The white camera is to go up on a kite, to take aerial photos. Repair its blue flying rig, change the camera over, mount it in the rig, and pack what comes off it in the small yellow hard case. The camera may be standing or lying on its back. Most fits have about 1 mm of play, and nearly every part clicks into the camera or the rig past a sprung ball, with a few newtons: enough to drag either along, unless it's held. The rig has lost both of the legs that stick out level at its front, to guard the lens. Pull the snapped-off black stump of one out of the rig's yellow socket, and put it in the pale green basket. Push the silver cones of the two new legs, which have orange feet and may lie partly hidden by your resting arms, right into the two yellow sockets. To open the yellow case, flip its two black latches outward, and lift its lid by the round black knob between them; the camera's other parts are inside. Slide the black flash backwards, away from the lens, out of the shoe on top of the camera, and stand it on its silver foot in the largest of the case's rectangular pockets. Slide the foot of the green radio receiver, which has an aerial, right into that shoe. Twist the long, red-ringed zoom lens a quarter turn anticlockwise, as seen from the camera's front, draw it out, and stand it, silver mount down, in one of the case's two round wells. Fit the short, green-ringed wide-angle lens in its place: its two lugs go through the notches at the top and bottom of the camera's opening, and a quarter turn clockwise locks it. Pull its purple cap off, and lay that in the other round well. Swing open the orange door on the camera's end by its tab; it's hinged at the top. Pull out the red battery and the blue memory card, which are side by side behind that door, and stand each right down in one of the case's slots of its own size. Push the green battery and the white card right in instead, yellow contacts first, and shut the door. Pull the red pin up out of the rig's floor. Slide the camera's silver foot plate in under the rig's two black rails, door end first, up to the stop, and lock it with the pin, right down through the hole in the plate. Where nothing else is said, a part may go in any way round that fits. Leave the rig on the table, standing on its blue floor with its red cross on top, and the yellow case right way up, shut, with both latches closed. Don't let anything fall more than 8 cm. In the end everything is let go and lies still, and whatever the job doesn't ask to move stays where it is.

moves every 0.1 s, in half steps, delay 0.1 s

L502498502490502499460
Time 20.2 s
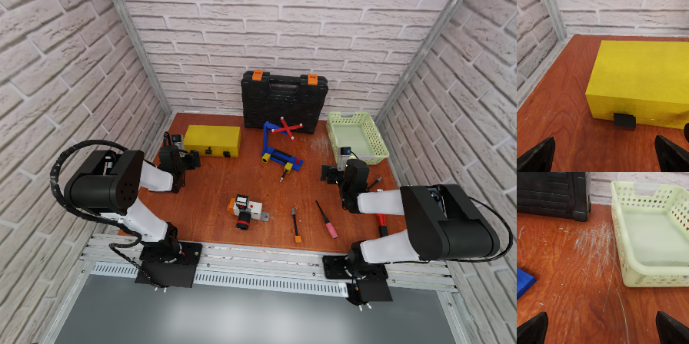C555 R579659369507544589600494495091 L422659387489543590599503511092

L502498502480504498460
L504494506474504498473
L509486509472506496493
L508494503466508497500
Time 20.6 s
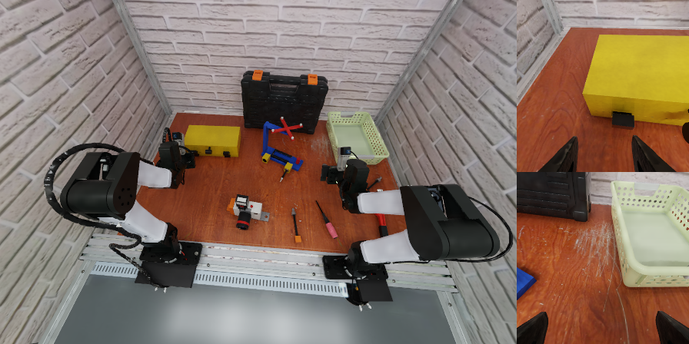C555 R579659369507544589600494495091 L422658388490550586600503509048

L510504495457508495500
L509508491456508496500
L509506489454510496500
L509506487452510496500
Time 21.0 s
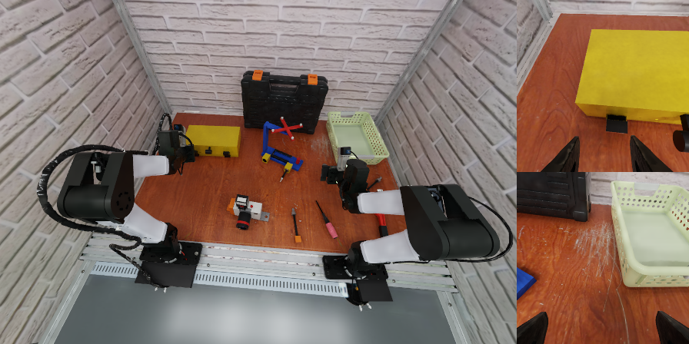C555 R579659369507544589600494495091 L424657390494563577600502506046

L509508485450510496500
L511516481446510496500
L512524475442512497500
L513540481440512497500
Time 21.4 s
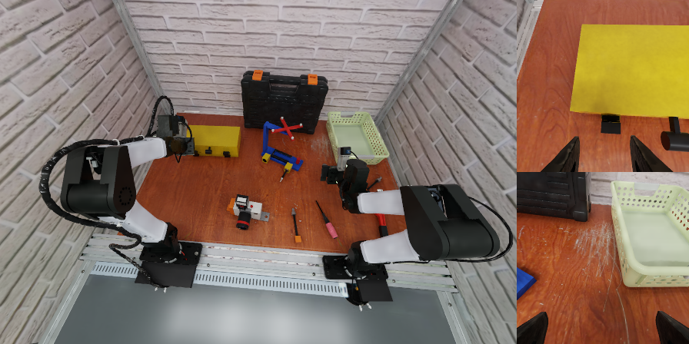C555 R579659369507544589600494495091 L425654392498576565600501501046

L515550487442512497500
L511560489456510498500
L509558485470506496500
L507546487482504497500
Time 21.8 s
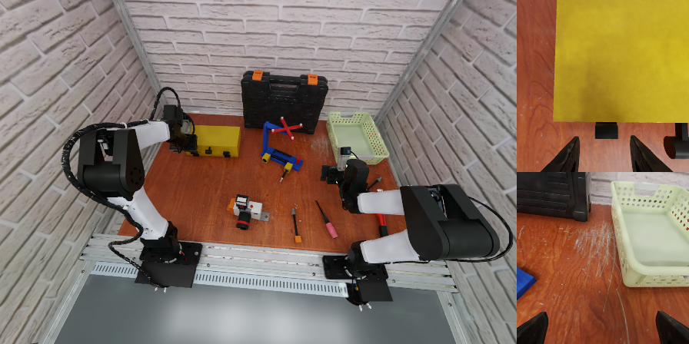C555 R579659369507544589600494495091 L427660394501589546600500497046

L506524496490504499500
L506520502494504498500
L504518504
L505520508
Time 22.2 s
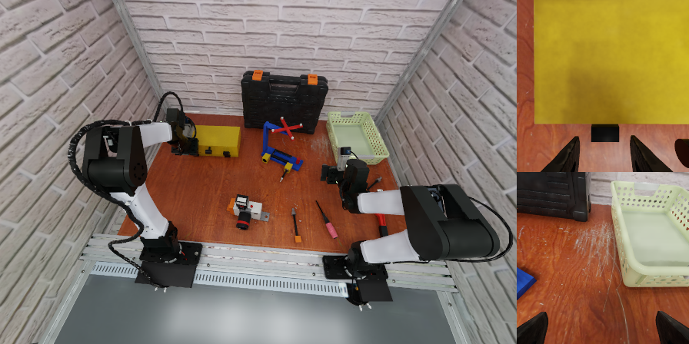C555 R579659369507544589600494495091 L427664393502591542600499497046

L505522508
L505522508
L503522508
L502516504
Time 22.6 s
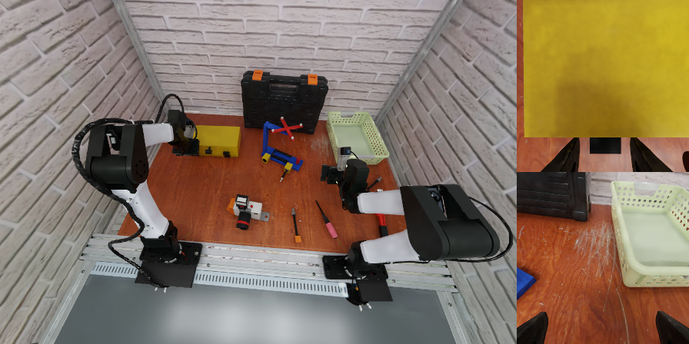C555 R579659369507544589600494495091 L427667394502591542600499497046

L504512502
L504506500
L504506500
L504508498
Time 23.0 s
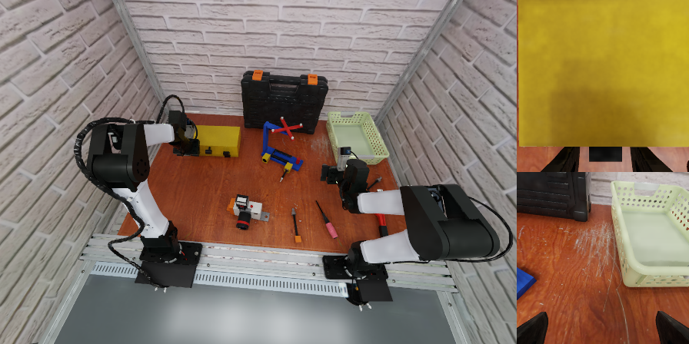C555 R579659369507544589600494495091 L427667395502591542600499497046

L504508498
L502506498
L502504498
hold
hold
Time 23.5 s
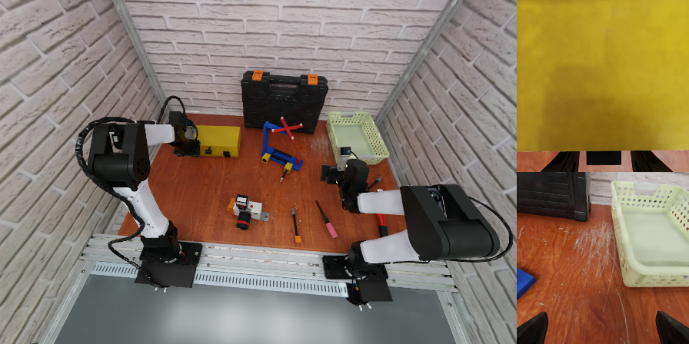C555 R579659369507544589600494495091 L427668394503591541600499496046

hold
hold
hold
hold
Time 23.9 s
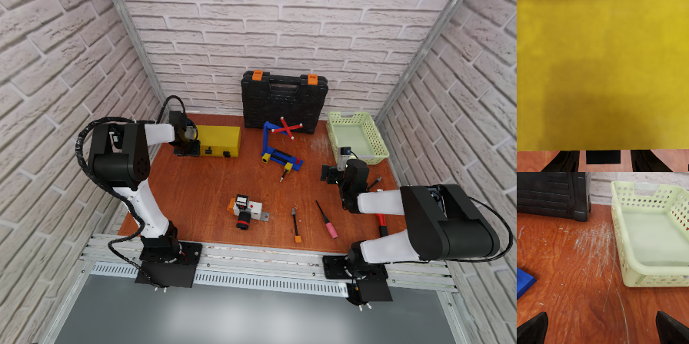C555 R579659369507544589600494495091 L427668394503591541600499495046

hold
L500500502500500500467
L500500502500500500467
L500500502500500500483
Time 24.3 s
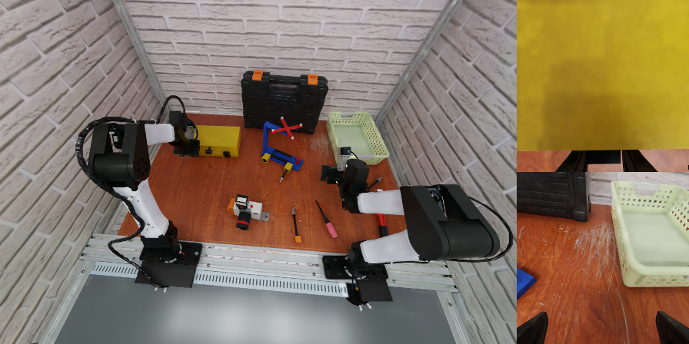C555 R579659369507544589600494495091 L427668394503591541600499495028

L500498502502500500488
L500500502500500500488
L500500502500500500488
L498500500508498499490
L494500498516498499490
L494502496528498498490
L498504494536500497490
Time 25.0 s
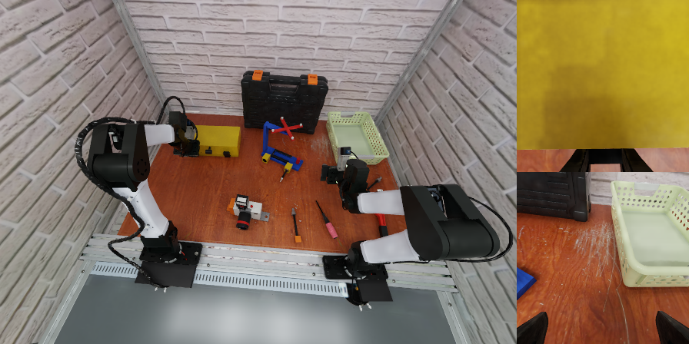C555 R579659369507544589600494495091 L427668394503590543600499495026

L498504494540500497490
L498504494540500497490
L498504494540500497490
L498504494538500497490
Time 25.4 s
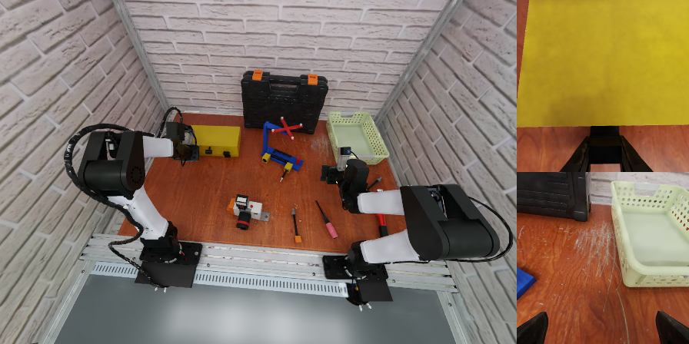C555 R579659369507544589600494495091 L427669393504580559600499495026

L498504496536500497490
L498504494536500497490
L498504494534500497490
L498504494534498497490
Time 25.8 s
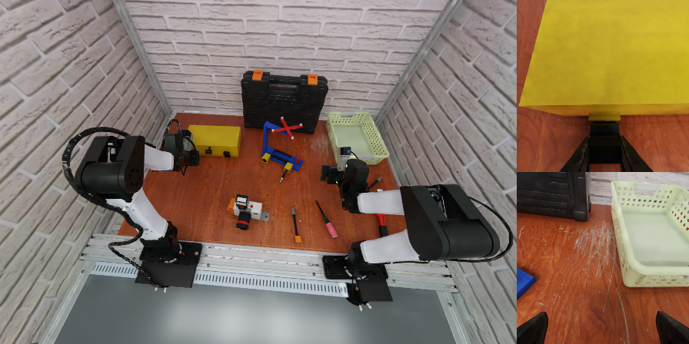C555 R579659369507544589600494495091 L427670392505569573600499495026

L498504494532498497490
L498504494532498497490
L498502496524500498490
L498500496514498499490
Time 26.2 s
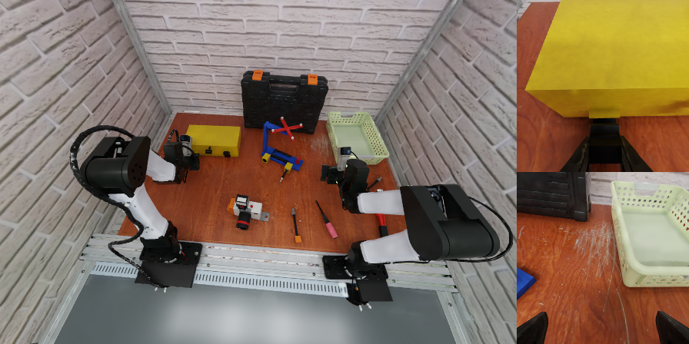C555 R579659369507544589600494495091 L427671392505556582600499494026

L498500494508498499490
L497500492
L498498494
L498498494
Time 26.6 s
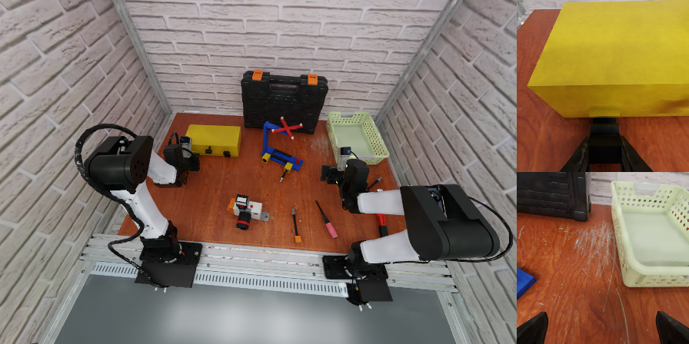C555 R579659369507544589600494495091 L427671392506553584600499494026

L498498494
L498498494
L498498496
hold
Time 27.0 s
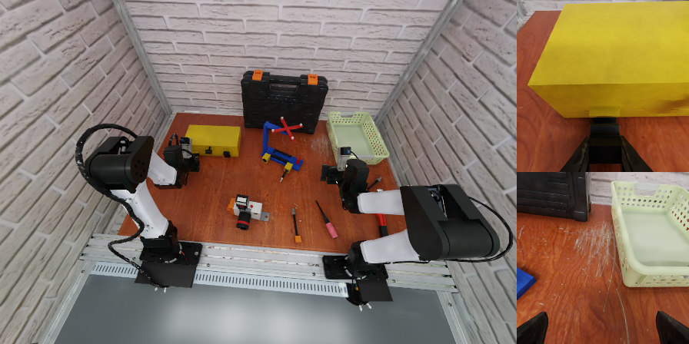C555 R579659369507544589600494495091 L427671391505552585600499494026

hold
hold
hold
L500498498500500498521
L500498498500500498521
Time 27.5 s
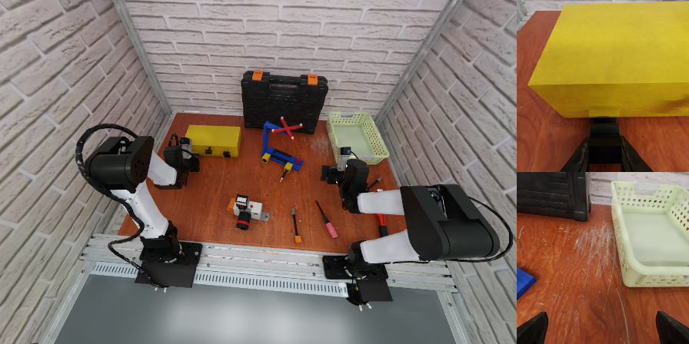C555 R579659369507544589600494495091 L427671391505552585600499494028

L500498500500500498515
L498494504
L498494504
L498494504
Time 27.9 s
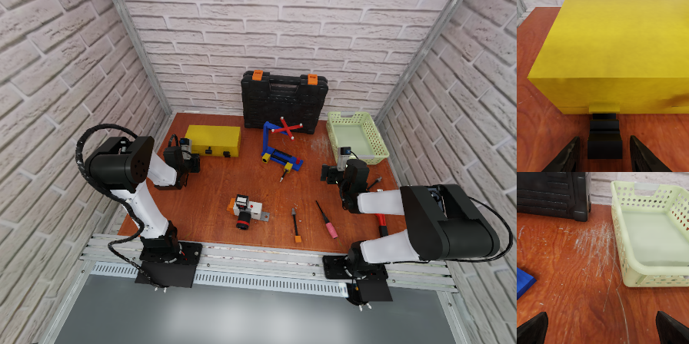C555 R579659369507544589600494495091 L427672391505553585600498495045

L497484488
L498476472
L497468458
L500474450
L506480445492502501500
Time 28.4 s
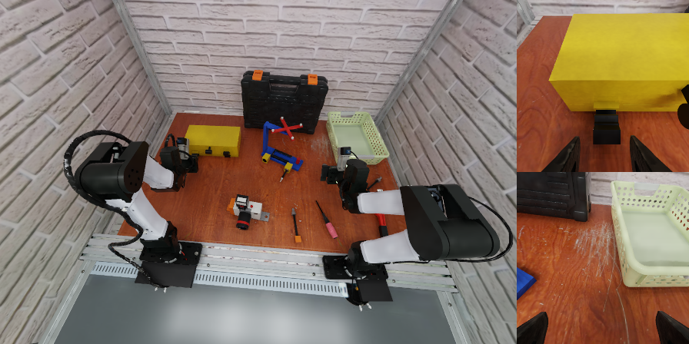C555 R579659369507544589600494495091 L426666387504550586600498496045

L513484441488504501500
L529490456480504502500
L544502472472504502500
L559516487464502501500
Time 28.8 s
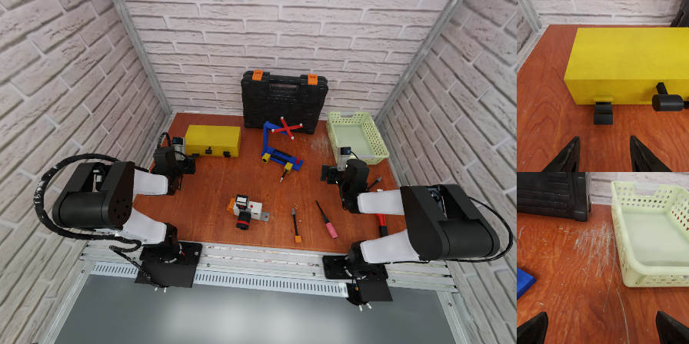C555 R579659369507544589600494495091 L428659381505551586600498495045

L560516499460498503500
L558510503460496503500
L556508504458494505500
L556514502454492506500
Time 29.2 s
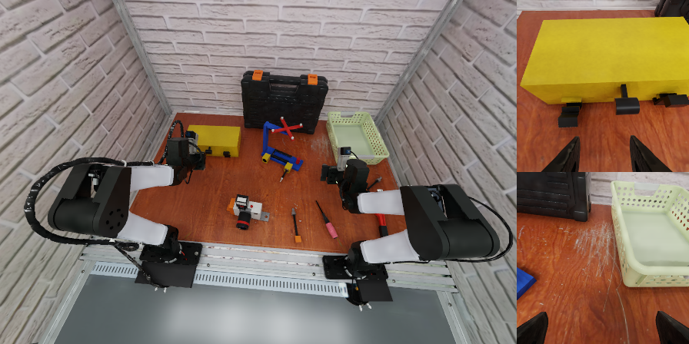C555 R579659369507544589600494495091 L440657383509562578600497491045

L556524498450492506500
L558528493448492508500
L557526489448494508500
L559522489448494508500
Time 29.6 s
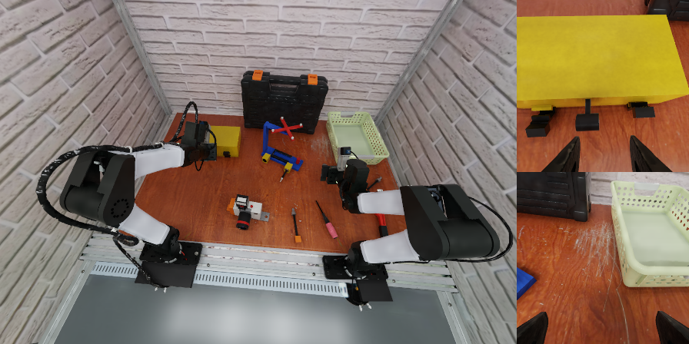C555 R579659369507544589600494495091 L451654387508574566600496492045

L559520489449494510500
L548538494453494510500
L536556495459496511500
L517564489467496511500
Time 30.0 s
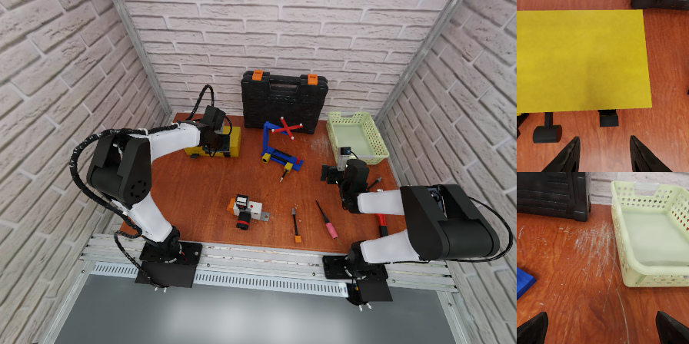C555 R579659369507544589600494495091 L463653391508585552600495493045

L503564490475496508500
L500550496485498507500
L498540504490498505500
L500530506494500504500
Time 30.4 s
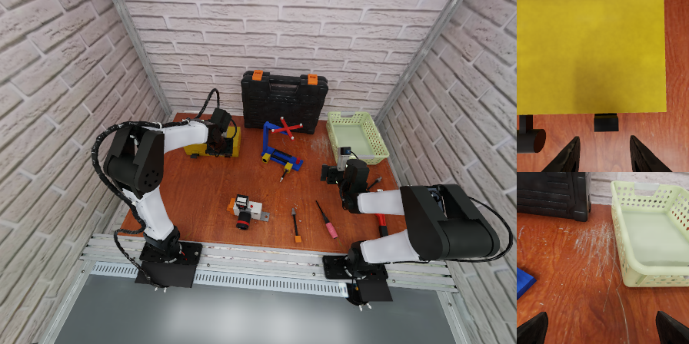C555 R579659369507544589600494495091 L464661390504590543600498495045

L503528510
L505526512
L503532512
L503534512
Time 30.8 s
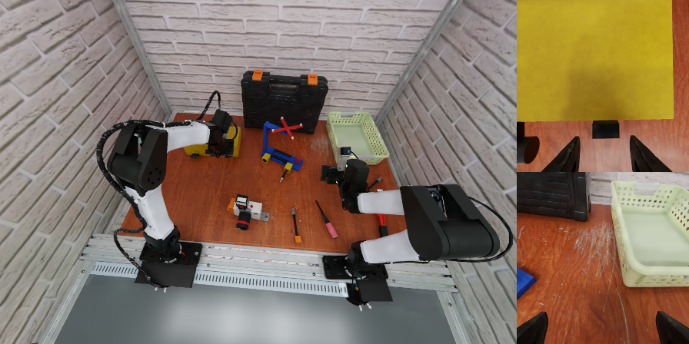C555 R579659369507544589600494495091 L464663391504590543600498495045

L501532510
L501528510
L501524508
L498520504
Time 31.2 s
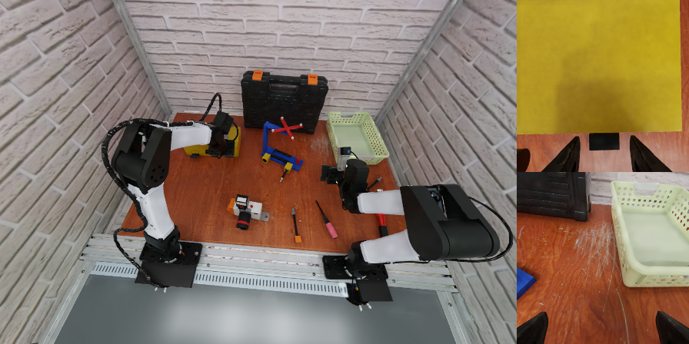C555 R579659369507544589600494495091 L465666392504590543600498495045

L498520502
L498518502
L498518502
L498516500
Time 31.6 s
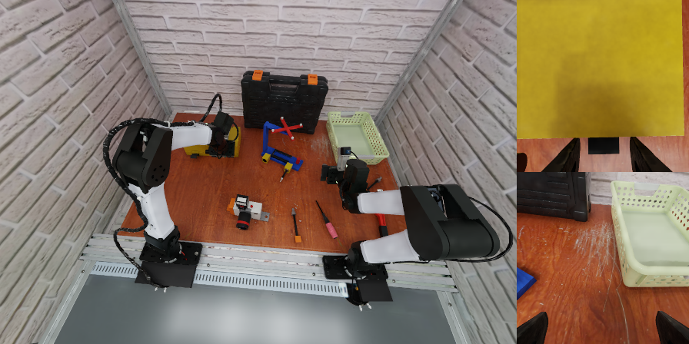C555 R579659369507544589600494495091 L465667392504590542600498495045

L498508502
hold
hold
hold
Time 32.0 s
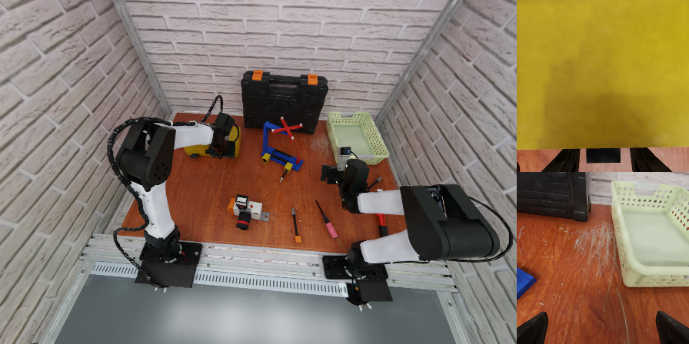C555 R579659369507544589600494495091 L465668393504591542600498495045

L496502496
L496502496
L498502496
hold
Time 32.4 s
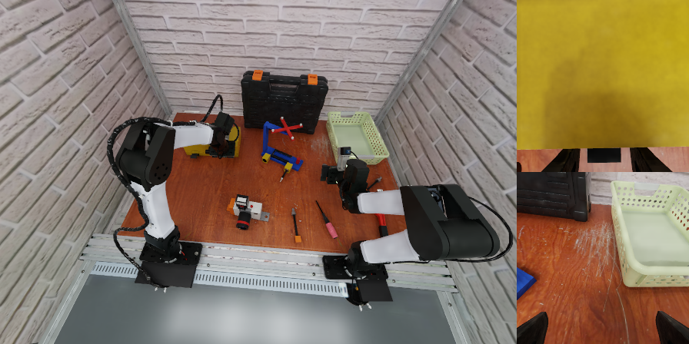C555 R579659369507544589600494495091 L465668393503591541600499495045

hold
hold
L500502498500500500467
L500502498500500500467
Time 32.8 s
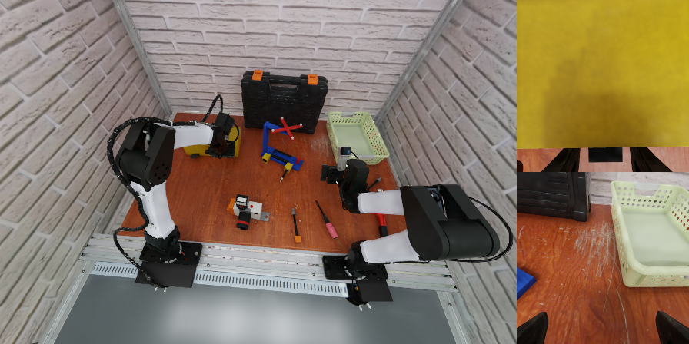C555 R579659369507544589600494495091 L464668393503591541600499495038

L500502498500500498483
L500502498500500500488
L500502498500500500488
L500502498500500500488
L502502496506500500490
L504502494514500499490
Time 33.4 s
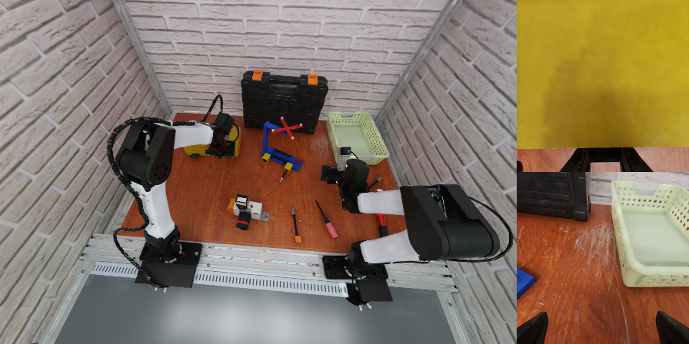C555 R579659369507544589600494495091 L464668393503591541600499495026

L503504492524500498490
L501506492532500497490
L499506492534500497490
L500506494536500497490
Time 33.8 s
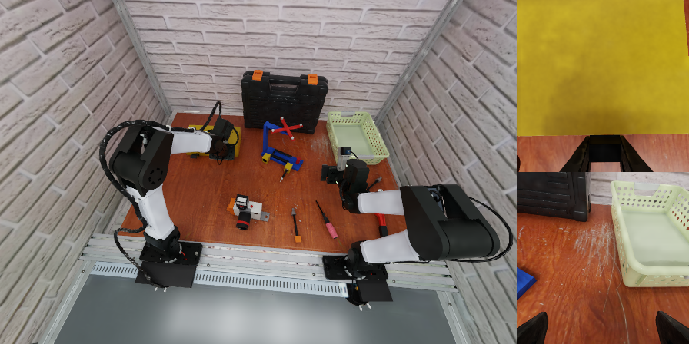C555 R579659369507544589600494495091 L464668392504585553600499495026

L502504496536500497490
L502506494534500497490
L502506494532500497490
L500506494532500497490
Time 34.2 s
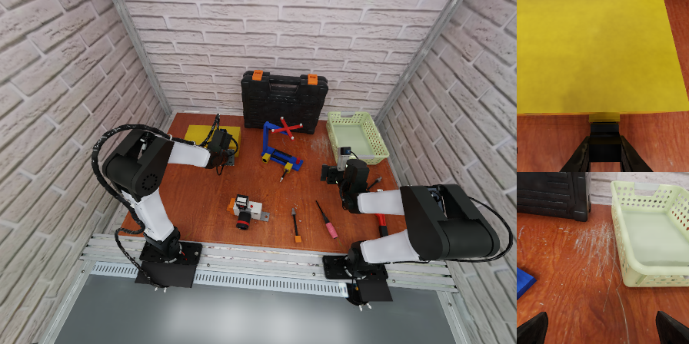C555 R579659369507544589600494495091 L464669390505573568600499494026

L500506494532500497490
L500506494532500497490
L502506496530500498490
L502506496530500498490
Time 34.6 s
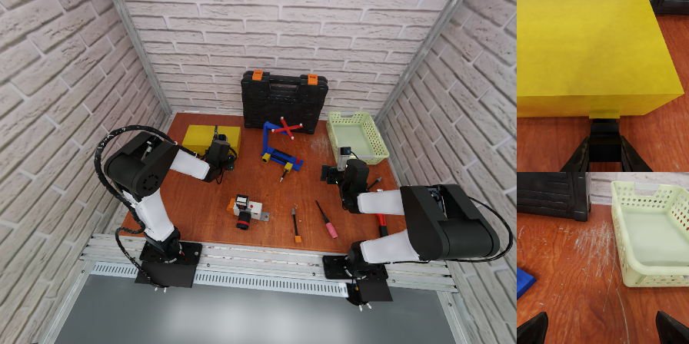C555 R579659369507544589600494495091 L464670389506561579600499494026

L502504498520500498490
L502502500512500499490
hold
hold
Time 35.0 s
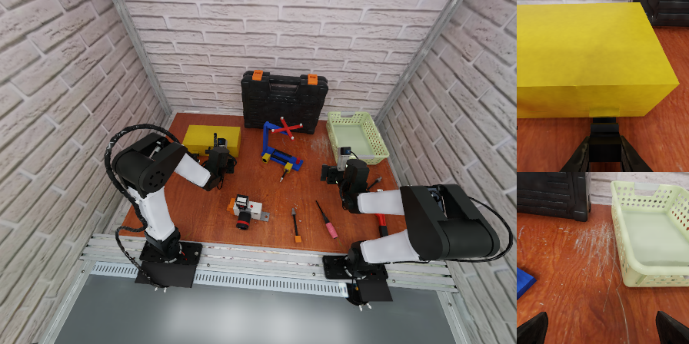C555 R579659369507544589600494495091 L464671389506553584600499494026

hold
hold
hold
hold
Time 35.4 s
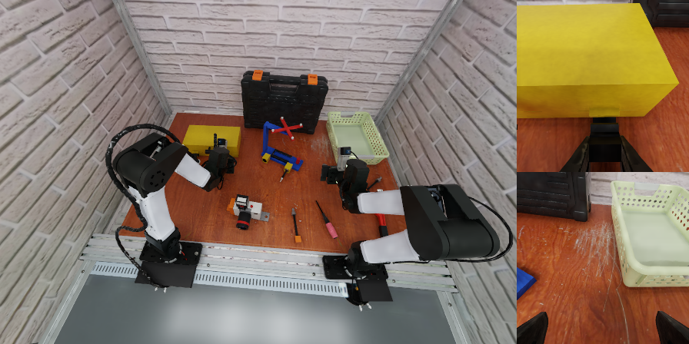C555 R579659369507544589600494495091 L464671389506553585600499494026

hold
L502502500500500500521
L500502500500500500521
L502500500500500500515
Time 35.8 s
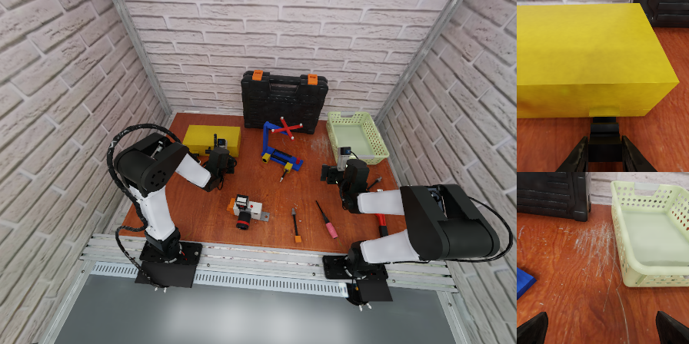C555 R579659369507544589600494495091 L464671389506553585600499494038

L502494500
L502492502
L502492502
L501482484
L499472468
L498462456
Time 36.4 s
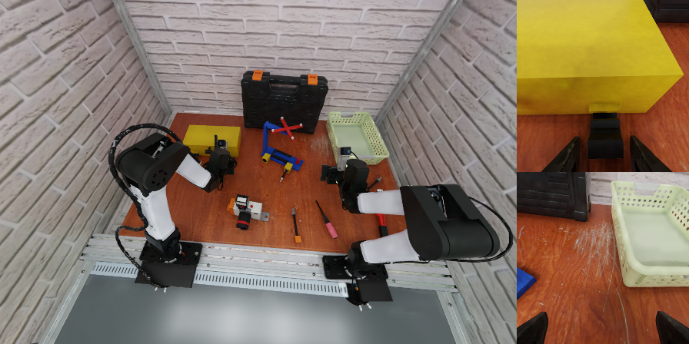C555 R579659369507544589600494495091 L464672387505554584600500494045

L498454454
L482452453500496496500
L468454448494494498500
L442460473490494499500
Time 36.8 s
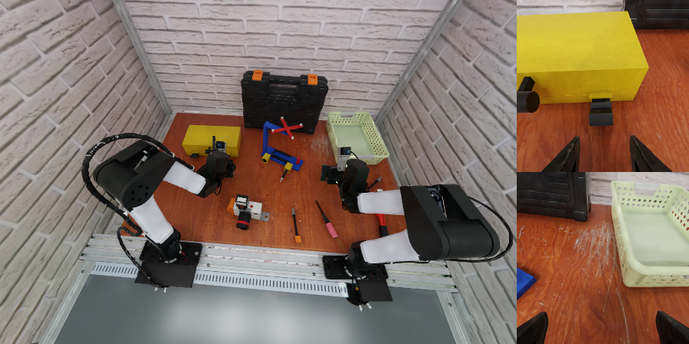C555 R579659369507544589600494495091 L464665380507552585600500492045

L425466496486496501500
L415482511480498502500
L428500524476504504500
L453498534480510502500
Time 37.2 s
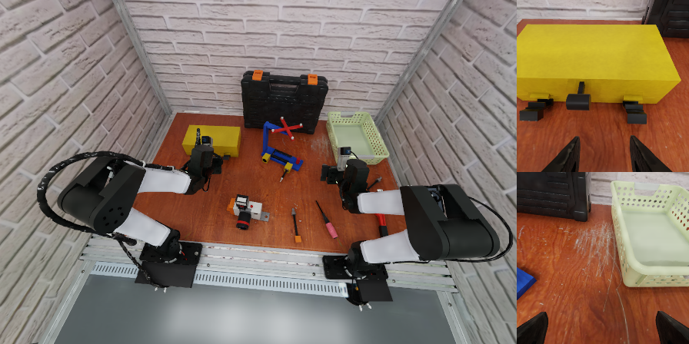C555 R579659369507544589600494495091 L451659380502555584600499499045

L469496539486512499500
L488502525490512499500
L502516520490512499500
L510520523494510498500
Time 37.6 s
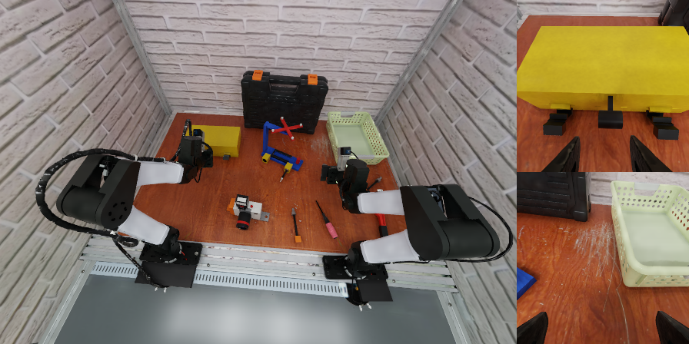C555 R579659369507544589600494495091 L444658385502559580600500498045

L510516529496506498500
L506504528
L506494530506504496500
L506488530508504495500
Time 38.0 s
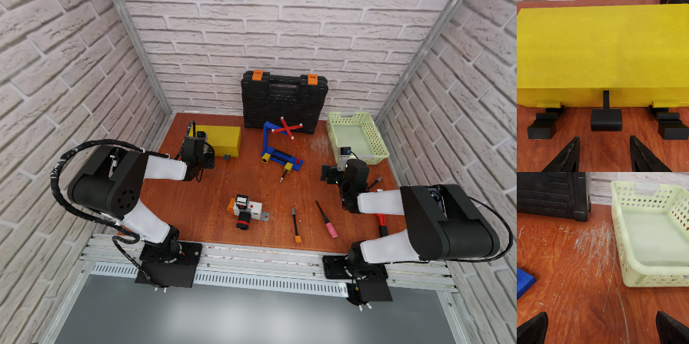C555 R579659369507544589600494495091 L445663387503564577600501496045

L505492532506502496500
L505494532506502496500
L505494534506502496500
L504494530506502496500
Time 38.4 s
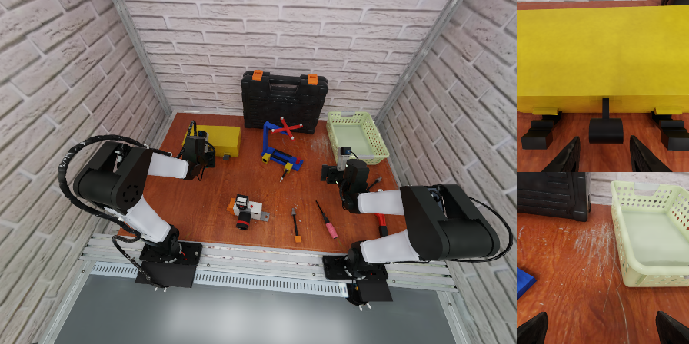C555 R579659369507544589600494495091 L445664389503563577600500496045

L504490524506502496500
L504486520506504496500
L503484518506502496500
L503484518506502496500
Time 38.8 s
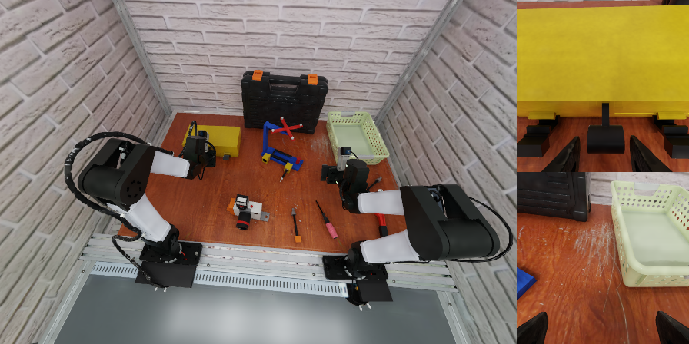C555 R579659369507544589600494495091 L445665390503563578600500496045

L503486516504502496500
L501488514
L501494508
hold
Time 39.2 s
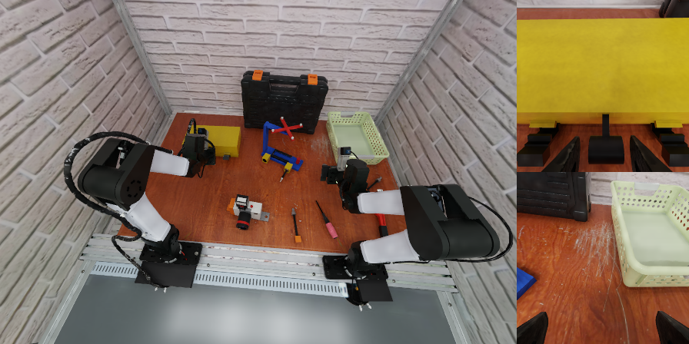C555 R579659369507544589600494495091 L445663392505561579600499495045

hold
hold
hold
hold
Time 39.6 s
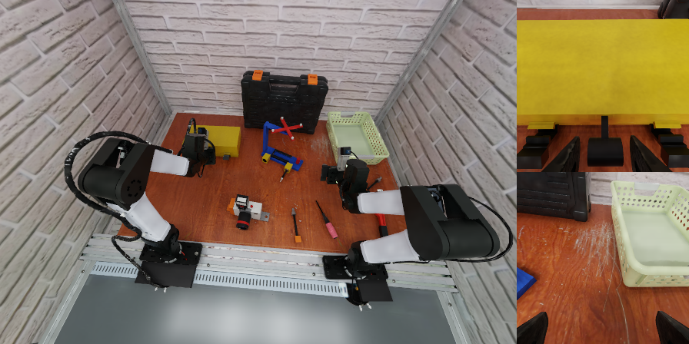C555 R579659369507544589600494495091 L445663392505561579600498495045

L500502498500500502467
L500502498500500502467
L500502498500500502483
L500500500500500500488
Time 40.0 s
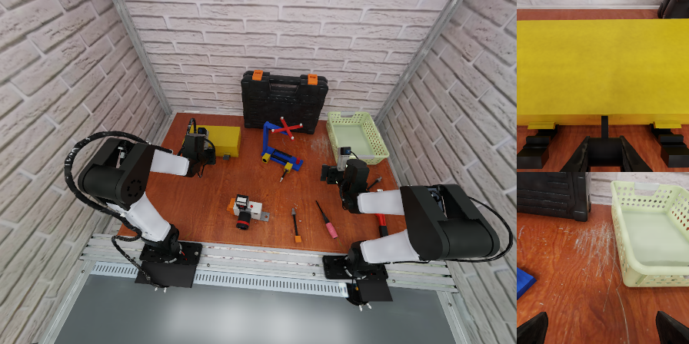C555 R579659369507544589600494495091 L445663392505561579600498495026

L500502498500500500488
L502500498500500500488
L501470508
L501440518502502500490
L503412532
L504384546508502499490
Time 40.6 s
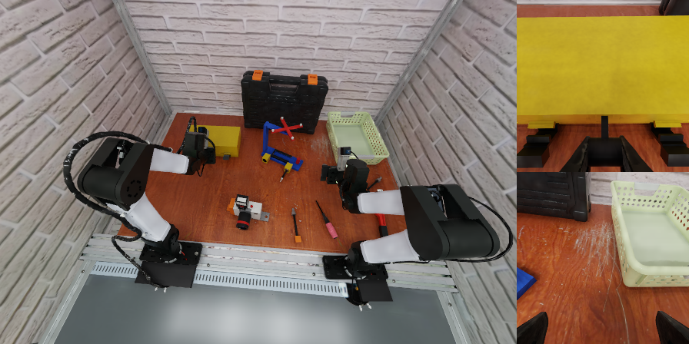C555 R579659369507544589600494495091 L446663393505564576600498495026

L505370564514502499490
L504372570514502499490
L502390572512500499490
L502414570
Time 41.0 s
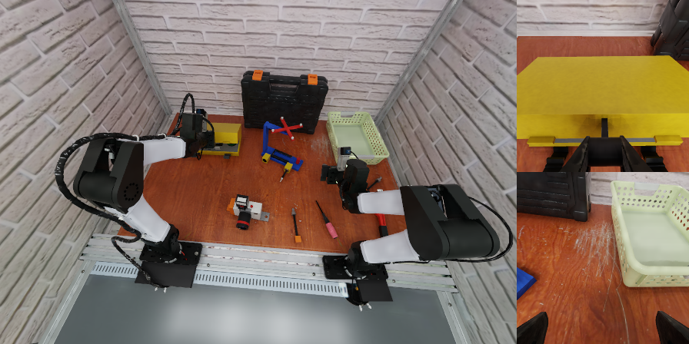C555 R579659369507544589600494495091 L446646403505561579600499494026

L502438570
L502446574
L502462552
L502470554502500500490
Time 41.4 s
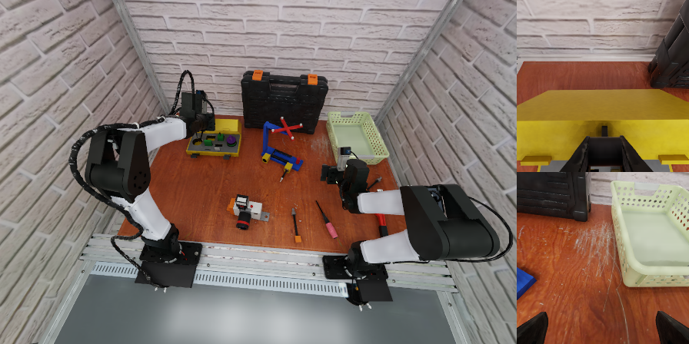C555 R579659369507544589600494495091 L447636415505559580600499494026

L501472560
L502474556
L503478564
L503484566
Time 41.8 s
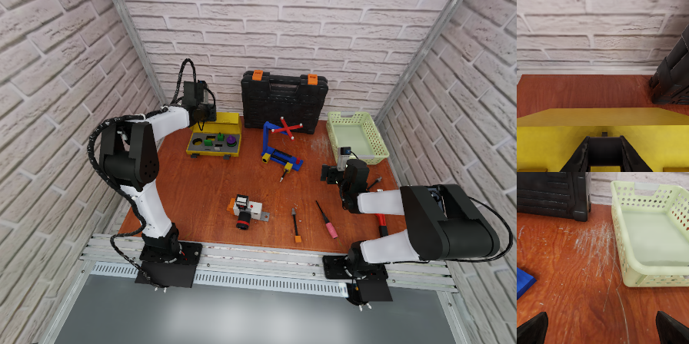C555 R579659369507544589600494495091 L448633425506559581600499494026

L503486558
L503492562502502500490
L503498564
L502498556
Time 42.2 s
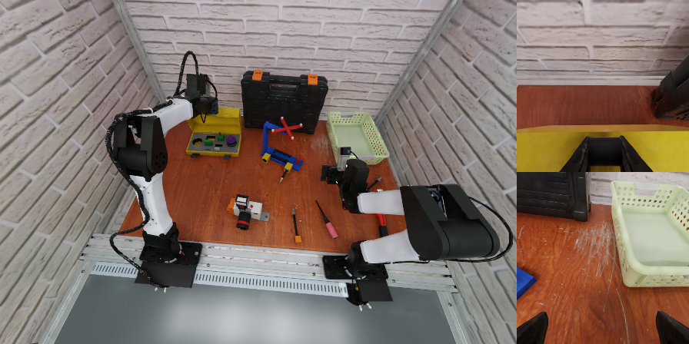C555 R579659369507544589600494495091 L448633435505559581600499494026

L501506560504500500490
L500512556
L500512554
L500516548
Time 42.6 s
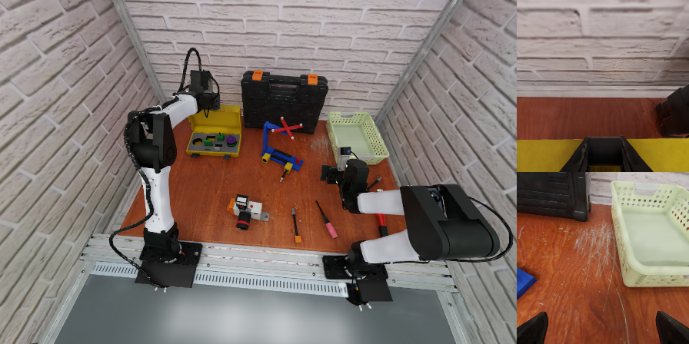C555 R579659369507544589600494495091 L449635446506558582600499494026

L499514538
L501516534
L498514528
L500512522
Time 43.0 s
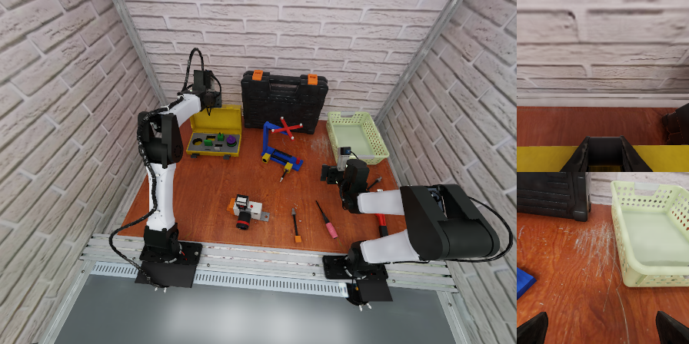C555 R579659369507544589600494495091 L449638453506557582600499494026

L499510516
L499510516
L499510514
L499510516500500500490
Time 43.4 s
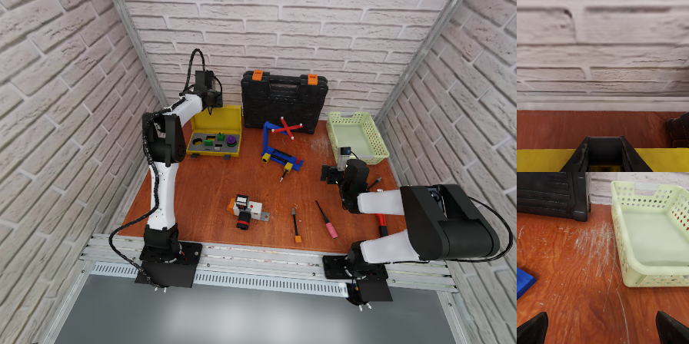C555 R579659369507544589600494495091 L450640455506557582600499494026

L499510514
L499508510
L498504506
hold
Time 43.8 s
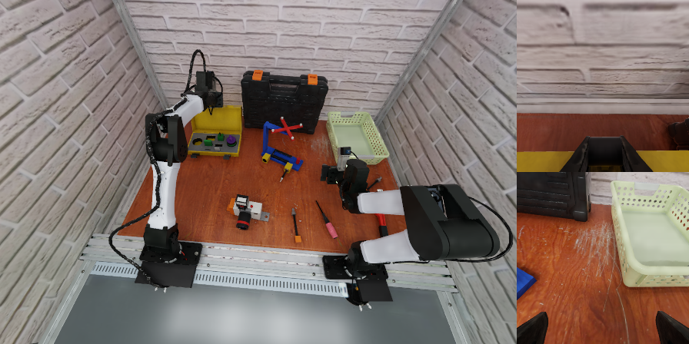C555 R579659369507544589600494495091 L450641457506557582600499494026

hold
hold
L498500502500500500521
L498500500500500500521
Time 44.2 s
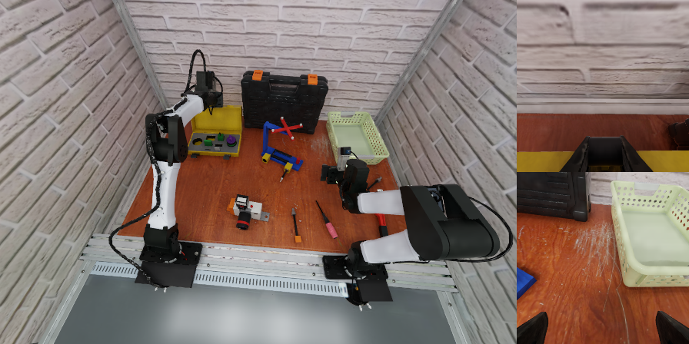C555 R579659369507544589600494495091 L450641457506557582600499494028

L498500500500500500515
hold
hold
hold
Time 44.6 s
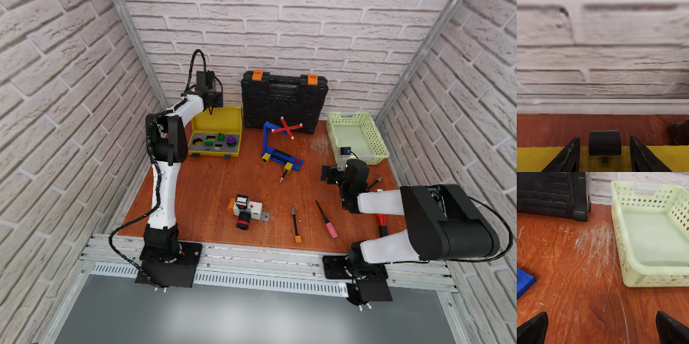C555 R579659369507544589600494495091 L450641458506557582600499494045

L501490484
L503480468
L502470452
L501446442
L508440427504502498500
L516432419508504497500
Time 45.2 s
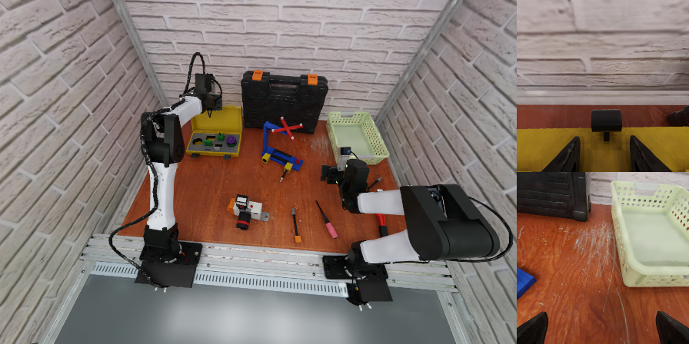C555 R579659369507544589600494495091 L449642452505559581600499494045

L536444419516508495500
L558458425521514492500
L567468440523516492500
L572472446525516492500
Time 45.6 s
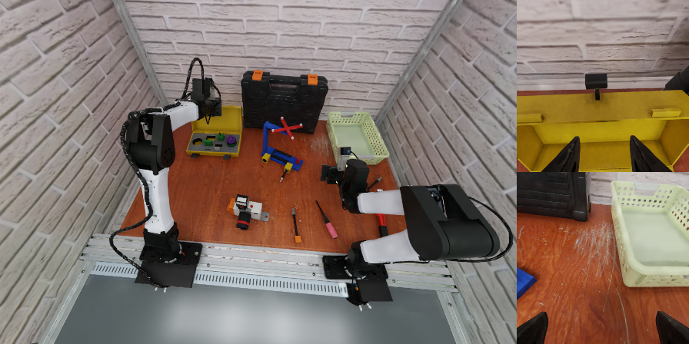C555 R579659369507544589600494495091 L452641439508558581600499490045

L572468446529516490500
L564458449529516490500
L568452446533516489500
L568450448535516487500
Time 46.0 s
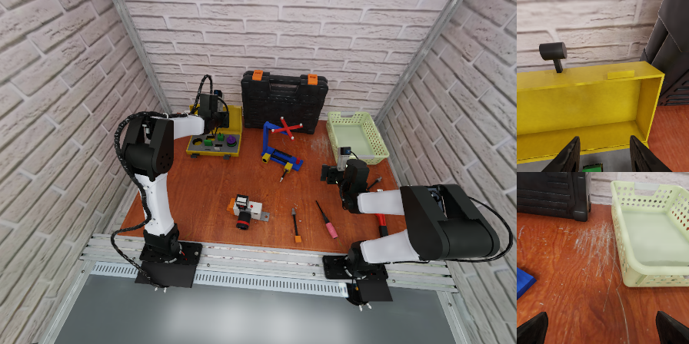C555 R579659369507544589600494495091 L462646430516554583598498482045

L566454445533516489500
L568458444531516487500
L568458442531516487500
L567460440531516487500
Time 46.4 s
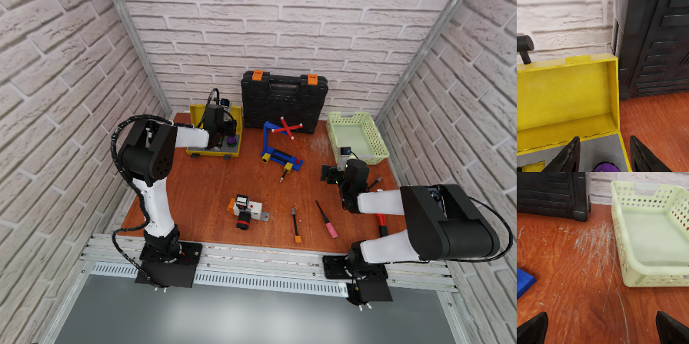C555 R579659369507544589600494495091 L471648421525546585596497474045

L567460436531516487500
L567460436533516487500
L561460439531516487500
L561458439533514487500
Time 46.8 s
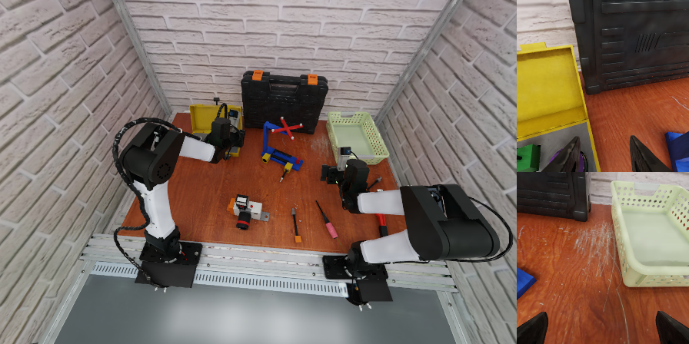C555 R579659369507544589600494495091 L482651411535538586593496464045

L561460439533514487500
L557466439531514487500
L557476439529512488500
L552486444525510490500
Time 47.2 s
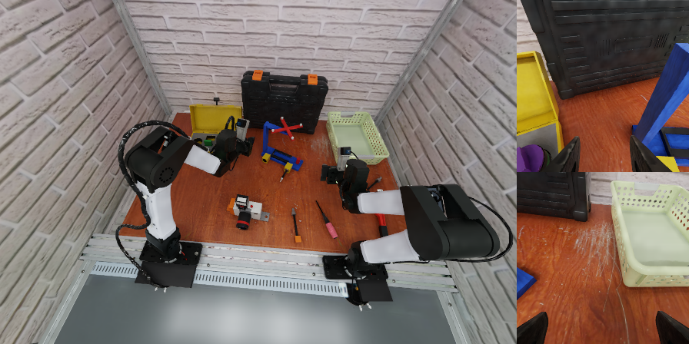C555 R579659369507544589600494495091 L492649402545527585589497455045

L546498448521510492500
L535502457518508495500
L522502480514502495500
L516504497510500495500
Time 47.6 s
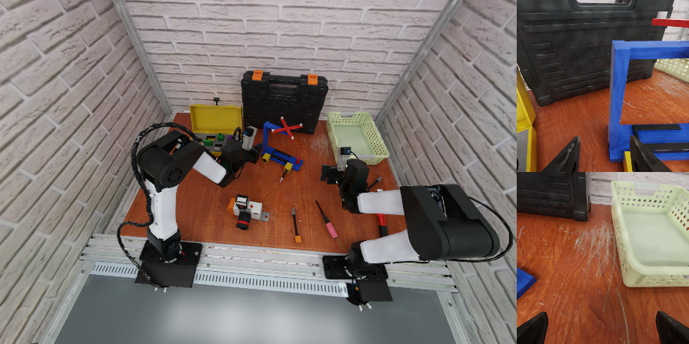C555 R579659369507544589600494495091 L500651395551518584586498448045

L512508503508498495500
L515502507508498495500
L515496507508500495500
L516492505506500496500
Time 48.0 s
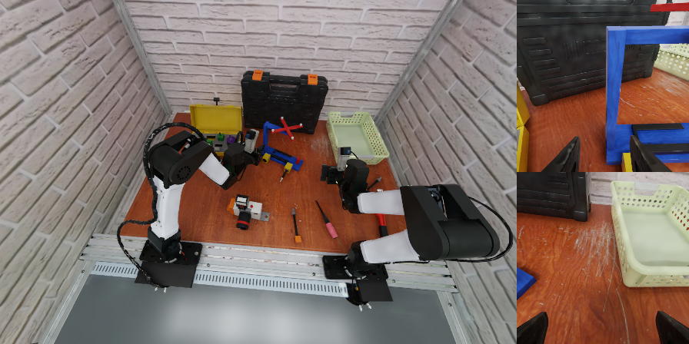C555 R579659369507544589600494495091 L502654396551517584586499448045

L514494505506500498500
L516498503
L512502499
L510500495
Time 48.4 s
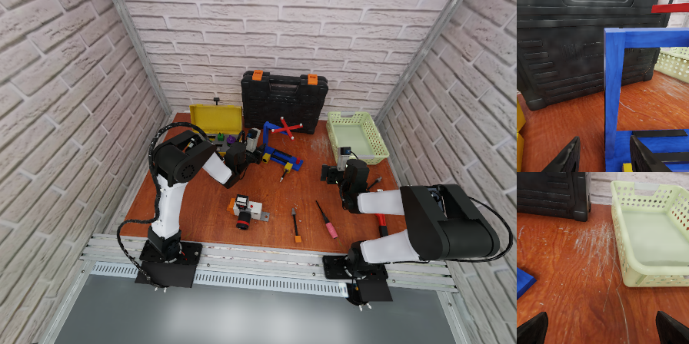C555 R579659369507544589600494495091 L504654398551515584585499448045

L506496494
L504492494
L504492494
L504492494
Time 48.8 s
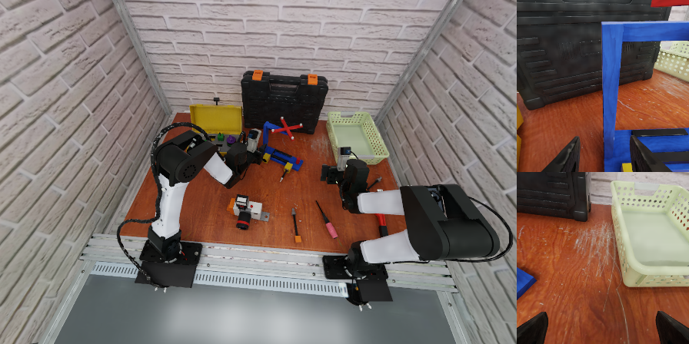C555 R579659369507544589600494495091 L504655398552515584585499448045

L504494494
L500498496
hold
L496502498
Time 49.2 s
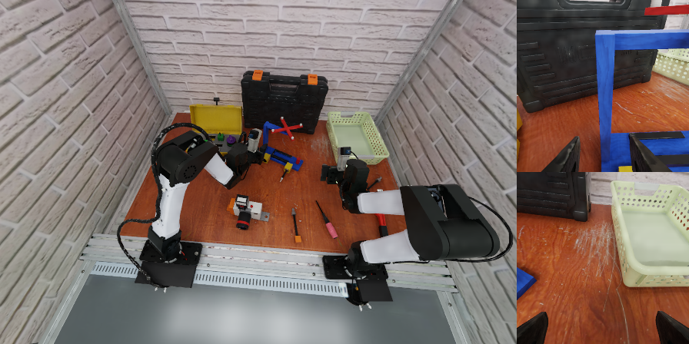C555 R579659369507544589600494495091 L505654398552513585585499448045

L498504498
L498504498
L498504498
L498504498
L498504498
hold
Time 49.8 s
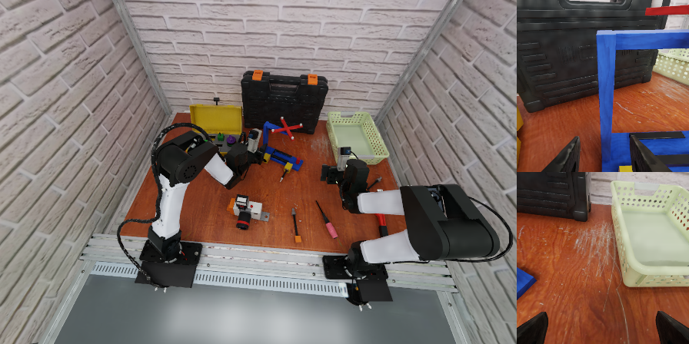C555 R579659369507544589600494495091 L505654397551513585586499448045

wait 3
L502504504502498498500
L507506507
L510514519504496498500
L514518527
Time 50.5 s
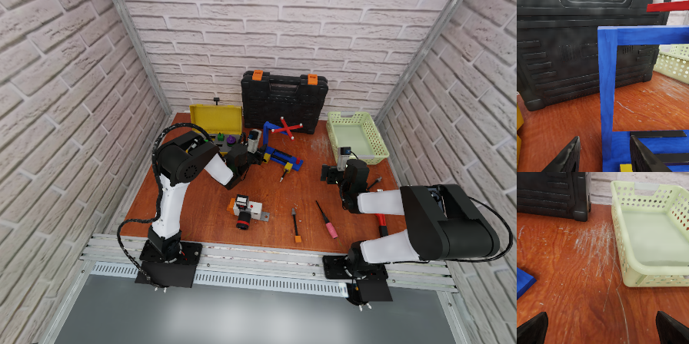C555 R579659369507544589600494495091 L505655398551514585586499449045

L517512531504496498500
L516504529506496496500
L514498527506498496500
L512500525
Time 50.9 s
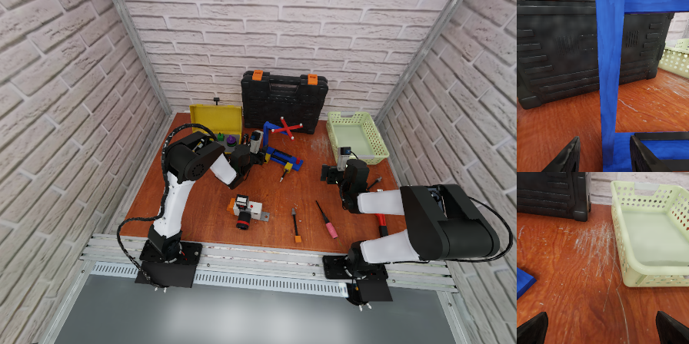C555 R579659369507544589600494495091 L506659401550514586587499450045

L512502521
L512502521
L514504521
L511502517
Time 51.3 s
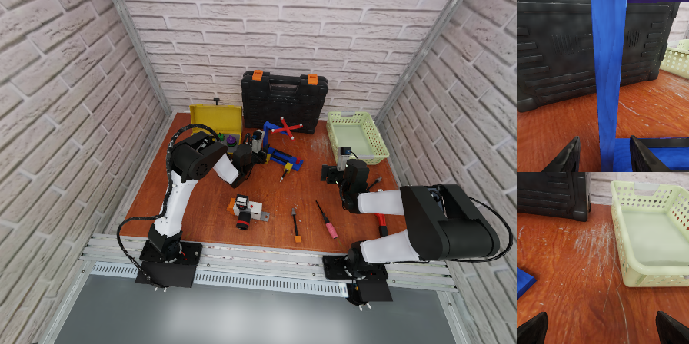C555 R579659369507544589600494495091 L508660403550513586587499450045

L509500513
L505498510
L505496508
L507498507
L505498508
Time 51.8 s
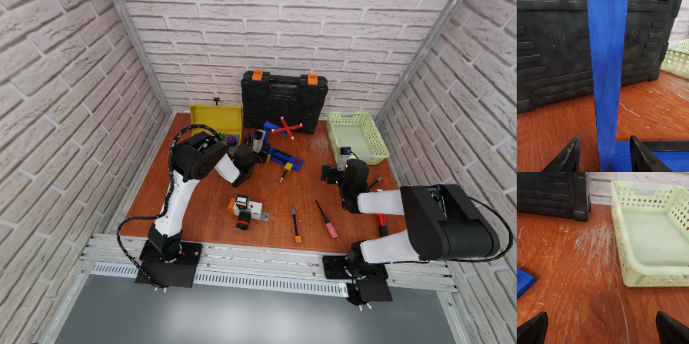C555 R579659369507544589600494495091 L509660404550512586587499450045

L504498506
hold
hold
hold
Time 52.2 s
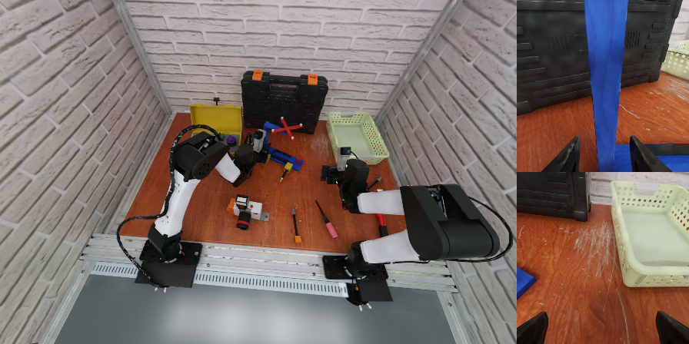C555 R579659369507544589600494495091 L509660405550512586587499450045

R488500505500486502460 L500498502500500500460
R477498510502470504460 L500498502500500500460
R467498515502456504467 L500498502500500500476
R455496520504448504488 L498498502500498500489
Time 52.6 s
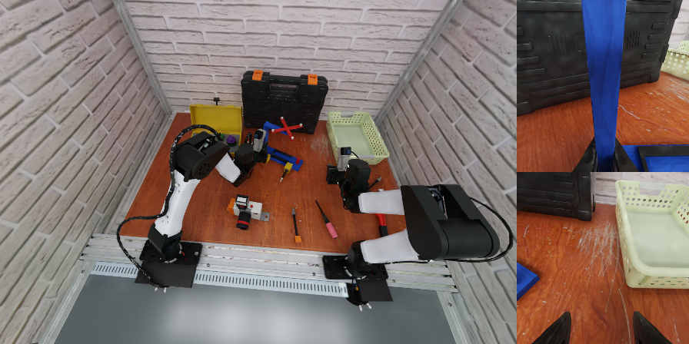C555 R579659369502545589600496500049 L509660405550512586587499450012

R446488522508442505494 L500500500500498500489
R442480527510440505500 L500498500500500500489
R442478525512438505500
R442478523512438505500
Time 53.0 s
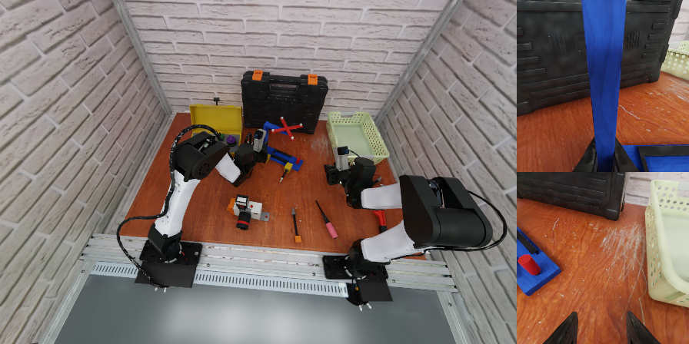C555 R574660372480545587597499523041 L509660405550512586587499450012

R441484519511438507500
R441488515509438507500
R443492511507438507500
R442494505504438506500
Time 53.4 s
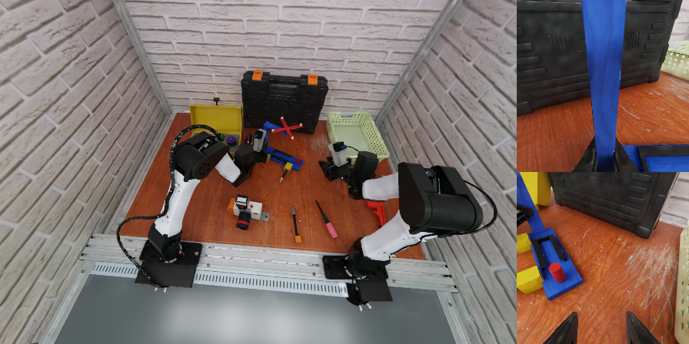C555 R568658376456540580588500548041 L509660405550512586587499450012

R444498502502438506500
R446500498503438508500
R444508498501438508500
R439512495499438508500
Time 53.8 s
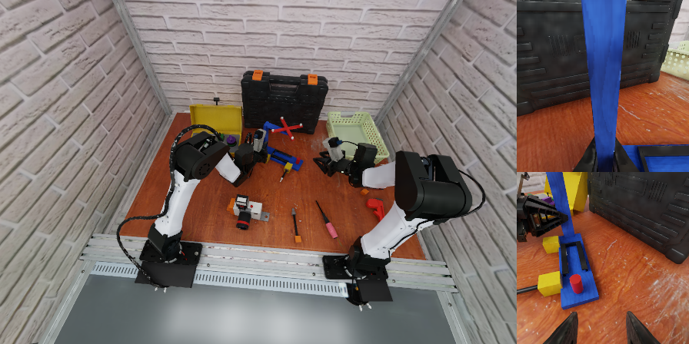C555 R561657379435536567571499570041 L509660405550512586587499450012

R451512490497454508500
R459516487496468506500
R463522485494478506500
R463524493494482506500
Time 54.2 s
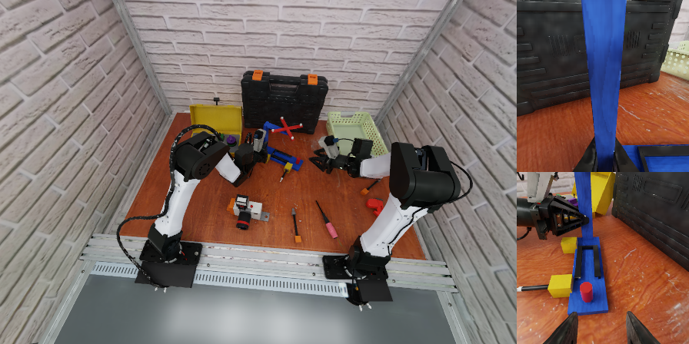C555 R556658381423534554557499582041 L509660405550512586587499450012

R470520498496486504500
R474514502498490504500
R476510504500490504500
R478510506500492504500
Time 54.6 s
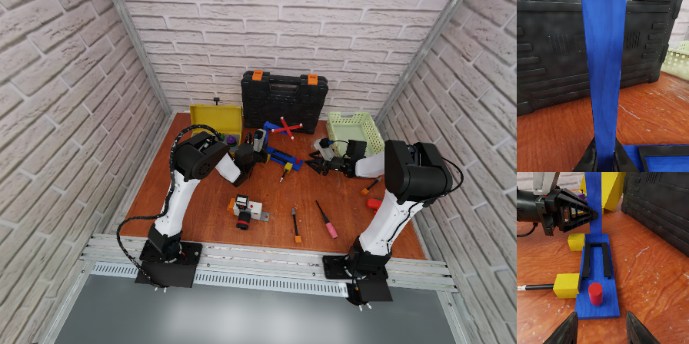C555 R553662380421535550554502584041 L509660405550512586587499450012

R479510508500492504500
R482506505500492504500
R486502503500494504500
R490500501500494504500
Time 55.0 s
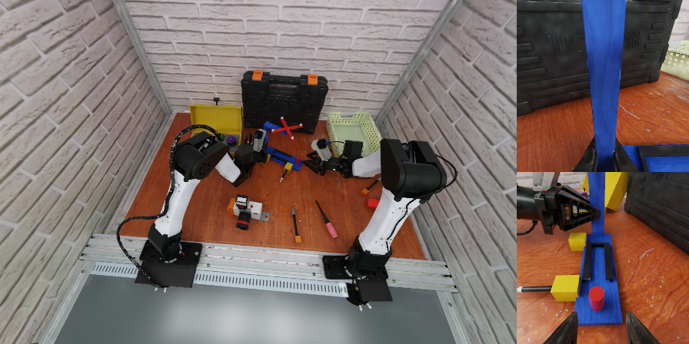C555 R551664381420535549552501585041 L509660405550512586587499450012

R490500501498496504500
R490502499498496504500
R490502499496496504500
R492502499498496504500
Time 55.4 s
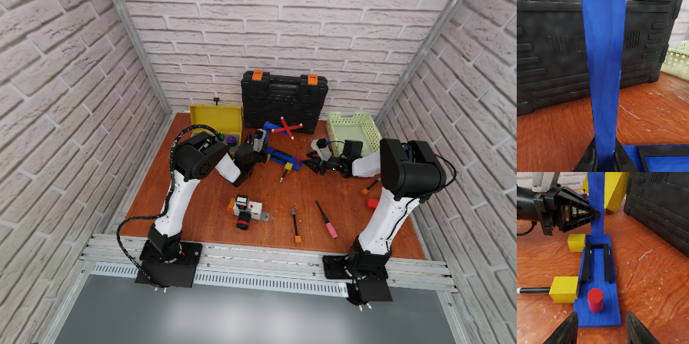C555 R551663381420534549552500585041 L509660405550512586587499450012

R494500498
R496500498
hold
hold
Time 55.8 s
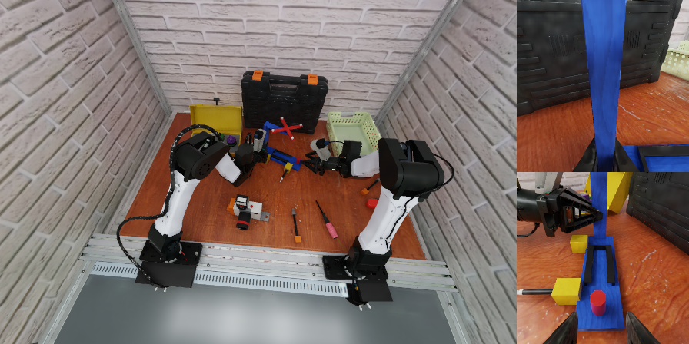C555 R550664381418533547551502586041 L509660405550512586587499450012

hold
hold
R496504498
R492506497
R486514501
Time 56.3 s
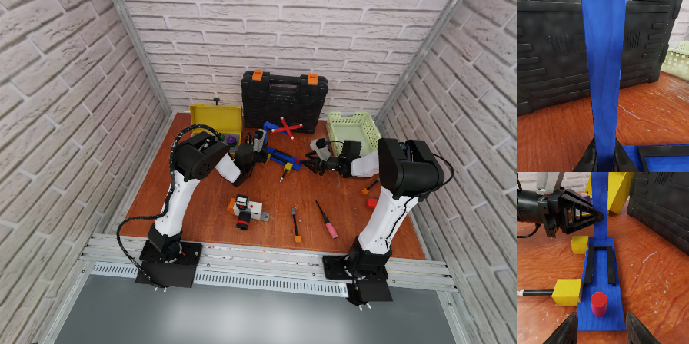C555 R549663381418533547550502586041 L509660405550512586587499450012

R484520503
R486524505
R491520509
R495516510
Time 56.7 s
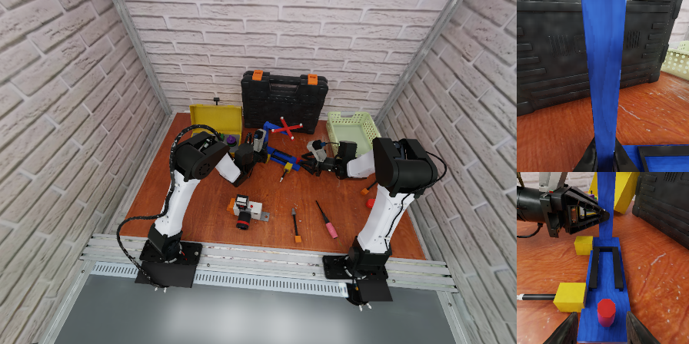C555 R546666381417532545548503588041 L509660405550512586587499450012

R497516512500506496500
R497516514500506496500
R497514516502506496500
R499510514502506496500
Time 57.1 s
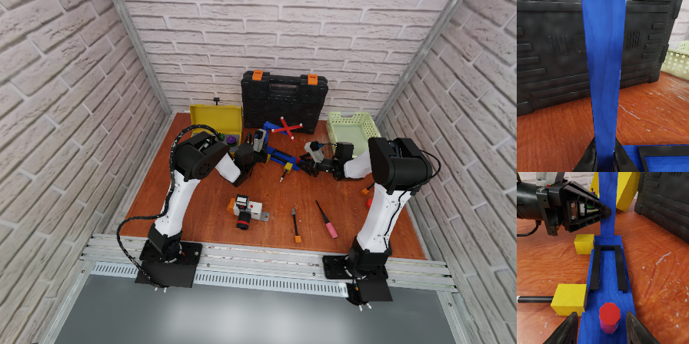C555 R544668382416532545548503588041 L509660405550512586587499450012

R503506512502506496500
R507504509502506496500
R507504509502506496500
R507504507500506496500
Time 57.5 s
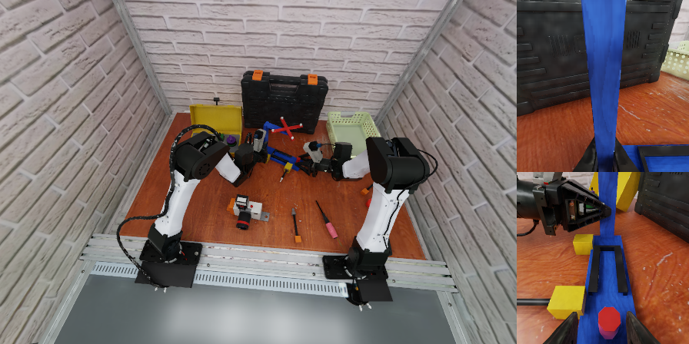C555 R543668382416532545548503588041 L509660405550512586587499450012

R507504507500506496500
R507504507
R504502504
R502502502
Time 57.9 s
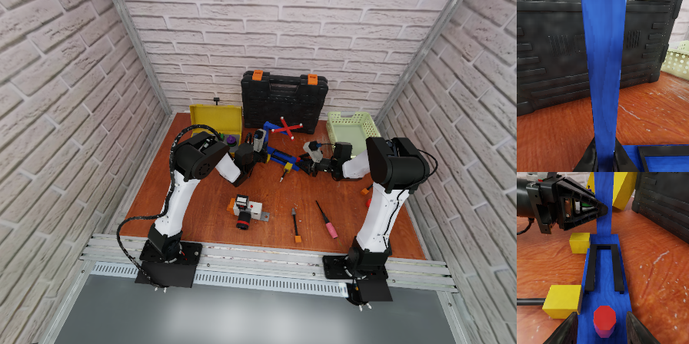C555 R544669383418533546550502587041 L509660405550512586587499450012

hold
hold
hold
R500500498500498500466
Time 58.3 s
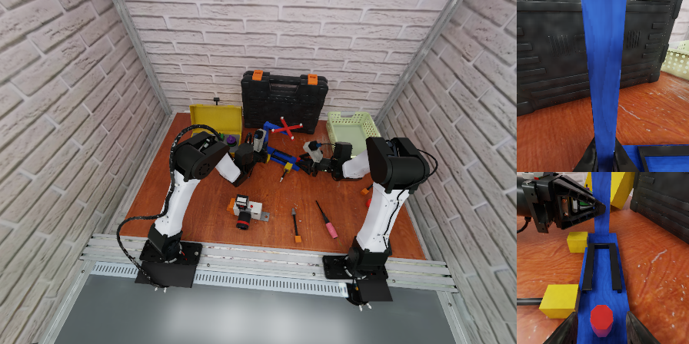C555 R544669383418534547551502586041 L509660405550512586587499450012

R500500498500498500466
R500500498500498500483
R500500498500498500492
R500500498500500500492
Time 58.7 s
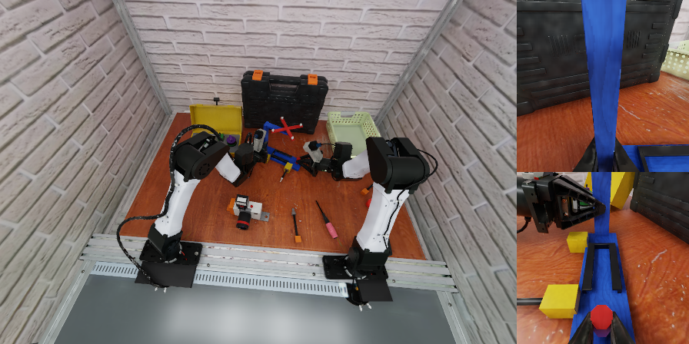C555 R544669383418534547551502586015 L509660405550512586587499450012

R500500498500500500492
R500486498
R500472498
R500460498
R500446498
R506432494498502498490
R509426487492506495490
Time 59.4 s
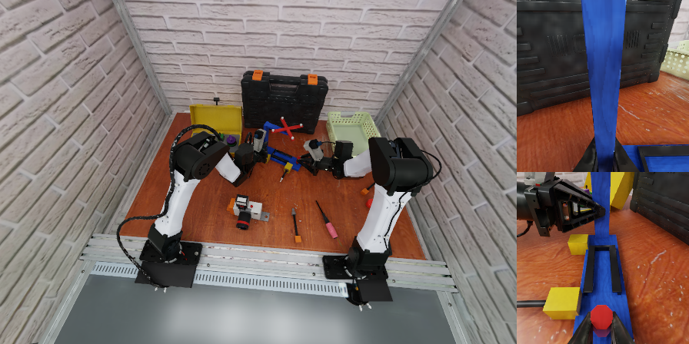C555 R544666383419535547551504586015 L510660405550512586586499450012

R518444478481512485490
R528470472472518480490
R535498463464522475490
R539516457456524471490
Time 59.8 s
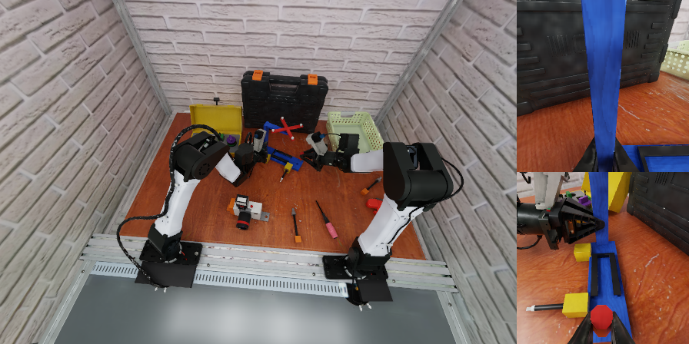C555 R546658380423542547555507583015 L510660405550512586586499450012

R541518455455524469490
R541512457457526469490
R541508455457524469490
R540508451457526469490
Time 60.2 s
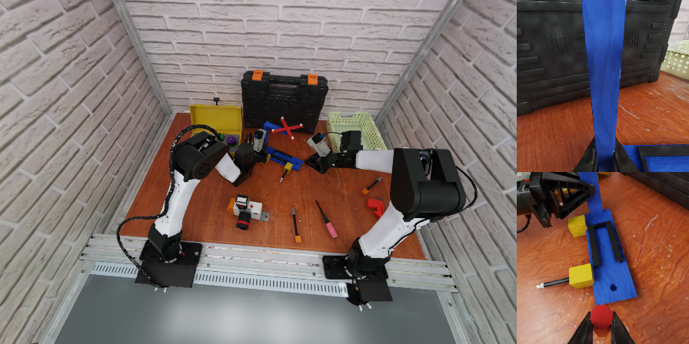C555 R551661374435562544565517574015 L510660405550512586586499450012

R540508451455526469490
R540508447455526469490
R540506447455526469490
R540504447457526469490
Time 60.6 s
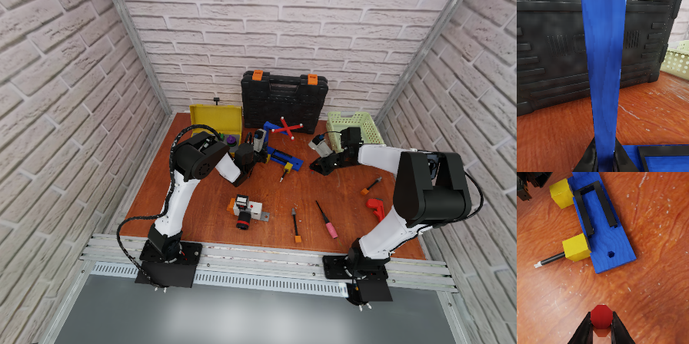C555 R556663369449579535575521562015 L510660405550512586586499450012

R542502445457528469490
R542502445457528469490
R542500443457528469490
R542502443457528469490
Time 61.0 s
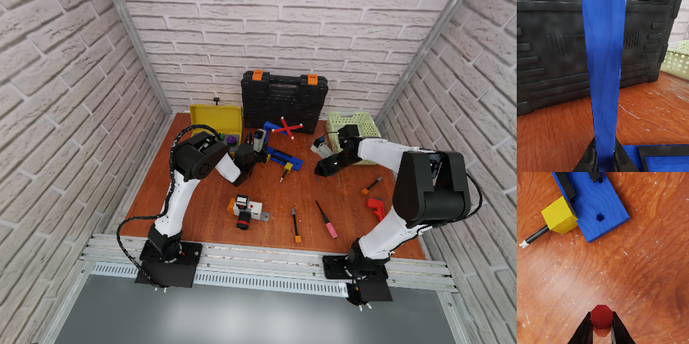C555 R561664362464590523585522548015 L510660405550512586586499450012

R543506440455526469490
R543512436451526468490
R543516434449526468490
R543514432449526468490
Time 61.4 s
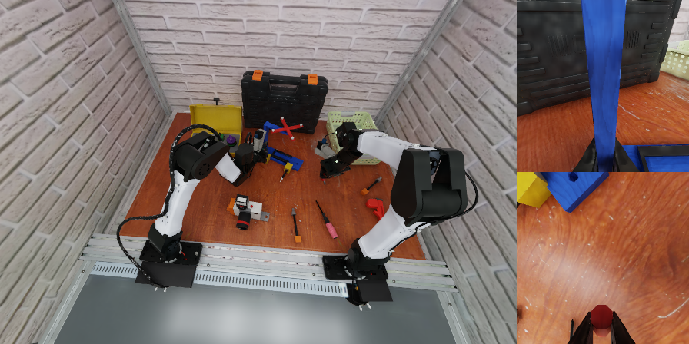C555 R566664357478597508592518534015 L510660405550512586586499450012

R543510432451526468490
R543506432451526468490
R545506430451526466490
R545506430449528466490
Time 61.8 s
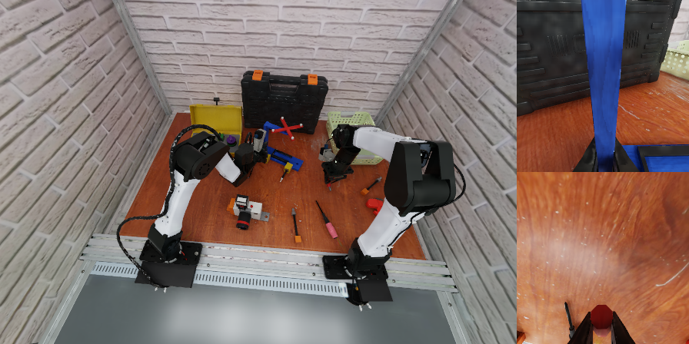C555 R572666350491599490597511520015 L510660405550512586586499450012

R539518437458522471490
R532526447466518477490
R525528456474512482490
R519524462479508486490
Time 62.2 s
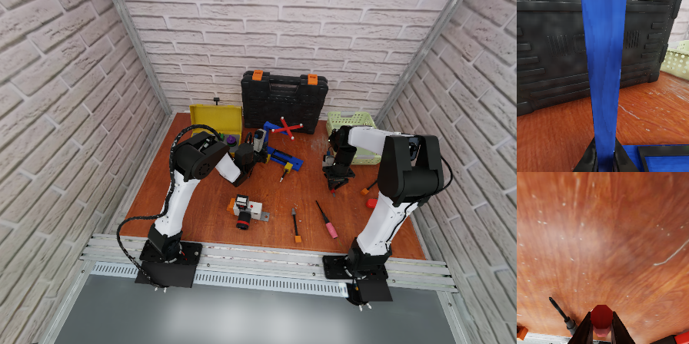C555 R575670345499597474600503509015 L510660405550512586586499450012

R515522465483506489490
R514522469485504491490
R512522471487502493490
R510522475489502493490
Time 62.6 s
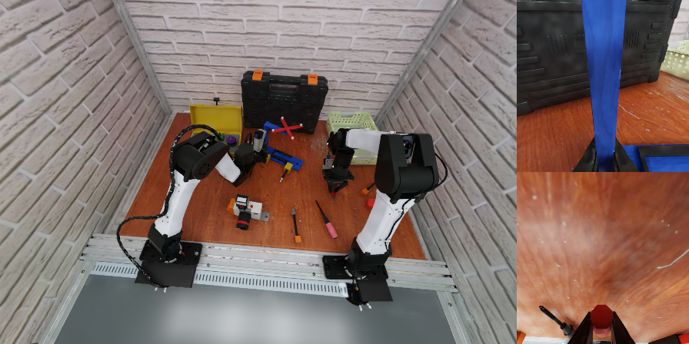C555 R576673344501595470600501506015 L510660405550512586586499450012

R510522475489502493490
R510522475491500493490
R512520475492500495490
R512514475492500495490
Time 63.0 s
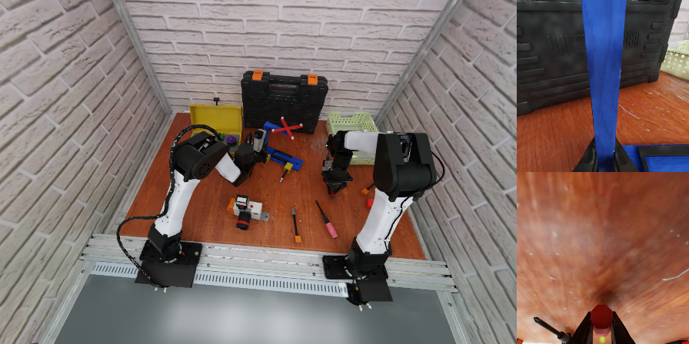C555 R576676344501595470600501506015 L510660405550512586586499450012

R510508477490500495490
R508506477490500495490
R510504475490500495490
R510502477490500495490
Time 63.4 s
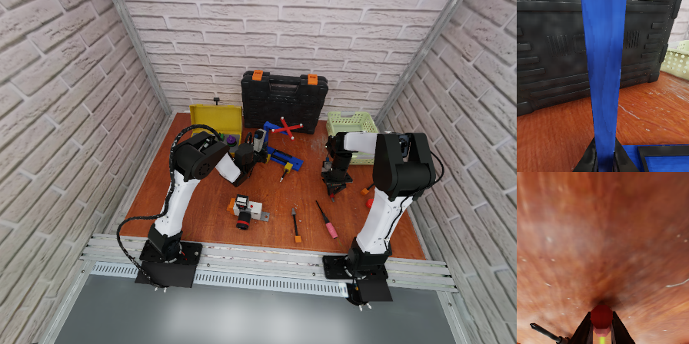C555 R576677344501595470600501506015 L510660405550512586586499450012

R508502477492500495490
R506500479492500497490
R505500482494500496490
R503500490
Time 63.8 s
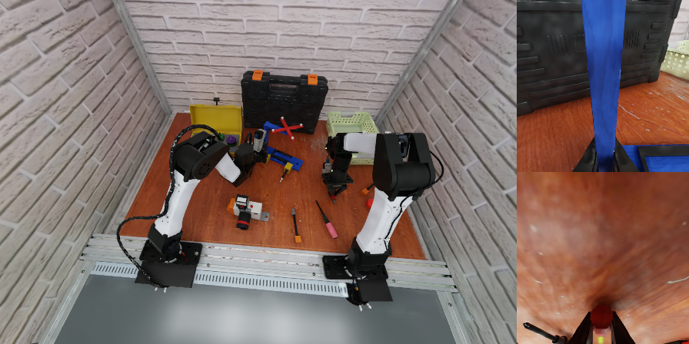C555 R577677342503595467600499506015 L510660405550512586586499450012

R500500496
hold
hold
hold
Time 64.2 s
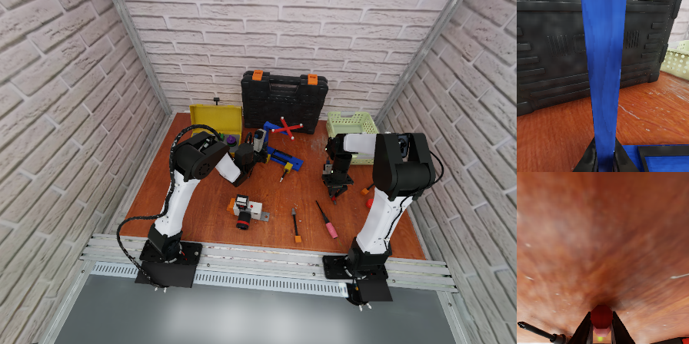C555 R577677341504594466600498506015 L510660405550512586586499450012

R500500502500500500525
R500500502500500500525
R500500502500500500519
hold
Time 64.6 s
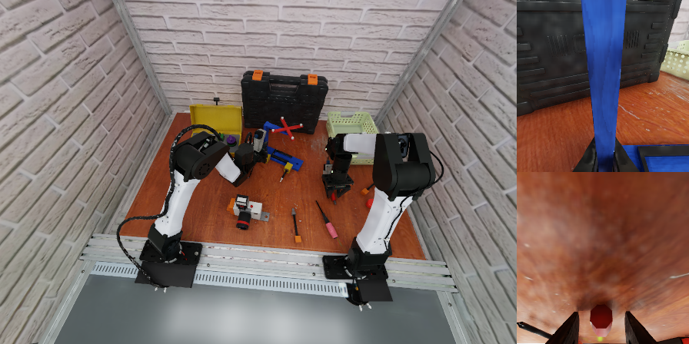C555 R577677341504594466600498506039 L510660405550512586586499450012

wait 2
R498480500
R500462500
R500444502
R499430508
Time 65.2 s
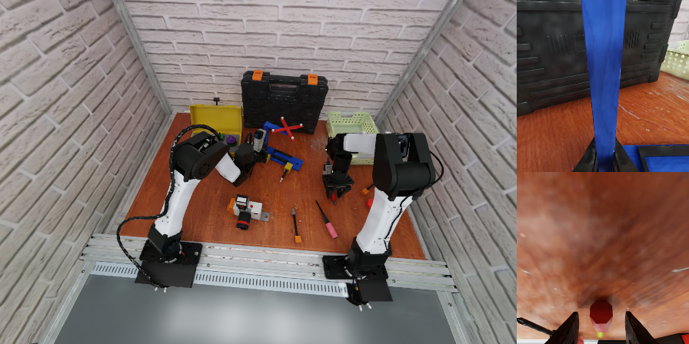C555 R577676340504593464600498506039 L510660405550512586586499450012

R479420512514506501500
R461414511522510502500
R435430515532520501500
R417450521538526503500
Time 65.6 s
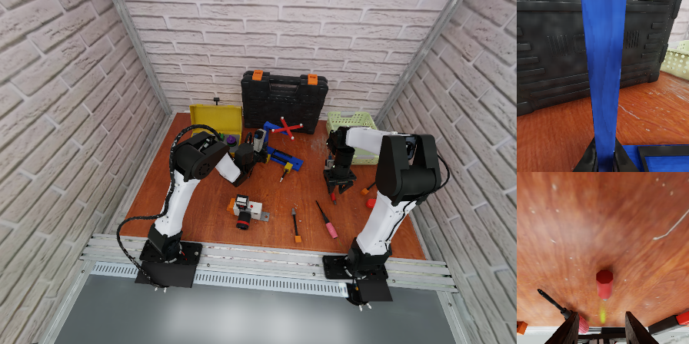C555 R575667340505595468600496504039 L510660405550512586586499450012

R406472524543532505500
R404486526545536506500
R404488532549540506500
R403484540553540508500
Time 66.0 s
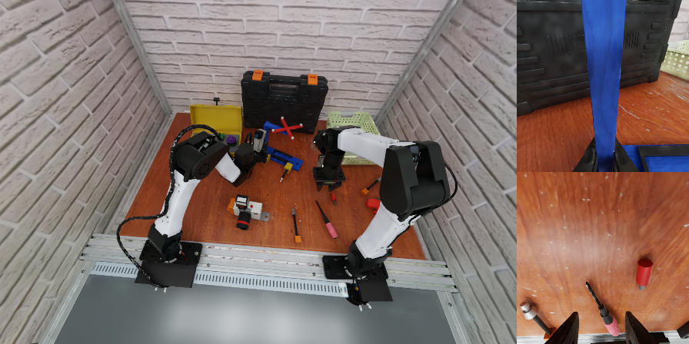C555 R562664341504598483600495493039 L510660405550512586586499450012

R403482544555542510500
R404480548555542510500
R406480550557544508500
R408476552557544508500
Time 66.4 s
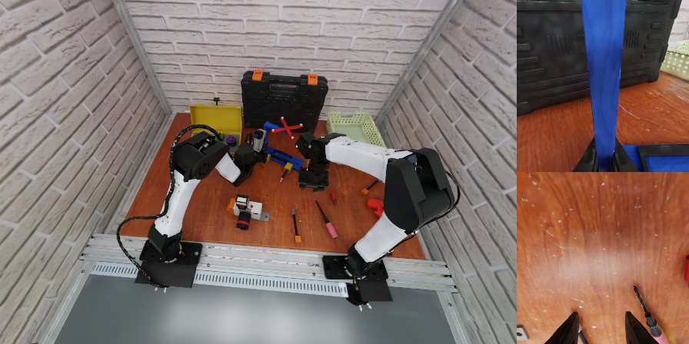C555 R547664342502600501597498477039 L510660405550512586586499450012

R408474552559544507500
R410470553559544509500
R416474553557542509500
R426478552551540508500
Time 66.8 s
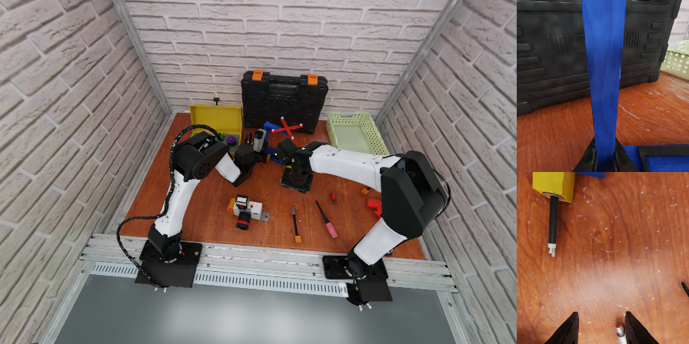C555 R533663345504597522593504463039 L510660405550512586586499450012

R438482553545536508500
R458486557537528509500
R473486560531520510500
R483488560525514510500
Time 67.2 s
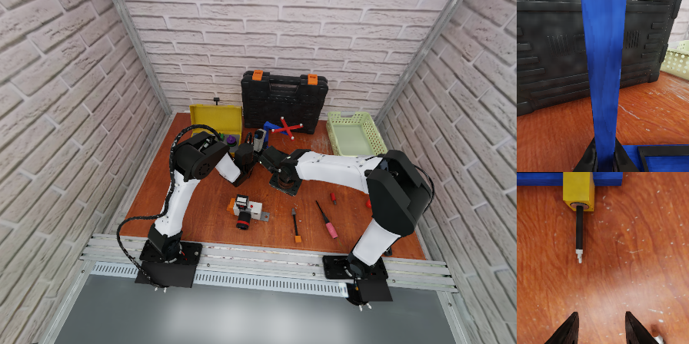C555 R526665348509594534587509452039 L510660405550512586586499450012

R484490553521508508500
R484488551521506508500
R484488549519504509500
R484488547519504507500
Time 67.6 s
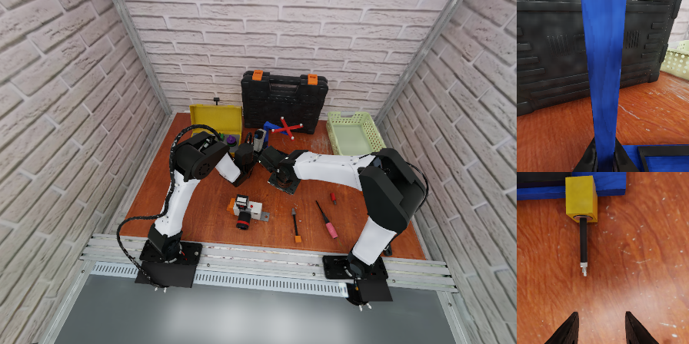C555 R526667351510592537585512449039 L510660405550512586586499450012

R486490545517504507500
R485488541517502507500
R485482537517502507500
R485478533517502507500
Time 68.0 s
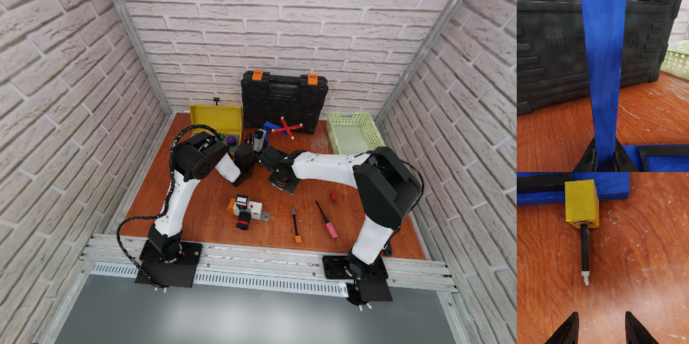C555 R526669353510592538585512448039 L510660405550512586586499450012

R486478531515500507500
R486478529514500505500
R486480529514500505500
R488480525512500505500
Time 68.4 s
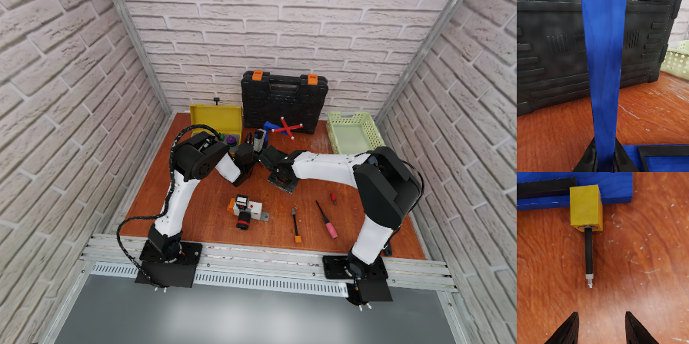C555 R525669354509591540584514448039 L510660405550512586586499450012

R489484519508500503500
R495488512
R498494506
hold
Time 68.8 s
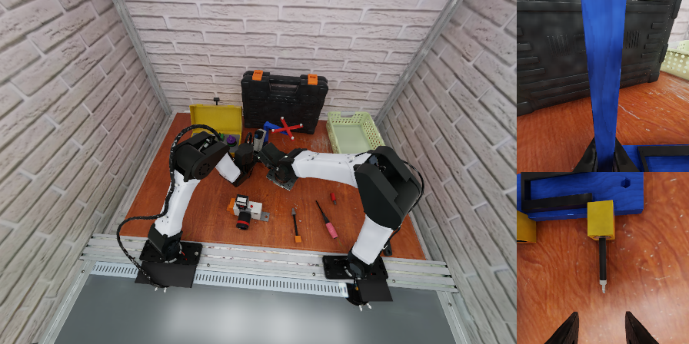C555 R524666357508589544584518449039 L510660405550512586586499450012

hold
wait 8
R504504502500500500493
R506508506500500500493
R511522517500500500495
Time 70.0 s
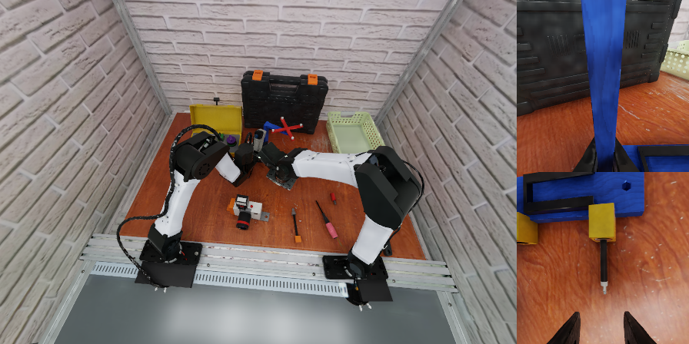C555 R524666358508589544584518449035 L510660405550512586586499450012

R512532527
R510540529
R508542523
R501534518
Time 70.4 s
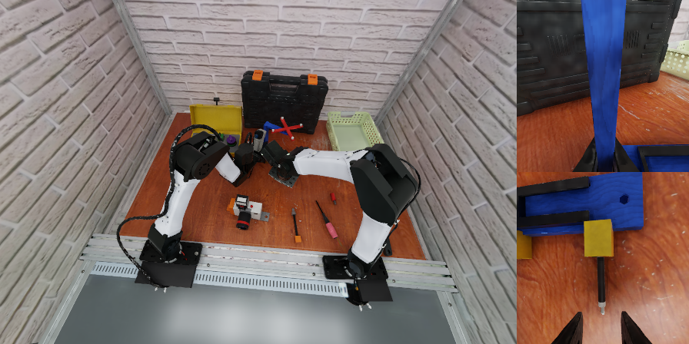C555 R527669362509589545583518448032 L510660405550512586586499450012

R499528514
R499528510
R499528510
R499528508
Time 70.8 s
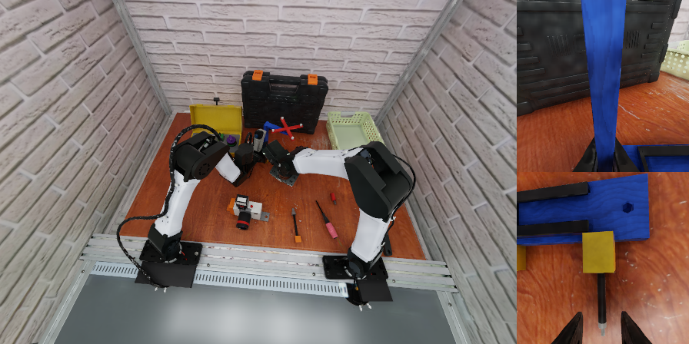C555 R528672365509588546584518448032 L510660405550512586586499450012

R498528506
R496524504
R494518500
R494516498
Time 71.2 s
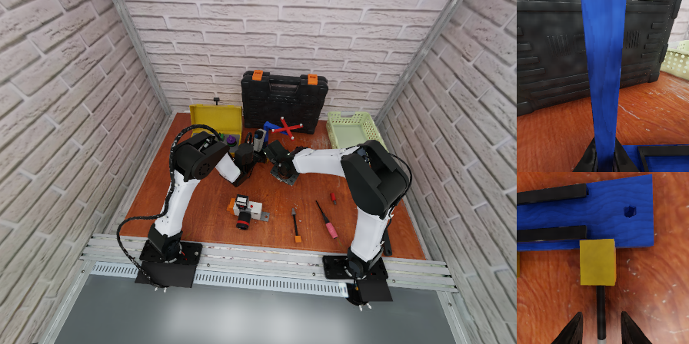C555 R528674367510589546584518448032 L510660405550512586586499450012

R494514496
R494514496
R496514496
R496512496
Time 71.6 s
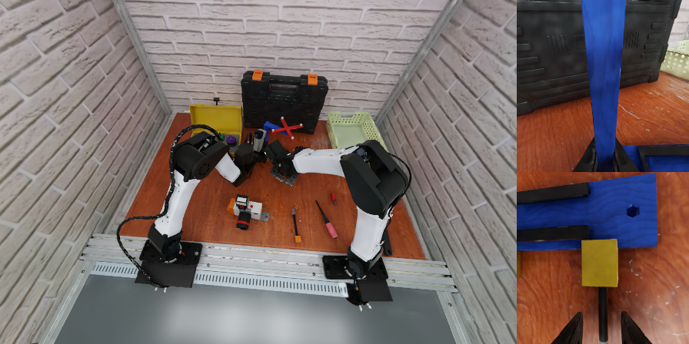C555 R528674367509589546584518449032 L510660405550512586586499450012

R500510496
R500506496
R502504498
R502502498
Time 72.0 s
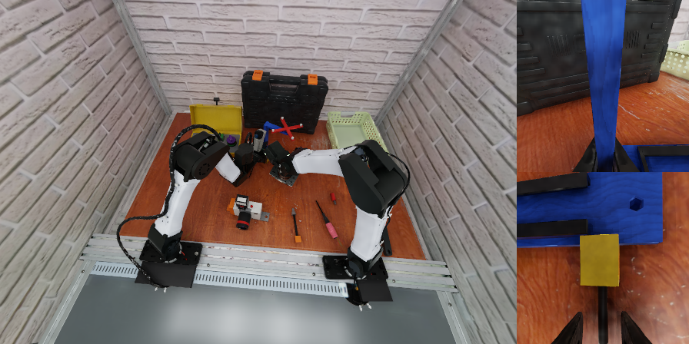C555 R528676367507589545584518449032 L510660405550512586586499450012

R500500500
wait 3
R500498500500500500468
R500498500500500500468
R500498500500500500488
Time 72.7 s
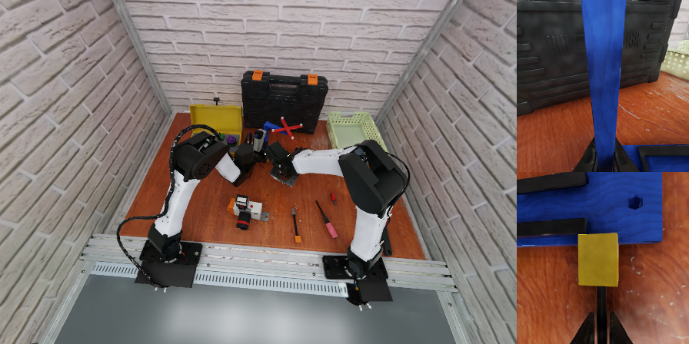C555 R528676367507589544584518449010 L510660405550512586586499450012

R500498500500500500494
R500498500500500500494
R500498500500500500494
R493498491
R486500481
R486500475
R483500467
R474500452
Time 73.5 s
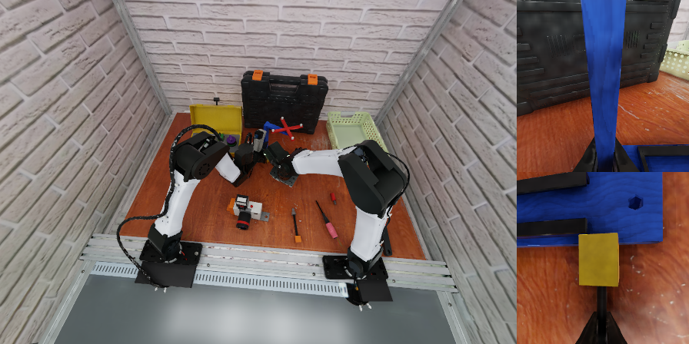C555 R528676366508589545584518448007 L510660404551512585586499449012

R465498439 L498500504
R458476425 L494502506
R453456415494492502494 L491502509498492500490
R477422436492486503494 L487502513498488500490
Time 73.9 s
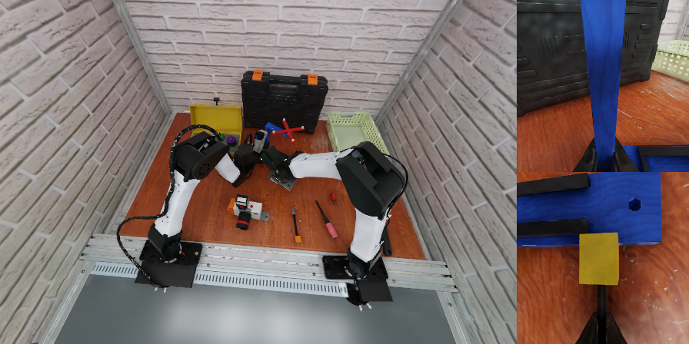C555 R527676363512588547582518445007 L511660403555511583584499445012

R505394461492482505494 L483500515500486500490
R557406513498492502494 L495500508
R582430542500492498494 L502500504
R578456542498486496494 L506500502
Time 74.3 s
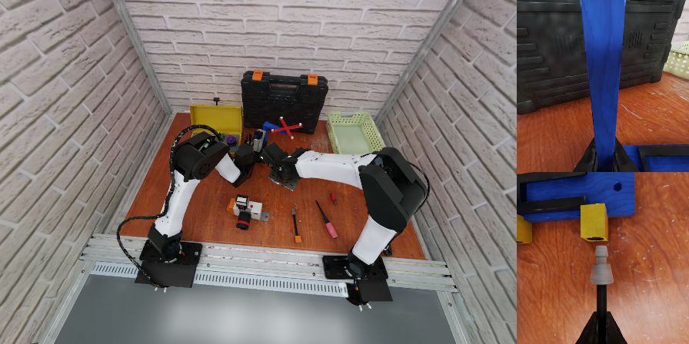C555 R528665358508589544585517450007 L509660405548511587588499452012

R569468539498482496494 L508500499
R565466539500480498494 L508500497
R563462541502478498494 L508500495
R562462543502478500494 L508500495
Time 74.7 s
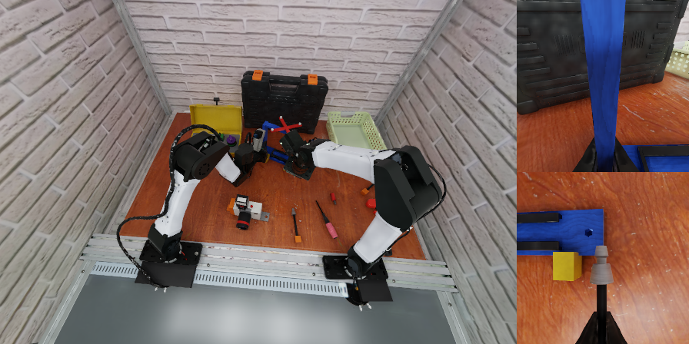C555 R542663364510591541587512453007 L508660405548512587588499452012

R562460545504478500494 L508500495
R558456550504478502494 L508500495
R557450556508478501494 L506500498
R557448558508478501494 L506500498
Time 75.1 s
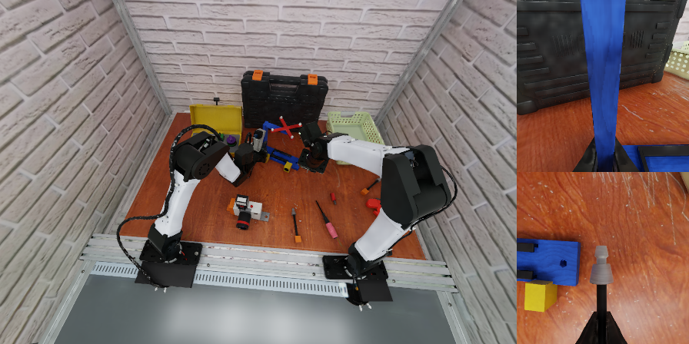C555 R555661370509592539590509457007 L509660405548512587587499451012

R556454554506478500494 L504500498
R558460552504478498494
R558468552502478498494
R560478549500478498494
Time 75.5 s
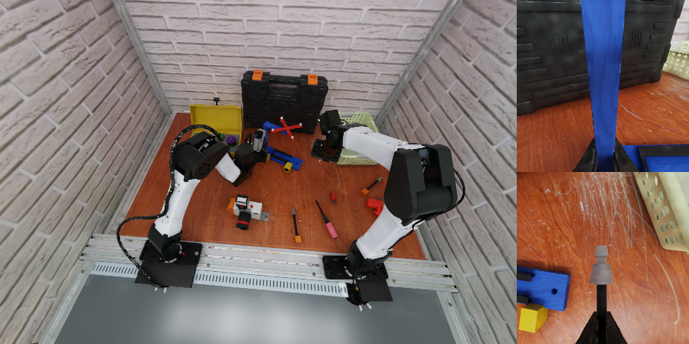C555 R567656378507591541593509463007 L509660405549512586587499451012

R562478549498478498494
R562476549500478498494
R560474549500478498494
R560472547500478496494
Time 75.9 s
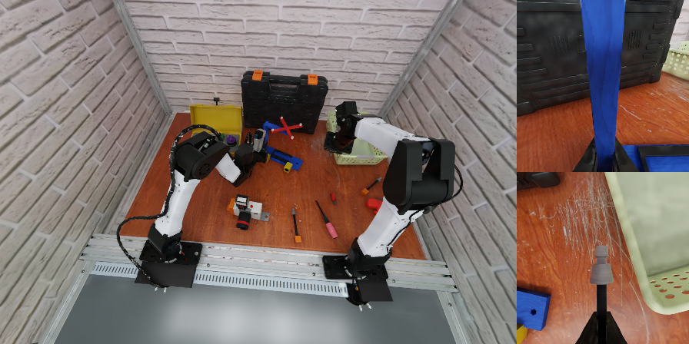C555 R579654386507591540595507469007 L509660405549511586587499450012

R560474547500478496494
R560476547500480498494
R562476545500480498494
R564476547498480498494
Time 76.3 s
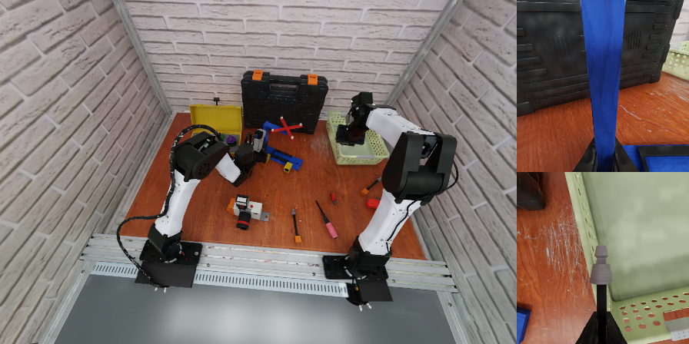C555 R591651393507591540597504475007 L509660405549511586587499450012

R562476545498480498494
R560492543498480498494
R559508539498480498494
R549518534496482500494
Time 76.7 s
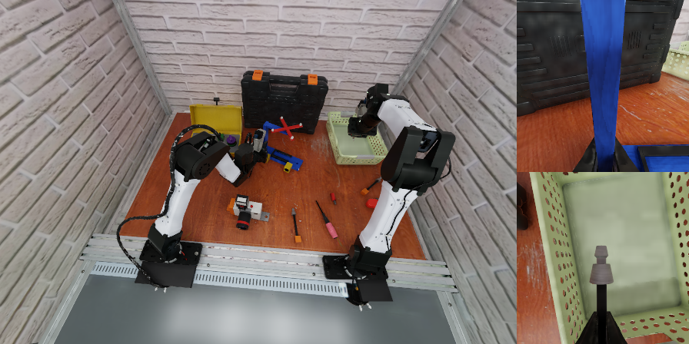C555 R604649401507592540598501481007 L509660405549511586587499450012

R530542526498484502494
R511560517500488502494
R499560512502490502494
R495566516504494502494
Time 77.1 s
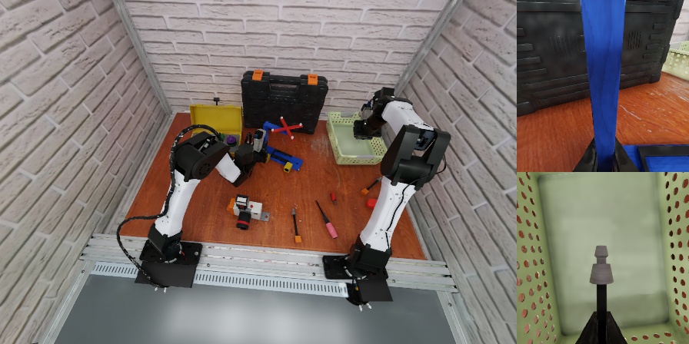C555 R611656403506593536599500486007 L509660405549511586587499450012

R494562521508494503494
R494554521508496503494
R496534520510496503494
R496526522510498501494
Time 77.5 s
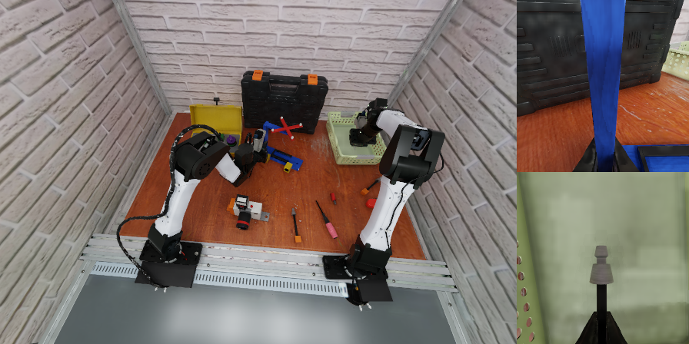C555 R611667403505594535599500487007 L509660405549511586587499450012

R496522520510498501494
R493524517508498501494
R495526514506498504494
R495526512504498504494
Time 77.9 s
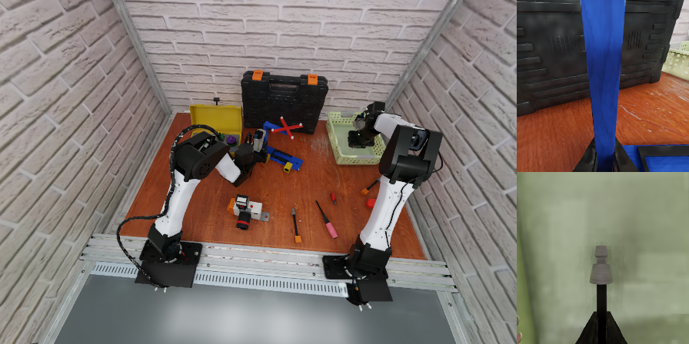C555 R611670404505593537599500487007 L509660405549511586587499450012

R495524512504498504494
R493524511504498504494
R493522509504498504494
R493518509504498504494
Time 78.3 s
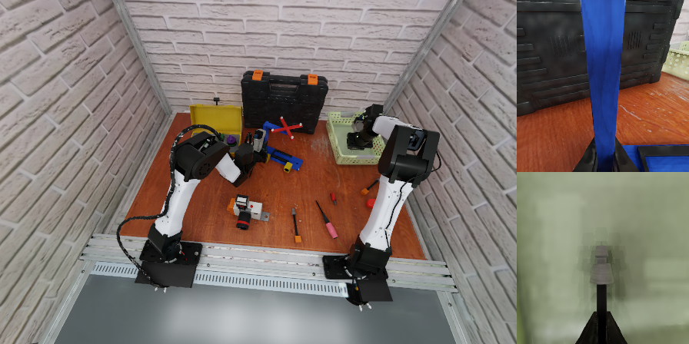C555 R611673404505593537599500487007 L509660405549511586587499450012

R493512509504498504494
R493506511506498504494
R493506509504498504494
R491506509504498504494
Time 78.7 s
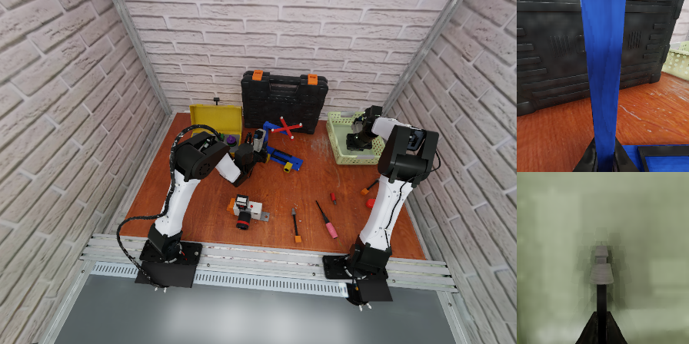C555 R611674404505593537599500487007 L509660405549511586587499450012

R493504509
R494504504
R498504502
hold
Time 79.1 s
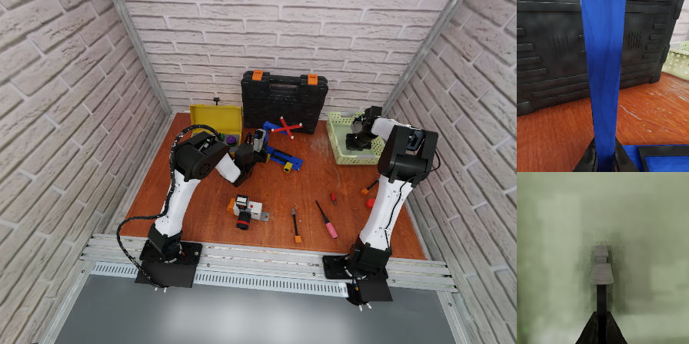C555 R611675405504592539599501488007 L509660405549511586587499450012

hold
hold
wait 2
R500498500500500500520
R500496500500500500520
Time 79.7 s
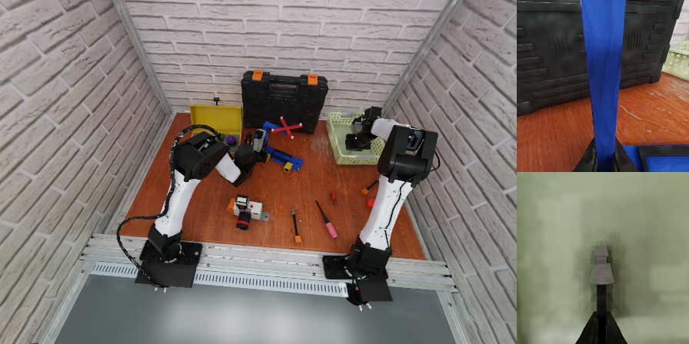C555 R611675405503592539599501488008 L509660405549511586587499450012

R500498500500500500515
hold
hold
hold
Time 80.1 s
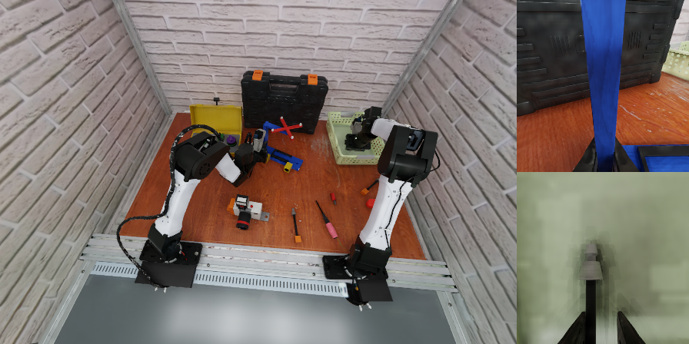C555 R611675405503592539599501488025 L509660405549511586587499450012

R500462500
R500426500
R500392500
R500368500
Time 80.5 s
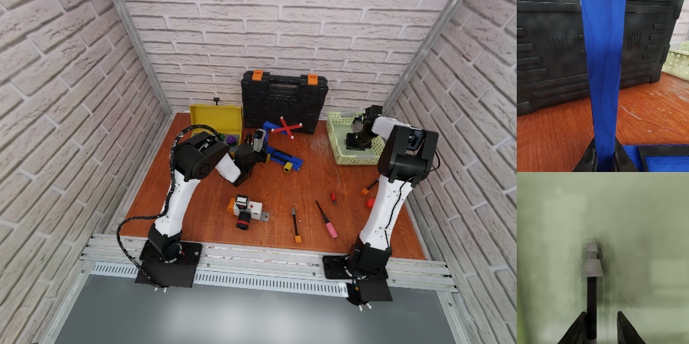C555 R611672405503593537599502488025 L509660405549511586587499450012

R495360488
R492354479502502498500
R494386446502516496500
R498418420502528494500
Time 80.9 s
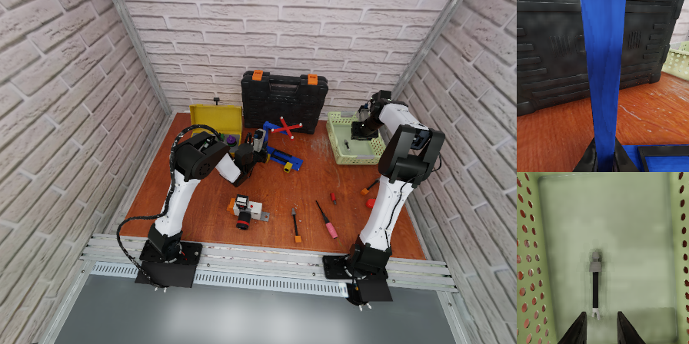C555 R611657406503592538599502488025 L509660405549511586587499450012

R499452412501530492500
R507470417503536490500
R512476427509540487500
R515476437511538485500
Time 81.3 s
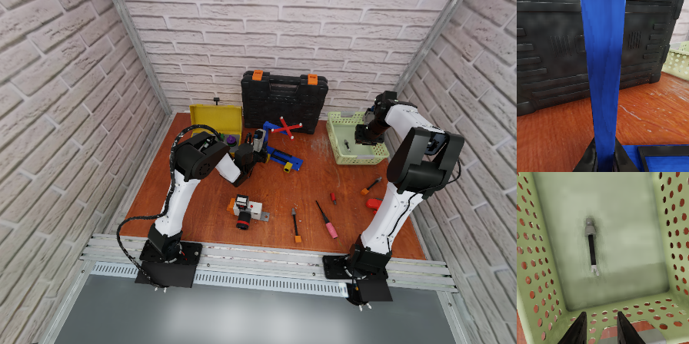C555 R610653392509594534597500475025 L509660405549511586587499450012

R517468436513540485500
R519464436515542483500
R517468438513538485500
R519472432513540483500
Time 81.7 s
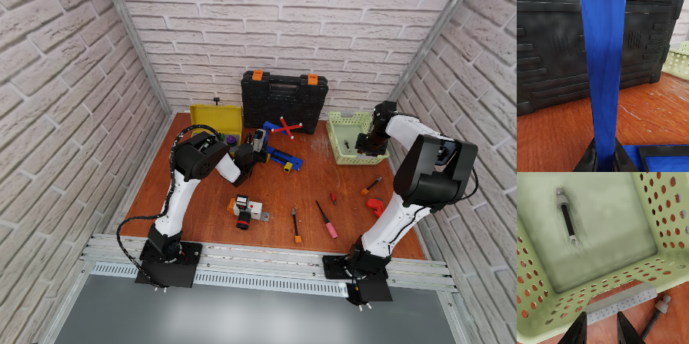C555 R610654379518593531591496458025 L509660405549511586587499450012

R519474430513542483500
R517478432511540485500
R518476428511542483500
R520478426511544483500
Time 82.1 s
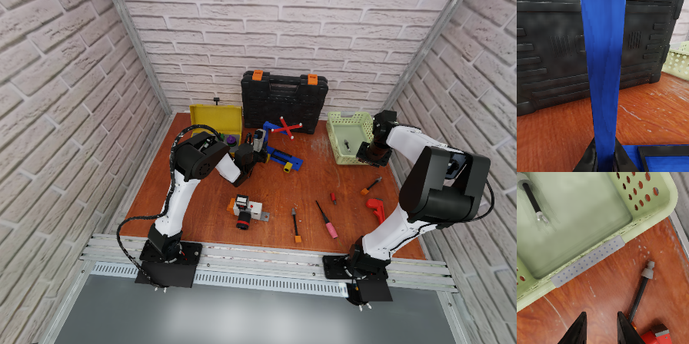C555 R611655368528592527582493443025 L509660405549511586587499450012

R518480428509540483500
R519494430509538483500
R517504436509534483500
R515514439507532485500
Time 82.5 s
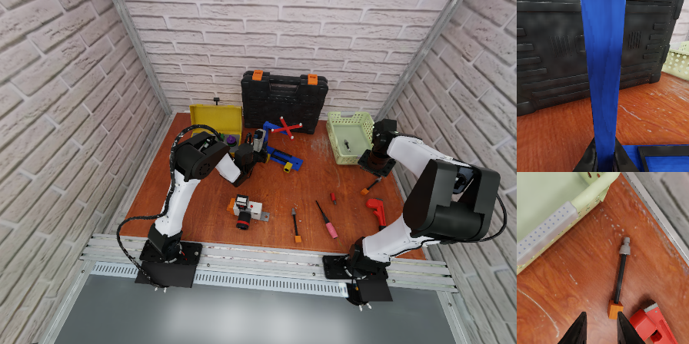C555 R612656357536591523570490429025 L509660405549511586587499450012

R515504459507526487500
R517502481509518487500
R516502495511512487500
R514506495509508489500
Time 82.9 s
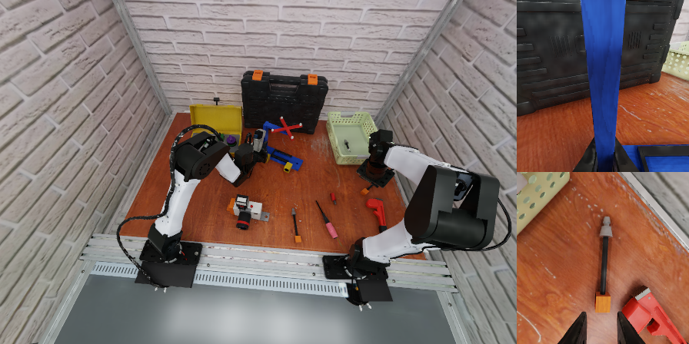C555 R612661350540590518562488423025 L509660405549511586587499450012

R512506497507506489500
R512502499507506489500
R512504499505506490500
R510506497503504490500
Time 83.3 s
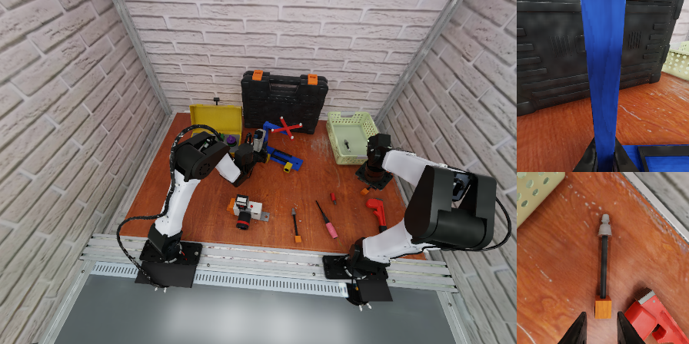C555 R613664350541589520561490421025 L509660405549511586587499450012

R510510495501504492500
R509510493501504492500
R509506493499504492500
R510500495501504492500
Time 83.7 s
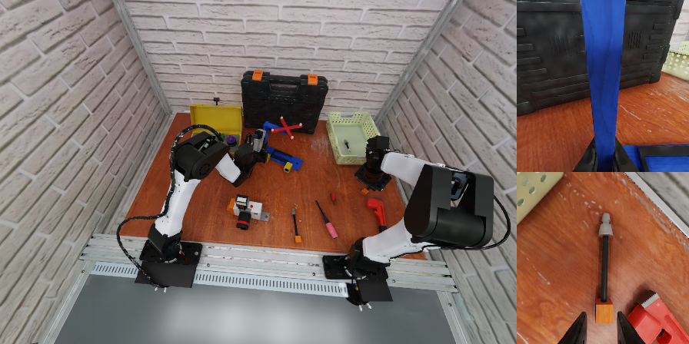C555 R613665350541589520560490421025 L509660405549511586587499450012

R510496495501504492500
R510496495499504492500
R509496493499504492500
R507496493500502494500
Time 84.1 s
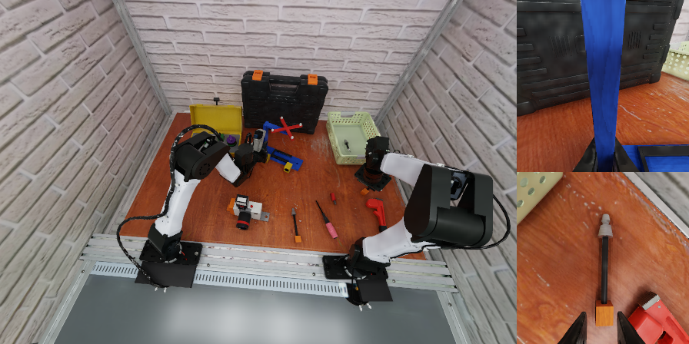C555 R613666350542588521560490421025 L509660405549511586587499450012

R504498494
R502496498
R500494502
R500494502
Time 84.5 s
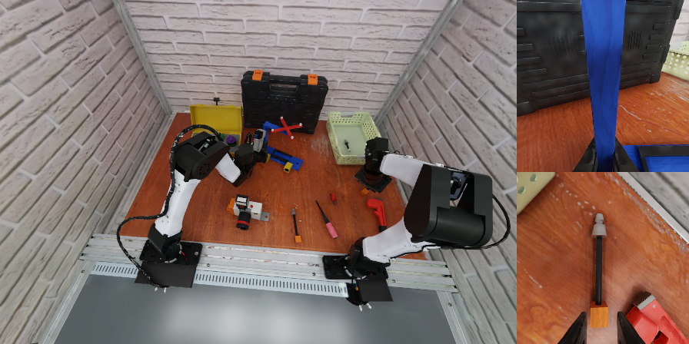C555 R614666349544588519559488420025 L509660405549511586587499450012

R500494502
R500494502
R500494502
R500496502
hold
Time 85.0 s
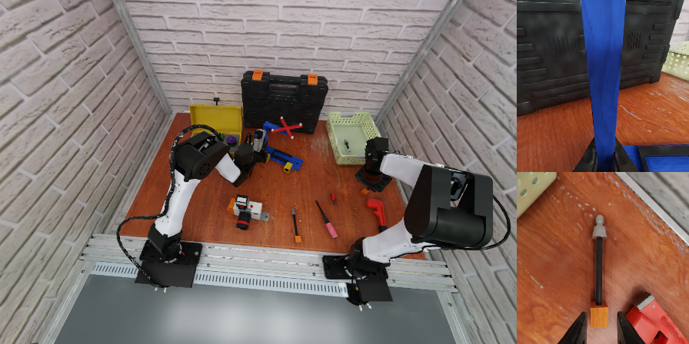C555 R614666349545587520559488420025 L509660405549511586587499450012

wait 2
R496504496504502504508
R493508493511504507508
R489514489515504511505
R485516491517504515500
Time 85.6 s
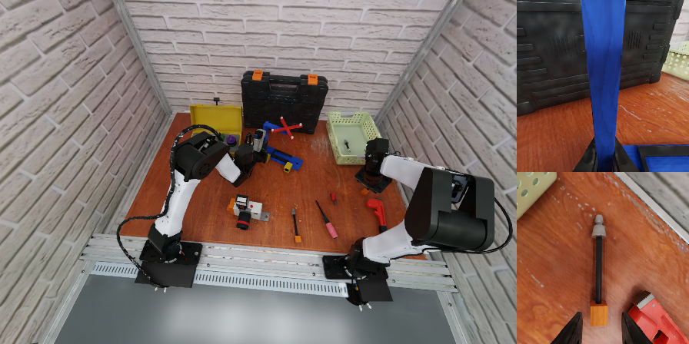C555 R613666348544587522559490420033 L509660405549511586587499450012

R486520497515502515500
R488524501515502513500
R490528505511502511500
R493532507509502507500
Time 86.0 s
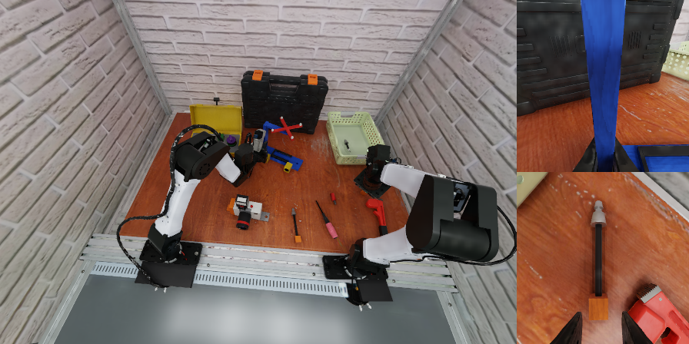C555 R611669346540588526558497419033 L509660405549511586587499450012

R497520510506502506500
R497524508504502506500
R496530506
R496536502
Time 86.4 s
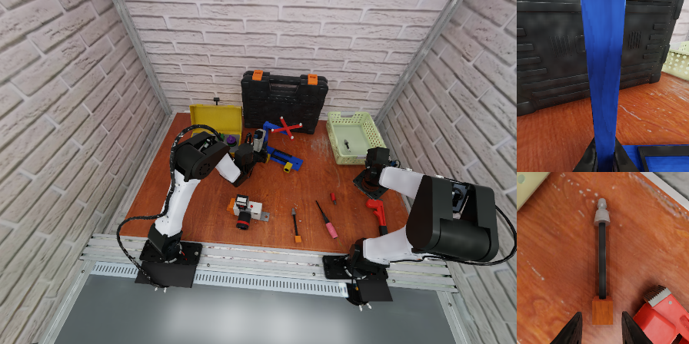C555 R611670347540587530558501419033 L509660405549511586587499450012

R496538498496500506500
R496534500
R498534500
R498530500
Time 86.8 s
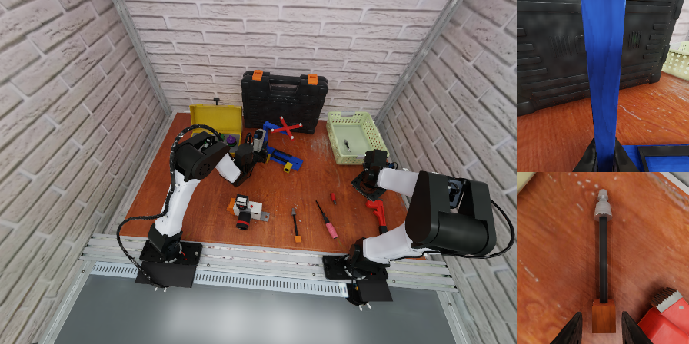C555 R611674347539587529558501419033 L509660405549511586587499450012

R498524498
R498518498
R496518498
R496518496
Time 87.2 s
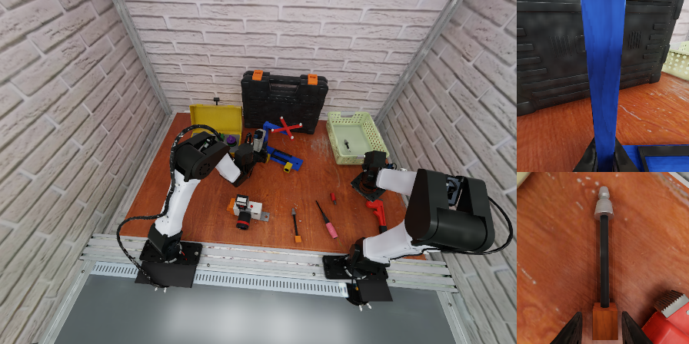C555 R611675348539587530558502418033 L509660405549511586587499450012

R496518496
R496516494
R498510496
R500504498
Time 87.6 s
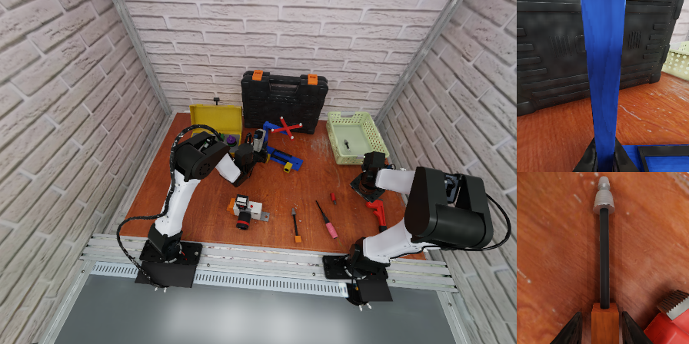C555 R611677347538588529558502419033 L509660405549511586587499450012

hold
hold
hold
hold
R500500500500500500475
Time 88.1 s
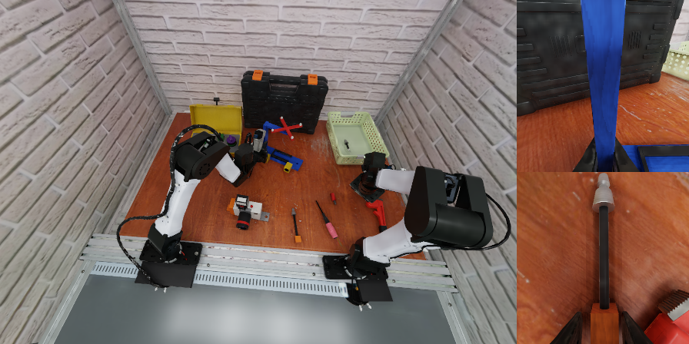C555 R611677347537588529558502418033 L509660405549511586587499450012

R500500500500500500475
R500500500500500500487
R500500500500500498490
R500500500500500500490
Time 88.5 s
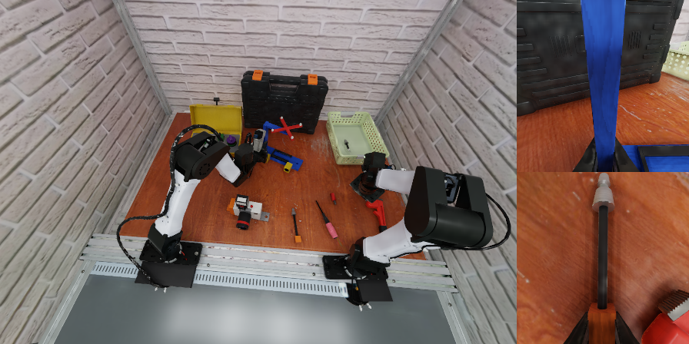C555 R611677347537588529558502418019 L509660405549511586587499450012

R500500500500500500490
R496472500
R492444501
R464436499500494500490
R440434503504492500490
R428448500504490500490
R425468494502492500490
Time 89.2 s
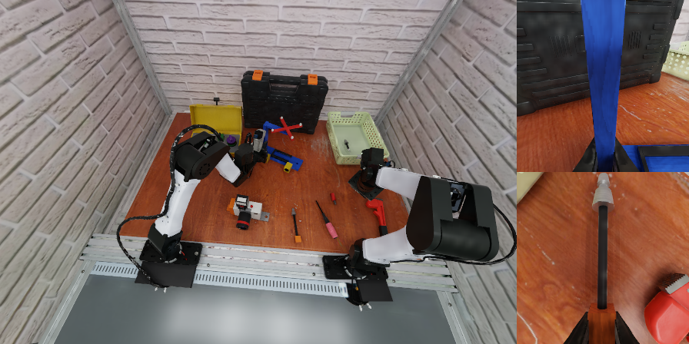C555 R604671347535589531561503421019 L509660405549511586587499450012

R427476492502496500490
R421480492504496500490
R447482492
R449482492504500498490
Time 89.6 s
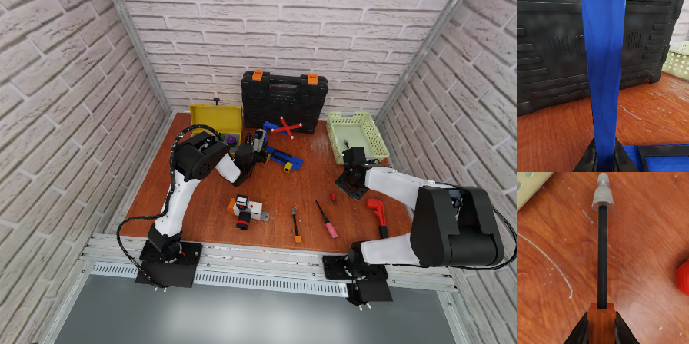C555 R590669347530589533568505426019 L509660405549511586587499450012

R443484492506500498490
R427484492506496498490
R447484494
R452484496506502498490
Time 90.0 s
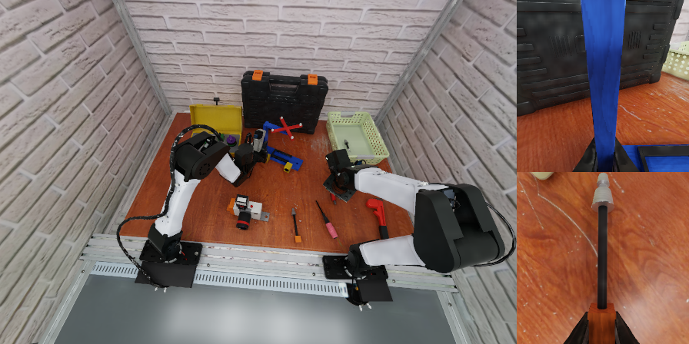C555 R578670346527589536571506430019 L509660405549511586587499450012

R446484498506500498490
R426482500506496498490
R444482502
R446482504506500498490
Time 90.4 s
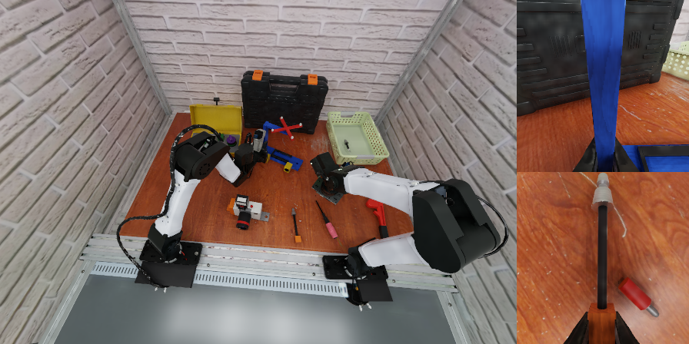C555 R567670344524590537574508434019 L509660405549511586587499450012

R444482502506500498490
R426484502506496498490
R444482502506498498490
R446482504506500498490
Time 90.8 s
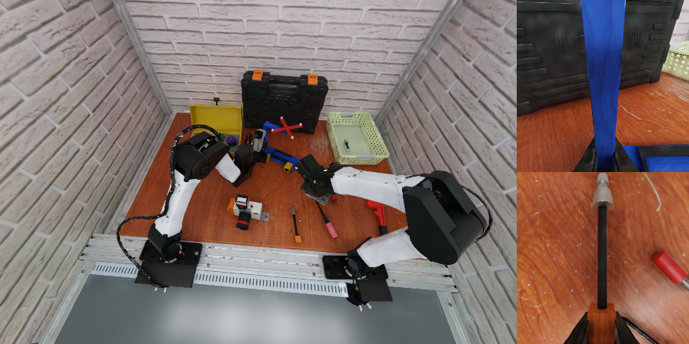C555 R556670344521590539577509437019 L509660405549511586587499450012

R442482503506498498490
R426484502506496498490
R444484502506496498490
R446484502506498498490
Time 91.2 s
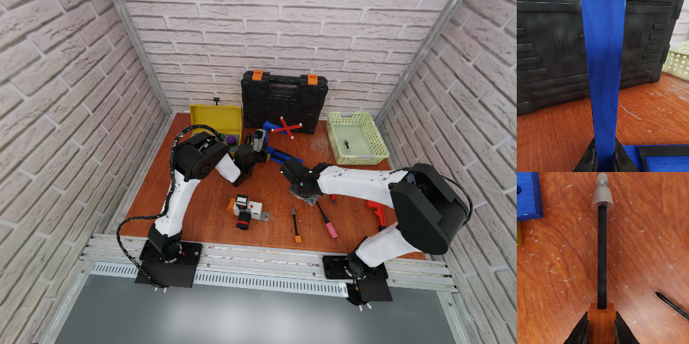C555 R544670343518590541580511441019 L509660405549511586587499450012

R442484503508496497490
R426484504508494497490
R442484503506494498490
R444486504506496498490
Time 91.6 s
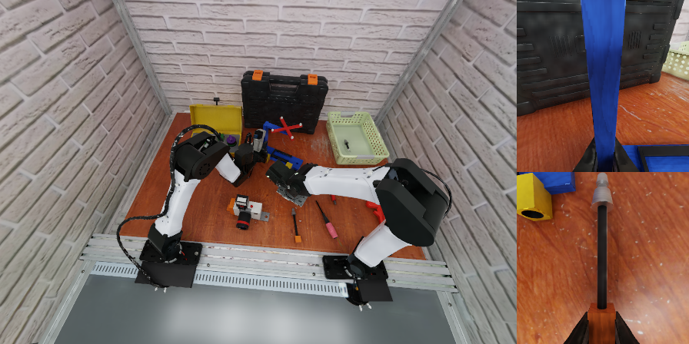C555 R533670343514589542582513444019 L509660405549511586587499450012

R446488504506496496490
R438490503508494495490
R442490501508494495490
R462496505506498496490
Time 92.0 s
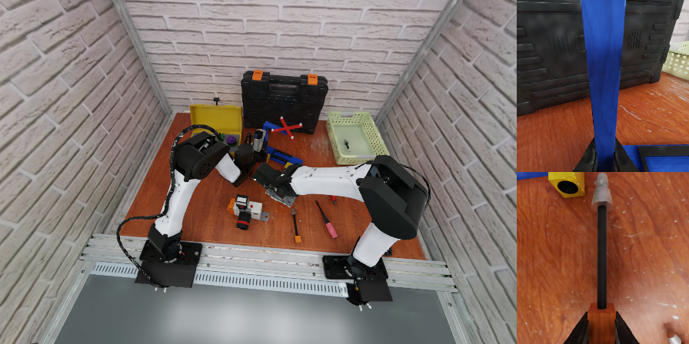C555 R523670342512589544584514448019 L509660405549511586587499450012

R477504512506502496490
R487508513506502494490
R487506513506500496490
R485500513508500497490
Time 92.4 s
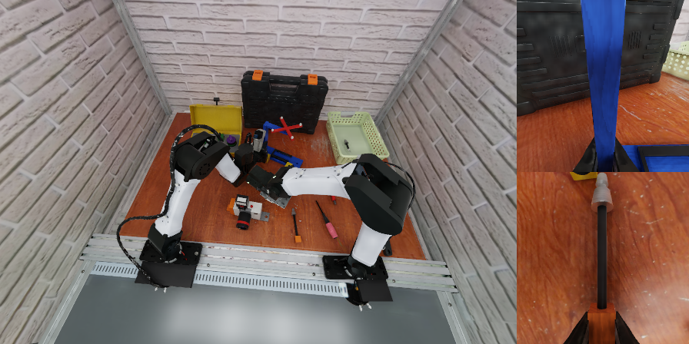C555 R519673342513589543584513448019 L509660405549511586587499450012

R481496516508500499490
R481498516508500497490
R481500516508500497490
R485498513508500497490
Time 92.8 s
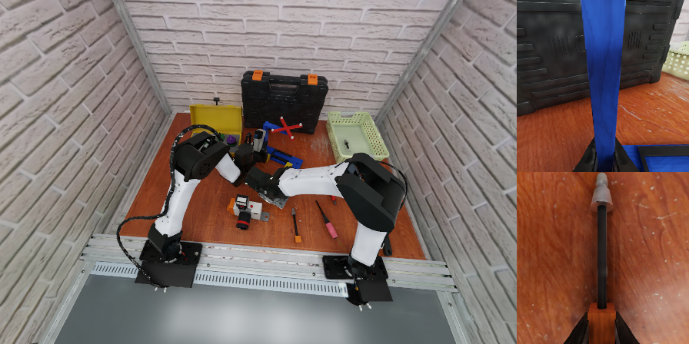C555 R517676343512589543584513448019 L509660405549511586587499450012

R491492511508500497490
R491490509506500498490
R493490507
R493490507
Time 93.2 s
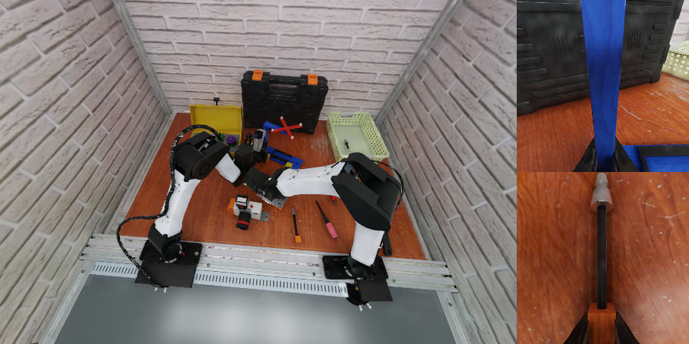C555 R516676344512589544584514448019 L509660405549511586587499450012

R494490504
R496490504
R502492504
R506496502
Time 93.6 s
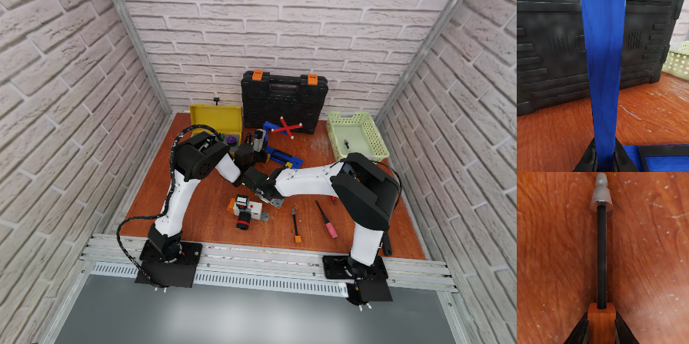C555 R515676345512588546584515449019 L509660405549511586587499450012

R506498500
R504500500
hold
hold
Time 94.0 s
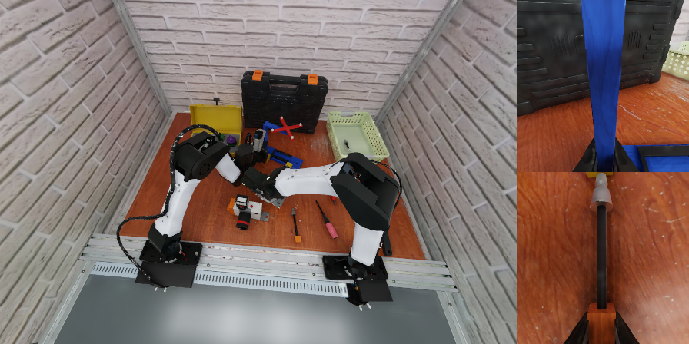C555 R516675345514588546585514448019 L509660405549511586587499450012

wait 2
R503504508
R503506514
R505504518
R504502520
R502498520
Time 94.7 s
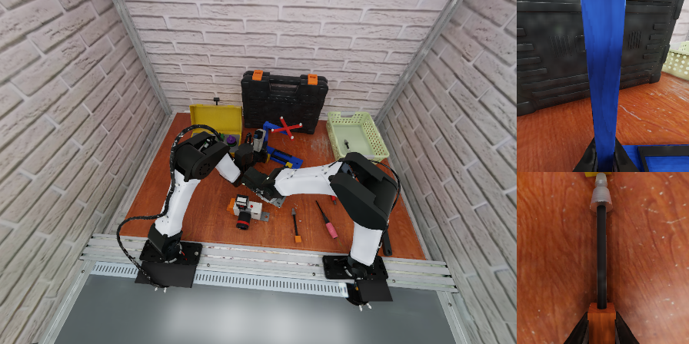C555 R516676345515588546585513448019 L509660405549511586587499450012

R499498518
R499498516
R501500514
R503500516
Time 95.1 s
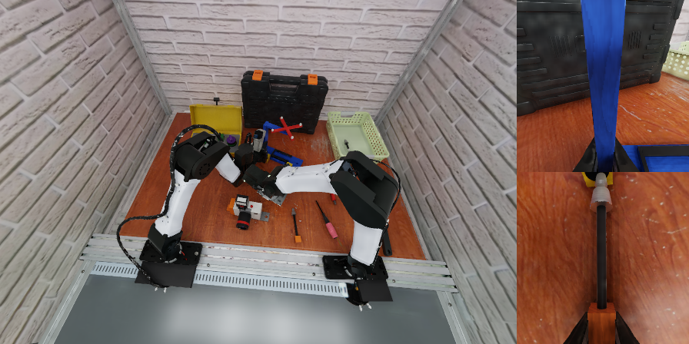C555 R517676347515588546584513448019 L509660405549511586587499450012

R503500518
R508500527
R511502533
R513502537
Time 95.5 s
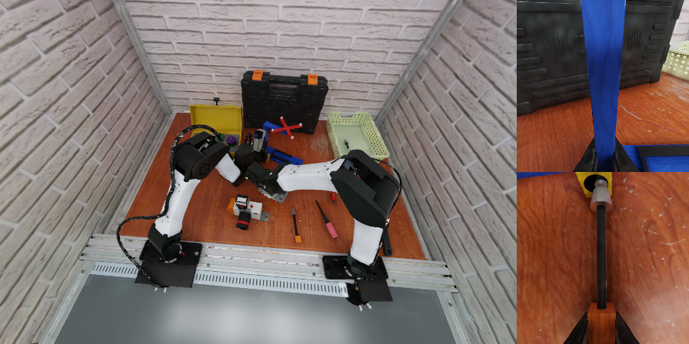C555 R519675350515587546584513448019 L509660405549511586587499450012

R513504535
R515504531
R517504533 L506500498
R519504535 L510500495500506500490
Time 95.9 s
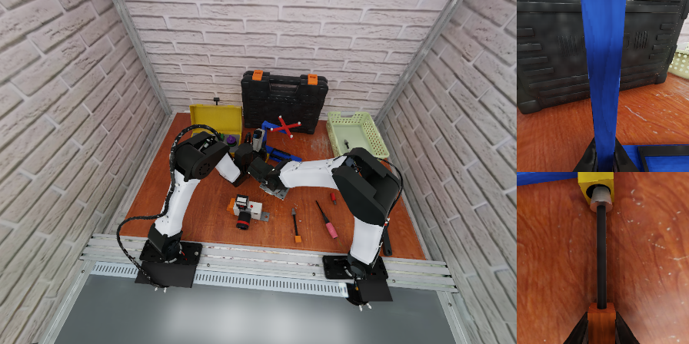C555 R519675353513588546586514450019 L507660406546511588589499454012

R521506532 L511500493500508500490
R522506528 L513500493500508500490
R522506526504506500490 L513500493500508500490
R515506509 L509500493
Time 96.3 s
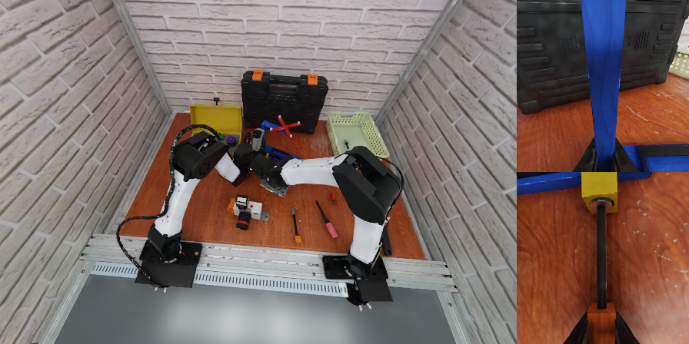C555 R520675355512588546586515450019 L507660406547511588588499453012

R508508501 L510500495
R504508496 L508500495
R506508496 L508502495
R506506500 L506502496
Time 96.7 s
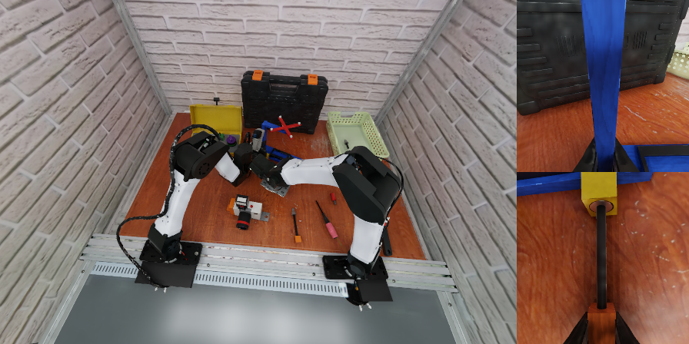C555 R520675355512588546585514450019 L508660406548511587588499452012

R506506502
R504506504
R506506504
R506508504
R506506504
R504506504
R506506504
R504506504
R504506502
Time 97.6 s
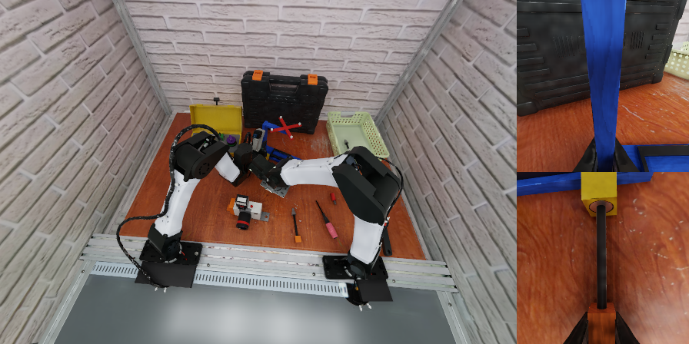C555 R520675355513588546585514449019 L508660406549511587587499451012

R504506502
R504506502
R504504502
R504504502
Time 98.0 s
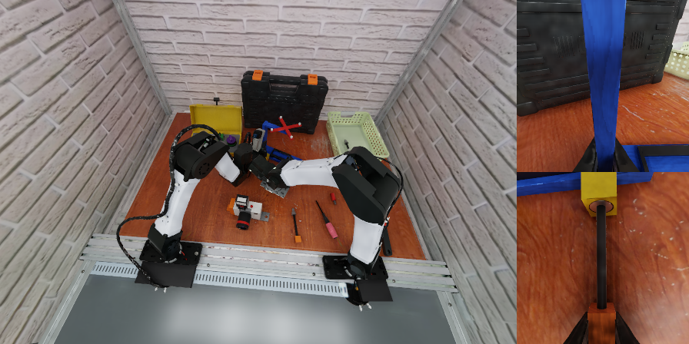C555 R520675355513587547585515449019 L508660406549511587587499451012

R504504502
R504504502
R504504502
R504504502
R504504502
R504504502
R504504502
R504504502
R504504502
R502502502
R509500507496498502490
R513498513494498502490
R515496517492498505490
R516494519492498505490
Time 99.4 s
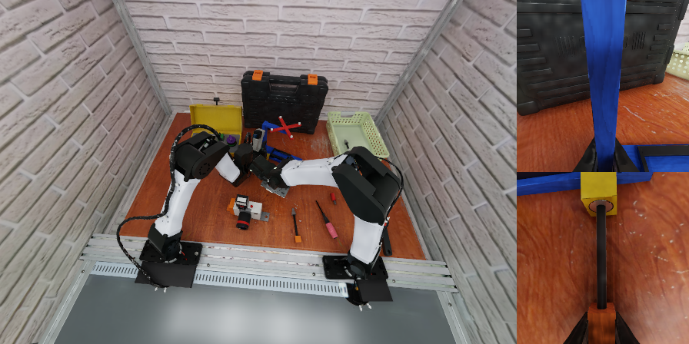C555 R520676355513588547586514450020 L508660406548511587588499452012

R513494517494500506490
R513492517496502504490 L504502498
R511492515 L506502498
R509492513 L506502498498506502490
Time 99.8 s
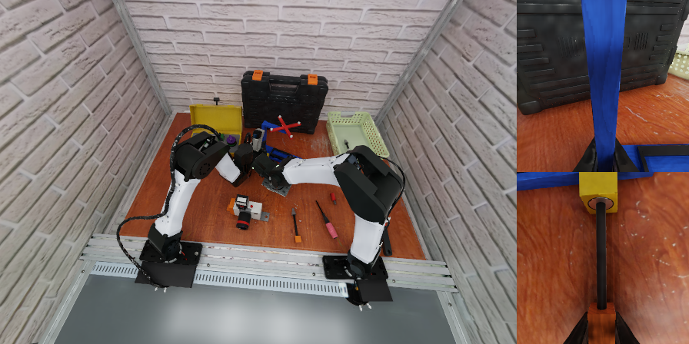C555 R521676355511589544587514452020 L508660406546510588588499453012

R505492508 L506502498498506502490
R502492504 L506502498498506502490
R502492502 L506502498498506502490
R502492504 L506502498498506502490
R502492504 L506502498498506502490
R502492504 L506502498
R502492504 L506502498
R502492504 L506502498
R502492504 L506502498
R502492504 L506502498
R502492504 L506502498
R502492504 L506502498
R502492504 L506502498
R502492504 L506502498
R502492504 L506502498
R502492504 L506502498
R502492504498502502527 L506502498498504502540
R502492504498502502527 L506502498498504502540
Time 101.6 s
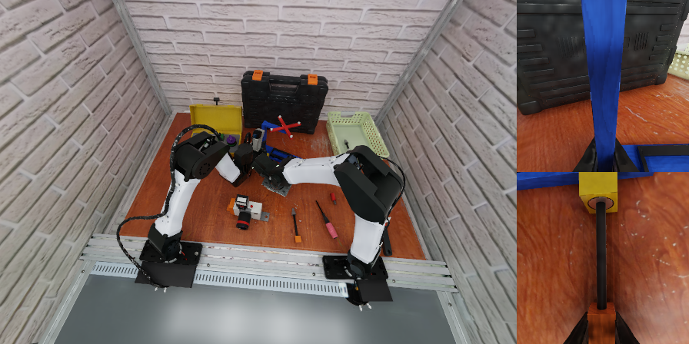C555 R521676356511589544586514452023 L508660406548510587588499452017

R500492502498502502519 L498502502498500502536
R485492491 L473500518500486502508
R479492488500494502500 L466500523500482502500
R483494489500494502500 L468496523500482502500
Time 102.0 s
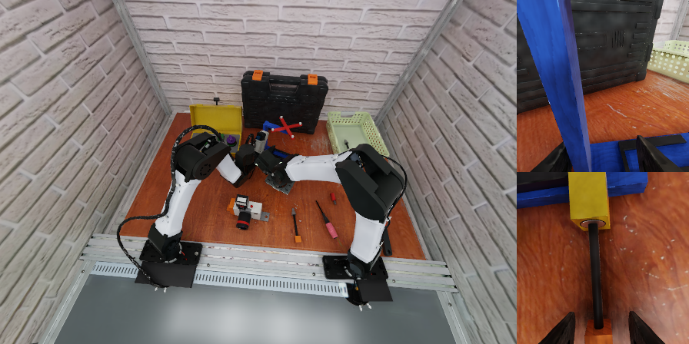C555 R523676357512589544584514448045 L513661402556512582583498444057

R491496493 L470496520502482502500
R498496498 L473494518502484500500
R498478496 L477486512502502500500
R495460492 L482482505502522502500
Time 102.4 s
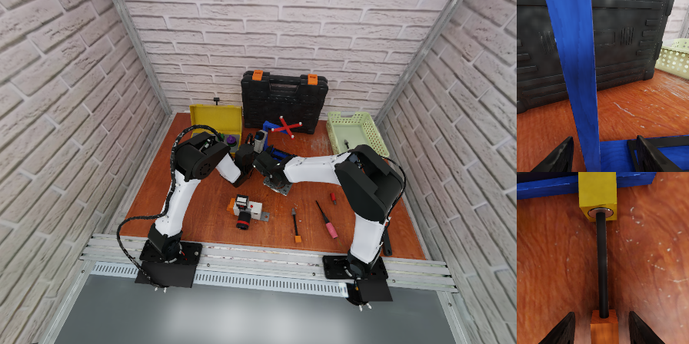C555 R522676356511589544585514450045 L510661404552513584585499448057

R493440491 L488478499502538502500
R489428491 L499470492504550502500
R495422482 L515468483504558502500
R500422474500498500500 L522472474504564502500
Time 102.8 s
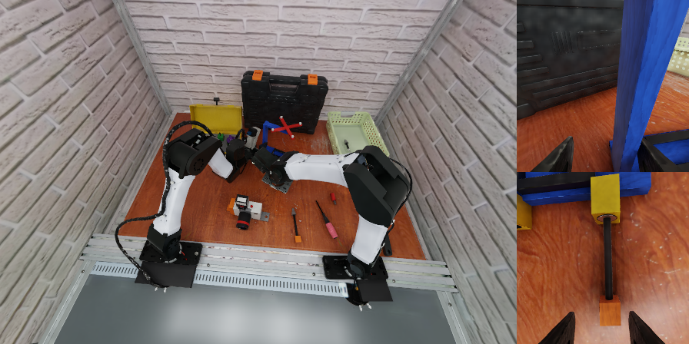C555 R520668356510589544586515450045 L504660407561514578579498439057

R514444447498490496500 L526476474504562502500
R522462426500484494500 L526472478504558502500
R531482415499480492500 L527468482506554500500
R539498409497476488500 L527470482506550500500
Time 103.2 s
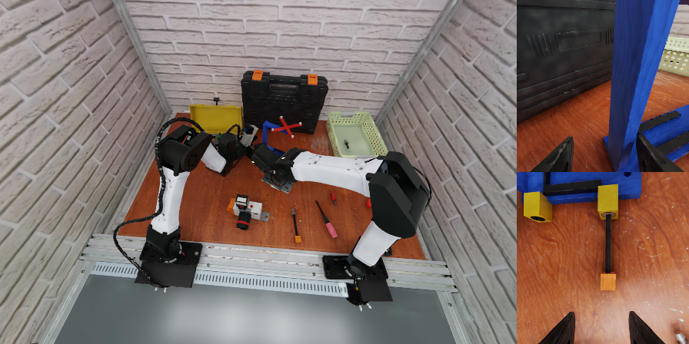C555 R520659348507589545588516455045 L504660406577515561562497422057

R539504413499474486500 L523472482506550500500
R537504417501474488500 L519478482506548500500
R535500417503474488500 L517484483504548502500
R536500419503474488500 L515492483502546502500
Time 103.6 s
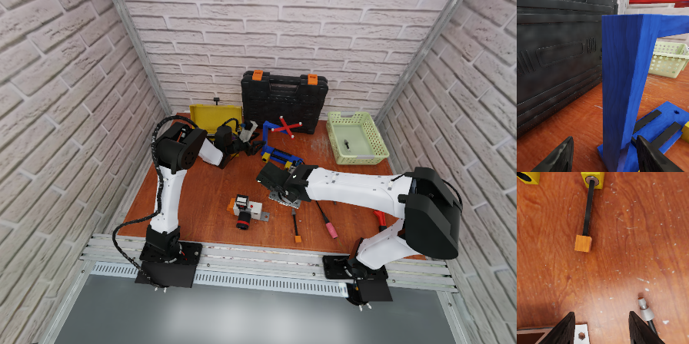C555 R524658333504590544594512467045 L505655406588513546546498411057

R538500421505476488500 L515502483502546502500
R542502420505476486500 L515508481500546502500
R544502420505478486500 L513520481498546504500
R544504424505480486500 L511528481494546504500
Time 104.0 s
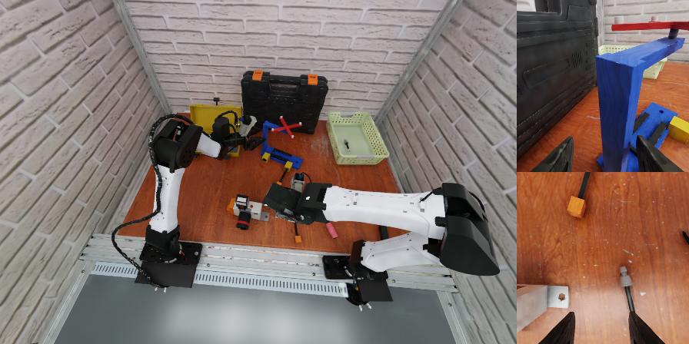C555 R527657319499589545598510482045 L506651407595511530530502405057

R546506424505482486500 L513530481494544504500
R549510430505484486500 L513530481492538503500
R547512440505486486500 L514532479492534503500
R543510454505492488500 L513532481492528503500
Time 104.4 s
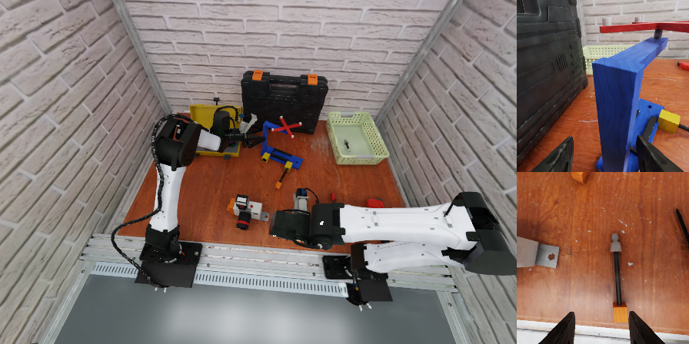C555 R531657305495589545600507497045 L507650407598512514514502401057

R536520475505498490500 L513530483494522502500
R529530492505502492500 L513528485494516500500
R526534502506502494500 L515528485496512500500
R516530503506502496500 L517528487496510500500
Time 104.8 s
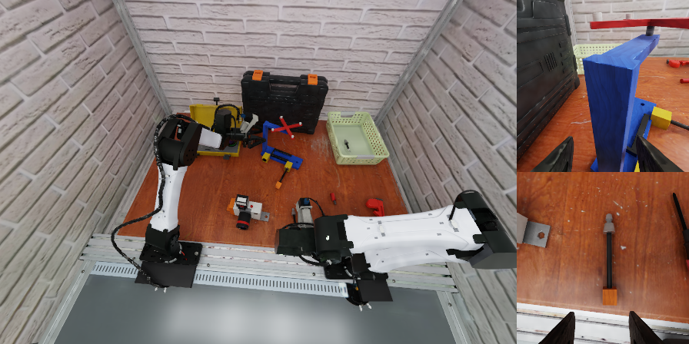C555 R534660299497589545600503501045 L508651406599513507507501400057

R508526503506500498500 L517524489496510500500
R506524504506500500500 L515522491496510500500
R508526503506500498500 L517522491498510500500
R510528503506500496500 L519524488498510500500
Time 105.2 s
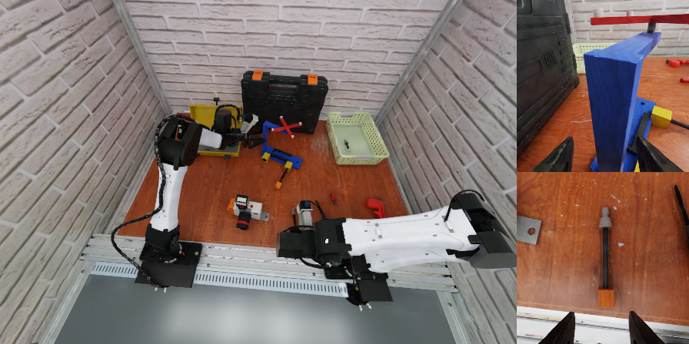C555 R535663298497589545600503501045 L508652406599514507507501400057

R508522505508500495500 L519524486498510500500
R509516507506500498500 L517524487496510500500
R509510507506502498500 L515522489496508500500
R511508507506502498500 L513520491498508500500
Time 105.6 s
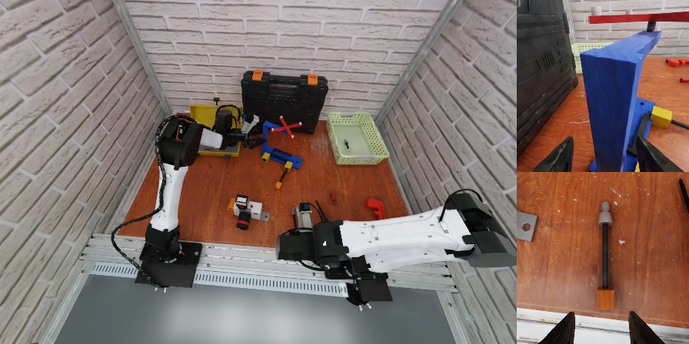C555 R535665298497589545600503501045 L509652406599514507507501400057

R511508507506502496500 L513520491498508500500
R511508507506500496500 L511518489498508500500
R511508507506500496500 L507512491498506498500
R508506505 L504504494
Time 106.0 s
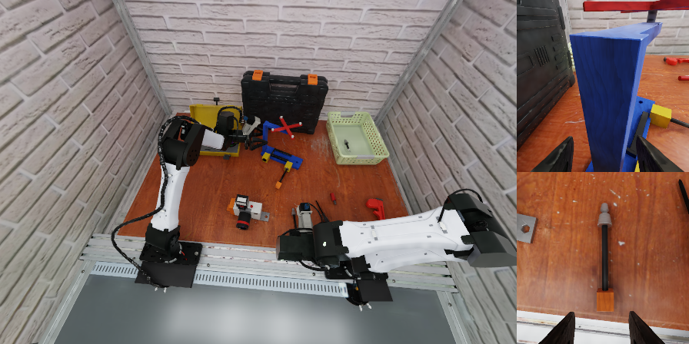C555 R535665298497589546600503501045 L510655405599514504504499400057

R504502504
L500494502
L500494502
L500496502
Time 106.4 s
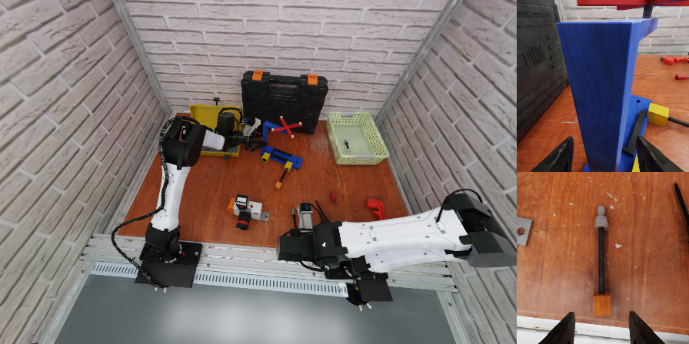C555 R536666299498588547600502501045 L510655404599514503503500400057

hold
hold
hold
hold
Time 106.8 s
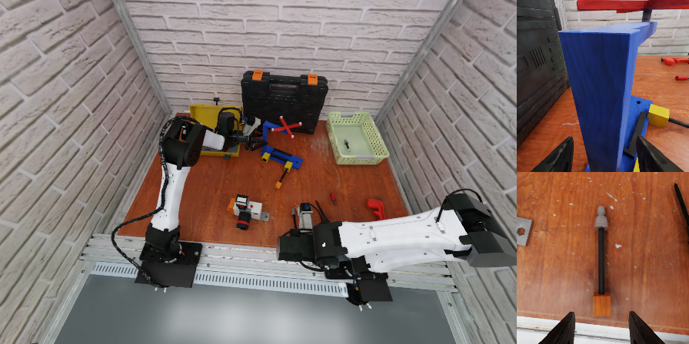C555 R536666299498588547600502501045 L511655405599513503503500400057

hold
R500504498500500500505
R500510496
R500522496
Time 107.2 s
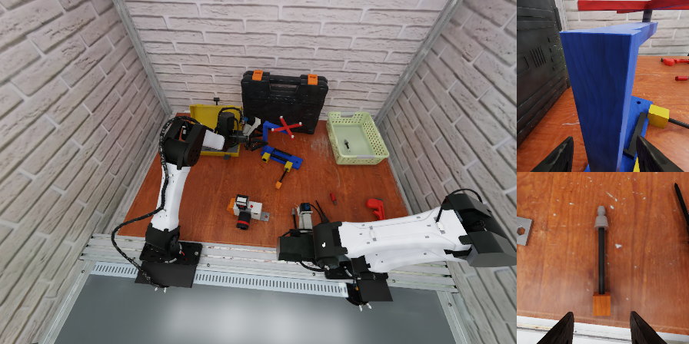C555 R536666299498588547600502501048 L511655405599513503503500400057

R500532498
R500538500
R496534500
R494528502
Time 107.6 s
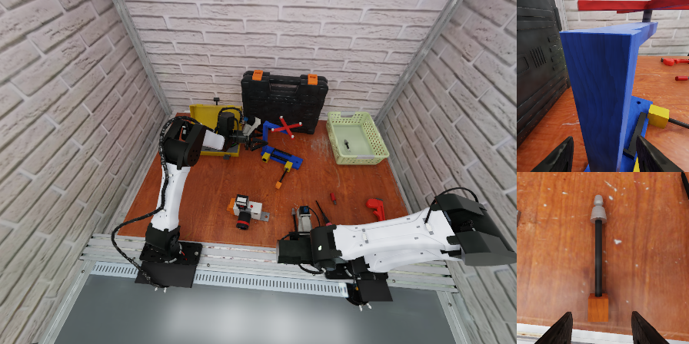C555 R537671299500588547600500502050 L511655405599513503503500400057

R492518503500502506500
R494516502
R496516502
R498518502
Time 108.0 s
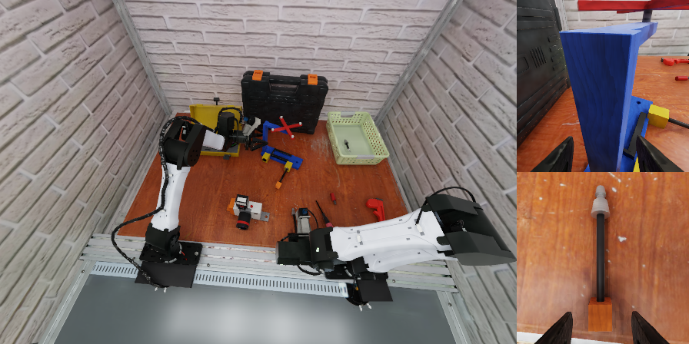C555 R536674299498588547600501501050 L511655405599513503503500400057

R498520502
R498518502
R498512502
R498506502
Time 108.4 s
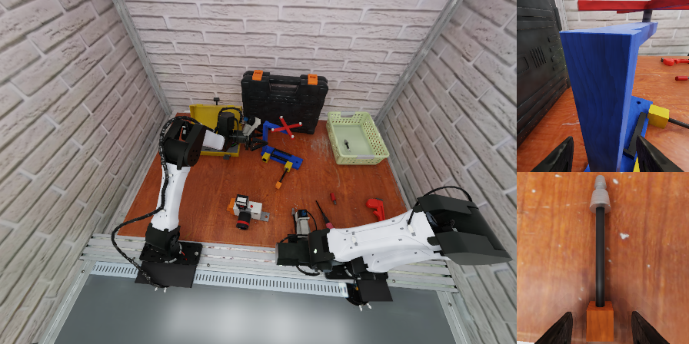C555 R536677298498588547600501501050 L511655405599513503503500400057

hold
hold
R504504502
R504502502
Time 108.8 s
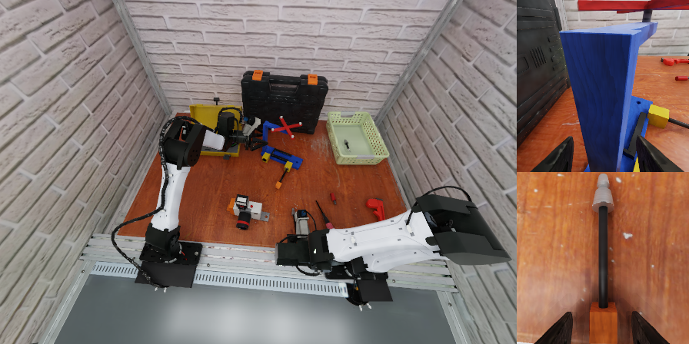C555 R535677299497588547600502501050 L511655405599513503503500400057

R504502502
hold
hold
R500500500500502500460 L500500500500500502460
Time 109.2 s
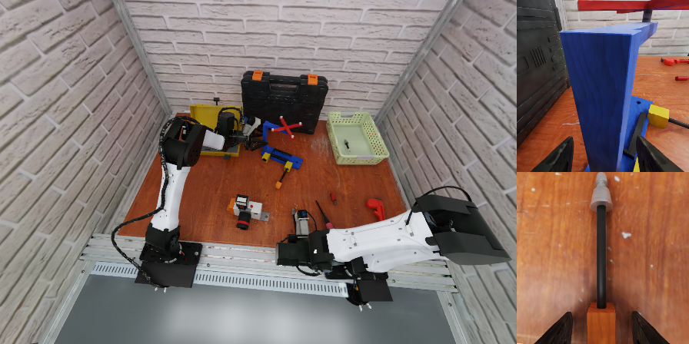C555 R536677298498588547600502501050 L511655405599513503503500400057

R500500500500500500460 L500500500500500502460
R500500500500500500477 L500500500500500500476
R500500500500500500490 L500498500500500500486
R500500500500500500490 L500498500500500500486
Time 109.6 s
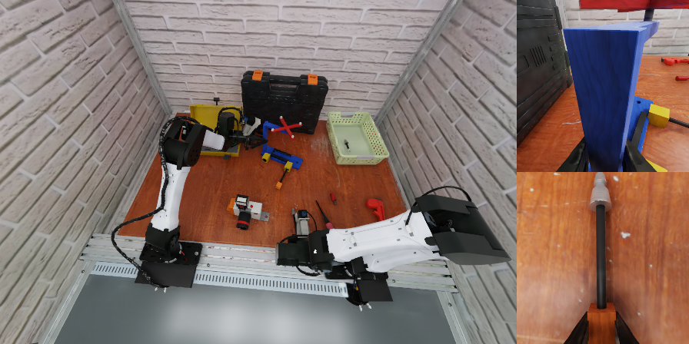C555 R536677299498588547600502501019 L510655405599513503503500400030

R500500500500500500490 L500498500500500500486
R498472502
R498446502
R486434527500508502490
R472432550500516506490
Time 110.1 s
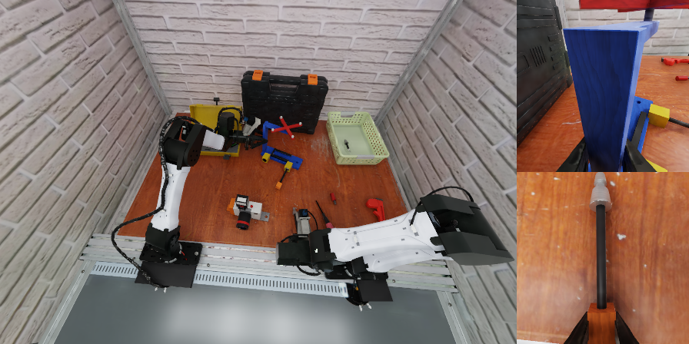C555 R536674299498588547600502500019 L510655405599513503503500400030

R477450558500516504490
R475468562500514502490
R469480569500514502490
R460484575500516504490
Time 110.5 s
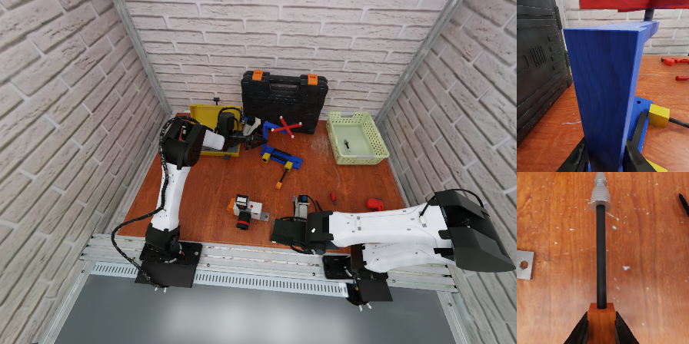C555 R533667309502588548599505487019 L510655405599513503503500400030

R450482580501516508490
R442478581503516512490
R442478583503516514490
R442480583503518514490
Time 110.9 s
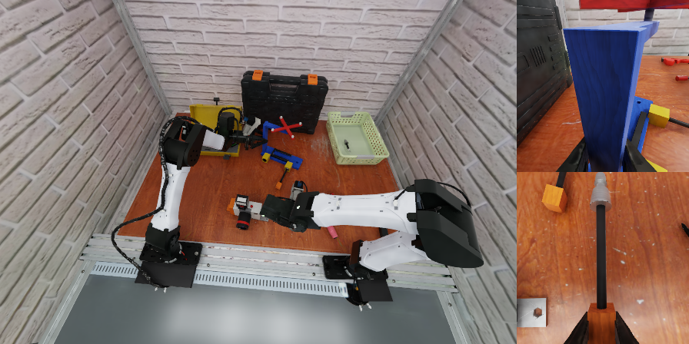C555 R528666322508587548596505474019 L510655405599513503503500400030

R444482583503518514490
R444482583501518514490
R440484581501518514490
R436488577501518514490
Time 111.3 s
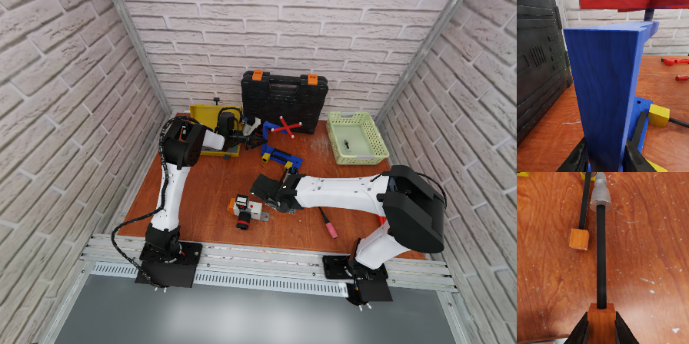C555 R522664335511587549592509463019 L510655405599513503503499400030

R435492571501516512490
R433500564499514510490
R431504560499512508490
R430506556499510508490
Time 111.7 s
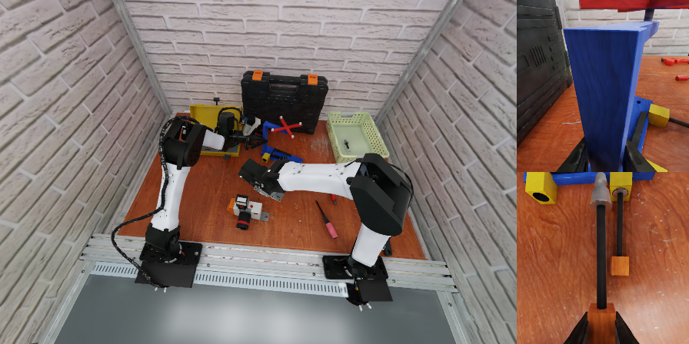C555 R512664347511586549588514455019 L510655405599513503503499400030

R426514548496506506490
R431518538496504504490
R434520529
R447518520
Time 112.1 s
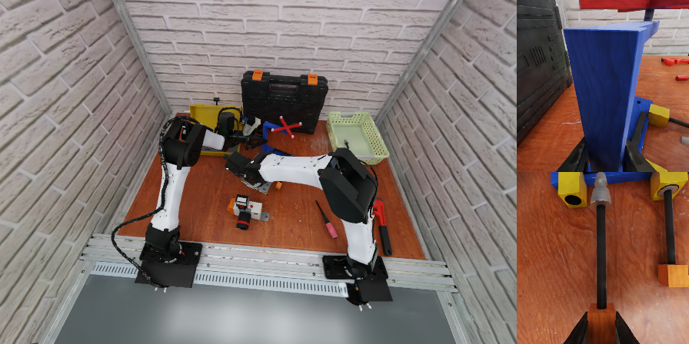C555 R501667356512586549586516452019 L510655405599513503503499400030

R461520515
R469520509
R474522506
R474520504
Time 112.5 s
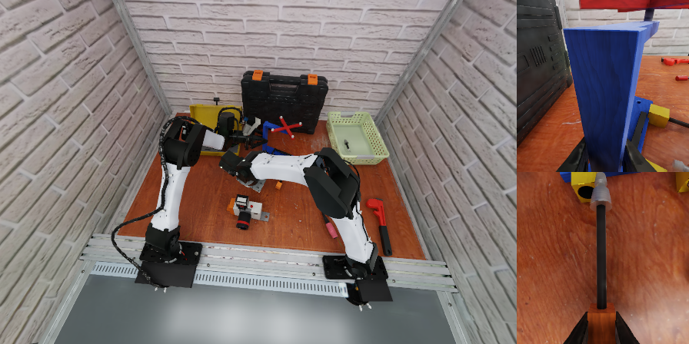C555 R497671359513586549586515451019 L510655405599513503503499400030

R474516504
R472514506500498506490
R470512506500498506490
R469512509501498508490
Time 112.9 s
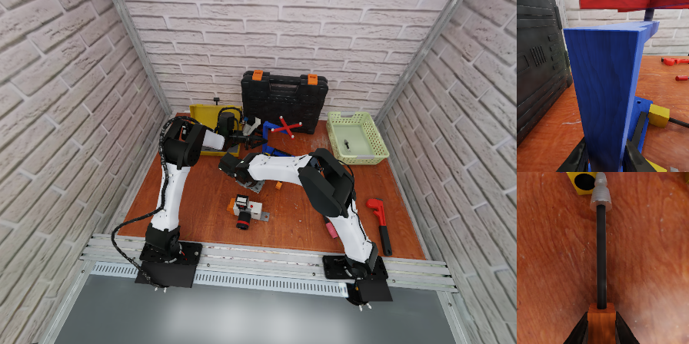C555 R496674359514587548586513451019 L510655405599513503503499400030

R468510507501498508490
R472504504501498508490
R474500504500498506490
R476498502500496506490
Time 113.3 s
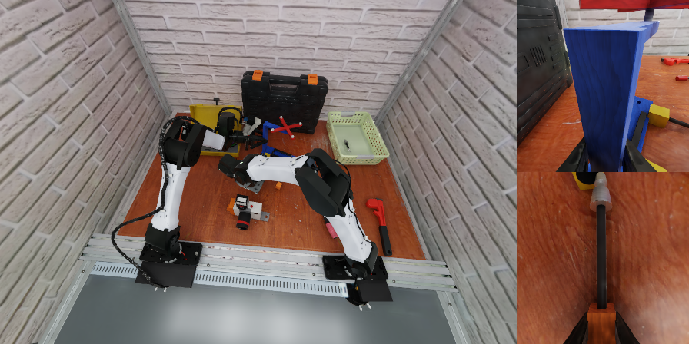C555 R495675360514587548586514451019 L510655405599513503503499400030

R476498502500496506490
R480500500498496506490
R482500499
R486502501
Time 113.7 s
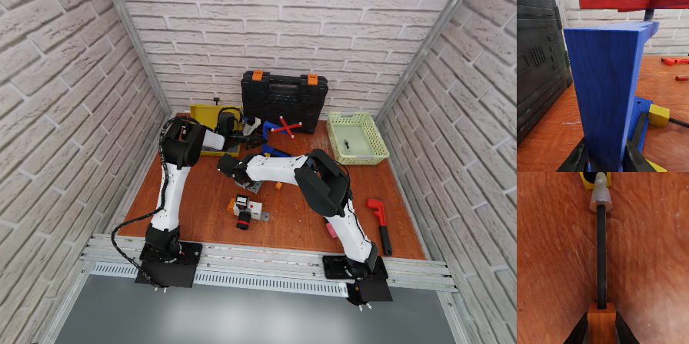C555 R494675360512587549586515451019 L510655405599513503503499400030

R492502501
R496502498
hold
hold
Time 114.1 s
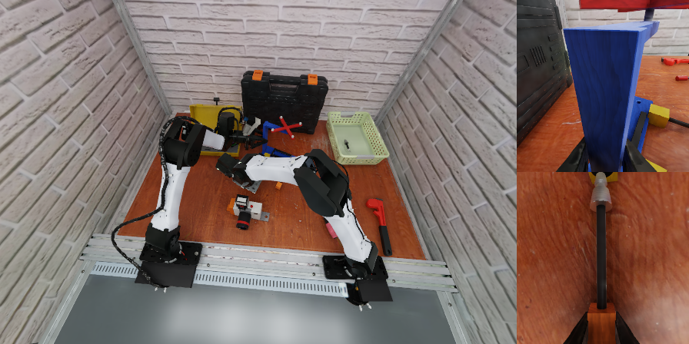C555 R492675360510587548586516452019 L510655405599513503503499400030

hold
hold
R506500504
R511500507502502500490
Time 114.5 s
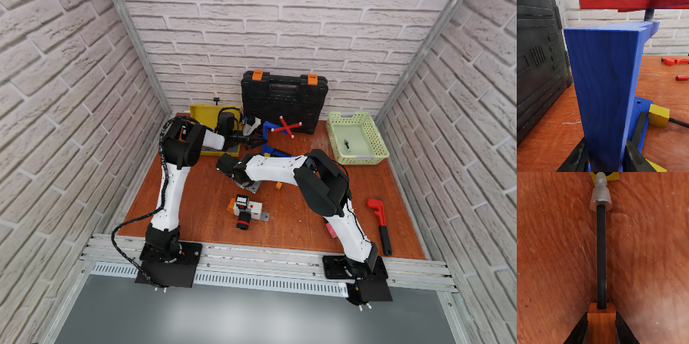C555 R492675360510587548586516452019 L510655405599513503503499400030

R513500511
R515500511
R517500511
R517500509
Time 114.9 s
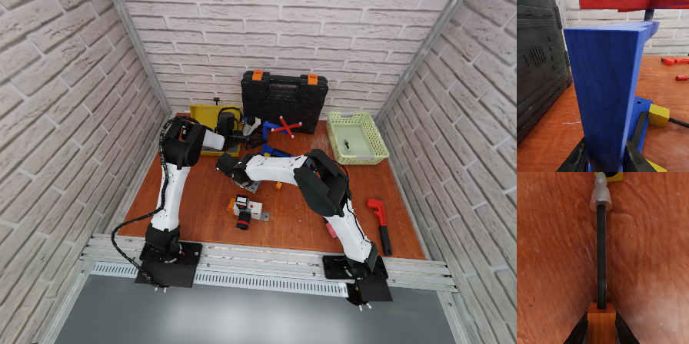C555 R491675360509587549586517453019 L510655405599513503503499400030

R522500518
R526500526
R529500534
R529502538
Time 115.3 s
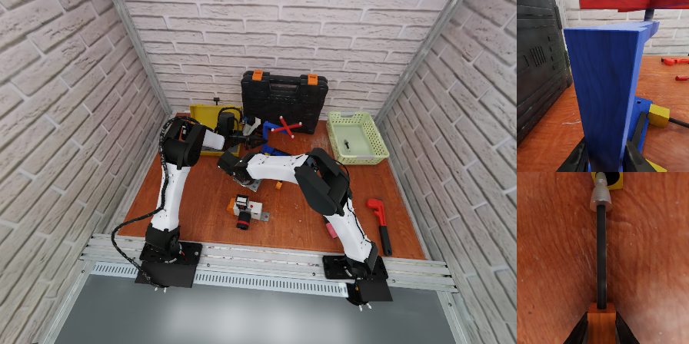C555 R493675363510587549586517453019 L510655405599513503503499400030

R527502538
R523502534
R518502529
R514500527
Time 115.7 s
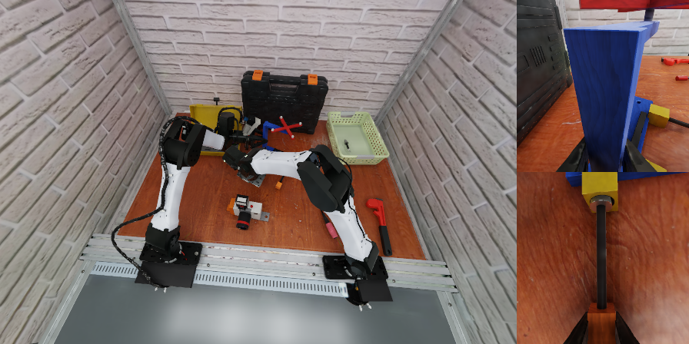C555 R496675367510587548586516452019 L510655405599513503503499400030

R514500529
R508500521
R505500518
R503500512
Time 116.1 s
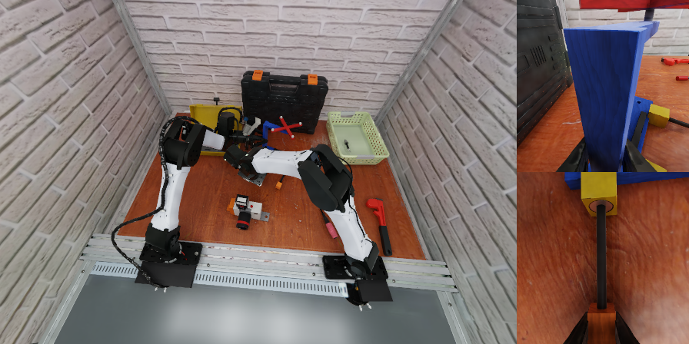C555 R497675367510587547587516453019 L510655405599513503503499400030

R499500508
R498500504
R498500506
R503502508
R503502510
R503502510
R503502510
R503502510
R503500508
R502502506
R500500506
R500500504
hold
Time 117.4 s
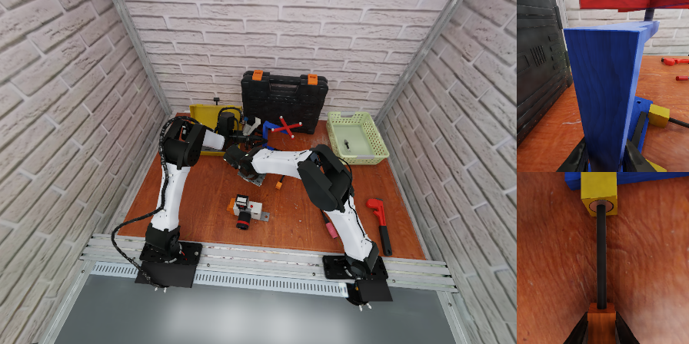C555 R497675368510587548586516452019 L510655405599513503503499400030

hold
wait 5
R500500504500500500540
R500500504500500500540
R502500500500498498527
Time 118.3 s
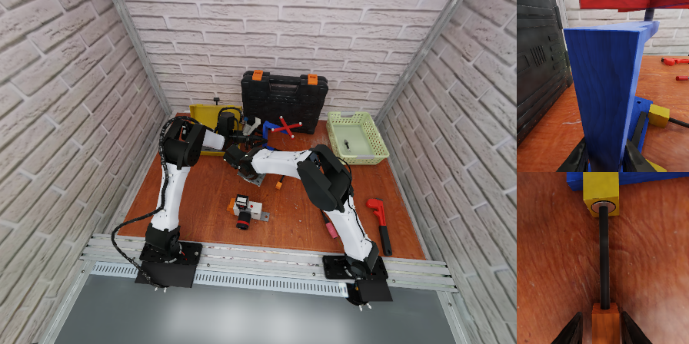C555 R496676368510587549586517452045 L510655405599513503503499400030

R506496494
R505496492
R505496492
R505496492
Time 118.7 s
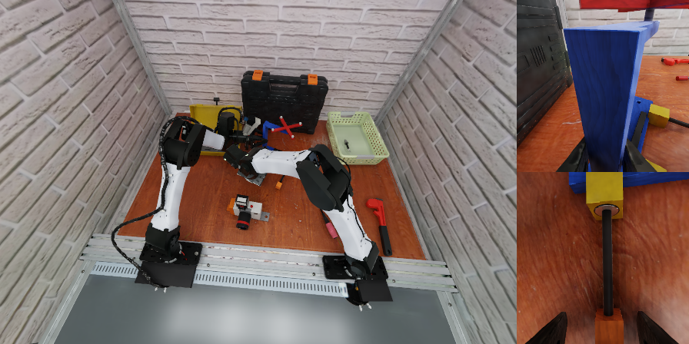C555 R496676369510587549586518452059 L510655405599513503503499400030

R503478490
R503458488
R499440488
R493422489
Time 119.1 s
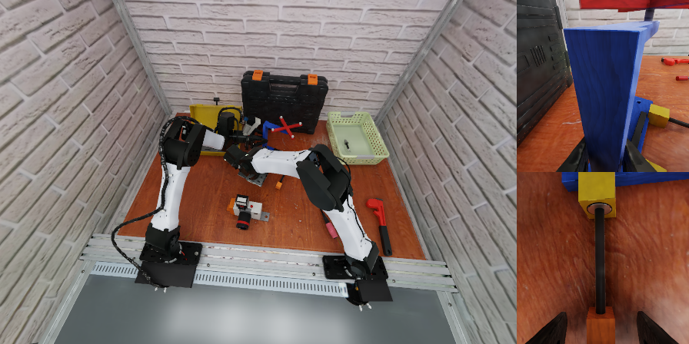C555 R498676368512587547587514452059 L510655405599513503503499400030

R491402485504498506500
R492390479507494507500
R508402471513480509500
R520418468519468509500
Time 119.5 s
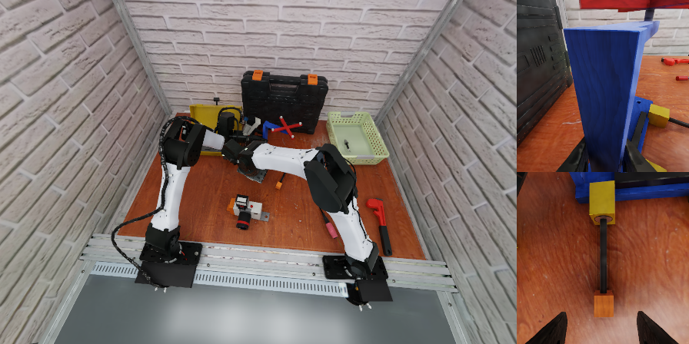C555 R497666366510587548588515454059 L510655405599513503503499400030

R532442467523460508500
R522454478527456510500
R511456485529452514500
R505454488529450516500
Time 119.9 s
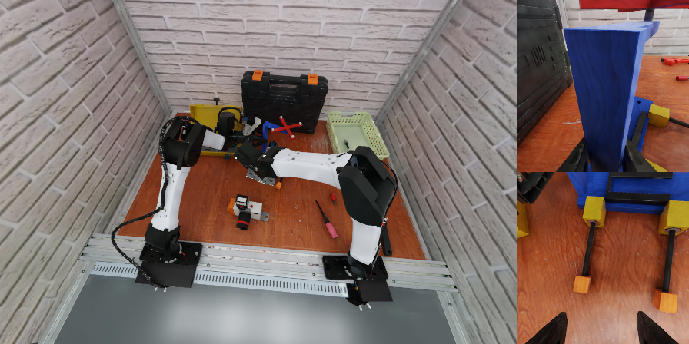C555 R506659359502583555594517471059 L510655405599513503503499400030

R499450488530448518500
R495448486530448520500
R493452483530446520500
R490454479528446520500
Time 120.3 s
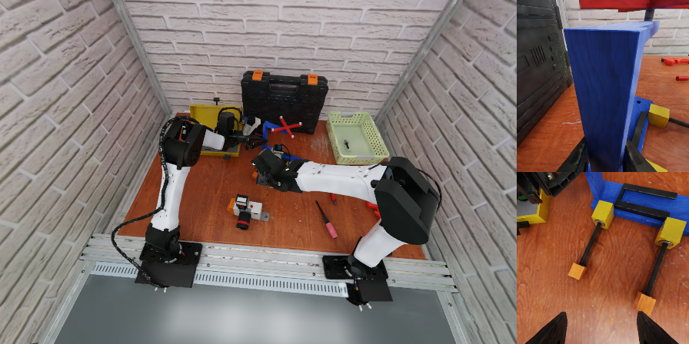C555 R511656354486577563598521496059 L510655405599513503503499400030

R488458475528444520500
R484458475528444520500
R482460469530442520500
R477462468530442520500
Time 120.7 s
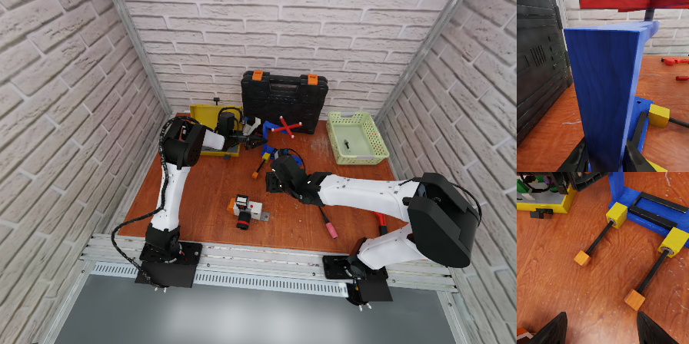C555 R515654349469570564595523521059 L510655405599513503503499400030

R475464464530442522500
R471464462530440522500
R469466458530440522500
R466466455532440522500
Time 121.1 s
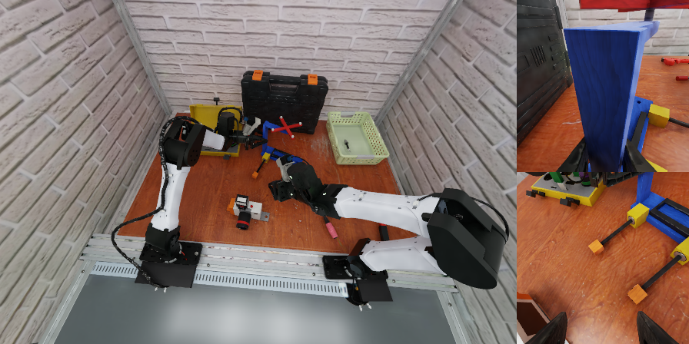C555 R517654344452563561586523545059 L510655405599513503503499400030

R466468451532440522500
R466470449532440522500
R466470449532438522500
R466468447534438521500
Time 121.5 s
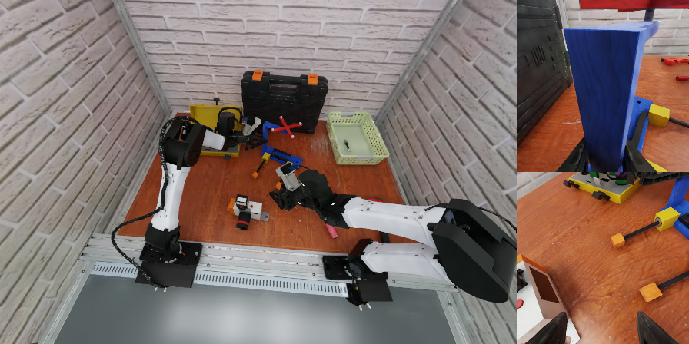C555 R516656337436556553572520566059 L510655405599513503503499400030

R467468444534438523500
R469466440534438523500
R471468440534438523500
R471468438534436521500
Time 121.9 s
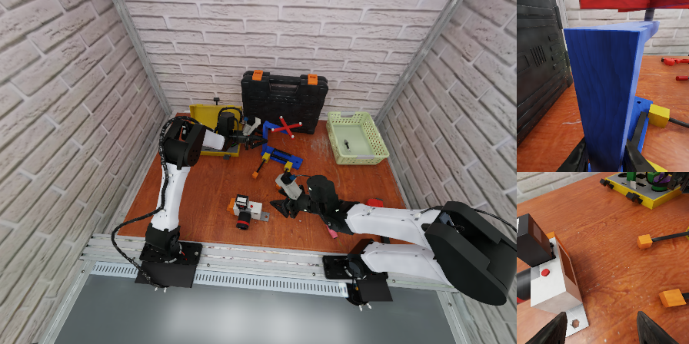C555 R515657330423548541554515583059 L510655405599513503503499400030

R465480439532440522500
R463490441528444520500
R466492449524454518500
R467484465519466517500
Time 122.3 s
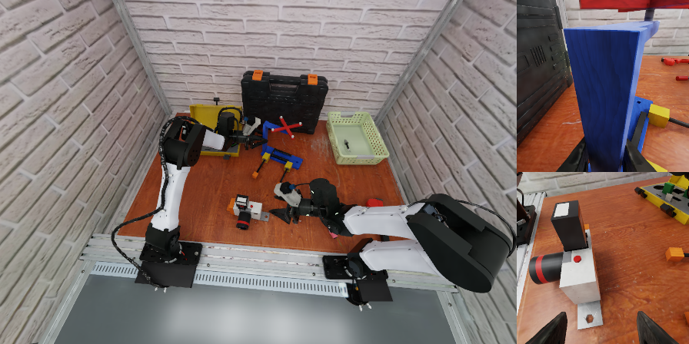C555 R512660324413542527533508594059 L510655405599513503503499400030

R468478476517476517500
R470482482513480515500
R473486484509484515500
R473484486507486515500
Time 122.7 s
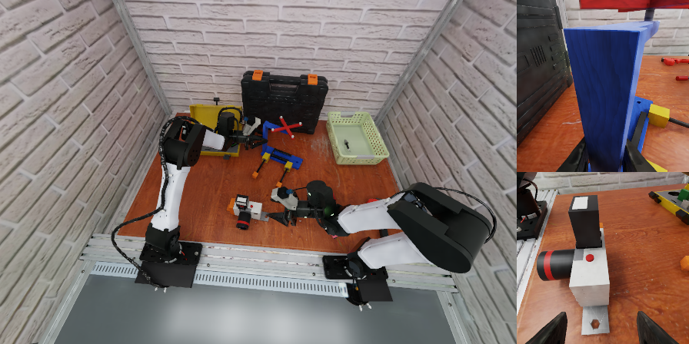C555 R510661323411540522526505596059 L510655405599513503503499400030

R473482486507486515500
R473482488507488513500
R477478490507490513500
R481474491507490513500
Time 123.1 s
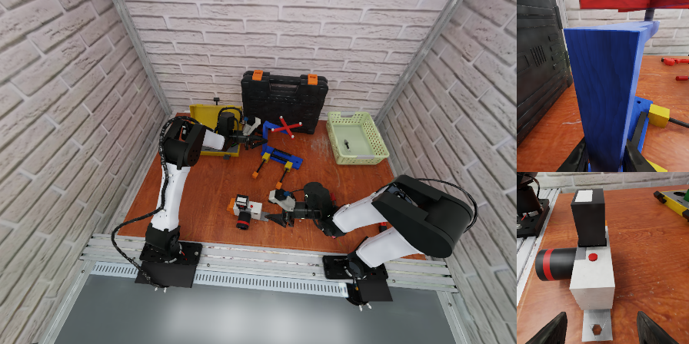C555 R508664322410539520524504597059 L510655405599513503503499400030

R486472495507492513500
R488474495505492512500
R487476493503492510500
R487478493503492510500
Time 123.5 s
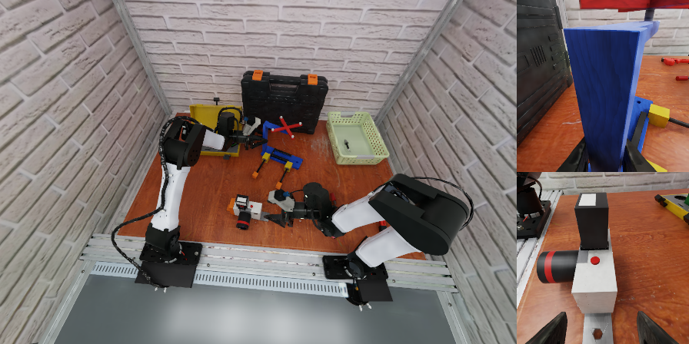C555 R507663322410538520523503597059 L510655405599513503503499400030

R489478493503492510500
R489482493503494508500
R494488494500496506500
R496494496
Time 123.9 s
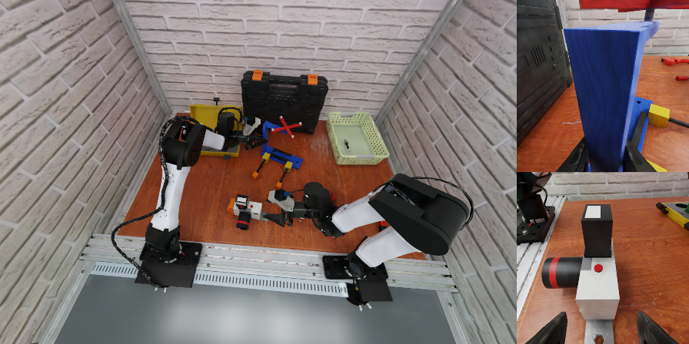C555 R506661322408534519521502598059 L510655405599513503503499400030

hold
hold
hold
hold
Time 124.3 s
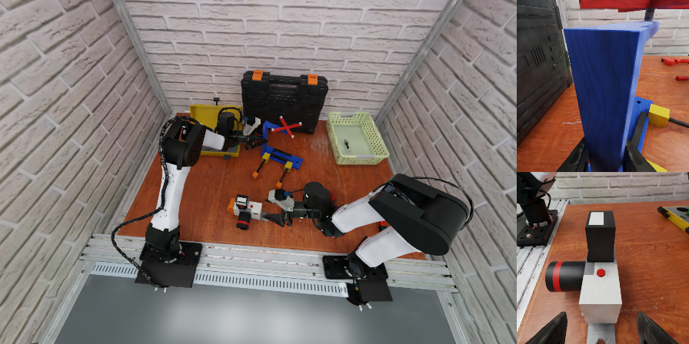C555 R505660321407533518520502598059 L510655405599513503503499400030

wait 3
R496506500500502498511
R492510499500502496511
R484516503500502496506
R479520510
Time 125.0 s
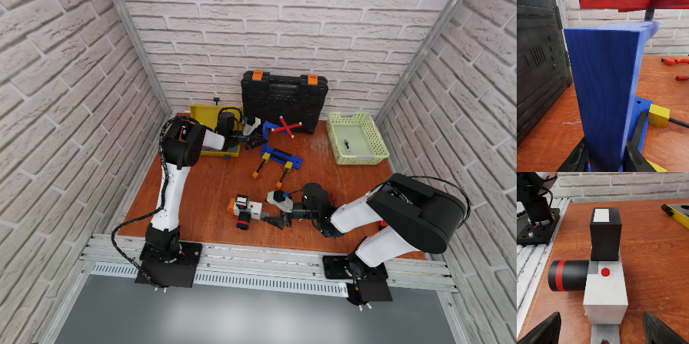C555 R504661320407534516518503598069 L510655405599513503503499400030

R477524514502506500500
R479520514504506502500
R481512516504506504500
R485498517506506504500
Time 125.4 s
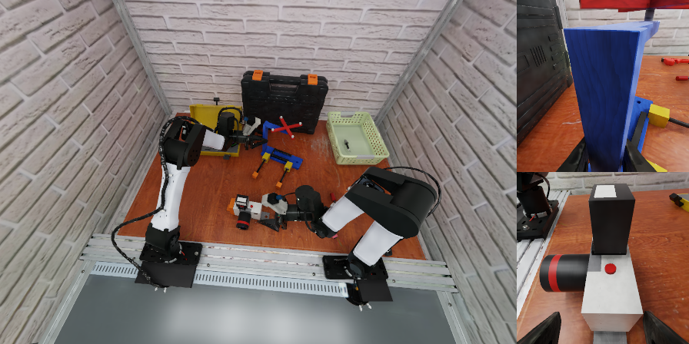C555 R501667320408536515518505598069 L510655405599513503503499400030

R487496515506506504500
R489500513506506504500
R491508511502506502500
R491512511
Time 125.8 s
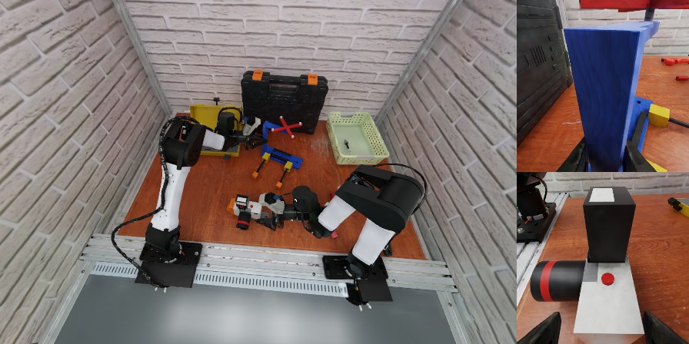C555 R498667321408535516519503598069 L510655405599513503503499400030

R489506511
R493502511
R497500508
R501498508
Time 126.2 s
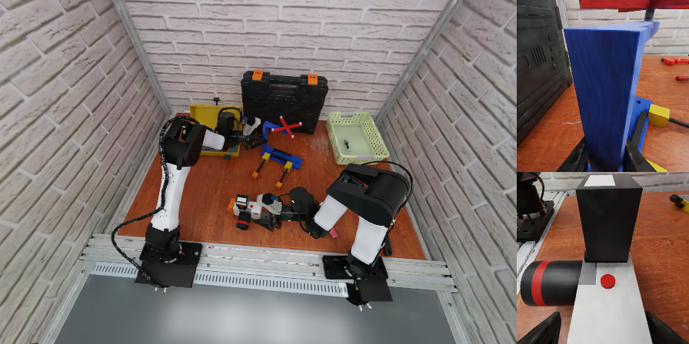C555 R497669321408534517519504598069 L510655405599513503503499400030

R502500506
R502502506
R502502506
R502502504
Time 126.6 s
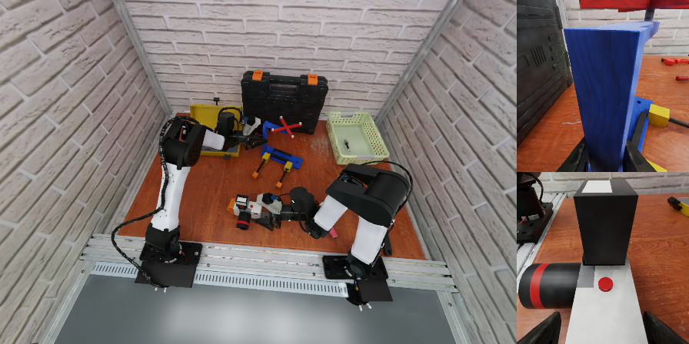C555 R497668322408534518520503598069 L510655405599513503503499400030

R502502502
hold
hold
hold
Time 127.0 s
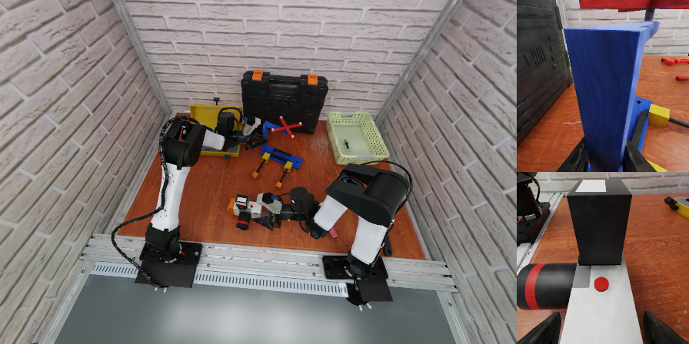C555 R497668323408534519521502598069 L510655405599513503503499400030

hold
R502502498500498498460 L500500500500500500529
R502502498500498498460 L500500500500500500529
R502502498500498498475 L500500502500500500521
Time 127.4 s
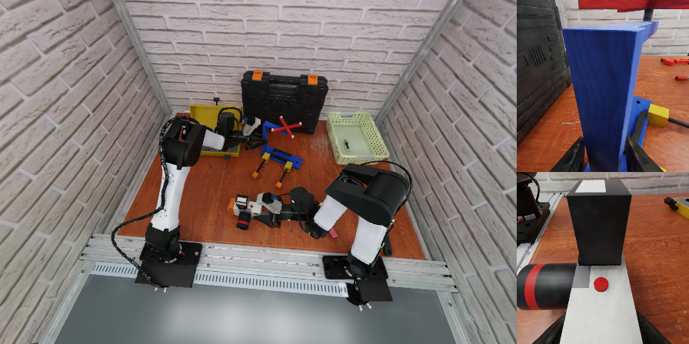C555 R497668323408534519521502598046 L510655404599513502503499400047

R502502498500500498488 L500500504
R502502498500500498488 L500500506
R502502498500500498488 L500500506
R504480500 L476488506
R504458502 L452476506
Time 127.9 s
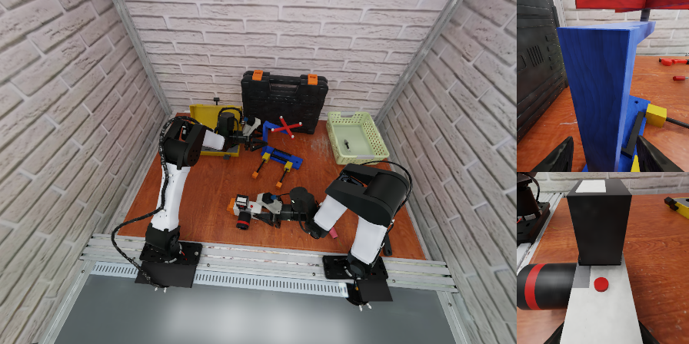C555 R497668323408534519521502598040 L510655404599513502502499400058

R506446502504492498490 L436462499500498502500
R504438506510484499490 L421452496502500504500
R498438506518470501490 L438458479507504507500
R495436510522462502490 L461474461507510511500
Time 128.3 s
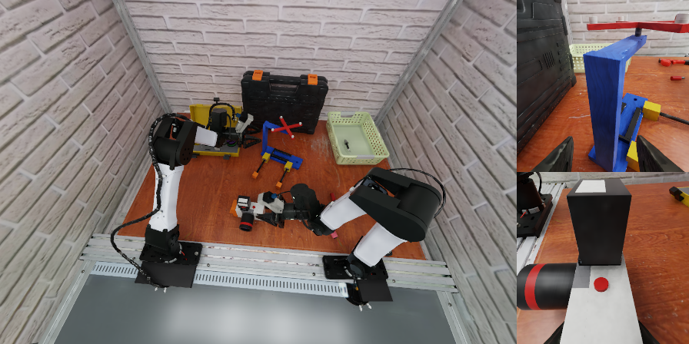C555 R500667321411542516519504598040 L502649405599514504504501400058

R491436507527456506490 L483492435507516517500
R490436503527452508490 L493502418510520521500
R490434497529448508490 L493504408512520525500
R490434495527448510490 L494502404512522527500
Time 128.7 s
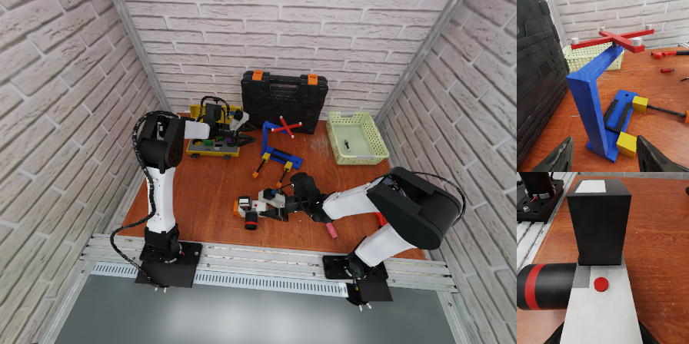C555 R502665323413549505504498600040 L498643398598521500498510400058

R491434493527448510490 L491502406515520531500
R491434493525450512490 L487506409515518531500
R491432491523450512490 L485506411515518533500
R493432491521450514490 L485506409515518533500
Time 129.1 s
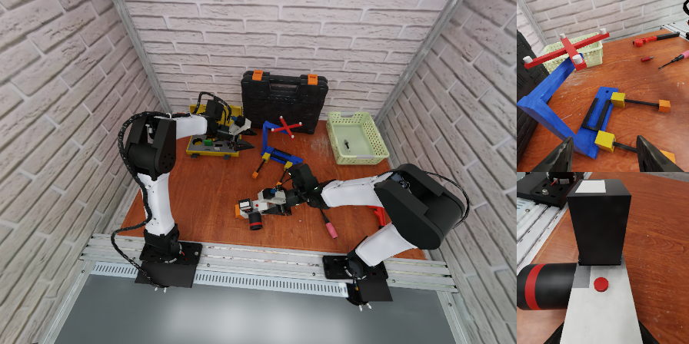C555 R504664324417555493486491599040 L497640386594532493486520403058

R491432491519450515490 L484506405515520535500
R491436491517450517490 L482506401515520535500
R491440489513450515490 L480504399515520537500
R493444487509452515490 L478504397515520539500
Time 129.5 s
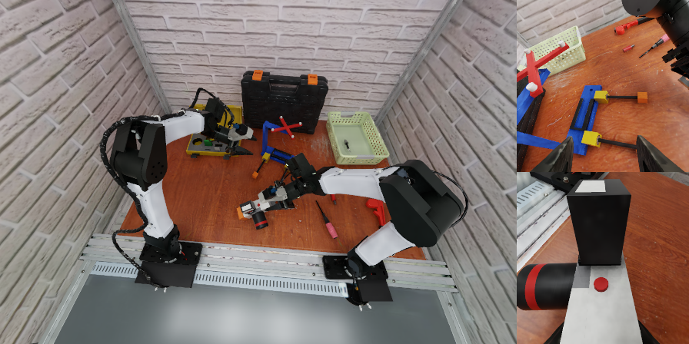C555 R505661325422561483467483593040 L497636373588546490474530408058

R491446485505462518490 L479508417511516533500
R489448483500472522490 L479508417511516533500
R485450483496482524490 L477510416511516535500
R481450487494488525490 L478512426507514532500
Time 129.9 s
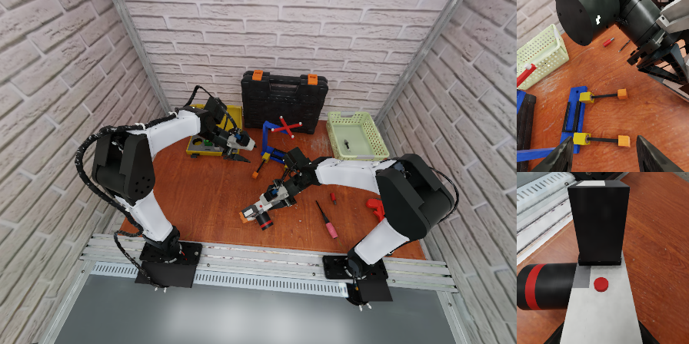C555 R507660324428565476453480586040 L496633361580558488461537416058

R475448494494490527490 L478504420511514533500
R476446496492492527490 L475504418513516535500
R476448496492492527490 L476510426507512534500
R479456494492494523490 L476506424509514533500
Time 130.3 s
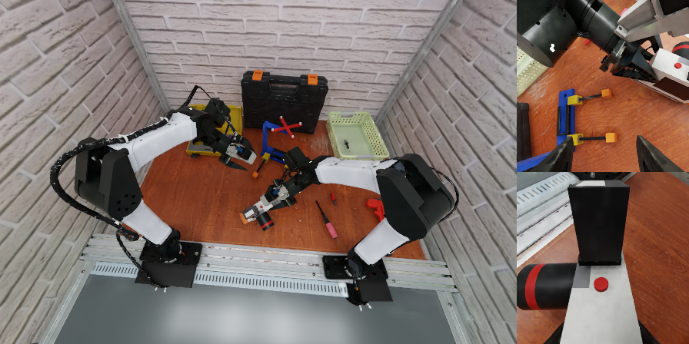C555 R507659324427564474451478585040 L495630350572569489449540424058

R485468487491494519490 L472508420511512537500
R489478485491494513490 L474512430509512533500
R491482489493496511490 L472506424511512535500
R493488493494498506490 L468506424513512537500
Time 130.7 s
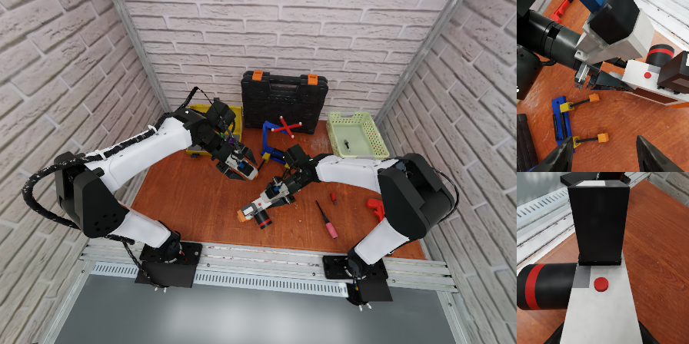C555 R505655324424558472451477584040 L494627338563577490438541433058

R496492496 L469510436509508535500
R498496498 L468504430511510535500
L466504430513508539500
L469504442511504535500
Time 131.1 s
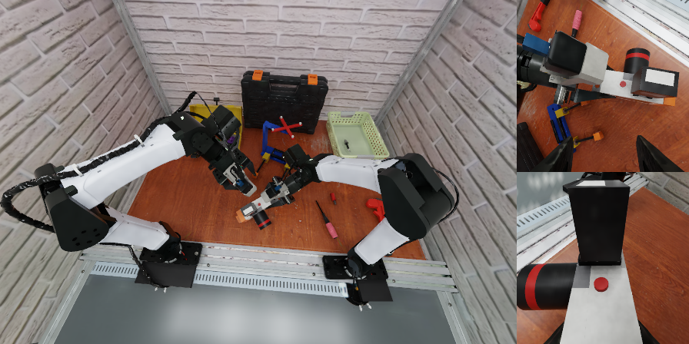C555 R504654323423556470451477584040 L493625327552585493427540444058

L471496442513504533500
L472494452515500531500
L474492454515500531500
L475496468512498525500
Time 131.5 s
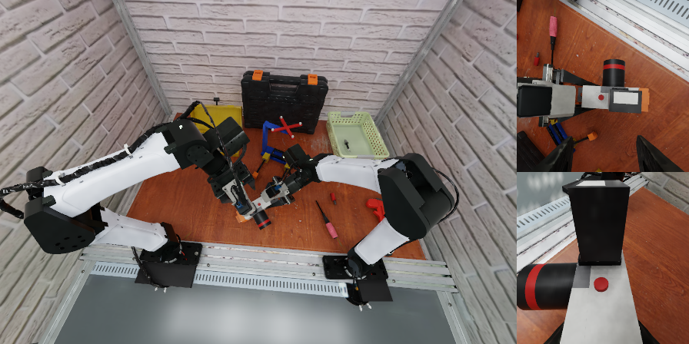C555 R504654323423556470451478584040 L492624316541591496418535454058

L479510488508494519500
L484522499505492516500
L490530499503492514500
L494534496501494514500
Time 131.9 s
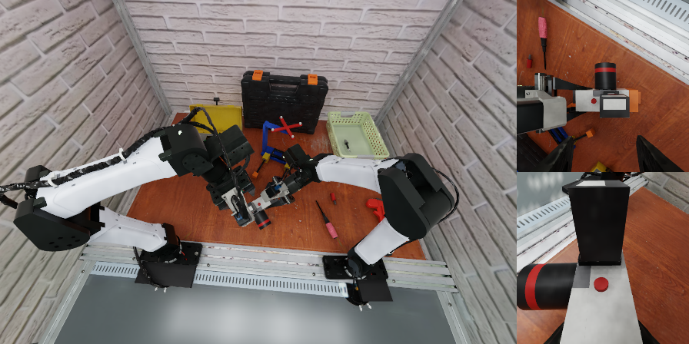C555 R504654323423556470451478585040 L491624312535594500415532457058

L496532498501494512500
L498528500501494510500
L498530500501494510500
L498530498501496510500
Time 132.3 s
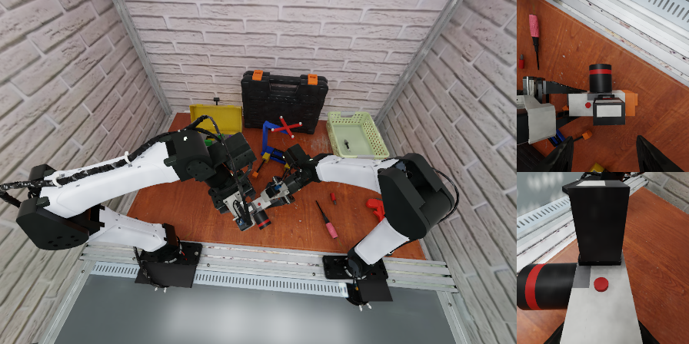C555 R504654323423556470451478585040 L491627311533594501415530457058

L498526500501496508500
L496520502501496508500
L496516502499494508500
L494514502499494508500
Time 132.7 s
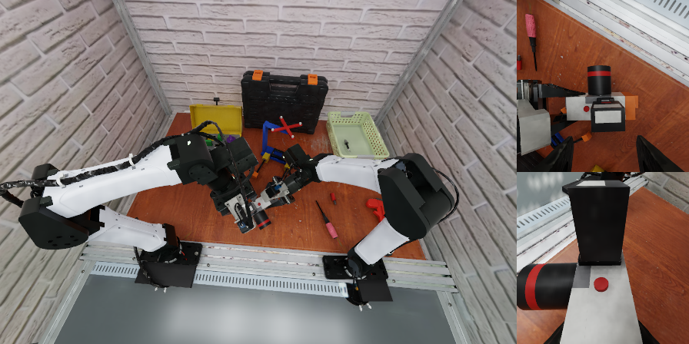C555 R504654323423556470451478585040 L491629311532595501414530458058

L494514502499496508500
L492514501499496508500
L494514500499496508500
L494512500499498508500
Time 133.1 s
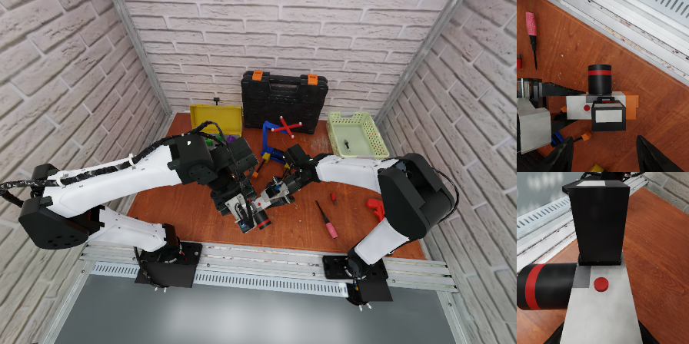C555 R504654323423556470451478585040 L491629311532595502415530457058

L496510500498498506500
L496506500
hold
hold
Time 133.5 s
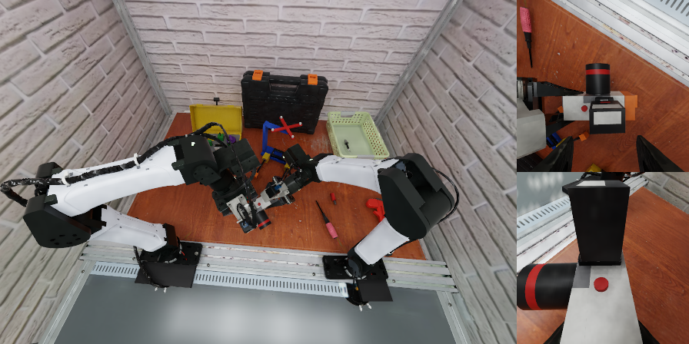C555 R504654323423556470451478585040 L491630311530595502415528456058

hold
L496504502500502498500
L496508504502502496500
L498514506502504494500
L506514506503506488500
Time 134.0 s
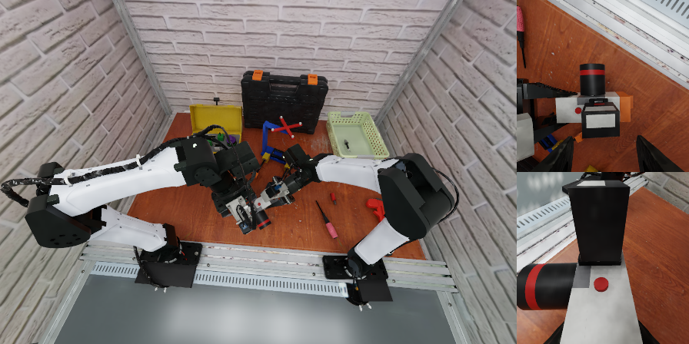C555 R504654323423556470451478585040 L490633311527596501414525455058

L515514507505506486500
L520512504503506488500
L522512502503506490500
R498496498 L518508501501506492500
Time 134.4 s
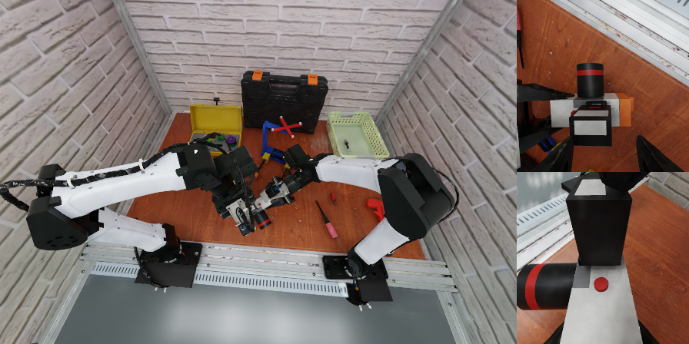C555 R505655324423557471452478585040 L490636312530595503415528456058

R498494498 L514512499500504494500
R496492498500498506490 L512516499
R496492496498498506490 L512520497
R494490496499496508490 L510522497
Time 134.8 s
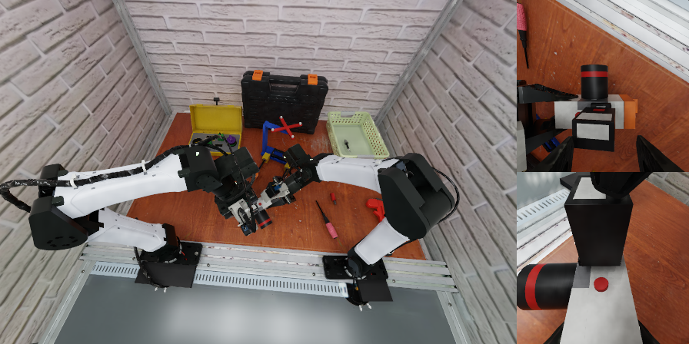C555 R506656324424559472452478585040 L492637312533594504415531457058

R494490494499496508490 L510526495
R491488493499496508490 L508524495
R491488493497496508490 L504522494496504502500
R489488493497496508490 L502522494496504504500
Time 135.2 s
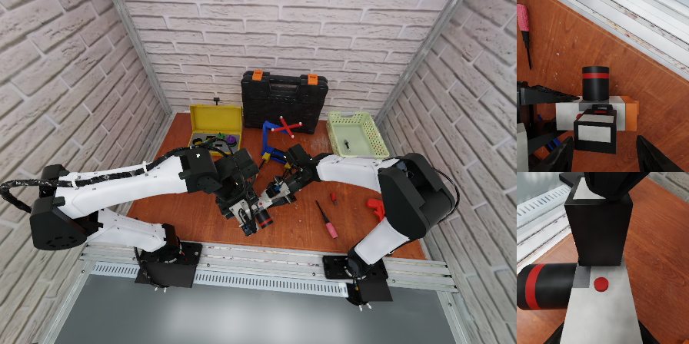C555 R506656325425560473452478585040 L493638312534594504416533457058

R489488493497496508490 L500522494496504504500
R491488493497496508490 L500522494496504504500
R491488493497496508490 L500522494496504504500
R491488493497496508490 L500522494496504504500
R491488493497496508490 L500522494496504504500
R491488493497496508490 L500522494496504504500
R491488493497496508490 L500522494496504504500
R491488493497498508490 L500522494496504504500
R491488493497498508490 L500522494496504504500
R491488493497498508490 L502522496496504504500
R493488493495498508490 L502522496496504504500
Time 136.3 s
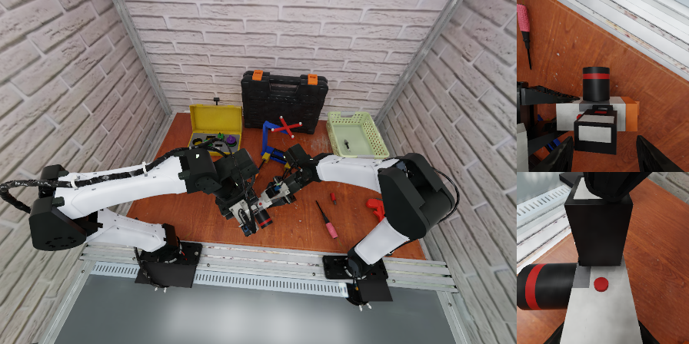C555 R506656325424560473452477585040 L493638312534594504416533457058

R493488493495498508490 L502522496496504504500
R493488493495498508490 L502522496496504504500
R495488492495498508490 L502522496496504504500
R495488492494498506490 L504522496496504504500
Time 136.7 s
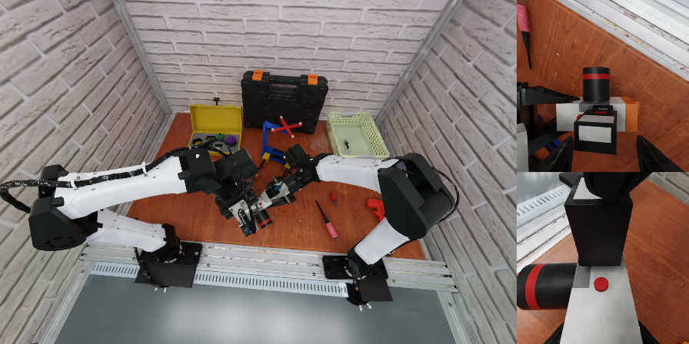C555 R506656325424560473452477584040 L493638312534594504416533457058

R495488492494498506490 L504522496496504504500
R495488492494498506490 L504522496496504504500
R495488492494498506490 L504522496496504504500
R495488492494498506490 L504522496496504504500
R495488492494498506490 L498508496496504504500
R495488492494498506490 L494496496496502504500
R495488492494498506490 L490484497496502504500
R497488492494498506490 L490470499
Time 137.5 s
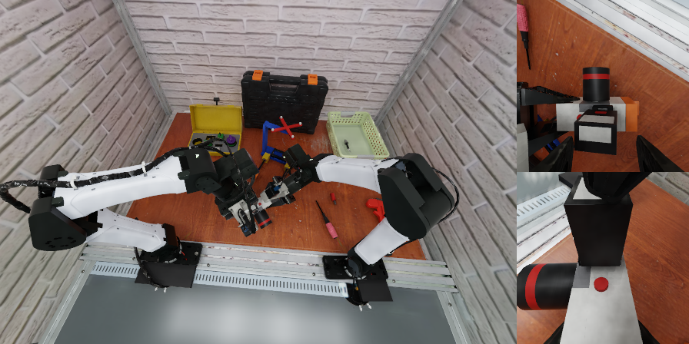C555 R505656325424559473452477585040 L492638312534594504416532457058

R502490494494498506490 L492474499
R506496496 L496482498
R510504497 L496490498
R510506499 L496494500
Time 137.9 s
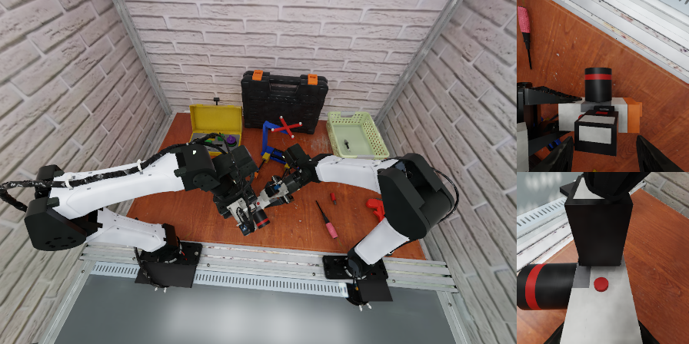C555 R504654324422555471452476585040 L492635312533594503415531457058

R510506497 L496494500
R508504497 L496494500
R506504498 L496494502
R504504498 L498494502
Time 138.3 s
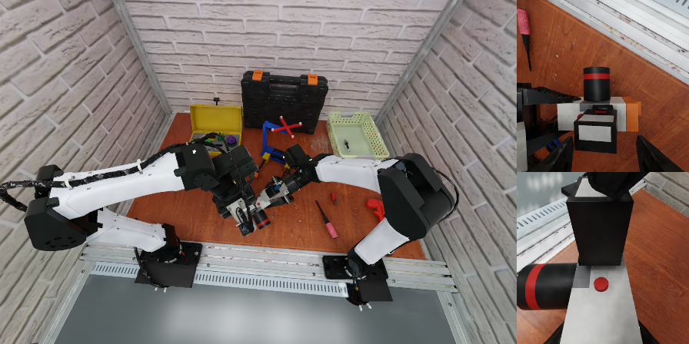C555 R504654323422555470451477584040 L491635311532595502415530458058

R504506502 L504492502
R504512506502502494490 L510490501
R504512506502502494490 L510492503
R504512506502502494490 L508496501
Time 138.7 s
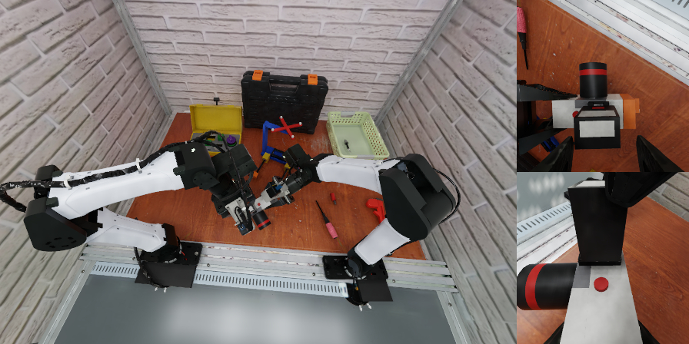C555 R504653322421553469451477584040 L490635311532595502415529457058

R502512506502502494490 L506498502
R502512506502502494490 L506498500
R502512506502502494490 L504500500
R502510506502502494490 L508502497502502498508
R502510506 L510506499502500498508
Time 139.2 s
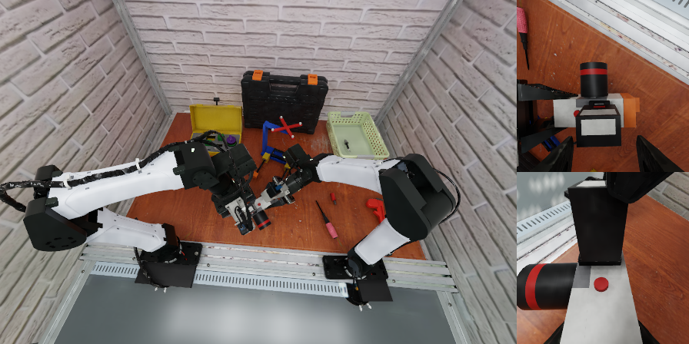C555 R504653323422554469451477584040 L491635312532595502415530457059

R500508504 L512514499
R500508502 L510522499
R500506500 L508528499
R500506500 L504534498
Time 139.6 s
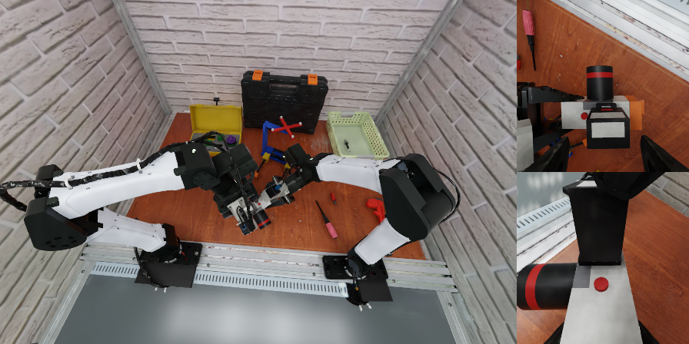C555 R504653323422556470451477584040 L493634312535594503415533459065

L502532498
L500532498
L500532498
L500532498
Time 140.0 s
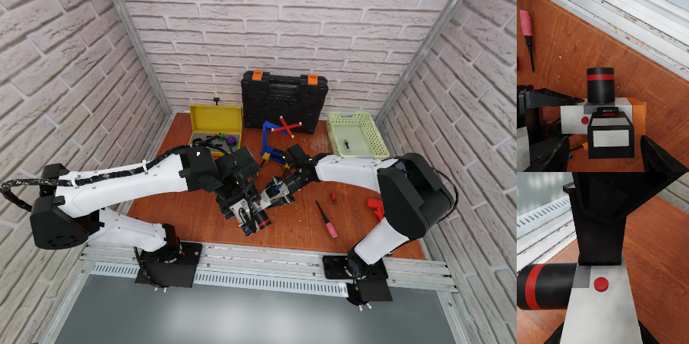C555 R504654323423556470451478584040 L494637312535594503415533459065

L498526498
L498522498
L496518498
L494518496498498506500
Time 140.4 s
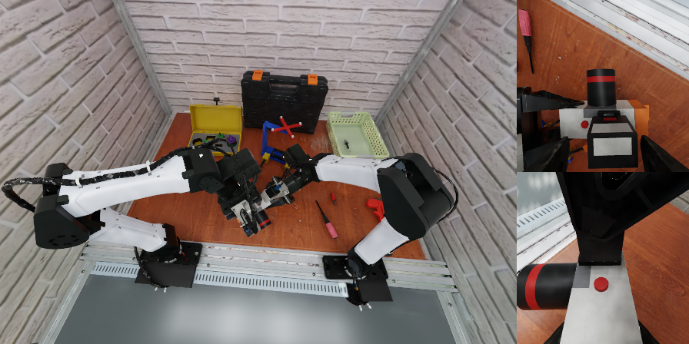C555 R504654323423556470451478584040 L495638312535594503415533459065

L492520497498498506500
L492518497498498506500
L492516497
L496508498
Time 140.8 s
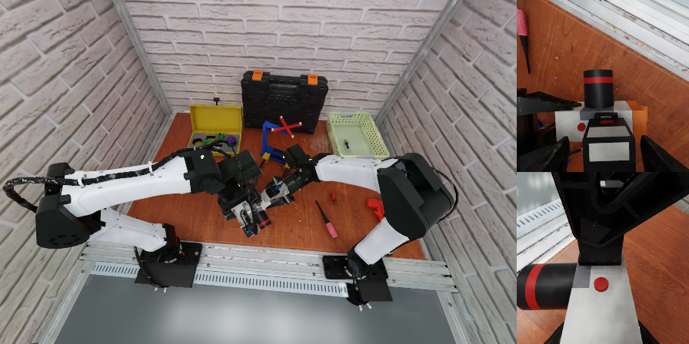C555 R504654323423556470451478584040 L494640312534594503414532459065

L498504500
hold
hold
hold
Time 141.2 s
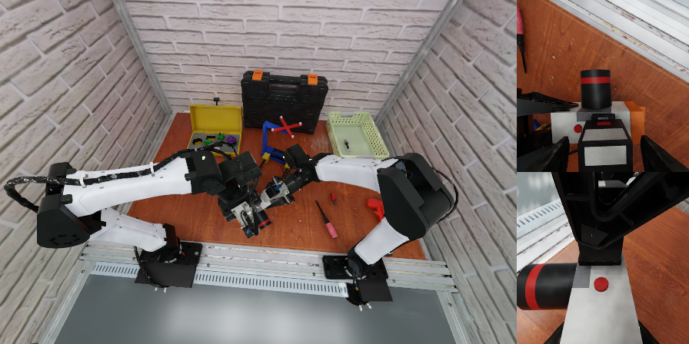C555 R504654323423556470451478584040 L494641312533594503414531458065

L500502500500500500461
L500500500500500500461
L500500500500500500480
L498500500500500500488
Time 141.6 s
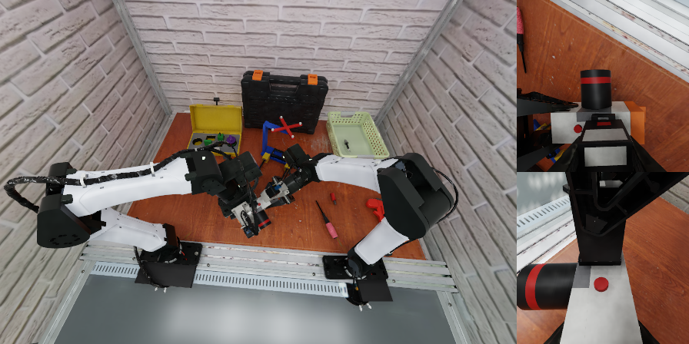C555 R504654323423556470451478584040 L494641312533594503415531458040

L498500500500500500488
L500500498500500500488
L498498504503496510490
L499494508506492520490
L497492516505492518490
L492488525505494512490
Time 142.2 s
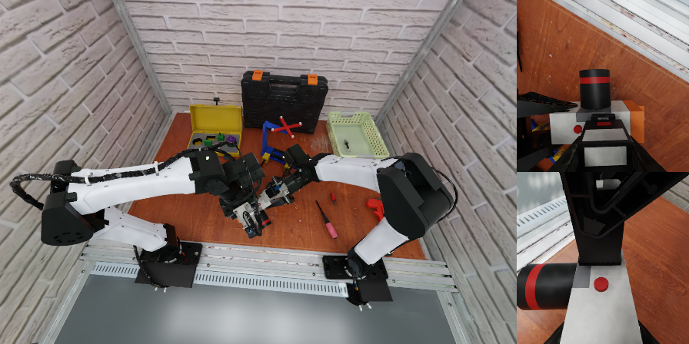C555 R505655323423556470451478584040 L494641312528596504414527457040

R500496498 L484486527504496504490
R500496498 L482484530504498502490
R502498496 L479482534
R501500492 L475480536
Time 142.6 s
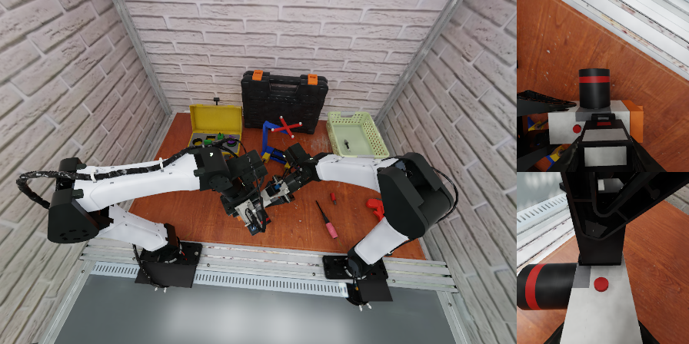C555 R505654325422556472452476584040 L494641314527596503414526456040

R501500490 L473480536504500502490
R503502488 L476482530506500504490
R501500490 L480484524
R499498492 L482482522504502502490
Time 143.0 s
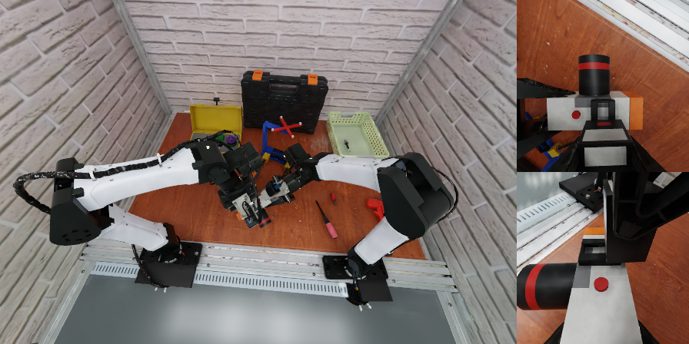C555 R505654325423557471452478585040 L492640317527596503414525455040

R498498494 L480482526
R498498494 L480480526
R498498494 L482482522
R498498496 L487484515
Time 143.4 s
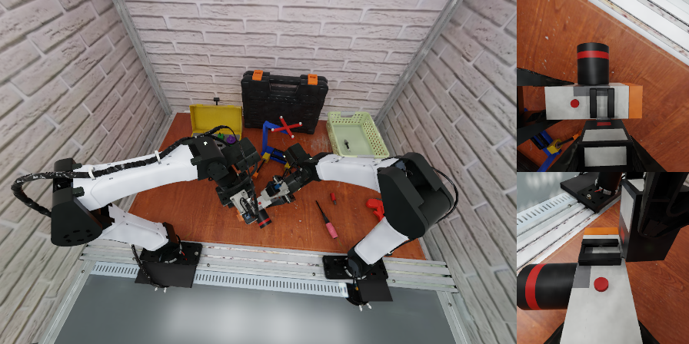C555 R505654324423557471452478585040 L490639320526596503415525454040

R498498496 L491484513
L496484506
R504504506 L498484506
R505506508 L498484506
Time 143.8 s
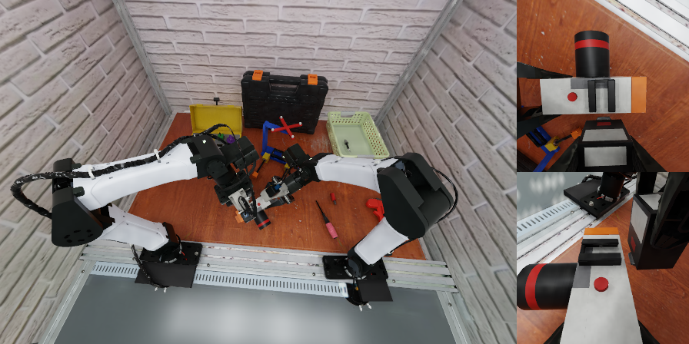C555 R504654323422555469451479584040 L489639321525597503414524454040

R505504508 L500484506
R503504508 L500484506
R502504506 L502484504
R502502506 L500490502
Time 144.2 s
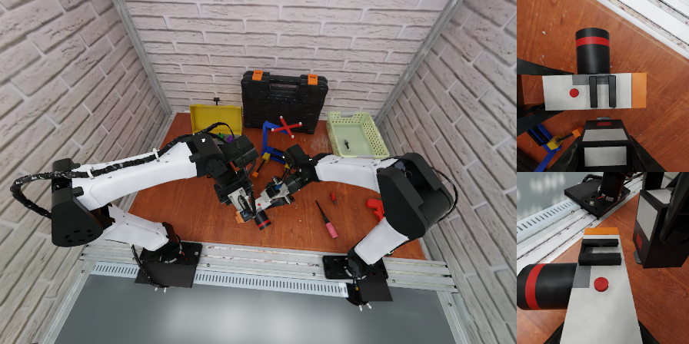C555 R504654323422555469451479584040 L489638321525597504414524455040

R502502506 L500494500
R502502506 L500496500
R500502504
hold
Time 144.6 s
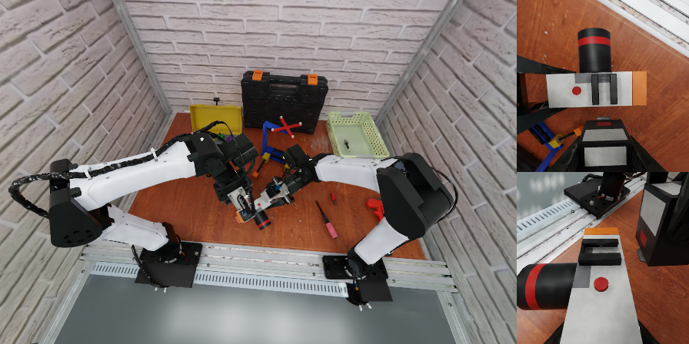C555 R504654323422555469451478584040 L489638321526597504414525456040

hold
hold
hold
hold
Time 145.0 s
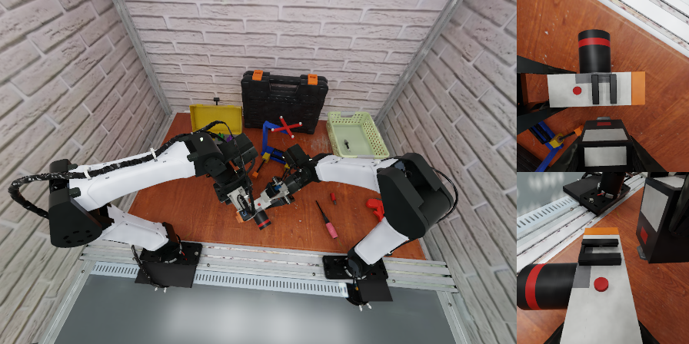C555 R504654323423556470451478584040 L489637321526597505414525456040

hold
L494470494496498496490
L485442487492496495490
L476442504489480493490
L469462518487468491490
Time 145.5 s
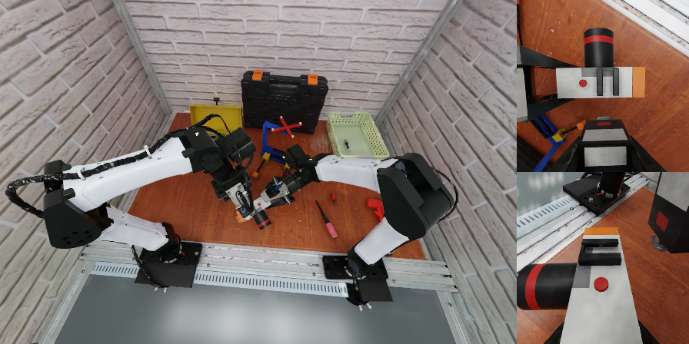C555 R504654323423556470451478584040 L488632323528596506416528454040

L463498535484456495490
L467516545484452495490
L474522550485452491490
L476526552485452491490
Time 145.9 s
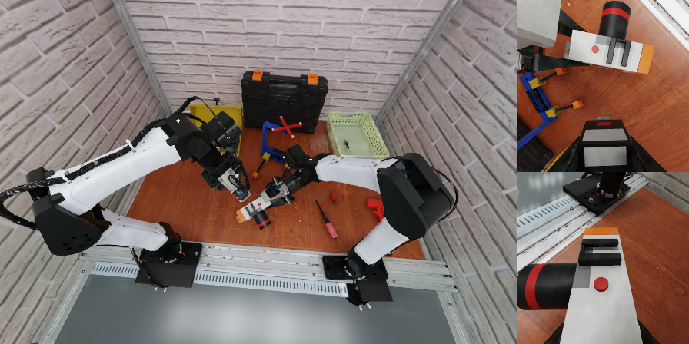C555 R504654323423556470451478584040 L482628330530595510429529436040

L478530554485450489490
L483528558487450487490
L485532559487450487490
L487534561485450487490
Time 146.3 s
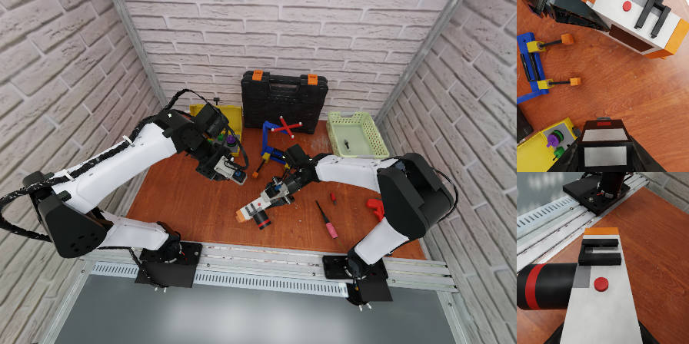C555 R504654323423556470451478584040 L476629340531594515450530419040

L487536563485450487490
L487536565485450487490
L485534565487450487490
L485532567487450487490
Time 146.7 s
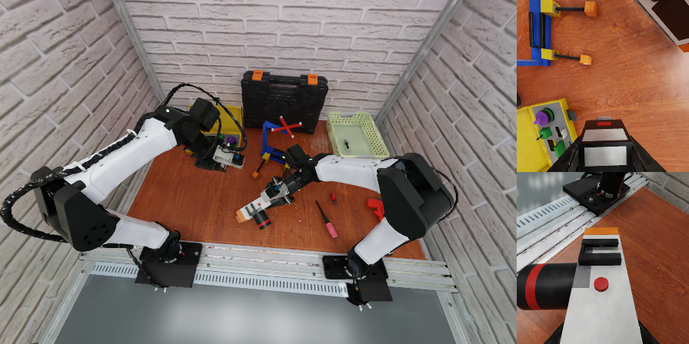C555 R504654323423556470451478584040 L471631351530593520474528408040

L485530569489450485490
L488526571491448485490
L488520575493448483490
L488516579495448482490
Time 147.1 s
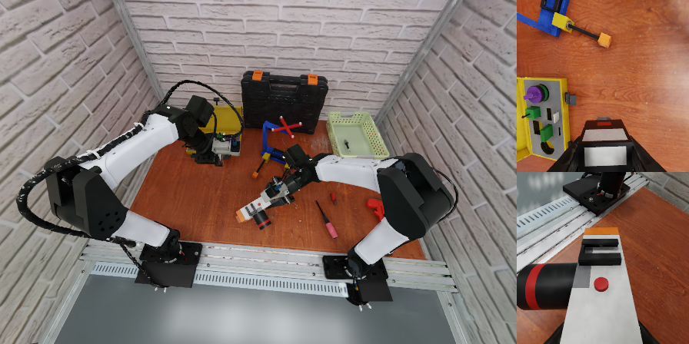C555 R504654323423556470451478584040 L466635361528593523500524403040

L486516581495446484490
L486518581495446484490
L484520581495446484490
L480522582495444486490
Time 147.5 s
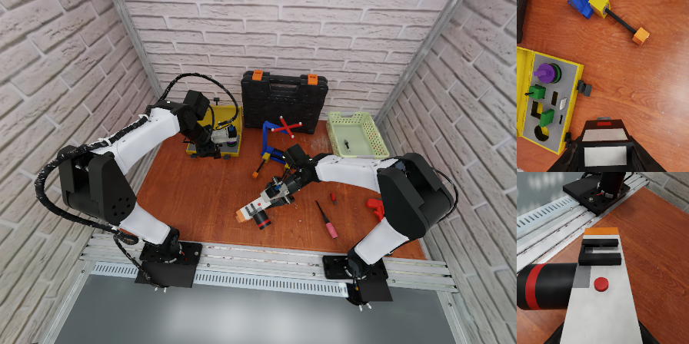C555 R504654323423556470451478584040 L462637371526592528526521406040

L476522582495444488490
L476522582495444488490
L474522582495444488490
L472524582495444488490
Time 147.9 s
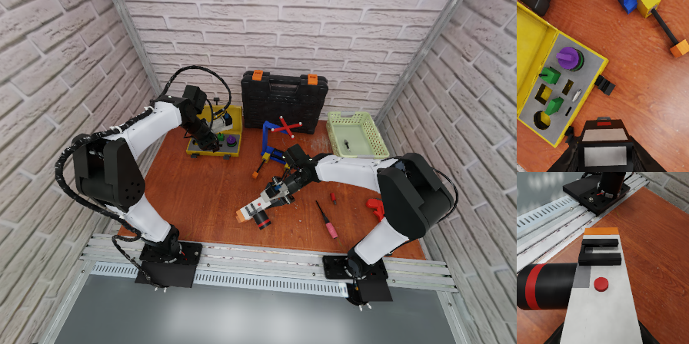C555 R504654323423556470451478584040 L458639383523592532551516416040

L472524582495442488490
L472526582495442490490
L470526583495442490490
L470528581495442490490
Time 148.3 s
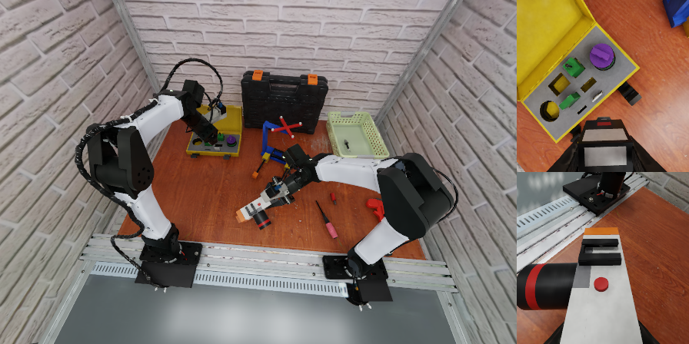C555 R504654323423556470451478584040 L453640394518592535572512432040

L468530579495442490490
L468530577493442491490
L468532575491442489490
L466534573491442489490
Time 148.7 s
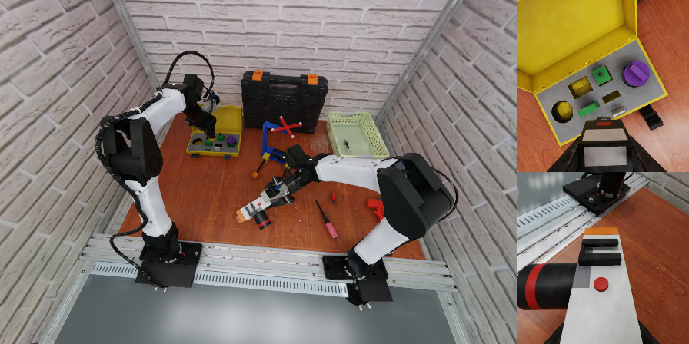C555 R504654323423556470451478584040 L449641406513591539588507453040

L465540567489440491490
L465544563487440491490
L472560550489450493490
L477574534490462495490
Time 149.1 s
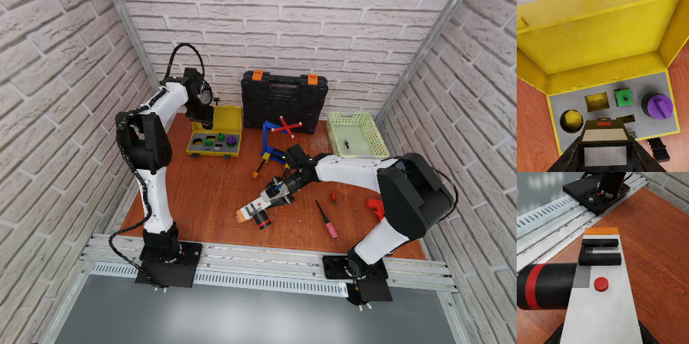C555 R504654323423556470451478584040 L444642418508591540598501478040

L481578518490472497490
L487568519492480499490
L491562519496486500490
L495558516498490500490
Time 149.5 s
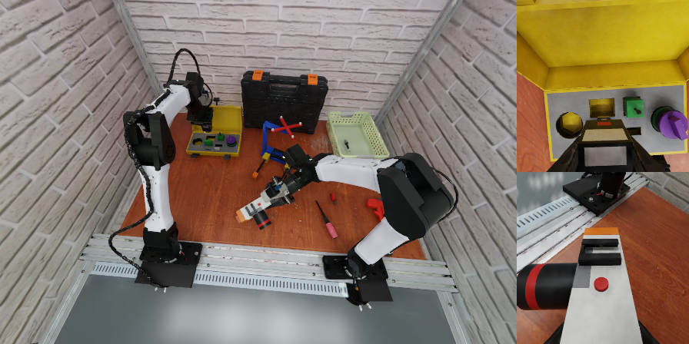C555 R504654323423556470451478584040 L442649420505593537600498490040

L495552514500492502490
L497556510498494502490
L496560506496494502490
L496560504
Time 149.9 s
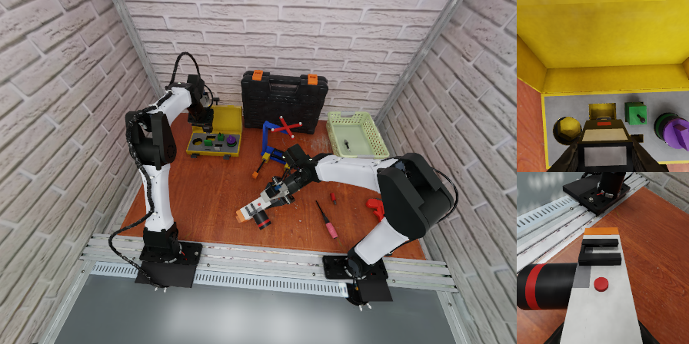C555 R504654323423556470451478584040 L442651422505592538600498492040

L496562504
L496558502
L496550504
L496546504
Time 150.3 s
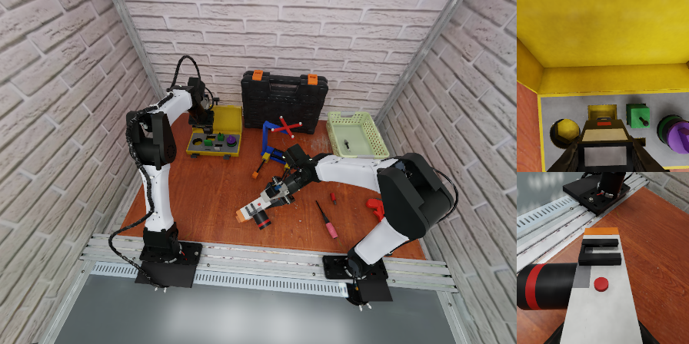C555 R504654323423556470451478584040 L442654422505592538600498493040

L496546504
L496546502496496502490
L496546500494496502490
L496542498494498502490
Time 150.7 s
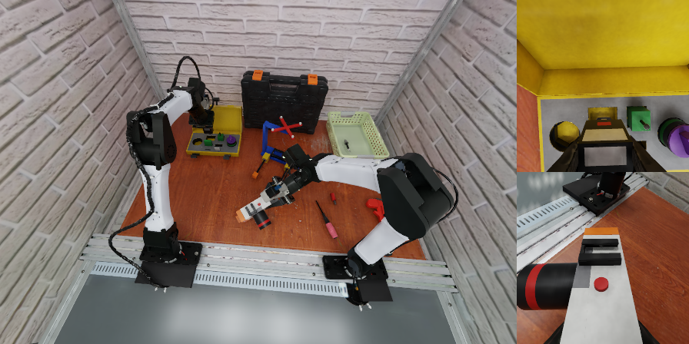C555 R504654323423556470451478584040 L442655422505592538600498493040

L498526500
L500508502
L500496502
L500494502
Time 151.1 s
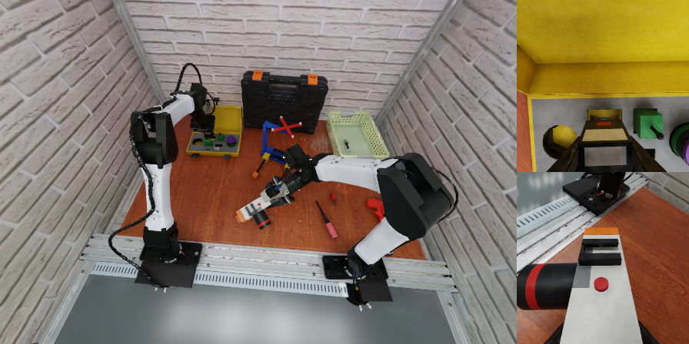C555 R504654323423556470451478584040 L441660422503593536600499494040

L500494500
L502494498
L502494498
L500494498
L500496498
L500496498
L500496498
L502496498
L504500500
L508504499
L508506501
L506510504
L504512504
L502514504
L502514504
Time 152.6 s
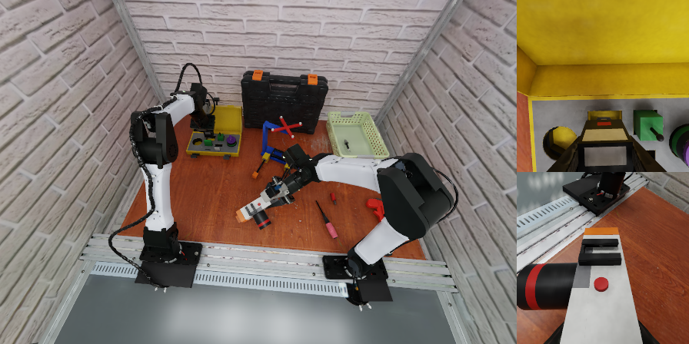C555 R504654323423556470451478584040 L441660422503593536600499494040

L502514504
L502514504
L504516504
L504518504
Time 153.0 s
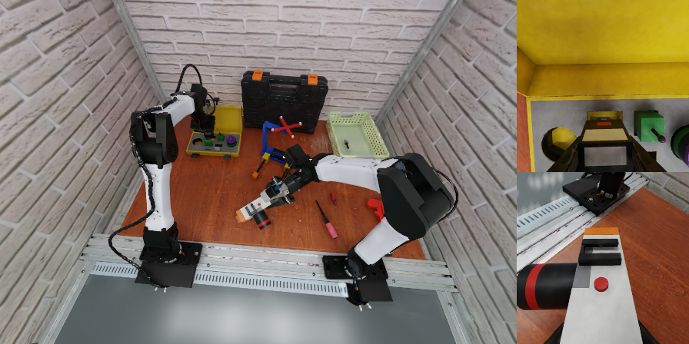C555 R504654323423556470451478584040 L441661422503593536600499494040

L504516506
L502524506
L502530504
L502530504
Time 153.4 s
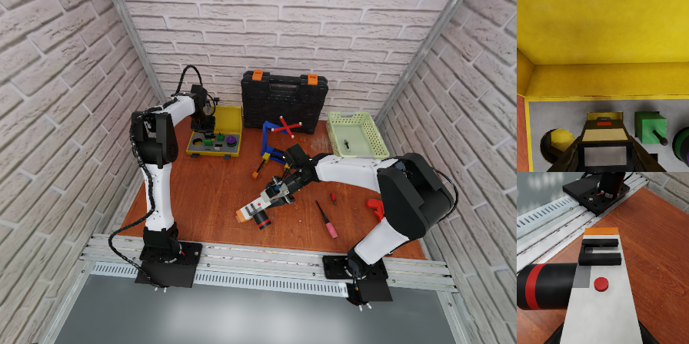C555 R504654323423556470451478584040 L441662422503593536600499494040

L502530506
L504532504
L504536504
L504538502
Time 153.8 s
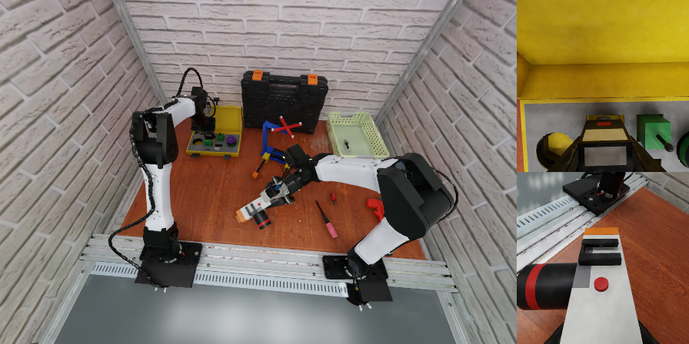C555 R504654323423556470451478584040 L441664423503593537600499494040

L502534504
L502530502
L502526502
L502524502
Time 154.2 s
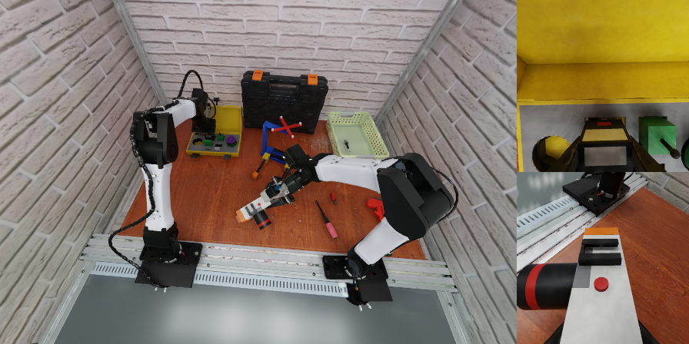C555 R504654323423556470451478584040 L441665423503593537600499494040

L504522502
L504522502
L502520502
L502514500
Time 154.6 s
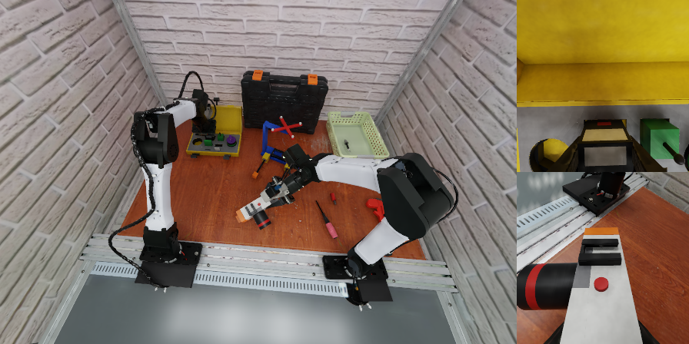C555 R504654323423556470451478584040 L441667423503593537600499494040

L502506500
hold
hold
hold
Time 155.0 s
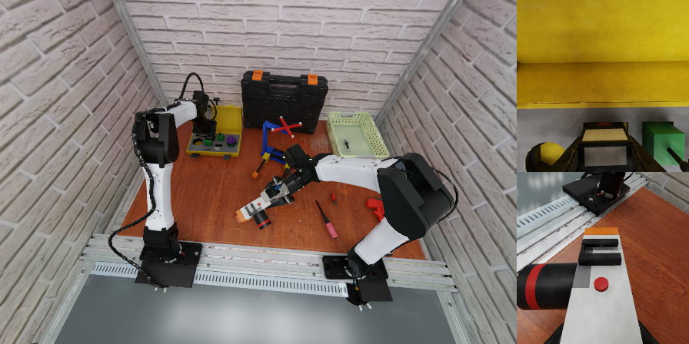C555 R504654323423556470451478584040 L441668423503593537600499495040

hold
L502502500500500500514
L502502498500500500509
L502502498500500500506
hold
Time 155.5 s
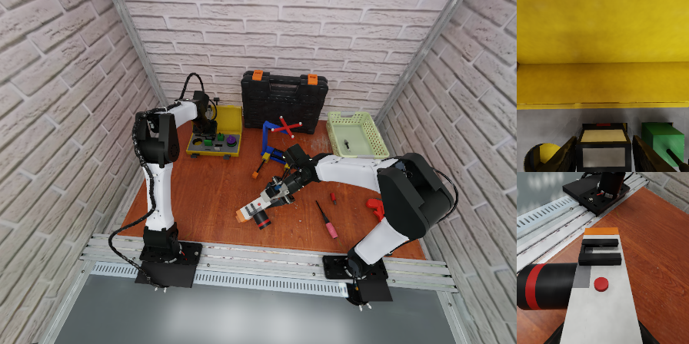C555 R504654323423556470451478584040 L441668423503593537600499495049

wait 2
L498496502
L498480500
L498462500
L498446500
L498430504
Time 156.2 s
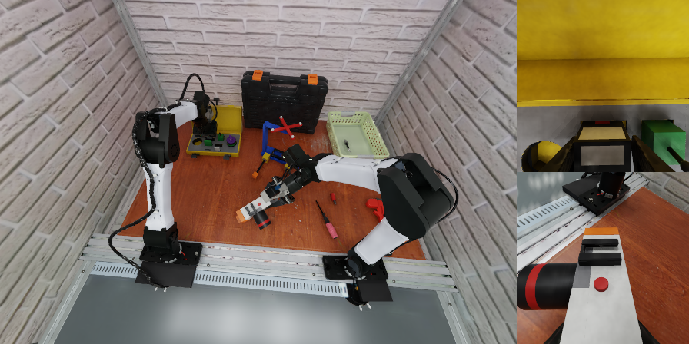C555 R504654323423556470451478584040 L442668422503593535600499495048

L500416504
L502408500
L532420493
L555438490
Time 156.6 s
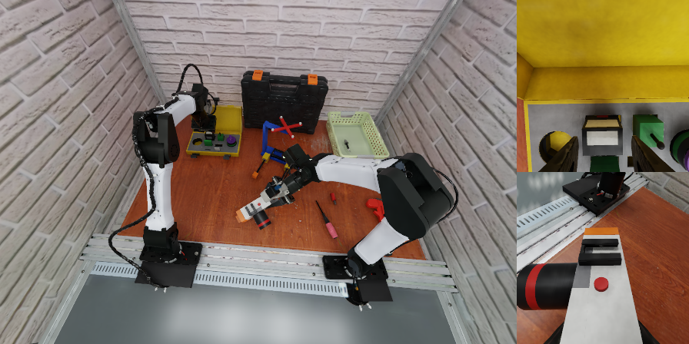C555 R504654323423556470451478584040 L442660424503593536600499495048

L571456486
L563464489
L534480495
L510500499
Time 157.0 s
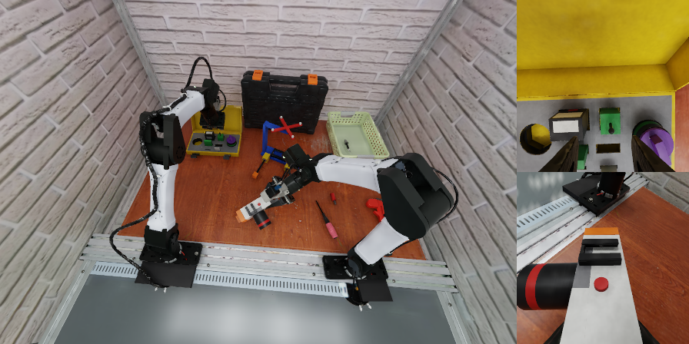C555 R504654323423556470451478584040 L454656422504593536600499492048

L494514500
L494518500
L498516502
L500514504
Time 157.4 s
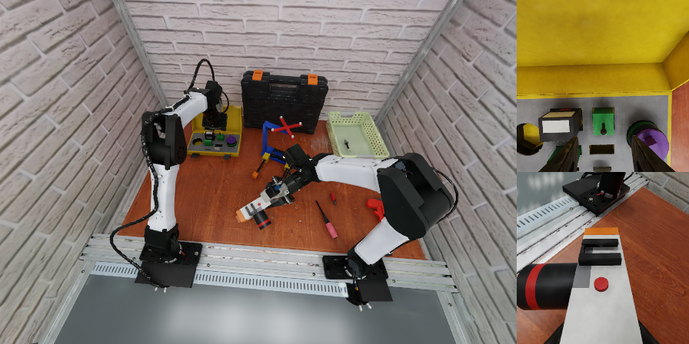C555 R504654323423556470451478584040 L455658421503593536600499494048

L500514506
L498518504
L500514504
L500512502
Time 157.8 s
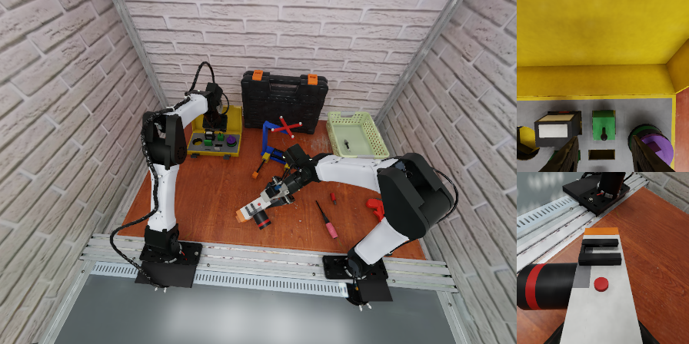C555 R504654323423556470451478584040 L455660422503593537600499494048

L500506502
L500504502
L500504502
L500504500
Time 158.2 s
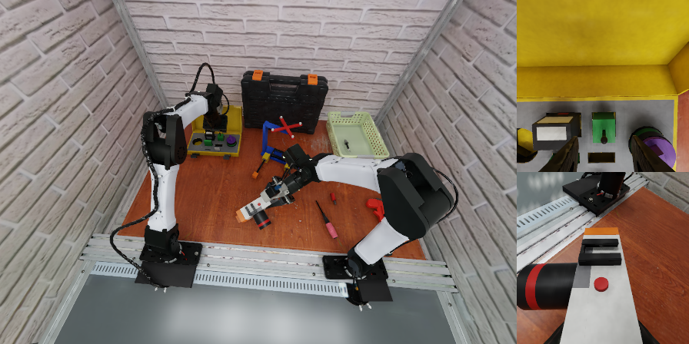C555 R504654323423556470451478584040 L455660422503593537600499495048

L500504500
hold
hold
hold
L498508500500500500486
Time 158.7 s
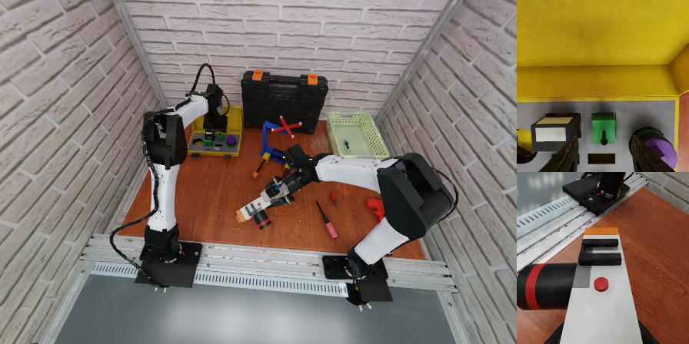C555 R504654323423556470451478584040 L455661422503593537600499495048

L498512500500500500486
L498522500500500500492
L498526502
L498526502
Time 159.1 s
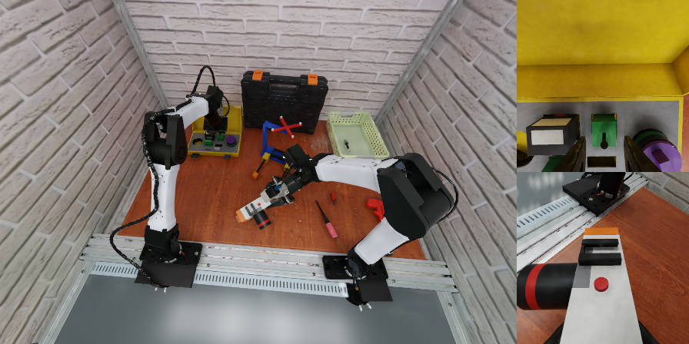C555 R504654323423556470451478584040 L455663422503593537600499495035

L498522504
L498518504
L498514504
L500516504
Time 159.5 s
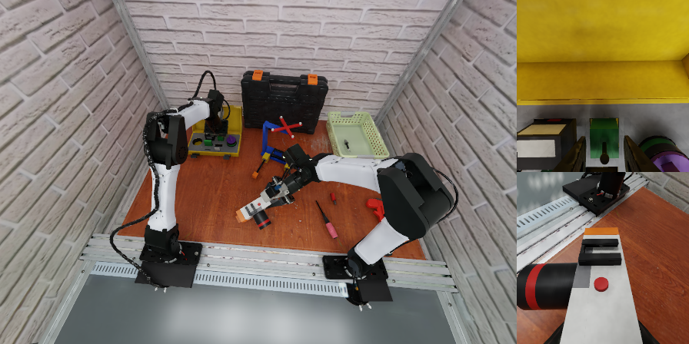C555 R504654323423556470451478584040 L455667422503593536600499495034

L498516502
L498510504
L498504502
hold
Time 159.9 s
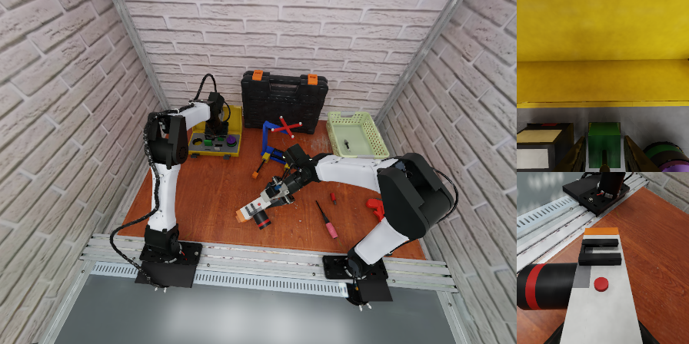C555 R504654323423556470451478584040 L455669422503593536600499495034

hold
hold
hold
L498498500500500500479
L498498500500500500479
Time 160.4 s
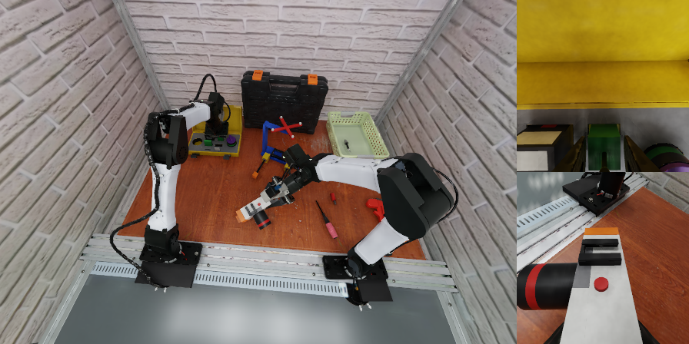C555 R504654323423556470451478584040 L455669422503593537600499495030

L498498500500500500488
L500498500500500500488
L500498500500500500488
L500476500
L498452498
L500430498
L500412500
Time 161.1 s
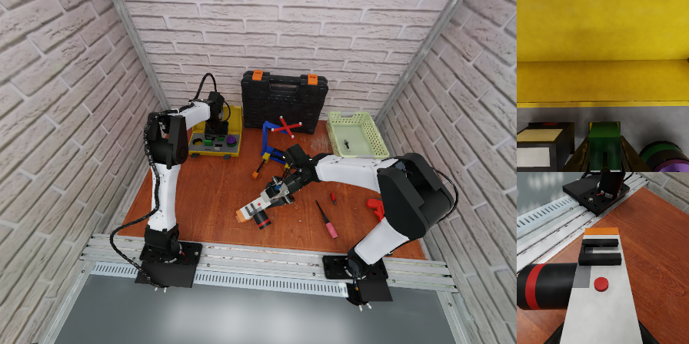C555 R504654323423556470451478584040 L455668422503593536600499495025

L503400488504508500490
L506392473504516502490
L512404451504530506490
L519406440510544505490
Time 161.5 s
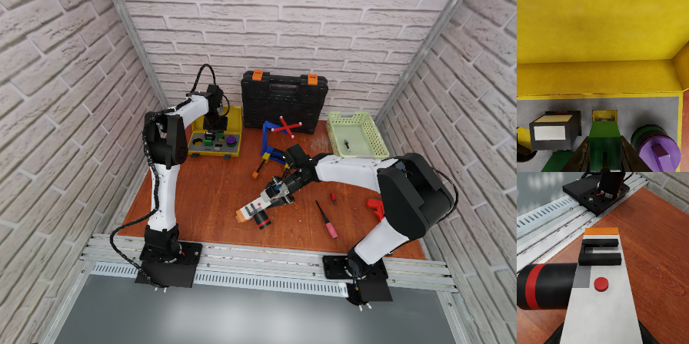C555 R504654323423556470451478584040 L454660420502594534600500492025

L529418432512552505490
L535432433512558505490
L538440443514560505490
L538446445516560505490
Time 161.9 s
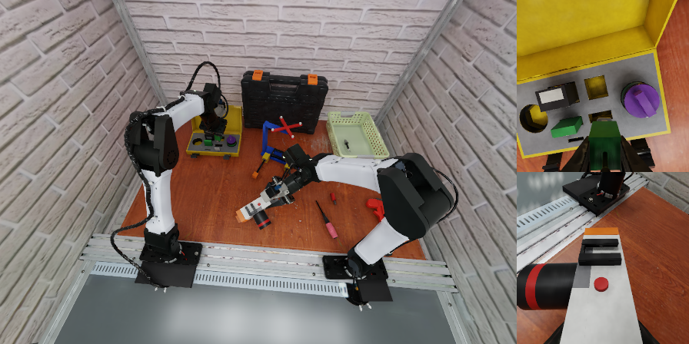C555 R504654323423556470451478584040 L456654409505594533596505471025

L536446443516560505490
L536442443518560503490
L538440445518560503490
L538442443518560503490
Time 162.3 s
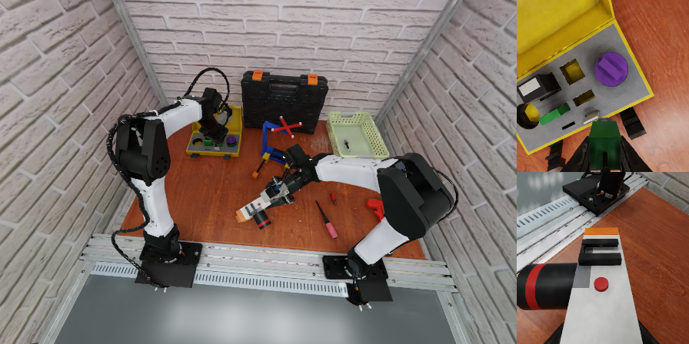C555 R504654323423556470451478584040 L459652398510594533584509447025

L537444441516562503490
L537448437514562501490
L537448437514562501490
L537452433512560501490
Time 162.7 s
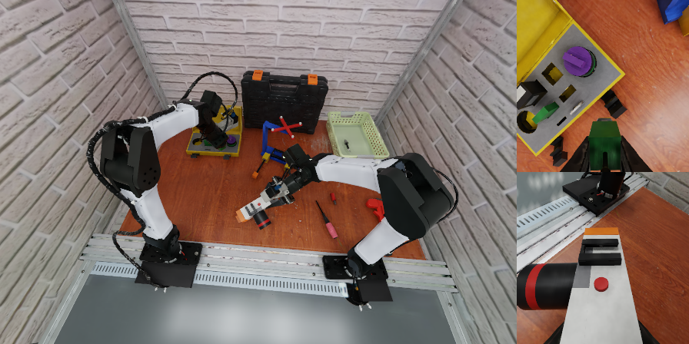C555 R504654323423556470451478584040 L463648389515593532567514427025

L537454431512560503490
L534456427510560503490
L532458423508562503490
L532460421508562503490
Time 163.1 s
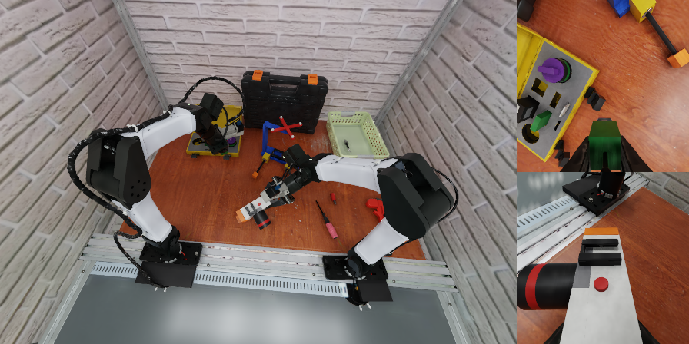C555 R504654323423556470451478584040 L467644379520593531544519412025

L532462419508560503490
L532464417506560504490
L530464417506560504490
L528464418506560502490
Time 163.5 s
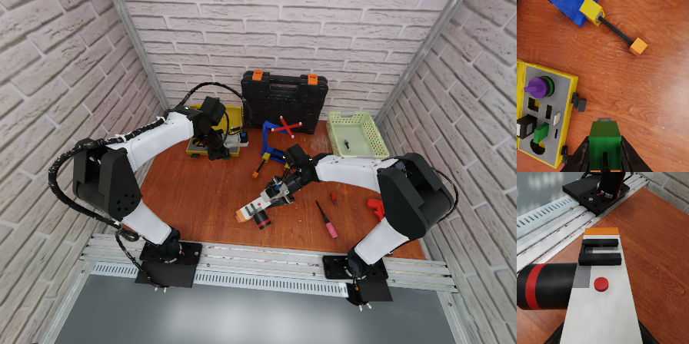C555 R504654323423556470451478584040 L471641369524593527518523404025

L527468416504560504490
L527468414504560504490
L527468414504560504490
L523470412504558504490
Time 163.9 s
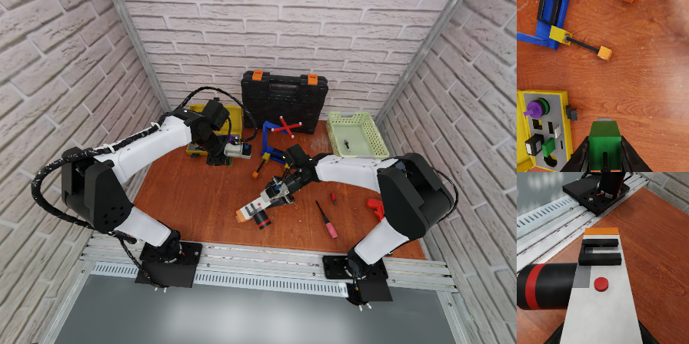C555 R504654323423556470451478584040 L475638359526594523490526404025

L523470412502558504490
L521470412502558504490
L521472412502558504490
L519472412502558504490
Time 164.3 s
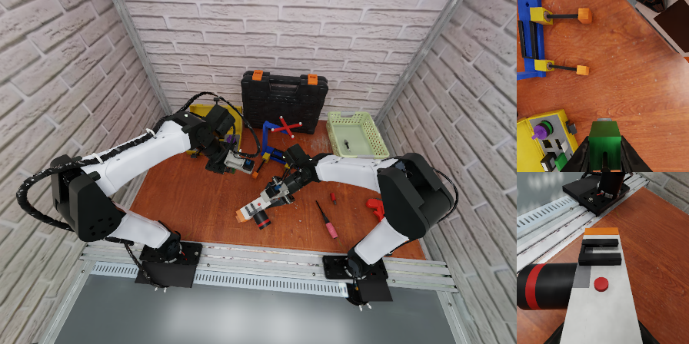C555 R504654323423556470451478584040 L479636348527595518463527411025

L517470412502556504490
L515470413500556504490
L515470413502556504490
L515466415502556504490
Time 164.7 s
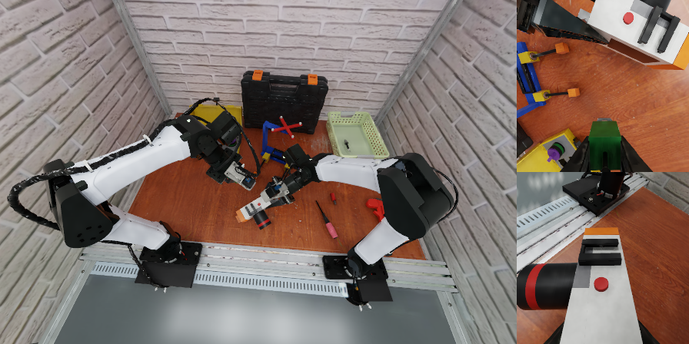C555 R504654323423556470451478584040 L483634337527596511439526425025

L516466420504554502490
L513466431504548502490
L510470445504538500490
L507482461504526498490
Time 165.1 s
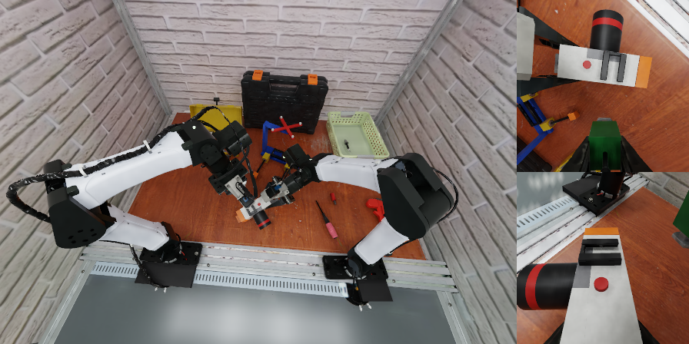C555 R504654323423556470451478584040 L486633326526597505421524444025

L506492473504516498490
L504498480504510496490
L503502484502506496490
L503504486502506496490
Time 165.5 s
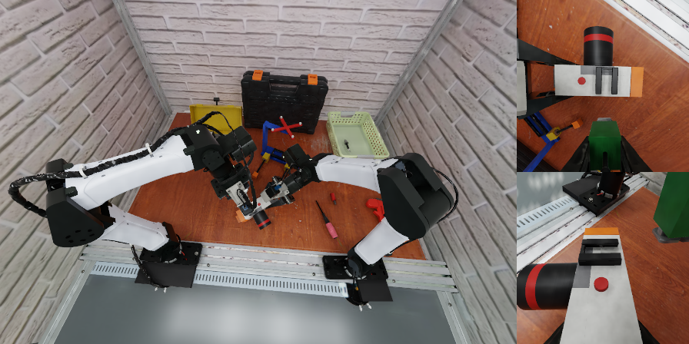C555 R504654323423556470451478584040 L488634322525597504416523450025

L505502488502504494490
L507502485500506494490
L505502486500504494490
L505496488500504494490
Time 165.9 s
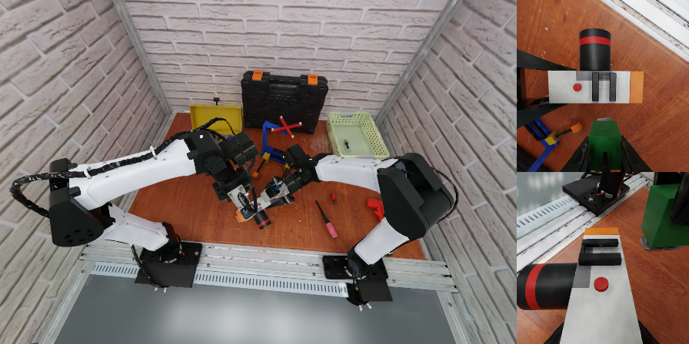C555 R504654323423556470451478584040 L488636322524597504415523452026

L503494488
L501490490
L499490490
L497490488
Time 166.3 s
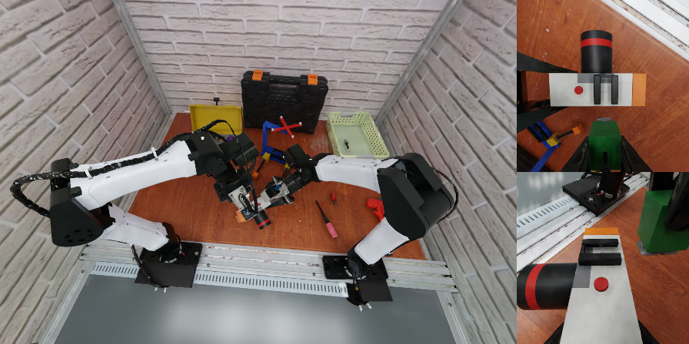C555 R504654323423556470451478584040 L489637321525597504415524453026

L497490488
L497492490
L497494492
L497500492
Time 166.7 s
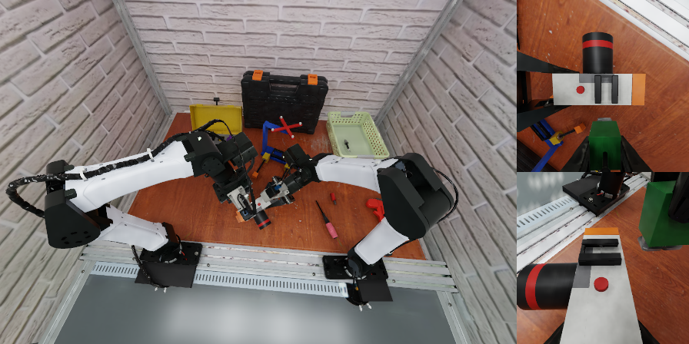C555 R504654323423556470451478584040 L489636321527596505416526453026

L500502494
L500502496
hold
hold
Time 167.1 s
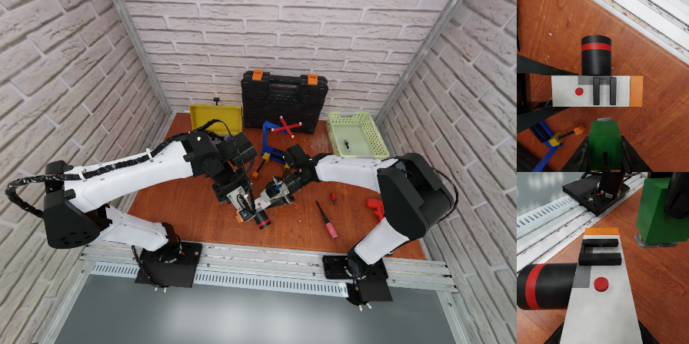C555 R504654323423556470451478584040 L489636320527596504415526453026

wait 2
L500504502
L500508502500504498490
L502510502498506496490
L504510504500506494490
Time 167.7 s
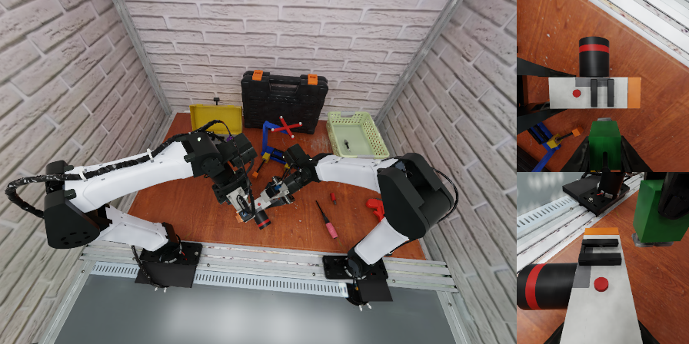C555 R504654323423556470451478584040 L488637319526596502415524454026

L510504503502506494490
L512504503502504494490
L512502503504502494490
L510504503
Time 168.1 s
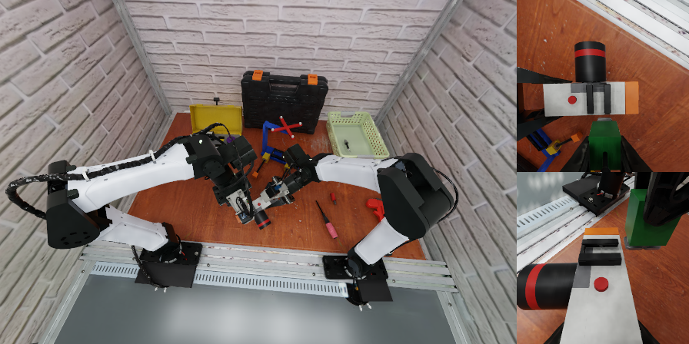C555 R504654323423556470451478584040 L489638319527596501414524455026

L510504505
L510502503
L510500503
L510502503
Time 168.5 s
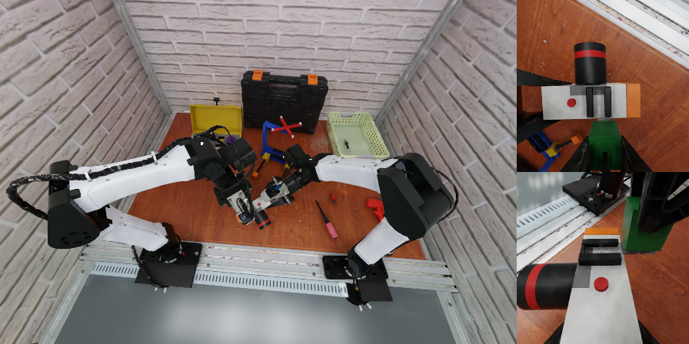C555 R504654323423556470451478584040 L489640319527596501414525456026

L510502505
L510502505
L510502501
L510504497
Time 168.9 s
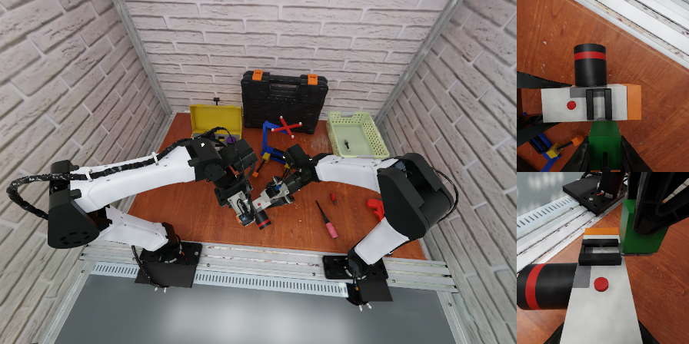C555 R504654323423556470451478584040 L489640318528596501414525456026

L512504495
L513504493
R498498504 L514502495
R498498506 L510504495
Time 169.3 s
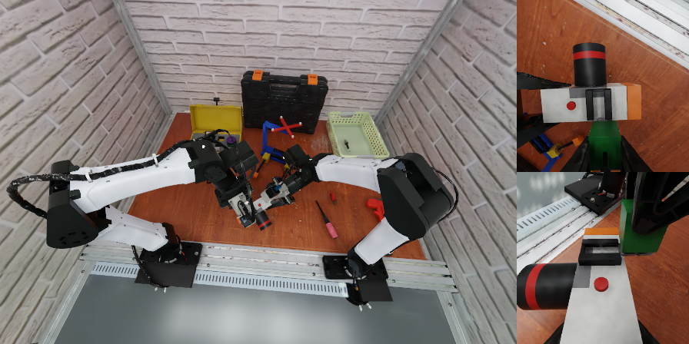C555 R505654323423556469451480585040 L490640318527596502413525457026

R496498506 L510504495
R496498504 L510504495
R496496504 L510502495
R496498504 L510502495
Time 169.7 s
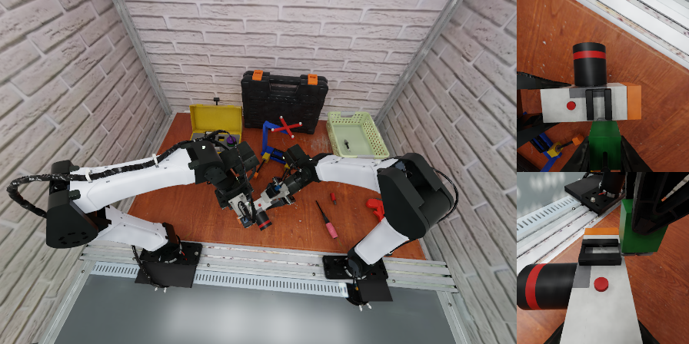C555 R505655323423556469451479585040 L490640318527596503414526456026

R496496504 L510502495
R496496504 L510502495
R496496504 L510502495
R496496504 L508500495
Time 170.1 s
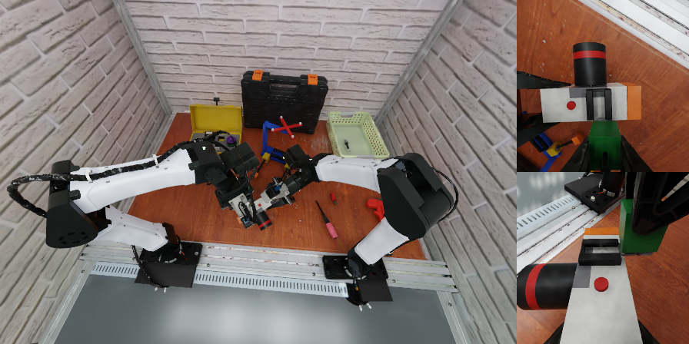C555 R505655323424557469451479584040 L490641318527596503414526456026

R496496502 L508500495
R496496502 L508500495
R496496502 L508500495
R496494502 L508500495
R496494502 L508498495
R496494502 L508498495
R496494502 L508498495
R496494502 L506498496
R496496502 L506498496
R496496504 L504498502
R496494502 L500496506
R496494502 L501494508
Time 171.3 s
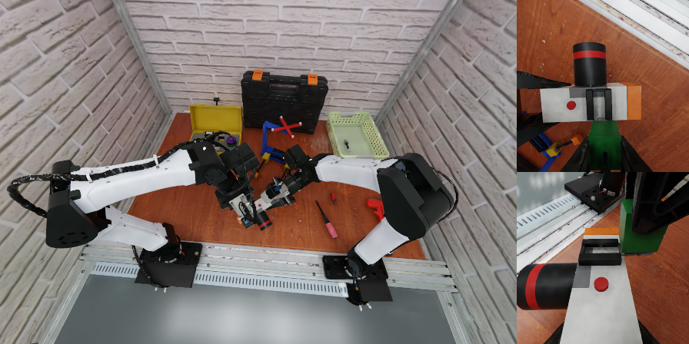C555 R505655323424557469450479584040 L490641318527596503414526456026

R496494502 L499492510
R498494502 L497492514
R498496500 L497492512
R498496498 L499492510
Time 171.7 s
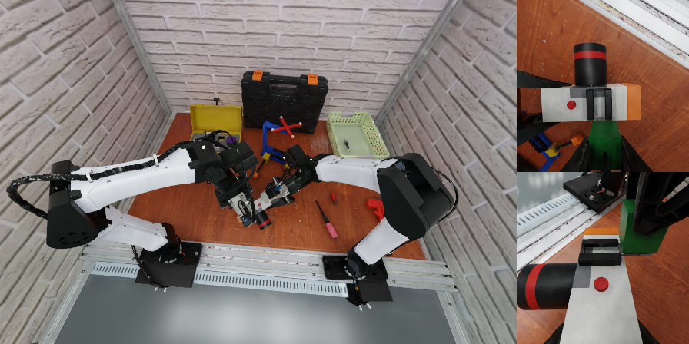C555 R505655323423557470451478584040 L490641318528596502414526455026

R498496498 L499492510
R498496498 L499492510
R500496498 L499492508
L499492508
R500496498 L499492508
R500496498 L499492508
R500496496 L501494508
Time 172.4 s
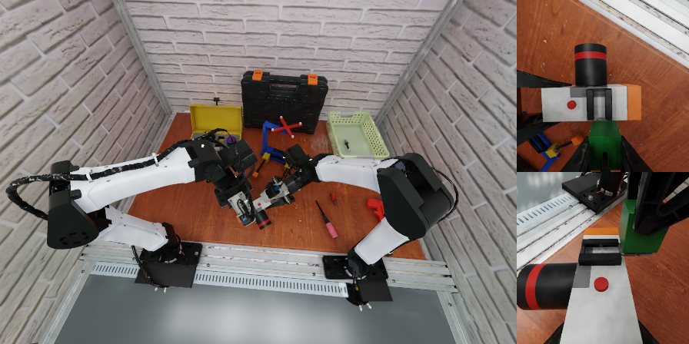C555 R504655324423557471451477584040 L489641319528596501414526456026

R502498496 L500496506
R502500496 L500498506
R504500498 L498498506
R506504494 L489504511505496508490
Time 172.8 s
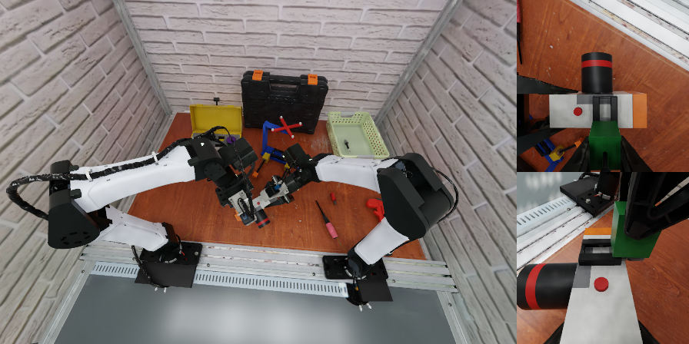C555 R504654324421555471452475584040 L491639318531595498415528456026

R509508491498500494490 L487504511507496507490
R509510489496500494490 L485506511507496509490
R509510489496500494490 L485506511507496507490
R509508489496500494490 L485506511507496507490
R509508489496500494490 L487504509507496507490
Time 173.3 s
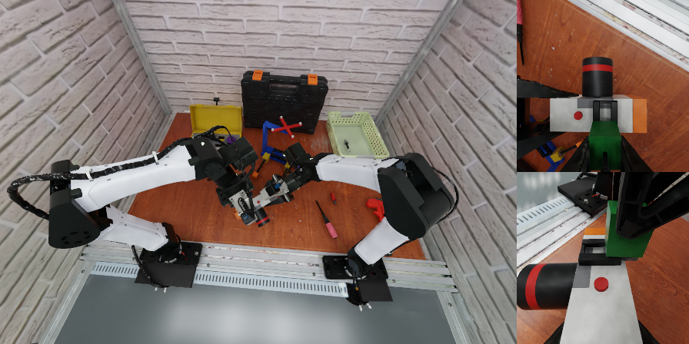C555 R504653325421555472452475584040 L492639318532595498415528456026

R507508489498500494490 L491504509504498506490
R505508492 L491504507504498506490
R504506494 L492504505
R504506494 L494502500
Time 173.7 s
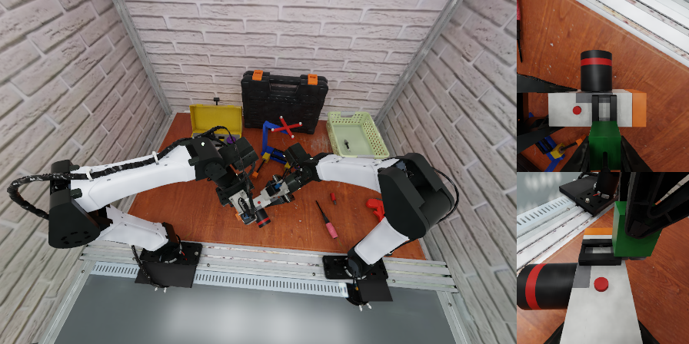C555 R504654325422555471452477585040 L491639319530595501414528457026

R504506494 L494502500
R502506494 L496502498
R502506494 L496502498
R502504496 L496502498
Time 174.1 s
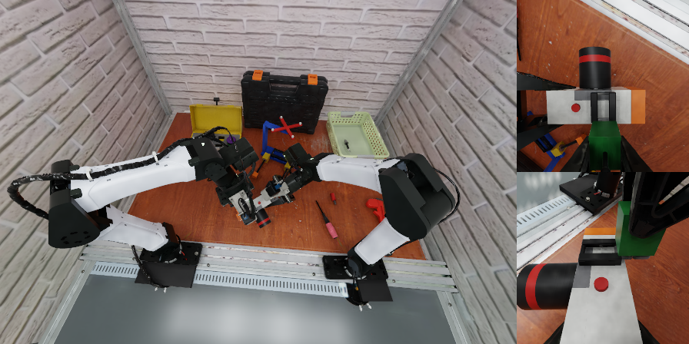C555 R505654324422556471452477585040 L491639319530596502414527457026

R500504498
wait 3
L504500500
L504498502
L506498502
L506498502
L506498502
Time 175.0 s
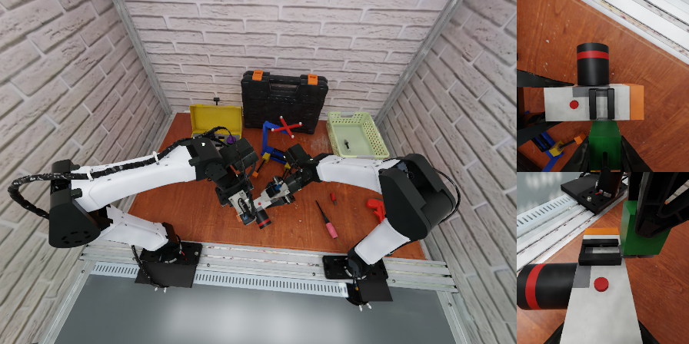C555 R505654324423556471452477585040 L490640319528596502414526457026

L506498502
L508498499
L508498497
L510498495
L511500493
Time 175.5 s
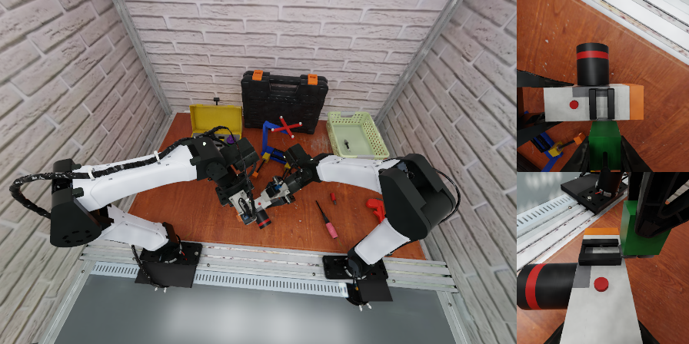C555 R505654324423556471452477585040 L490640319528596502414526456026

L513500491
L513502489
L515502489
L515504487
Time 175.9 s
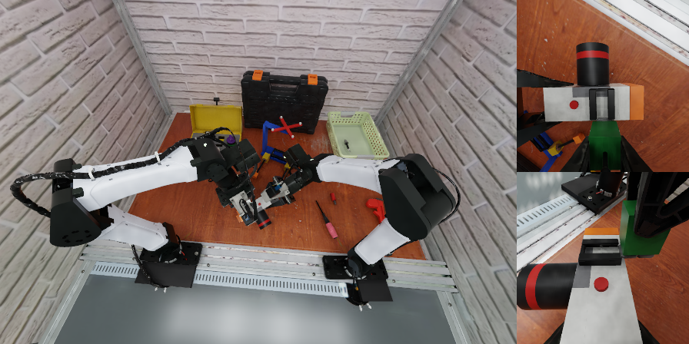C555 R505654323423556471452478585040 L491640319527596503414525456026

L515504487498502494490
L513504489498502494490
L511504489496502494490
L509504489496504496490
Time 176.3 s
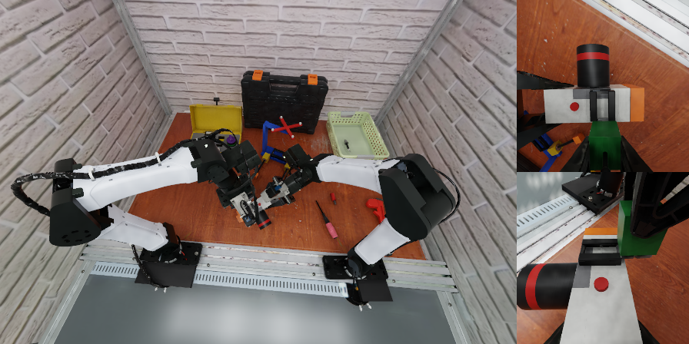C555 R505654323423556471452478585040 L491640318526596503414525455026

L509504489496504496490
L509504489496504494490
L509504491496504496490
L509504491498502496490
L505502492
L504502496
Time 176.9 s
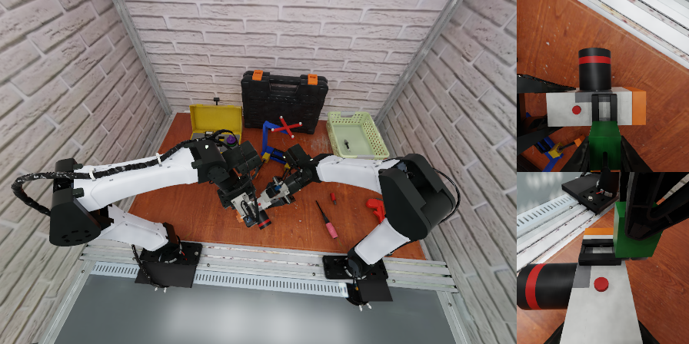C555 R505654323423557471452477585040 L492640318528596502414526456026

hold
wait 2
L503502490496502496490
L508506479494504494490
L508504479496504494490
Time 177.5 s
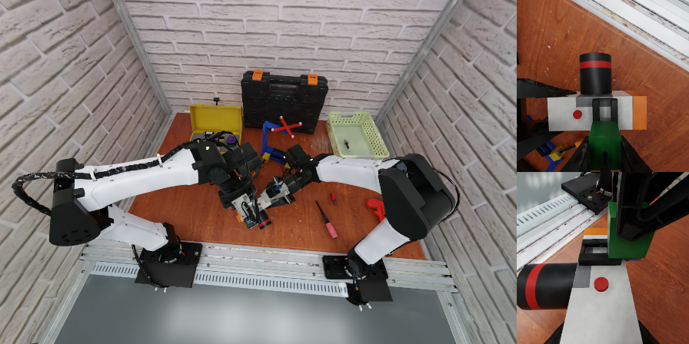C555 R505655324423557471452478585040 L493641317529596501414526456026

R500496500 L510502477496504494490
R498494500 L512500475496504494490
R498492502 L512500473496504494490
R496492502 L512500473496504496490
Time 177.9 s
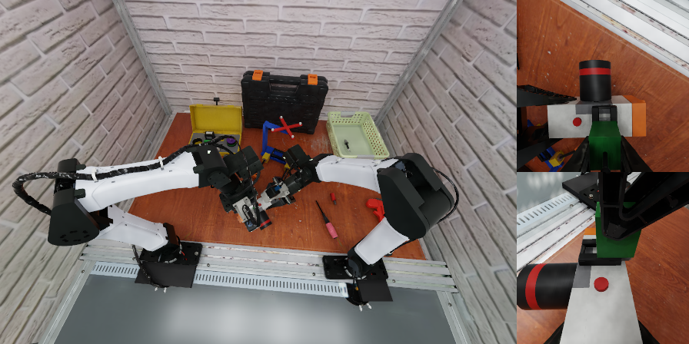C555 R505655323423557471452479585040 L494642314530595500414527457026

R498492502 L510498477
R498492500 L509498481
R498492500 L507498483
R498492500 L507496485
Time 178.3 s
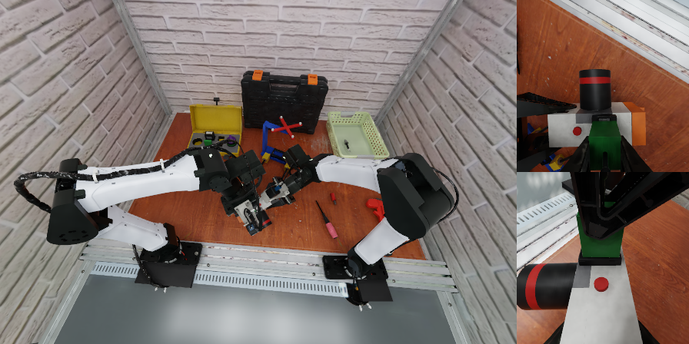C555 R505655323423557471451478585040 L495643313530595500414527457026

R498494502 L503496490500502498490
R498494502 L500494496504500500490
R498494502 L500496496
R498494500 L500494496
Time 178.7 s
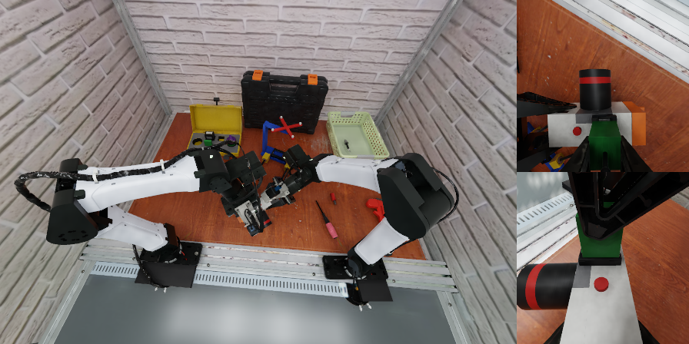C555 R505655323423557471451478585040 L495643313530595501414527456026

R498494500 L500494496
R498494500 L500494496
R498494502 L500494496
R498494500 L500494496
R498494500 L500496496
R498496500 L502496496
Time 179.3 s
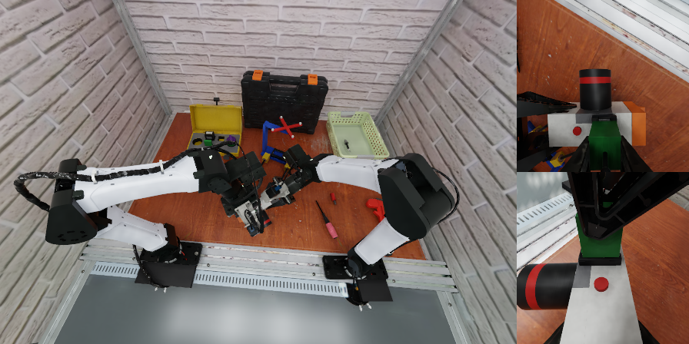C555 R505655324423557471451478584040 L495642313530595502414528457026

L502498496
L502500496
hold
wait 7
L502500496498502500529
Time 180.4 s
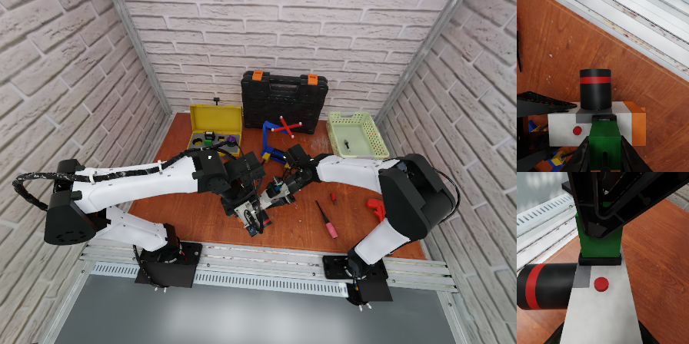C555 R505654323423557471452477585040 L495642313530595502414528457026

L500500498498502500529
L498500502500500500520
R512516495497500490490 L493502517504496504500
R515526493497500486490 L493502519506496504500
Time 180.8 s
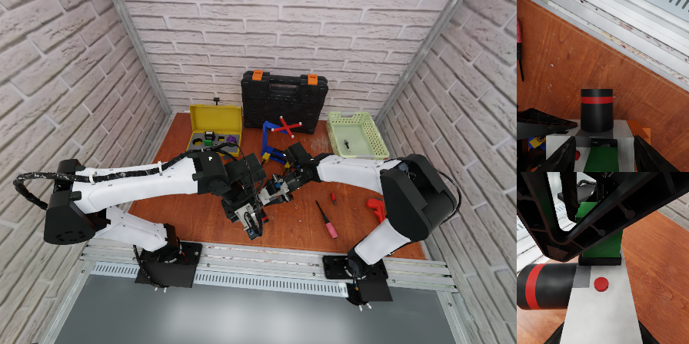C555 R503651325419552471453473584040 L496642310532595498413528458053

R515526493497500486490 L493502517506496504500
R514524495499500488490 L489484517506496504500
R512522497499500488490 L483466515506496504500
R508520501501502490490 L483450511506498502500
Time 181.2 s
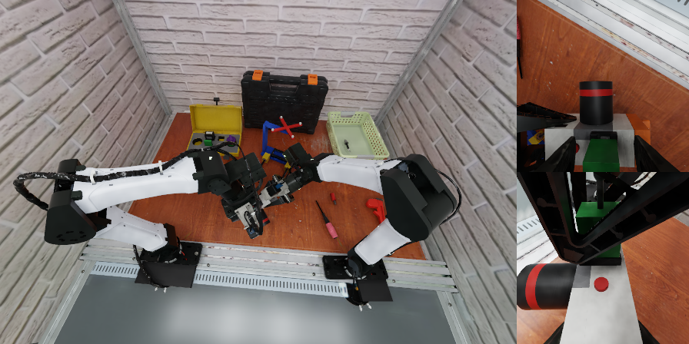C555 R504652323420553470452476584040 L495642311531595499414527457053

R506516502501502492490 L483436507
R502512504 L472428506504498498500
R502508502 L464422505502494498500
R486506505484506497490 L453434514496482494500
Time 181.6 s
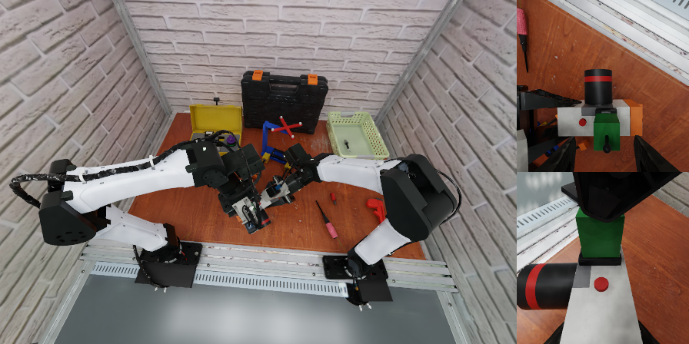C555 R505653324422556471452476584040 L494635312530595501415527456053

R473504510470514496490 L445452518491472493500
R461500517458520497490 L442472523485466493500
R453490518452524500490 L447482520481462489500
R449482520450524502490 L451490516479462490500
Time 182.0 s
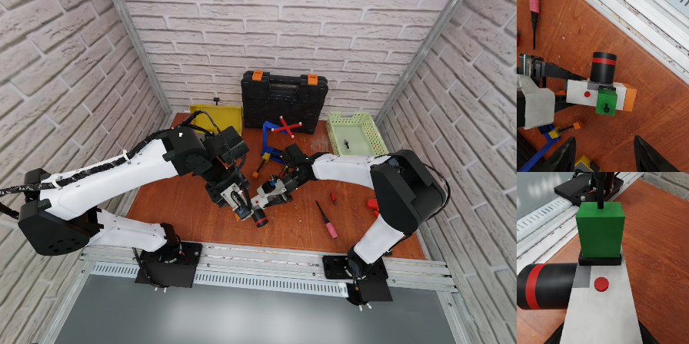C555 R503656326423556470457489590040 L486628318533594503423529443053

R445476518448524504490 L453496514477460488500
R443474517446524506490 L455494514477460488500
R443472515446524508490 L457492513479460486500
R445472514444524508490 L459492513479462486500
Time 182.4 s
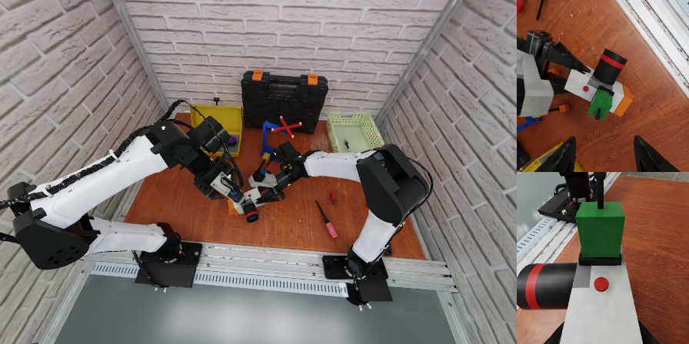C555 R497657330421553469471511595040 L478628324537593503440526425053

R443470517446524508490 L459492513479462486500
R443468521447524510490 L459492513479462486500
R441466521449524510490 L461492513479462486500
R441464521449524512490 L461492511479462484500
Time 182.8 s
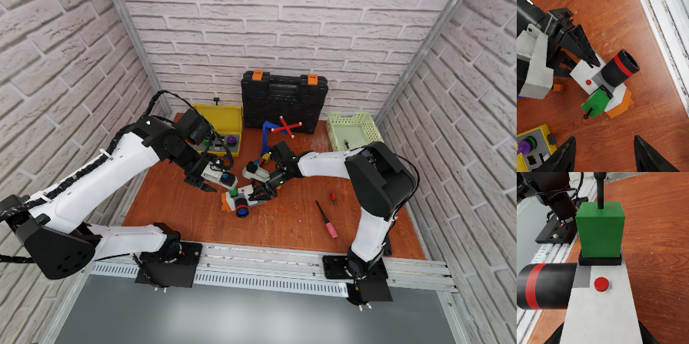C555 R491657332418547469486536592040 L470627330540591504460522411053

R440464523451522512490 L463492511479462484500
R440462525453522512490 L463492511479462484500
R438460527453522512490 L467492513479462484500
R440458527455522514490 L467494513479462484500
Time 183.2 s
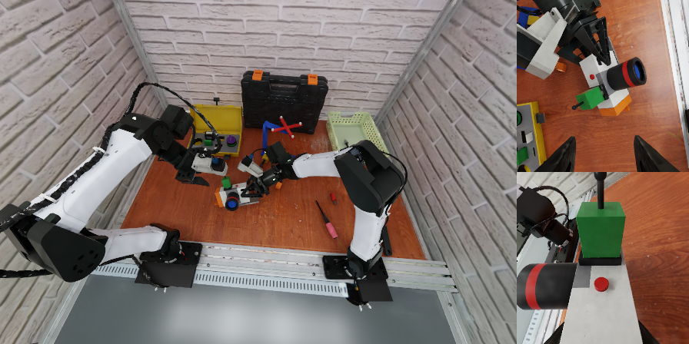C555 R484657335414542471501559580040 L462627335545589507482516403053

R440458527457522513490 L467494517477462484500
R438456529459522513490 L467494519477460484500
R438454531461522513490 L467492519479460484500
R437452535463524513490 L470486520481460483500
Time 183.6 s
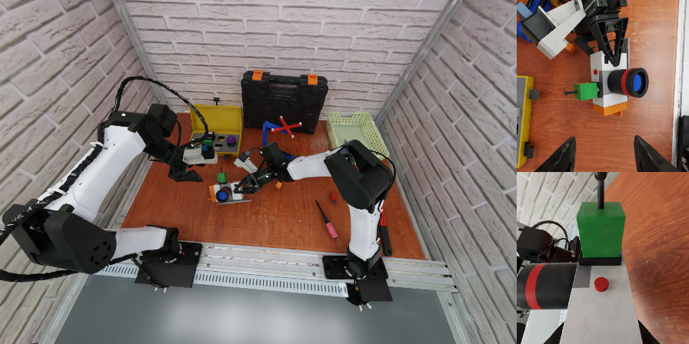C555 R478657338411537473514578561040 L455628339547588508505506400053

R439452537465524513490 L470484522483460483500
R439454539465526513490 L470482526483460483500
R439456543467528513490 L468482529482460481500
R437456545469530511490 L468482529482460481500
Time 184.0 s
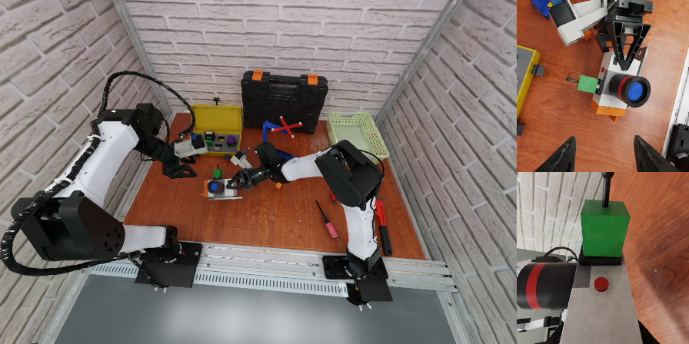C555 R472656340409532474521591536040 L448628344550586511527497404053

R438454549471532510490 L468482529483458483500
R436452551473534510490 L472486528483458483500
R440450551475534512490 L476488528485460483500
R450450546487528513490 L488488521489470485500
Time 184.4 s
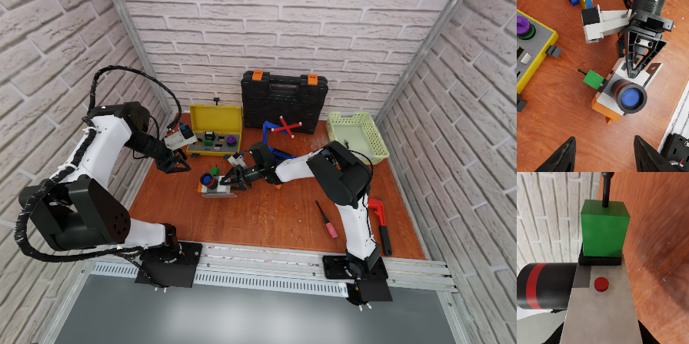C555 R465657344407530478529595509040 L441629349552584515547487413053

R457450542495524514490 L503496518495482488500
R463448539501520516490 L515500515499490492500
R465448539507518517490 L519504515502494494500
R465448537511516517490 L521510510500494494500
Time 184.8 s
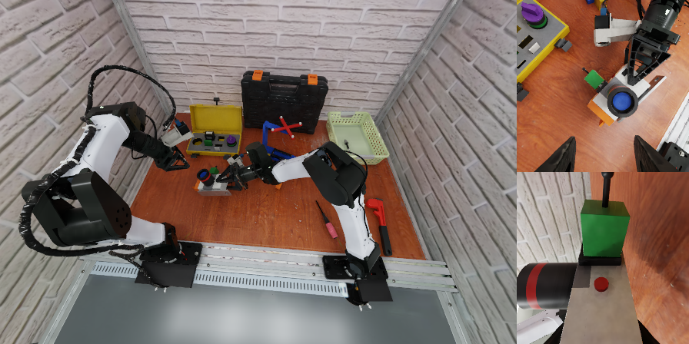C555 R462657346407531482532594492040 L439630352552583517556482419053

R465448537514516519490 L521510508500496494500
R465446535516514519490 L519510507500496494500
R467446535516514519490 L517510507502498494500
R467446535518514519490 L517508507500498494500
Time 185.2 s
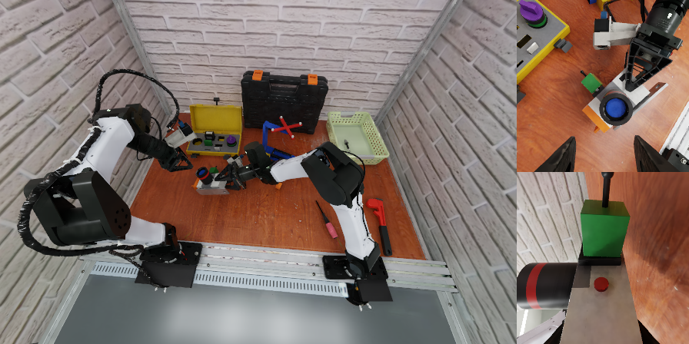C555 R461657347406531483533593485040 L441632353553583517557481420053

R470446532520512520490 L514502505
R472446530522510520490 L512498503
R474446530524510520490 L512498501
R474446530526508520490 L512498499
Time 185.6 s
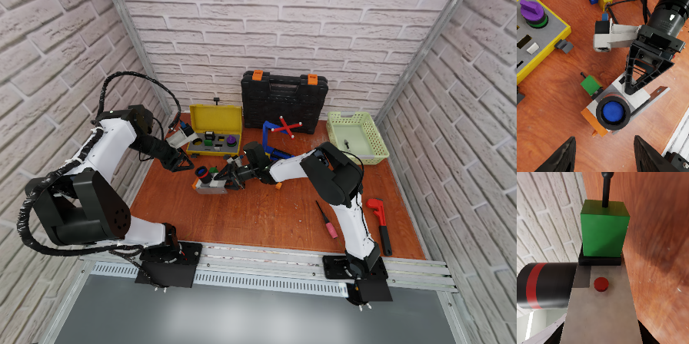C555 R460657347406531484534592481040 L441633354553583518558481421053

R474444530528508522490 L512498499
R476446526526508522490 L512498497
R482452522524506520490 L510498497
R487460517519504517490 L506498500
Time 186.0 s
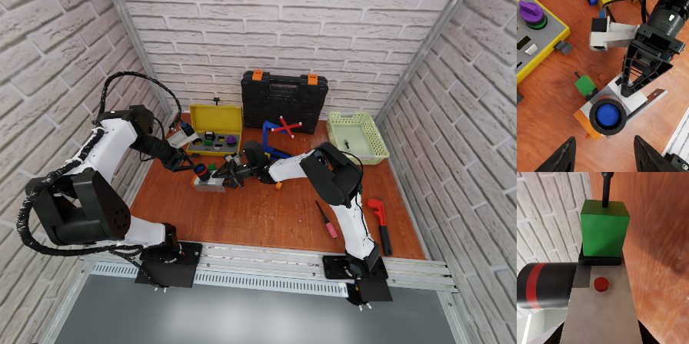C555 R458655349405529488531594484040 L442633354554583518558480421053

R491468513515502513490 L504498500
R495472508513500511490
R494478506509500509490
R496484504506500506490
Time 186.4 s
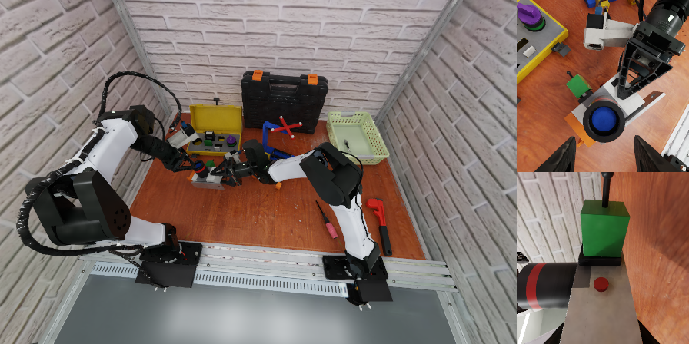C555 R457652350404526491527596488040 L443633353555582518557479421053

R498490502
R500496500
hold
hold
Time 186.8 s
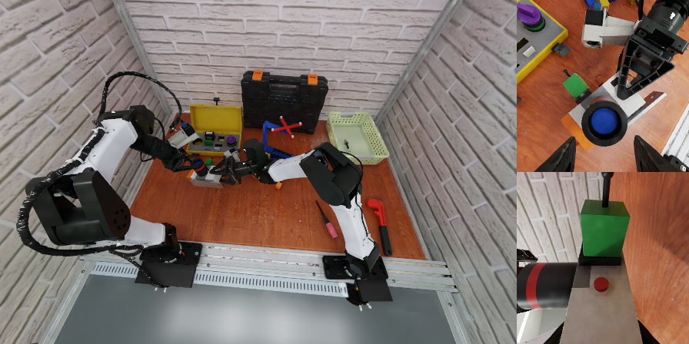C555 R456651351403524491525596490040 L443633353555582518557479421053

hold
L502504500500502502519
L504508500500504502519
L508518501500504502510
L510524505
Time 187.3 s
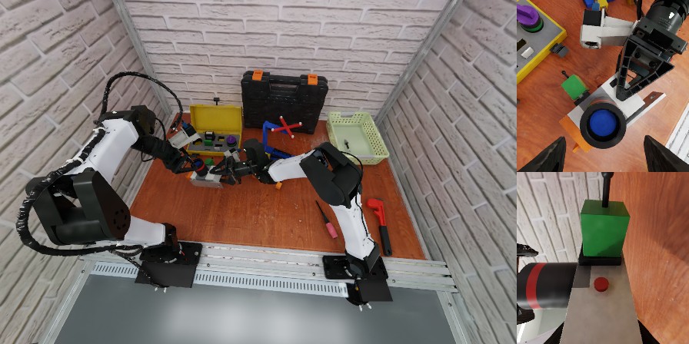C555 R456651351403524491525596490040 L443633353555582517556479420072

L513526507
L511524509
L507522511
L501514510
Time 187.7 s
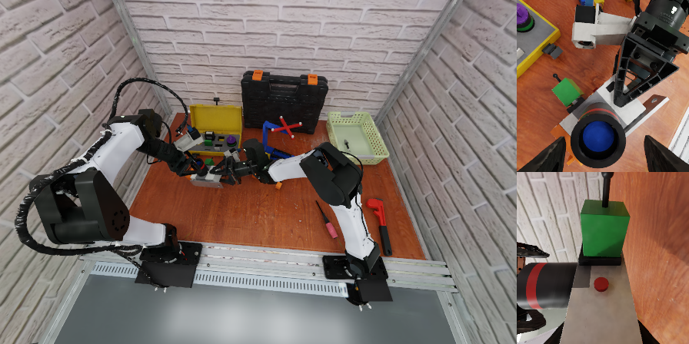C555 R456651351403524491525596491040 L446637353556582515555478419072

L501512510
L501514510
L505520508
L503520508
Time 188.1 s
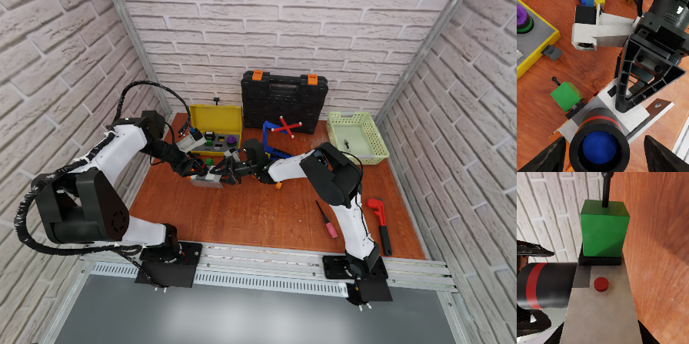C555 R456651351403524491525596491040 L448639354556581516555478419072

L499514508
L497510508
L494506506
L494506504
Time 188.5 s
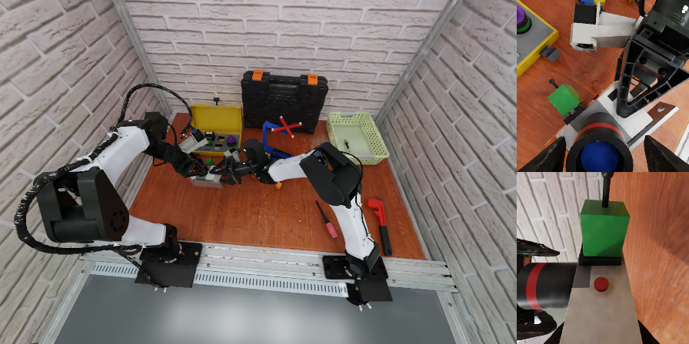C555 R456651351403524491525596491040 L449640354556581516555478419072

L492506503
L492506503
L492506503
L494506500
L496504500
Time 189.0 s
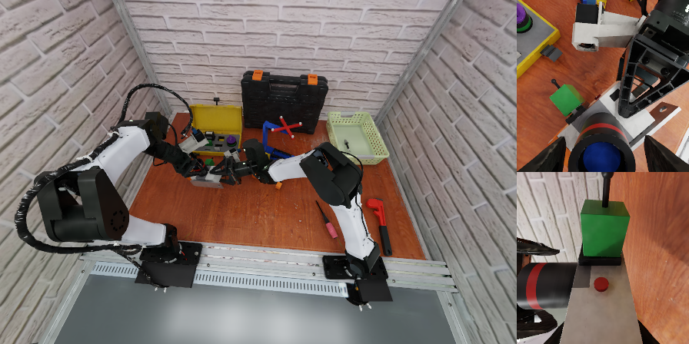C555 R456651351403524491525596490040 L448641355555582516555479419072

hold
hold
hold
hold
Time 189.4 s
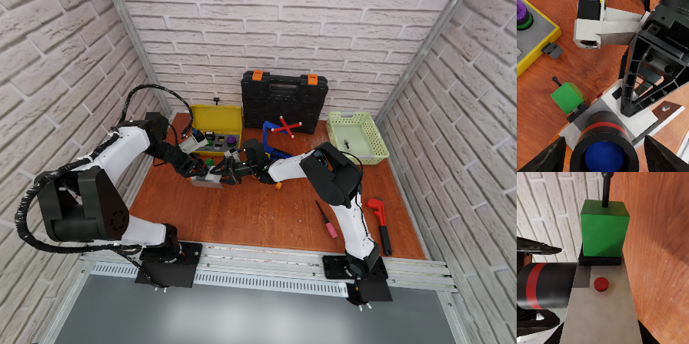C555 R456651351403524491525596490040 L448641355554582517556479420072

L500498500500502500461
L500498500500502500461
L500498500500500500479
L500498500500500498488
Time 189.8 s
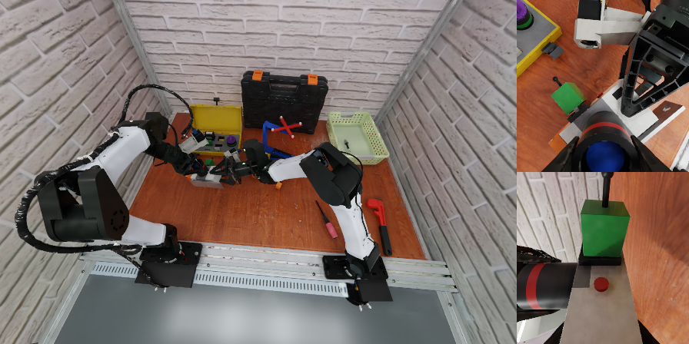C555 R456651351403524491525596490040 L448641355554582517556480420045

L500498500500500498488
L502498500500502500488
L502498500494486500490
L500498500490468501490
L500498502488454503490
L498498502488446505490
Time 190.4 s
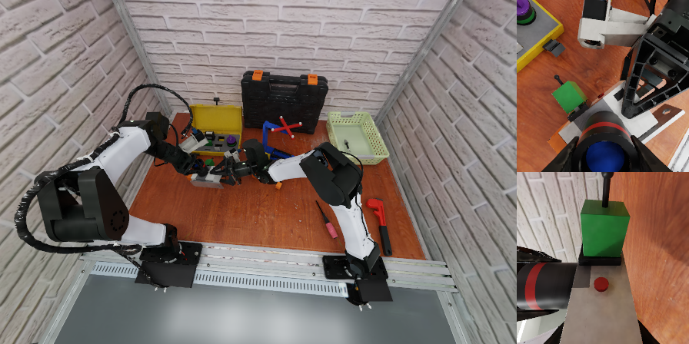C555 R457651351404525491526596490040 L448642355553583518561477424046

R500494502 L496496502488442505490
R500496502 L496496502486440503490
R500496502 L496496502486440501490
R500496502 L496498502486438501490
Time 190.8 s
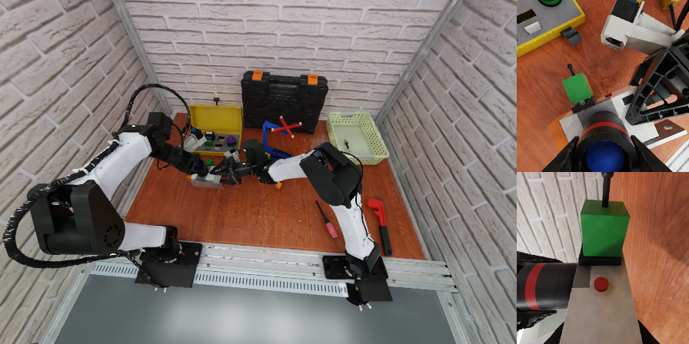C555 R457651351404525491526596490040 L448642355545586525579475444046

L496498502486438503490
L496498502486438503490
L496498500486436503490
L494500498484436501490
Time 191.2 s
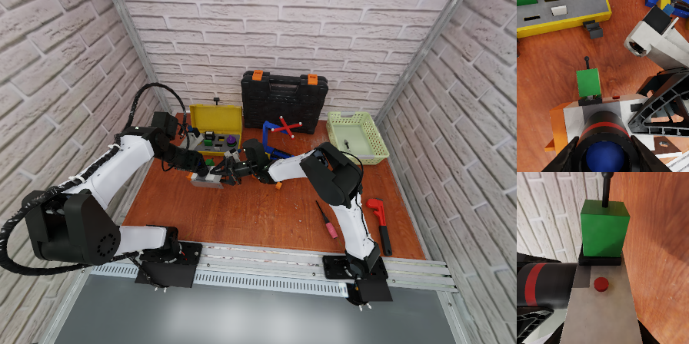C555 R457651351404525491526596489040 L448642355535589529591474469046

L494500498484436501490
L494498498486436501490
R498496500 L494496500486438503490
R498494500 L492494501486438503490
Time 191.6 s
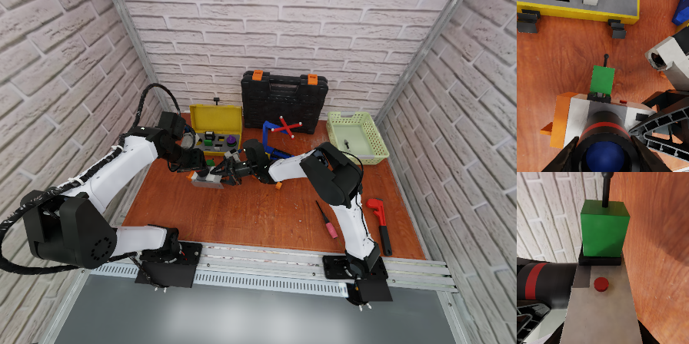C555 R457652351404525491526596489040 L448642355525592531597475498046

R498494500 L494494500486438503490
R498494500 L494494500486436503490
R498494500 L494496500486436505490
R498494500 L494496500486436503490
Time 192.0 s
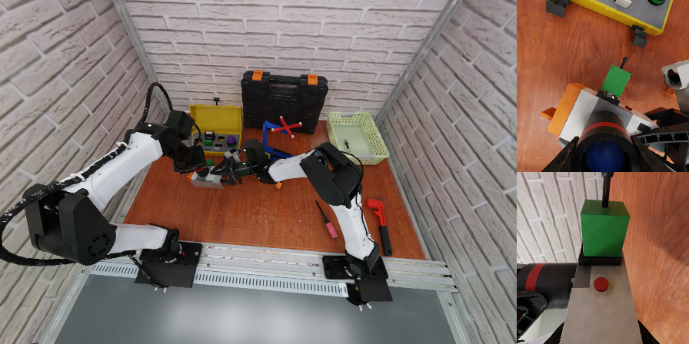C555 R457652351404525491526596490040 L447642355514594530594478526046

R498496500 L494496498486436503490
R498496500 L492496499486438503490
R498496500 L492494499490452503490
R500496500 L490492499494466502490
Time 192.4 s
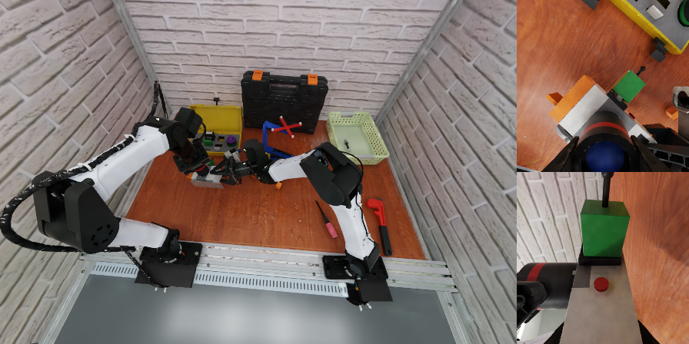C555 R457652351404525491526596490040 L447642355505597526583482552046

L492488499498484502490
L492486499500494502490
L492484501502502502490
L492482501502506502490
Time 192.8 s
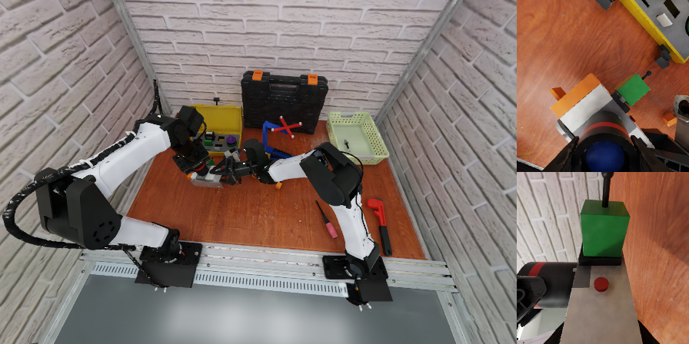C555 R456651351403524492525596491040 L447641355503597525579483559046

L492472501
L490462501502502502490
R500504500 L490466501
R502512500 L492476501
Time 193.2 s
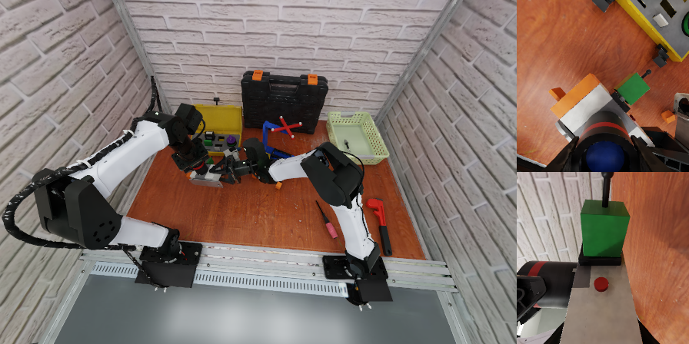C555 R456649351403522492523597492040 L446639355503597524580483558046

R502520498494500494490 L492486501
R502522500494500494490 L492488503
R502522500494500494490 L492488503
R502522500496502494490 L494490502
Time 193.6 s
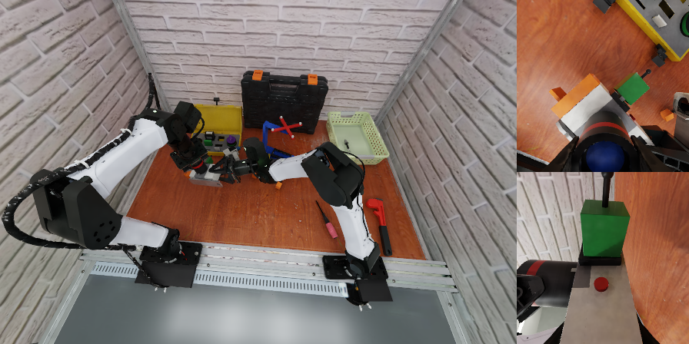C555 R456648351403522491522597493040 L446637355503597524580483558046

R502522500496502494490 L494494502
R502520502496502494490 L496496502
R502520502496502494490 L496496502
R502516502 L496496504
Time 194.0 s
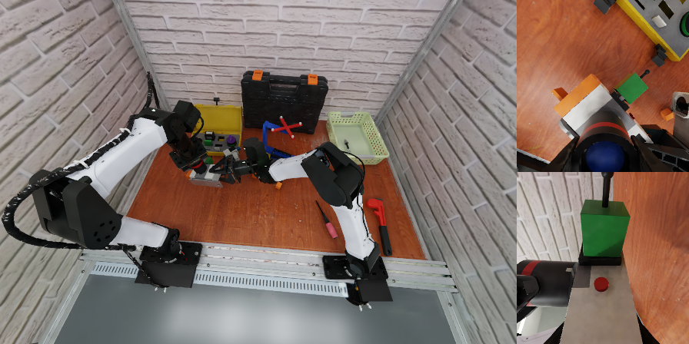C555 R456649351403523491523597492040 L446637355503597524580483558046

R500514502 L496496504
R500510502 L498496504
R500510502 L500496504
R500508502 L502498504
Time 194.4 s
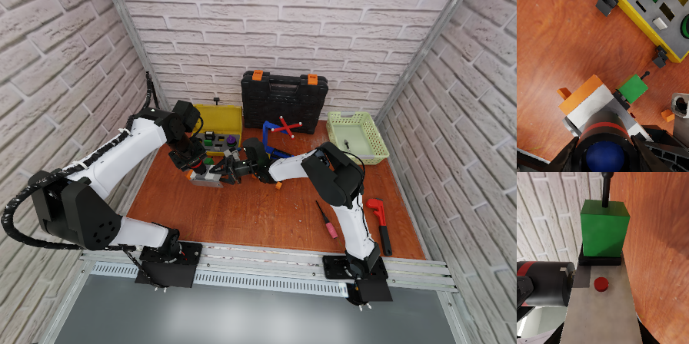C555 R456649351403524491524597491040 L445637355502597524580484558046

R500508500 L502500504
R500508500
R500508500
R500508500
R500504500
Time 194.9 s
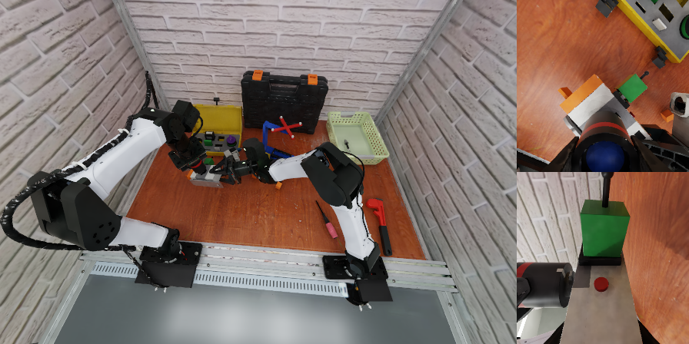C555 R457650351403524491525596491040 L445636355502597525580484558046

hold
hold
hold
L486472523500498502490
L470442547500498504490
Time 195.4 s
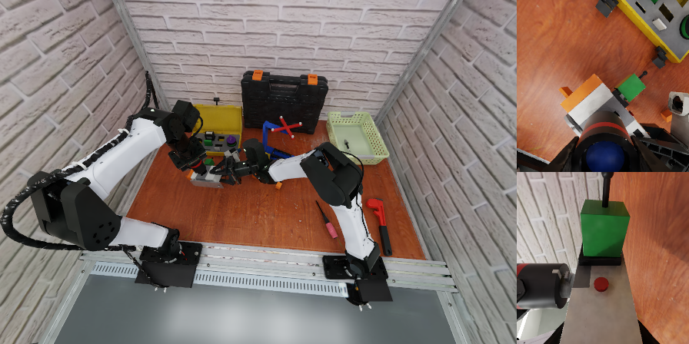C555 R457651351403524491525596490040 L445636355502597525580484558046

L463458569503498508490
L466498573499500510490
L471538565491504513490
L472548572493502513490
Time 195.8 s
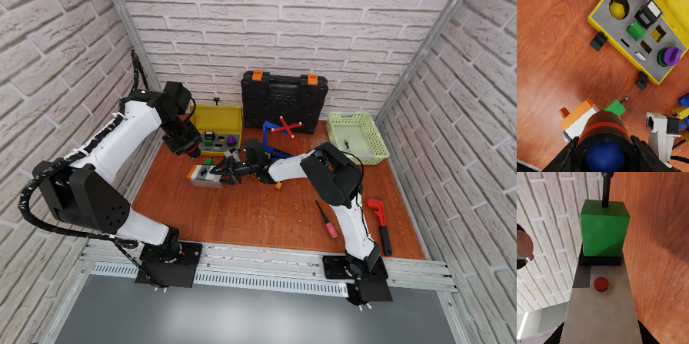C555 R457651351403524491525596490040 L440629367499596529578483560046

L473538584499502512490
L471532591505502512490
L471530593507502513490
L471534593505500514490
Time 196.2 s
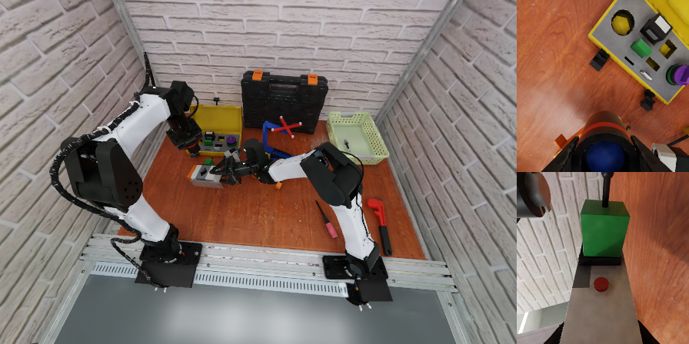C555 R457651351403524491525596490040 L436635378494596527579488560046

L471536591505500514490
L471536593505500512490
L469536591505500512490
L467536591503498514490
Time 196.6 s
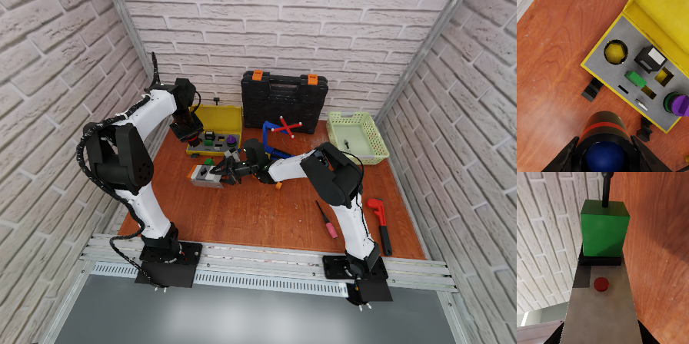C555 R457651351403524491525596490040 L433640392489595529580491560046

L467538591503498514490
L467540589503498514490
L467542585503498514490
L474532556501500510490
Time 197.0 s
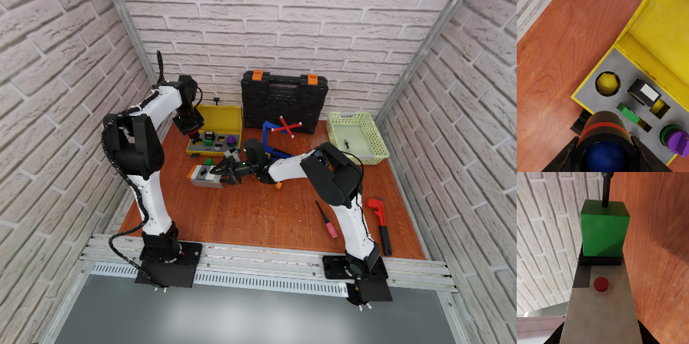C555 R457651351403524491525596490040 L429645406483593532579494561046

L479542540501500508490
L484552525498500506490
L486558527498500506490
L486566525496500506490
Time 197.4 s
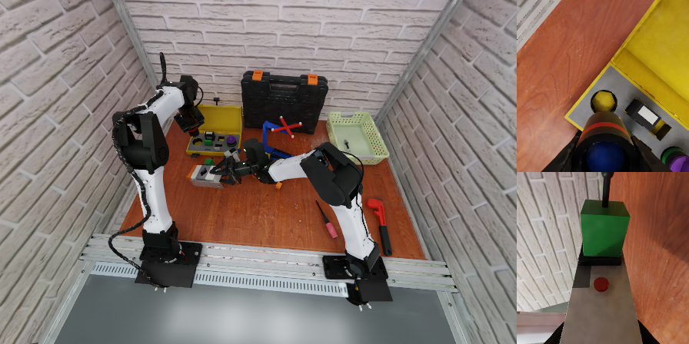C555 R457651351403524491525596490040 L427648413481592533579495560046

L489554517496498504490
L491548509
L490542505
L490546501
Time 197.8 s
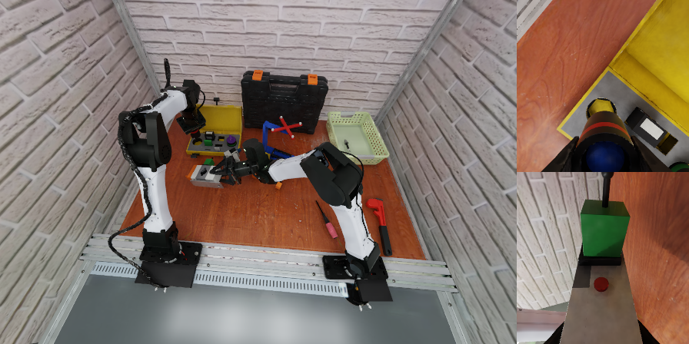C555 R457651351403524491525596490040 L427653416480592534580495560046

L490550497494498504490
L490552497494498502490
L492552497494498502490
L492554497494500502490
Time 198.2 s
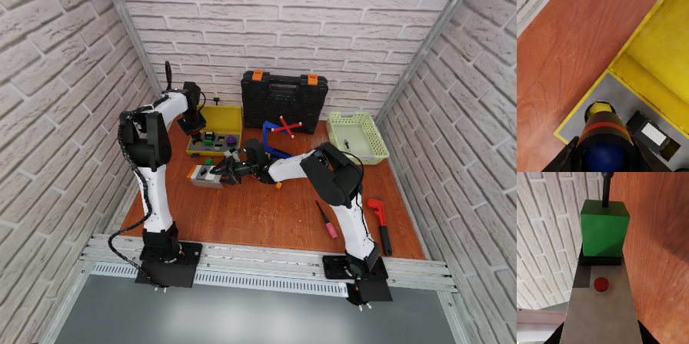C555 R457651351403524491525596490040 L426655416480592535580495560046

L492550495494498502490
L492544495494498502490
L492538495494498502490
L492536495492498503490
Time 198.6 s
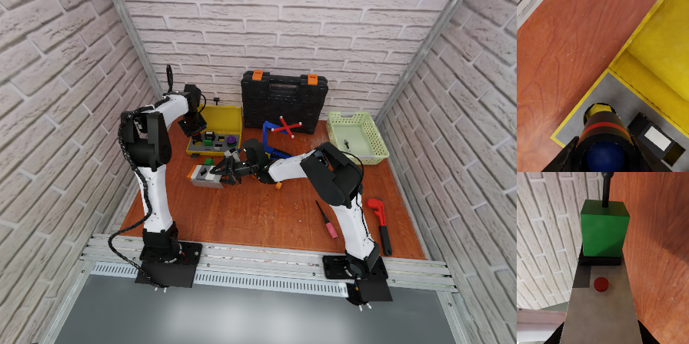C555 R457651351403524491525596491040 L426657416480591535580495560046

L491536493492498503490
L493534493492500503490
L493522493
L496506498
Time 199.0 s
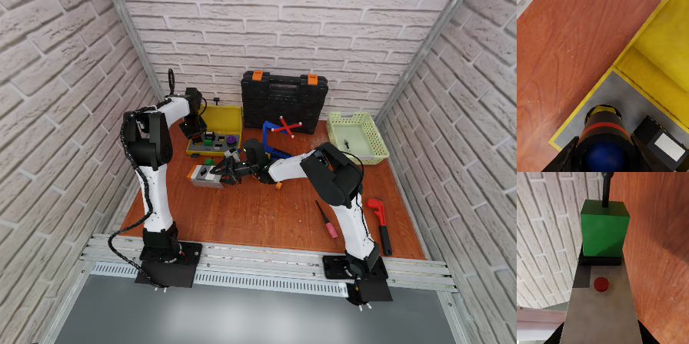C555 R457651351403524491525596491040 L426662415479592532579497561046

L498496502
L500494502
L502496502
L502496502
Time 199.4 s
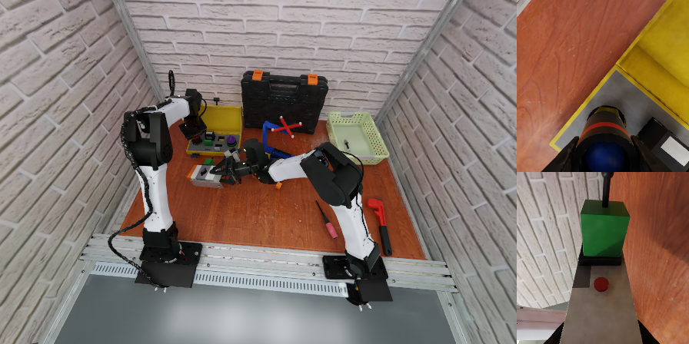C555 R457651351403524491525596491040 L425662415478592532579498561046

L502494500
L502494500
L502496502
L502496502
L502496500
L502500502
L502502504
L502506504
L500508506
L500510506
L500512504
L502512504
L502514502
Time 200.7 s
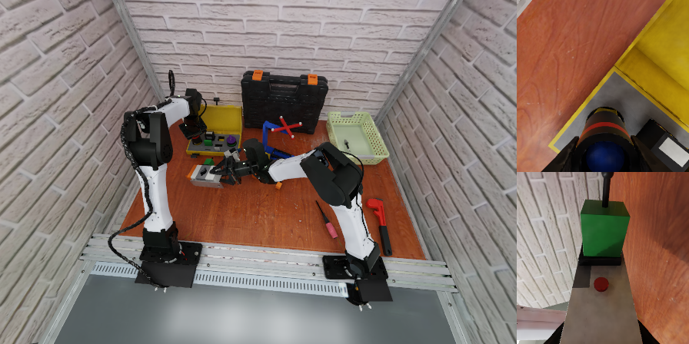C555 R456651351403524491525596491040 L425662416478592533580497561046

L500516500
L500518500
L500520500
L502522498
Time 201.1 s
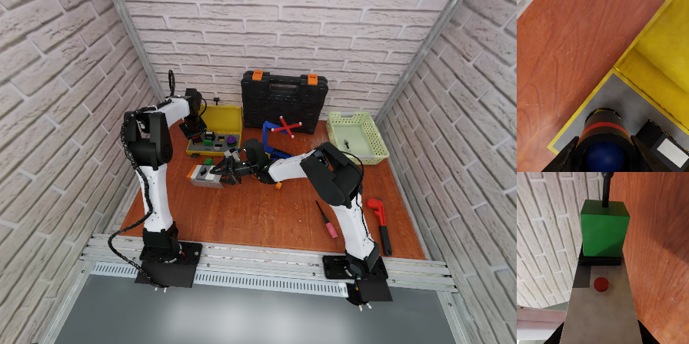C555 R456651351403524491525596491040 L425662416478592533580497561046

L500524496
L500526496
L502530496
L502534496
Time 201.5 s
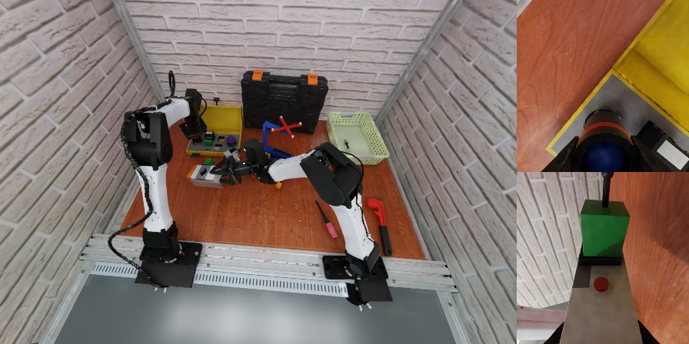C555 R456651351403524491525596491040 L425662417478592534580496561046

L502538494
L502534494
L502526496
L502520498
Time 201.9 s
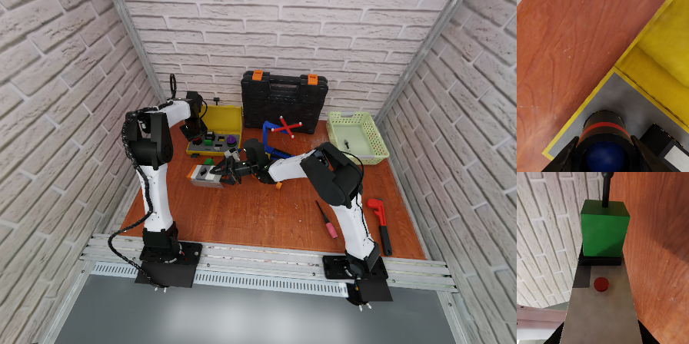C555 R456651351403524491525596491040 L425665416478592533580497561046

L502518498
L502518498
L502518498
L502518498
L502518498
L500518498
L500518498
L500510498
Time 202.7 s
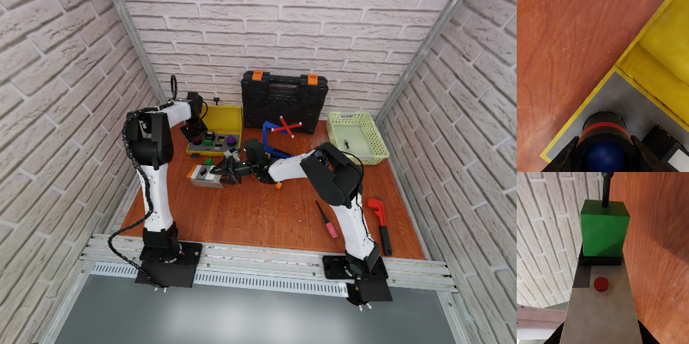C555 R456651351403524491525596491040 L425666416478592533580498560046

L502504498
L502504498
L500504498
L500504498
L502504498
hold
L502504498
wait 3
L502502498498500498514
L502502498498500498513
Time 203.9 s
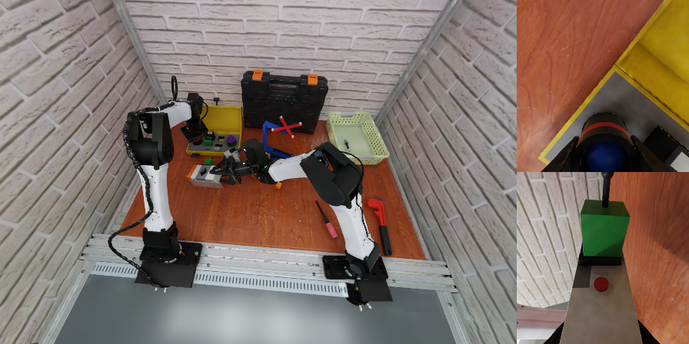C555 R456651351403524491525596491040 L425667416478592533580498560047

L500502498498500498510
L498486500
L498480500
L498480500
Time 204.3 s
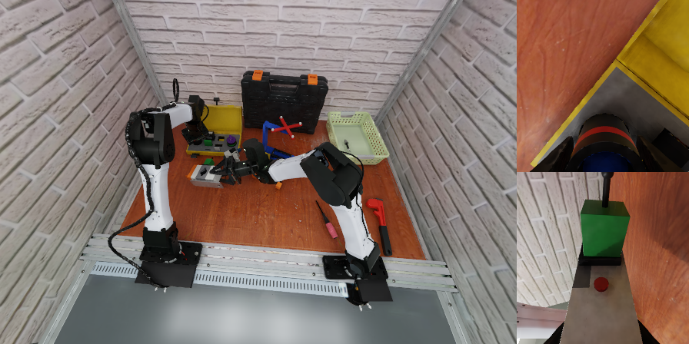C555 R456651351403524491525596491040 L426670416479593531580498560058

L498464500
L498446500
L498430504
L499416508508500501500
L501408508510500501500
L500406504508500501500
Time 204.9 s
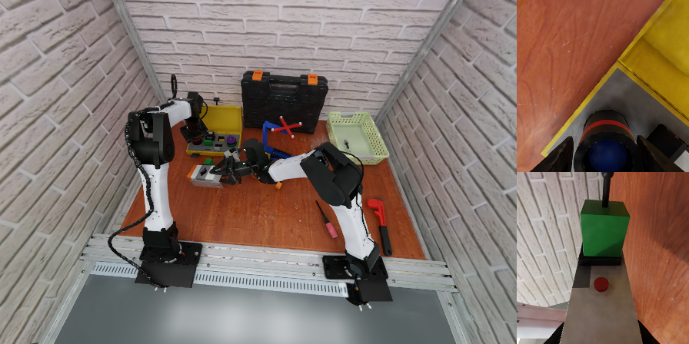C555 R456651351403524491525596491040 L425666416479593529580499561058

L516398503508508501500
L530394502506516502500
L554414498504530500500
L574436494504542500500
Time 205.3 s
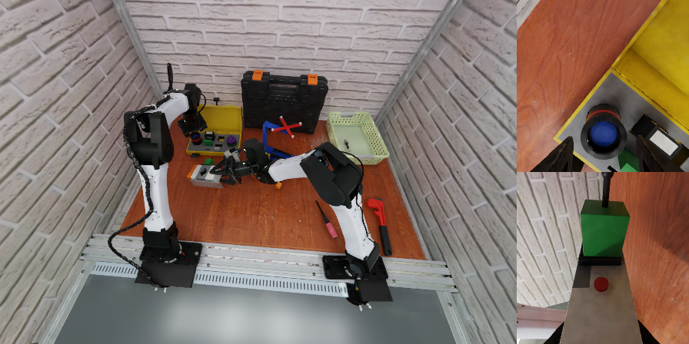C555 R456651351403524491525596491040 L426657417480593530581499559058

L592458491502552500500
L596468492502558500500
L594476493500558500500
L590478495502558500500
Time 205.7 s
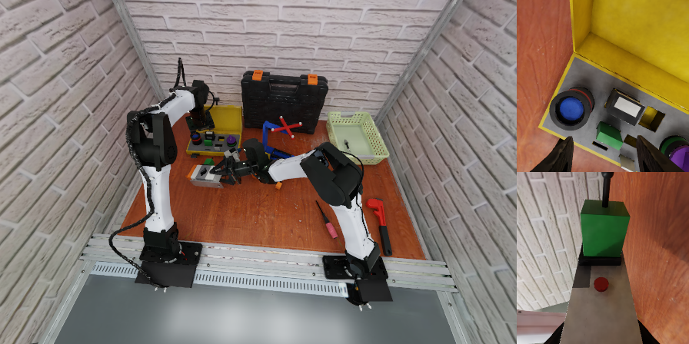C555 R456651351403524491525596491040 L438654415488594532592499539058

L590476497504558498500
L592476499504558498500
L592478499504558498500
L592478501504558498500
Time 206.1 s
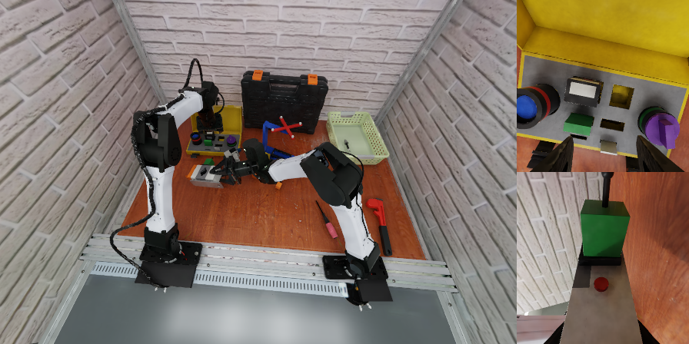C555 R456651351403524491525596491040 L450655414498595531599498513058

L591484503504558498500
L585494503502554498500
L570508500500544500500
L548524500498532500500
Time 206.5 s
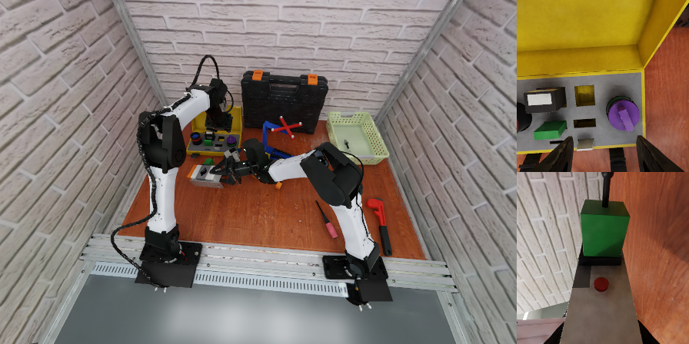C555 R456651351403524491525596491040 L462652414507594532599497488058

L532530499498522500500
L522528504500514500500
L520528504502510500500
L520532504502508500500
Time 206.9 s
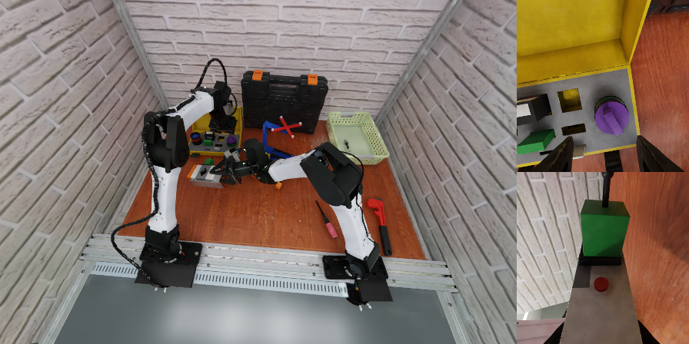C555 R456651351403524491525596491040 L465655413510595530598497479058

L520532502502508500500
L522530504502508500500
L522528504502508500500
L522524504502508500500
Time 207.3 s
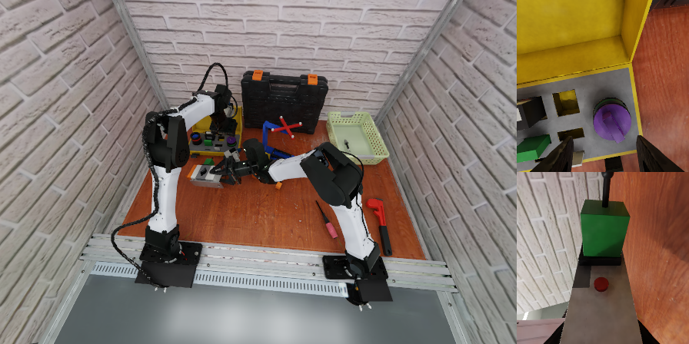C555 R456651351403524491525596491040 L466658413510595530597497477058

L520520502502508500500
L518516503500506500500
L516514501500506500500
L516512501500506500500
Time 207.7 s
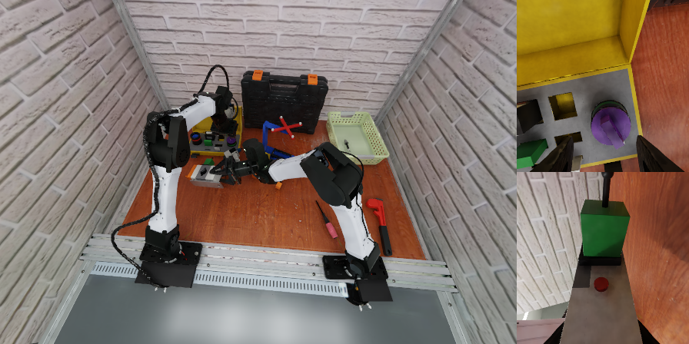C555 R456651351403524491525596491040 L466660413510595530597497476058

L516510501502506500500
L516508503
L510506501
L504504502
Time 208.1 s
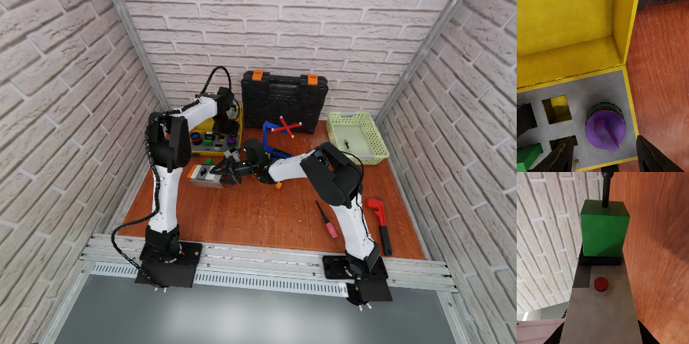C555 R456651351403524491525596491040 L468661413511595530597497474058

hold
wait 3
L498506500
L496510500504498502500
L498518500
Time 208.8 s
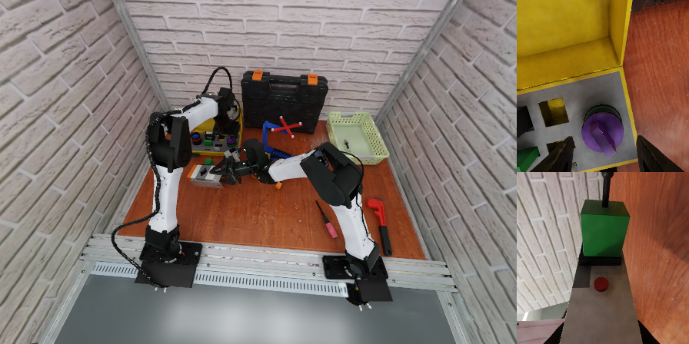C555 R456651351403524491525596491040 L469662414511595530596497474058

L498520500506498502500
L501510508508500501500
L501506510510500501500
L503500512510498501500
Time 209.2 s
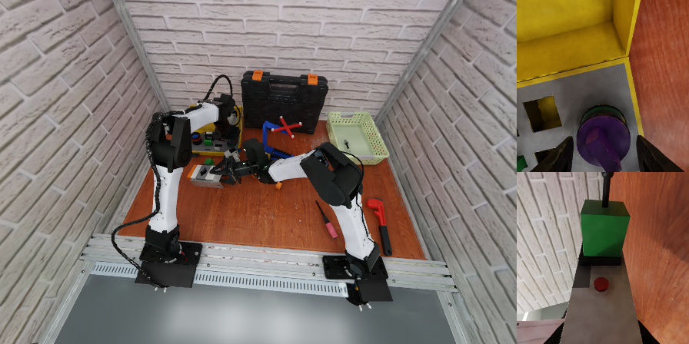C555 R456651351403524491525596491040 L468667412511595529596497474058

L501496510508498501500
L501494510506498502500
L501498508506498502500
L500504506
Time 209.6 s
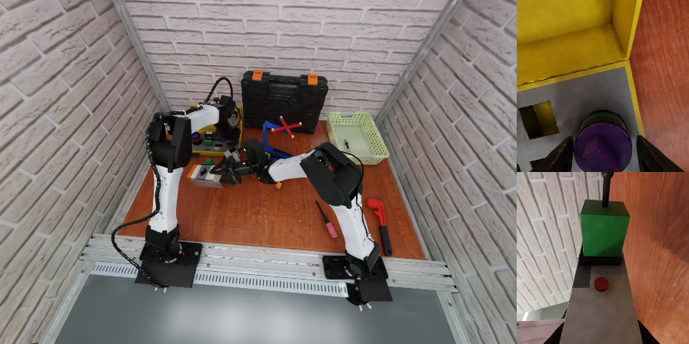C555 R456651351403524491525596491040 L469669413511594531596497473058

L498508504
L498504504
L498502504
hold
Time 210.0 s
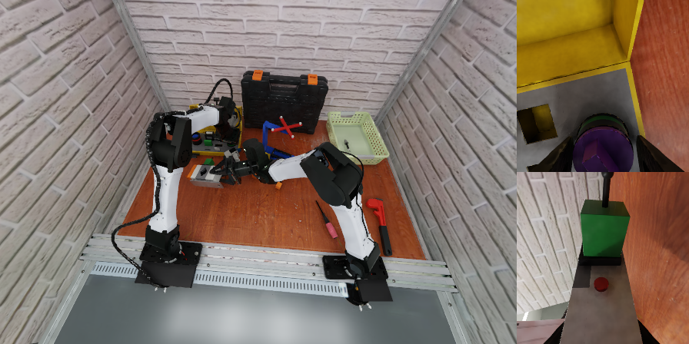C555 R456651351403524491525596491040 L469670413512594532596497473058

hold
hold
hold
hold
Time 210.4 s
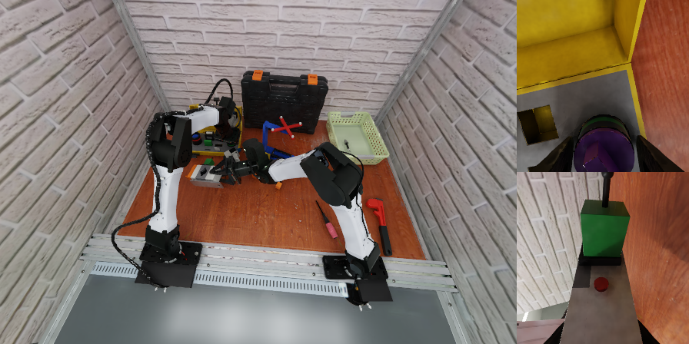C555 R456651351403524491525596491040 L469670414511594533596498473058

hold
hold
hold
L500500500500500500475
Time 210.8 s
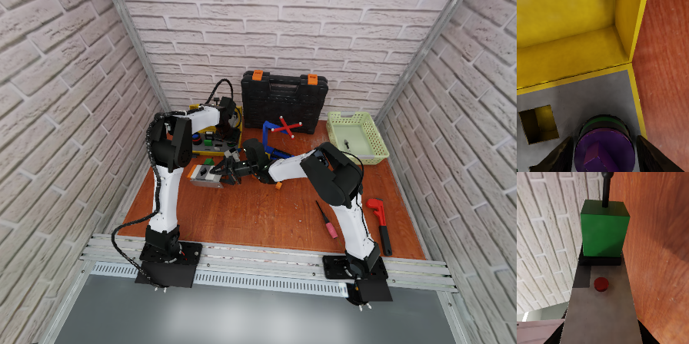C555 R456651351403524491525596491040 L468670414510594533596499474058

L500500500500500498475
L500500500500500498487
L502500498500500498488
L502500500500500498488
L500500500500500498488
L500476498
L500454498
L498426496
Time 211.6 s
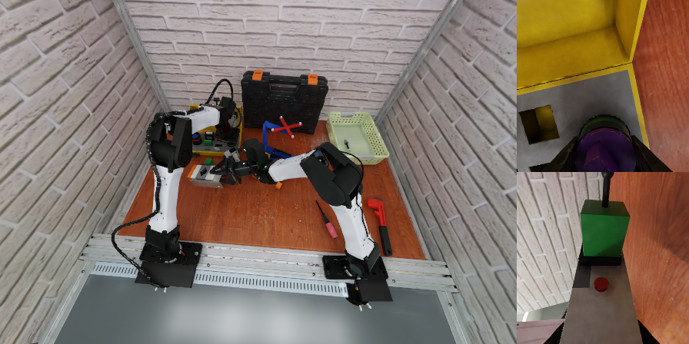C555 R456651351403524491525596491040 L468670414510594533596499474046

L498398496500498500490
L488386475500484496490
L478384450498470494490
L470392426497456492490
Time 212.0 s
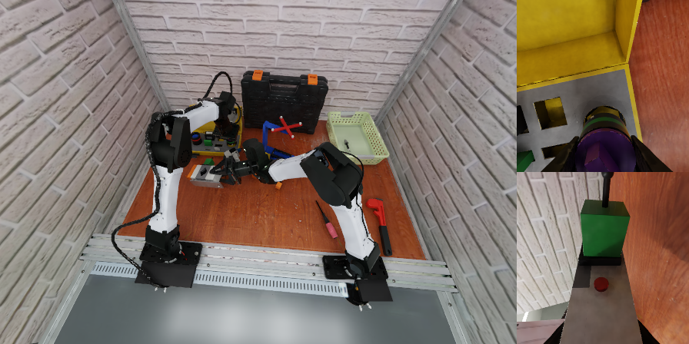C555 R456651351403524491525596491040 L468664412509595530597498477046

L465398417497450490490
L463408417499446490490
L461416419499444492490
L472434446502458494490
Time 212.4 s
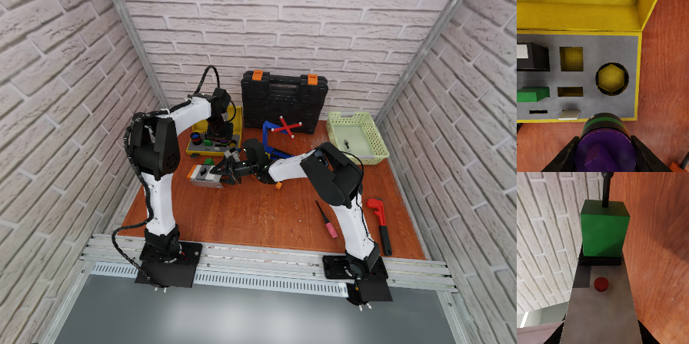C555 R456651351403524491525596491040 L463654399506596527600494500046

L472434446502458494490
L469434440502456494490
L474442448502464496490
L469434442502460496490
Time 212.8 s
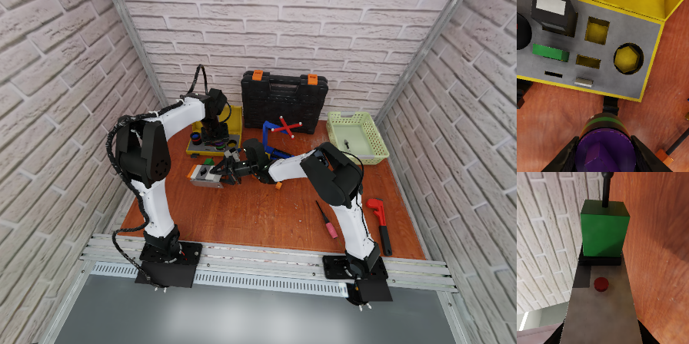C555 R456651351403524491525596491040 L459650391503597525598491520046

L465432437502456496490
L470444446502464498490
L467438438500460496490
L465438433498456496490
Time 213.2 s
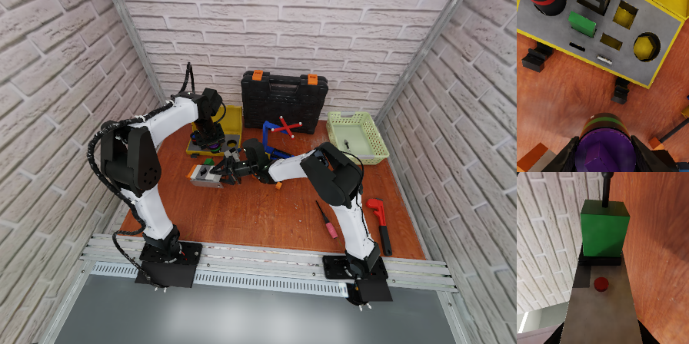C555 R456651351403524491525596491040 L456645383501597523592490538046

L469448444500466498490
L465444433498462498490
L460442427498456496490
L465450439498464498490
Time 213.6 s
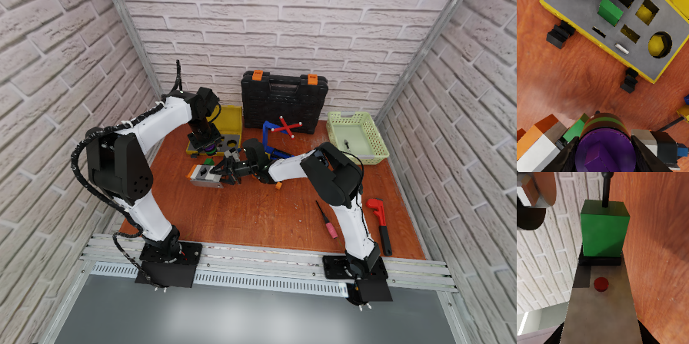C555 R456651351403524491525596491040 L453640376500598521584488553046

L462446431496460498490
L460448427496458498490
L465456435496464498490
L464464431496464498490
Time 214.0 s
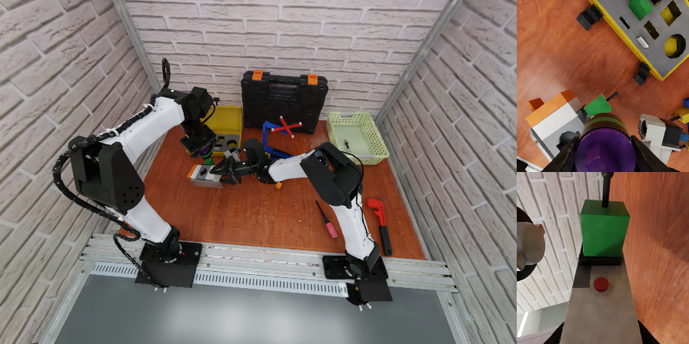C555 R456651351403524491525596491040 L450636367499598519573488568046

L467472434496464498490
L469480432494464498490
L476490450496474500490
L485496465500482500490
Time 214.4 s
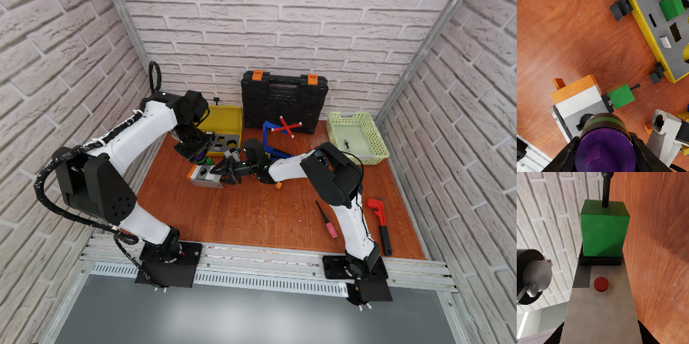C555 R456651351403524491525596491040 L447635359498599515561489578046

L490502477500490500490
L495500484504494500490
L497494490506496500490
L499492492508498499490
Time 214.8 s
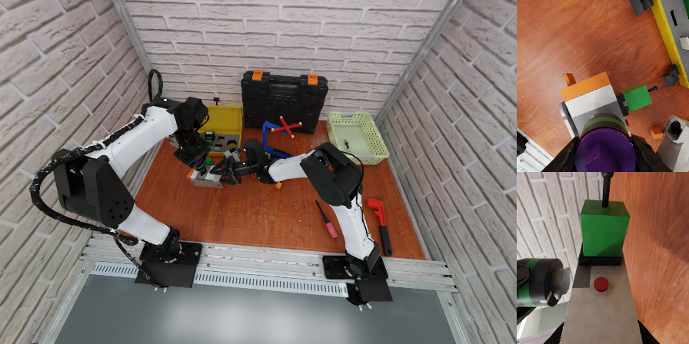C555 R456651351403524491525596491040 L446638356497599512557492582046

L502490494508498499490
L499490492508498499490
L498486494506498502490
L495480492506500502490
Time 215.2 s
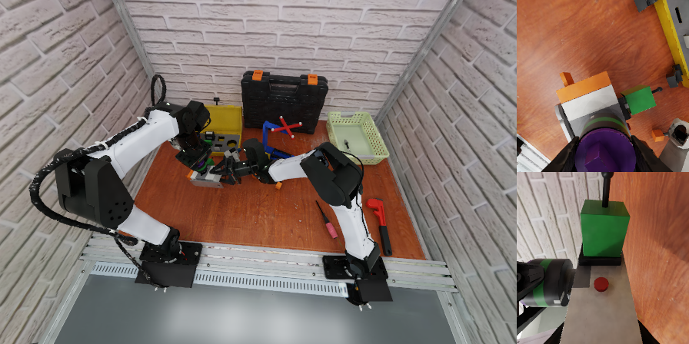C555 R456651351403524491525596491040 L447641356497599512556491583046

L496476494506500502490
L494476494506500502490
L493476493506500502490
L493476493506500502490
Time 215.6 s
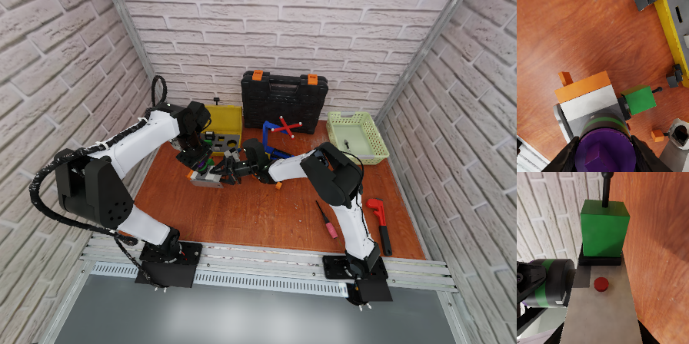C555 R456651351403524491525596491040 L447641356497599513556491583046

L493478493
L494484494
L494492496
L498496498
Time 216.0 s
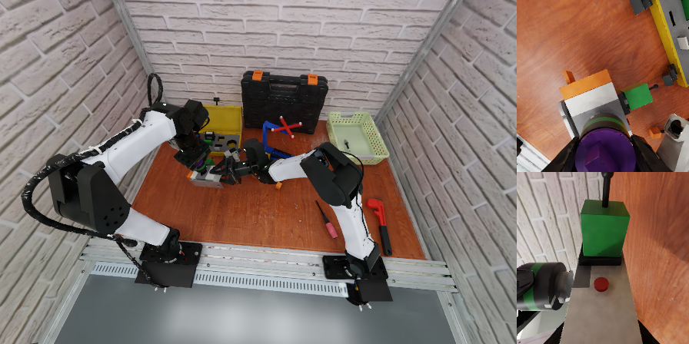C555 R456651351403524491525596491040 L447639355497599515556489582046

L500496502
L500496504
L502498504
hold
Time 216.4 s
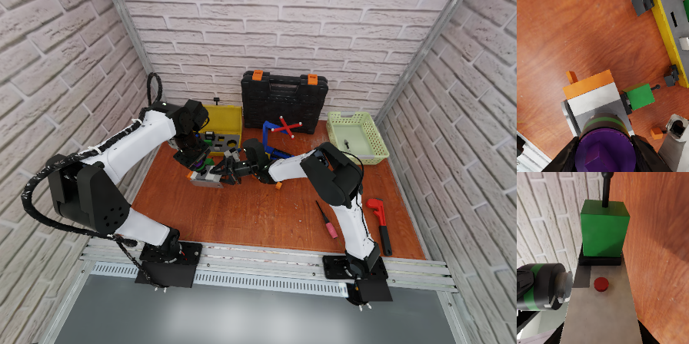C555 R456651351403524491525596491040 L446638355496599515556490582046

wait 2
R496500500502512502490 L496498504498492500490
R494500500506524502490 L490496505496484500490
R490502499508534501490 L488494505494478500490
R490500497510540501490 L486500503492476501490
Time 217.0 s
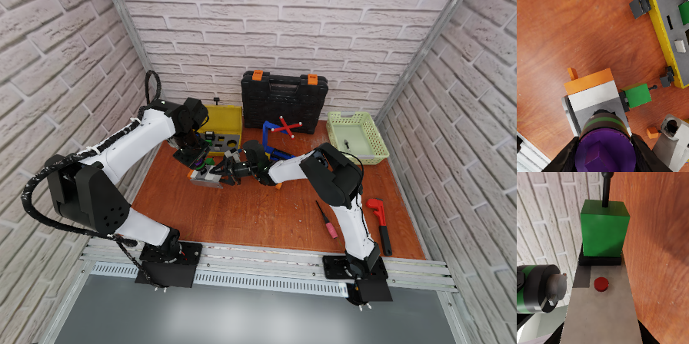C555 R456652351403524496525596491040 L447636356497599516553488584046

R486488503512544505490 L484506501490472503490
R487478513517548507490 L484508501490472503490
R490472523517552509490 L484508503490472505490
R492470527519554511490 L484508503490472505490
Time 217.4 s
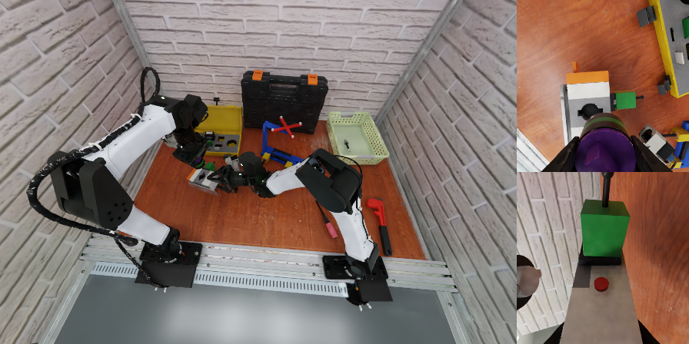C555 R453655348404527512526596490040 L446635357495599514543489590046

R494472527519554511490 L484510503490470505490
R494472527517554511490 L484512501490470505490
R496474526517556511490 L484514501490470505490
R498478526517556511490 L484514501490470505490
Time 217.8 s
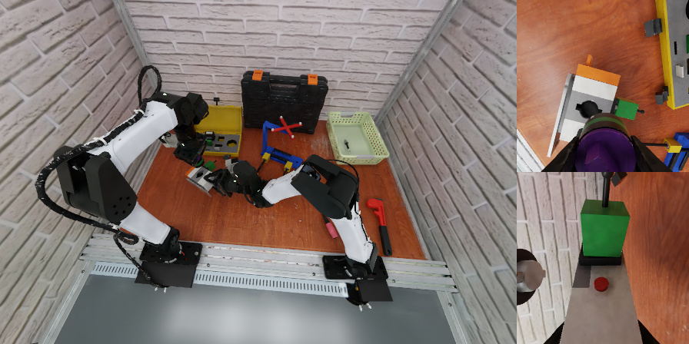C555 R450654348409524533523597493040 L445635358492599512532491594046

R500486528517558509490 L486516501490470505490
R502496530515558509490 L486518501490470505490
R503504532513558507490 L486520501490470505490
R499510534513558507490 L484520501492470505490
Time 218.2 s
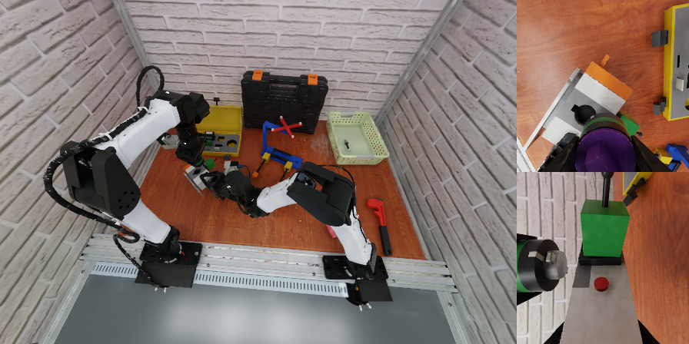C555 R448651348417519552520598496040 L444636359490599509519493598046

R503510534510546505490 L486518499492478505490
R510508529506534506490 L488514497492486503490
R514506527504526506490 L490512497492492503490
R514506525504520506490 L492512495492494503490
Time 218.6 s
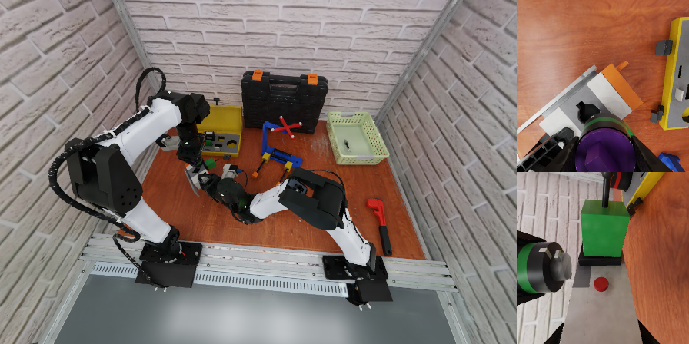C555 R446651349425516564519598498040 L443637360488599508510494599046

R510508519502516504490 L492512495492496503490
R507510517502514504490 L492512495492496503490
R505512514500512502490 L492510495494498502490
R505508508500508502490 L496506494
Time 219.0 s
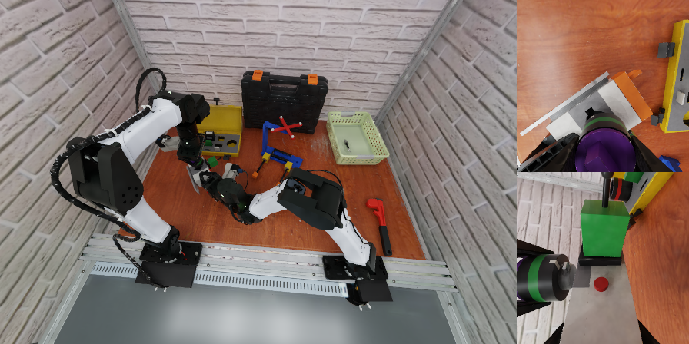C555 R447651351428514568517598498040 L443638360488599506509495600046

R502504502 L498502496
L498502496
R498496496 L498502496
R498500496
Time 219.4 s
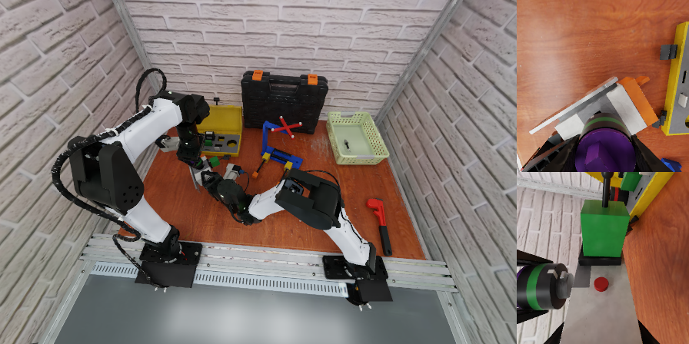C555 R448652353431513571516599498040 L442638359487599505508496600046

R498502496
R498502496
hold
hold
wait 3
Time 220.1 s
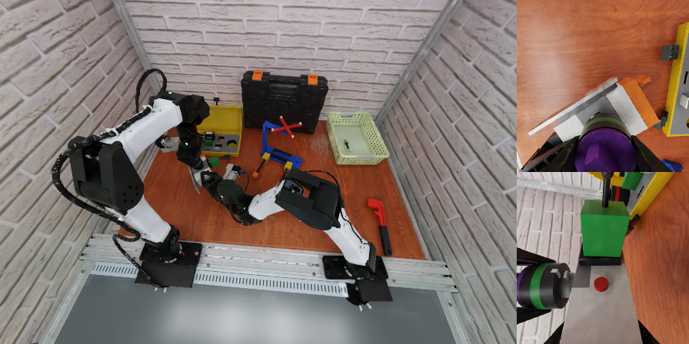C555 R448652352431513571516599498040 L442639359487599504508497600046

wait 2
L504502500500500502490
L508506499502502504490
L510508499502504506490
L510510501503502508490
L511504507504502506490
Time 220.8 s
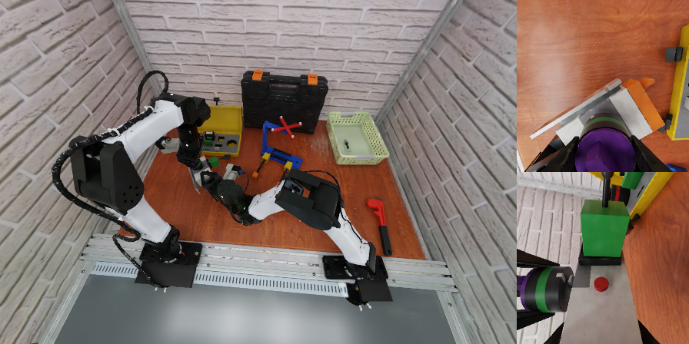C555 R448652352430513571516599498040 L442640358485599503509498600046

L509502509
L507502507
L507504507
L509504507
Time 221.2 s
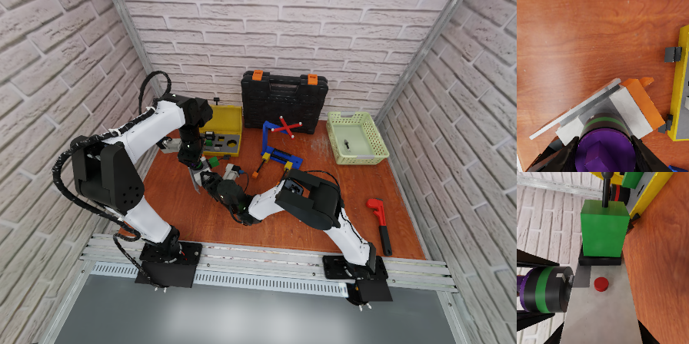C555 R448652352430513570516599498040 L442640358483598504510498599046

L509504507
L509502507
L504502506
L502502504
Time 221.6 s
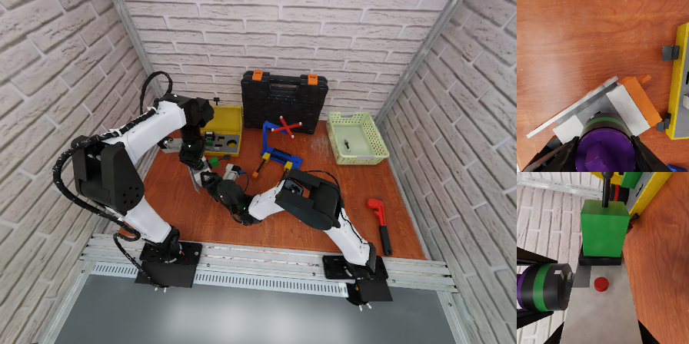C555 R448652352430513570517599498040 L443640359483598505510496599046

hold
hold
hold
hold
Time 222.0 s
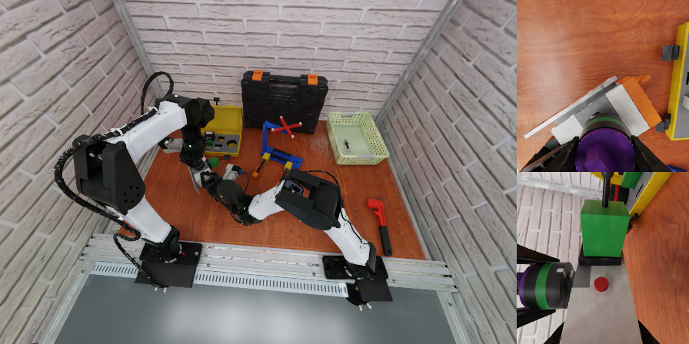C555 R448652352430513570517599498040 L443640359483598505510496599046

L500500502
L500502502
L502504502
L502504502
L502506500
L500506500
L500508498
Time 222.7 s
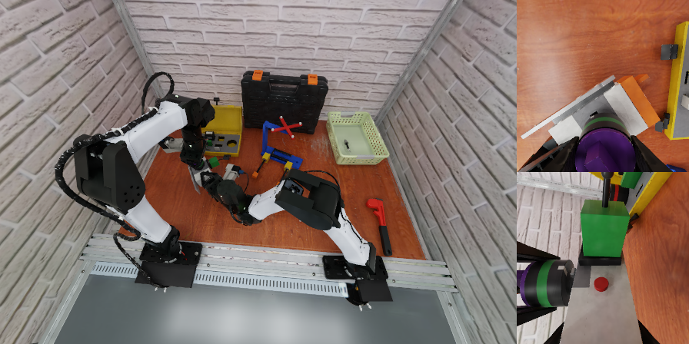C555 R448652352430513570517599498040 L443641360483598506510496599046

L500510498
L500514496
L500516496
L502518494
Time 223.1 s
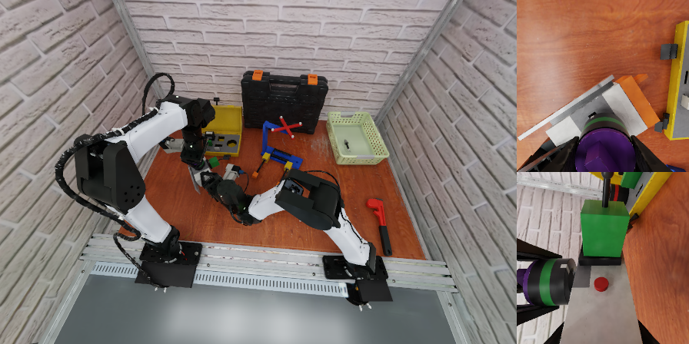C555 R448652352430514570517599498040 L444641360483598506510495599046

L502520494
R500494502 L502518494
R500490502 L502514494
R498486502502500506490 L502508494
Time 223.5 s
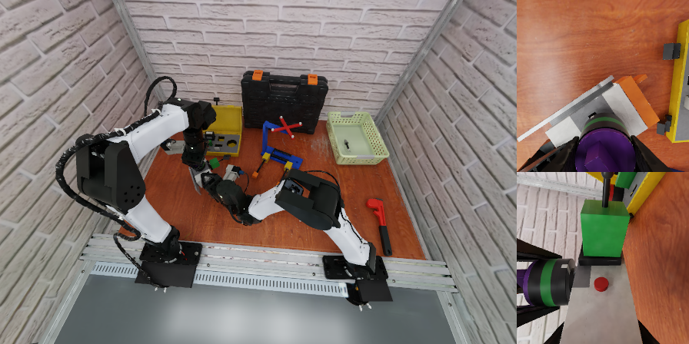C555 R448654352431516570519598496040 L444643360483598506510495599046

R498486502502500506490 L500504494
R498486502502500506490 L500504494
R498486502502500506490 L500504494
R498486502502500506490 L500504494
R498486502502500506490 L500504494
R498486502502500506490 L500504496
R498486502502500506490 L500504496
R500484502502500506490 L502502496
R500484502502500506490 L502502496
R500484502502500506490 L502502496
R498484502504500506490 L502502496
R498484500504500506490 L502502496
R498484500504500506490 L502500496
R498484502504500506490
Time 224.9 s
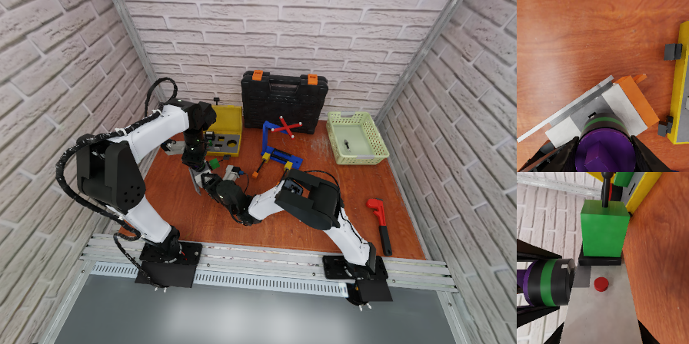C555 R448654352430517570519598496040 L444644360482598506510495599046

R500484502504500506490
R500484502504500506490
R498484500504500506490
R498484500504500506490 L498500496
R498484500504500506490 L496500496
R500484502502500506490 L496498494
R498482502502500506490 L495498492
R498482502502500506490 L495498492
R498484500502500506490 L495498492
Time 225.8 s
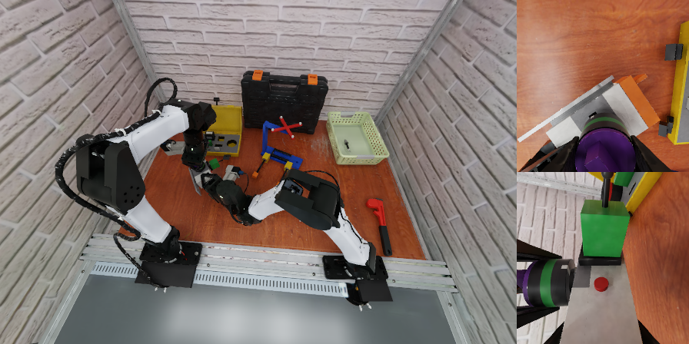C555 R448655351430517569520598496040 L443644359482598506510496599046

R500484502502502506490 L498498494
R500482502503502508490 L498498496
R500484502503502508490 L498496498
R500484504502502506490 L498496498
R500484502502502506490 L498496498
R500484502502502506490 L498496498
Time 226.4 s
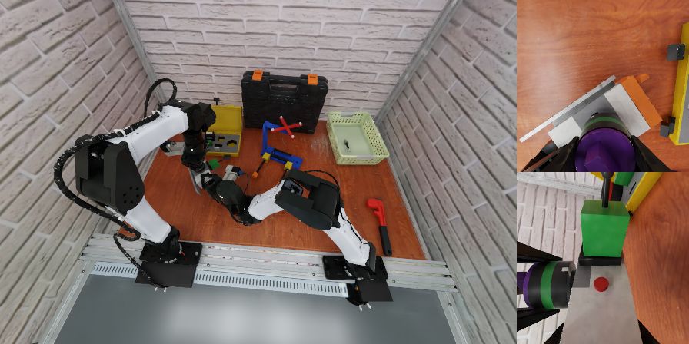C555 R448655351430517569520598497040 L443644359482598506510496599046

R500484502503502508490 L498496498
R500484504502502506490 L498496498
R500486502502500506490
R500488502
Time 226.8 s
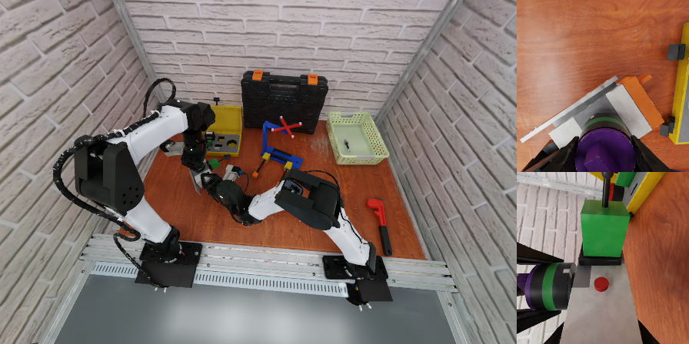C555 R448654352430516570519598497040 L443644359483598506509496599046

R500488500
R498488500
R498488500
R500488500
R498488500
R498488500
R498488500
R500488500
R498488500
R498488500 L500500498500496500490
R498488500
R498488500 L500500498498492500490
R498490500 L500500498498490500490
R500488500 L500500498498490500490
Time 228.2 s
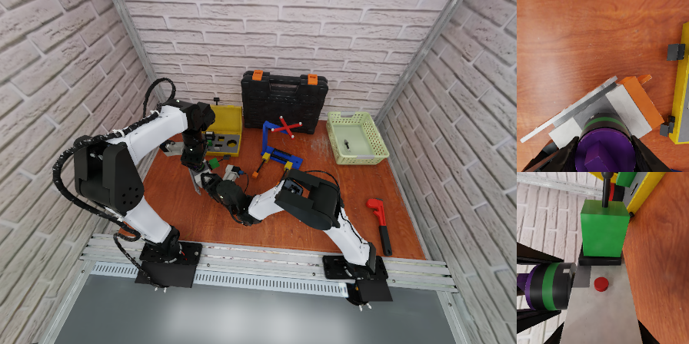C555 R448654351430516570519598497040 L443644358483598506509496599046

R500490500 L500500500498490500490
R498490500 L500502500498492498490
R500492500 L502502502498494498490
R500492500 L502504502498494500490
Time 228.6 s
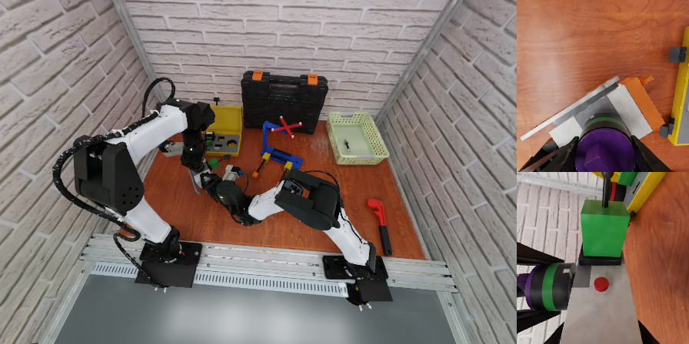C555 R447653351430515570518598497040 L443643358483598505507496600046

R500492500 L502502504
R500494500 L502504504
R500496500 L502506504
R500494500 L502506504
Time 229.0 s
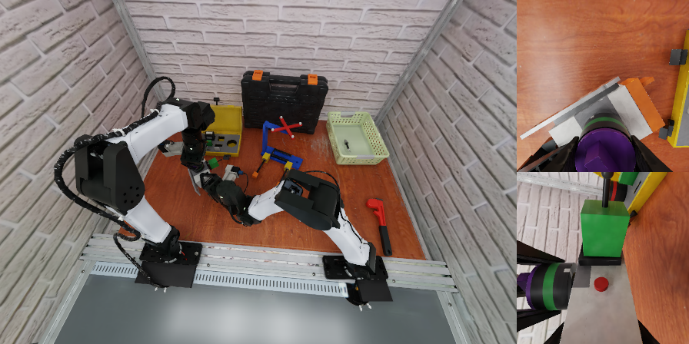C555 R447653351430515569518598498040 L443643358482598504505497600046

R500494500 L502504504
R500494500 L502504504
R500494500 L502502504
hold
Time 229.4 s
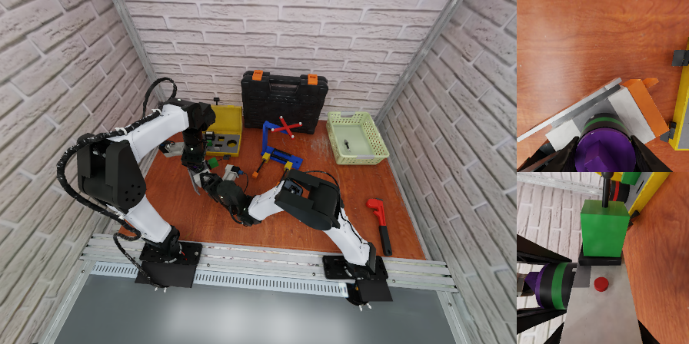C555 R447652351429513569517599498040 L443644358482598503504498600046

L500498502
L500498504
hold
hold
L502498502
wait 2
L502500502
L504504502
L504504502504506498490
L502504502504510498490
L502502502506516500490
L502500504506522500490
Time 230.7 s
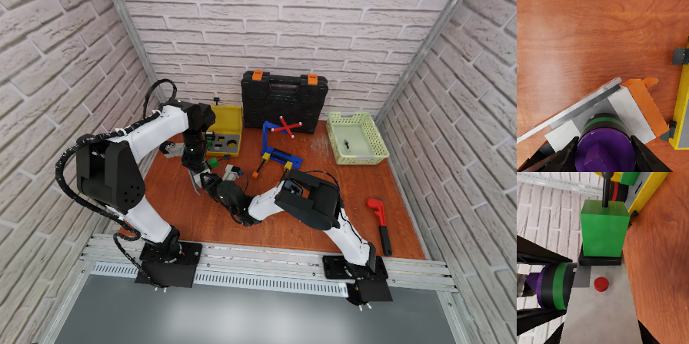C555 R447653351430514570517598498040 L443644358483598504505497600046

L502500504506536502490
L502500504508546501490
L502500504510554503490
L502498504510560503490
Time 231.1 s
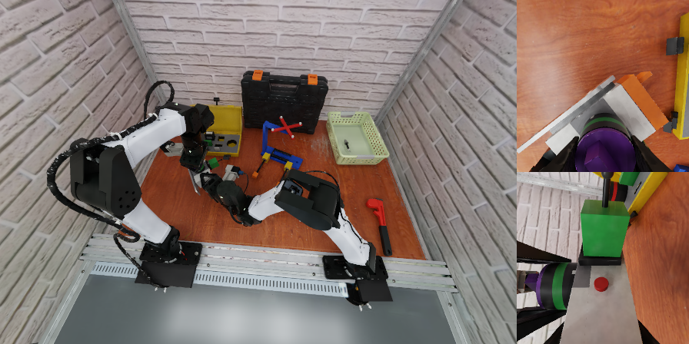C555 R447653351430514570518598498040 L443645358485598509519494598046

R498496500 L500498506510562505490
L500498506510562505490
L500498506510562505490
L500498506510562505490
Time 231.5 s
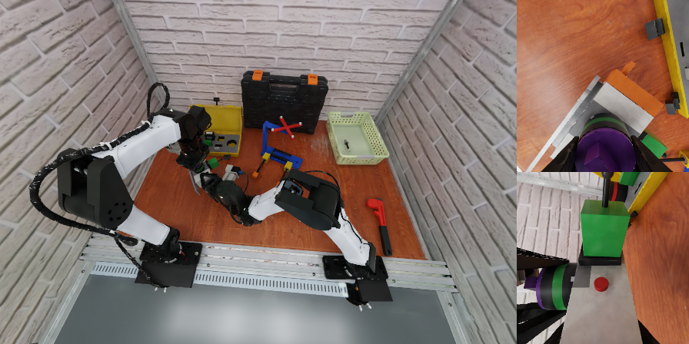C555 R447653351430514570518598498040 L443644358488598519544488589046

L500498506510562505490
L502498506510562505490
L502498506510562505490
L502498506510562505490
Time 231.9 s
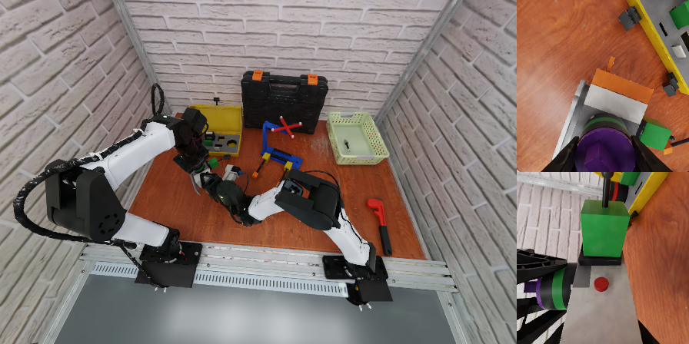C555 R447653351430514570517598498040 L443644358493596526567485573046

L502498506510564505490
L502498506512564505490
L502498506512564505490
L504498506512564505490
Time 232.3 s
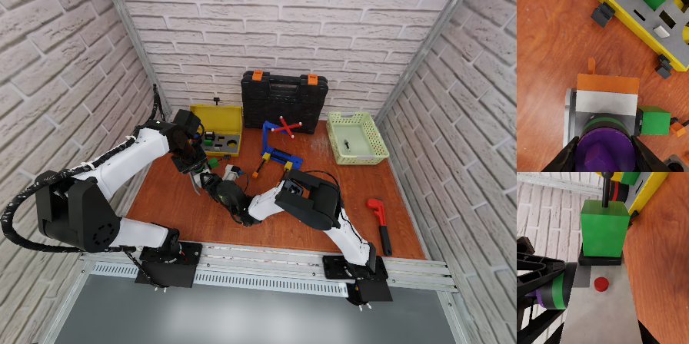C555 R447653351429514569517598498040 L443644358501595532584482551046

L505498508512564505490
L505498508512562505490
L505496508514562503490
L505496508514562503490
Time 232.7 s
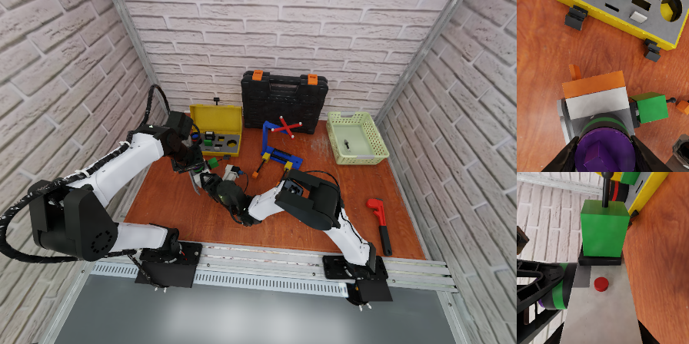C555 R447653351429514569517598498040 L443644358510594534595481525046

L504496506514564505490
L504496506514564505490
L504496504512548505490
L504498504510532503490
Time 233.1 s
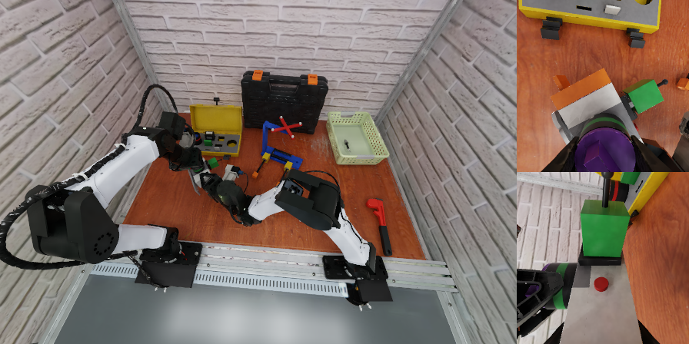C555 R447653351429514569517599498040 L443644358519592534598481498046

L504498504506518504490
L504498504504512502490
L502498504504508500490
L502498504504508500490
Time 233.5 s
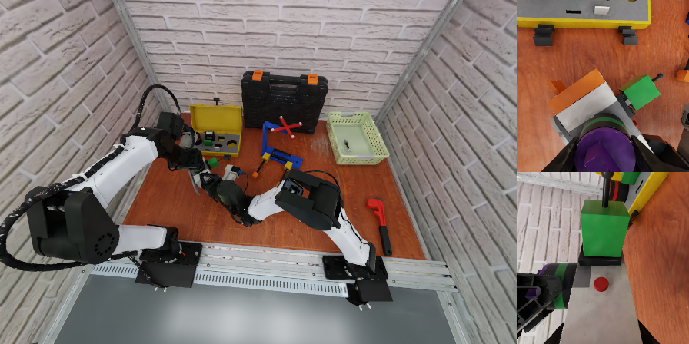C555 R447652351429514569517599498040 L444644359521592534598482490046

L502500504504508502490
L500500502502506502490
hold
hold
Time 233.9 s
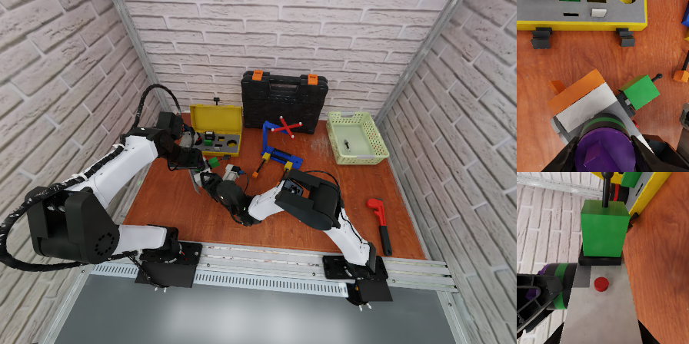C555 R448652351430513570517599498040 L444644359522591535597481488046

R498502498
R498502498
R498502498
R498502498 L498502498500504504517
R498502498 L498502498500502504517
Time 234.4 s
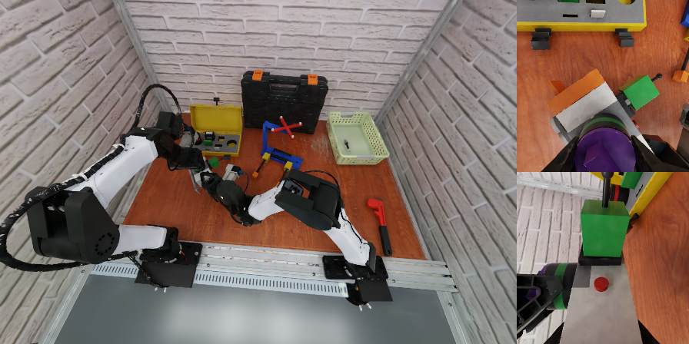C555 R448652352430513571517599498040 L444644359522591535597481487047

L498500500500498502513
R502506500 L498496506502490498500
R504506500 L497494510502488496500
R504506500 L499494510502488496500
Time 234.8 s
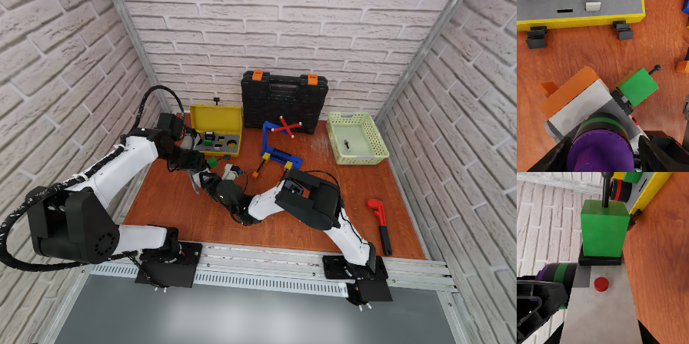C555 R447652351429513569516599498040 L444645358522592533597483482061

R504506500 L499488508500476496500
R504506500 L501484508498464496500
R504506502 L499480508496456496500
R504506502 L499474508496452496500
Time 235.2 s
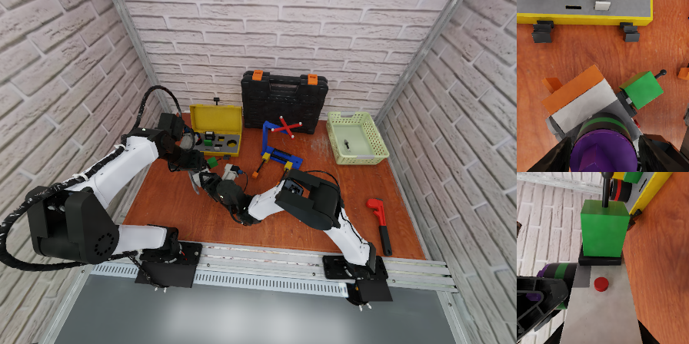C555 R447652351429513569516599498040 L444645358520592533598482492061

R504506502 L495472508496448498500
R504506500 L492474505494446498500
R504506500 L490478503492444499500
R502506500 L488480501490444499500
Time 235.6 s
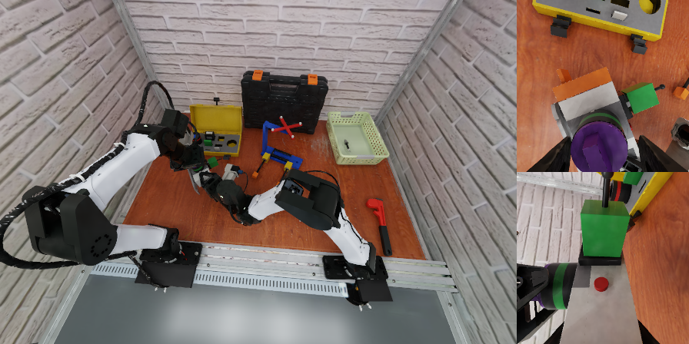C555 R447652351429513570516599498040 L444641358513593535597481514061

R502506500 L488484501488444499500
R502506500 L490486501488444499500
R502506500 L490492499490460501500
R502506498 L492496499494474500500
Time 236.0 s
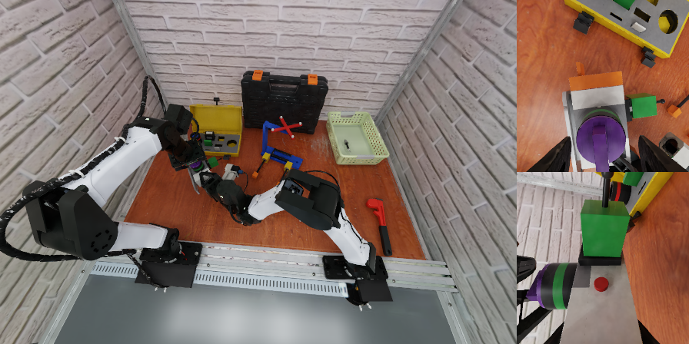C555 R447652351430513570516599498040 L443638359506594534590481538061

R502506498 L492498499496486502500
R502506498 L496498500498492502500
R502506500 L496498502498494502500
R502506500 L498498502
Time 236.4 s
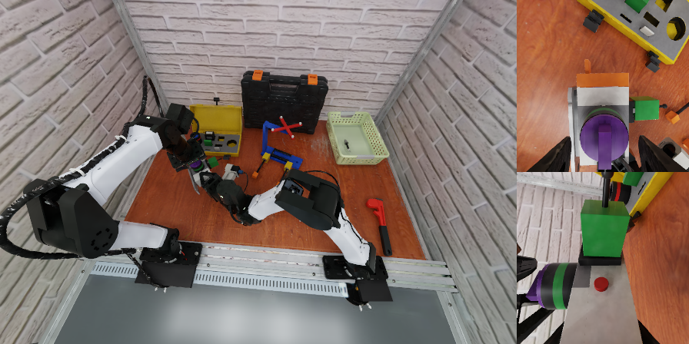C555 R447652351430513570516599498040 L443638358504594533587481545061

L498498502
hold
hold
hold
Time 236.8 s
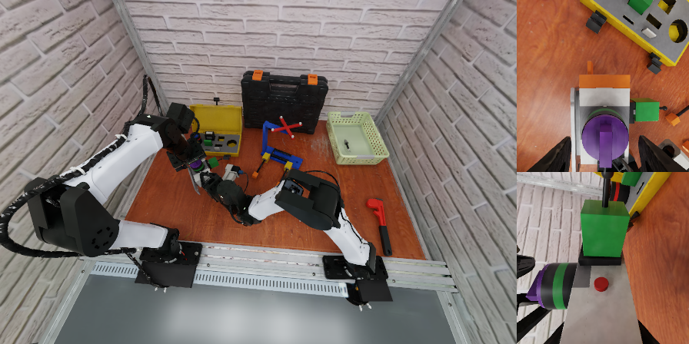C555 R447652351430513570517599498040 L442638358502595532586482547061

hold
hold
L500500500500500500460
L500500500500500500460
L500500500500500500460
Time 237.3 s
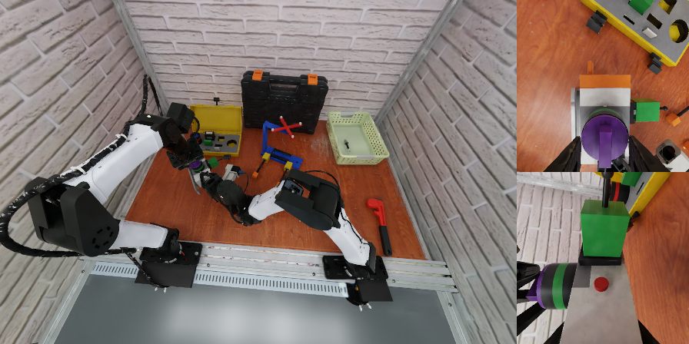C555 R447652351430513570517599498040 L442638358502595532586482547043

L500500500500500500460
L500500502500500500460
L500498502500500500460
L500486496
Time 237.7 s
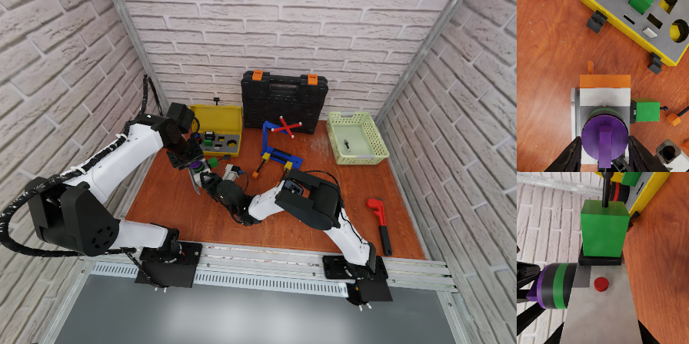C555 R447652351430513570517599498040 L442638358502595532586482547043

L499472492
L499460486
R500504498 L499454482
R502514500498502494490 L513462509500500504490
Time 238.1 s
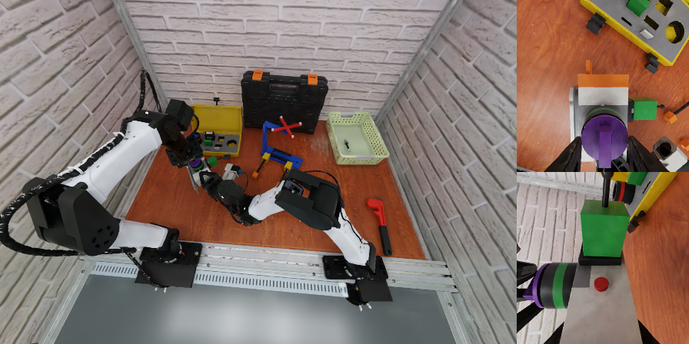C555 R447650351429510570513599500040 L442635358502595532586482547043

R502524500495502490490 L527472540500502506490
R502534500493502487490 L525484538
R500538498495498486490 L529502556504500502490
R495520492498496494490 L525516560504498504490
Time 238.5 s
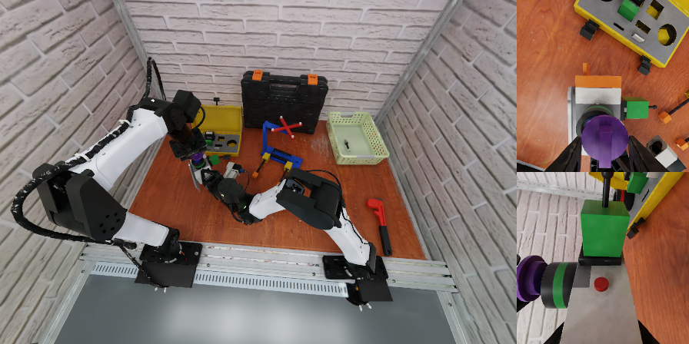C555 R449651353431513571516599498040 L446631363499595530588486546043

R493500493 L530528572502498506490
R494492494502498506490 L533534582504500506490
R496492496502500506490 L533532584506500506490
R496492498502500506490 L531526586506500506490
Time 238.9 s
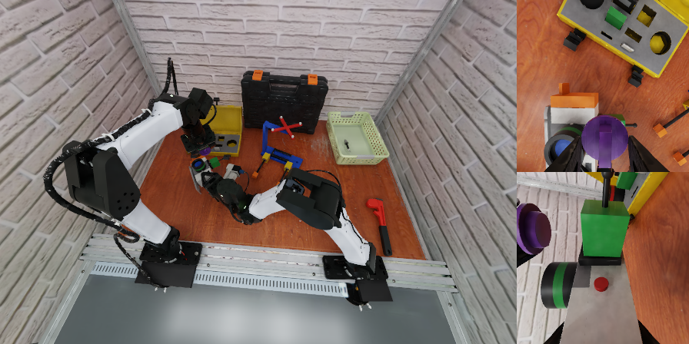C555 R448653352430516570519598496040 L451637372497596529588489546043

R498492500502500506490 L533524588507500507490
R498492502 L533528586507500507490
R500496502 L533532582505500508490
L530532580505498508490
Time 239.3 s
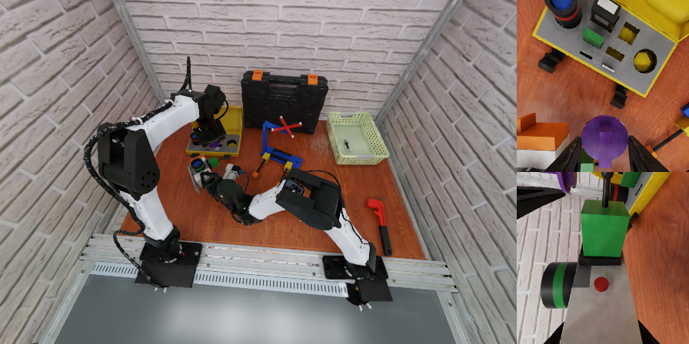C555 R448652352430514570517599497040 L457641386494595530589492544043

L531532582503498508490
L528532580503498508490
L528534576501500510490
L526536572501500510490
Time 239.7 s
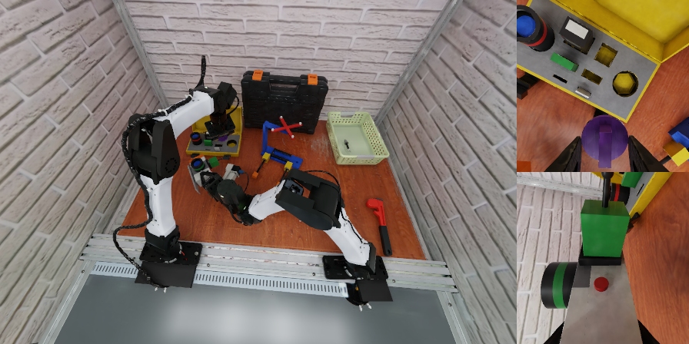C555 R448652352430513570516599498040 L463646400491594533589493544043

L525538566497500510490
L516552547497500510490
L506558528495500508490
L499562510495500508490
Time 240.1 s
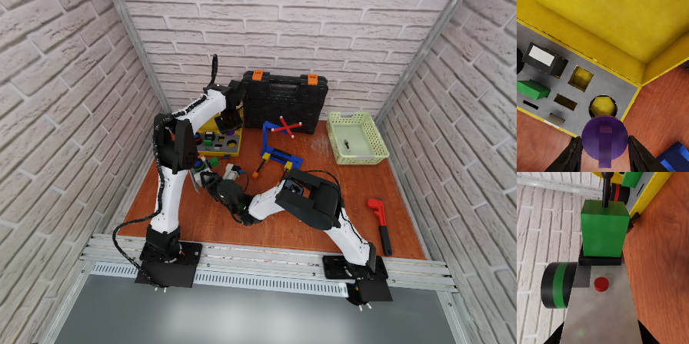C555 R448652352430513570516599498040 L468652412489593534590495544043

L501552514496500506490
L501538510
L501534508
L500528506
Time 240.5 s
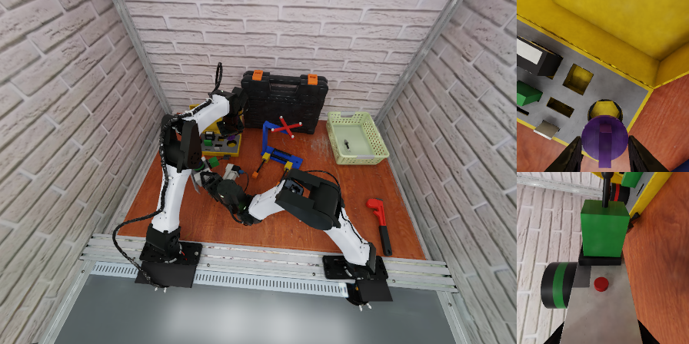C555 R448652352430513570516599498040 L468659412486594531590499544043

L498530504
L496536500
L496542496
L496540496
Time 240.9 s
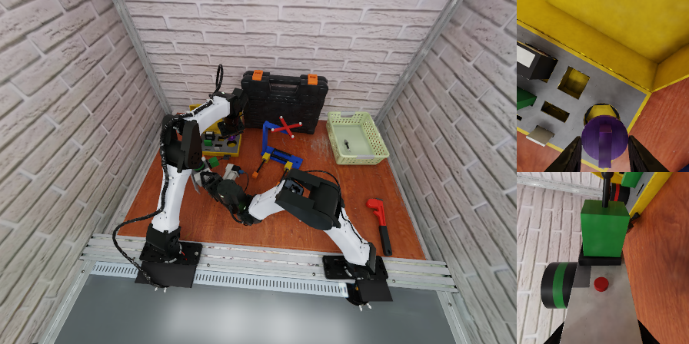C555 R448652352430513570516599498040 L469660414487593533590498544043

L496542496
L496538496
L496532496
L496528496
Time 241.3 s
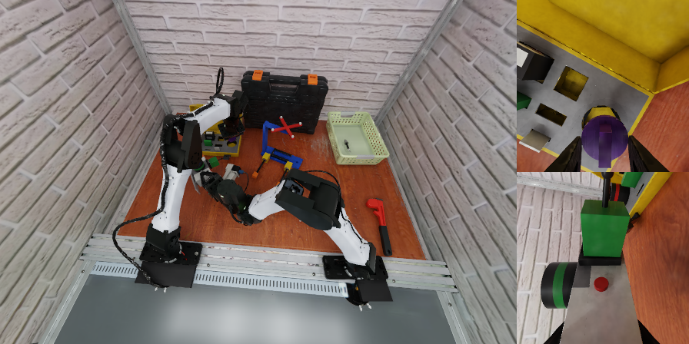C555 R448652352430513570516599498040 L469662414487593533590497544043

L496528494
L493528493496500504490
L493528493496500504490
L495524492
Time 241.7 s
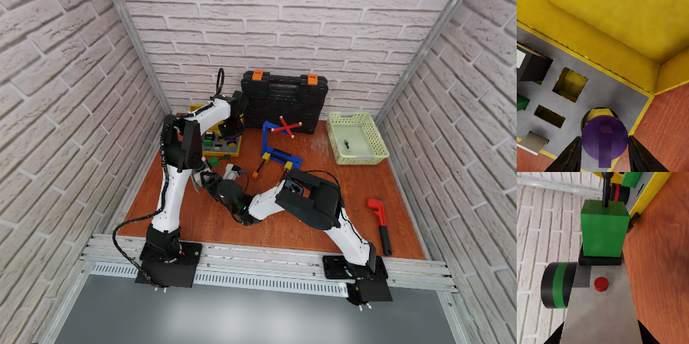C555 R448652352430513570516599498040 L468663414486593533590498544043

L498512498
hold
hold
hold
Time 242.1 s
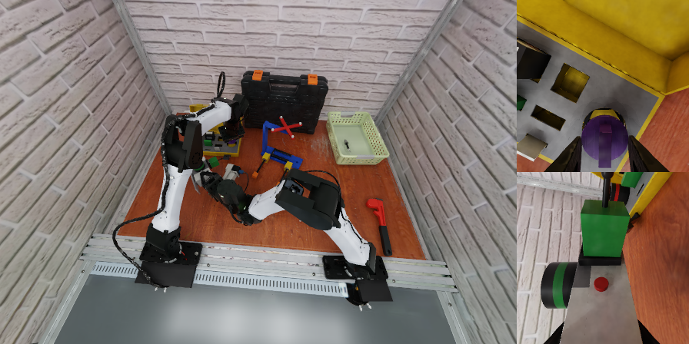C555 R448652352430513570516599498040 L468666413485594532590499544043

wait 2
L500504498
L500508498
L500510498
L500510500
L502508502
L502510502
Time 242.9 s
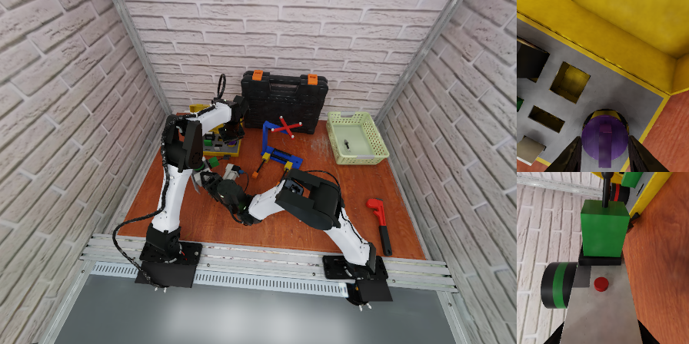C555 R448652352430513570516599498040 L468667413485594532590500544043

L502508502
L502508500
L500508500
L500506502
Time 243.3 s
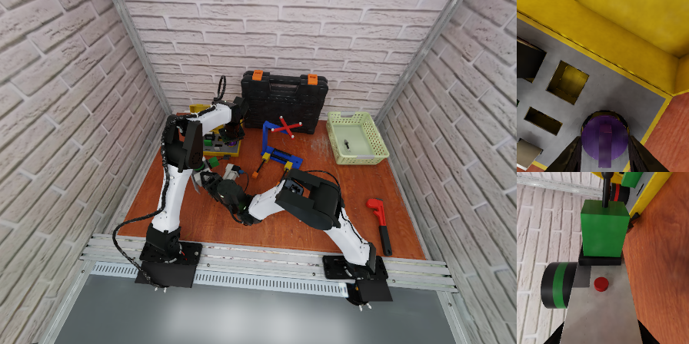C555 R448652352430513570516599498040 L468668413485594532590499544043

L500508502
L500510500
L500512500
L500512500
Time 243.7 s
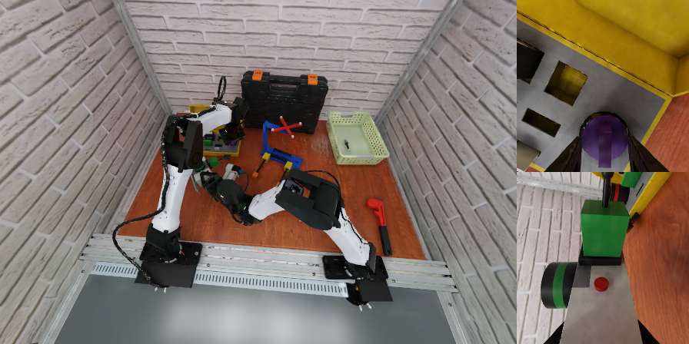C555 R448652352430513570516599498040 L468669413485593532590499544043

L500508500
L500506500
L500504500
L500504500
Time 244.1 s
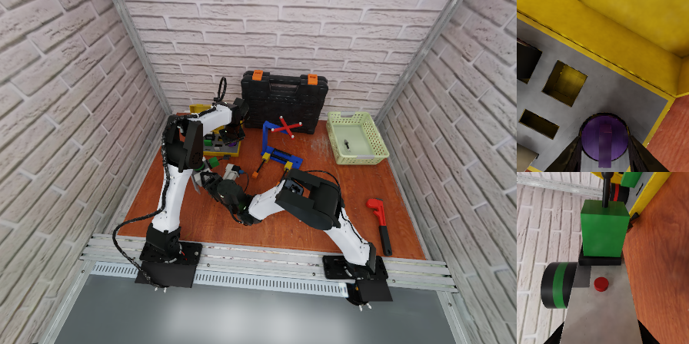C555 R448652352430513570516599498040 L468670413485593532590499544043

L500504500
hold
hold
L500502500498500500514
L500502500498500500512
L500502500498500500511
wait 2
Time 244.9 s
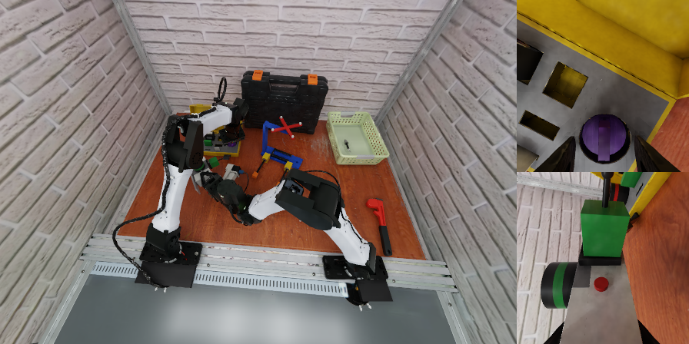C555 R448652352430513570516599498040 L468670413485593533590499544054

hold
R512492503514494497490 L502484498
R525486506525488492490 L502468496
R530476502537480491490 L502452496
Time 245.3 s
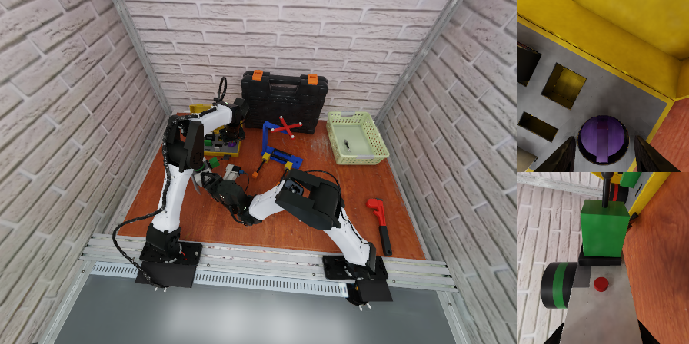C555 R449653351429514569519598499040 L468670414484593532590500544054

R531454506548476492490 L502438496
R524430502552474500490 L495422488503500492500
R518414495556470504490 L488410477503502488500
R505412488547474508490 L488416475503502488500
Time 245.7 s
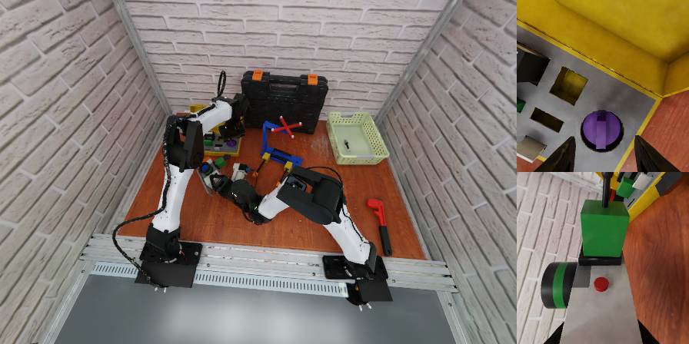C555 R456658353425514565530594514040 L468665414485594531590500544054

R505410486545474508490 L483400459510504479500
R507408485545474508490 L476394448516506469500
R507408485543476509490 L473402444515508467500
R509404485545476508490 L481394457523510460500
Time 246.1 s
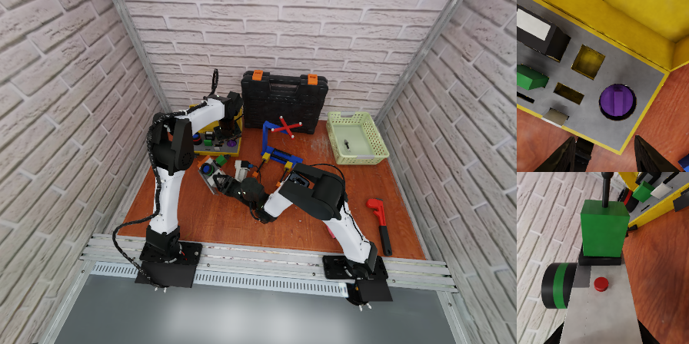C555 R459657353419509558532590531040 L465659404492596528590495543054

R513398491547476510490 L489398463527512458500
R515396491545476512490 L493412458523514460500
R515396489547476512490 L492410454523514458500
R515398485549474510490 L492408452523514458500
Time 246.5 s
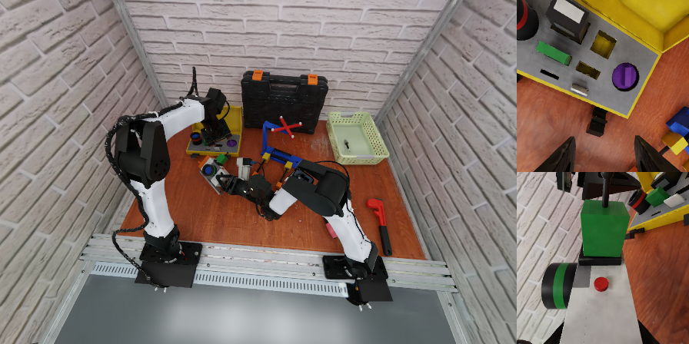C555 R462655353414505551532584545040 L460650395509594533589478540054

R513402481547474510490 L492414452521514460500
R515404481549474508490 L492414446523514458500
R517404481551472508490 L491416441525516456500
R515408481547474508490 L494428444521516462500
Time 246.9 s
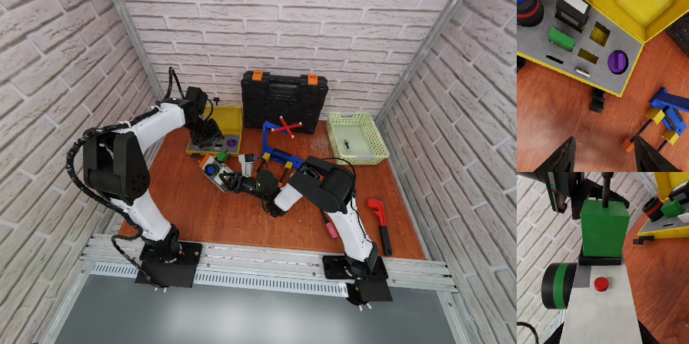C555 R466652353410501543529575559040 L456642387526589537585461536054

R519408482549474508490 L493428442525516460500
R520410480551472506490 L493434436527518456500
R516418479545474506490 L495448442521516462500
R520420478548474504490 L495448440525518460500
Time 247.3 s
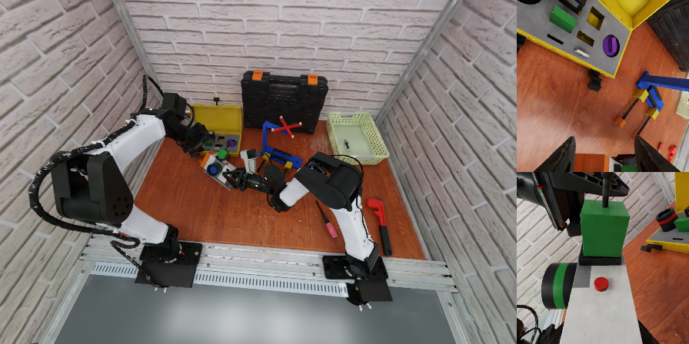C555 R469648353406498534524565572040 L452637377542581540577445532054

R522422478550472504490 L497450436527522456500
R518430476543476505490 L499460442523520462500
R520432478544474502490 L497458438525520460500
R524434478548472500490 L500460430529522458500
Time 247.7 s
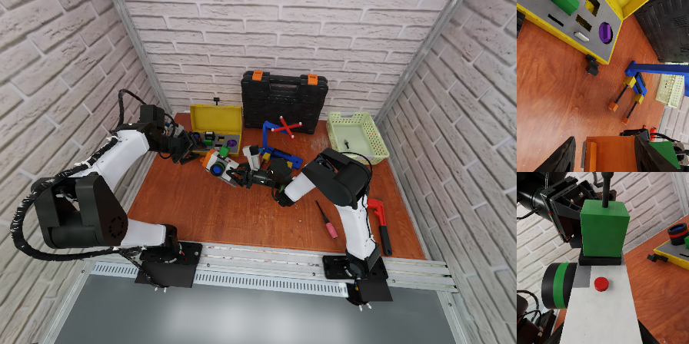C555 R473644353403495524518552583040 L447635368556571542567431527054

R518440478540476501490 L503468438525520464500
R522444480542476497490 L499466432525520464500
R524450480544474495490 L500464428529522460500
R519460482534478493490 L503470436523518466500
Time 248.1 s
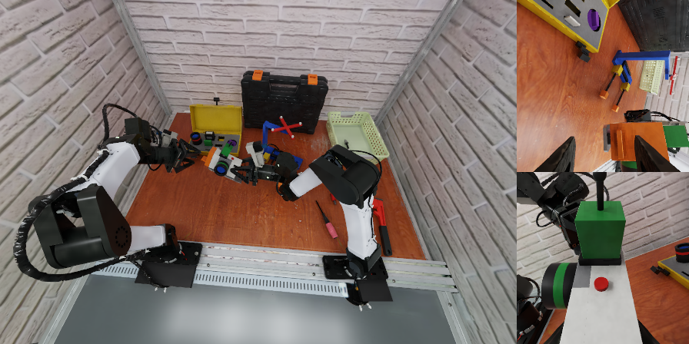C555 R477640353401494514510536593040 L444634360569558544555419521054

R521460484536476493490 L505472435523518466500
R523462486537474491490 L511468437526520468500
R527458486543472489490 L511474435525516464500
R527454490545472490490 L515482437521514462500
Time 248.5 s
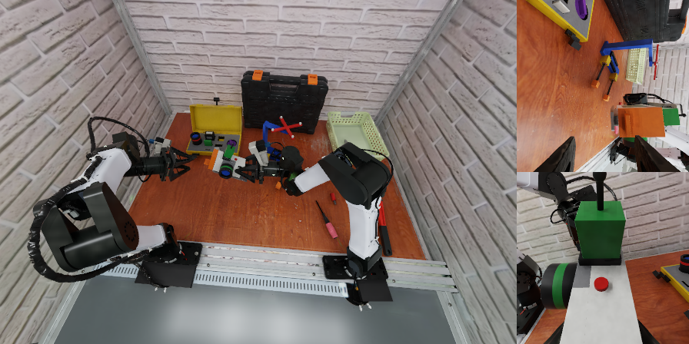C555 R481638352400497503502521598040 L441634353578546543545411513054

R519456488536476493490 L522480450518514470500
R507466487524480496490 L530476472518510478500
R501480486510486495490 L535476485519506484500
R499486488504490496490 L534478493517502487500
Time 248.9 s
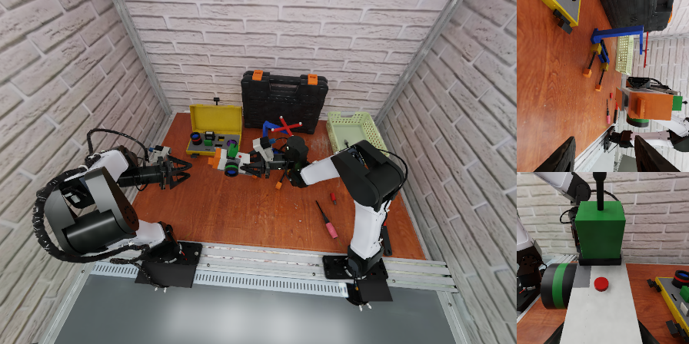C555 R485634352400500496496503600040 L442635347584536540535407509054

R497482490500492498490 L528478498515500489500
R497478492500494500490 L522476504513498491500
R498476494 L523478506511498491500
R498480496 L525480506511498491500
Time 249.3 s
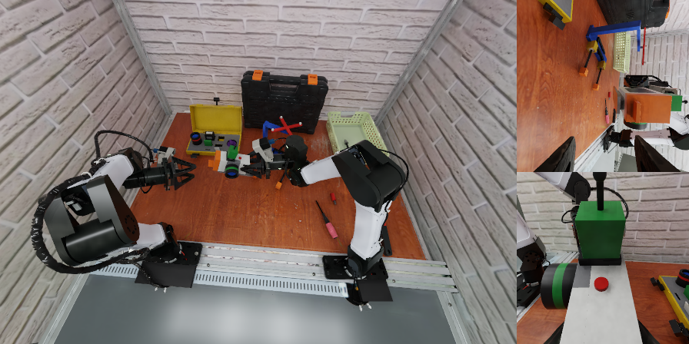C555 R485634352400501493493503600040 L445636347585534539534406507054

R498488496 L520480504511498491500
L514478503509498491500
R498508498 L510476501509500491500
R498506500 L508478497509500491500
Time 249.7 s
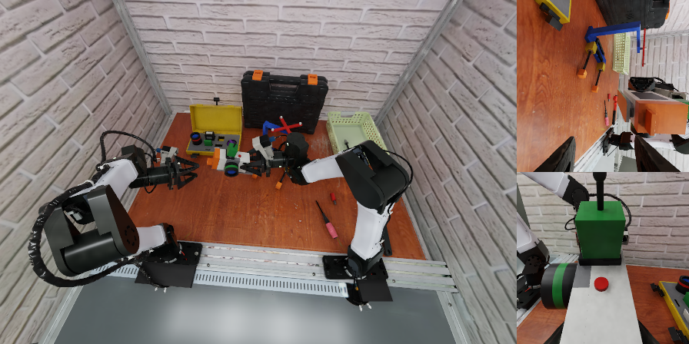C555 R484631351400500492492502600040 L447636348585534540534406507054

R498506500 L510478495509502491500
R500504500 L509478493511502491500
R500504500 L509478493509502491500
R500504502 L509480493509502493500
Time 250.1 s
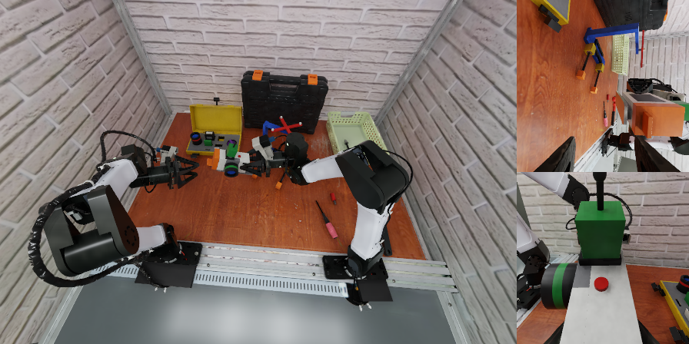C555 R484631351400501492492502600040 L447636348585532541533406506054

R500504500 L506484496508502495500
R500504500 L504492498
R500504502
R500504502
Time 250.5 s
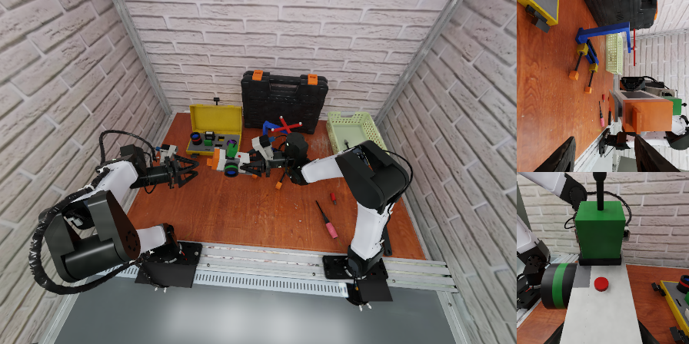C555 R484631351400501492492502600040 L448633348587528541530405502054

R500504502
R500504500
R500504500 L506502502500498502492
R500504500 L514502503500498504492
R500504500 L518500505500496506500
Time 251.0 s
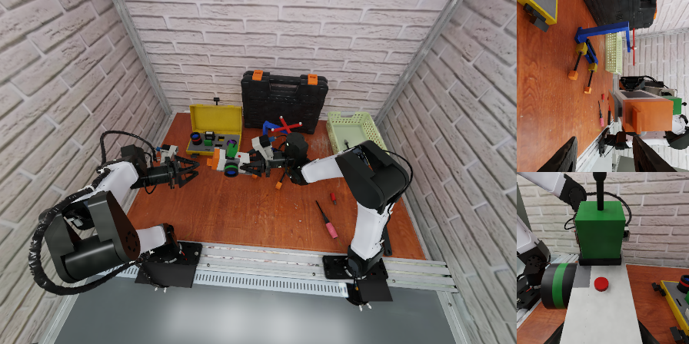C555 R484631351400501492492502600040 L449634347587528541529404502048

R500504500 L515498511501494508500
L515506517499492508500
L520514519496492506500
R500504500 L520514520496490506500
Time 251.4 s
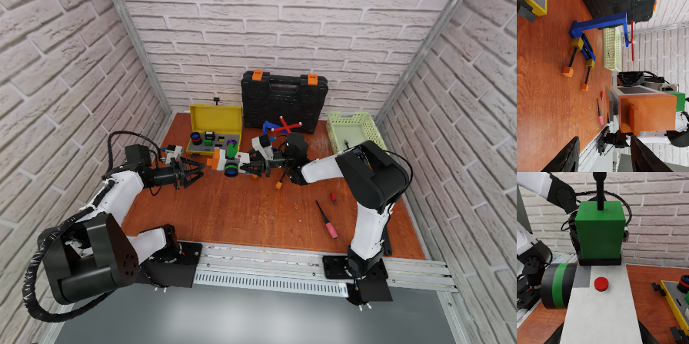C555 R484631351400501492492502600040 L454633346588528539530405501046

R500504500 L516506525499488508500
L500490528501486512500
L486478527501486514500
L474468522501488518500
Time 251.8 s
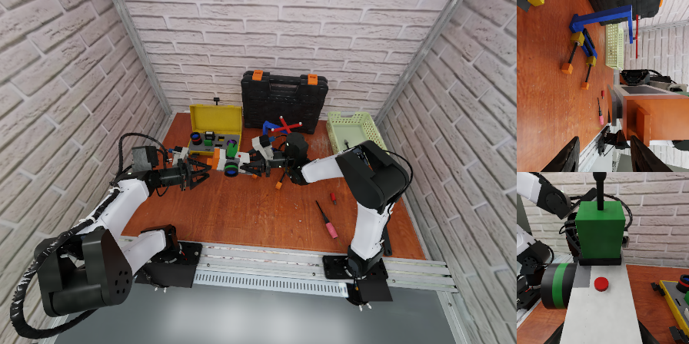C555 R484631351400501492492502600040 L458635346587530539531405503046

L469456518502490522500
R500506498 L467448515504494528500
R500512496496496496490 L469446511502496530500
R500514494496496496490 L476446506503498532500
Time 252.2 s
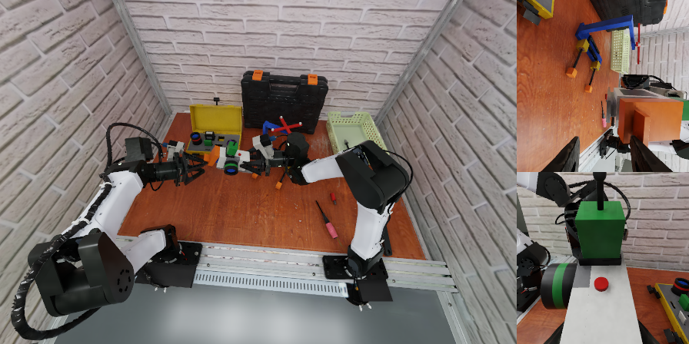C555 R484630352400499494494500600040 L455629347583538541539408506046

R499514490496494496490 L484444501503500532500
R497512490496494496490 L492442501503500532500
R497512490494494496490 L498442502502500530500
R497510488496494496490 L504442502500502528500
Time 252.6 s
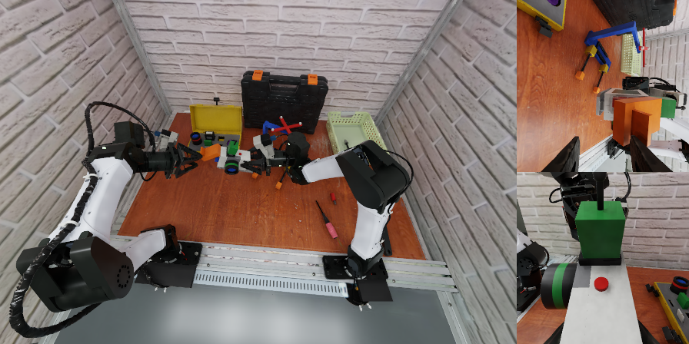C555 R485631353400500494494501600040 L452621348575550542553415507046

R495506488 L504446502500502524500
R495498492 L478460502497498516500
R500488500506500504490 L448476504495492510500
R505486510508504503490 L444506506496494494500
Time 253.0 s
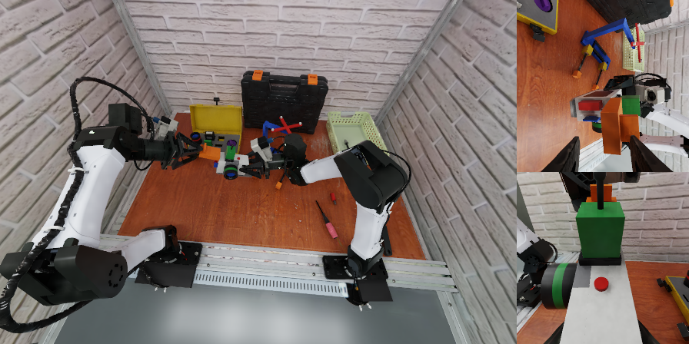C555 R484633349401502489489506599040 L453611347572556540560420504046

R507486517508508503490 L462524503499502482500
R508486519506508504490 L484530497502508476500
R505486516506508504490 L496528498504508476500
R503488514504506504490 L500518502506506479500
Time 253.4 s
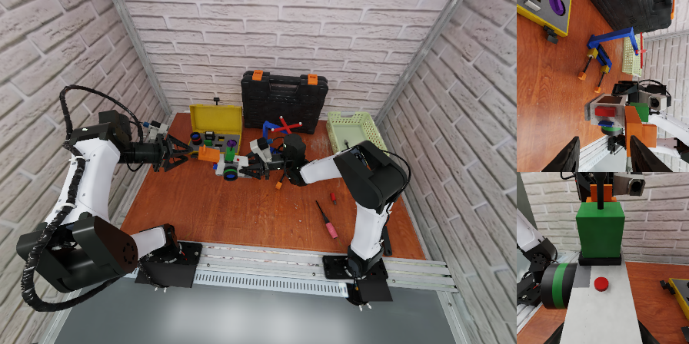C555 R483633349401502488488505599040 L447616348576551541553416508046

R503488512504506504490 L500512506507506483500
R503490508 L497510510507504485500
R500494504 L493512511505502486500
R500496500 L493514509505500486500
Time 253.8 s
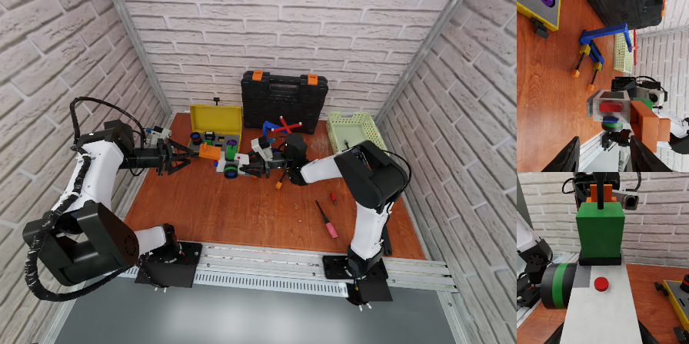C555 R484632350400501490490502600040 L447619348581543539545411506046

L495514508505500488500
L495508508505500492500
L495502508504500496500
L494500506
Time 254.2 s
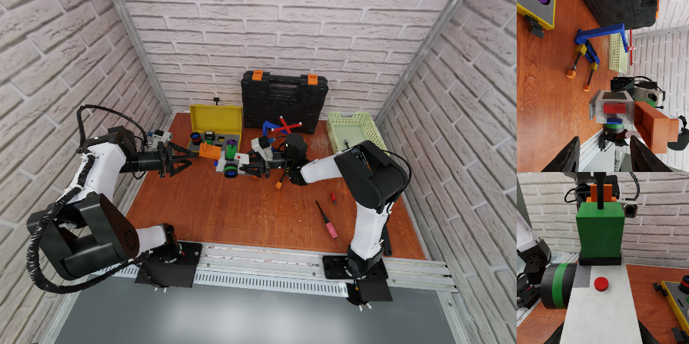C555 R484632350400501491491502600040 L447621349584538539539408504046

L494500504
L494500504
L492502505
L494502504
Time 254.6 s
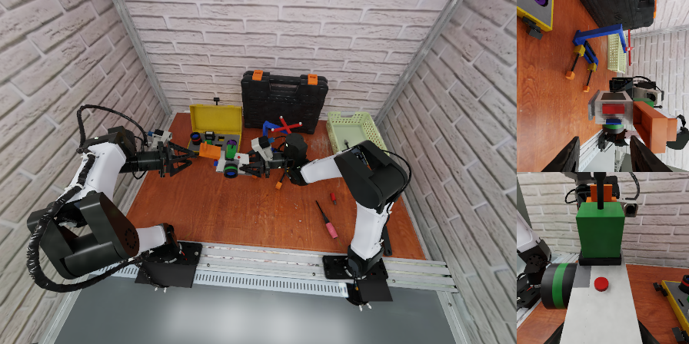C555 R484632350400501491491502600040 L447621349584537539539408503046

L496500504
hold
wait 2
L518504501500502500500
L536508499500504498500
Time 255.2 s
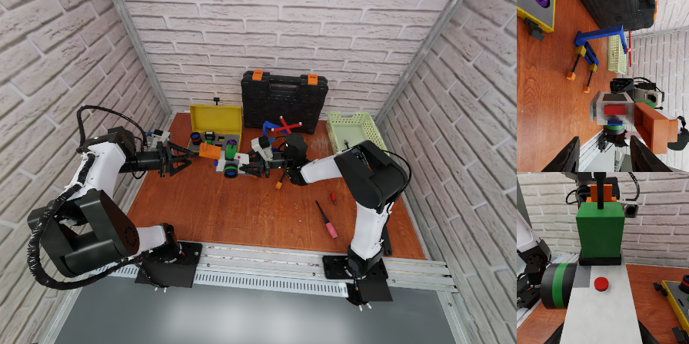C555 R484632350400501491491502600040 L446621350584537540539408504046

L550506498
L552498500498502500500
L545488508498498506500
L539486517497496510500
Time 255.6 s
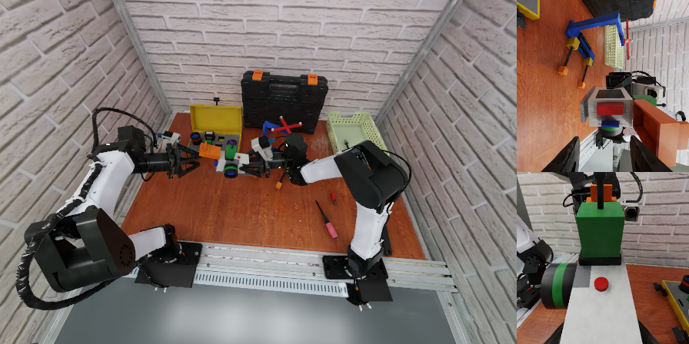C555 R484632350400501491491502600040 L454621348587535535537407502046

L535488517495492512500
L535488517495492512500
L522494518498490506500
L510502521502488498500
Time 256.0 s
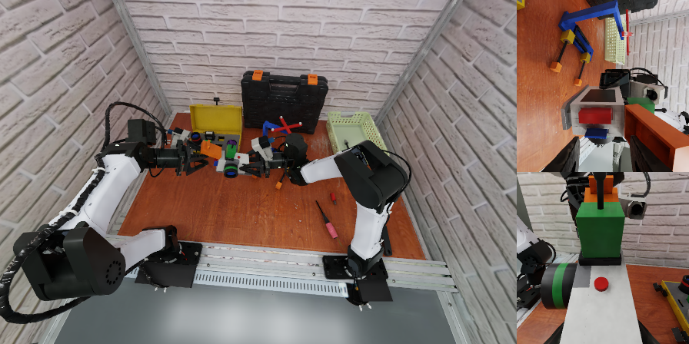C555 R484632350400501491491502600040 L462620348586539531540408504046

L498512522505488490500
L495520516505492486500
L497512512505494488500
L503500512509498489500
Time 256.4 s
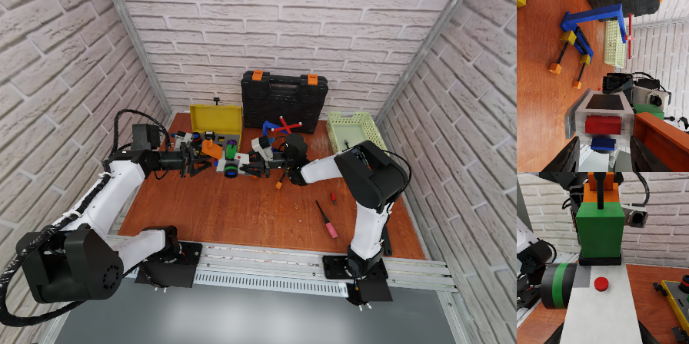C555 R484632350400501491491502600040 L462623350587536534536407507046

L509498509509498491500
L511498507507500493500
L514498505506498496500
L518494505508500497500
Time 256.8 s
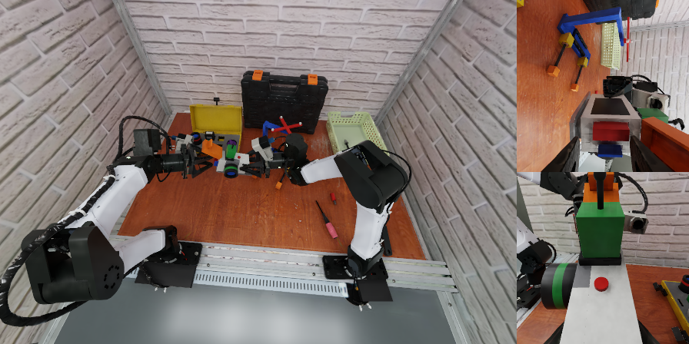C555 R484632350400501491491502600040 L463625351588532535532405506046

L516496505506498500500
L509496507506496500500
L503496508506496502500
L499498508506494502500
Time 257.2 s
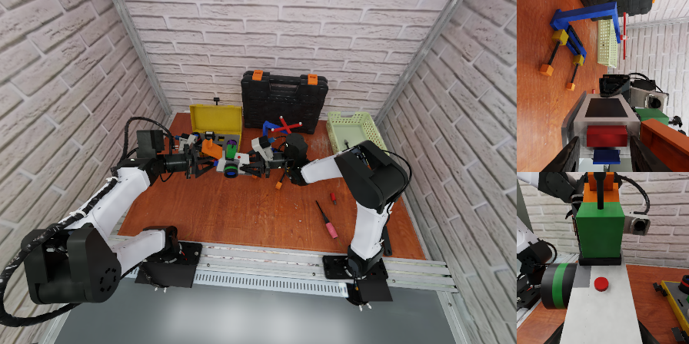C555 R484632350400501491491502600040 L465625350589530534530405505046

L498498506504496504500
L498500506504496504500
L500500504504496504500
hold
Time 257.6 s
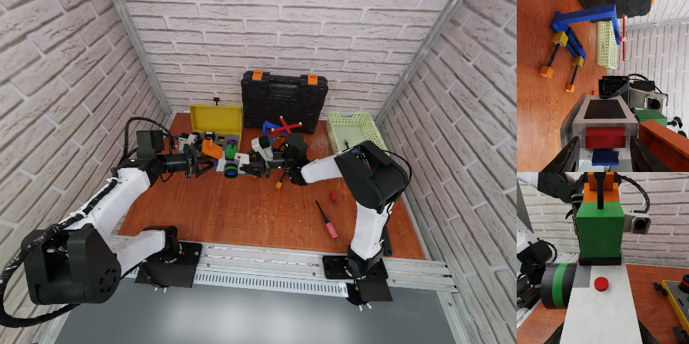C555 R484632350400501491491503600040 L465625351589529535530405504046

hold
hold
hold
hold
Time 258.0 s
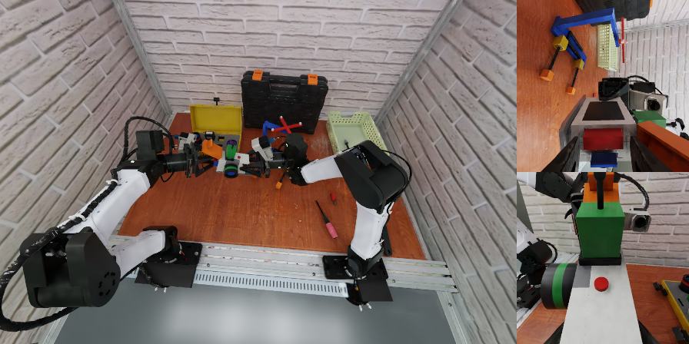C555 R484632350400501491491503600040 L465624351588530537531405503046

hold
hold
L500502500498500500475
L500502500498500500475
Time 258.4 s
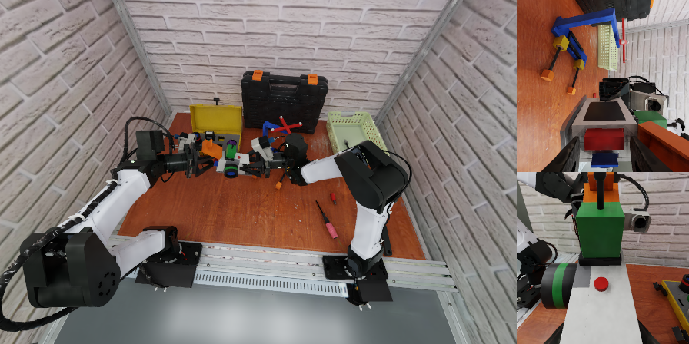C555 R484632350400501491491503600040 L465624351588530537531405503040

L500500500498500500487
L500500500498500500489
L500500500498500500489
L500500500498500500489
L492498501
L482496499
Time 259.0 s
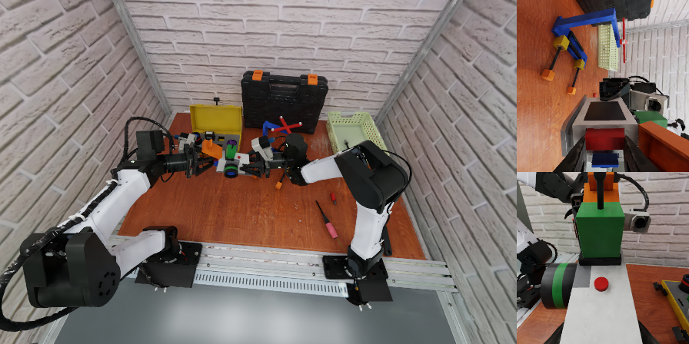C555 R484632350400501491491503600040 L465625351588530537531405503033

L472490498
L466486497
R500496500 L459482495
R500496500 L455480492
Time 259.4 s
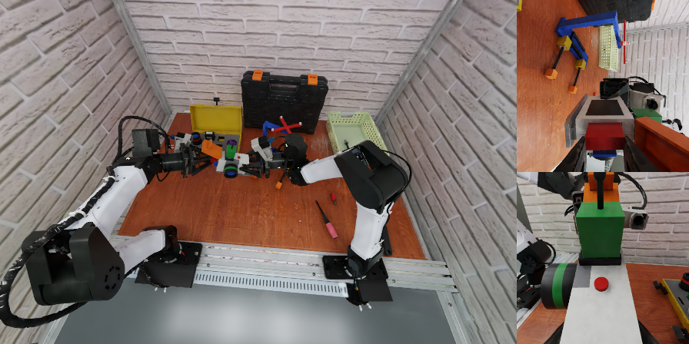C555 R484632351400501492492504600040 L461624351588530536531405505033

R500496498 L455480490
R500496496 L457480489
R500496496 L463482485504504500490
R500496498 L468476480506506496490
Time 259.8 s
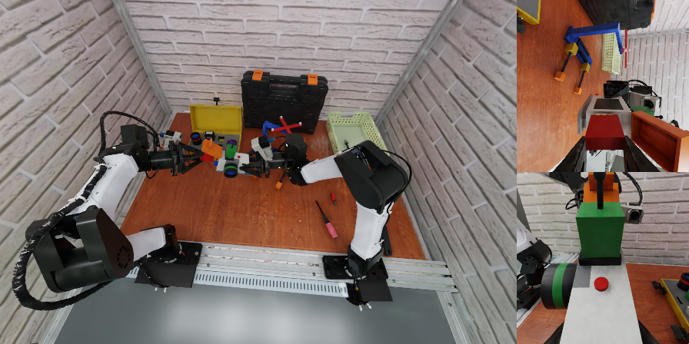C555 R484632351400501492492503600040 L453622352586533538533406507033

L476482496504510506490
L479486516505512514490
L491500541506512528490
L498518556503510540490
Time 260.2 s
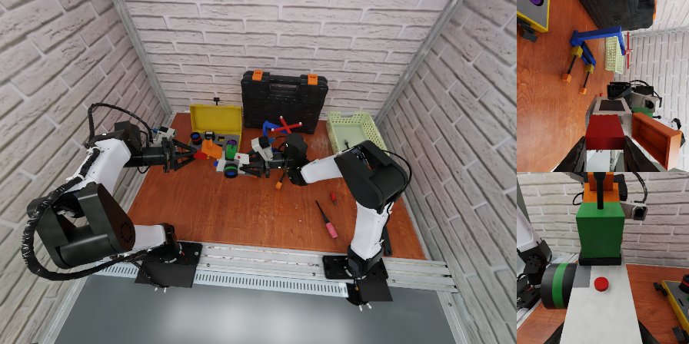C555 R484632350400501491491503600040 L448621355586537536537407505033

L505530568502508548490
L500534580502504552490
L493536589502500554490
L491536591502498556490
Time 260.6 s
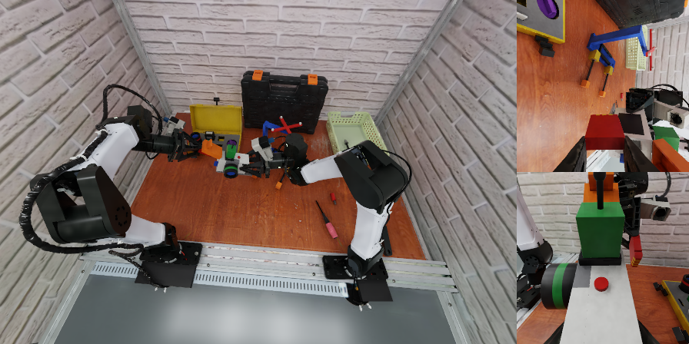C555 R484632350400501491491503600040 L451626364578555530557418501033

L489536591502496556490
L489536591504496556490
L487536591504496556490
L487534591502498556490
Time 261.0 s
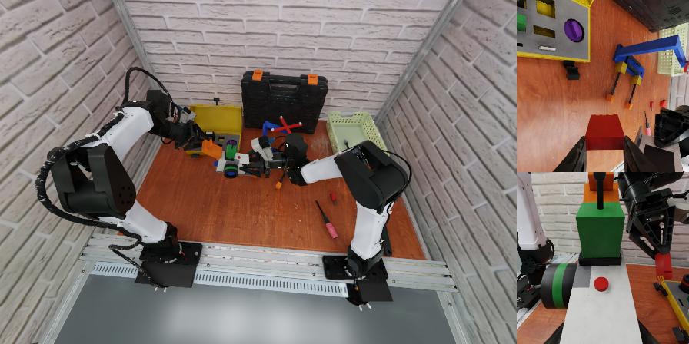C555 R484632350400501491491503600040 L452631377562574528577436499033

L485534591502498556490
L485534585502498556490
L484538580501498558490
L484538578499500558490
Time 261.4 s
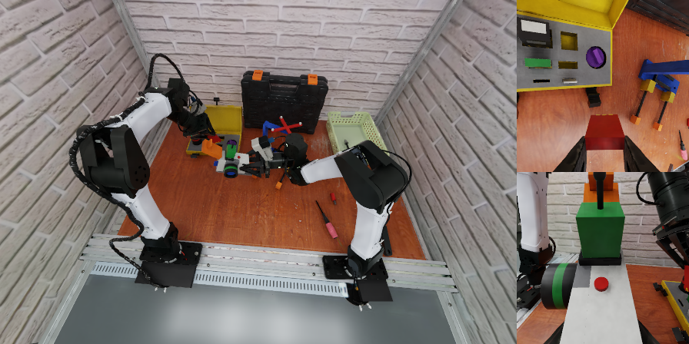C555 R484632350400501491491502600040 L454637392541587529591458496033

L482538578499500558490
L480540576499500558490
L476528546498500544490
L476536528497500534490
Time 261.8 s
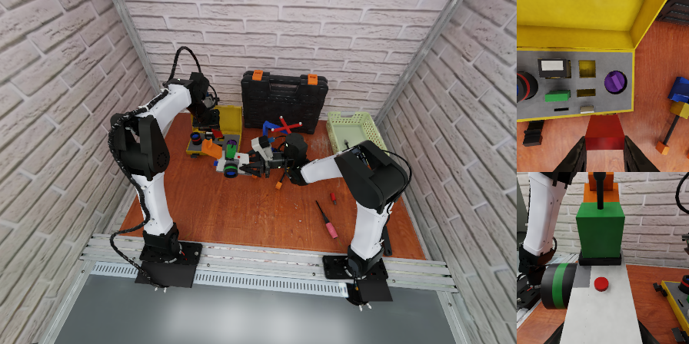C555 R484632351400501491491502600040 L456642405519594529598482494033

L475542512496498526490
L481546516498500522490
L487546519499500518490
L491542517501502512490
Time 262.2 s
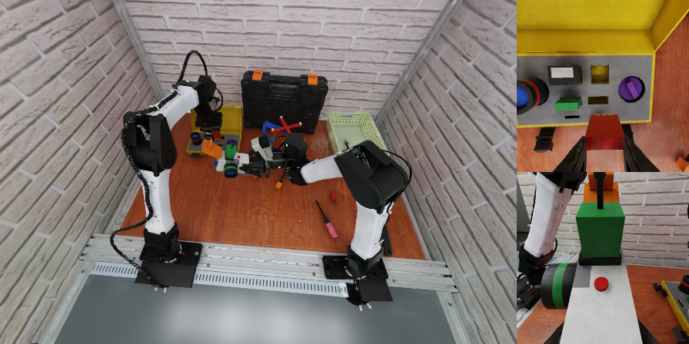C555 R484632351400501491491502600040 L454648407507596527600494494033

L491536513501500508490
L491532507500500506490
L490534505498500506490
L492536503498500506490
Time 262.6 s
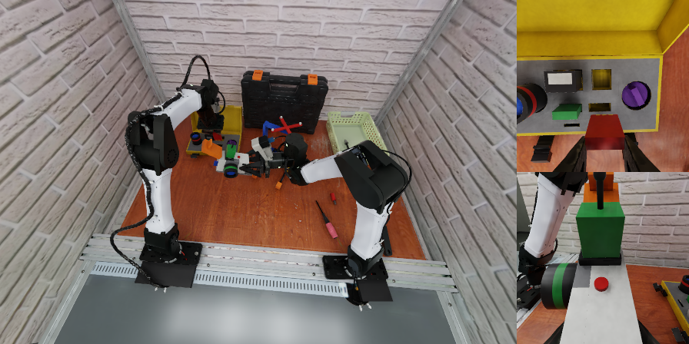C555 R484632351400501491491502600040 L454651409505596528600496494033

L492534503498500506490
L492536503
L492528503
L494524502
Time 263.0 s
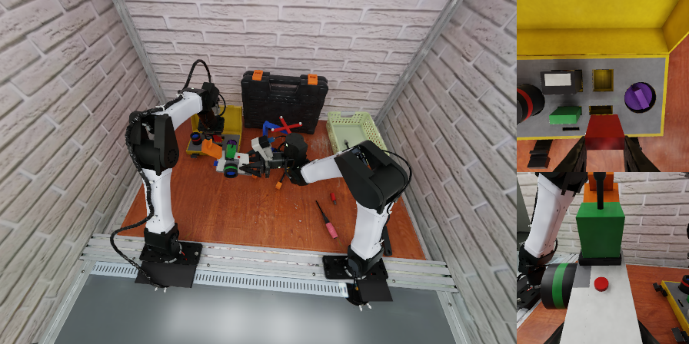C555 R484632351400501491491502600040 L454654409505596529600497494033

L494520500
L494518500
L494518498496502504490
L494518498496502504490
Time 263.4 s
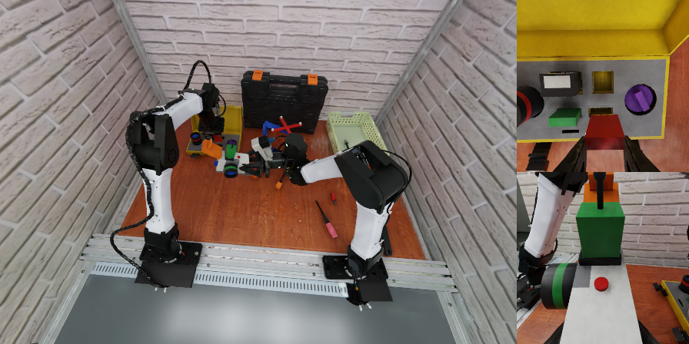C555 R484632351400501491491503600040 L454655409505596529600497494033

L494516498
L494512498
L496504498
hold
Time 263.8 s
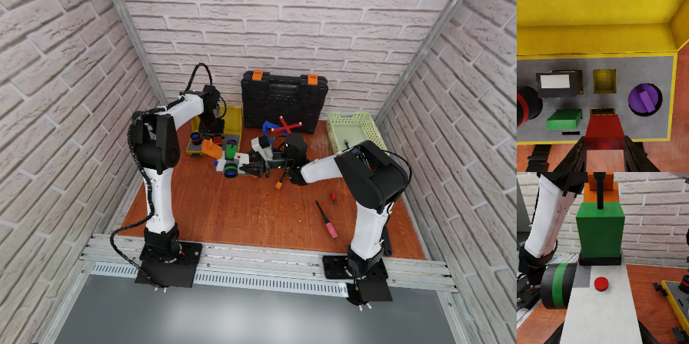C555 R484632351400501491491503600040 L453657409503596528600498493033

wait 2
L498502500
L498506500
L496508500
L494508502500498500490
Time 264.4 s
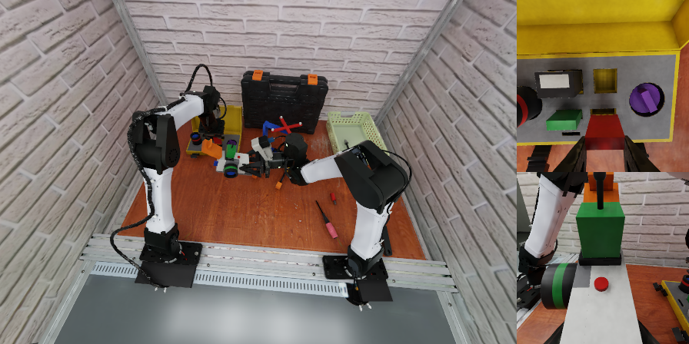C555 R484632351400501491491503600040 L453658409503596527600499493033

L496506502
L498506502
L498508502
L498510500
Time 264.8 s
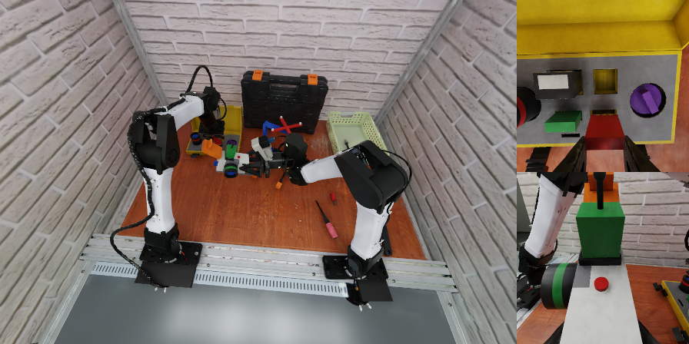C555 R484632351400501491491503600040 L453659409503596528600499493033

L498510502
L498510500
L498508502
L498508500
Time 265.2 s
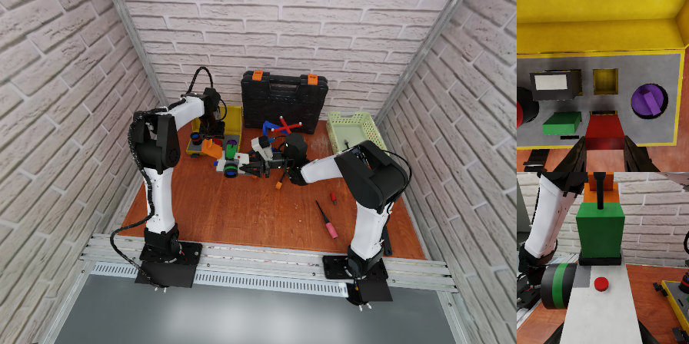C555 R484632351400501491491503600040 L453660409503596528600499493033

L498516502
L498520500
L498520502
L498520502
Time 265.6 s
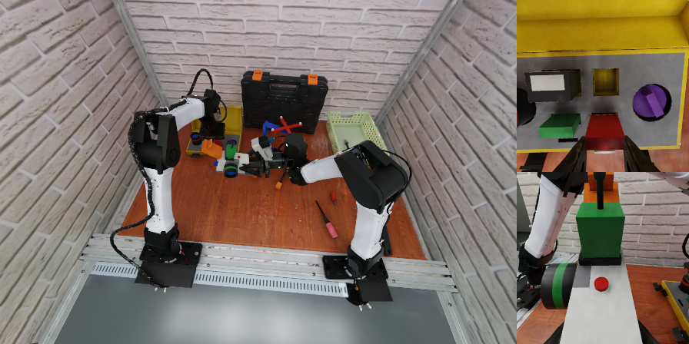C555 R484632351400501491491503600040 L453662409503596528600499493033

L498520502
L498520502
L498520502
L498514502
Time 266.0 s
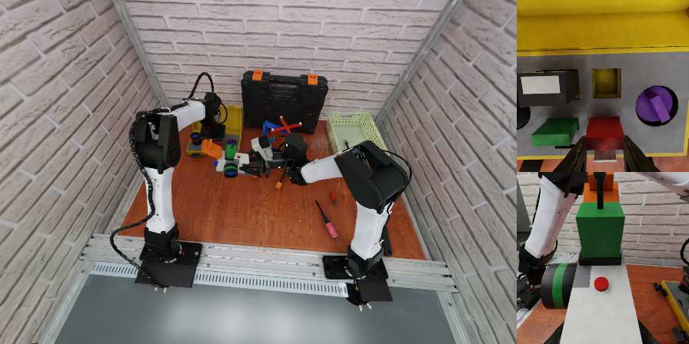C555 R484632351400501491491503600040 L453664409503596527600499493033

L498508502
hold
hold
hold
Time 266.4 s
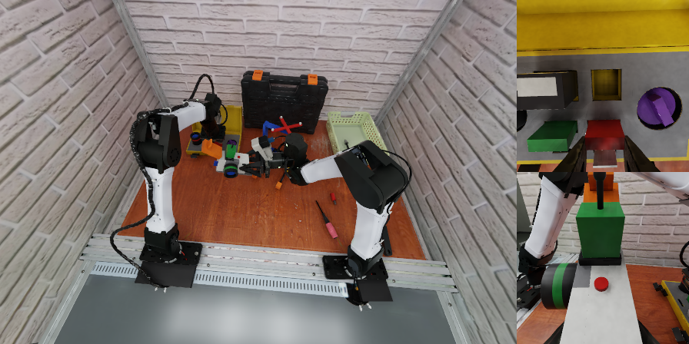C555 R484632351400501491491503600040 L453665409503596528600499493033

hold
L498502500500498500514
L498502500500498500510
L498502500500498500507
hold
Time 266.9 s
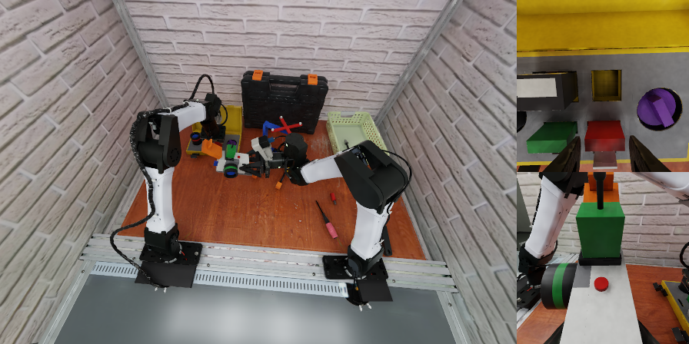C555 R484632351400501491491503600040 L453666409503596528600499493044

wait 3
L500484498
L500470498
L500456498
L502442502
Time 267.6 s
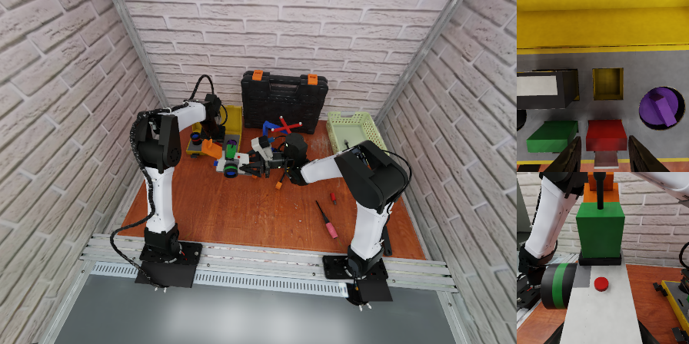C555 R484632351400501491491503600040 L452666409503596527600499494043

L493424507
L482412503
L458426503
L444444500
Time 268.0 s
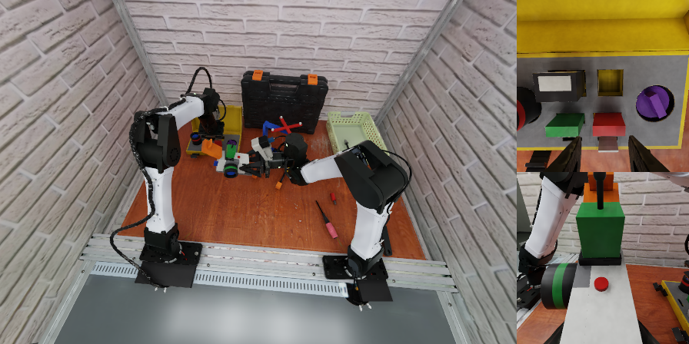C555 R484632351400501491491503600040 L451660410502596526600499495043

L444458498
L458458499506504496500
L482468497508508495500
L500476496508508495500
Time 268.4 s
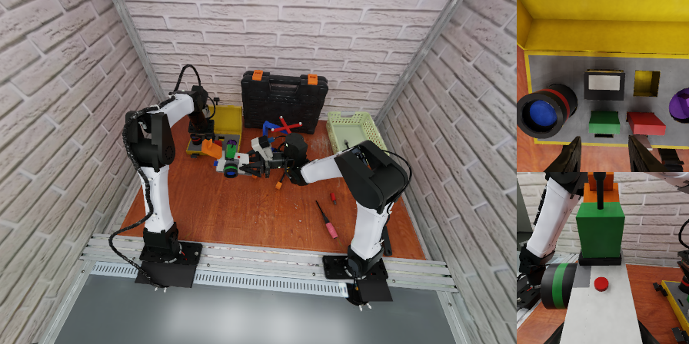C555 R484632351400501491491503600040 L440659410500597525600501499043

L510480499508508495500
L513474507512508495500
L511474509512508495500
L511478507512506495500
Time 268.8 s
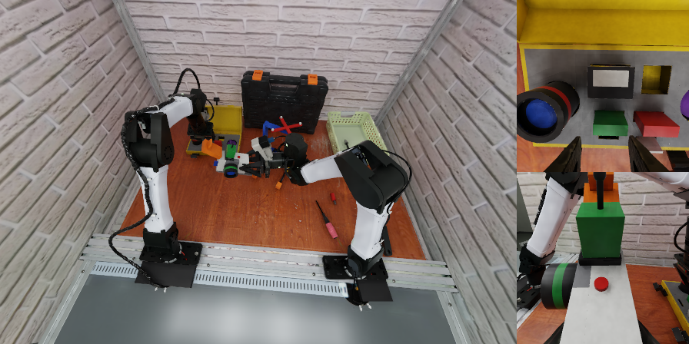C555 R484632351400501491491503600040 L439662409500597523600501498043

L509478507510506495500
L509478507510506495500
L506478506508506497500
L506478506508506497500
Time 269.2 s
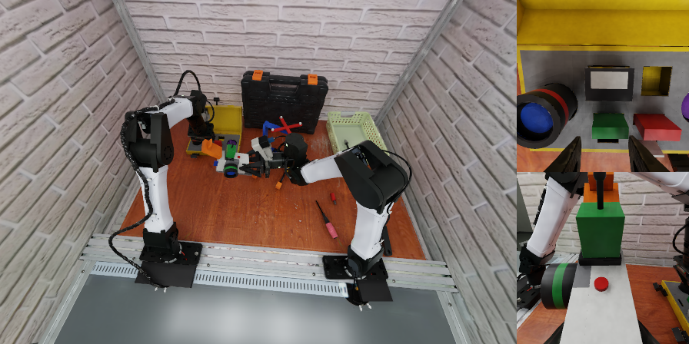C555 R484632351400501491491503600040 L440663409501597525600500497043

L506478506508504497500
L506478506508504497500
L506478506508504497500
L506478506508504495500
L506478506508504497500
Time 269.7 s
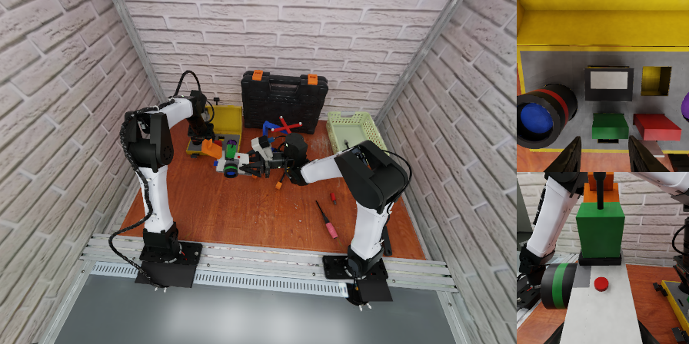C555 R484632351400501491491503600040 L440663409501597525600500497043

L506478506506504498500
L504478504
L504480502
L502484502
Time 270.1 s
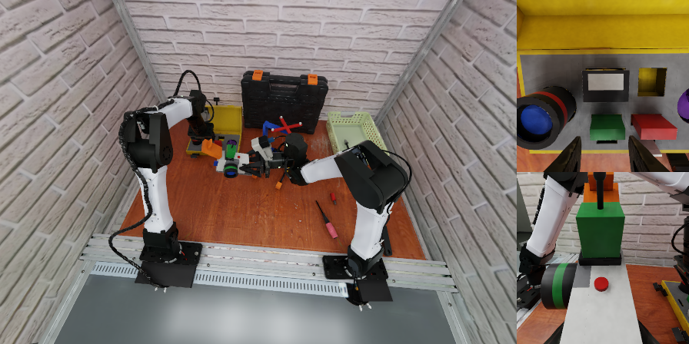C555 R484632351400501491491503600040 L440662410502596527600499495043

L502490502
L502496500
hold
hold
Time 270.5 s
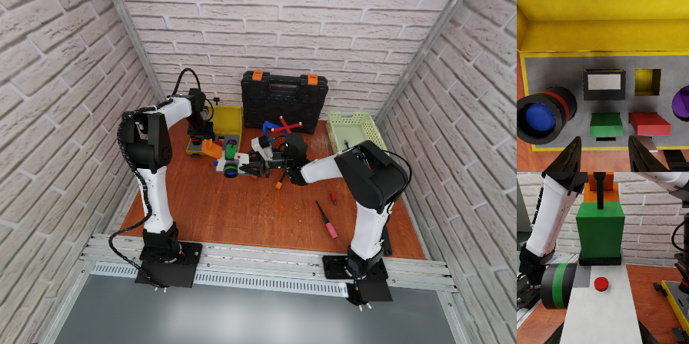C555 R484632351400501491491502600040 L440661410503596528600499495043

hold
hold
hold
hold
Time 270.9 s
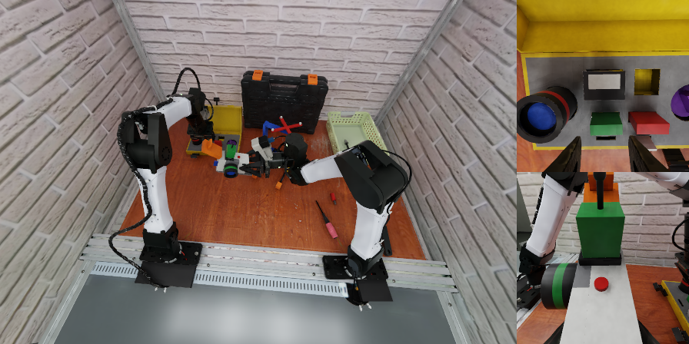C555 R484632351400501491491502600040 L440660410503596528600499495043

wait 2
L502506500
L506510500502500502500
L506518500
L504524500
L504524496
L502526496
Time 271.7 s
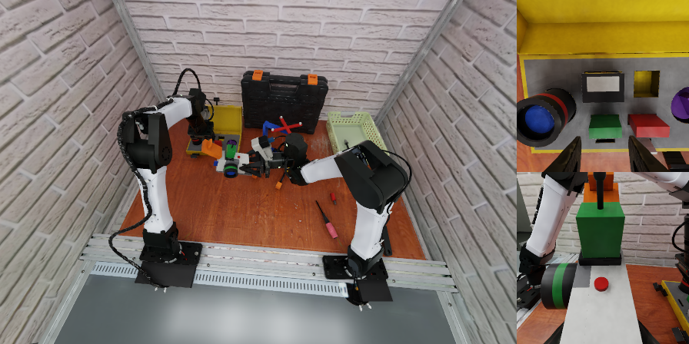C555 R484632351400501491491502600040 L441661410503596529600499494043

L502528498
L502532496
L502530496
L502528494
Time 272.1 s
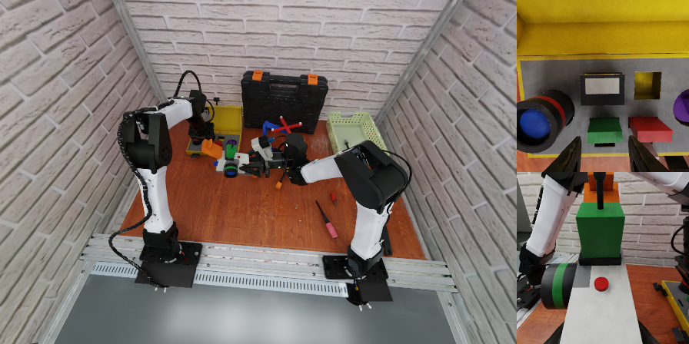C555 R484632351400501491491502600040 L441662411503595530600499494043

L502524494
L502524494
L501524492
L501524492
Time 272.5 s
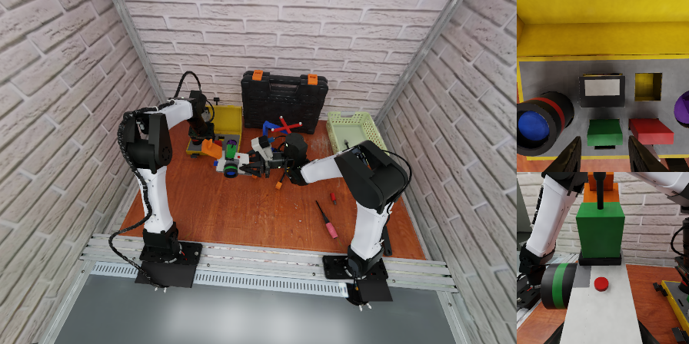C555 R484632351400501491491502600040 L441663411503595530600499494043

L499522492
L500514498
L498510500
L498508500
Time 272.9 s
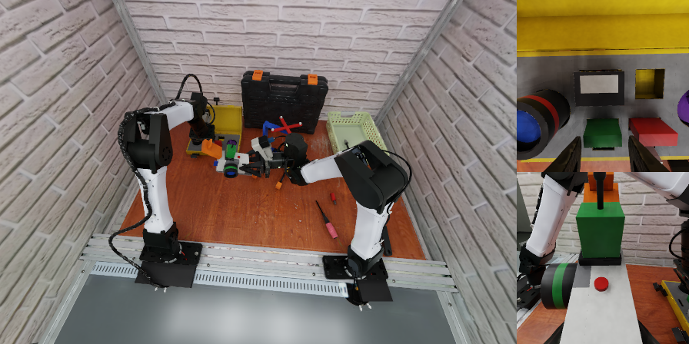C555 R484632351400501491491502600040 L441665410503596530600499494043

L498508498
L498508498
L500508498
L500508498
L500508498
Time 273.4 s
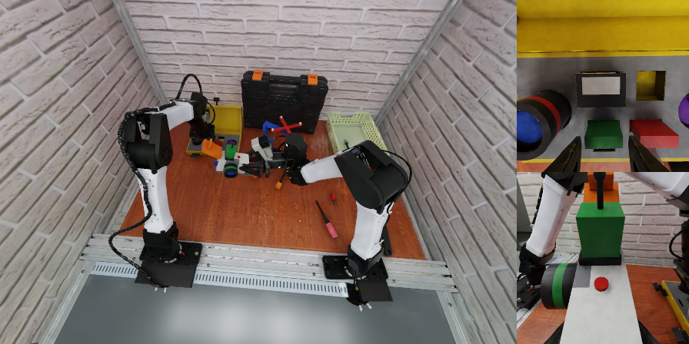C555 R484632351400501491491502600040 L441665410502595530600499495043

L500506498
hold
hold
hold
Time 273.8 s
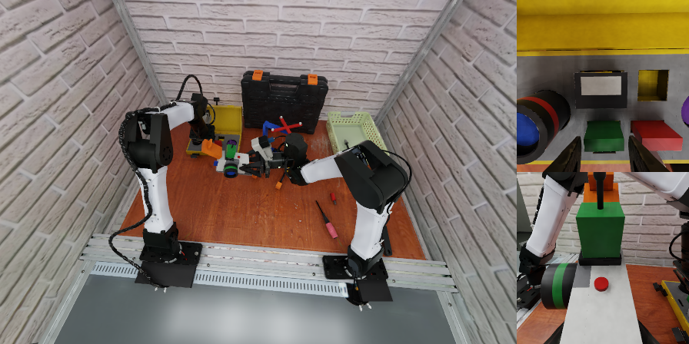C555 R484632351400501491491502600040 L441665410502596529600499495043

L500500498500498500478
L500500498500498500478
L500500498500500500488
L500500498500500500489
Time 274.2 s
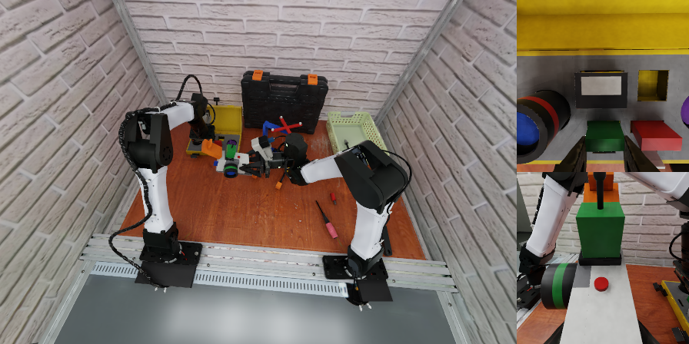C555 R484632351400501491491502600040 L441665410502596529600499495033

L500500498500500500489
L500478498
L500456498
L500434498
L500412502
L499396486503498492490
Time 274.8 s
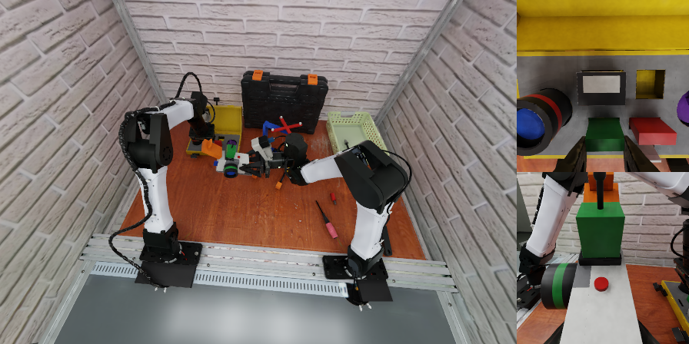C555 R484632351400501491491502600040 L441663410502596528600499495033

L497386468503498484490
L500390444503496468490
L505390433508496455490
L504402423510494447490
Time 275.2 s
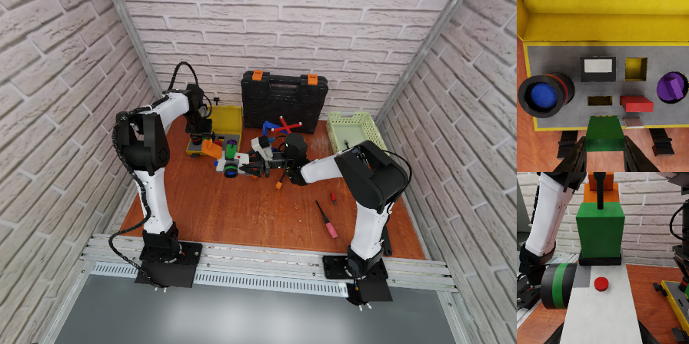C555 R484632351400501491491502600040 L441653405508596526600493496033

L510416421510496445490
L520424424509498443490
L524426430511500441490
L525420434513500439490
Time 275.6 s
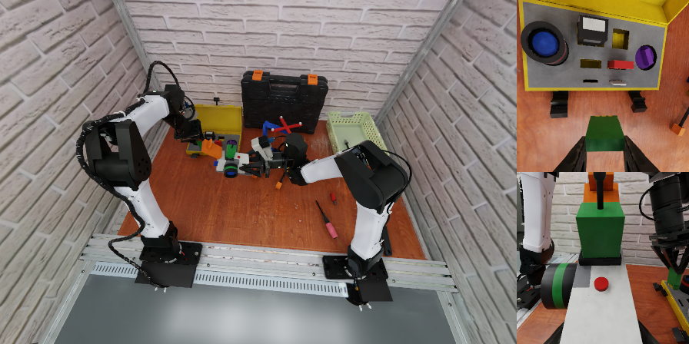C555 R484632351400501491491502600040 L440645391528592526595470502033

L525416434515498439490
L525416432515498439490
L528416430515500439490
L526414428515500439490
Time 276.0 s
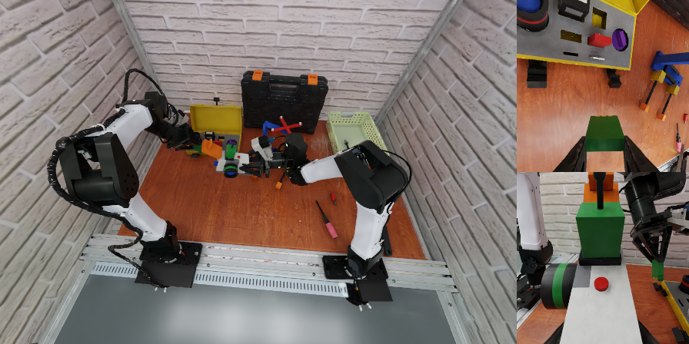C555 R484632351400501491491502600040 L440639379550582529584447505033

L526416426513500439490
L526416420513502439490
L528416418513502439490
L527416416515504439490
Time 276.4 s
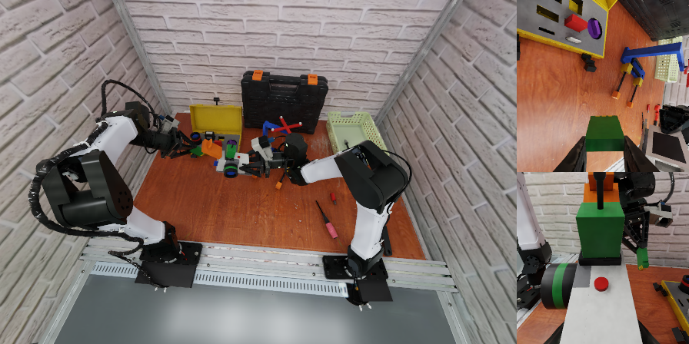C555 R484632351400501491491502600040 L440632368567566534568427508033

L525416416515504439490
L523430440514504453490
L532436445514504455490
L536440449515504459490
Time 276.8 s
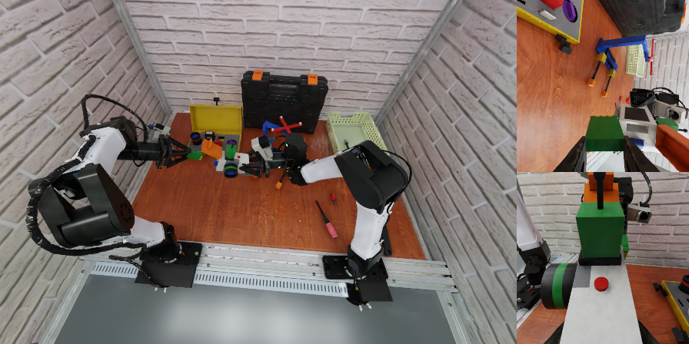C555 R484632351400501491491502600040 L441626358580549536549413509033

L534442447515502461490
L535448463516500469490
L536456479514500477490
L535464489513500483490
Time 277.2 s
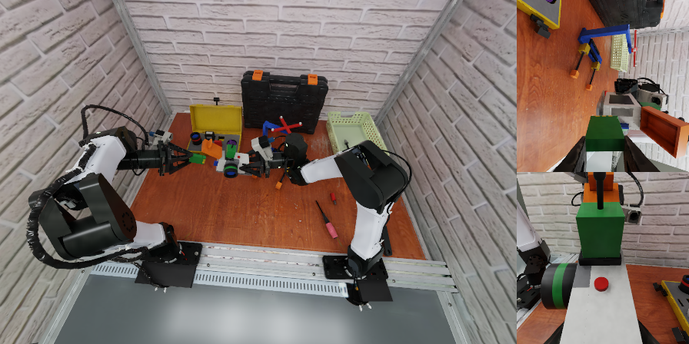C555 R484632351400501491491502600040 L445623351585538536538408508033

L526464500513502485490
L522470504513500487490
L520472504511500487490
L524474500511500489490
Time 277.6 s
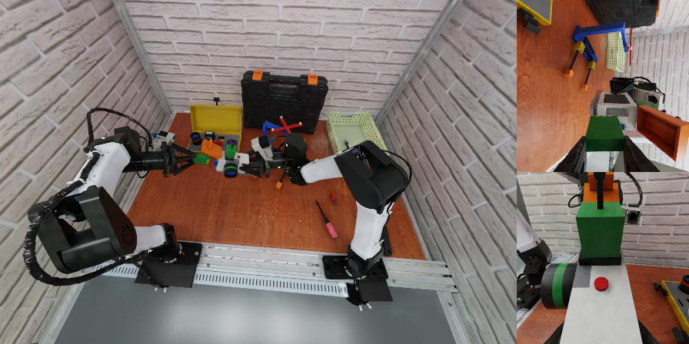C555 R484632351400501491491502600040 L449623350586536536535407507033

L522470502513502491490
L518470503513502491490
L510472503511502491490
L506472500511502493490
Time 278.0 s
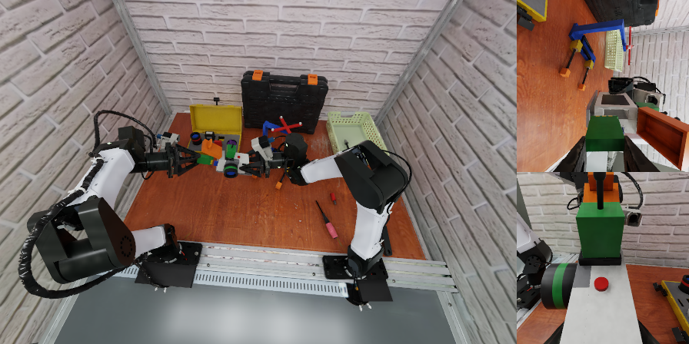C555 R484632351400501491491502600040 L452623350587534537534406508033

L506472498511502493490
L506472496511502493490
L506472496511502493490
L508476495509504493490
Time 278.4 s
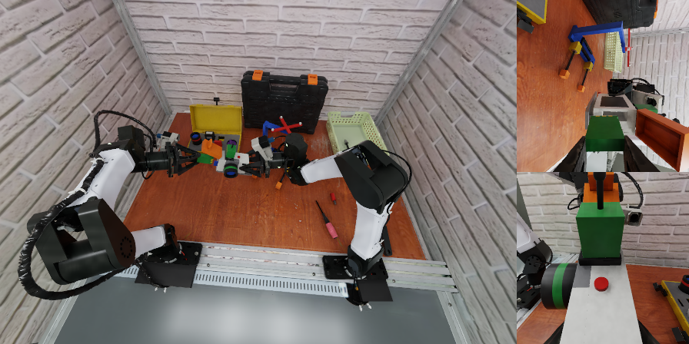C555 R484632351400501491491502600040 L452623351586533537534406507033

L506484496506502494490
L502490498
L502494500
hold
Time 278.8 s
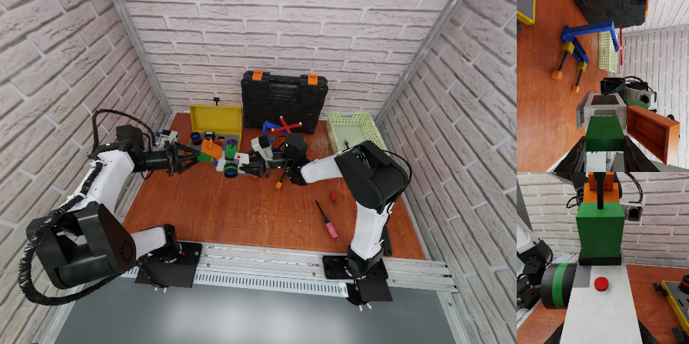C555 R484632351400501491491502600040 L452620350588530537531405503033

hold
hold
hold
L504504500
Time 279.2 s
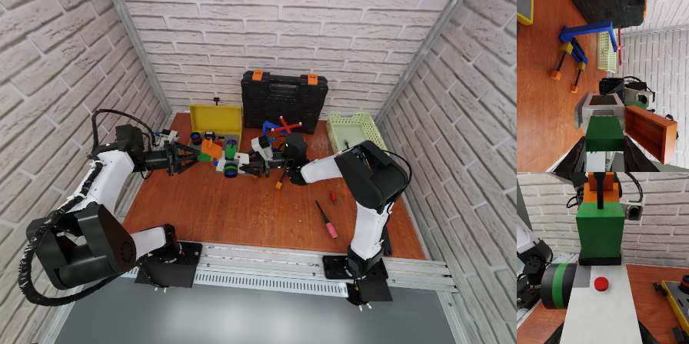C555 R484632351400501491491502600040 L452620350588529538530405503033

L510504501
L514504503
L516504505
L509504507
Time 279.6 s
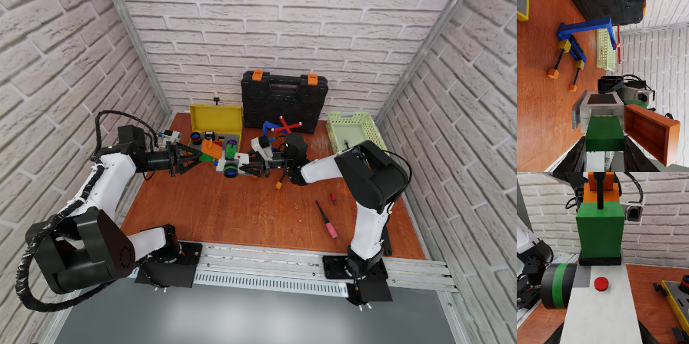C555 R484632351400501491491502600040 L455620350589528537529404503033

L501506510
L495506510500496506490
L495508508500496506490
L497510508500496506490
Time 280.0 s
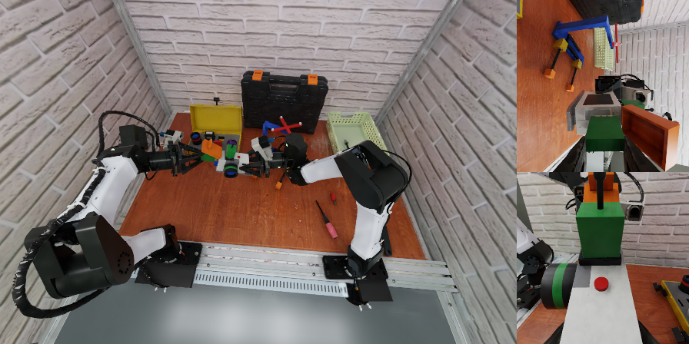C555 R484632351400501491491502600040 L456619350589527536528404502033

L499510508500496506490
L500510506500498506490
L502506504
L502504504
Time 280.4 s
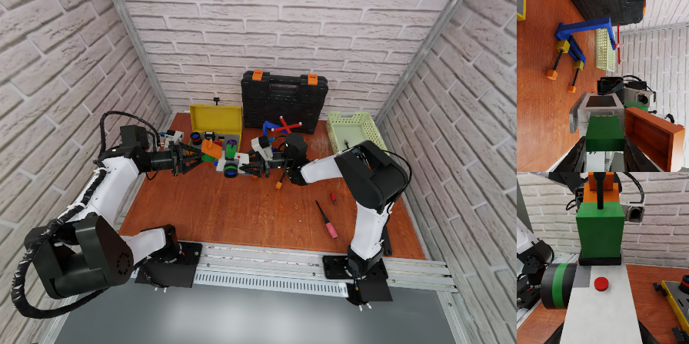C555 R484632351400501491491502600040 L456620350588528537530405503033

L502504504
L506508504
L510510503
L512510503
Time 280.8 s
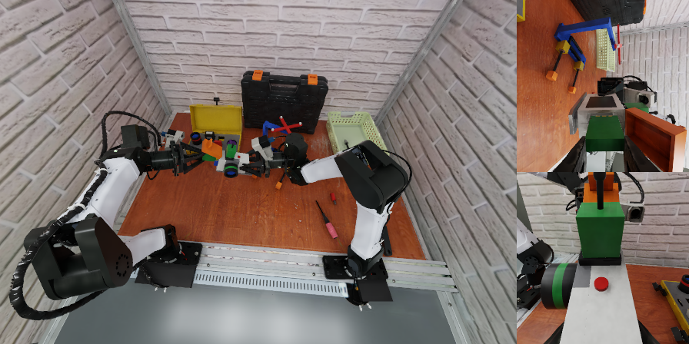C555 R484632351400501491491502600040 L457621351588529537530405502033

L508506503
L504504502
L500502502
hold
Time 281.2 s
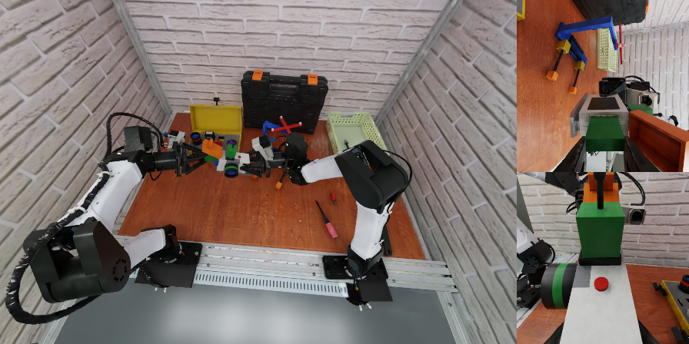C555 R484632351400501491491502600040 L458622351588529537531405503033

hold
L510504501
L520508502
L526510504
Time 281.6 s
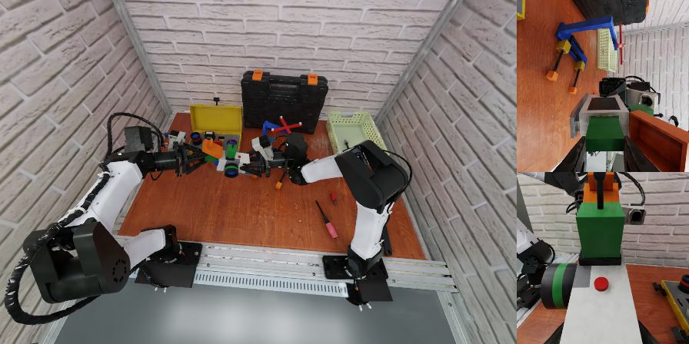C555 R484632351400501491491502600040 L459622351588530537531405502033

L528508504
L527508506
L525508506498496498490
L520506504
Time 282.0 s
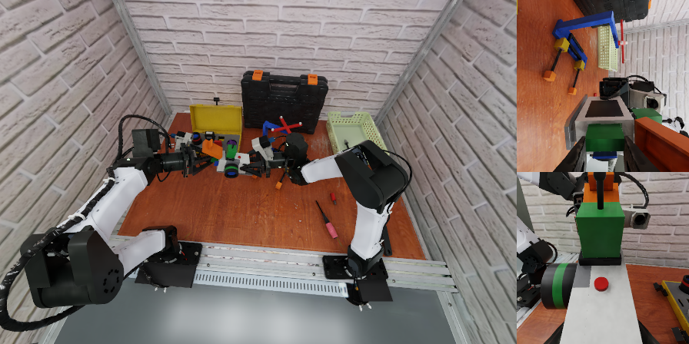C555 R484632350400501490490502600040 L463624351588530537532405502033

L518504505
L516504505
L512502505
L510502501
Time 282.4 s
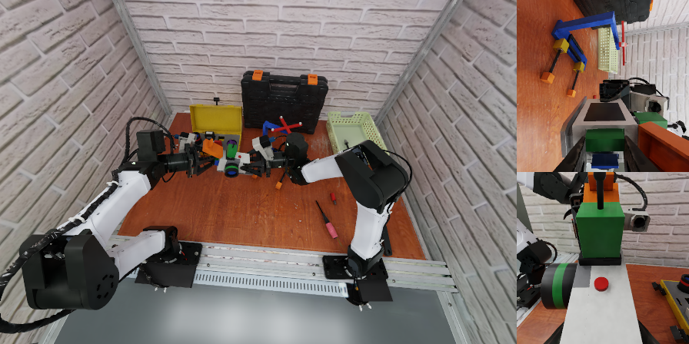C555 R485632351400501491491502600040 L466624352587530539531405503033

R498500496 L508502497
R498500494 L502502496
R498500494 L496500496
R498500494 L498500496
R498500494 L498500494
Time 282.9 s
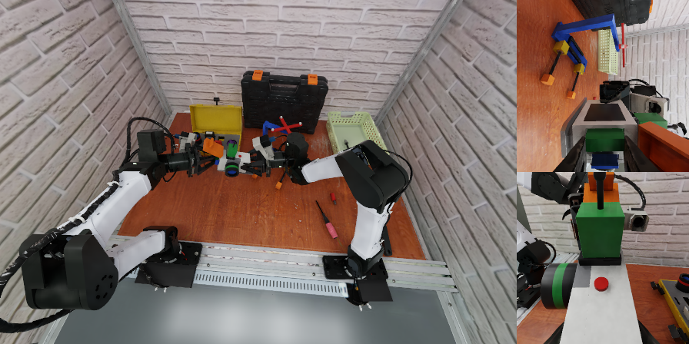C555 R485632352400501492492502600040 L466624353587530540531405503033

R498500496 L502500494
R500500496 L500500496
hold
hold
L502500496
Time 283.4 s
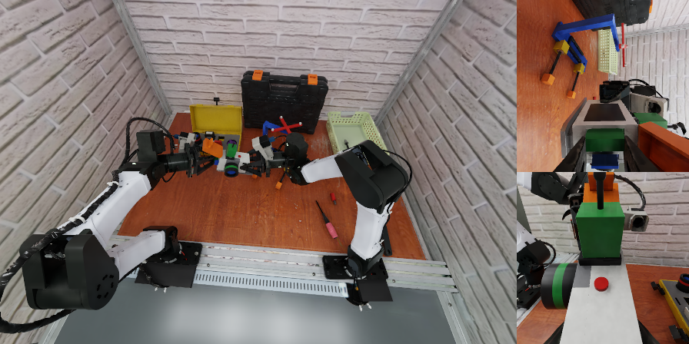C555 R484632351400501492492503600040 L465624352587530539531405503033

hold
hold
L502500498500500498514
L502500498500500498512
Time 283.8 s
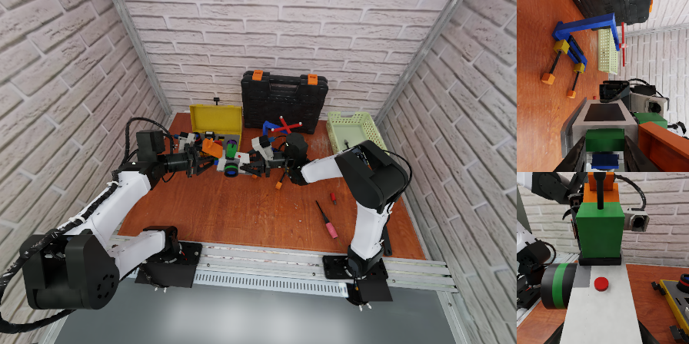C555 R484632351400501492492503600040 L465624352587530539531405503034

L502500500500500498509
hold
hold
hold
L500500494498506500500
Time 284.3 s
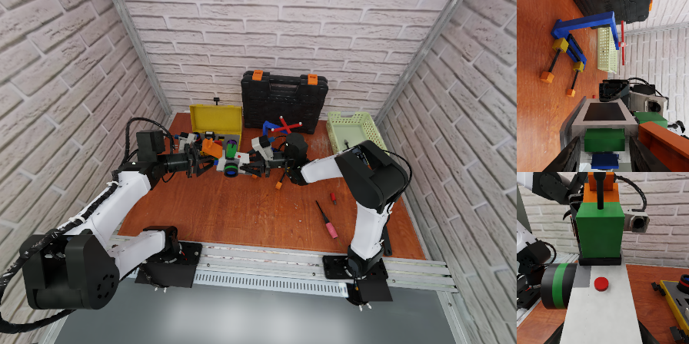C555 R484632351400501492492502600040 L465624352588529538531405503045

L501500488496512500500
L501500486496514500500
L501498482494516500500
L500498478494520500500
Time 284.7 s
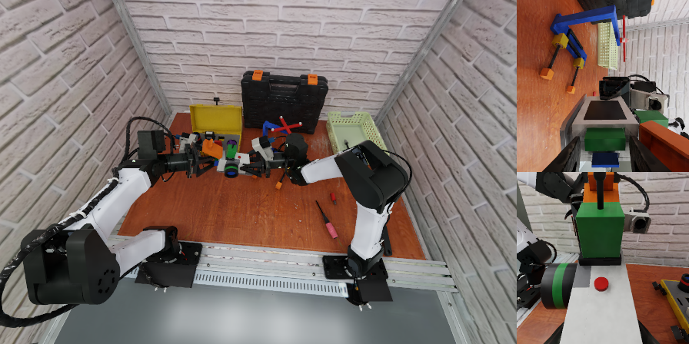C555 R484632351400501491491503600040 L466625351589530534531405503045

L502496476494522498500
L502496472494522498500
L502496476496516498500
L501494482498510500500
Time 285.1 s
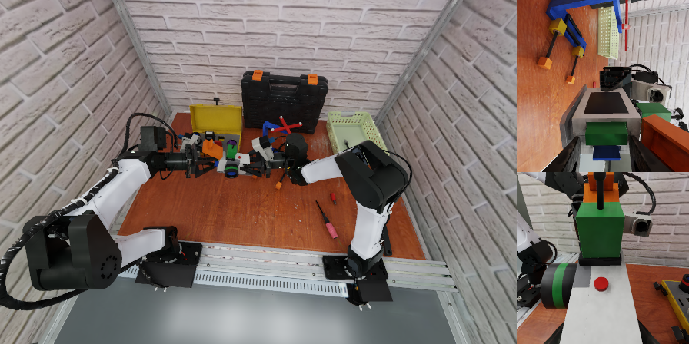C555 R484632350400501491491503600040 L466625349592531525531405504045

L499494488500506500500
L498494494
L498492498
L498492500
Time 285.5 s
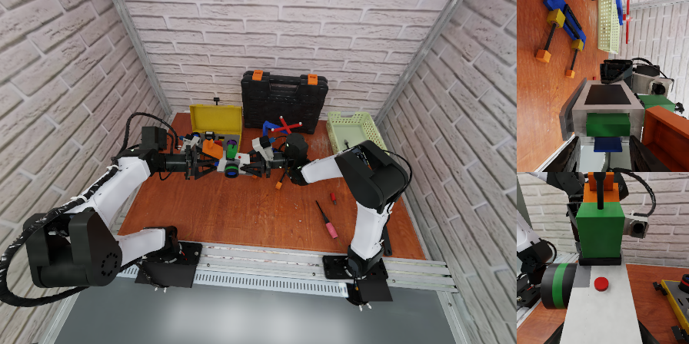C555 R485632351400501491491502600040 L466625347592531522531405504045

L498492500
L498494502
L498496502
L498498502
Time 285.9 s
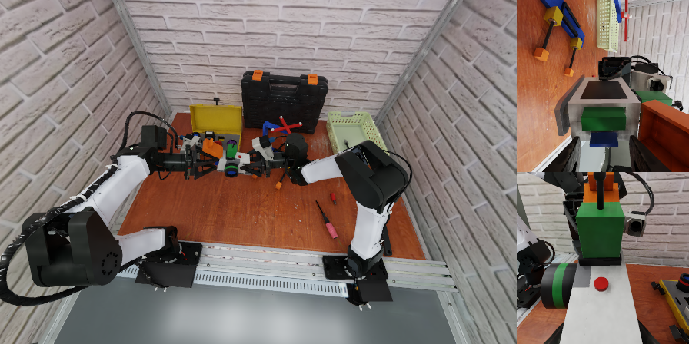C555 R484632351400501492492502600040 L466625347593531521531405503045

hold
hold
hold
L498500502500500500466
L500500502500500500466
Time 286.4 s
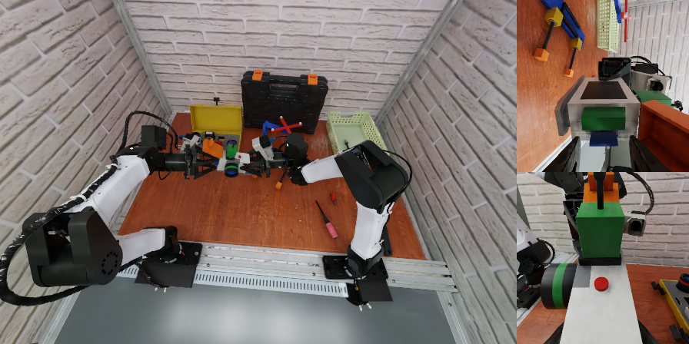C555 R484632351400501492492502600040 L466624347593531521531405503037

L500500502500500500482
L500500502500500500489
L500500502500500500489
L500500500500500500489
L492496501
L486494499
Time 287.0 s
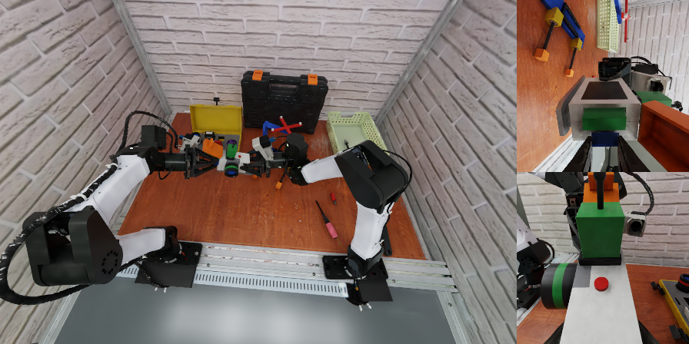C555 R484632351400501492492502600040 L466624347593531521531405504023

L478492498
L472492496
R502504496 L465492493
R502504494 L463492491
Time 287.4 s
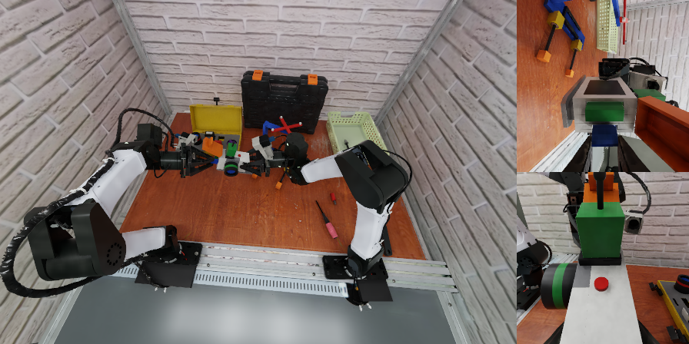C555 R484631352400500493493502600040 L463623347593531522530405504023

R501504492 L463490489
R500504494 L466490481
L467498489497506508490
R500504502 L464504501495508516490
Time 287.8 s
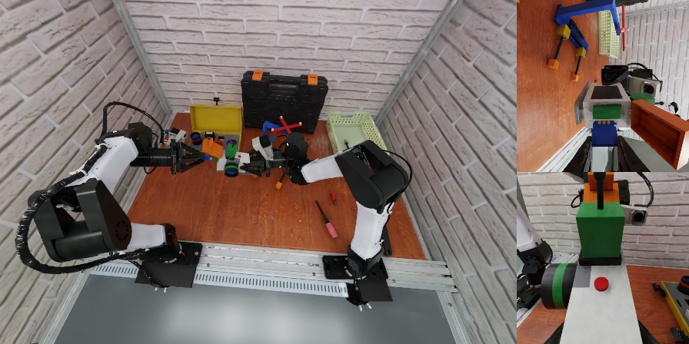C555 R484631351400500491491502600040 L455621350592532524533406502023

R500504502 L472522524494508531490
R500504502 L481540538491510543490
R500504502 L486554547490508551490
L485560557490506555490
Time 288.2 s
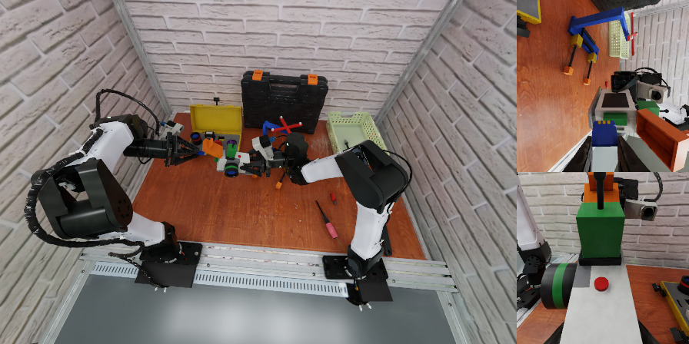C555 R484631351400500491491502600040 L451622356587543522545410499023

L479564566489502559490
L474564570489500559490
L472564572491498561490
L470564571491498561490
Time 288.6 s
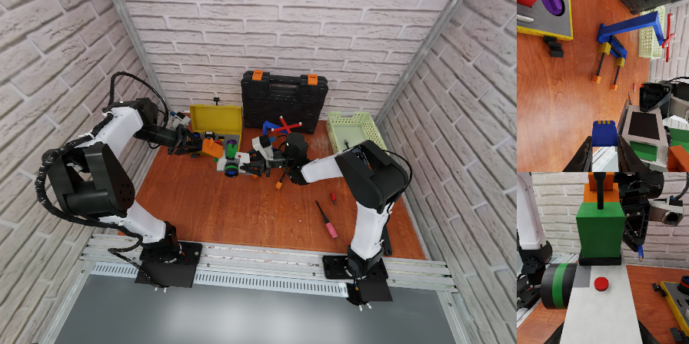C555 R484631351400500491491502600040 L450628368574564518566425497023

L467564569491496561490
L467562569493496563490
L463562569493496563490
L463560569493496563490
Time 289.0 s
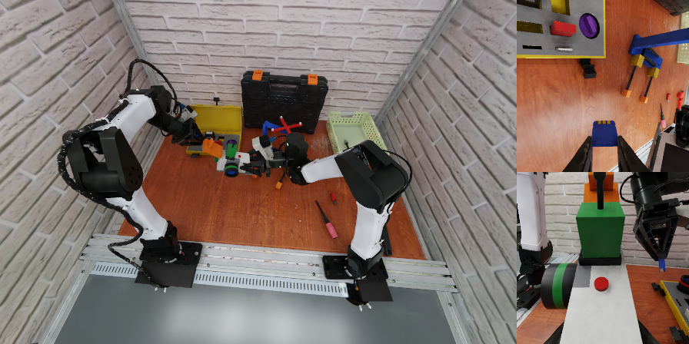C555 R484632351400501491491502600040 L448635380555582517583445495023

L461558569493496563490
L459558565491496565490
L459558559491496565490
L458558557491496565490
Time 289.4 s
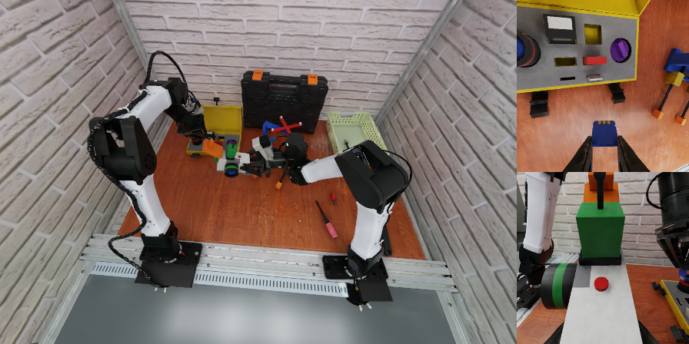C555 R484632351400501491491503600040 L445641394532593517595469493023

L462546531490496549490
L465552515489494539490
L468556501490494531490
L474558502492494527490
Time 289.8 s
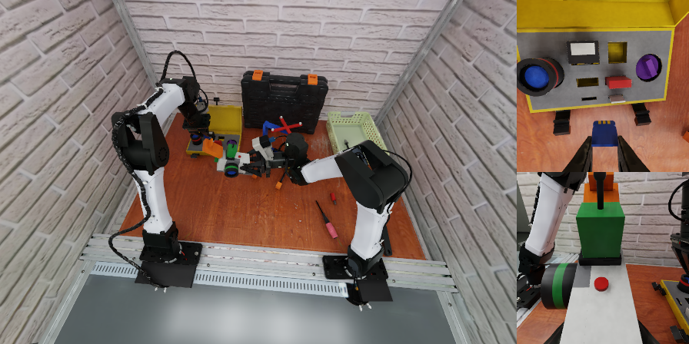C555 R484632351400501491491503600040 L443648402513598516599488493023

L480560506494496523490
L486560499493496519490
L487556493491496515490
L489550489493496513490
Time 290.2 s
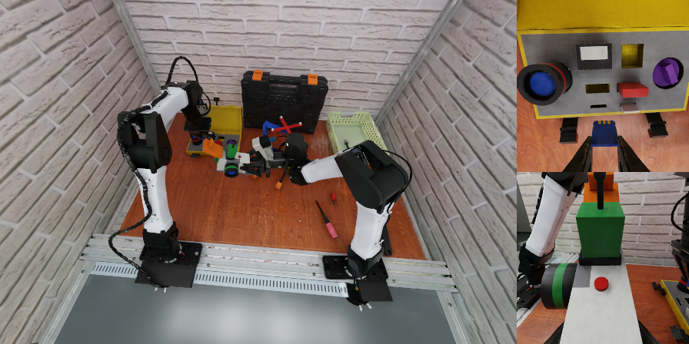C555 R484632351400501491491503600040 L442653404507598516600494493023

L491546489493496511490
L491546487493496511490
L491544489493496511490
L491546489493496511490
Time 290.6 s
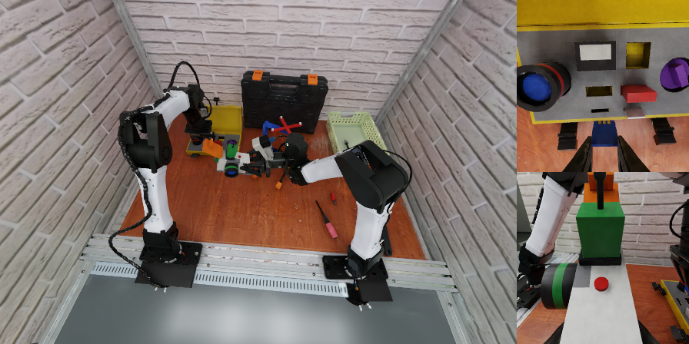C555 R484632351400501491491503600040 L441656404506599516600495493023

L491540487493496511490
L493536485491496511490
L493530485491496509490
L493528485491496509490
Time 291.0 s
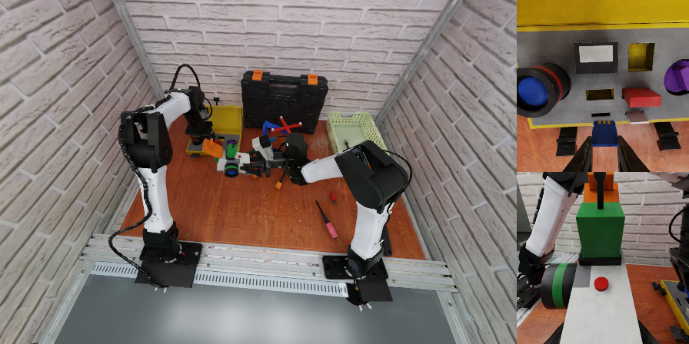C555 R484632351400501491491503600040 L441658404506599516600495493023

L493528485491496509490
L493526485493496509490
L493524485493496509490
L493518489494498506490
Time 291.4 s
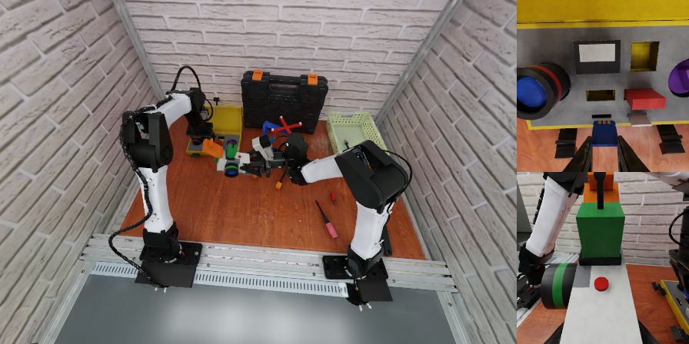C555 R484632351400501491491502600040 L441660404504599515600497494023

L496508494
L496502496
hold
hold
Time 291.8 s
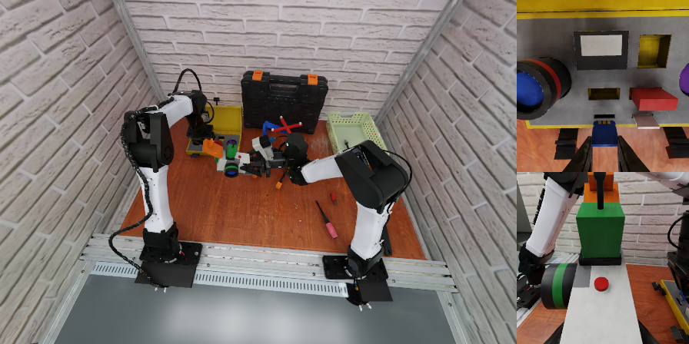C555 R484632351400501491491502600040 L440662403502599514600499495023

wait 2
L502502498
L502506498
L502508498
L502506500
L502504504
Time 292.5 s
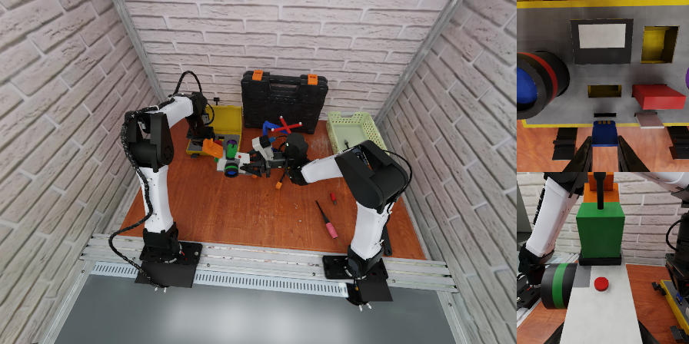C555 R484632351400501491491502600040 L440663401501599512600499495023

L502500506
L503496508
L503496508
L503498508
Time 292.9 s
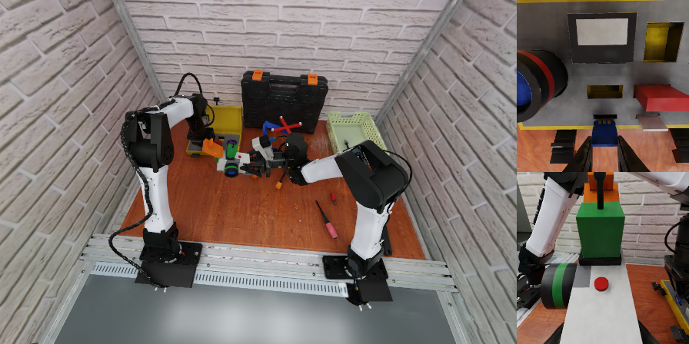C555 R484632351400501491491502600040 L440665401501599512600499495023

L502498506
L502498506
L502500506
L502502506
L502502504
L502506504
L502508504
L502516502
L502522502
L502526502
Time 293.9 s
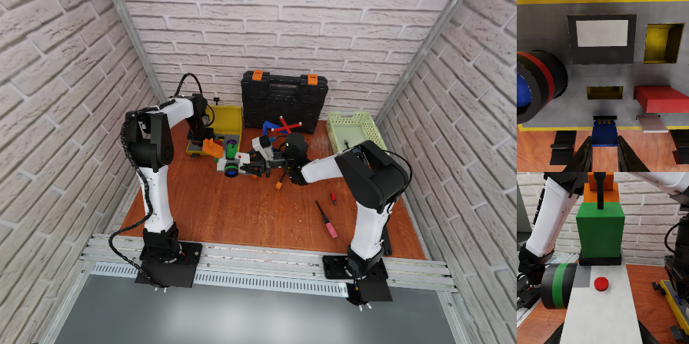C555 R484632351400501491491502600040 L440665401501599512600499495023

L502532502
L502532502
L502532502
L502532502
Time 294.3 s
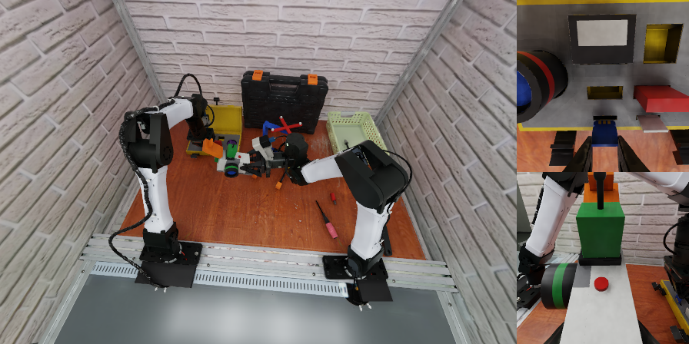C555 R484632351400501491491502600040 L440665401501599513600499495023

L502532502
L502532502
L502532502
L502530502
L502532502
L502532502
L502532502
L502532502
L502532502
L502530502
L502520502
L502508502
L502498502
L502486502
L502486506
L502486506
L503490508
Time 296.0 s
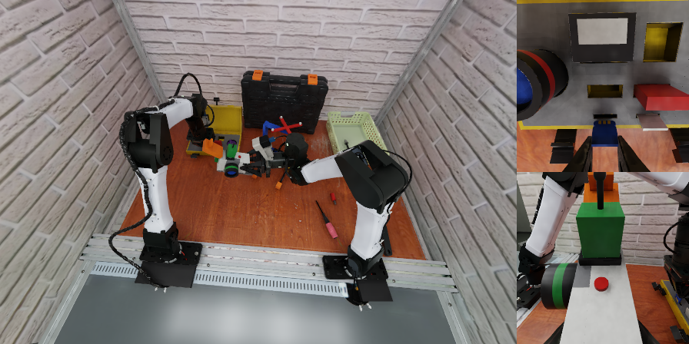C555 R484632351400501491491502600040 L440664401501599513600499495023

L503492508
L503492510
L503492510
L503492508
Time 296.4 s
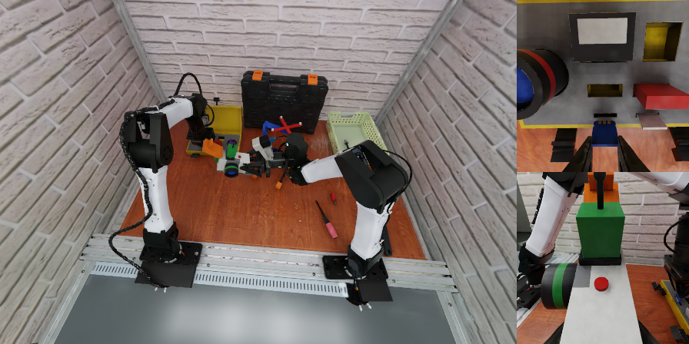C555 R484632351400501491491502600040 L440664401501599512600499495023

L502494504
hold
hold
hold
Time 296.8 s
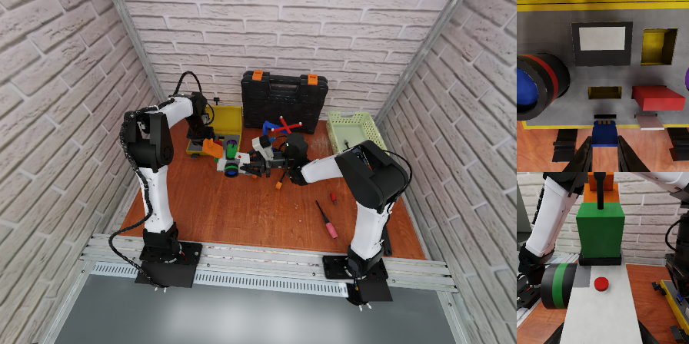C555 R484632351400501491491502600040 L440663402501599513600499495023

hold
L502502502
L502504502
L500504502
L500506502
L500506502
L500506502
L500508502
L500510502
L500510502
L500512502
L500514500
L500516500
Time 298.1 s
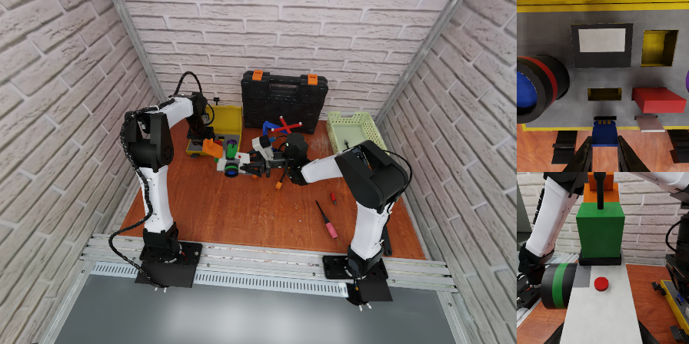C555 R484632351400501491491502600040 L440664402501599513600499495023

L500522498
L500528498
L500532496
L500534494
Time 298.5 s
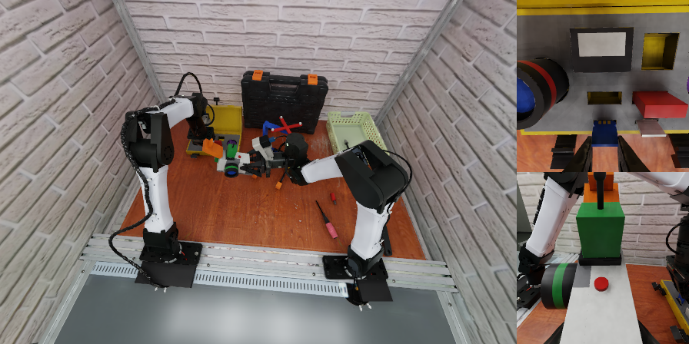C555 R484632351400501491491502600040 L440665403502599514600499495023

L500528494
L500522494
L500516496
L500512496
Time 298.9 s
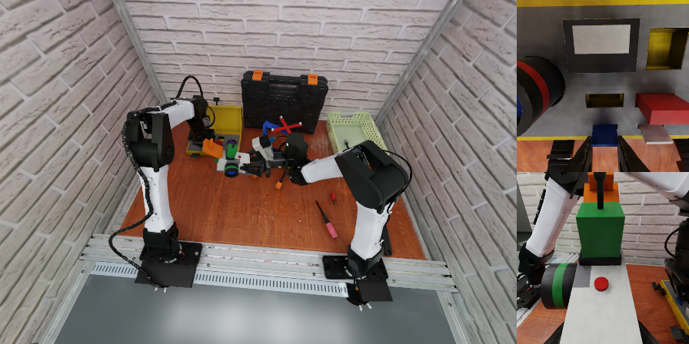C555 R484632351400501491491502600040 L440667402502599513600499495023

L500514494
L500512494
L500510496
L500504498
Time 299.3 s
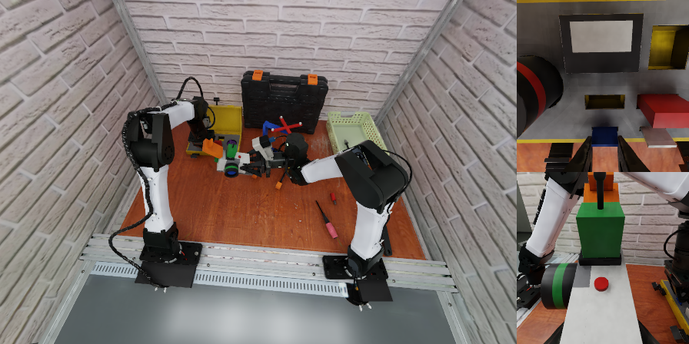C555 R484632351400501491491502600040 L440668402502599513600499495023

hold
L500504498
L500504496
L500504496
L500504496
L500504496
L500504496
L500504496
L500504496
L500504496498500500519
L500504496498500500519
L500502498498500500514
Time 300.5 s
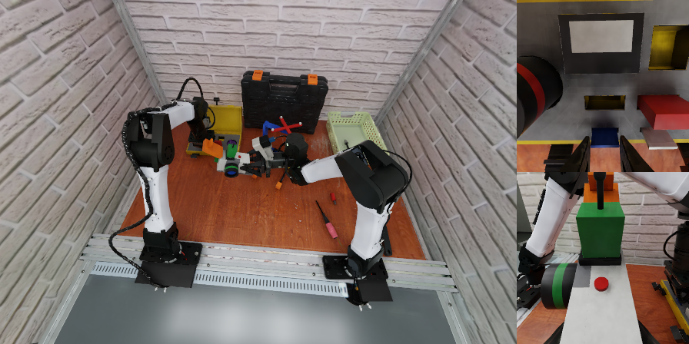C555 R484632351400501491491502600040 L440669402502599513600499495034

L500494504
L500494504
L500494504
L500478504
L500464504
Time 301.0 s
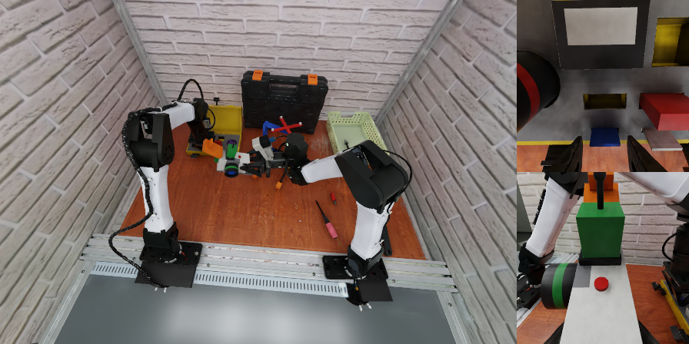C555 R484632351400501491491502600040 L440669401501599512600499495041

L500452504
L500450500
L508438497502500500500
L518426497506500500500
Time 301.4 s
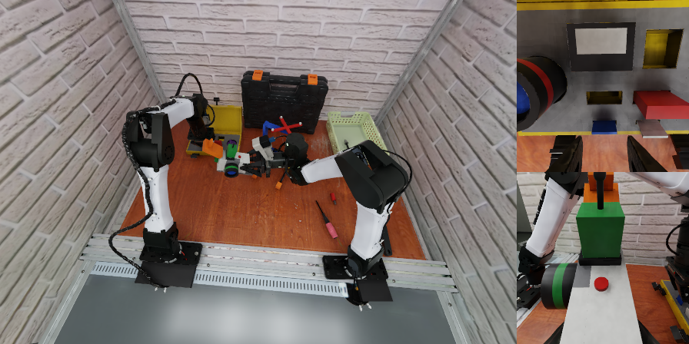C555 R484632351400501491491502600040 L440665402501599513600499495041

L542436497512498499500
L556450496516498497500
L558458495518496497500
L544462498520494496500
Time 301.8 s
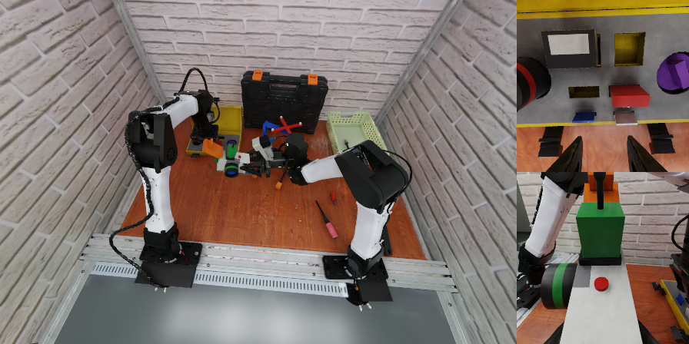C555 R484632351400501491491502600040 L448661402503599513600499492041

L521474506518492499500
L505484510516492499500
L497488512514492499500
L497490510514494499500
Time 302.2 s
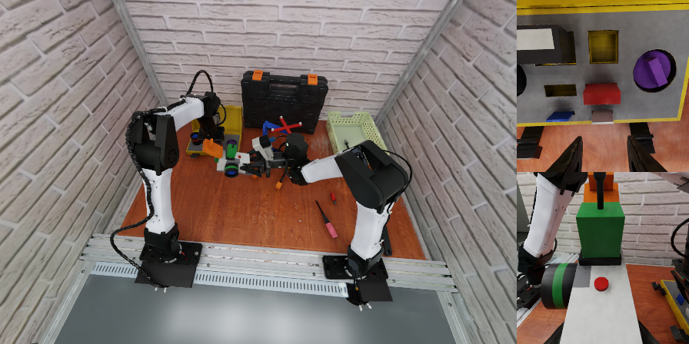C555 R484632351400501491491502600040 L453662400503599516600498493041

L497488512514496499500
L497488510512496501500
L499486512514496501500
L499488510512496501500
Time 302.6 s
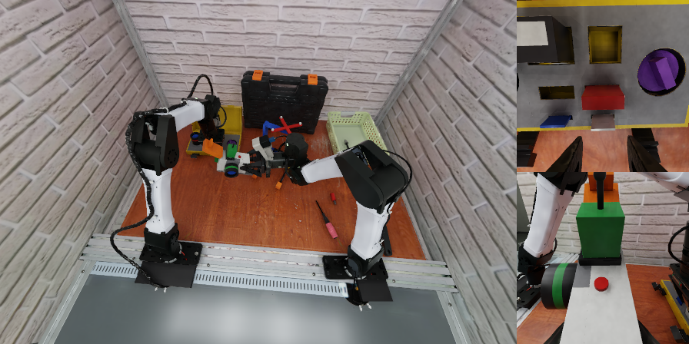C555 R484632351400501491491502600040 L453664400503599517600498494041

L498486506510498499500
L499480508510498499500
L496478506510498499500
L496478504508498499500
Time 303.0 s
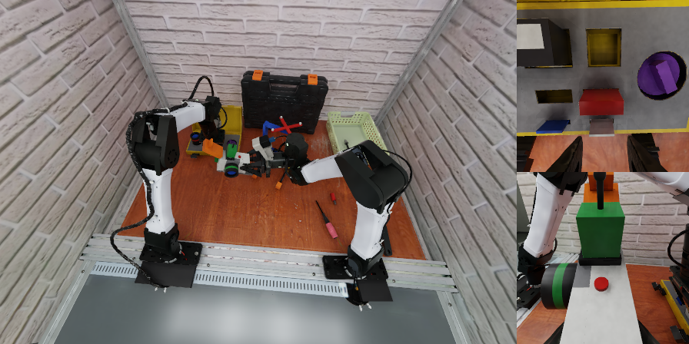C555 R484632351400501491491502600040 L453665401503598518600498494041

L496478504508498499500
L496476504508498499500
L496476504508498499500
L496478504508498499500
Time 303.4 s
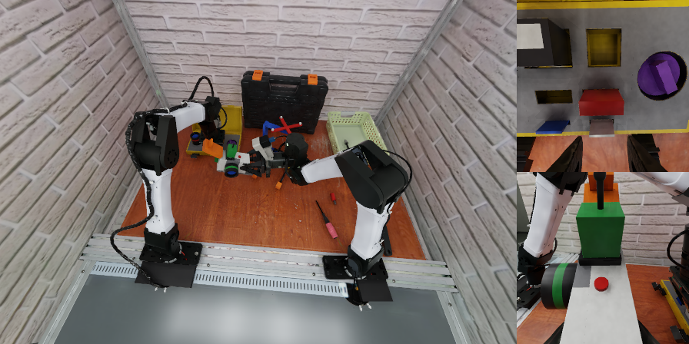C555 R484632351400501491491502600040 L453665401503598519600498494041

L496484506506498500500
L496494504
hold
L500504500
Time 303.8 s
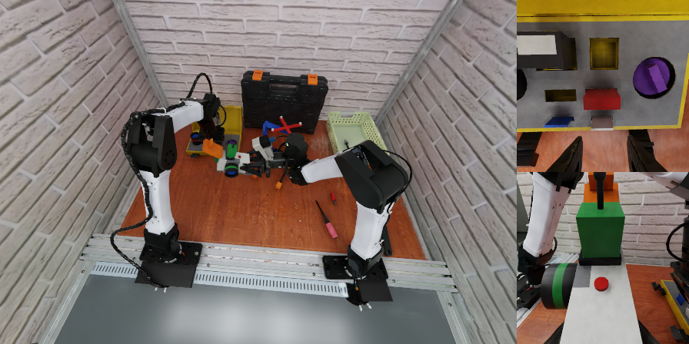C555 R484632351400501491491502600040 L453662401504597522600498495041

L500504498
L500504500
L500504500
L500504500
L500504500
L500504498
L500504500
L500504500
L496508500
L492512501500498502500
L494520500
L494526500
L494524500
L496524500
L496528500
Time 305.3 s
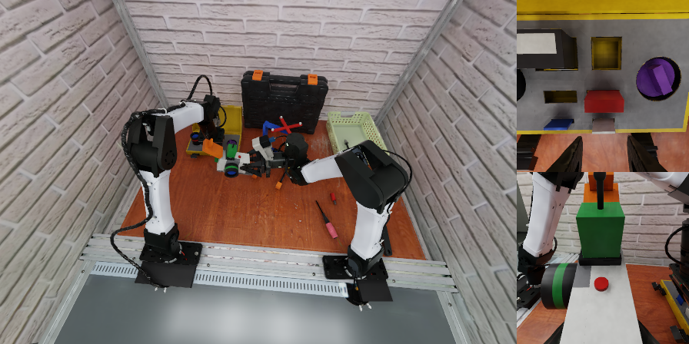C555 R484632351400501491491502600040 L453664402503597523600498495041

L496532498
L496532500
L496526500
L496524500
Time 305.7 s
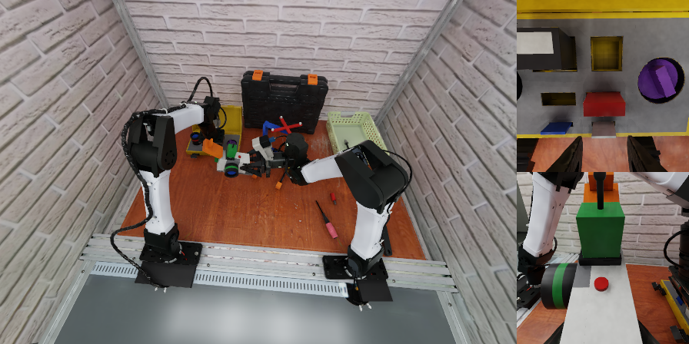C555 R484632351400501491491502600040 L453665402503597524600498495041

L496524496
L496524496
L496524496
L496524494
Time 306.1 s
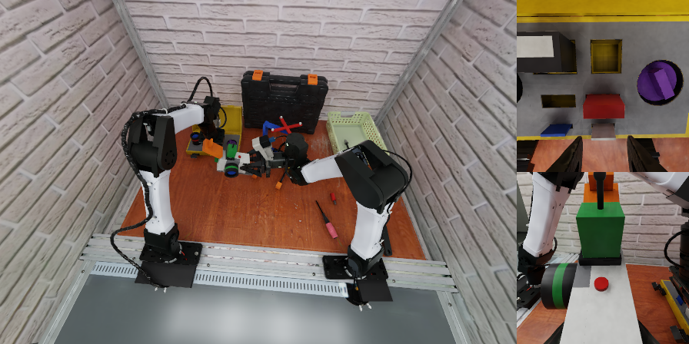C555 R484632351400501491491502600040 L453665402503597524600498495041

L496522494
L496514496
L498504500
hold
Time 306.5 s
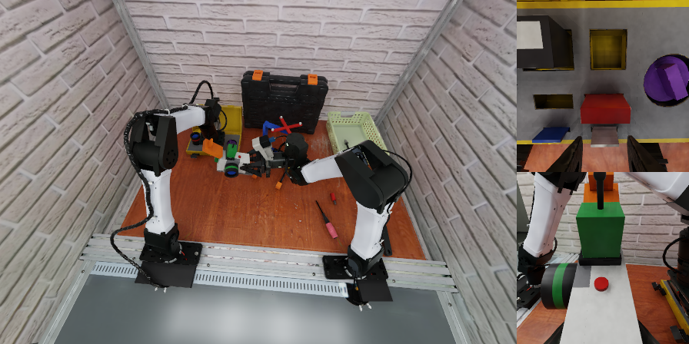C555 R484632351400501491491502600040 L452668401503598522600498495041

hold
hold
hold
L500498500502500500470
L500498500502500500470
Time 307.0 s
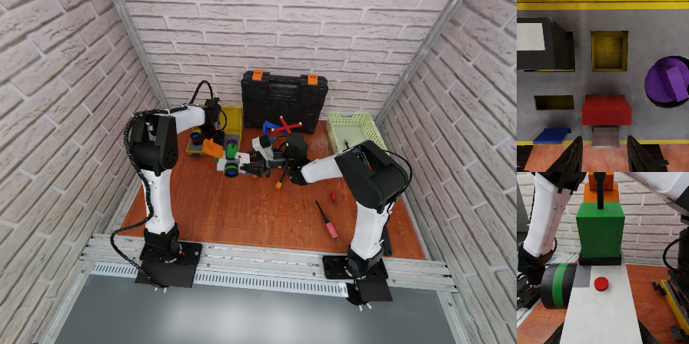C555 R484632351400501491491502600040 L452668402503597522600498495034

L500498500502500500484
L500498500500500500489
L500498500500500500489
L500498500500500500489
L500474500
L500450500
L500426500
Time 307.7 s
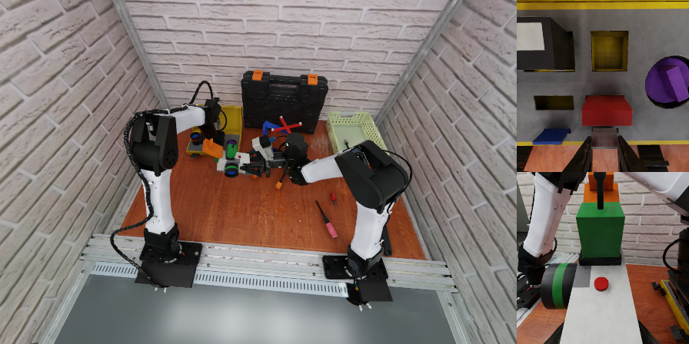C555 R484632351400501491491502600040 L452668401502597522600499495023

L500404502
L499390484503500488490
L499380464504500476490
L499388438503500462490
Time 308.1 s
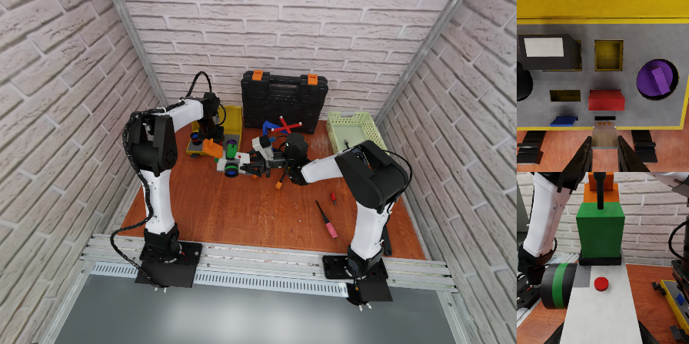C555 R484632351400501491491502600040 L452660401503598522600498496023

L506402423502502452490
L515426413498504444490
L521438414495506440490
L526440418497508438490
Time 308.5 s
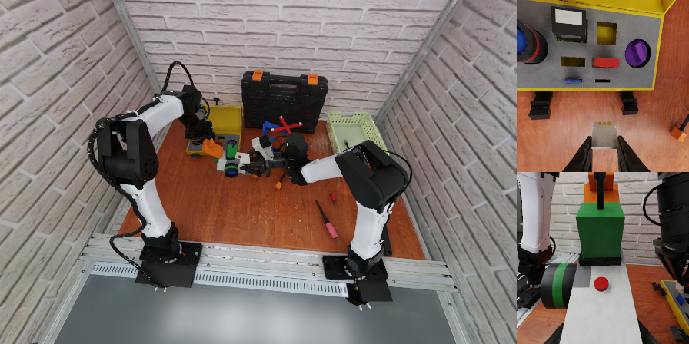C555 R484632351400501491491502600040 L448647390521595522598478501023

L528434418501508438490
L530426419503510438490
L532422419505510435490
L530422419505510435490
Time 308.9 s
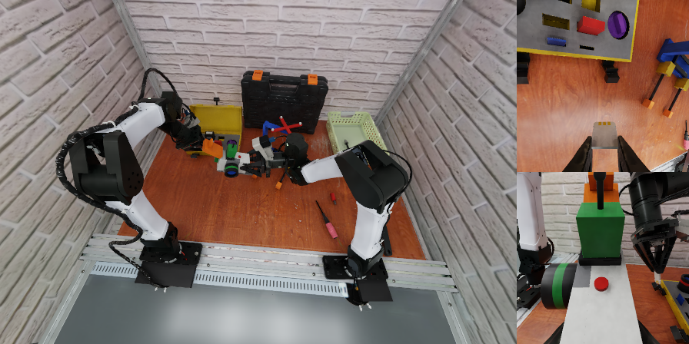C555 R484632351400501491491502600040 L447642378545587521588453504023

L529424415505510435490
L529422413505510435490
L529420413505510433490
L529418411507510433490
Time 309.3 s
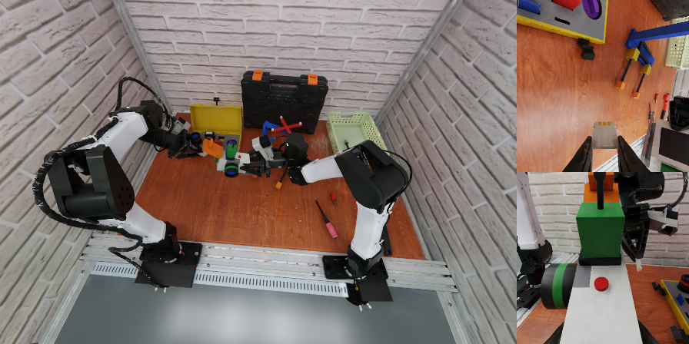C555 R484632351400501491491502600040 L447635366566572522573432506023

L527418412507508431490
L529418413507508433490
L530420421507508437490
L529428435508506447490
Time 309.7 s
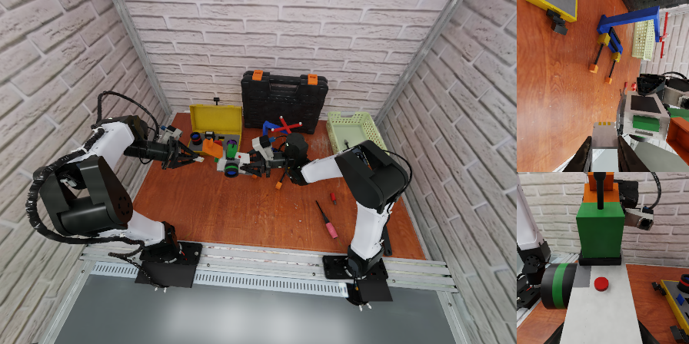C555 R484632351400501491491502600040 L446628354582553521553415507023

L538440453509506457490
L545450466507504467490
L548456478508502473490
L543460485508502475490
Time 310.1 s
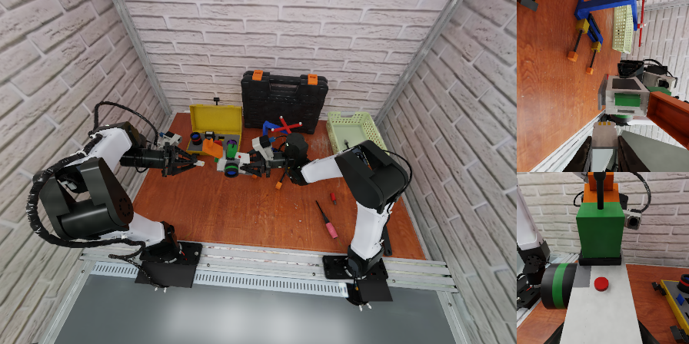C555 R484632351400501491491502600040 L450625347590540520539408506023

L532464493506500479490
L526470502505498482490
L526472502505498484490
L528472502507498485490
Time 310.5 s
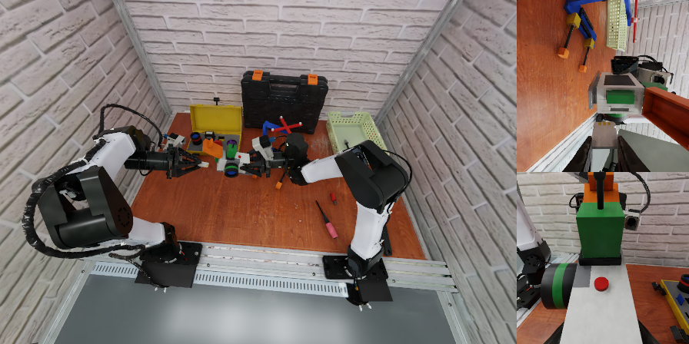C555 R484632351400501491491502600040 L453625346591536519536407505023

L528472504507500485490
L526474504505500486490
L520474504505500486490
L514472501505500488490
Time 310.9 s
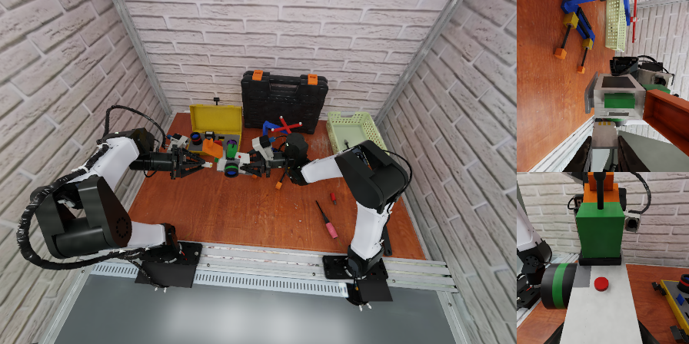C555 R484632351400501491491502600040 L456625346591536520536407505023

L512470501505500488490
L512470497505502488490
L512470497505504488490
L514470495507504487490
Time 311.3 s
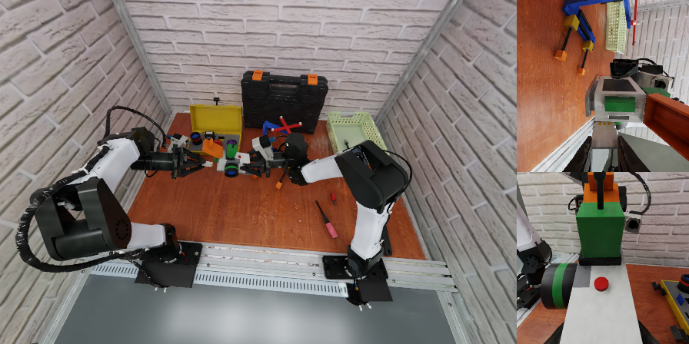C555 R484632351400501491491502600040 L456625347591536521535407506023

L512472495505504490490
L508476497505502492490
L504484498504502494490
L502490500
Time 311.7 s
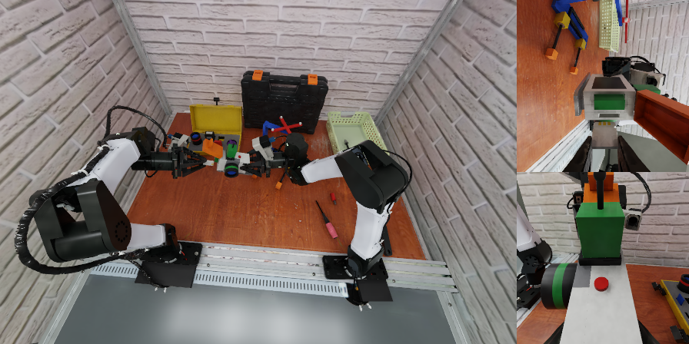C555 R484632351400501491491502600040 L458623346593531521531405504023

L500494502
hold
hold
hold
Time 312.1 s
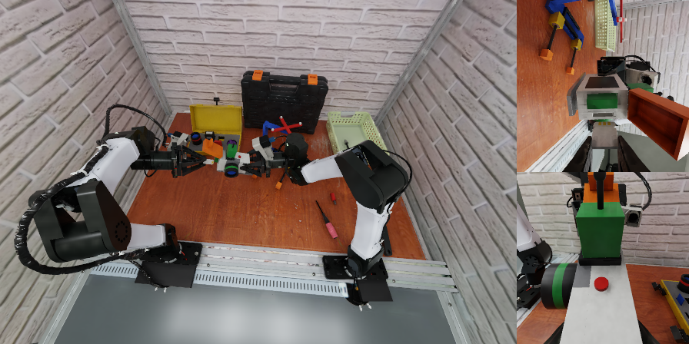C555 R484632351400501491491502600040 L458621346593529520530404502023

L498504502
L498504502
L498504502
L498504502
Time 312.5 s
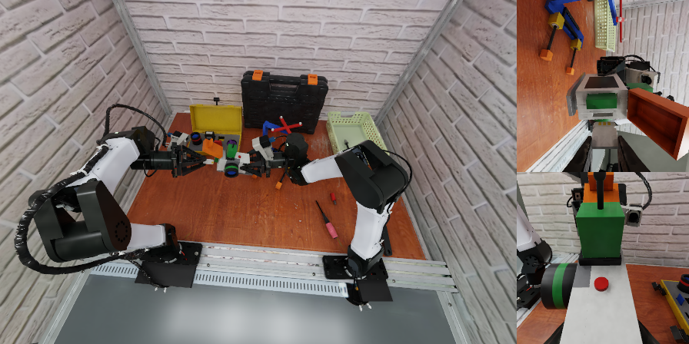C555 R484632351400501491491502600040 L458621346593529520530405502023

hold
hold
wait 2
L506502500
L512504499
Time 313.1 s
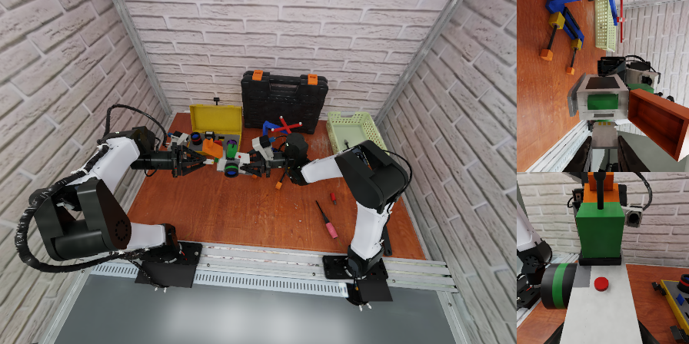C555 R484632351400501491491502600040 L458621346593529520529404503023

L516506501
L518508499
L512508497
L506508500
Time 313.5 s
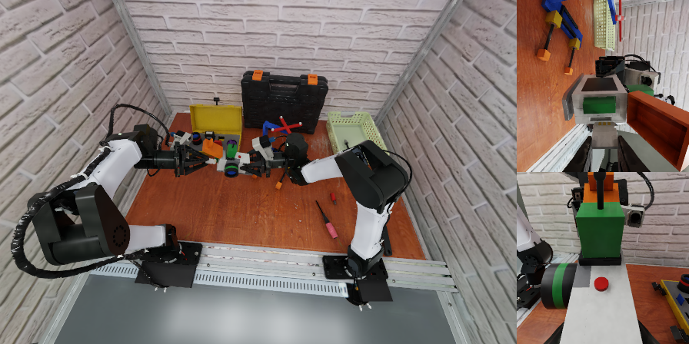C555 R484632351400501491491502600040 L460621347594529519529404502023

L502508500
L502510498
L504512496
L506512494
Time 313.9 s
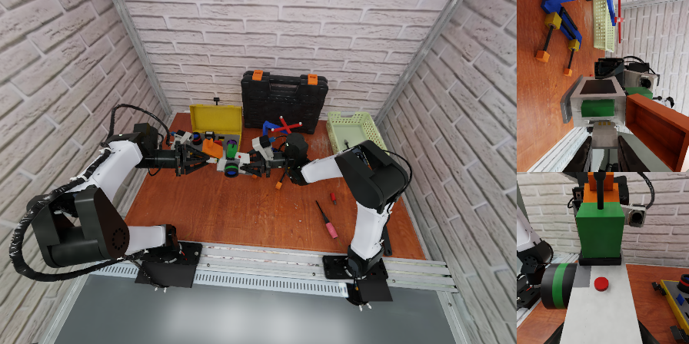C555 R484632351400501491491502600040 L460621347594529520529404502023

L506510496
L504506500
L504506502
L504506502
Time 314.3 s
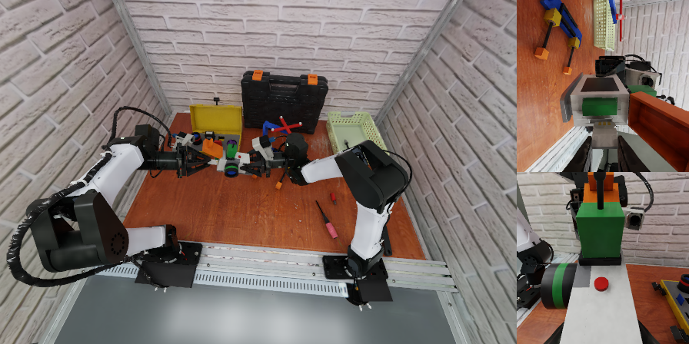C555 R484632351400501491491502600040 L461622346594529520529404503023

L508508501
L512510503
L512510503
L508504503
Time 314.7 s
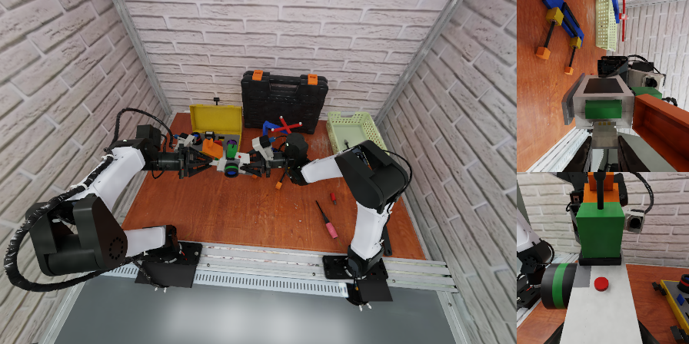C555 R484632351400501491491502600040 L463623346593530520530405504023

L502502504
hold
hold
hold
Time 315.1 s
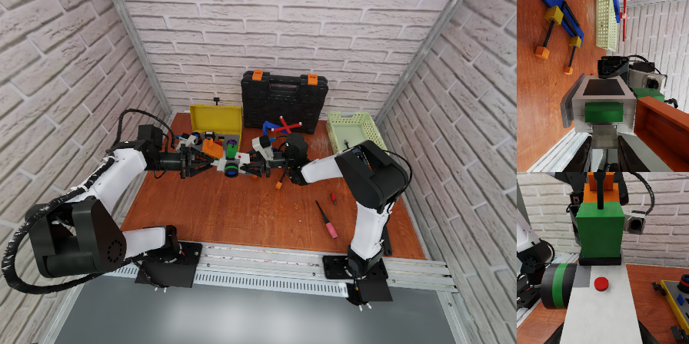C555 R484632351400501491491502600040 L463623346593530520529405505023

hold
hold
hold
hold
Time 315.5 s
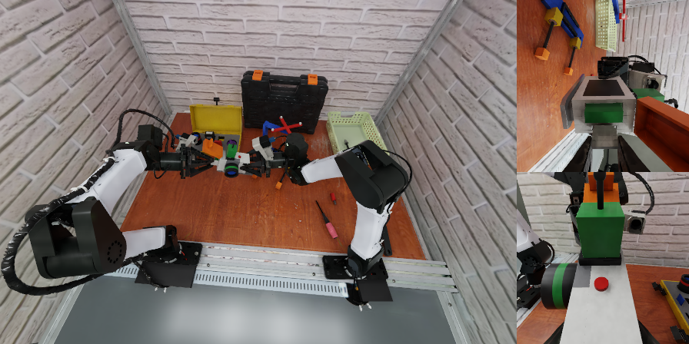C555 R484632351400501491491502600040 L463623347593530520529405504023

hold
L510504499
L518506501500502502490
L518506503
L516504505498502502490
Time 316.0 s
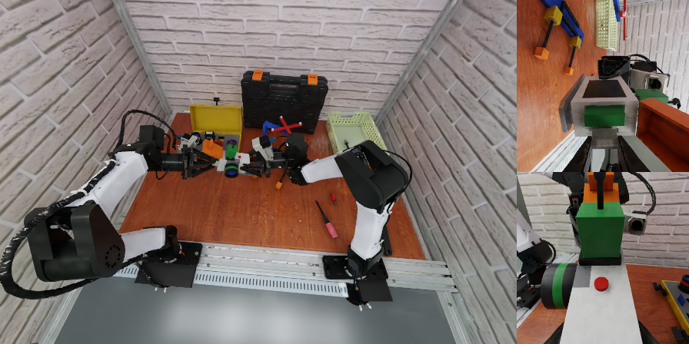C555 R484632351400501491491502600040 L465624346593530520530405503023

L516504505
L516504505498502500490
L512504501
R496500498 L510504499
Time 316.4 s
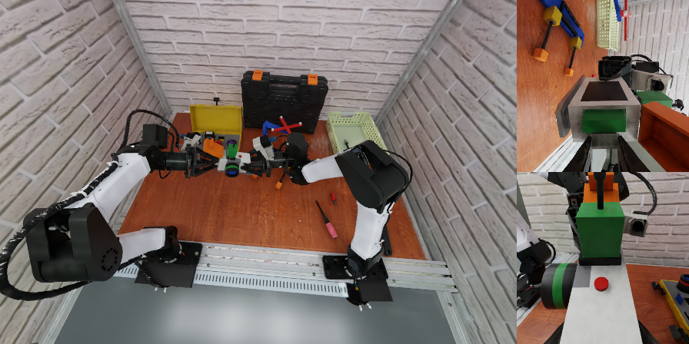C555 R485632351400501492492502600040 L467624347593531520531405502023

R494500496 L502502496
R494500494 L496502496
R494500494 L498502496
R496498496
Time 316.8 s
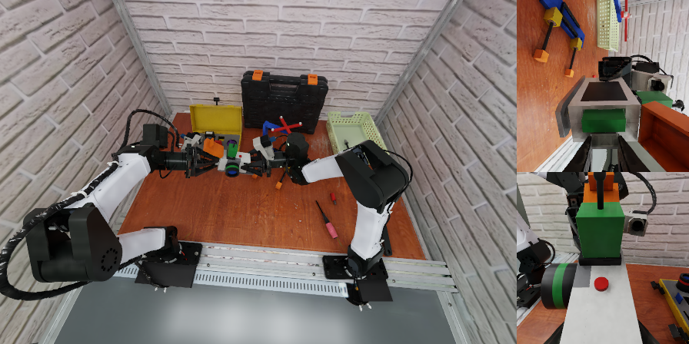C555 R485632351400501492492503600040 L467625347593532520532405503023

hold
hold
hold
R498496498
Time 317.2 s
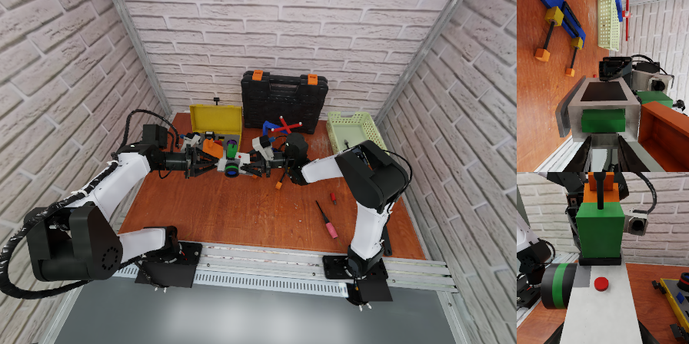C555 R485632351400501492492503600040 L466625347593532519532405503023

R500496498 L502498498
R500496498 L502498496
R500496498 L502496498
R500496498 L502496498
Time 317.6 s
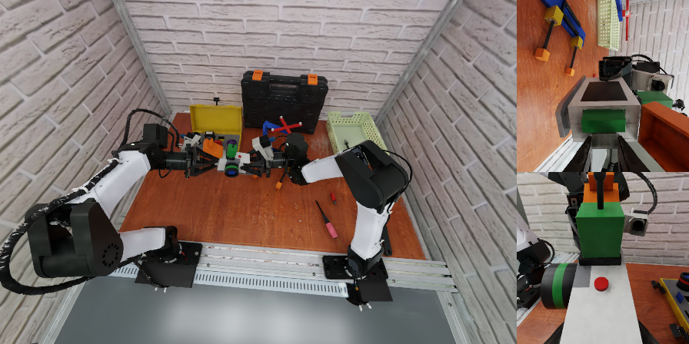C555 R485632351400501492492503600040 L466625347593532519532405503023

R500496498 L502496498
L502496498
hold
L502496500500500500514
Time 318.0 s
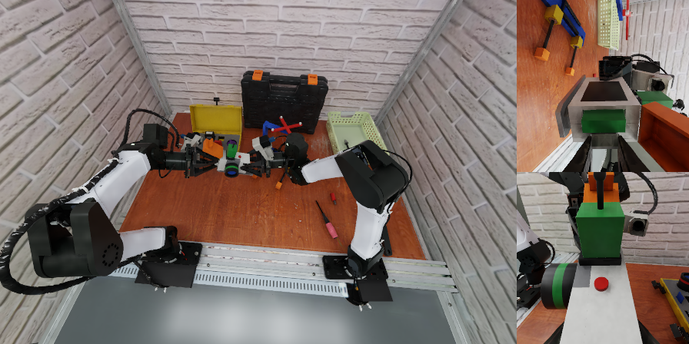C555 R485632351400501492492503600040 L466625347593532518532405503023

L502496500500500500512
L502496500500500500509
L502496502
L502496502
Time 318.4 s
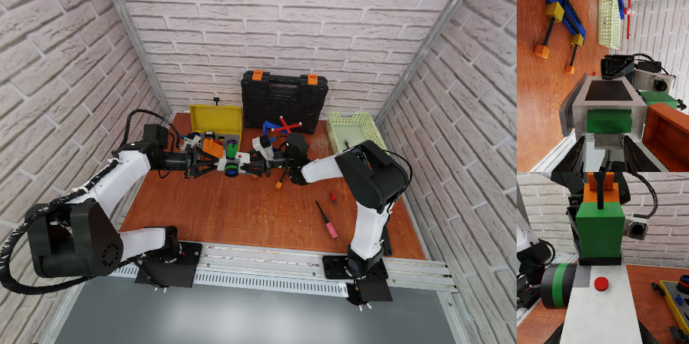C555 R485632351400500492492502600040 L466625347593532518532405505034

L502496502
L490492501
L480490500
L472488500
R502502502 L464492499
R507502509 L459496495
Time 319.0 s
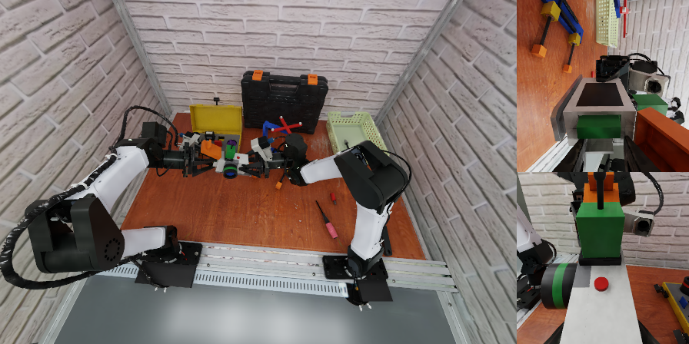C555 R483632350400500490490502600040 L465623347594531517531405504034

R509502513 L461496493
R509502509 L471498490
R507502507 L475498490500496502500
R504502506 L477498492500492504500
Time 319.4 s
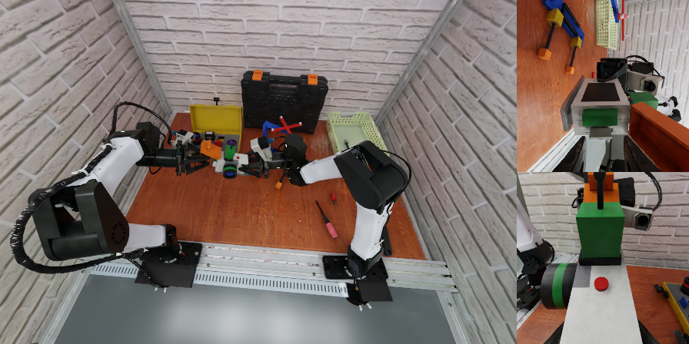C555 R483632350400500491491502600040 L461622347593531517531405503034

R502502502 L474498498500490506500
L474496502503488508500
L482496503505486514500
L491500507505482518500
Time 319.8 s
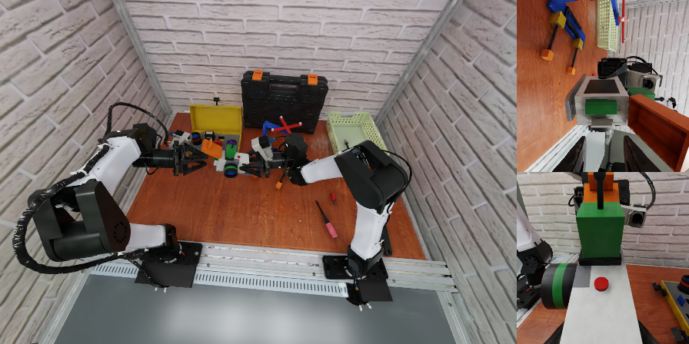C555 R484632351400501491491502600040 L459621347593531520531405503034

L493506507503484518500
L491516507499486514500
L485526509493488511500
L485528509493490509500
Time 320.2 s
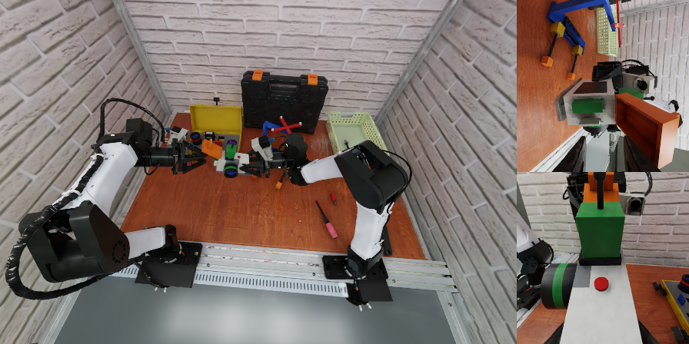C555 R484632351400501491491503600040 L459618347591534525535406500034

L486526505493492509500
L486526503493492509500
L488522503494494506500
L492514501496496504500
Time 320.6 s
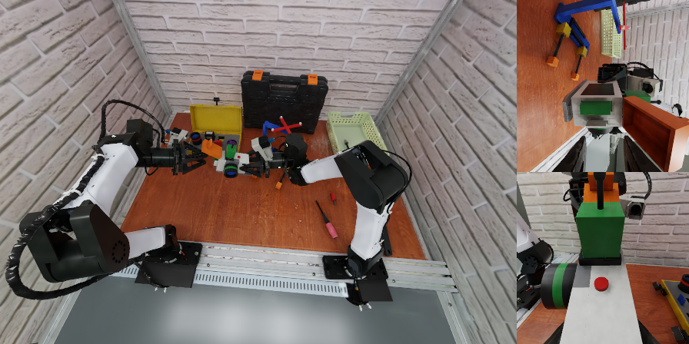C555 R484632351400501491491503600040 L459620347589536526537407503034

L494506502
L496502502
hold
hold
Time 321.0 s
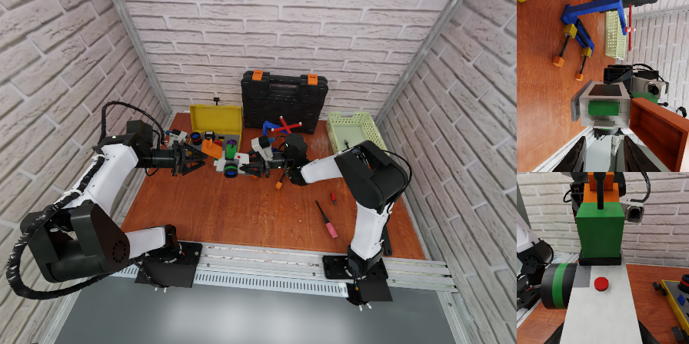C555 R484632351400501491491503600040 L458621348588538527538408505034

hold
hold
L480474502505490510466
L460448505510478521466
L460414507513476531486
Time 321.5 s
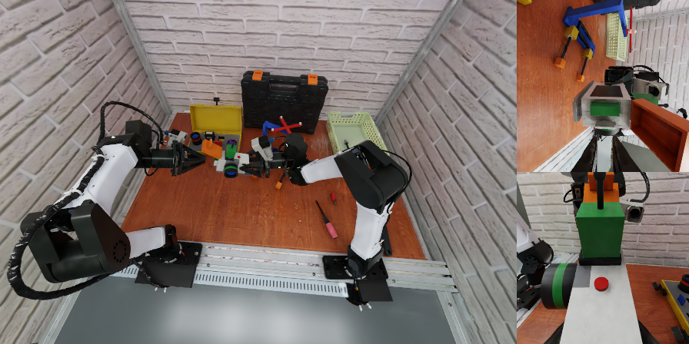C555 R484632351400501491491503600040 L456621348587540530540409506007

L474392502515480537500
L500392498507488538500
L516404495497490536500
L536422493491492533500
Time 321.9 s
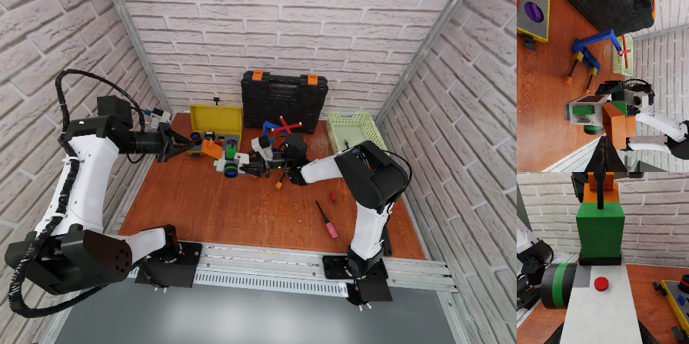C555 R484632351400501491491503600040 L453603350576550542555416500000

L544438498486490531500
L554480502486488523500
L559508505489486515500
L545534510493484509500
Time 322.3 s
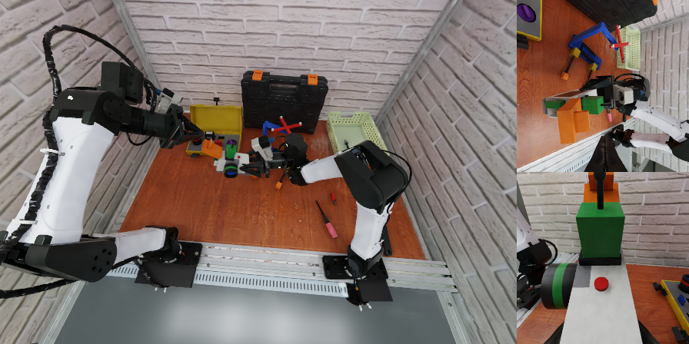C555 R484632351400501491491503600040 L463594348570561537566425501000

L534540519500484504500
L514536521506484502500
L506530520512488499500
L483514515514492499500
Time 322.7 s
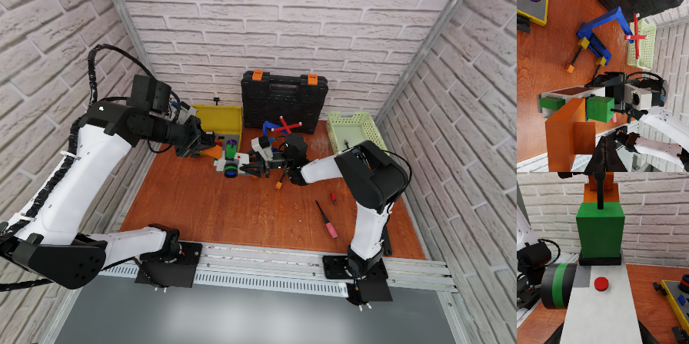C555 R484632351400501491491503600040 L469603348565567536569428509000

L463508511512494499500
L452512508510496501500
L454520502510502501500
L467530493508508501500
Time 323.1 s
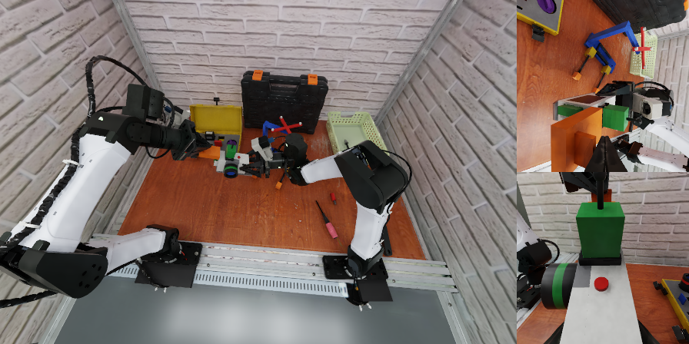C555 R484632351400501491491503600040 L463607350563566541568427512000

L473536490508510499500
L483540489508510499500
L489540493510510499500
L504536498512510499500
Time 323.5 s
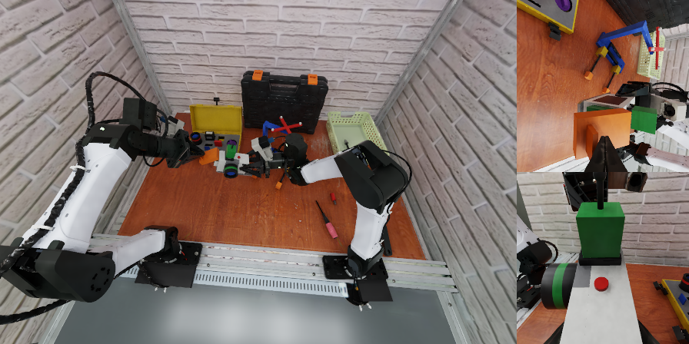C555 R484632350400501491491503600040 L457616349563566540568428513000

L510532501512510499500
L516526505512508501500
L519520507512506501500
L521514508512504501500
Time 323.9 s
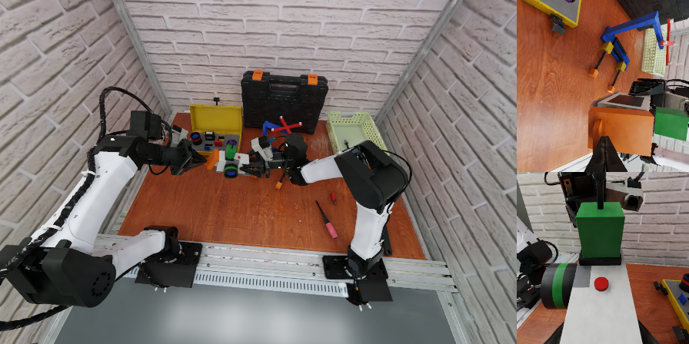C555 R484632350400501491491503600040 L458623348565566538567427511000

L519512511510500501500
L517510511508498501500
L515510511508498501500
L511506509506498502500
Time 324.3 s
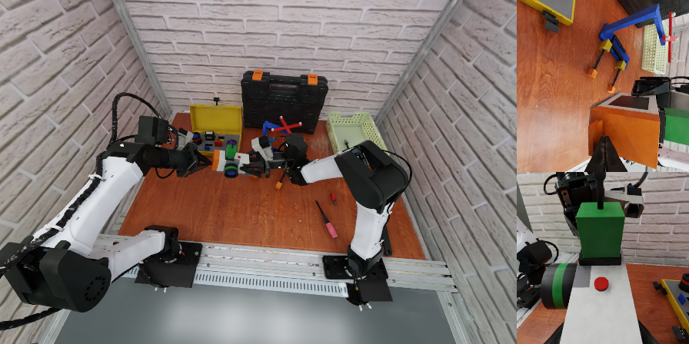C555 R484632351400501492492503600040 L461626349566564539567426508000

L506506504
R496498496 L492494501
R496498494 L478484498500500498500
R496498496 L462468497502500494500
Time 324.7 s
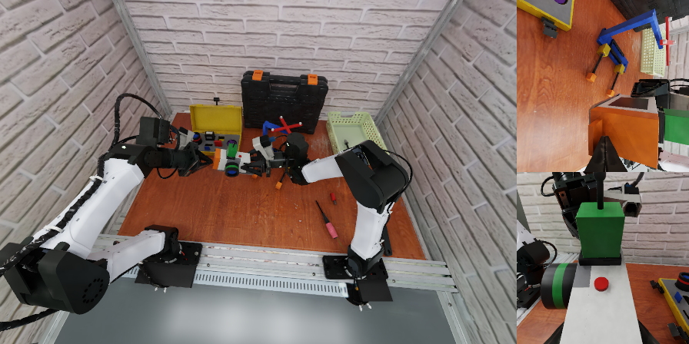C555 R485632352400501492492503600040 L461626349566563541567426507000

L450452498504502494500
R502500504 L470458496504506496500
R504502504 L495470490504512496500
R504506504 L513482485504514498500
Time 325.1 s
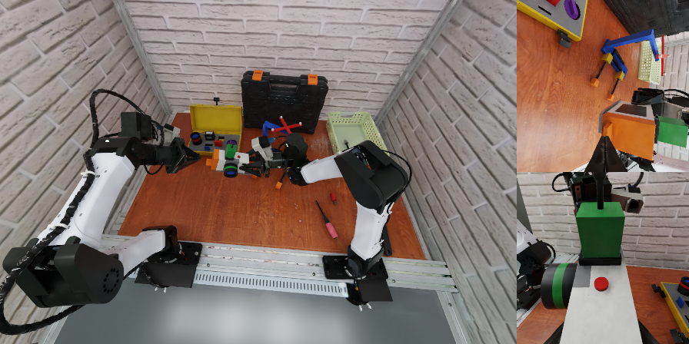C555 R484631351400500491491501600040 L453622351565562544565425512000

R502506502 L511484491504512498500
R502506502 L510482495506508498500
R500506500 L508480499508508497500
R500506500 L508482501508506497500
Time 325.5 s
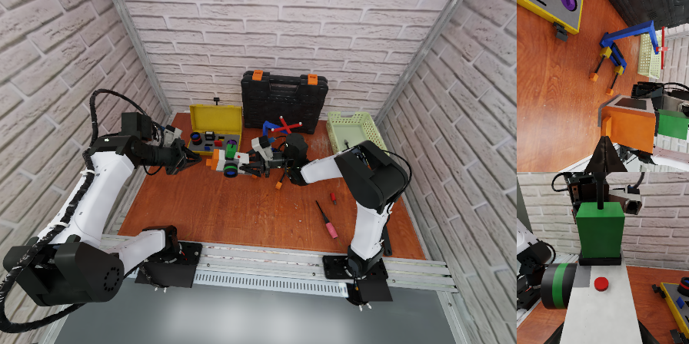C555 R484631350400500491491501600040 L454622349567562541564424510000

R500506500 L504486502506504500500
R500506502 L502492502
R500504500
hold
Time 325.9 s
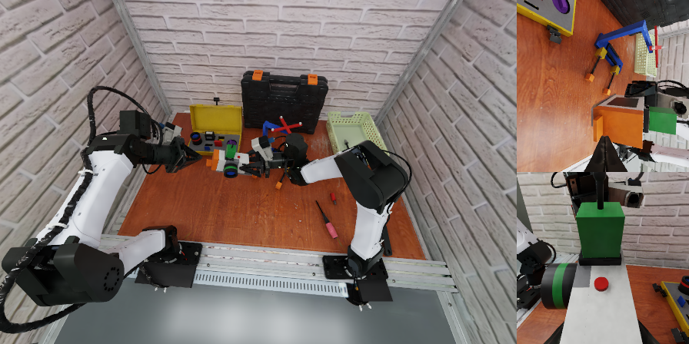C555 R484632350400501491491502600040 L454620349568560542564423507000

hold
hold
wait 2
L517506513510500505540
L534512527521500510540
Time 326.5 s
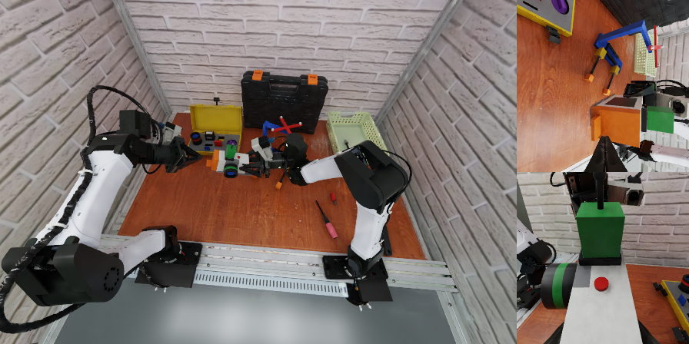C555 R484632350400501491491503600040 L455620349568560541564423506007

R530506502500506496490 L539516539527498514530
R558512503497510492490 L528518548529490514505
R584518501497514490490 L521514557531486514500
R592522497497514488490 L521512559533486513500
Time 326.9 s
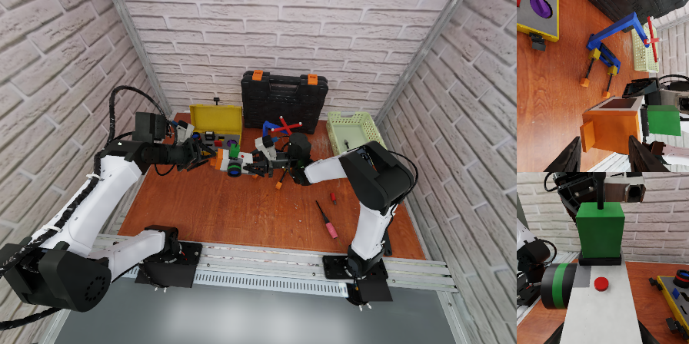C555 R489632352400502495495503600040 L463622352568559543568427494043

R590530493497514486490 L521510561535486515500
R587538489495512486490 L521510565537484515500
R587544487493510487490 L523514566537484515500
R589546485491510485490 L523516566537484515500
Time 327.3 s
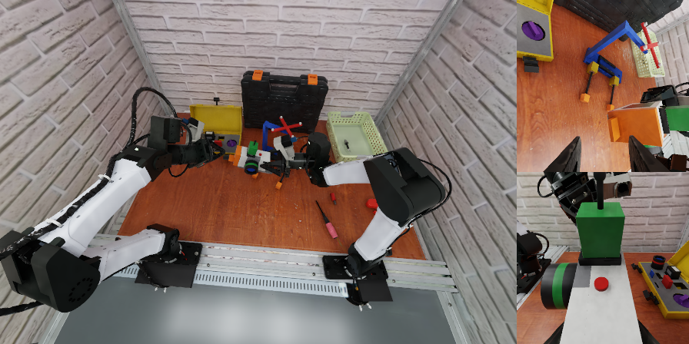C555 R504632354400507507507502600040 L469624357564557552573434482043

R585544483489508485490 L523512566537484513500
R585544483489508487490 L526512568541486513500
R583544483489506487490 L528512570543486515500
R567546481487502489490 L521510561539488513500
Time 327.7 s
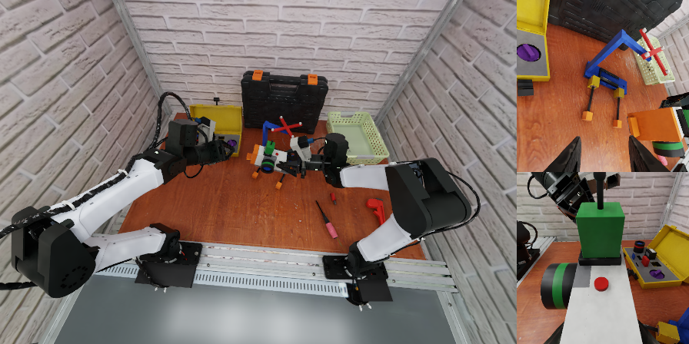C555 R519634356403513518518501598040 L476628363560553560577442474043

R565548485485502489490 L521510561541488513500
R565548487483502491490 L521508561545488512500
R551540484484498495490 L516508551539488511500
R552530496486500495490 L516508549537488511500
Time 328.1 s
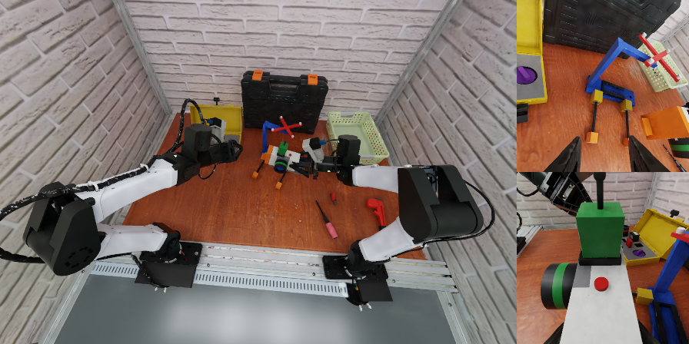C555 R531640359406521527528501596040 L482632369557548567581452466043

R553520506490500497490 L514504549537488509500
R555518514492500497490 L516506547537490509500
R560526519490504497490 L513514543533490509500
R560538519484504497490 L513512541533490509500
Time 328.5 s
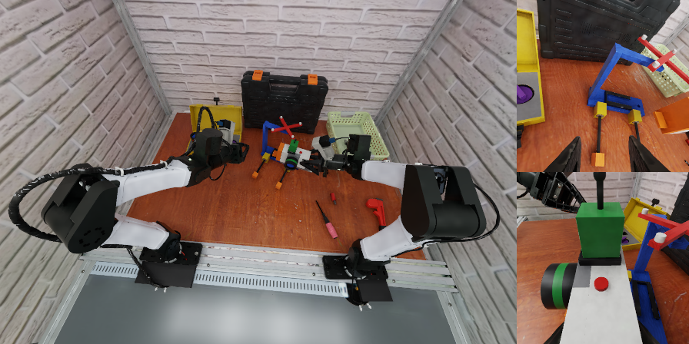C555 R542640364410527535536498593040 L487636375554542573583461460043

R560546521480506498490 L515510541535490507500
R558554527478508496490 L517512541535490507500
R557556530480508498490 L515514539535490507500
R551558530480508500490 L513510539535490507500
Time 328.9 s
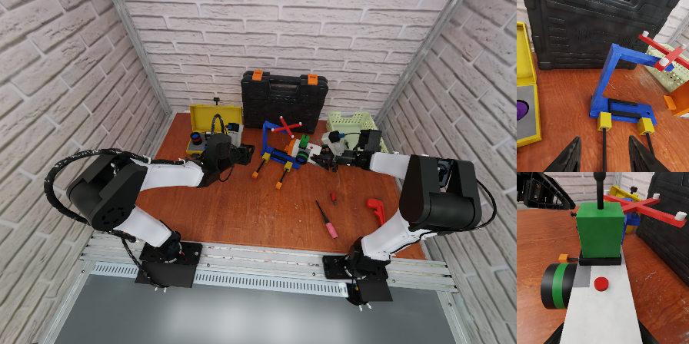C555 R554643372416533543544496590040 L492641380553536577585471456043

R526566524482502503490 L519512543541490509500
R504572522482498505490 L526514548545490510500
R485570513485494509490 L533516556545492510500
R477560508489492509490 L533502558545492508500
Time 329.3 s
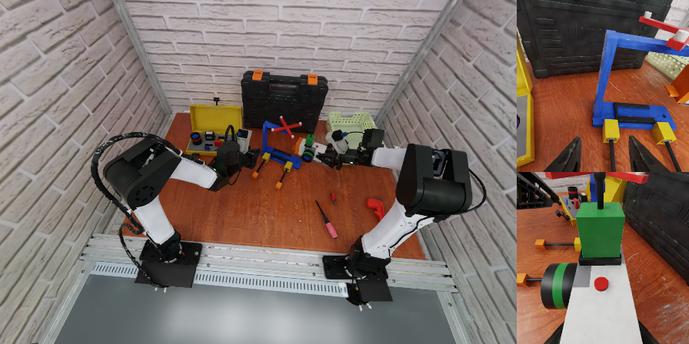C555 R561651378421538547550497587040 L498650384550531581586484452043

R474546502491492511490 L527482556544490502500
R476530496493492513490 L513470539536490499500
R479528492491492513490 L505476534528490496500
R481530487489492513490 L498482530520490496500
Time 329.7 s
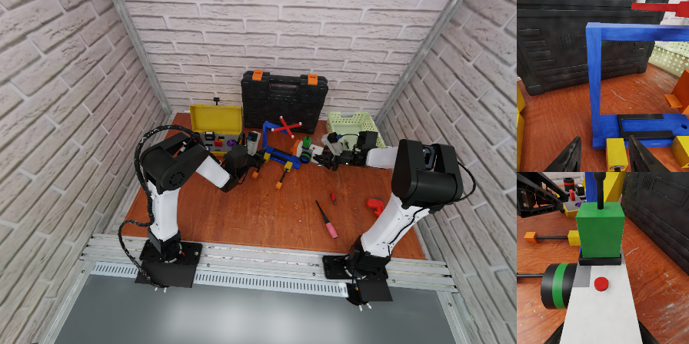C555 R560656381421539547550496586040 L504653391550521584587495450043

R479534484487492513490 L499494532514490497500
R478536482487492515490 L494502529510492497500
R478534482487492515490 L492504525508492497500
R478534478485490515490 L490504523508492497500
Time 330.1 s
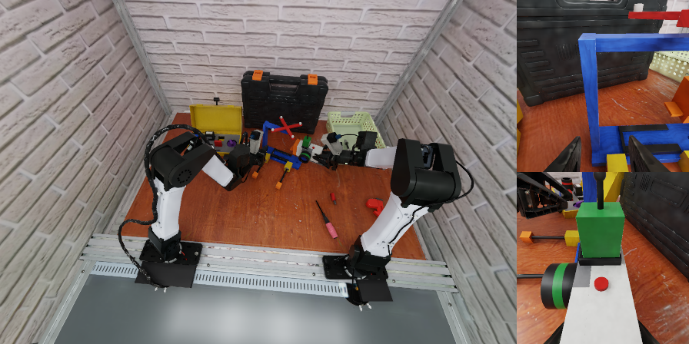C555 R560656382422539549550494586040 L506653394550517585587498450043

R478538474483490513490 L492504523506492498500
R476538474483490513490 L490504525506492498500
R476536474483490513490 L488504521506492498500
R478534474485490513490 L485504517506492498500
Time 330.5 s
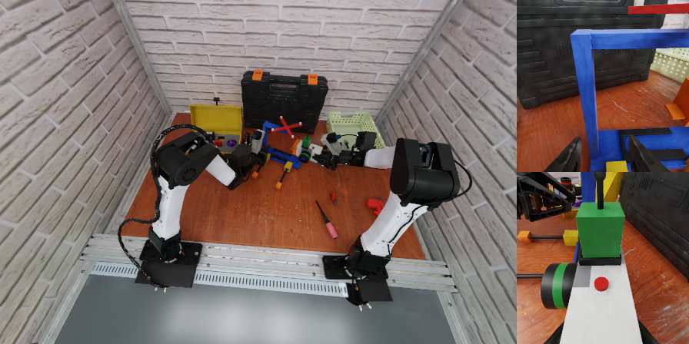C555 R560657383421539548550494586040 L508654396550516585587498450043

R480532474485492513490 L483502513504492498500
R480532474485492513490 L483498511504492496500
R480532474485492513490 L483496511504492496500
R480530474485492513490 L483498511504492496500
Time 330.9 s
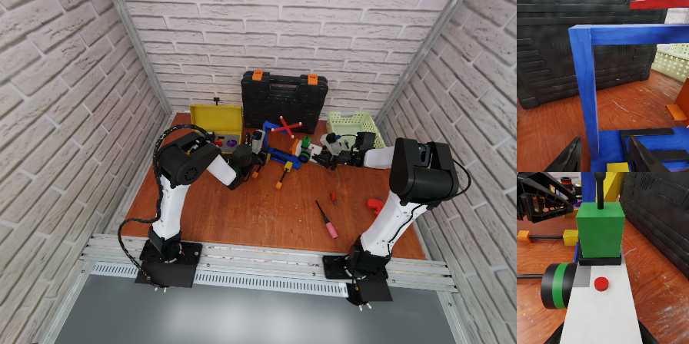C555 R560658383421539548550495586040 L508654396550515585587499450043

R482518475489492513490 L485498509504492498500
R487500483495492510490 L489500507502494498500
R491490491499494508490 L492500503
R496490496500496506490 L496500500
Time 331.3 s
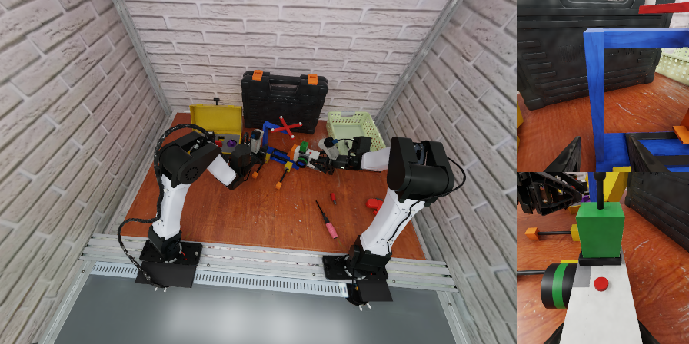C555 R558662380419538544549502587040 L506654397548513587588498452043

R498494498 L496502500
L498504498
L500506498
L500506498
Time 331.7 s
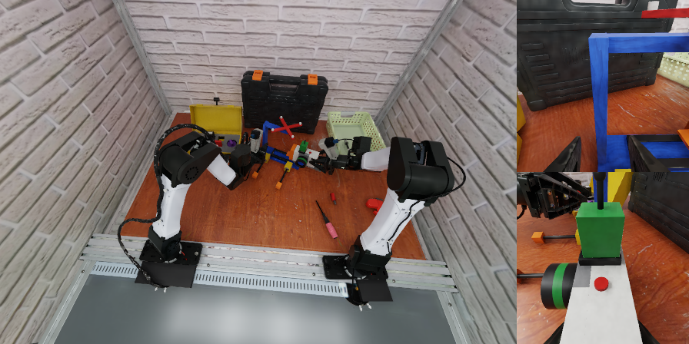C555 R557661379417536543547503588040 L506653398547512587588498453043

L500506498
L500506498
L500504498
L500504498
L500504498
L498506502500498502500
L497508508
L501516518
L508514525
L513508531
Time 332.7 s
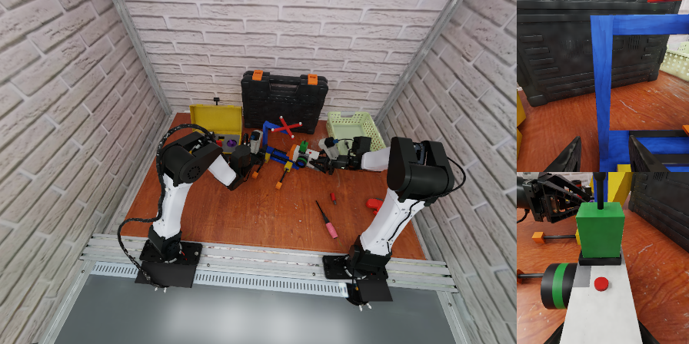C555 R557661379417536543547504588040 L505657399546515588589499454043

L512496523
L512492519
L511492517
L514496519
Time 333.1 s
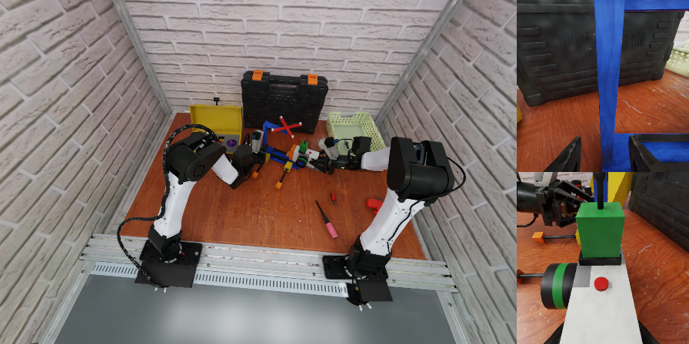C555 R557661379417536543547504588040 L506659402545514588589499454043

L514500519
L514502519
L511500517
L509496513
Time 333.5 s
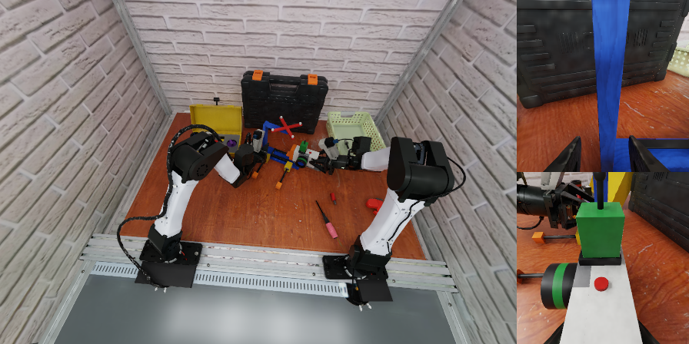C555 R557661379417536543547504588040 L507660404545514588589499455043

L507492509
L506492506
L506492506
L506492506
L508492505
L506494506
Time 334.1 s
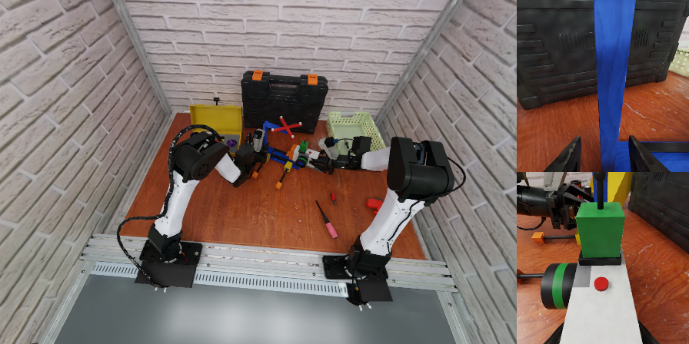C555 R557661379417536543547503588040 L508660405545513588589499455043

L504498502
L502504500
L502504498
L502504498
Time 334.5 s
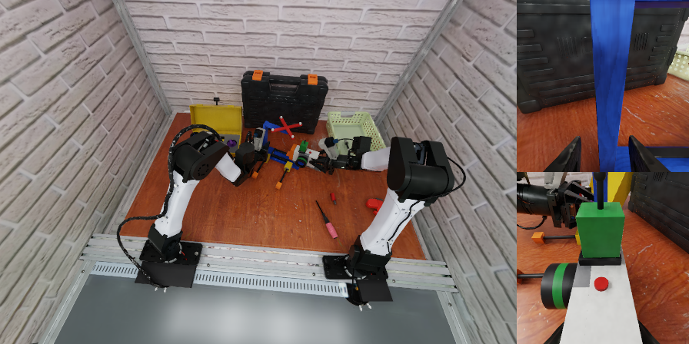C555 R557661379417536543547503588040 L508659405545512588589498454043

hold
hold
hold
R498502500 L500500500502500500460
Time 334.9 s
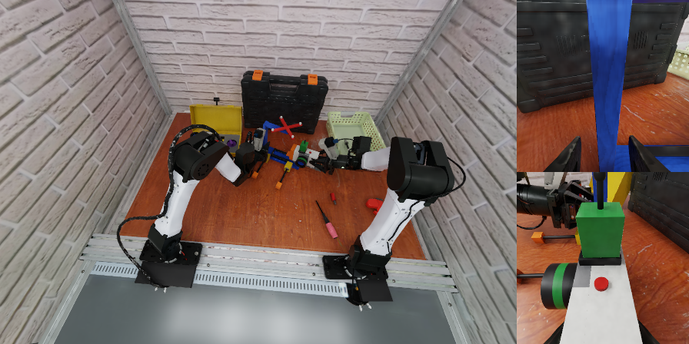C555 R557661379417536543547503588040 L508660405546513588589499454043

R494506500 L500500500502500500460
R492508501502498500490 L500500500502500500478
R488512501 L500498500500498500489
R486514501 L500498500500498500489
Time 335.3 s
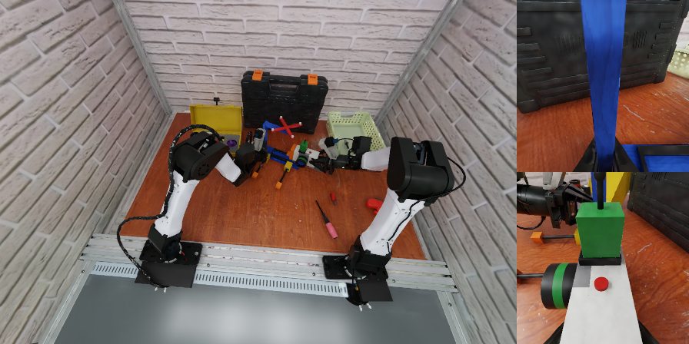C555 R557661380418537543547503588040 L509660405546513588589499454012

R486518501 L500498500500498500489
R488522501
R490524501
R490522501
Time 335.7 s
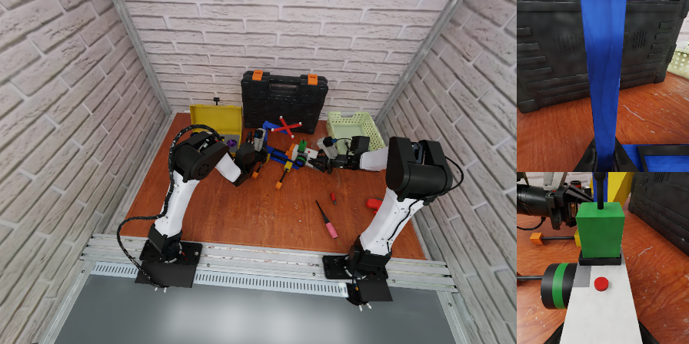C555 R556662380417536543547502588040 L509660405546513588589499454012

R488520501
R484518501
R482516501
R480516504
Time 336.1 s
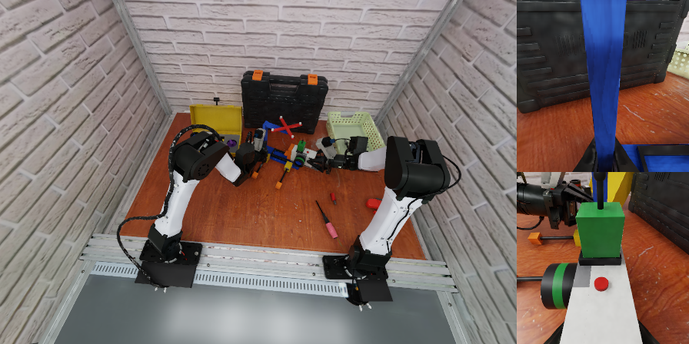C555 R555662381417536543547502588040 L509660405546513588589499454012

R480516504500500502490
R482518505
R480518506
R482518501
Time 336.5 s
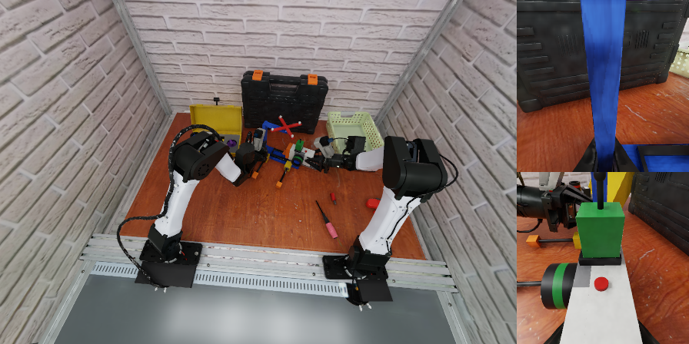C555 R553662382417535543547503588040 L508660406544513589589499455012

R484516499
R486516497 L504498500
R486516495 L504500500
R486516495 L504500498
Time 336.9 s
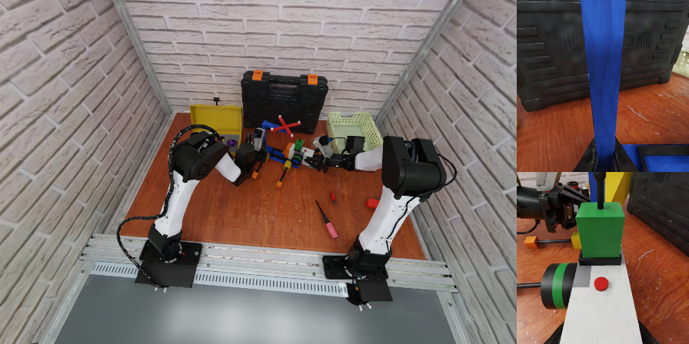C555 R553662383417535544548503588040 L507660406543513589590499456012

R486516495 L504498498
R488516495 L506500498
R489512493 L508498495
R491510491 L510500495
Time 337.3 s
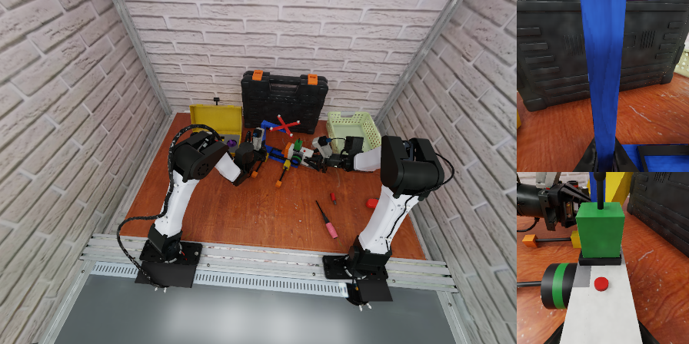C555 R552663383417535544548502588040 L507660406543513589590499457012

R495506492 L510500495
R504504494 L510498495
R504504494 L508500495
R504504494 L508500495
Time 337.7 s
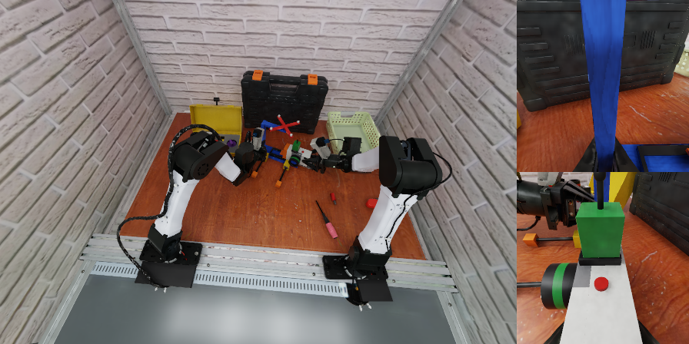C555 R550664383417535544547500588040 L507660406543513589590499457012

R504504494 L508500495
R504502494 L508500495
R504504494 L508500495
R504502496 L506500496
R502502496 L506500496
L504500498
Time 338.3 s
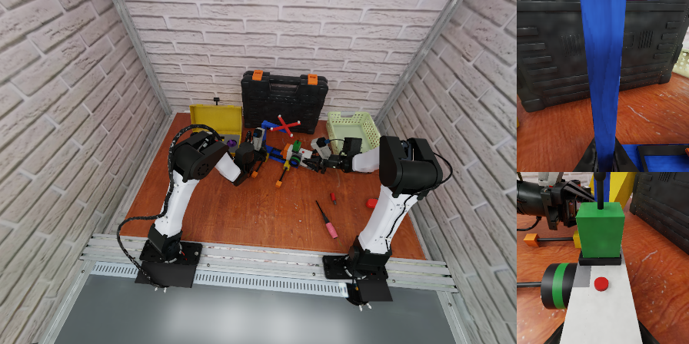C555 R551664383417535543547501588040 L507660406544513589590499456012

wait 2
R502502500
R506502502500498502490
R506502504
R507502507
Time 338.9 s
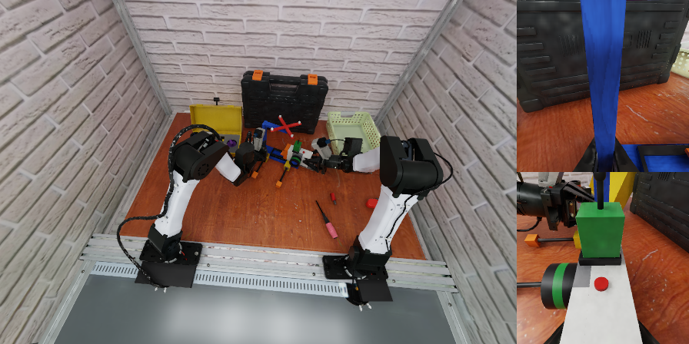C555 R551664382417535543547503588040 L508660406545513589589499455012

R505502510500496500490 L496500502
R503502512 L496500502
R497502512 L496500502
R491504513504498500490 L496500502
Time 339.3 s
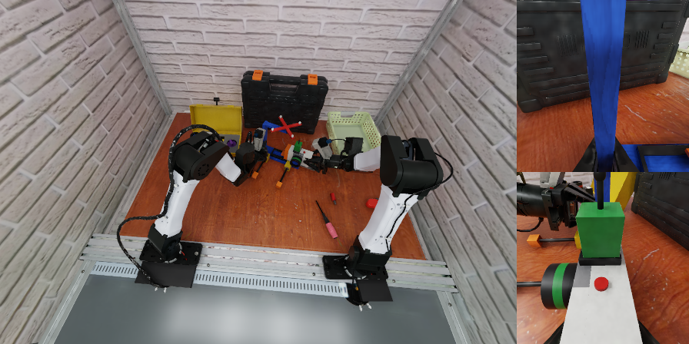C555 R552664382416534541545504589040 L508660406545513588589499455012

R483504515 L496498502
R477504518504498502490 L496500502
R468504523 L496498502
R460504525504498502490 L496500502
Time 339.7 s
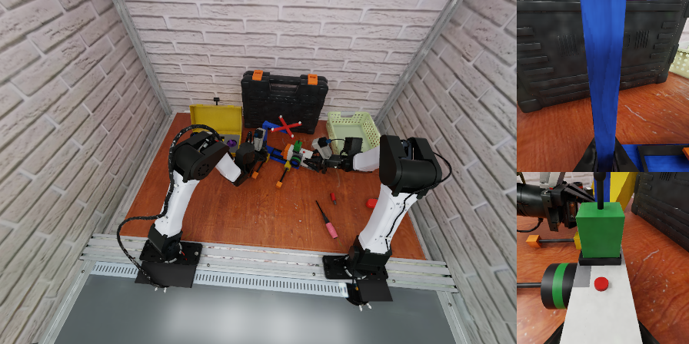C555 R551664383415533541545503589040 L508660406545513588589499455012

R446502532 L496498502
R437502537 L496500502
R437502537502500502490 L494500502
R441502535 L494500502
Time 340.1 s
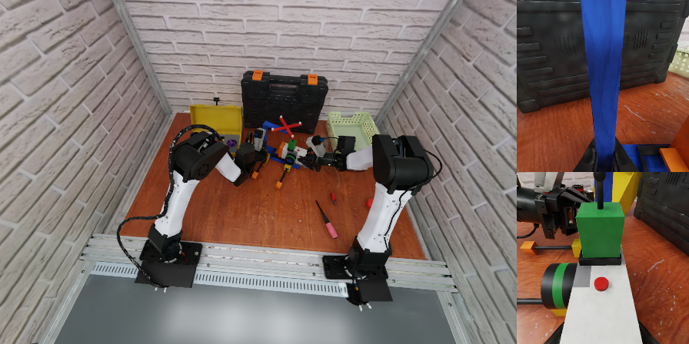C555 R545665386415532541544503590040 L508660405545513588589499454012

R450502530 L494500502
R452502530 L494500502
R452500530 L494500502
R454502528 L496500502
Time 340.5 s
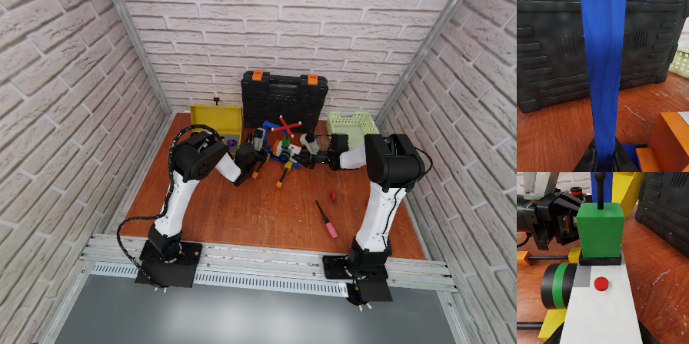C555 R539664389414532541544504590040 L508660406545513588589499454012

R460502525
R464502523
R466502521
R471502518
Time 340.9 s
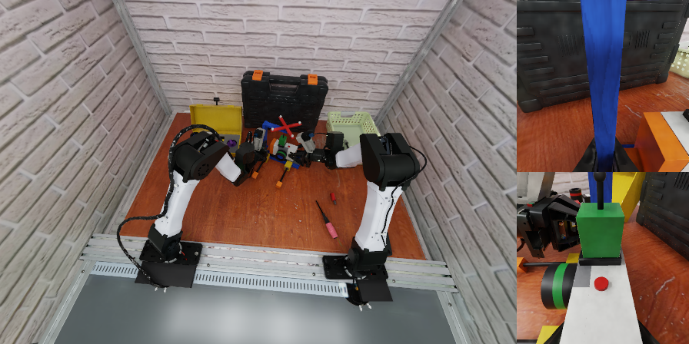C555 R536664391414532540544505590040 L508660406545513588589499455012

R475502516
R485500513
R493500509
R499500508
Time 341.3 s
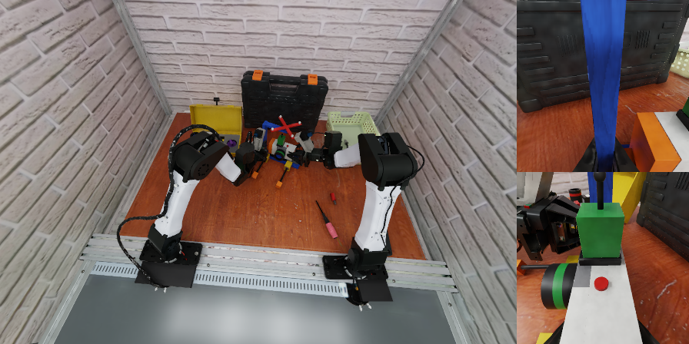C555 R535664391414532541544504590040 L508660406545513588589499455012

R501500508506502500490
R500500506
R500500506
R500500506
R500500506
R500500506
R500500506
R500500506
R501500508
R501500508
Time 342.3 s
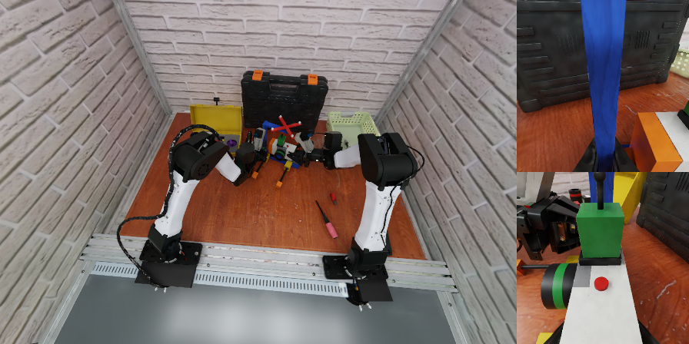C555 R535664391414531541544504590040 L508660406545513588589499455012

R499500508
R500500506
R500500506
R500500506
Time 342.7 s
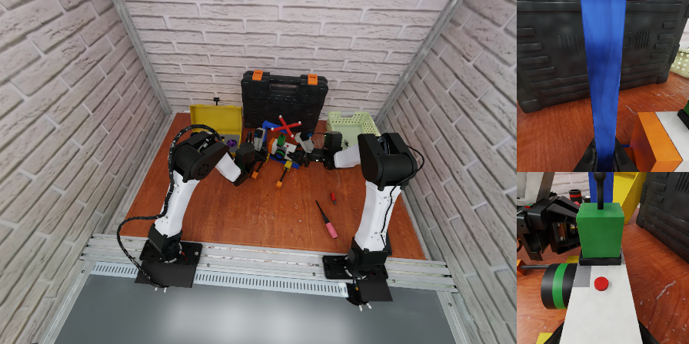C555 R535664391414531541544504590040 L508660406545513589589500455012

R500500506502502498517
R500500506502502498517
R500502504500502498513
R504508502494502498500
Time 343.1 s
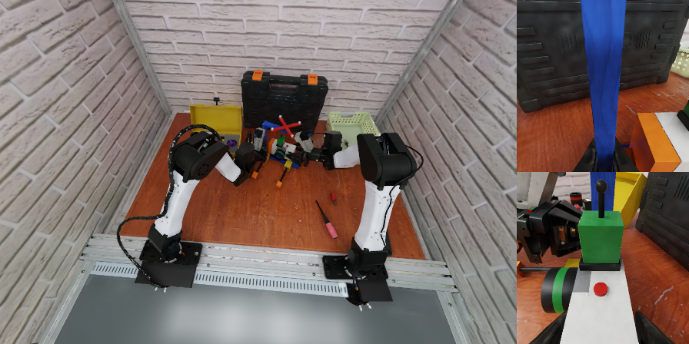C555 R534663392414529542544500590055 L508660406545513589589499455012

R506510500492504497500
R506512500492504497500
R523508490492504497500
R539498483494502498500
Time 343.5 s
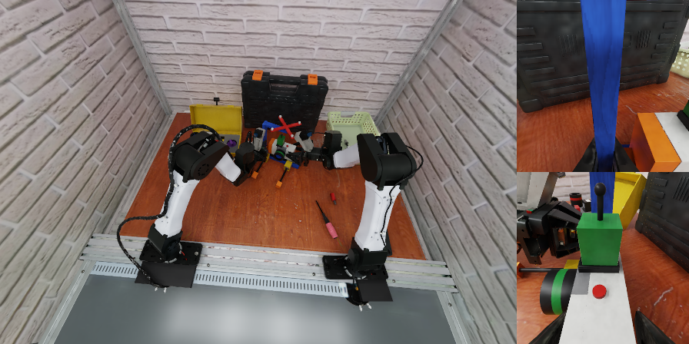C555 R534663392414530541543501590055 L508660406545513589589499455012

R550488476
R558478467
R559464459500498500500
R557456455502496500500
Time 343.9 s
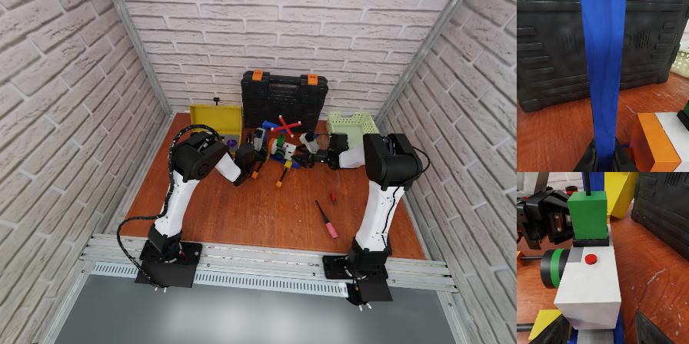C555 R541665390415532542546504589055 L508660406545513589589499455012

R554462450491502493500
R548474442481508487500
R533488437469512482500
R527500438462516477500
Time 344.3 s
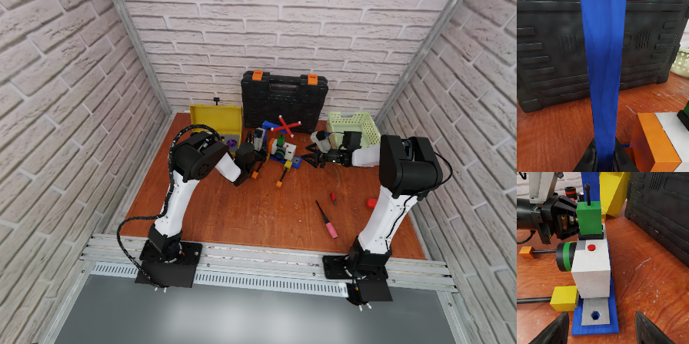C555 R550659386418536544549505587056 L508660406545513589589499455012

R525510438456520473500
R529516437453524470500
R531516437451524470500
R531514437451526470500
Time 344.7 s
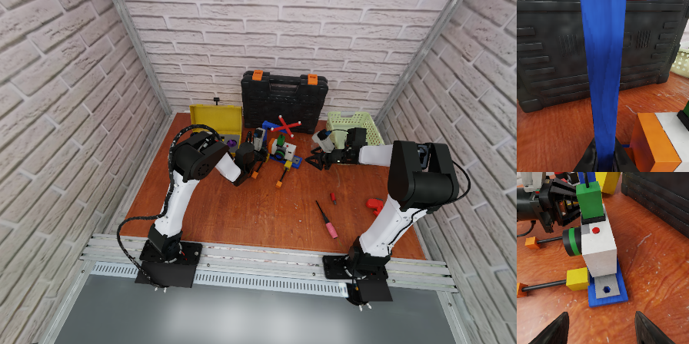C555 R554658379427553543558513581056 L508660406545513589589499455012

R533512439451526470500
R534504443453528470500
R536498445455528469500
R536496445455528469500
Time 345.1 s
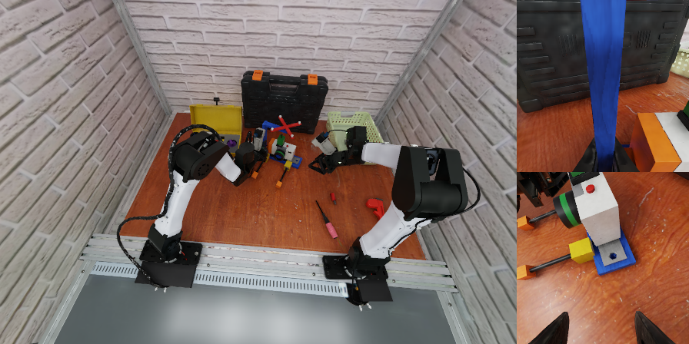C555 R558661372440571537568521570056 L508660406545513589589499455012

R538496443455528467500
R537496441455528467500
R537496437455528467500
R537494437455528469500
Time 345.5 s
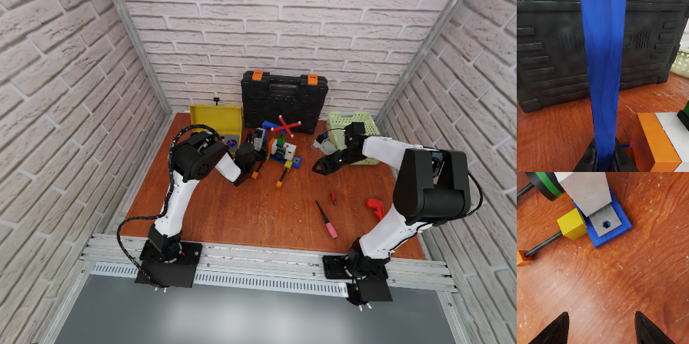C555 R562661366455586527579524556056 L508660406545513589589499455012

R539492435457528469500
R539492435455528467500
R539494433455528467500
R539494433453528468500
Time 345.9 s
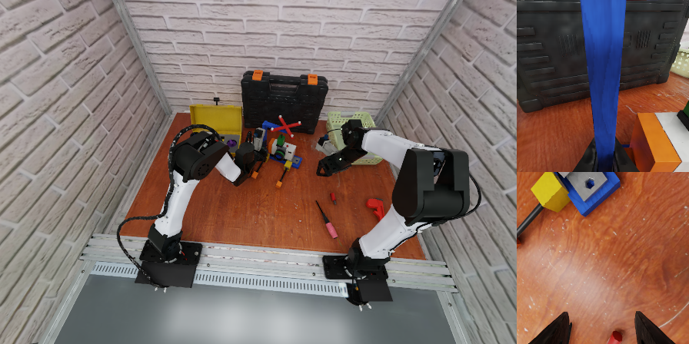C555 R566660360470594514588521542056 L508660406545513589589499455012

R538502429451528468500
R540506427449528468500
R538504425449528466500
R538498425449528466500
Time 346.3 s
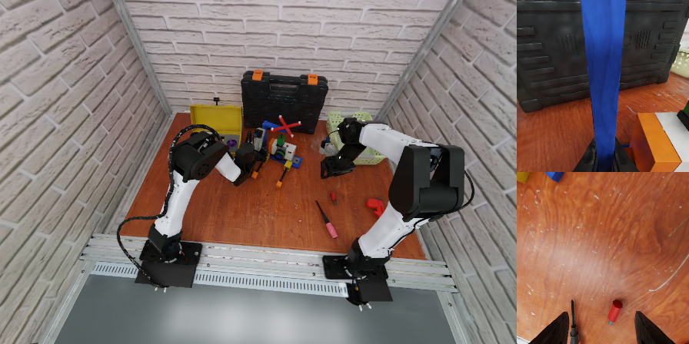C555 R570660354484599499595516527056 L508660406545513589589499455012

R538500425449526466500
R540502425449526466500
R531500437460520473500
R522506450470514480500
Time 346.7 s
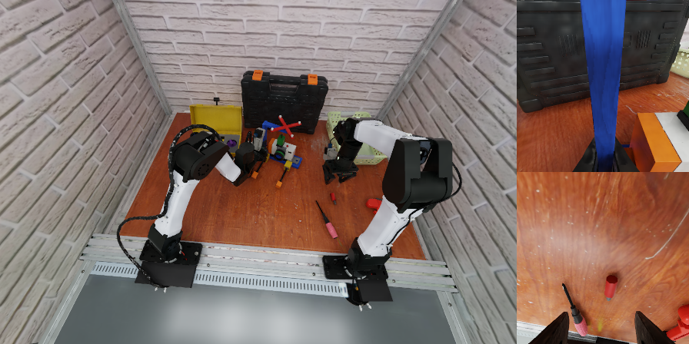C555 R574662347496598480599507512056 L508660406545513589589499455012

R515510461481508487500
R513516467485504489500
R511520467485502491500
R511524467485502491500
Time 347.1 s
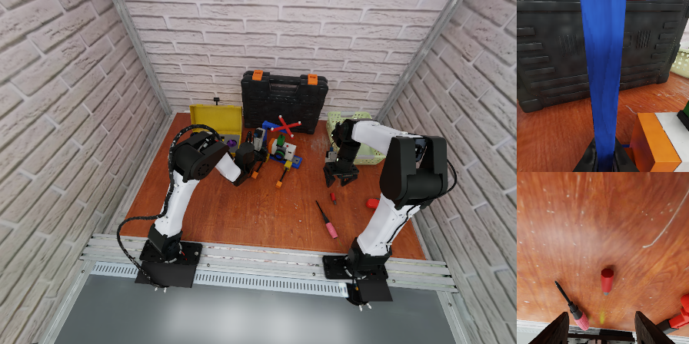C555 R576663345499597474600503508056 L508660406545513589589499455012

R510522471485502493500
R510522471487502493500
R510522471487502493500
R510516471487502493500
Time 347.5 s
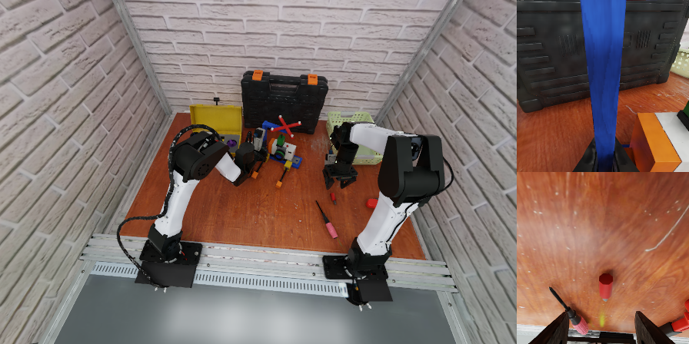C555 R576666344500596472600502507056 L508660406545513589589499455012

R508510473487500493500
R508506473490500495500
R508502473490500495500
R508502473490500495500
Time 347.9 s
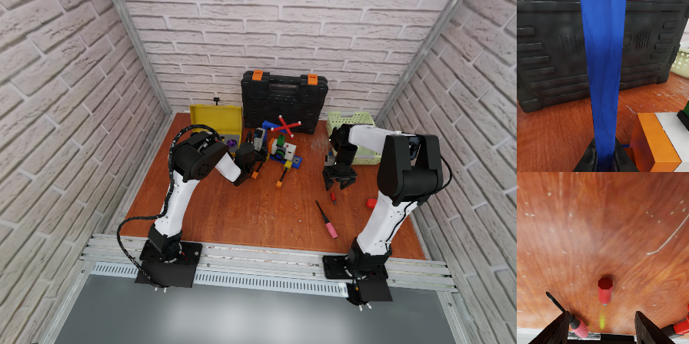C555 R576668344500596472600501506056 L508660406545513589589499455012

R508502471488500495500
R506500473490500495500
R504498478492500497500
R503498484494500498500
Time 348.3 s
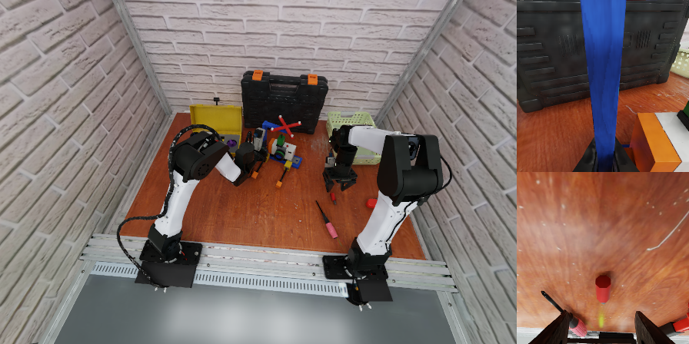C555 R577668342502595469600500506056 L508660406545513589589499455012

R501496492
R500496498
hold
hold
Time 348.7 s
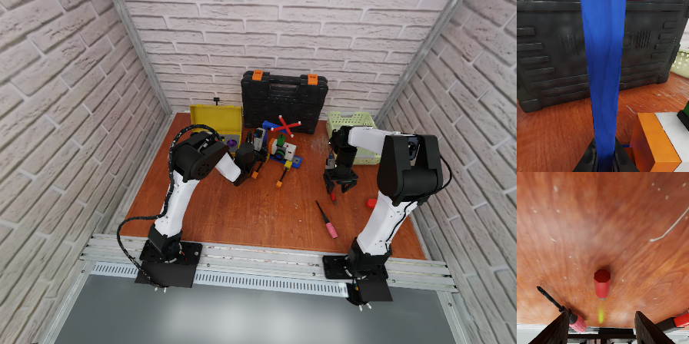C555 R577668341502594467600499506056 L508660406545513589589499455012

hold
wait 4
R502504500500500500488
R504508498500502500488
R504520498500502500493
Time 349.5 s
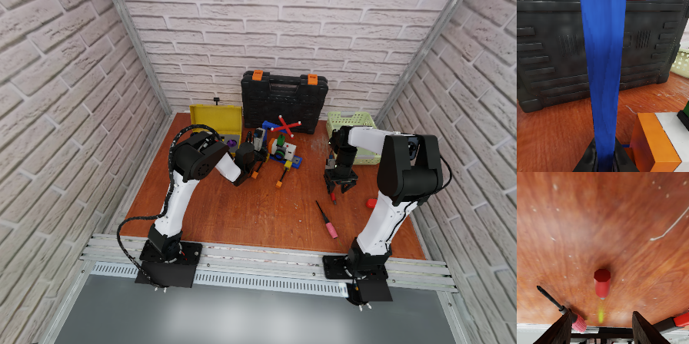C555 R577668341502594467600500506048 L508660406545513589589499455012

R504530498
R502534500
R502534502
R502534504
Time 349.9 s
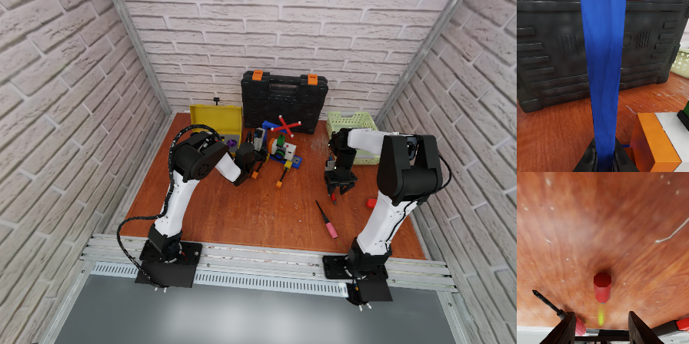C555 R577670340502594466600500506044 L508660406545513589589499455012

R502532504
R502532504
R502532504
R502528502
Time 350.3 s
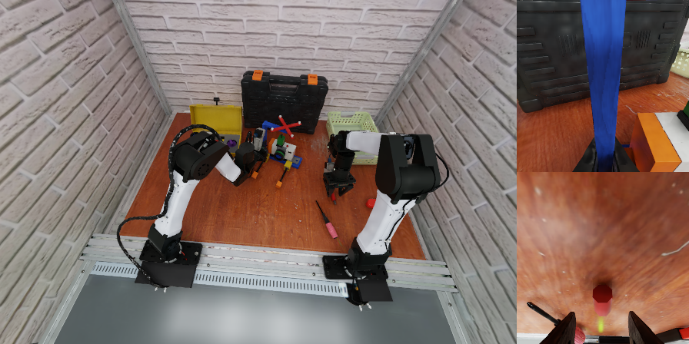C555 R577673340502594466600500506044 L508660406545513589589499455012

R502522502
R502518502
R502514502
R502514500
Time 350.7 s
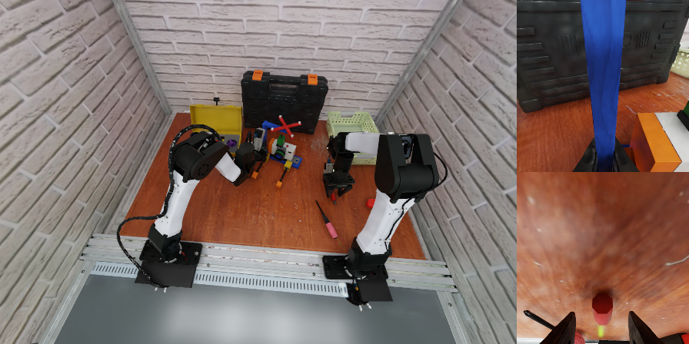C555 R577675340502594467600499506044 L508660406545513589589499455012

R502512498
R502508498
R500502500
R500500502
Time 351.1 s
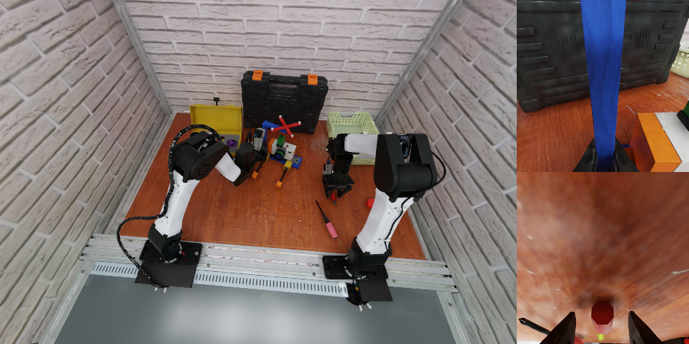C555 R577677340502594467600500506044 L508660406545513589589499455012

hold
hold
R500500500500500500462
R500498500502500500462
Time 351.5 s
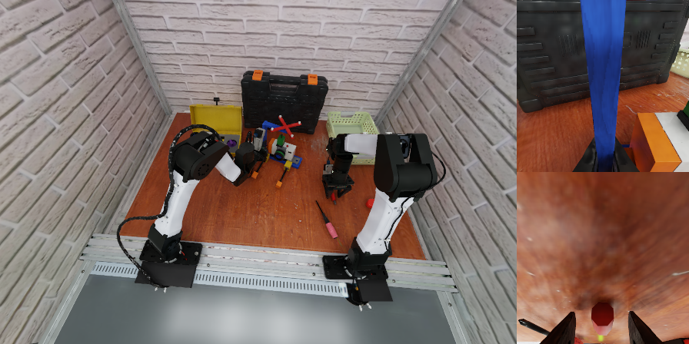C555 R577677340502594467600499506035 L508660406545513589589499455012

R500498500502500500482
R500498500500500500492
R500498500500500500492
R500498500500500500492
R500474500
R500448500
R494416506506496506490
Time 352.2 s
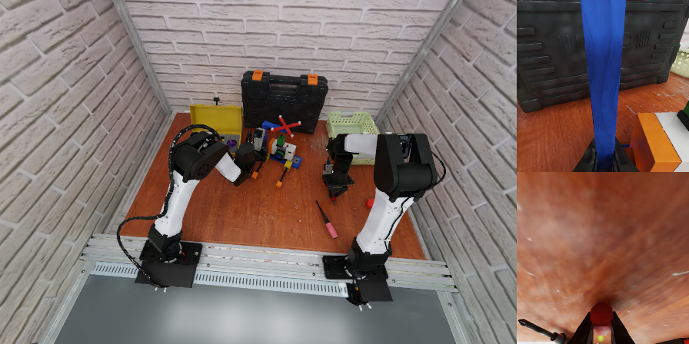C555 R577676340502594466600499506015 L508660406545513589589499455012

R487388519517492509490
R482392530529486516490
R475410534534480523490
R469442535534476527490
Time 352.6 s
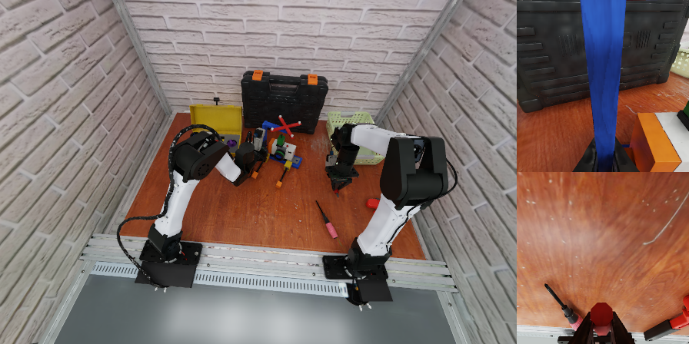C555 R576664343501597475600501509015 L508660406545513589589499455012

R465462541537472531490
R462472551543472533490
R460476555547472532490
R458478557549470532490
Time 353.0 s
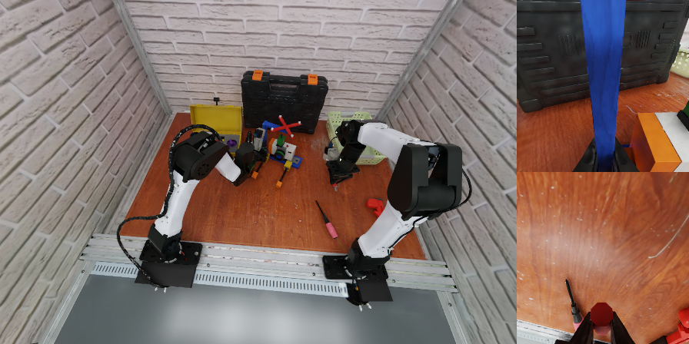C555 R573660347491599489597511520015 L508660406545513589589499455012

R457478564551470534490
R457476566553470534490
R457472568555470534490
R455468570557470536490
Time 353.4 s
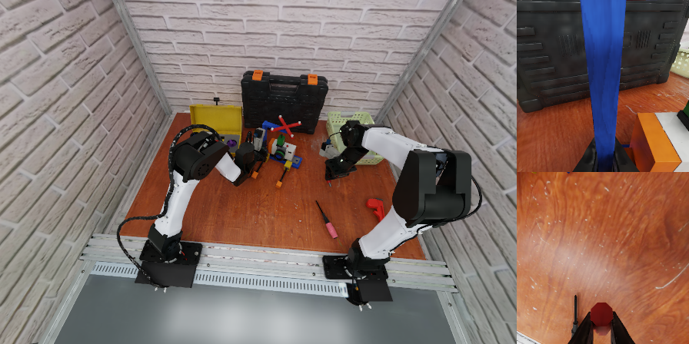C555 R569660353478597504592520533015 L508660406545513589589499455012

R454464572559468535490
R454462572559468535490
R454458572559468535490
R454456572561468535490
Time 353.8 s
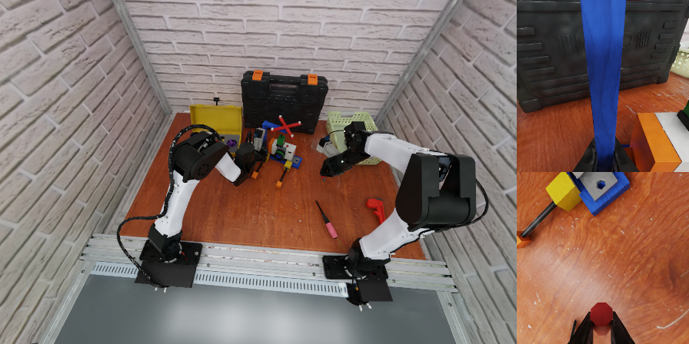C555 R564660359462591519584525548015 L508660406545513589589499455012

R454452572563468535490
R451452570563468535490
R451450570563468535490
R453452568561468533490
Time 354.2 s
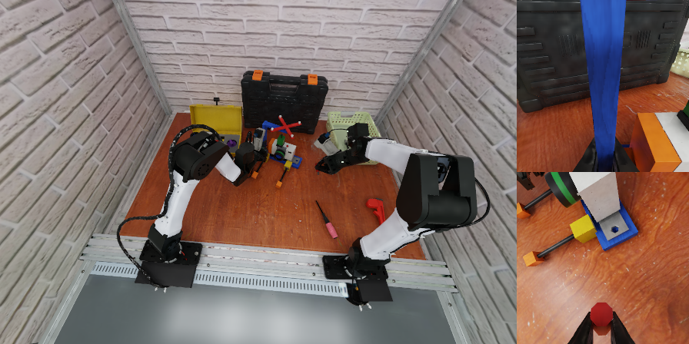C555 R560658366447578532574524562015 L508660406545513589589499455012

R453458566559468533490
R455462562559468533490
R455460560559468535490
R454458558561466535490
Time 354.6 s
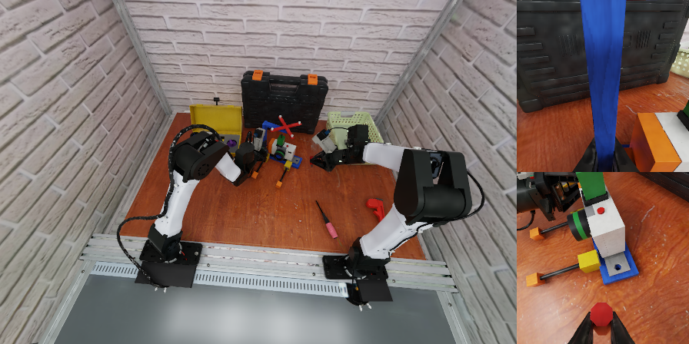C555 R555656374433562540564520574015 L508660406545513589589499455012

R450458556561466533490
R452474548554470528490
R457488540546476522490
R462494531537482517490
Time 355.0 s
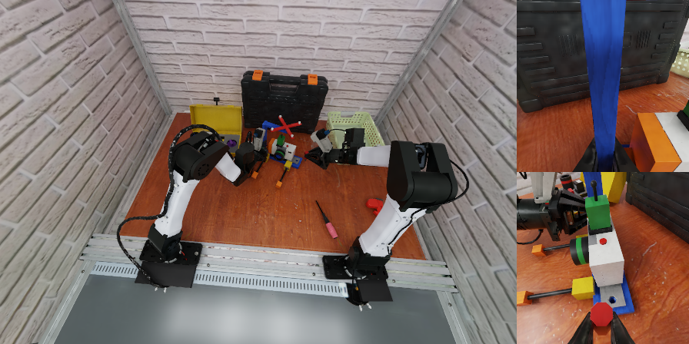C555 R550657381422545543553512584015 L508660406545513589589499455012

R468488523529486514490
R471484516525488510490
R475486514521490508490
R477492510517490507490
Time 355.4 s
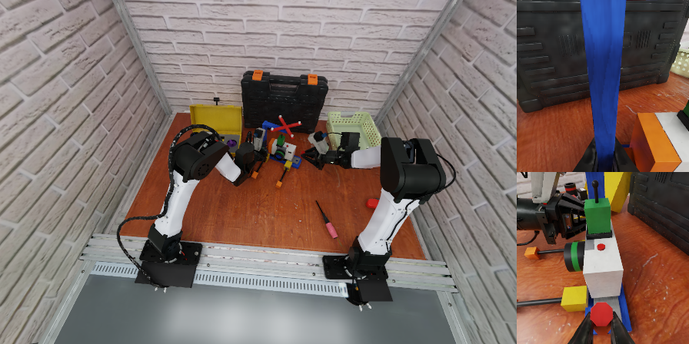C555 R548660384419538544550507586015 L508660406545513589589499455012

R476500506512492505490
R478500504510492505490
R478500504510492505490
R480502506510492505490
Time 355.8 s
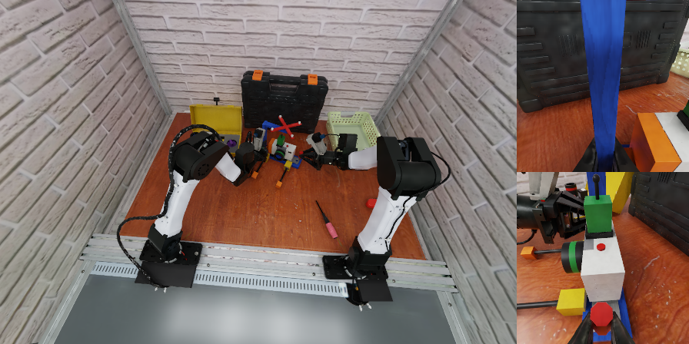C555 R546662385418537544549506587015 L508660406545513589589499455012

R482498505510494505490
R484492503510494505490
R486486503510494503490
R486484503510494503490
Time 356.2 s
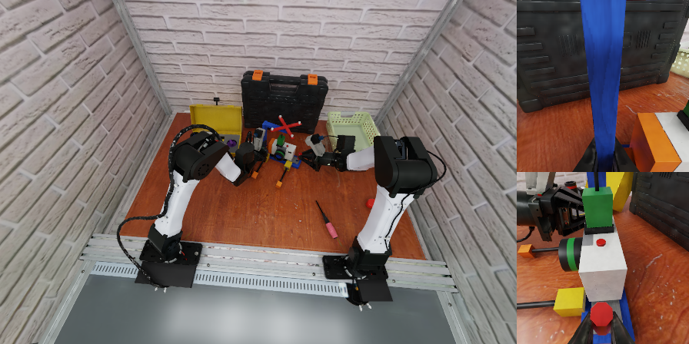C555 R546664385418536544549506587015 L508660406545513589589499455012

R486484503510494503490
R486484503510494503490
R488486503508494503490
R492490501506494504490
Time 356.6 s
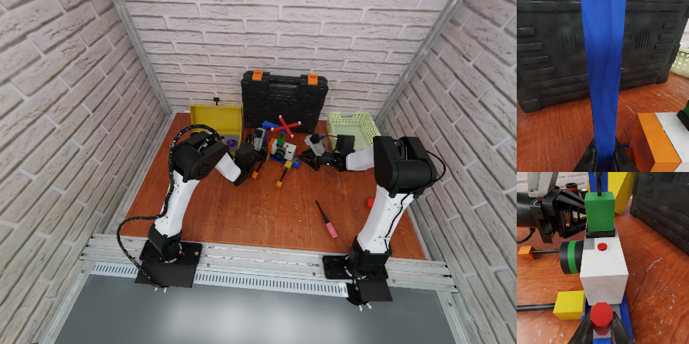C555 R545663385417535544548504588015 L508660406545513589589499455012

R496494500
R498496502
hold
hold
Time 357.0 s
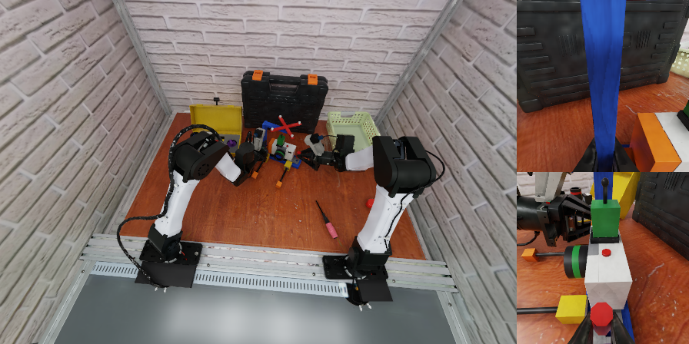C555 R544662385416533543546503589015 L508660406545513589589499455012

R502498504
R502498504
R504502506
R507506507500502500490
R509510507
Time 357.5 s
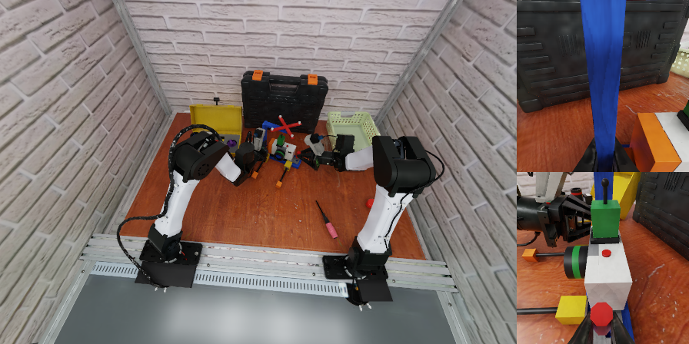C555 R544662386416533542546504589015 L508660406545513589589499455012

R506510506
R506508506
R505506508
R505502508
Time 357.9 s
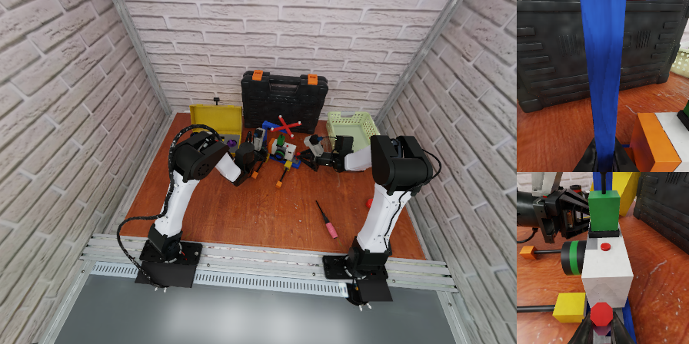C555 R544664386416533542546505589015 L508660406545513589589499455012

R504500506
R504498504
R504498504
R504498504
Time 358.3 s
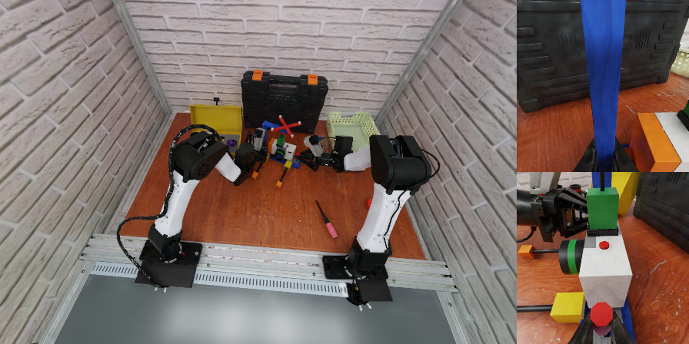C555 R544665386416533542546504589015 L508660406545513589589499455012

R504498504
R504498502
R504498502
hold
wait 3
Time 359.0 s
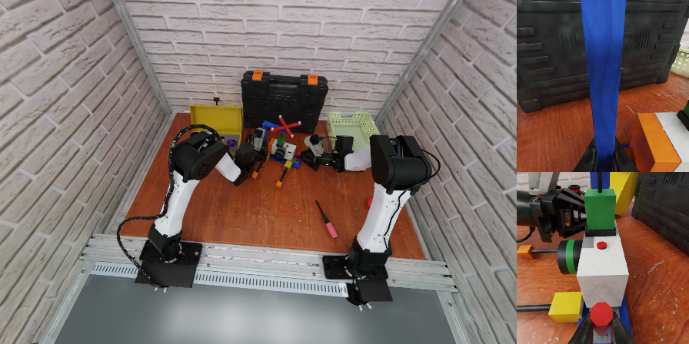C555 R544664386416533543546504589015 L508660406545513589589499455012

hold
R500500500
R500502500
R500504500
R502504500
R502508500
R502510500
R500512500
R500512500
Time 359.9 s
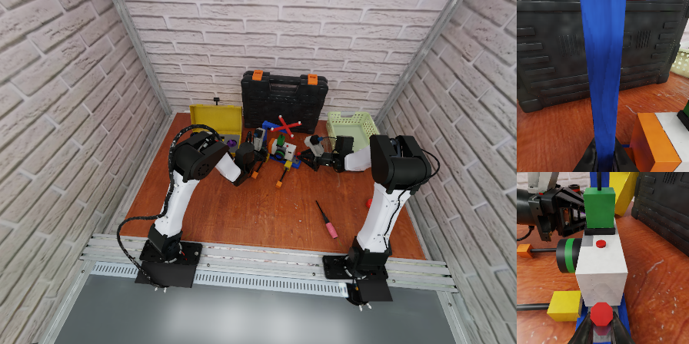C555 R544665386416533543546503589015 L508660406545513589589499455012

R500512500
R500512500
R500512500
R500512498
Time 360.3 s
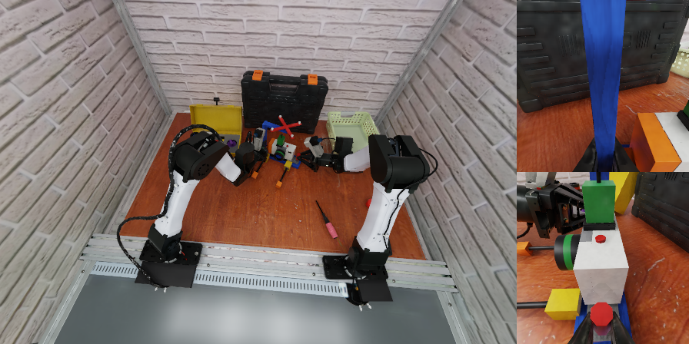C555 R544666387416533543546504589015 L508660406545513589589499455012

R500512498
R500514498
R500516498
R500516498
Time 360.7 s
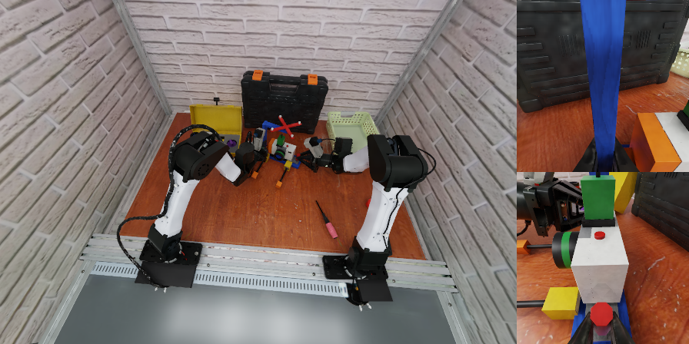C555 R544668387416533543546503589015 L508660406545513589589499455012

R500514498
R500512498
R500508498
R500504498
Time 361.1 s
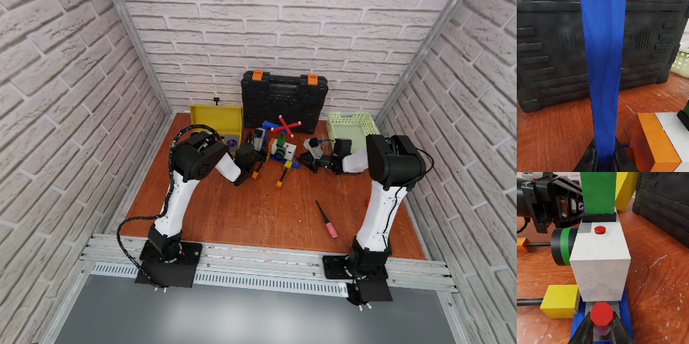C555 R544669387415532542546503589015 L508660406545513589589499455012

R500504498
R500504498
R500504498
R500504498
R500504498
R502504498
R500504498
R500504498
R500504498
R500504498
R500504498
R502504498
R502504498
R500508498
R502510498
R500510498
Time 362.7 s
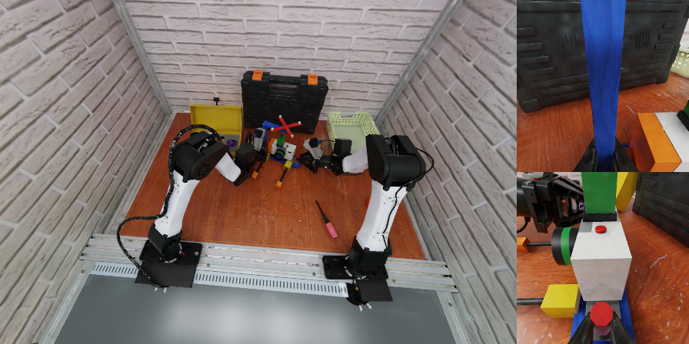C555 R544669387415532543546503589015 L508660406545513589589499455012

R502508498
R502502498
R500498498
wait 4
R502498498498502498522 L500500500500500500514
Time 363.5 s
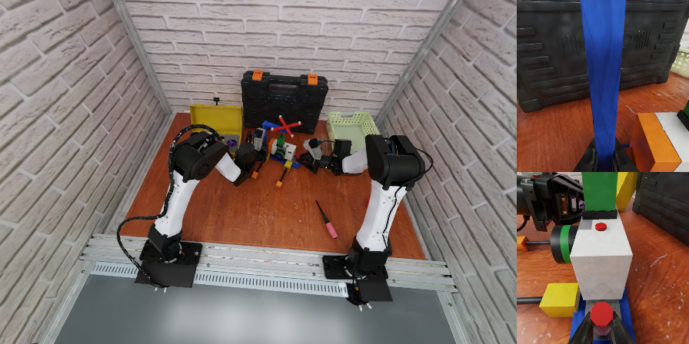C555 R544669387416532543546503589015 L508660406545513589589499455012

R502498498498500498522 L500500500500500498513
R502498498498500500517 L500500500500500498511
R500494500
R500490502
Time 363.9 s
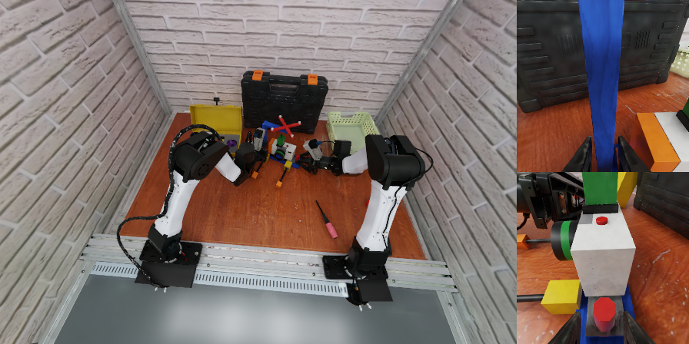C555 R544671386416534542546505589035 L508660406545513588589499455024

R500490502
R504490500 L492496481
R510488497 L487496461
R514486495 L478494446
R517486493 L473478444
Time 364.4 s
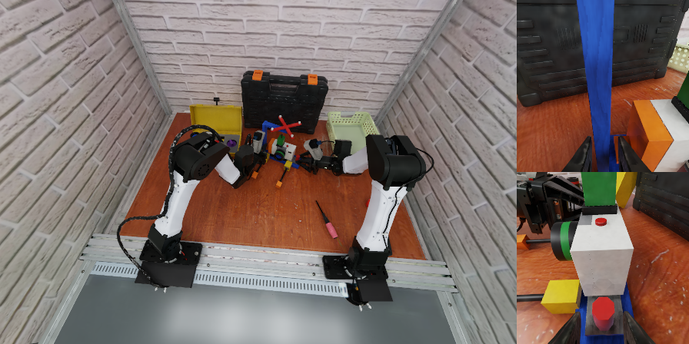C555 R545670386416534543547505588035 L507663402546516588589500454024

R515488489 L468450448507498493500
R513488487 L462438451509496491500
R509490485 L449436484506490494500
R509488485 L435438519500486496500
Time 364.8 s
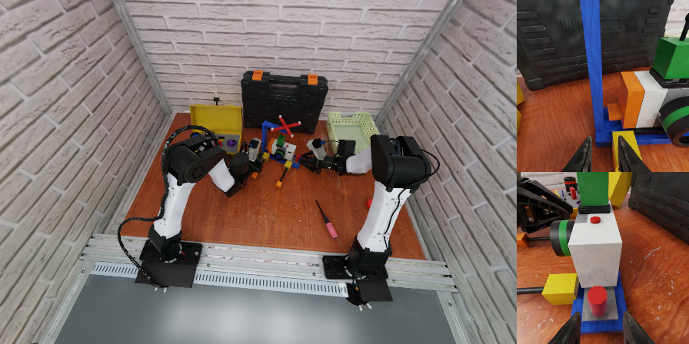C555 R548669385417534544548504588035 L503663392547518587588500452024

R507490487 L435442539496484498500
R507488487 L426456552488482501500
R505488488 L430470554482484503500
R505488488 L444478551480488506500
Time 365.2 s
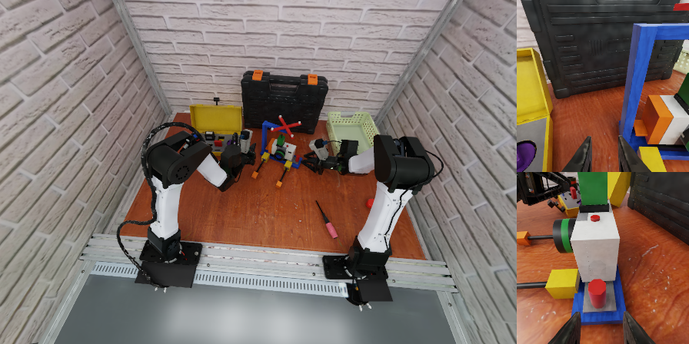C555 R550668385417534544548504588035 L493654398540517590591499460024

R505488488 L444474555480488506500
R507488485 L442472555480488506500
R507490485 L446474550480490504500
R509486485 L442472551480488504500
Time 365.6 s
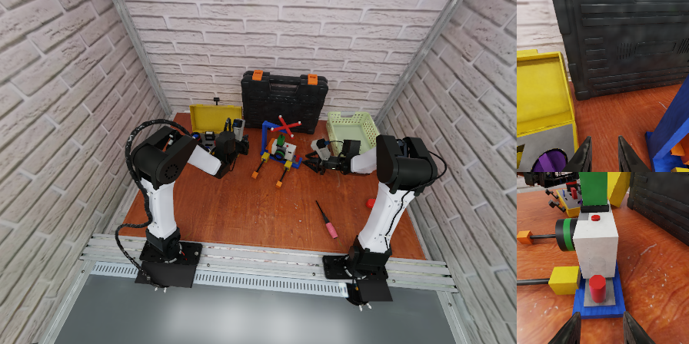C555 R552668384417534544548504588035 L485650407533525591594498466024

R511484485 L440470551480488506500
R511482485 L444468547480490506500
R509480483 L440464549482488503500
R507478483502494504500 L438462549480488504500
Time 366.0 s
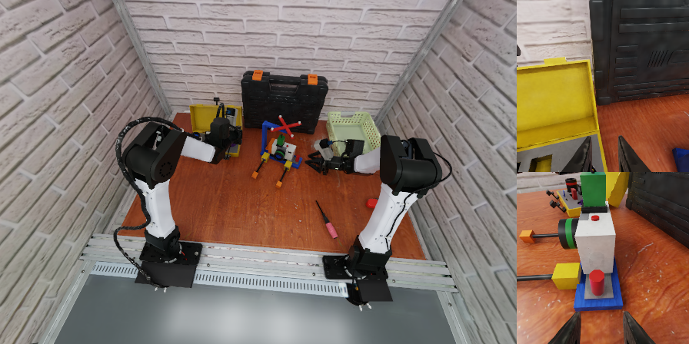C555 R554666383417534544548503587035 L477647417527533591596497473024

R505478484500494504500 L441464545482488503500
R503474486 L438464547480488504500
R501470488500496504500 L435472545478488506500
R501468490500496504500 L441480541478488506500
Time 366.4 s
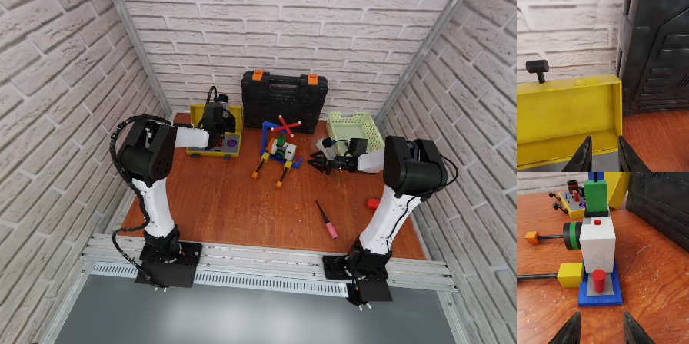C555 R556664381417535544548503588036 L468640426521538590598497479024

R499464492502496504500 L437490543476488506500
R500464494502496504500 L437508543470488506500
R498464496502494504500 L441518539470488506500
R500462498502494504500 L439518539470488506500
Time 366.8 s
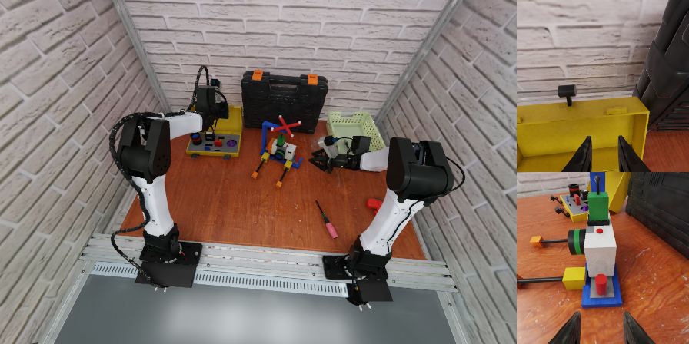C555 R556660380417535544548503588036 L460632435515543589599497485024

R500460500502494506500 L443518537472488506500
R500460502502496506500 L447516536474488506500
R498464500504496506500 L456520524476490506500
R498466502504496504500 L467530517480494506500
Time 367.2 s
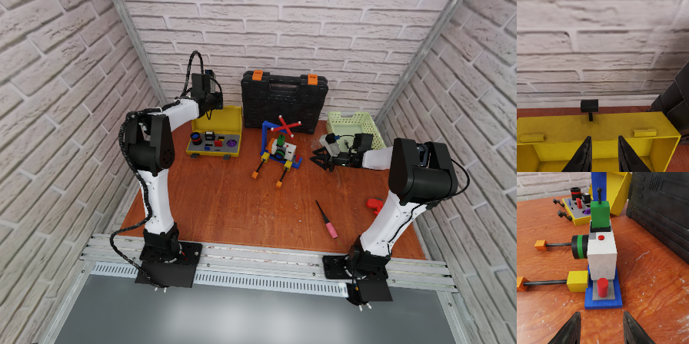C555 R557657380417535544548504588036 L453630444509549587600497491024

R498468502504496504500 L477538514484496503500
R498468504502496504500 L481538518486496503500
R498470504504496504500 L483534517488496503500
R498470504504496504500 L483524517492496503500
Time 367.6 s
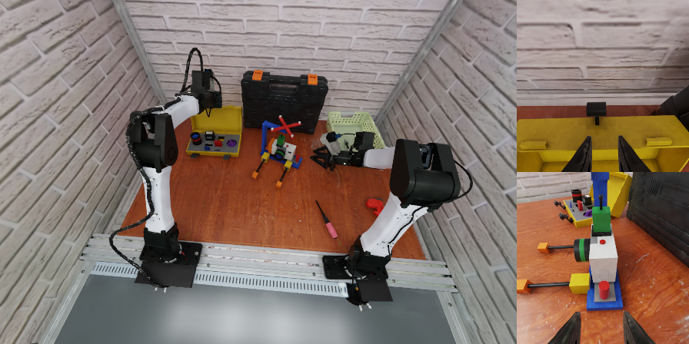C555 R557654380417535543548504588036 L451633447508554584600498492024

R500472504504496504500 L483518513494496502500
R500472504504496504500 L481514516494496502500
R500470506506496504500 L481516516494496502500
R498472504506496504500 L481516514494496502500
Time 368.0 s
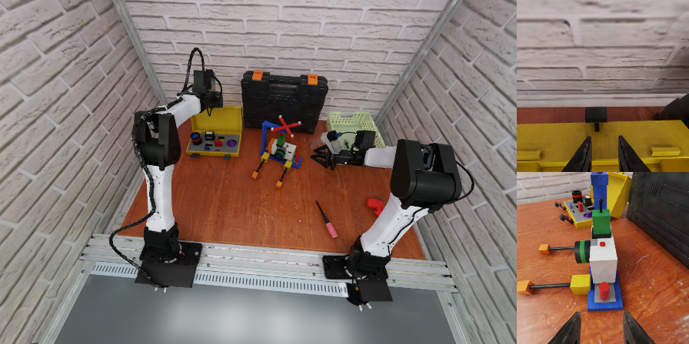C555 R557653380417535543548505588036 L451635450507555583600498492024

R498474504506496504500 L480518506494496502500
R498476504506496504500 L482516501494498502500
R498478506506496504500 L482512499
R498478506506496504500 L484512499
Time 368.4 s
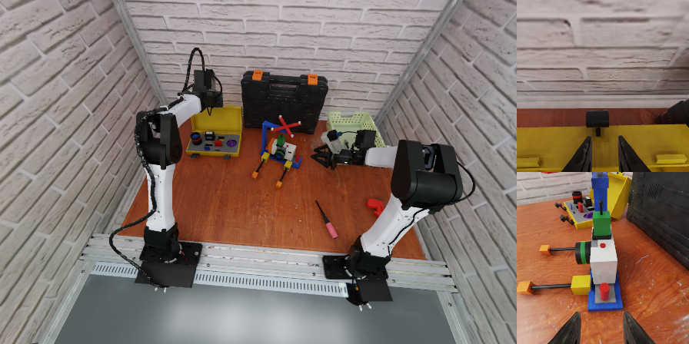C555 R557653379417535543548505588036 L451636451507555583600498493024

R498478506506496504500 L484510499
R498482504506496504500 L484510499
R498488502 L486510501
R498494500 L492506501
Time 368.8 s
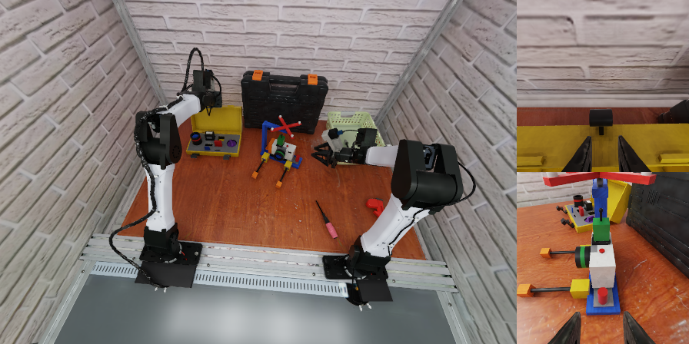C555 R557650380416533543546503589036 L450636451507556583600498493024

L498504500
hold
hold
hold
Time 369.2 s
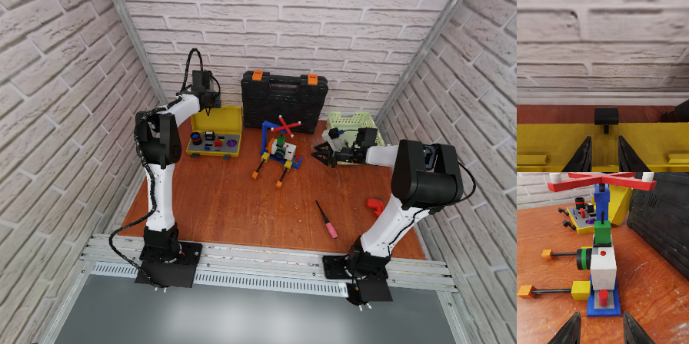C555 R556650380415532542546503589036 L449637451506557582600498494024

hold
L502502504502500500522
L505506508502500500522
L505510514502500500512
L506512520
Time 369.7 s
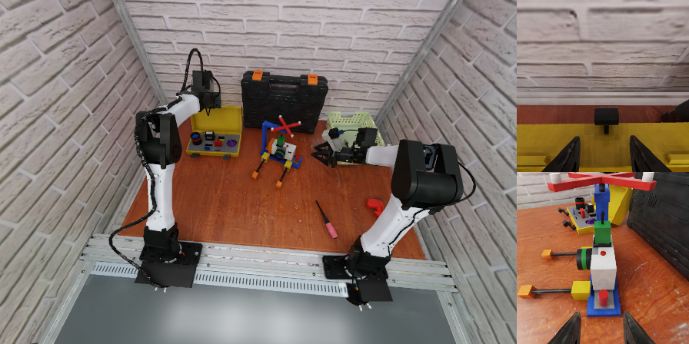C555 R556650380415532542546503589036 L449638451506557582600499494045

L504514526
L502512526
L504512524
L503510514
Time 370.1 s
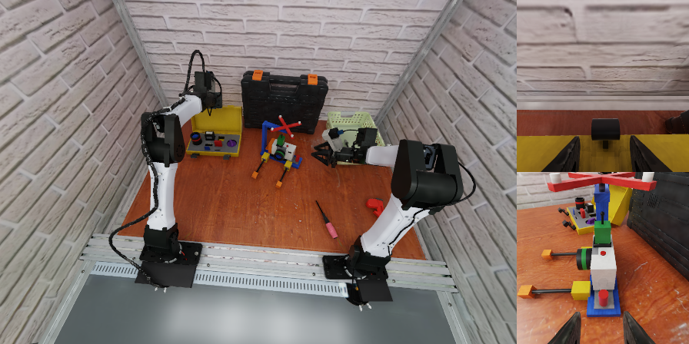C555 R556650380415532542546503589036 L449640455506556582600499494046

L503508510
L501510510
L501510514
L501514514
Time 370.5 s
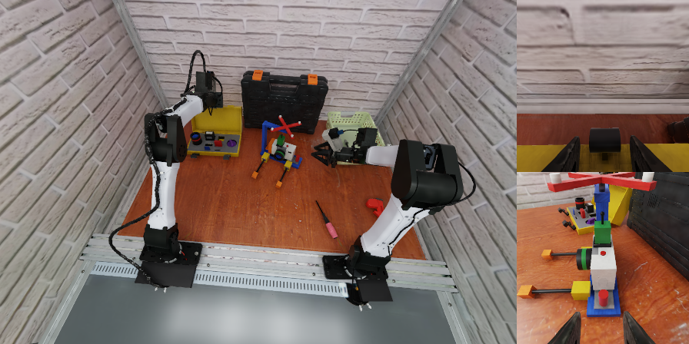C555 R556650380415532542546503589036 L450641457506556583600499494046

L501516510
L500512504
L500506502
hold
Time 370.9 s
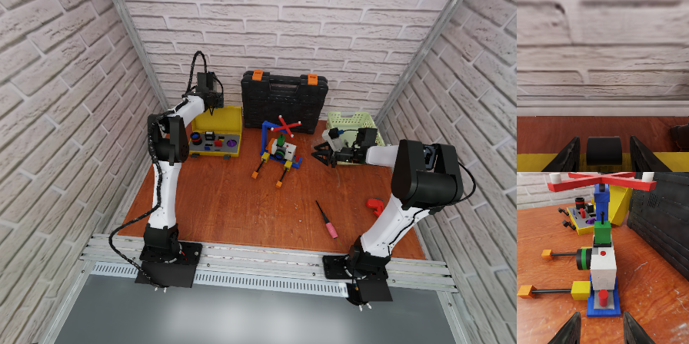C555 R556650380415532542546503589036 L450643459506556583600499494046

hold
hold
L500506498
L498506500
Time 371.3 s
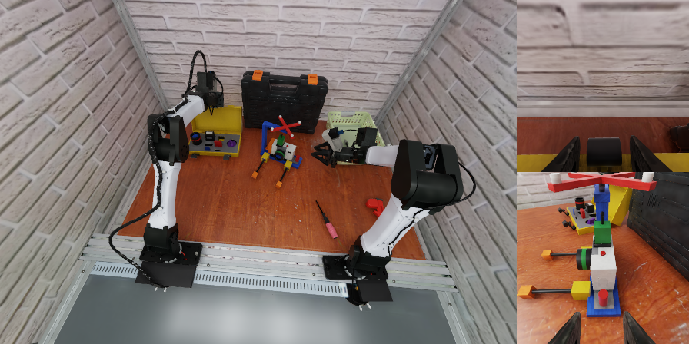C555 R556650380415532542546503589036 L450642459506556583600499494046

L500506498
L500506500
L500504500
L498504498
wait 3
L500502498500500500467
L500502498500500500467
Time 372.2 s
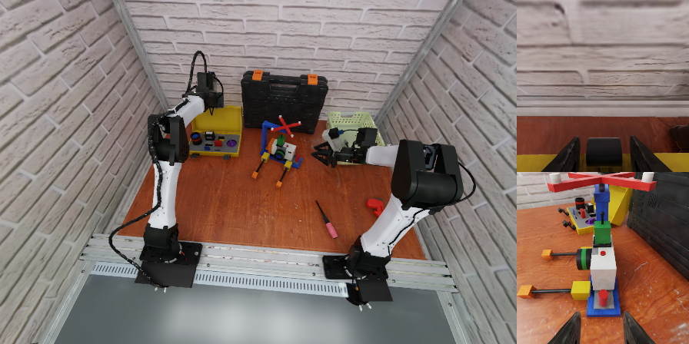C555 R556650380415532542546503589036 L450643459506556582600499494038

L500500500500500500482
L500500500500500500488
L500500500500500500488
L500500500500500500488
L502480474
L504458448498502500490
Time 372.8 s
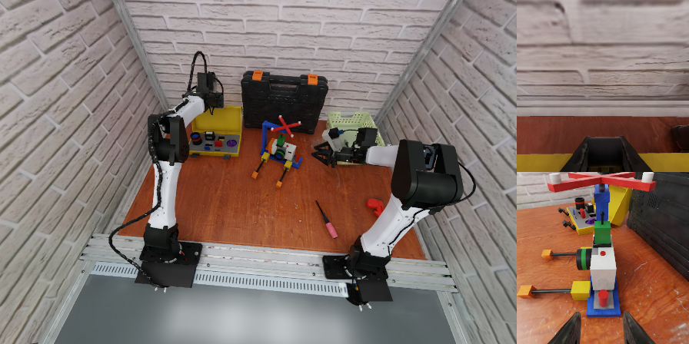C555 R556650380415532542546503589036 L450643459506556583600499494026

L502446422
L501438408492502501490
L500456426492500501490
L500466426492500501490
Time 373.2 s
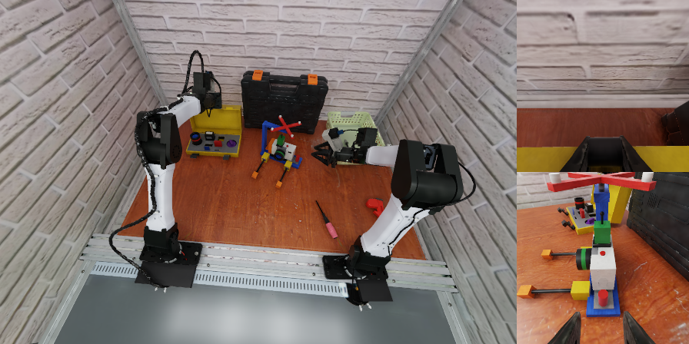C555 R556650380415532543546503589036 L449637450506555583600499493026

L498468420494500500490
L496472426494500500490
L496478420492500501490
L497484418
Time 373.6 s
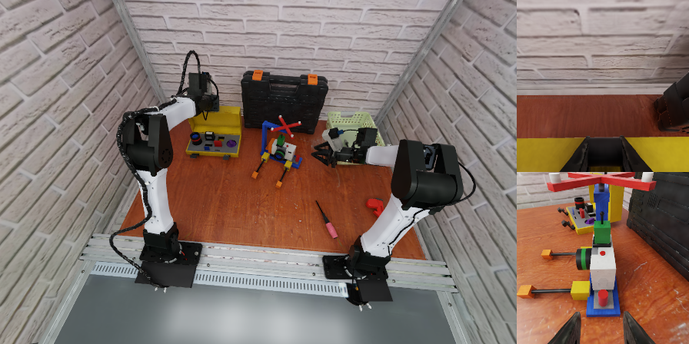C555 R556650380415532543546503589036 L449634440506556582600499493026

L498488426
L498494420
L498500420
L498502430
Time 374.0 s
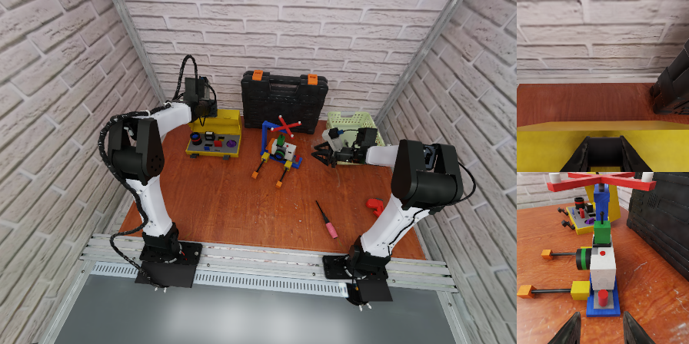C555 R556650380415532543546503589036 L448633429507557582600499493026

L496510426494498500490
L496514426
L497514434
L497522432
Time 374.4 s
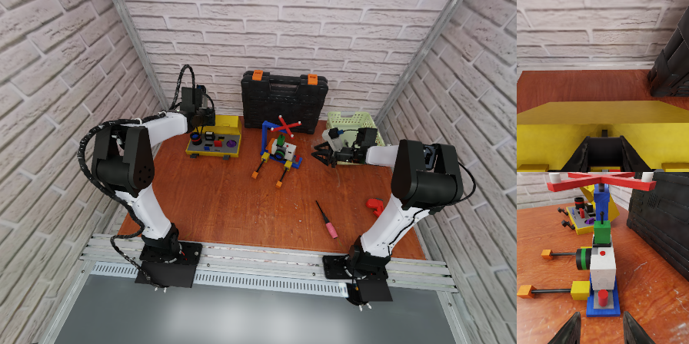C555 R556650380415532543546503589036 L447635418507558581600499493026

L497528434
L497524442498498500490
L498532444
L498536448
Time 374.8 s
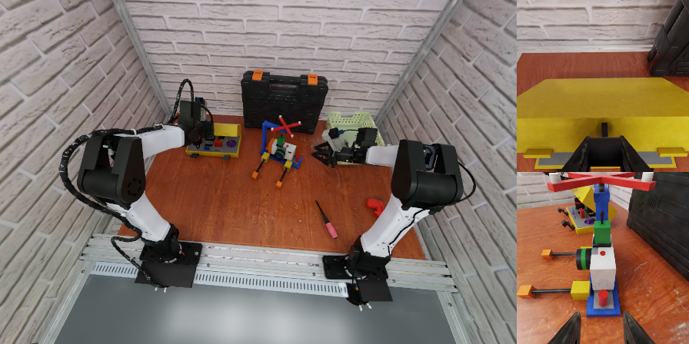C555 R556650380415532543546503589036 L446641407506560580600499493026

L498532454
L501538458500498500490
L502532472
L500522480508498497490
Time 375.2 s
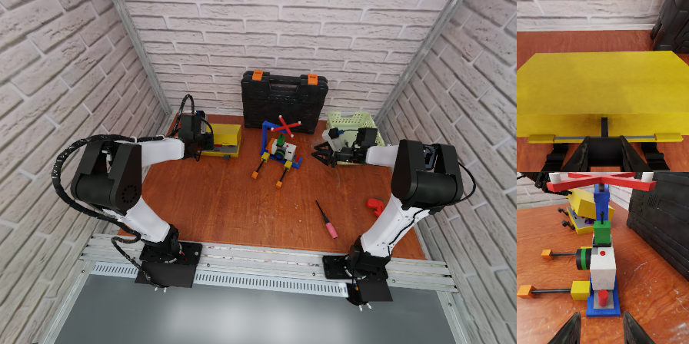C555 R556650380415532543546503589036 L446651398506564576600499493026

L503514488512498497490
L504504496514498499490
L504506498512498499490
L504506498510498499490
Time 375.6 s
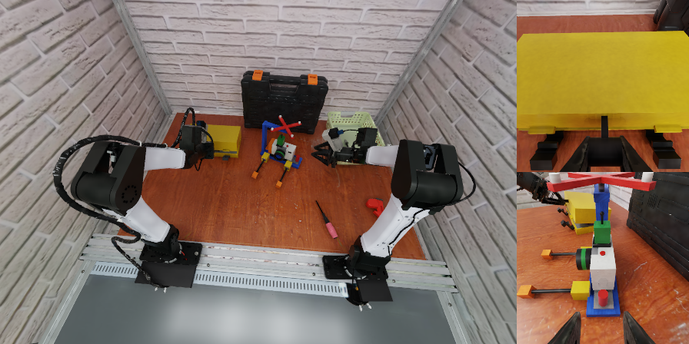C555 R556650380415532543546503589036 L445658394507564577600499492026

L504506500508498499490
L504504502506498500490
L504504502506498500490
L504504502506498500490
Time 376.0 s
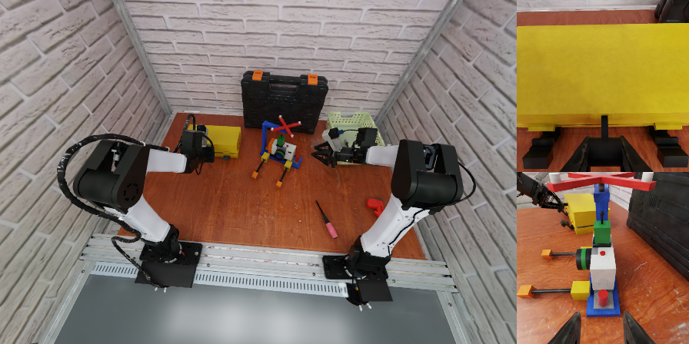C555 R556650380415532543546503589036 L445661393507563577600499492026

L504504502506498500490
L504504502
L504500504
L504496504
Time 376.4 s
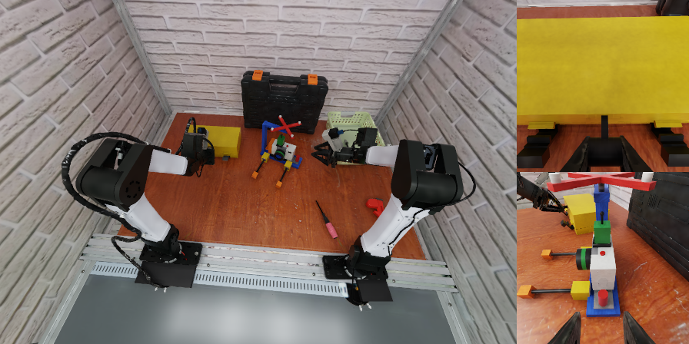C555 R556650380415532543546503589036 L445663392507563578600499492026

L504494506
L504494506
L504494504
L504494506
L504494506
L504494504
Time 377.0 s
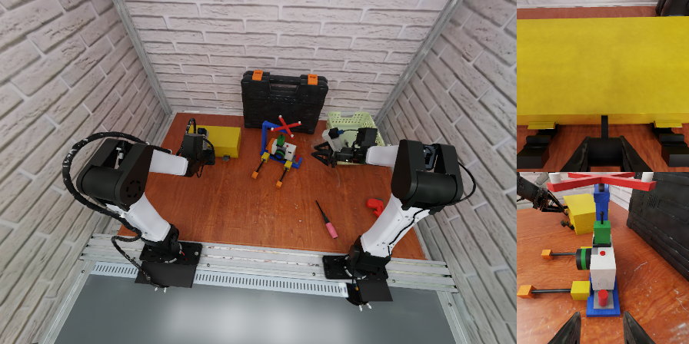C555 R556650380415532543546503589036 L445664392507562578600499492026

L502494504
L502494504
L500494504
L500494504
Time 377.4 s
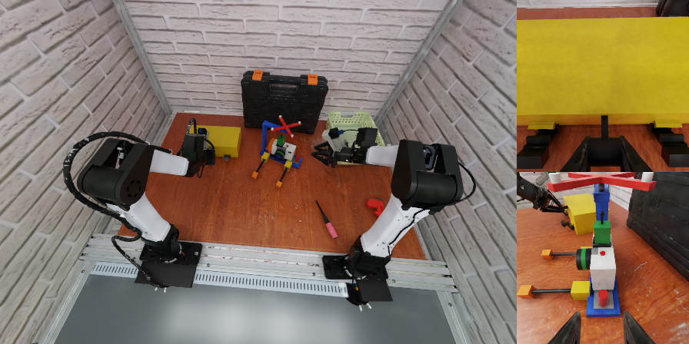C555 R556650380415532543546503589036 L445664392506562578600499493026

L500494504
L500494504
L500494504
L500494504
L500494504
L500494504502500500517
L500494504502500500517
L500496502502500500513
hold
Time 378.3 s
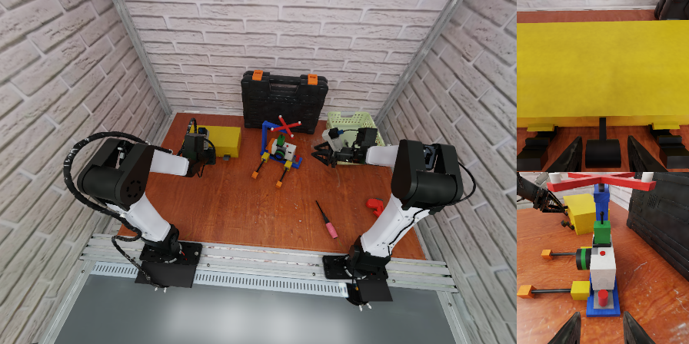C555 R556650380415532543546503589036 L446663392507561579600499493041

hold
L496502498
L497490482
L495480466
L494468452
L493464440
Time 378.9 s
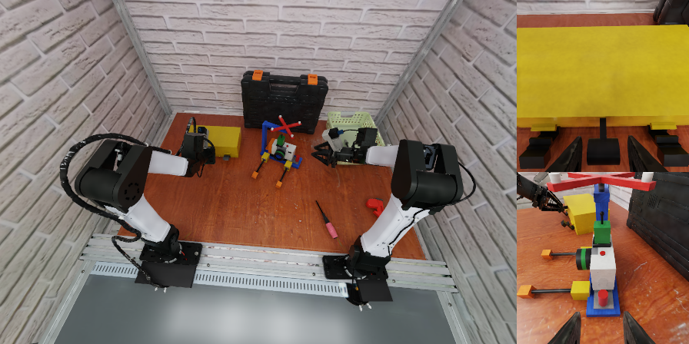C555 R556650380415532543546503589036 L446660391506560580600499493041

L505482431496498500500
L516500422496498500500
L535534435498498500500
L545554454504496500500
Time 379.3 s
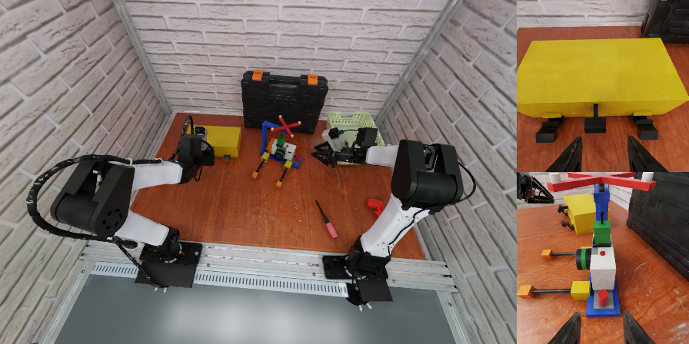C555 R556650380415532543546503589036 L449654384508556582600499491041

L548562476510494499500
L545558486514492497500
L526532496516492495500
L520514502517490493500
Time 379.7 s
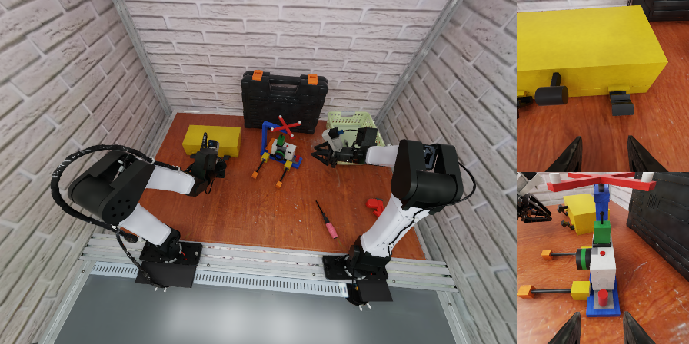C555 R556650380415532543546503589036 L458665378509556582599501489041

L519508507519490492500
L520520500516494495500
L516524495510496497500
L502518500508494497500
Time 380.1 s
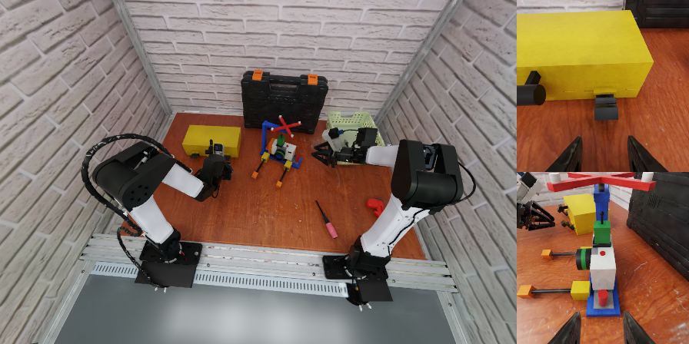C555 R556650380415532543546503589036 L463667379508550586600500491041

L496512504506494498500
L494516506504494498500
L494518506
L495518508
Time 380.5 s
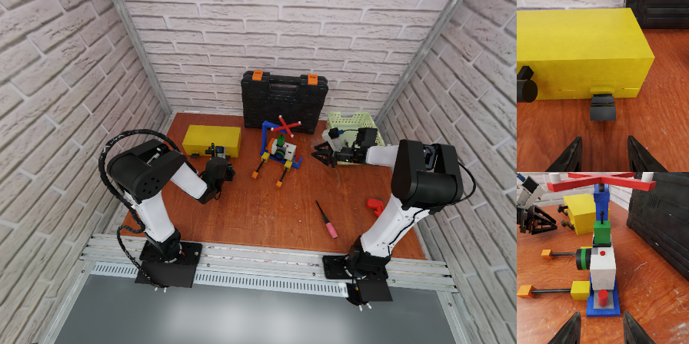C555 R556650380415532543546503589036 L464670380507547588600499492041

L497516512
L497510508
L496506504
L494504500
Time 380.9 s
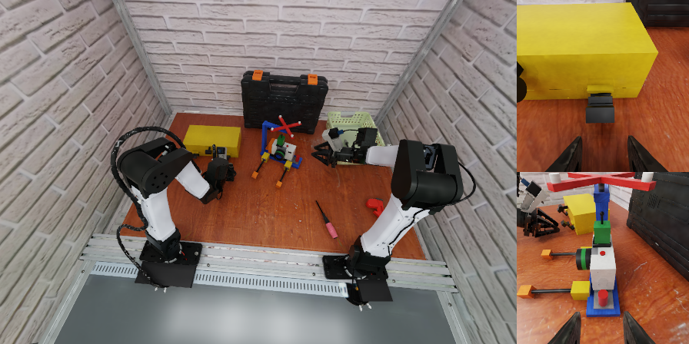C555 R556650380415532543546503589036 L465672381507547588600499492041

L494504500
L492506499
L492508499
L492508499
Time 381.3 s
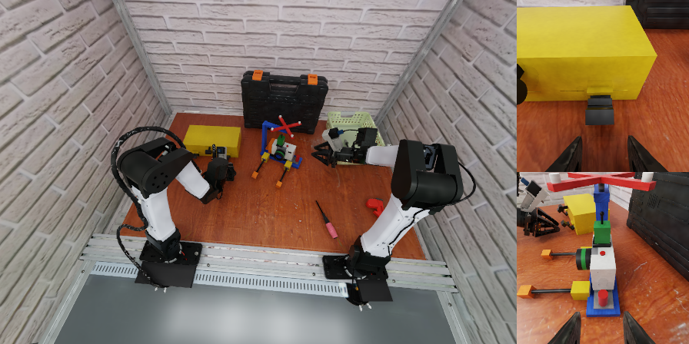C555 R556650380415532543546503589036 L465671382507546589600499492041

L494508496
L498506496
L498504496
L498504496
L498504496
L498504496
L498504496
L500504498
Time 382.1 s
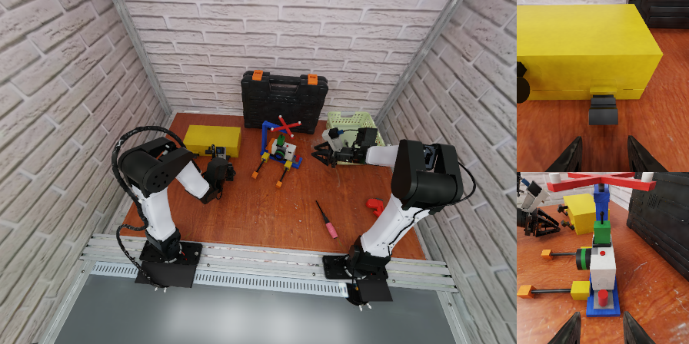C555 R556650380415532543546503589036 L464672382507546588600498493041

hold
hold
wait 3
L501500508500500500460
L501502516500500500460
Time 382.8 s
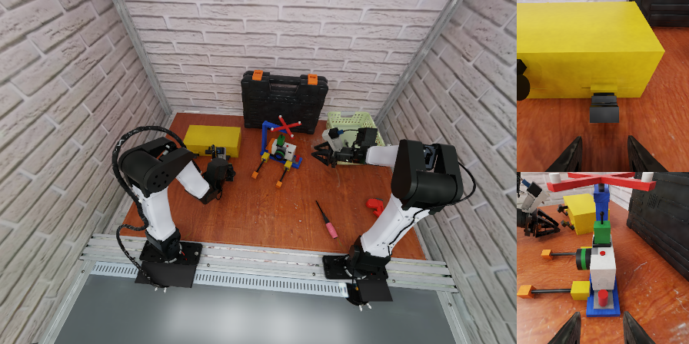C555 R556650380415532543546503589036 L464672381507547588600499493030

L502498522500500500481
L506490528
L508480527
L508480523
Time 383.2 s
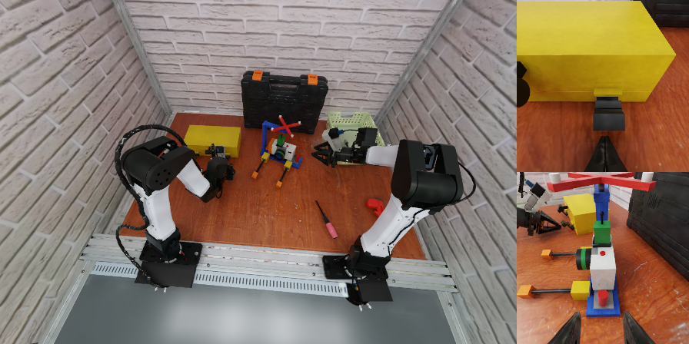C555 R556650380415532543546503589036 L463672384506547588600498495000

L508480519
L508474521
L508466523
L508460525506504500500
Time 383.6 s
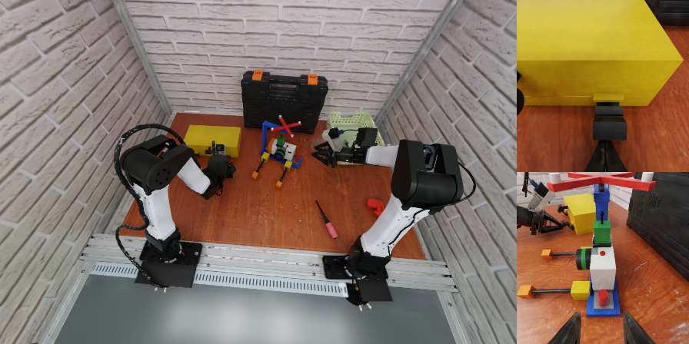C555 R556650380415532543546503589036 L463673385505549587600499495000

L510458523508504499500
L510458521508504499500
L510458519510502497500
L510458519510502497500
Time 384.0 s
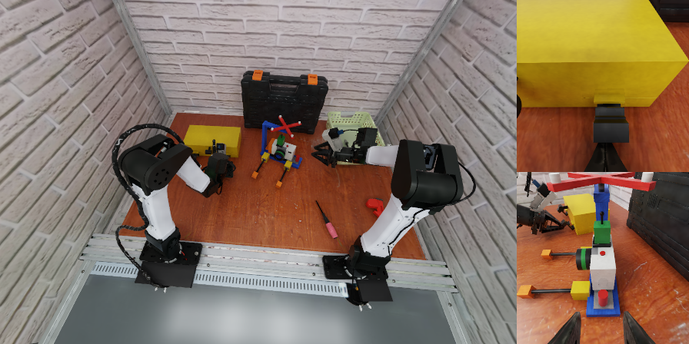C555 R556650380415532543546503589036 L463673386505551586600499494000

L510458519512502497500
L510458519512502497500
L509460517510502497500
L509472513508502497500
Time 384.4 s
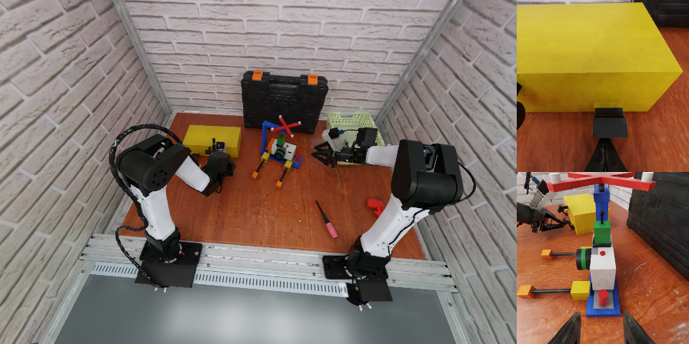C555 R556650380415532543546503589036 L463671387506549587600499494000

L504488506
hold
hold
hold
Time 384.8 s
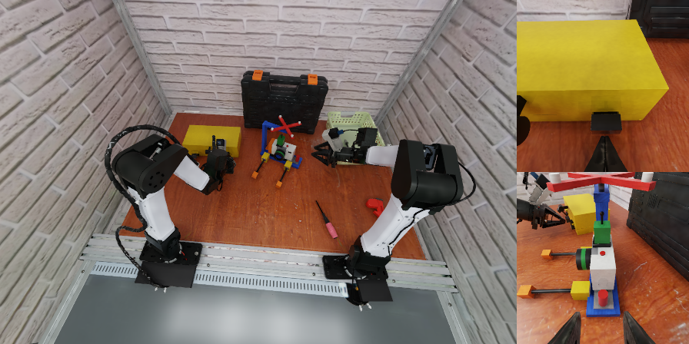C555 R556650380415532543546503589036 L464668388507547588600499493000

L503500484
L503500466
L476500452
L445502442
L442510450
L431514469
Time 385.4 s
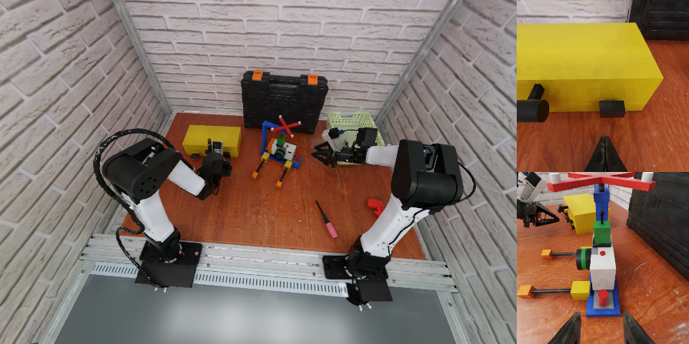C555 R556650380415532543546503589036 L460666383507545589600498493000

L426518482496502502500
L422520484494504504500
L422520484494506504500
L430516483494510502500
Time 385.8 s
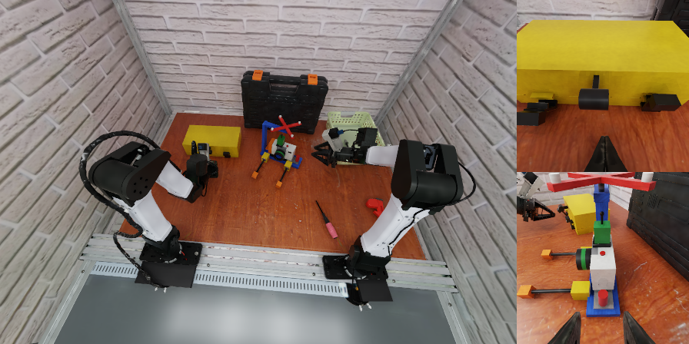C555 R556650380415532543546503589036 L446666382503545589600498498000

L434516483494510502500
L442520483494510502500
L457522483494512502500
L465524485494512500500
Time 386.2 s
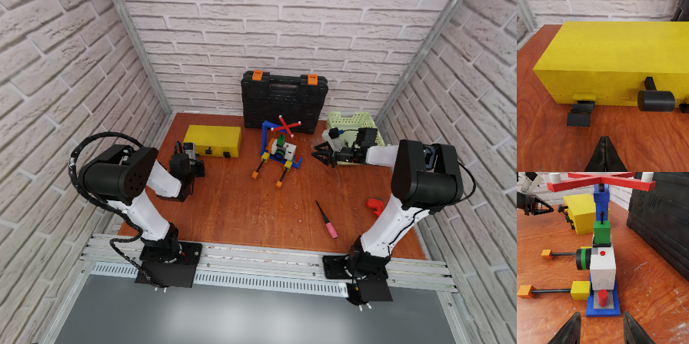C555 R556650380415532543546503589036 L432666383502544590600499499000

L475528484492512501500
L482534481490510499500
L494538480488510499500
L503542484488508499500
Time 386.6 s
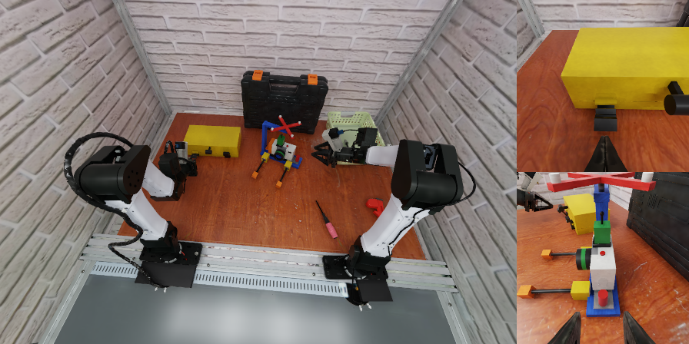C555 R556650380415532543546503589036 L426665384503542591600500497000

L507544487488506499500
L507546493490506499500
L504542498490504499500
L502536502492502499500
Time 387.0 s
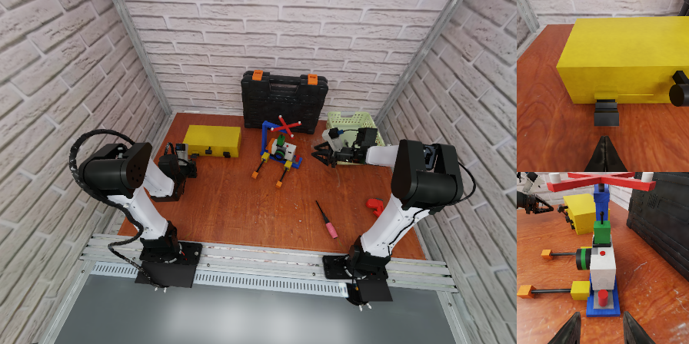C555 R556650380416532543546503589036 L426668384505544590600499494000

L502530502494502498500
L504528496494502498500
L503528490492502499500
L503524488492502499500
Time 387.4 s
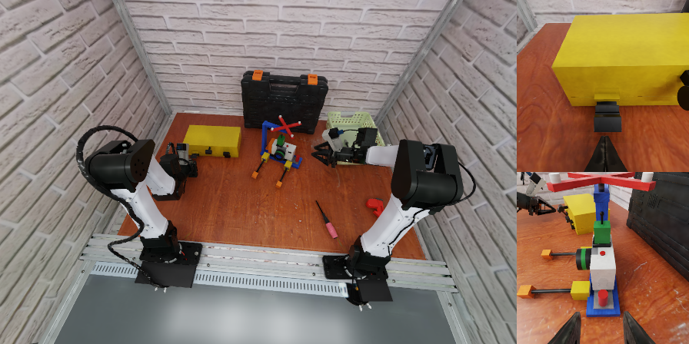C555 R556650380416532543546503589036 L426669385506544590600500494000

L503524488492502499500
L503526488492502499500
L503526488492502499500
L503524488492500499500
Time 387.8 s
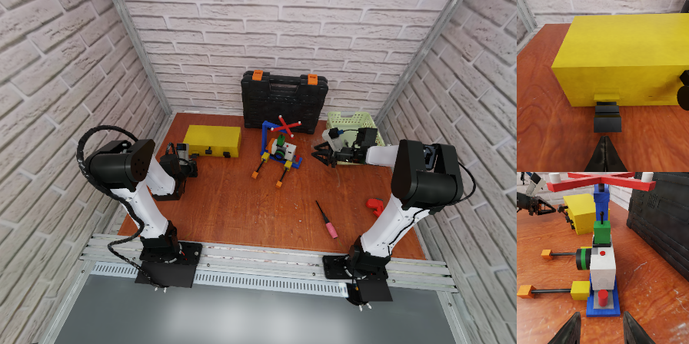C555 R556650380416532543546503589036 L426670385506544590600500494000

L503518490494500498500
L501512492
L501512492
L501508492
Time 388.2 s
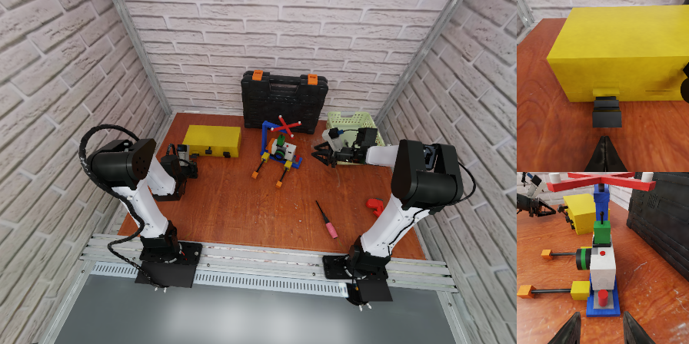C555 R556650380416532543546503589036 L426672385506545589600499493000

L502504494
hold
hold
hold
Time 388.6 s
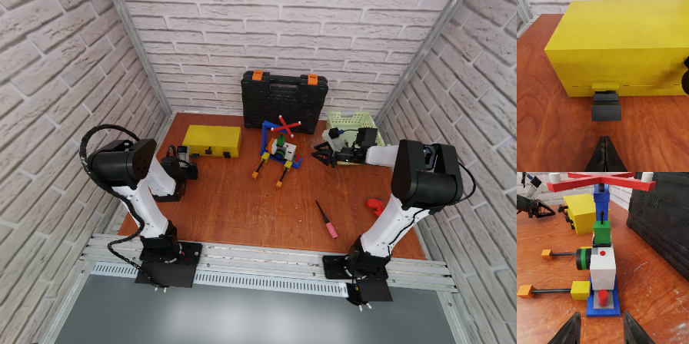C555 R556650380416532543546503589036 L426673384506547588600499493000

hold
L505500510
L507500517
L506496524
L504490530
L502486528
L502486524
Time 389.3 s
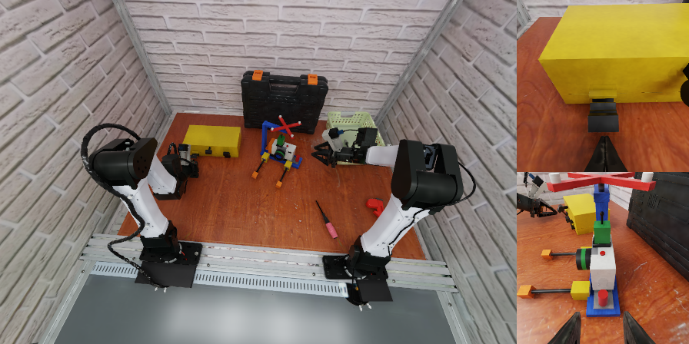C555 R556650380416532543546503589036 L427672386507546589600499492000

L500482520
L500474522
L498466524
L498462528506498502500
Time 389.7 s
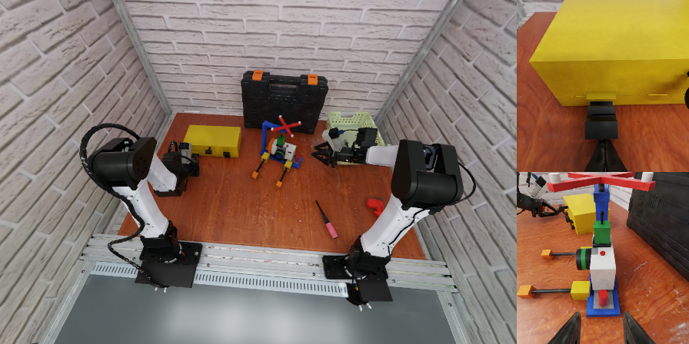C555 R556650380416532543546503589036 L427673387508549587600498492000

L498462528508498501500
L498464526508498501500
L498464524510498501500
L498464522510498501500
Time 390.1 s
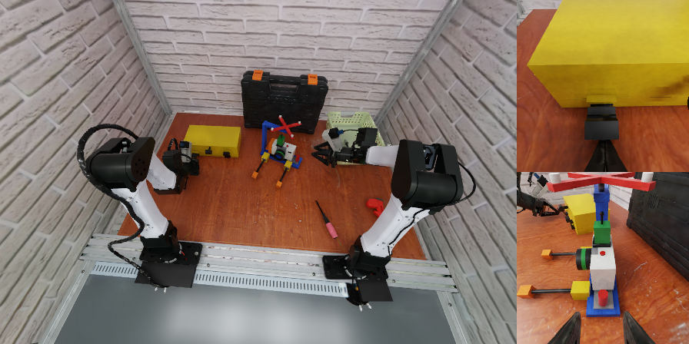C555 R556650380416532543546503589036 L427673388508551586600498492000

L500464522512498501500
L498464522512498501500
L498466520512498501500
L497474516508498501500
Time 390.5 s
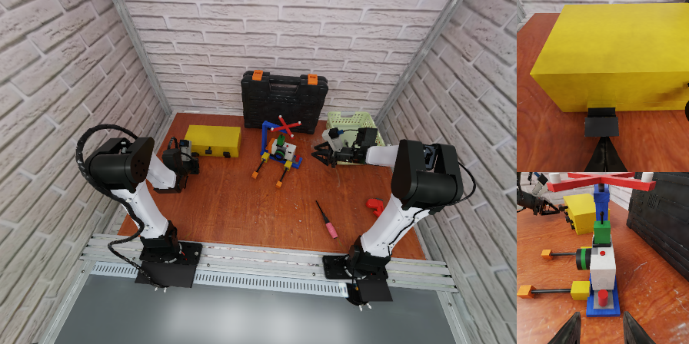C555 R556650380416532543546503589036 L427671390507549587600498492000

L499486508
L500494502
L500496502
L500496502
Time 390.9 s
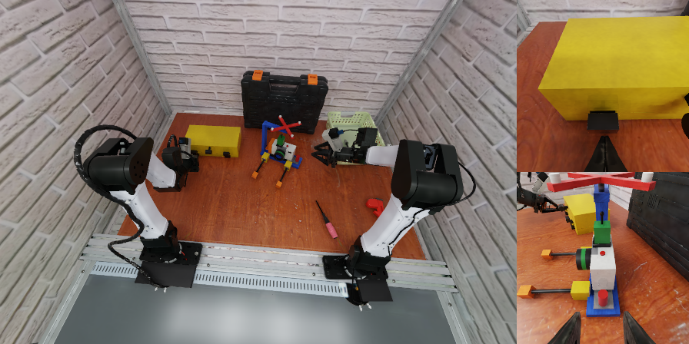C555 R556650380416532543546503589036 L427669391507548588600499493000

L500496502
L500496502
L500496502
L500496502
L500496502
L500496502
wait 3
L497498482502500500540
L495496460500498500540
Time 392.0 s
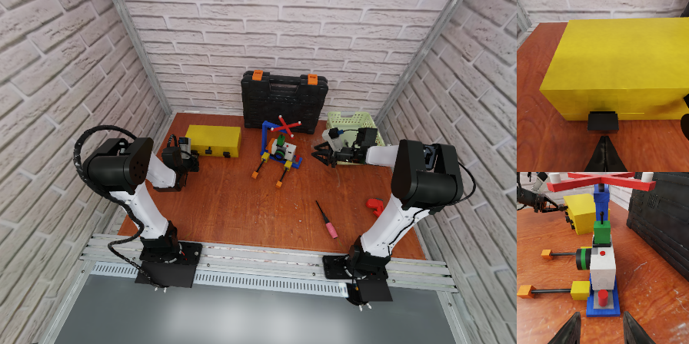C555 R556650380416532543546503589036 L427668391506547588600499494007

L517488442496500498540
L542494428486502499521
L539514441480502500513
L540532447470500500500
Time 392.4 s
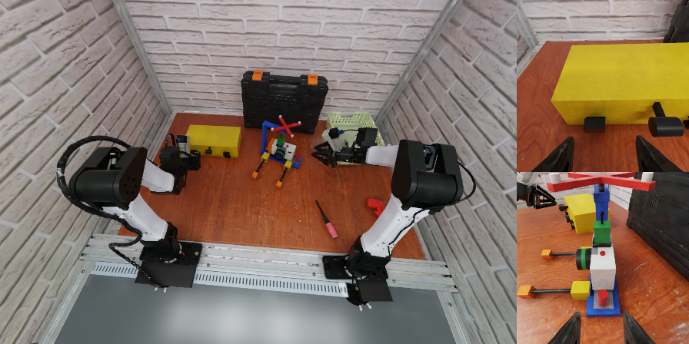C555 R556650380416532543546503589036 L431657387508539592600500492058

L530554451462494501500
L530556453460494501500
L529544462466494503500
L515540467470492502500
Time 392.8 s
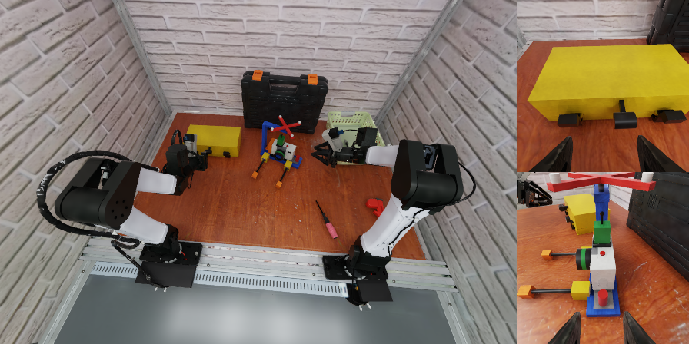C555 R556650380416532543546503589036 L439655384510544589599498490059

L509542467470492504500
L506544469472494504500
L504542472474494506500
L502540474476496506500
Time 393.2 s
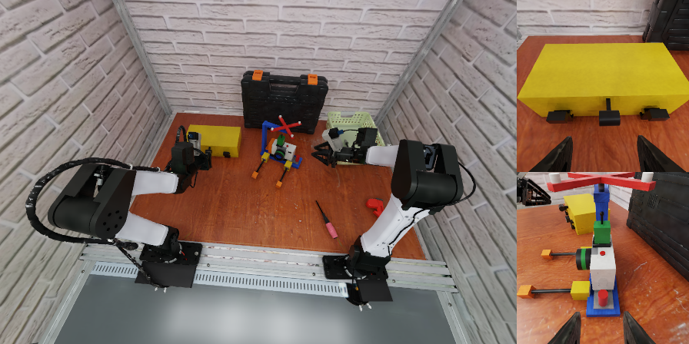C555 R556650380416532543546503589036 L443654383509548587600497491059

L504538474478496506500
L504534476478496506500
L500534478480496506500
L494536480480496506500
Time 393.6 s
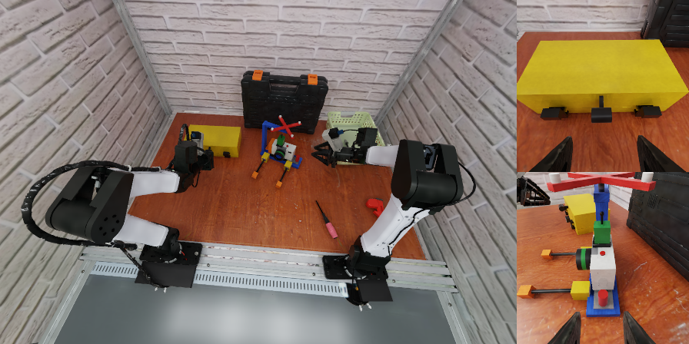C555 R556650380416532543546503589036 L446653382509550586600497492059

L488540479482496505500
L490540479482498505500
L490538479484498505500
L490538481484498505500
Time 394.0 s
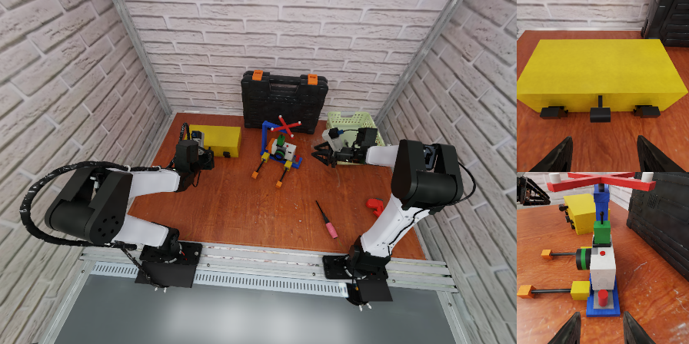C555 R556650380416532543546503589036 L446654382508552585600497492059

L493534483486498505500
L493528487488500503500
L495522488492500503500
L497518492
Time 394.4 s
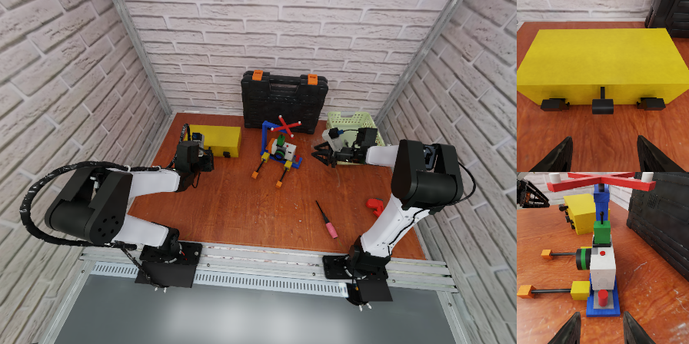C555 R556650380416532543546503589036 L445656380506556583600498493059

L500514494
L498512496
L498510496
L500506498
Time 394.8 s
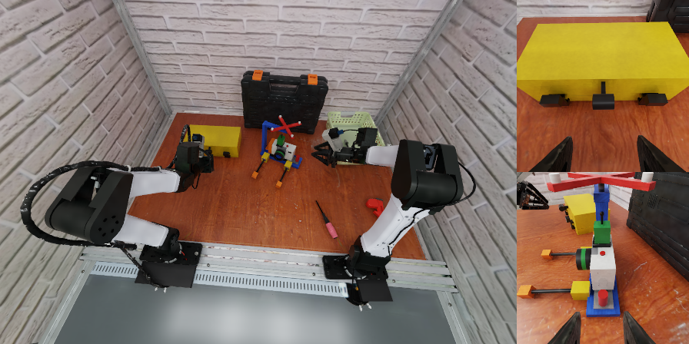C555 R556650380416532543546503589036 L445657379506557582600499493059

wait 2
L500496502
L500496502
L502496502
L502496502
L502496502
hold
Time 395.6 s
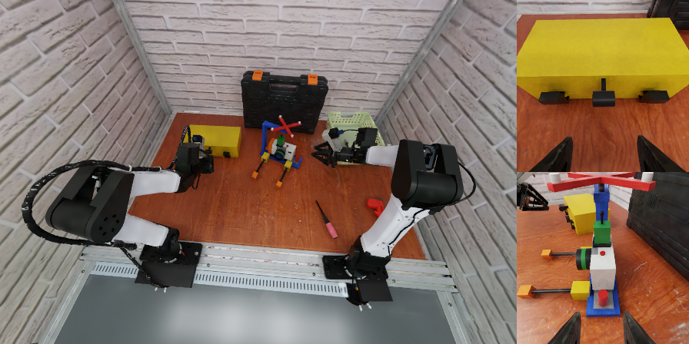C555 R556650380416532543546503589036 L445658379506557582600499493059

hold
hold
hold
hold
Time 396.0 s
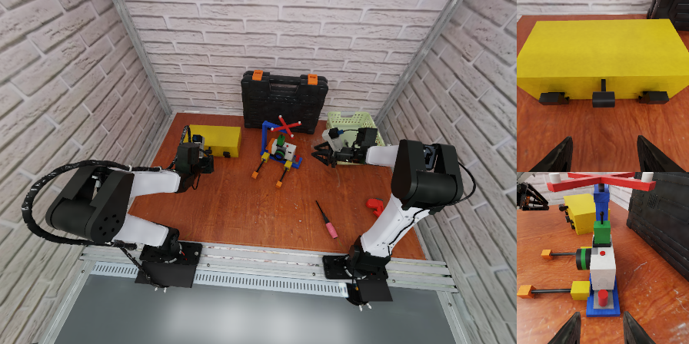C555 R556650380416532543546503589036 L445658379506557582600499493059

hold
hold
hold
hold
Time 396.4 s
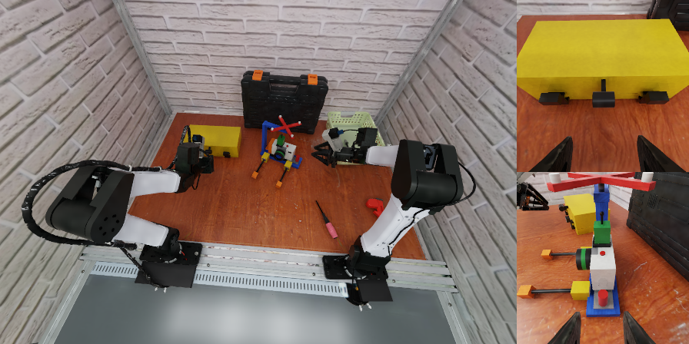C555 R556650380416532543546503589036 L445658379506557582600499493059

hold
hold
hold
hold
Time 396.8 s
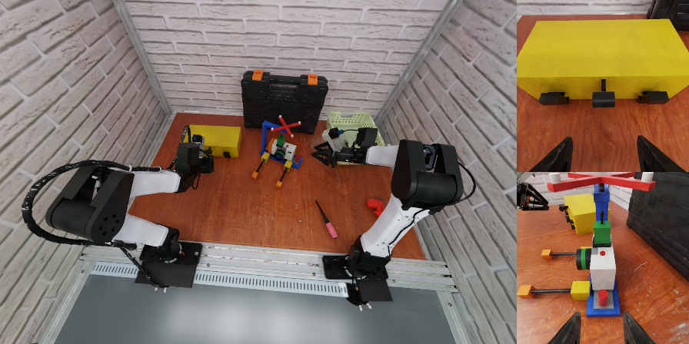C555 R556650380416532543546503589036 L445658379506557582600499493059

done
